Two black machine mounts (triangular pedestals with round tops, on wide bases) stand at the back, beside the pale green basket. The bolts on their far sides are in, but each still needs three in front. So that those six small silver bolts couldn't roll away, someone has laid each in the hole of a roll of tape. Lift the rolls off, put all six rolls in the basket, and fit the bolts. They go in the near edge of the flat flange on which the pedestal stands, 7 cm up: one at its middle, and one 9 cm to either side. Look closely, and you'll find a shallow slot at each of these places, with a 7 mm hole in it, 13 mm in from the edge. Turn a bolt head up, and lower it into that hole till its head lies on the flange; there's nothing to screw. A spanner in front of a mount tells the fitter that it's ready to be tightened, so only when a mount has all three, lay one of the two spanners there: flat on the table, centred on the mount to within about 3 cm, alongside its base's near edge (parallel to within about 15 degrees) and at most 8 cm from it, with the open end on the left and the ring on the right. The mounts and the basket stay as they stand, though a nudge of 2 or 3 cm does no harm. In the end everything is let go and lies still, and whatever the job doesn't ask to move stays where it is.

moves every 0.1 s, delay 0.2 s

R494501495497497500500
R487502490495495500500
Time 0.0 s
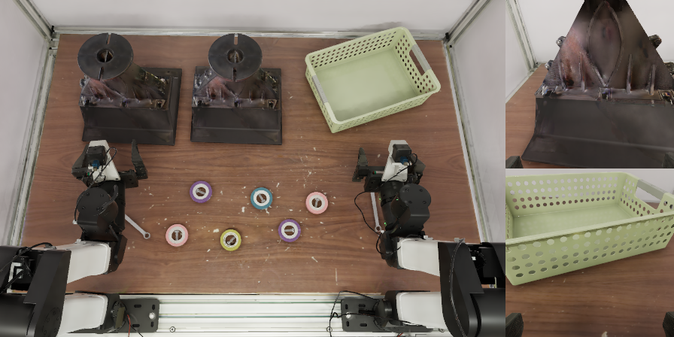C571 R576703330505527596600494497096 L418694329485514598599507515097

R478502482491490500500
R469505475488487500500
R464512470483484500494
R463520467480484499494
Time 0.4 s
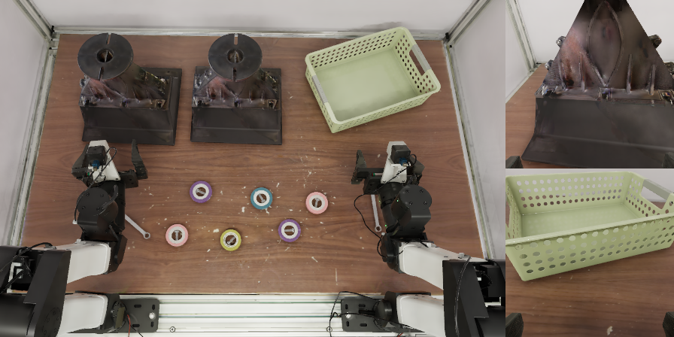C571 R572700327499530596600494503096 L418695329485514598599507515097

R464526465477484498494
R464525465477484497500
R465520467478484496495
R466515468480484496500
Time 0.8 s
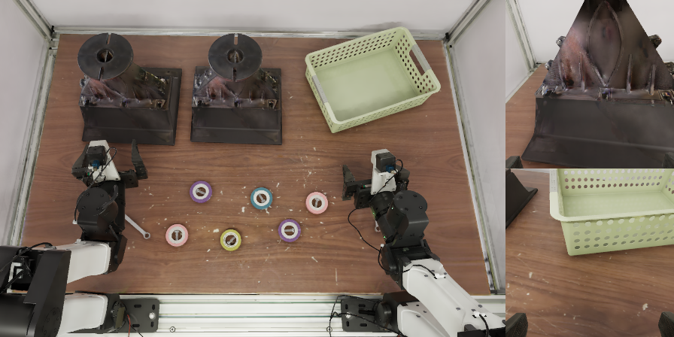C571 R561703317484544589598496520089 L418695329485514598599507515097

R466512468481484495495
R467512467481484494500
R467510466482484494495
R469509467483485493500
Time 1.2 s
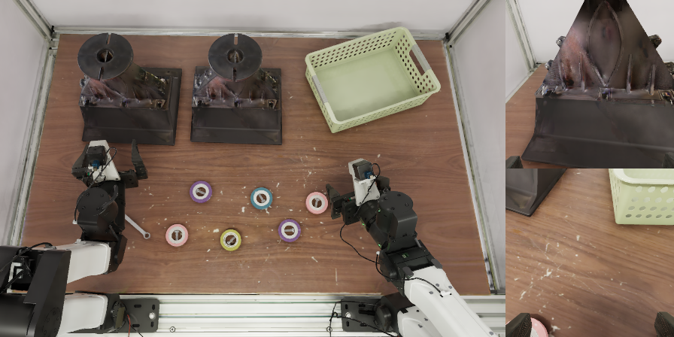C571 R550705309472558576593497536083 L418695329485514598599507515097

R470507467484485493495
R471506467485486492500
R471506468485486492500
R472506468485487491500
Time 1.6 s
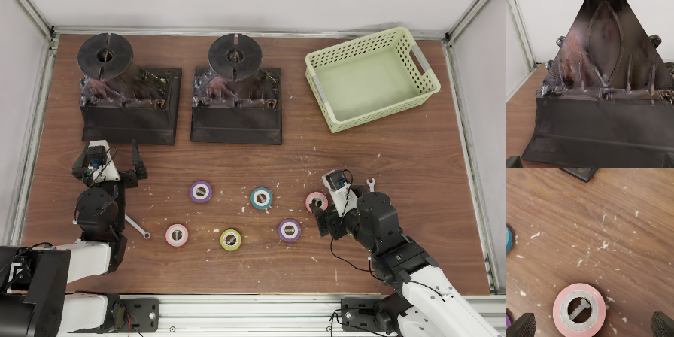C571 R540707300464569562586498552078 L418695329485514598599507515097

R484504478489493493500
R487503481491494493494
R488502483492495494494
R485501482492494494500
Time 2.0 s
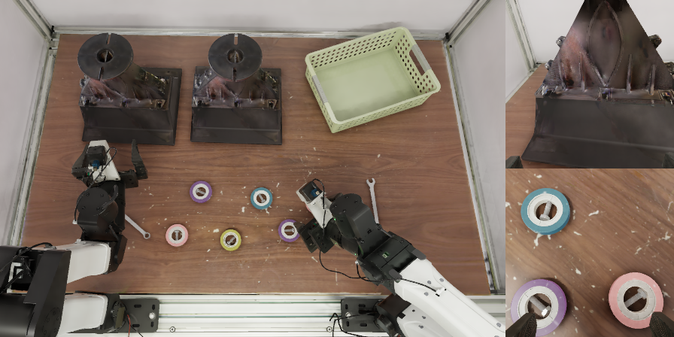C571 R530709291461580546576499565075 L418695329485514598599507515097

R490499488494496496500
R492499490495498496500
R493499491495498496500
R491498490496497496500
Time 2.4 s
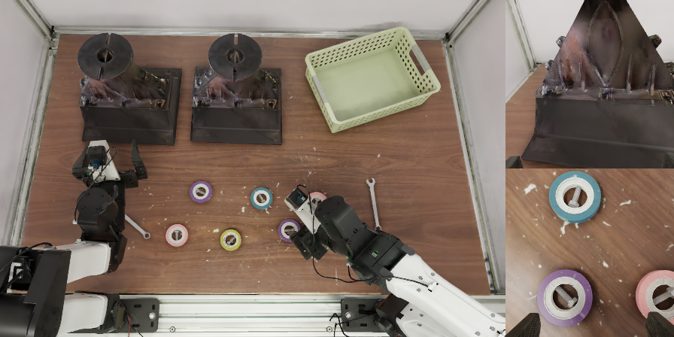C571 R526710287462584538571500570072 L418695329485514598599507515097

R493497492497498497500
R494497493497498497500
R494497493497498497500
R494497493497498497500
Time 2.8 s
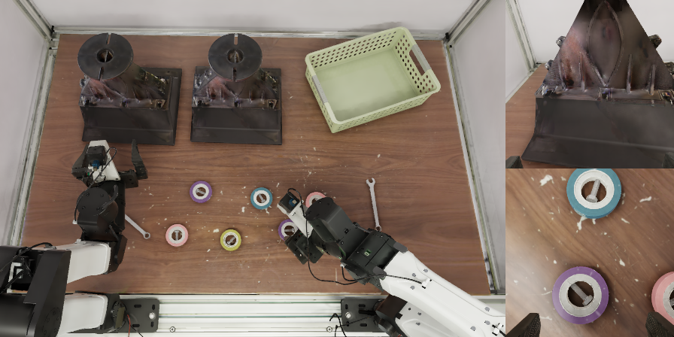C571 R523710284463587534568500574072 L418695329485514598599507515097

R494497493497498498500
R497497496
R499497497
R499497498
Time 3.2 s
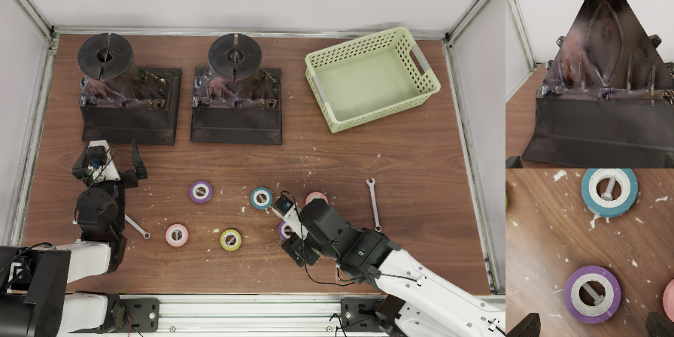C571 R522710283464588531566500575072 L418695329485514598599507515097

R499497498
R499496499
R499496499
R499497499
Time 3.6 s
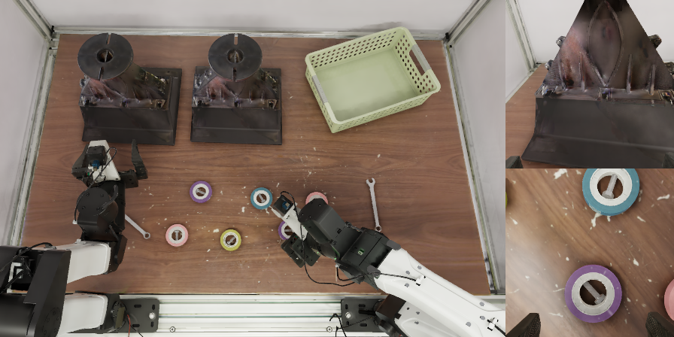C571 R522711283465588530566500576072 L418695329485514598599507515097

R499498499
hold
hold
hold
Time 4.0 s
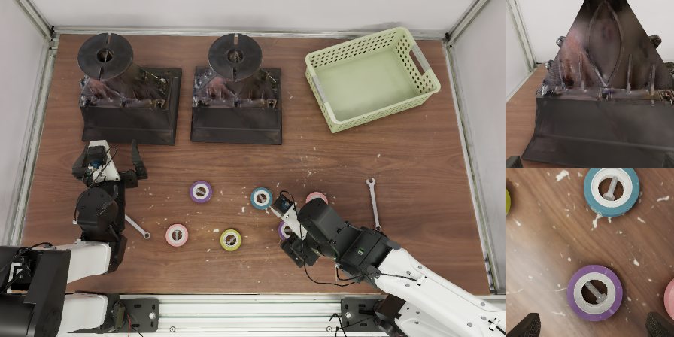C571 R521710282465589530566501575072 L418695329485514598599507515097

hold
R498507503
R496514505501501500500
R495519506
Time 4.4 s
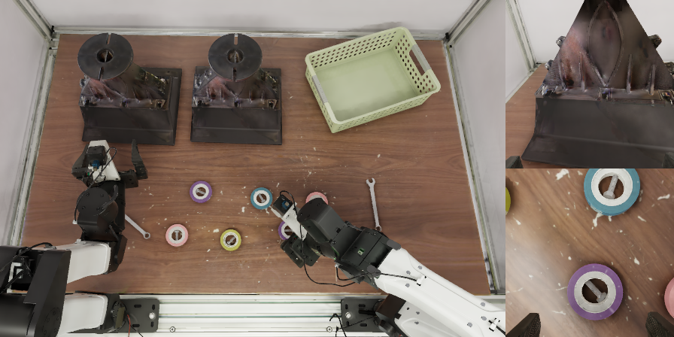C571 R521710282465589530566501575072 L418695329485514598599507515097

R496520506
R499519505
R499515505
R500510504
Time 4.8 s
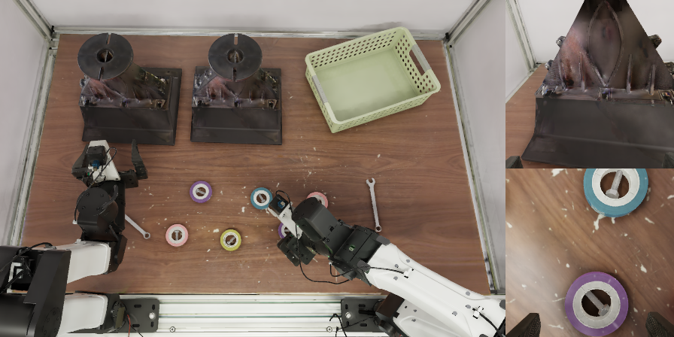C571 R520714283466589529566501575072 L418695329485514598599507515097

R501510503
R502512502
R503514501
R504515500
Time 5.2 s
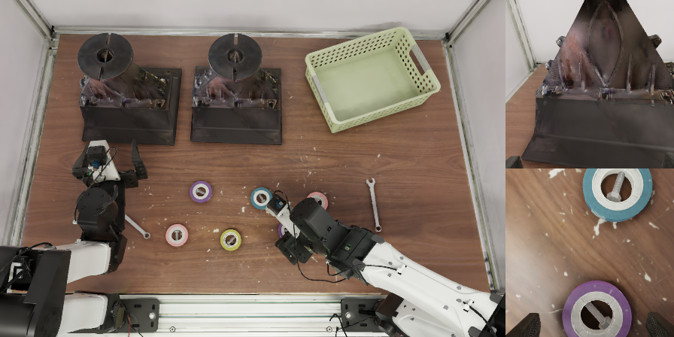C571 R519717284465589530566501575072 L418695329485514598599507515097

R503511501
R503508501
R503506501
R504506500
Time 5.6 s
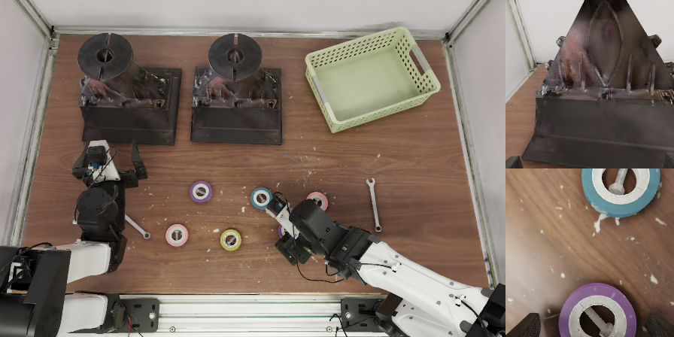C571 R519719284465589530566501575072 L418695329485514598599507515097

R505506500
R504505500
R502502501
hold
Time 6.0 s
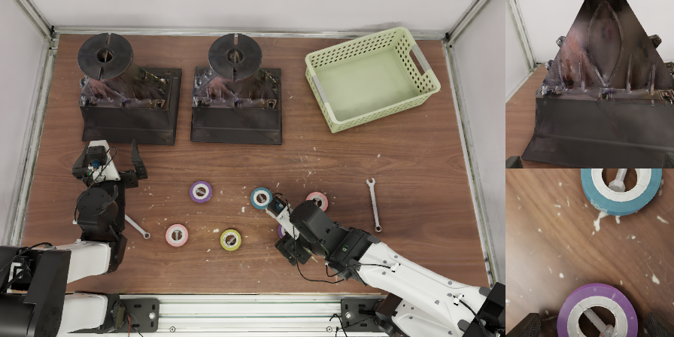C571 R520721284465589530566501575072 L418695329485514598599507515097

hold
hold
hold
R501501499499500499495
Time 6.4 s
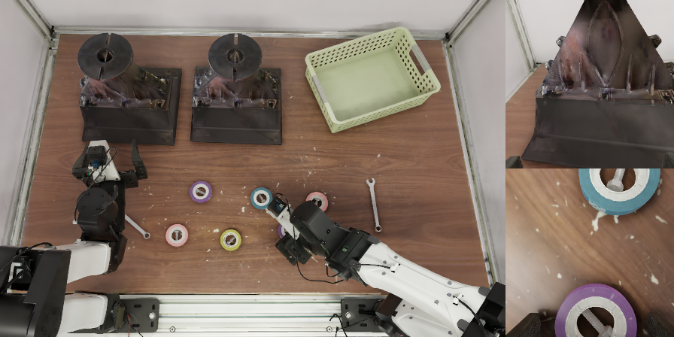C571 R520721284465588531566500575072 L418695329485514598599507515097

R501501499499500499495
R501501499499500500494
R500500500500500500494
R500500499500500500494
R500500499500500500494
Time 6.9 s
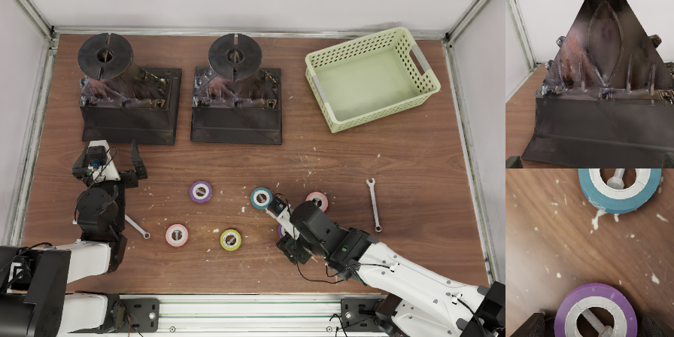C571 R520721284465589531566500575064 L418695329485514598599507515097

R500500500500500500494
R501500500500500500494
R501500500500500500494
R500500500500500500494
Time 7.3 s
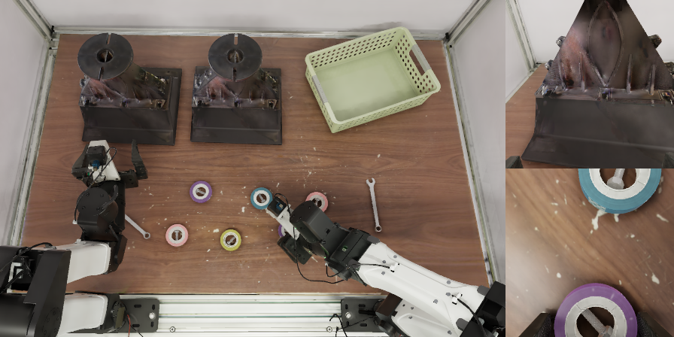C571 R520721284465589531566500575057 L418695329485514598599507515097

R500500499500500500494
R500500499500500500495
R500500500500500500495
R500497500500500500507
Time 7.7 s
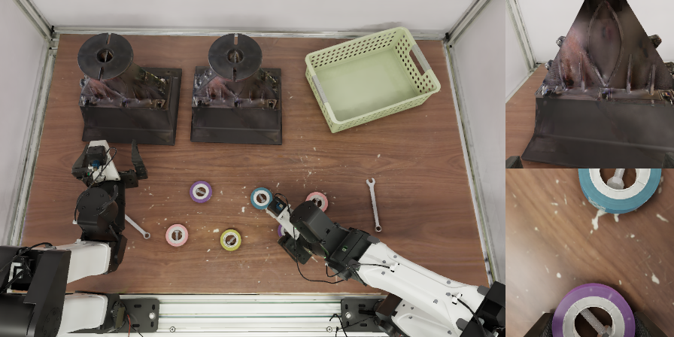C571 R520721284465589531566500575053 L418695329485514598599507515097

R500495501
R499491501
R498487501
R500472499499500499500
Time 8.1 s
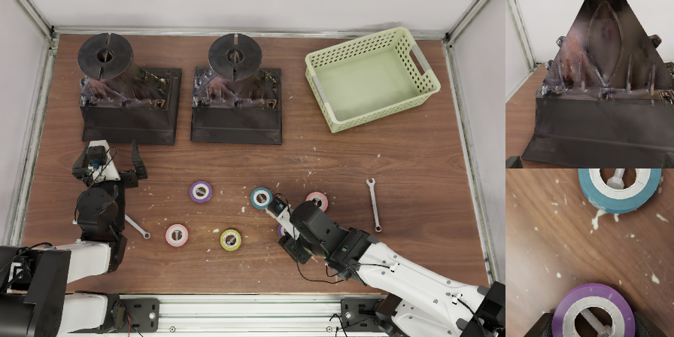C571 R520721284465589531566500575053 L418695329485514598599507515097

R501458498498500498500
R504446497498500497500
R508444493496500496500
R515449487494500493500
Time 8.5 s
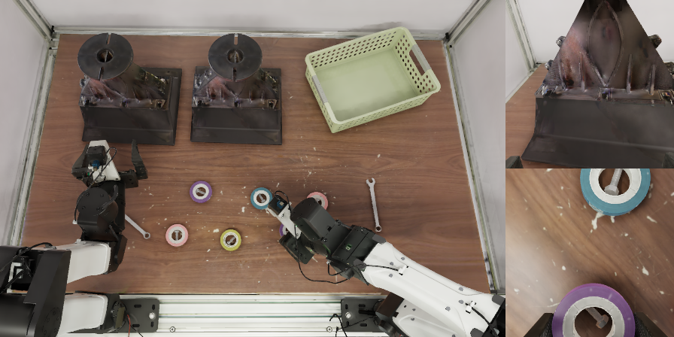C571 R519711284466589530566500575053 L418695329485514598599507515097

R518453484492500491500
R516469486493500493500
R513484489495500494500
R510497491496500496500
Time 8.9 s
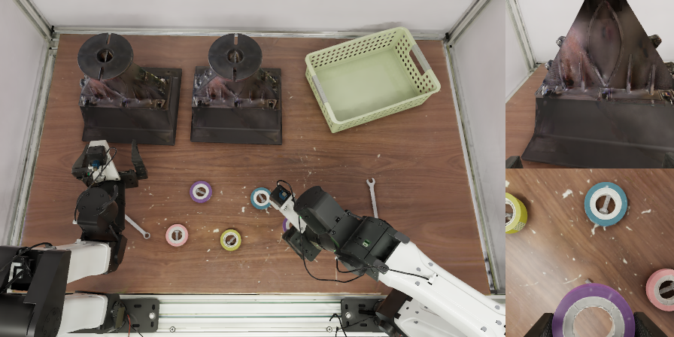C571 R521695283469591527566500575053 L418695329485514598599507515097

R506497495498500498500
R502494499
R500494500
R499493501
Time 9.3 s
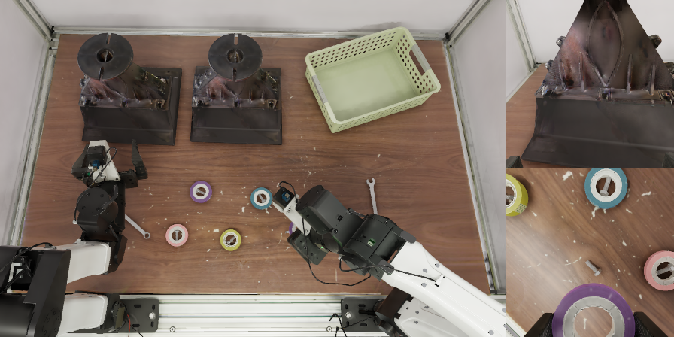C571 R524696280473594523566500575053 L418695329485514598599507515097

R498493502
R498495502
R499497501
hold
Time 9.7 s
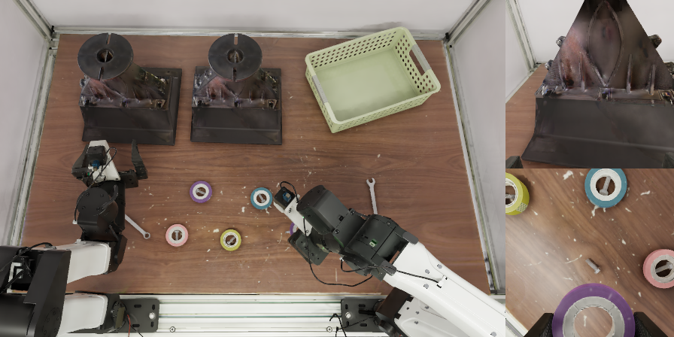C571 R524694280472593524566500575053 L418695329485514598599507515097

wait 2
R505499507500503500500
R511498513501506501500
R519497522501510501500
R524496527502512501500
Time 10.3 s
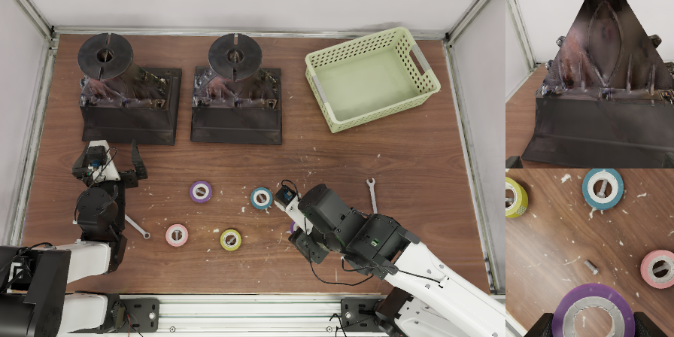C571 R525694282473593525569501572053 L418695329485514598599507515097

R526496530502513501500
R526495531503513502500
R524495532503513502500
R523496533503512502500
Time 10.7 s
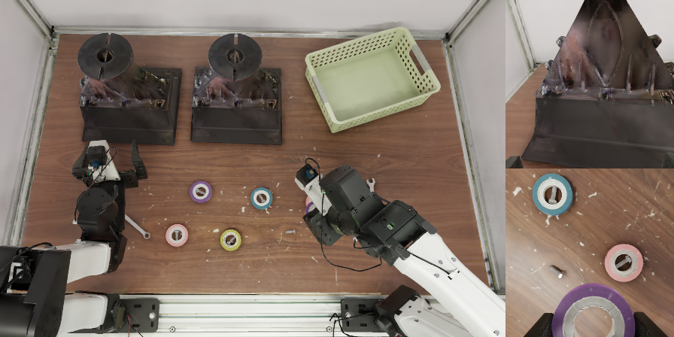C571 R535692292478592531581500559053 L418695329485514598599507515097

R521496535503512502500
R521498536503511502500
R520498537503510502500
R519498538503510502500
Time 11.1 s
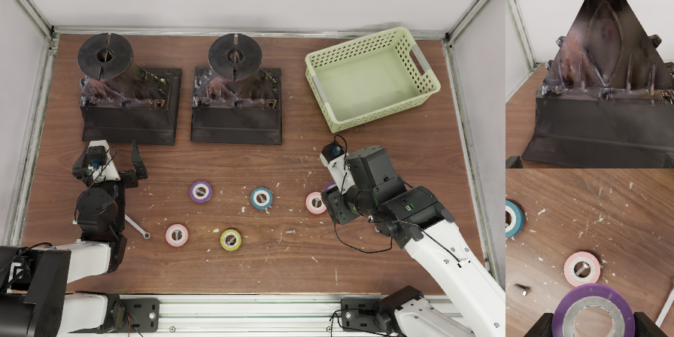C571 R543691301482591537589499545053 L418695329485514598599507515097

R516497540504508502500
R515498541504508502500
R514498542505506502500
R514498543505506502500
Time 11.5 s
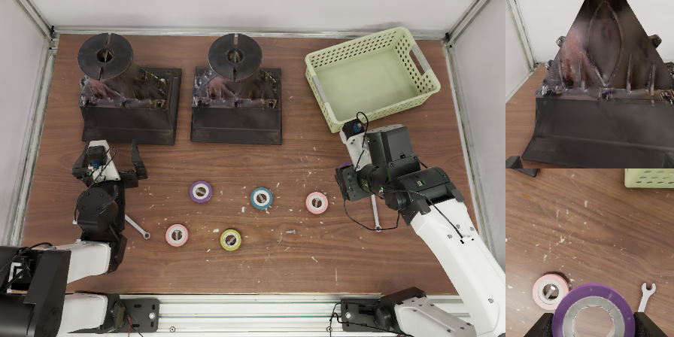C571 R552690312487590541595499532053 L418695329485514598599507515097

R513498545505504502500
R511498546505503502500
R509499547505502502500
R508500546505501502500
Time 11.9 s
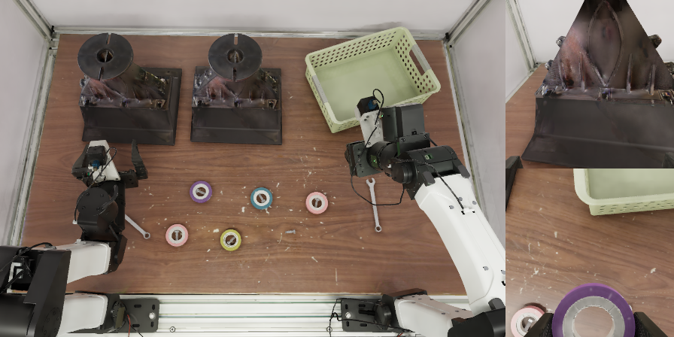C571 R559688326490588546597499522053 L418695329485514598599507515097

R507501547505500502500
R506501547505499502500
R505501548505498501500
R503502548505497501500
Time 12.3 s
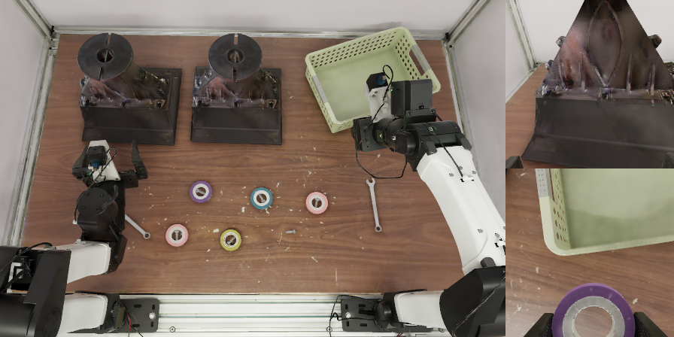C571 R563688340491586549598500518053 L418695329485514598599507515097

R503502548505496501500
R503503547505496502500
R504504547505496502500
R503504547505496502500
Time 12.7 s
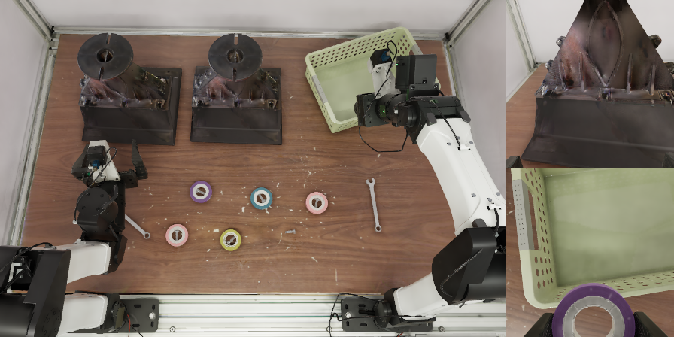C571 R565687354490584553598499519053 L418695329485514598599507515097

R503505547504496501500
R502505547504496501500
R503506546504496501500
R503509543502496502500
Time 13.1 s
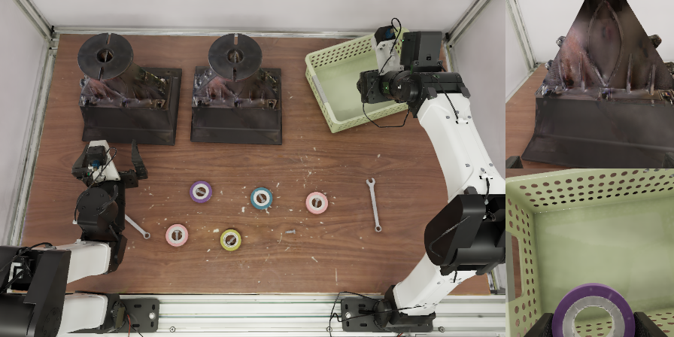C571 R568685369489581558598499520053 L418695329485514598599507515097

R504514542501496502500
R504517542500496502500
R502531536498497501500
R500542530496497501500
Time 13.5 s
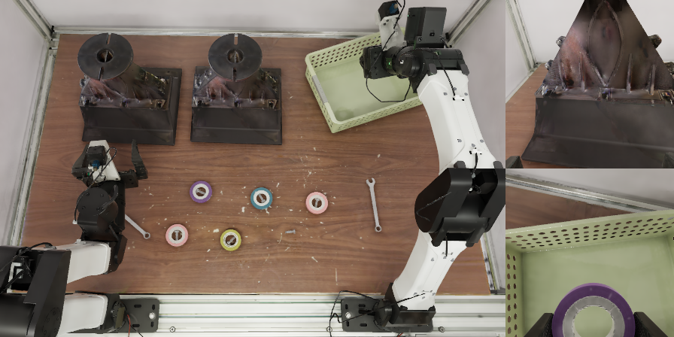C571 R570684383488577562598499521053 L418695329485514598599507515097

R498543518495497500500
R496548511494497500500
R496550507494497500500
R496547507495498500500
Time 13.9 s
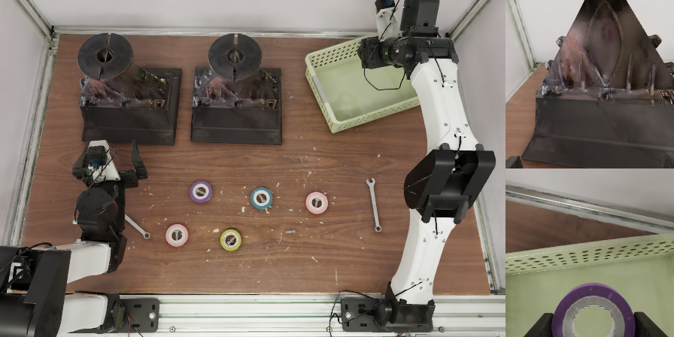C571 R572693392487578561598499521053 L418695329485514598599507515097

R496550507495498500500
R496548506495498500500
R496545505496498499500
R496540505497498499500
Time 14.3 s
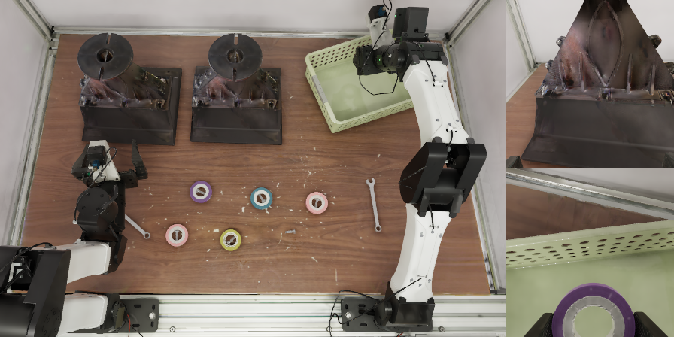C571 R572703393487581557598500522053 L418695329485514598599507515097

R496536504498498499500
R496533503497498499500
R497533502497498499500
R497533501497499499500
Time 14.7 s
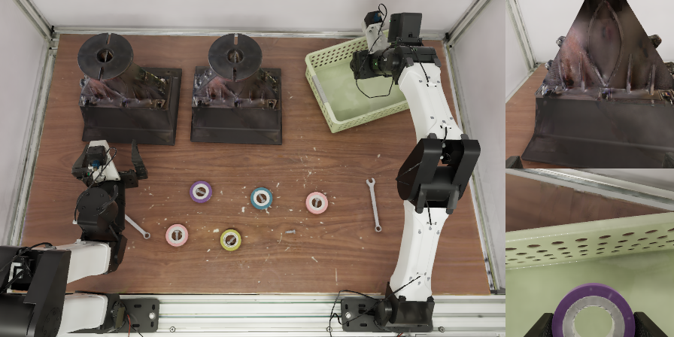C571 R572708394487582556598500522053 L418695329485514598599507515097

R497531501
R497530501
R497531500
R497529501
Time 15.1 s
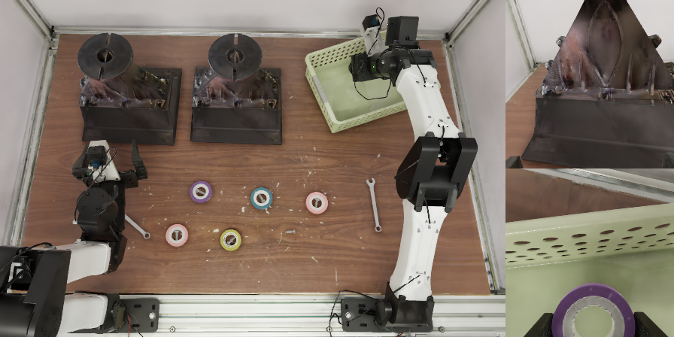C571 R572712394488583555598500522053 L418695329485514598599507515097

R497527501
R498526500
R498526499497499500514
R497525498497499500509
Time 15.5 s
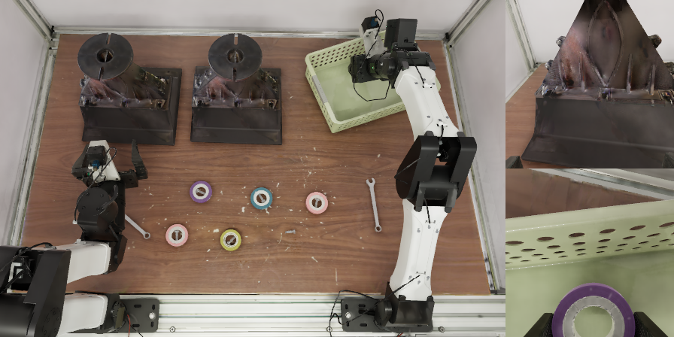C571 R572713394488582556598500522053 L418695329485514598599507515097

R497526498497499500500
R496526498497498500500
R498523498497499500500
R498515498
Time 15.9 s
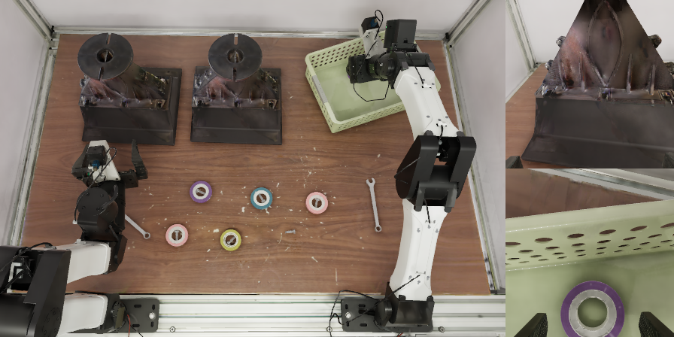C571 R572715394488582555598500522062 L418695329485514598599507515097

R498505499
R498497501
R499495502
R498495501
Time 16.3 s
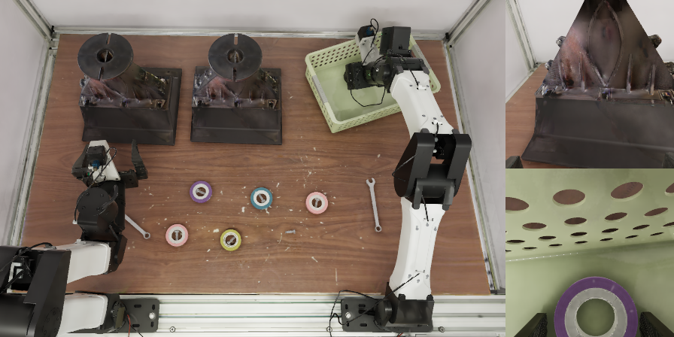C571 R572720393488584553597500522062 L418695329485514598599507515097

R498496500
R498496500
R499496500
R499496500
R499496500
R499496500
R499496500
R499496500
R499496500
R499496500
R499488500
R499480499502500500500
R500465499503500501500
R500452499505500501500
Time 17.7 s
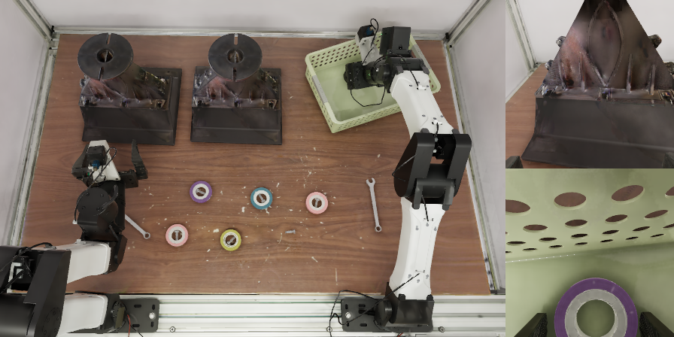C571 R572720393488584553597500523062 L418695329485514598599507515097

R500442499506500501500
R501437500507500501500
R501438499507500501500
R502443497505500501500
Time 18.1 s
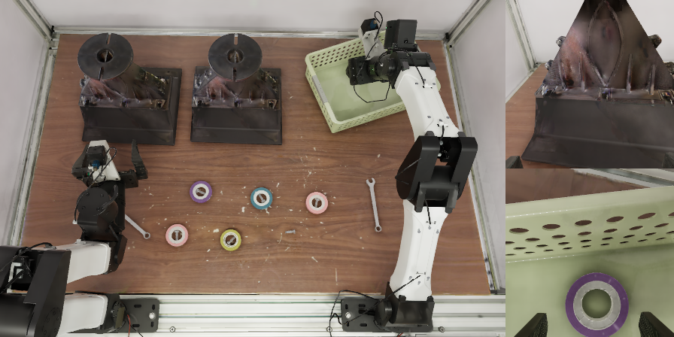C571 R571711393487582555597500523062 L418695329485514598599507515097

R502449490503501501500
R502452484
R501461472
R500466465500502501500
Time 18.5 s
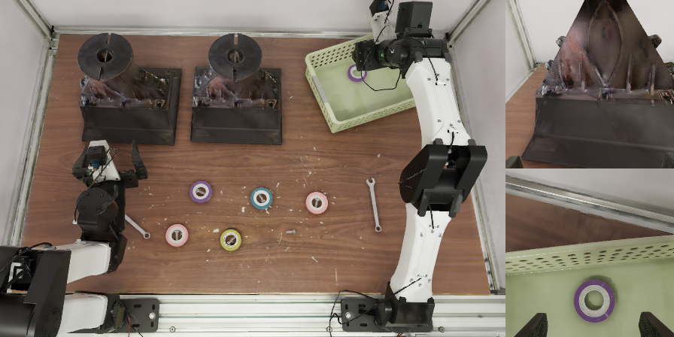C571 R571694392486579560597500524062 L418695329485514598599507515097

R499480458498503500500
R498488459499504500500
R497495461499504500500
R497497463499505499500
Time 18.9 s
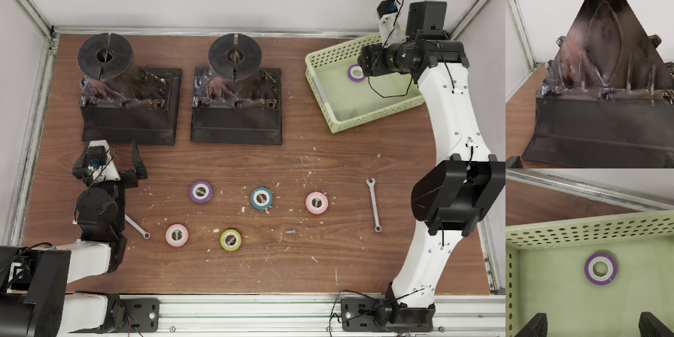C571 R570686379486581557597500524062 L418695329485514598599507515097

R498496465500505499500
R499495465500506499500
R500495464500506499500
R500495464500506499500
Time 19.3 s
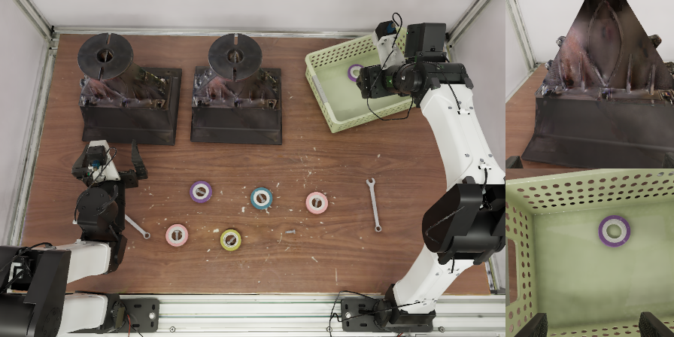C571 R568686364487583554597501522062 L418695329485514598599507515097

R500496463499506499500
R500498462499506499500
R499500462498506499500
R498502460497506498500
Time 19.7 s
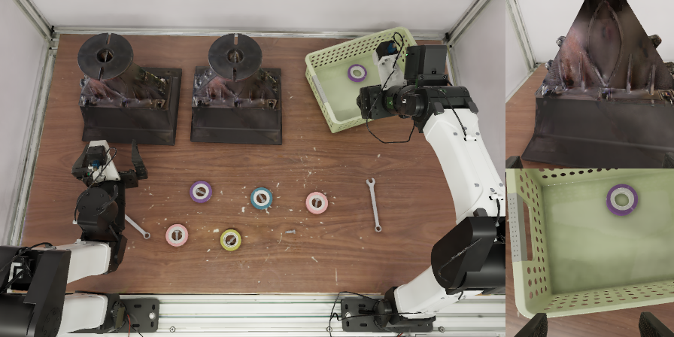C571 R567685351488585552598501520062 L418695329485514598599507515097

R497504461497505498500
R496507459496504498500
R494510458496503499500
R493512459496502499500
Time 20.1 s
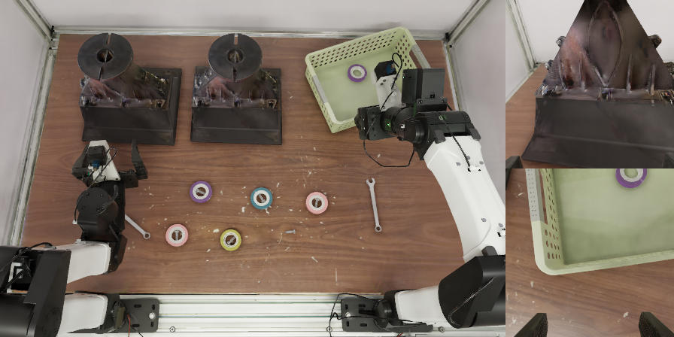C571 R564685340489585551598501519062 L418695329485514598599507515097

R490514460496500499500
R489516461496500498500
R487518463496498498500
R486520464497497498500
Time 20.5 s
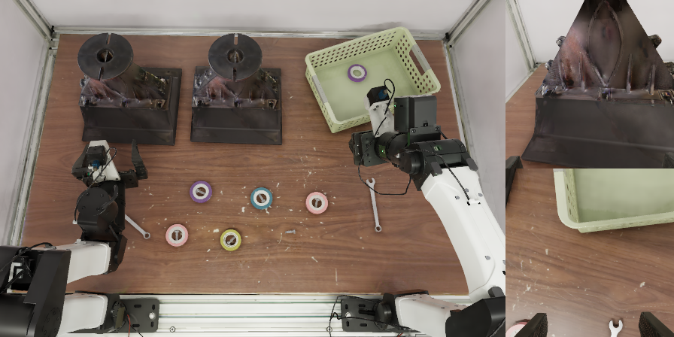C571 R560688327488587548598501522062 L418695329485514598599507515097

R485521468498496498500
R483521471499496499500
R481521475500495499500
R480522478500494499500
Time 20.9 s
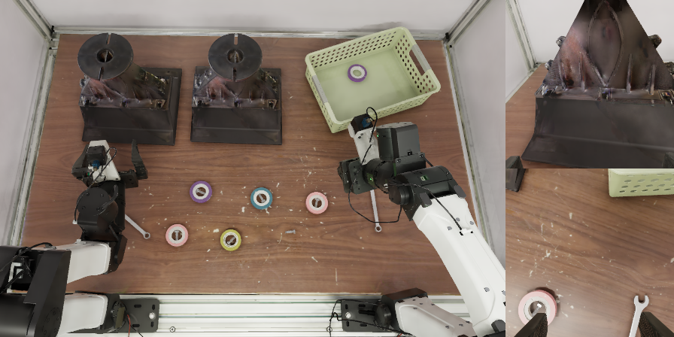C571 R553694313485589543595501531062 L418695329485514598599507515097

R481521482501494499505
R483519486502495499505
R487515490502497499500
R493509497
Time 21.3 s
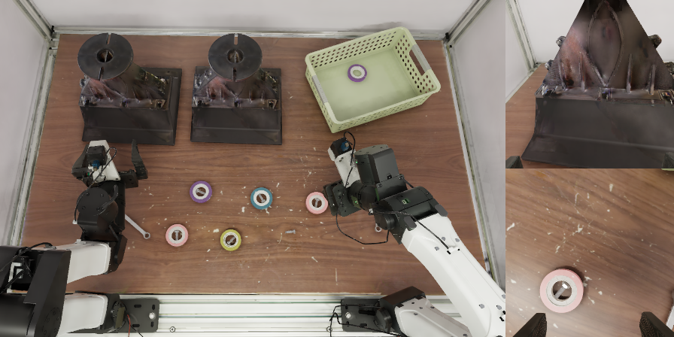C571 R545701304480590540591502542066 L418695329485514598599507515097

R495507499502500500500
R496508499502500500500
R495509496
R495508496501500499500
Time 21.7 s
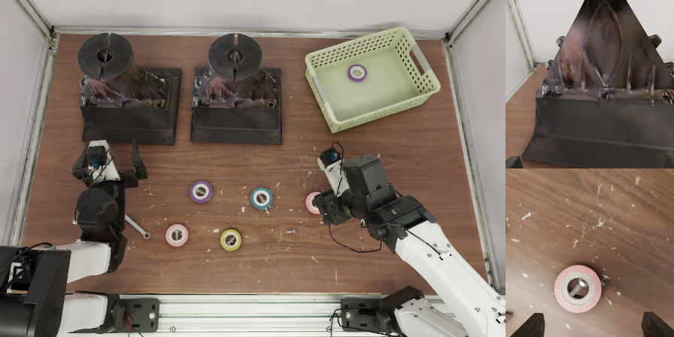C571 R542703302478589540589501546066 L418695329485514598599507515097

R496507497502500499500
R498507498
R498507498501501499500
R498506499
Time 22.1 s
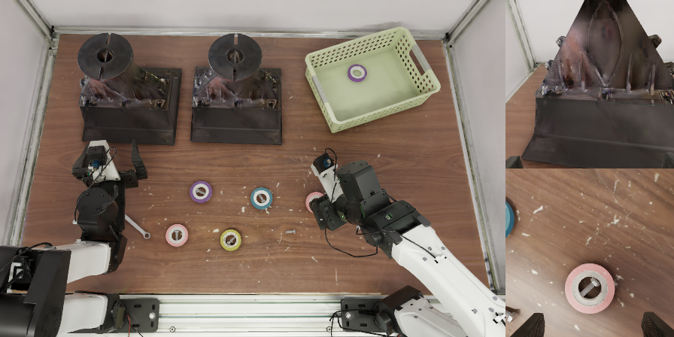C571 R539706299476589539587501550066 L418695329485514598599507515097

R500505501
R502505501
R504505501500503499500
R504504502500503499500
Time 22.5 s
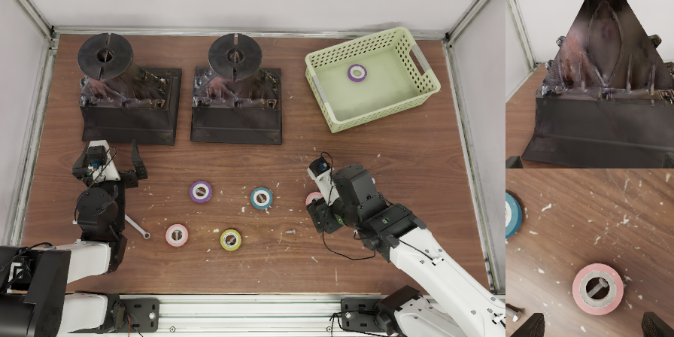C571 R538706299475589539586501551066 L418695329485514598599507515097

R504504501500503499500
R504504501500503499500
R504504501500503499500
R503502502
R502501502
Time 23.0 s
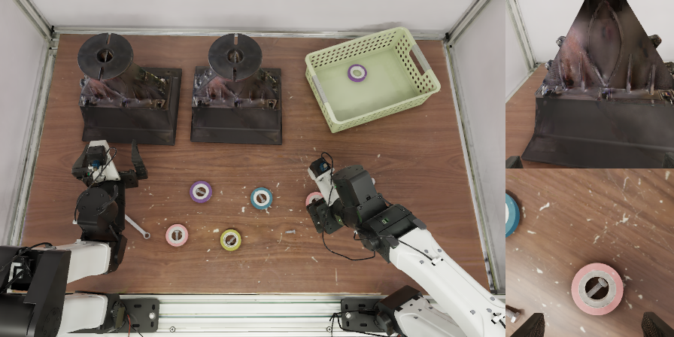C571 R538707299476589539587501550066 L418695329485514598599507515097

hold
hold
hold
hold
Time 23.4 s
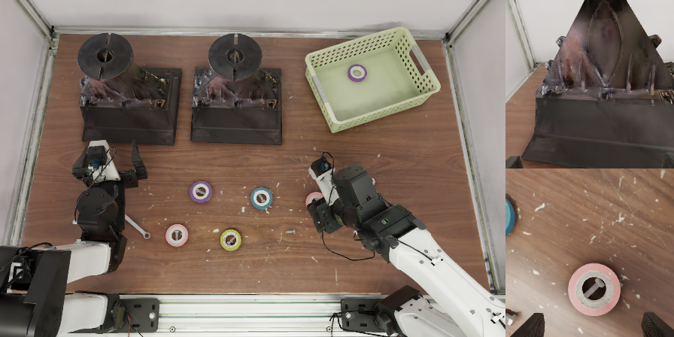C571 R538707299477589540587501549066 L418695329485514598599507515097

R499509502
R498517505
R498523506
R498521507
R497515508
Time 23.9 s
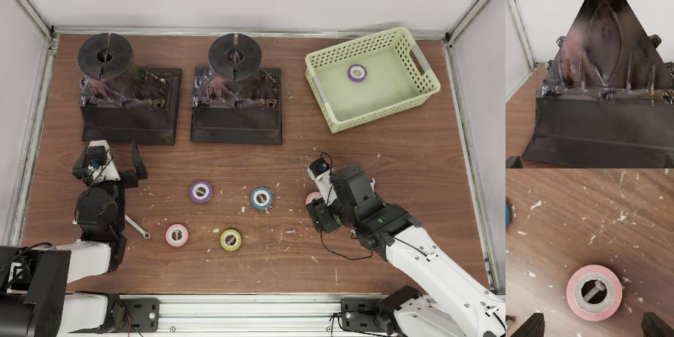C571 R538712299478590538587501549066 L418695329485514598599507515097

R496510509503500501500
R497506508503500501500
R498506506
R499506504
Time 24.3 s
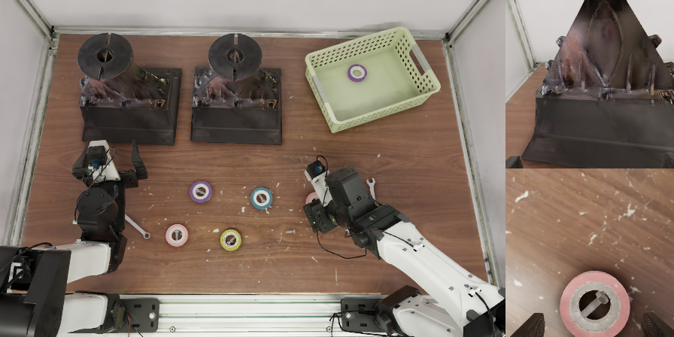C571 R538717301478590539587500548066 L418695329485514598599507515097

R500508502
R500509501
R500508501
R500505502
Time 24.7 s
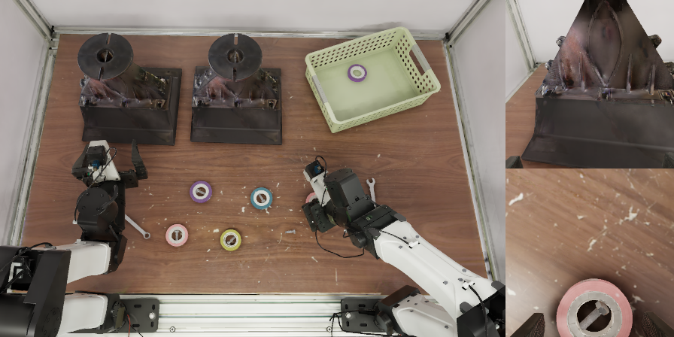C571 R538719301478589540587500548066 L418695329485514598599507515097

R499502502
hold
hold
hold
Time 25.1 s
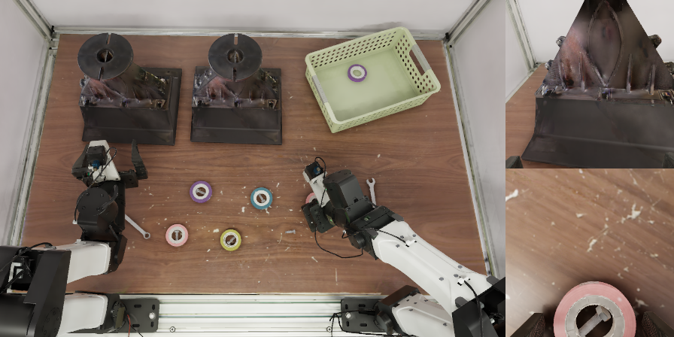C571 R538721302478589540587500548066 L418695329485514598599507515097

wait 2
R501500500500500500495
R501500500500500500495
R501500499500500500494
R501500500500500500494
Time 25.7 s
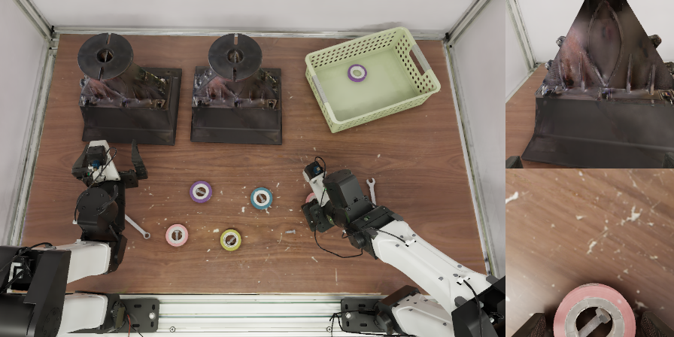C571 R537721302478589540588500548064 L418695329485514598599507515097

R500500500500500500494
R500499500500500500494
R500499500500500500494
R500499501500500500494
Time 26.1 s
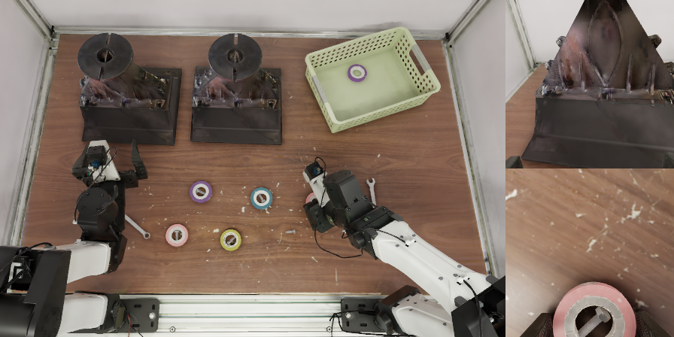C571 R538721301478589540588500548055 L418695329485514598599507515097

R500499500500500500494
R500499500500500500495
R500499500500500500495
R499497501500500500507
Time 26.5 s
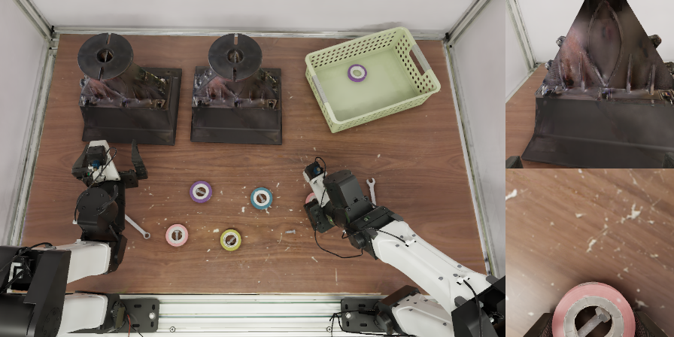C571 R538721301478589540588500548053 L418695329485514598599507515097

R499494501
R499490502
R499486503
R500472500499500500500
R502459497498500499500
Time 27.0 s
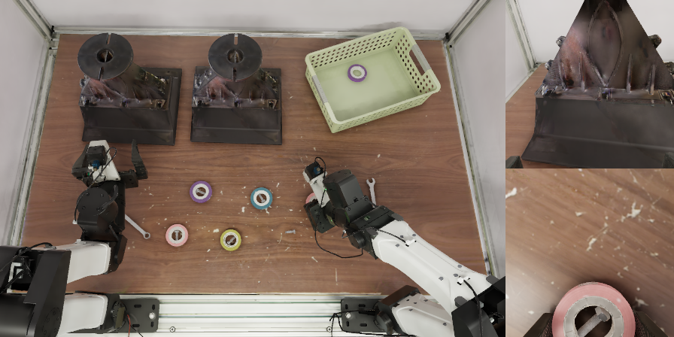C571 R538720301478589539588500548053 L418695329485514598599507515097

R503448493497499498500
R506447487494499497500
R510452481491499495500
R512455477489499494500
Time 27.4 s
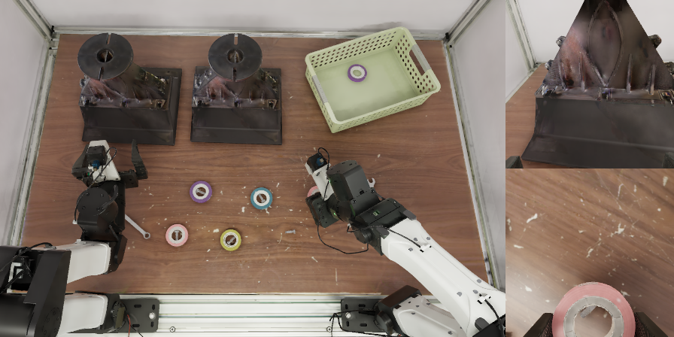C571 R537705303478589540588500548053 L418695329485514598599507515097

R511472479490499495500
R509486482493499496500
R507499485494499497500
R504499490496499498500
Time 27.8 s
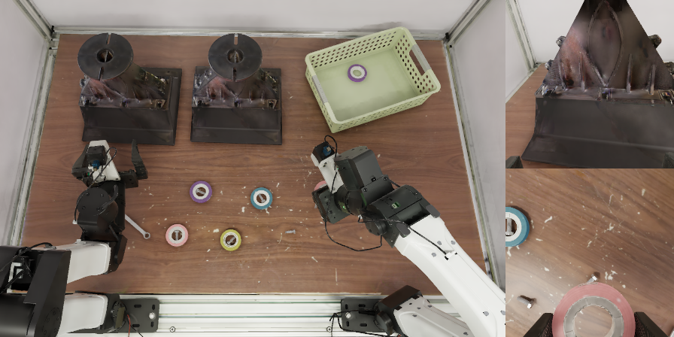C571 R539694300480591536588500548053 L418695329485514598599507515097

R501497495
R500496497
R499495499
R498495500
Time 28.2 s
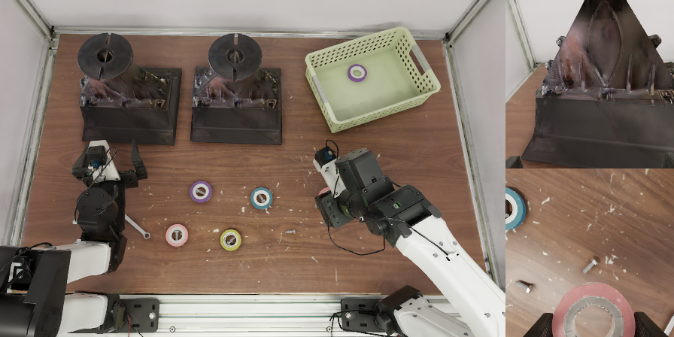C571 R540695297483593531588500548053 L418695329485514598599507515097

R498495501
R499497501
hold
hold
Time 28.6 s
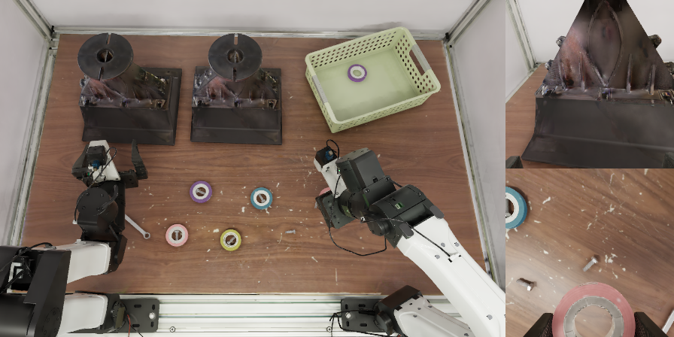C571 R540694297483593531588500548053 L418695329485514598599507515097

hold
R506499506501503500500
R512498512502506501500
R521495522503510501500
R526493530504512502500
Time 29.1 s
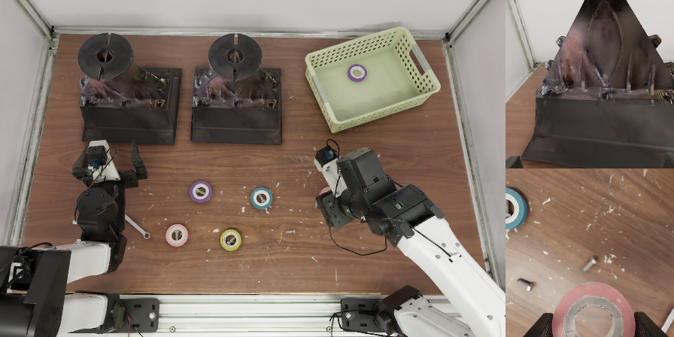C571 R541694298483593532588500547053 L418695329485514598599507515097

R527492536505513502500
R526495538505512502500
R524497538505510502500
R523497539505509502500
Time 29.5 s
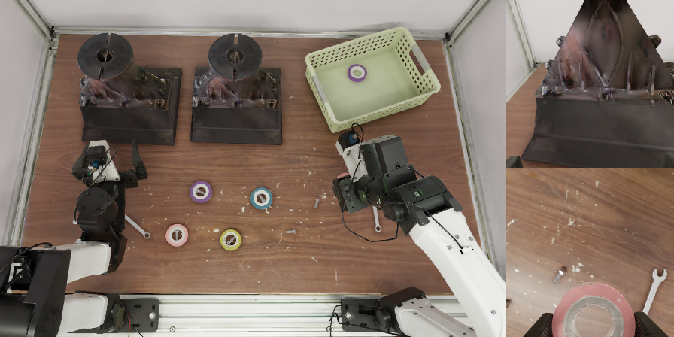C571 R551691306487592538594499534053 L418695329485514598599507515097

R521496541506508502500
R520496543506507502500
R519497544506506502500
R519497545506505503500
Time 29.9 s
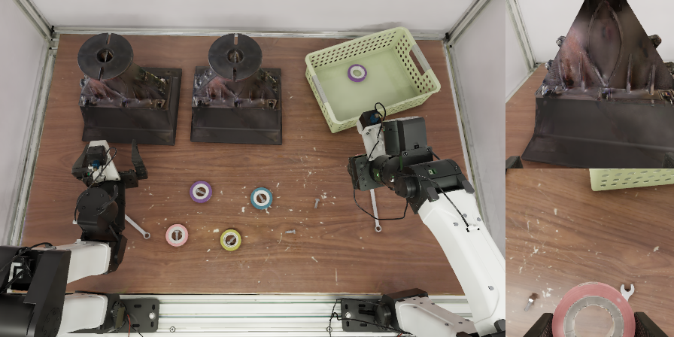C571 R559690317491590542597499522053 L418695329485514598599507515097

R517497546507504503500
R516497547507503502500
R514498548507501502500
R514499548507501502500
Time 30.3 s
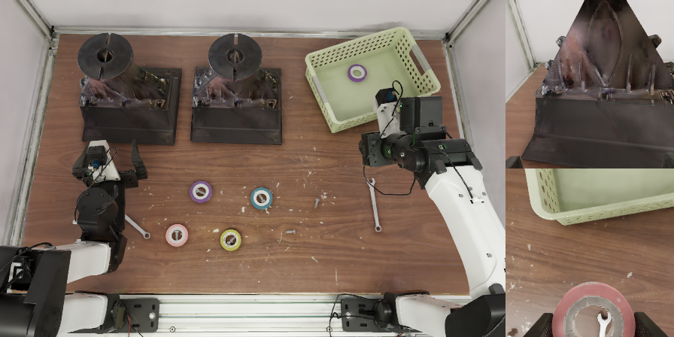C571 R566688329494588547599499515053 L418695329485514598599507515097

R513500548507499502500
R512500548507499502500
R511500550507498502500
R511501550508497502500
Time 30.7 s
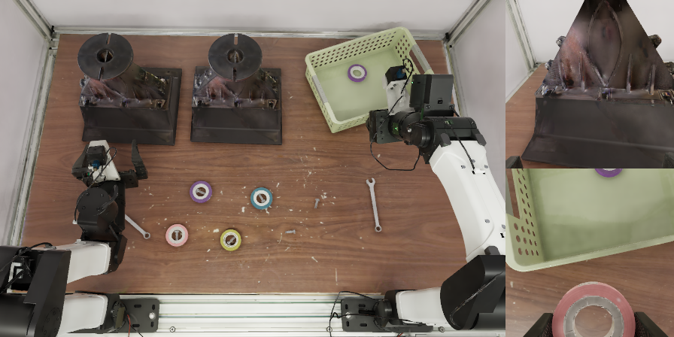C571 R571688343494585552599499513053 L418695329485514598599507515097

R511501549507497502500
R511502549507497502500
R510502549507497502500
R510503549507496502500
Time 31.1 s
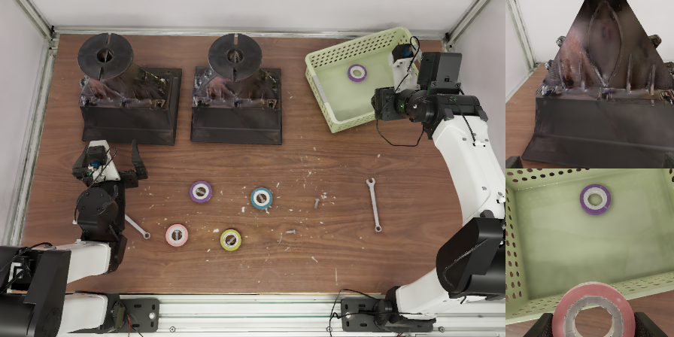C571 R576687357493582557599499514053 L418695329485514598599507515097

R510504548507496502500
R511504548506497502500
R511505547506497502500
R511505547506497502500
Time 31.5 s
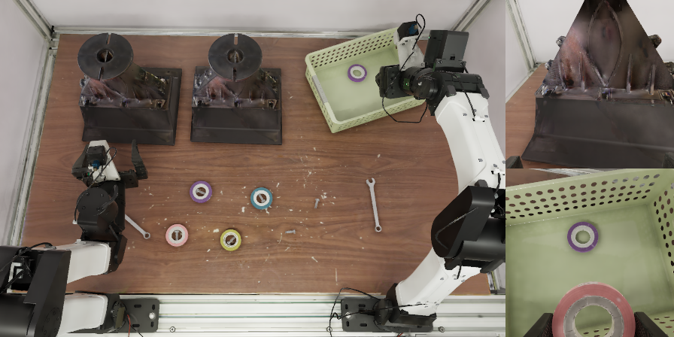C571 R580686373491577563599499516053 L418695329485514598599507515097

R511509545505497502500
R511513544504497503500
R510526540501497503500
R508537535499497502500
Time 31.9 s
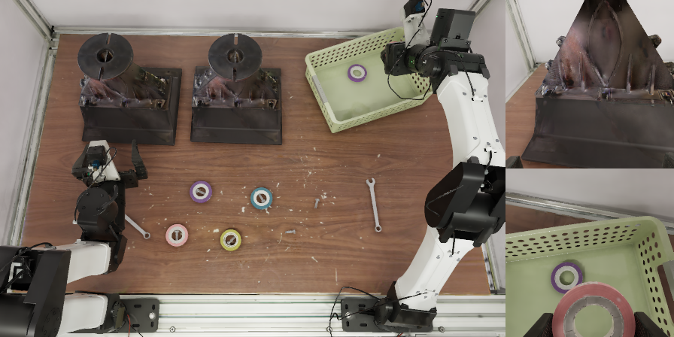C571 R584684389489571569598497518053 L418695329485514598599507515097

R505539523497497502500
R501547513494498502500
R500550507494498502500
R500548507495499501500
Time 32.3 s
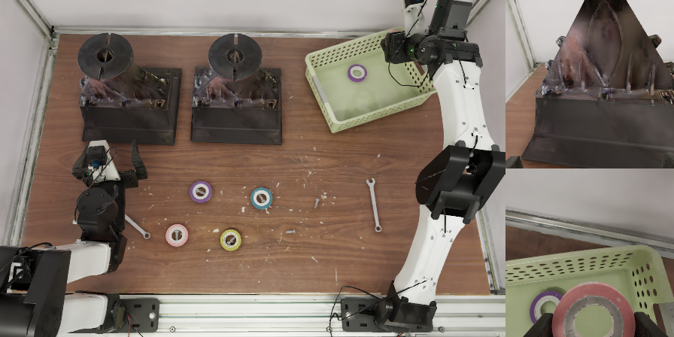C571 R587692397488572569598498519053 L418695329485514598599507515097

R500549507495499501500
R500548507496499501500
R499545506496499500500
R499540506
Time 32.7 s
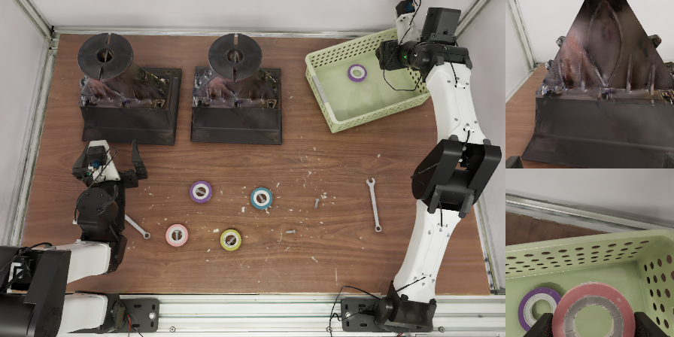C571 R587701398487575565598499520053 L418695329485514598599507515097

R500535505
R501530505
R501531503498500500500
R501532502
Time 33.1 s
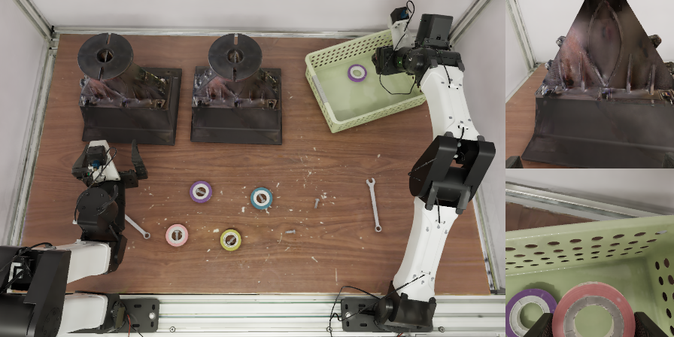C571 R587707399487576564598499521053 L418695329485514598599507515097

R501534501497501501500
R501534501
R501534501
R500534500
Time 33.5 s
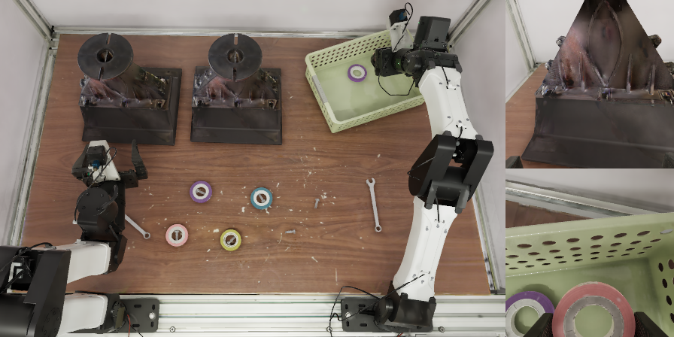C571 R587709399487576564598499521053 L418695329485514598599507515097

R500531500
R500528500
R501525501498501501514
R501524500498501500509
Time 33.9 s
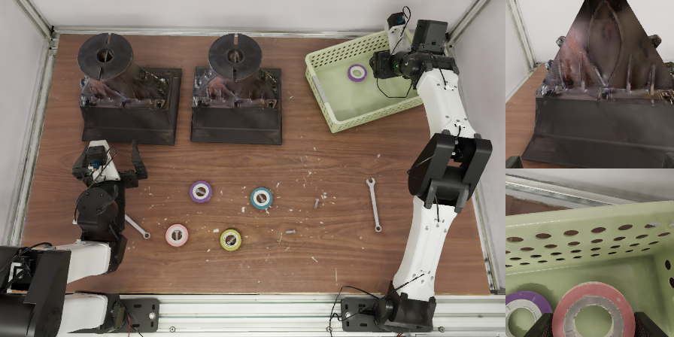C571 R587712399487576564598499521053 L418695329485514598599507515097

R501524500
R501523499497501501500
R501516499
R501506499
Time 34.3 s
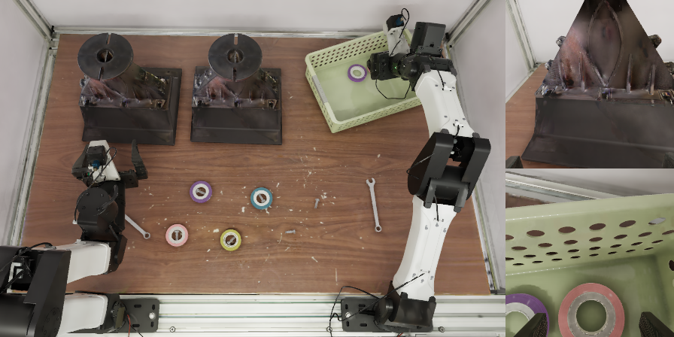C571 R587716399487577563598499520063 L418695329485514598599507515097

R500498500
R500495501
R499495500
R499495500
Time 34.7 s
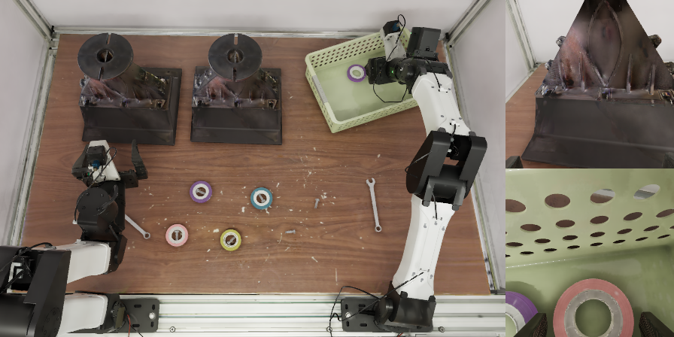C571 R587719399487577562598500520063 L418695329485514598599507515097

R500495500
R500495500
R500495500
R499495500
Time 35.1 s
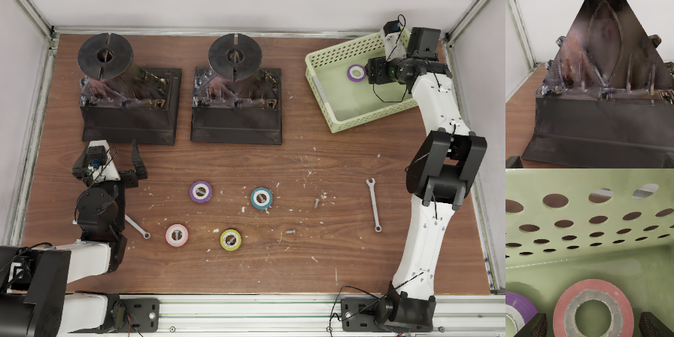C571 R587719399487578562598500520063 L418695329485514598599507515097

R500495500
R500495500
R500495500
R499495500
R499496500
R500496500
R500487500
R500479499502499500500
R500465499503499500500
R500451500506499500500
R499443500506499501500
R499441500507499501500
R499443499506499501500
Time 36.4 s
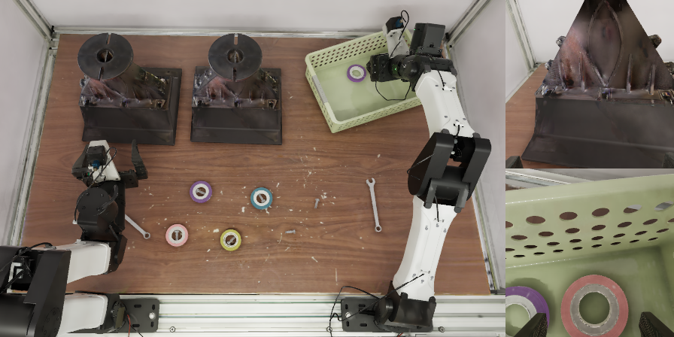C571 R587711398487576563598500520063 L418695329485514598599507515097

R500448496505500501500
R498453490503500502500
R496456484
R492464474
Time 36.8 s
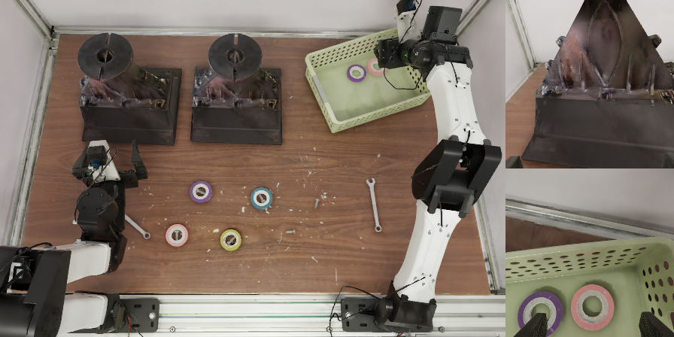C571 R586695398487572568598499520063 L418695329485514598599507515097

R489473466498500501500
R486488460496500500500
R485495463496500500500
R483502463496500499500
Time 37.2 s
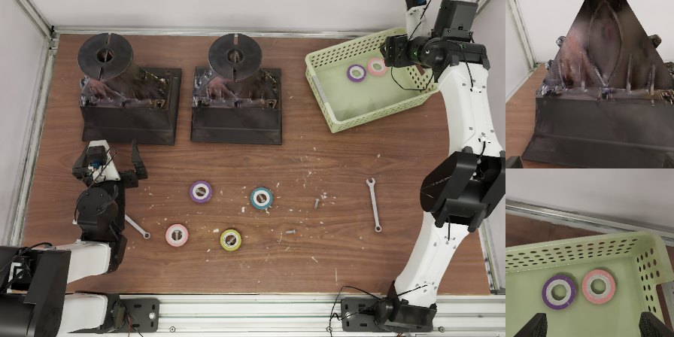C571 R585685389487573567598500520063 L418695329485514598599507515097

R481502465497500498500
R481500466498500498500
R483497467499500498500
R484497467499501498500
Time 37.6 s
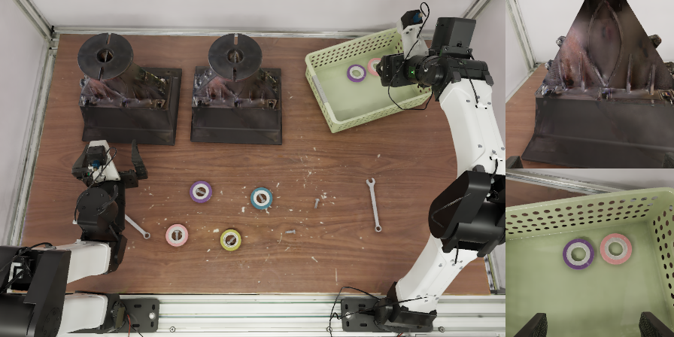C571 R579686373486578561598502520063 L418695329485514598599507515097

R485498467498501498500
R484500466497501498500
R484501465496501498500
R484503463495501498500
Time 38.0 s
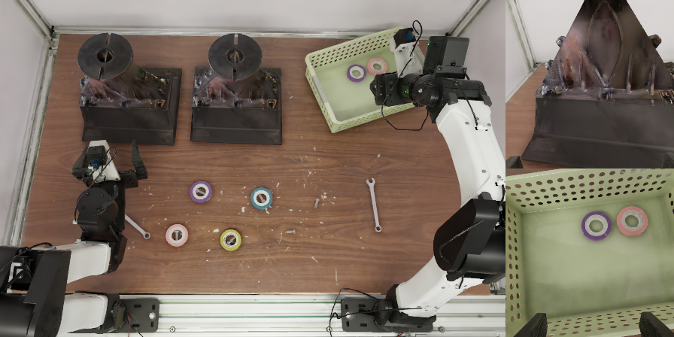C571 R574684361487580559598501520063 L418695329485514598599507515097

R484505461495501498500
R484506460494501498500
R485507459493501498500
R484508460493501498500
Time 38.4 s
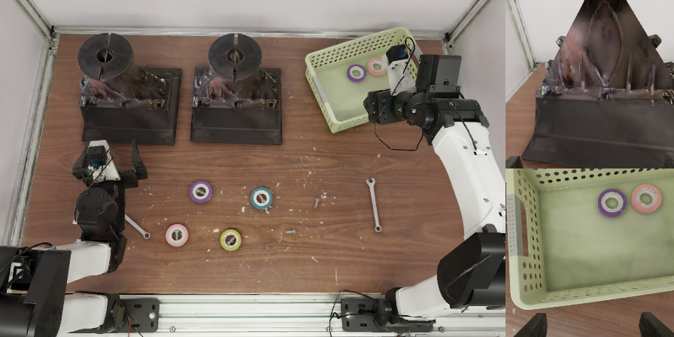C571 R570683350488581557598501520063 L418695329485514598599507515097

R482510459493500498500
R480512460493499498500
R479512461493498498500
R477513464493497498500
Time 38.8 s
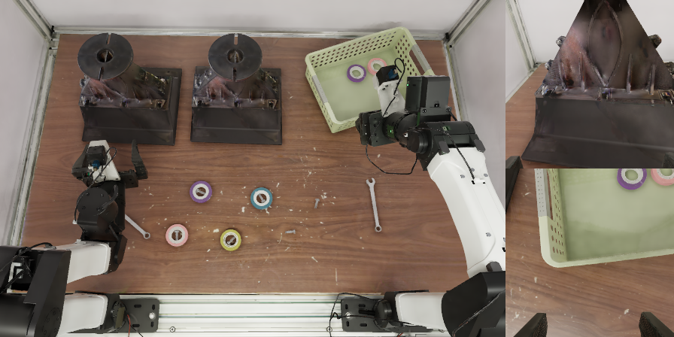C571 R562684336487584553598501522063 L418695329485514598599507515097

R475515465493496497500
R473517467494495497500
R472518468494495497500
R471518471495494497500
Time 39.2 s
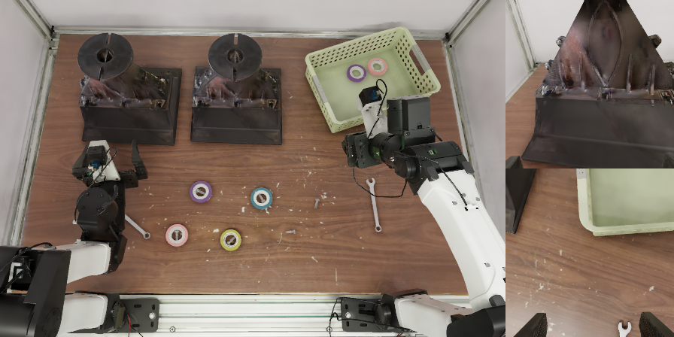C571 R553686325485586549596501528063 L418695329485514598599507515097

R470518475496493498500
R468519478497492498500
R467519482498491498500
R465518487500490498500
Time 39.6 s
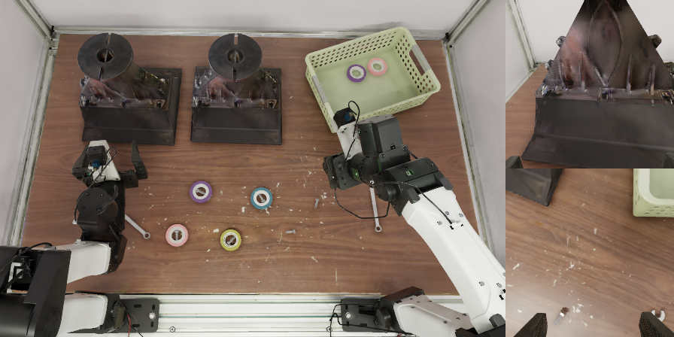C571 R543691315481588543593502537063 L418695329485514598599507515097

R464518490501490498500
R463519492501489498500
R462522493500489498500
R462524493500489498505
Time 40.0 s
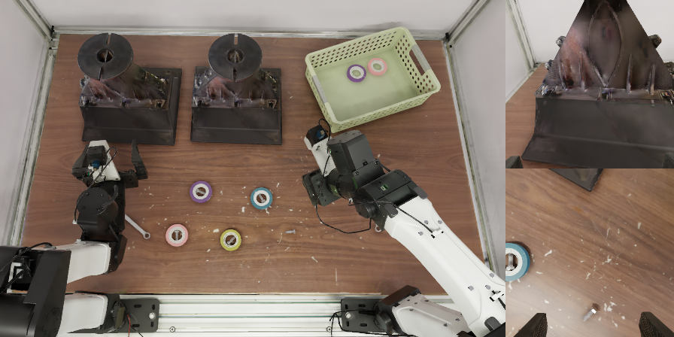C571 R531694309476588540587501549063 L418695329485514598599507515097

R462525492500488498505
R474519496500492498500
R476517498500493498500
R477517498500493498500
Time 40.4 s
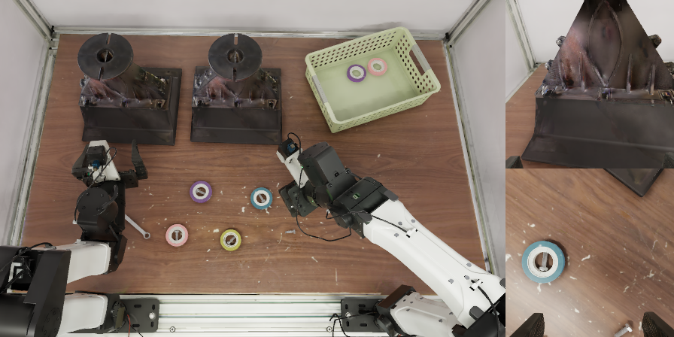C571 R521699306471588537581501559067 L418695329485514598599507515097

R475518496500492498500
R481515497500494498500
R484513499500495498500
R486512499500495498500
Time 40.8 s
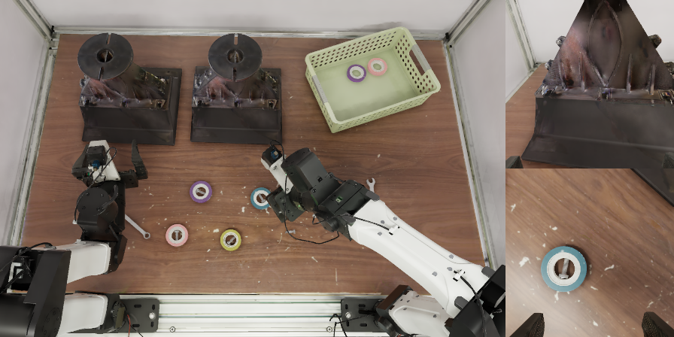C571 R513702304468588535576501565067 L418695329485514598599507515097

R485513498500495498500
R486512498500495498500
R487511499500495498500
R488512499500495498500
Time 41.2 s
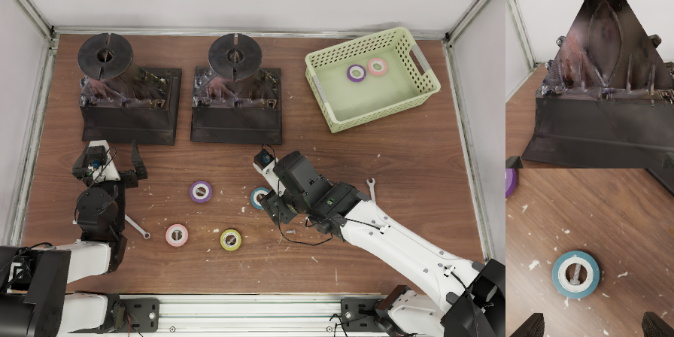C571 R510704303467588534573501568067 L418695329485514598599507515097

R488512499500495498500
R487511499500495498500
R490510500500496498500
R493508501500497498500
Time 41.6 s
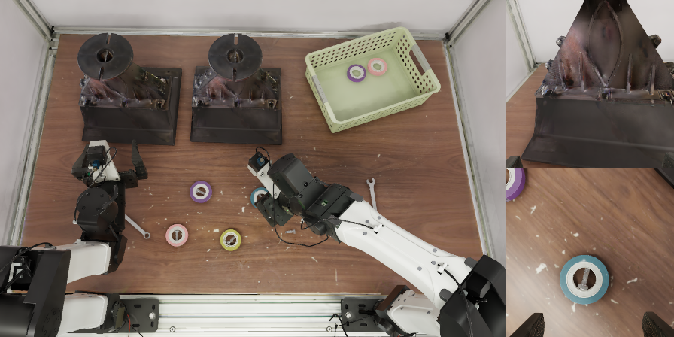C571 R508705302466588533572501569067 L418695329485514598599507515097

R494506502500497498500
R495506502500497498500
R495506501500497498500
R495506502500497498500
R495505502
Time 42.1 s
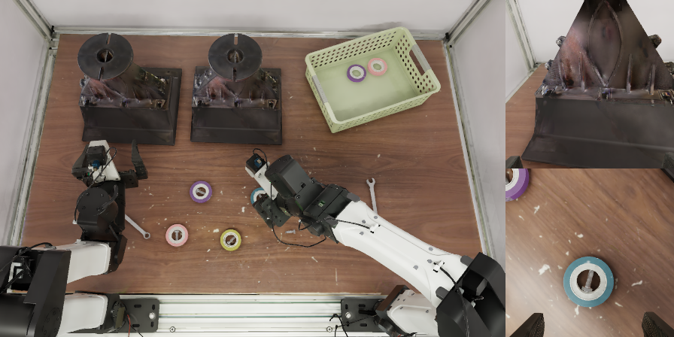C571 R507706302467588532571501570067 L418695329485514598599507515097

R495501502
R497498501
R498498501
hold
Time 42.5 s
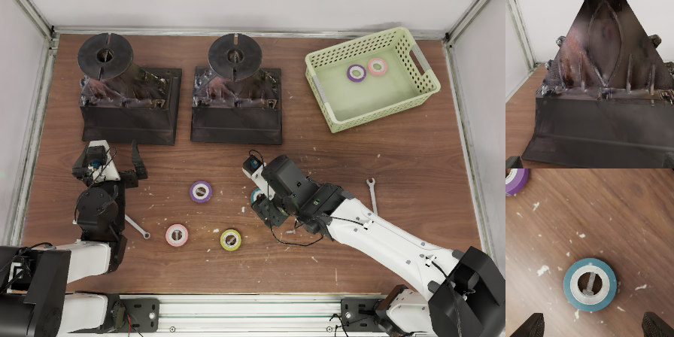C571 R506708302467589531570500572067 L418695329485514598599507515097

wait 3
R499506501
R497512503
R495520505
R495524504
R496523503
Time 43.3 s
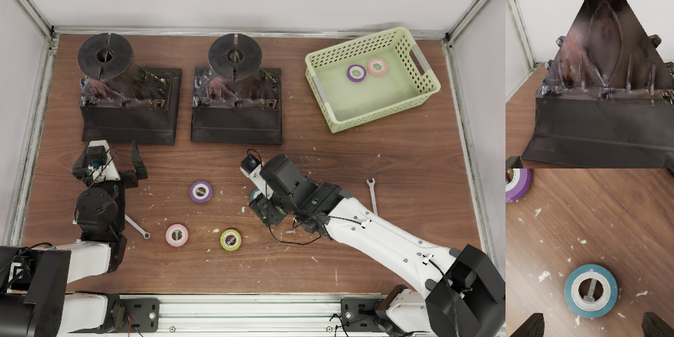C571 R505708303466589532569500572067 L418695329485514598599507515097

R499522501
R501520499
R502519498
R503516497
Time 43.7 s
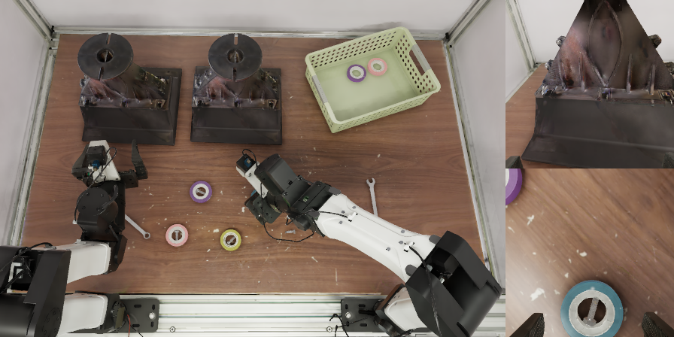C571 R503714305466588532569500572067 L418695329485514598599507515097

R504516496
R505516495
R505518495
R505517495
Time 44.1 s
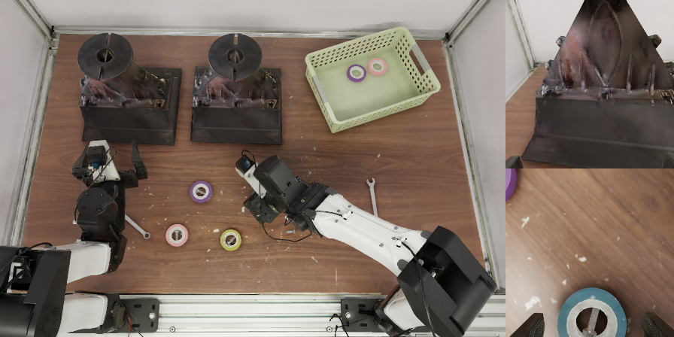C571 R502717306465588533569500572067 L418695329485514598599507515097

R505514495
R505511494
R506509494
R506510494
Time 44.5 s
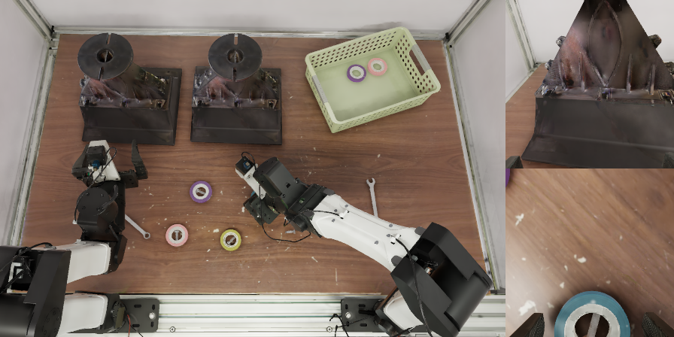C571 R502718306465588533569500572067 L418695329485514598599507515097

R507510494
R507510494
R506508494
R503505497
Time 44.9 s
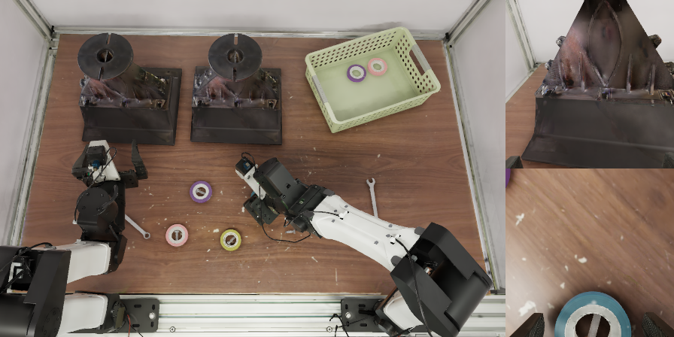C571 R502719306466588533569500572067 L418695329485514598599507515097

R501502499
hold
hold
hold
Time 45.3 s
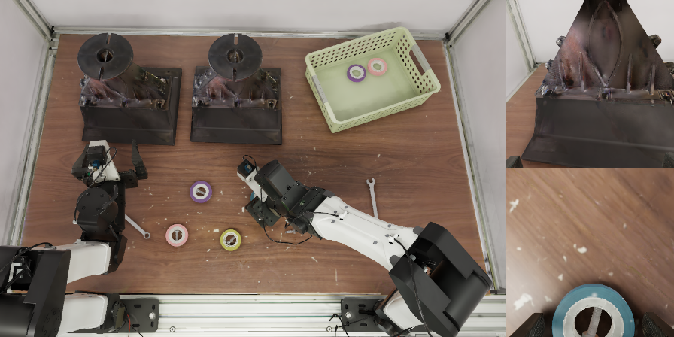C571 R503721305467589532569500572067 L418695329485514598599507515097

R501500499500500500495
R501500499500500500495
R500500500500500500494
R499499501501500500494
R499499501501500500494
R499499501500500501494
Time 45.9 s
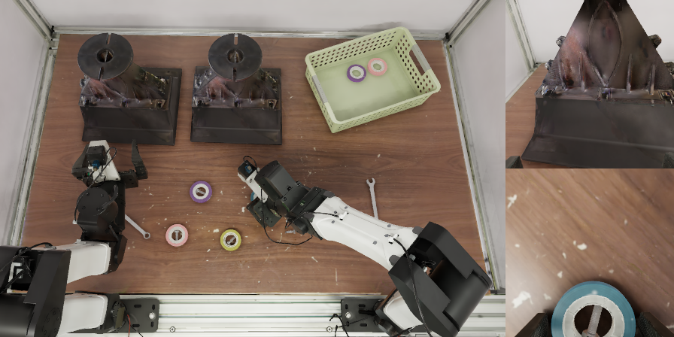C571 R504721304467589531569500572059 L418695329485514598599507515097

R499499501500500501494
R500499501500500500494
R500499501500500500494
R500499501500500500495
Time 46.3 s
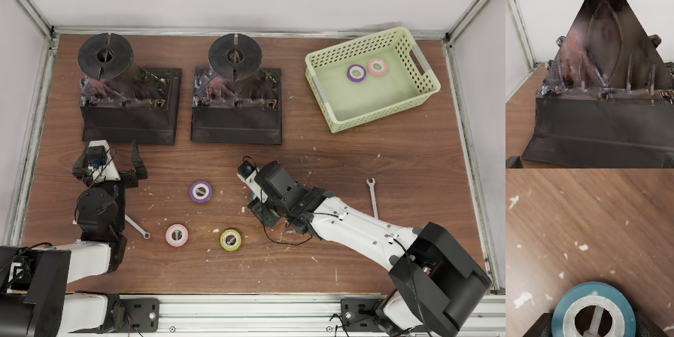C571 R503721304467589531569500572054 L418695329485514598599507515097

R500499501500500500495
R500497501500500500507
R499494502
R499490502
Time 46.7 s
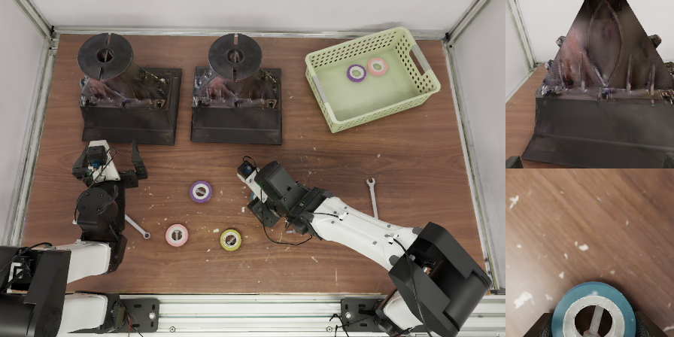C571 R503721304467589531569500572053 L418695329485514598599507515097

R498486503
R501472501499500499500
R504458498498500498500
R507446494497500497500
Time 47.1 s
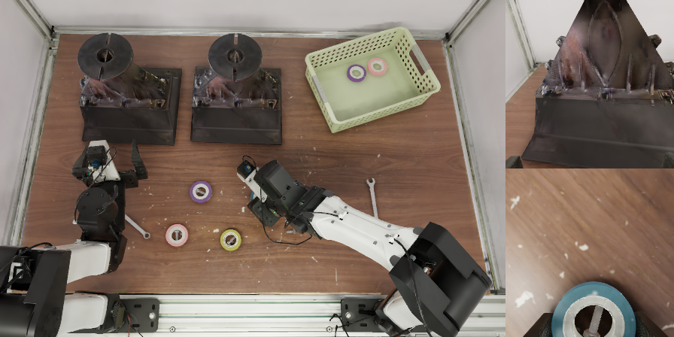C571 R503720304468590530569500572053 L418695329485514598599507515097

R511440491497500496500
R515443487495500494500
R519448483493500493500
R518466484494500493500
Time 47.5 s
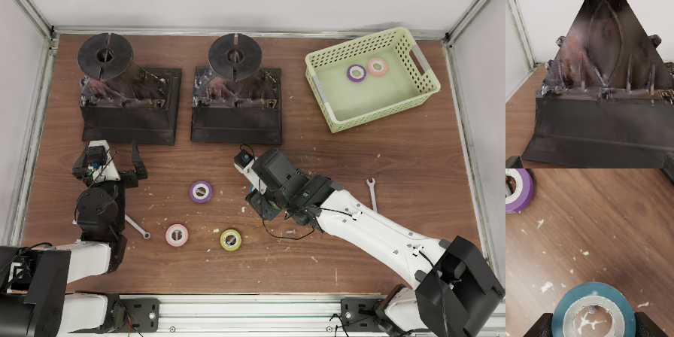C571 R502705305468590530569500572053 L418695329485514598599507515097

R516481486495500495500
R513493489496500496500
R509495493498500497500
R505493496
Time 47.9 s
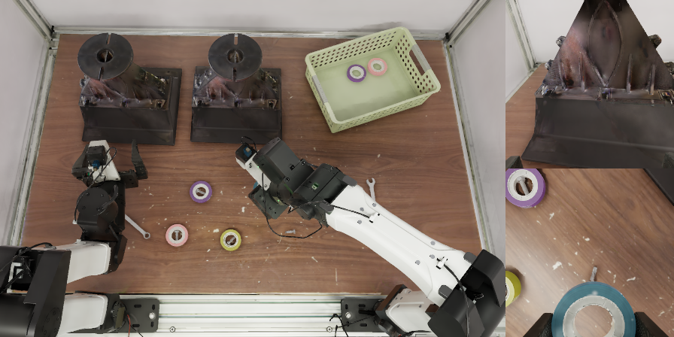C571 R506696302473593525569501572053 L418695329485514598599507515097

R504492498
R502491500
R501491501
R500493502
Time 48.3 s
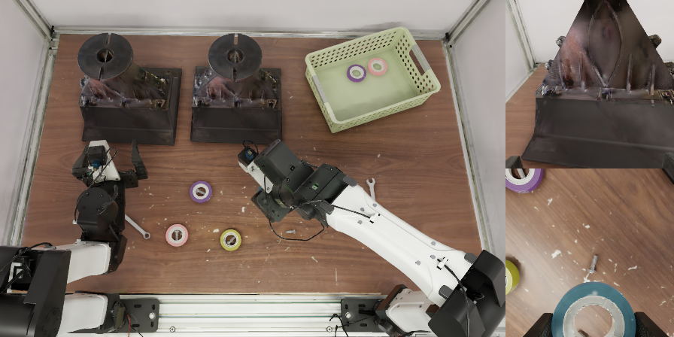C571 R507696300474594524569501572053 L418695329485514598599507515097

R500497501
hold
hold
hold
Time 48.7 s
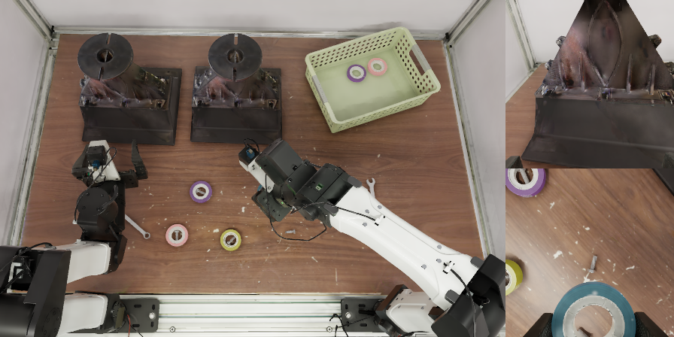C571 R507694301474593525569500572053 L418695329485514598599507515097

R508500504500503501500
R516499506500506501500
R527499509501510501500
R537500511501513501500
R542503511500514501500
R543504513500515501500
R542504513501515501500
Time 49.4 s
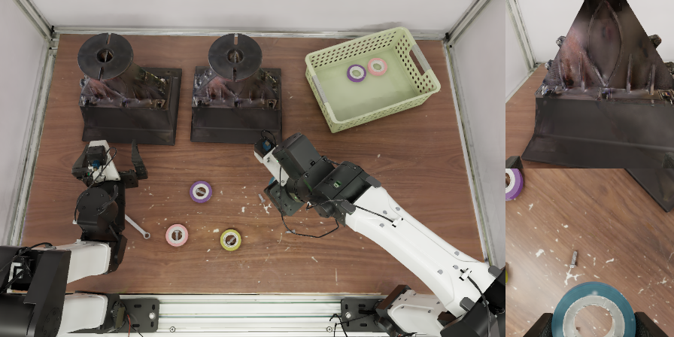C571 R517691305475592530577500564053 L418695329485514598599507515097

R540504512501515501500
R539503513501515501500
R539502515501515502500
R538503517501514502500
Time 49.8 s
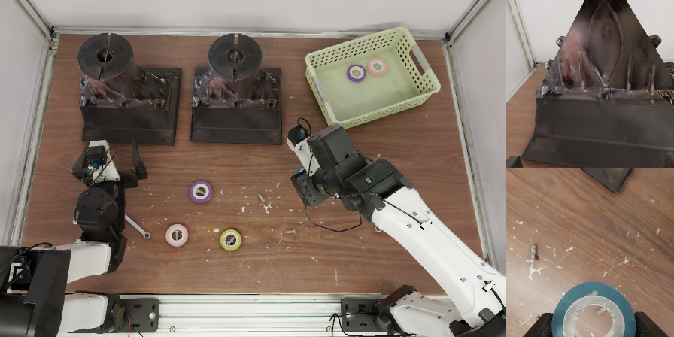C571 R529690309479591535585500553053 L418695329485514598599507515097

R537504518501514502500
R533504522502512502500
R531504525502511502500
R527503530503509502500
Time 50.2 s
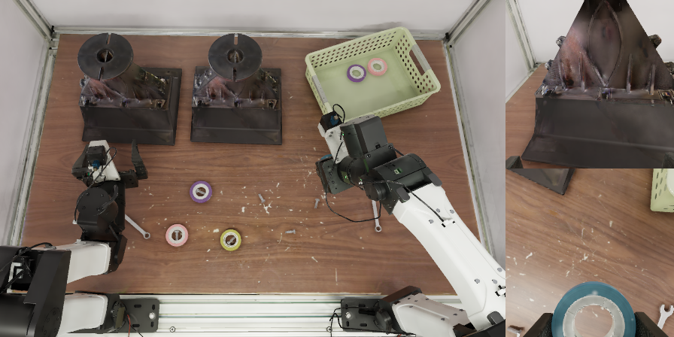C571 R542689315484590540593500538053 L418695329485514598599507515097

R523503535503507501500
R517501541503505502500
R513500545504503502500
R509500547504502502500
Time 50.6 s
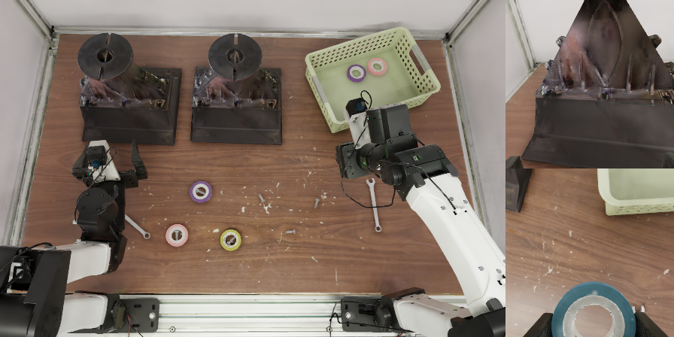C571 R554688324490589544597499524053 L418695329485514598599507515097

R505501547504500502500
R501502548504499502500
R499503548504498502500
R497503548504497502500
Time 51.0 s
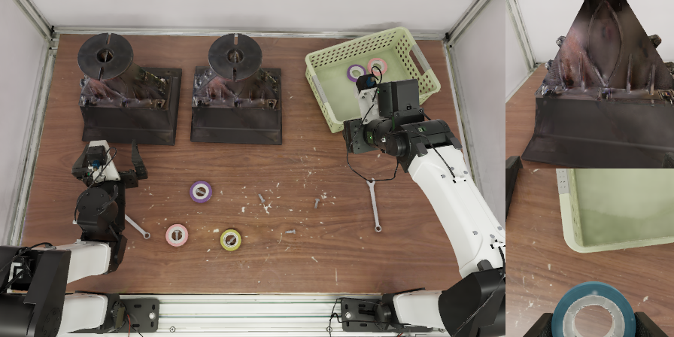C571 R557687338491587548598498520053 L418695329485514598599507515097

R496504548503496503500
R495504548503496503500
R495505548503496502500
R495507546502496502500
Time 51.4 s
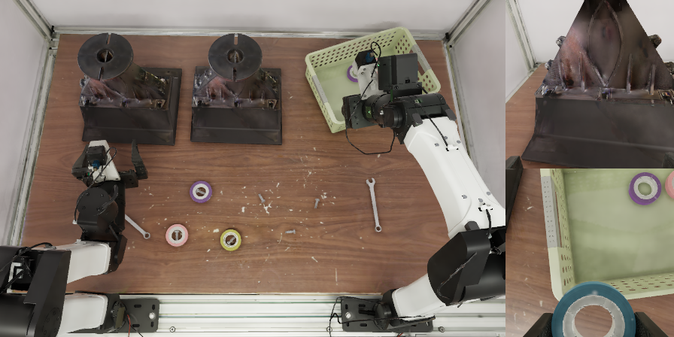C571 R557686353490585551598499522053 L418695329485514598599507515097

R496508545502496502500
R497510543501497502500
R497512542500497502500
R496516542499497502500
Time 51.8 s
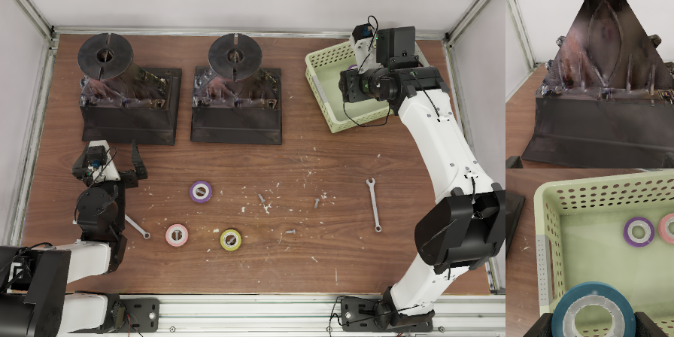C571 R556684366488583555597498523053 L418695329485514598599507515097

R496520542498496502500
R497534535496496501500
R497546529494497501500
R497546516493497501500
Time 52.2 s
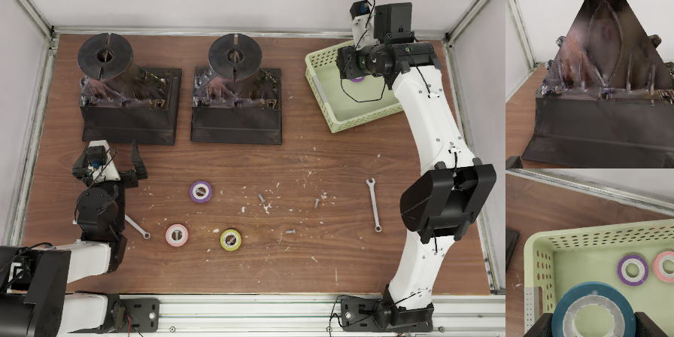C571 R556684383487580559597498525053 L418695329485514598599507515097

R497550510492498500500
R497552505493498500500
R497548506494498500500
R497550506495498500500
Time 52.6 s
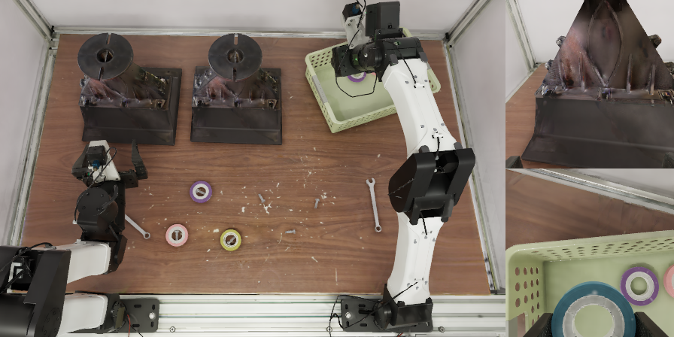C571 R555696387487583554597499525053 L418695329485514598599507515097

R497551505495498500500
R497549504495499500500
R498545503496499500500
R498542503496499500500
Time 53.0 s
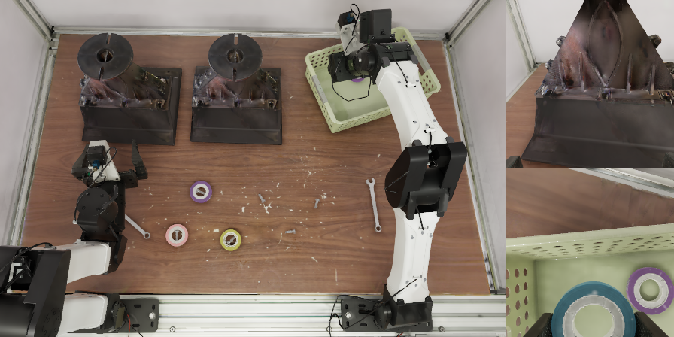C571 R555705388487585551597499526053 L418695329485514598599507515097

R498537502496499500500
R498534502497499500500
R499532501
R499531501
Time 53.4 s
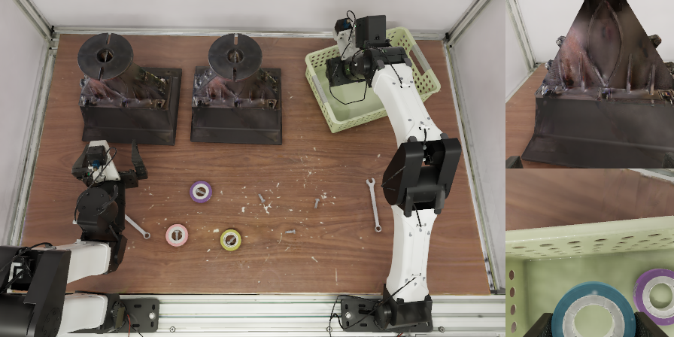C571 R555709388488586549597499526053 L418695329485514598599507515097

R499532501
R499532500
R499531500
R499530499497499500500
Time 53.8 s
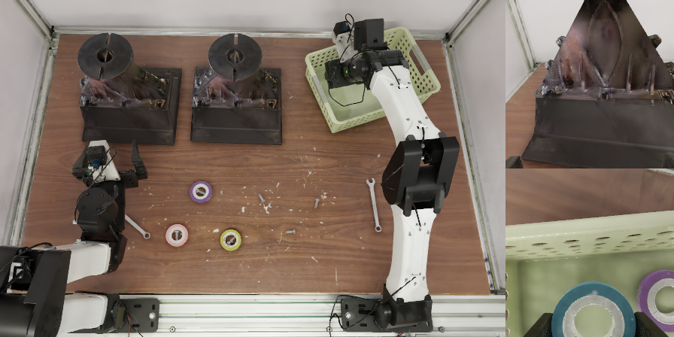C571 R555712389487586550597499526053 L418695329485514598599507515097

R499527499497499500500
R499525500497499500514
R499526499497499500509
R499525499497499500500
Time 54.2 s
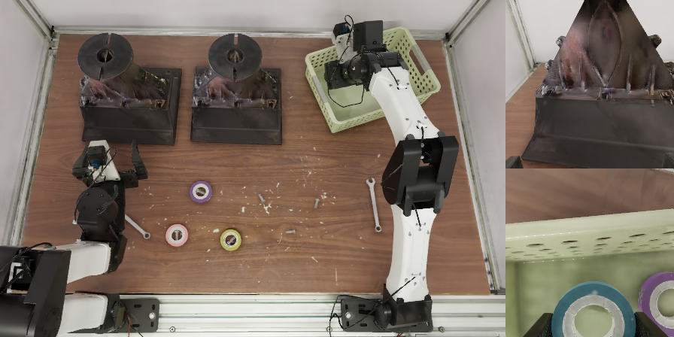C571 R555713389487586550597499526058 L418695329485514598599507515097

R499522498497499500500
R499515498
R499506499
hold
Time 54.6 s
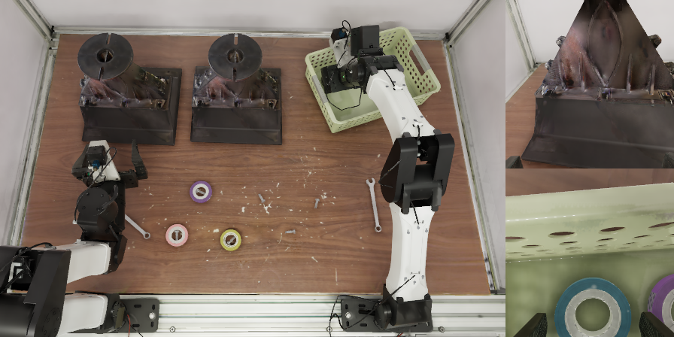C571 R555719388488587548596499526063 L418695329485514598599507515097

R499498500
hold
hold
R499498500
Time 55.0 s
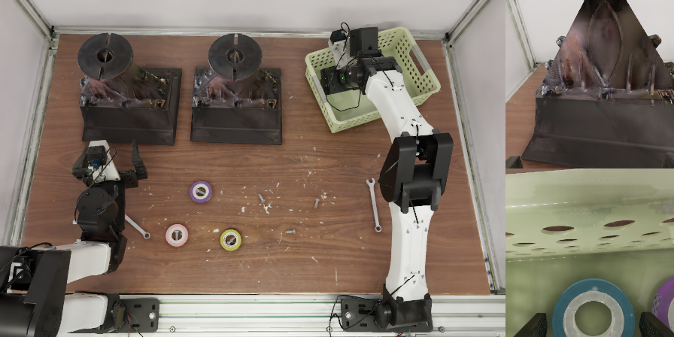C571 R555720388488587548596499527063 L418695329485514598599507515097

R499498500
R500498500
R500498500
R500498500
R500498500
R500498500
R500498500
R500498500
R500498500
R500489500 L493498496497498499500
R501481499501500501500 L487497493493496498500
R501467499503500501500 L477494488489493497500
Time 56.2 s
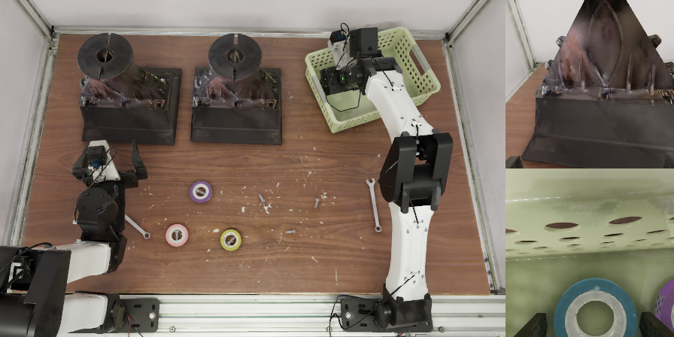C571 R555720388487587547596500527063 L418695329485514598599507515097

R500454499505500501500 L469497484484491495500
R500440500507500501500 L466505482478490493500
R500428502509500502500 L467512480474490492500
R500425502509500502500 L469519478472491491500
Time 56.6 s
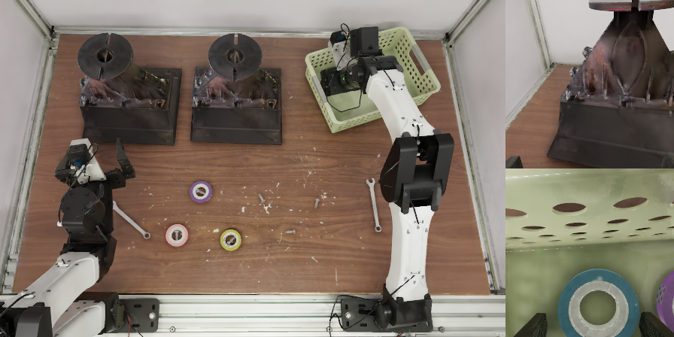C571 R555718386487588545596500527063 L410687326477517596597505522097

R501430498508500502500 L469521475471491490500
R502438490505501502500 L469518474472491489500
R503444483504501501500 L471512474474492488500
R503451473503501501500 L472508474477492487500
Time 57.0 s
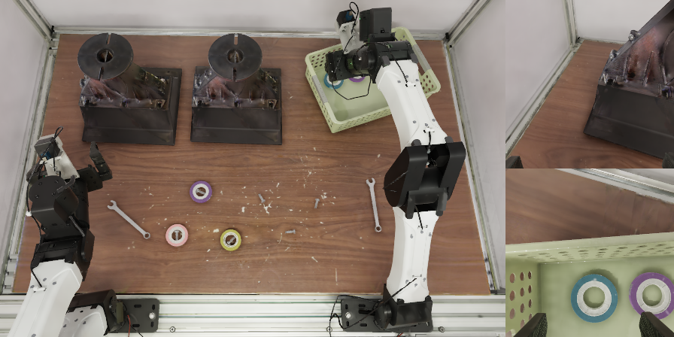C571 R554700388485584552596500528063 L398685321468536587594504533097

R504457466502502501500 L473506473478492487500
R504470458 L474506473478492486500
R503480458501503500500 L475505473479493486500
R502488459500503500500 L486507479484496489500
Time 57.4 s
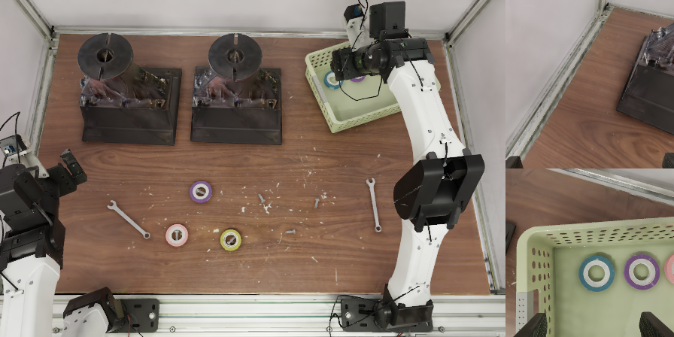C571 R555688378485584552596500528063 L385684314462557573589502545097

R502489463502504500500 L498508485489500493500
R502488464503504500500 L506509491493502496500
R502487463503504500500 L505505495495502497500
R500486463503504500500 L502501498497502499500
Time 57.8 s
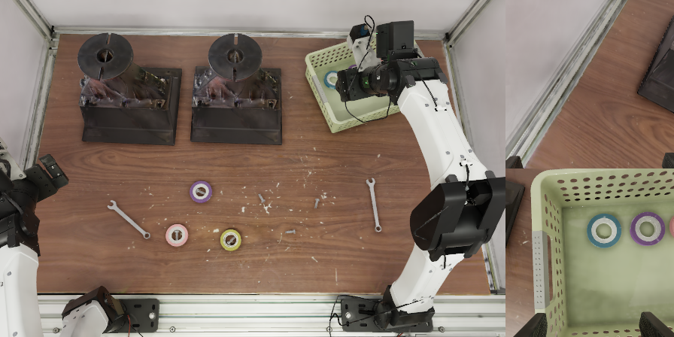C571 R557689362486587548596501526063 L381685309464569564587500549097

R499487463503504499500
R499490462502504499500 L500498500
R499492461502504499500 L499498500
R498493461501503499500 L499498500
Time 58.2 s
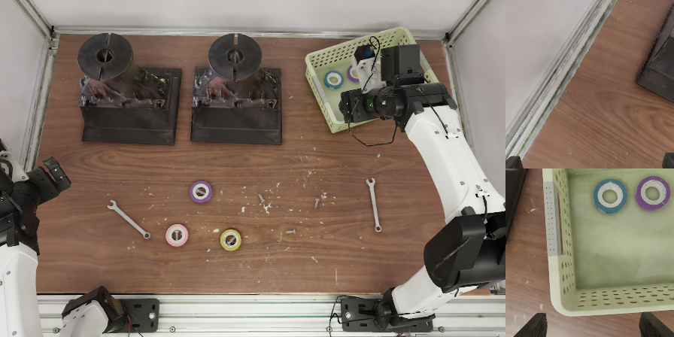C571 R557687349487587547597501525063 L382686309466571562588500547097

R496494461
R492496462501501499500
R489499461500501499500
R483501463500499499500
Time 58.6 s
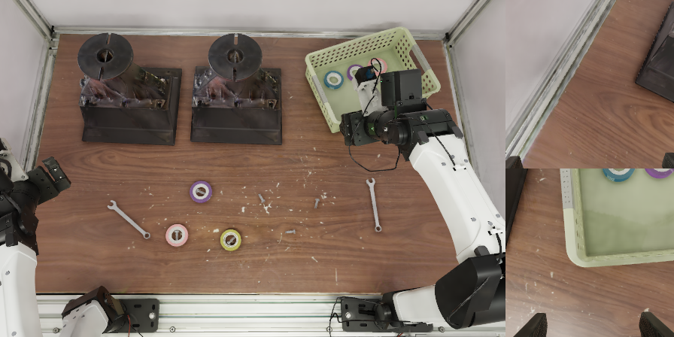C571 R555687335487588546597501525063 L382685309467571562588500547097

R479503464500498499500
R474505468499497499500
R472506472499496499500
R469507477500496499500
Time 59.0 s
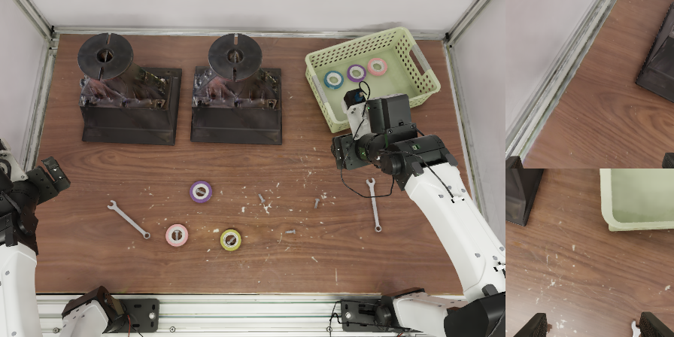C571 R548688324485588544595501531063 L382685309466571562588500547097

R467508480500495499500
R465507486501494500500
R463505492503494500500
R462507496503494500500
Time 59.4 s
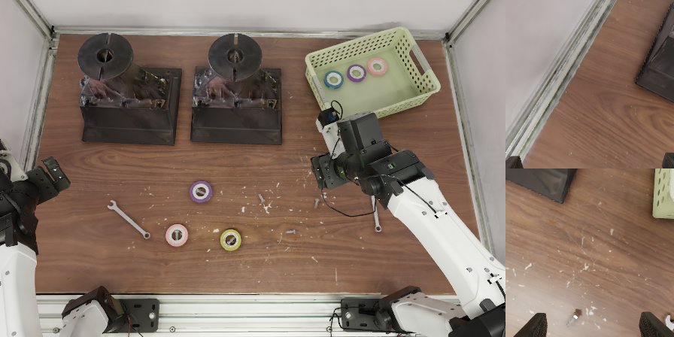C571 R536691316481590540591501540063 L382685309466571562588500547097

R461511498502494499500
R461514499501493499500
R460510500502493500500
R458506502503493501500
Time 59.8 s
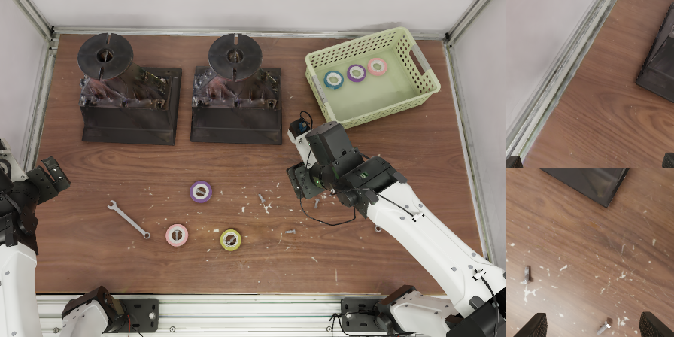C571 R523695312477590537586501550063 L382685309466571562588500547097

R456502503504493502500
R454501504505493502500
R454502503504492502500
R454503503504492502504
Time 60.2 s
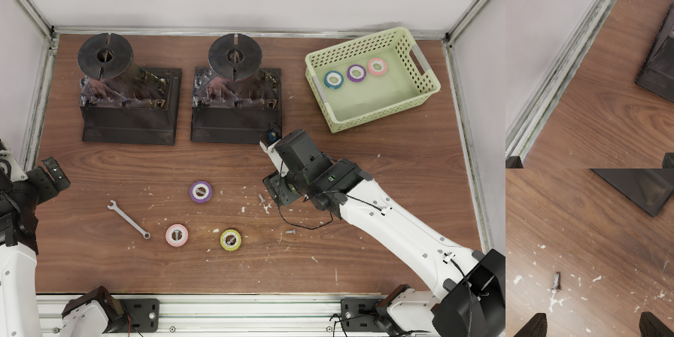C571 R511699310473590534580501560063 L382685309466571562588500547097

R455504503504492502500
R454504501504492502500
R453504500503491502500
R452504500503490502500
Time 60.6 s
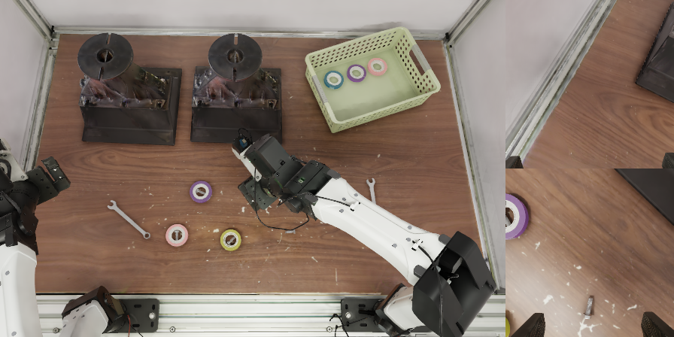C571 R497702309470590531574501568066 L382685309466571562588500547097

R453504500503490501500
R467502501503493501500
R470502500503493501500
R472502499502493501500
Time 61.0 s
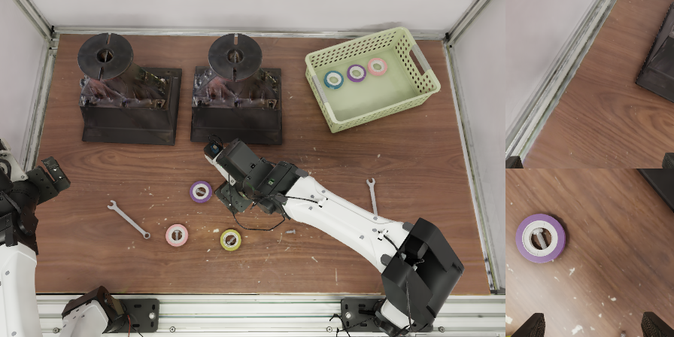C571 R484705308467590529567501575066 L382685309466571562588500547097

R469502499502493501500
R475502498502494501500
R480502498502495501500
R482501499502495501500
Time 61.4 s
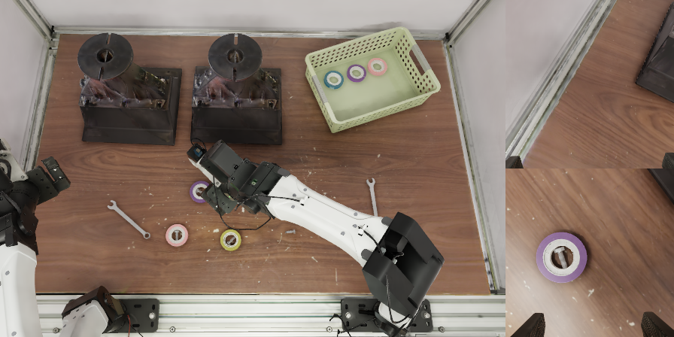C571 R478706308465589528563500578066 L382685309466571562588500547097

R481500500502496501500
R481500500501496501500
R482501499501496501500
R484501499501496501500
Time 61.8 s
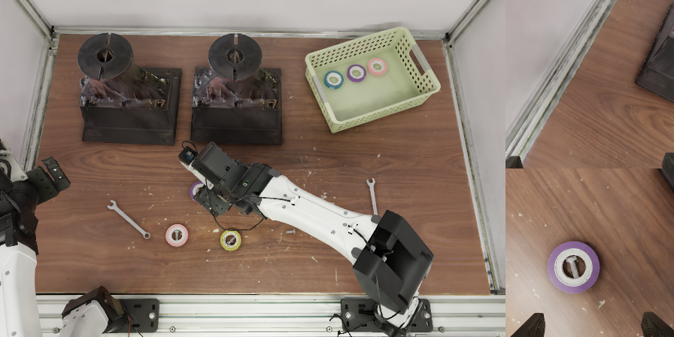C571 R474707308464589527559500580066 L382685309466571562588500547097

R486503497501496500500
R486503497501496500500
R488501498501497500500
R491500499
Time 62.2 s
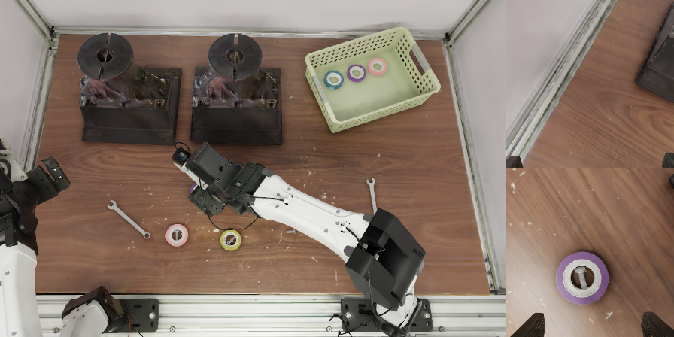C571 R471707307463589526557500582066 L382685309466571562588500547097

R494500499
R495501499
R495501499
R495501499
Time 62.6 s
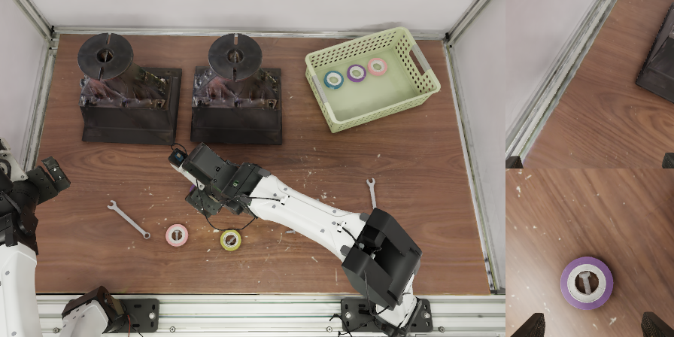C571 R470707307462589526557500583066 L382685309466570562588500547097

R497500499
hold
hold
hold
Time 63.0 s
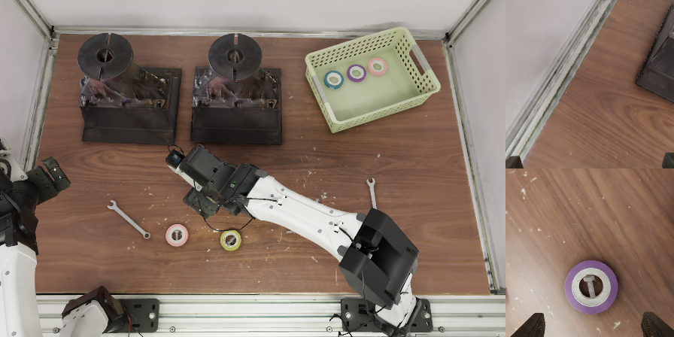C571 R468708307462589526555500583066 L382685309466570562588500547097

hold
R498506502
R496512503
R494519504
R492521505
R491518506
R493516505
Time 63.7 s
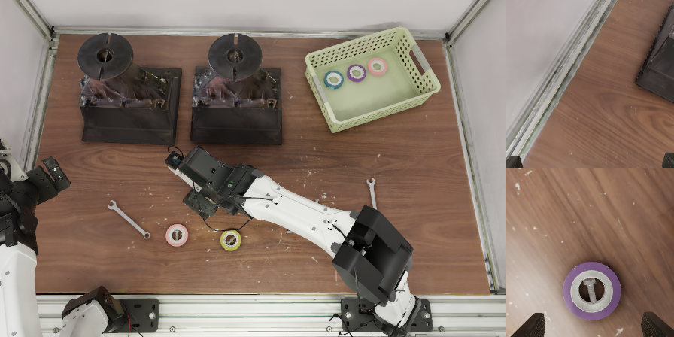C571 R468712307463590525555500583066 L382685309466570562588500547097

R494513504
R496511502
R498510501
R500513500
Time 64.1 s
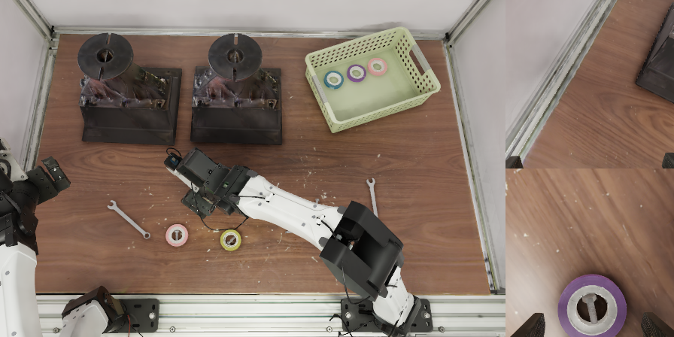C571 R466716309463589525556500583066 L382685309466570562588500547097

R501516499
R502518498
R503516498
R503512498
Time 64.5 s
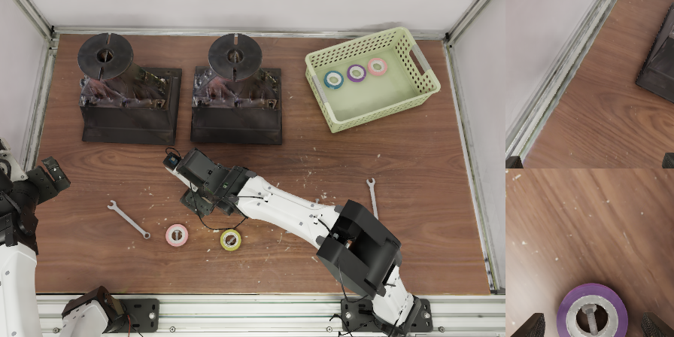C571 R465718309461589526556500583066 L382685309466570562588500547097

R502509498
R502508498
R503508498
R503508497
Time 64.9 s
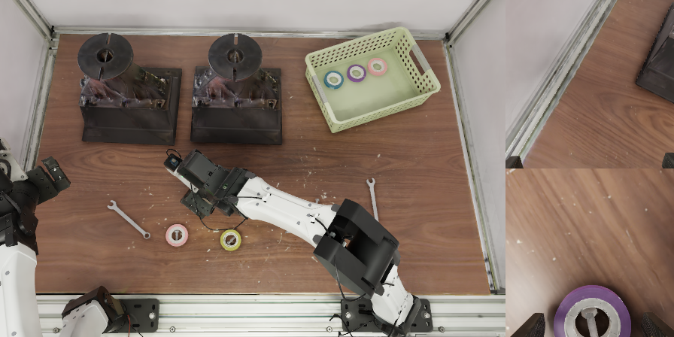C571 R465719309461589526556500583066 L382685309466570562588500547097

R503507498
R501504499
hold
hold
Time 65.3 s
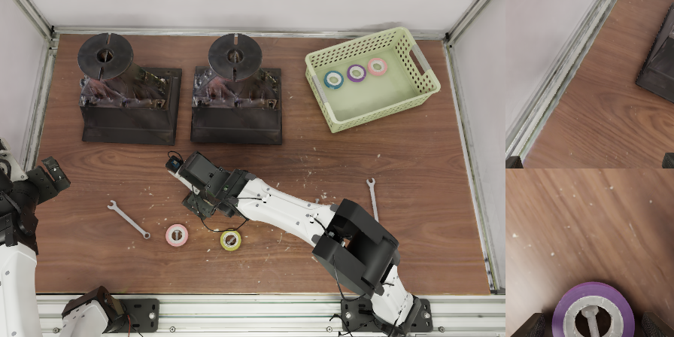C571 R466721309462589526555500583066 L382685309466570562588500547097

hold
hold
R501501499499500500495
R500500499500500500495
R501500500500500500494
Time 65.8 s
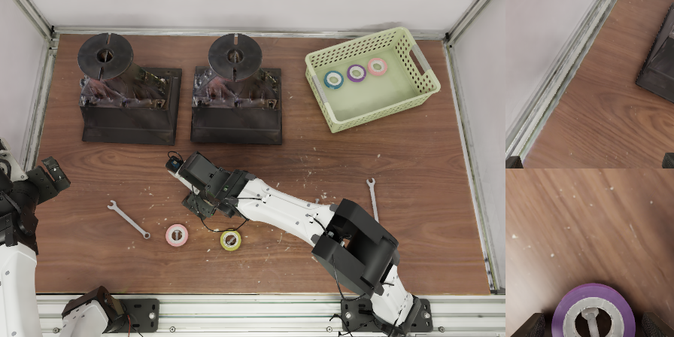C571 R465721309462589526555500583065 L382685309466570562588500547097

R500500500500500500494
R500499500500500501494
R500499500500500501494
R500499501500500500494
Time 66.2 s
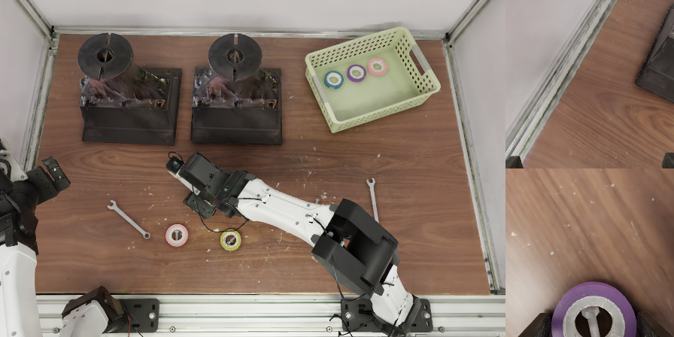C571 R466721308462589526555500583057 L382685309466570562588500547097

R500499501500500500494
R501499501500500500495
R501499501500500500495
R500496501500500500507
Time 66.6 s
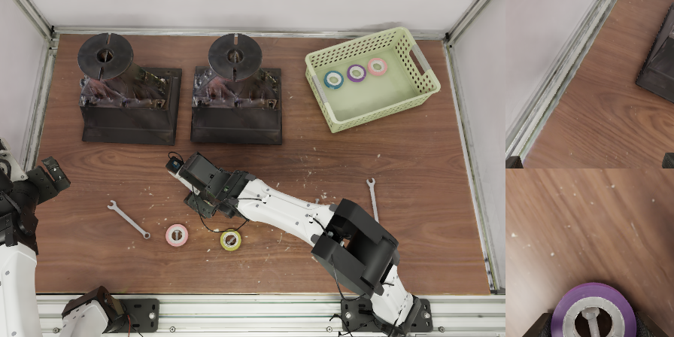C571 R466721309462589526555500583054 L382685309466570562588500547097

R500494501
R499490501
R498486502
R501471500499500498500
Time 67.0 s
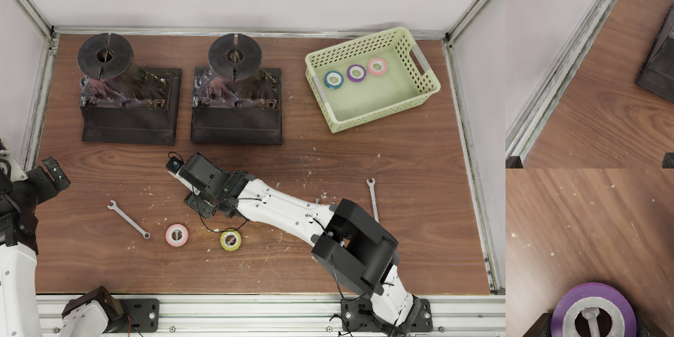C571 R466721309462589526555500583054 L382685309466570562588500547097

R504457498498500498500
R507445496498500497500
R512438493497500496500
R515432491497500495500
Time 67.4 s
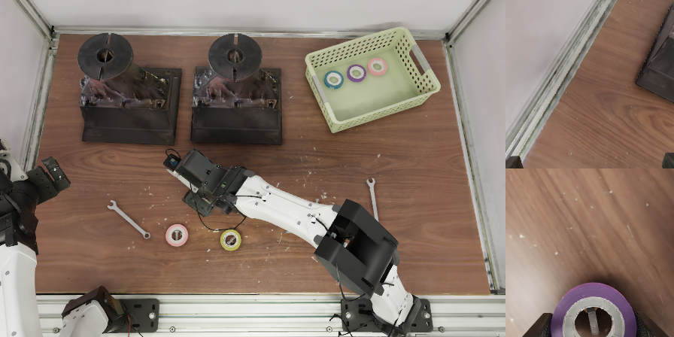C571 R466716308465591523555500583054 L382685309466570562588500547097

R516430490497500495500
R516449491497500496500
R515469491498500496500
R514484492498500497500
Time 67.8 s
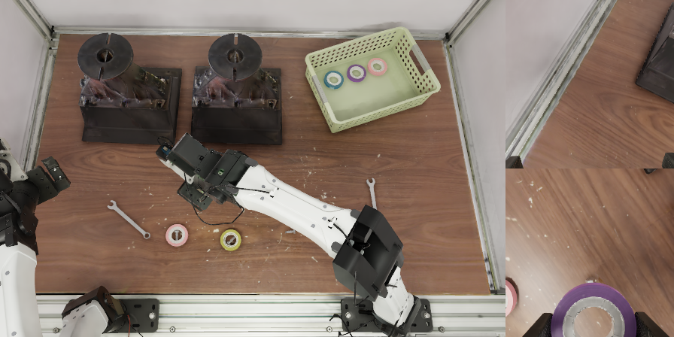C571 R466700308467592522555500583054 L382685309466570562588500547097

R510487495
R505485498
R503484499
R502484500
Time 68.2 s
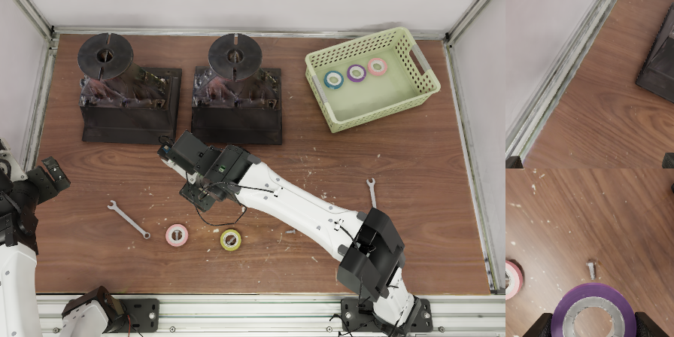C571 R469698306471594519555500583054 L382685309466570562588500547097

R500485501
R499489502
R499495502
hold
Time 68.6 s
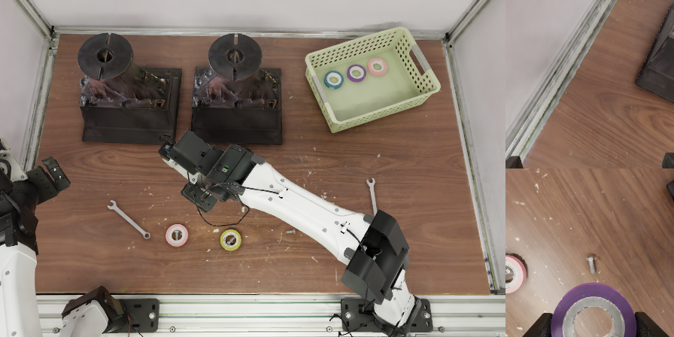C571 R470694305470593520555500583054 L382685309466570562588500547097

R500502501
R500502500
R500502500
R500502500
R500502500
hold
R500502500
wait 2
R508502502500502500500
R517501503500505500500
R530500504500508500500
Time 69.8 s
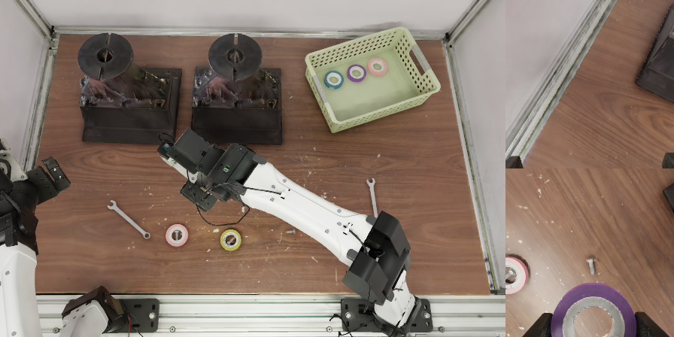C571 R470694306469593520555500583054 L382685309466570562588500547097

R539495508501511502500
R543493510502513503500
R543493512503514504500
R541495511503515503500
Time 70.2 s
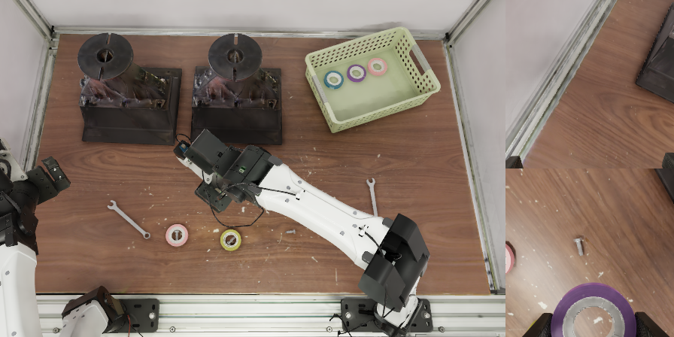C571 R479695305472594520559500580054 L382685309466570562588500547097

R541497512502515503500
R541497512502515503500
R542498511502515502500
R543498510502515502500
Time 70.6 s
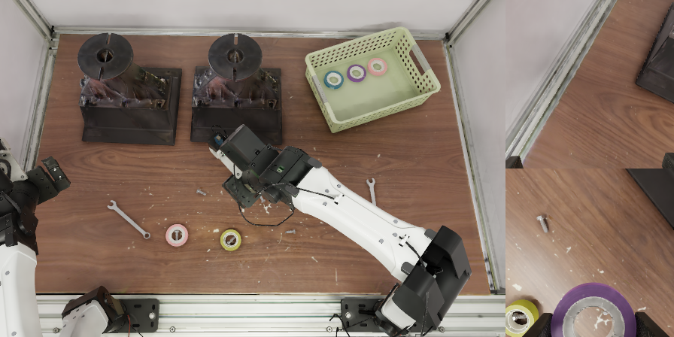C571 R495693308473593526570500571054 L382685309466570562588500547097

R543498510502514502500
R543499510502514502500
R544499510502514501500
R543499509502514501500
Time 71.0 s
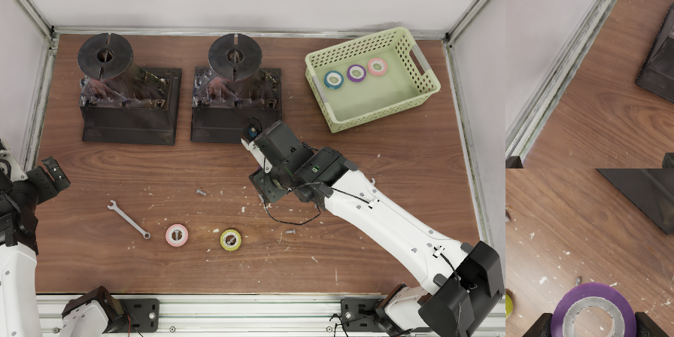C571 R508692310475592531578501562054 L382685309466570562588500547097

R544500509502514501500
R544500509502514501500
R544500509502514501500
R543500510502513501500
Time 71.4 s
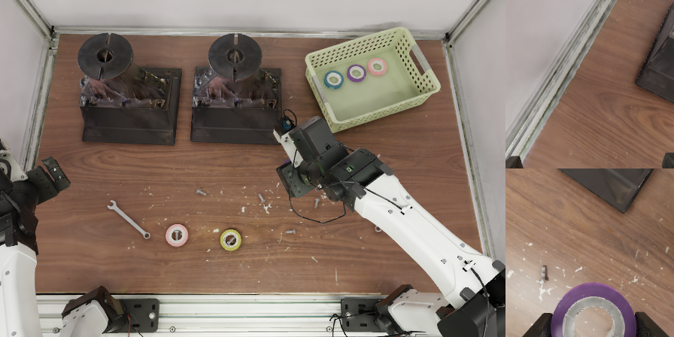C571 R522690313478591536586500551054 L382685309466570562588500547097

R543501511502513501500
R542501514502512500500
R540501516501510500500
R537501521501508500500
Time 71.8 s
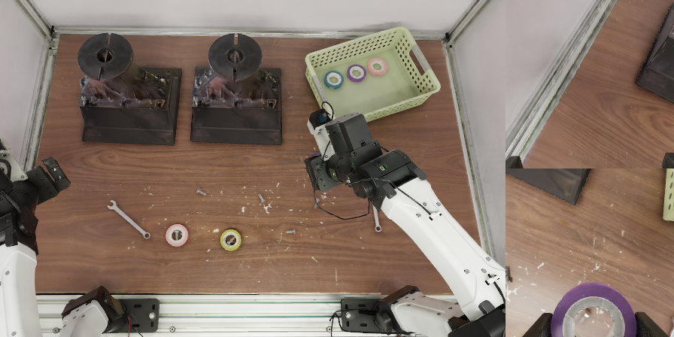C571 R539689317484590541594500535054 L382685309466570562588500547097

R535501524501507500500
R529499531502505501500
R523499538502504501500
R517499544
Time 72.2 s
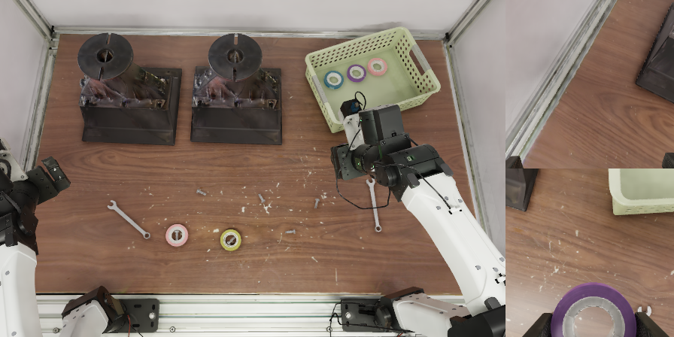C571 R551689322489590543597499526054 L382685309466570562588500547097

R513499546501501501500
R509500547
R506500547
R503502546500497501500
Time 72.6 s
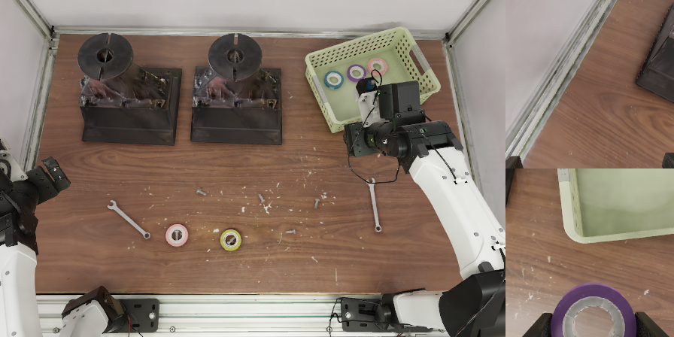C571 R558687337492589545598499521054 L382685309466570562588500547097

R502504544499497501500
R502506543498497501500
R501507542497497501500
R502509542496497501500
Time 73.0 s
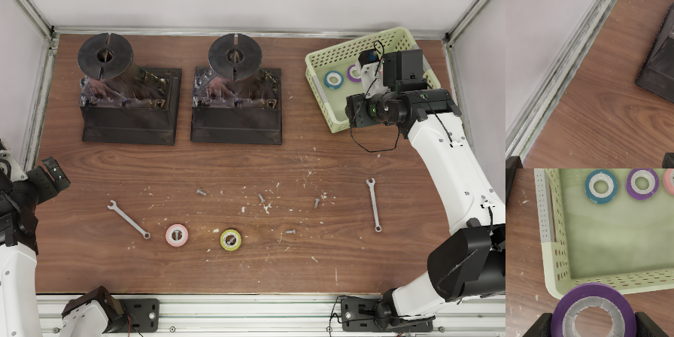C571 R559686352491587548597498522054 L382685309466570562588500547097

R502512541496497501500
R501514525495498501500
R500526520494498501500
R500536518493498501500
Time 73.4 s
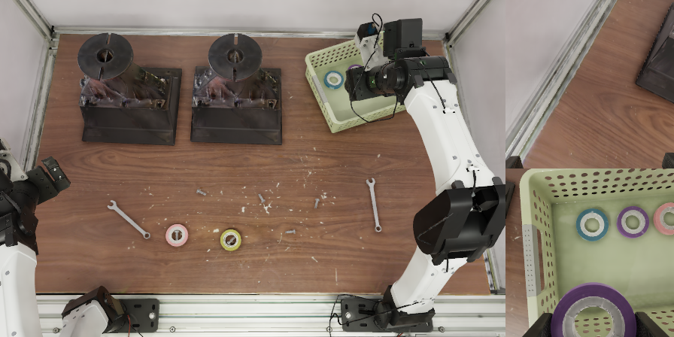C571 R560685367490587549597498524054 L382685309466570562588500547097

R500535519494498501500
R500544514494499500500
R500548508494499500500
R499546506495499500500
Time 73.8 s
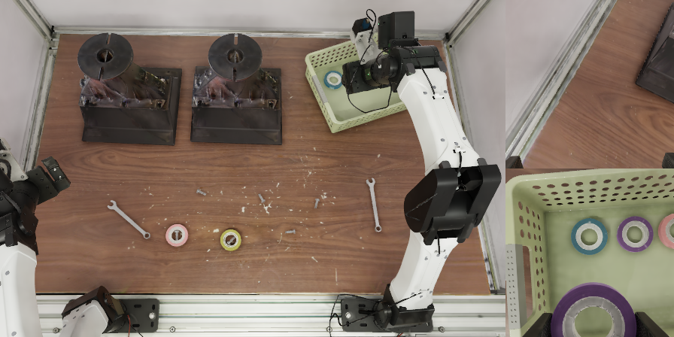C571 R560693372489589544597499526054 L382685309466570562588500547097

R499551506495500500500
R499551505495500500500
R499547504496500500500
R499541504497500500500
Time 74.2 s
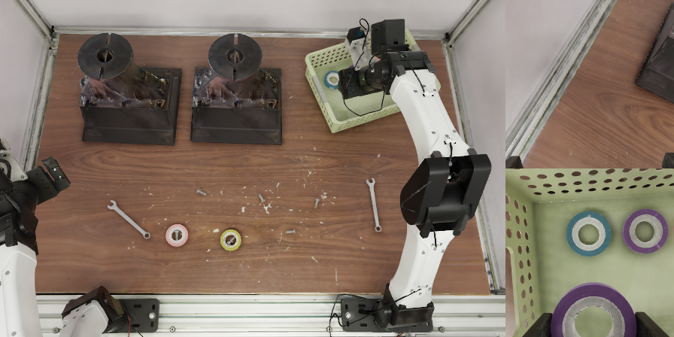C571 R560703373490590541597499526054 L382685309466570562588500547097

R499535504
R499530504
R500529502
R500529500497500500500
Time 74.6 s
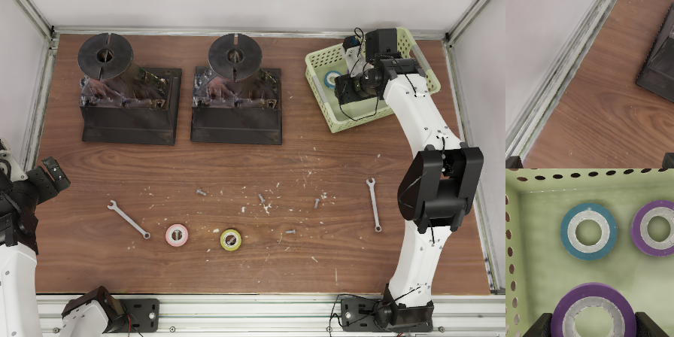C571 R560709373490591541597499526054 L382685309466570562588500547097

R500530499496500500500
R500530499496500500500
R500531499496500500500
R500529498496500500500
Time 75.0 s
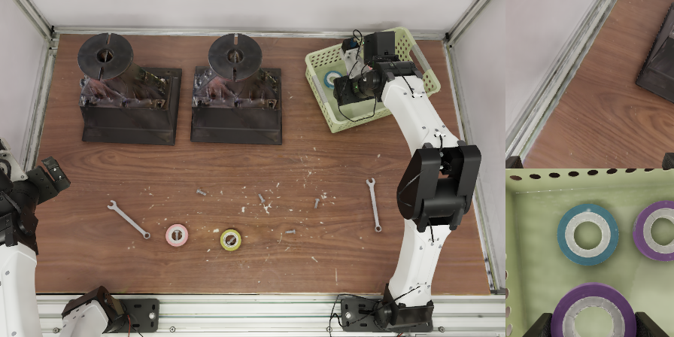C571 R560712374490590541597499526054 L382685309466570562588500547097

R500527498496500500500
R500524497497500500500
R500522497497500500514
R500521497496500500509
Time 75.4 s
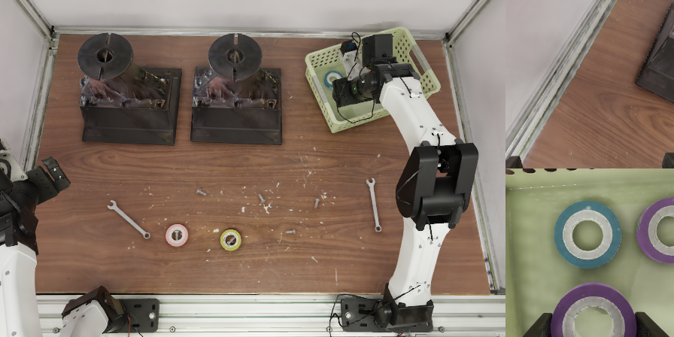C571 R560714375490591541597499526054 L382685309466570562588500547097

R500518498497500500500
R500517499
R500515499
R500512498
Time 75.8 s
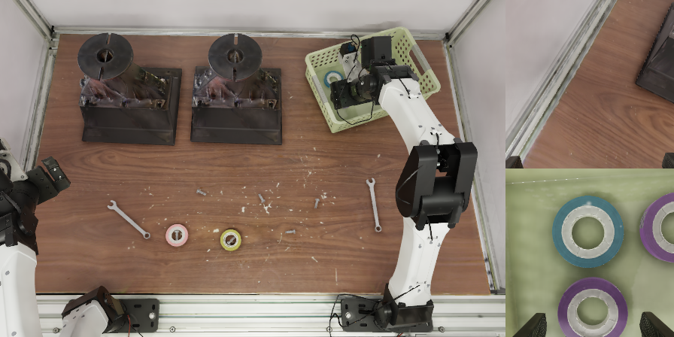C571 R560716374490591540597499526064 L382685309466570562588500547097

R500507498
R500502499
hold
hold
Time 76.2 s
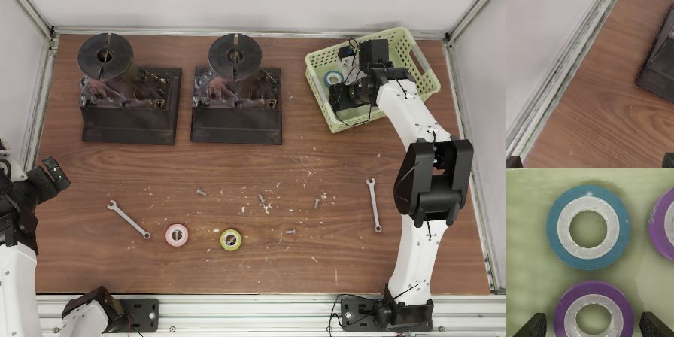C571 R560719374490592539597500526064 L382685309466570562588500547097

hold
R499492499
R500483498
R500469497501500501500
R500454498503500501500
R500441499505500501500
R500430499506500502500
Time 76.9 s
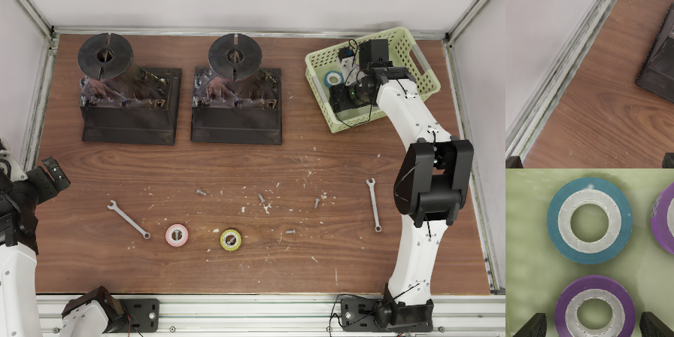C571 R560718373490593536597500526064 L382685309466570562588500547097

R500424498507500502500
R500424496507500502500
R501430487505500502500
R501435480504501501500
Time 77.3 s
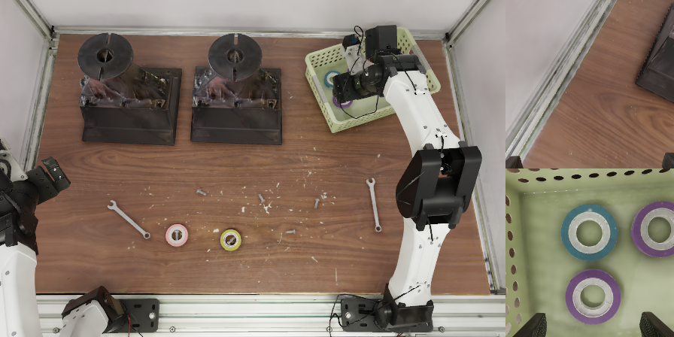C571 R560706374489591540596500526064 L382685309466570562588500547097

R500446468503501501500
R499453461504502501500
R499466454503502501500
R499475454503503501500
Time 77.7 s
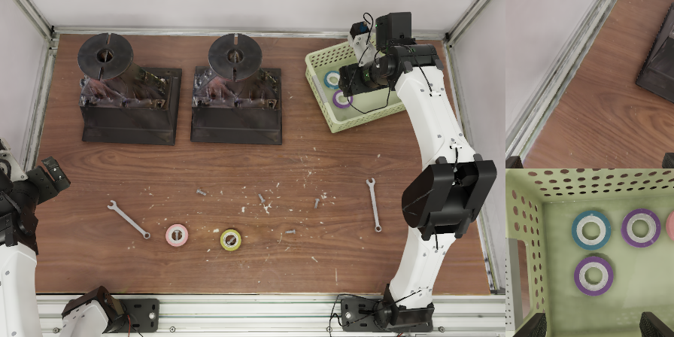C571 R560693369489590542596500527064 L382685309466570562588500547097

R497481458504504501500
R495483460505504501500
R494482461506503501500
R494481462507503501500
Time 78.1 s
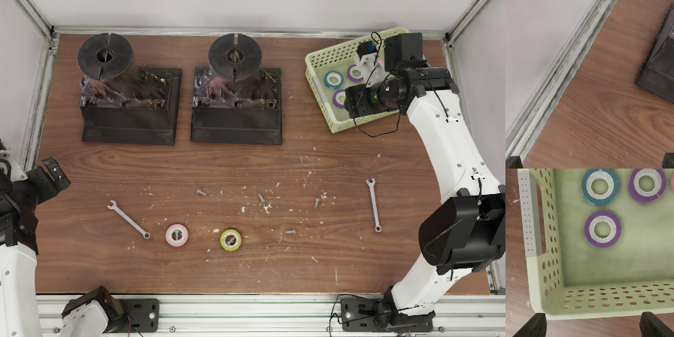C571 R560690351489591539597501525064 L382685309466570562588500547097

R493482462507503501500
R491484462506503501500
R488487463506501501500
R486489463505500501500
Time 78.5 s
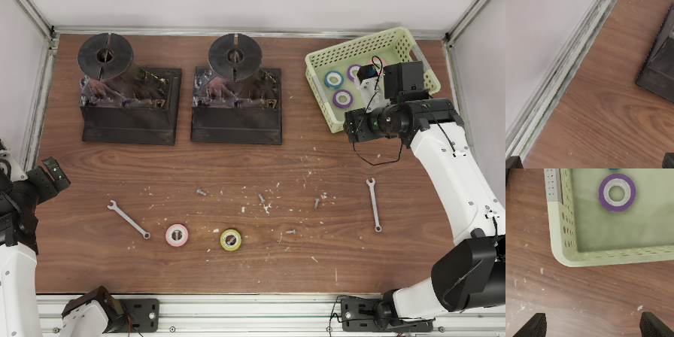C571 R558689337489591540597501525064 L382685309466570562588500547097

R483491464505498501500
R481492464505497501500
R478493466505496501500
R476494467504495501500
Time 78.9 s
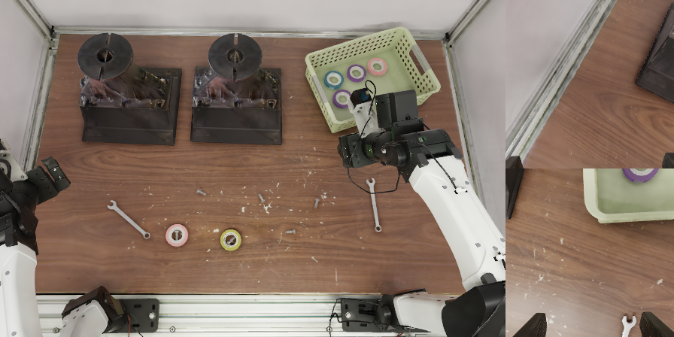C571 R553690324486590540596501529064 L382685309466570562588500547097

R473495471504494501500
R471497472504493501500
R469499474504492501500
R468499476504491501500
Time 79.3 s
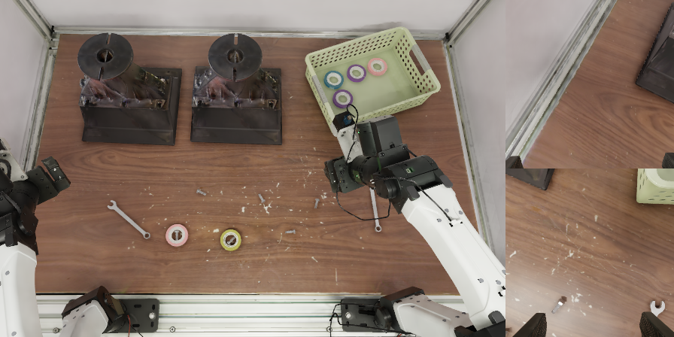C571 R545691314483590539593501538064 L382685309466570562588500547097

R467499479504490501500
R466499480504490502500
R465499481504490502500
R464499481504490502500
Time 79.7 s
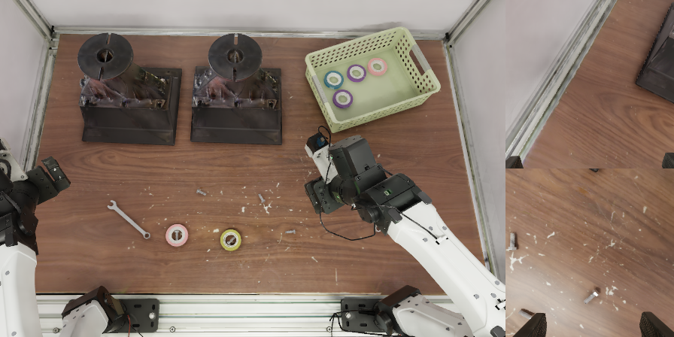C571 R532695304477591536585501553064 L382685309466570562588500547097

R464499482504489502500
R464501482504489502500
R464505482503490502500
R463506482502489502500
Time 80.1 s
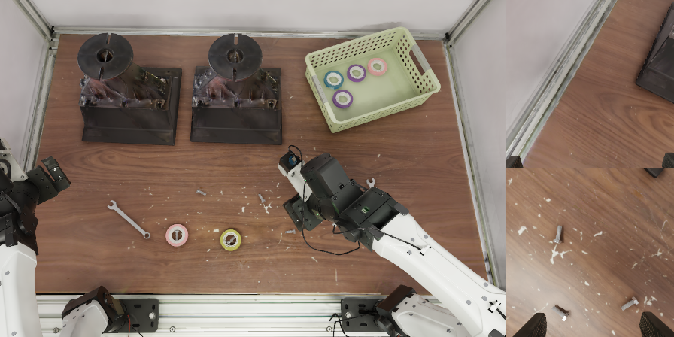C571 R520696296471590533576501565064 L382685309466570562588500547097

R463506482502489502500
R462504483502489502500
R461503482503489502500
R460502482503489503500
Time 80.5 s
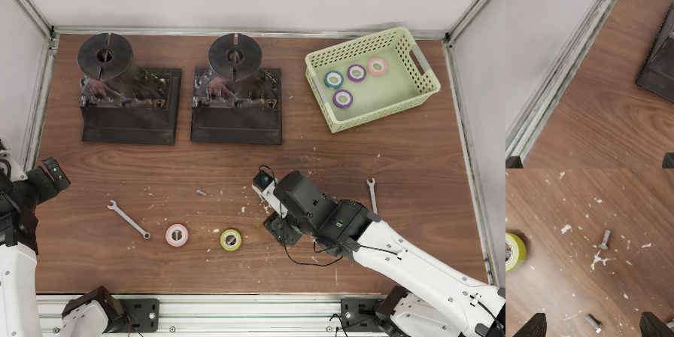C571 R509700289467590527565501576064 L382685309466570562588500547097

R471496491503493504500
R472493494503494504500
R472491495503494505500
R469492492503493505500
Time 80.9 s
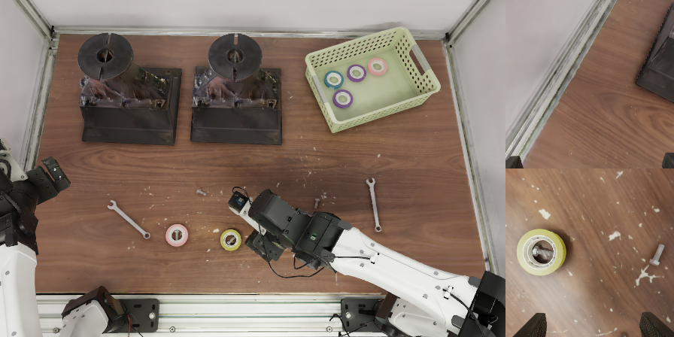C571 R501705283465591523556501583064 L382685309466570562588500547097

R476491494503495504500
R479489496503495504500
R480488497503496504500
R480489497503495504500
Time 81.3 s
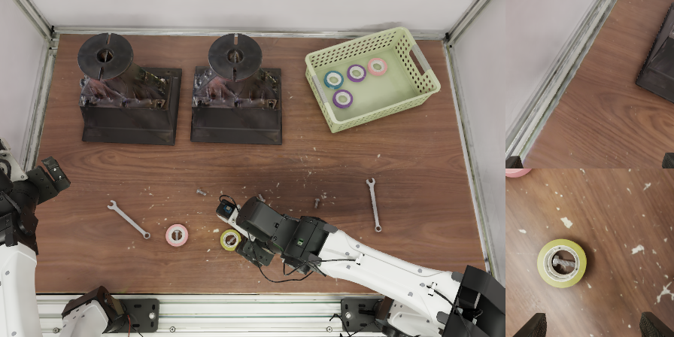C571 R496706280463591521551501586064 L382685309466570562588500547097

R481490497503496504500
R483490498503496504500
R483489497502496504500
R483489497502496504500
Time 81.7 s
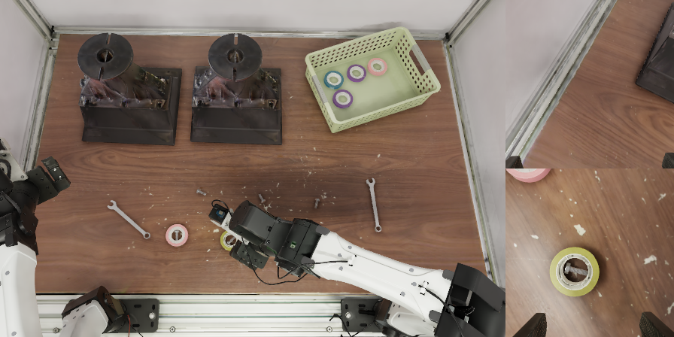C571 R492707279462590520547500588064 L382685309466570562588500547097

R482489497502496504500
R485489498502497504500
R487488499502498504500
R490487500502498504500
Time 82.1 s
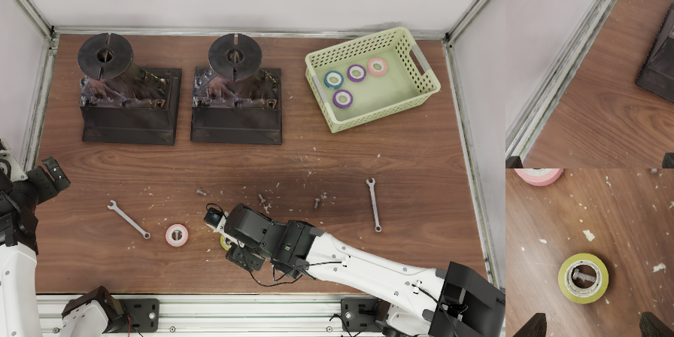C571 R490708278462590519544500590064 L382685309466570562588500547097

R490487500502498504500
R490487500502499504500
R490487500502499504500
R492489501501499503500
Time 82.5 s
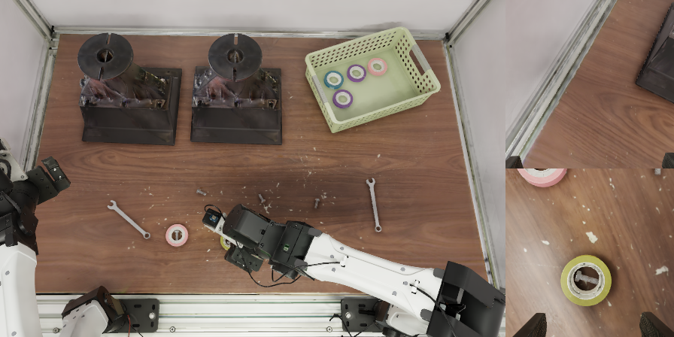C571 R489707277461590519544500590064 L382685309466570562588500547097

R495492501
R498496500
hold
hold
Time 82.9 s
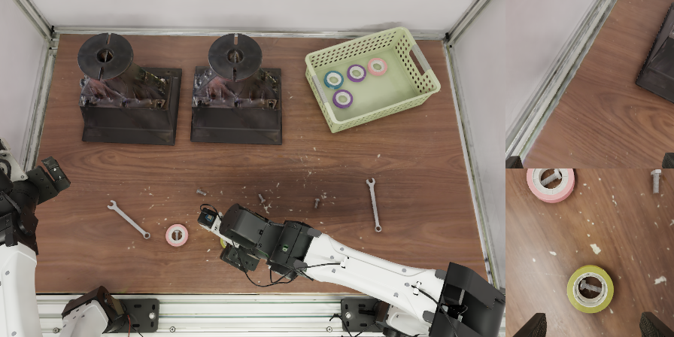C571 R487705278459589520543500590064 L382685309466570562588500547097

hold
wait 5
R499507501
R496515502
R494524503
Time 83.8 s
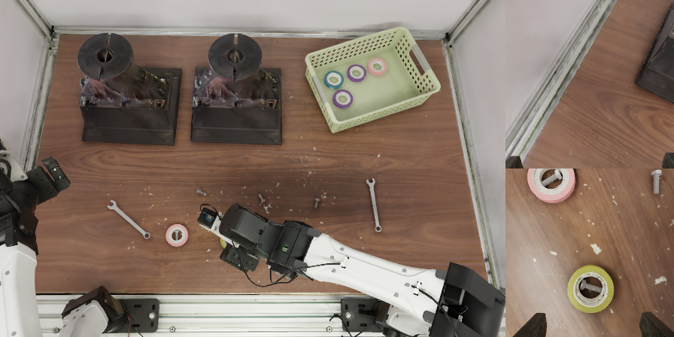C571 R487705278459589520543500590064 L382685309466570562588500547097

R493531503
R495533501
R496528501
R497523501
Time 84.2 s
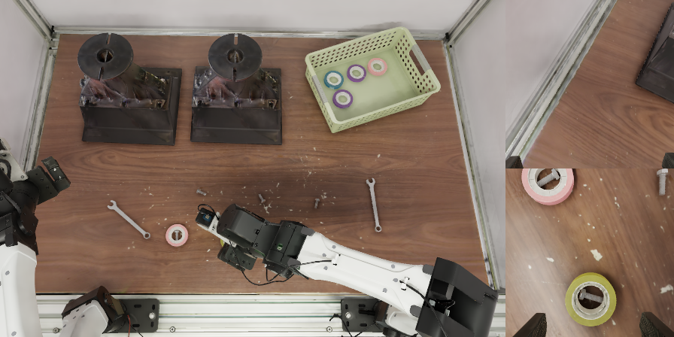C571 R485709278459589520543500590064 L382685309466570562588500547097

R498520501
R500517500
R500517500
R501517500
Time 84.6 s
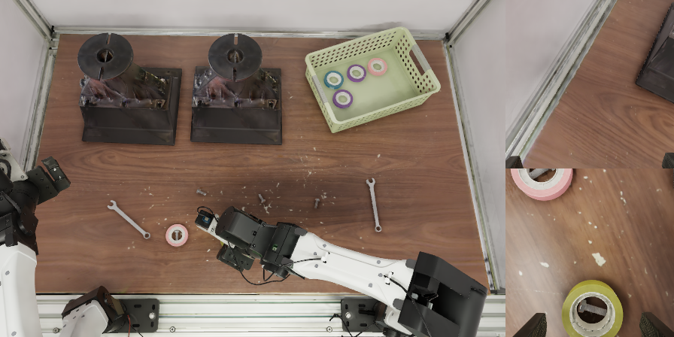C571 R484714279458589520543500590064 L382685309466570562588500547097

R502519499
R503521499
R503518499
R503515499
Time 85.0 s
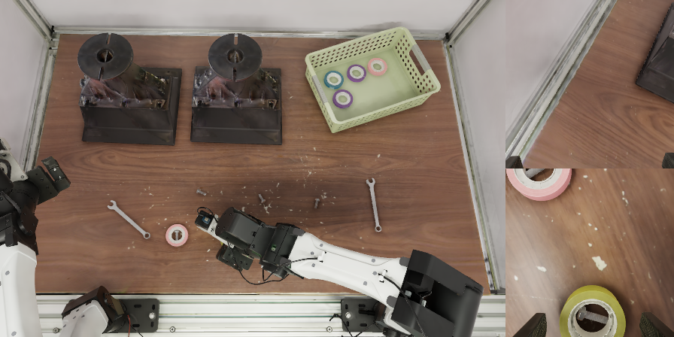C571 R484716279458588520543500590064 L382685309466570562588500547097

R502512499
R503511499
R503511498
R504512498
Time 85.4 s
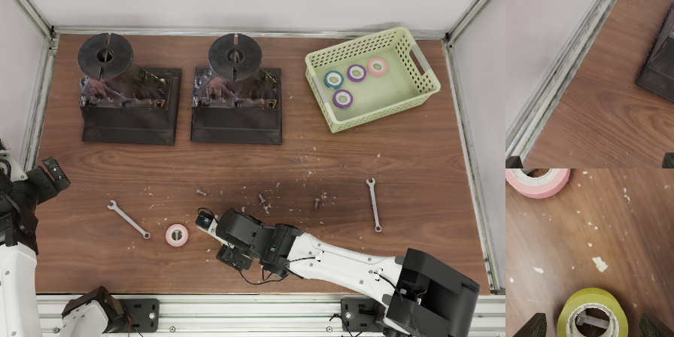C571 R484717279457588520543500590064 L382685309466570562588500547097

R504510498
R502506499
hold
hold
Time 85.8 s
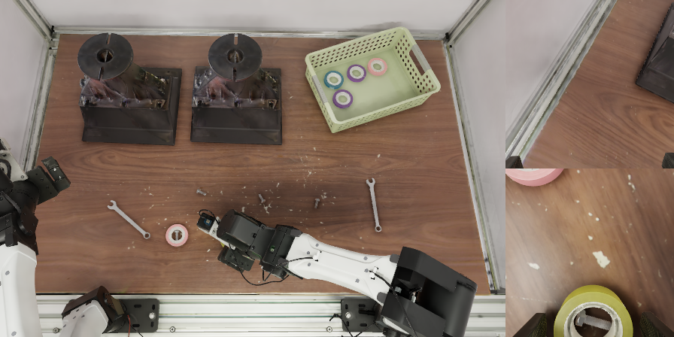C571 R485720278459589519543500590064 L382685309466570562588500547097

hold
hold
hold
R501500500500500500495
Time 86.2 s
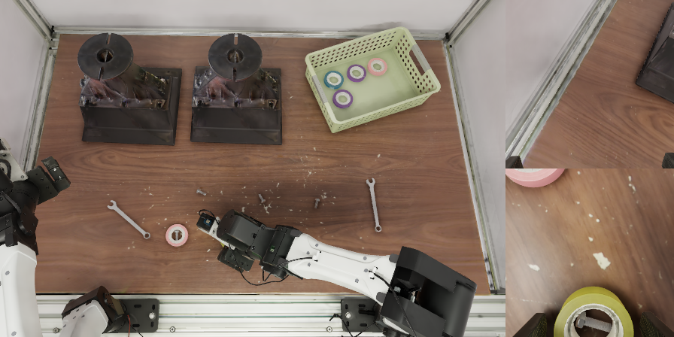C571 R484720278458589520543500590064 L382685309466570562588500547097

R501500500500500500495
R501500500500500500494
R500500500500500500494
R500500500500500500494
R500500500500500500494
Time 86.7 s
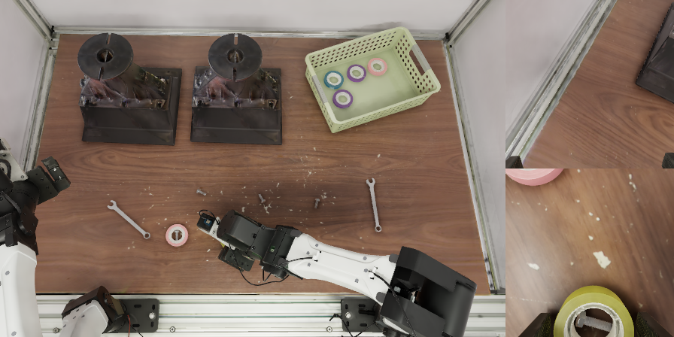C571 R485720278458589520543500590055 L382685309466570562588500547097

R500500500500500500494
R500500500500500500494
R500500500500500500494
R500500500500500500494
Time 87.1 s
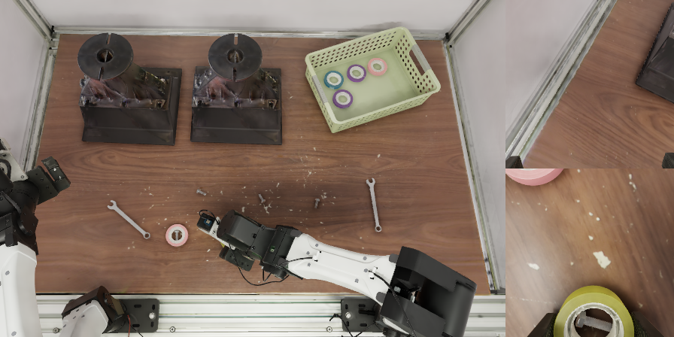C571 R485720278458589520543500590048 L382685309466570562588500547097

R500500500500500500495
R500500500500500500495
R500497501500500500507
R499495501
R498491501
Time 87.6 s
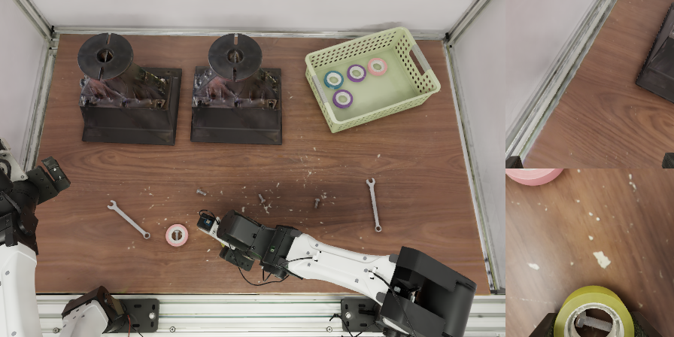C571 R485720278458589520543500590048 L382685309466570562588500547097

R498487502
R501472500500500499500
R504458499499500497500
R507443497499500497500
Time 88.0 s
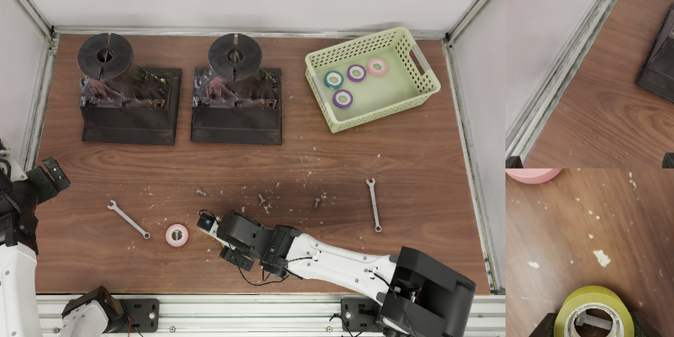C571 R485720278460590519543500590048 L382685309466570562588500547097

R510436496498500496500
R516438493497500494500
R521444491496500491500
R520463491497500492500
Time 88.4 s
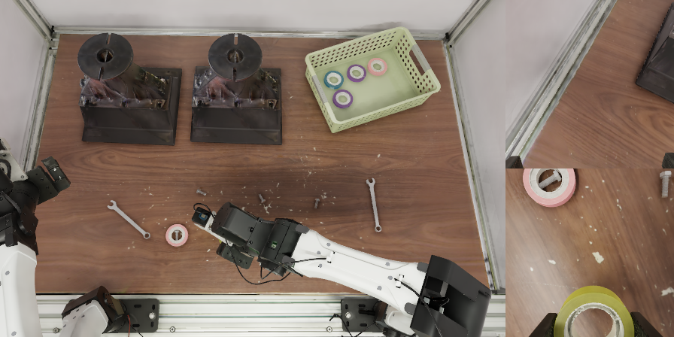C571 R484705278461590518543500590048 L382685309466570562588500547097

R518479493497500494500
R515491494498500496500
R510492497
R506490499
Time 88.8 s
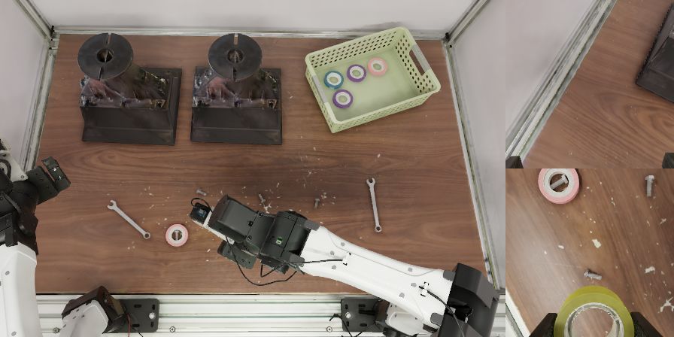C571 R488696277467593515543500590048 L382685309466570562588500547097

R504489500
R502489501
R500490501
R498493501
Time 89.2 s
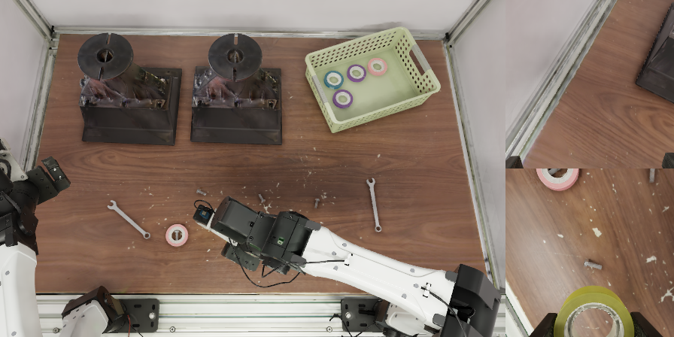C571 R489696276468594515543500590048 L382685309466570562588500547097

R498497501
hold
hold
hold
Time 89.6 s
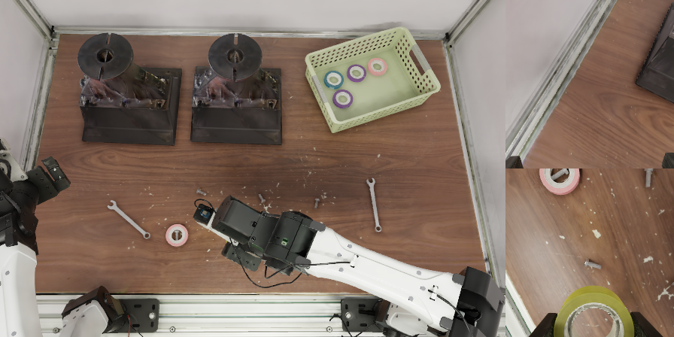C571 R489694276467593515543500590048 L382685309466570562588500547097

R506500505501502500500
R514499510501505500500
R526499517501510501500
R536501521501514500500
R541505522500515499500
R540506523500516499500
R541507523500517499500
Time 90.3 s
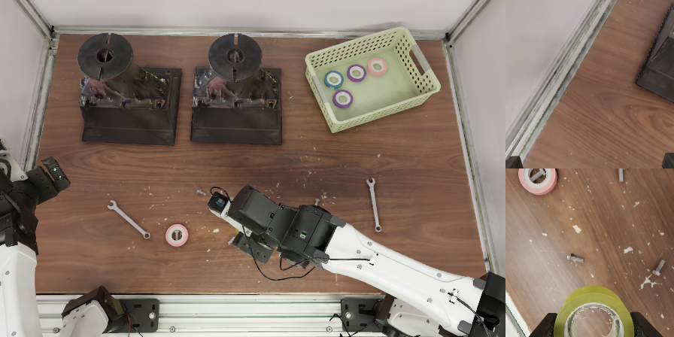C571 R497691282466592520552501586048 L382685309466570562588500547097

R542507522500517499500
R541506522500517499500
R541506522500517499500
R541507522500517499500
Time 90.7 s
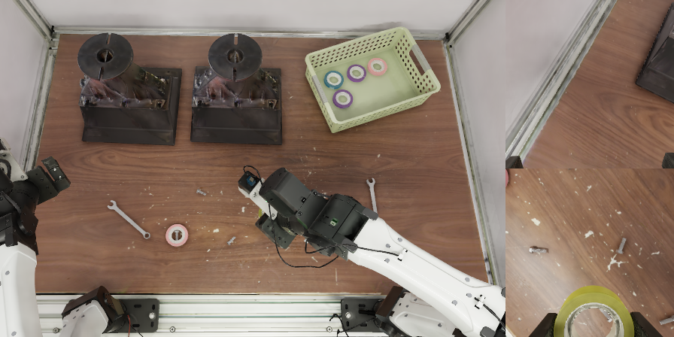C571 R509690290468591526565501576048 L382685309466570562588500547097

R542508521500516499500
R542508521500516499500
R541507521500516499500
R540507521500515499500
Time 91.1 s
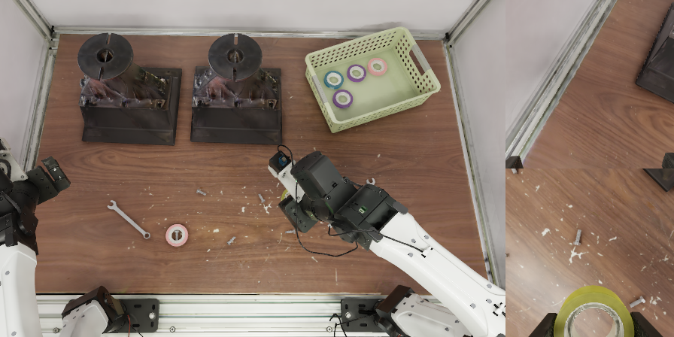C571 R520689297471590532576501565048 L382685309466570562588500547097

R539507521500515499500
R539507522500514499500
R538506522501513499500
R536506524501512499500
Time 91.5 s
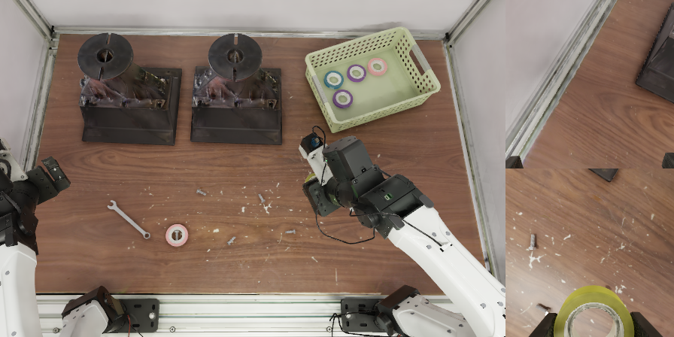C571 R535688306478590538588501548048 L382685309466570562588500547097

R534505525501511499500
R532504528501510500500
R530504531502509500500
R528502535502507500500
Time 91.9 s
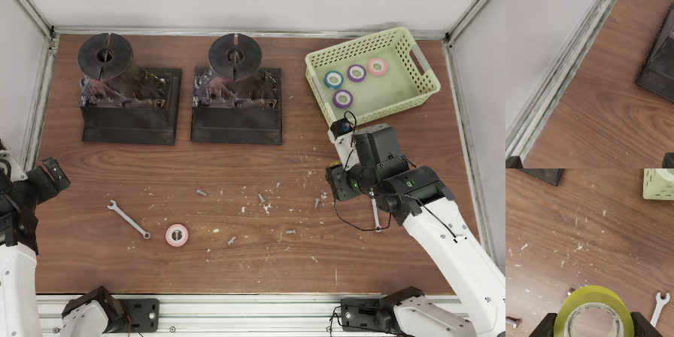C571 R547689312485590541594500534048 L382685309466570562588500547097

R527501537503506500500
R526501539503505500500
R526501539503505500500
R524502540503503500500
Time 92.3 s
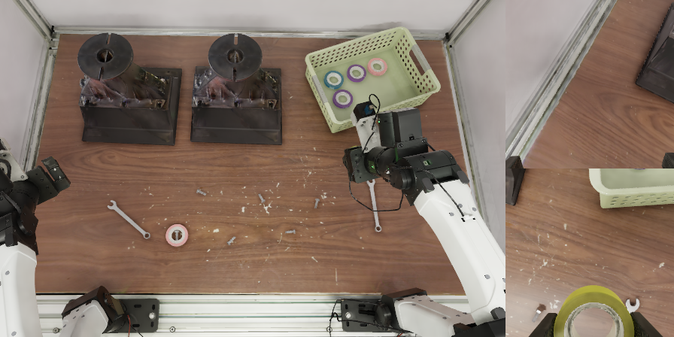C571 R557688322489589544597500524048 L382685309466570562588500547097

R524502541503502500500
R522503542503501500500
R522503542503501500500
R520503543
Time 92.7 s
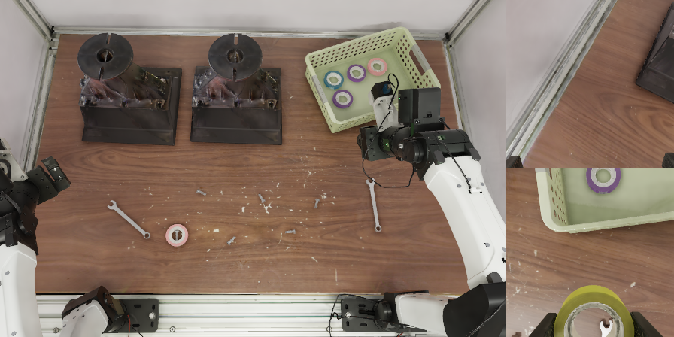C571 R565688332491588546598500519048 L382685309466570562588500547097

R520504543503499501500
R519504543502498501500
R520506542502498501500
R519506541
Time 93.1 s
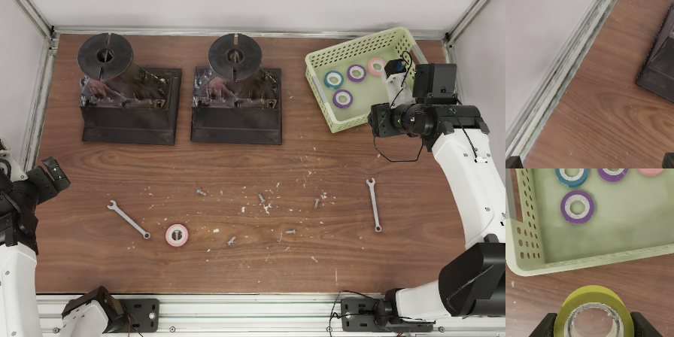C571 R572687345491587549598500517048 L382685309466570562588500547097

R519508539501498500500
R519510538
R519512537
R520513537499498501500
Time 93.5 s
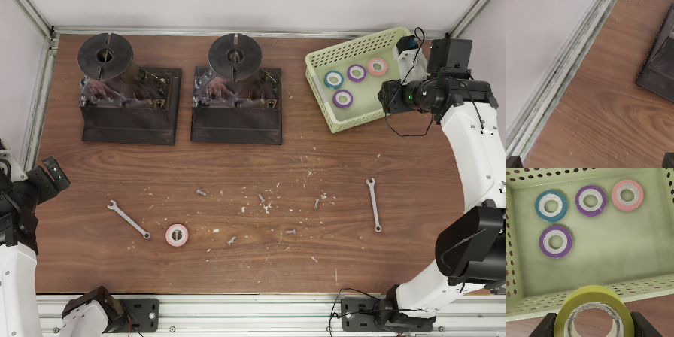C571 R579685360491584553598499518048 L382685309466570562588500547097

R520513536
R520517535498498501500
R519520536497499501500
R516534530495499501500
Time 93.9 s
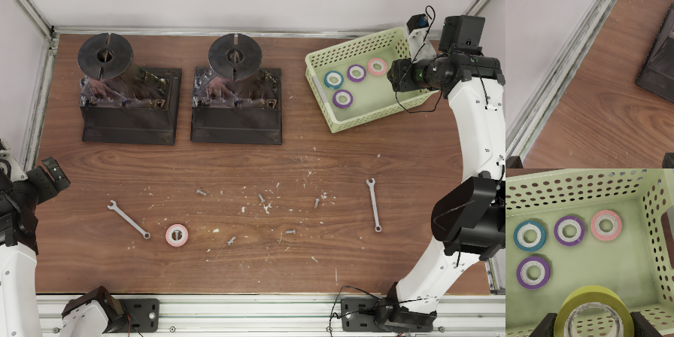C571 R587684374491582556598498518048 L382685309466570562588500547097

R513547524493499501500
R508548513492499501500
R504552507492499501500
R502553505492499500500
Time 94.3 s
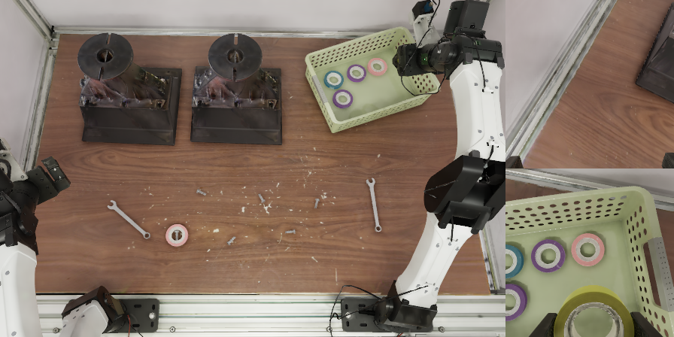C571 R591689383491583556598498518048 L382685309466570562588500547097

R501551505494499500500
R501555505494499500500
R501555504494500500500
R501551504494500499500
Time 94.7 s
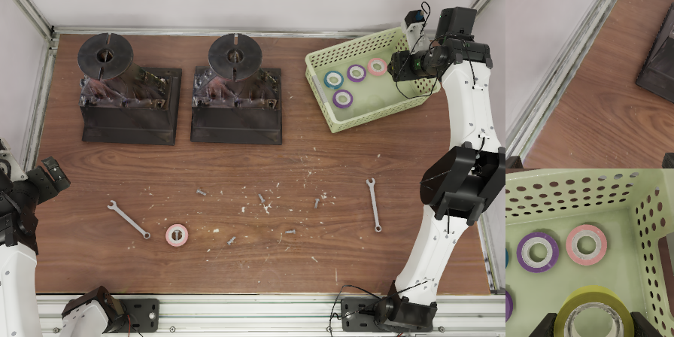C571 R591699384491585551598500519048 L382685309466570562588500547097

R502546503495500499500
R503542502495500499500
R503536501496500499500
R502535500496500499500
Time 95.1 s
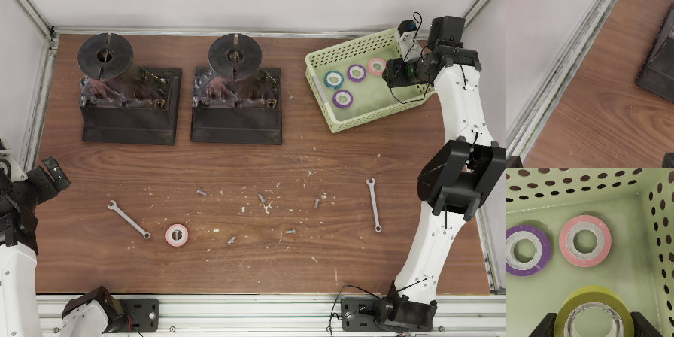C571 R591708385490587548598501519048 L382685309466570562588500547097

R502534499496500499500
R502535499496500499500
R502537498496500499500
R502538498496500499500
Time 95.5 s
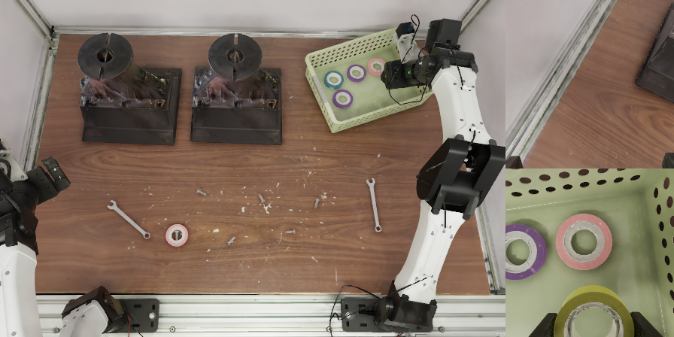C571 R592710386490587548598501519048 L382685309466570562588500547097

R502536498496500499500
R503531498497501499500
R502528498497501499500
R502526497496501499514
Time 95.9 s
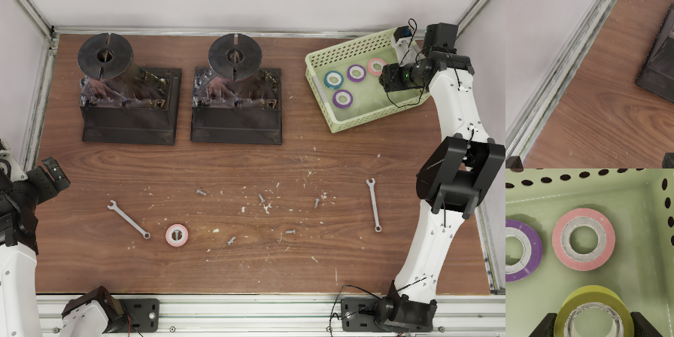C571 R592713386490587548598500519048 L382685309466570562588500547097

R502522498497501499509
R502522499497500499500
R502521498497500499500
R501518497496500500500
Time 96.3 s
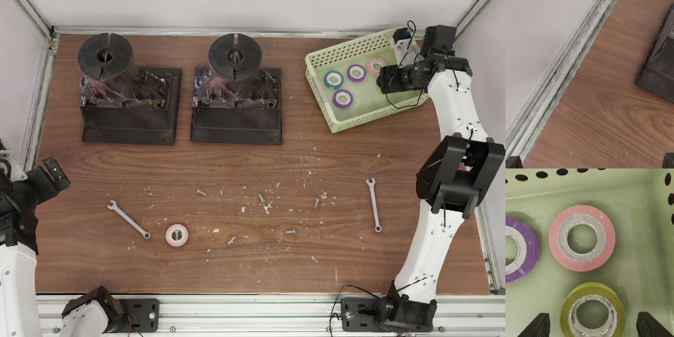C571 R592715386491587548598500519057 L382685309466570562588500547097

R500511497
R500502499
hold
hold
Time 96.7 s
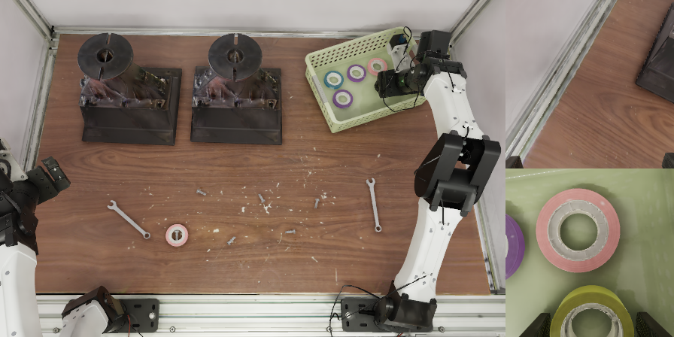C571 R592720385491589545598500519057 L382685309466570562588500547097

hold
hold
hold
hold
hold
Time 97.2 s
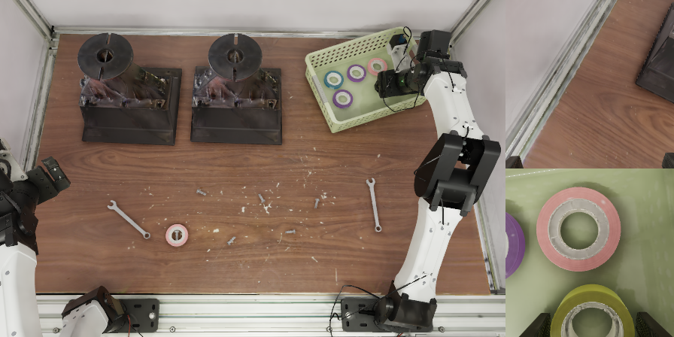C571 R592720385491589545598501519057 L382685309466570562588500547097

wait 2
R500491500502500500500
R500482500
R500468499504500500500
R500454498505500501500
R500442498506500501500
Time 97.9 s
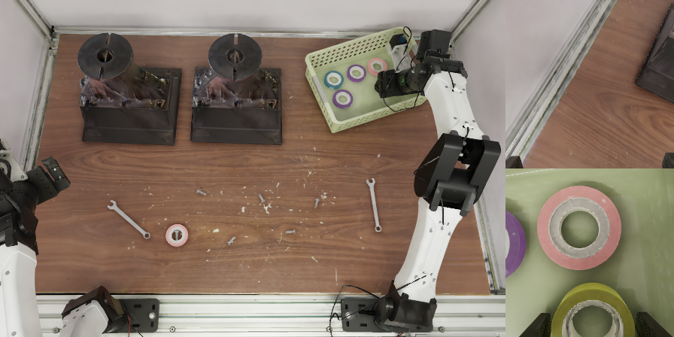C571 R592720384491589544598501519057 L382685309466570562588500547097

R499429499508500501500
R498422499510500501500
R498423496509500501500
R496429490508500502500
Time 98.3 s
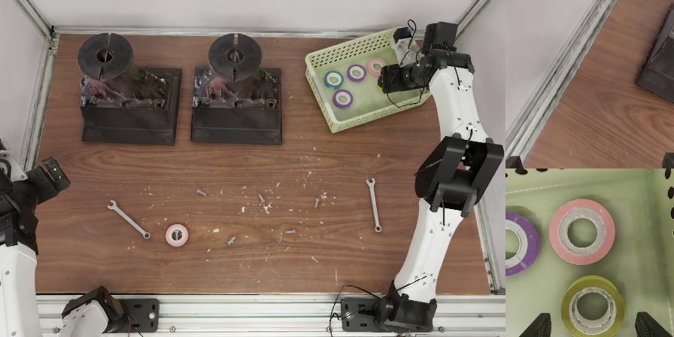C571 R592709385491588546598500519057 L382685309466570562588500547097

R493435484506500502500
R488446473504500503500
R483454466503500502500
R478467459502500502500
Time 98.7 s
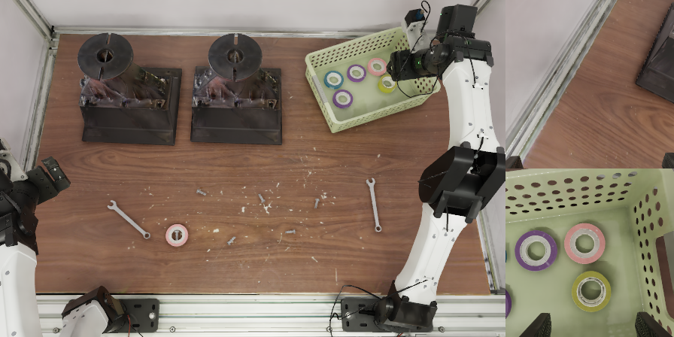C571 R591693383491586551598499519057 L382685309466570562588500547097

R477476460503500502500
R474481464504500502500
R473483467505500501500
R474482468505501501500
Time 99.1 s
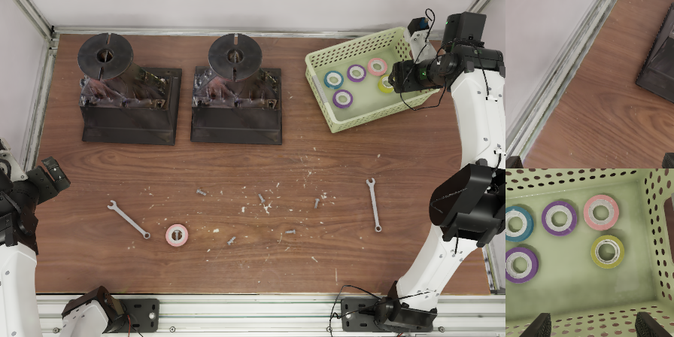C571 R587690369490588547598500520057 L382685309466570562588500547097

R476482467505502500500
R477482467505502500500
R477484465505502500500
R477486465504502500500
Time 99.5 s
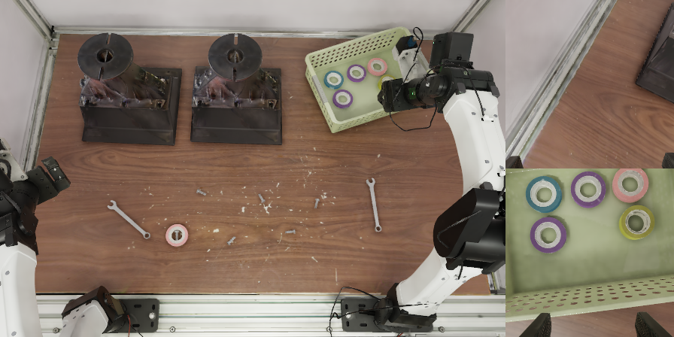C571 R579689356489588546598501521057 L382685309466570562588500547097

R478488464504503500500
R477489464503503500500
R478490463503502500500
R476491464503502501500
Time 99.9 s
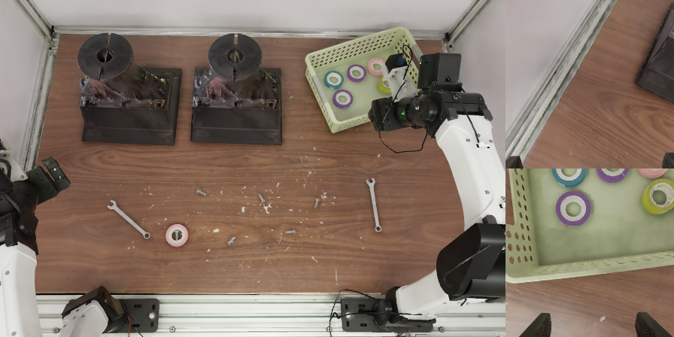C571 R571688344490589545598500521057 L382685309466570562588500547097

R475493464503501501500
R473495465502500501500
R472496466502500501500
R471497468502499501500
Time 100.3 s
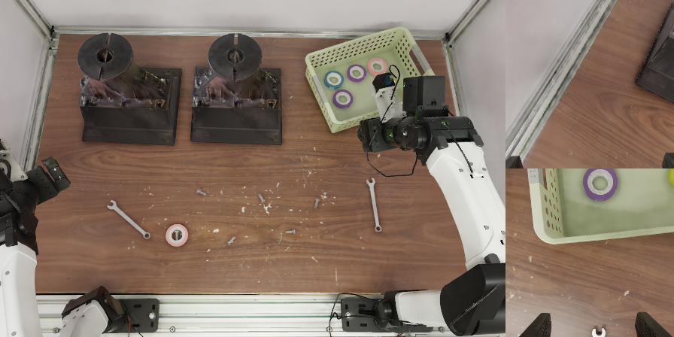C571 R563687332489589544597501524057 L382685309466570562588500547097

R471500467502499501500
R469501469502497501500
R468502470501497501500
R467502474502496501500
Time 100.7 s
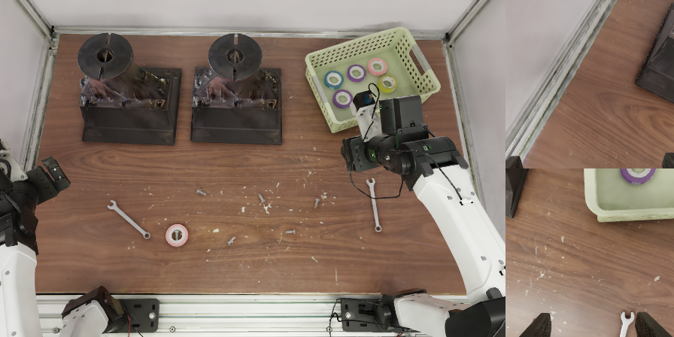C571 R552688322486589542595500530057 L382685309466570562588500547097

R466503475502496501500
R466504476502495501500
R465503479503494501500
R464502483504494502500
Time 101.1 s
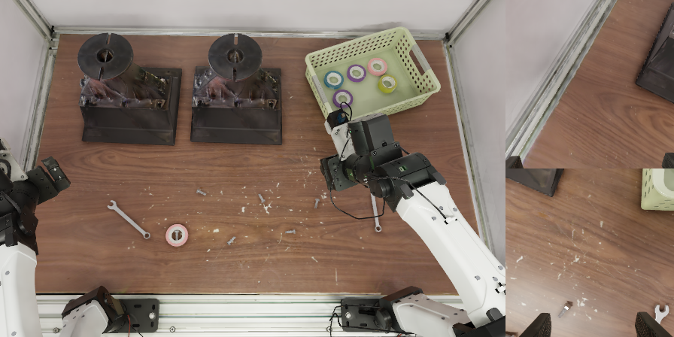C571 R542690315483590540593500538057 L382685309466570562588500547097

R463503484504493502500
R462504486503493502500
R462506486503492502500
R462509486502492502504
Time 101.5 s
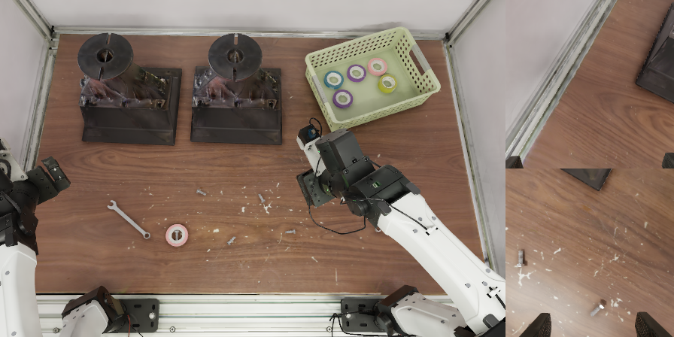C571 R528691308478590538587500550057 L382685309466570562588500547097

R461509487502492502500
R461508487502492502500
R460508487502492502500
R459505488503492503500
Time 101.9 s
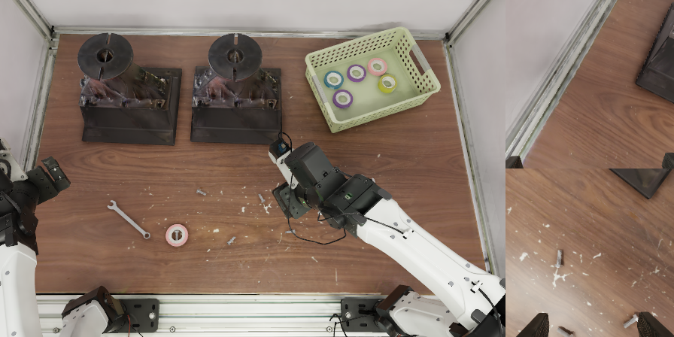C571 R517695303474590535581500559060 L382685309466570562588500547097

R457501490503492504500
R455499491504491504500
R455498491504491505500
R455499489503491504500
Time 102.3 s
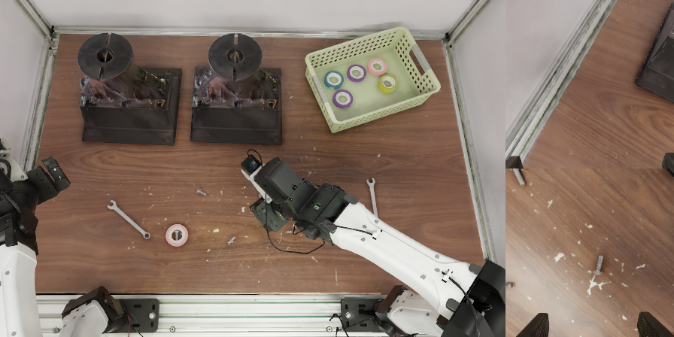C571 R503700297471591530572500570060 L382685309466570562588500547097

R456500489503491504500
R455500489503490504505
R455500488503490504505
R455500487502489504500
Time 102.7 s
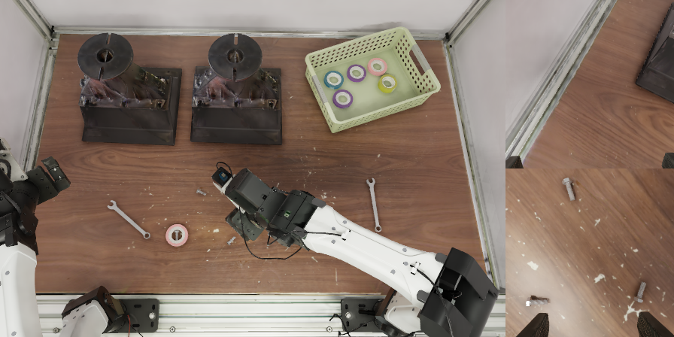C571 R490702293467591527563500578062 L382685309466570562588500547097

R454500486502488504500
R454500485502488504500
R454501484502487504500
R467499488501491504500
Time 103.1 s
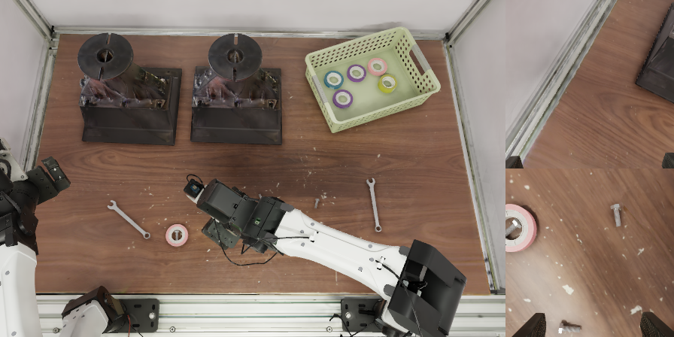C571 R478705289465590524555499583065 L382685309466570562588500547097

R470498489501491504500
R473498490501492504500
R470498489501492504500
R477498489501493503500
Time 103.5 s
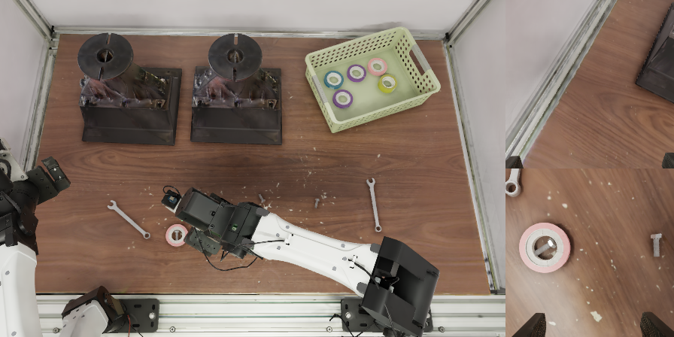C571 R469707286462590521547499588065 L382685309466570562588500547097

R481497490500494503500
R483496492500495503500
R483496492500495503500
R484498491500495502500
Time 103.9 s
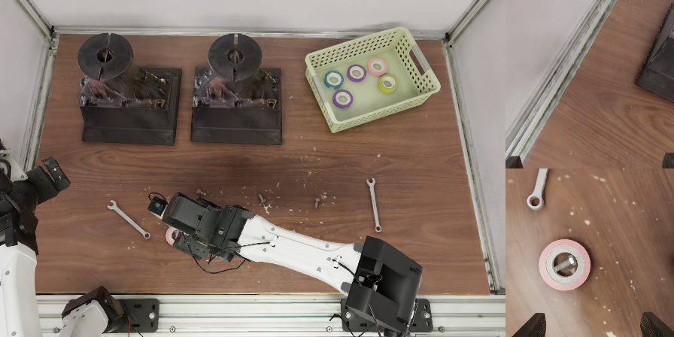C571 R462707284460590519542499591065 L382685309466570562588500547097

R487499490500495502500
R487499491500495502500
R488498491500496502500
R487497492500496502500
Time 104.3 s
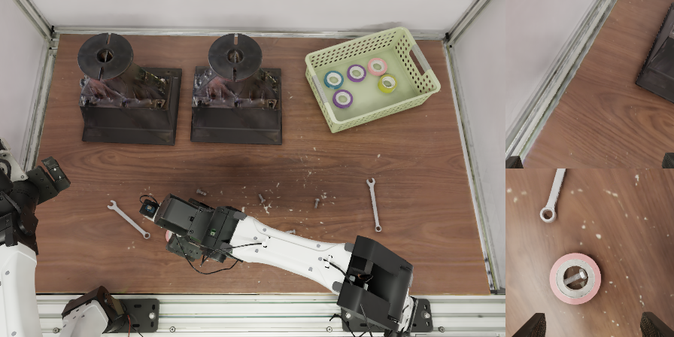C571 R459708283459589518539499592065 L382685309466570562588500547097

R490497492500496502500
R494497493499497502500
R497497494
R497497495
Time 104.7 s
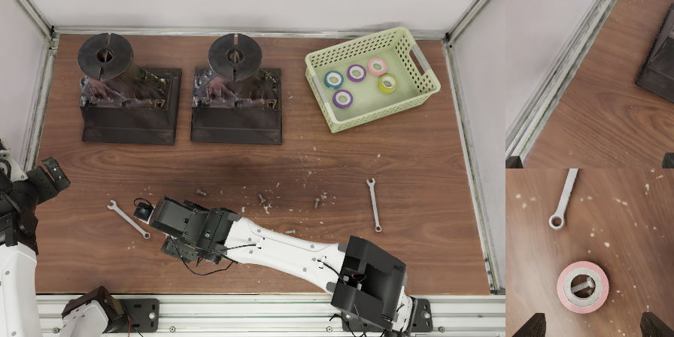C571 R456708282458589517537499593065 L382685309466570562588500547097

R497497495
R497497495
R497497496
R498497497
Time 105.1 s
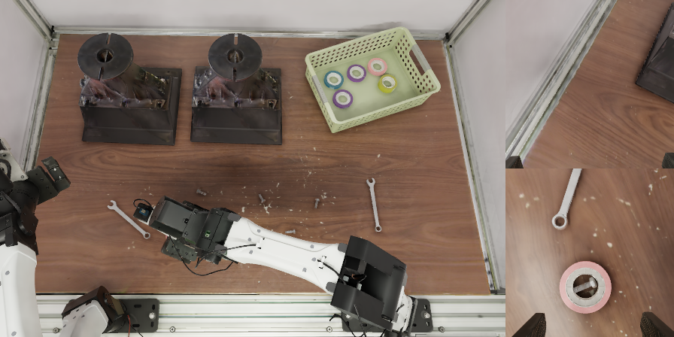C571 R456708282458589516536500593065 L382685309466570562588500547097

R498498498
R499498499
R499498500
R499498500
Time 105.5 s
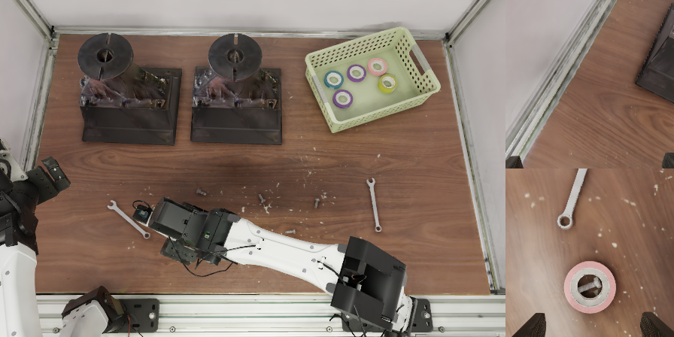C571 R456708281457589515535501594065 L382685309466570562588500547097

R499498500
R499498500
R500498500
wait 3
R498507501
R495515502
R493522502
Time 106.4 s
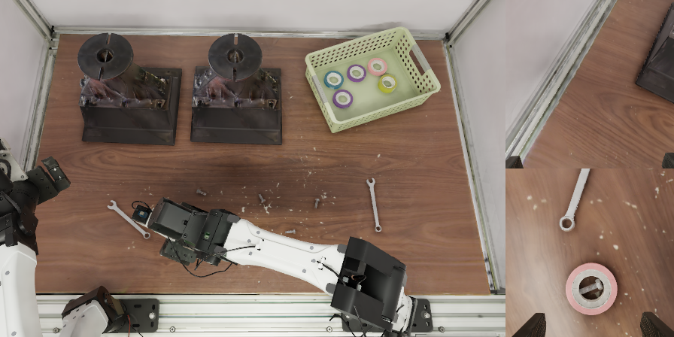C571 R455708281456589516535501594065 L382685309466570562588500547097

R494529502
R497534501500500497500
R499532500499500496500
R500525500500500497500
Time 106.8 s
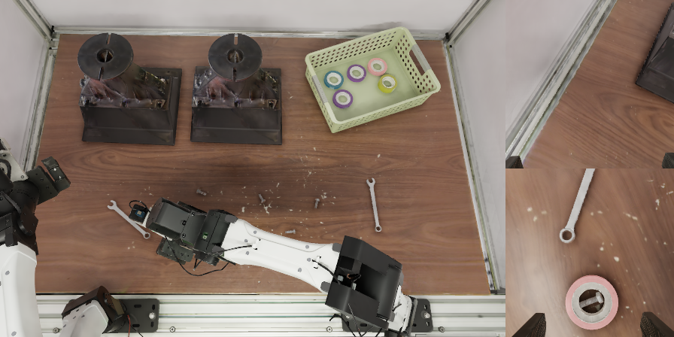C571 R452711282454587516535501594065 L382685309466570562588500547097

R500521501
R501521501
R502524500499500497500
R503526500499500496500
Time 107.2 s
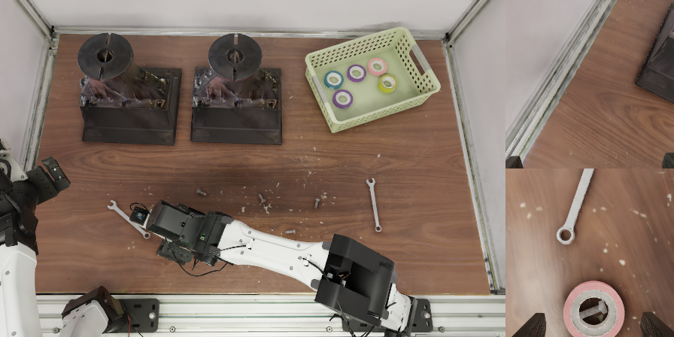C571 R451714282454587516534501594065 L382685309466570562588500547097

R504525500499500496500
R505522500499500496500
R505519500499500497500
R504517500499500497500
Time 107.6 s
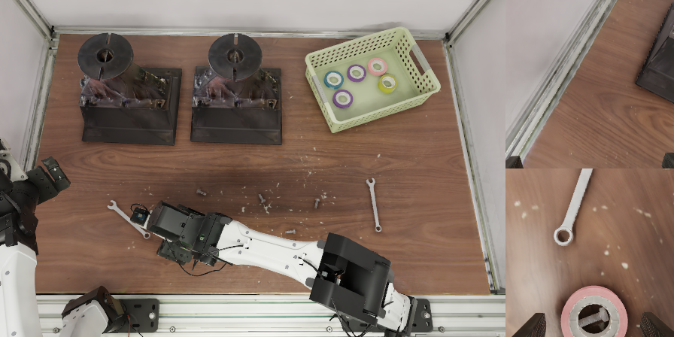C571 R451717282454587516534501594065 L382685309466570562588500547097

R504516500499500497500
R504516500499500496500
R505516500499500496500
R505514500499500497500
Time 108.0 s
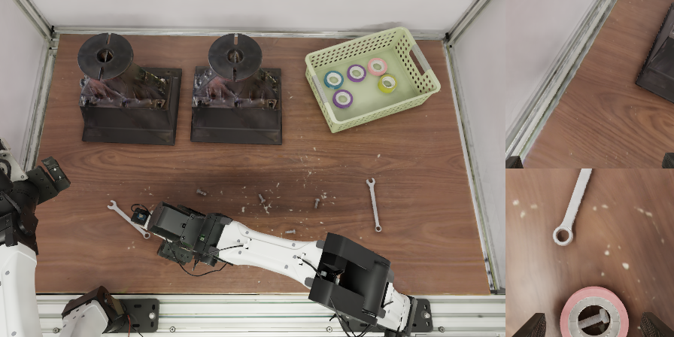C571 R451717282454587516534501594065 L382685309466570562588500547097

R504509500
R502503500
hold
hold
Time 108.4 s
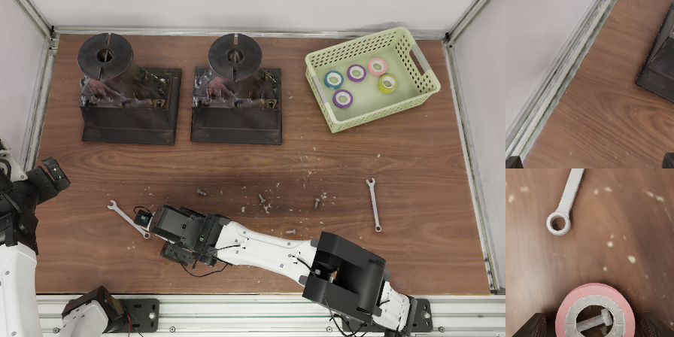C571 R452721281457589515534500594065 L382685309466570562588500547097

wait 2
R500500501500501500495
R500500501500501500495
R500500501500501500494
R500500501500501500494
R500500501500501500494
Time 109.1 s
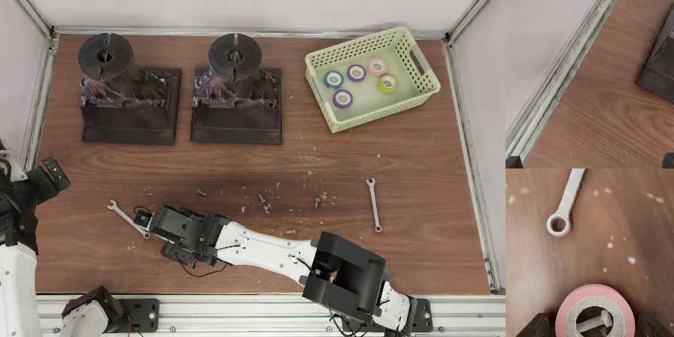C571 R452721281456589515534500594060 L382685309466570562588500547097

R501500501500500499494
R500500501500500500494
R500500500500500500494
R500500500500500500494
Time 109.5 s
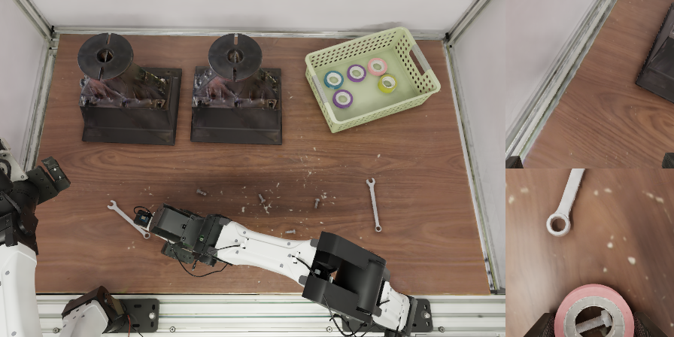C571 R452721281456589515534500594052 L382685309466570562588500547097

R500500500500500500495
R500500500500500500495
R500497500500500500507
R499495500
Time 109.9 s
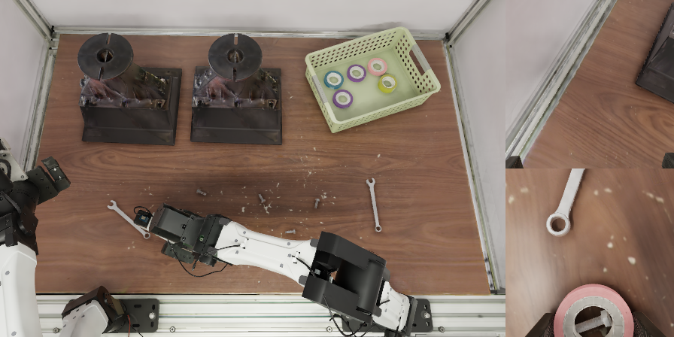C571 R452721281456589515534500594051 L382685309466570562588500547097

R498491500
R497487501
R501472500500500498500
R505459499499500497500
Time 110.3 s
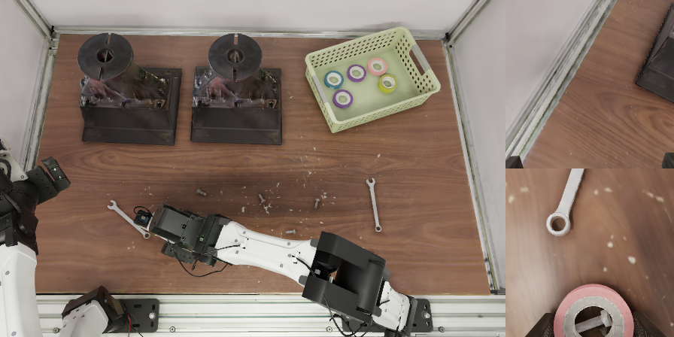C571 R452721281457589515534500594051 L382685309466570562588500547097

R510448496498500495500
R515441495498500494500
R518434493498500494500
R521430492498500494500
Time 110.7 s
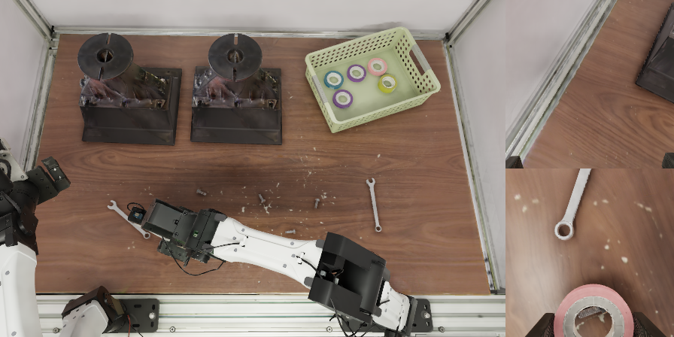C571 R452712281461591514534501594051 L382685309466570562588500547097

R519447493499500495500
R518465494499500496500
R516482495499500497500
R512486496
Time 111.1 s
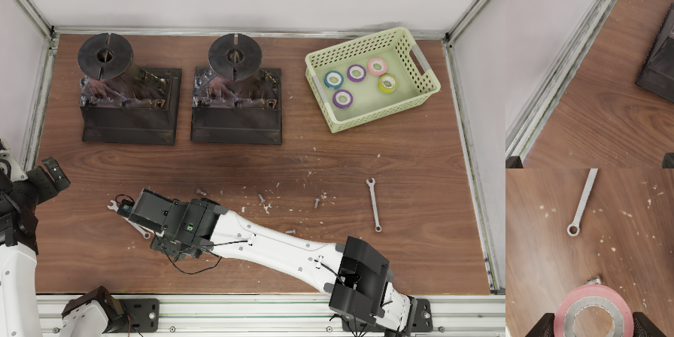C571 R454698281464593512534501594051 L382685309466570562588500547097

R507484498
R505483498
R504483499
R502486500
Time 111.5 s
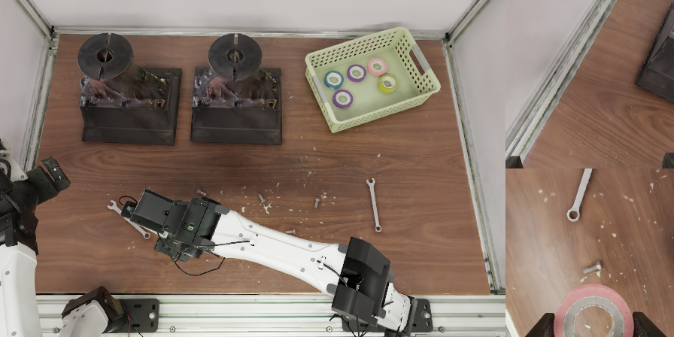C571 R456698280467594511534501594051 L382685309466570562588500547097

R500492500
hold
R499502500
R499502501
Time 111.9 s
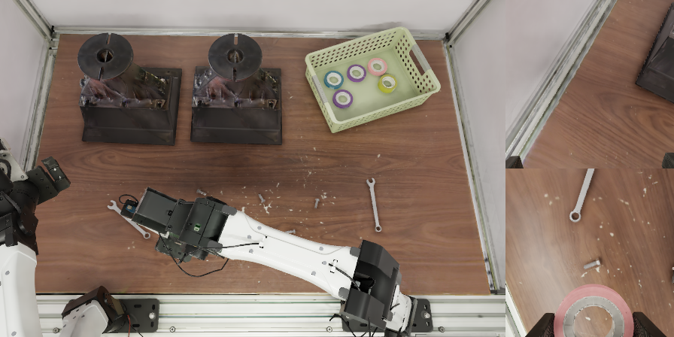C571 R457694279465593512534501594051 L382685309466570562588500547097

R499502501
R499502501
R499502501
R499502501
R499502500
R499502500
R499502500
R507502504500503500500
R515501507500505500500
R527501511500508500500
R537496515501512502500
R541490519502514504500
R540488520503514505500
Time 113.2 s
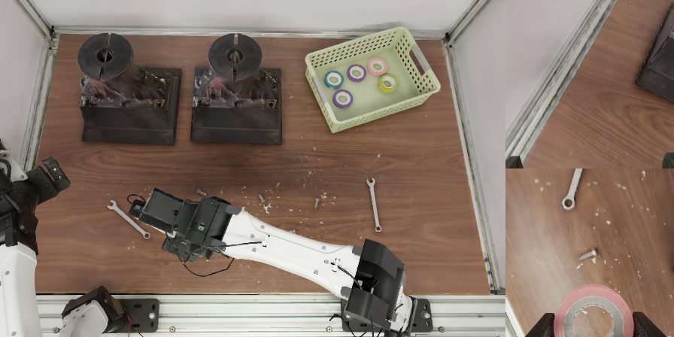C571 R462696280468594512537501593051 L382685309466570562588500547097

R538490519502514505500
R538493519502514504500
R539496518502514503500
R540496518502514503500
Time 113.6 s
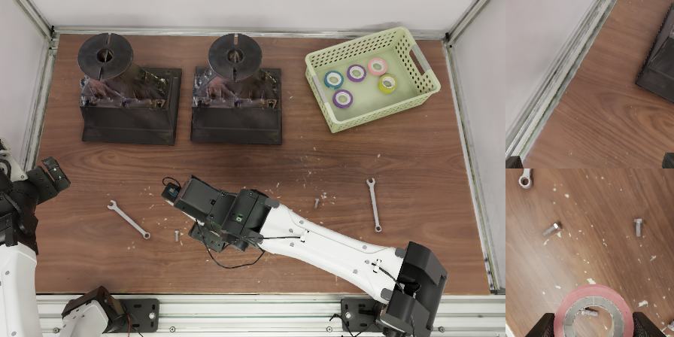C571 R476694286468593518549500587051 L382685309466570562588500547097

R540495517502514503500
R540495517502514503500
R540496517502514503500
R541497517502514502500
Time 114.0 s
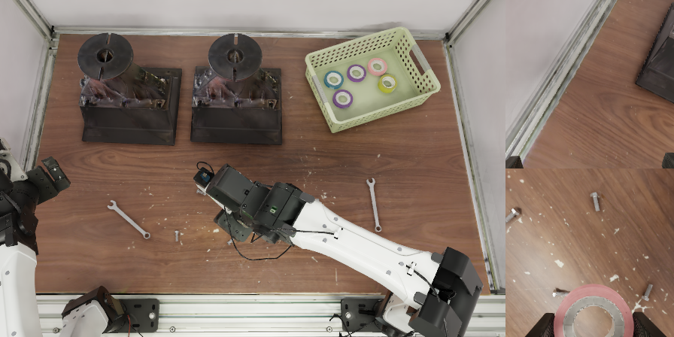C571 R490693292470592524562500578051 L382685309466570562588500547097

R541498517501514502500
R541498516502514502500
R542499516502513502500
R542499515502513501500
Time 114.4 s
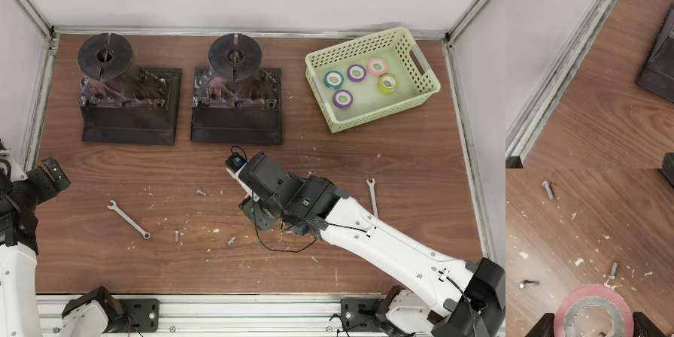C571 R503691298472592529573500569051 L382685309466570562588500547097

R541499515502513501500
R541499515502512501500
R542500514501512501500
R542500514501512501500
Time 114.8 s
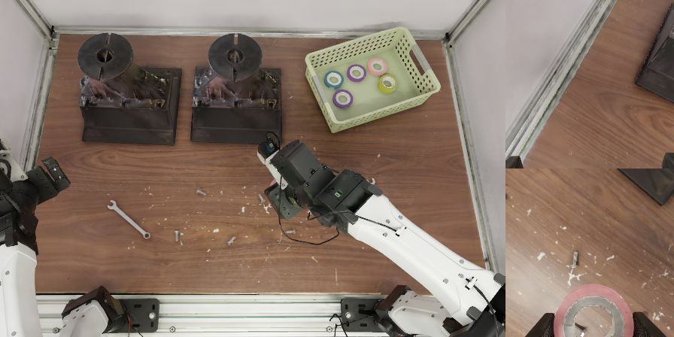C571 R516690303476591534582500558051 L382685309466570562588500547097

R541500513501511501500
R540501512501510501500
R539501513501509501500
R538501514501509500500
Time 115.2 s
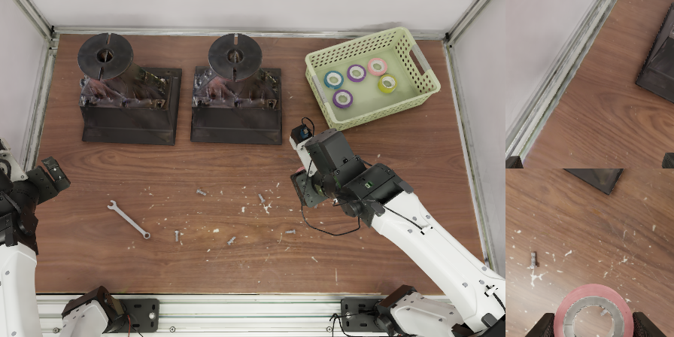C571 R529689309480590538589500545051 L382685309466570562588500547097

R536501516501508501500
R535501517501507501500
R533500520501506501500
R530500524502504501500
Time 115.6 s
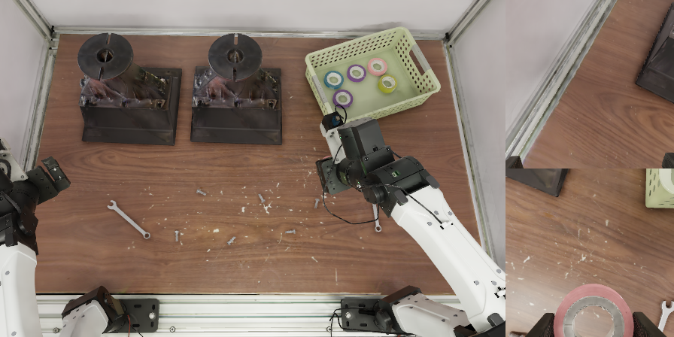C571 R544689316487590542595499531051 L382685309466570562588500547097

R526499529502503501500
R523498534502502501500
R521497537502501502500
R520497538502501502500
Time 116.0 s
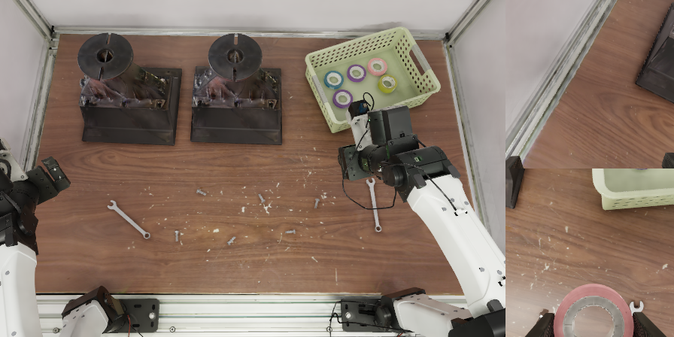C571 R554689322491590543597499523051 L382685309466570562588500547097

R518498539
R515498540502499501500
R513499541502498501500
R511499541501497501500
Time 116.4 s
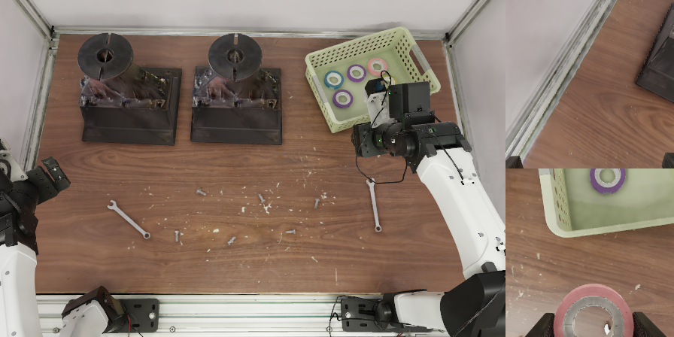C571 R563688336492589544598499519051 L382685309466570562588500547097

R511500541501497501500
R510501541500497501500
R510503538499496501500
R510504537498496502500
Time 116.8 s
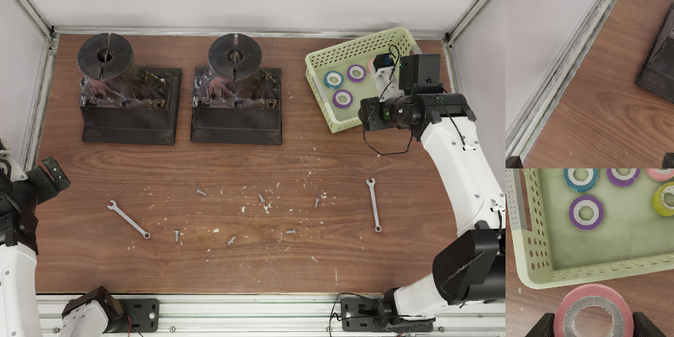C571 R567687348493588546598498518051 L382685309466570562588500547097

R510505536498496502500
R510505535497497502500
R509508535496497501500
R509512535496496501500
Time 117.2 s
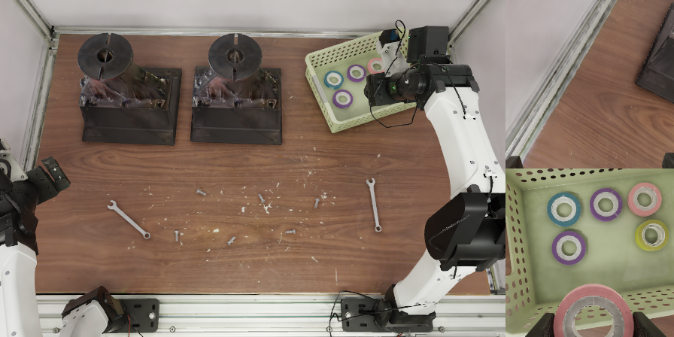C571 R572686365492587548598498519051 L382685309466570562588500547097

R508526528494496501500
R507539522493497501500
R503538511493497501500
R500542506493497501500
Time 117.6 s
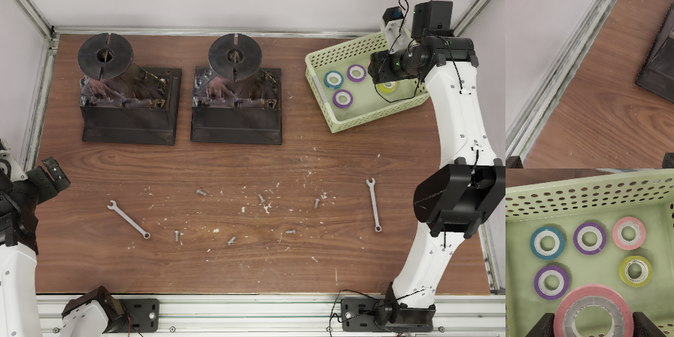C571 R576689377492588548598498520051 L382685309466570562588500547097

R498542503495498501500
R498541504496498501500
R498545504496498501500
R498545504496498501500
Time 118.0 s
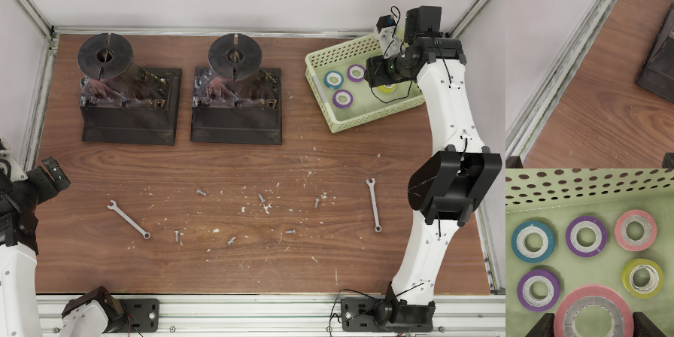C571 R576699378492590543598499521051 L382685309466570562588500547097

R498542503497499501500
R498537502497499501500
R497531502
R498526502
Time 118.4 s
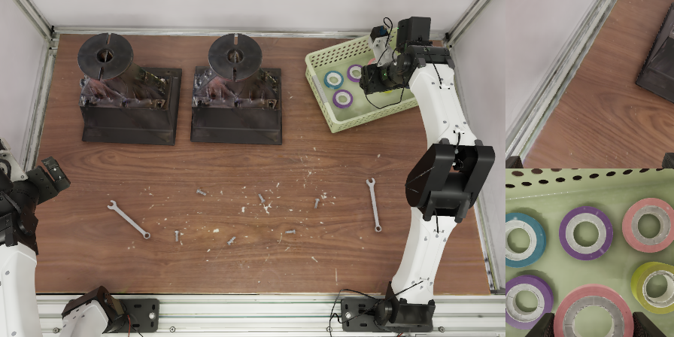C571 R576708379492591540598499521051 L382685309466570562588500547097

R498525500
R499525499
R498526499
R498527498497499501500
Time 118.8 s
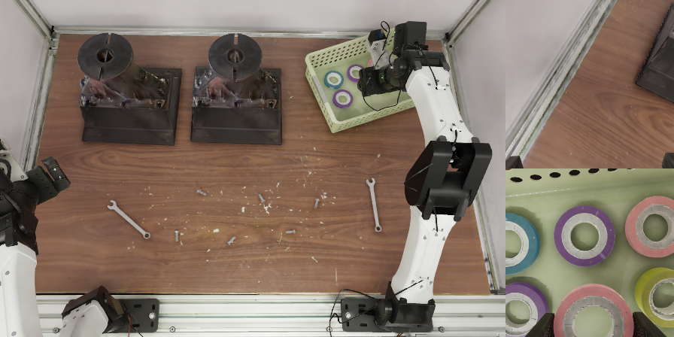C571 R576711380492591541598499521051 L382685309466570562588500547097

R498527498497499501500
R498525497497499501500
R498522497497499501500
R498519497
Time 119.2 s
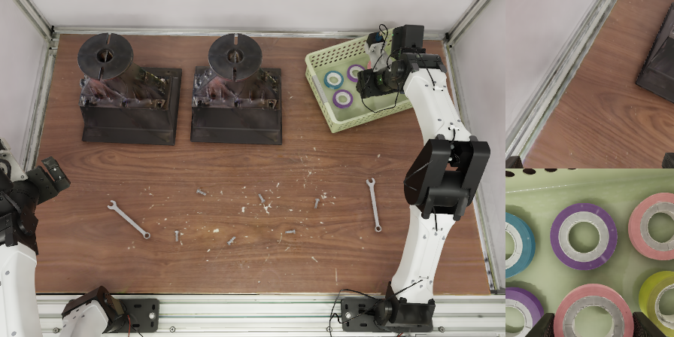C571 R576715380492591541598499521051 L382685309466570562588500547097

R498518497498499501514
R498517497497499501509
R498517496497499501500
R498513497
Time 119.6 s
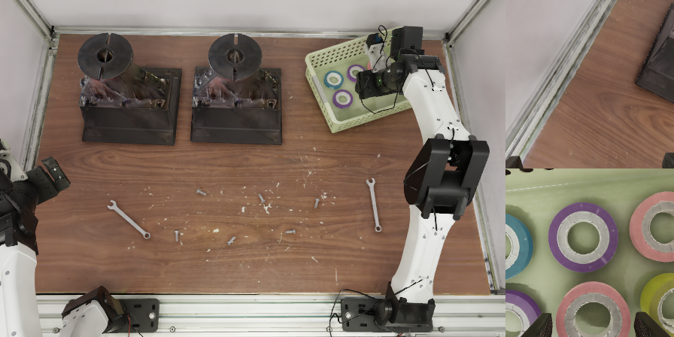C571 R576716380492591541598499521063 L382685309466570562588500547097

R498509497
R498504499
R498502499
hold
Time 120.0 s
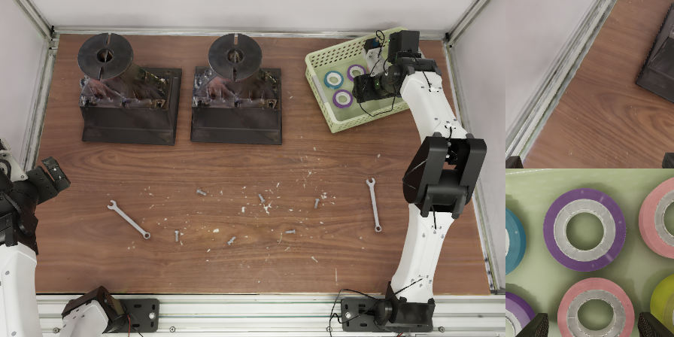C571 R576719379492592539598500522061 L382685309466570562588500547097

hold
hold
hold
hold
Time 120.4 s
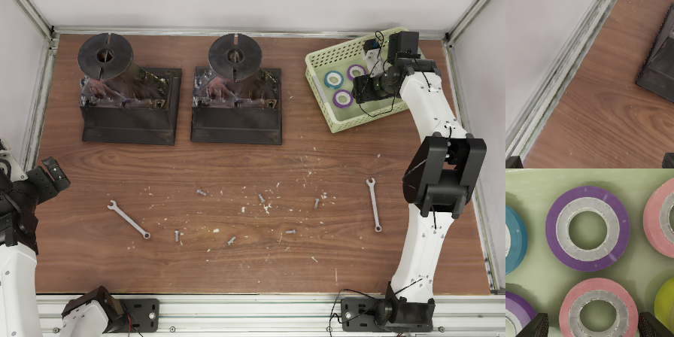C571 R576720379491592539598500522061 L382685309466570562588500547097

R500491499
R500483499501500500500
R501469498
R501455498503500500500
R501441499505500500500
R500434498506500501500
R500428497506500501500
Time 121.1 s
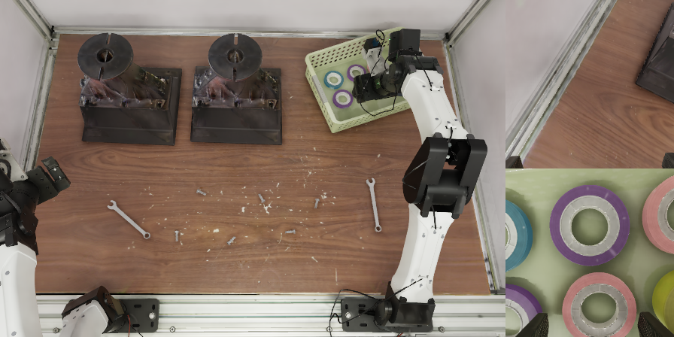C571 R576716379491592537597501522061 L382685309466570562588500547097

R501424497507500501500
R501427490506500500500
R500432482505501500500
R498442470503502500500
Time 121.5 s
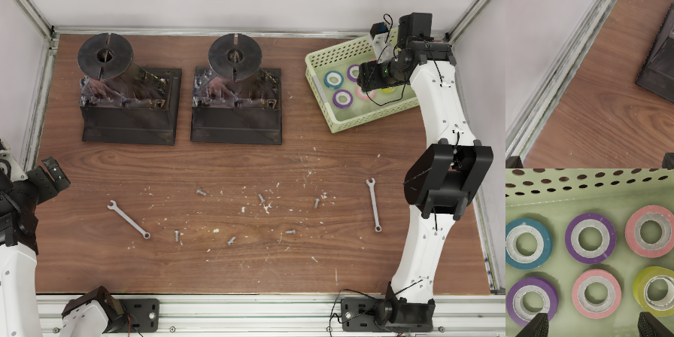C571 R575701380490590542597501523061 L382685309466570562588500547097

R496448463504502500500
R494461456503503500500
R493471457504504500500
R493477462505505500500
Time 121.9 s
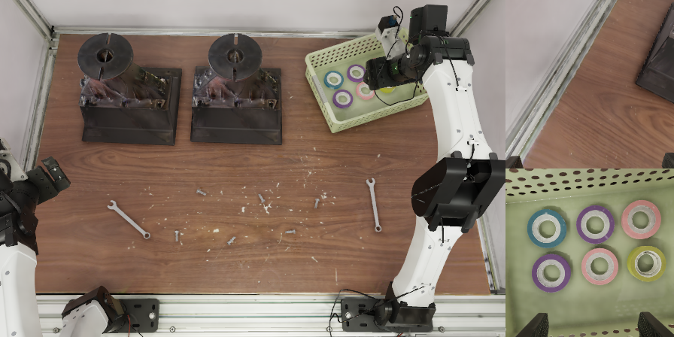C571 R575691369490591540597501523061 L382685309466570562588500547097

R491479464506505500500
R490479466507505500500
R490479465508505499500
R490479466508506499500
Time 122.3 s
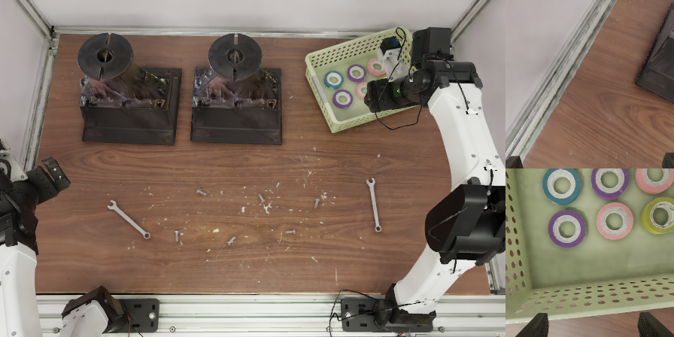C571 R572691354490592538598502520061 L382685309466570562588500547097

R491480466507506499500
R490483466505507499500
R489487466504508499500
R487492465502509498495
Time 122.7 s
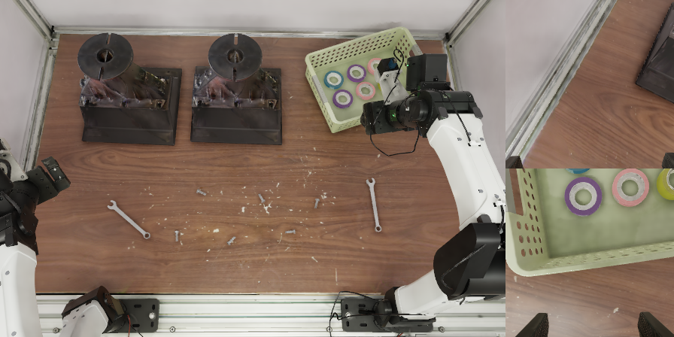C571 R568689341490591540598502518061 L382685309466570562588500547097

R486494464500510498495
R486497466498511498494
R486500465497513498495
R485504464494514498494
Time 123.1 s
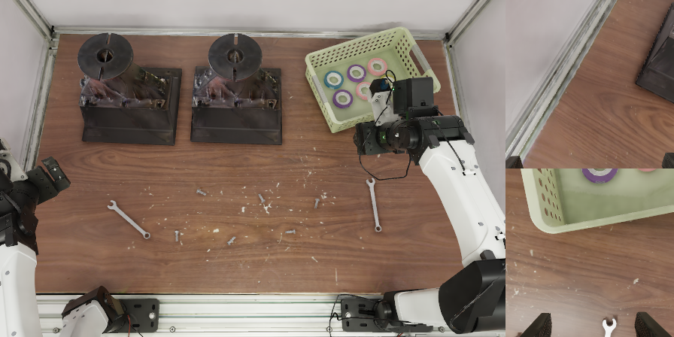C571 R563691331493592538599502514056 L382685309466570562588500547097

R484508463492515498494
R483509465491516499494
R483512466489517499494
R482513468488518499494
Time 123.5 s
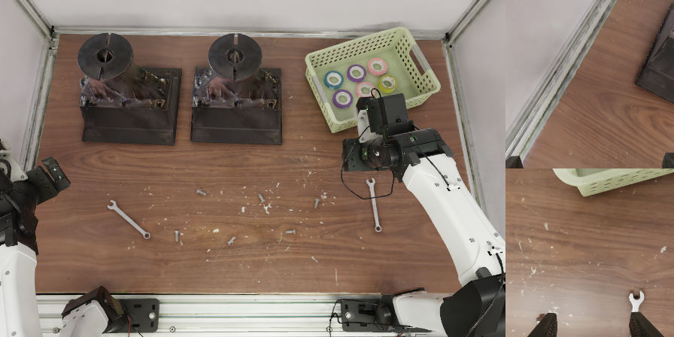C571 R555695320497595530600502505047 L382685309466570562588500547097

R481517469487518499494
R490514477489515498494
R492514480489515498494
R492512482490514498494
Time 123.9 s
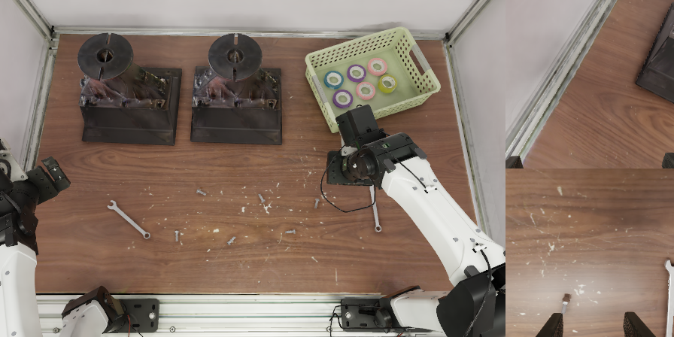C571 R546701312498598518600503494039 L382685309466570562588500547097

R488512482490512499494
R491506486493509499494
R492502489494509500494
R493501490495508500494
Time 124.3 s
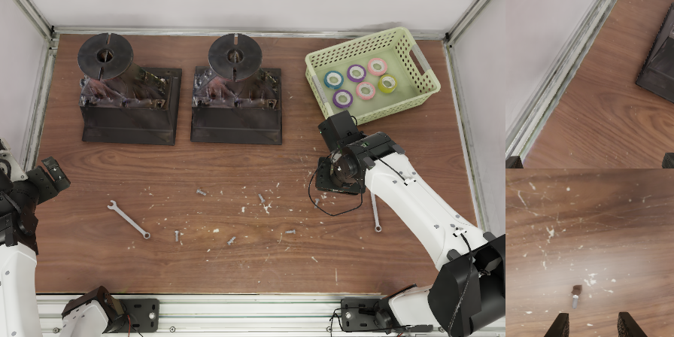C571 R544706308500600510599501485031 L382685309466570562588500547097

R492502490495507500494
R493500491496506500495
R494499492496506500500
R495499492496505499500
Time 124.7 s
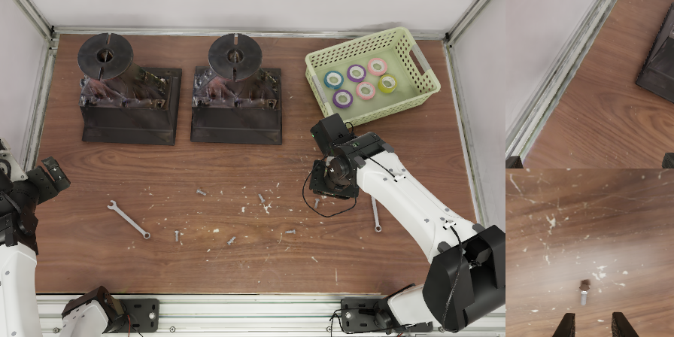C571 R541708306499600504598502479023 L382685309466570562588500547097

R495500492496505499500
R495499492496505499500
R497496494497504499500
R499495496498503499500
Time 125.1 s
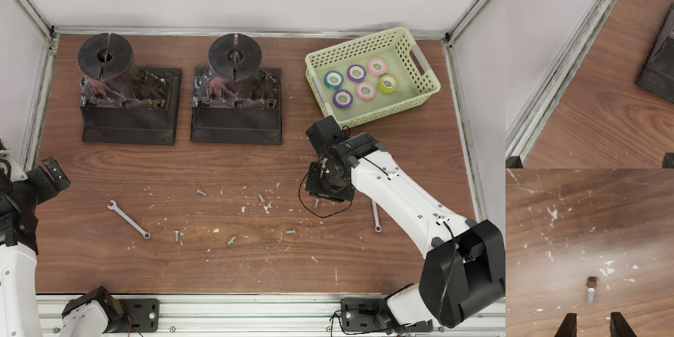C571 R539710304498600501597502475022 L382685309466570562588500547097

R500493497
R500493498
R500493498
R501493498
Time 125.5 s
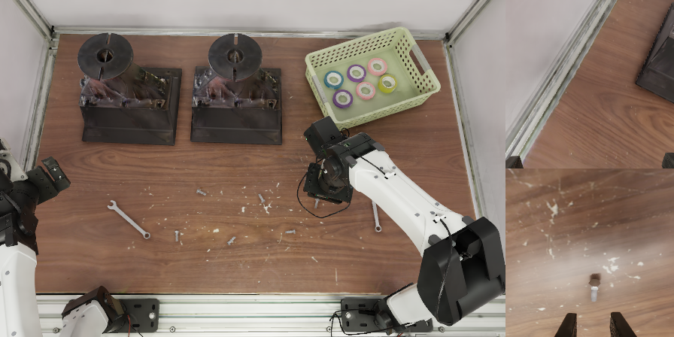C571 R538711304498600499597502474022 L382685309466570562588500547097

R501494498
R502496498
R502497498
R502498500
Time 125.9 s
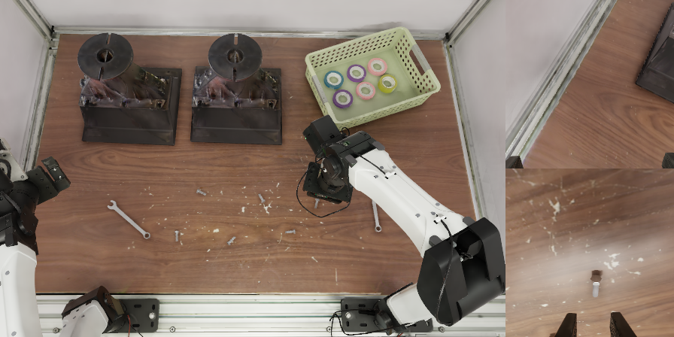C571 R538709303498600498596501473022 L382685309466570562588500547097

R501498501
R501499502
R500499502
hold
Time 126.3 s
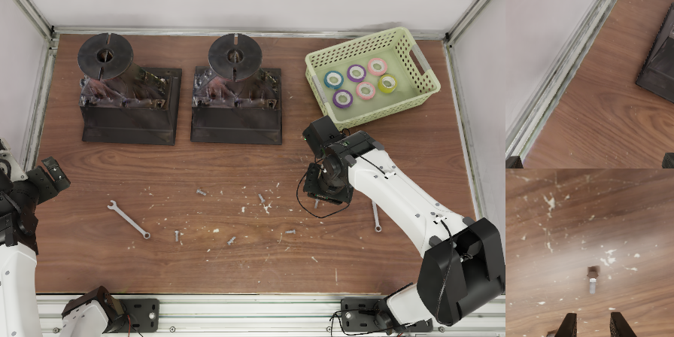C571 R538709303499600498596500472022 L382685309466570562588500547097

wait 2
R499506501
R499512501
R500519501
R501524498
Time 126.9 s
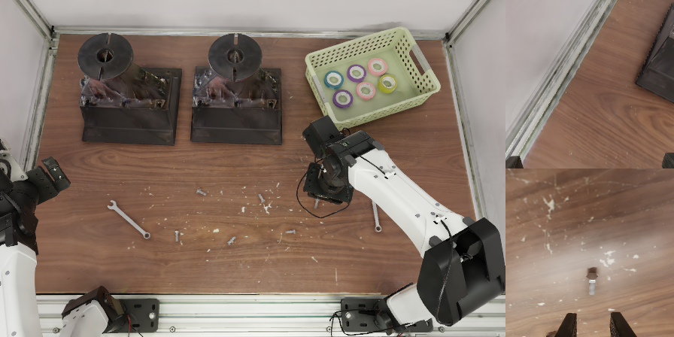C571 R538709303500600499596500473022 L382685309466570562588500547097

R501525498
R501523499
R501519499
R501517498
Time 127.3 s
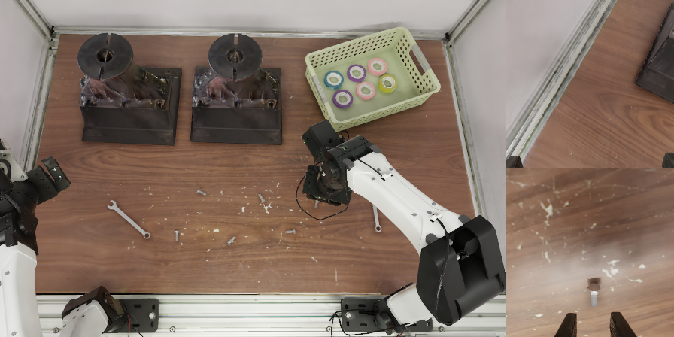C571 R538714304499600500596501473022 L382685309466570562588500547097

R501517498
R502519497
R502520496
R502518496
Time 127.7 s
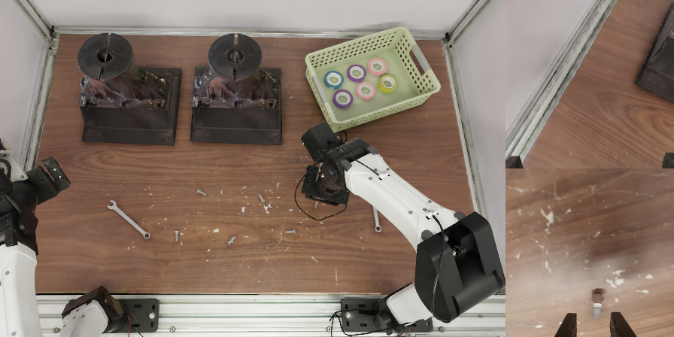C571 R538716304498600501596502473022 L382685309466570562588500547097

R502515496
R502512496
R502511495
R503511495
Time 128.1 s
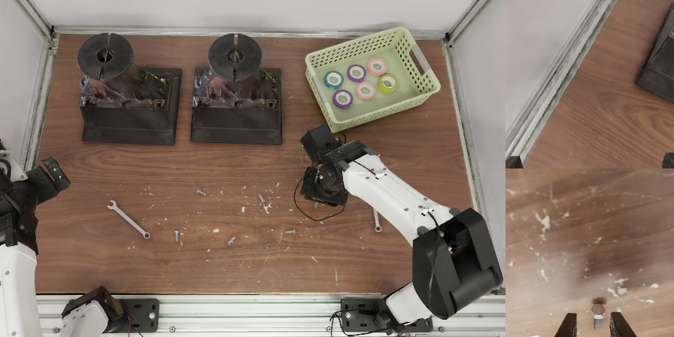C571 R538718304498600501596502473022 L382685309466570562588500547097

R503511495
R502509495
R501505498
hold
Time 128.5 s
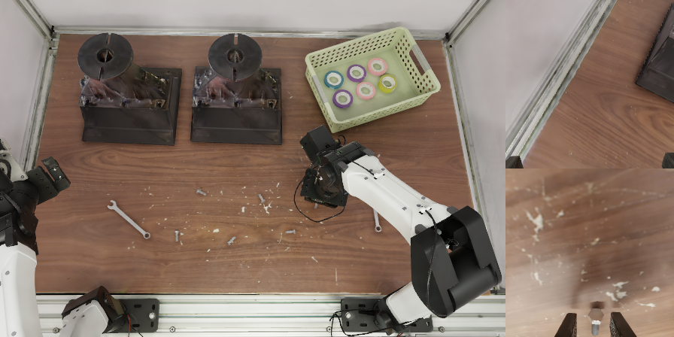C571 R538720303499600499596500473022 L382685309466570562588500547097

hold
hold
hold
R500504499
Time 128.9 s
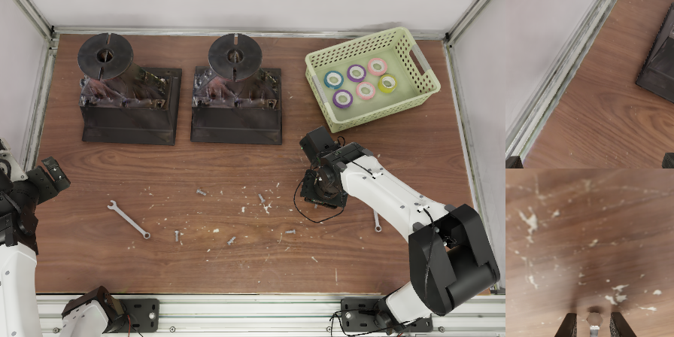C571 R538721303499600499596500473022 L382685309466570562588500547097

R500507499
R500506499
R500503500
R500503501500500500495
R500503501500500500495
R499503501500500500494
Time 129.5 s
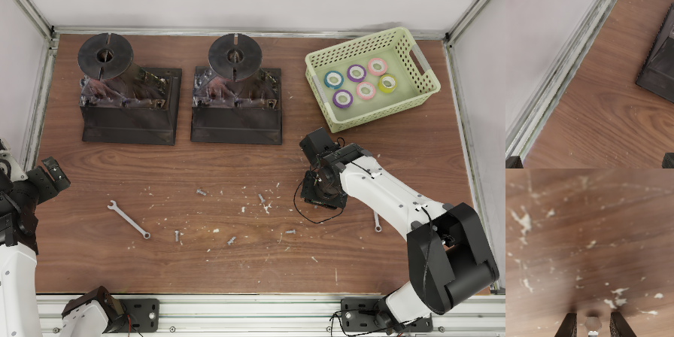C571 R539722303500600499596500473020 L382685309466570562588500547097

R499503500500500500494
R499502500500500500494
R499502500500500500495
R499502500500499500495
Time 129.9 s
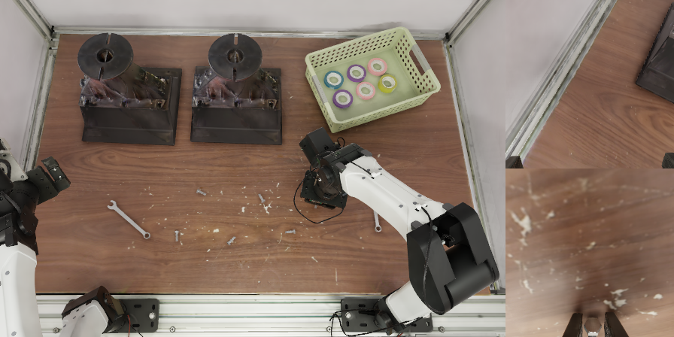C571 R539722303500600499596500473013 L382685309466570562588500547097

R499502500500500500495
R499502500500500500495
R499502499500500500495
R499502499500500500507
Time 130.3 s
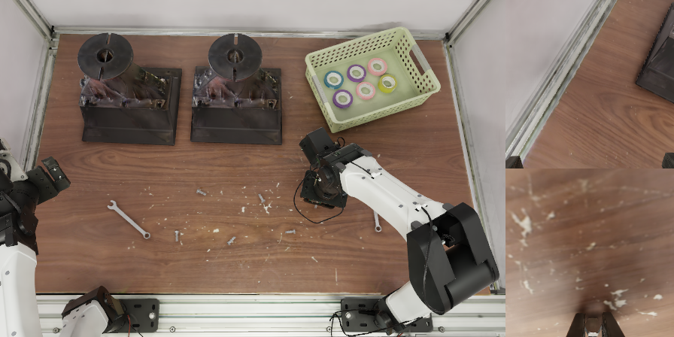C571 R539722303500600499596500473010 L382685309466570562588500547097

R500480499
R500457498
R500458500
R499464501
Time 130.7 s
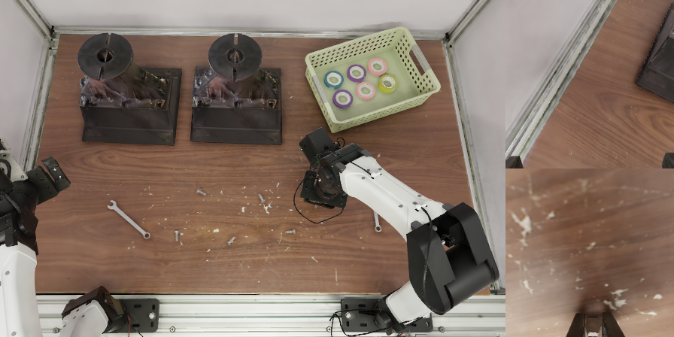C571 R539721303501600498596499473010 L382685309466570562588500547097

R502477496
R503483495
R501484498
R501484499
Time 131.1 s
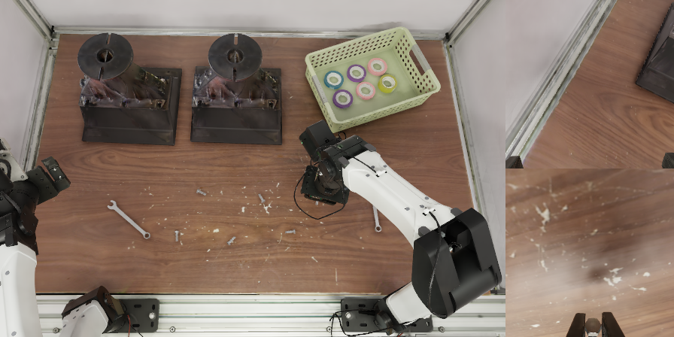C571 R538715303501600498596499473010 L382685309466570562588500547097

R500485501
R499488502
R499494502
hold
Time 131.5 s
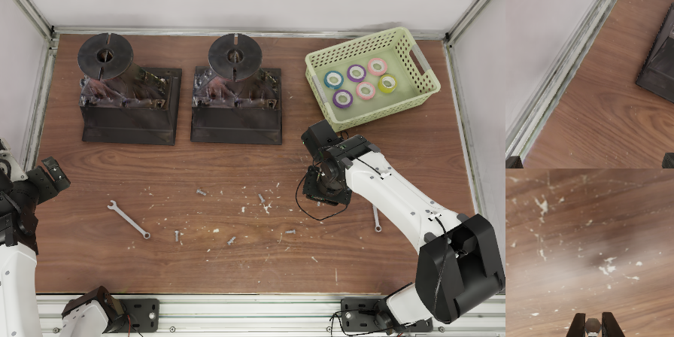C571 R539711303500600499596500473010 L382685309466570562588500547097

hold
hold
hold
hold
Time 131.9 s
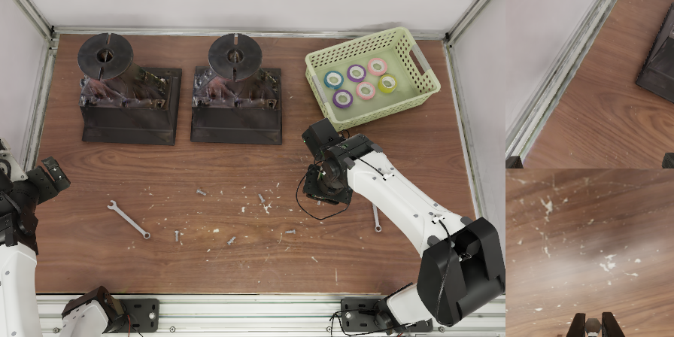C571 R539711303500600499596500473010 L382685309466570562588500547097

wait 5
R495498505504499499490
R491495509509498498490
R483490516516496496491
R480486523522495495491
R478481528527495495491
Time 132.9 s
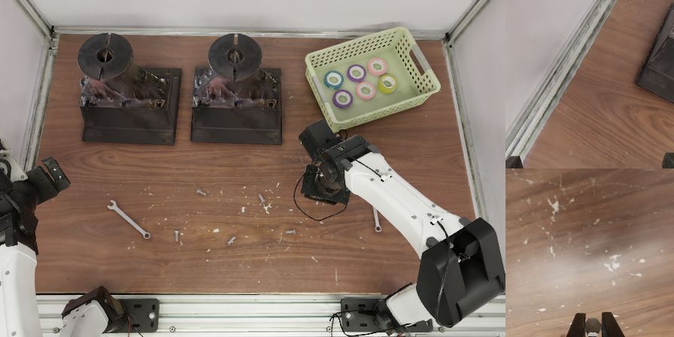C571 R537711303501600502597499474010 L382685309466570562588500547097

R478477531530496495491
R479476533531497495491
R481477533531498495491
R482478533531498496491
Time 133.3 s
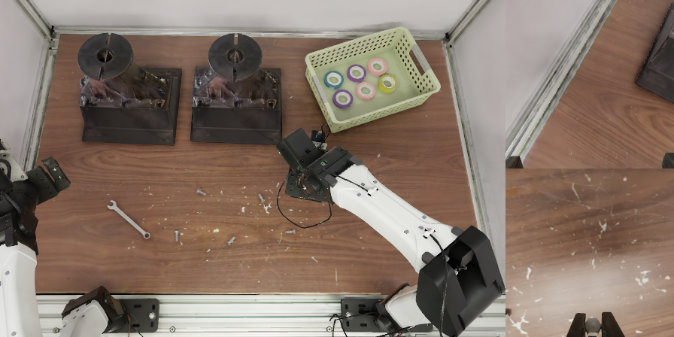C571 R529707308505597523598499482010 L382685309466570562588500547097

R483478533532498496491
R484478532532498496491
R483477533532498496491
R484476534533498497491
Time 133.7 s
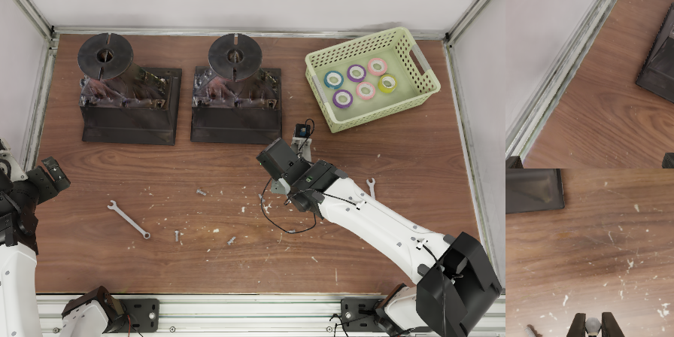C571 R521703317507586551599499488010 L382685309466570562588500547097

R484476535533498497491
R485478534533498497491
R484478535533498497491
R484480535533498497491
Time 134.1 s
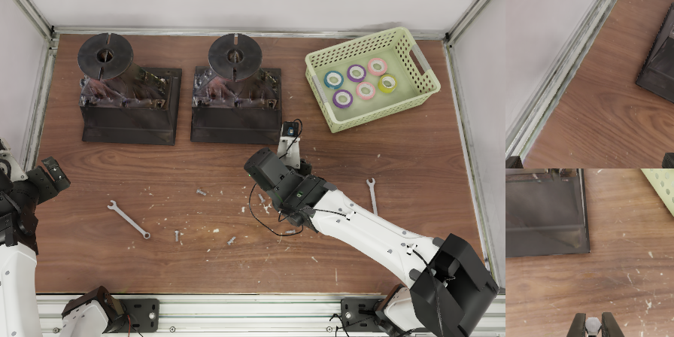C571 R515698324506568573600500492010 L382685309466570562588500547097

R485482535533499497491
R488482534532500498491
R491480531530500499491
R494479526527501500491
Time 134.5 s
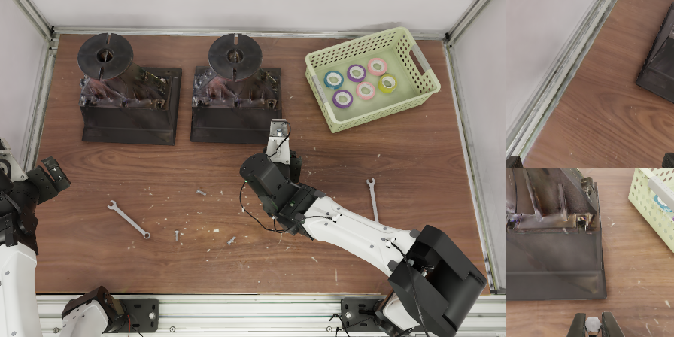C571 R511697332505549587600499495010 L382685309466570562588500547097

R498480522523501501491
R501482519520502501491
R504486515517502501491
R507489514514503500491
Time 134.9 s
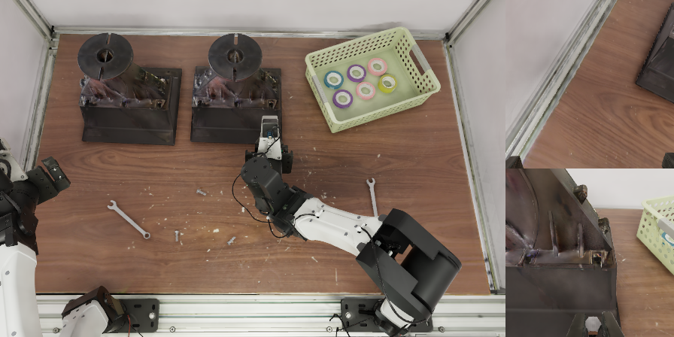C571 R507695339503530595600498498010 L382685309466570562588500547097

R508492513513503500491
R508493512512503500491
R508495509510503500491
R508495506508503500491
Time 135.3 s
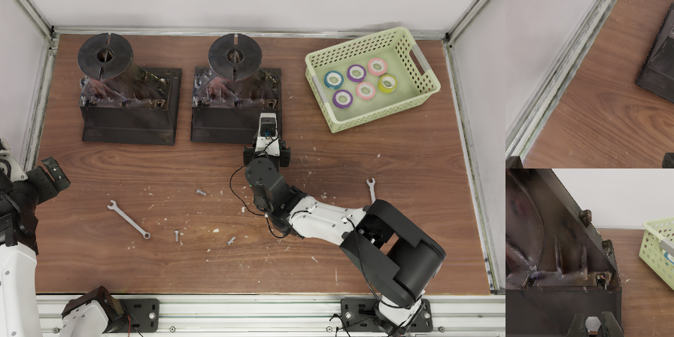C571 R506693343503517598600499498010 L382685309466570562588500547097

R508494504506502501491
R508496503504502501491
R508498502503502500491
R508500501502502500491
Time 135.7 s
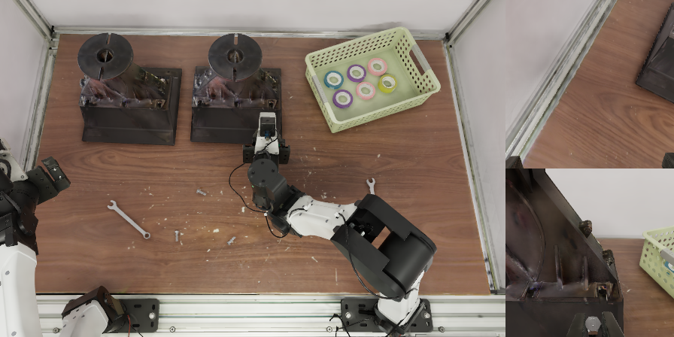C571 R506692344503513599600499497010 L382685309466570562588500547097

R507501501
R505502500
R502502500
hold
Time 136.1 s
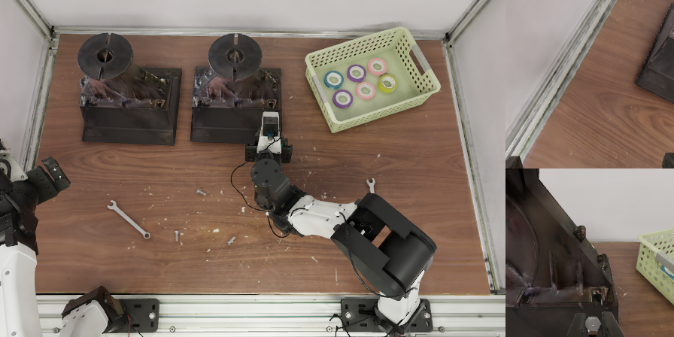C571 R508691345504511599600499496010 L382685309466570562588500547097

hold
hold
hold
R501502508
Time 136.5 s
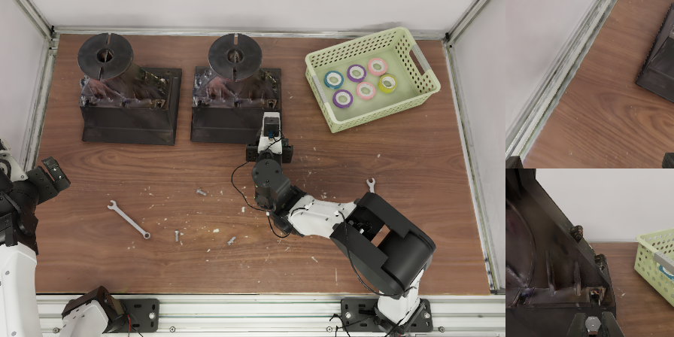C571 R508691345505511599600499495010 L382685309466570562588500547097

R502503515
R502503526500499500491
R499499531501497500491
R495495529502496501491
R493497523502495501491
R491499519501495501491
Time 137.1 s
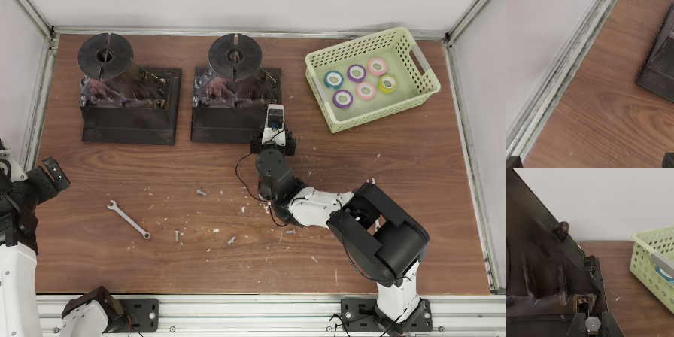C571 R512695353508512599600498493010 L382685309466570562588500547097

R491499516501495502491
R492497515502496502491
R492496513502497502491
R492496512502497502491
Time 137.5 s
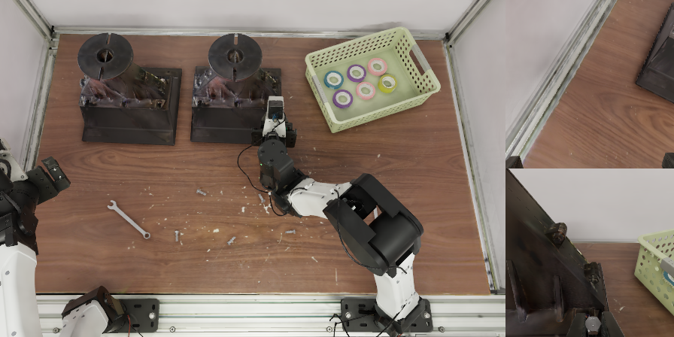C571 R512697357506512599600498495010 L382685309466570562588500547097

R492495510502497502491
R493495509502497502491
R494496510502497502491
R494496508502498502491
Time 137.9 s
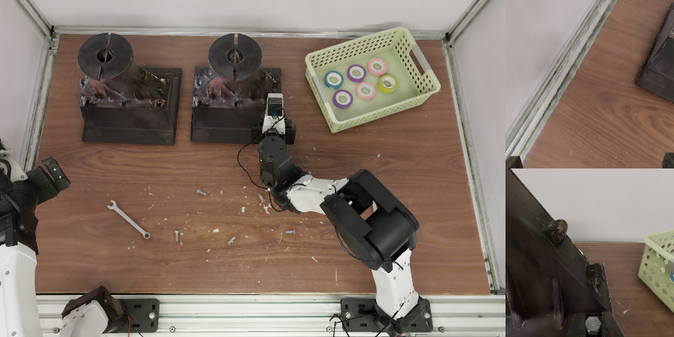C571 R511698359505512599600497495010 L382685309466570562588500547097

R493494507502498502491
R493494505502498501491
R494494504
R494494504
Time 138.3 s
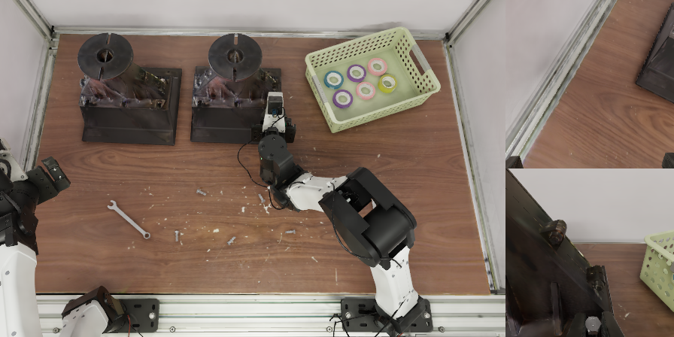C571 R511699360505512599600498495010 L382685309466570562588500547097

R494495504
R495495504
R496496502
R498497501
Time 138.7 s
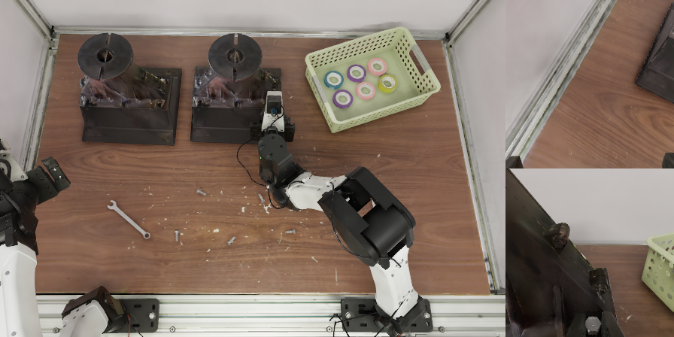C571 R510698361504511599600498496010 L382685309466570562588500547097

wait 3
R500502500
R500504500
R500507500
R500509500
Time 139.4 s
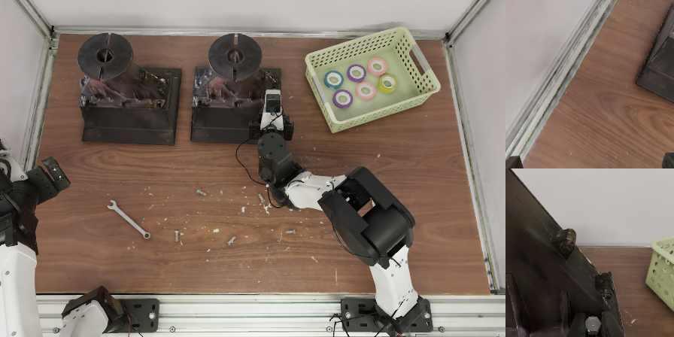C571 R510698362503510599600499497010 L382685309466570562588500547097

R500507500
R500506500
R500504500
R500503500
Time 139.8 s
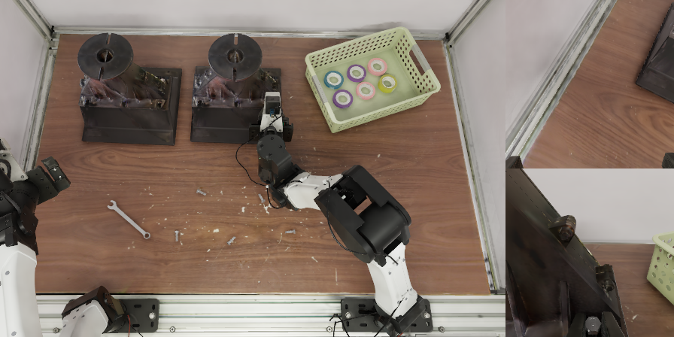C571 R510700362503511599600499497010 L382685309466570562588500547097

R500502500
hold
hold
hold
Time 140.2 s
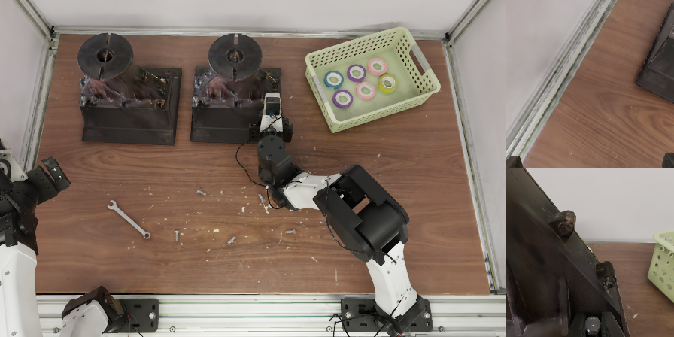C571 R510701362503510599600499497010 L382685309466570562588500547097

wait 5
R500501500
hold
hold
R500500500500500500514
R500500500500500500511
R500500500500500500509
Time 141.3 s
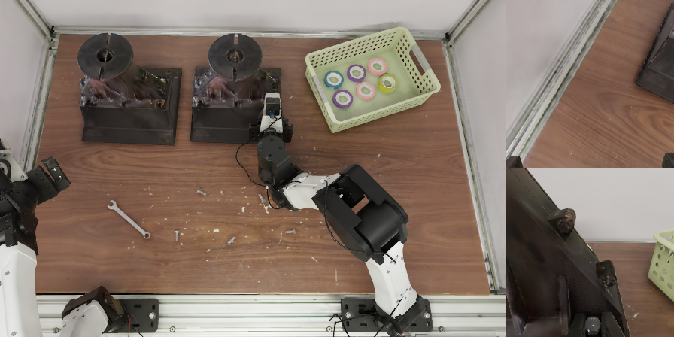C571 R510701362503510599600499497010 L382685309466570562588500547097

hold
hold
hold
R501496498
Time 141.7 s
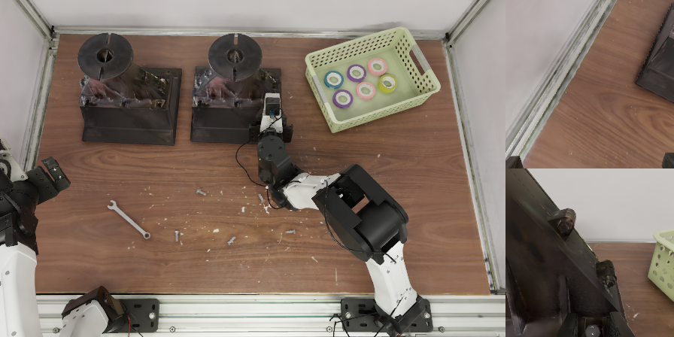C571 R510701362503510599600499497021 L382685309466570562588500547097

R500492497
R500487493
R500481488
R501479481
R502478476
R500482474
R499488480
R501491483
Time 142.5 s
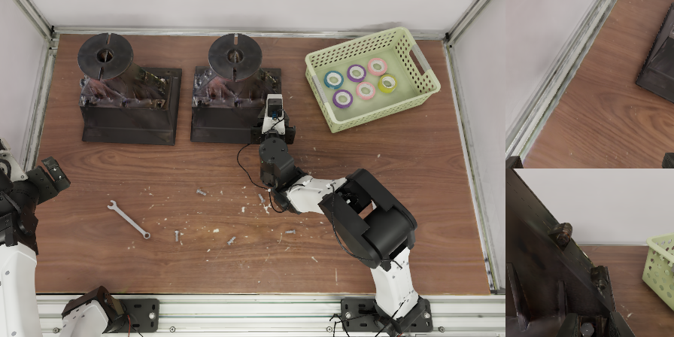C571 R510697357503510599600499497021 L382685309466570562588500547097

R503491485
R503489483
R501488483
R501488483
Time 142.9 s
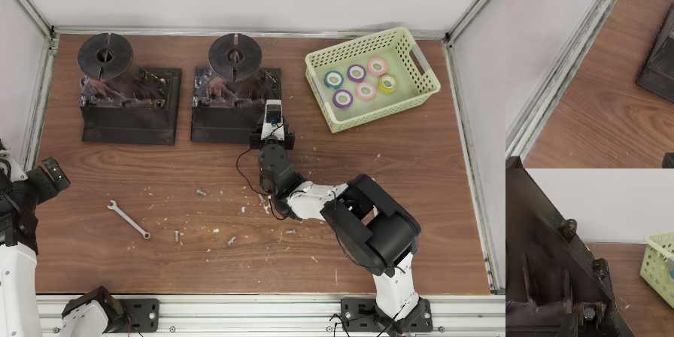C571 R510697355503511599600498497021 L382685309466570562588500547097

R501489484
R502489485
R502489488
R502490491
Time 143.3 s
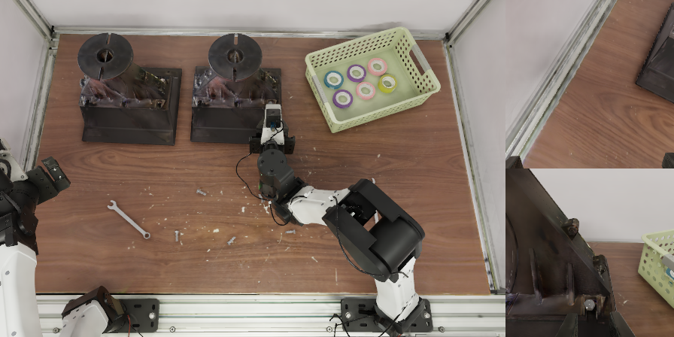C571 R510696352503511599600497497021 L382685309466570562588500547097

R502491492
R502492492
R502492492
R502492492
R501493494
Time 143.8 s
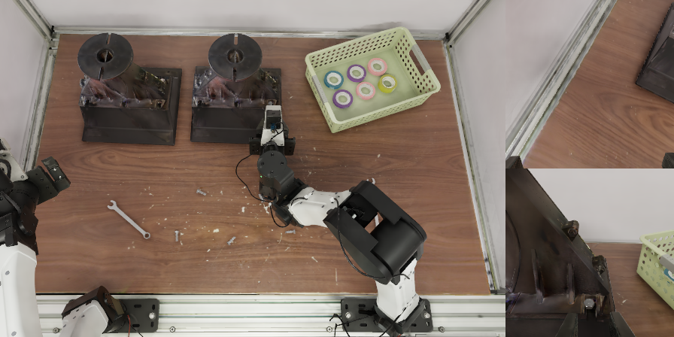C571 R510695351503510599600497497021 L382685309466570562588500547097

R501497497
R501501498
R501504499
R500502499
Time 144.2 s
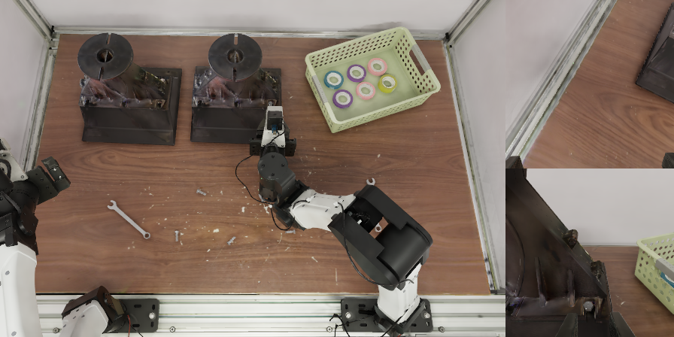C571 R510692349504510599600499496021 L382685309466570562588500547097

hold
hold
hold
R499499493495499501500
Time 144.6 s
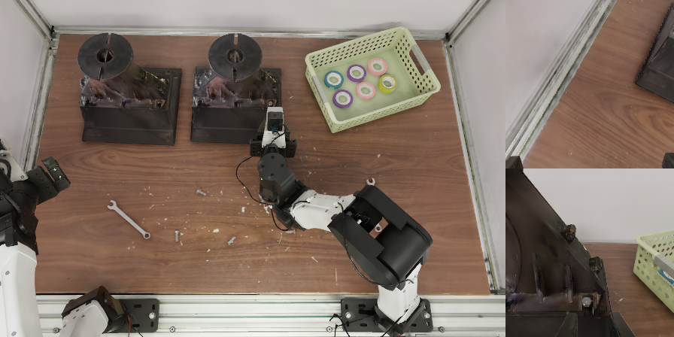C571 R510693349504510599600498496021 L382685309466570562588500547097

R499498486490499501500
R497497476483496501500
R496500470479494500500
R495510467475489498500
R494521466473485495500
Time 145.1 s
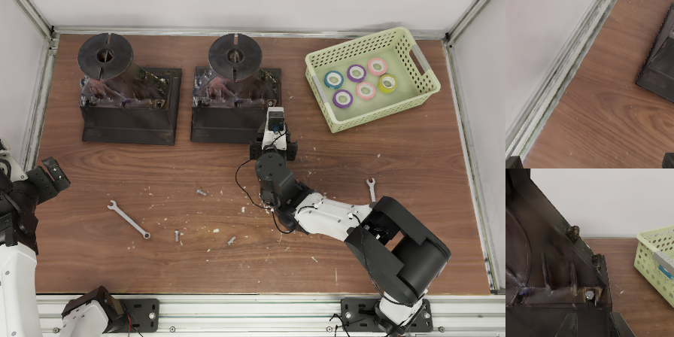C571 R509689344502518598600501498021 L382685309466570562588500547097

R493528467473482493500
R491529467474479493500
R489527468476477493500
R488524469478476493500
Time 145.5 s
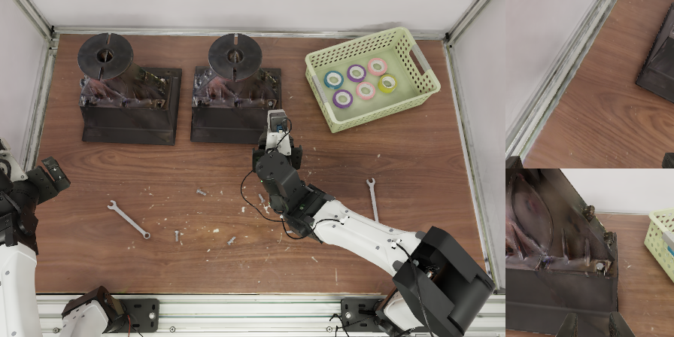C571 R508688334488540591599501513021 L382685309466570562588500547097

R489522471480475492500
R488520472482474491500
R489516474484473491500
R489512476486473492500
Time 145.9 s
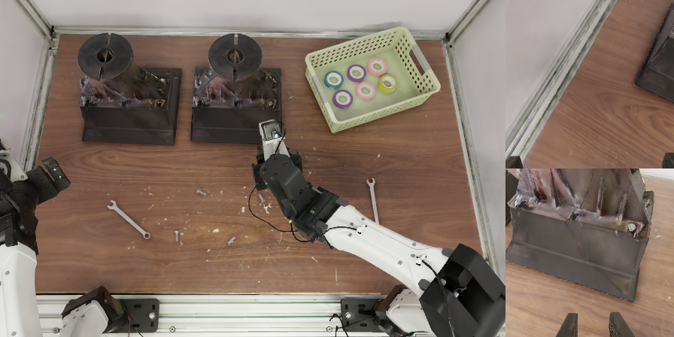C571 R504693325472557577594500534021 L382685309466570562588500547097

R487507477487472492500
R486503479489472492500
R485502479490471492500
R487503479491471492500
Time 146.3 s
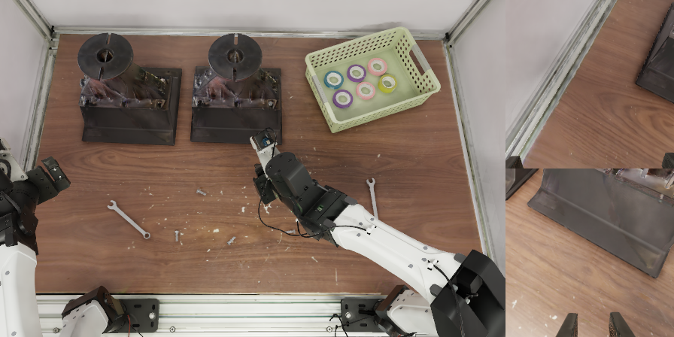C571 R502697318462569562585500553021 L382685309466570562588500547097

R488506479491471491500
R488508479491471491500
R488510479491470490500
R490514478491470489500
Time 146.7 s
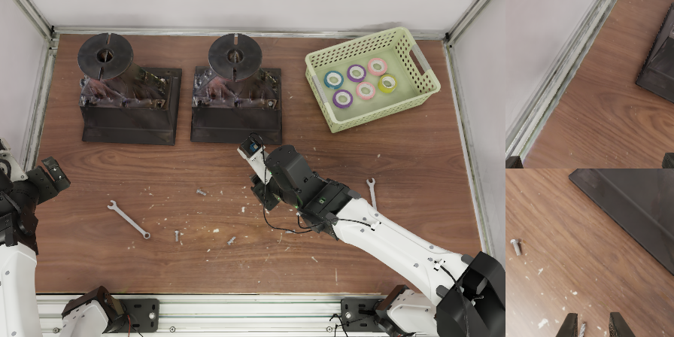C571 R499696312454576546569499572021 L382685309466570562588500547097

R491515477492470488500
R492515477492471488500
R491514477493471488500
R491514476493471488500
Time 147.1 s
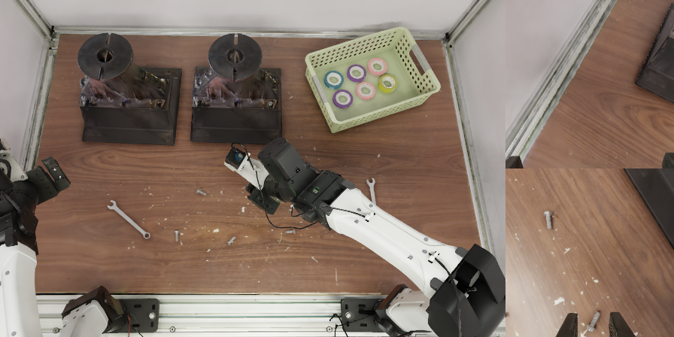C571 R496698306452584527546498589021 L382685309466570562588500547097

R491514474493470488500
R491514472494469487500
R492514473494470487500
R493514472495470487500
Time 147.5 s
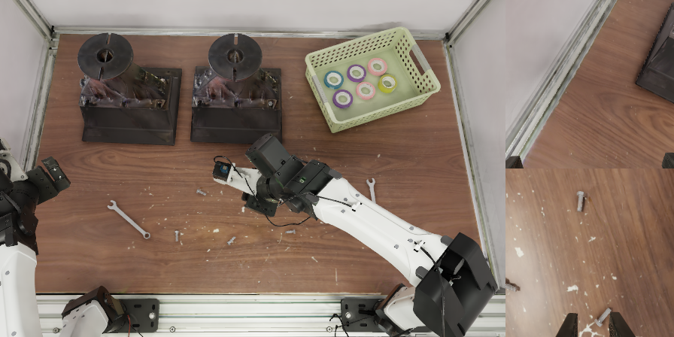C571 R494700302457589514526497597021 L382685309466570562588500547097

R493514473495470487500
R495514473496471487500
R495514474497471486500
R497515475498471485500
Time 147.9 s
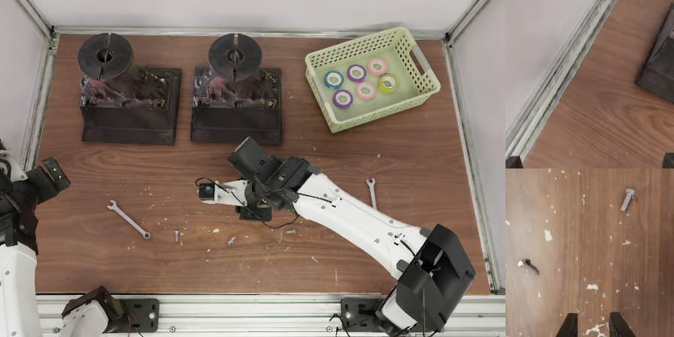C571 R490702294466594502496496600021 L382685309466570562588500547097

R498515477499472485500
R499515478500472485500
R501515478500472485500
R500514478501472485500
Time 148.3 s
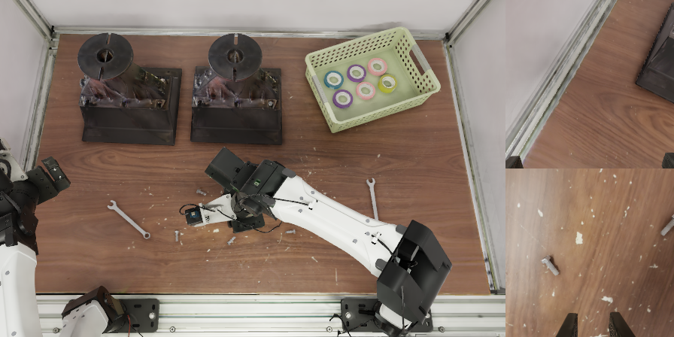C571 R487704288477597497469496595021 L382685309466570562588500547097

R501514480501474486500
R502514482501477487500
R504513486501480488500
R505511491500486490500
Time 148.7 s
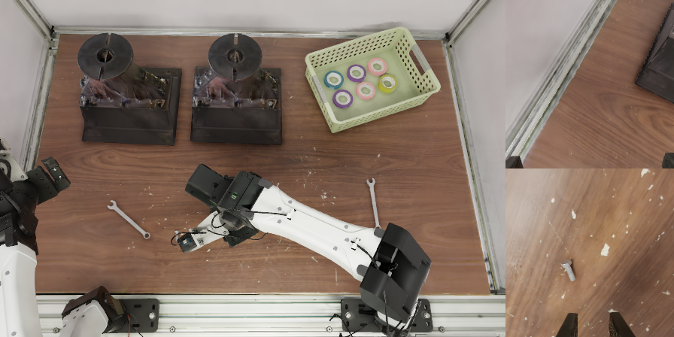C571 R484705282487599497447496585021 L382685309466570562588500547097

R504510492500488491500
R504511492500488491500
R502511490500487491500
R502512489500486491500
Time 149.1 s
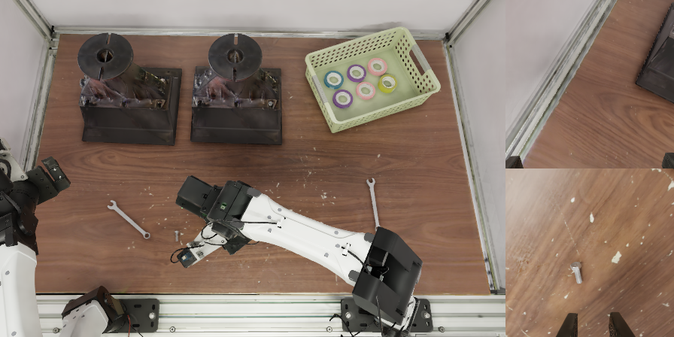C571 R484706281492600500438495578021 L382685309466570562588500547097

R503511491499488491500
R504510494498492492500
R505509496497495493500
R506509496496496494500
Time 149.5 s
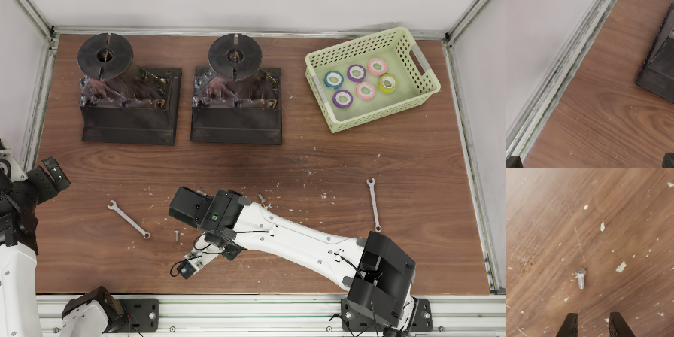C571 R483707278496600503429495571021 L382685309466570562588500547097

R506509496496497495500
R506509496496497495500
R505508496496498496500
R503505497497499497500
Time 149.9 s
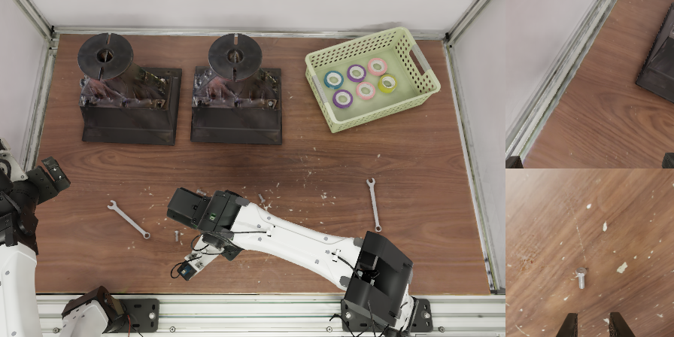C571 R483708278498600502428497569021 L382685309466570562588500547097

R501502498
hold
hold
hold
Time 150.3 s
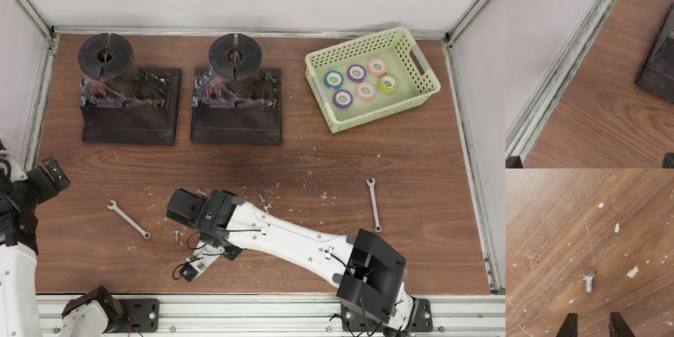C571 R484709277501600500427501568021 L382685309466570562588500547097

hold
hold
hold
R500507500
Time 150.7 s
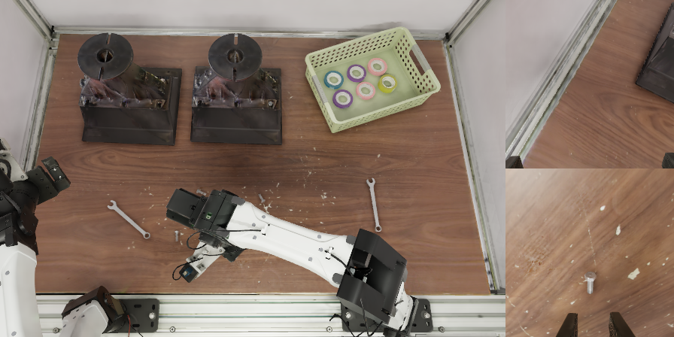C571 R484709277501600499427501568021 L382685309466570562588500547097

R500514499
R500521498
R500525498
R499523499
R497520499
R497514499
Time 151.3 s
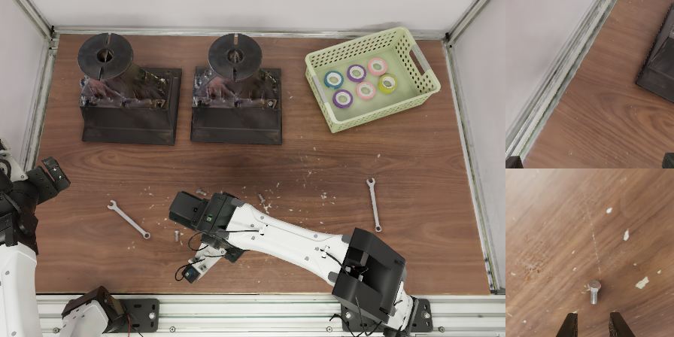C571 R485713277502600499427502568021 L382685309466570562588500547097

R497513499
R498513499
R499515498
R500516498
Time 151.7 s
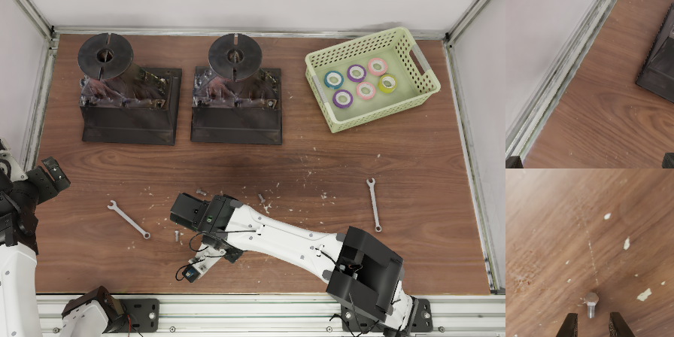C571 R484717277500600499427501568021 L382685309466570562588500547097

R500514498
R500511498
R500508498
R500507498
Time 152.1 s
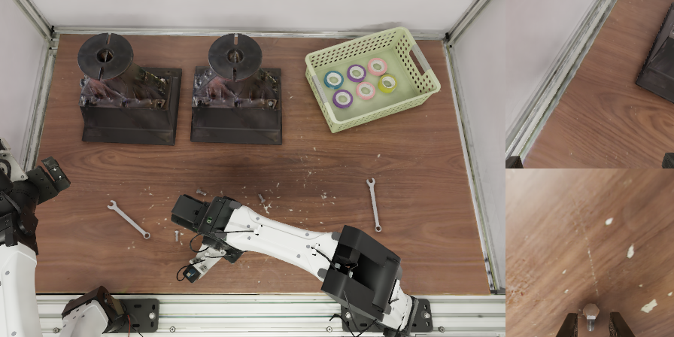C571 R484720277501600499427501568021 L382685309466570562588500547097

R501506497
R501506497
R501505497
R499503498
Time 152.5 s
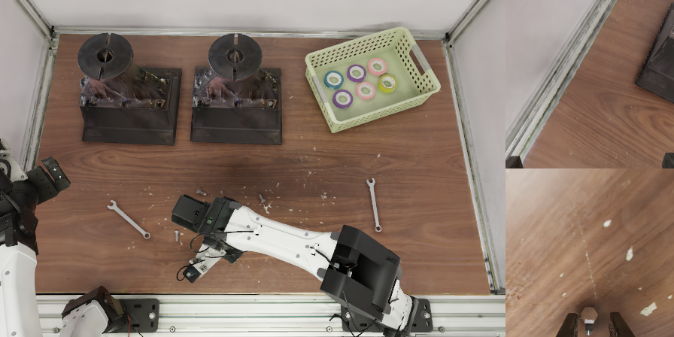C571 R484721277501600499427501568021 L382685309466570562588500547097

R499502499
hold
hold
hold
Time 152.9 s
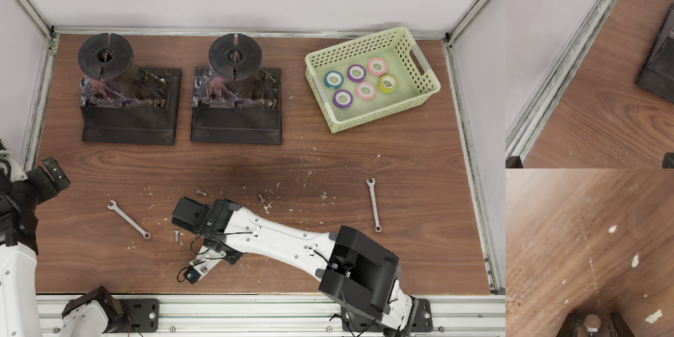C571 R484721277500600500427501568021 L382685309466570562588500547097

hold
R501502500
R501504500
R501503500
hold
R500501500500499500495
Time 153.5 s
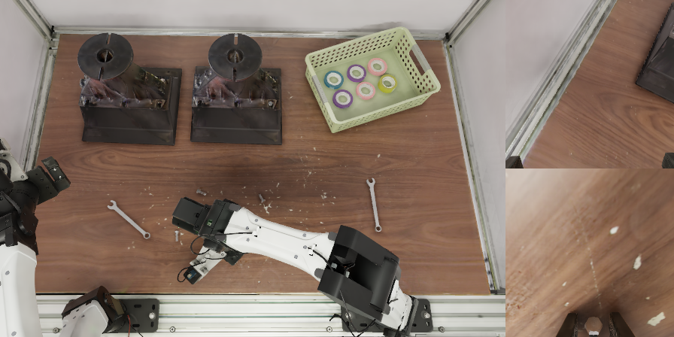C571 R484722276501600499427501569021 L382685309466570562588500547097

R499501500500499500495
R500501500500499500494
R501501500500499500494
R501501500500499499495
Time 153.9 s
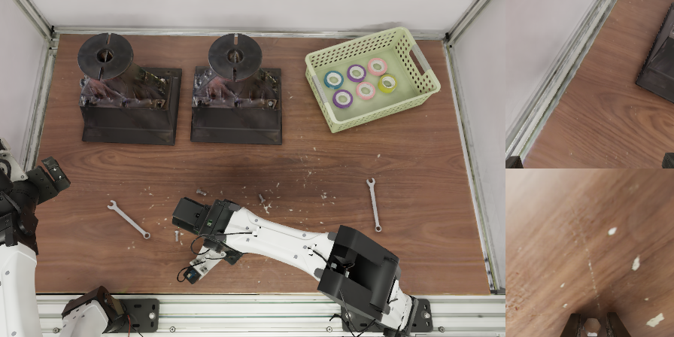C571 R484722277500600500427500569016 L382685309466570562588500547097

R501501500500499499495
R501501500500499499495
R501501500500499499495
R501501500500499499495
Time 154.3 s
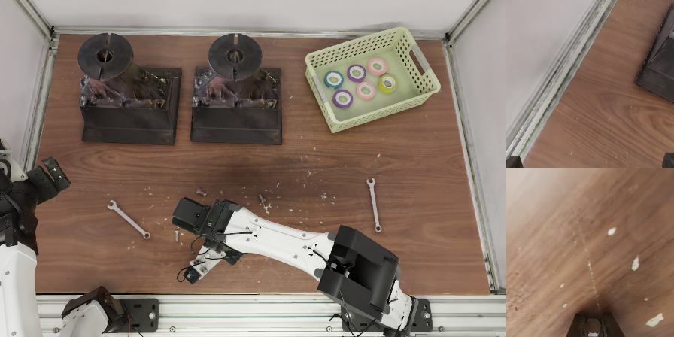C571 R484722277500600500427500569010 L382685309466570562588500547097

R501501500500499499495
R501478500500500499507
R501456500
R501457500
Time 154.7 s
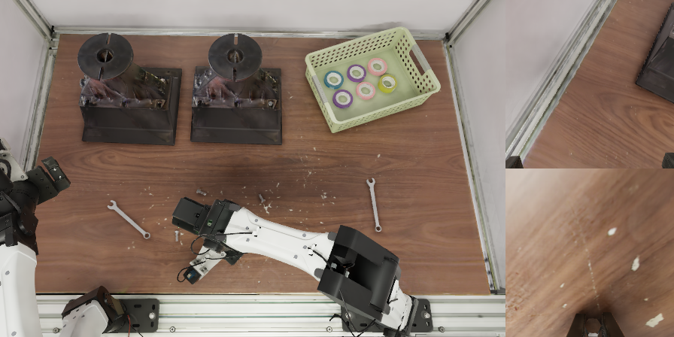C571 R484722276501600499427501568010 L382685309466570562588500547097

R500466500
R505480498
R503483499
R500483501502500503500
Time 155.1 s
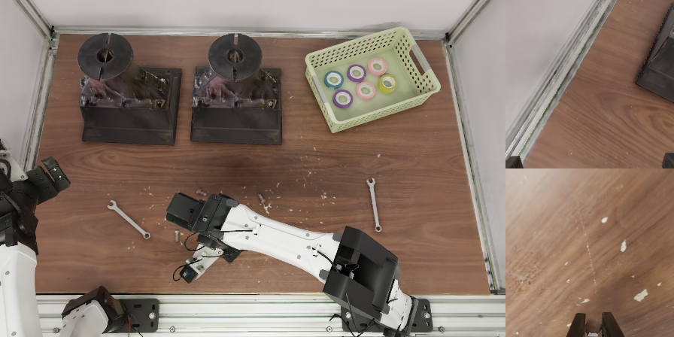C571 R484716276504600498427504568010 L382685309466570562588500547097

R498483502502500504500
R497483502502500504500
R497485502502500504500
R497491502501500503500
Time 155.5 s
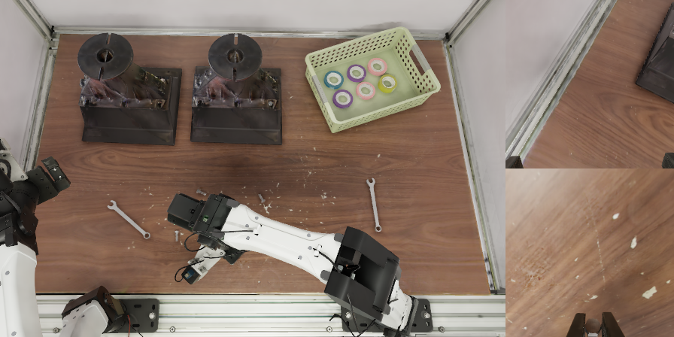C571 R485714276504600498427504568010 L382685309466570562588500547097

R498497502
R499500501
hold
hold
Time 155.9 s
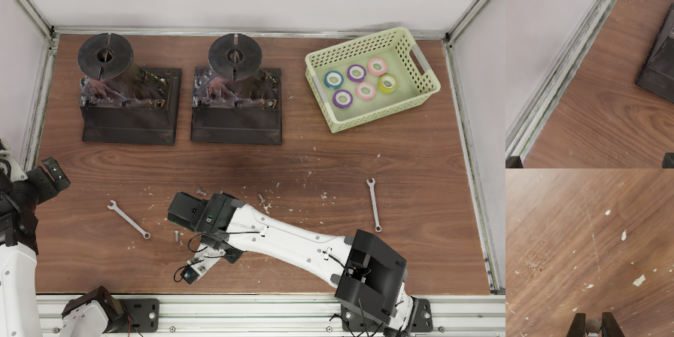C571 R484711276501600499427501568010 L382685309466570562588500547097

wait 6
R499499504499505501490
R499498507497509503490
R499496511495515505491
R500496516494521507491
R499494518493525509491
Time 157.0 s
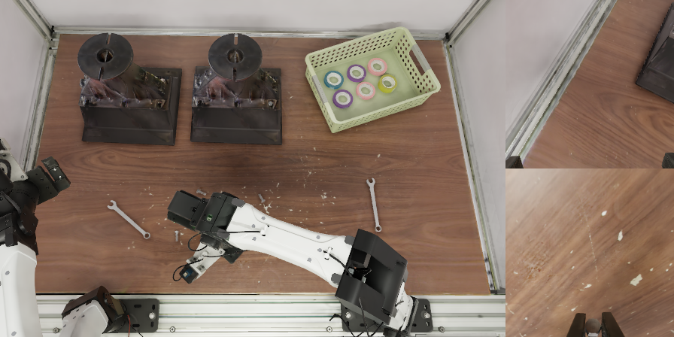C571 R484711277499600498429501571010 L382685309466570562588500547097

R497492517493526510491
R497491515494527511491
R498491514494527511491
R499493514494527512491
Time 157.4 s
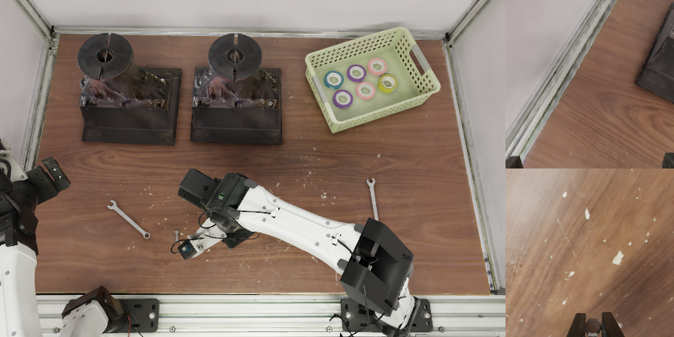C571 R484709284490599494448500585010 L382685309466570562588500547097

R498495515494527512491
R498495516495527512491
R496495516495527512491
R496494516496527513491
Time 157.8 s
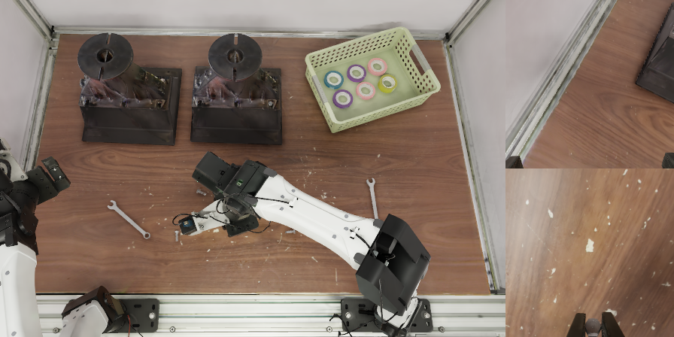C571 R485706289480598494468499595010 L382685309466570562588500547097

R496493517497527514491
R495493519498528514491
R494492521499528514491
R493492522500528514491
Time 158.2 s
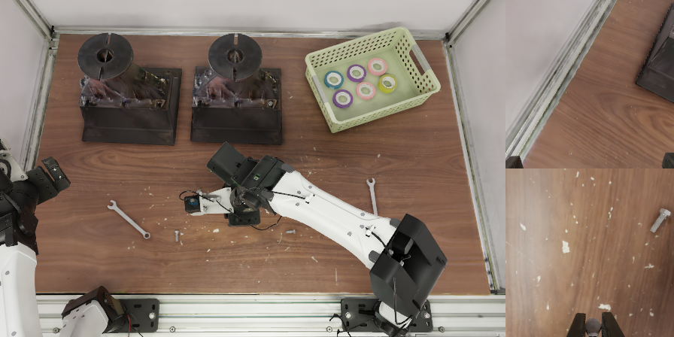C571 R486705294468595498495500600010 L382685309466570562588500547097

R494492522501528515491
R495492523502528515491
R496491525503528515491
R496489528505529514491
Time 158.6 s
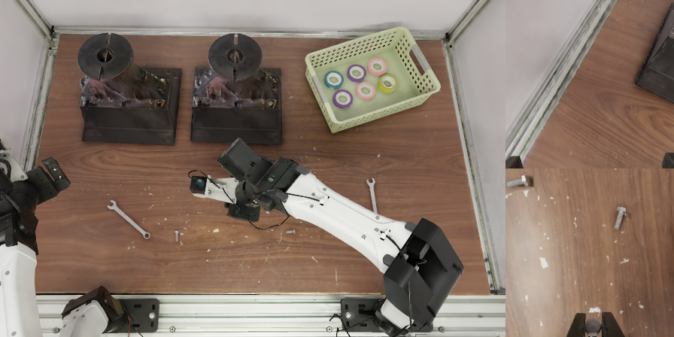C571 R485703298458591507520501598010 L382685309466570562588500547097

R496489530506529513491
R497489531507530513491
R498489531508530513491
R499489531509530513491
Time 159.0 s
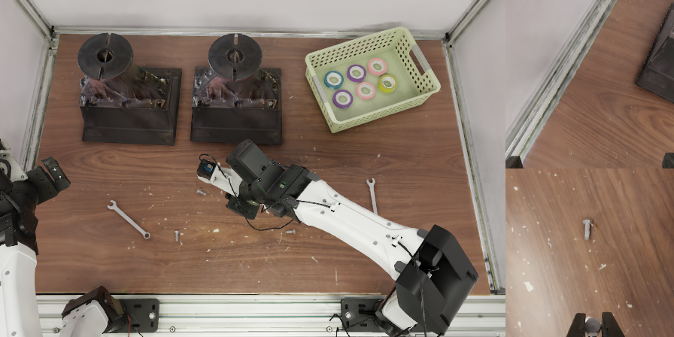C571 R485701304453586521543501590010 L382685309466570562588500547097

R499487531510530513491
R499485532511530513491
R498485530512530513491
R498485529513529513491
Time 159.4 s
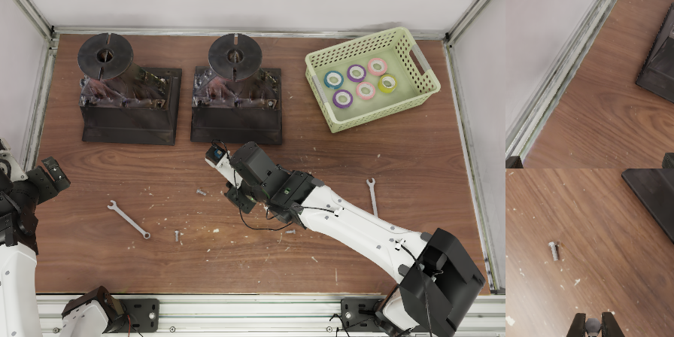C571 R486700310454581536562500579010 L382685309466570562588500547097

R499484528513529513491
R500485530514530512491
R501485530515530511491
R502489530515530510491
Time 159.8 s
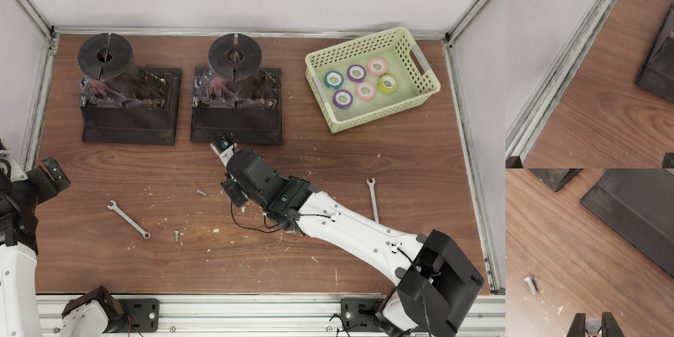C571 R486697317460572557581499559010 L382685309466570562588500547097

R503493530515530509491
R503494532516530508491
R502490533517529509491
R501485534520529509491
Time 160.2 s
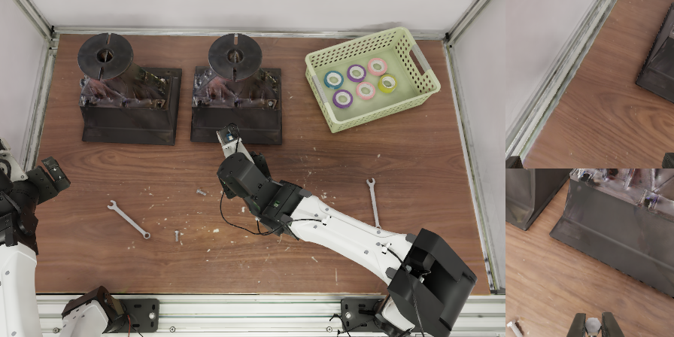C571 R487696323473563573593496538010 L382685309466570562588500547097

R502484534521528509491
R503485534523527508491
R504487534524525507491
R505488535527520506491
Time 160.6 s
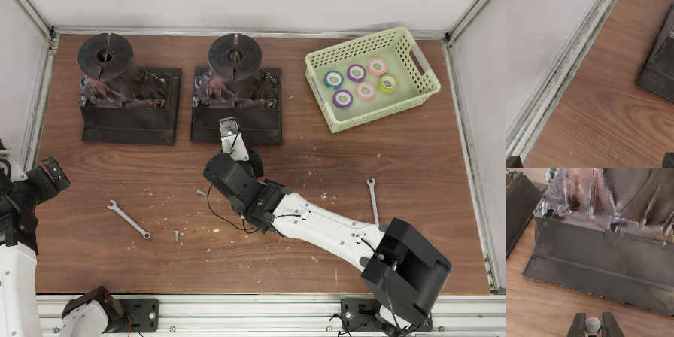C571 R486694332488550586599495516010 L382685309466570562588500547097

R504489537530515506491
R504489539529511505491
R506491537525509504491
R510492534520507504491
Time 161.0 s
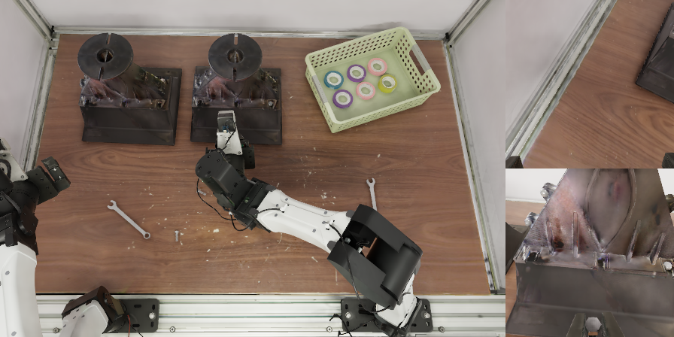C571 R485693341497532595600496505010 L382685309466570562588500547097

R509490523515506504491
R505488518512505505491
R502489516509504505491
R503494516506504504491
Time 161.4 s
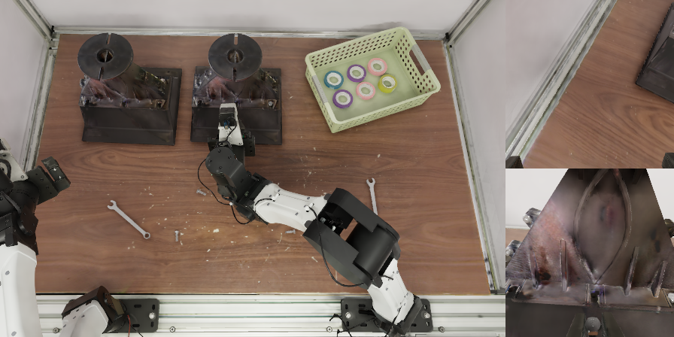C571 R487693350501516599600495500010 L382685309466570562588500547097

R505501515504503503491
R506505514503503502491
R503506513503502502491
R502506512503502502491
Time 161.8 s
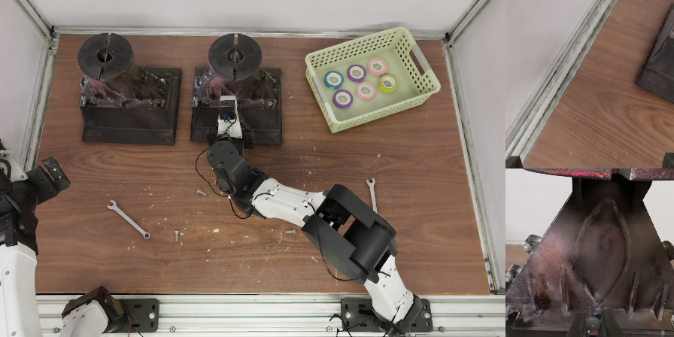C571 R487691354502513599600497499010 L382685309466570562588500547097

R501505512503501503491
R502504509503501503491
R502504506502502503491
R501504504502502503491
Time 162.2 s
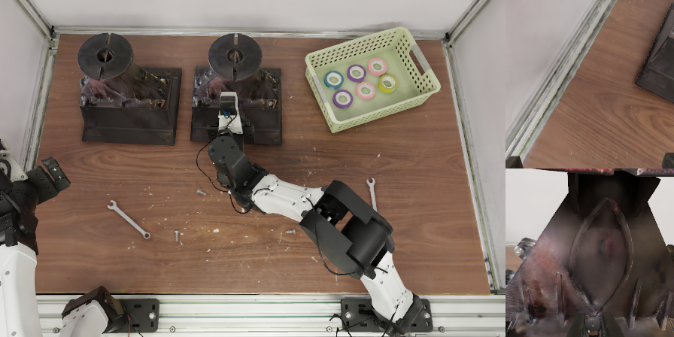C571 R487691357502512599600497499010 L382685309466570562588500547097

R501505504502502503491
R502506503502502502491
R502507503502502502491
R502506502
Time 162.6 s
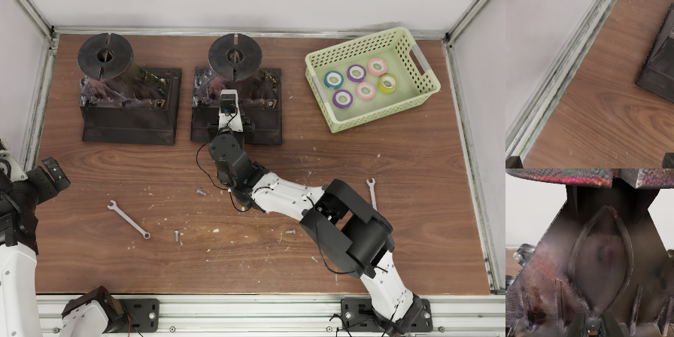C571 R487691357502512599600497499010 L382685309466570562588500547097

R502502502
R503497501502502502491
R503496501
R502497501
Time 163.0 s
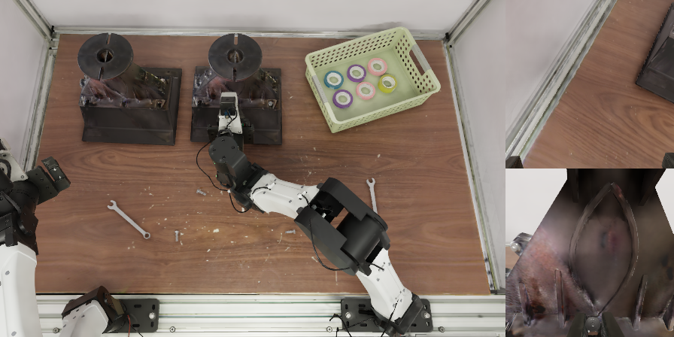C571 R486693357502511599600498498010 L382685309466570562588500547097

hold
hold
hold
hold
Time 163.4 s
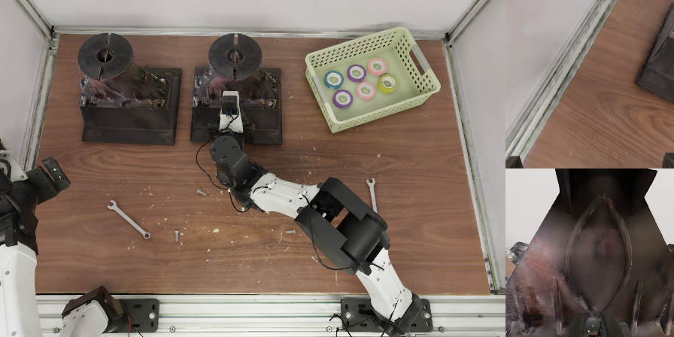C571 R487692358503510599600499497010 L382685309466570562588500547097

hold
R500505503
R501508506
R501509507
R500509507
R499507506
R497506506
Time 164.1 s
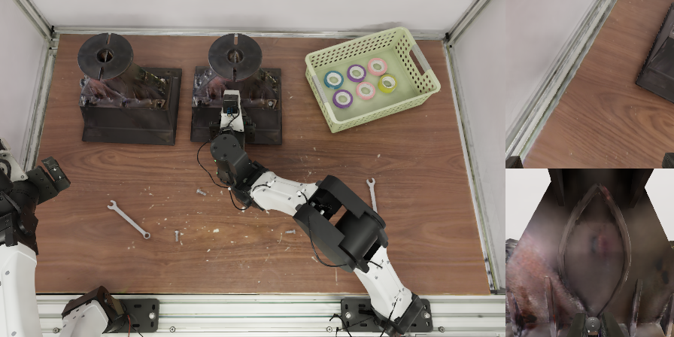C571 R488694360505510599600498495010 L382685309466570562588500547097

R497506506
R496506506
R496506505
R496504503
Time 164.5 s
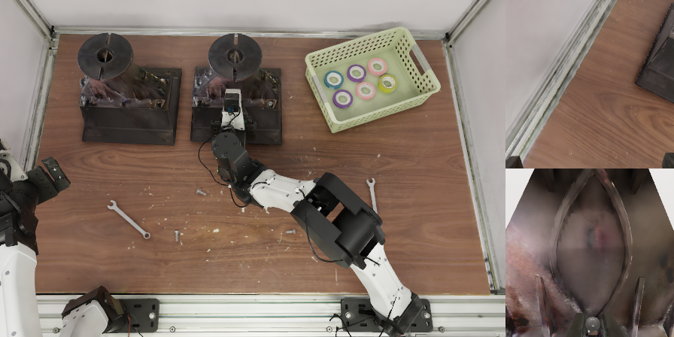C571 R489696361506510599600499495010 L382685309466570562588500547097

R496502501
R496501501
R496500501
R496500501
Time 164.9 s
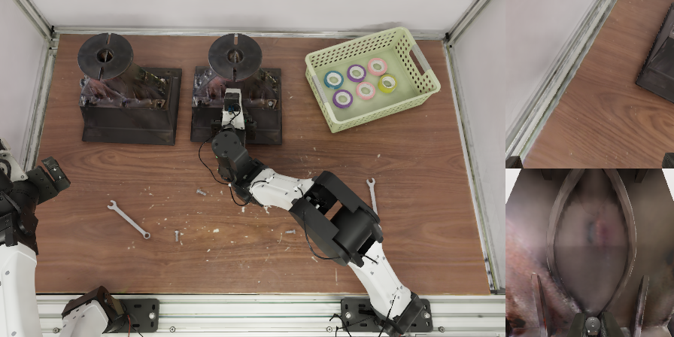C571 R488697362505510599600499495010 L382685309466570562588500547097

R497501500
R497501500
R498502500
R499502500
hold
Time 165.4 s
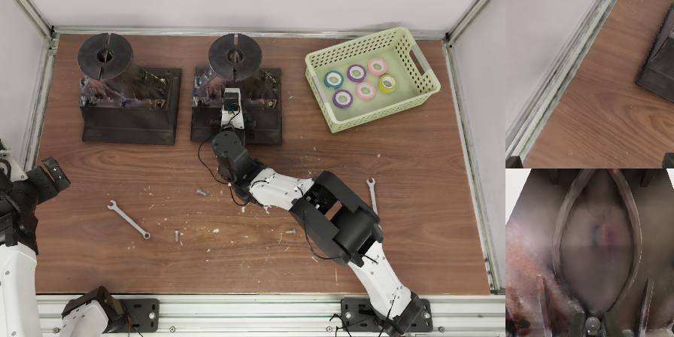C571 R488697362504510599600499496010 L382685309466570562588500547097

hold
hold
hold
hold
R501500500
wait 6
R501502499
R501505500
R501508499
R501511499
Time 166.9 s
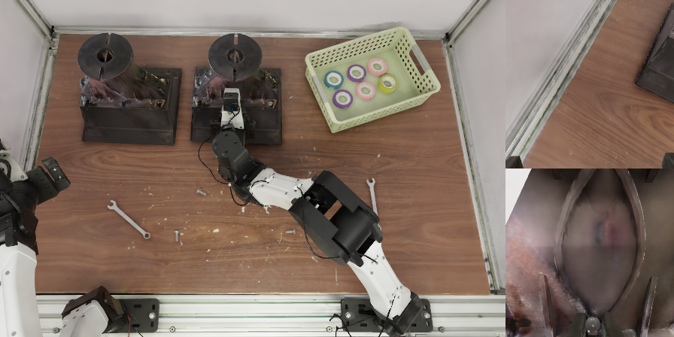C571 R487697362503510599600499497010 L382685309466570562588500547097

R501511499
R501511499
R501510499
R501509499
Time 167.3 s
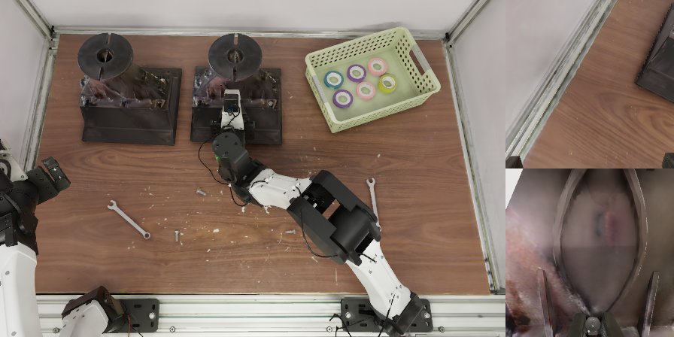C571 R487698362503510599600500497010 L382685309466570562588500547097

R501508499
R501508499
R501508499
R501508499
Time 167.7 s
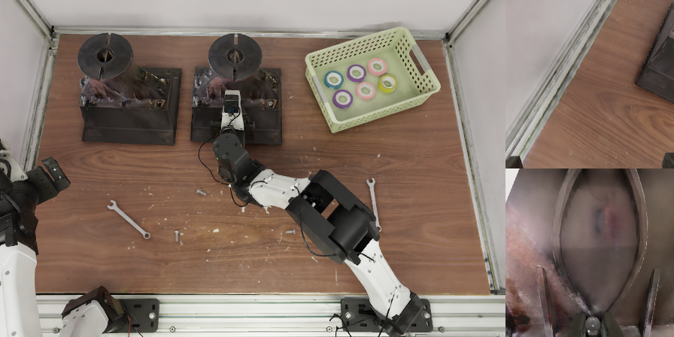C571 R487699362503509600600500497010 L382685309466570562588500547097

R501508499
R501508499
R501508499
R501508499
R501508499
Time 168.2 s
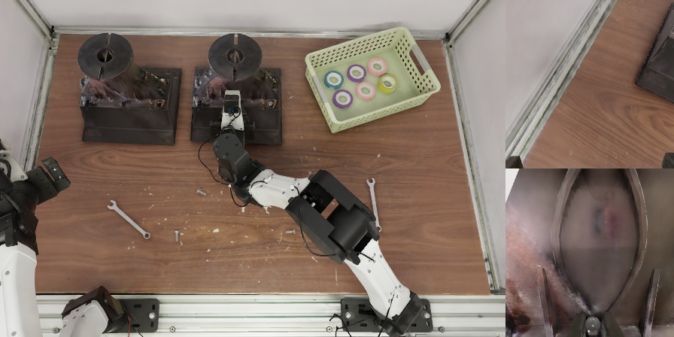C571 R487699362503509600600501497010 L382685309466570562588500547097

R501507499498500498491
R501507499498500498491
R501507499498500498491
R501498498
R501488498
R501479497
R501470497
R501471497
R500469498
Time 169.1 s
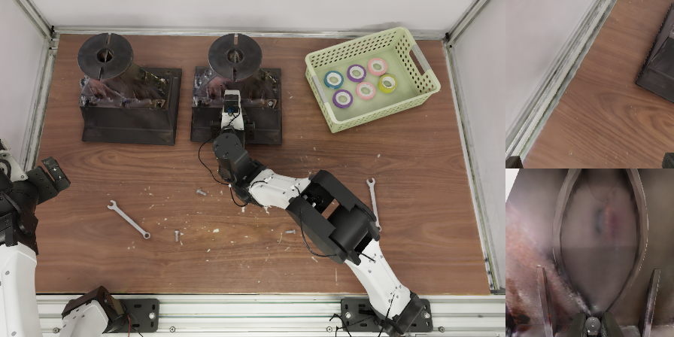C571 R488699362503512599600497497010 L382685309466570562588500547097

R500469499503500503491
R500468499504500504491
R500468499504501504491
R500468499504501504491
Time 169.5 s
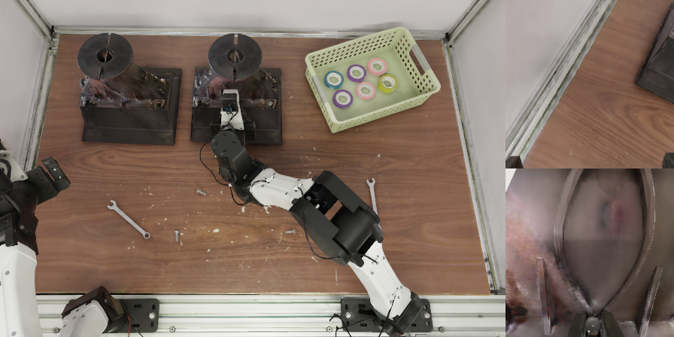C571 R488699362503514599600495498010 L382685309466570562588500547097

R501469499504501505491
R501471500505501505491
R500480500504501505491
R499493500502500503491
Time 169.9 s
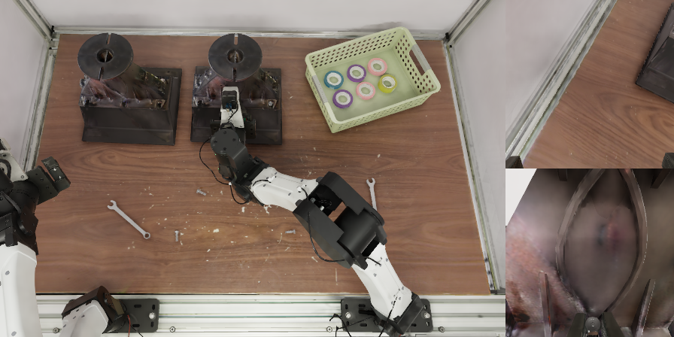C571 R488693362503513599600496497010 L382685309466570562588500547097

hold
hold
R499502501
R499502501
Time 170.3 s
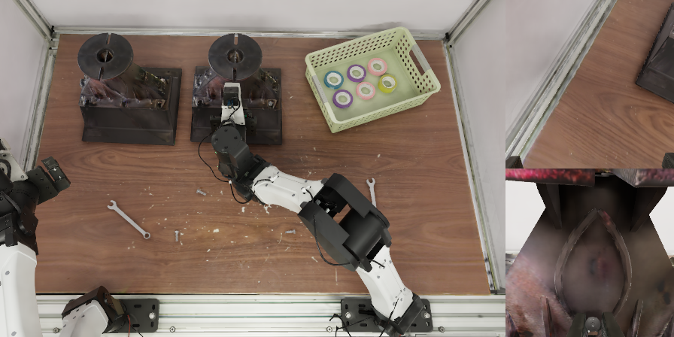C571 R488691362504511599600498497010 L382685309466570562588500547097

R499503501
R498504500
R498504500
R499504500
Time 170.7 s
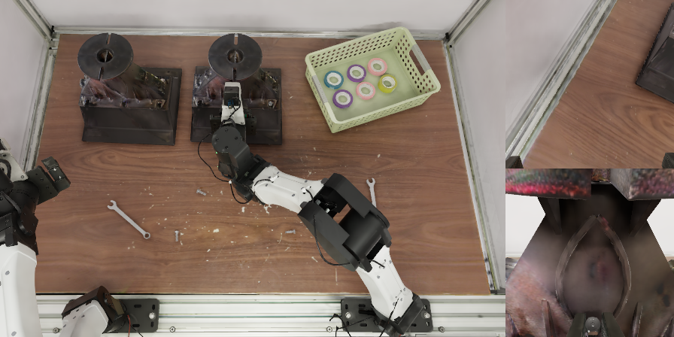C571 R488690362504510599600499497010 L382685309466570562588500547097

R499504501
R499504500
R498508500
R498512501
R498515501
R498517501
R498515501
R498511501
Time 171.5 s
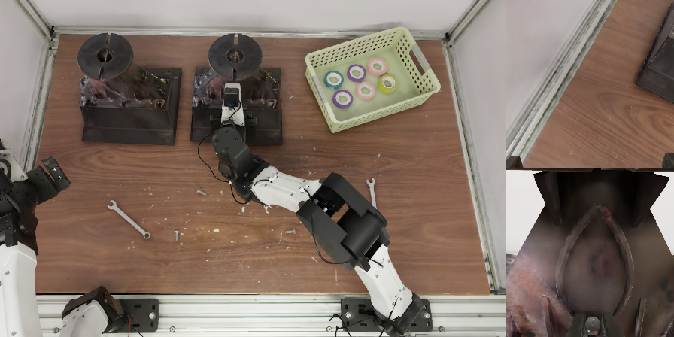C571 R488693362503511599600499497010 L382685309466570562588500547097

R498510501
R499509501
R499508501
R499506501
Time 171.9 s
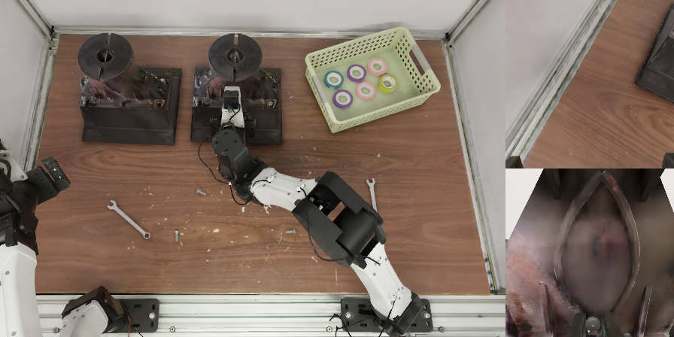C571 R488695362503511599600499497010 L382685309466570562588500547097

R499505500
R499504500
R500505501
R500505501
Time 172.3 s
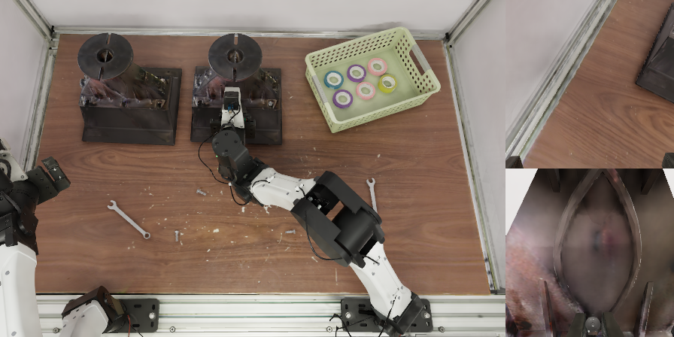C571 R488696362503510599600499497010 L382685309466570562588500547097

R500503500
hold
hold
hold
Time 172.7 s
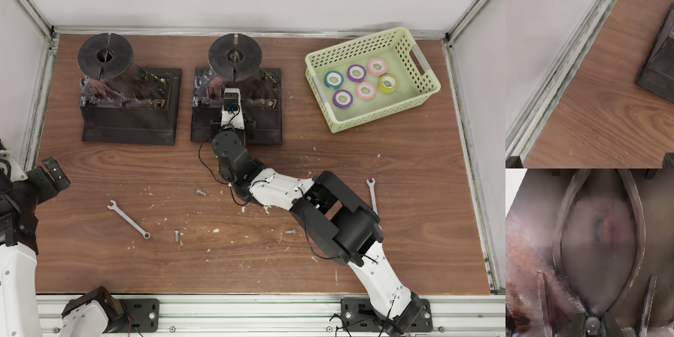C571 R488697362503511599600499497010 L382685309466570562588500547097

R500501500
R500503500
R500506500
R500510500
R500510500
R500509500
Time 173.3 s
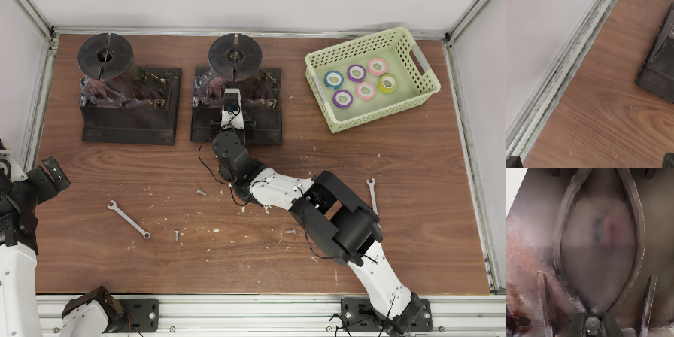C571 R488698362503510599600499497010 L382685309466570562588500547097

R500506500
R500504500
R500503500
R500502500
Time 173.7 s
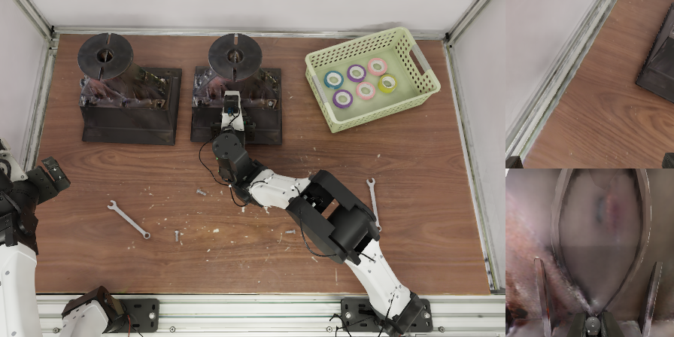C571 R488700362503511599600499497010 L382685309466570562588500547097

hold
R500502500
R500502500
hold
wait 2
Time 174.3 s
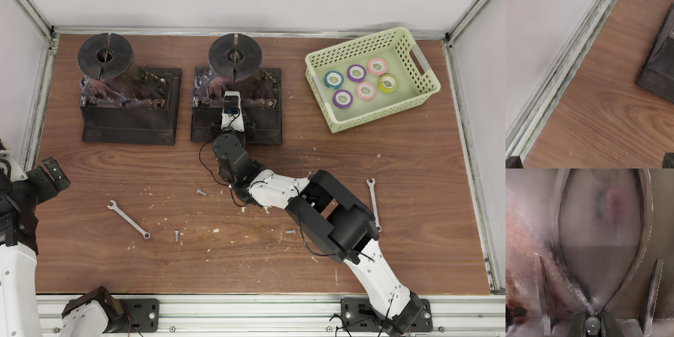C571 R488701362503511599600499497010 L382685309466570562588500547097

hold
R500500500
R500501500
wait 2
R500500500500500500514
R500500500500500500511
R500500500500500500509
hold
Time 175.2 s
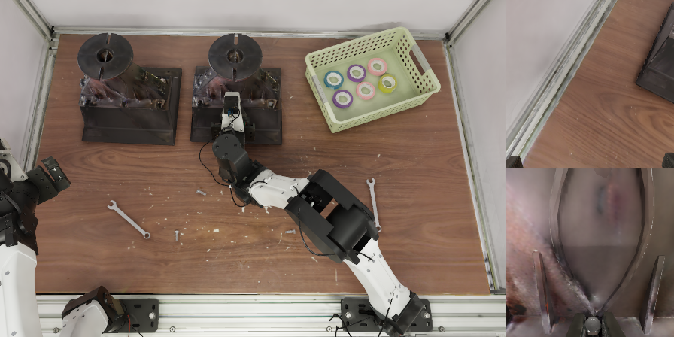C571 R488701362503511599600499497016 L382685309466570562588500547097

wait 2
R500496499
R500492497
R501486493
R501481489
R501479481
R500476476
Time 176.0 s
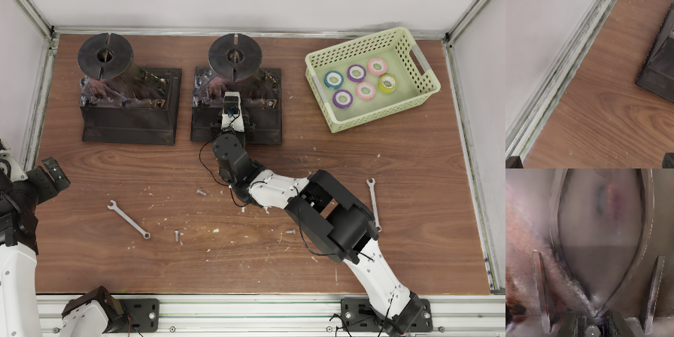C571 R488701362503511599600499497021 L382685309466570562588500547097

R499475475
R500478482
R503481485
R505483487
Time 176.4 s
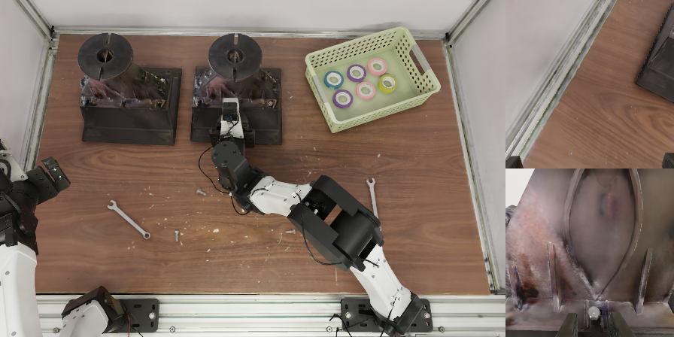C571 R487699357502512599600498498021 L382685309466570562588500547097

R504483486
R502480485
R501479485
R502479486
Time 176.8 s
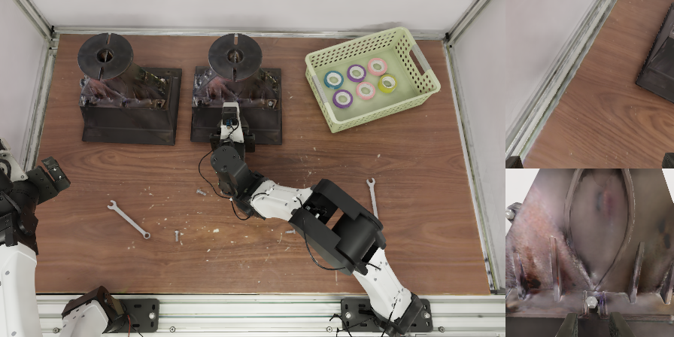C571 R487699353502512599600497498021 L382685309466570562588500547097

R503480488
R504483490
R504484492
R503484494
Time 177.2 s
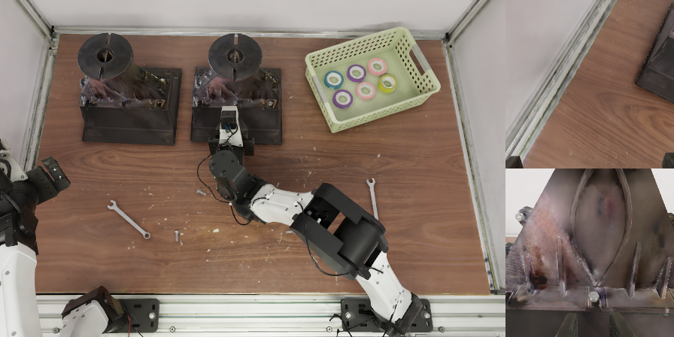C571 R487697351502512599600497498021 L382685309466570562588500547097

R502483494
R502483494
R502485495
R502492497
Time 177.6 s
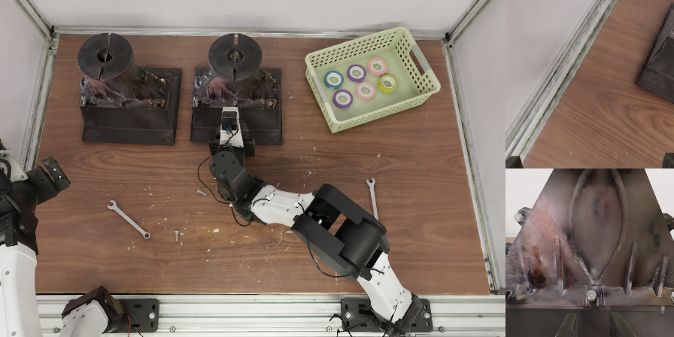C571 R487696350503511599600498497021 L382685309466570562588500547097

hold
R501505500
R500505500
R499503500
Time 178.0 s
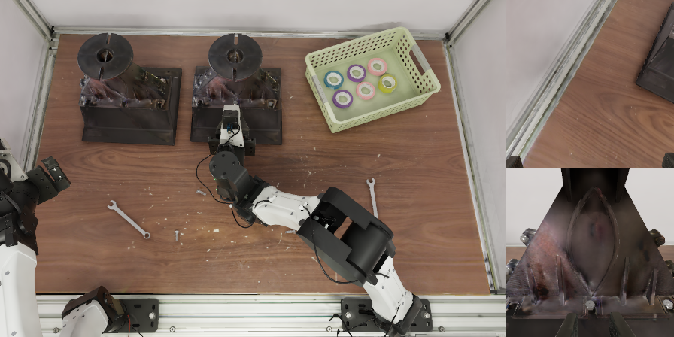C571 R488692349503510599600500497021 L382685309466570562588500547097

R500502501
R499502501
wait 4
R499501493495500500508 L508502499499503499500
R499500486490499500508 L517503498498506499500
R502497475483499500519 L530506495496511498494
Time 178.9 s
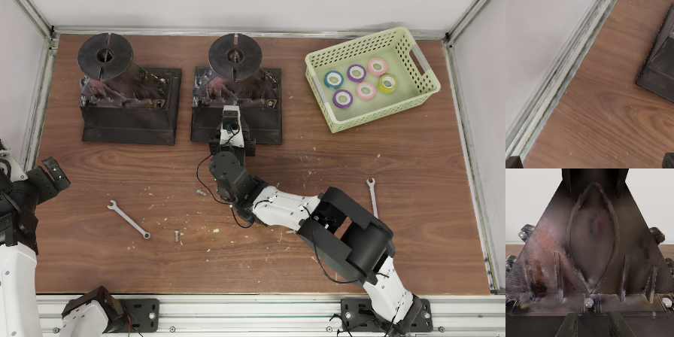C571 R488693349504511599600499496023 L382685309466570562588500547097

R506489466479499502515 L540508492494516497494
R518490464477500502517 L546512489492518497492
R527498464476500501510 L548516488490519496495
R536507469478500499510 L549518487489519497494
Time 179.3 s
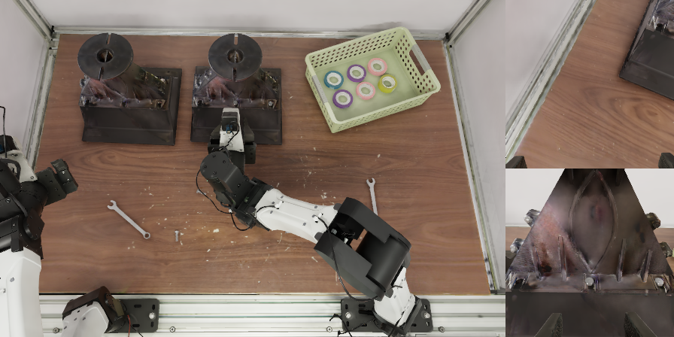C571 R488689341502527596600500498046 L391685308474572565593500536090

R541513471479500497506 L547518486489519497500
R546514476482501497506 L547517485489519498494
R547510480485501498500 L546516484489519498495
R549506485488502499500 L546516484489519499493
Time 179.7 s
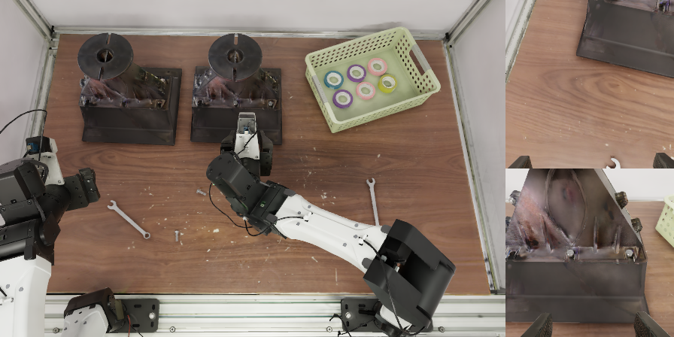C571 R496688333502542591600500498056 L404687307487576563598500520084

R547503487490501500500 L544515484489518499495
R545501489492501500500 L543514485489518500494
R545501489493501500500 L542513485489517501500
R544501490494501500500 L541512486490517501494
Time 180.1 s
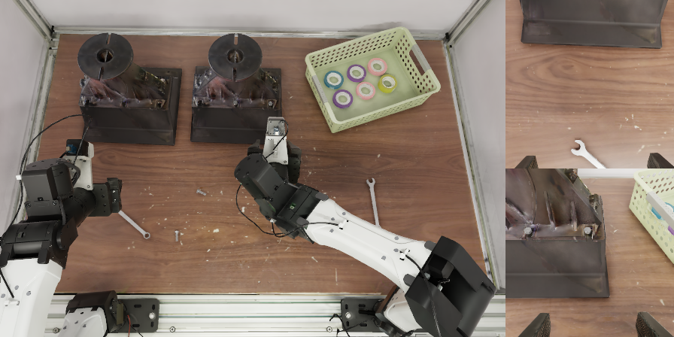C571 R513689328504553585600499495058 L421691304502582557600500496075

R544501490494500499500 L540510488491516502495
R544501491494499499500 L539507489492515502493
R544501491494499498500 L539505491492514502500
R543502491494499498500 L538504491492514503494
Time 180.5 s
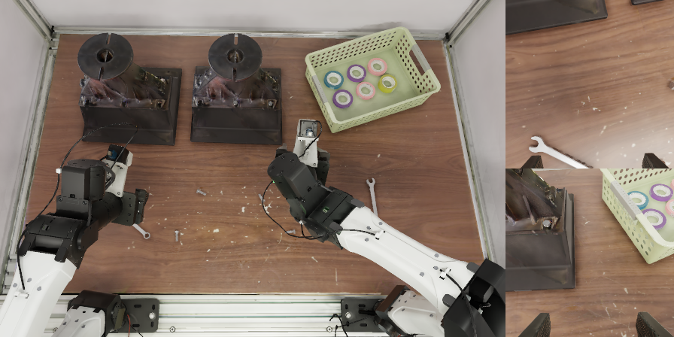C571 R527688325506557582600501492058 L435695300513587547597500474067

R542502490494498498500 L537505492493514503500
R541503489494498498500 L537505491493514504494
R541503489494497498500 L538506491493514504500
R540503489494497498500 L538505491493514505494
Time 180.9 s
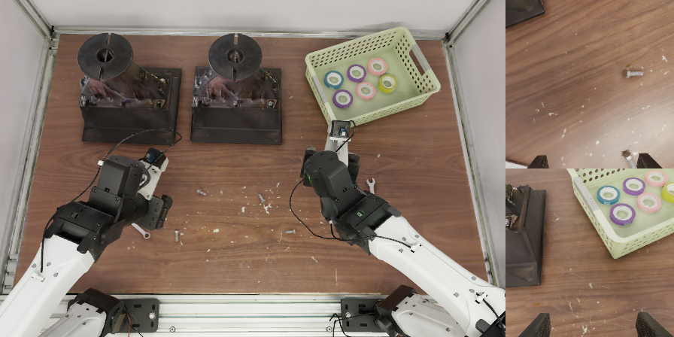C571 R542687323508560580599502489058 L449697298519591538590499456060

R540503489493497498500 L538505491494514505495
R540503489493496498500 L537505491494514505493
R539504489493496498500 L537506491494514506495
R538505488493495498500 L536506491494515506494
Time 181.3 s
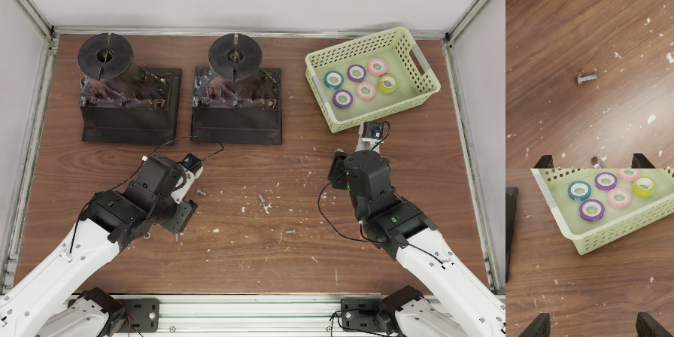C571 R557686321510563577599502486058 L463699295522593528580499440053

R537505488493495498500 L537506490494516507500
R536505488493495499500 L536506490494516507494
R535504488493495499500 L537507489494517507500
R534504488493494499500 L536508488494518508494
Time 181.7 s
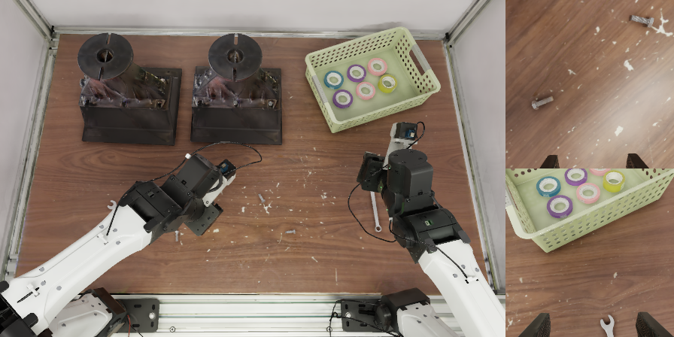C571 R570685318512566574599501483058 L475701294522595521571499429046

R534503489494493500500 L535508487494519509495
R519500493496493500500 L535508487495519509493
R504497497499492500500 L534508487495519509495
R493494501501492500500 L533509486495519510494
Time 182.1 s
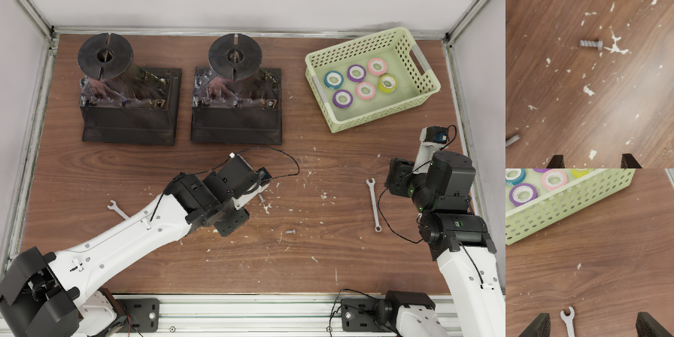C571 R584687315514571569598500480058 L489703292519597514557500418039

R494492502502494500500 L533509486495519510500
R496492502502495500500 L532509486495519511494
R497492502502496499500 L531509485495519511500
R498493502502497499500 L516508488496514510500
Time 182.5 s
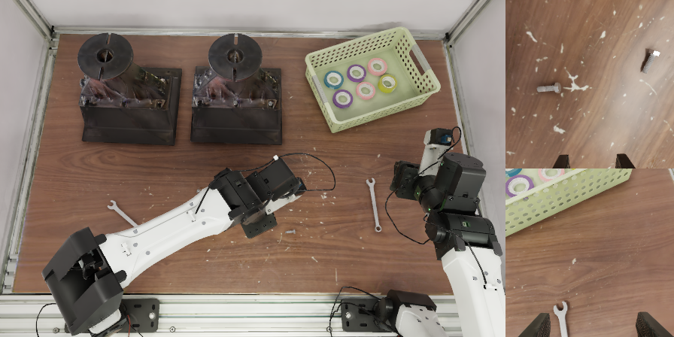C571 R585688314511572568599500484058 L503704290516598508541501409032

R499494502 L512508487496513510495
R501496502 L509508488496513511495
R501498501 L514508489497513510500
L507508489497510509500
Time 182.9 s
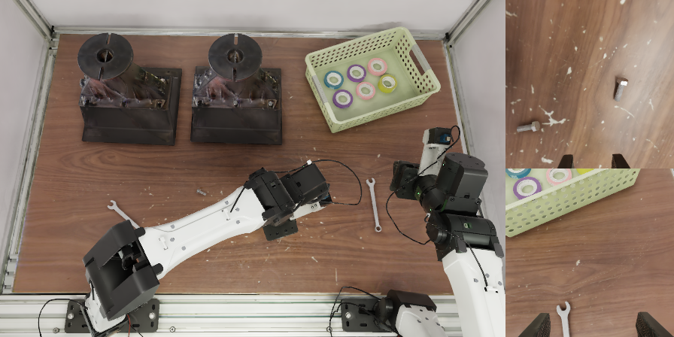C571 R584687314509571570599500487058 L514706289511599504526501403025

L501509488497508509500
L500507491497507509500
L503506493498507508500
L503507492498507508500
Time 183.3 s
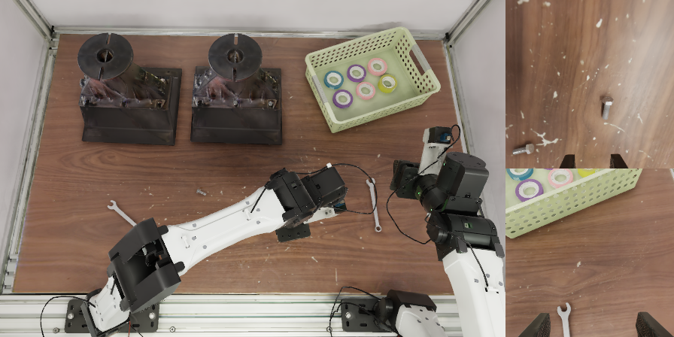C571 R584686314509571570599500488058 L519707287509600503518501402025

L500508491497507508500
L499508492497506508500
L499508493498506508500
L498507492498505508500
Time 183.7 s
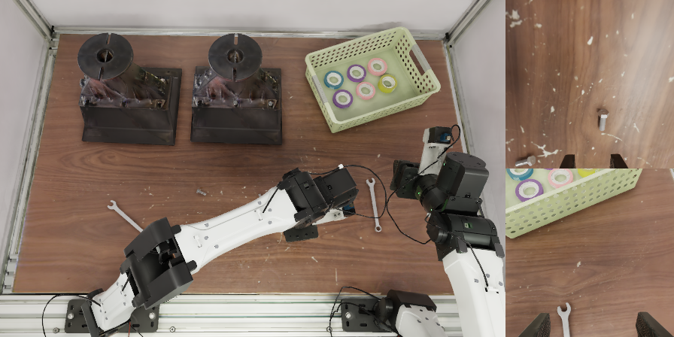C571 R584686314509571570599500488058 L523707287507600502513501401025

L496507492498504507500
L493506493498503507500
L491506494498503506500
L492506495498502506500
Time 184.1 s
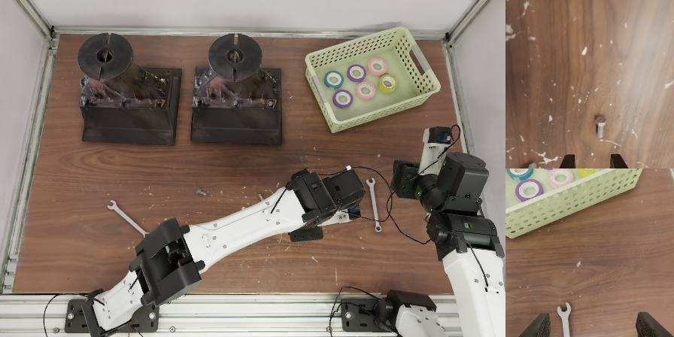C571 R584686314509571570599500488058 L525707286506600502510501400025

L492506495498502506500
L492506495498502506500
L493506495499502505500
L495504496499501503500
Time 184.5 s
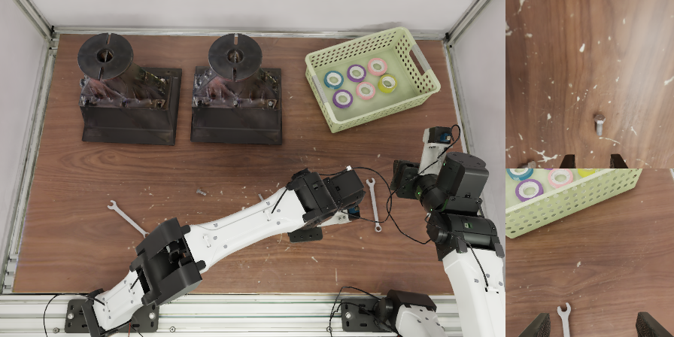C571 R584686314509571570599500488058 L524708286503600501509501400025

L498502498
L498501499
hold
hold
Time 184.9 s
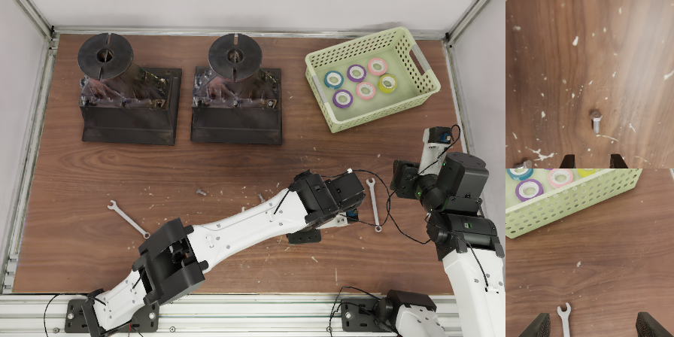C571 R584686314509571570599500488058 L523708285501600500508500400025

hold
L500508499
L501514499
L501520498
L503521498500499499500
L504520499
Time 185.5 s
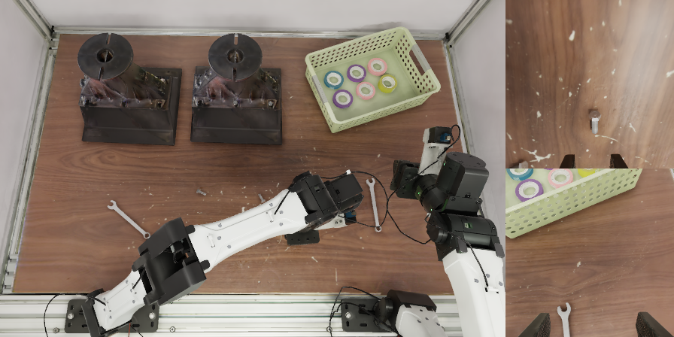C571 R584686314509571570599500488058 L522711284499600499508499400025

L505517499
L506512500
L505510500
L504510499
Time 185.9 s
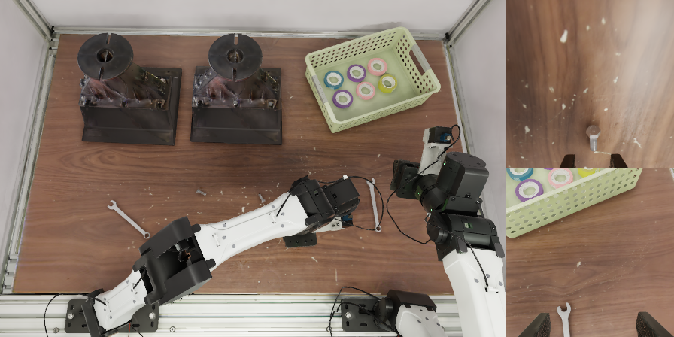C571 R584686314509571570599500488058 L522716284499600499507499400025

L503512499
L503512499
L503511500
L502508500
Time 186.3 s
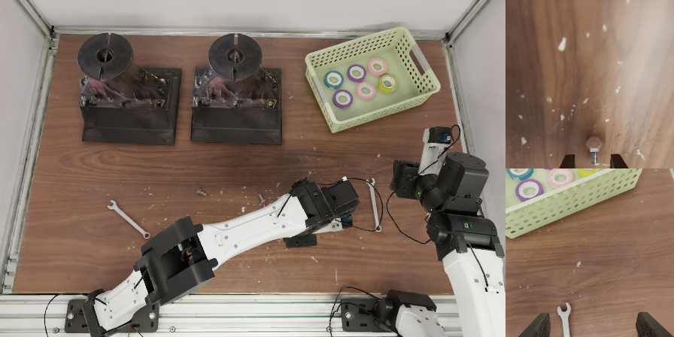C571 R584686314509571570599500488058 L523718284500600500507500400025

L502506500
L501504499
L501503499
L501503499
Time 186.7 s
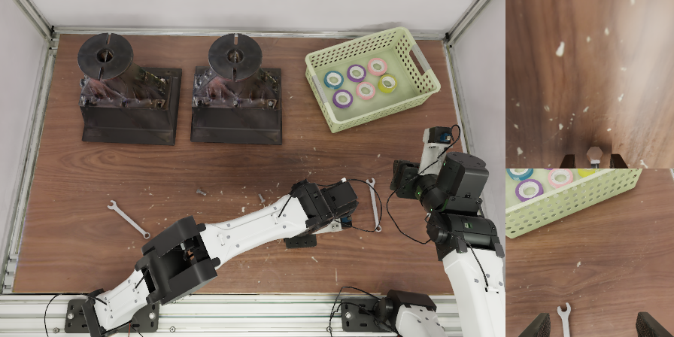C571 R584686314509571570599500488058 L523720284500600500507500400025

L501503499
L501502499
hold
hold
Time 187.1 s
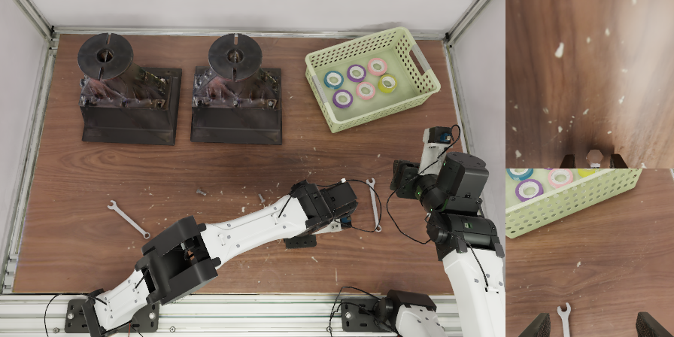C571 R584686314509571570599500488058 L523721284500600500507500400025

hold
hold
hold
hold
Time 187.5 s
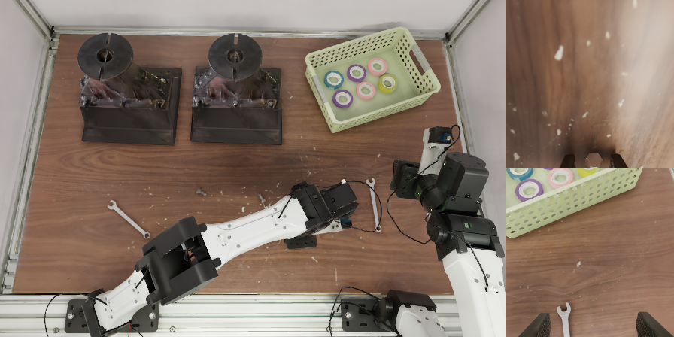C571 R584686314509571570599500488058 L523721284500600500508500400025

L500503501
L500506501
L500506500
L500505500
L501503501500499500495
L501502501500499500495
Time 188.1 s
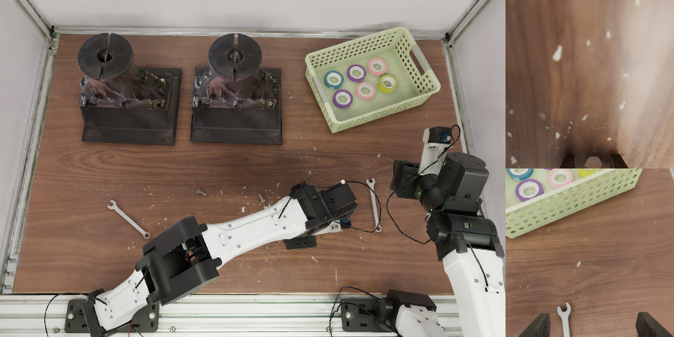C571 R584686314509571570599500488058 L523722283500600500508500400025

L501502501500500500494
L500502501500500501494
L501502501500500500494
L500502500500500501494
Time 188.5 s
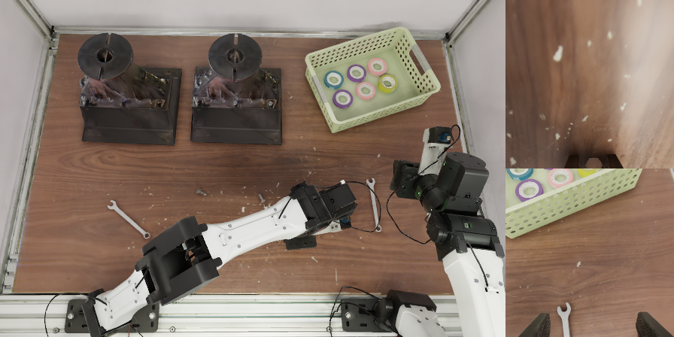C571 R584686314509571570599500488058 L523722283501600500509500400017

L500502500500500500495
L500502500500500500495
L500502500500500500495
L500502500500500500495
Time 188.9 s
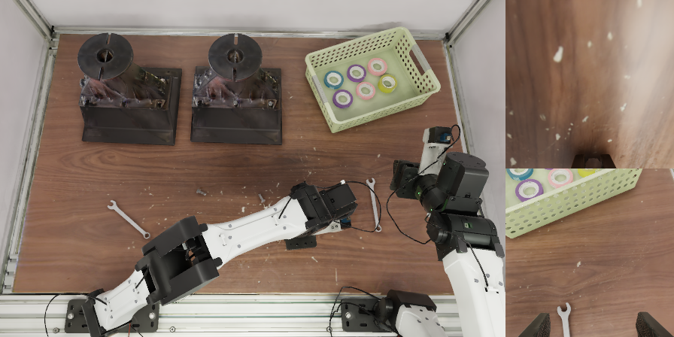C571 R584686314509571570599500488058 L523722283501600500509500400010

L500502500500500500495
L500502500500500500507
L500479500
L500457500
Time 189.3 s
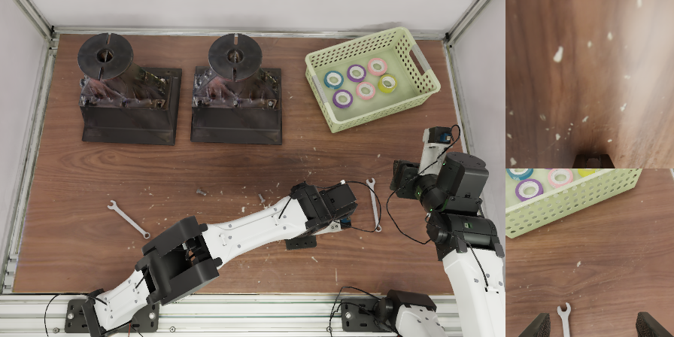C571 R584686314509571570599500488058 L523722283501600500509500400010

L500457500
L499465499
L493480497
L493484497
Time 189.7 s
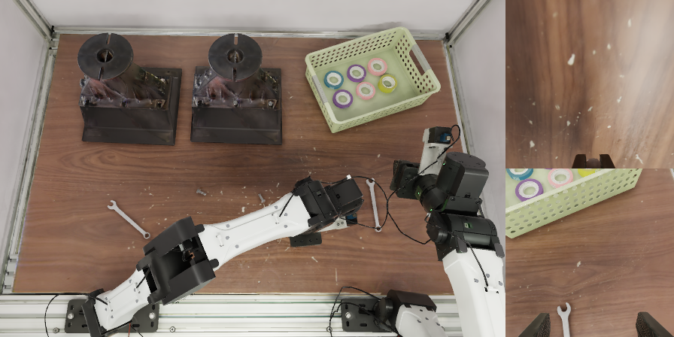C571 R584686314509571570599500488058 L525715284502600501509500400010

L496484498
L498484499
L499484500
L501484500
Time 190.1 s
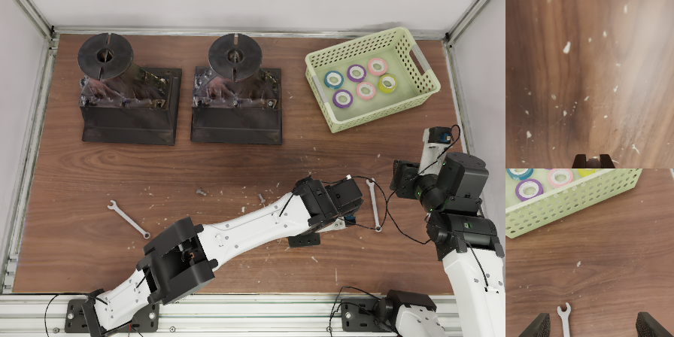C571 R584686314509571570599500488058 L523715284499600499509499400010

L502485501501500497500
L503488501
L502493501
hold
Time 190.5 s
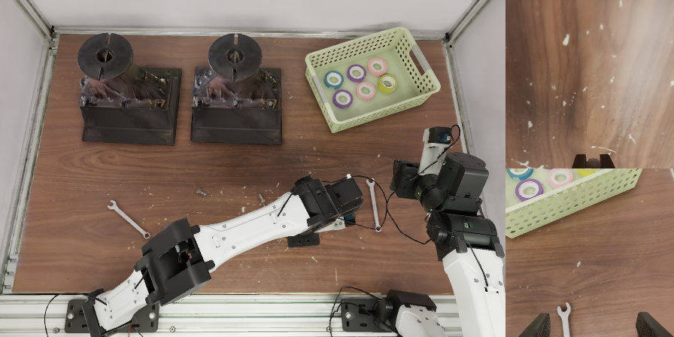C571 R584686314509571570599500488058 L523712283500600500509500400010

L500503500
L500503500
L499503500
L499503500
L500503500
L499503500
L499503500
L499503500
L499503500
L494501504500496498490
L489499509501493495490
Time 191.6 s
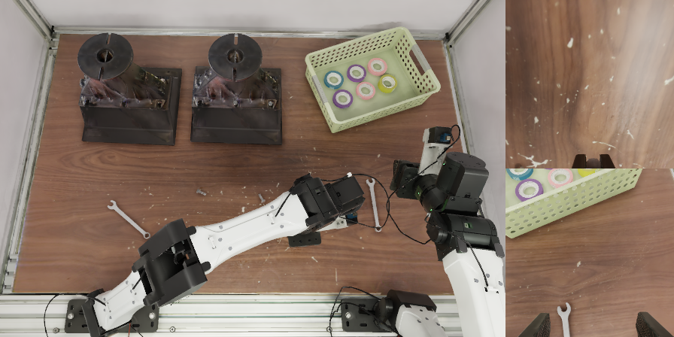C571 R584686314509571570599500488058 L524711284501600500509500400010

L482494515502487491490
L481485524504482485490
L483480530505478481490
L486481531506478479490
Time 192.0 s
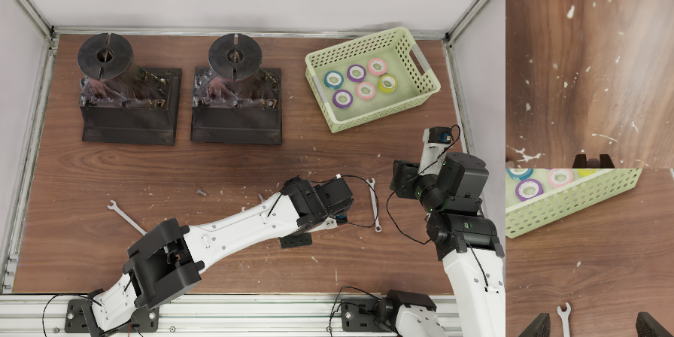C571 R584686314509571570599500488058 L516712285502600501517500402010

L488484529507478479490
L488487528507479480490
L488486529508478480490
L488484532509478480490
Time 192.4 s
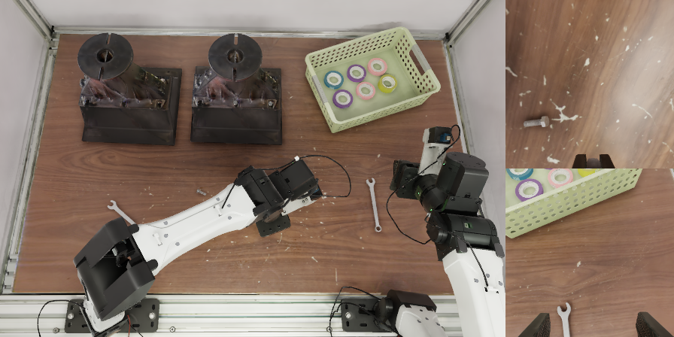C571 R584686314509571570599500488058 L507708292516598508539502408010

L487483533511478480490
L487482533512478481490
L486482534513478482490
L485482535514478483490
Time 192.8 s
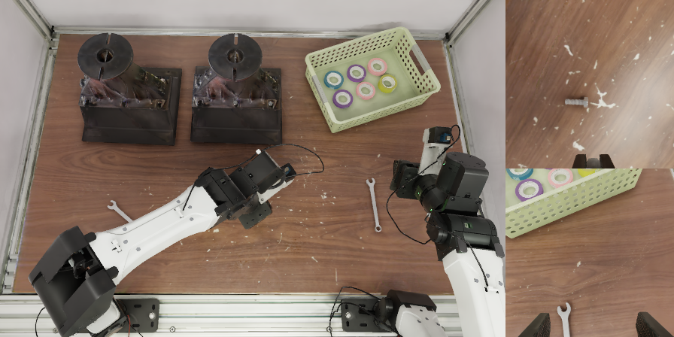C571 R584686314509571570599500488058 L500706298526595518556501417010

L483482537515477484490
L481481537516477485490
L480480537517477485490
L479479538518477486490
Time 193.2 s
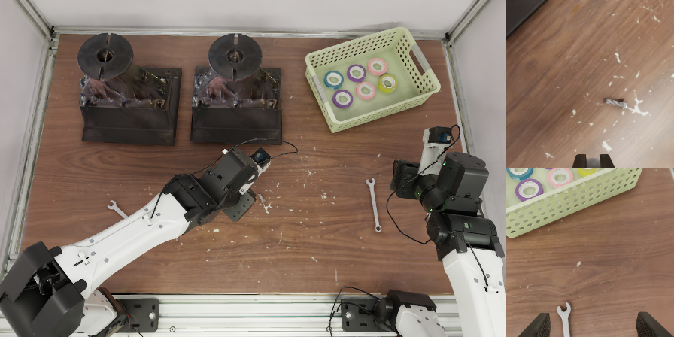C571 R584686314509571570599500488059 L492703305532588534572500431010

L478478539519477487490
L478478539520477487490
L477478539521477488490
L476477540522477489490
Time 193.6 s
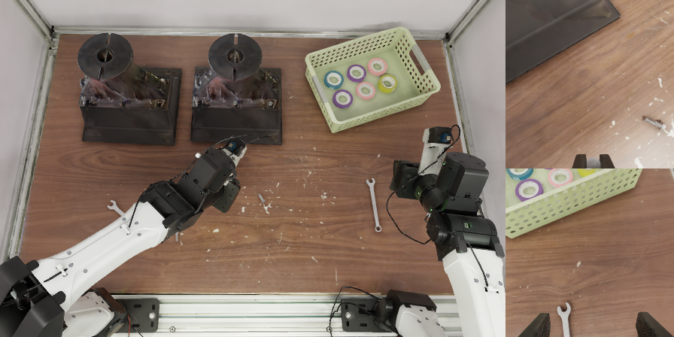C571 R584686314509571570599500488059 L484700313531580551585501447010

L476475541524477489490
L476474542525478490490
L476473542526479490490
L476472542527479490490
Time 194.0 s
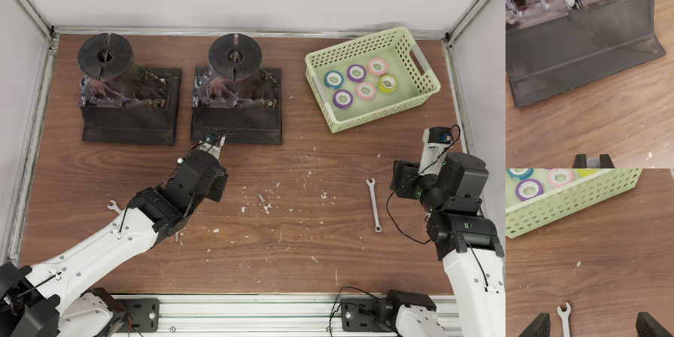C571 R584686314509571570599500488059 L475698322523567571595502468010

L478473543529481491490
L479477542529482493490
L485482533523487495490
L488480530523490495490
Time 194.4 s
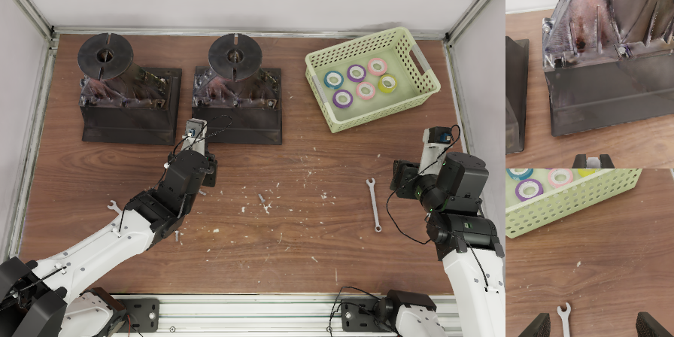C571 R584686314509571570599500488059 L469695332512549586599501485010

L490478529523492496490
L490481528522493497490
L492485521518494498490
L494483518517496498490
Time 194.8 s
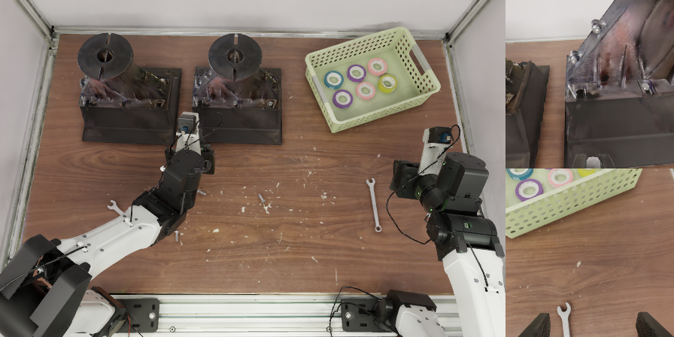C571 R584686314509571570599500488059 L467694338507536593600500492010

L496483516516497498490
L495487515515498498490
L495490514514498499490
L495490513514498499490
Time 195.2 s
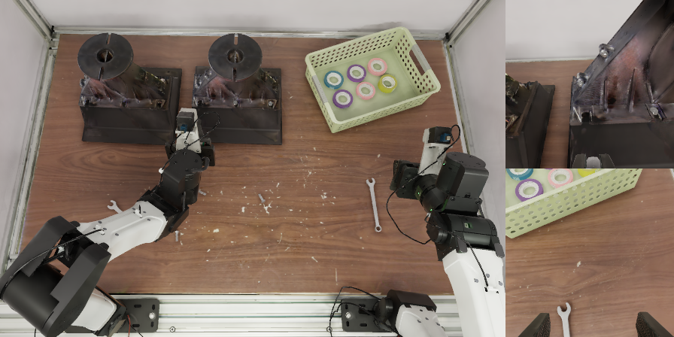C571 R584686314509571570599500488059 L466692343505524597600500495010

L496490513514499499490
L496489511512499499490
L496489508510499499490
L497488505508499499490
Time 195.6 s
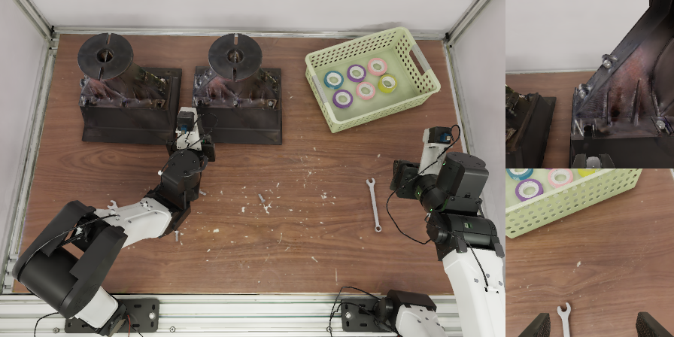C571 R584686314509571570599500488059 L465692347504516599600500496010

L498490504506500499490
L497493503505499499490
L497495503504499500490
L498496502503500500490
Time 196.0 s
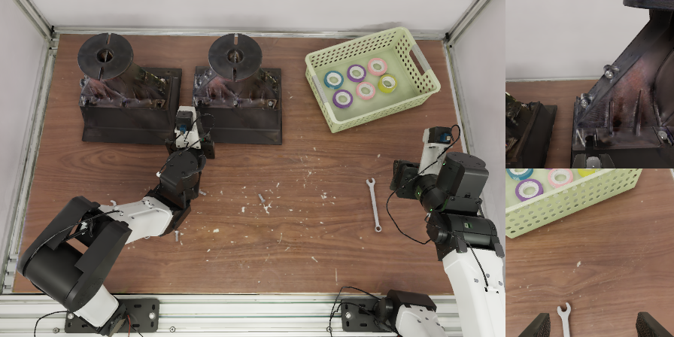C571 R584686314509571570599500488059 L465690347504512599600499496010

L499497501
L499498501
hold
hold
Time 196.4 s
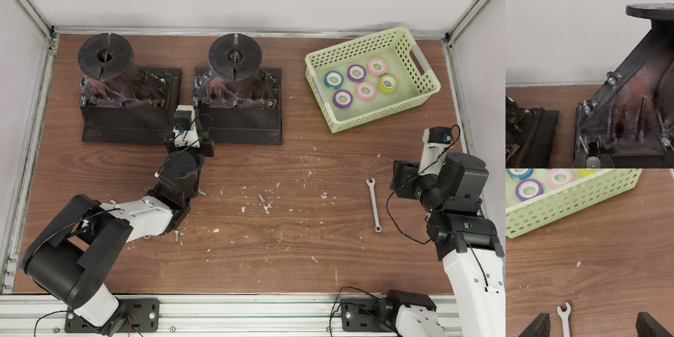C571 R584686314509571570599500488059 L465689348504509599600499496010

L500502499
L500502499
L500502499
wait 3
L500504507
L500507513500499500490
L501511522
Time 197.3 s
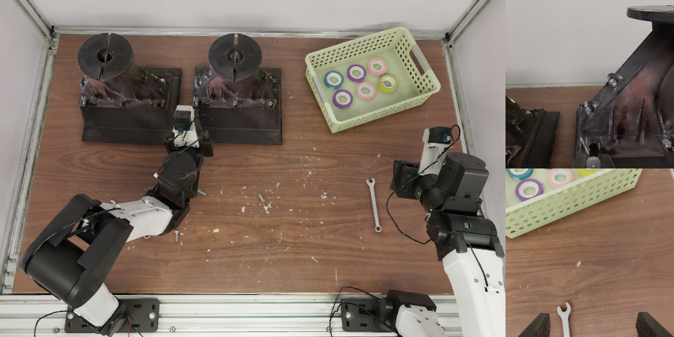C571 R584686314509571570599500488059 L464689348504509599600500496010

L504507527
L505500526503499498490
L505496522504500498490
L504496518504500498490
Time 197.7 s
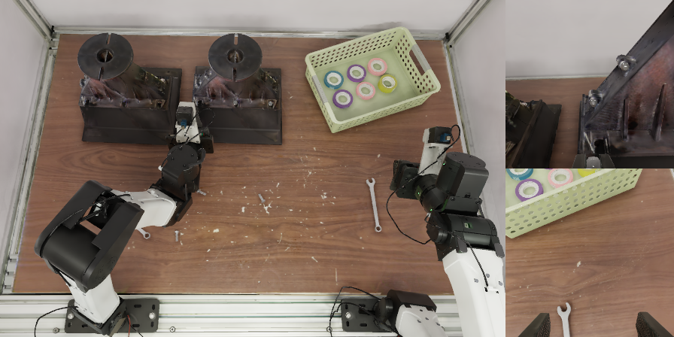C571 R584686314509571570599500488059 L464696354501513599600501498010

L503497516504500498490
L503497514503500498490
L504495513503501498490
L504494512504501498490
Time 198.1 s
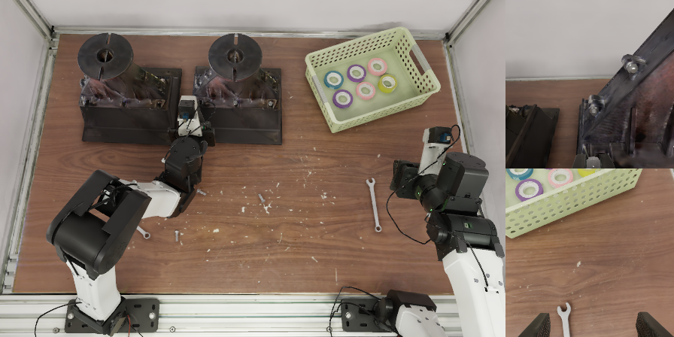C571 R584686314509571570599500488059 L464699358501512599600501499010

L503495512503501498490
L503498511503500499490
L503496509503500499490
L503495507503500499490
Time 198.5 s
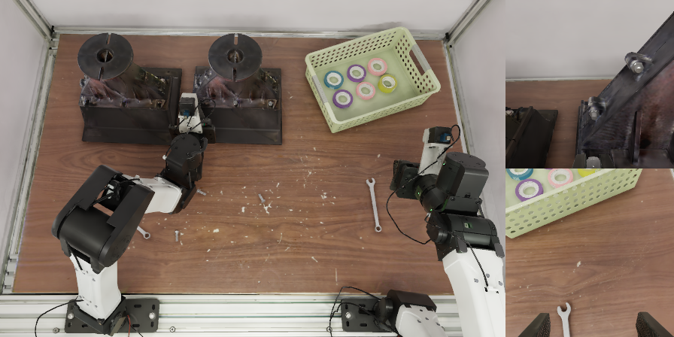C571 R584686314509571570599500488059 L464699360501512599600500499010

L503495505
L502495505
L502495505
L502495505
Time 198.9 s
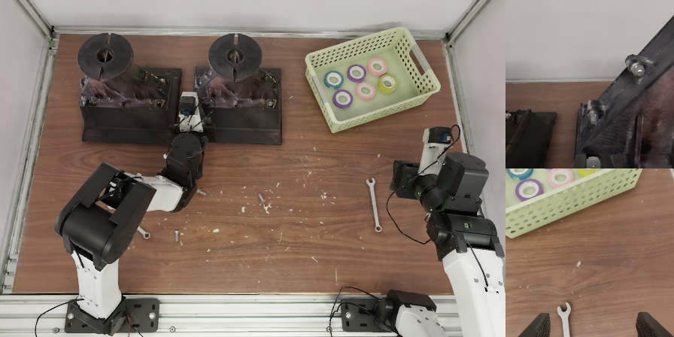C571 R584686314509571570599500488059 L464699361501511599600500499010

L502495504
L501496502
L501497501
hold
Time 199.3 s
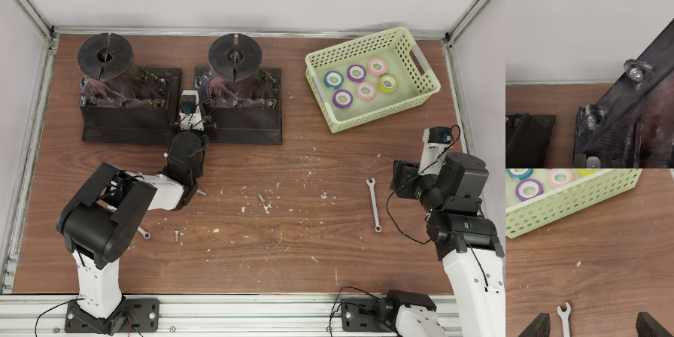C571 R584686314509571570599500488059 L465699362501510600600500499010

hold
hold
hold
hold
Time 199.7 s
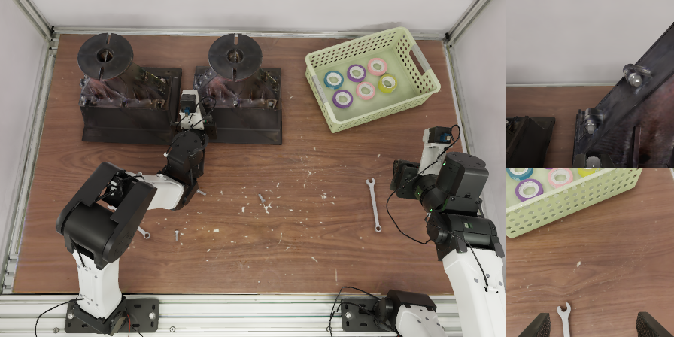C571 R584686314509571570599500488059 L465698362501509600600500499010

L502500500
L503499500
L503499500
L502500500
L502501499
L502501499
L502501499
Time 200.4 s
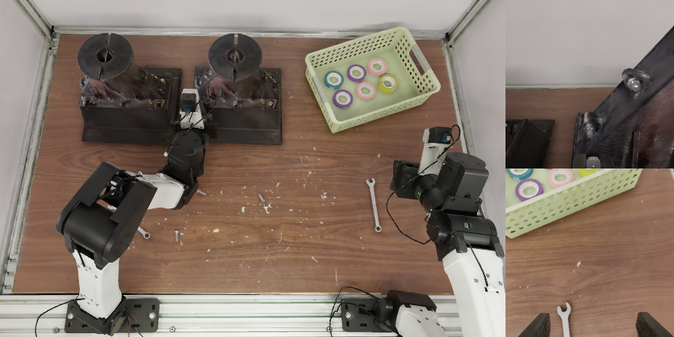C571 R584686314509571570599500488059 L465698363501509600600499499010

L502501499
hold
L501503500
L500505500
L500508500
L500510500
L500507500
L500503500
L501500500
hold
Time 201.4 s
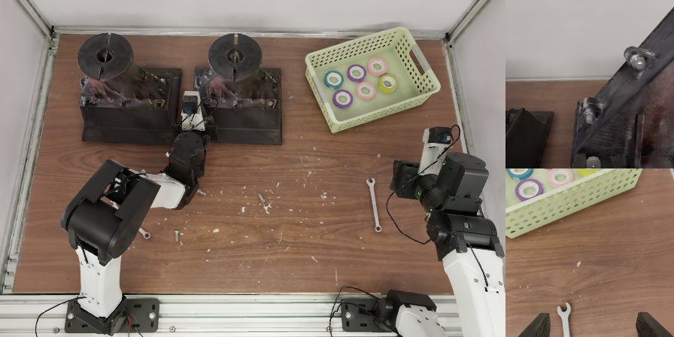C571 R584686314509571570599500488059 L465701363501511599600501499010

hold
hold
hold
hold
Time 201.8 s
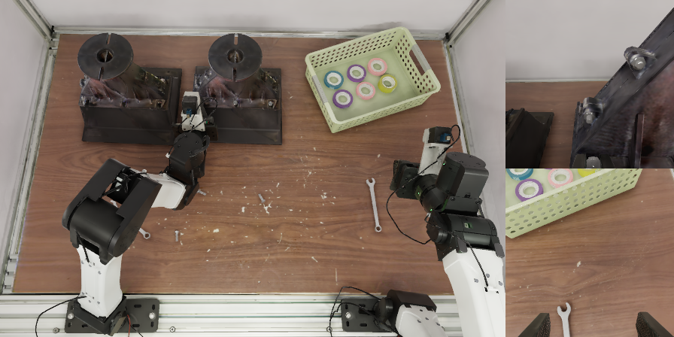C571 R584686314509571570599500488059 L465701363501510600600500499010

hold
hold
hold
hold
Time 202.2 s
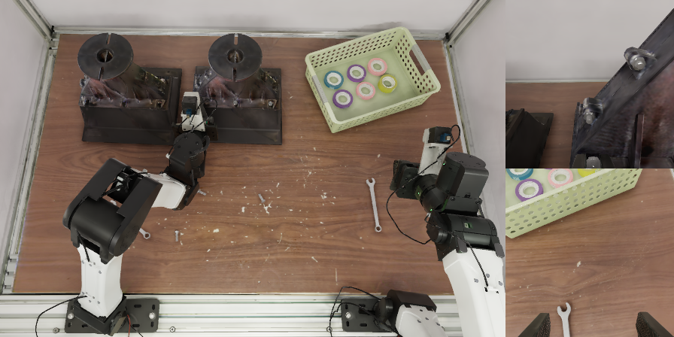C571 R584686314509571570599500488059 L465701363501509600600500499010

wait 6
L500500500500500500514
L500500500500500500510
L500500500500500500508
hold
hold
hold
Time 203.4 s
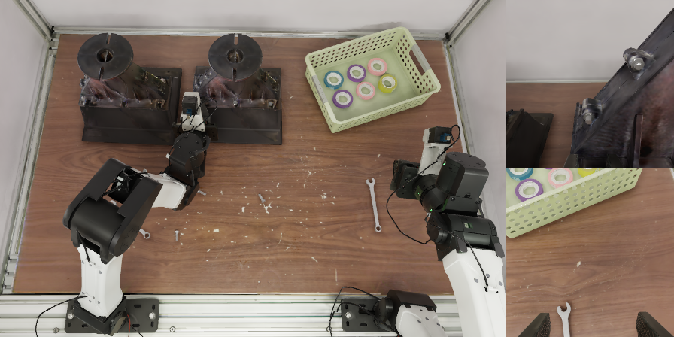C571 R584686314509571570599500488059 L465701363501509600600500499020

L499496498
L499493497
L499487493
L499481488
L499479481
L498480478
L497487478
L495494484
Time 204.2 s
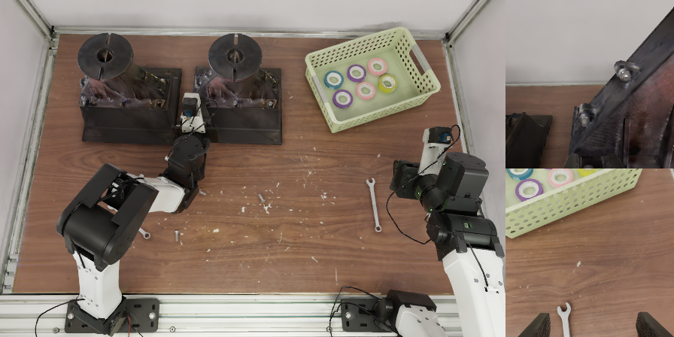C571 R584686314509571570599500488059 L466697360502508600600499498020

L495495487
L495493488
L495492487
L496491487
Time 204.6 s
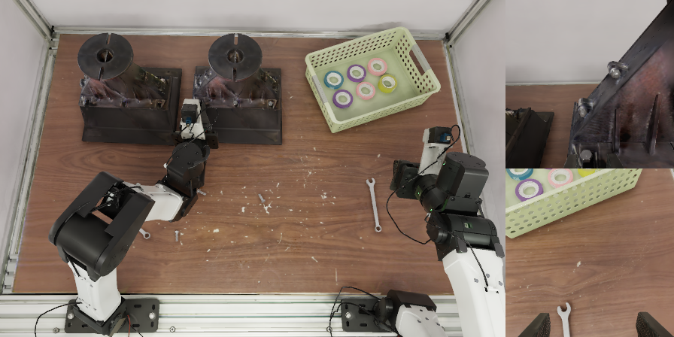C571 R584686314509571570599500488059 L466696355502509600600500498020

L495492487
L496493487
L496493489
L496493492
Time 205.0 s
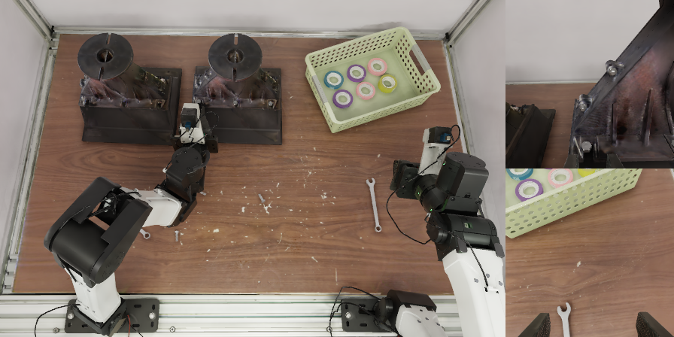C571 R584686314509571570599500488059 L466695352502509600600500498020

L495493494
L495494495
L495495496
L495495496
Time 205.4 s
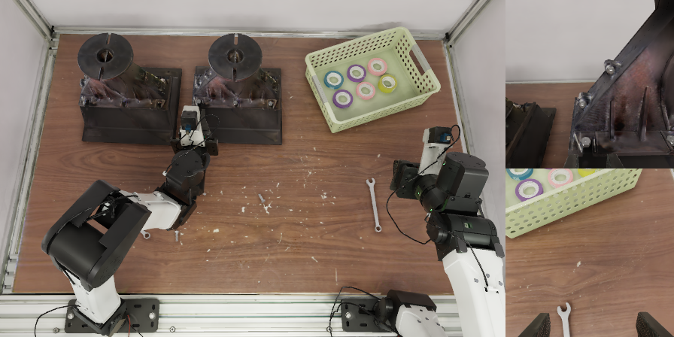C571 R584686314509571570599500488059 L466695351502509600600500498020

L496495496
L496496497
L498498498
L498502499
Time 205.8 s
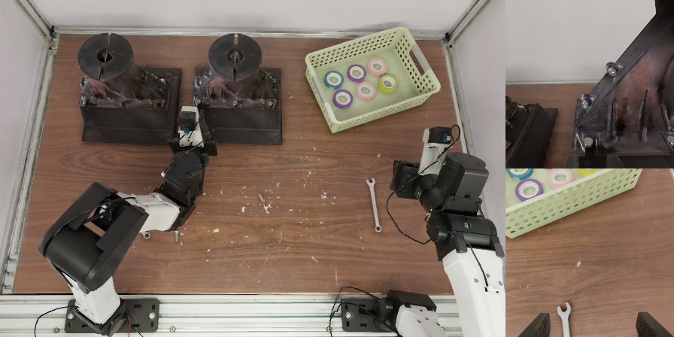C571 R584686314509571570599500488059 L465693350502508600600500498020

L499503499
hold
hold
hold
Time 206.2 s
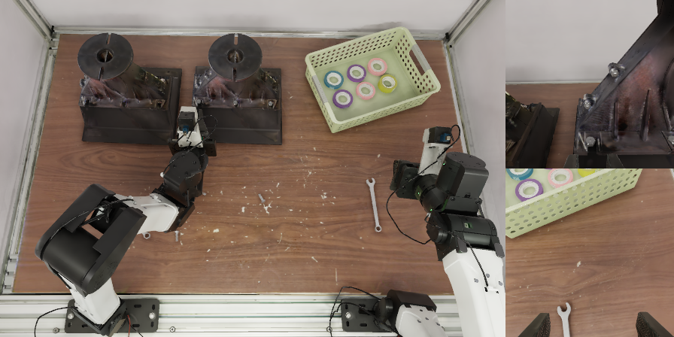C571 R584686314509571570599500488059 L465693350501509600600500499020

hold
L500498494495500500500
L500498487490500500500
L503497477484502500500
L505501471479504501500
L506512470475508503500
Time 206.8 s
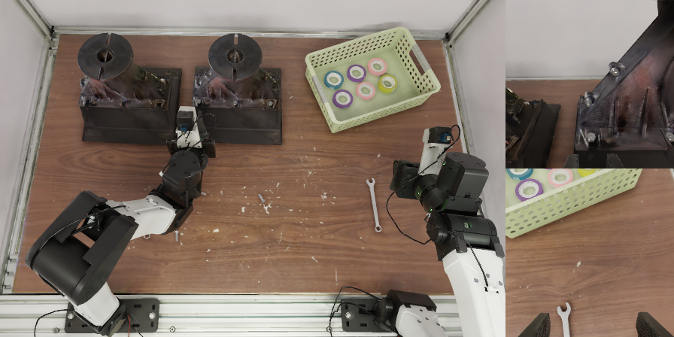C571 R584686314509571570599500488059 L465690346502514599600498498020

L507522470472512505500
L510528473473517507500
L514527475474520507500
L516520478477522506500
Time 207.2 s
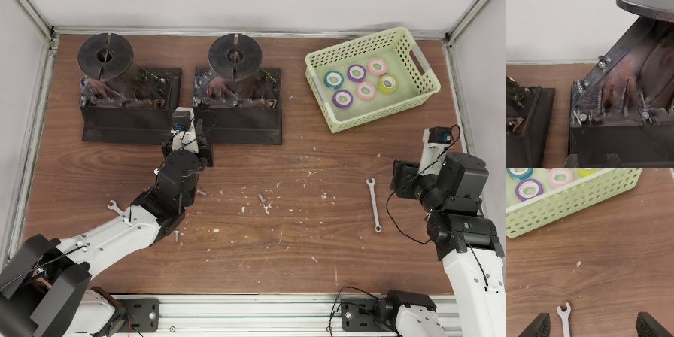C571 R584686314509571570599500488059 L466688339508530595600498492020

L517514481480523506500
L516509484483524506500
L517508484485526507500
L518507485486527507500
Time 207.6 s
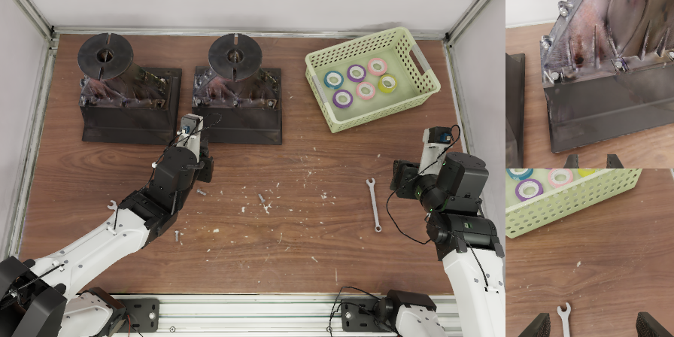C571 R584686314509571570599500488059 L470693331525552582596499471020

L518506485488528507500
L518504486489528507500
L518505486490529508500
L518506487490529509500
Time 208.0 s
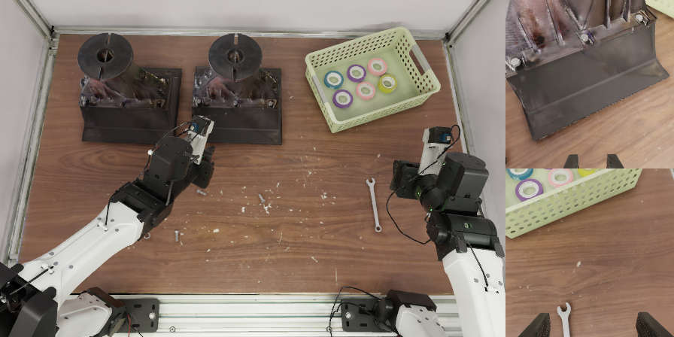C571 R584686314509571570599500488059 L474695327538564567587500450020

L517510487490529509500
L516513486490529510500
L515513485490529510500
L515512486491529509500
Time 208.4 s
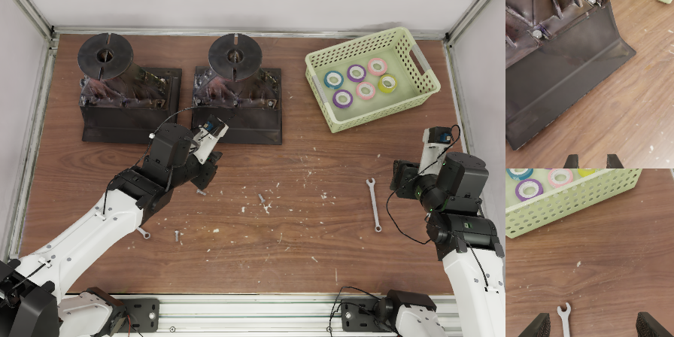C571 R584686314509571570599500488059 L478695324547571553574501433020

L514511486492529509500
L513511486493529509500
L513511485493529510500
L513511485494529510500
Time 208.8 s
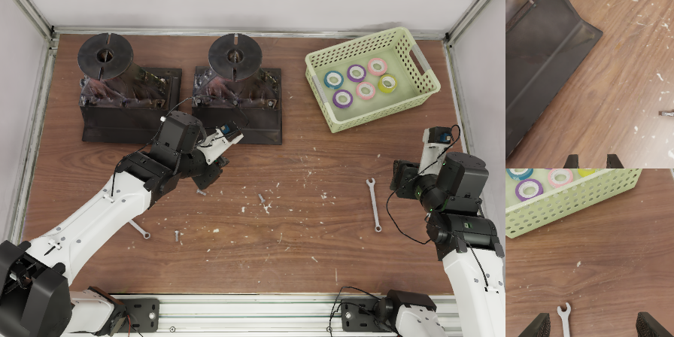C571 R584686314509571570599500488059 L483698321551580533552502415020

L513511483494530510500
L513512482494530510500
L514512481494530510500
L514511481494530510500
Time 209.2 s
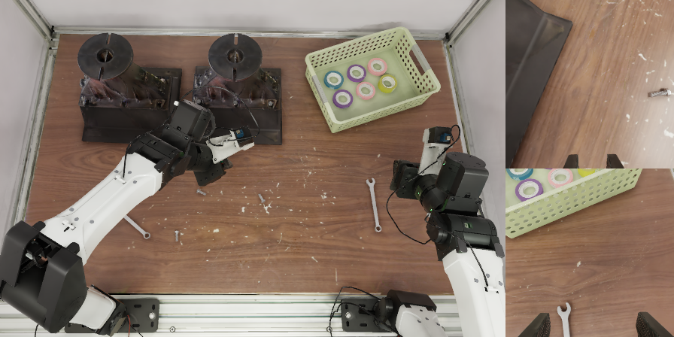C571 R584686314509571570599500488059 L485699320548585521533504406020

L513511480495529510500
L512511480495529511500
L511512480496529511500
L510512482497528512500
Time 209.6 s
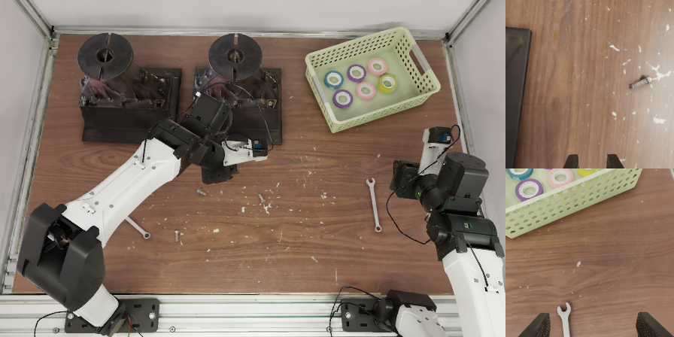C571 R584686314509571570599500488059 L490701317543590507508504400020

L507513483497528512500
L506513484498528513500
L506513484499528513500
L506513484499528513500
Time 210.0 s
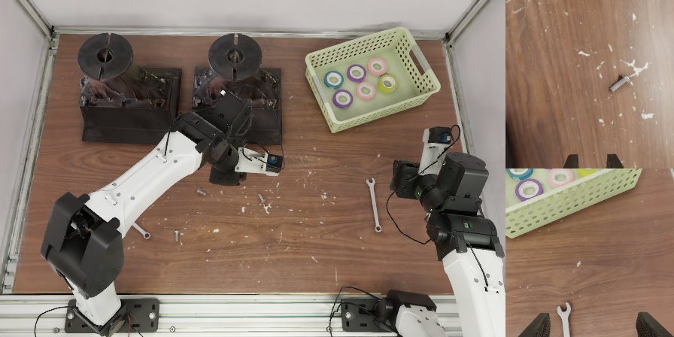C571 R584686314509571570599500488059 L495702313533594497479505402020

L505514484500527513500
L505514485500527512500
L504514485501527513500
L505513486502527512500
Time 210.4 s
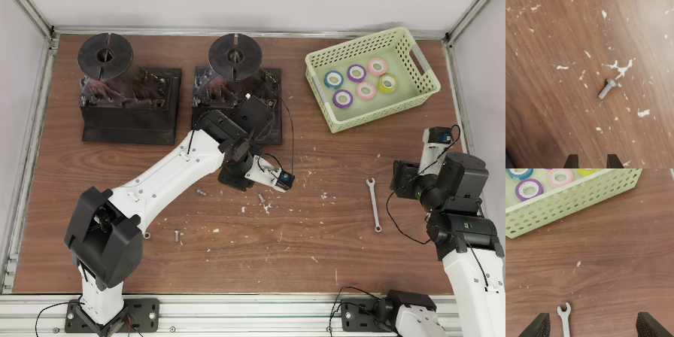C571 R584686314509571570599500488059 L499704310522597495454505411020

L505513487502527512500
L503513488502526511500
L502513490502523510500
L501512490501520510500
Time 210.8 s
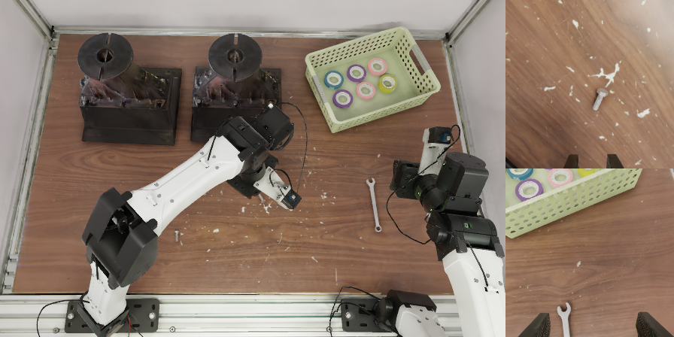C571 R584686314509571570599500488059 L502705307512599497434506425020

L502511491501518509500
L503511492501518508500
L502512491501518508500
L500512493500514507500
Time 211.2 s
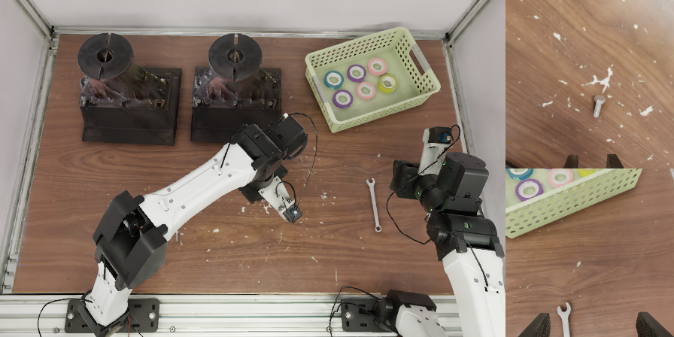C571 R584686314509571570599500488059 L504706306507600501423506437020

L499511495498510506500
L498510496497506505500
L497510497497504504500
L497510496496503504500
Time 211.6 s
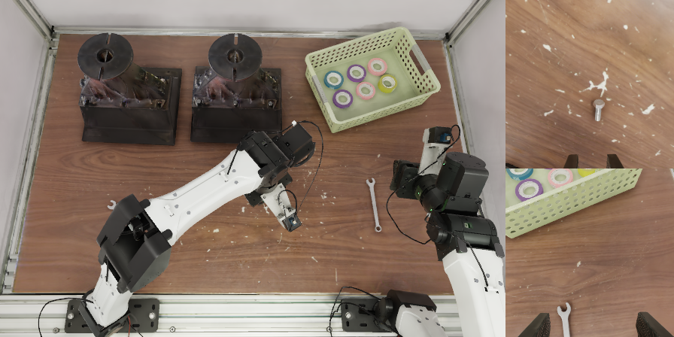C571 R584686314509571570599500488059 L505707305504600504416505446020

L498509495496503504500
L498508495496502503500
L498505495497501502500
L499501496
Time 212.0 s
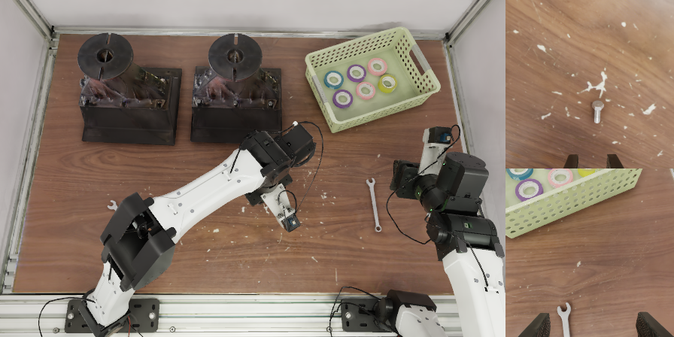C571 R584686314509571570599500488059 L505709305501600502415502448020

L500500497
L501500498
hold
hold
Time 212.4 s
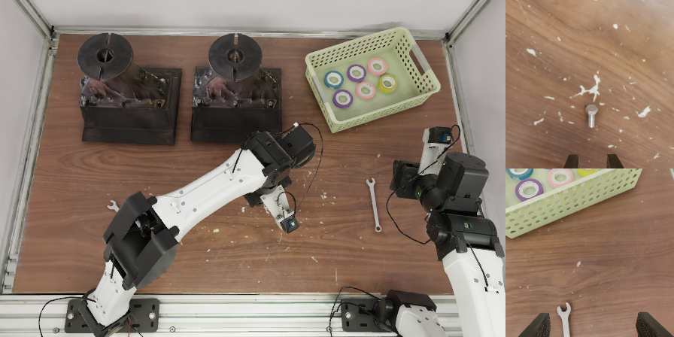C571 R584686314509571570599500488059 L504709304500600501414500449020

hold
hold
hold
L501507499
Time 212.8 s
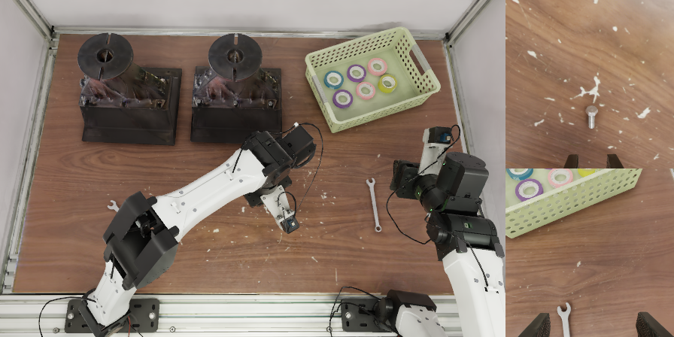C571 R584686314509571570599500488059 L504709304500600501414500449020

L501514498
L502521497
L501525496
L501524497
L501520498
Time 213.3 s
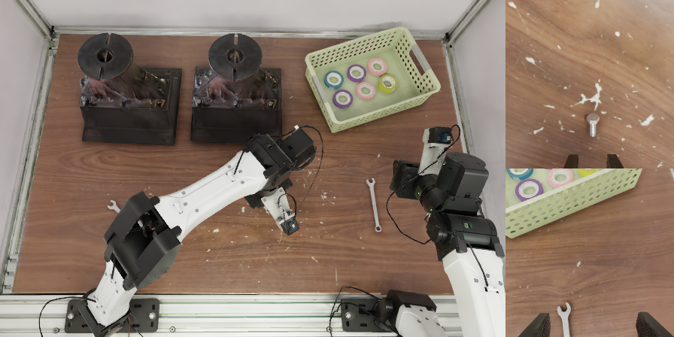C571 R584686314509571570599500488059 L505712303500600501414500449020

L501514500
L501512500
L500512500
L499514499
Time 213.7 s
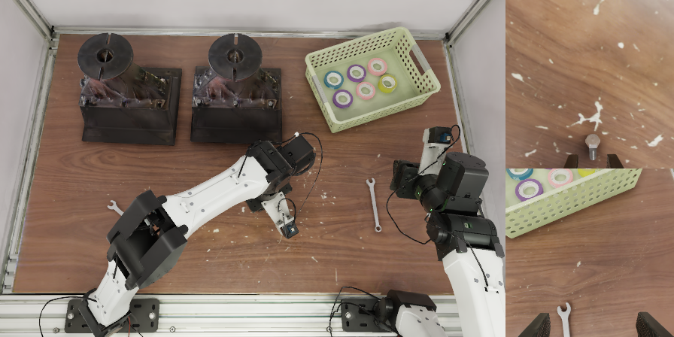C571 R584686314509571570599500488059 L506717303501600501413501450020

L498516498
L498515499
L498511499
L498508499
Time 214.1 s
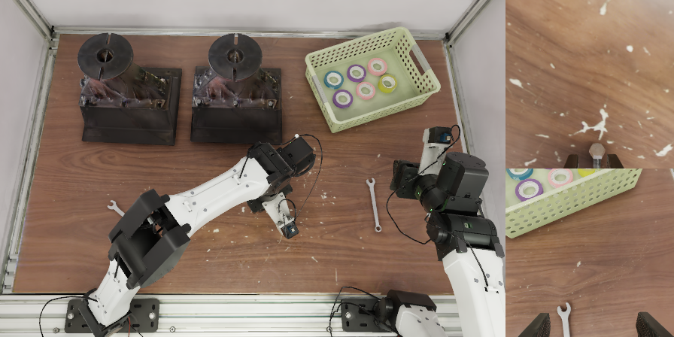C571 R584686314509571570599500488059 L506719303501600501413501450020

L498506499
L497506498
L497505498
L496505498
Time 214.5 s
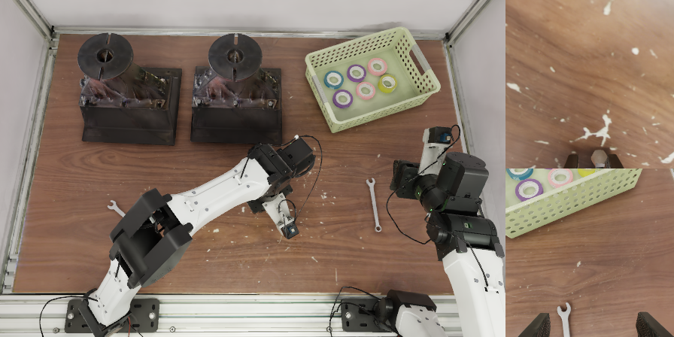C571 R584686314509571570599500488059 L506720303501600501413501450020

L497504499
L499502500
hold
hold
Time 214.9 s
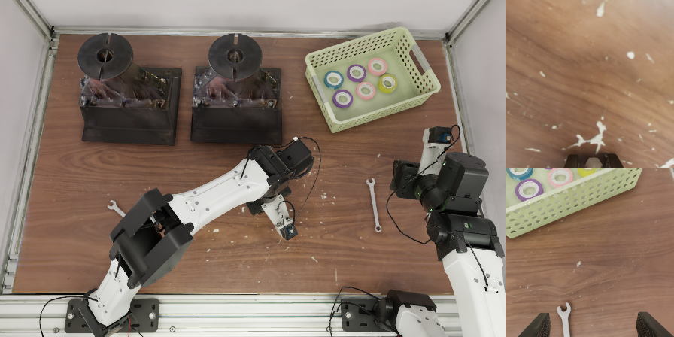C571 R584686314509571570599500488059 L505721302500600500414500449020

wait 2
L499501500
L499503500
L499503500
L500502500
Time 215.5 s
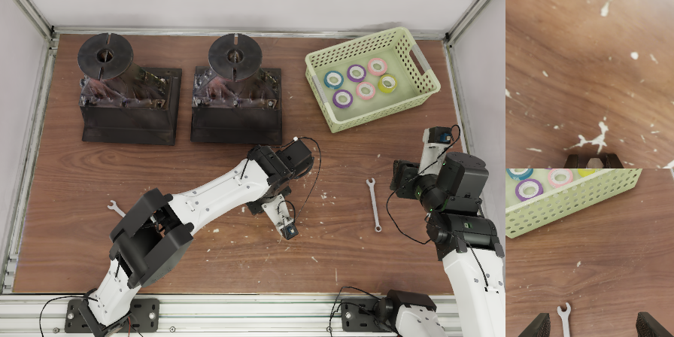C571 R584686314509571570599500488059 L505722302500600501414501449020

L500502500500501500495
L500502500500501500495
L500502501500501500494
L500502501500501500494
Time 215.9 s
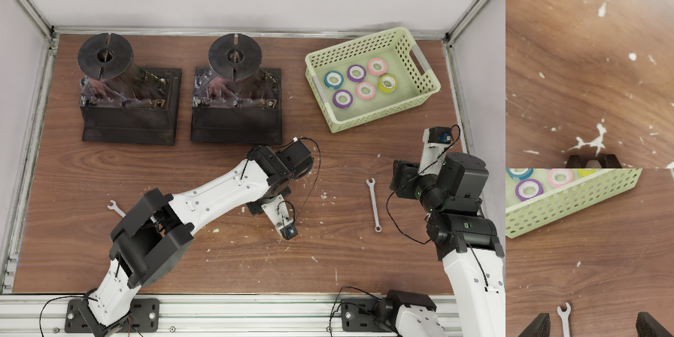C571 R584686314509571570599500488059 L505722302500600500414500449017

L500502501500501500495
L500502501500501500495
L500502501500501500495
L500502501500501500495
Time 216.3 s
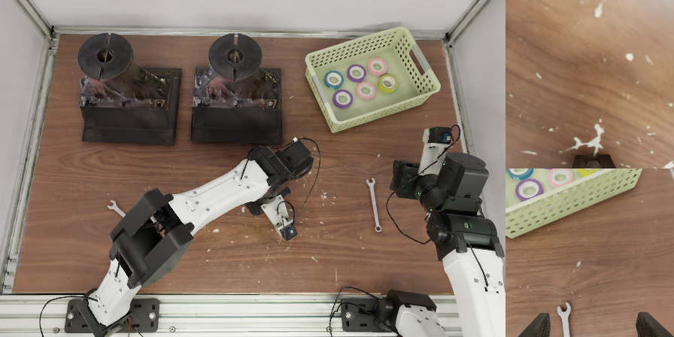C571 R584686314509571570599500488059 L505722302500600500414500449010

L500502501500501500495
L500502501500501500495
L501479500500500500507
L500456500
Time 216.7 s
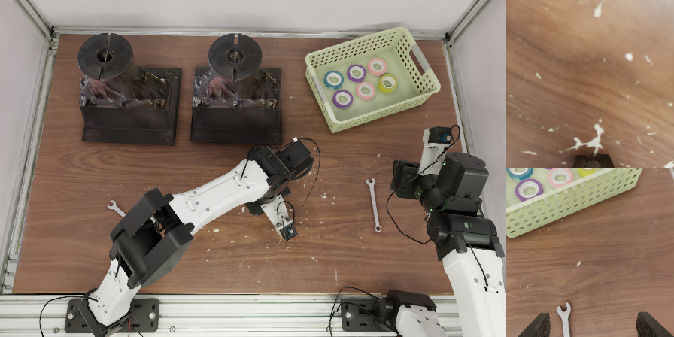C571 R584686314509571570599500488059 L505722302500600500414500449010

L501457501
L499466499
L494480495
L493483495
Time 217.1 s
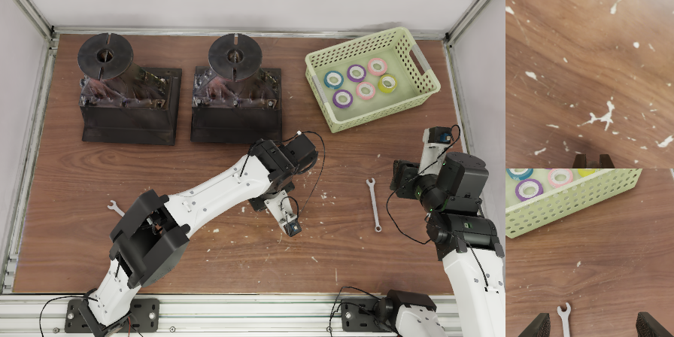C571 R584686314509571570599500488059 L507715303501600501414502449010

L496483497
L497483498
L499483499
L501484501
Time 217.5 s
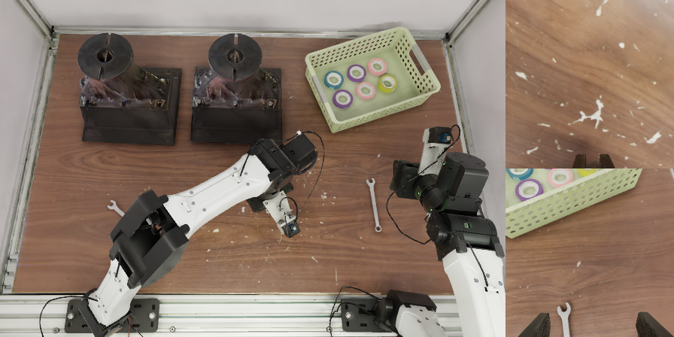C571 R584686314509571570599500488059 L505715302498600499414498449010

L502487501502500497500
L501493501
hold
L500504500
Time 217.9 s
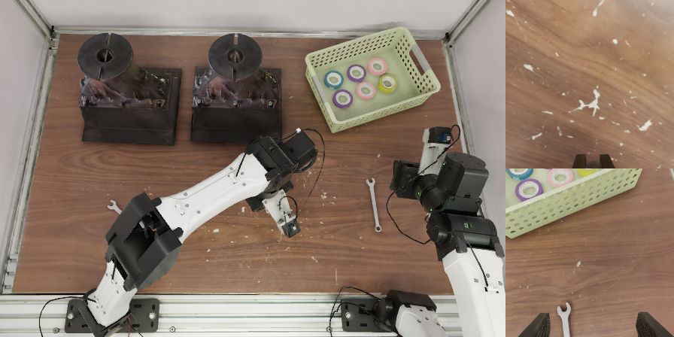C571 R584686314509571570599500488059 L505710302501600501414501449010

L500506499
L500505499
L500505500
L499505500
L499505500
L500505499
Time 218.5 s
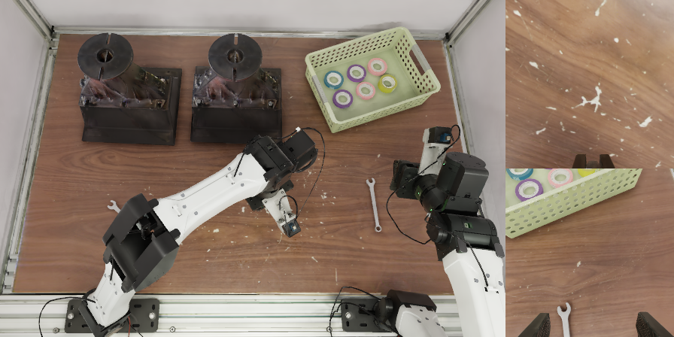C571 R584686314509571570599500488059 L506710302501600501414502449010

L500503499
L500503500
L499503500
L500502500
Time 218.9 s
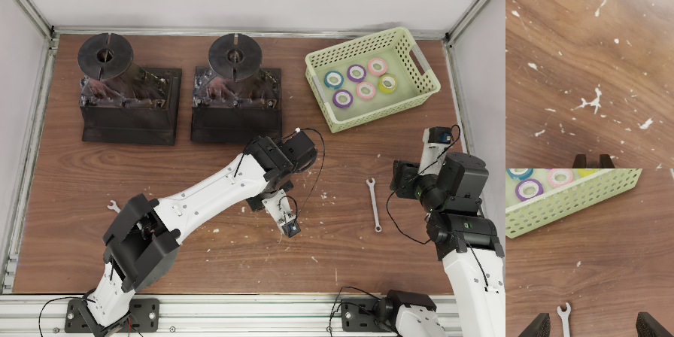C571 R584686314509571570599500488059 L505711302501600501414501449010

L500502499
hold
hold
hold
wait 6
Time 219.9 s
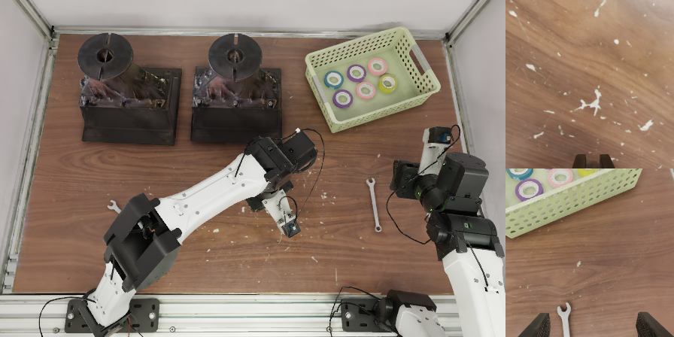C571 R584686314509571570599500488059 L505711302501600501414501449010

hold
L493498502498496499490
L487497504497491498490
L477496505495485497490
L469492509494478495490
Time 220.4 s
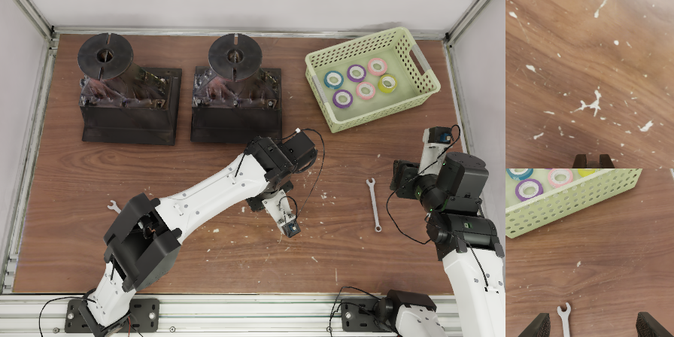C571 R584686314509571570599500488059 L505712302501600499414500448010

L467484511495475492490
L471477512496473489490
L474476511497473487490
L475479511497474487490
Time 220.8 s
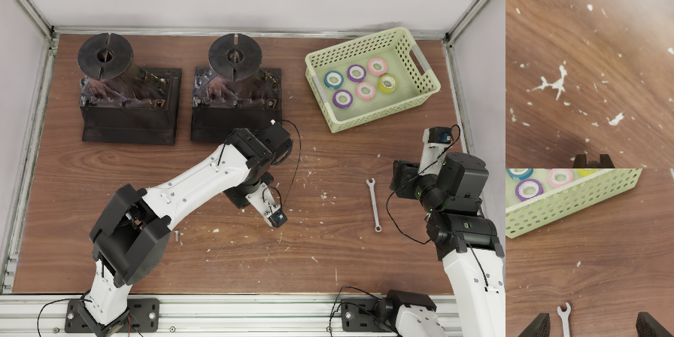C571 R584686314509571570599500488059 L492713304503599490428495431010

L474482511497474487490
L474482512498474487490
L474482512499474487490
L475481512499474487490
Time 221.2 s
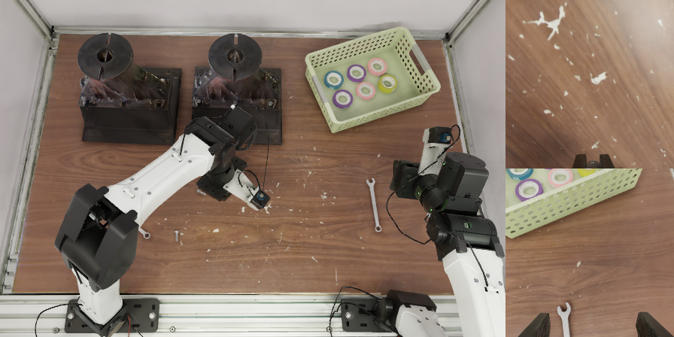C571 R584686314509571570599500487059 L482711307514598487448496415010

L475482512500474487490
L475482513501474486490
L474483513501474486490
L474482514502474486490
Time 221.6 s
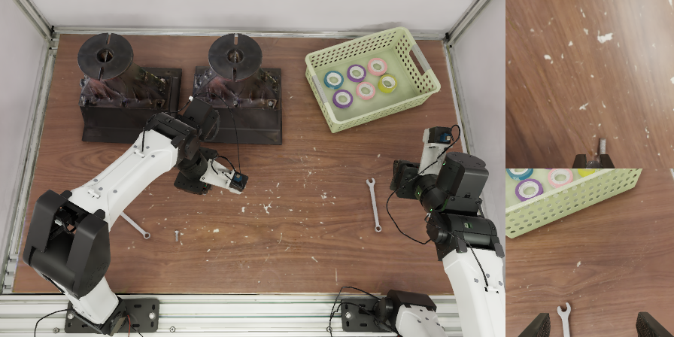C571 R584686314509571570599500487059 L471709309526596489472496404010

L474482515503474486490
L475482515504474486490
L474482515505474486490
L474482516506475486490
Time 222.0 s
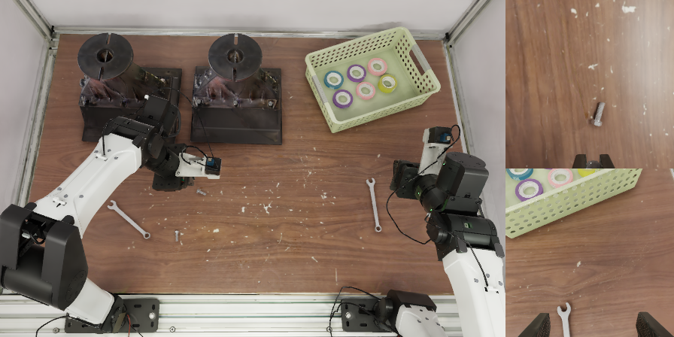C571 R584686314509571570599500487059 L460707311538592496498496400010

L474482516506475487490
L473482517507475487490
L473482518508475487490
L472482518509475488490
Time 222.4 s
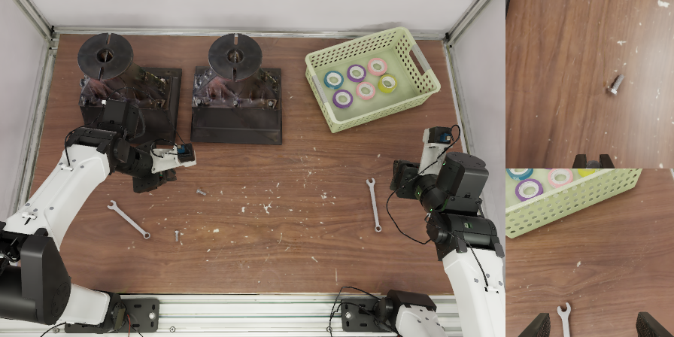C571 R584686314509571570599500487059 L450705314547588508524497403010

L471481519510475488490
L471480519511475488490
L470480520511475489490
L469480520512475490490
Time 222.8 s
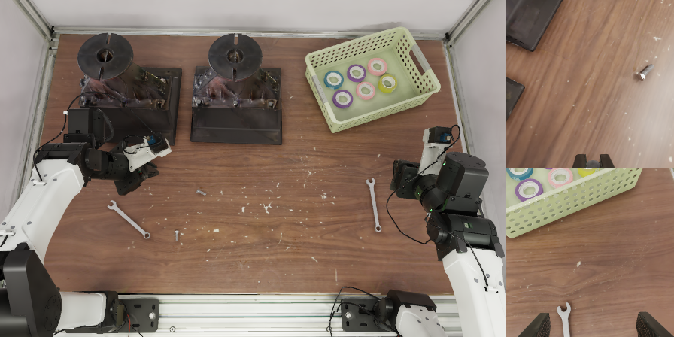C571 R584686314509571570599500487059 L439703317551583524548497412010

L469480520513475490490
L467480520514475491490
L467479521515475492490
L466477523516475493490
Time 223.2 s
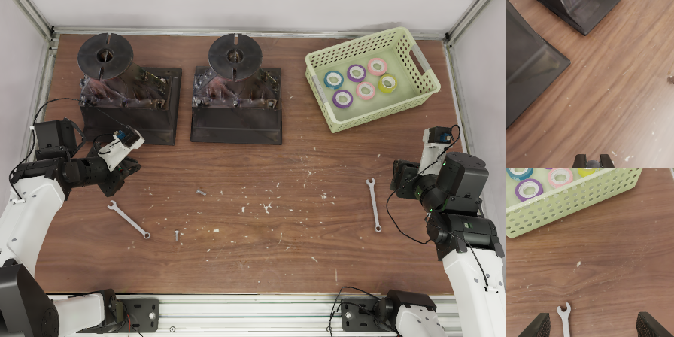C571 R584686314509571570599500487059 L429702319548577542569496427010

L465477523516475493490
L463476524517475494490
L462475524518475495490
L462474524519475496490
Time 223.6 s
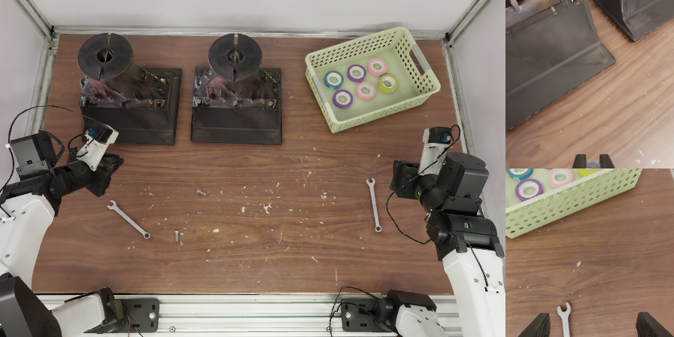C571 R584686314509571570599500487059 L420700322541571557583496444010

L461473525521474497490
L459472526522474498490
L457471528523474500490
L456469530525474501490
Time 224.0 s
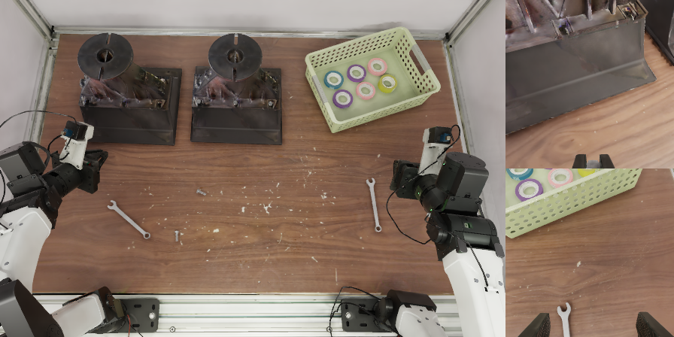C571 R584686314509571570599500487059 L410700326529561573594495467010

L458469533528475501490
L459471533529476501490
L467472537532482501490
L474467541536487502490
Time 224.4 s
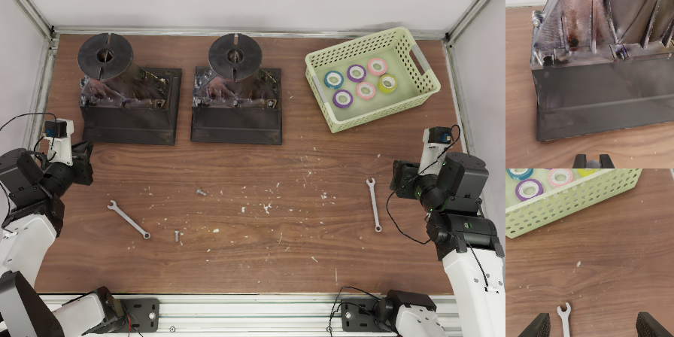C571 R584686314509571570599500487059 L402699332515551585599496485010

L481464544536491504490
L487459542534494505490
L491454538532495505490
L491450530527496505490
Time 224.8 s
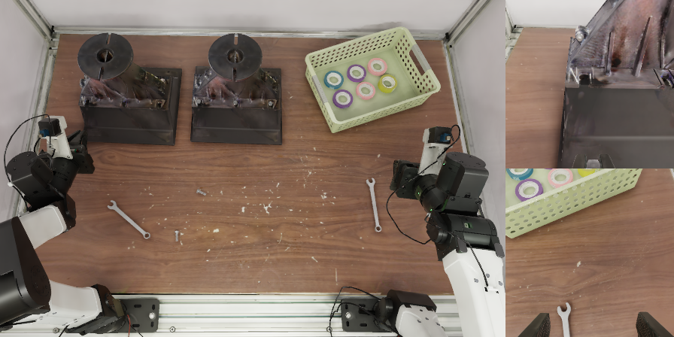C571 R584686314509571570599500487059 L396704343506533594600494496010

L491452526523496505490
L492458521518496504490
L494467521514497504490
L495474518511497503490
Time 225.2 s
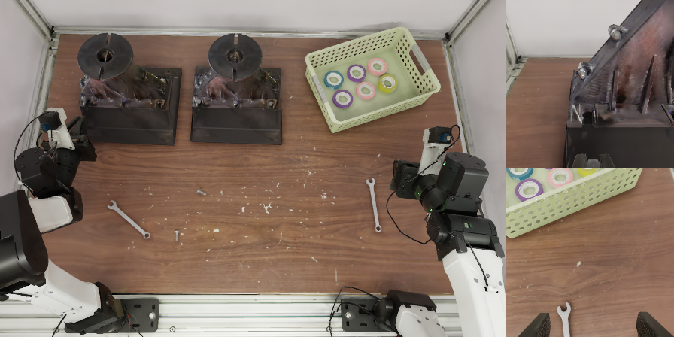C571 R584686314509571570599500487059 L396699350505519598600497495010

L494476516510497503490
L494476515510497502490
L494476514510497502490
L495476514510497502490
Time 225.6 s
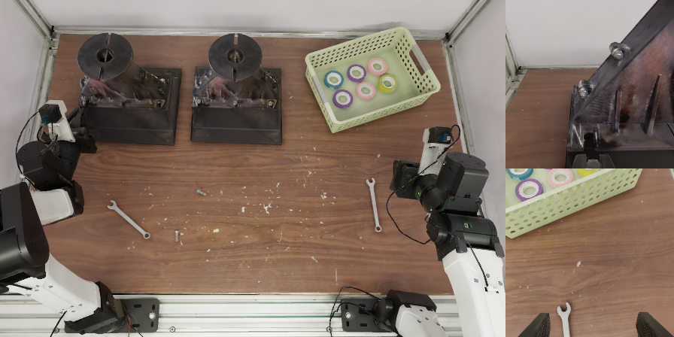C571 R584686314509571570599500487059 L396698354505518598600498495010

L495476511510497502490
L495476509510497503491
L495476507509496503490
L495475507509497503490
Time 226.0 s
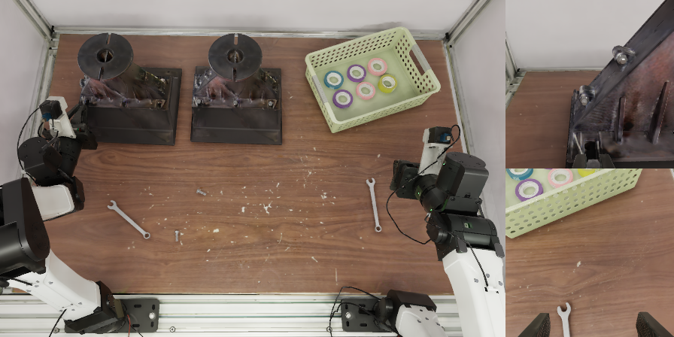C571 R584686314509571570599500487059 L396699356505517598600497495010

L495475507509497502490
L495475506509497502490
L495477505509497502490
L497482503507498502490
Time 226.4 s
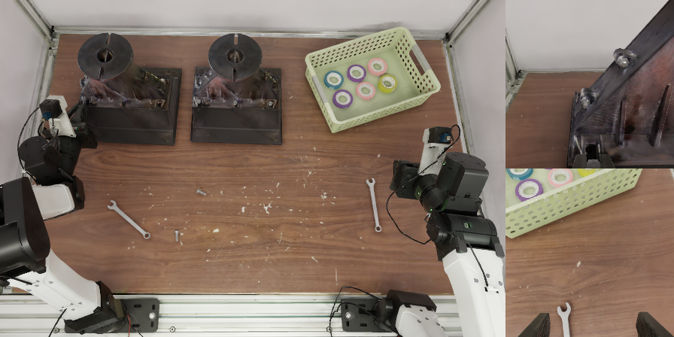C571 R584686314509571570599500487059 L395698356504516599600498496010

L498487502505499501490
L499492501503500501491
L500495500
L501498500
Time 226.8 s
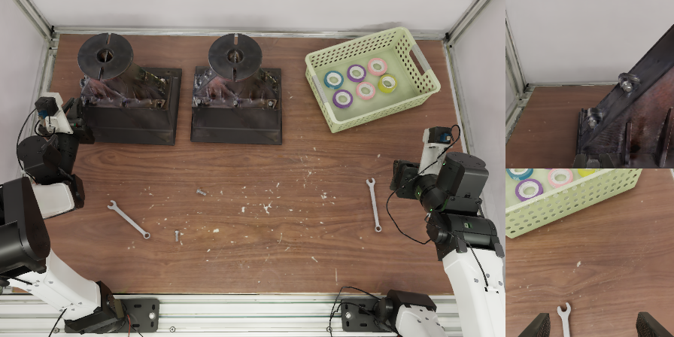C571 R584686314509571570599500487059 L394693357502510599600500498010

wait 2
L501503504
L502506507
L502507508
L502513507
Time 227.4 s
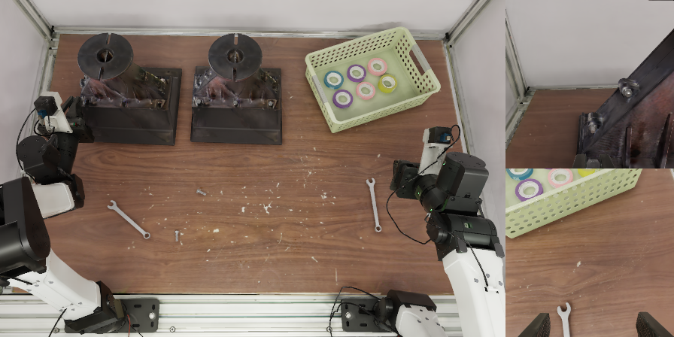C571 R584686314509571570599500487059 L394692358502508600600500498010

L501518506497500499490
L500519506497499499491
L500518507
L500517506
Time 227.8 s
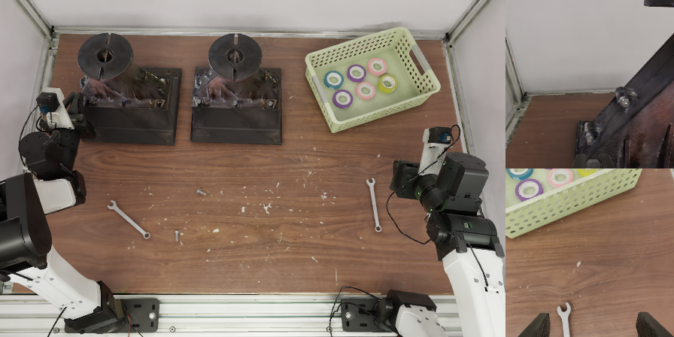C571 R584686314509571570599500487059 L395692360503507600600501497010

L500516506
L499514504
L499513502
L499511500
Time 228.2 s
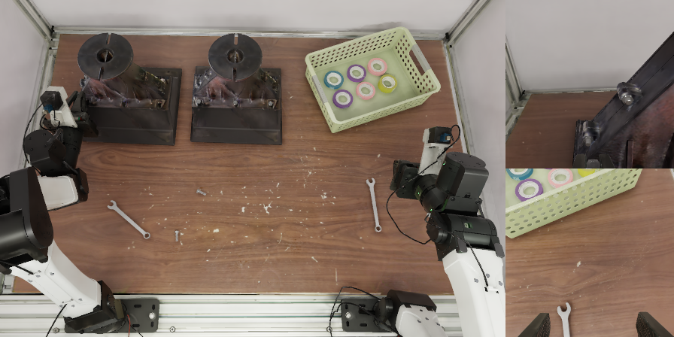C571 R584686314509571570599500487059 L395694362503508600600501497010

L499512500
L499512500
L500512500
L500511500
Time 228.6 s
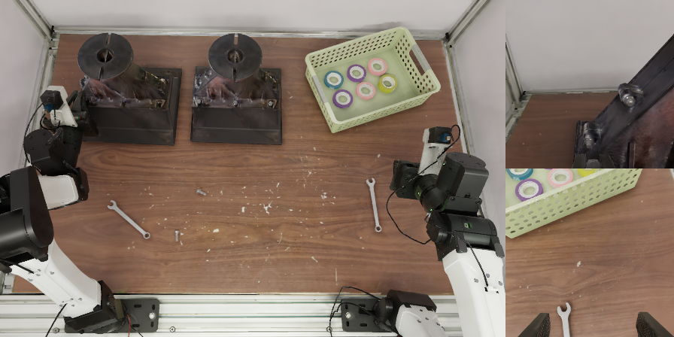C571 R584686314509571570599500487059 L395695363502507600600501498010

L500507500
L500503500
hold
hold
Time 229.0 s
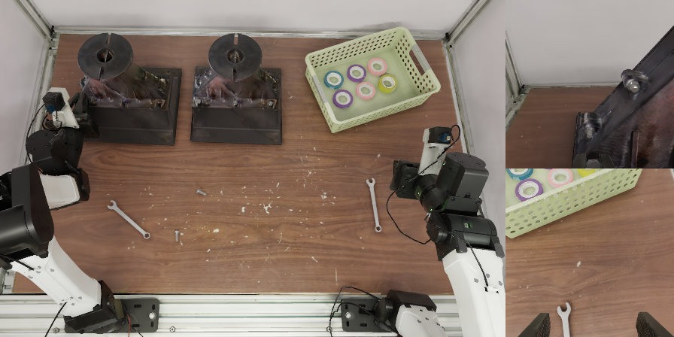C571 R584686314509571570599500487059 L395697362502509600600500498010

hold
L500503500
L500505500
L500508500
L500508500
L500505500
L500505500
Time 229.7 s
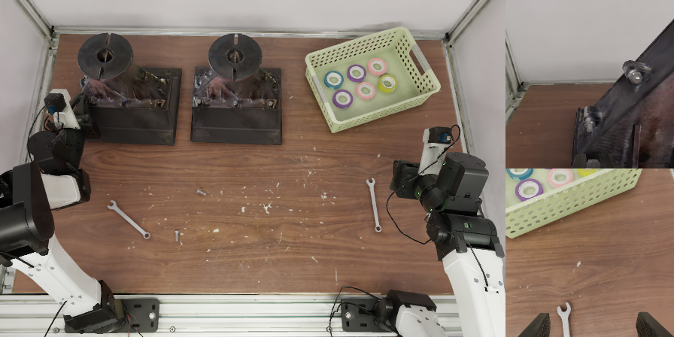C571 R584686314509571570599500487059 L395699363502510599600500498010

L500506500
L500505500
L500502500
hold
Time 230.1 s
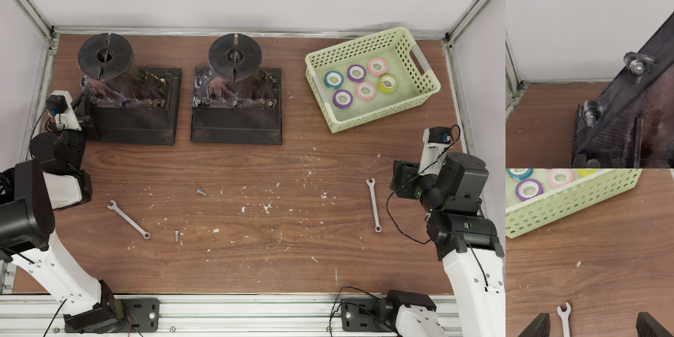C571 R584686314509571570599500487059 L395701363502510600600500498010

hold
L500501500
hold
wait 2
L500500500500501500514
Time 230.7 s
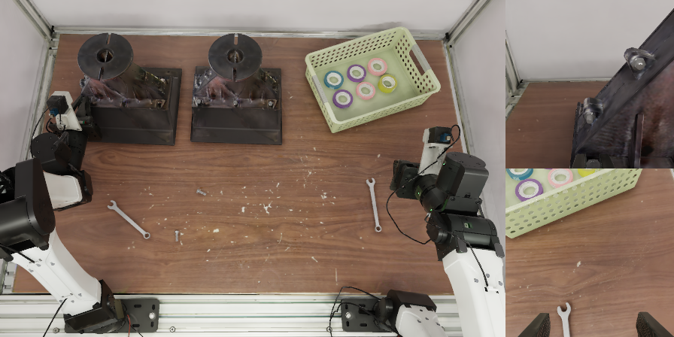C571 R584686314509571570599500487059 L395701363502510600600500498010

L500500500500501500510
L500500500500500500508
hold
hold
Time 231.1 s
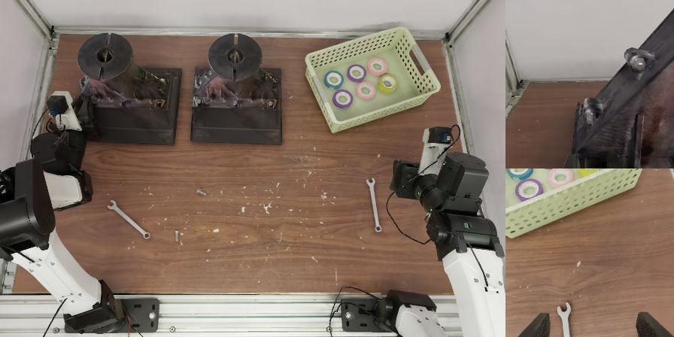C571 R584686314509571570599500487059 L395701363502509600600500498020

hold
L500497499
L500493498
L500487493
L500481489
L501480481
L501483477
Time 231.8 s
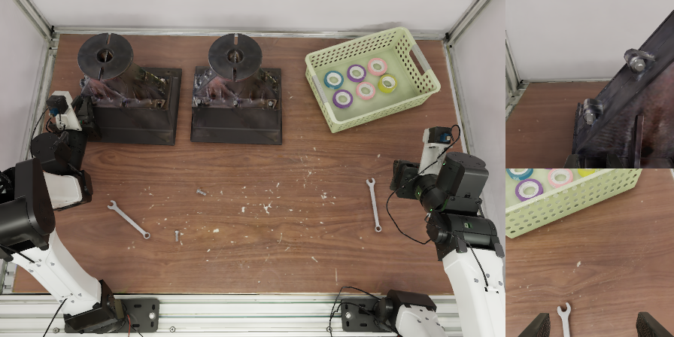C571 R584686314509571570599500487059 L395699362502509600600500498020

L500491476
L499497482
L499497485
L500496486
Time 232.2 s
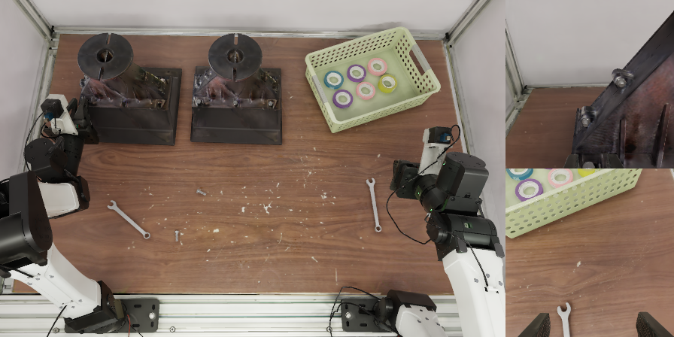C571 R584686314509571570599500487059 L396695357502508600600500498020

L500495484
L499493485
L499493485
L500494486
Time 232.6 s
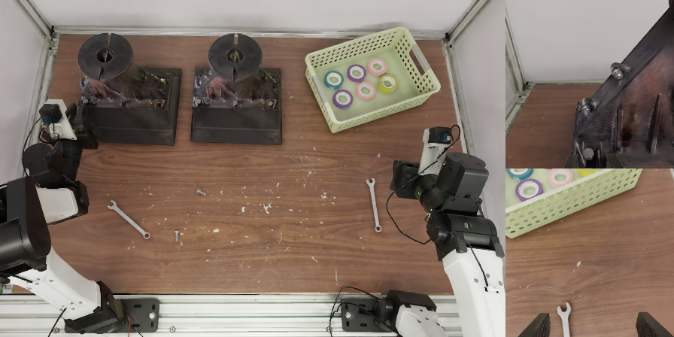C571 R584686314509571570599500487059 L396695354502509600600500498020

L500496487
L500497490
L500497492
L500497493
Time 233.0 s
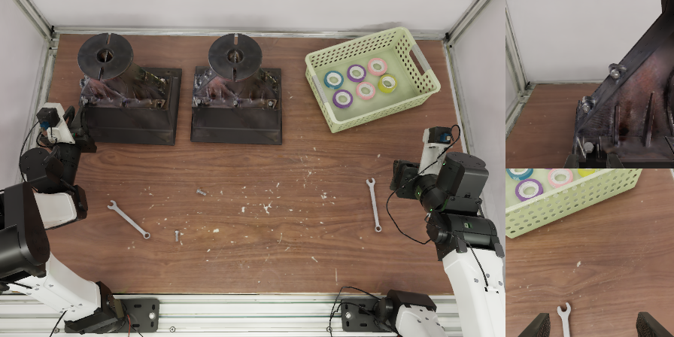C571 R584686314509571570599500487059 L396694352502509600600500498020

L500497493
L500497493
L500497494
L500497495
L500500497
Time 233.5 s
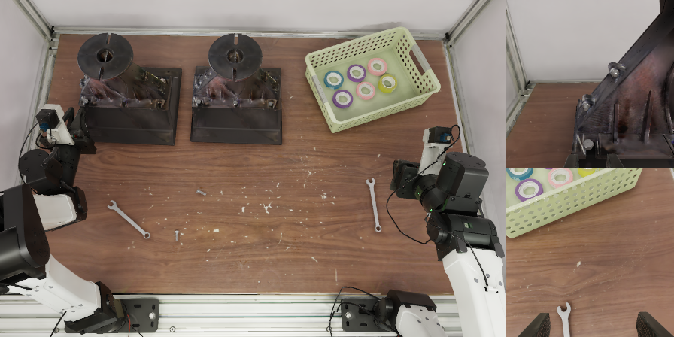C571 R584686314509571570599500487059 L395693351502509600600500498020

L500503498
L500503499
hold
hold
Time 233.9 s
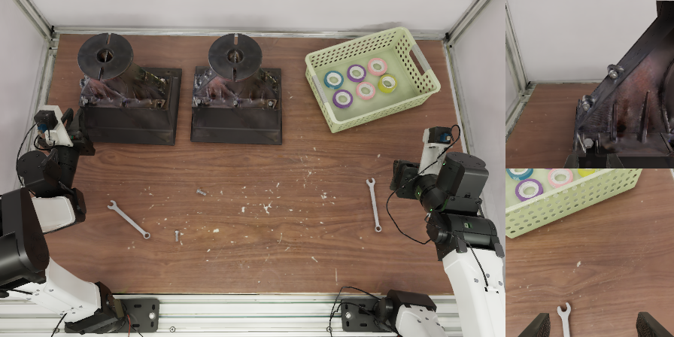C571 R584686314509571570599500487059 L396693350502509600600499498020

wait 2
L500499493495500501500
L500498486490500501500
L502497477484498501500
L505501472478497500500
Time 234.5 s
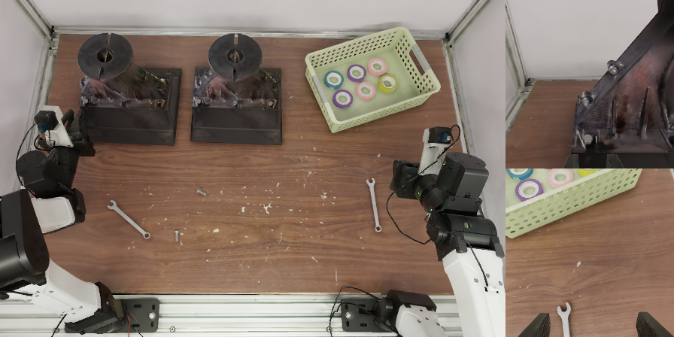C571 R584686314509571570599500487059 L396693349502512599600499498020

L511513469472493498500
L516525469468490497500
L521534470466487496500
L523535472466485496500
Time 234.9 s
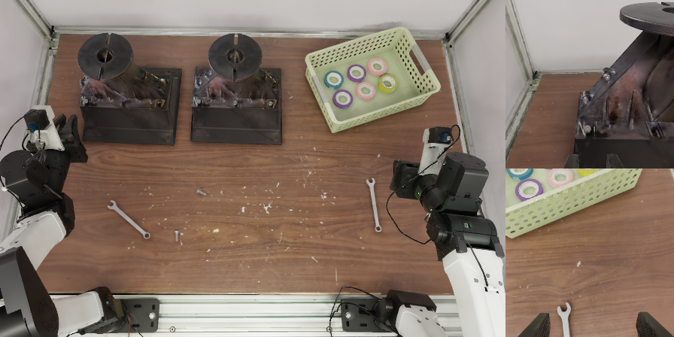C571 R584686314509571570599500487059 L398685340497526596600501503020

L521529474468482495500
L519522475471479495500
L519518476473476495500
L520518475475475495500
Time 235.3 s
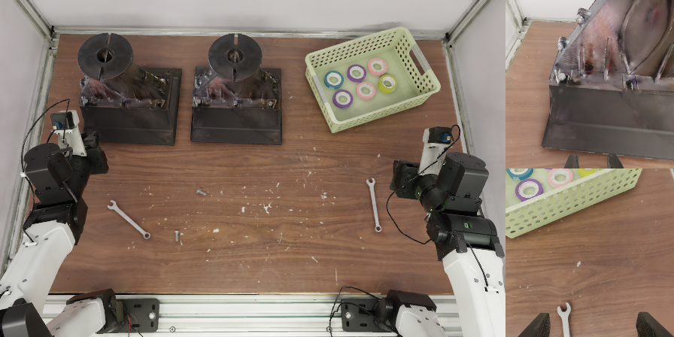C571 R584686314509571570599500487059 L409692333492553584599499511020

L521517476476473495500
L521518476477472495500
L522519477477472494500
L522518476478471494500
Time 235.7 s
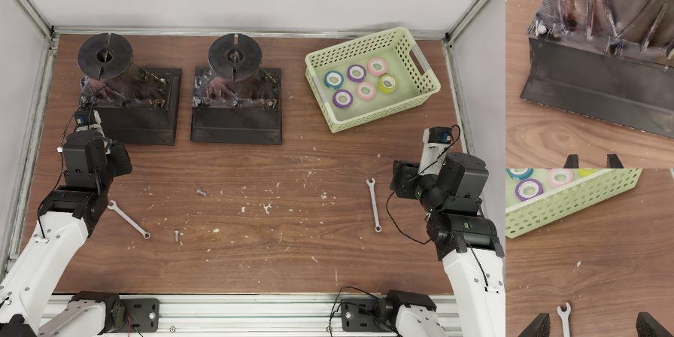C571 R584686314509571570599500487059 L421695328483571568596497528020

L523516476480471494500
L525515475481472494500
L526515475481472493500
L527514475481472492500
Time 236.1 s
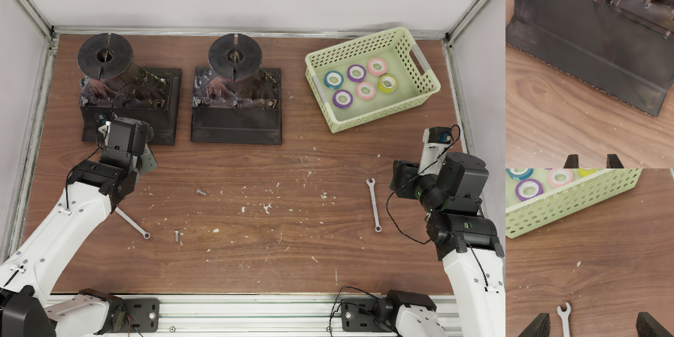C571 R584686314509571570599500487059 L432700324478585548588495548020

L529514475482473491500
L532514474482474490500
L534514473482475489500
L535514474482475489500
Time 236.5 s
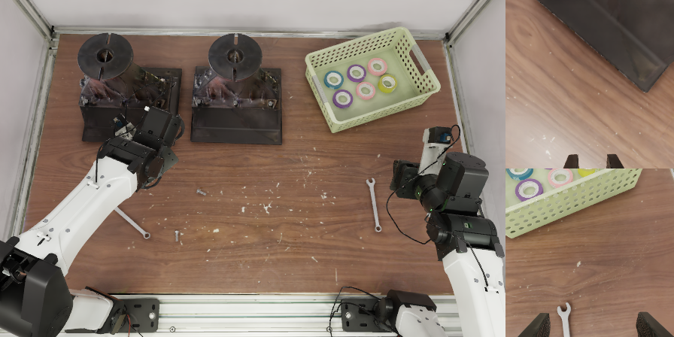C571 R584686314509571570599500487059 L441702320479592532576495565020

L523511478486481493500
L522510479487483493500
L521509481488484493500
L523508483489485493500
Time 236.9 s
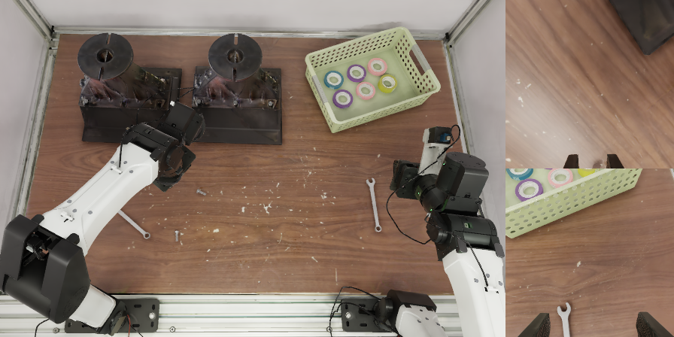C571 R584686314509571570599500487059 L452705316487598516560495580020

L517507486491489496500
L514507486492490497500
L512506488492491498500
L512506489492492498500
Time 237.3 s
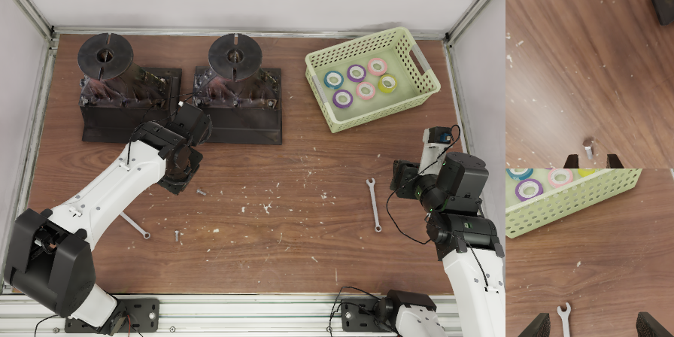C571 R584686314509571570599500487059 L458707313495599510551494586020

L511506490493493499500
L510506489493494499500
L509506490493494499500
L509507490493494499500
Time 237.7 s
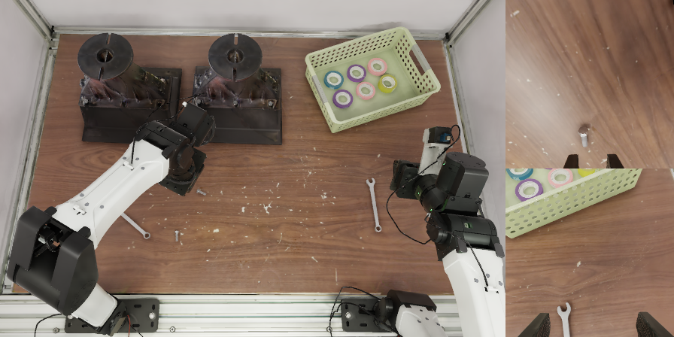C571 R584686314509571570599500487059 L462707312500600507545494589020

L508507491494495500500
L506505493495496501500
L504505494495497502500
L502505495496498503500
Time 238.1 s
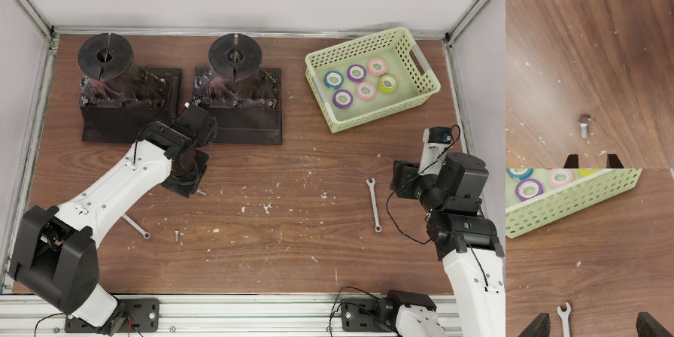C571 R584686314509571570599500487059 L464708311503600504541495591020

L501505495496499503500
L501504495496499503500
L500504495496499504500
L500504495496499503500
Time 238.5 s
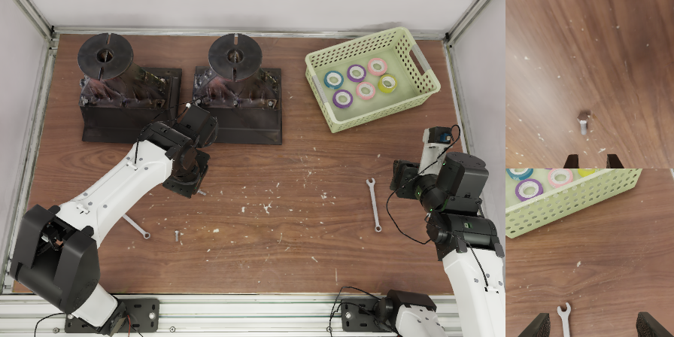C571 R584686314509571570599500487059 L464708311503600504540495591020

L498502495497499503500
L497500497
L497500498
hold
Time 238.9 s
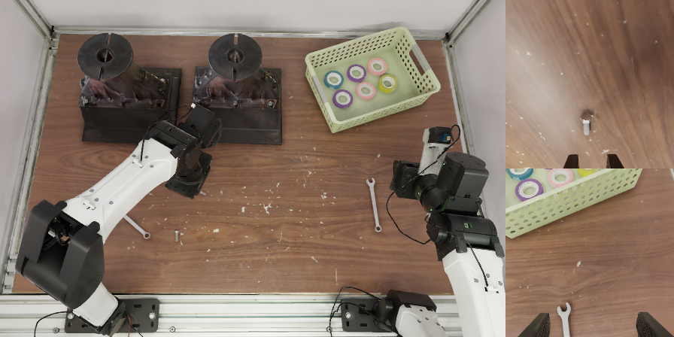C571 R584686314509571570599500487059 L465709310502600501540499592020

hold
hold
hold
hold
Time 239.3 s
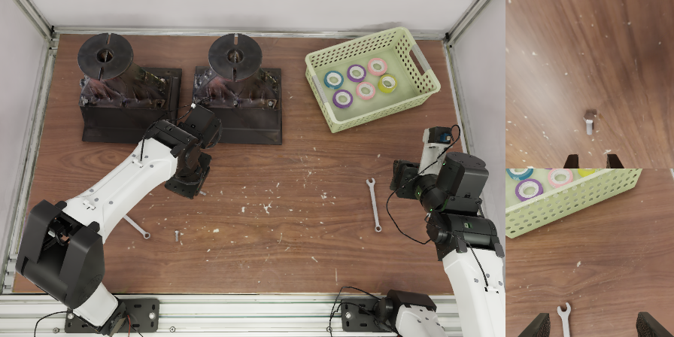C571 R584686314509571570599500487059 L465709309501600500539500592020

hold
L501508500
L501515499
L502521498
L501524498
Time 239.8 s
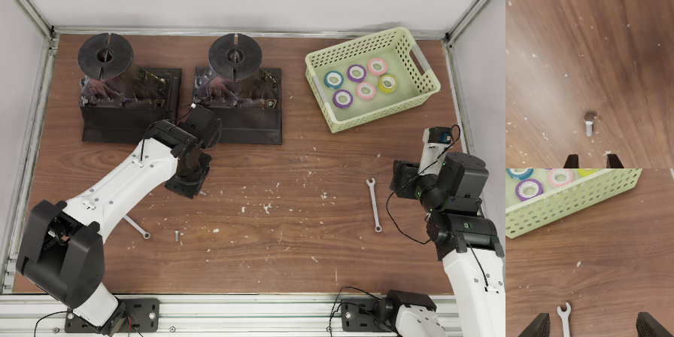C571 R584686314509571570599500487059 L465710309500600500539500592020

L502521500
L502517502
L502512503
L502510502
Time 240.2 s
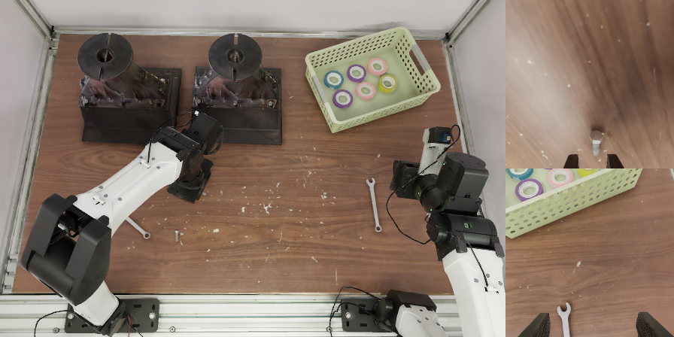C571 R584686314509571570599500487059 L464716308499600499540501592020

L502511501
L501512500
L500513500
L500512500
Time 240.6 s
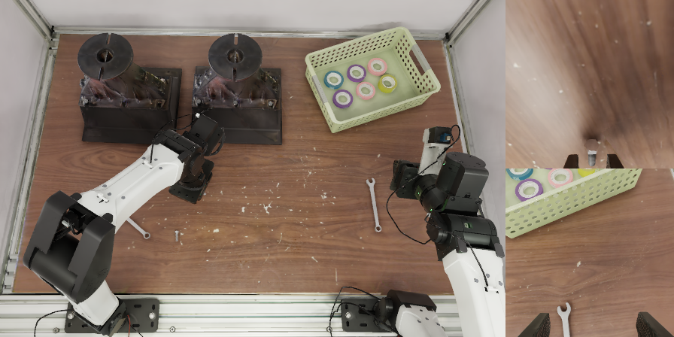C571 R584686314509571570599500487059 L465718309500600500540500592020

L500508500
L500506500
L500504500
L499504500
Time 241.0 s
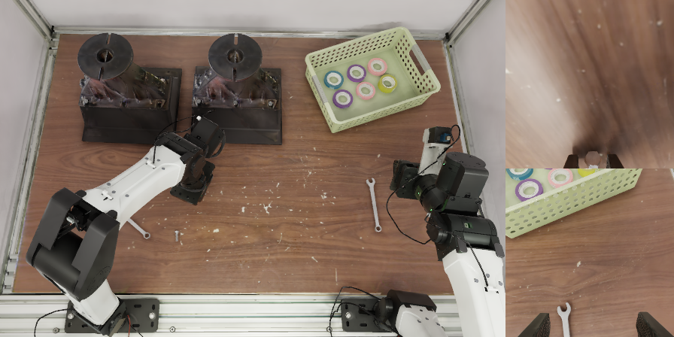C571 R584686314509571570599500487059 L465720309500600500540500592020

L499504499
L499504499
L499503499
hold
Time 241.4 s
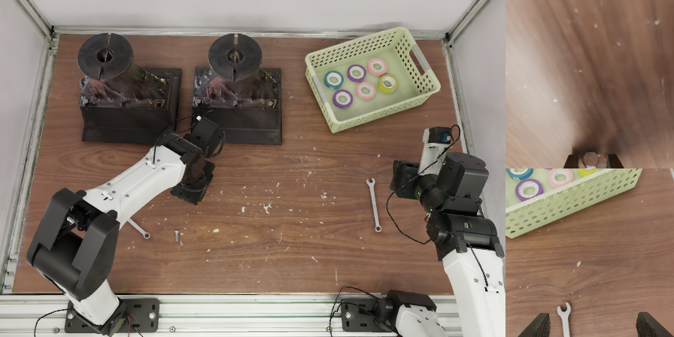C571 R584686314509571570599500487059 L465721309500600500540500592020

hold
hold
hold
L500502500
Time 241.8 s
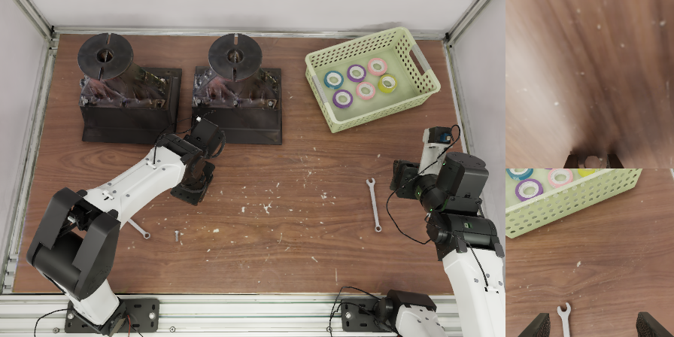C571 R584686314509571570599500487059 L465721309500600500540499592020

L500505500
L500504500
L500503500
L500503500500500500495
L500503500500500500495
L500503500500500500494
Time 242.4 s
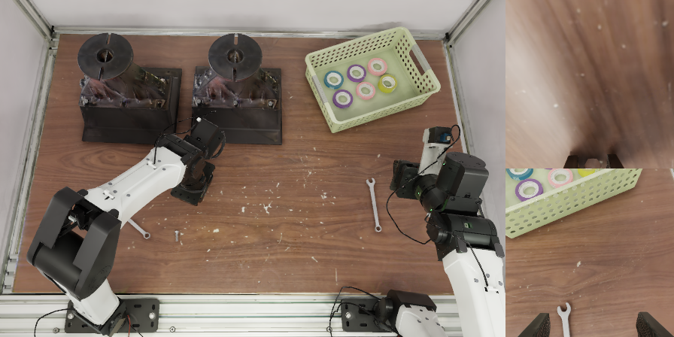C571 R584686314509571570599500487059 L465722308500600500539500592018

L500503500500500500494
L500503501500500500495
L500503501500500500495
L500503501500500500495
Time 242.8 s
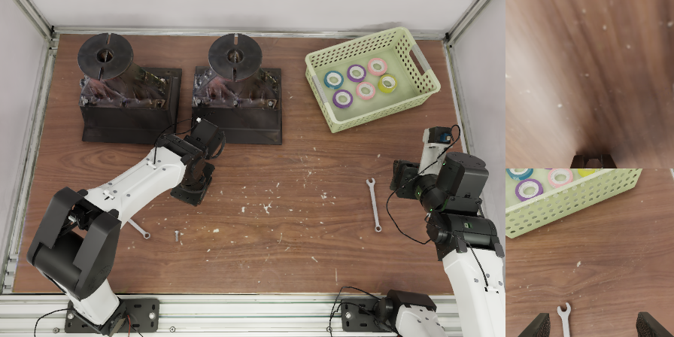C571 R584686314509571570599500487059 L465722308500600500539500592011

L501503500500500500495
L501503500500500500495
L500502501500500500495
L500480501500500500507
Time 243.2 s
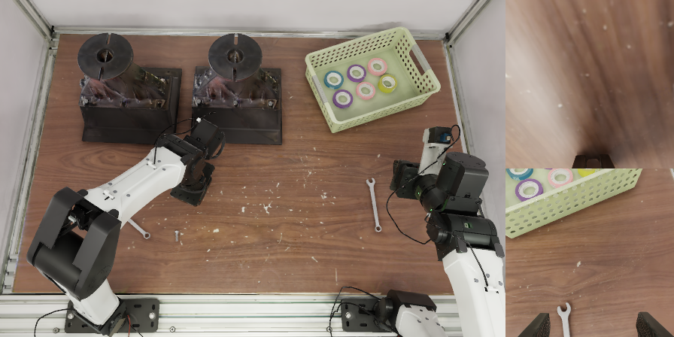C571 R584686314509571570599500487059 L465722308500600500539500592010

L500457500
L501458501
L501464501
L498476497
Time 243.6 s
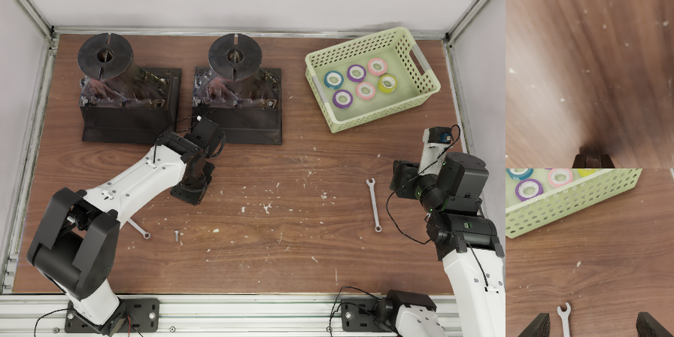C571 R584686314509571570599500487059 L465717309500600499539501592010

L498482496
L499482499
L501484501
L501488502503500498500
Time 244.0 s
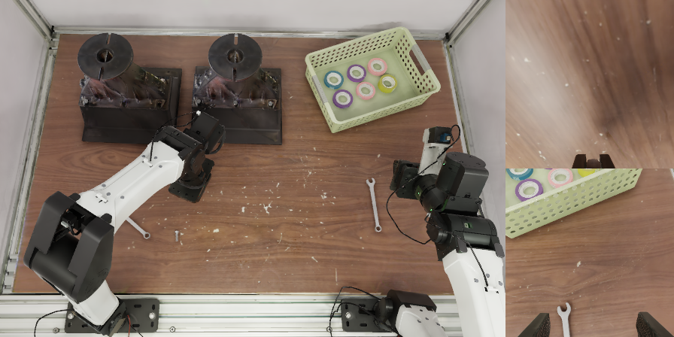C571 R584686314509571570599500487059 L465715308499600498539502592010

L501495501
hold
L500502500
L500502500
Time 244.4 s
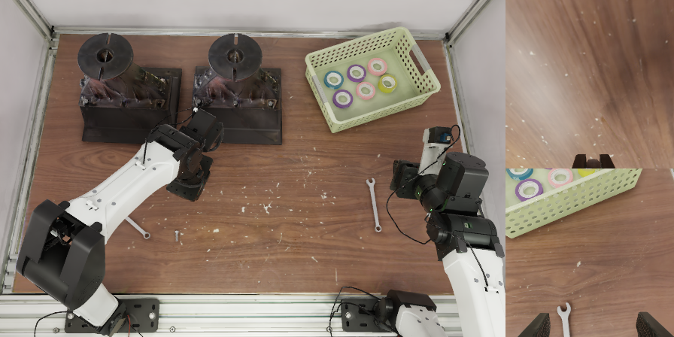C571 R584686314509571570599500487059 L465711309501600501539499592010

L500502500
L500502500
L500502500
L500502500
L500502500
L500502500
L500502500
L498500502501504503490
L495498504502507506490
L490495508505512511490
L487491511507517514490
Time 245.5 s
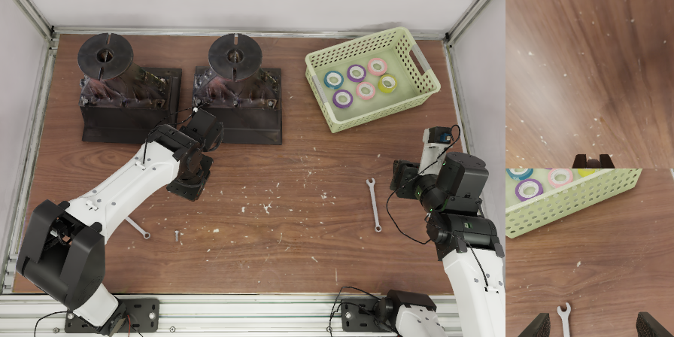C571 R584686314509571570599500487059 L465711309500600502540499591010

L486489513508520516490
L484487515510521517490
L483486516511521517490
L483484517512521517490
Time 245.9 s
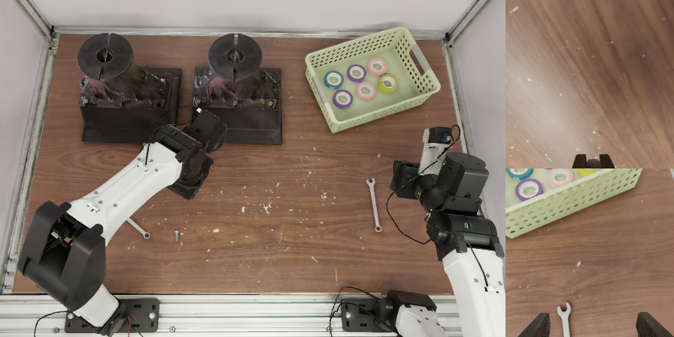C571 R584686314509571570599500487059 L461709311488599509554499584010

L483482518514521516490
L483482518515522515490
L483482518516522515490
L484482520517522514490
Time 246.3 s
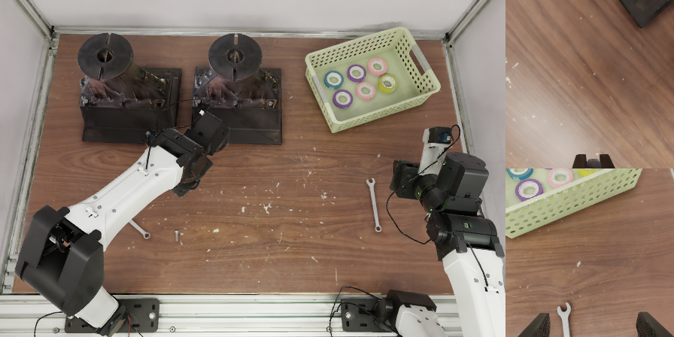C571 R584686314509571570599500487059 L457707315477595522569500572010

L486482522518521513490
L488481523520521512490
L489480525521521512490
L489479526522521511490
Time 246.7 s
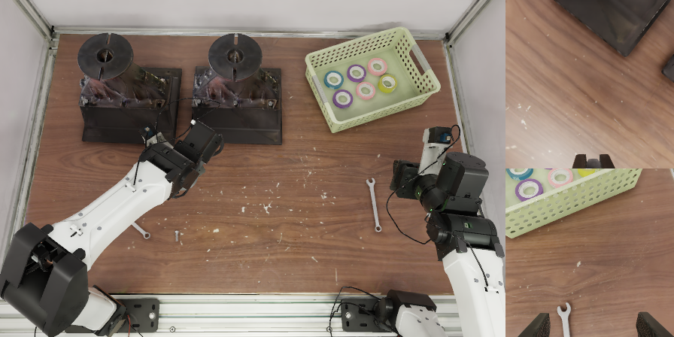C571 R584686314509571570599500487059 L451704317473588539582500557010

L490477529523520510490
L491476530523520509490
L491475532525519508490
L492474532525519507490
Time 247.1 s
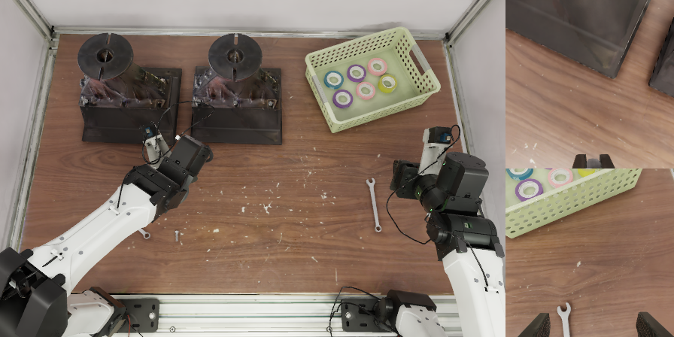C571 R584686314509571570599500487059 L448702320475579556591501540010

L493473533527519505490
L495470534528519504490
L498469535529519502490
L502466535530520501490
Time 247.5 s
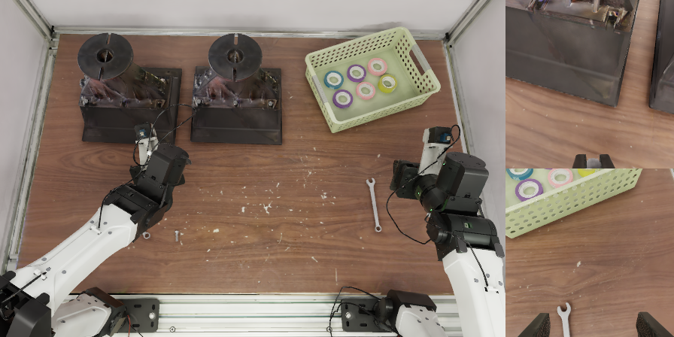C571 R584686314509571570599500487059 L442701325481565574597502523010

L504465537531519500490
L505463537533518500490
L508464542535515499490
L509469543536512499490
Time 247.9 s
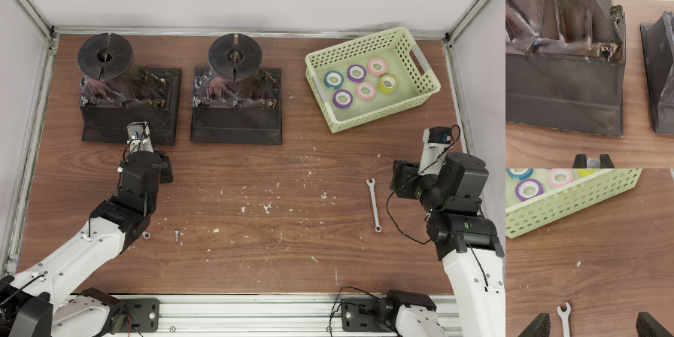C571 R584686314509571570599500487059 L439699331491551586599501510010

L510470545534509499490
L508465542532506498490
L507459538530505498490
L506455530526504497490
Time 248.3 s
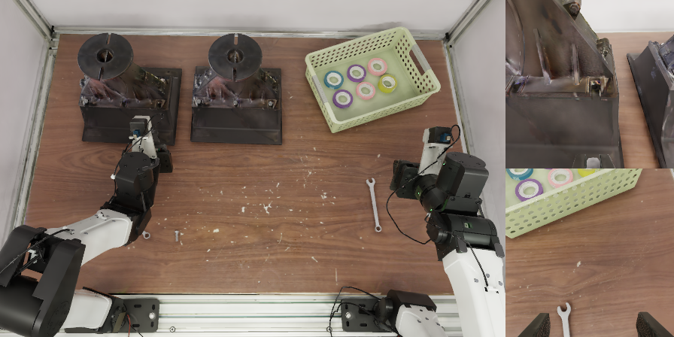C571 R584686314509571570599500487059 L440703342499532595600502501010

L505458526521503497490
L504465522516502498490
L503474522512502499490
L502480519510502499490
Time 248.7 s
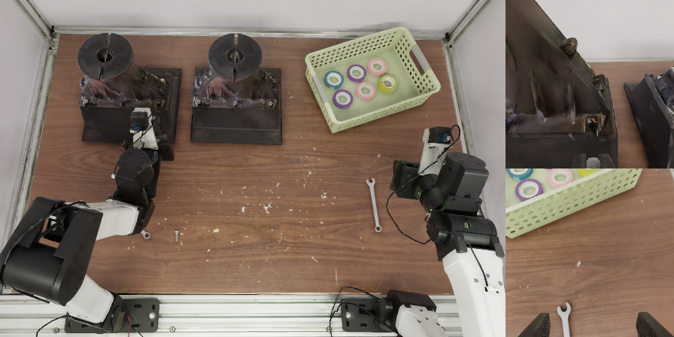C571 R584686314509571570599500487059 L440697349500518598600500500010

L501484517509502499490
L501484516508502499490
L502483516508502499490
L502483515508501500490
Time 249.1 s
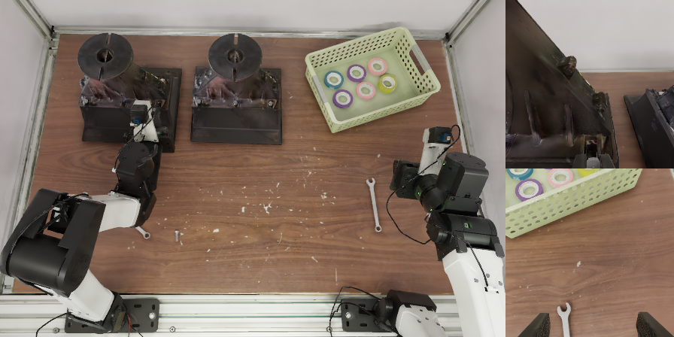C571 R584686314509571570599500487059 L440697353501516599600500499010

L502485512507501500490
L501486509507501500490
L501486507507501500490
L501486507507501500490
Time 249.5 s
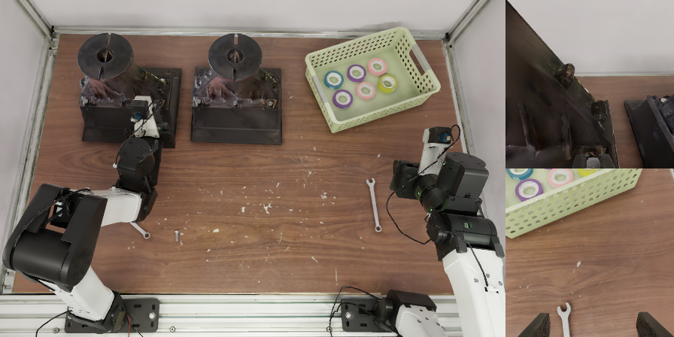C571 R584686314509571570599500487059 L441696355501515599600500499010

L501485507507501500490
L501484507507501499490
L500485506507501499490
L500489504505501499490
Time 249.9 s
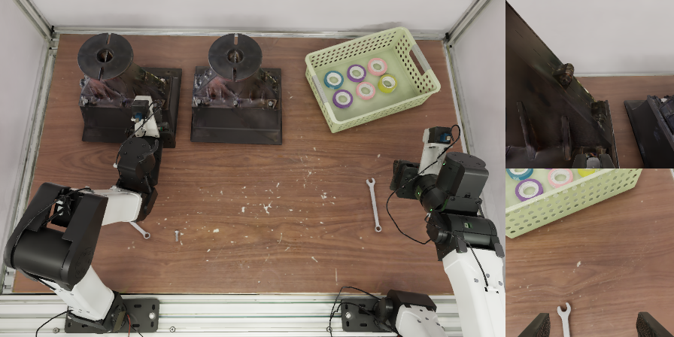C571 R584686314509571570599500487059 L441696356501514599600500499010

L500494502
L501498501
hold
hold
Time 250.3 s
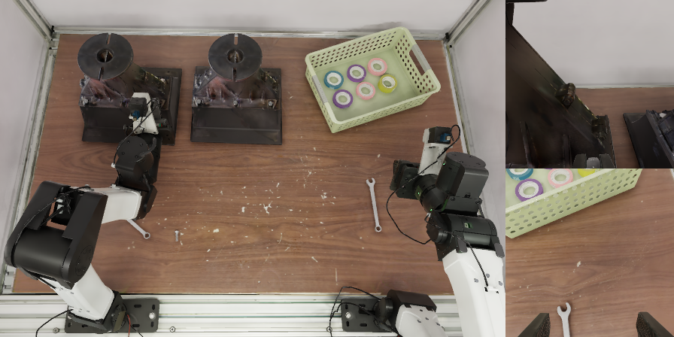C571 R584686314509571570599500487059 L441692357502509600600499498010

hold
hold
L499506502
L498510504
L498510505
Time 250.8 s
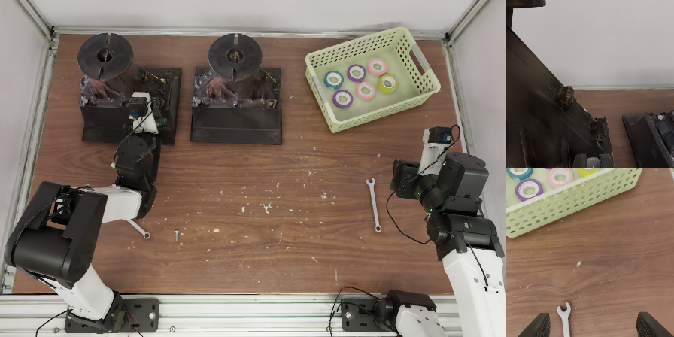C571 R584686314509571570599500487059 L441692357502509600600499498010

L498507504
L499503504
L499502505
L499504505
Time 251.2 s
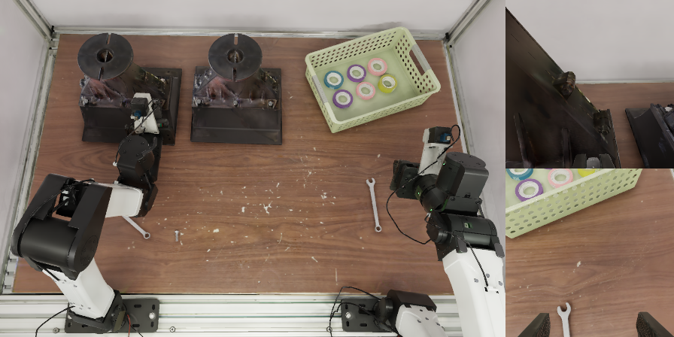C571 R584686314509571570599500487059 L440696359502510599600499498010

L499504504
L500503504
L500501503
hold
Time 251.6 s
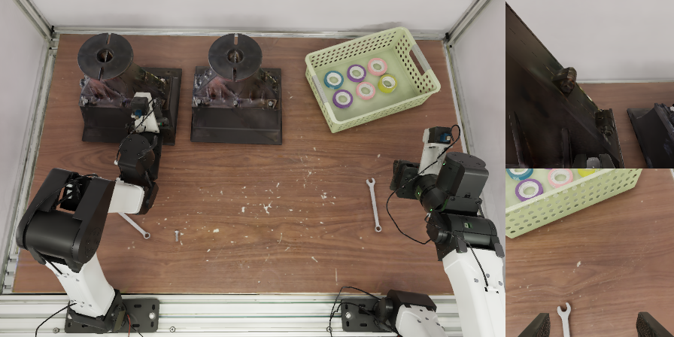C571 R584686314509571570599500487059 L440698360502510599600499498010

hold
hold
hold
hold
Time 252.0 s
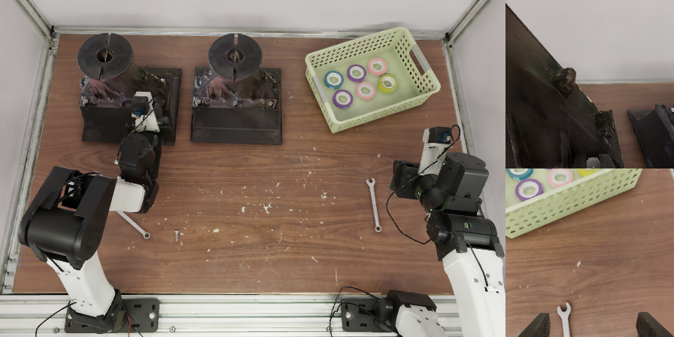C571 R584686314509571570599500487059 L440698361502509600600499498010

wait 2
L500503499
L500505499
L500507499
L500509499
L500506499
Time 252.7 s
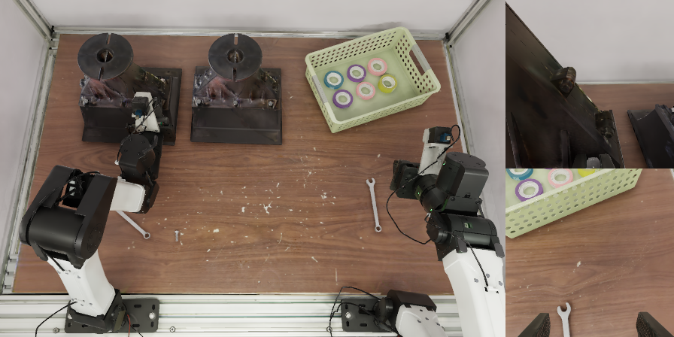C571 R584686314509571570599500487059 L440699361502509600600499498010

L500505500
L500503500
L500502499
hold
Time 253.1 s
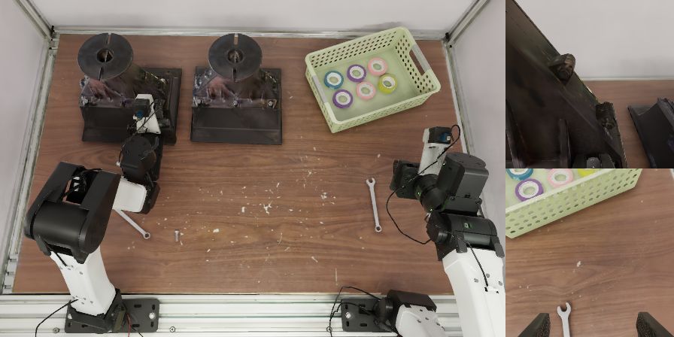C571 R584686314509571570599500487059 L440701361502510600600499498010

hold
hold
hold
hold
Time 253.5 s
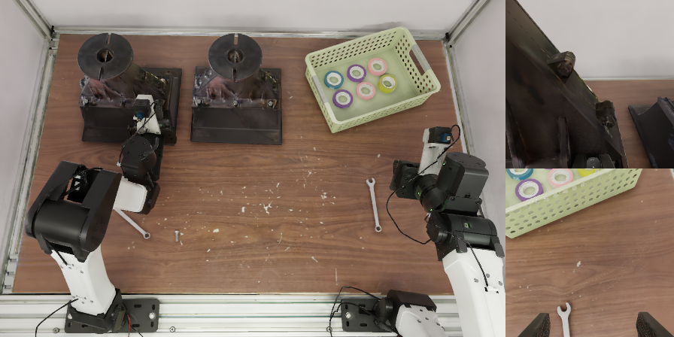C571 R584686314509571570599500487059 L440701361502509600600499498010

L500501499
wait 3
L500502499500501500514
L500502499500501500510
L500502499499501500508
L500503499
L500503499
L500503499
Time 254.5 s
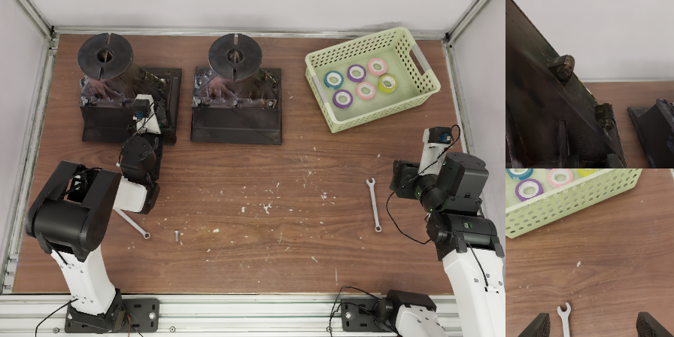C571 R584686314509571570599500487059 L440701361503508600600499497020

L500499498
L499495497
L500488493
L500481490
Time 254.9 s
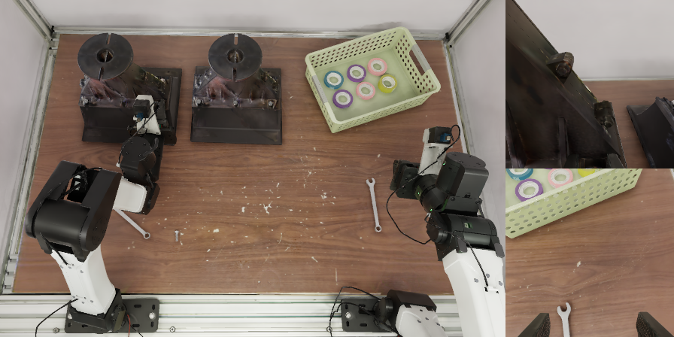C571 R584686314509571570599500487059 L440701360503509600600499497020

L500478484
L501479482
L502486481
L502491488
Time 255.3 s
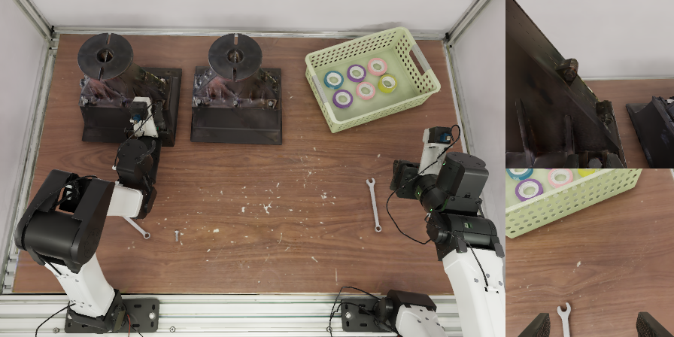C571 R584686314509571570599500487059 L439697356503510599600499497020

L503491490
L504489491
L504488489
L503487490
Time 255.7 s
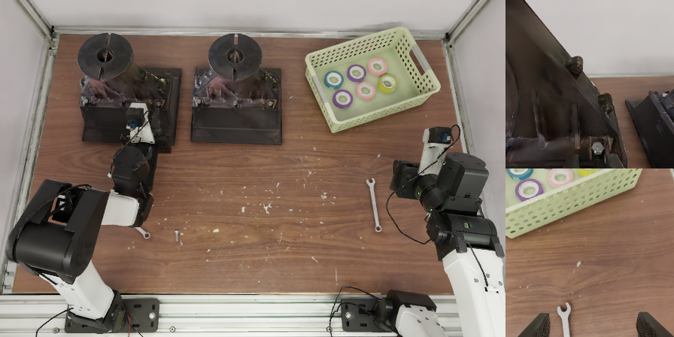C571 R584686314509571570599500487059 L439697352503511599600500497020

L502488490
L502489491
L503489492
L503489495
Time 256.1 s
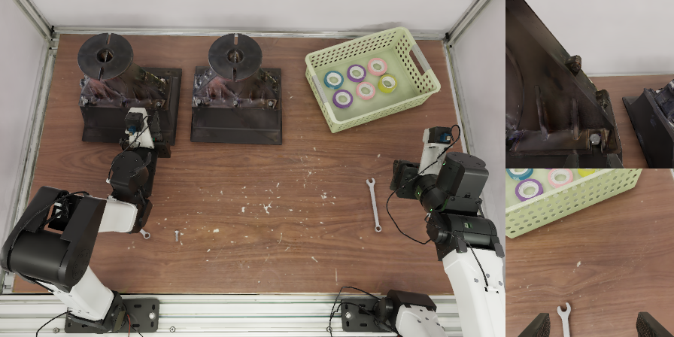C571 R584686314509571570599500487059 L439696349504511599600500496020

L503490497
L502492498
L502493499
L502493499
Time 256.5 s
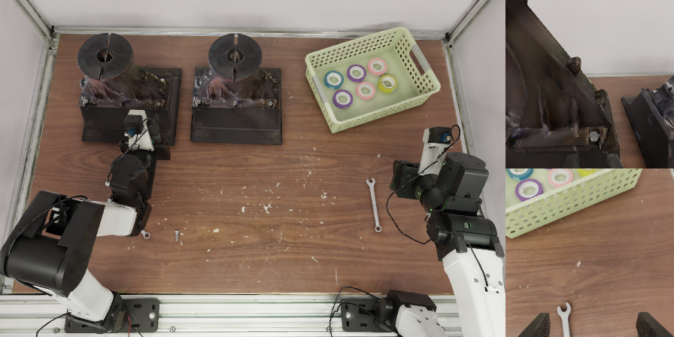C571 R584686314509571570599500487059 L439695348504511599600500497020

L502493499
L501495499
L500498500
hold
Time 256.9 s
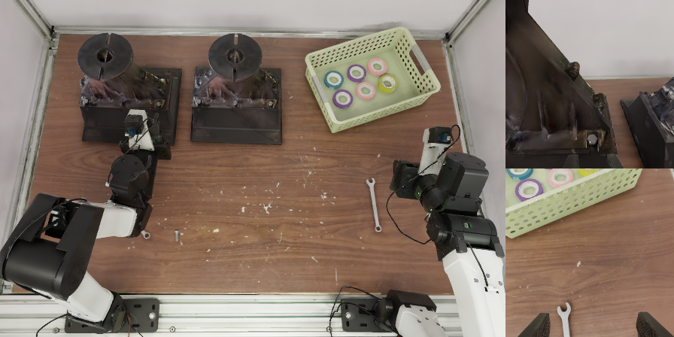C571 R584686314509571570599500487059 L440694348503510599600499497020

hold
hold
hold
hold
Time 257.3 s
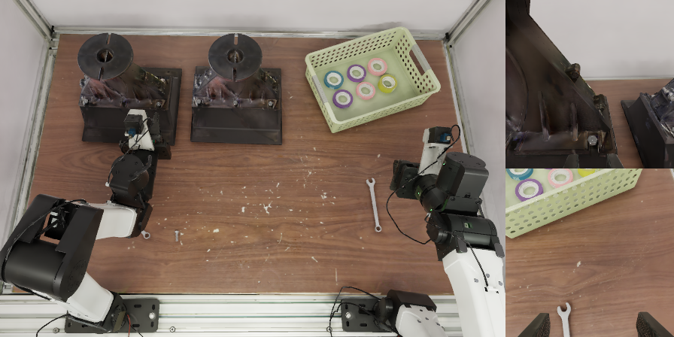C571 R584686314509571570599500487059 L439693348503510599600500497020

L500499493496500500500
L500498486491499500500
L501498476484499500500
L502502470478499500500
L502515464471498501500
L501529461466498503500
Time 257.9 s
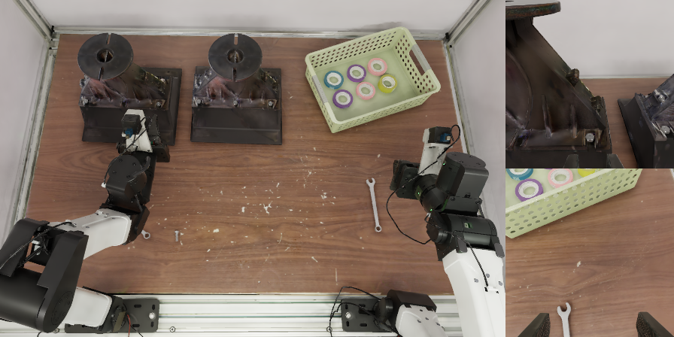C571 R584686314509571570599500487059 L440686342503515599600498497020

L501536460463498503500
L501533461463497503500
L502530459464497503500
L502528457465497503500
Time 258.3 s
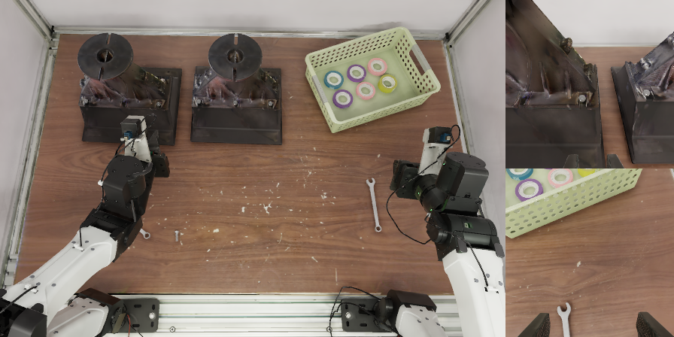C571 R584686314509571570599500487059 L442689333503538592600498497020

L501528455466496502500
L501527454466496502500
L502524453467496502500
L503522453468496501500
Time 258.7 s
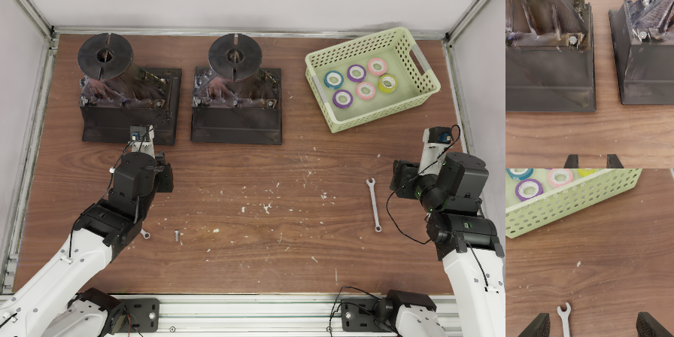C571 R584686314509571570599500487059 L445695320502567574600498499020

L505522453468497501500
L505524452467497501500
L506523452467497501500
L506521451468497500500
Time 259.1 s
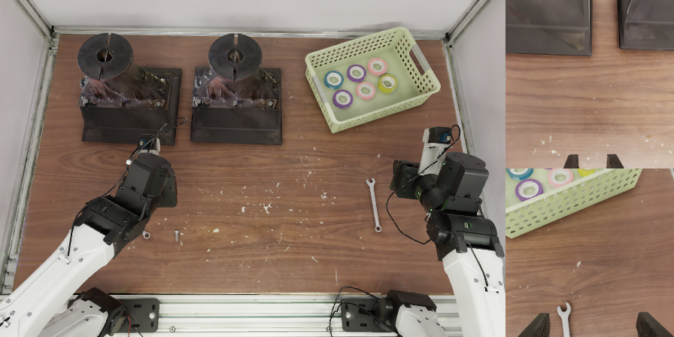C571 R584686314509571570599500487059 L447699310501583556600499501020

L504515463476497500500
L503513466478497500500
L504511469479498500500
L506510470480498500500
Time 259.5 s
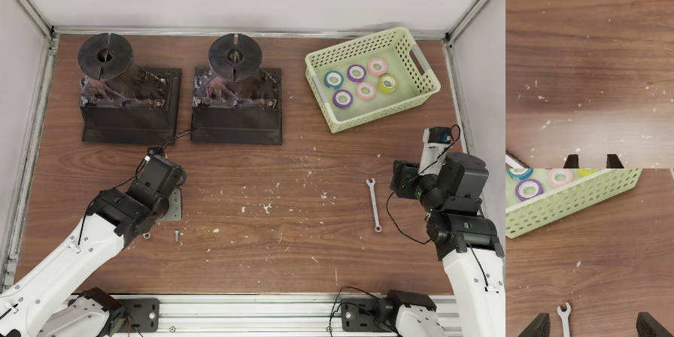C571 R584686314509571570599500487059 L449704298500594533600499502020

L504506477484499500500
L503505479486498500500
L502504482487498500500
L503504483488499500500
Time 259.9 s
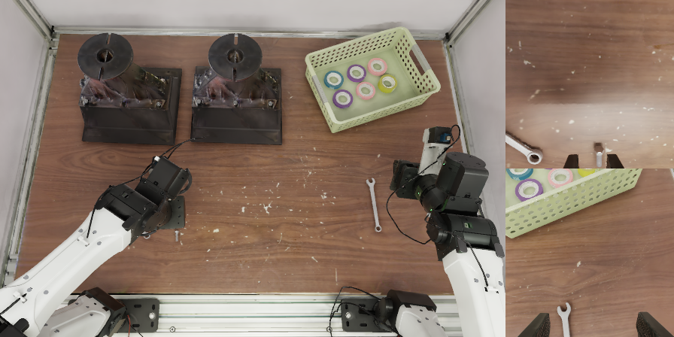C571 R584686314509571570599500487059 L451707291500598518600499504020

L503504484488499501500
L503503484489499501500
L503503485489499501500
L502503485489499501500
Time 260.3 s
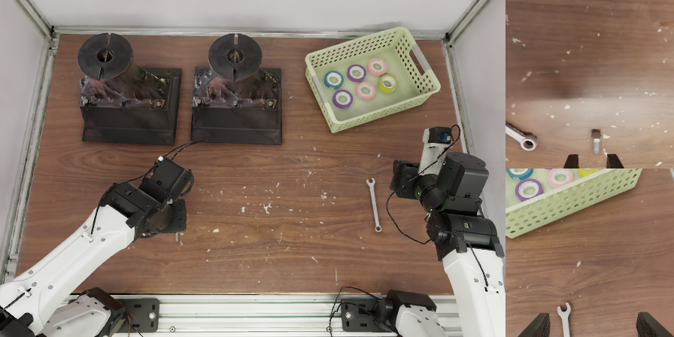C571 R584686314509571570599500487059 L452708288501599511600499504020

L501502487490499501500
L501501490492499501500
L500500492494499501500
L500500494495499501500
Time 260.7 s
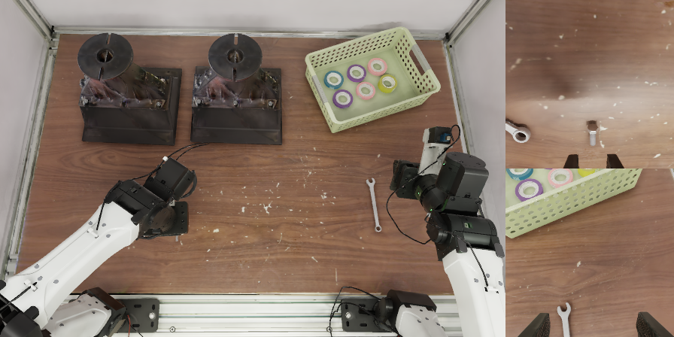C571 R584686314509571570599500487059 L453709285501600505600499504020

L499500494496499501500
L499500495496499501500
L499500495496500501500
L500500497497500501500
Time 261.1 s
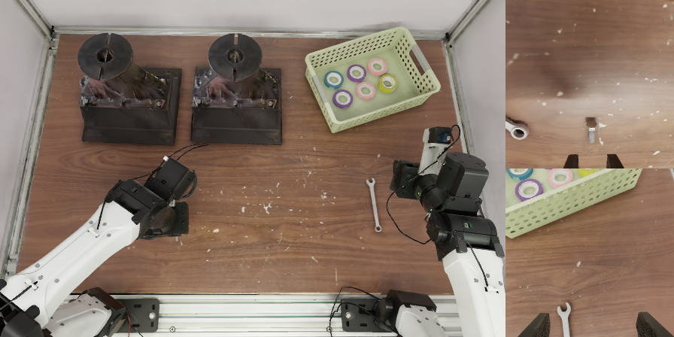C571 R584686314509571570599500487059 L453709285501600503600499505020

L499500498
hold
hold
hold
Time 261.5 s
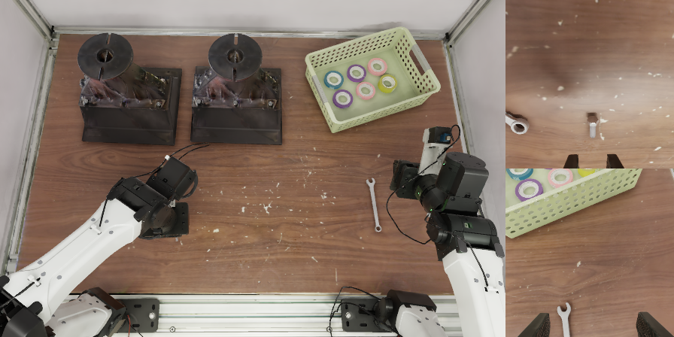C571 R584686314509571570599500487059 L453709284500600500600500505020

hold
L501507500
L501514499
L502521498
L501525497
L501523498500499500500
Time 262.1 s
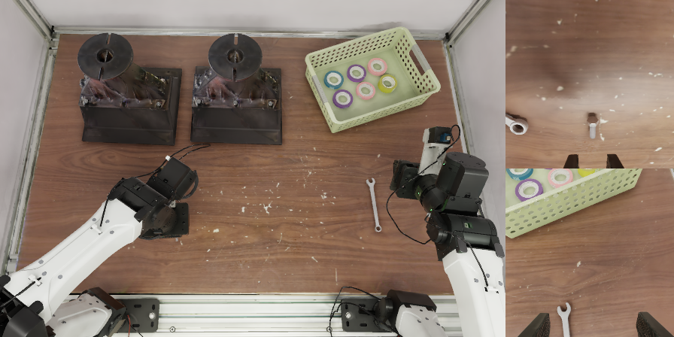C571 R584686314509571570599500487059 L453710284500600500600500505020

L501519500
L501514500
L501513499
L500513499
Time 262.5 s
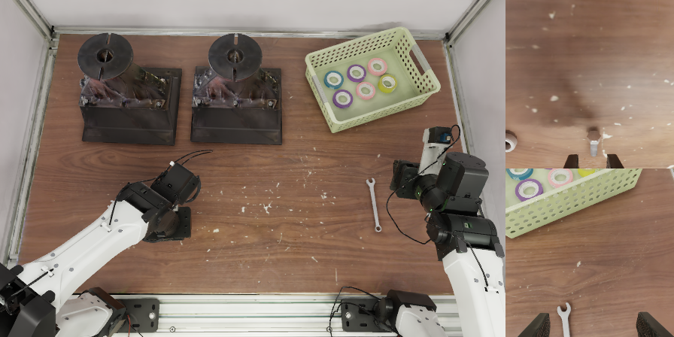C571 R584686314509571570599500487059 L453716283500600499600500506020

L500514498
L499515498
L499514498
L499511498
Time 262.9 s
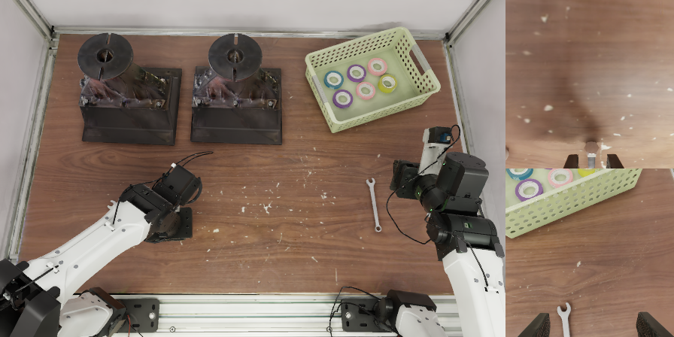C571 R584686314509571570599500487059 L453719283500600500600500506020

L499508498
L499506498
L498506497
L498505497
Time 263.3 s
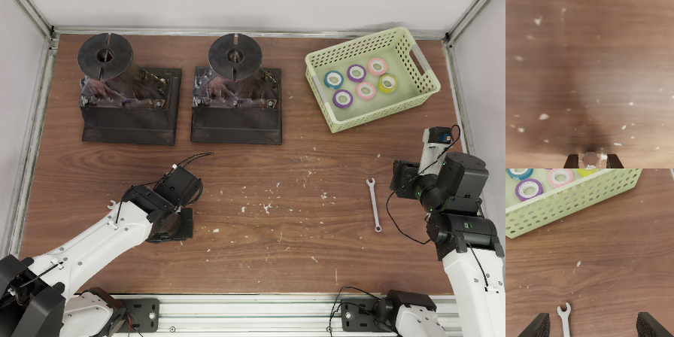C571 R584686314509571570599500487059 L454720283501600500600499506020

L499503498
hold
hold
hold
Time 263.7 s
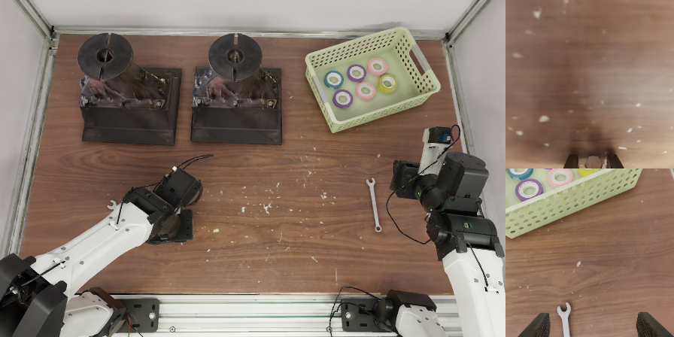C571 R584686314509571570599500487059 L453721283500600500600500506020

L499502500
L499503500
L499503500
L500502500
L500502500500500500495
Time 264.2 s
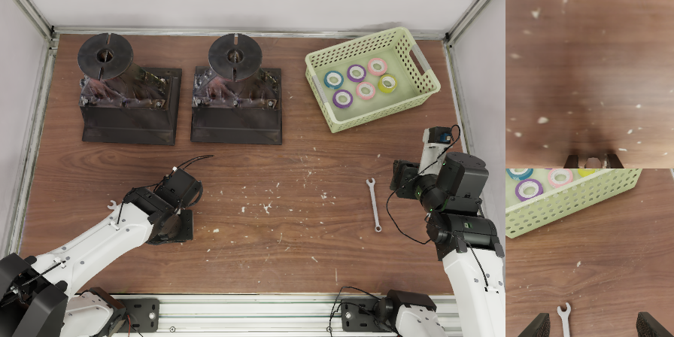C571 R584686314509571570599500487059 L453722283500600500600500506020

L500502500500500500495
L500502500500500500494
L500502500500500500494
L501502500500500500495
L501502500500500500495
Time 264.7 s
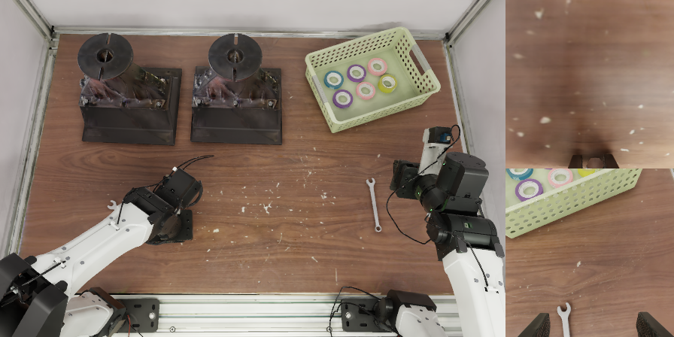C571 R584686314509571570599500487059 L453722283500600500600500506012

L501502500500500500495
L501502499500500500495
L501502499500500500495
L501502499500500500495
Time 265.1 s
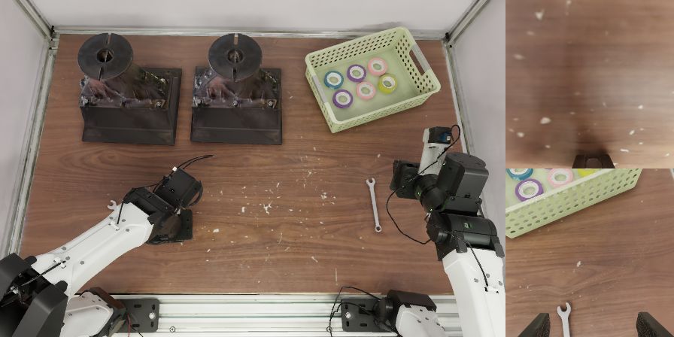C571 R584686314509571570599500487059 L453722283500600500600500506010

L500480499500500500507
L500457499
L501458500
L502466502
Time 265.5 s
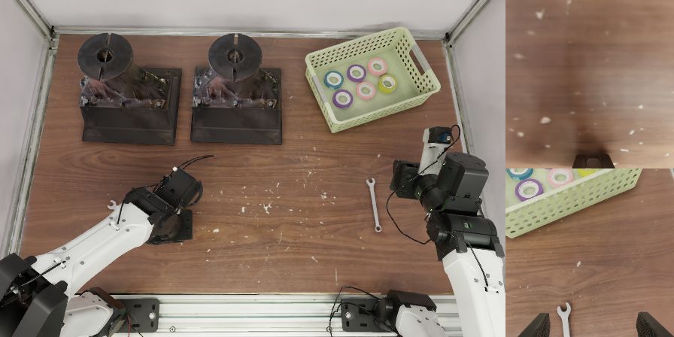C571 R584686314509571570599500487059 L453720282499600499600501506010

L497484496
L496492494
L498492497
L499492499
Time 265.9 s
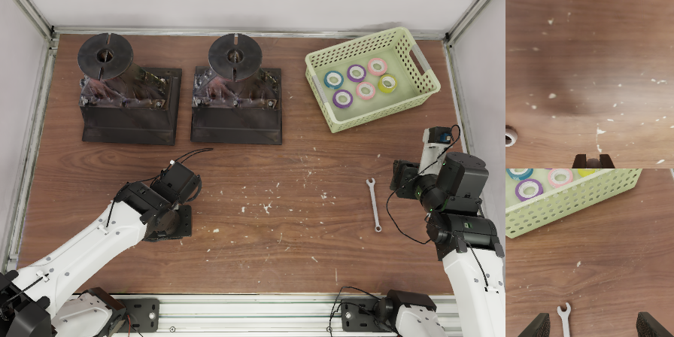C571 R584686314509571570599500487059 L454713283500600501600500506010

L500492500
L501492502
L502494503
L501497502
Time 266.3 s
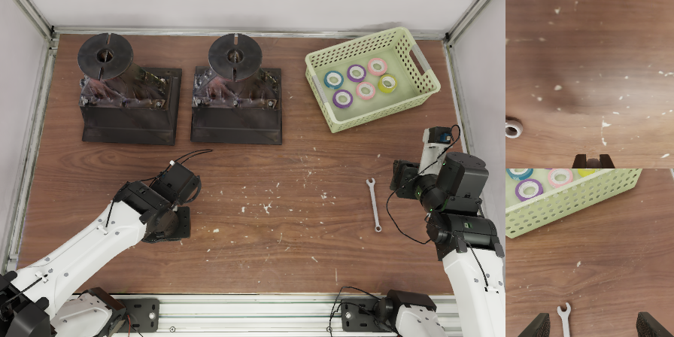C571 R584686314509571570599500487059 L453712282499600499600501506010

hold
hold
hold
L495498507504500500490
L490495514509500500490
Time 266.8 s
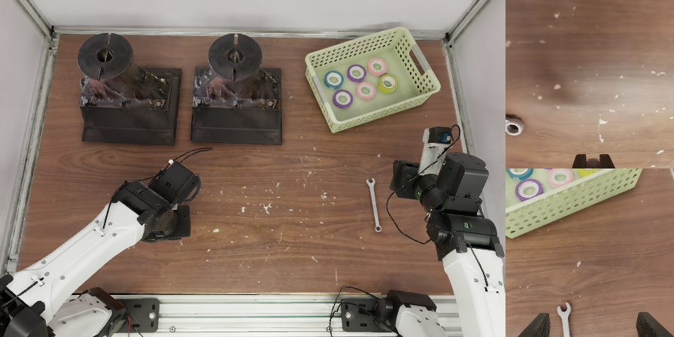C571 R584686314509571570599500487059 L453711283500600500600500506010

L483491525515501500490
L475490533520502502490
L470492537523503504490
L470493538524504505490
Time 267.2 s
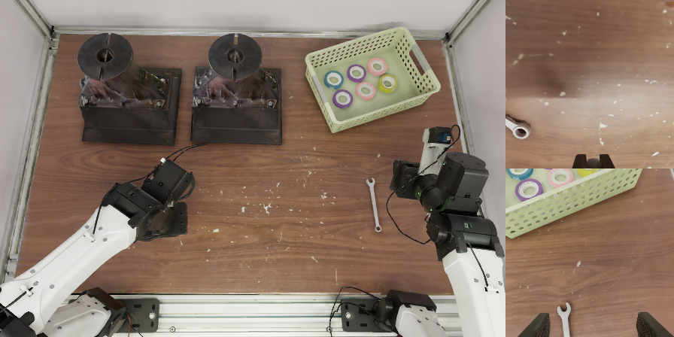C571 R584686314509571570599500487059 L450707288502599511600497507010

L471491540525504505490
L471489543526504505490
L472488544526504504490
L472487545527504504490
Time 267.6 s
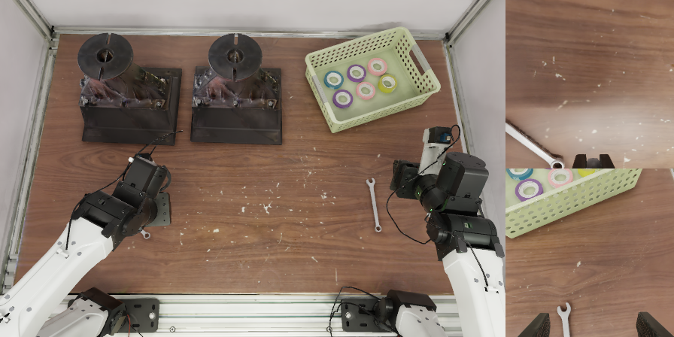C571 R584686314509571570599500487059 L442704297501594533600497506010

L474486546527505504490
L474484547528505504490
L476482548530505504490
L477480549531505503490
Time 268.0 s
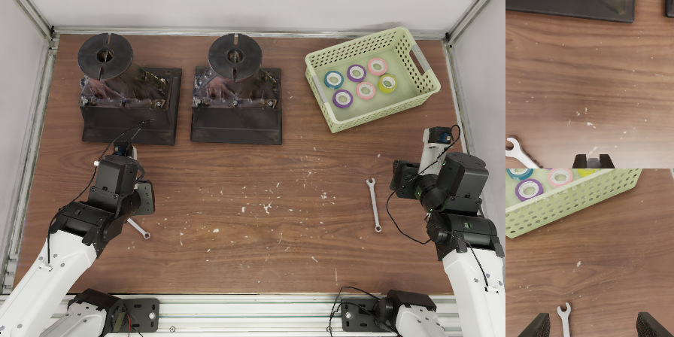C571 R584686314509571570599500487059 L434702306499586551600497506010

L480478550532506503491
L481475551533506503491
L482474552534506503490
L483475551534506503490
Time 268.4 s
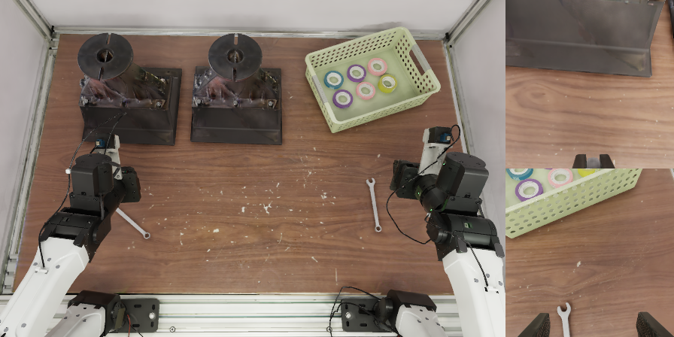C571 R584686314509571570599500487059 L424698319498569572600498505010

L486475550535506502490
L489472548537506502491
L494472547538505503491
L497470545539504503491
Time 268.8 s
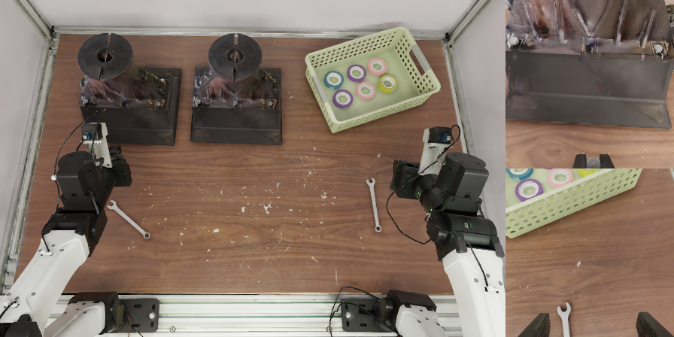C571 R584686314509571570599500487059 L419699331499551586600497503010

L499469544537504503491
L498466540534503503490
L498463535531502503491
L497460526526501503491
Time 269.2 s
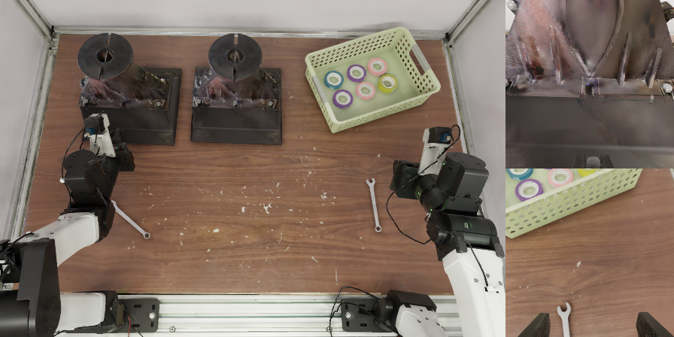C571 R584686314509571570599500487059 L419701342502534594600497499010

L497463521521500503491
L497471517515500502491
L498481516511500502491
L498488514508500502491
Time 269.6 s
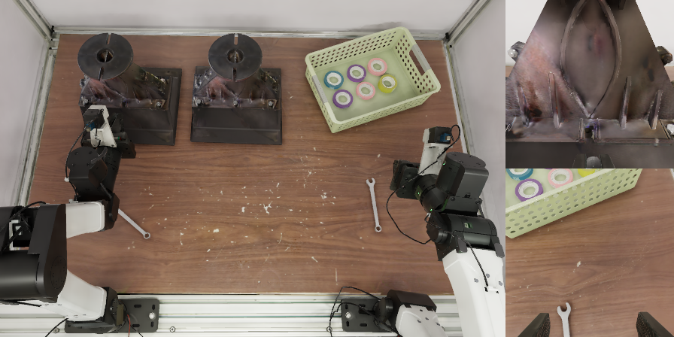C571 R584686314509571570599500487059 L419695350502517599600498498010

L498492511507500502491
L498492511506500502491
L498492511506500502490
L499491511506500502490
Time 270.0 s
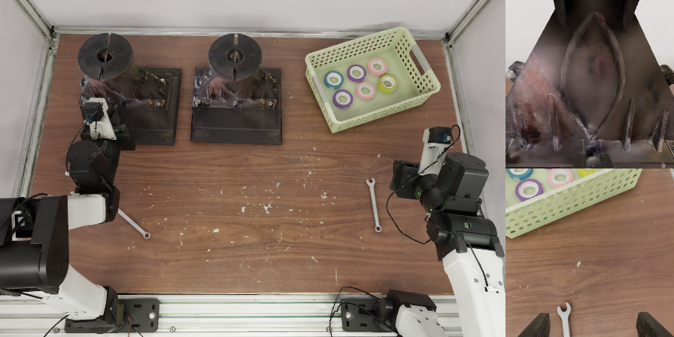C571 R584686314509571570599500487059 L418695354502515599600498498010

L499493507506500502490
L498495504505500502490
L498495502505500502490
L498493502505500502490
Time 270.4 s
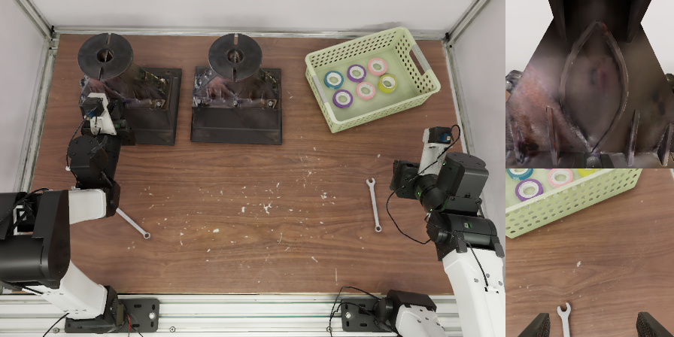C571 R584686314509571570599500487059 L418694356502514599600498498010

L499493502505500502490
L498493502505500502490
L499493502505500502490
L499492501505500502490
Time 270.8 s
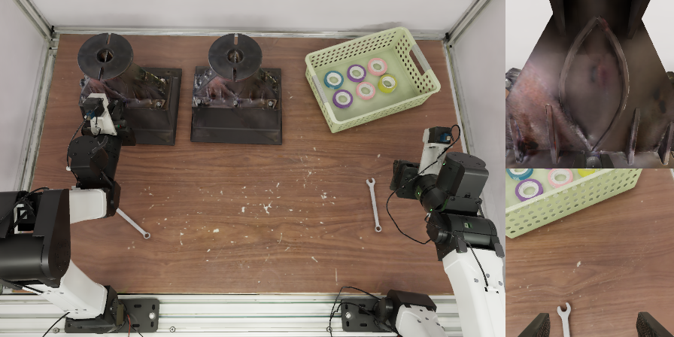C571 R584686314509571570599500487059 L418694356502513599600498498010

L499493501504500501490
L499495500
hold
hold
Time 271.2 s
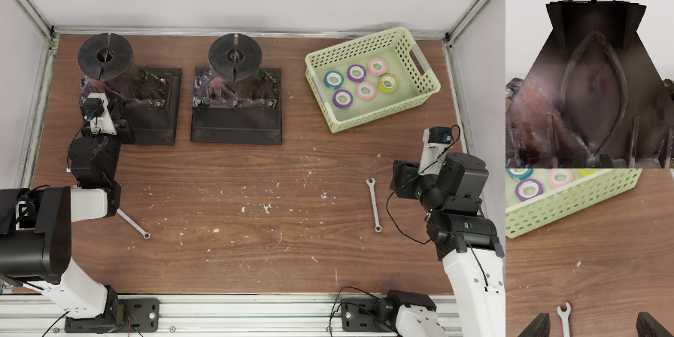C571 R584686314509571570599500487059 L418693357502509600600499498010

L499502500
L499503500
L499503500
L499503500
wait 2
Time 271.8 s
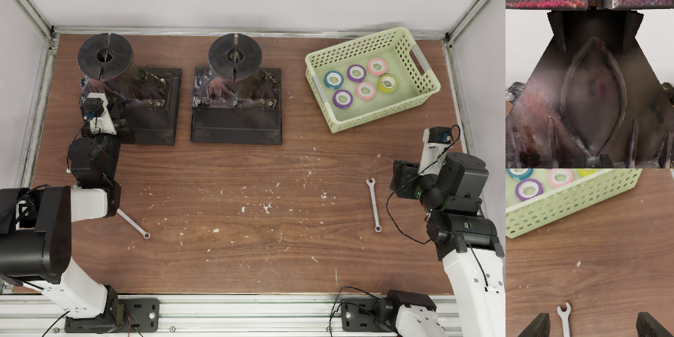C571 R584686314509571570599500487059 L418692357502508600600500498010

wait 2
L500506503
L500509506
L500508507
L500504507
L500499506
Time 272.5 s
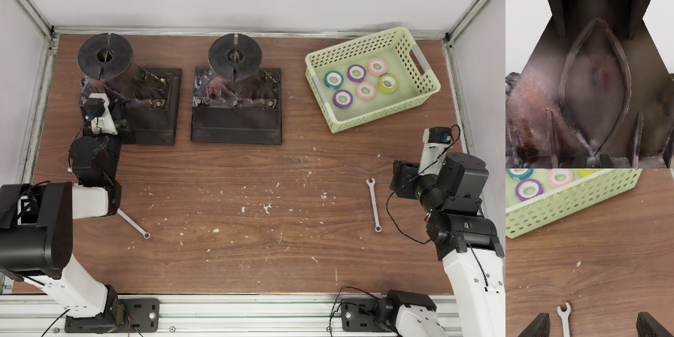C571 R584686314509571570599500487059 L418696358502512599600499498010

L500499507
L500500506
L500498505
L500498504
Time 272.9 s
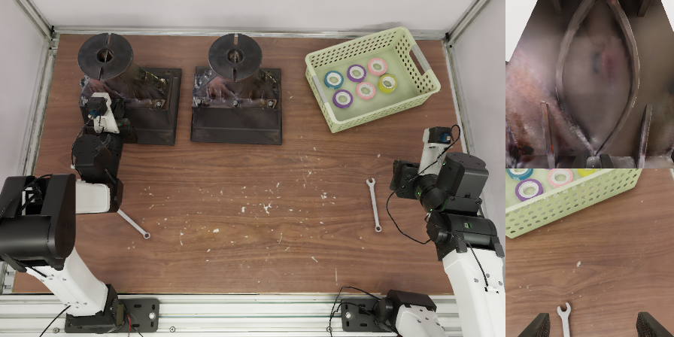C571 R584686314509571570599500487059 L418698360502512599600499498010

L501497505
L501497504
L501496502
L501495501
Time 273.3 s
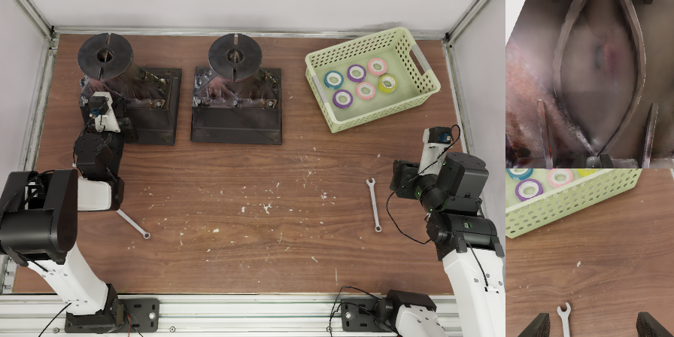C571 R584686314509571570599500487059 L418699361502511599600499498010

L501495501
L501495501
L501496501
L501496501
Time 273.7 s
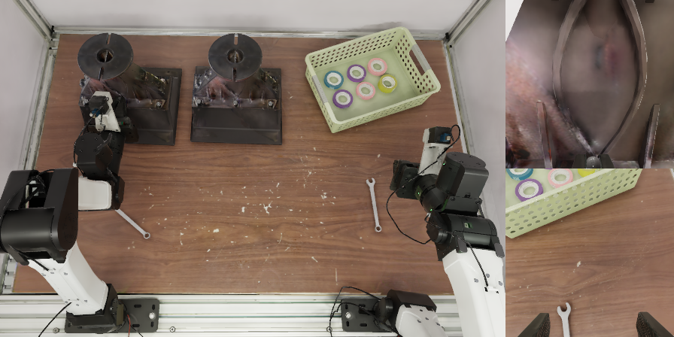C571 R584686314509571570599500487059 L418699361502511599600499498010

L501497501
hold
hold
hold
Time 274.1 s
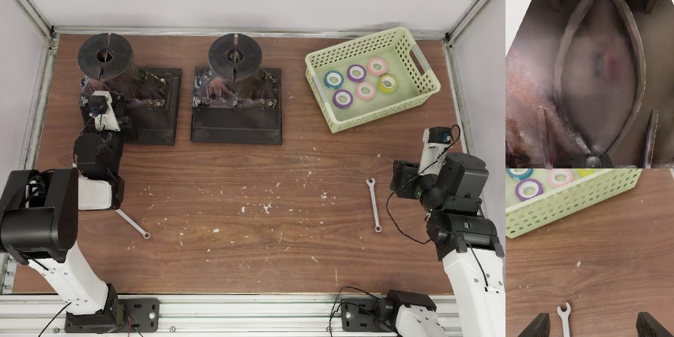C571 R584686314509571570599500487059 L418698361502509600600499498010

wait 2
L500502500
L500504500
L500507500
L500508500
L500506500
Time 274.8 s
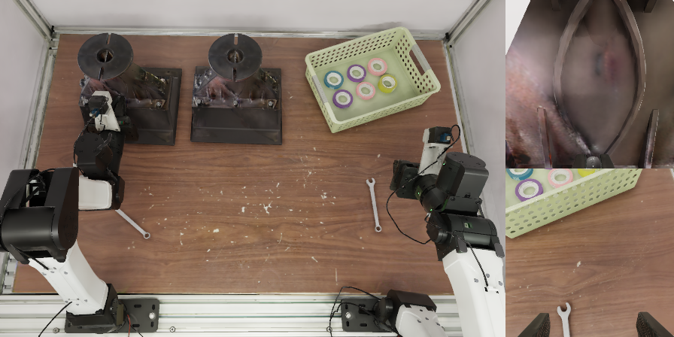C571 R584686314509571570599500487059 L418699361502509600600499498010

L500505500
L500503500
hold
hold
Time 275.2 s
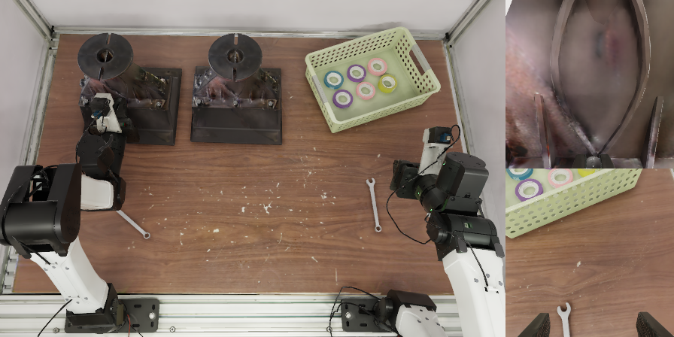C571 R584686314509571570599500487059 L418701361502509600600499498010

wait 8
L500500500500500500514
L500500500500500500510
L500500499500500500508
hold
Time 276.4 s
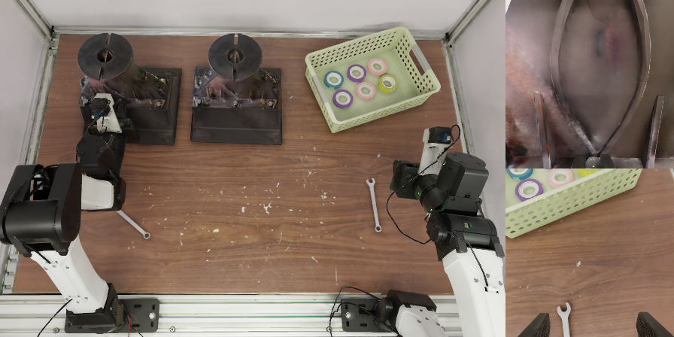C571 R584686314509571570599500487059 L418701362502509600600499498016

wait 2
L500497498
L500493497
L500487493
L500481488
L500480481
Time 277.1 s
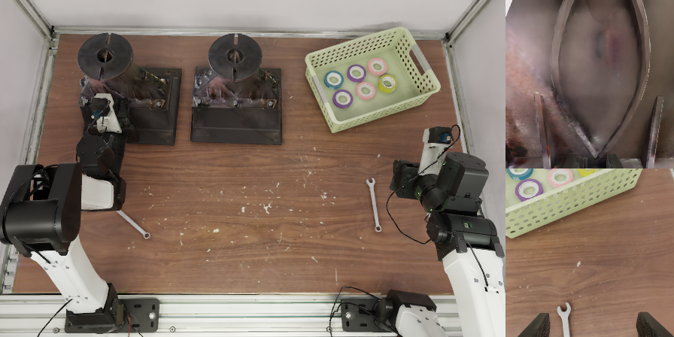C571 R584686314509571570599500487059 L418701361502509600600499498020

L500485478
L500493478
L499499484
L499498486
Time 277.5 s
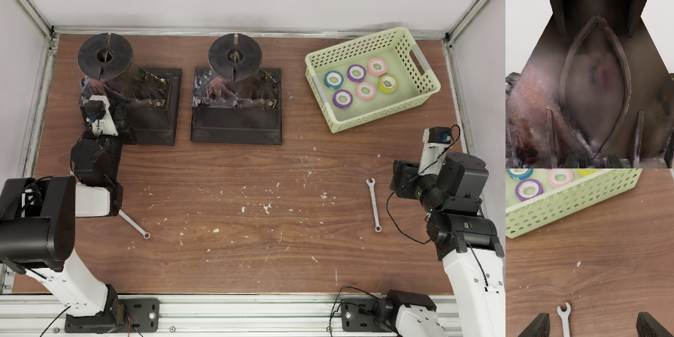C571 R584686314509571570599500487059 L418695356502507600600500498020

L499496488
L499495486
L498494487
L498495487
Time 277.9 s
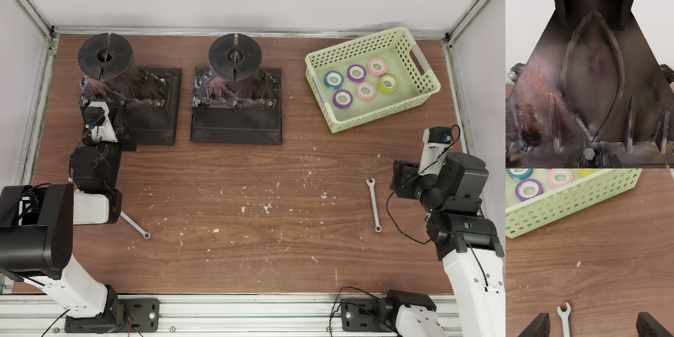C571 R584686314509571570599500487059 L418695353502508600600500498020

L498496488
L498497489
L498497492
L498498494
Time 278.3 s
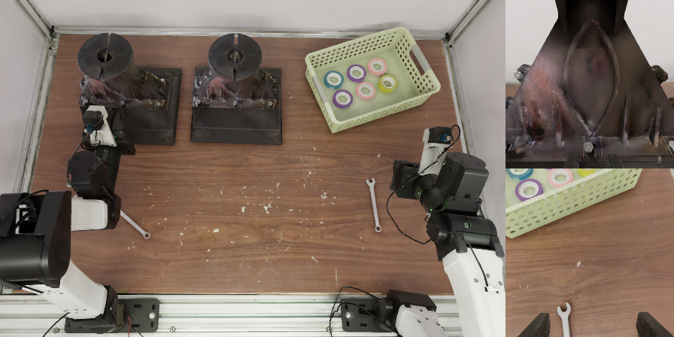C571 R584686314509571570599500487059 L418694350502508600600500498020

L498498495
L498499495
L498499495
L498499495
L498498497
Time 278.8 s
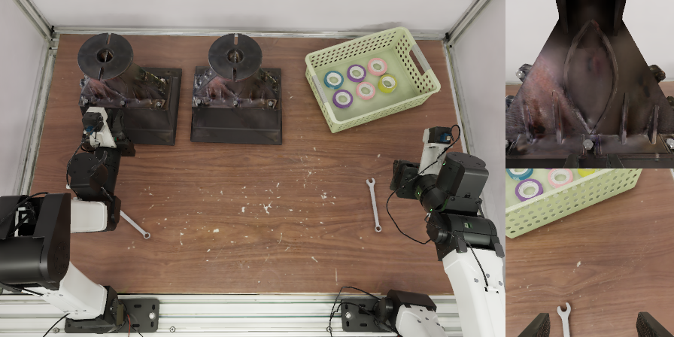C571 R584686314509571570599500487059 L418694349502508600600500498020

hold
L500502499
L500502499
hold
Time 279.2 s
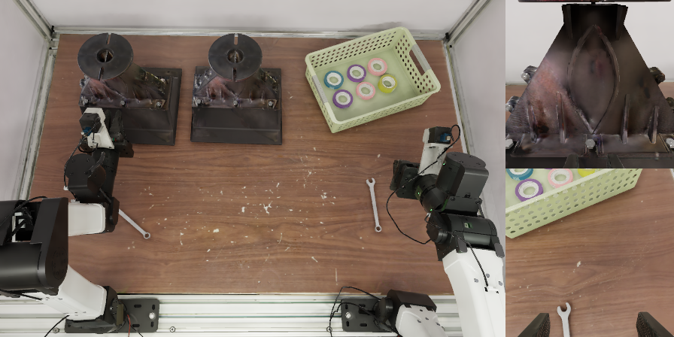C571 R584686314509571570599500487059 L418693349502508600600499498020

hold
hold
hold
L500498493495500500500
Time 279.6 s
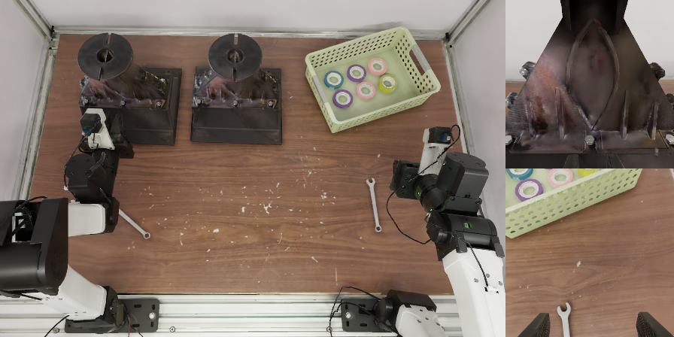C571 R584686314509571570599500487059 L418693348502509600600499498020

L500498487490500501500
L500498477483498501505
L501505472477496500505
L501519467471493500506
L501531465466491499500
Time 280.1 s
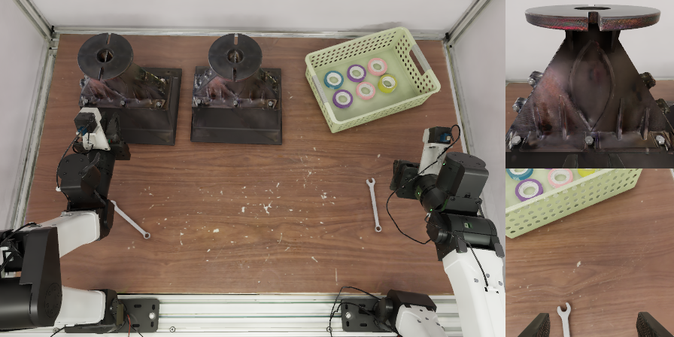C571 R584686314509571570599500487059 L418687344502513599600499498023

L501537466464489498500
L499533467465487498500
L498526468468485497500
L497523466469483497500
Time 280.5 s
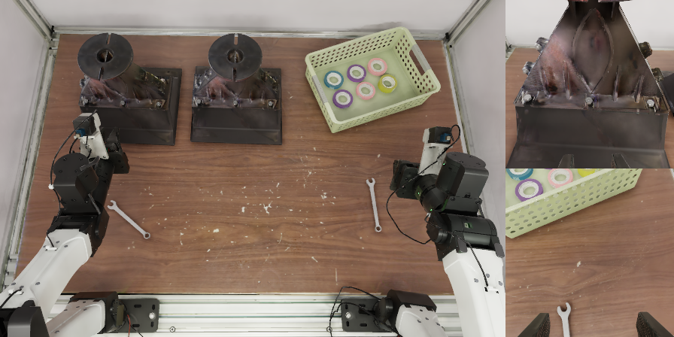C571 R584686314509571570599500487059 L419689333495541591600498506026

L496522465470482497500
L496520464471481496500
L495519464473481496500
L496516464474480495500
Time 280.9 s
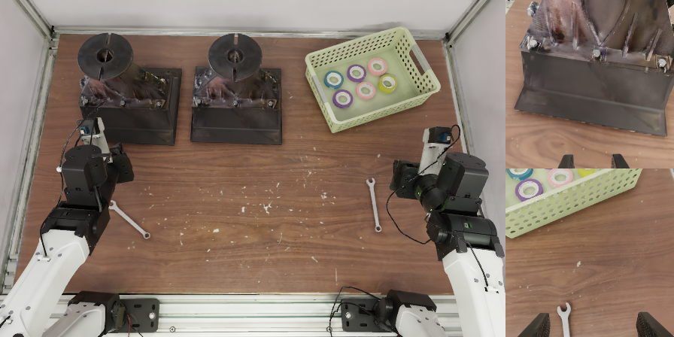C571 R584686314509571570599500487059 L420694325487564576598497519026

L496515464475480495505
L497516465475480494505
L498516464475480493500
L499515464476481493500
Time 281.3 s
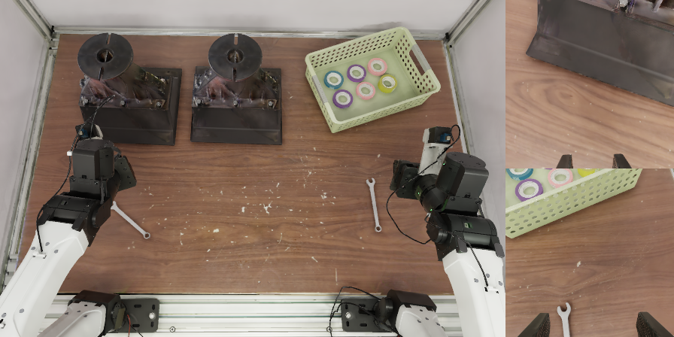C571 R584686314509571570599500487059 L420696317482578560594496533030

L500513464477481492500
L502513465477482491500
L504513465478482489500
L504512466478481488500
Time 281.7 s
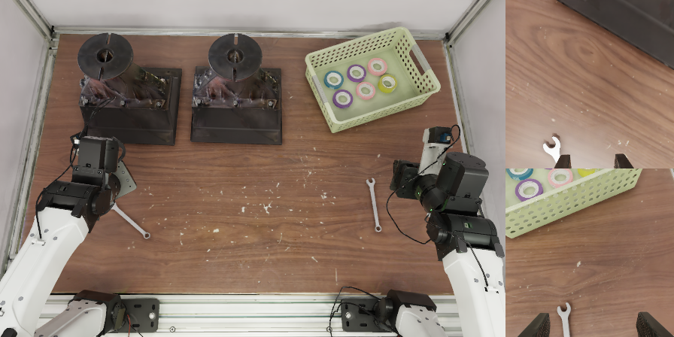C571 R584686314509571570599500487059 L420700308481591537586497551031

L502508473483486492500
L502507476485487492500
L503506478486488492500
L502505479486488492500
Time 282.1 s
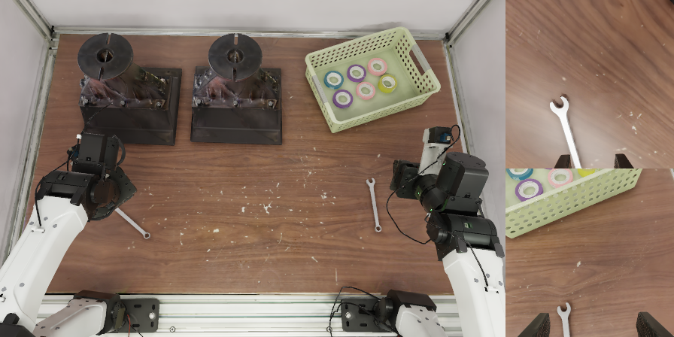C571 R584686314509571570599500487059 L421703301487597522578497562031

L502504484489491495500
L502503485490492495500
L502502486491493496500
L501503486490492495500
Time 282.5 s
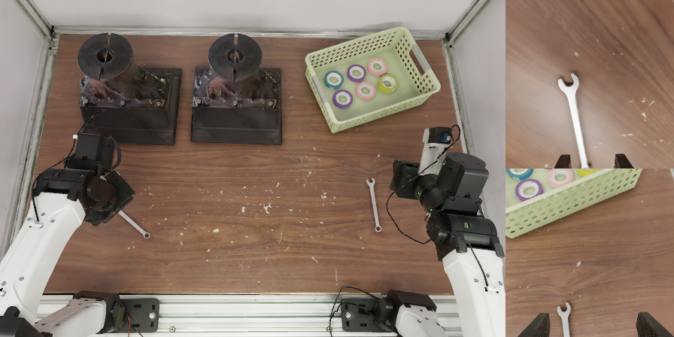C571 R584686314509571570599500487059 L422704297493599512572497570031

L501503485490493495500
L501504485490493495500
L501503487491494496500
L501502488492496498500
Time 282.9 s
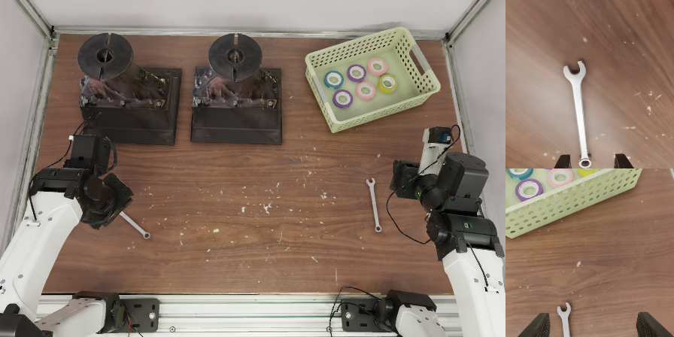C571 R584686314509571570599500487059 L423705294499600507566495575031

L500502490493497499500
L500502491493498500500
L499502492494498501500
L499502492494498501500
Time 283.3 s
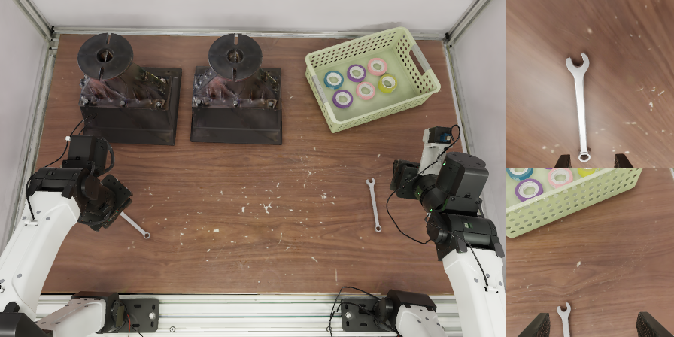C571 R584686314509571570599500487059 L423705293501600506564495576031

L498500494495499501500
L499499497497500501500
L499498499
hold
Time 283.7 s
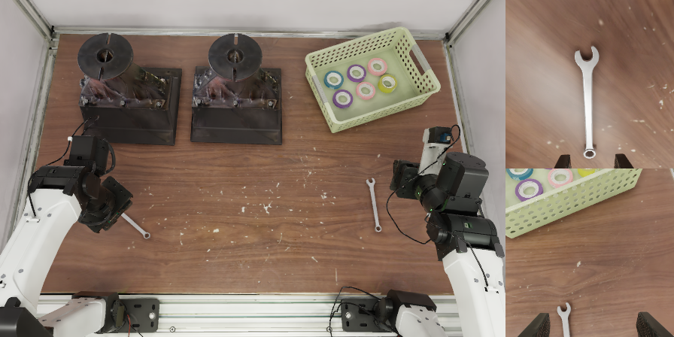C571 R584686314509571570599500487059 L423706291501600501563499577031

hold
hold
hold
hold
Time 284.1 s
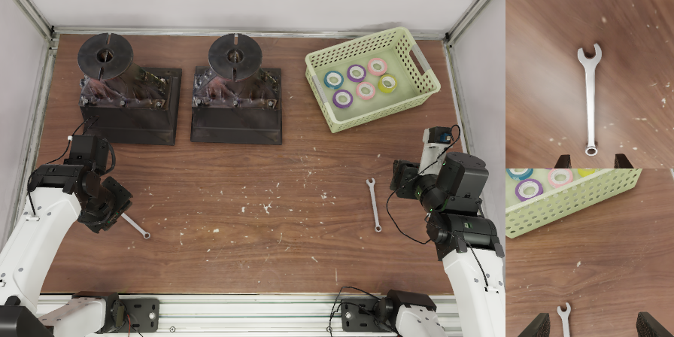C571 R584686314509571570599500487059 L423705291501600500563500577031

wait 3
L501509501
L502518500501499500500
L502527499
L502531496
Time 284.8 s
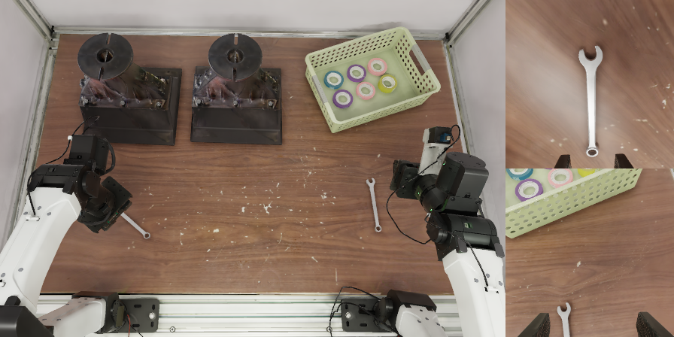C571 R584686314509571570599500487059 L423706292500600501563499577031

L503529498
L503524500
L503517501
L502515500
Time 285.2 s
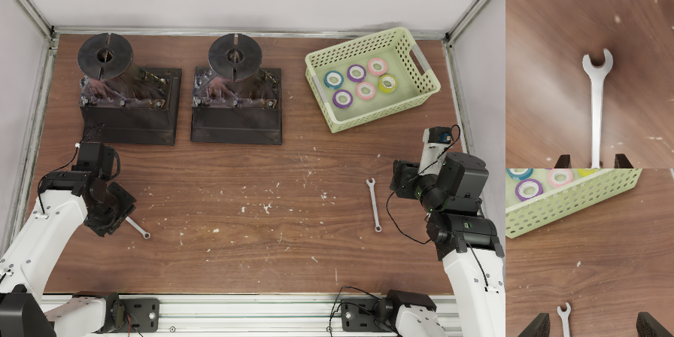C571 R584686314509571570599500487059 L423713290500600499562500578031

L502514499
L501516497
L501516496
L501516496
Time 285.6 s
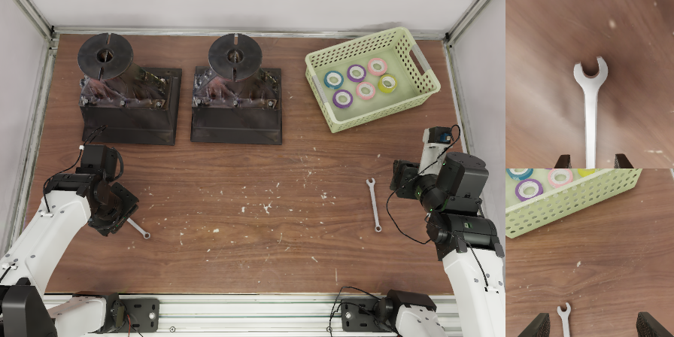C571 R584686314509571570599500487059 L423717291500600501562499578031

L501515496
L501512496
L501509496
L501507496
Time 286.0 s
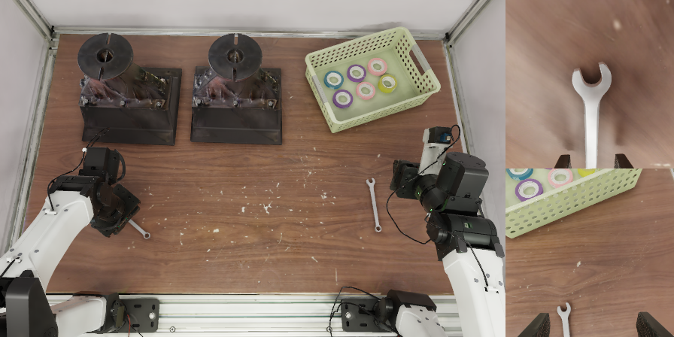C571 R584686314509571570599500487059 L423720291500600501562499578031

L501506495
L501505495
L501503496
L501501498
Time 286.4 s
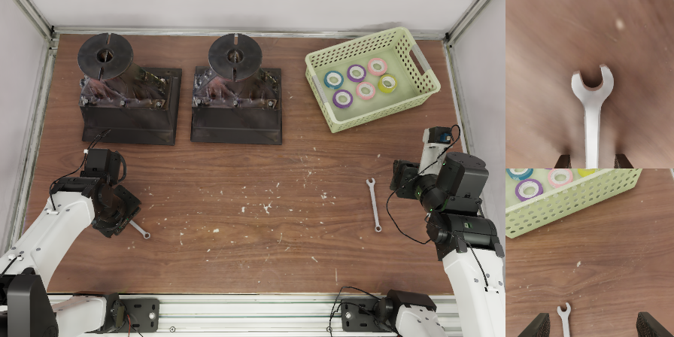C571 R584686314509571570599500487059 L423721291500600501562499578031

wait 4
L500501500
L500503500
L500503500
L500503500
L500502500499500500495
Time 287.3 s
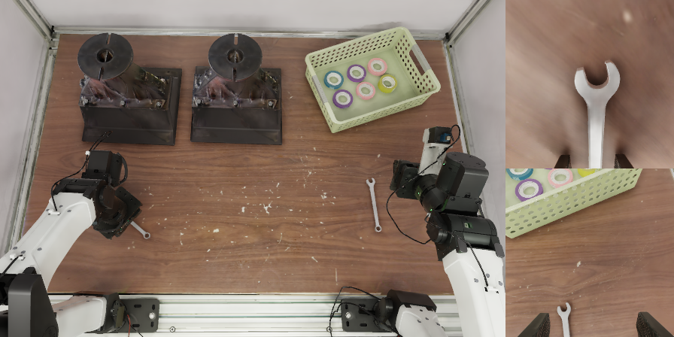C571 R584686314509571570599500487059 L424722290500600500562500578031

L500502500499500500495
L500502500500499500490
L501502501500500499490
L501502501500500499490
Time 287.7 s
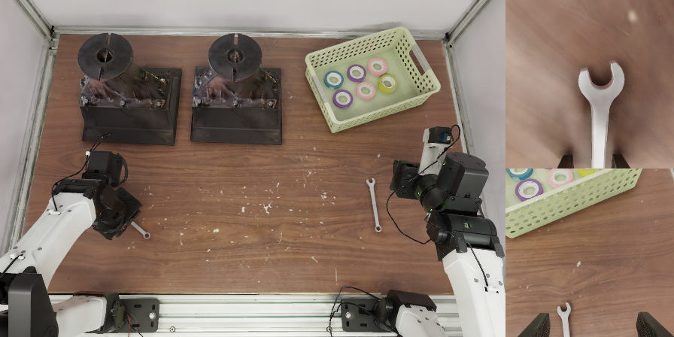C571 R584686314509571570599500487059 L423722290500600500562500578026

L501502501500500499490
L501502501500500499492
L501502501500500499493
L501502500500500499495
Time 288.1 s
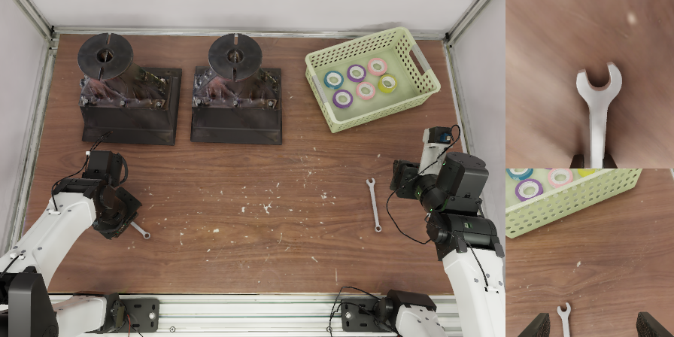C571 R584686314509571570599500487059 L423722290499600500562500579010

L501502500500500499495
L501502500500500499495
L501502500500500499495
L501490500500500499505
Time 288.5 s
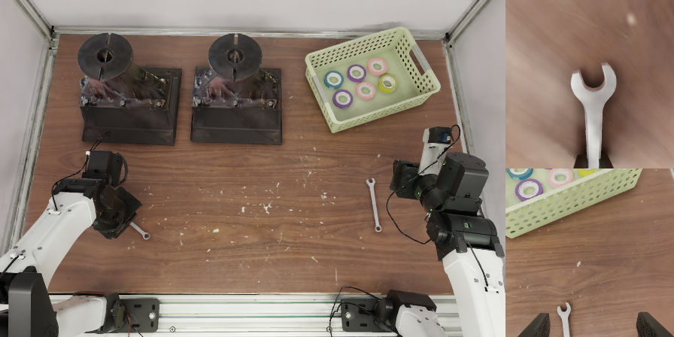C571 R584686314509571570599500487059 L423722290499600500562500579008

L501479500
L501468501
L502459502
L501467501
L501479496
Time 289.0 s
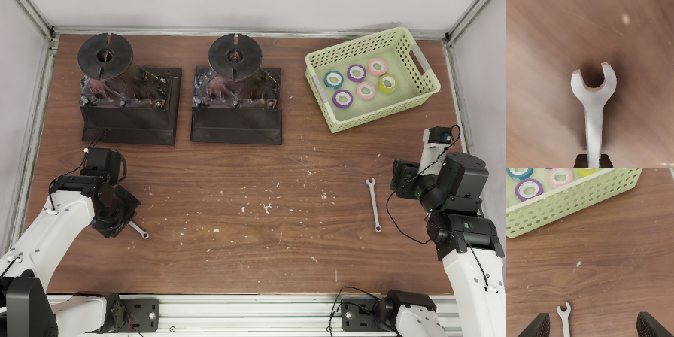C571 R584686314509571570599500487059 L423718291499600500562500579008

L501490494
L501492496
L501492499
L501492501
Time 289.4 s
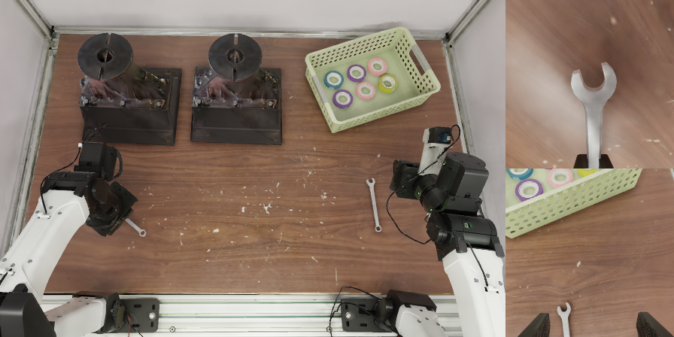C571 R584686314509571570599500487059 L423713290499600500562501579008

L501492502
L501493503
L501496501
hold
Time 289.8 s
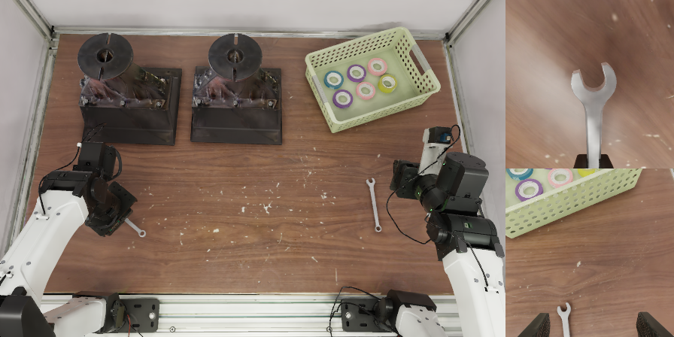C571 R584686314509571570599500487059 L424711290500600500562500579008

hold
hold
hold
L499500509501496500500
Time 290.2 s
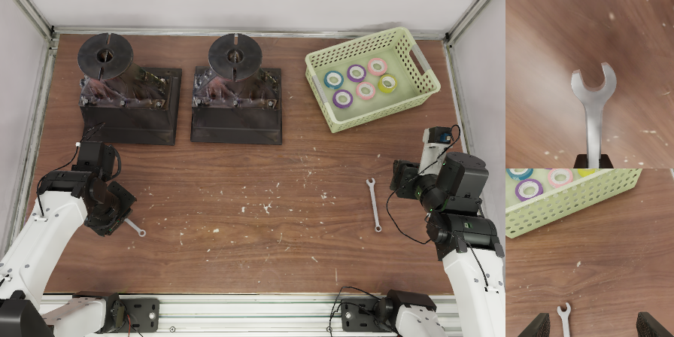C571 R584686314509571570599500487059 L424711290500600500562500579008

L497500517501492499500
L496500529502485499500
L494503537502481498500
L493503541503477498500
L492503543503476498500
L493503543504475498500
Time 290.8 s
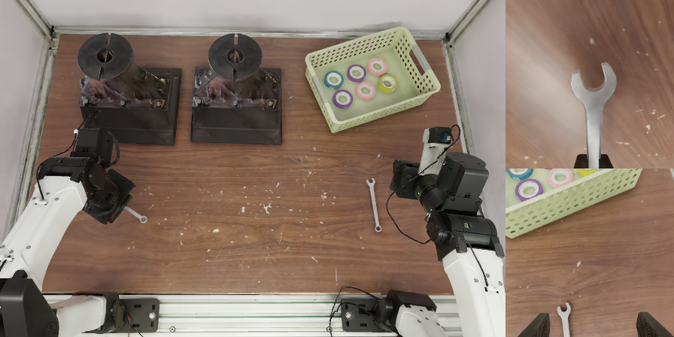C571 R584686314509571570599500487059 L423710298501600502552498585008

L492503543504474498500
L492504542503474499500
L492504542503474499500
L492509540503475499500
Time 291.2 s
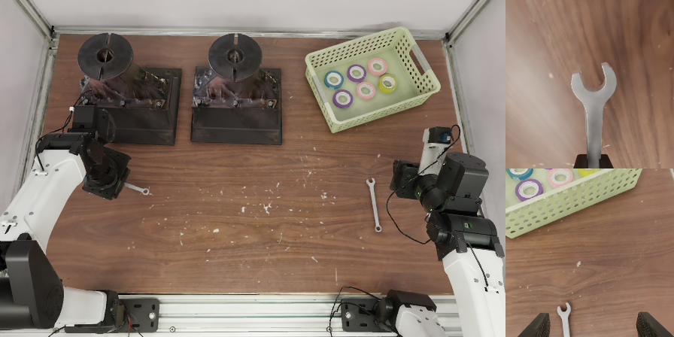C571 R584686314509571570599500487059 L421709312502600506532494595008

L491513535503476499500
L491514526502481500500
L493518516501487500500
L494520509500492501500
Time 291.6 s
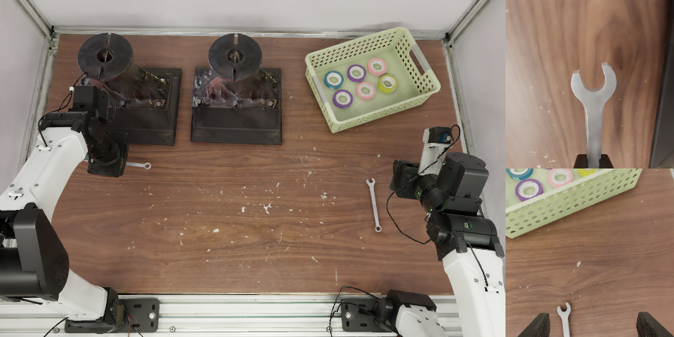C571 R584686314509571570599500487059 L420711325502599510508490599008

L494522506500494501500
L494524503499496501500
L494524500499497501500
L494521498498497501500
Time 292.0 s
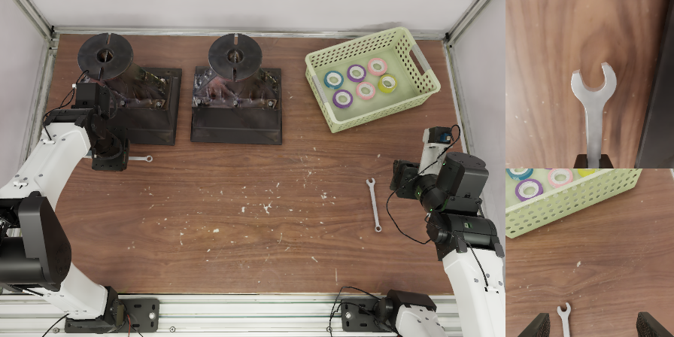C571 R584686314509571570599500487059 L420713328502599512503488599008

L495520497498497501500
L495520498498498502500
L495522496498498502500
L495522496497498502500
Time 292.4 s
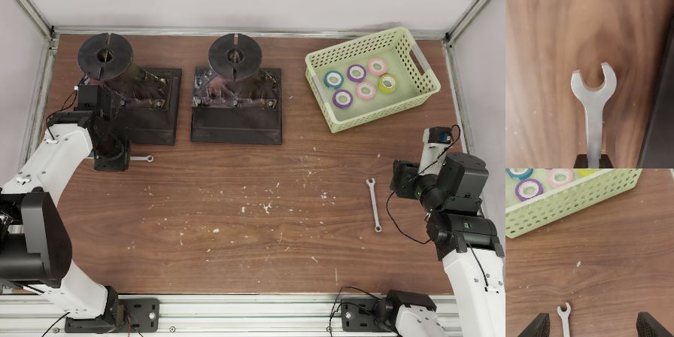C571 R584686314509571570599500487059 L420716328502599513502487599008

L495519496497498502500
L495516496497498502500
L495514496498498502500
L495513495497498502500
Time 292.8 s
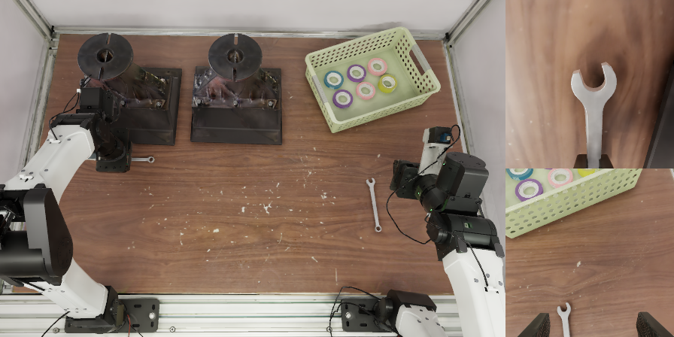C571 R584686314509571570599500487059 L420718329502599513502487599008

L495513495497499502500
L495513494497499502500
L495512495497499501500
L496508496
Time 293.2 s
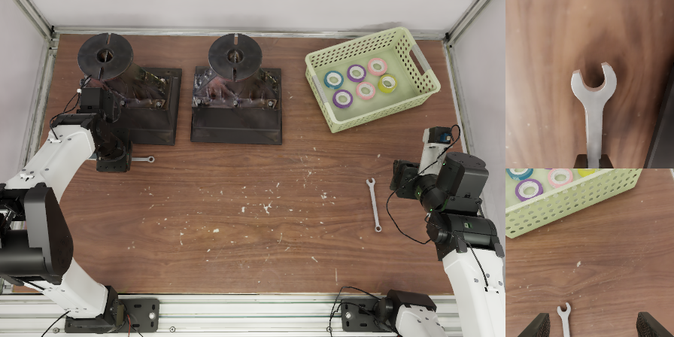C571 R584686314509571570599500487059 L419720328501599512502488599008

L497503500
hold
hold
hold
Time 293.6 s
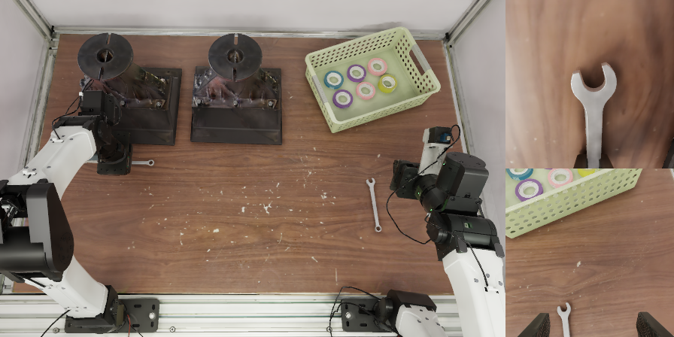C571 R584686314509571570599500487059 L419721328501599510501490599008

hold
hold
R498504498496499501500 L500500499500500500518
R496507495491498501500 L500500499500500500518
R493513492485497502494 L500489498500500500512
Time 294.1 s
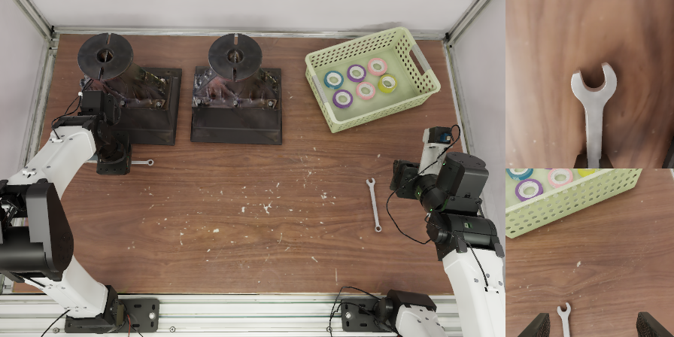C571 R584686314509571570599500487059 L418721328500599511501489599013

R490515489481496502494 L501479494
R489517487480495502492 L500465488
R487518484479494502495 L500452485500502501500
R489515485482495502500 L500449489503502502500
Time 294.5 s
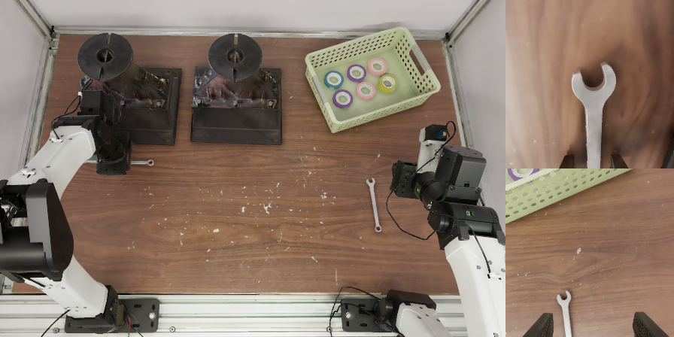C571 R583690313507581558599500489052 L418721326501600508501492600025

R489515484481494502495 L499452490503508505500
R487516483479493502495 L497459489502515508500
R486519481476493502493 L497467489501520511507
R485520480475492501495 L497469492502523513507
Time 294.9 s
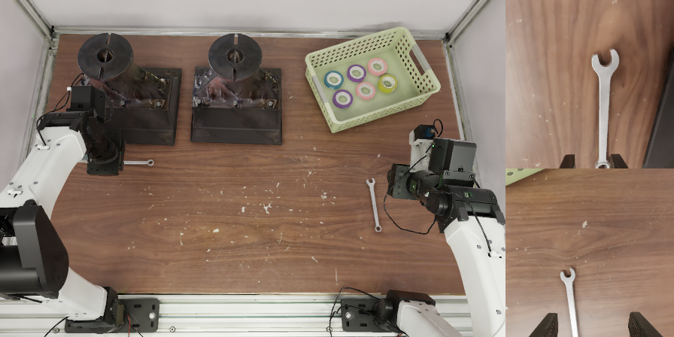C571 R581695310504590543600500492046 L417709323498600509504491599025

R485520478475493501493 L497472496503525514507
R486519477474493501495 L498474498504526514500
R487518476474493500493 L496476498505526514505
R488518476474493500495 L496477497506526514500
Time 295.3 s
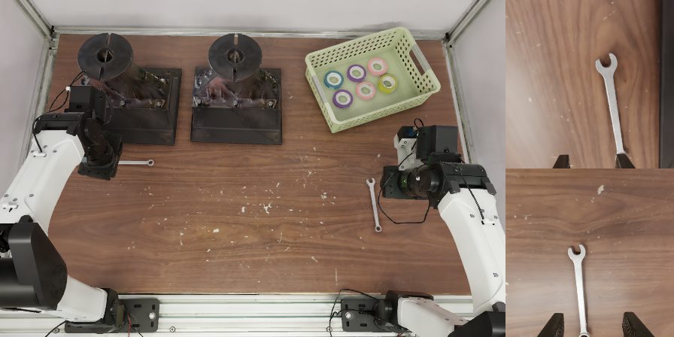C571 R577701306500598521600500498037 L415704320488599510524493597034

R492512479481494500500 L496479496506526514505
R495505482487496500500 L497480499507526513500
R498500486492497500500 L497480502509527513505
R498499490494498500500 L497479503510527513500
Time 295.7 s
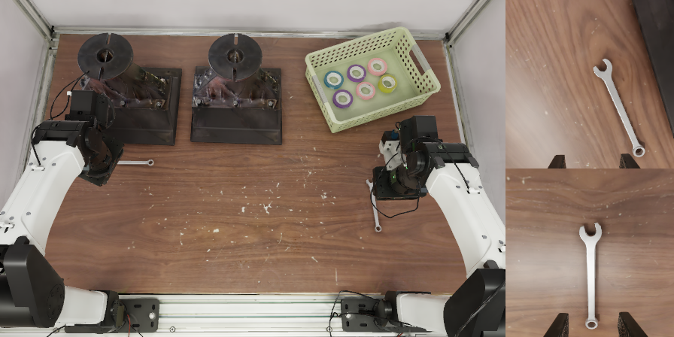C571 R574706304499600505600501502033 L414701318480597515543495590039

R498499491495498500500 L497478504511527513505
R498499491495498500500 L498477506512527513500
R498500493496498500500 L498478507513527512505
R499500495497499500500 L499478508513527512500
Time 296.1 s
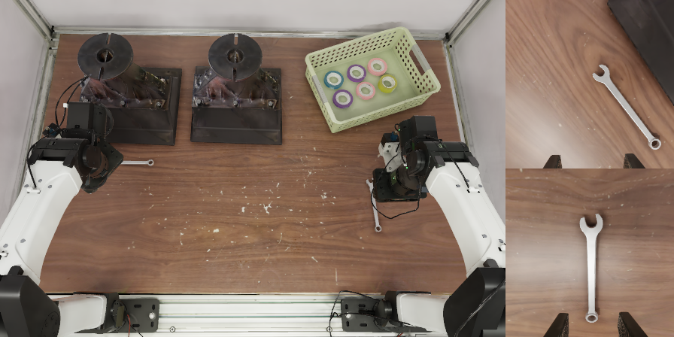C571 R574705302499600502600501503033 L412698315474593527565496576045

R499501497 L499477508514527511505
L499476510515527511500
L499476509516527510505
L499476510517527509500
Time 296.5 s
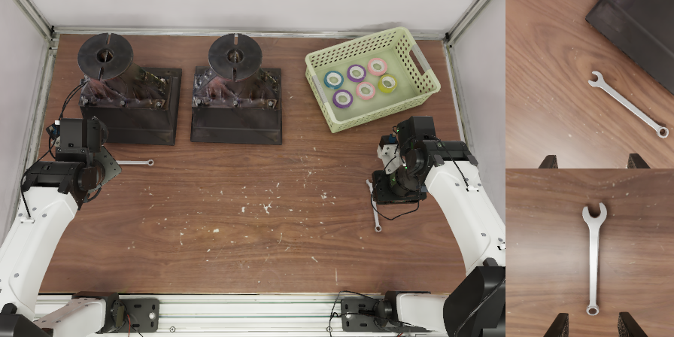C571 R573705300499600499600501504033 L411695314474588540582498558051

L501476511517526507505
L503476512516526506500
L505477513515523505500
L506477513515523505500
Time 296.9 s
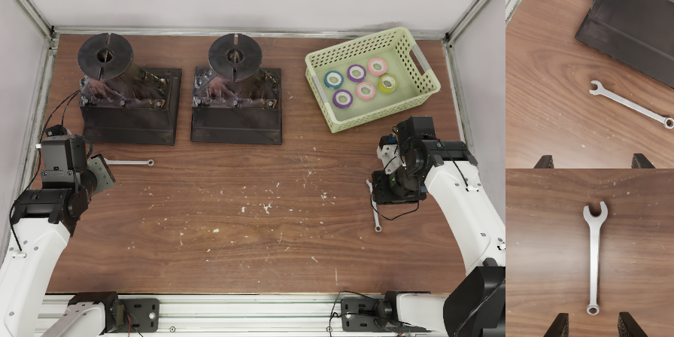C571 R573705300499600499600501504033 L408692312477582553592500540056

L507476511516523504500
L506477511516521503500
L507478511514517503500
L509480513511513502500
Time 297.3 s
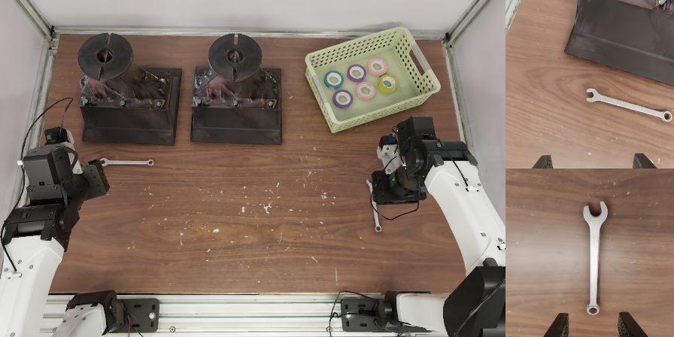C571 R573705300499600499600501504033 L407691312484577562597500525056

L509482512509509501500
L507482511509507501500
L506483511509505501500
L506483511509505501500
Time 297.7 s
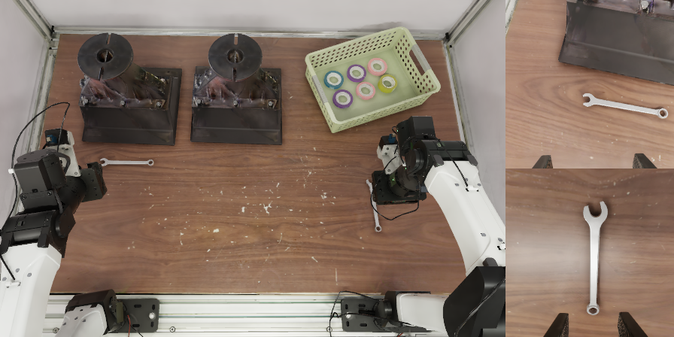C571 R573705300499600499600501504033 L408690313487576564598501519056

L505484509508504501500
L504488506505503500500
L503493503503502500500
L501497502
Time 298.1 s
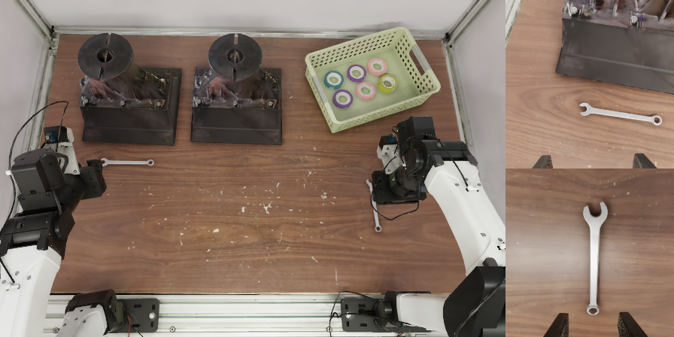C571 R573705301499600499600501504033 L409686315489571569599500516056

L501498501
hold
hold
hold
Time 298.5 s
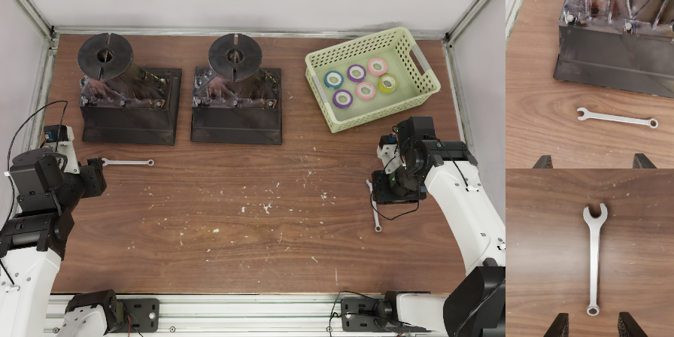C571 R573705301499600499600501504033 L409686315490570570599500515056

R500509499
R501517499
R501526498
R501529498
R501526500
R501521502
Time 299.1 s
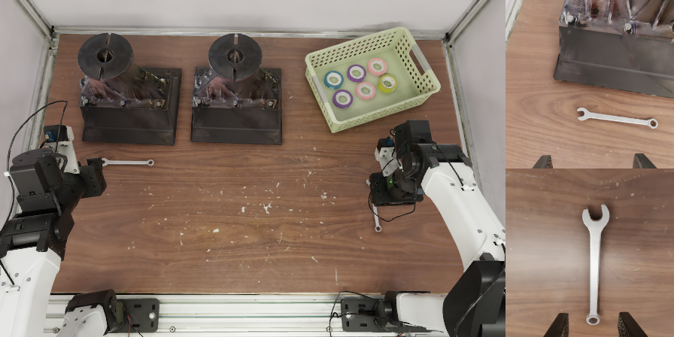C571 R573710300499600499600501504033 L409686315490570570599500515056

R501514502
R501512501
R501511500
R501512498
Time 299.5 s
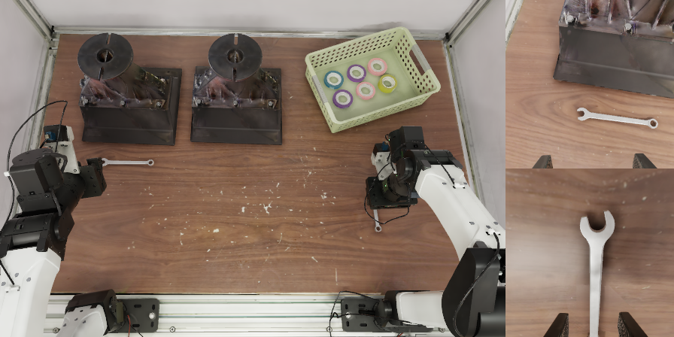C571 R573716301499600500600501504033 L409686315490570570599500515056

R501512497
R501512497
R501512497
R501509497
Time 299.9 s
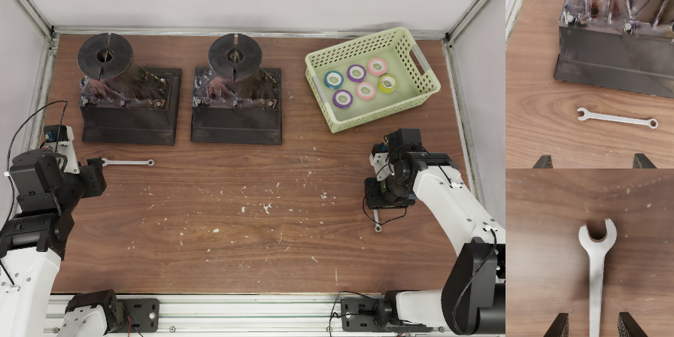C571 R573718301499600500600501504033 L409686315490570570599500515056

R501506497
R501504497
R501503496
R501503495
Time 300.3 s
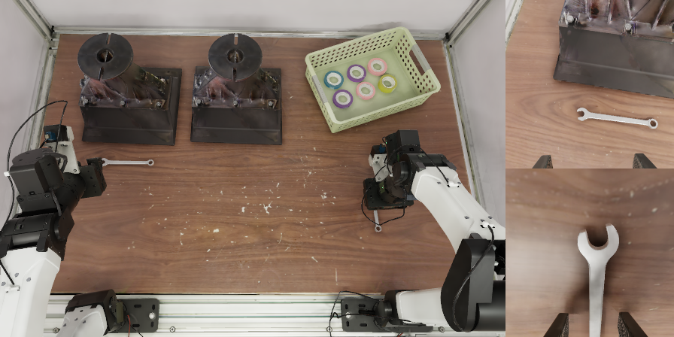C571 R573720301499600500600501504033 L409686315490570570599500515056

R501503496
R501502497
hold
hold
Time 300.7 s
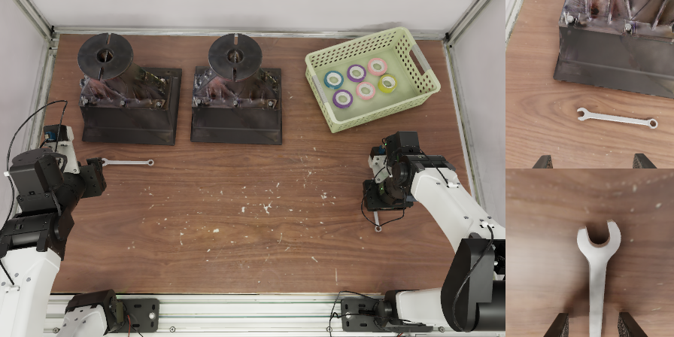C571 R573721300499600500600501504033 L409686315490570570599500515056

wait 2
R500502500
R500504500
R500503500
R500502500
R500502501500500500495
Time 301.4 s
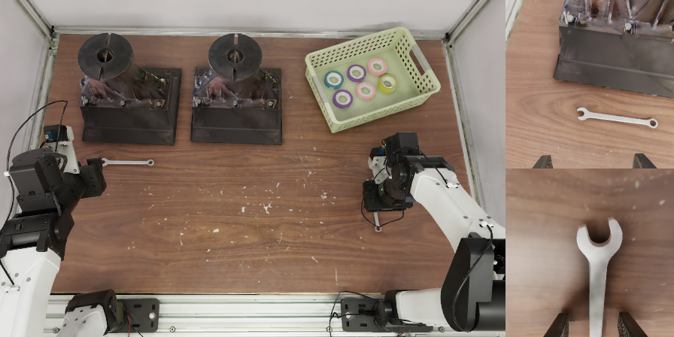C571 R573722300499600499600501504033 L409686315490570570599500515056

R500502501500500500495
R500501501500500500490
R499501500500500500490
R499501500500500500490
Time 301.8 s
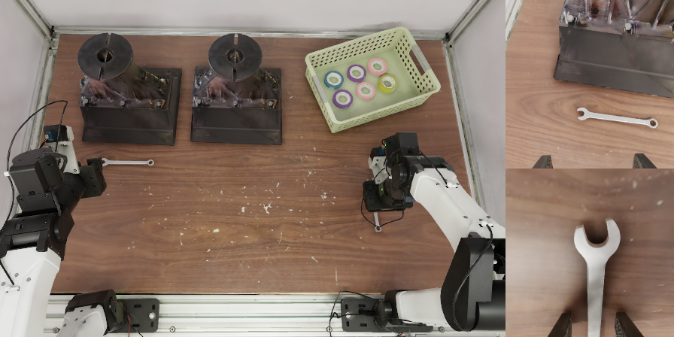C571 R574722300500600500600500504026 L409686315490570570599500515056

R499501500500500500490
R500501499499500500491
R500501499499500500493
R500501498499500500495
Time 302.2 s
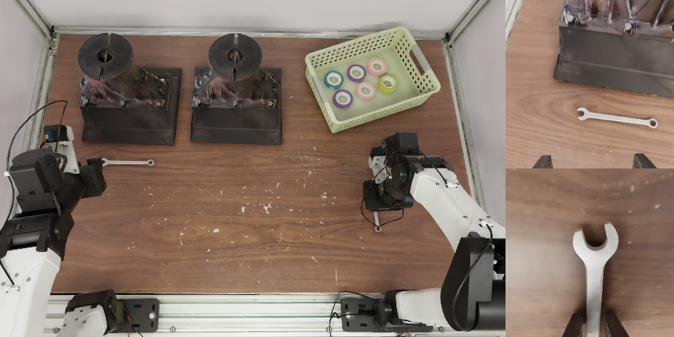C571 R574722301500600500600500504012 L409686315490570570599500515056

R500501498499500500495
R499501498499500500495
R499501498499500500495
R500490498499500500505
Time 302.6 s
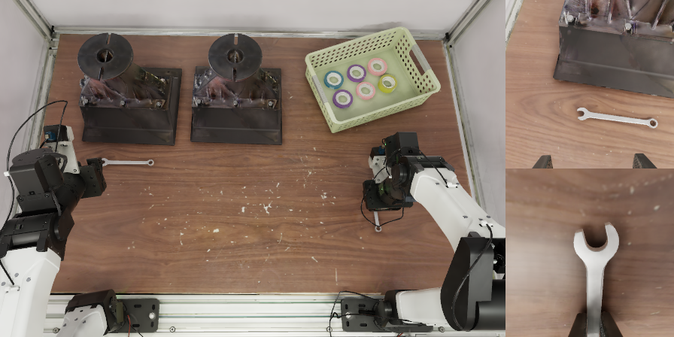C571 R574722301500600500600500504008 L409686315490570570599500515056

R500479498
R500468498
R500458500
R500464502
R500473500
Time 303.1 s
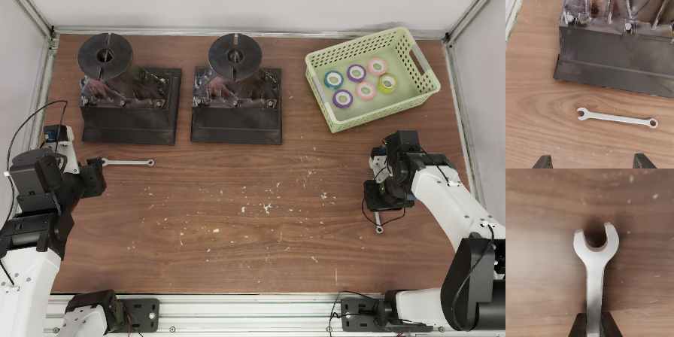C571 R574718300500600497600500504008 L409686315490570570599500515056

R500483497
R500486498
R500486501
R500486503503500500500
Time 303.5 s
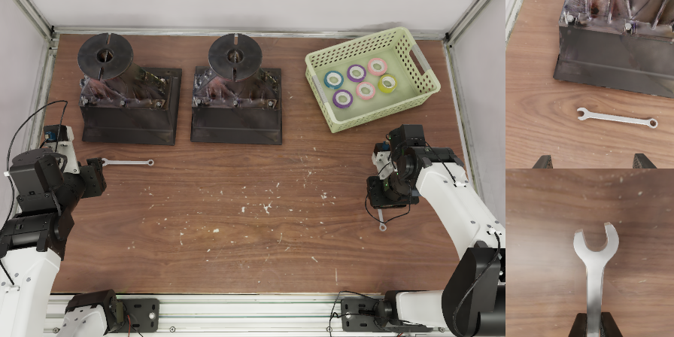C571 R574714299500600496600500504008 L409686315490570570599500515056

R500487504503500500500
R500491504
R500497501
hold
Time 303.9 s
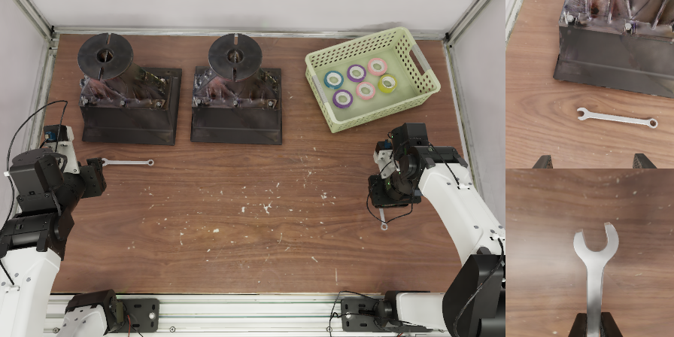C571 R574711300500600499600500504008 L409686315490570570599500515056

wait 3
R492500503501496500500
R483500505501492500500
R471500509501486499500
R463500514501482499500
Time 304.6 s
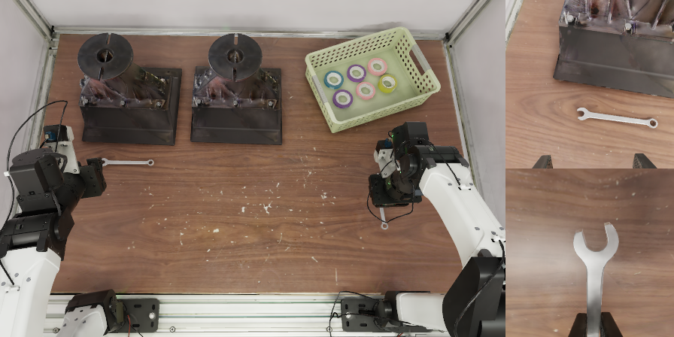C571 R572711300500600499600500507008 L409686315490570570599500515056

R460501516500479498500
R460504516499479498500
R461505514499478497500
R461504513499478497500
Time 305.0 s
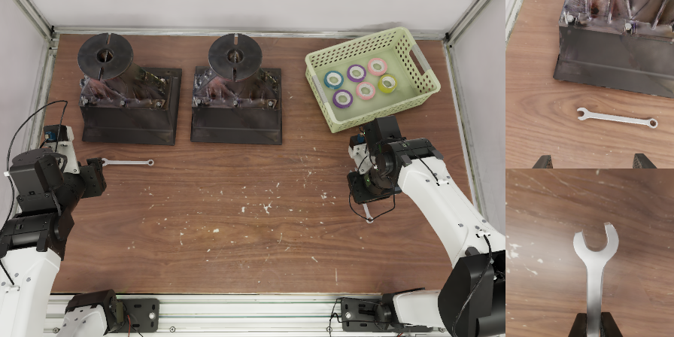C571 R559710305500600501596500527008 L409686315490570570599500515056

R461504513500478497500
R462504513500477496500
R462505513500477496500
R463505513500477496500
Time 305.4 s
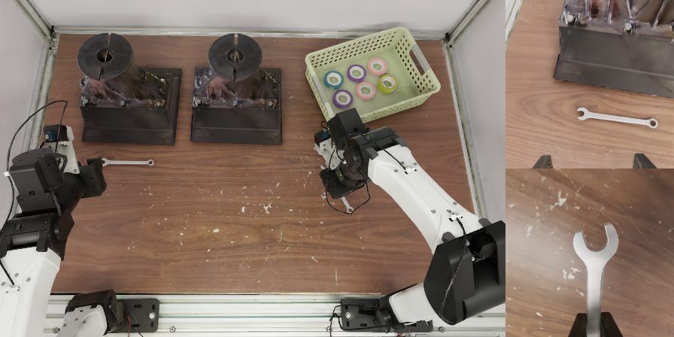C571 R547709308500600502589499546008 L409686315490570570599500515056

R463505513500477496500
R463505513500477495500
R462506513500476495500
R462506513500476495500
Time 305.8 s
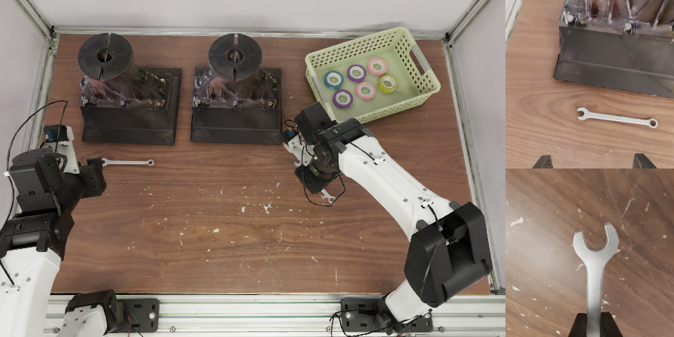C571 R532709313500600504574497567008 L409686315490570570599500515056

R463507512500476495500
R463507511500476495500
R463508511500476495500
R463508511500476495500
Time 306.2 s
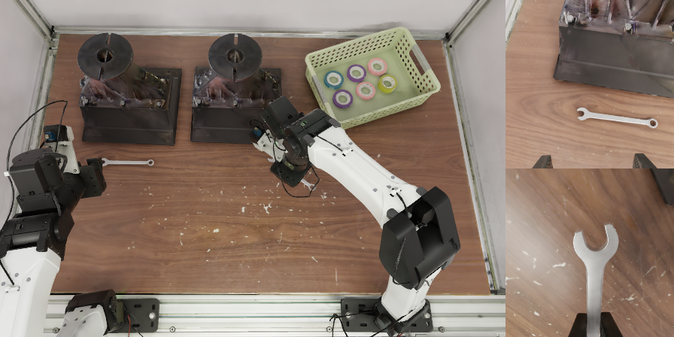C571 R519708318500600506559495581008 L409686315490570570599500515056

R463509511500475495500
R463509510500475495500
R463509510500475495500
R463510509500475495500
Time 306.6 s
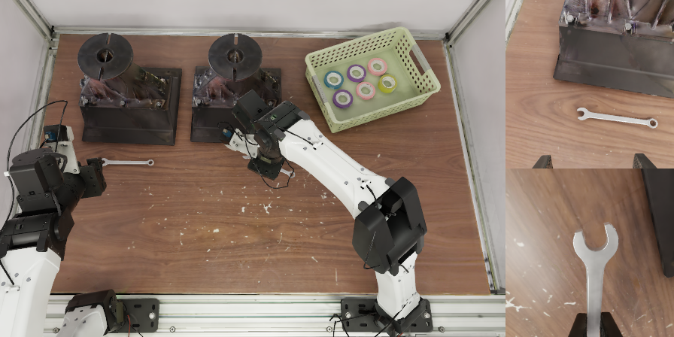C571 R506708322499600509539492592008 L409686315490570570599500515056

R464514509499476494500
R469517507499477494500
R479519503498482494500
R492525498497487494500
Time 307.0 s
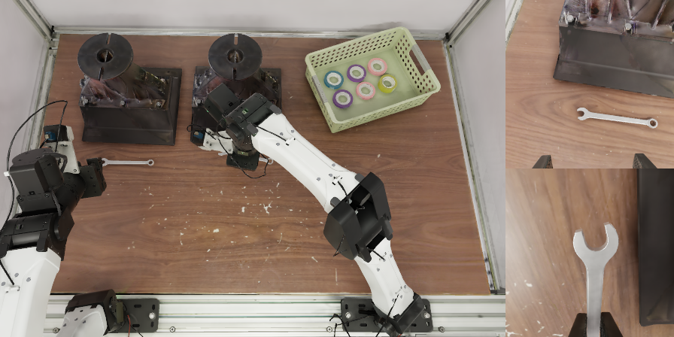C571 R492707327496599512517489598008 L409686315490570570599500515056

R498528497498492494500
R499530498498495495500
R498533499499496496500
R497532499499496497500
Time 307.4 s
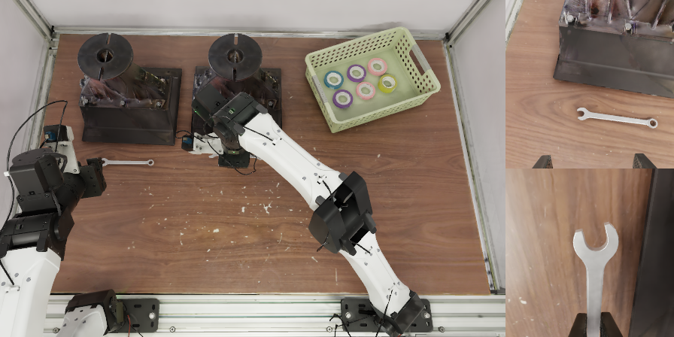C571 R488710328497599511505490599008 L409686315490570570599500515056

R497528500499497497500
R496524501500497498500
R496524501500498498500
R497526500500498497500
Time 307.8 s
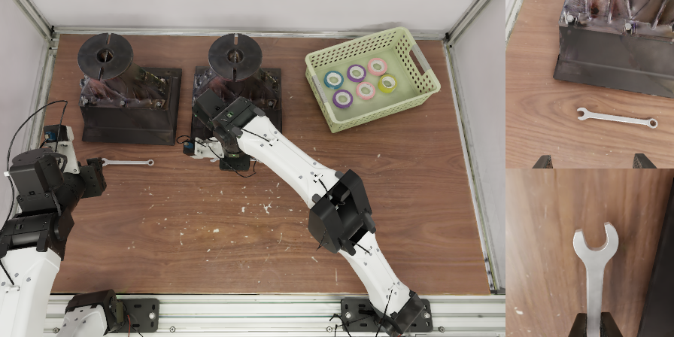C571 R488714328498600510504490599008 L409686315490570570599500515056

R498528499499498497500
R499526499499498497500
R499524498499498497500
R499522499499498497500
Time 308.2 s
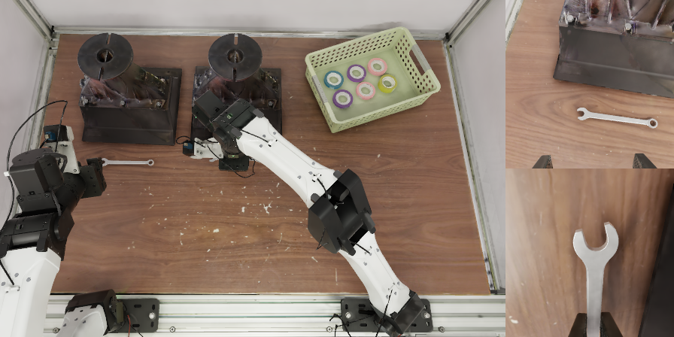C571 R487716328498599510503490599008 L409686315490570570599500515056

R499520499499498497500
R499519499499498497500
R499519498499498497500
R500517498499499497500
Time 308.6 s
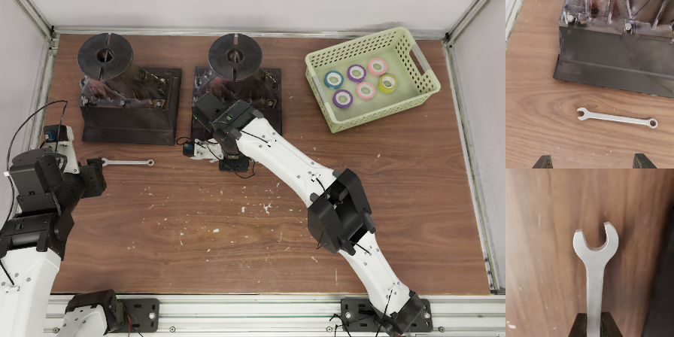C571 R487717328498599510503490599008 L409686315490570570599500515056

R500511498
R500504500
hold
hold
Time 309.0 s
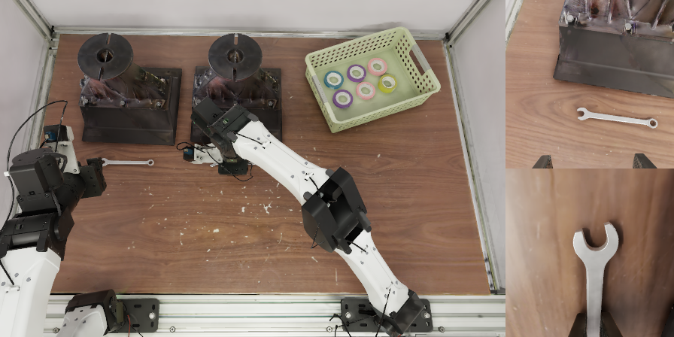C571 R487722327500600509501491600008 L409686315490570570599500515056

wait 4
R500499500500500500519
R500499500500500500519
R500499500500500500512
R501500497
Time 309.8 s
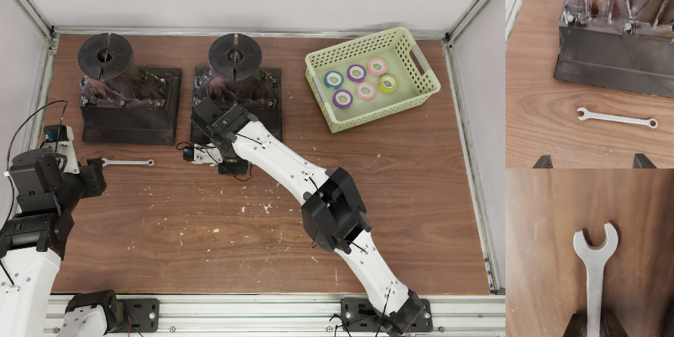C571 R487721329501599511502489599025 L409686315490570570599500515056

R501500497
R501500497
R501488496
R501477494
R503461488499501501500
R502448483
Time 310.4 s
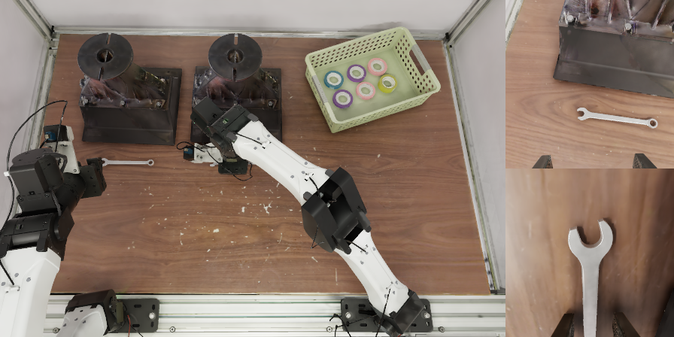C571 R488720328502600510501490600025 L409686315490570570599500515056

R514449481500508505500
R524446483502514510500
R534454490503520513505
R536465499505523515505
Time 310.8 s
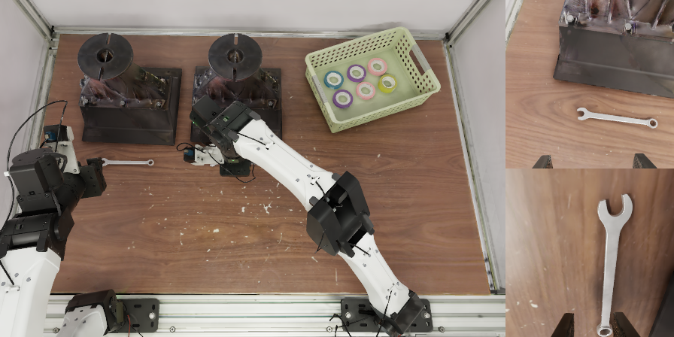C571 R492711321503600506504494600025 L409686315490570570599500515056

R535476509506525516506
R534482510507525516500
R530482509508525516505
R529478510510525517500
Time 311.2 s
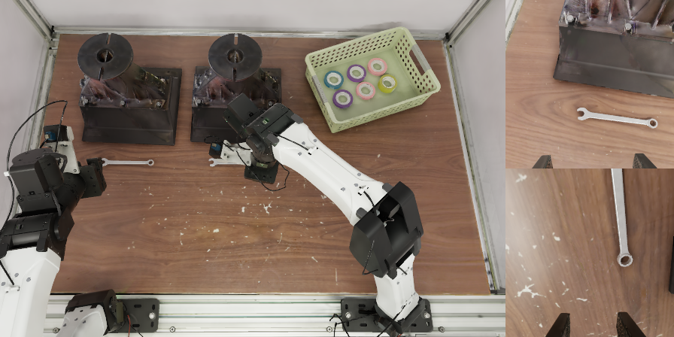C571 R505705317497600506523495597032 L409686315490570570599500515056

R529476511511525517500
R531477511512525517500
R532478511512525516505
R532479511512524515505
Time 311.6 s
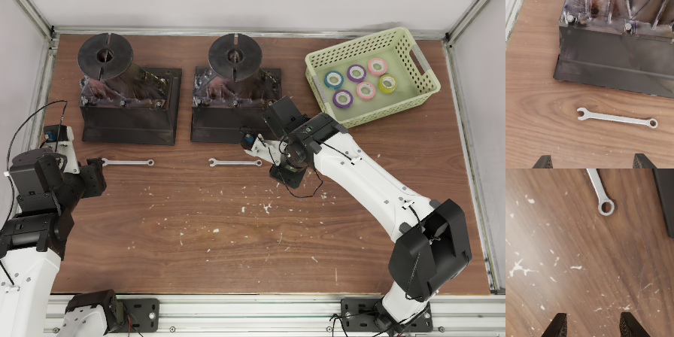C571 R518703316489599511546495589035 L409686315490570570599500515056

R533479512513524514506
R534479511513524514500
R535479510514524513500
R535478511514525513500
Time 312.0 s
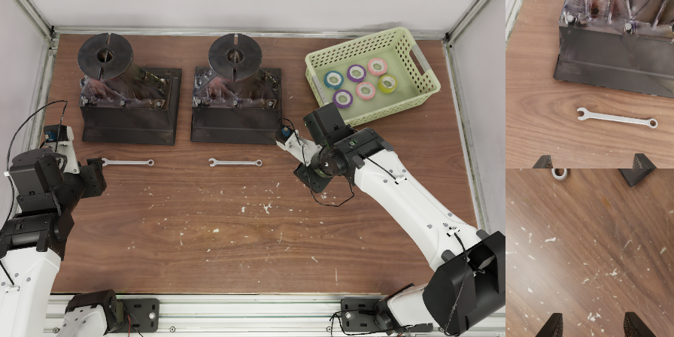C571 R531700315484597520566496575042 L409686315490570570599500515056

R536478511515524512505
R537479511516524511505
R538480510516524510506
R538479510516524509500
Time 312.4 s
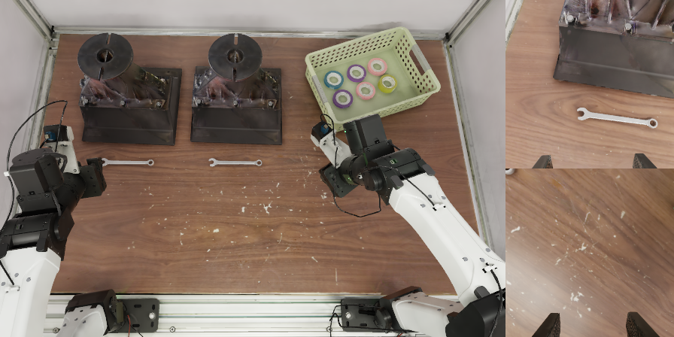C571 R546697314482592534584496554047 L409686315490570570599500515056

R539478511517524508500
R540478511517524507500
R542479510518525506505
R544479511518525505505
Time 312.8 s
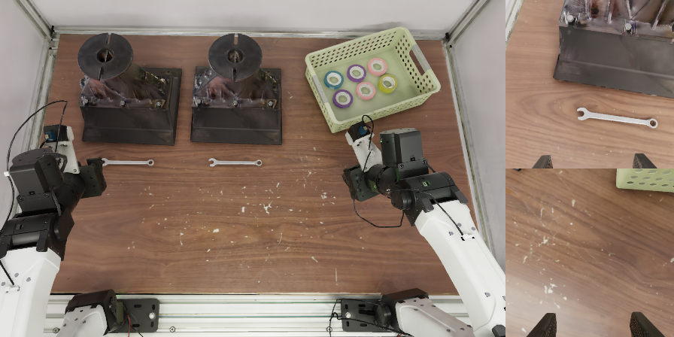C571 R557694313485588544593498536050 L409686315490570570599500515056

R542479511518524504505
R538479511517521502500
R533479511516518501500
R523481511514513500500
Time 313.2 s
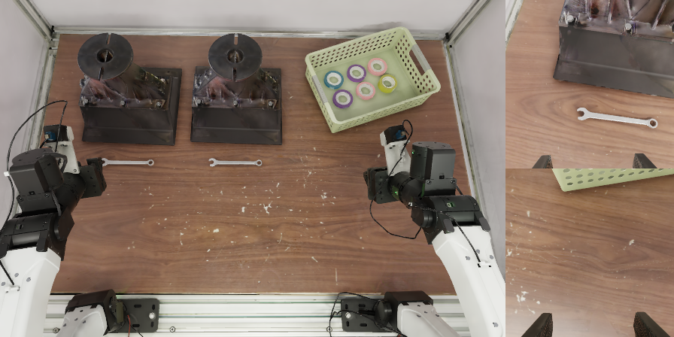C571 R569692312493583555599500514056 L409686315490570570599500515056

R521482511513512500500
R519483511512511500500
R521483510512511500500
R519483510512510499500
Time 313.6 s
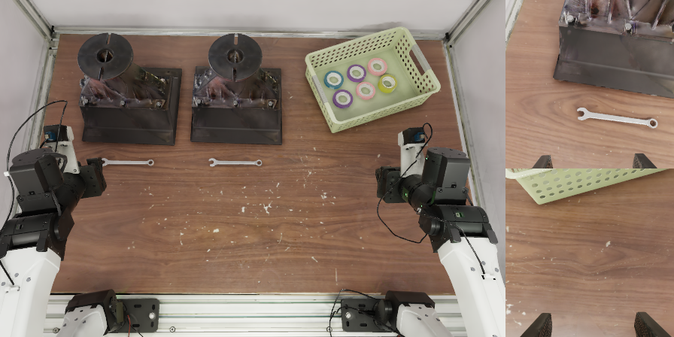C571 R576691312499579561600500502056 L409686315490570570599500515056

R518483509511509499500
R517483509511509498500
R518483509511509499500
R517483509511509498500
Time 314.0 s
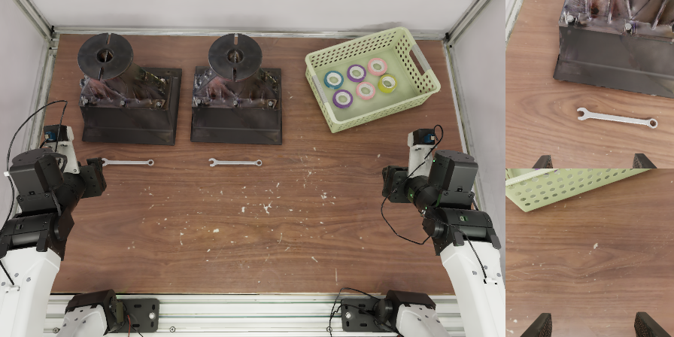C571 R579690312502578563600501496056 L409686315490570570599500515056

R514484509511508499500
R511484509510506498500
R509485509509505499500
R509484509509505498500
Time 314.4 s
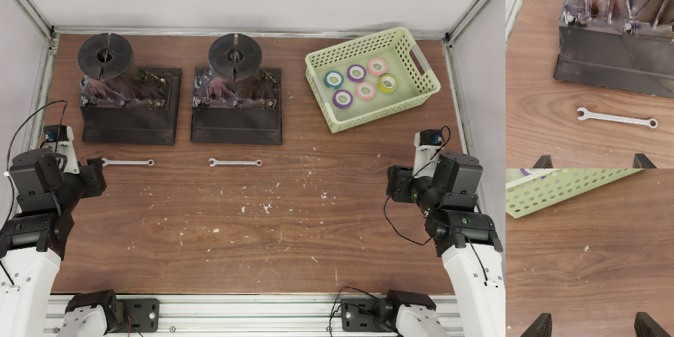C571 R581690312505577564600501492056 L409686315490570570599500515056

R509484509509505498500
R509484509509504498500
R507486508508503499500
R505491506506502499500
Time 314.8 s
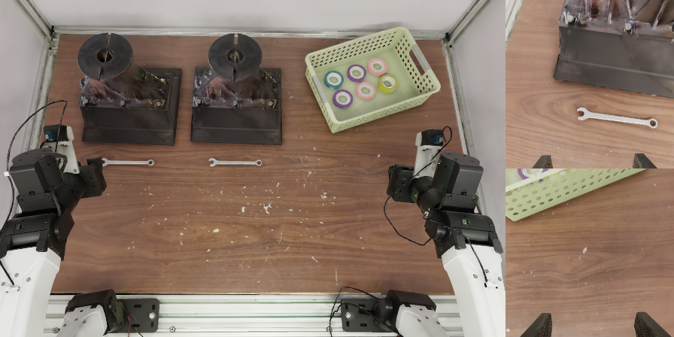C571 R582689313506575565600500490056 L409686315490570570599500515056

R502496504503501500500
R501499502
hold
hold
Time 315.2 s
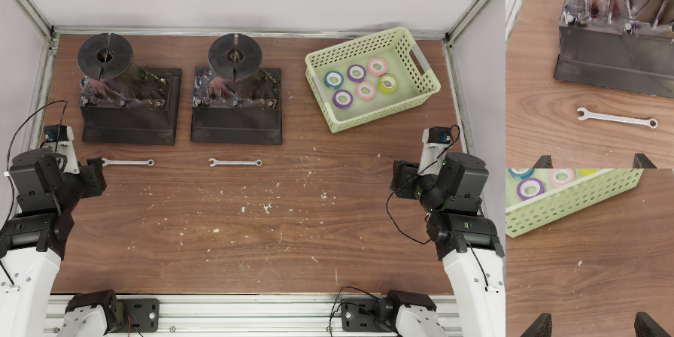C571 R584686314509571570599500488056 L409686315490570570599500515056

hold
hold
hold
hold
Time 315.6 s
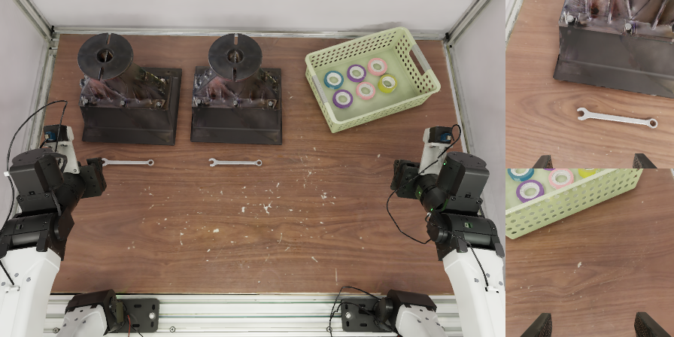C571 R584686315509571570599500488056 L409686315490570570599500515056

hold
hold
hold
hold
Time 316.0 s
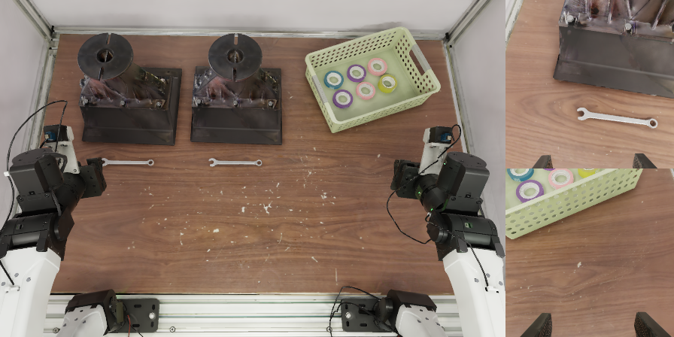C571 R584686315509571570599500487056 L409686315490570570599500515056

hold
hold
hold
hold
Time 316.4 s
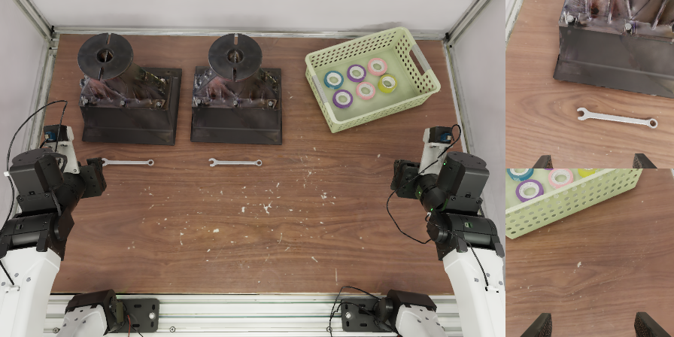C571 R584686315509571570599500487056 L409686315490570570599500515056

done
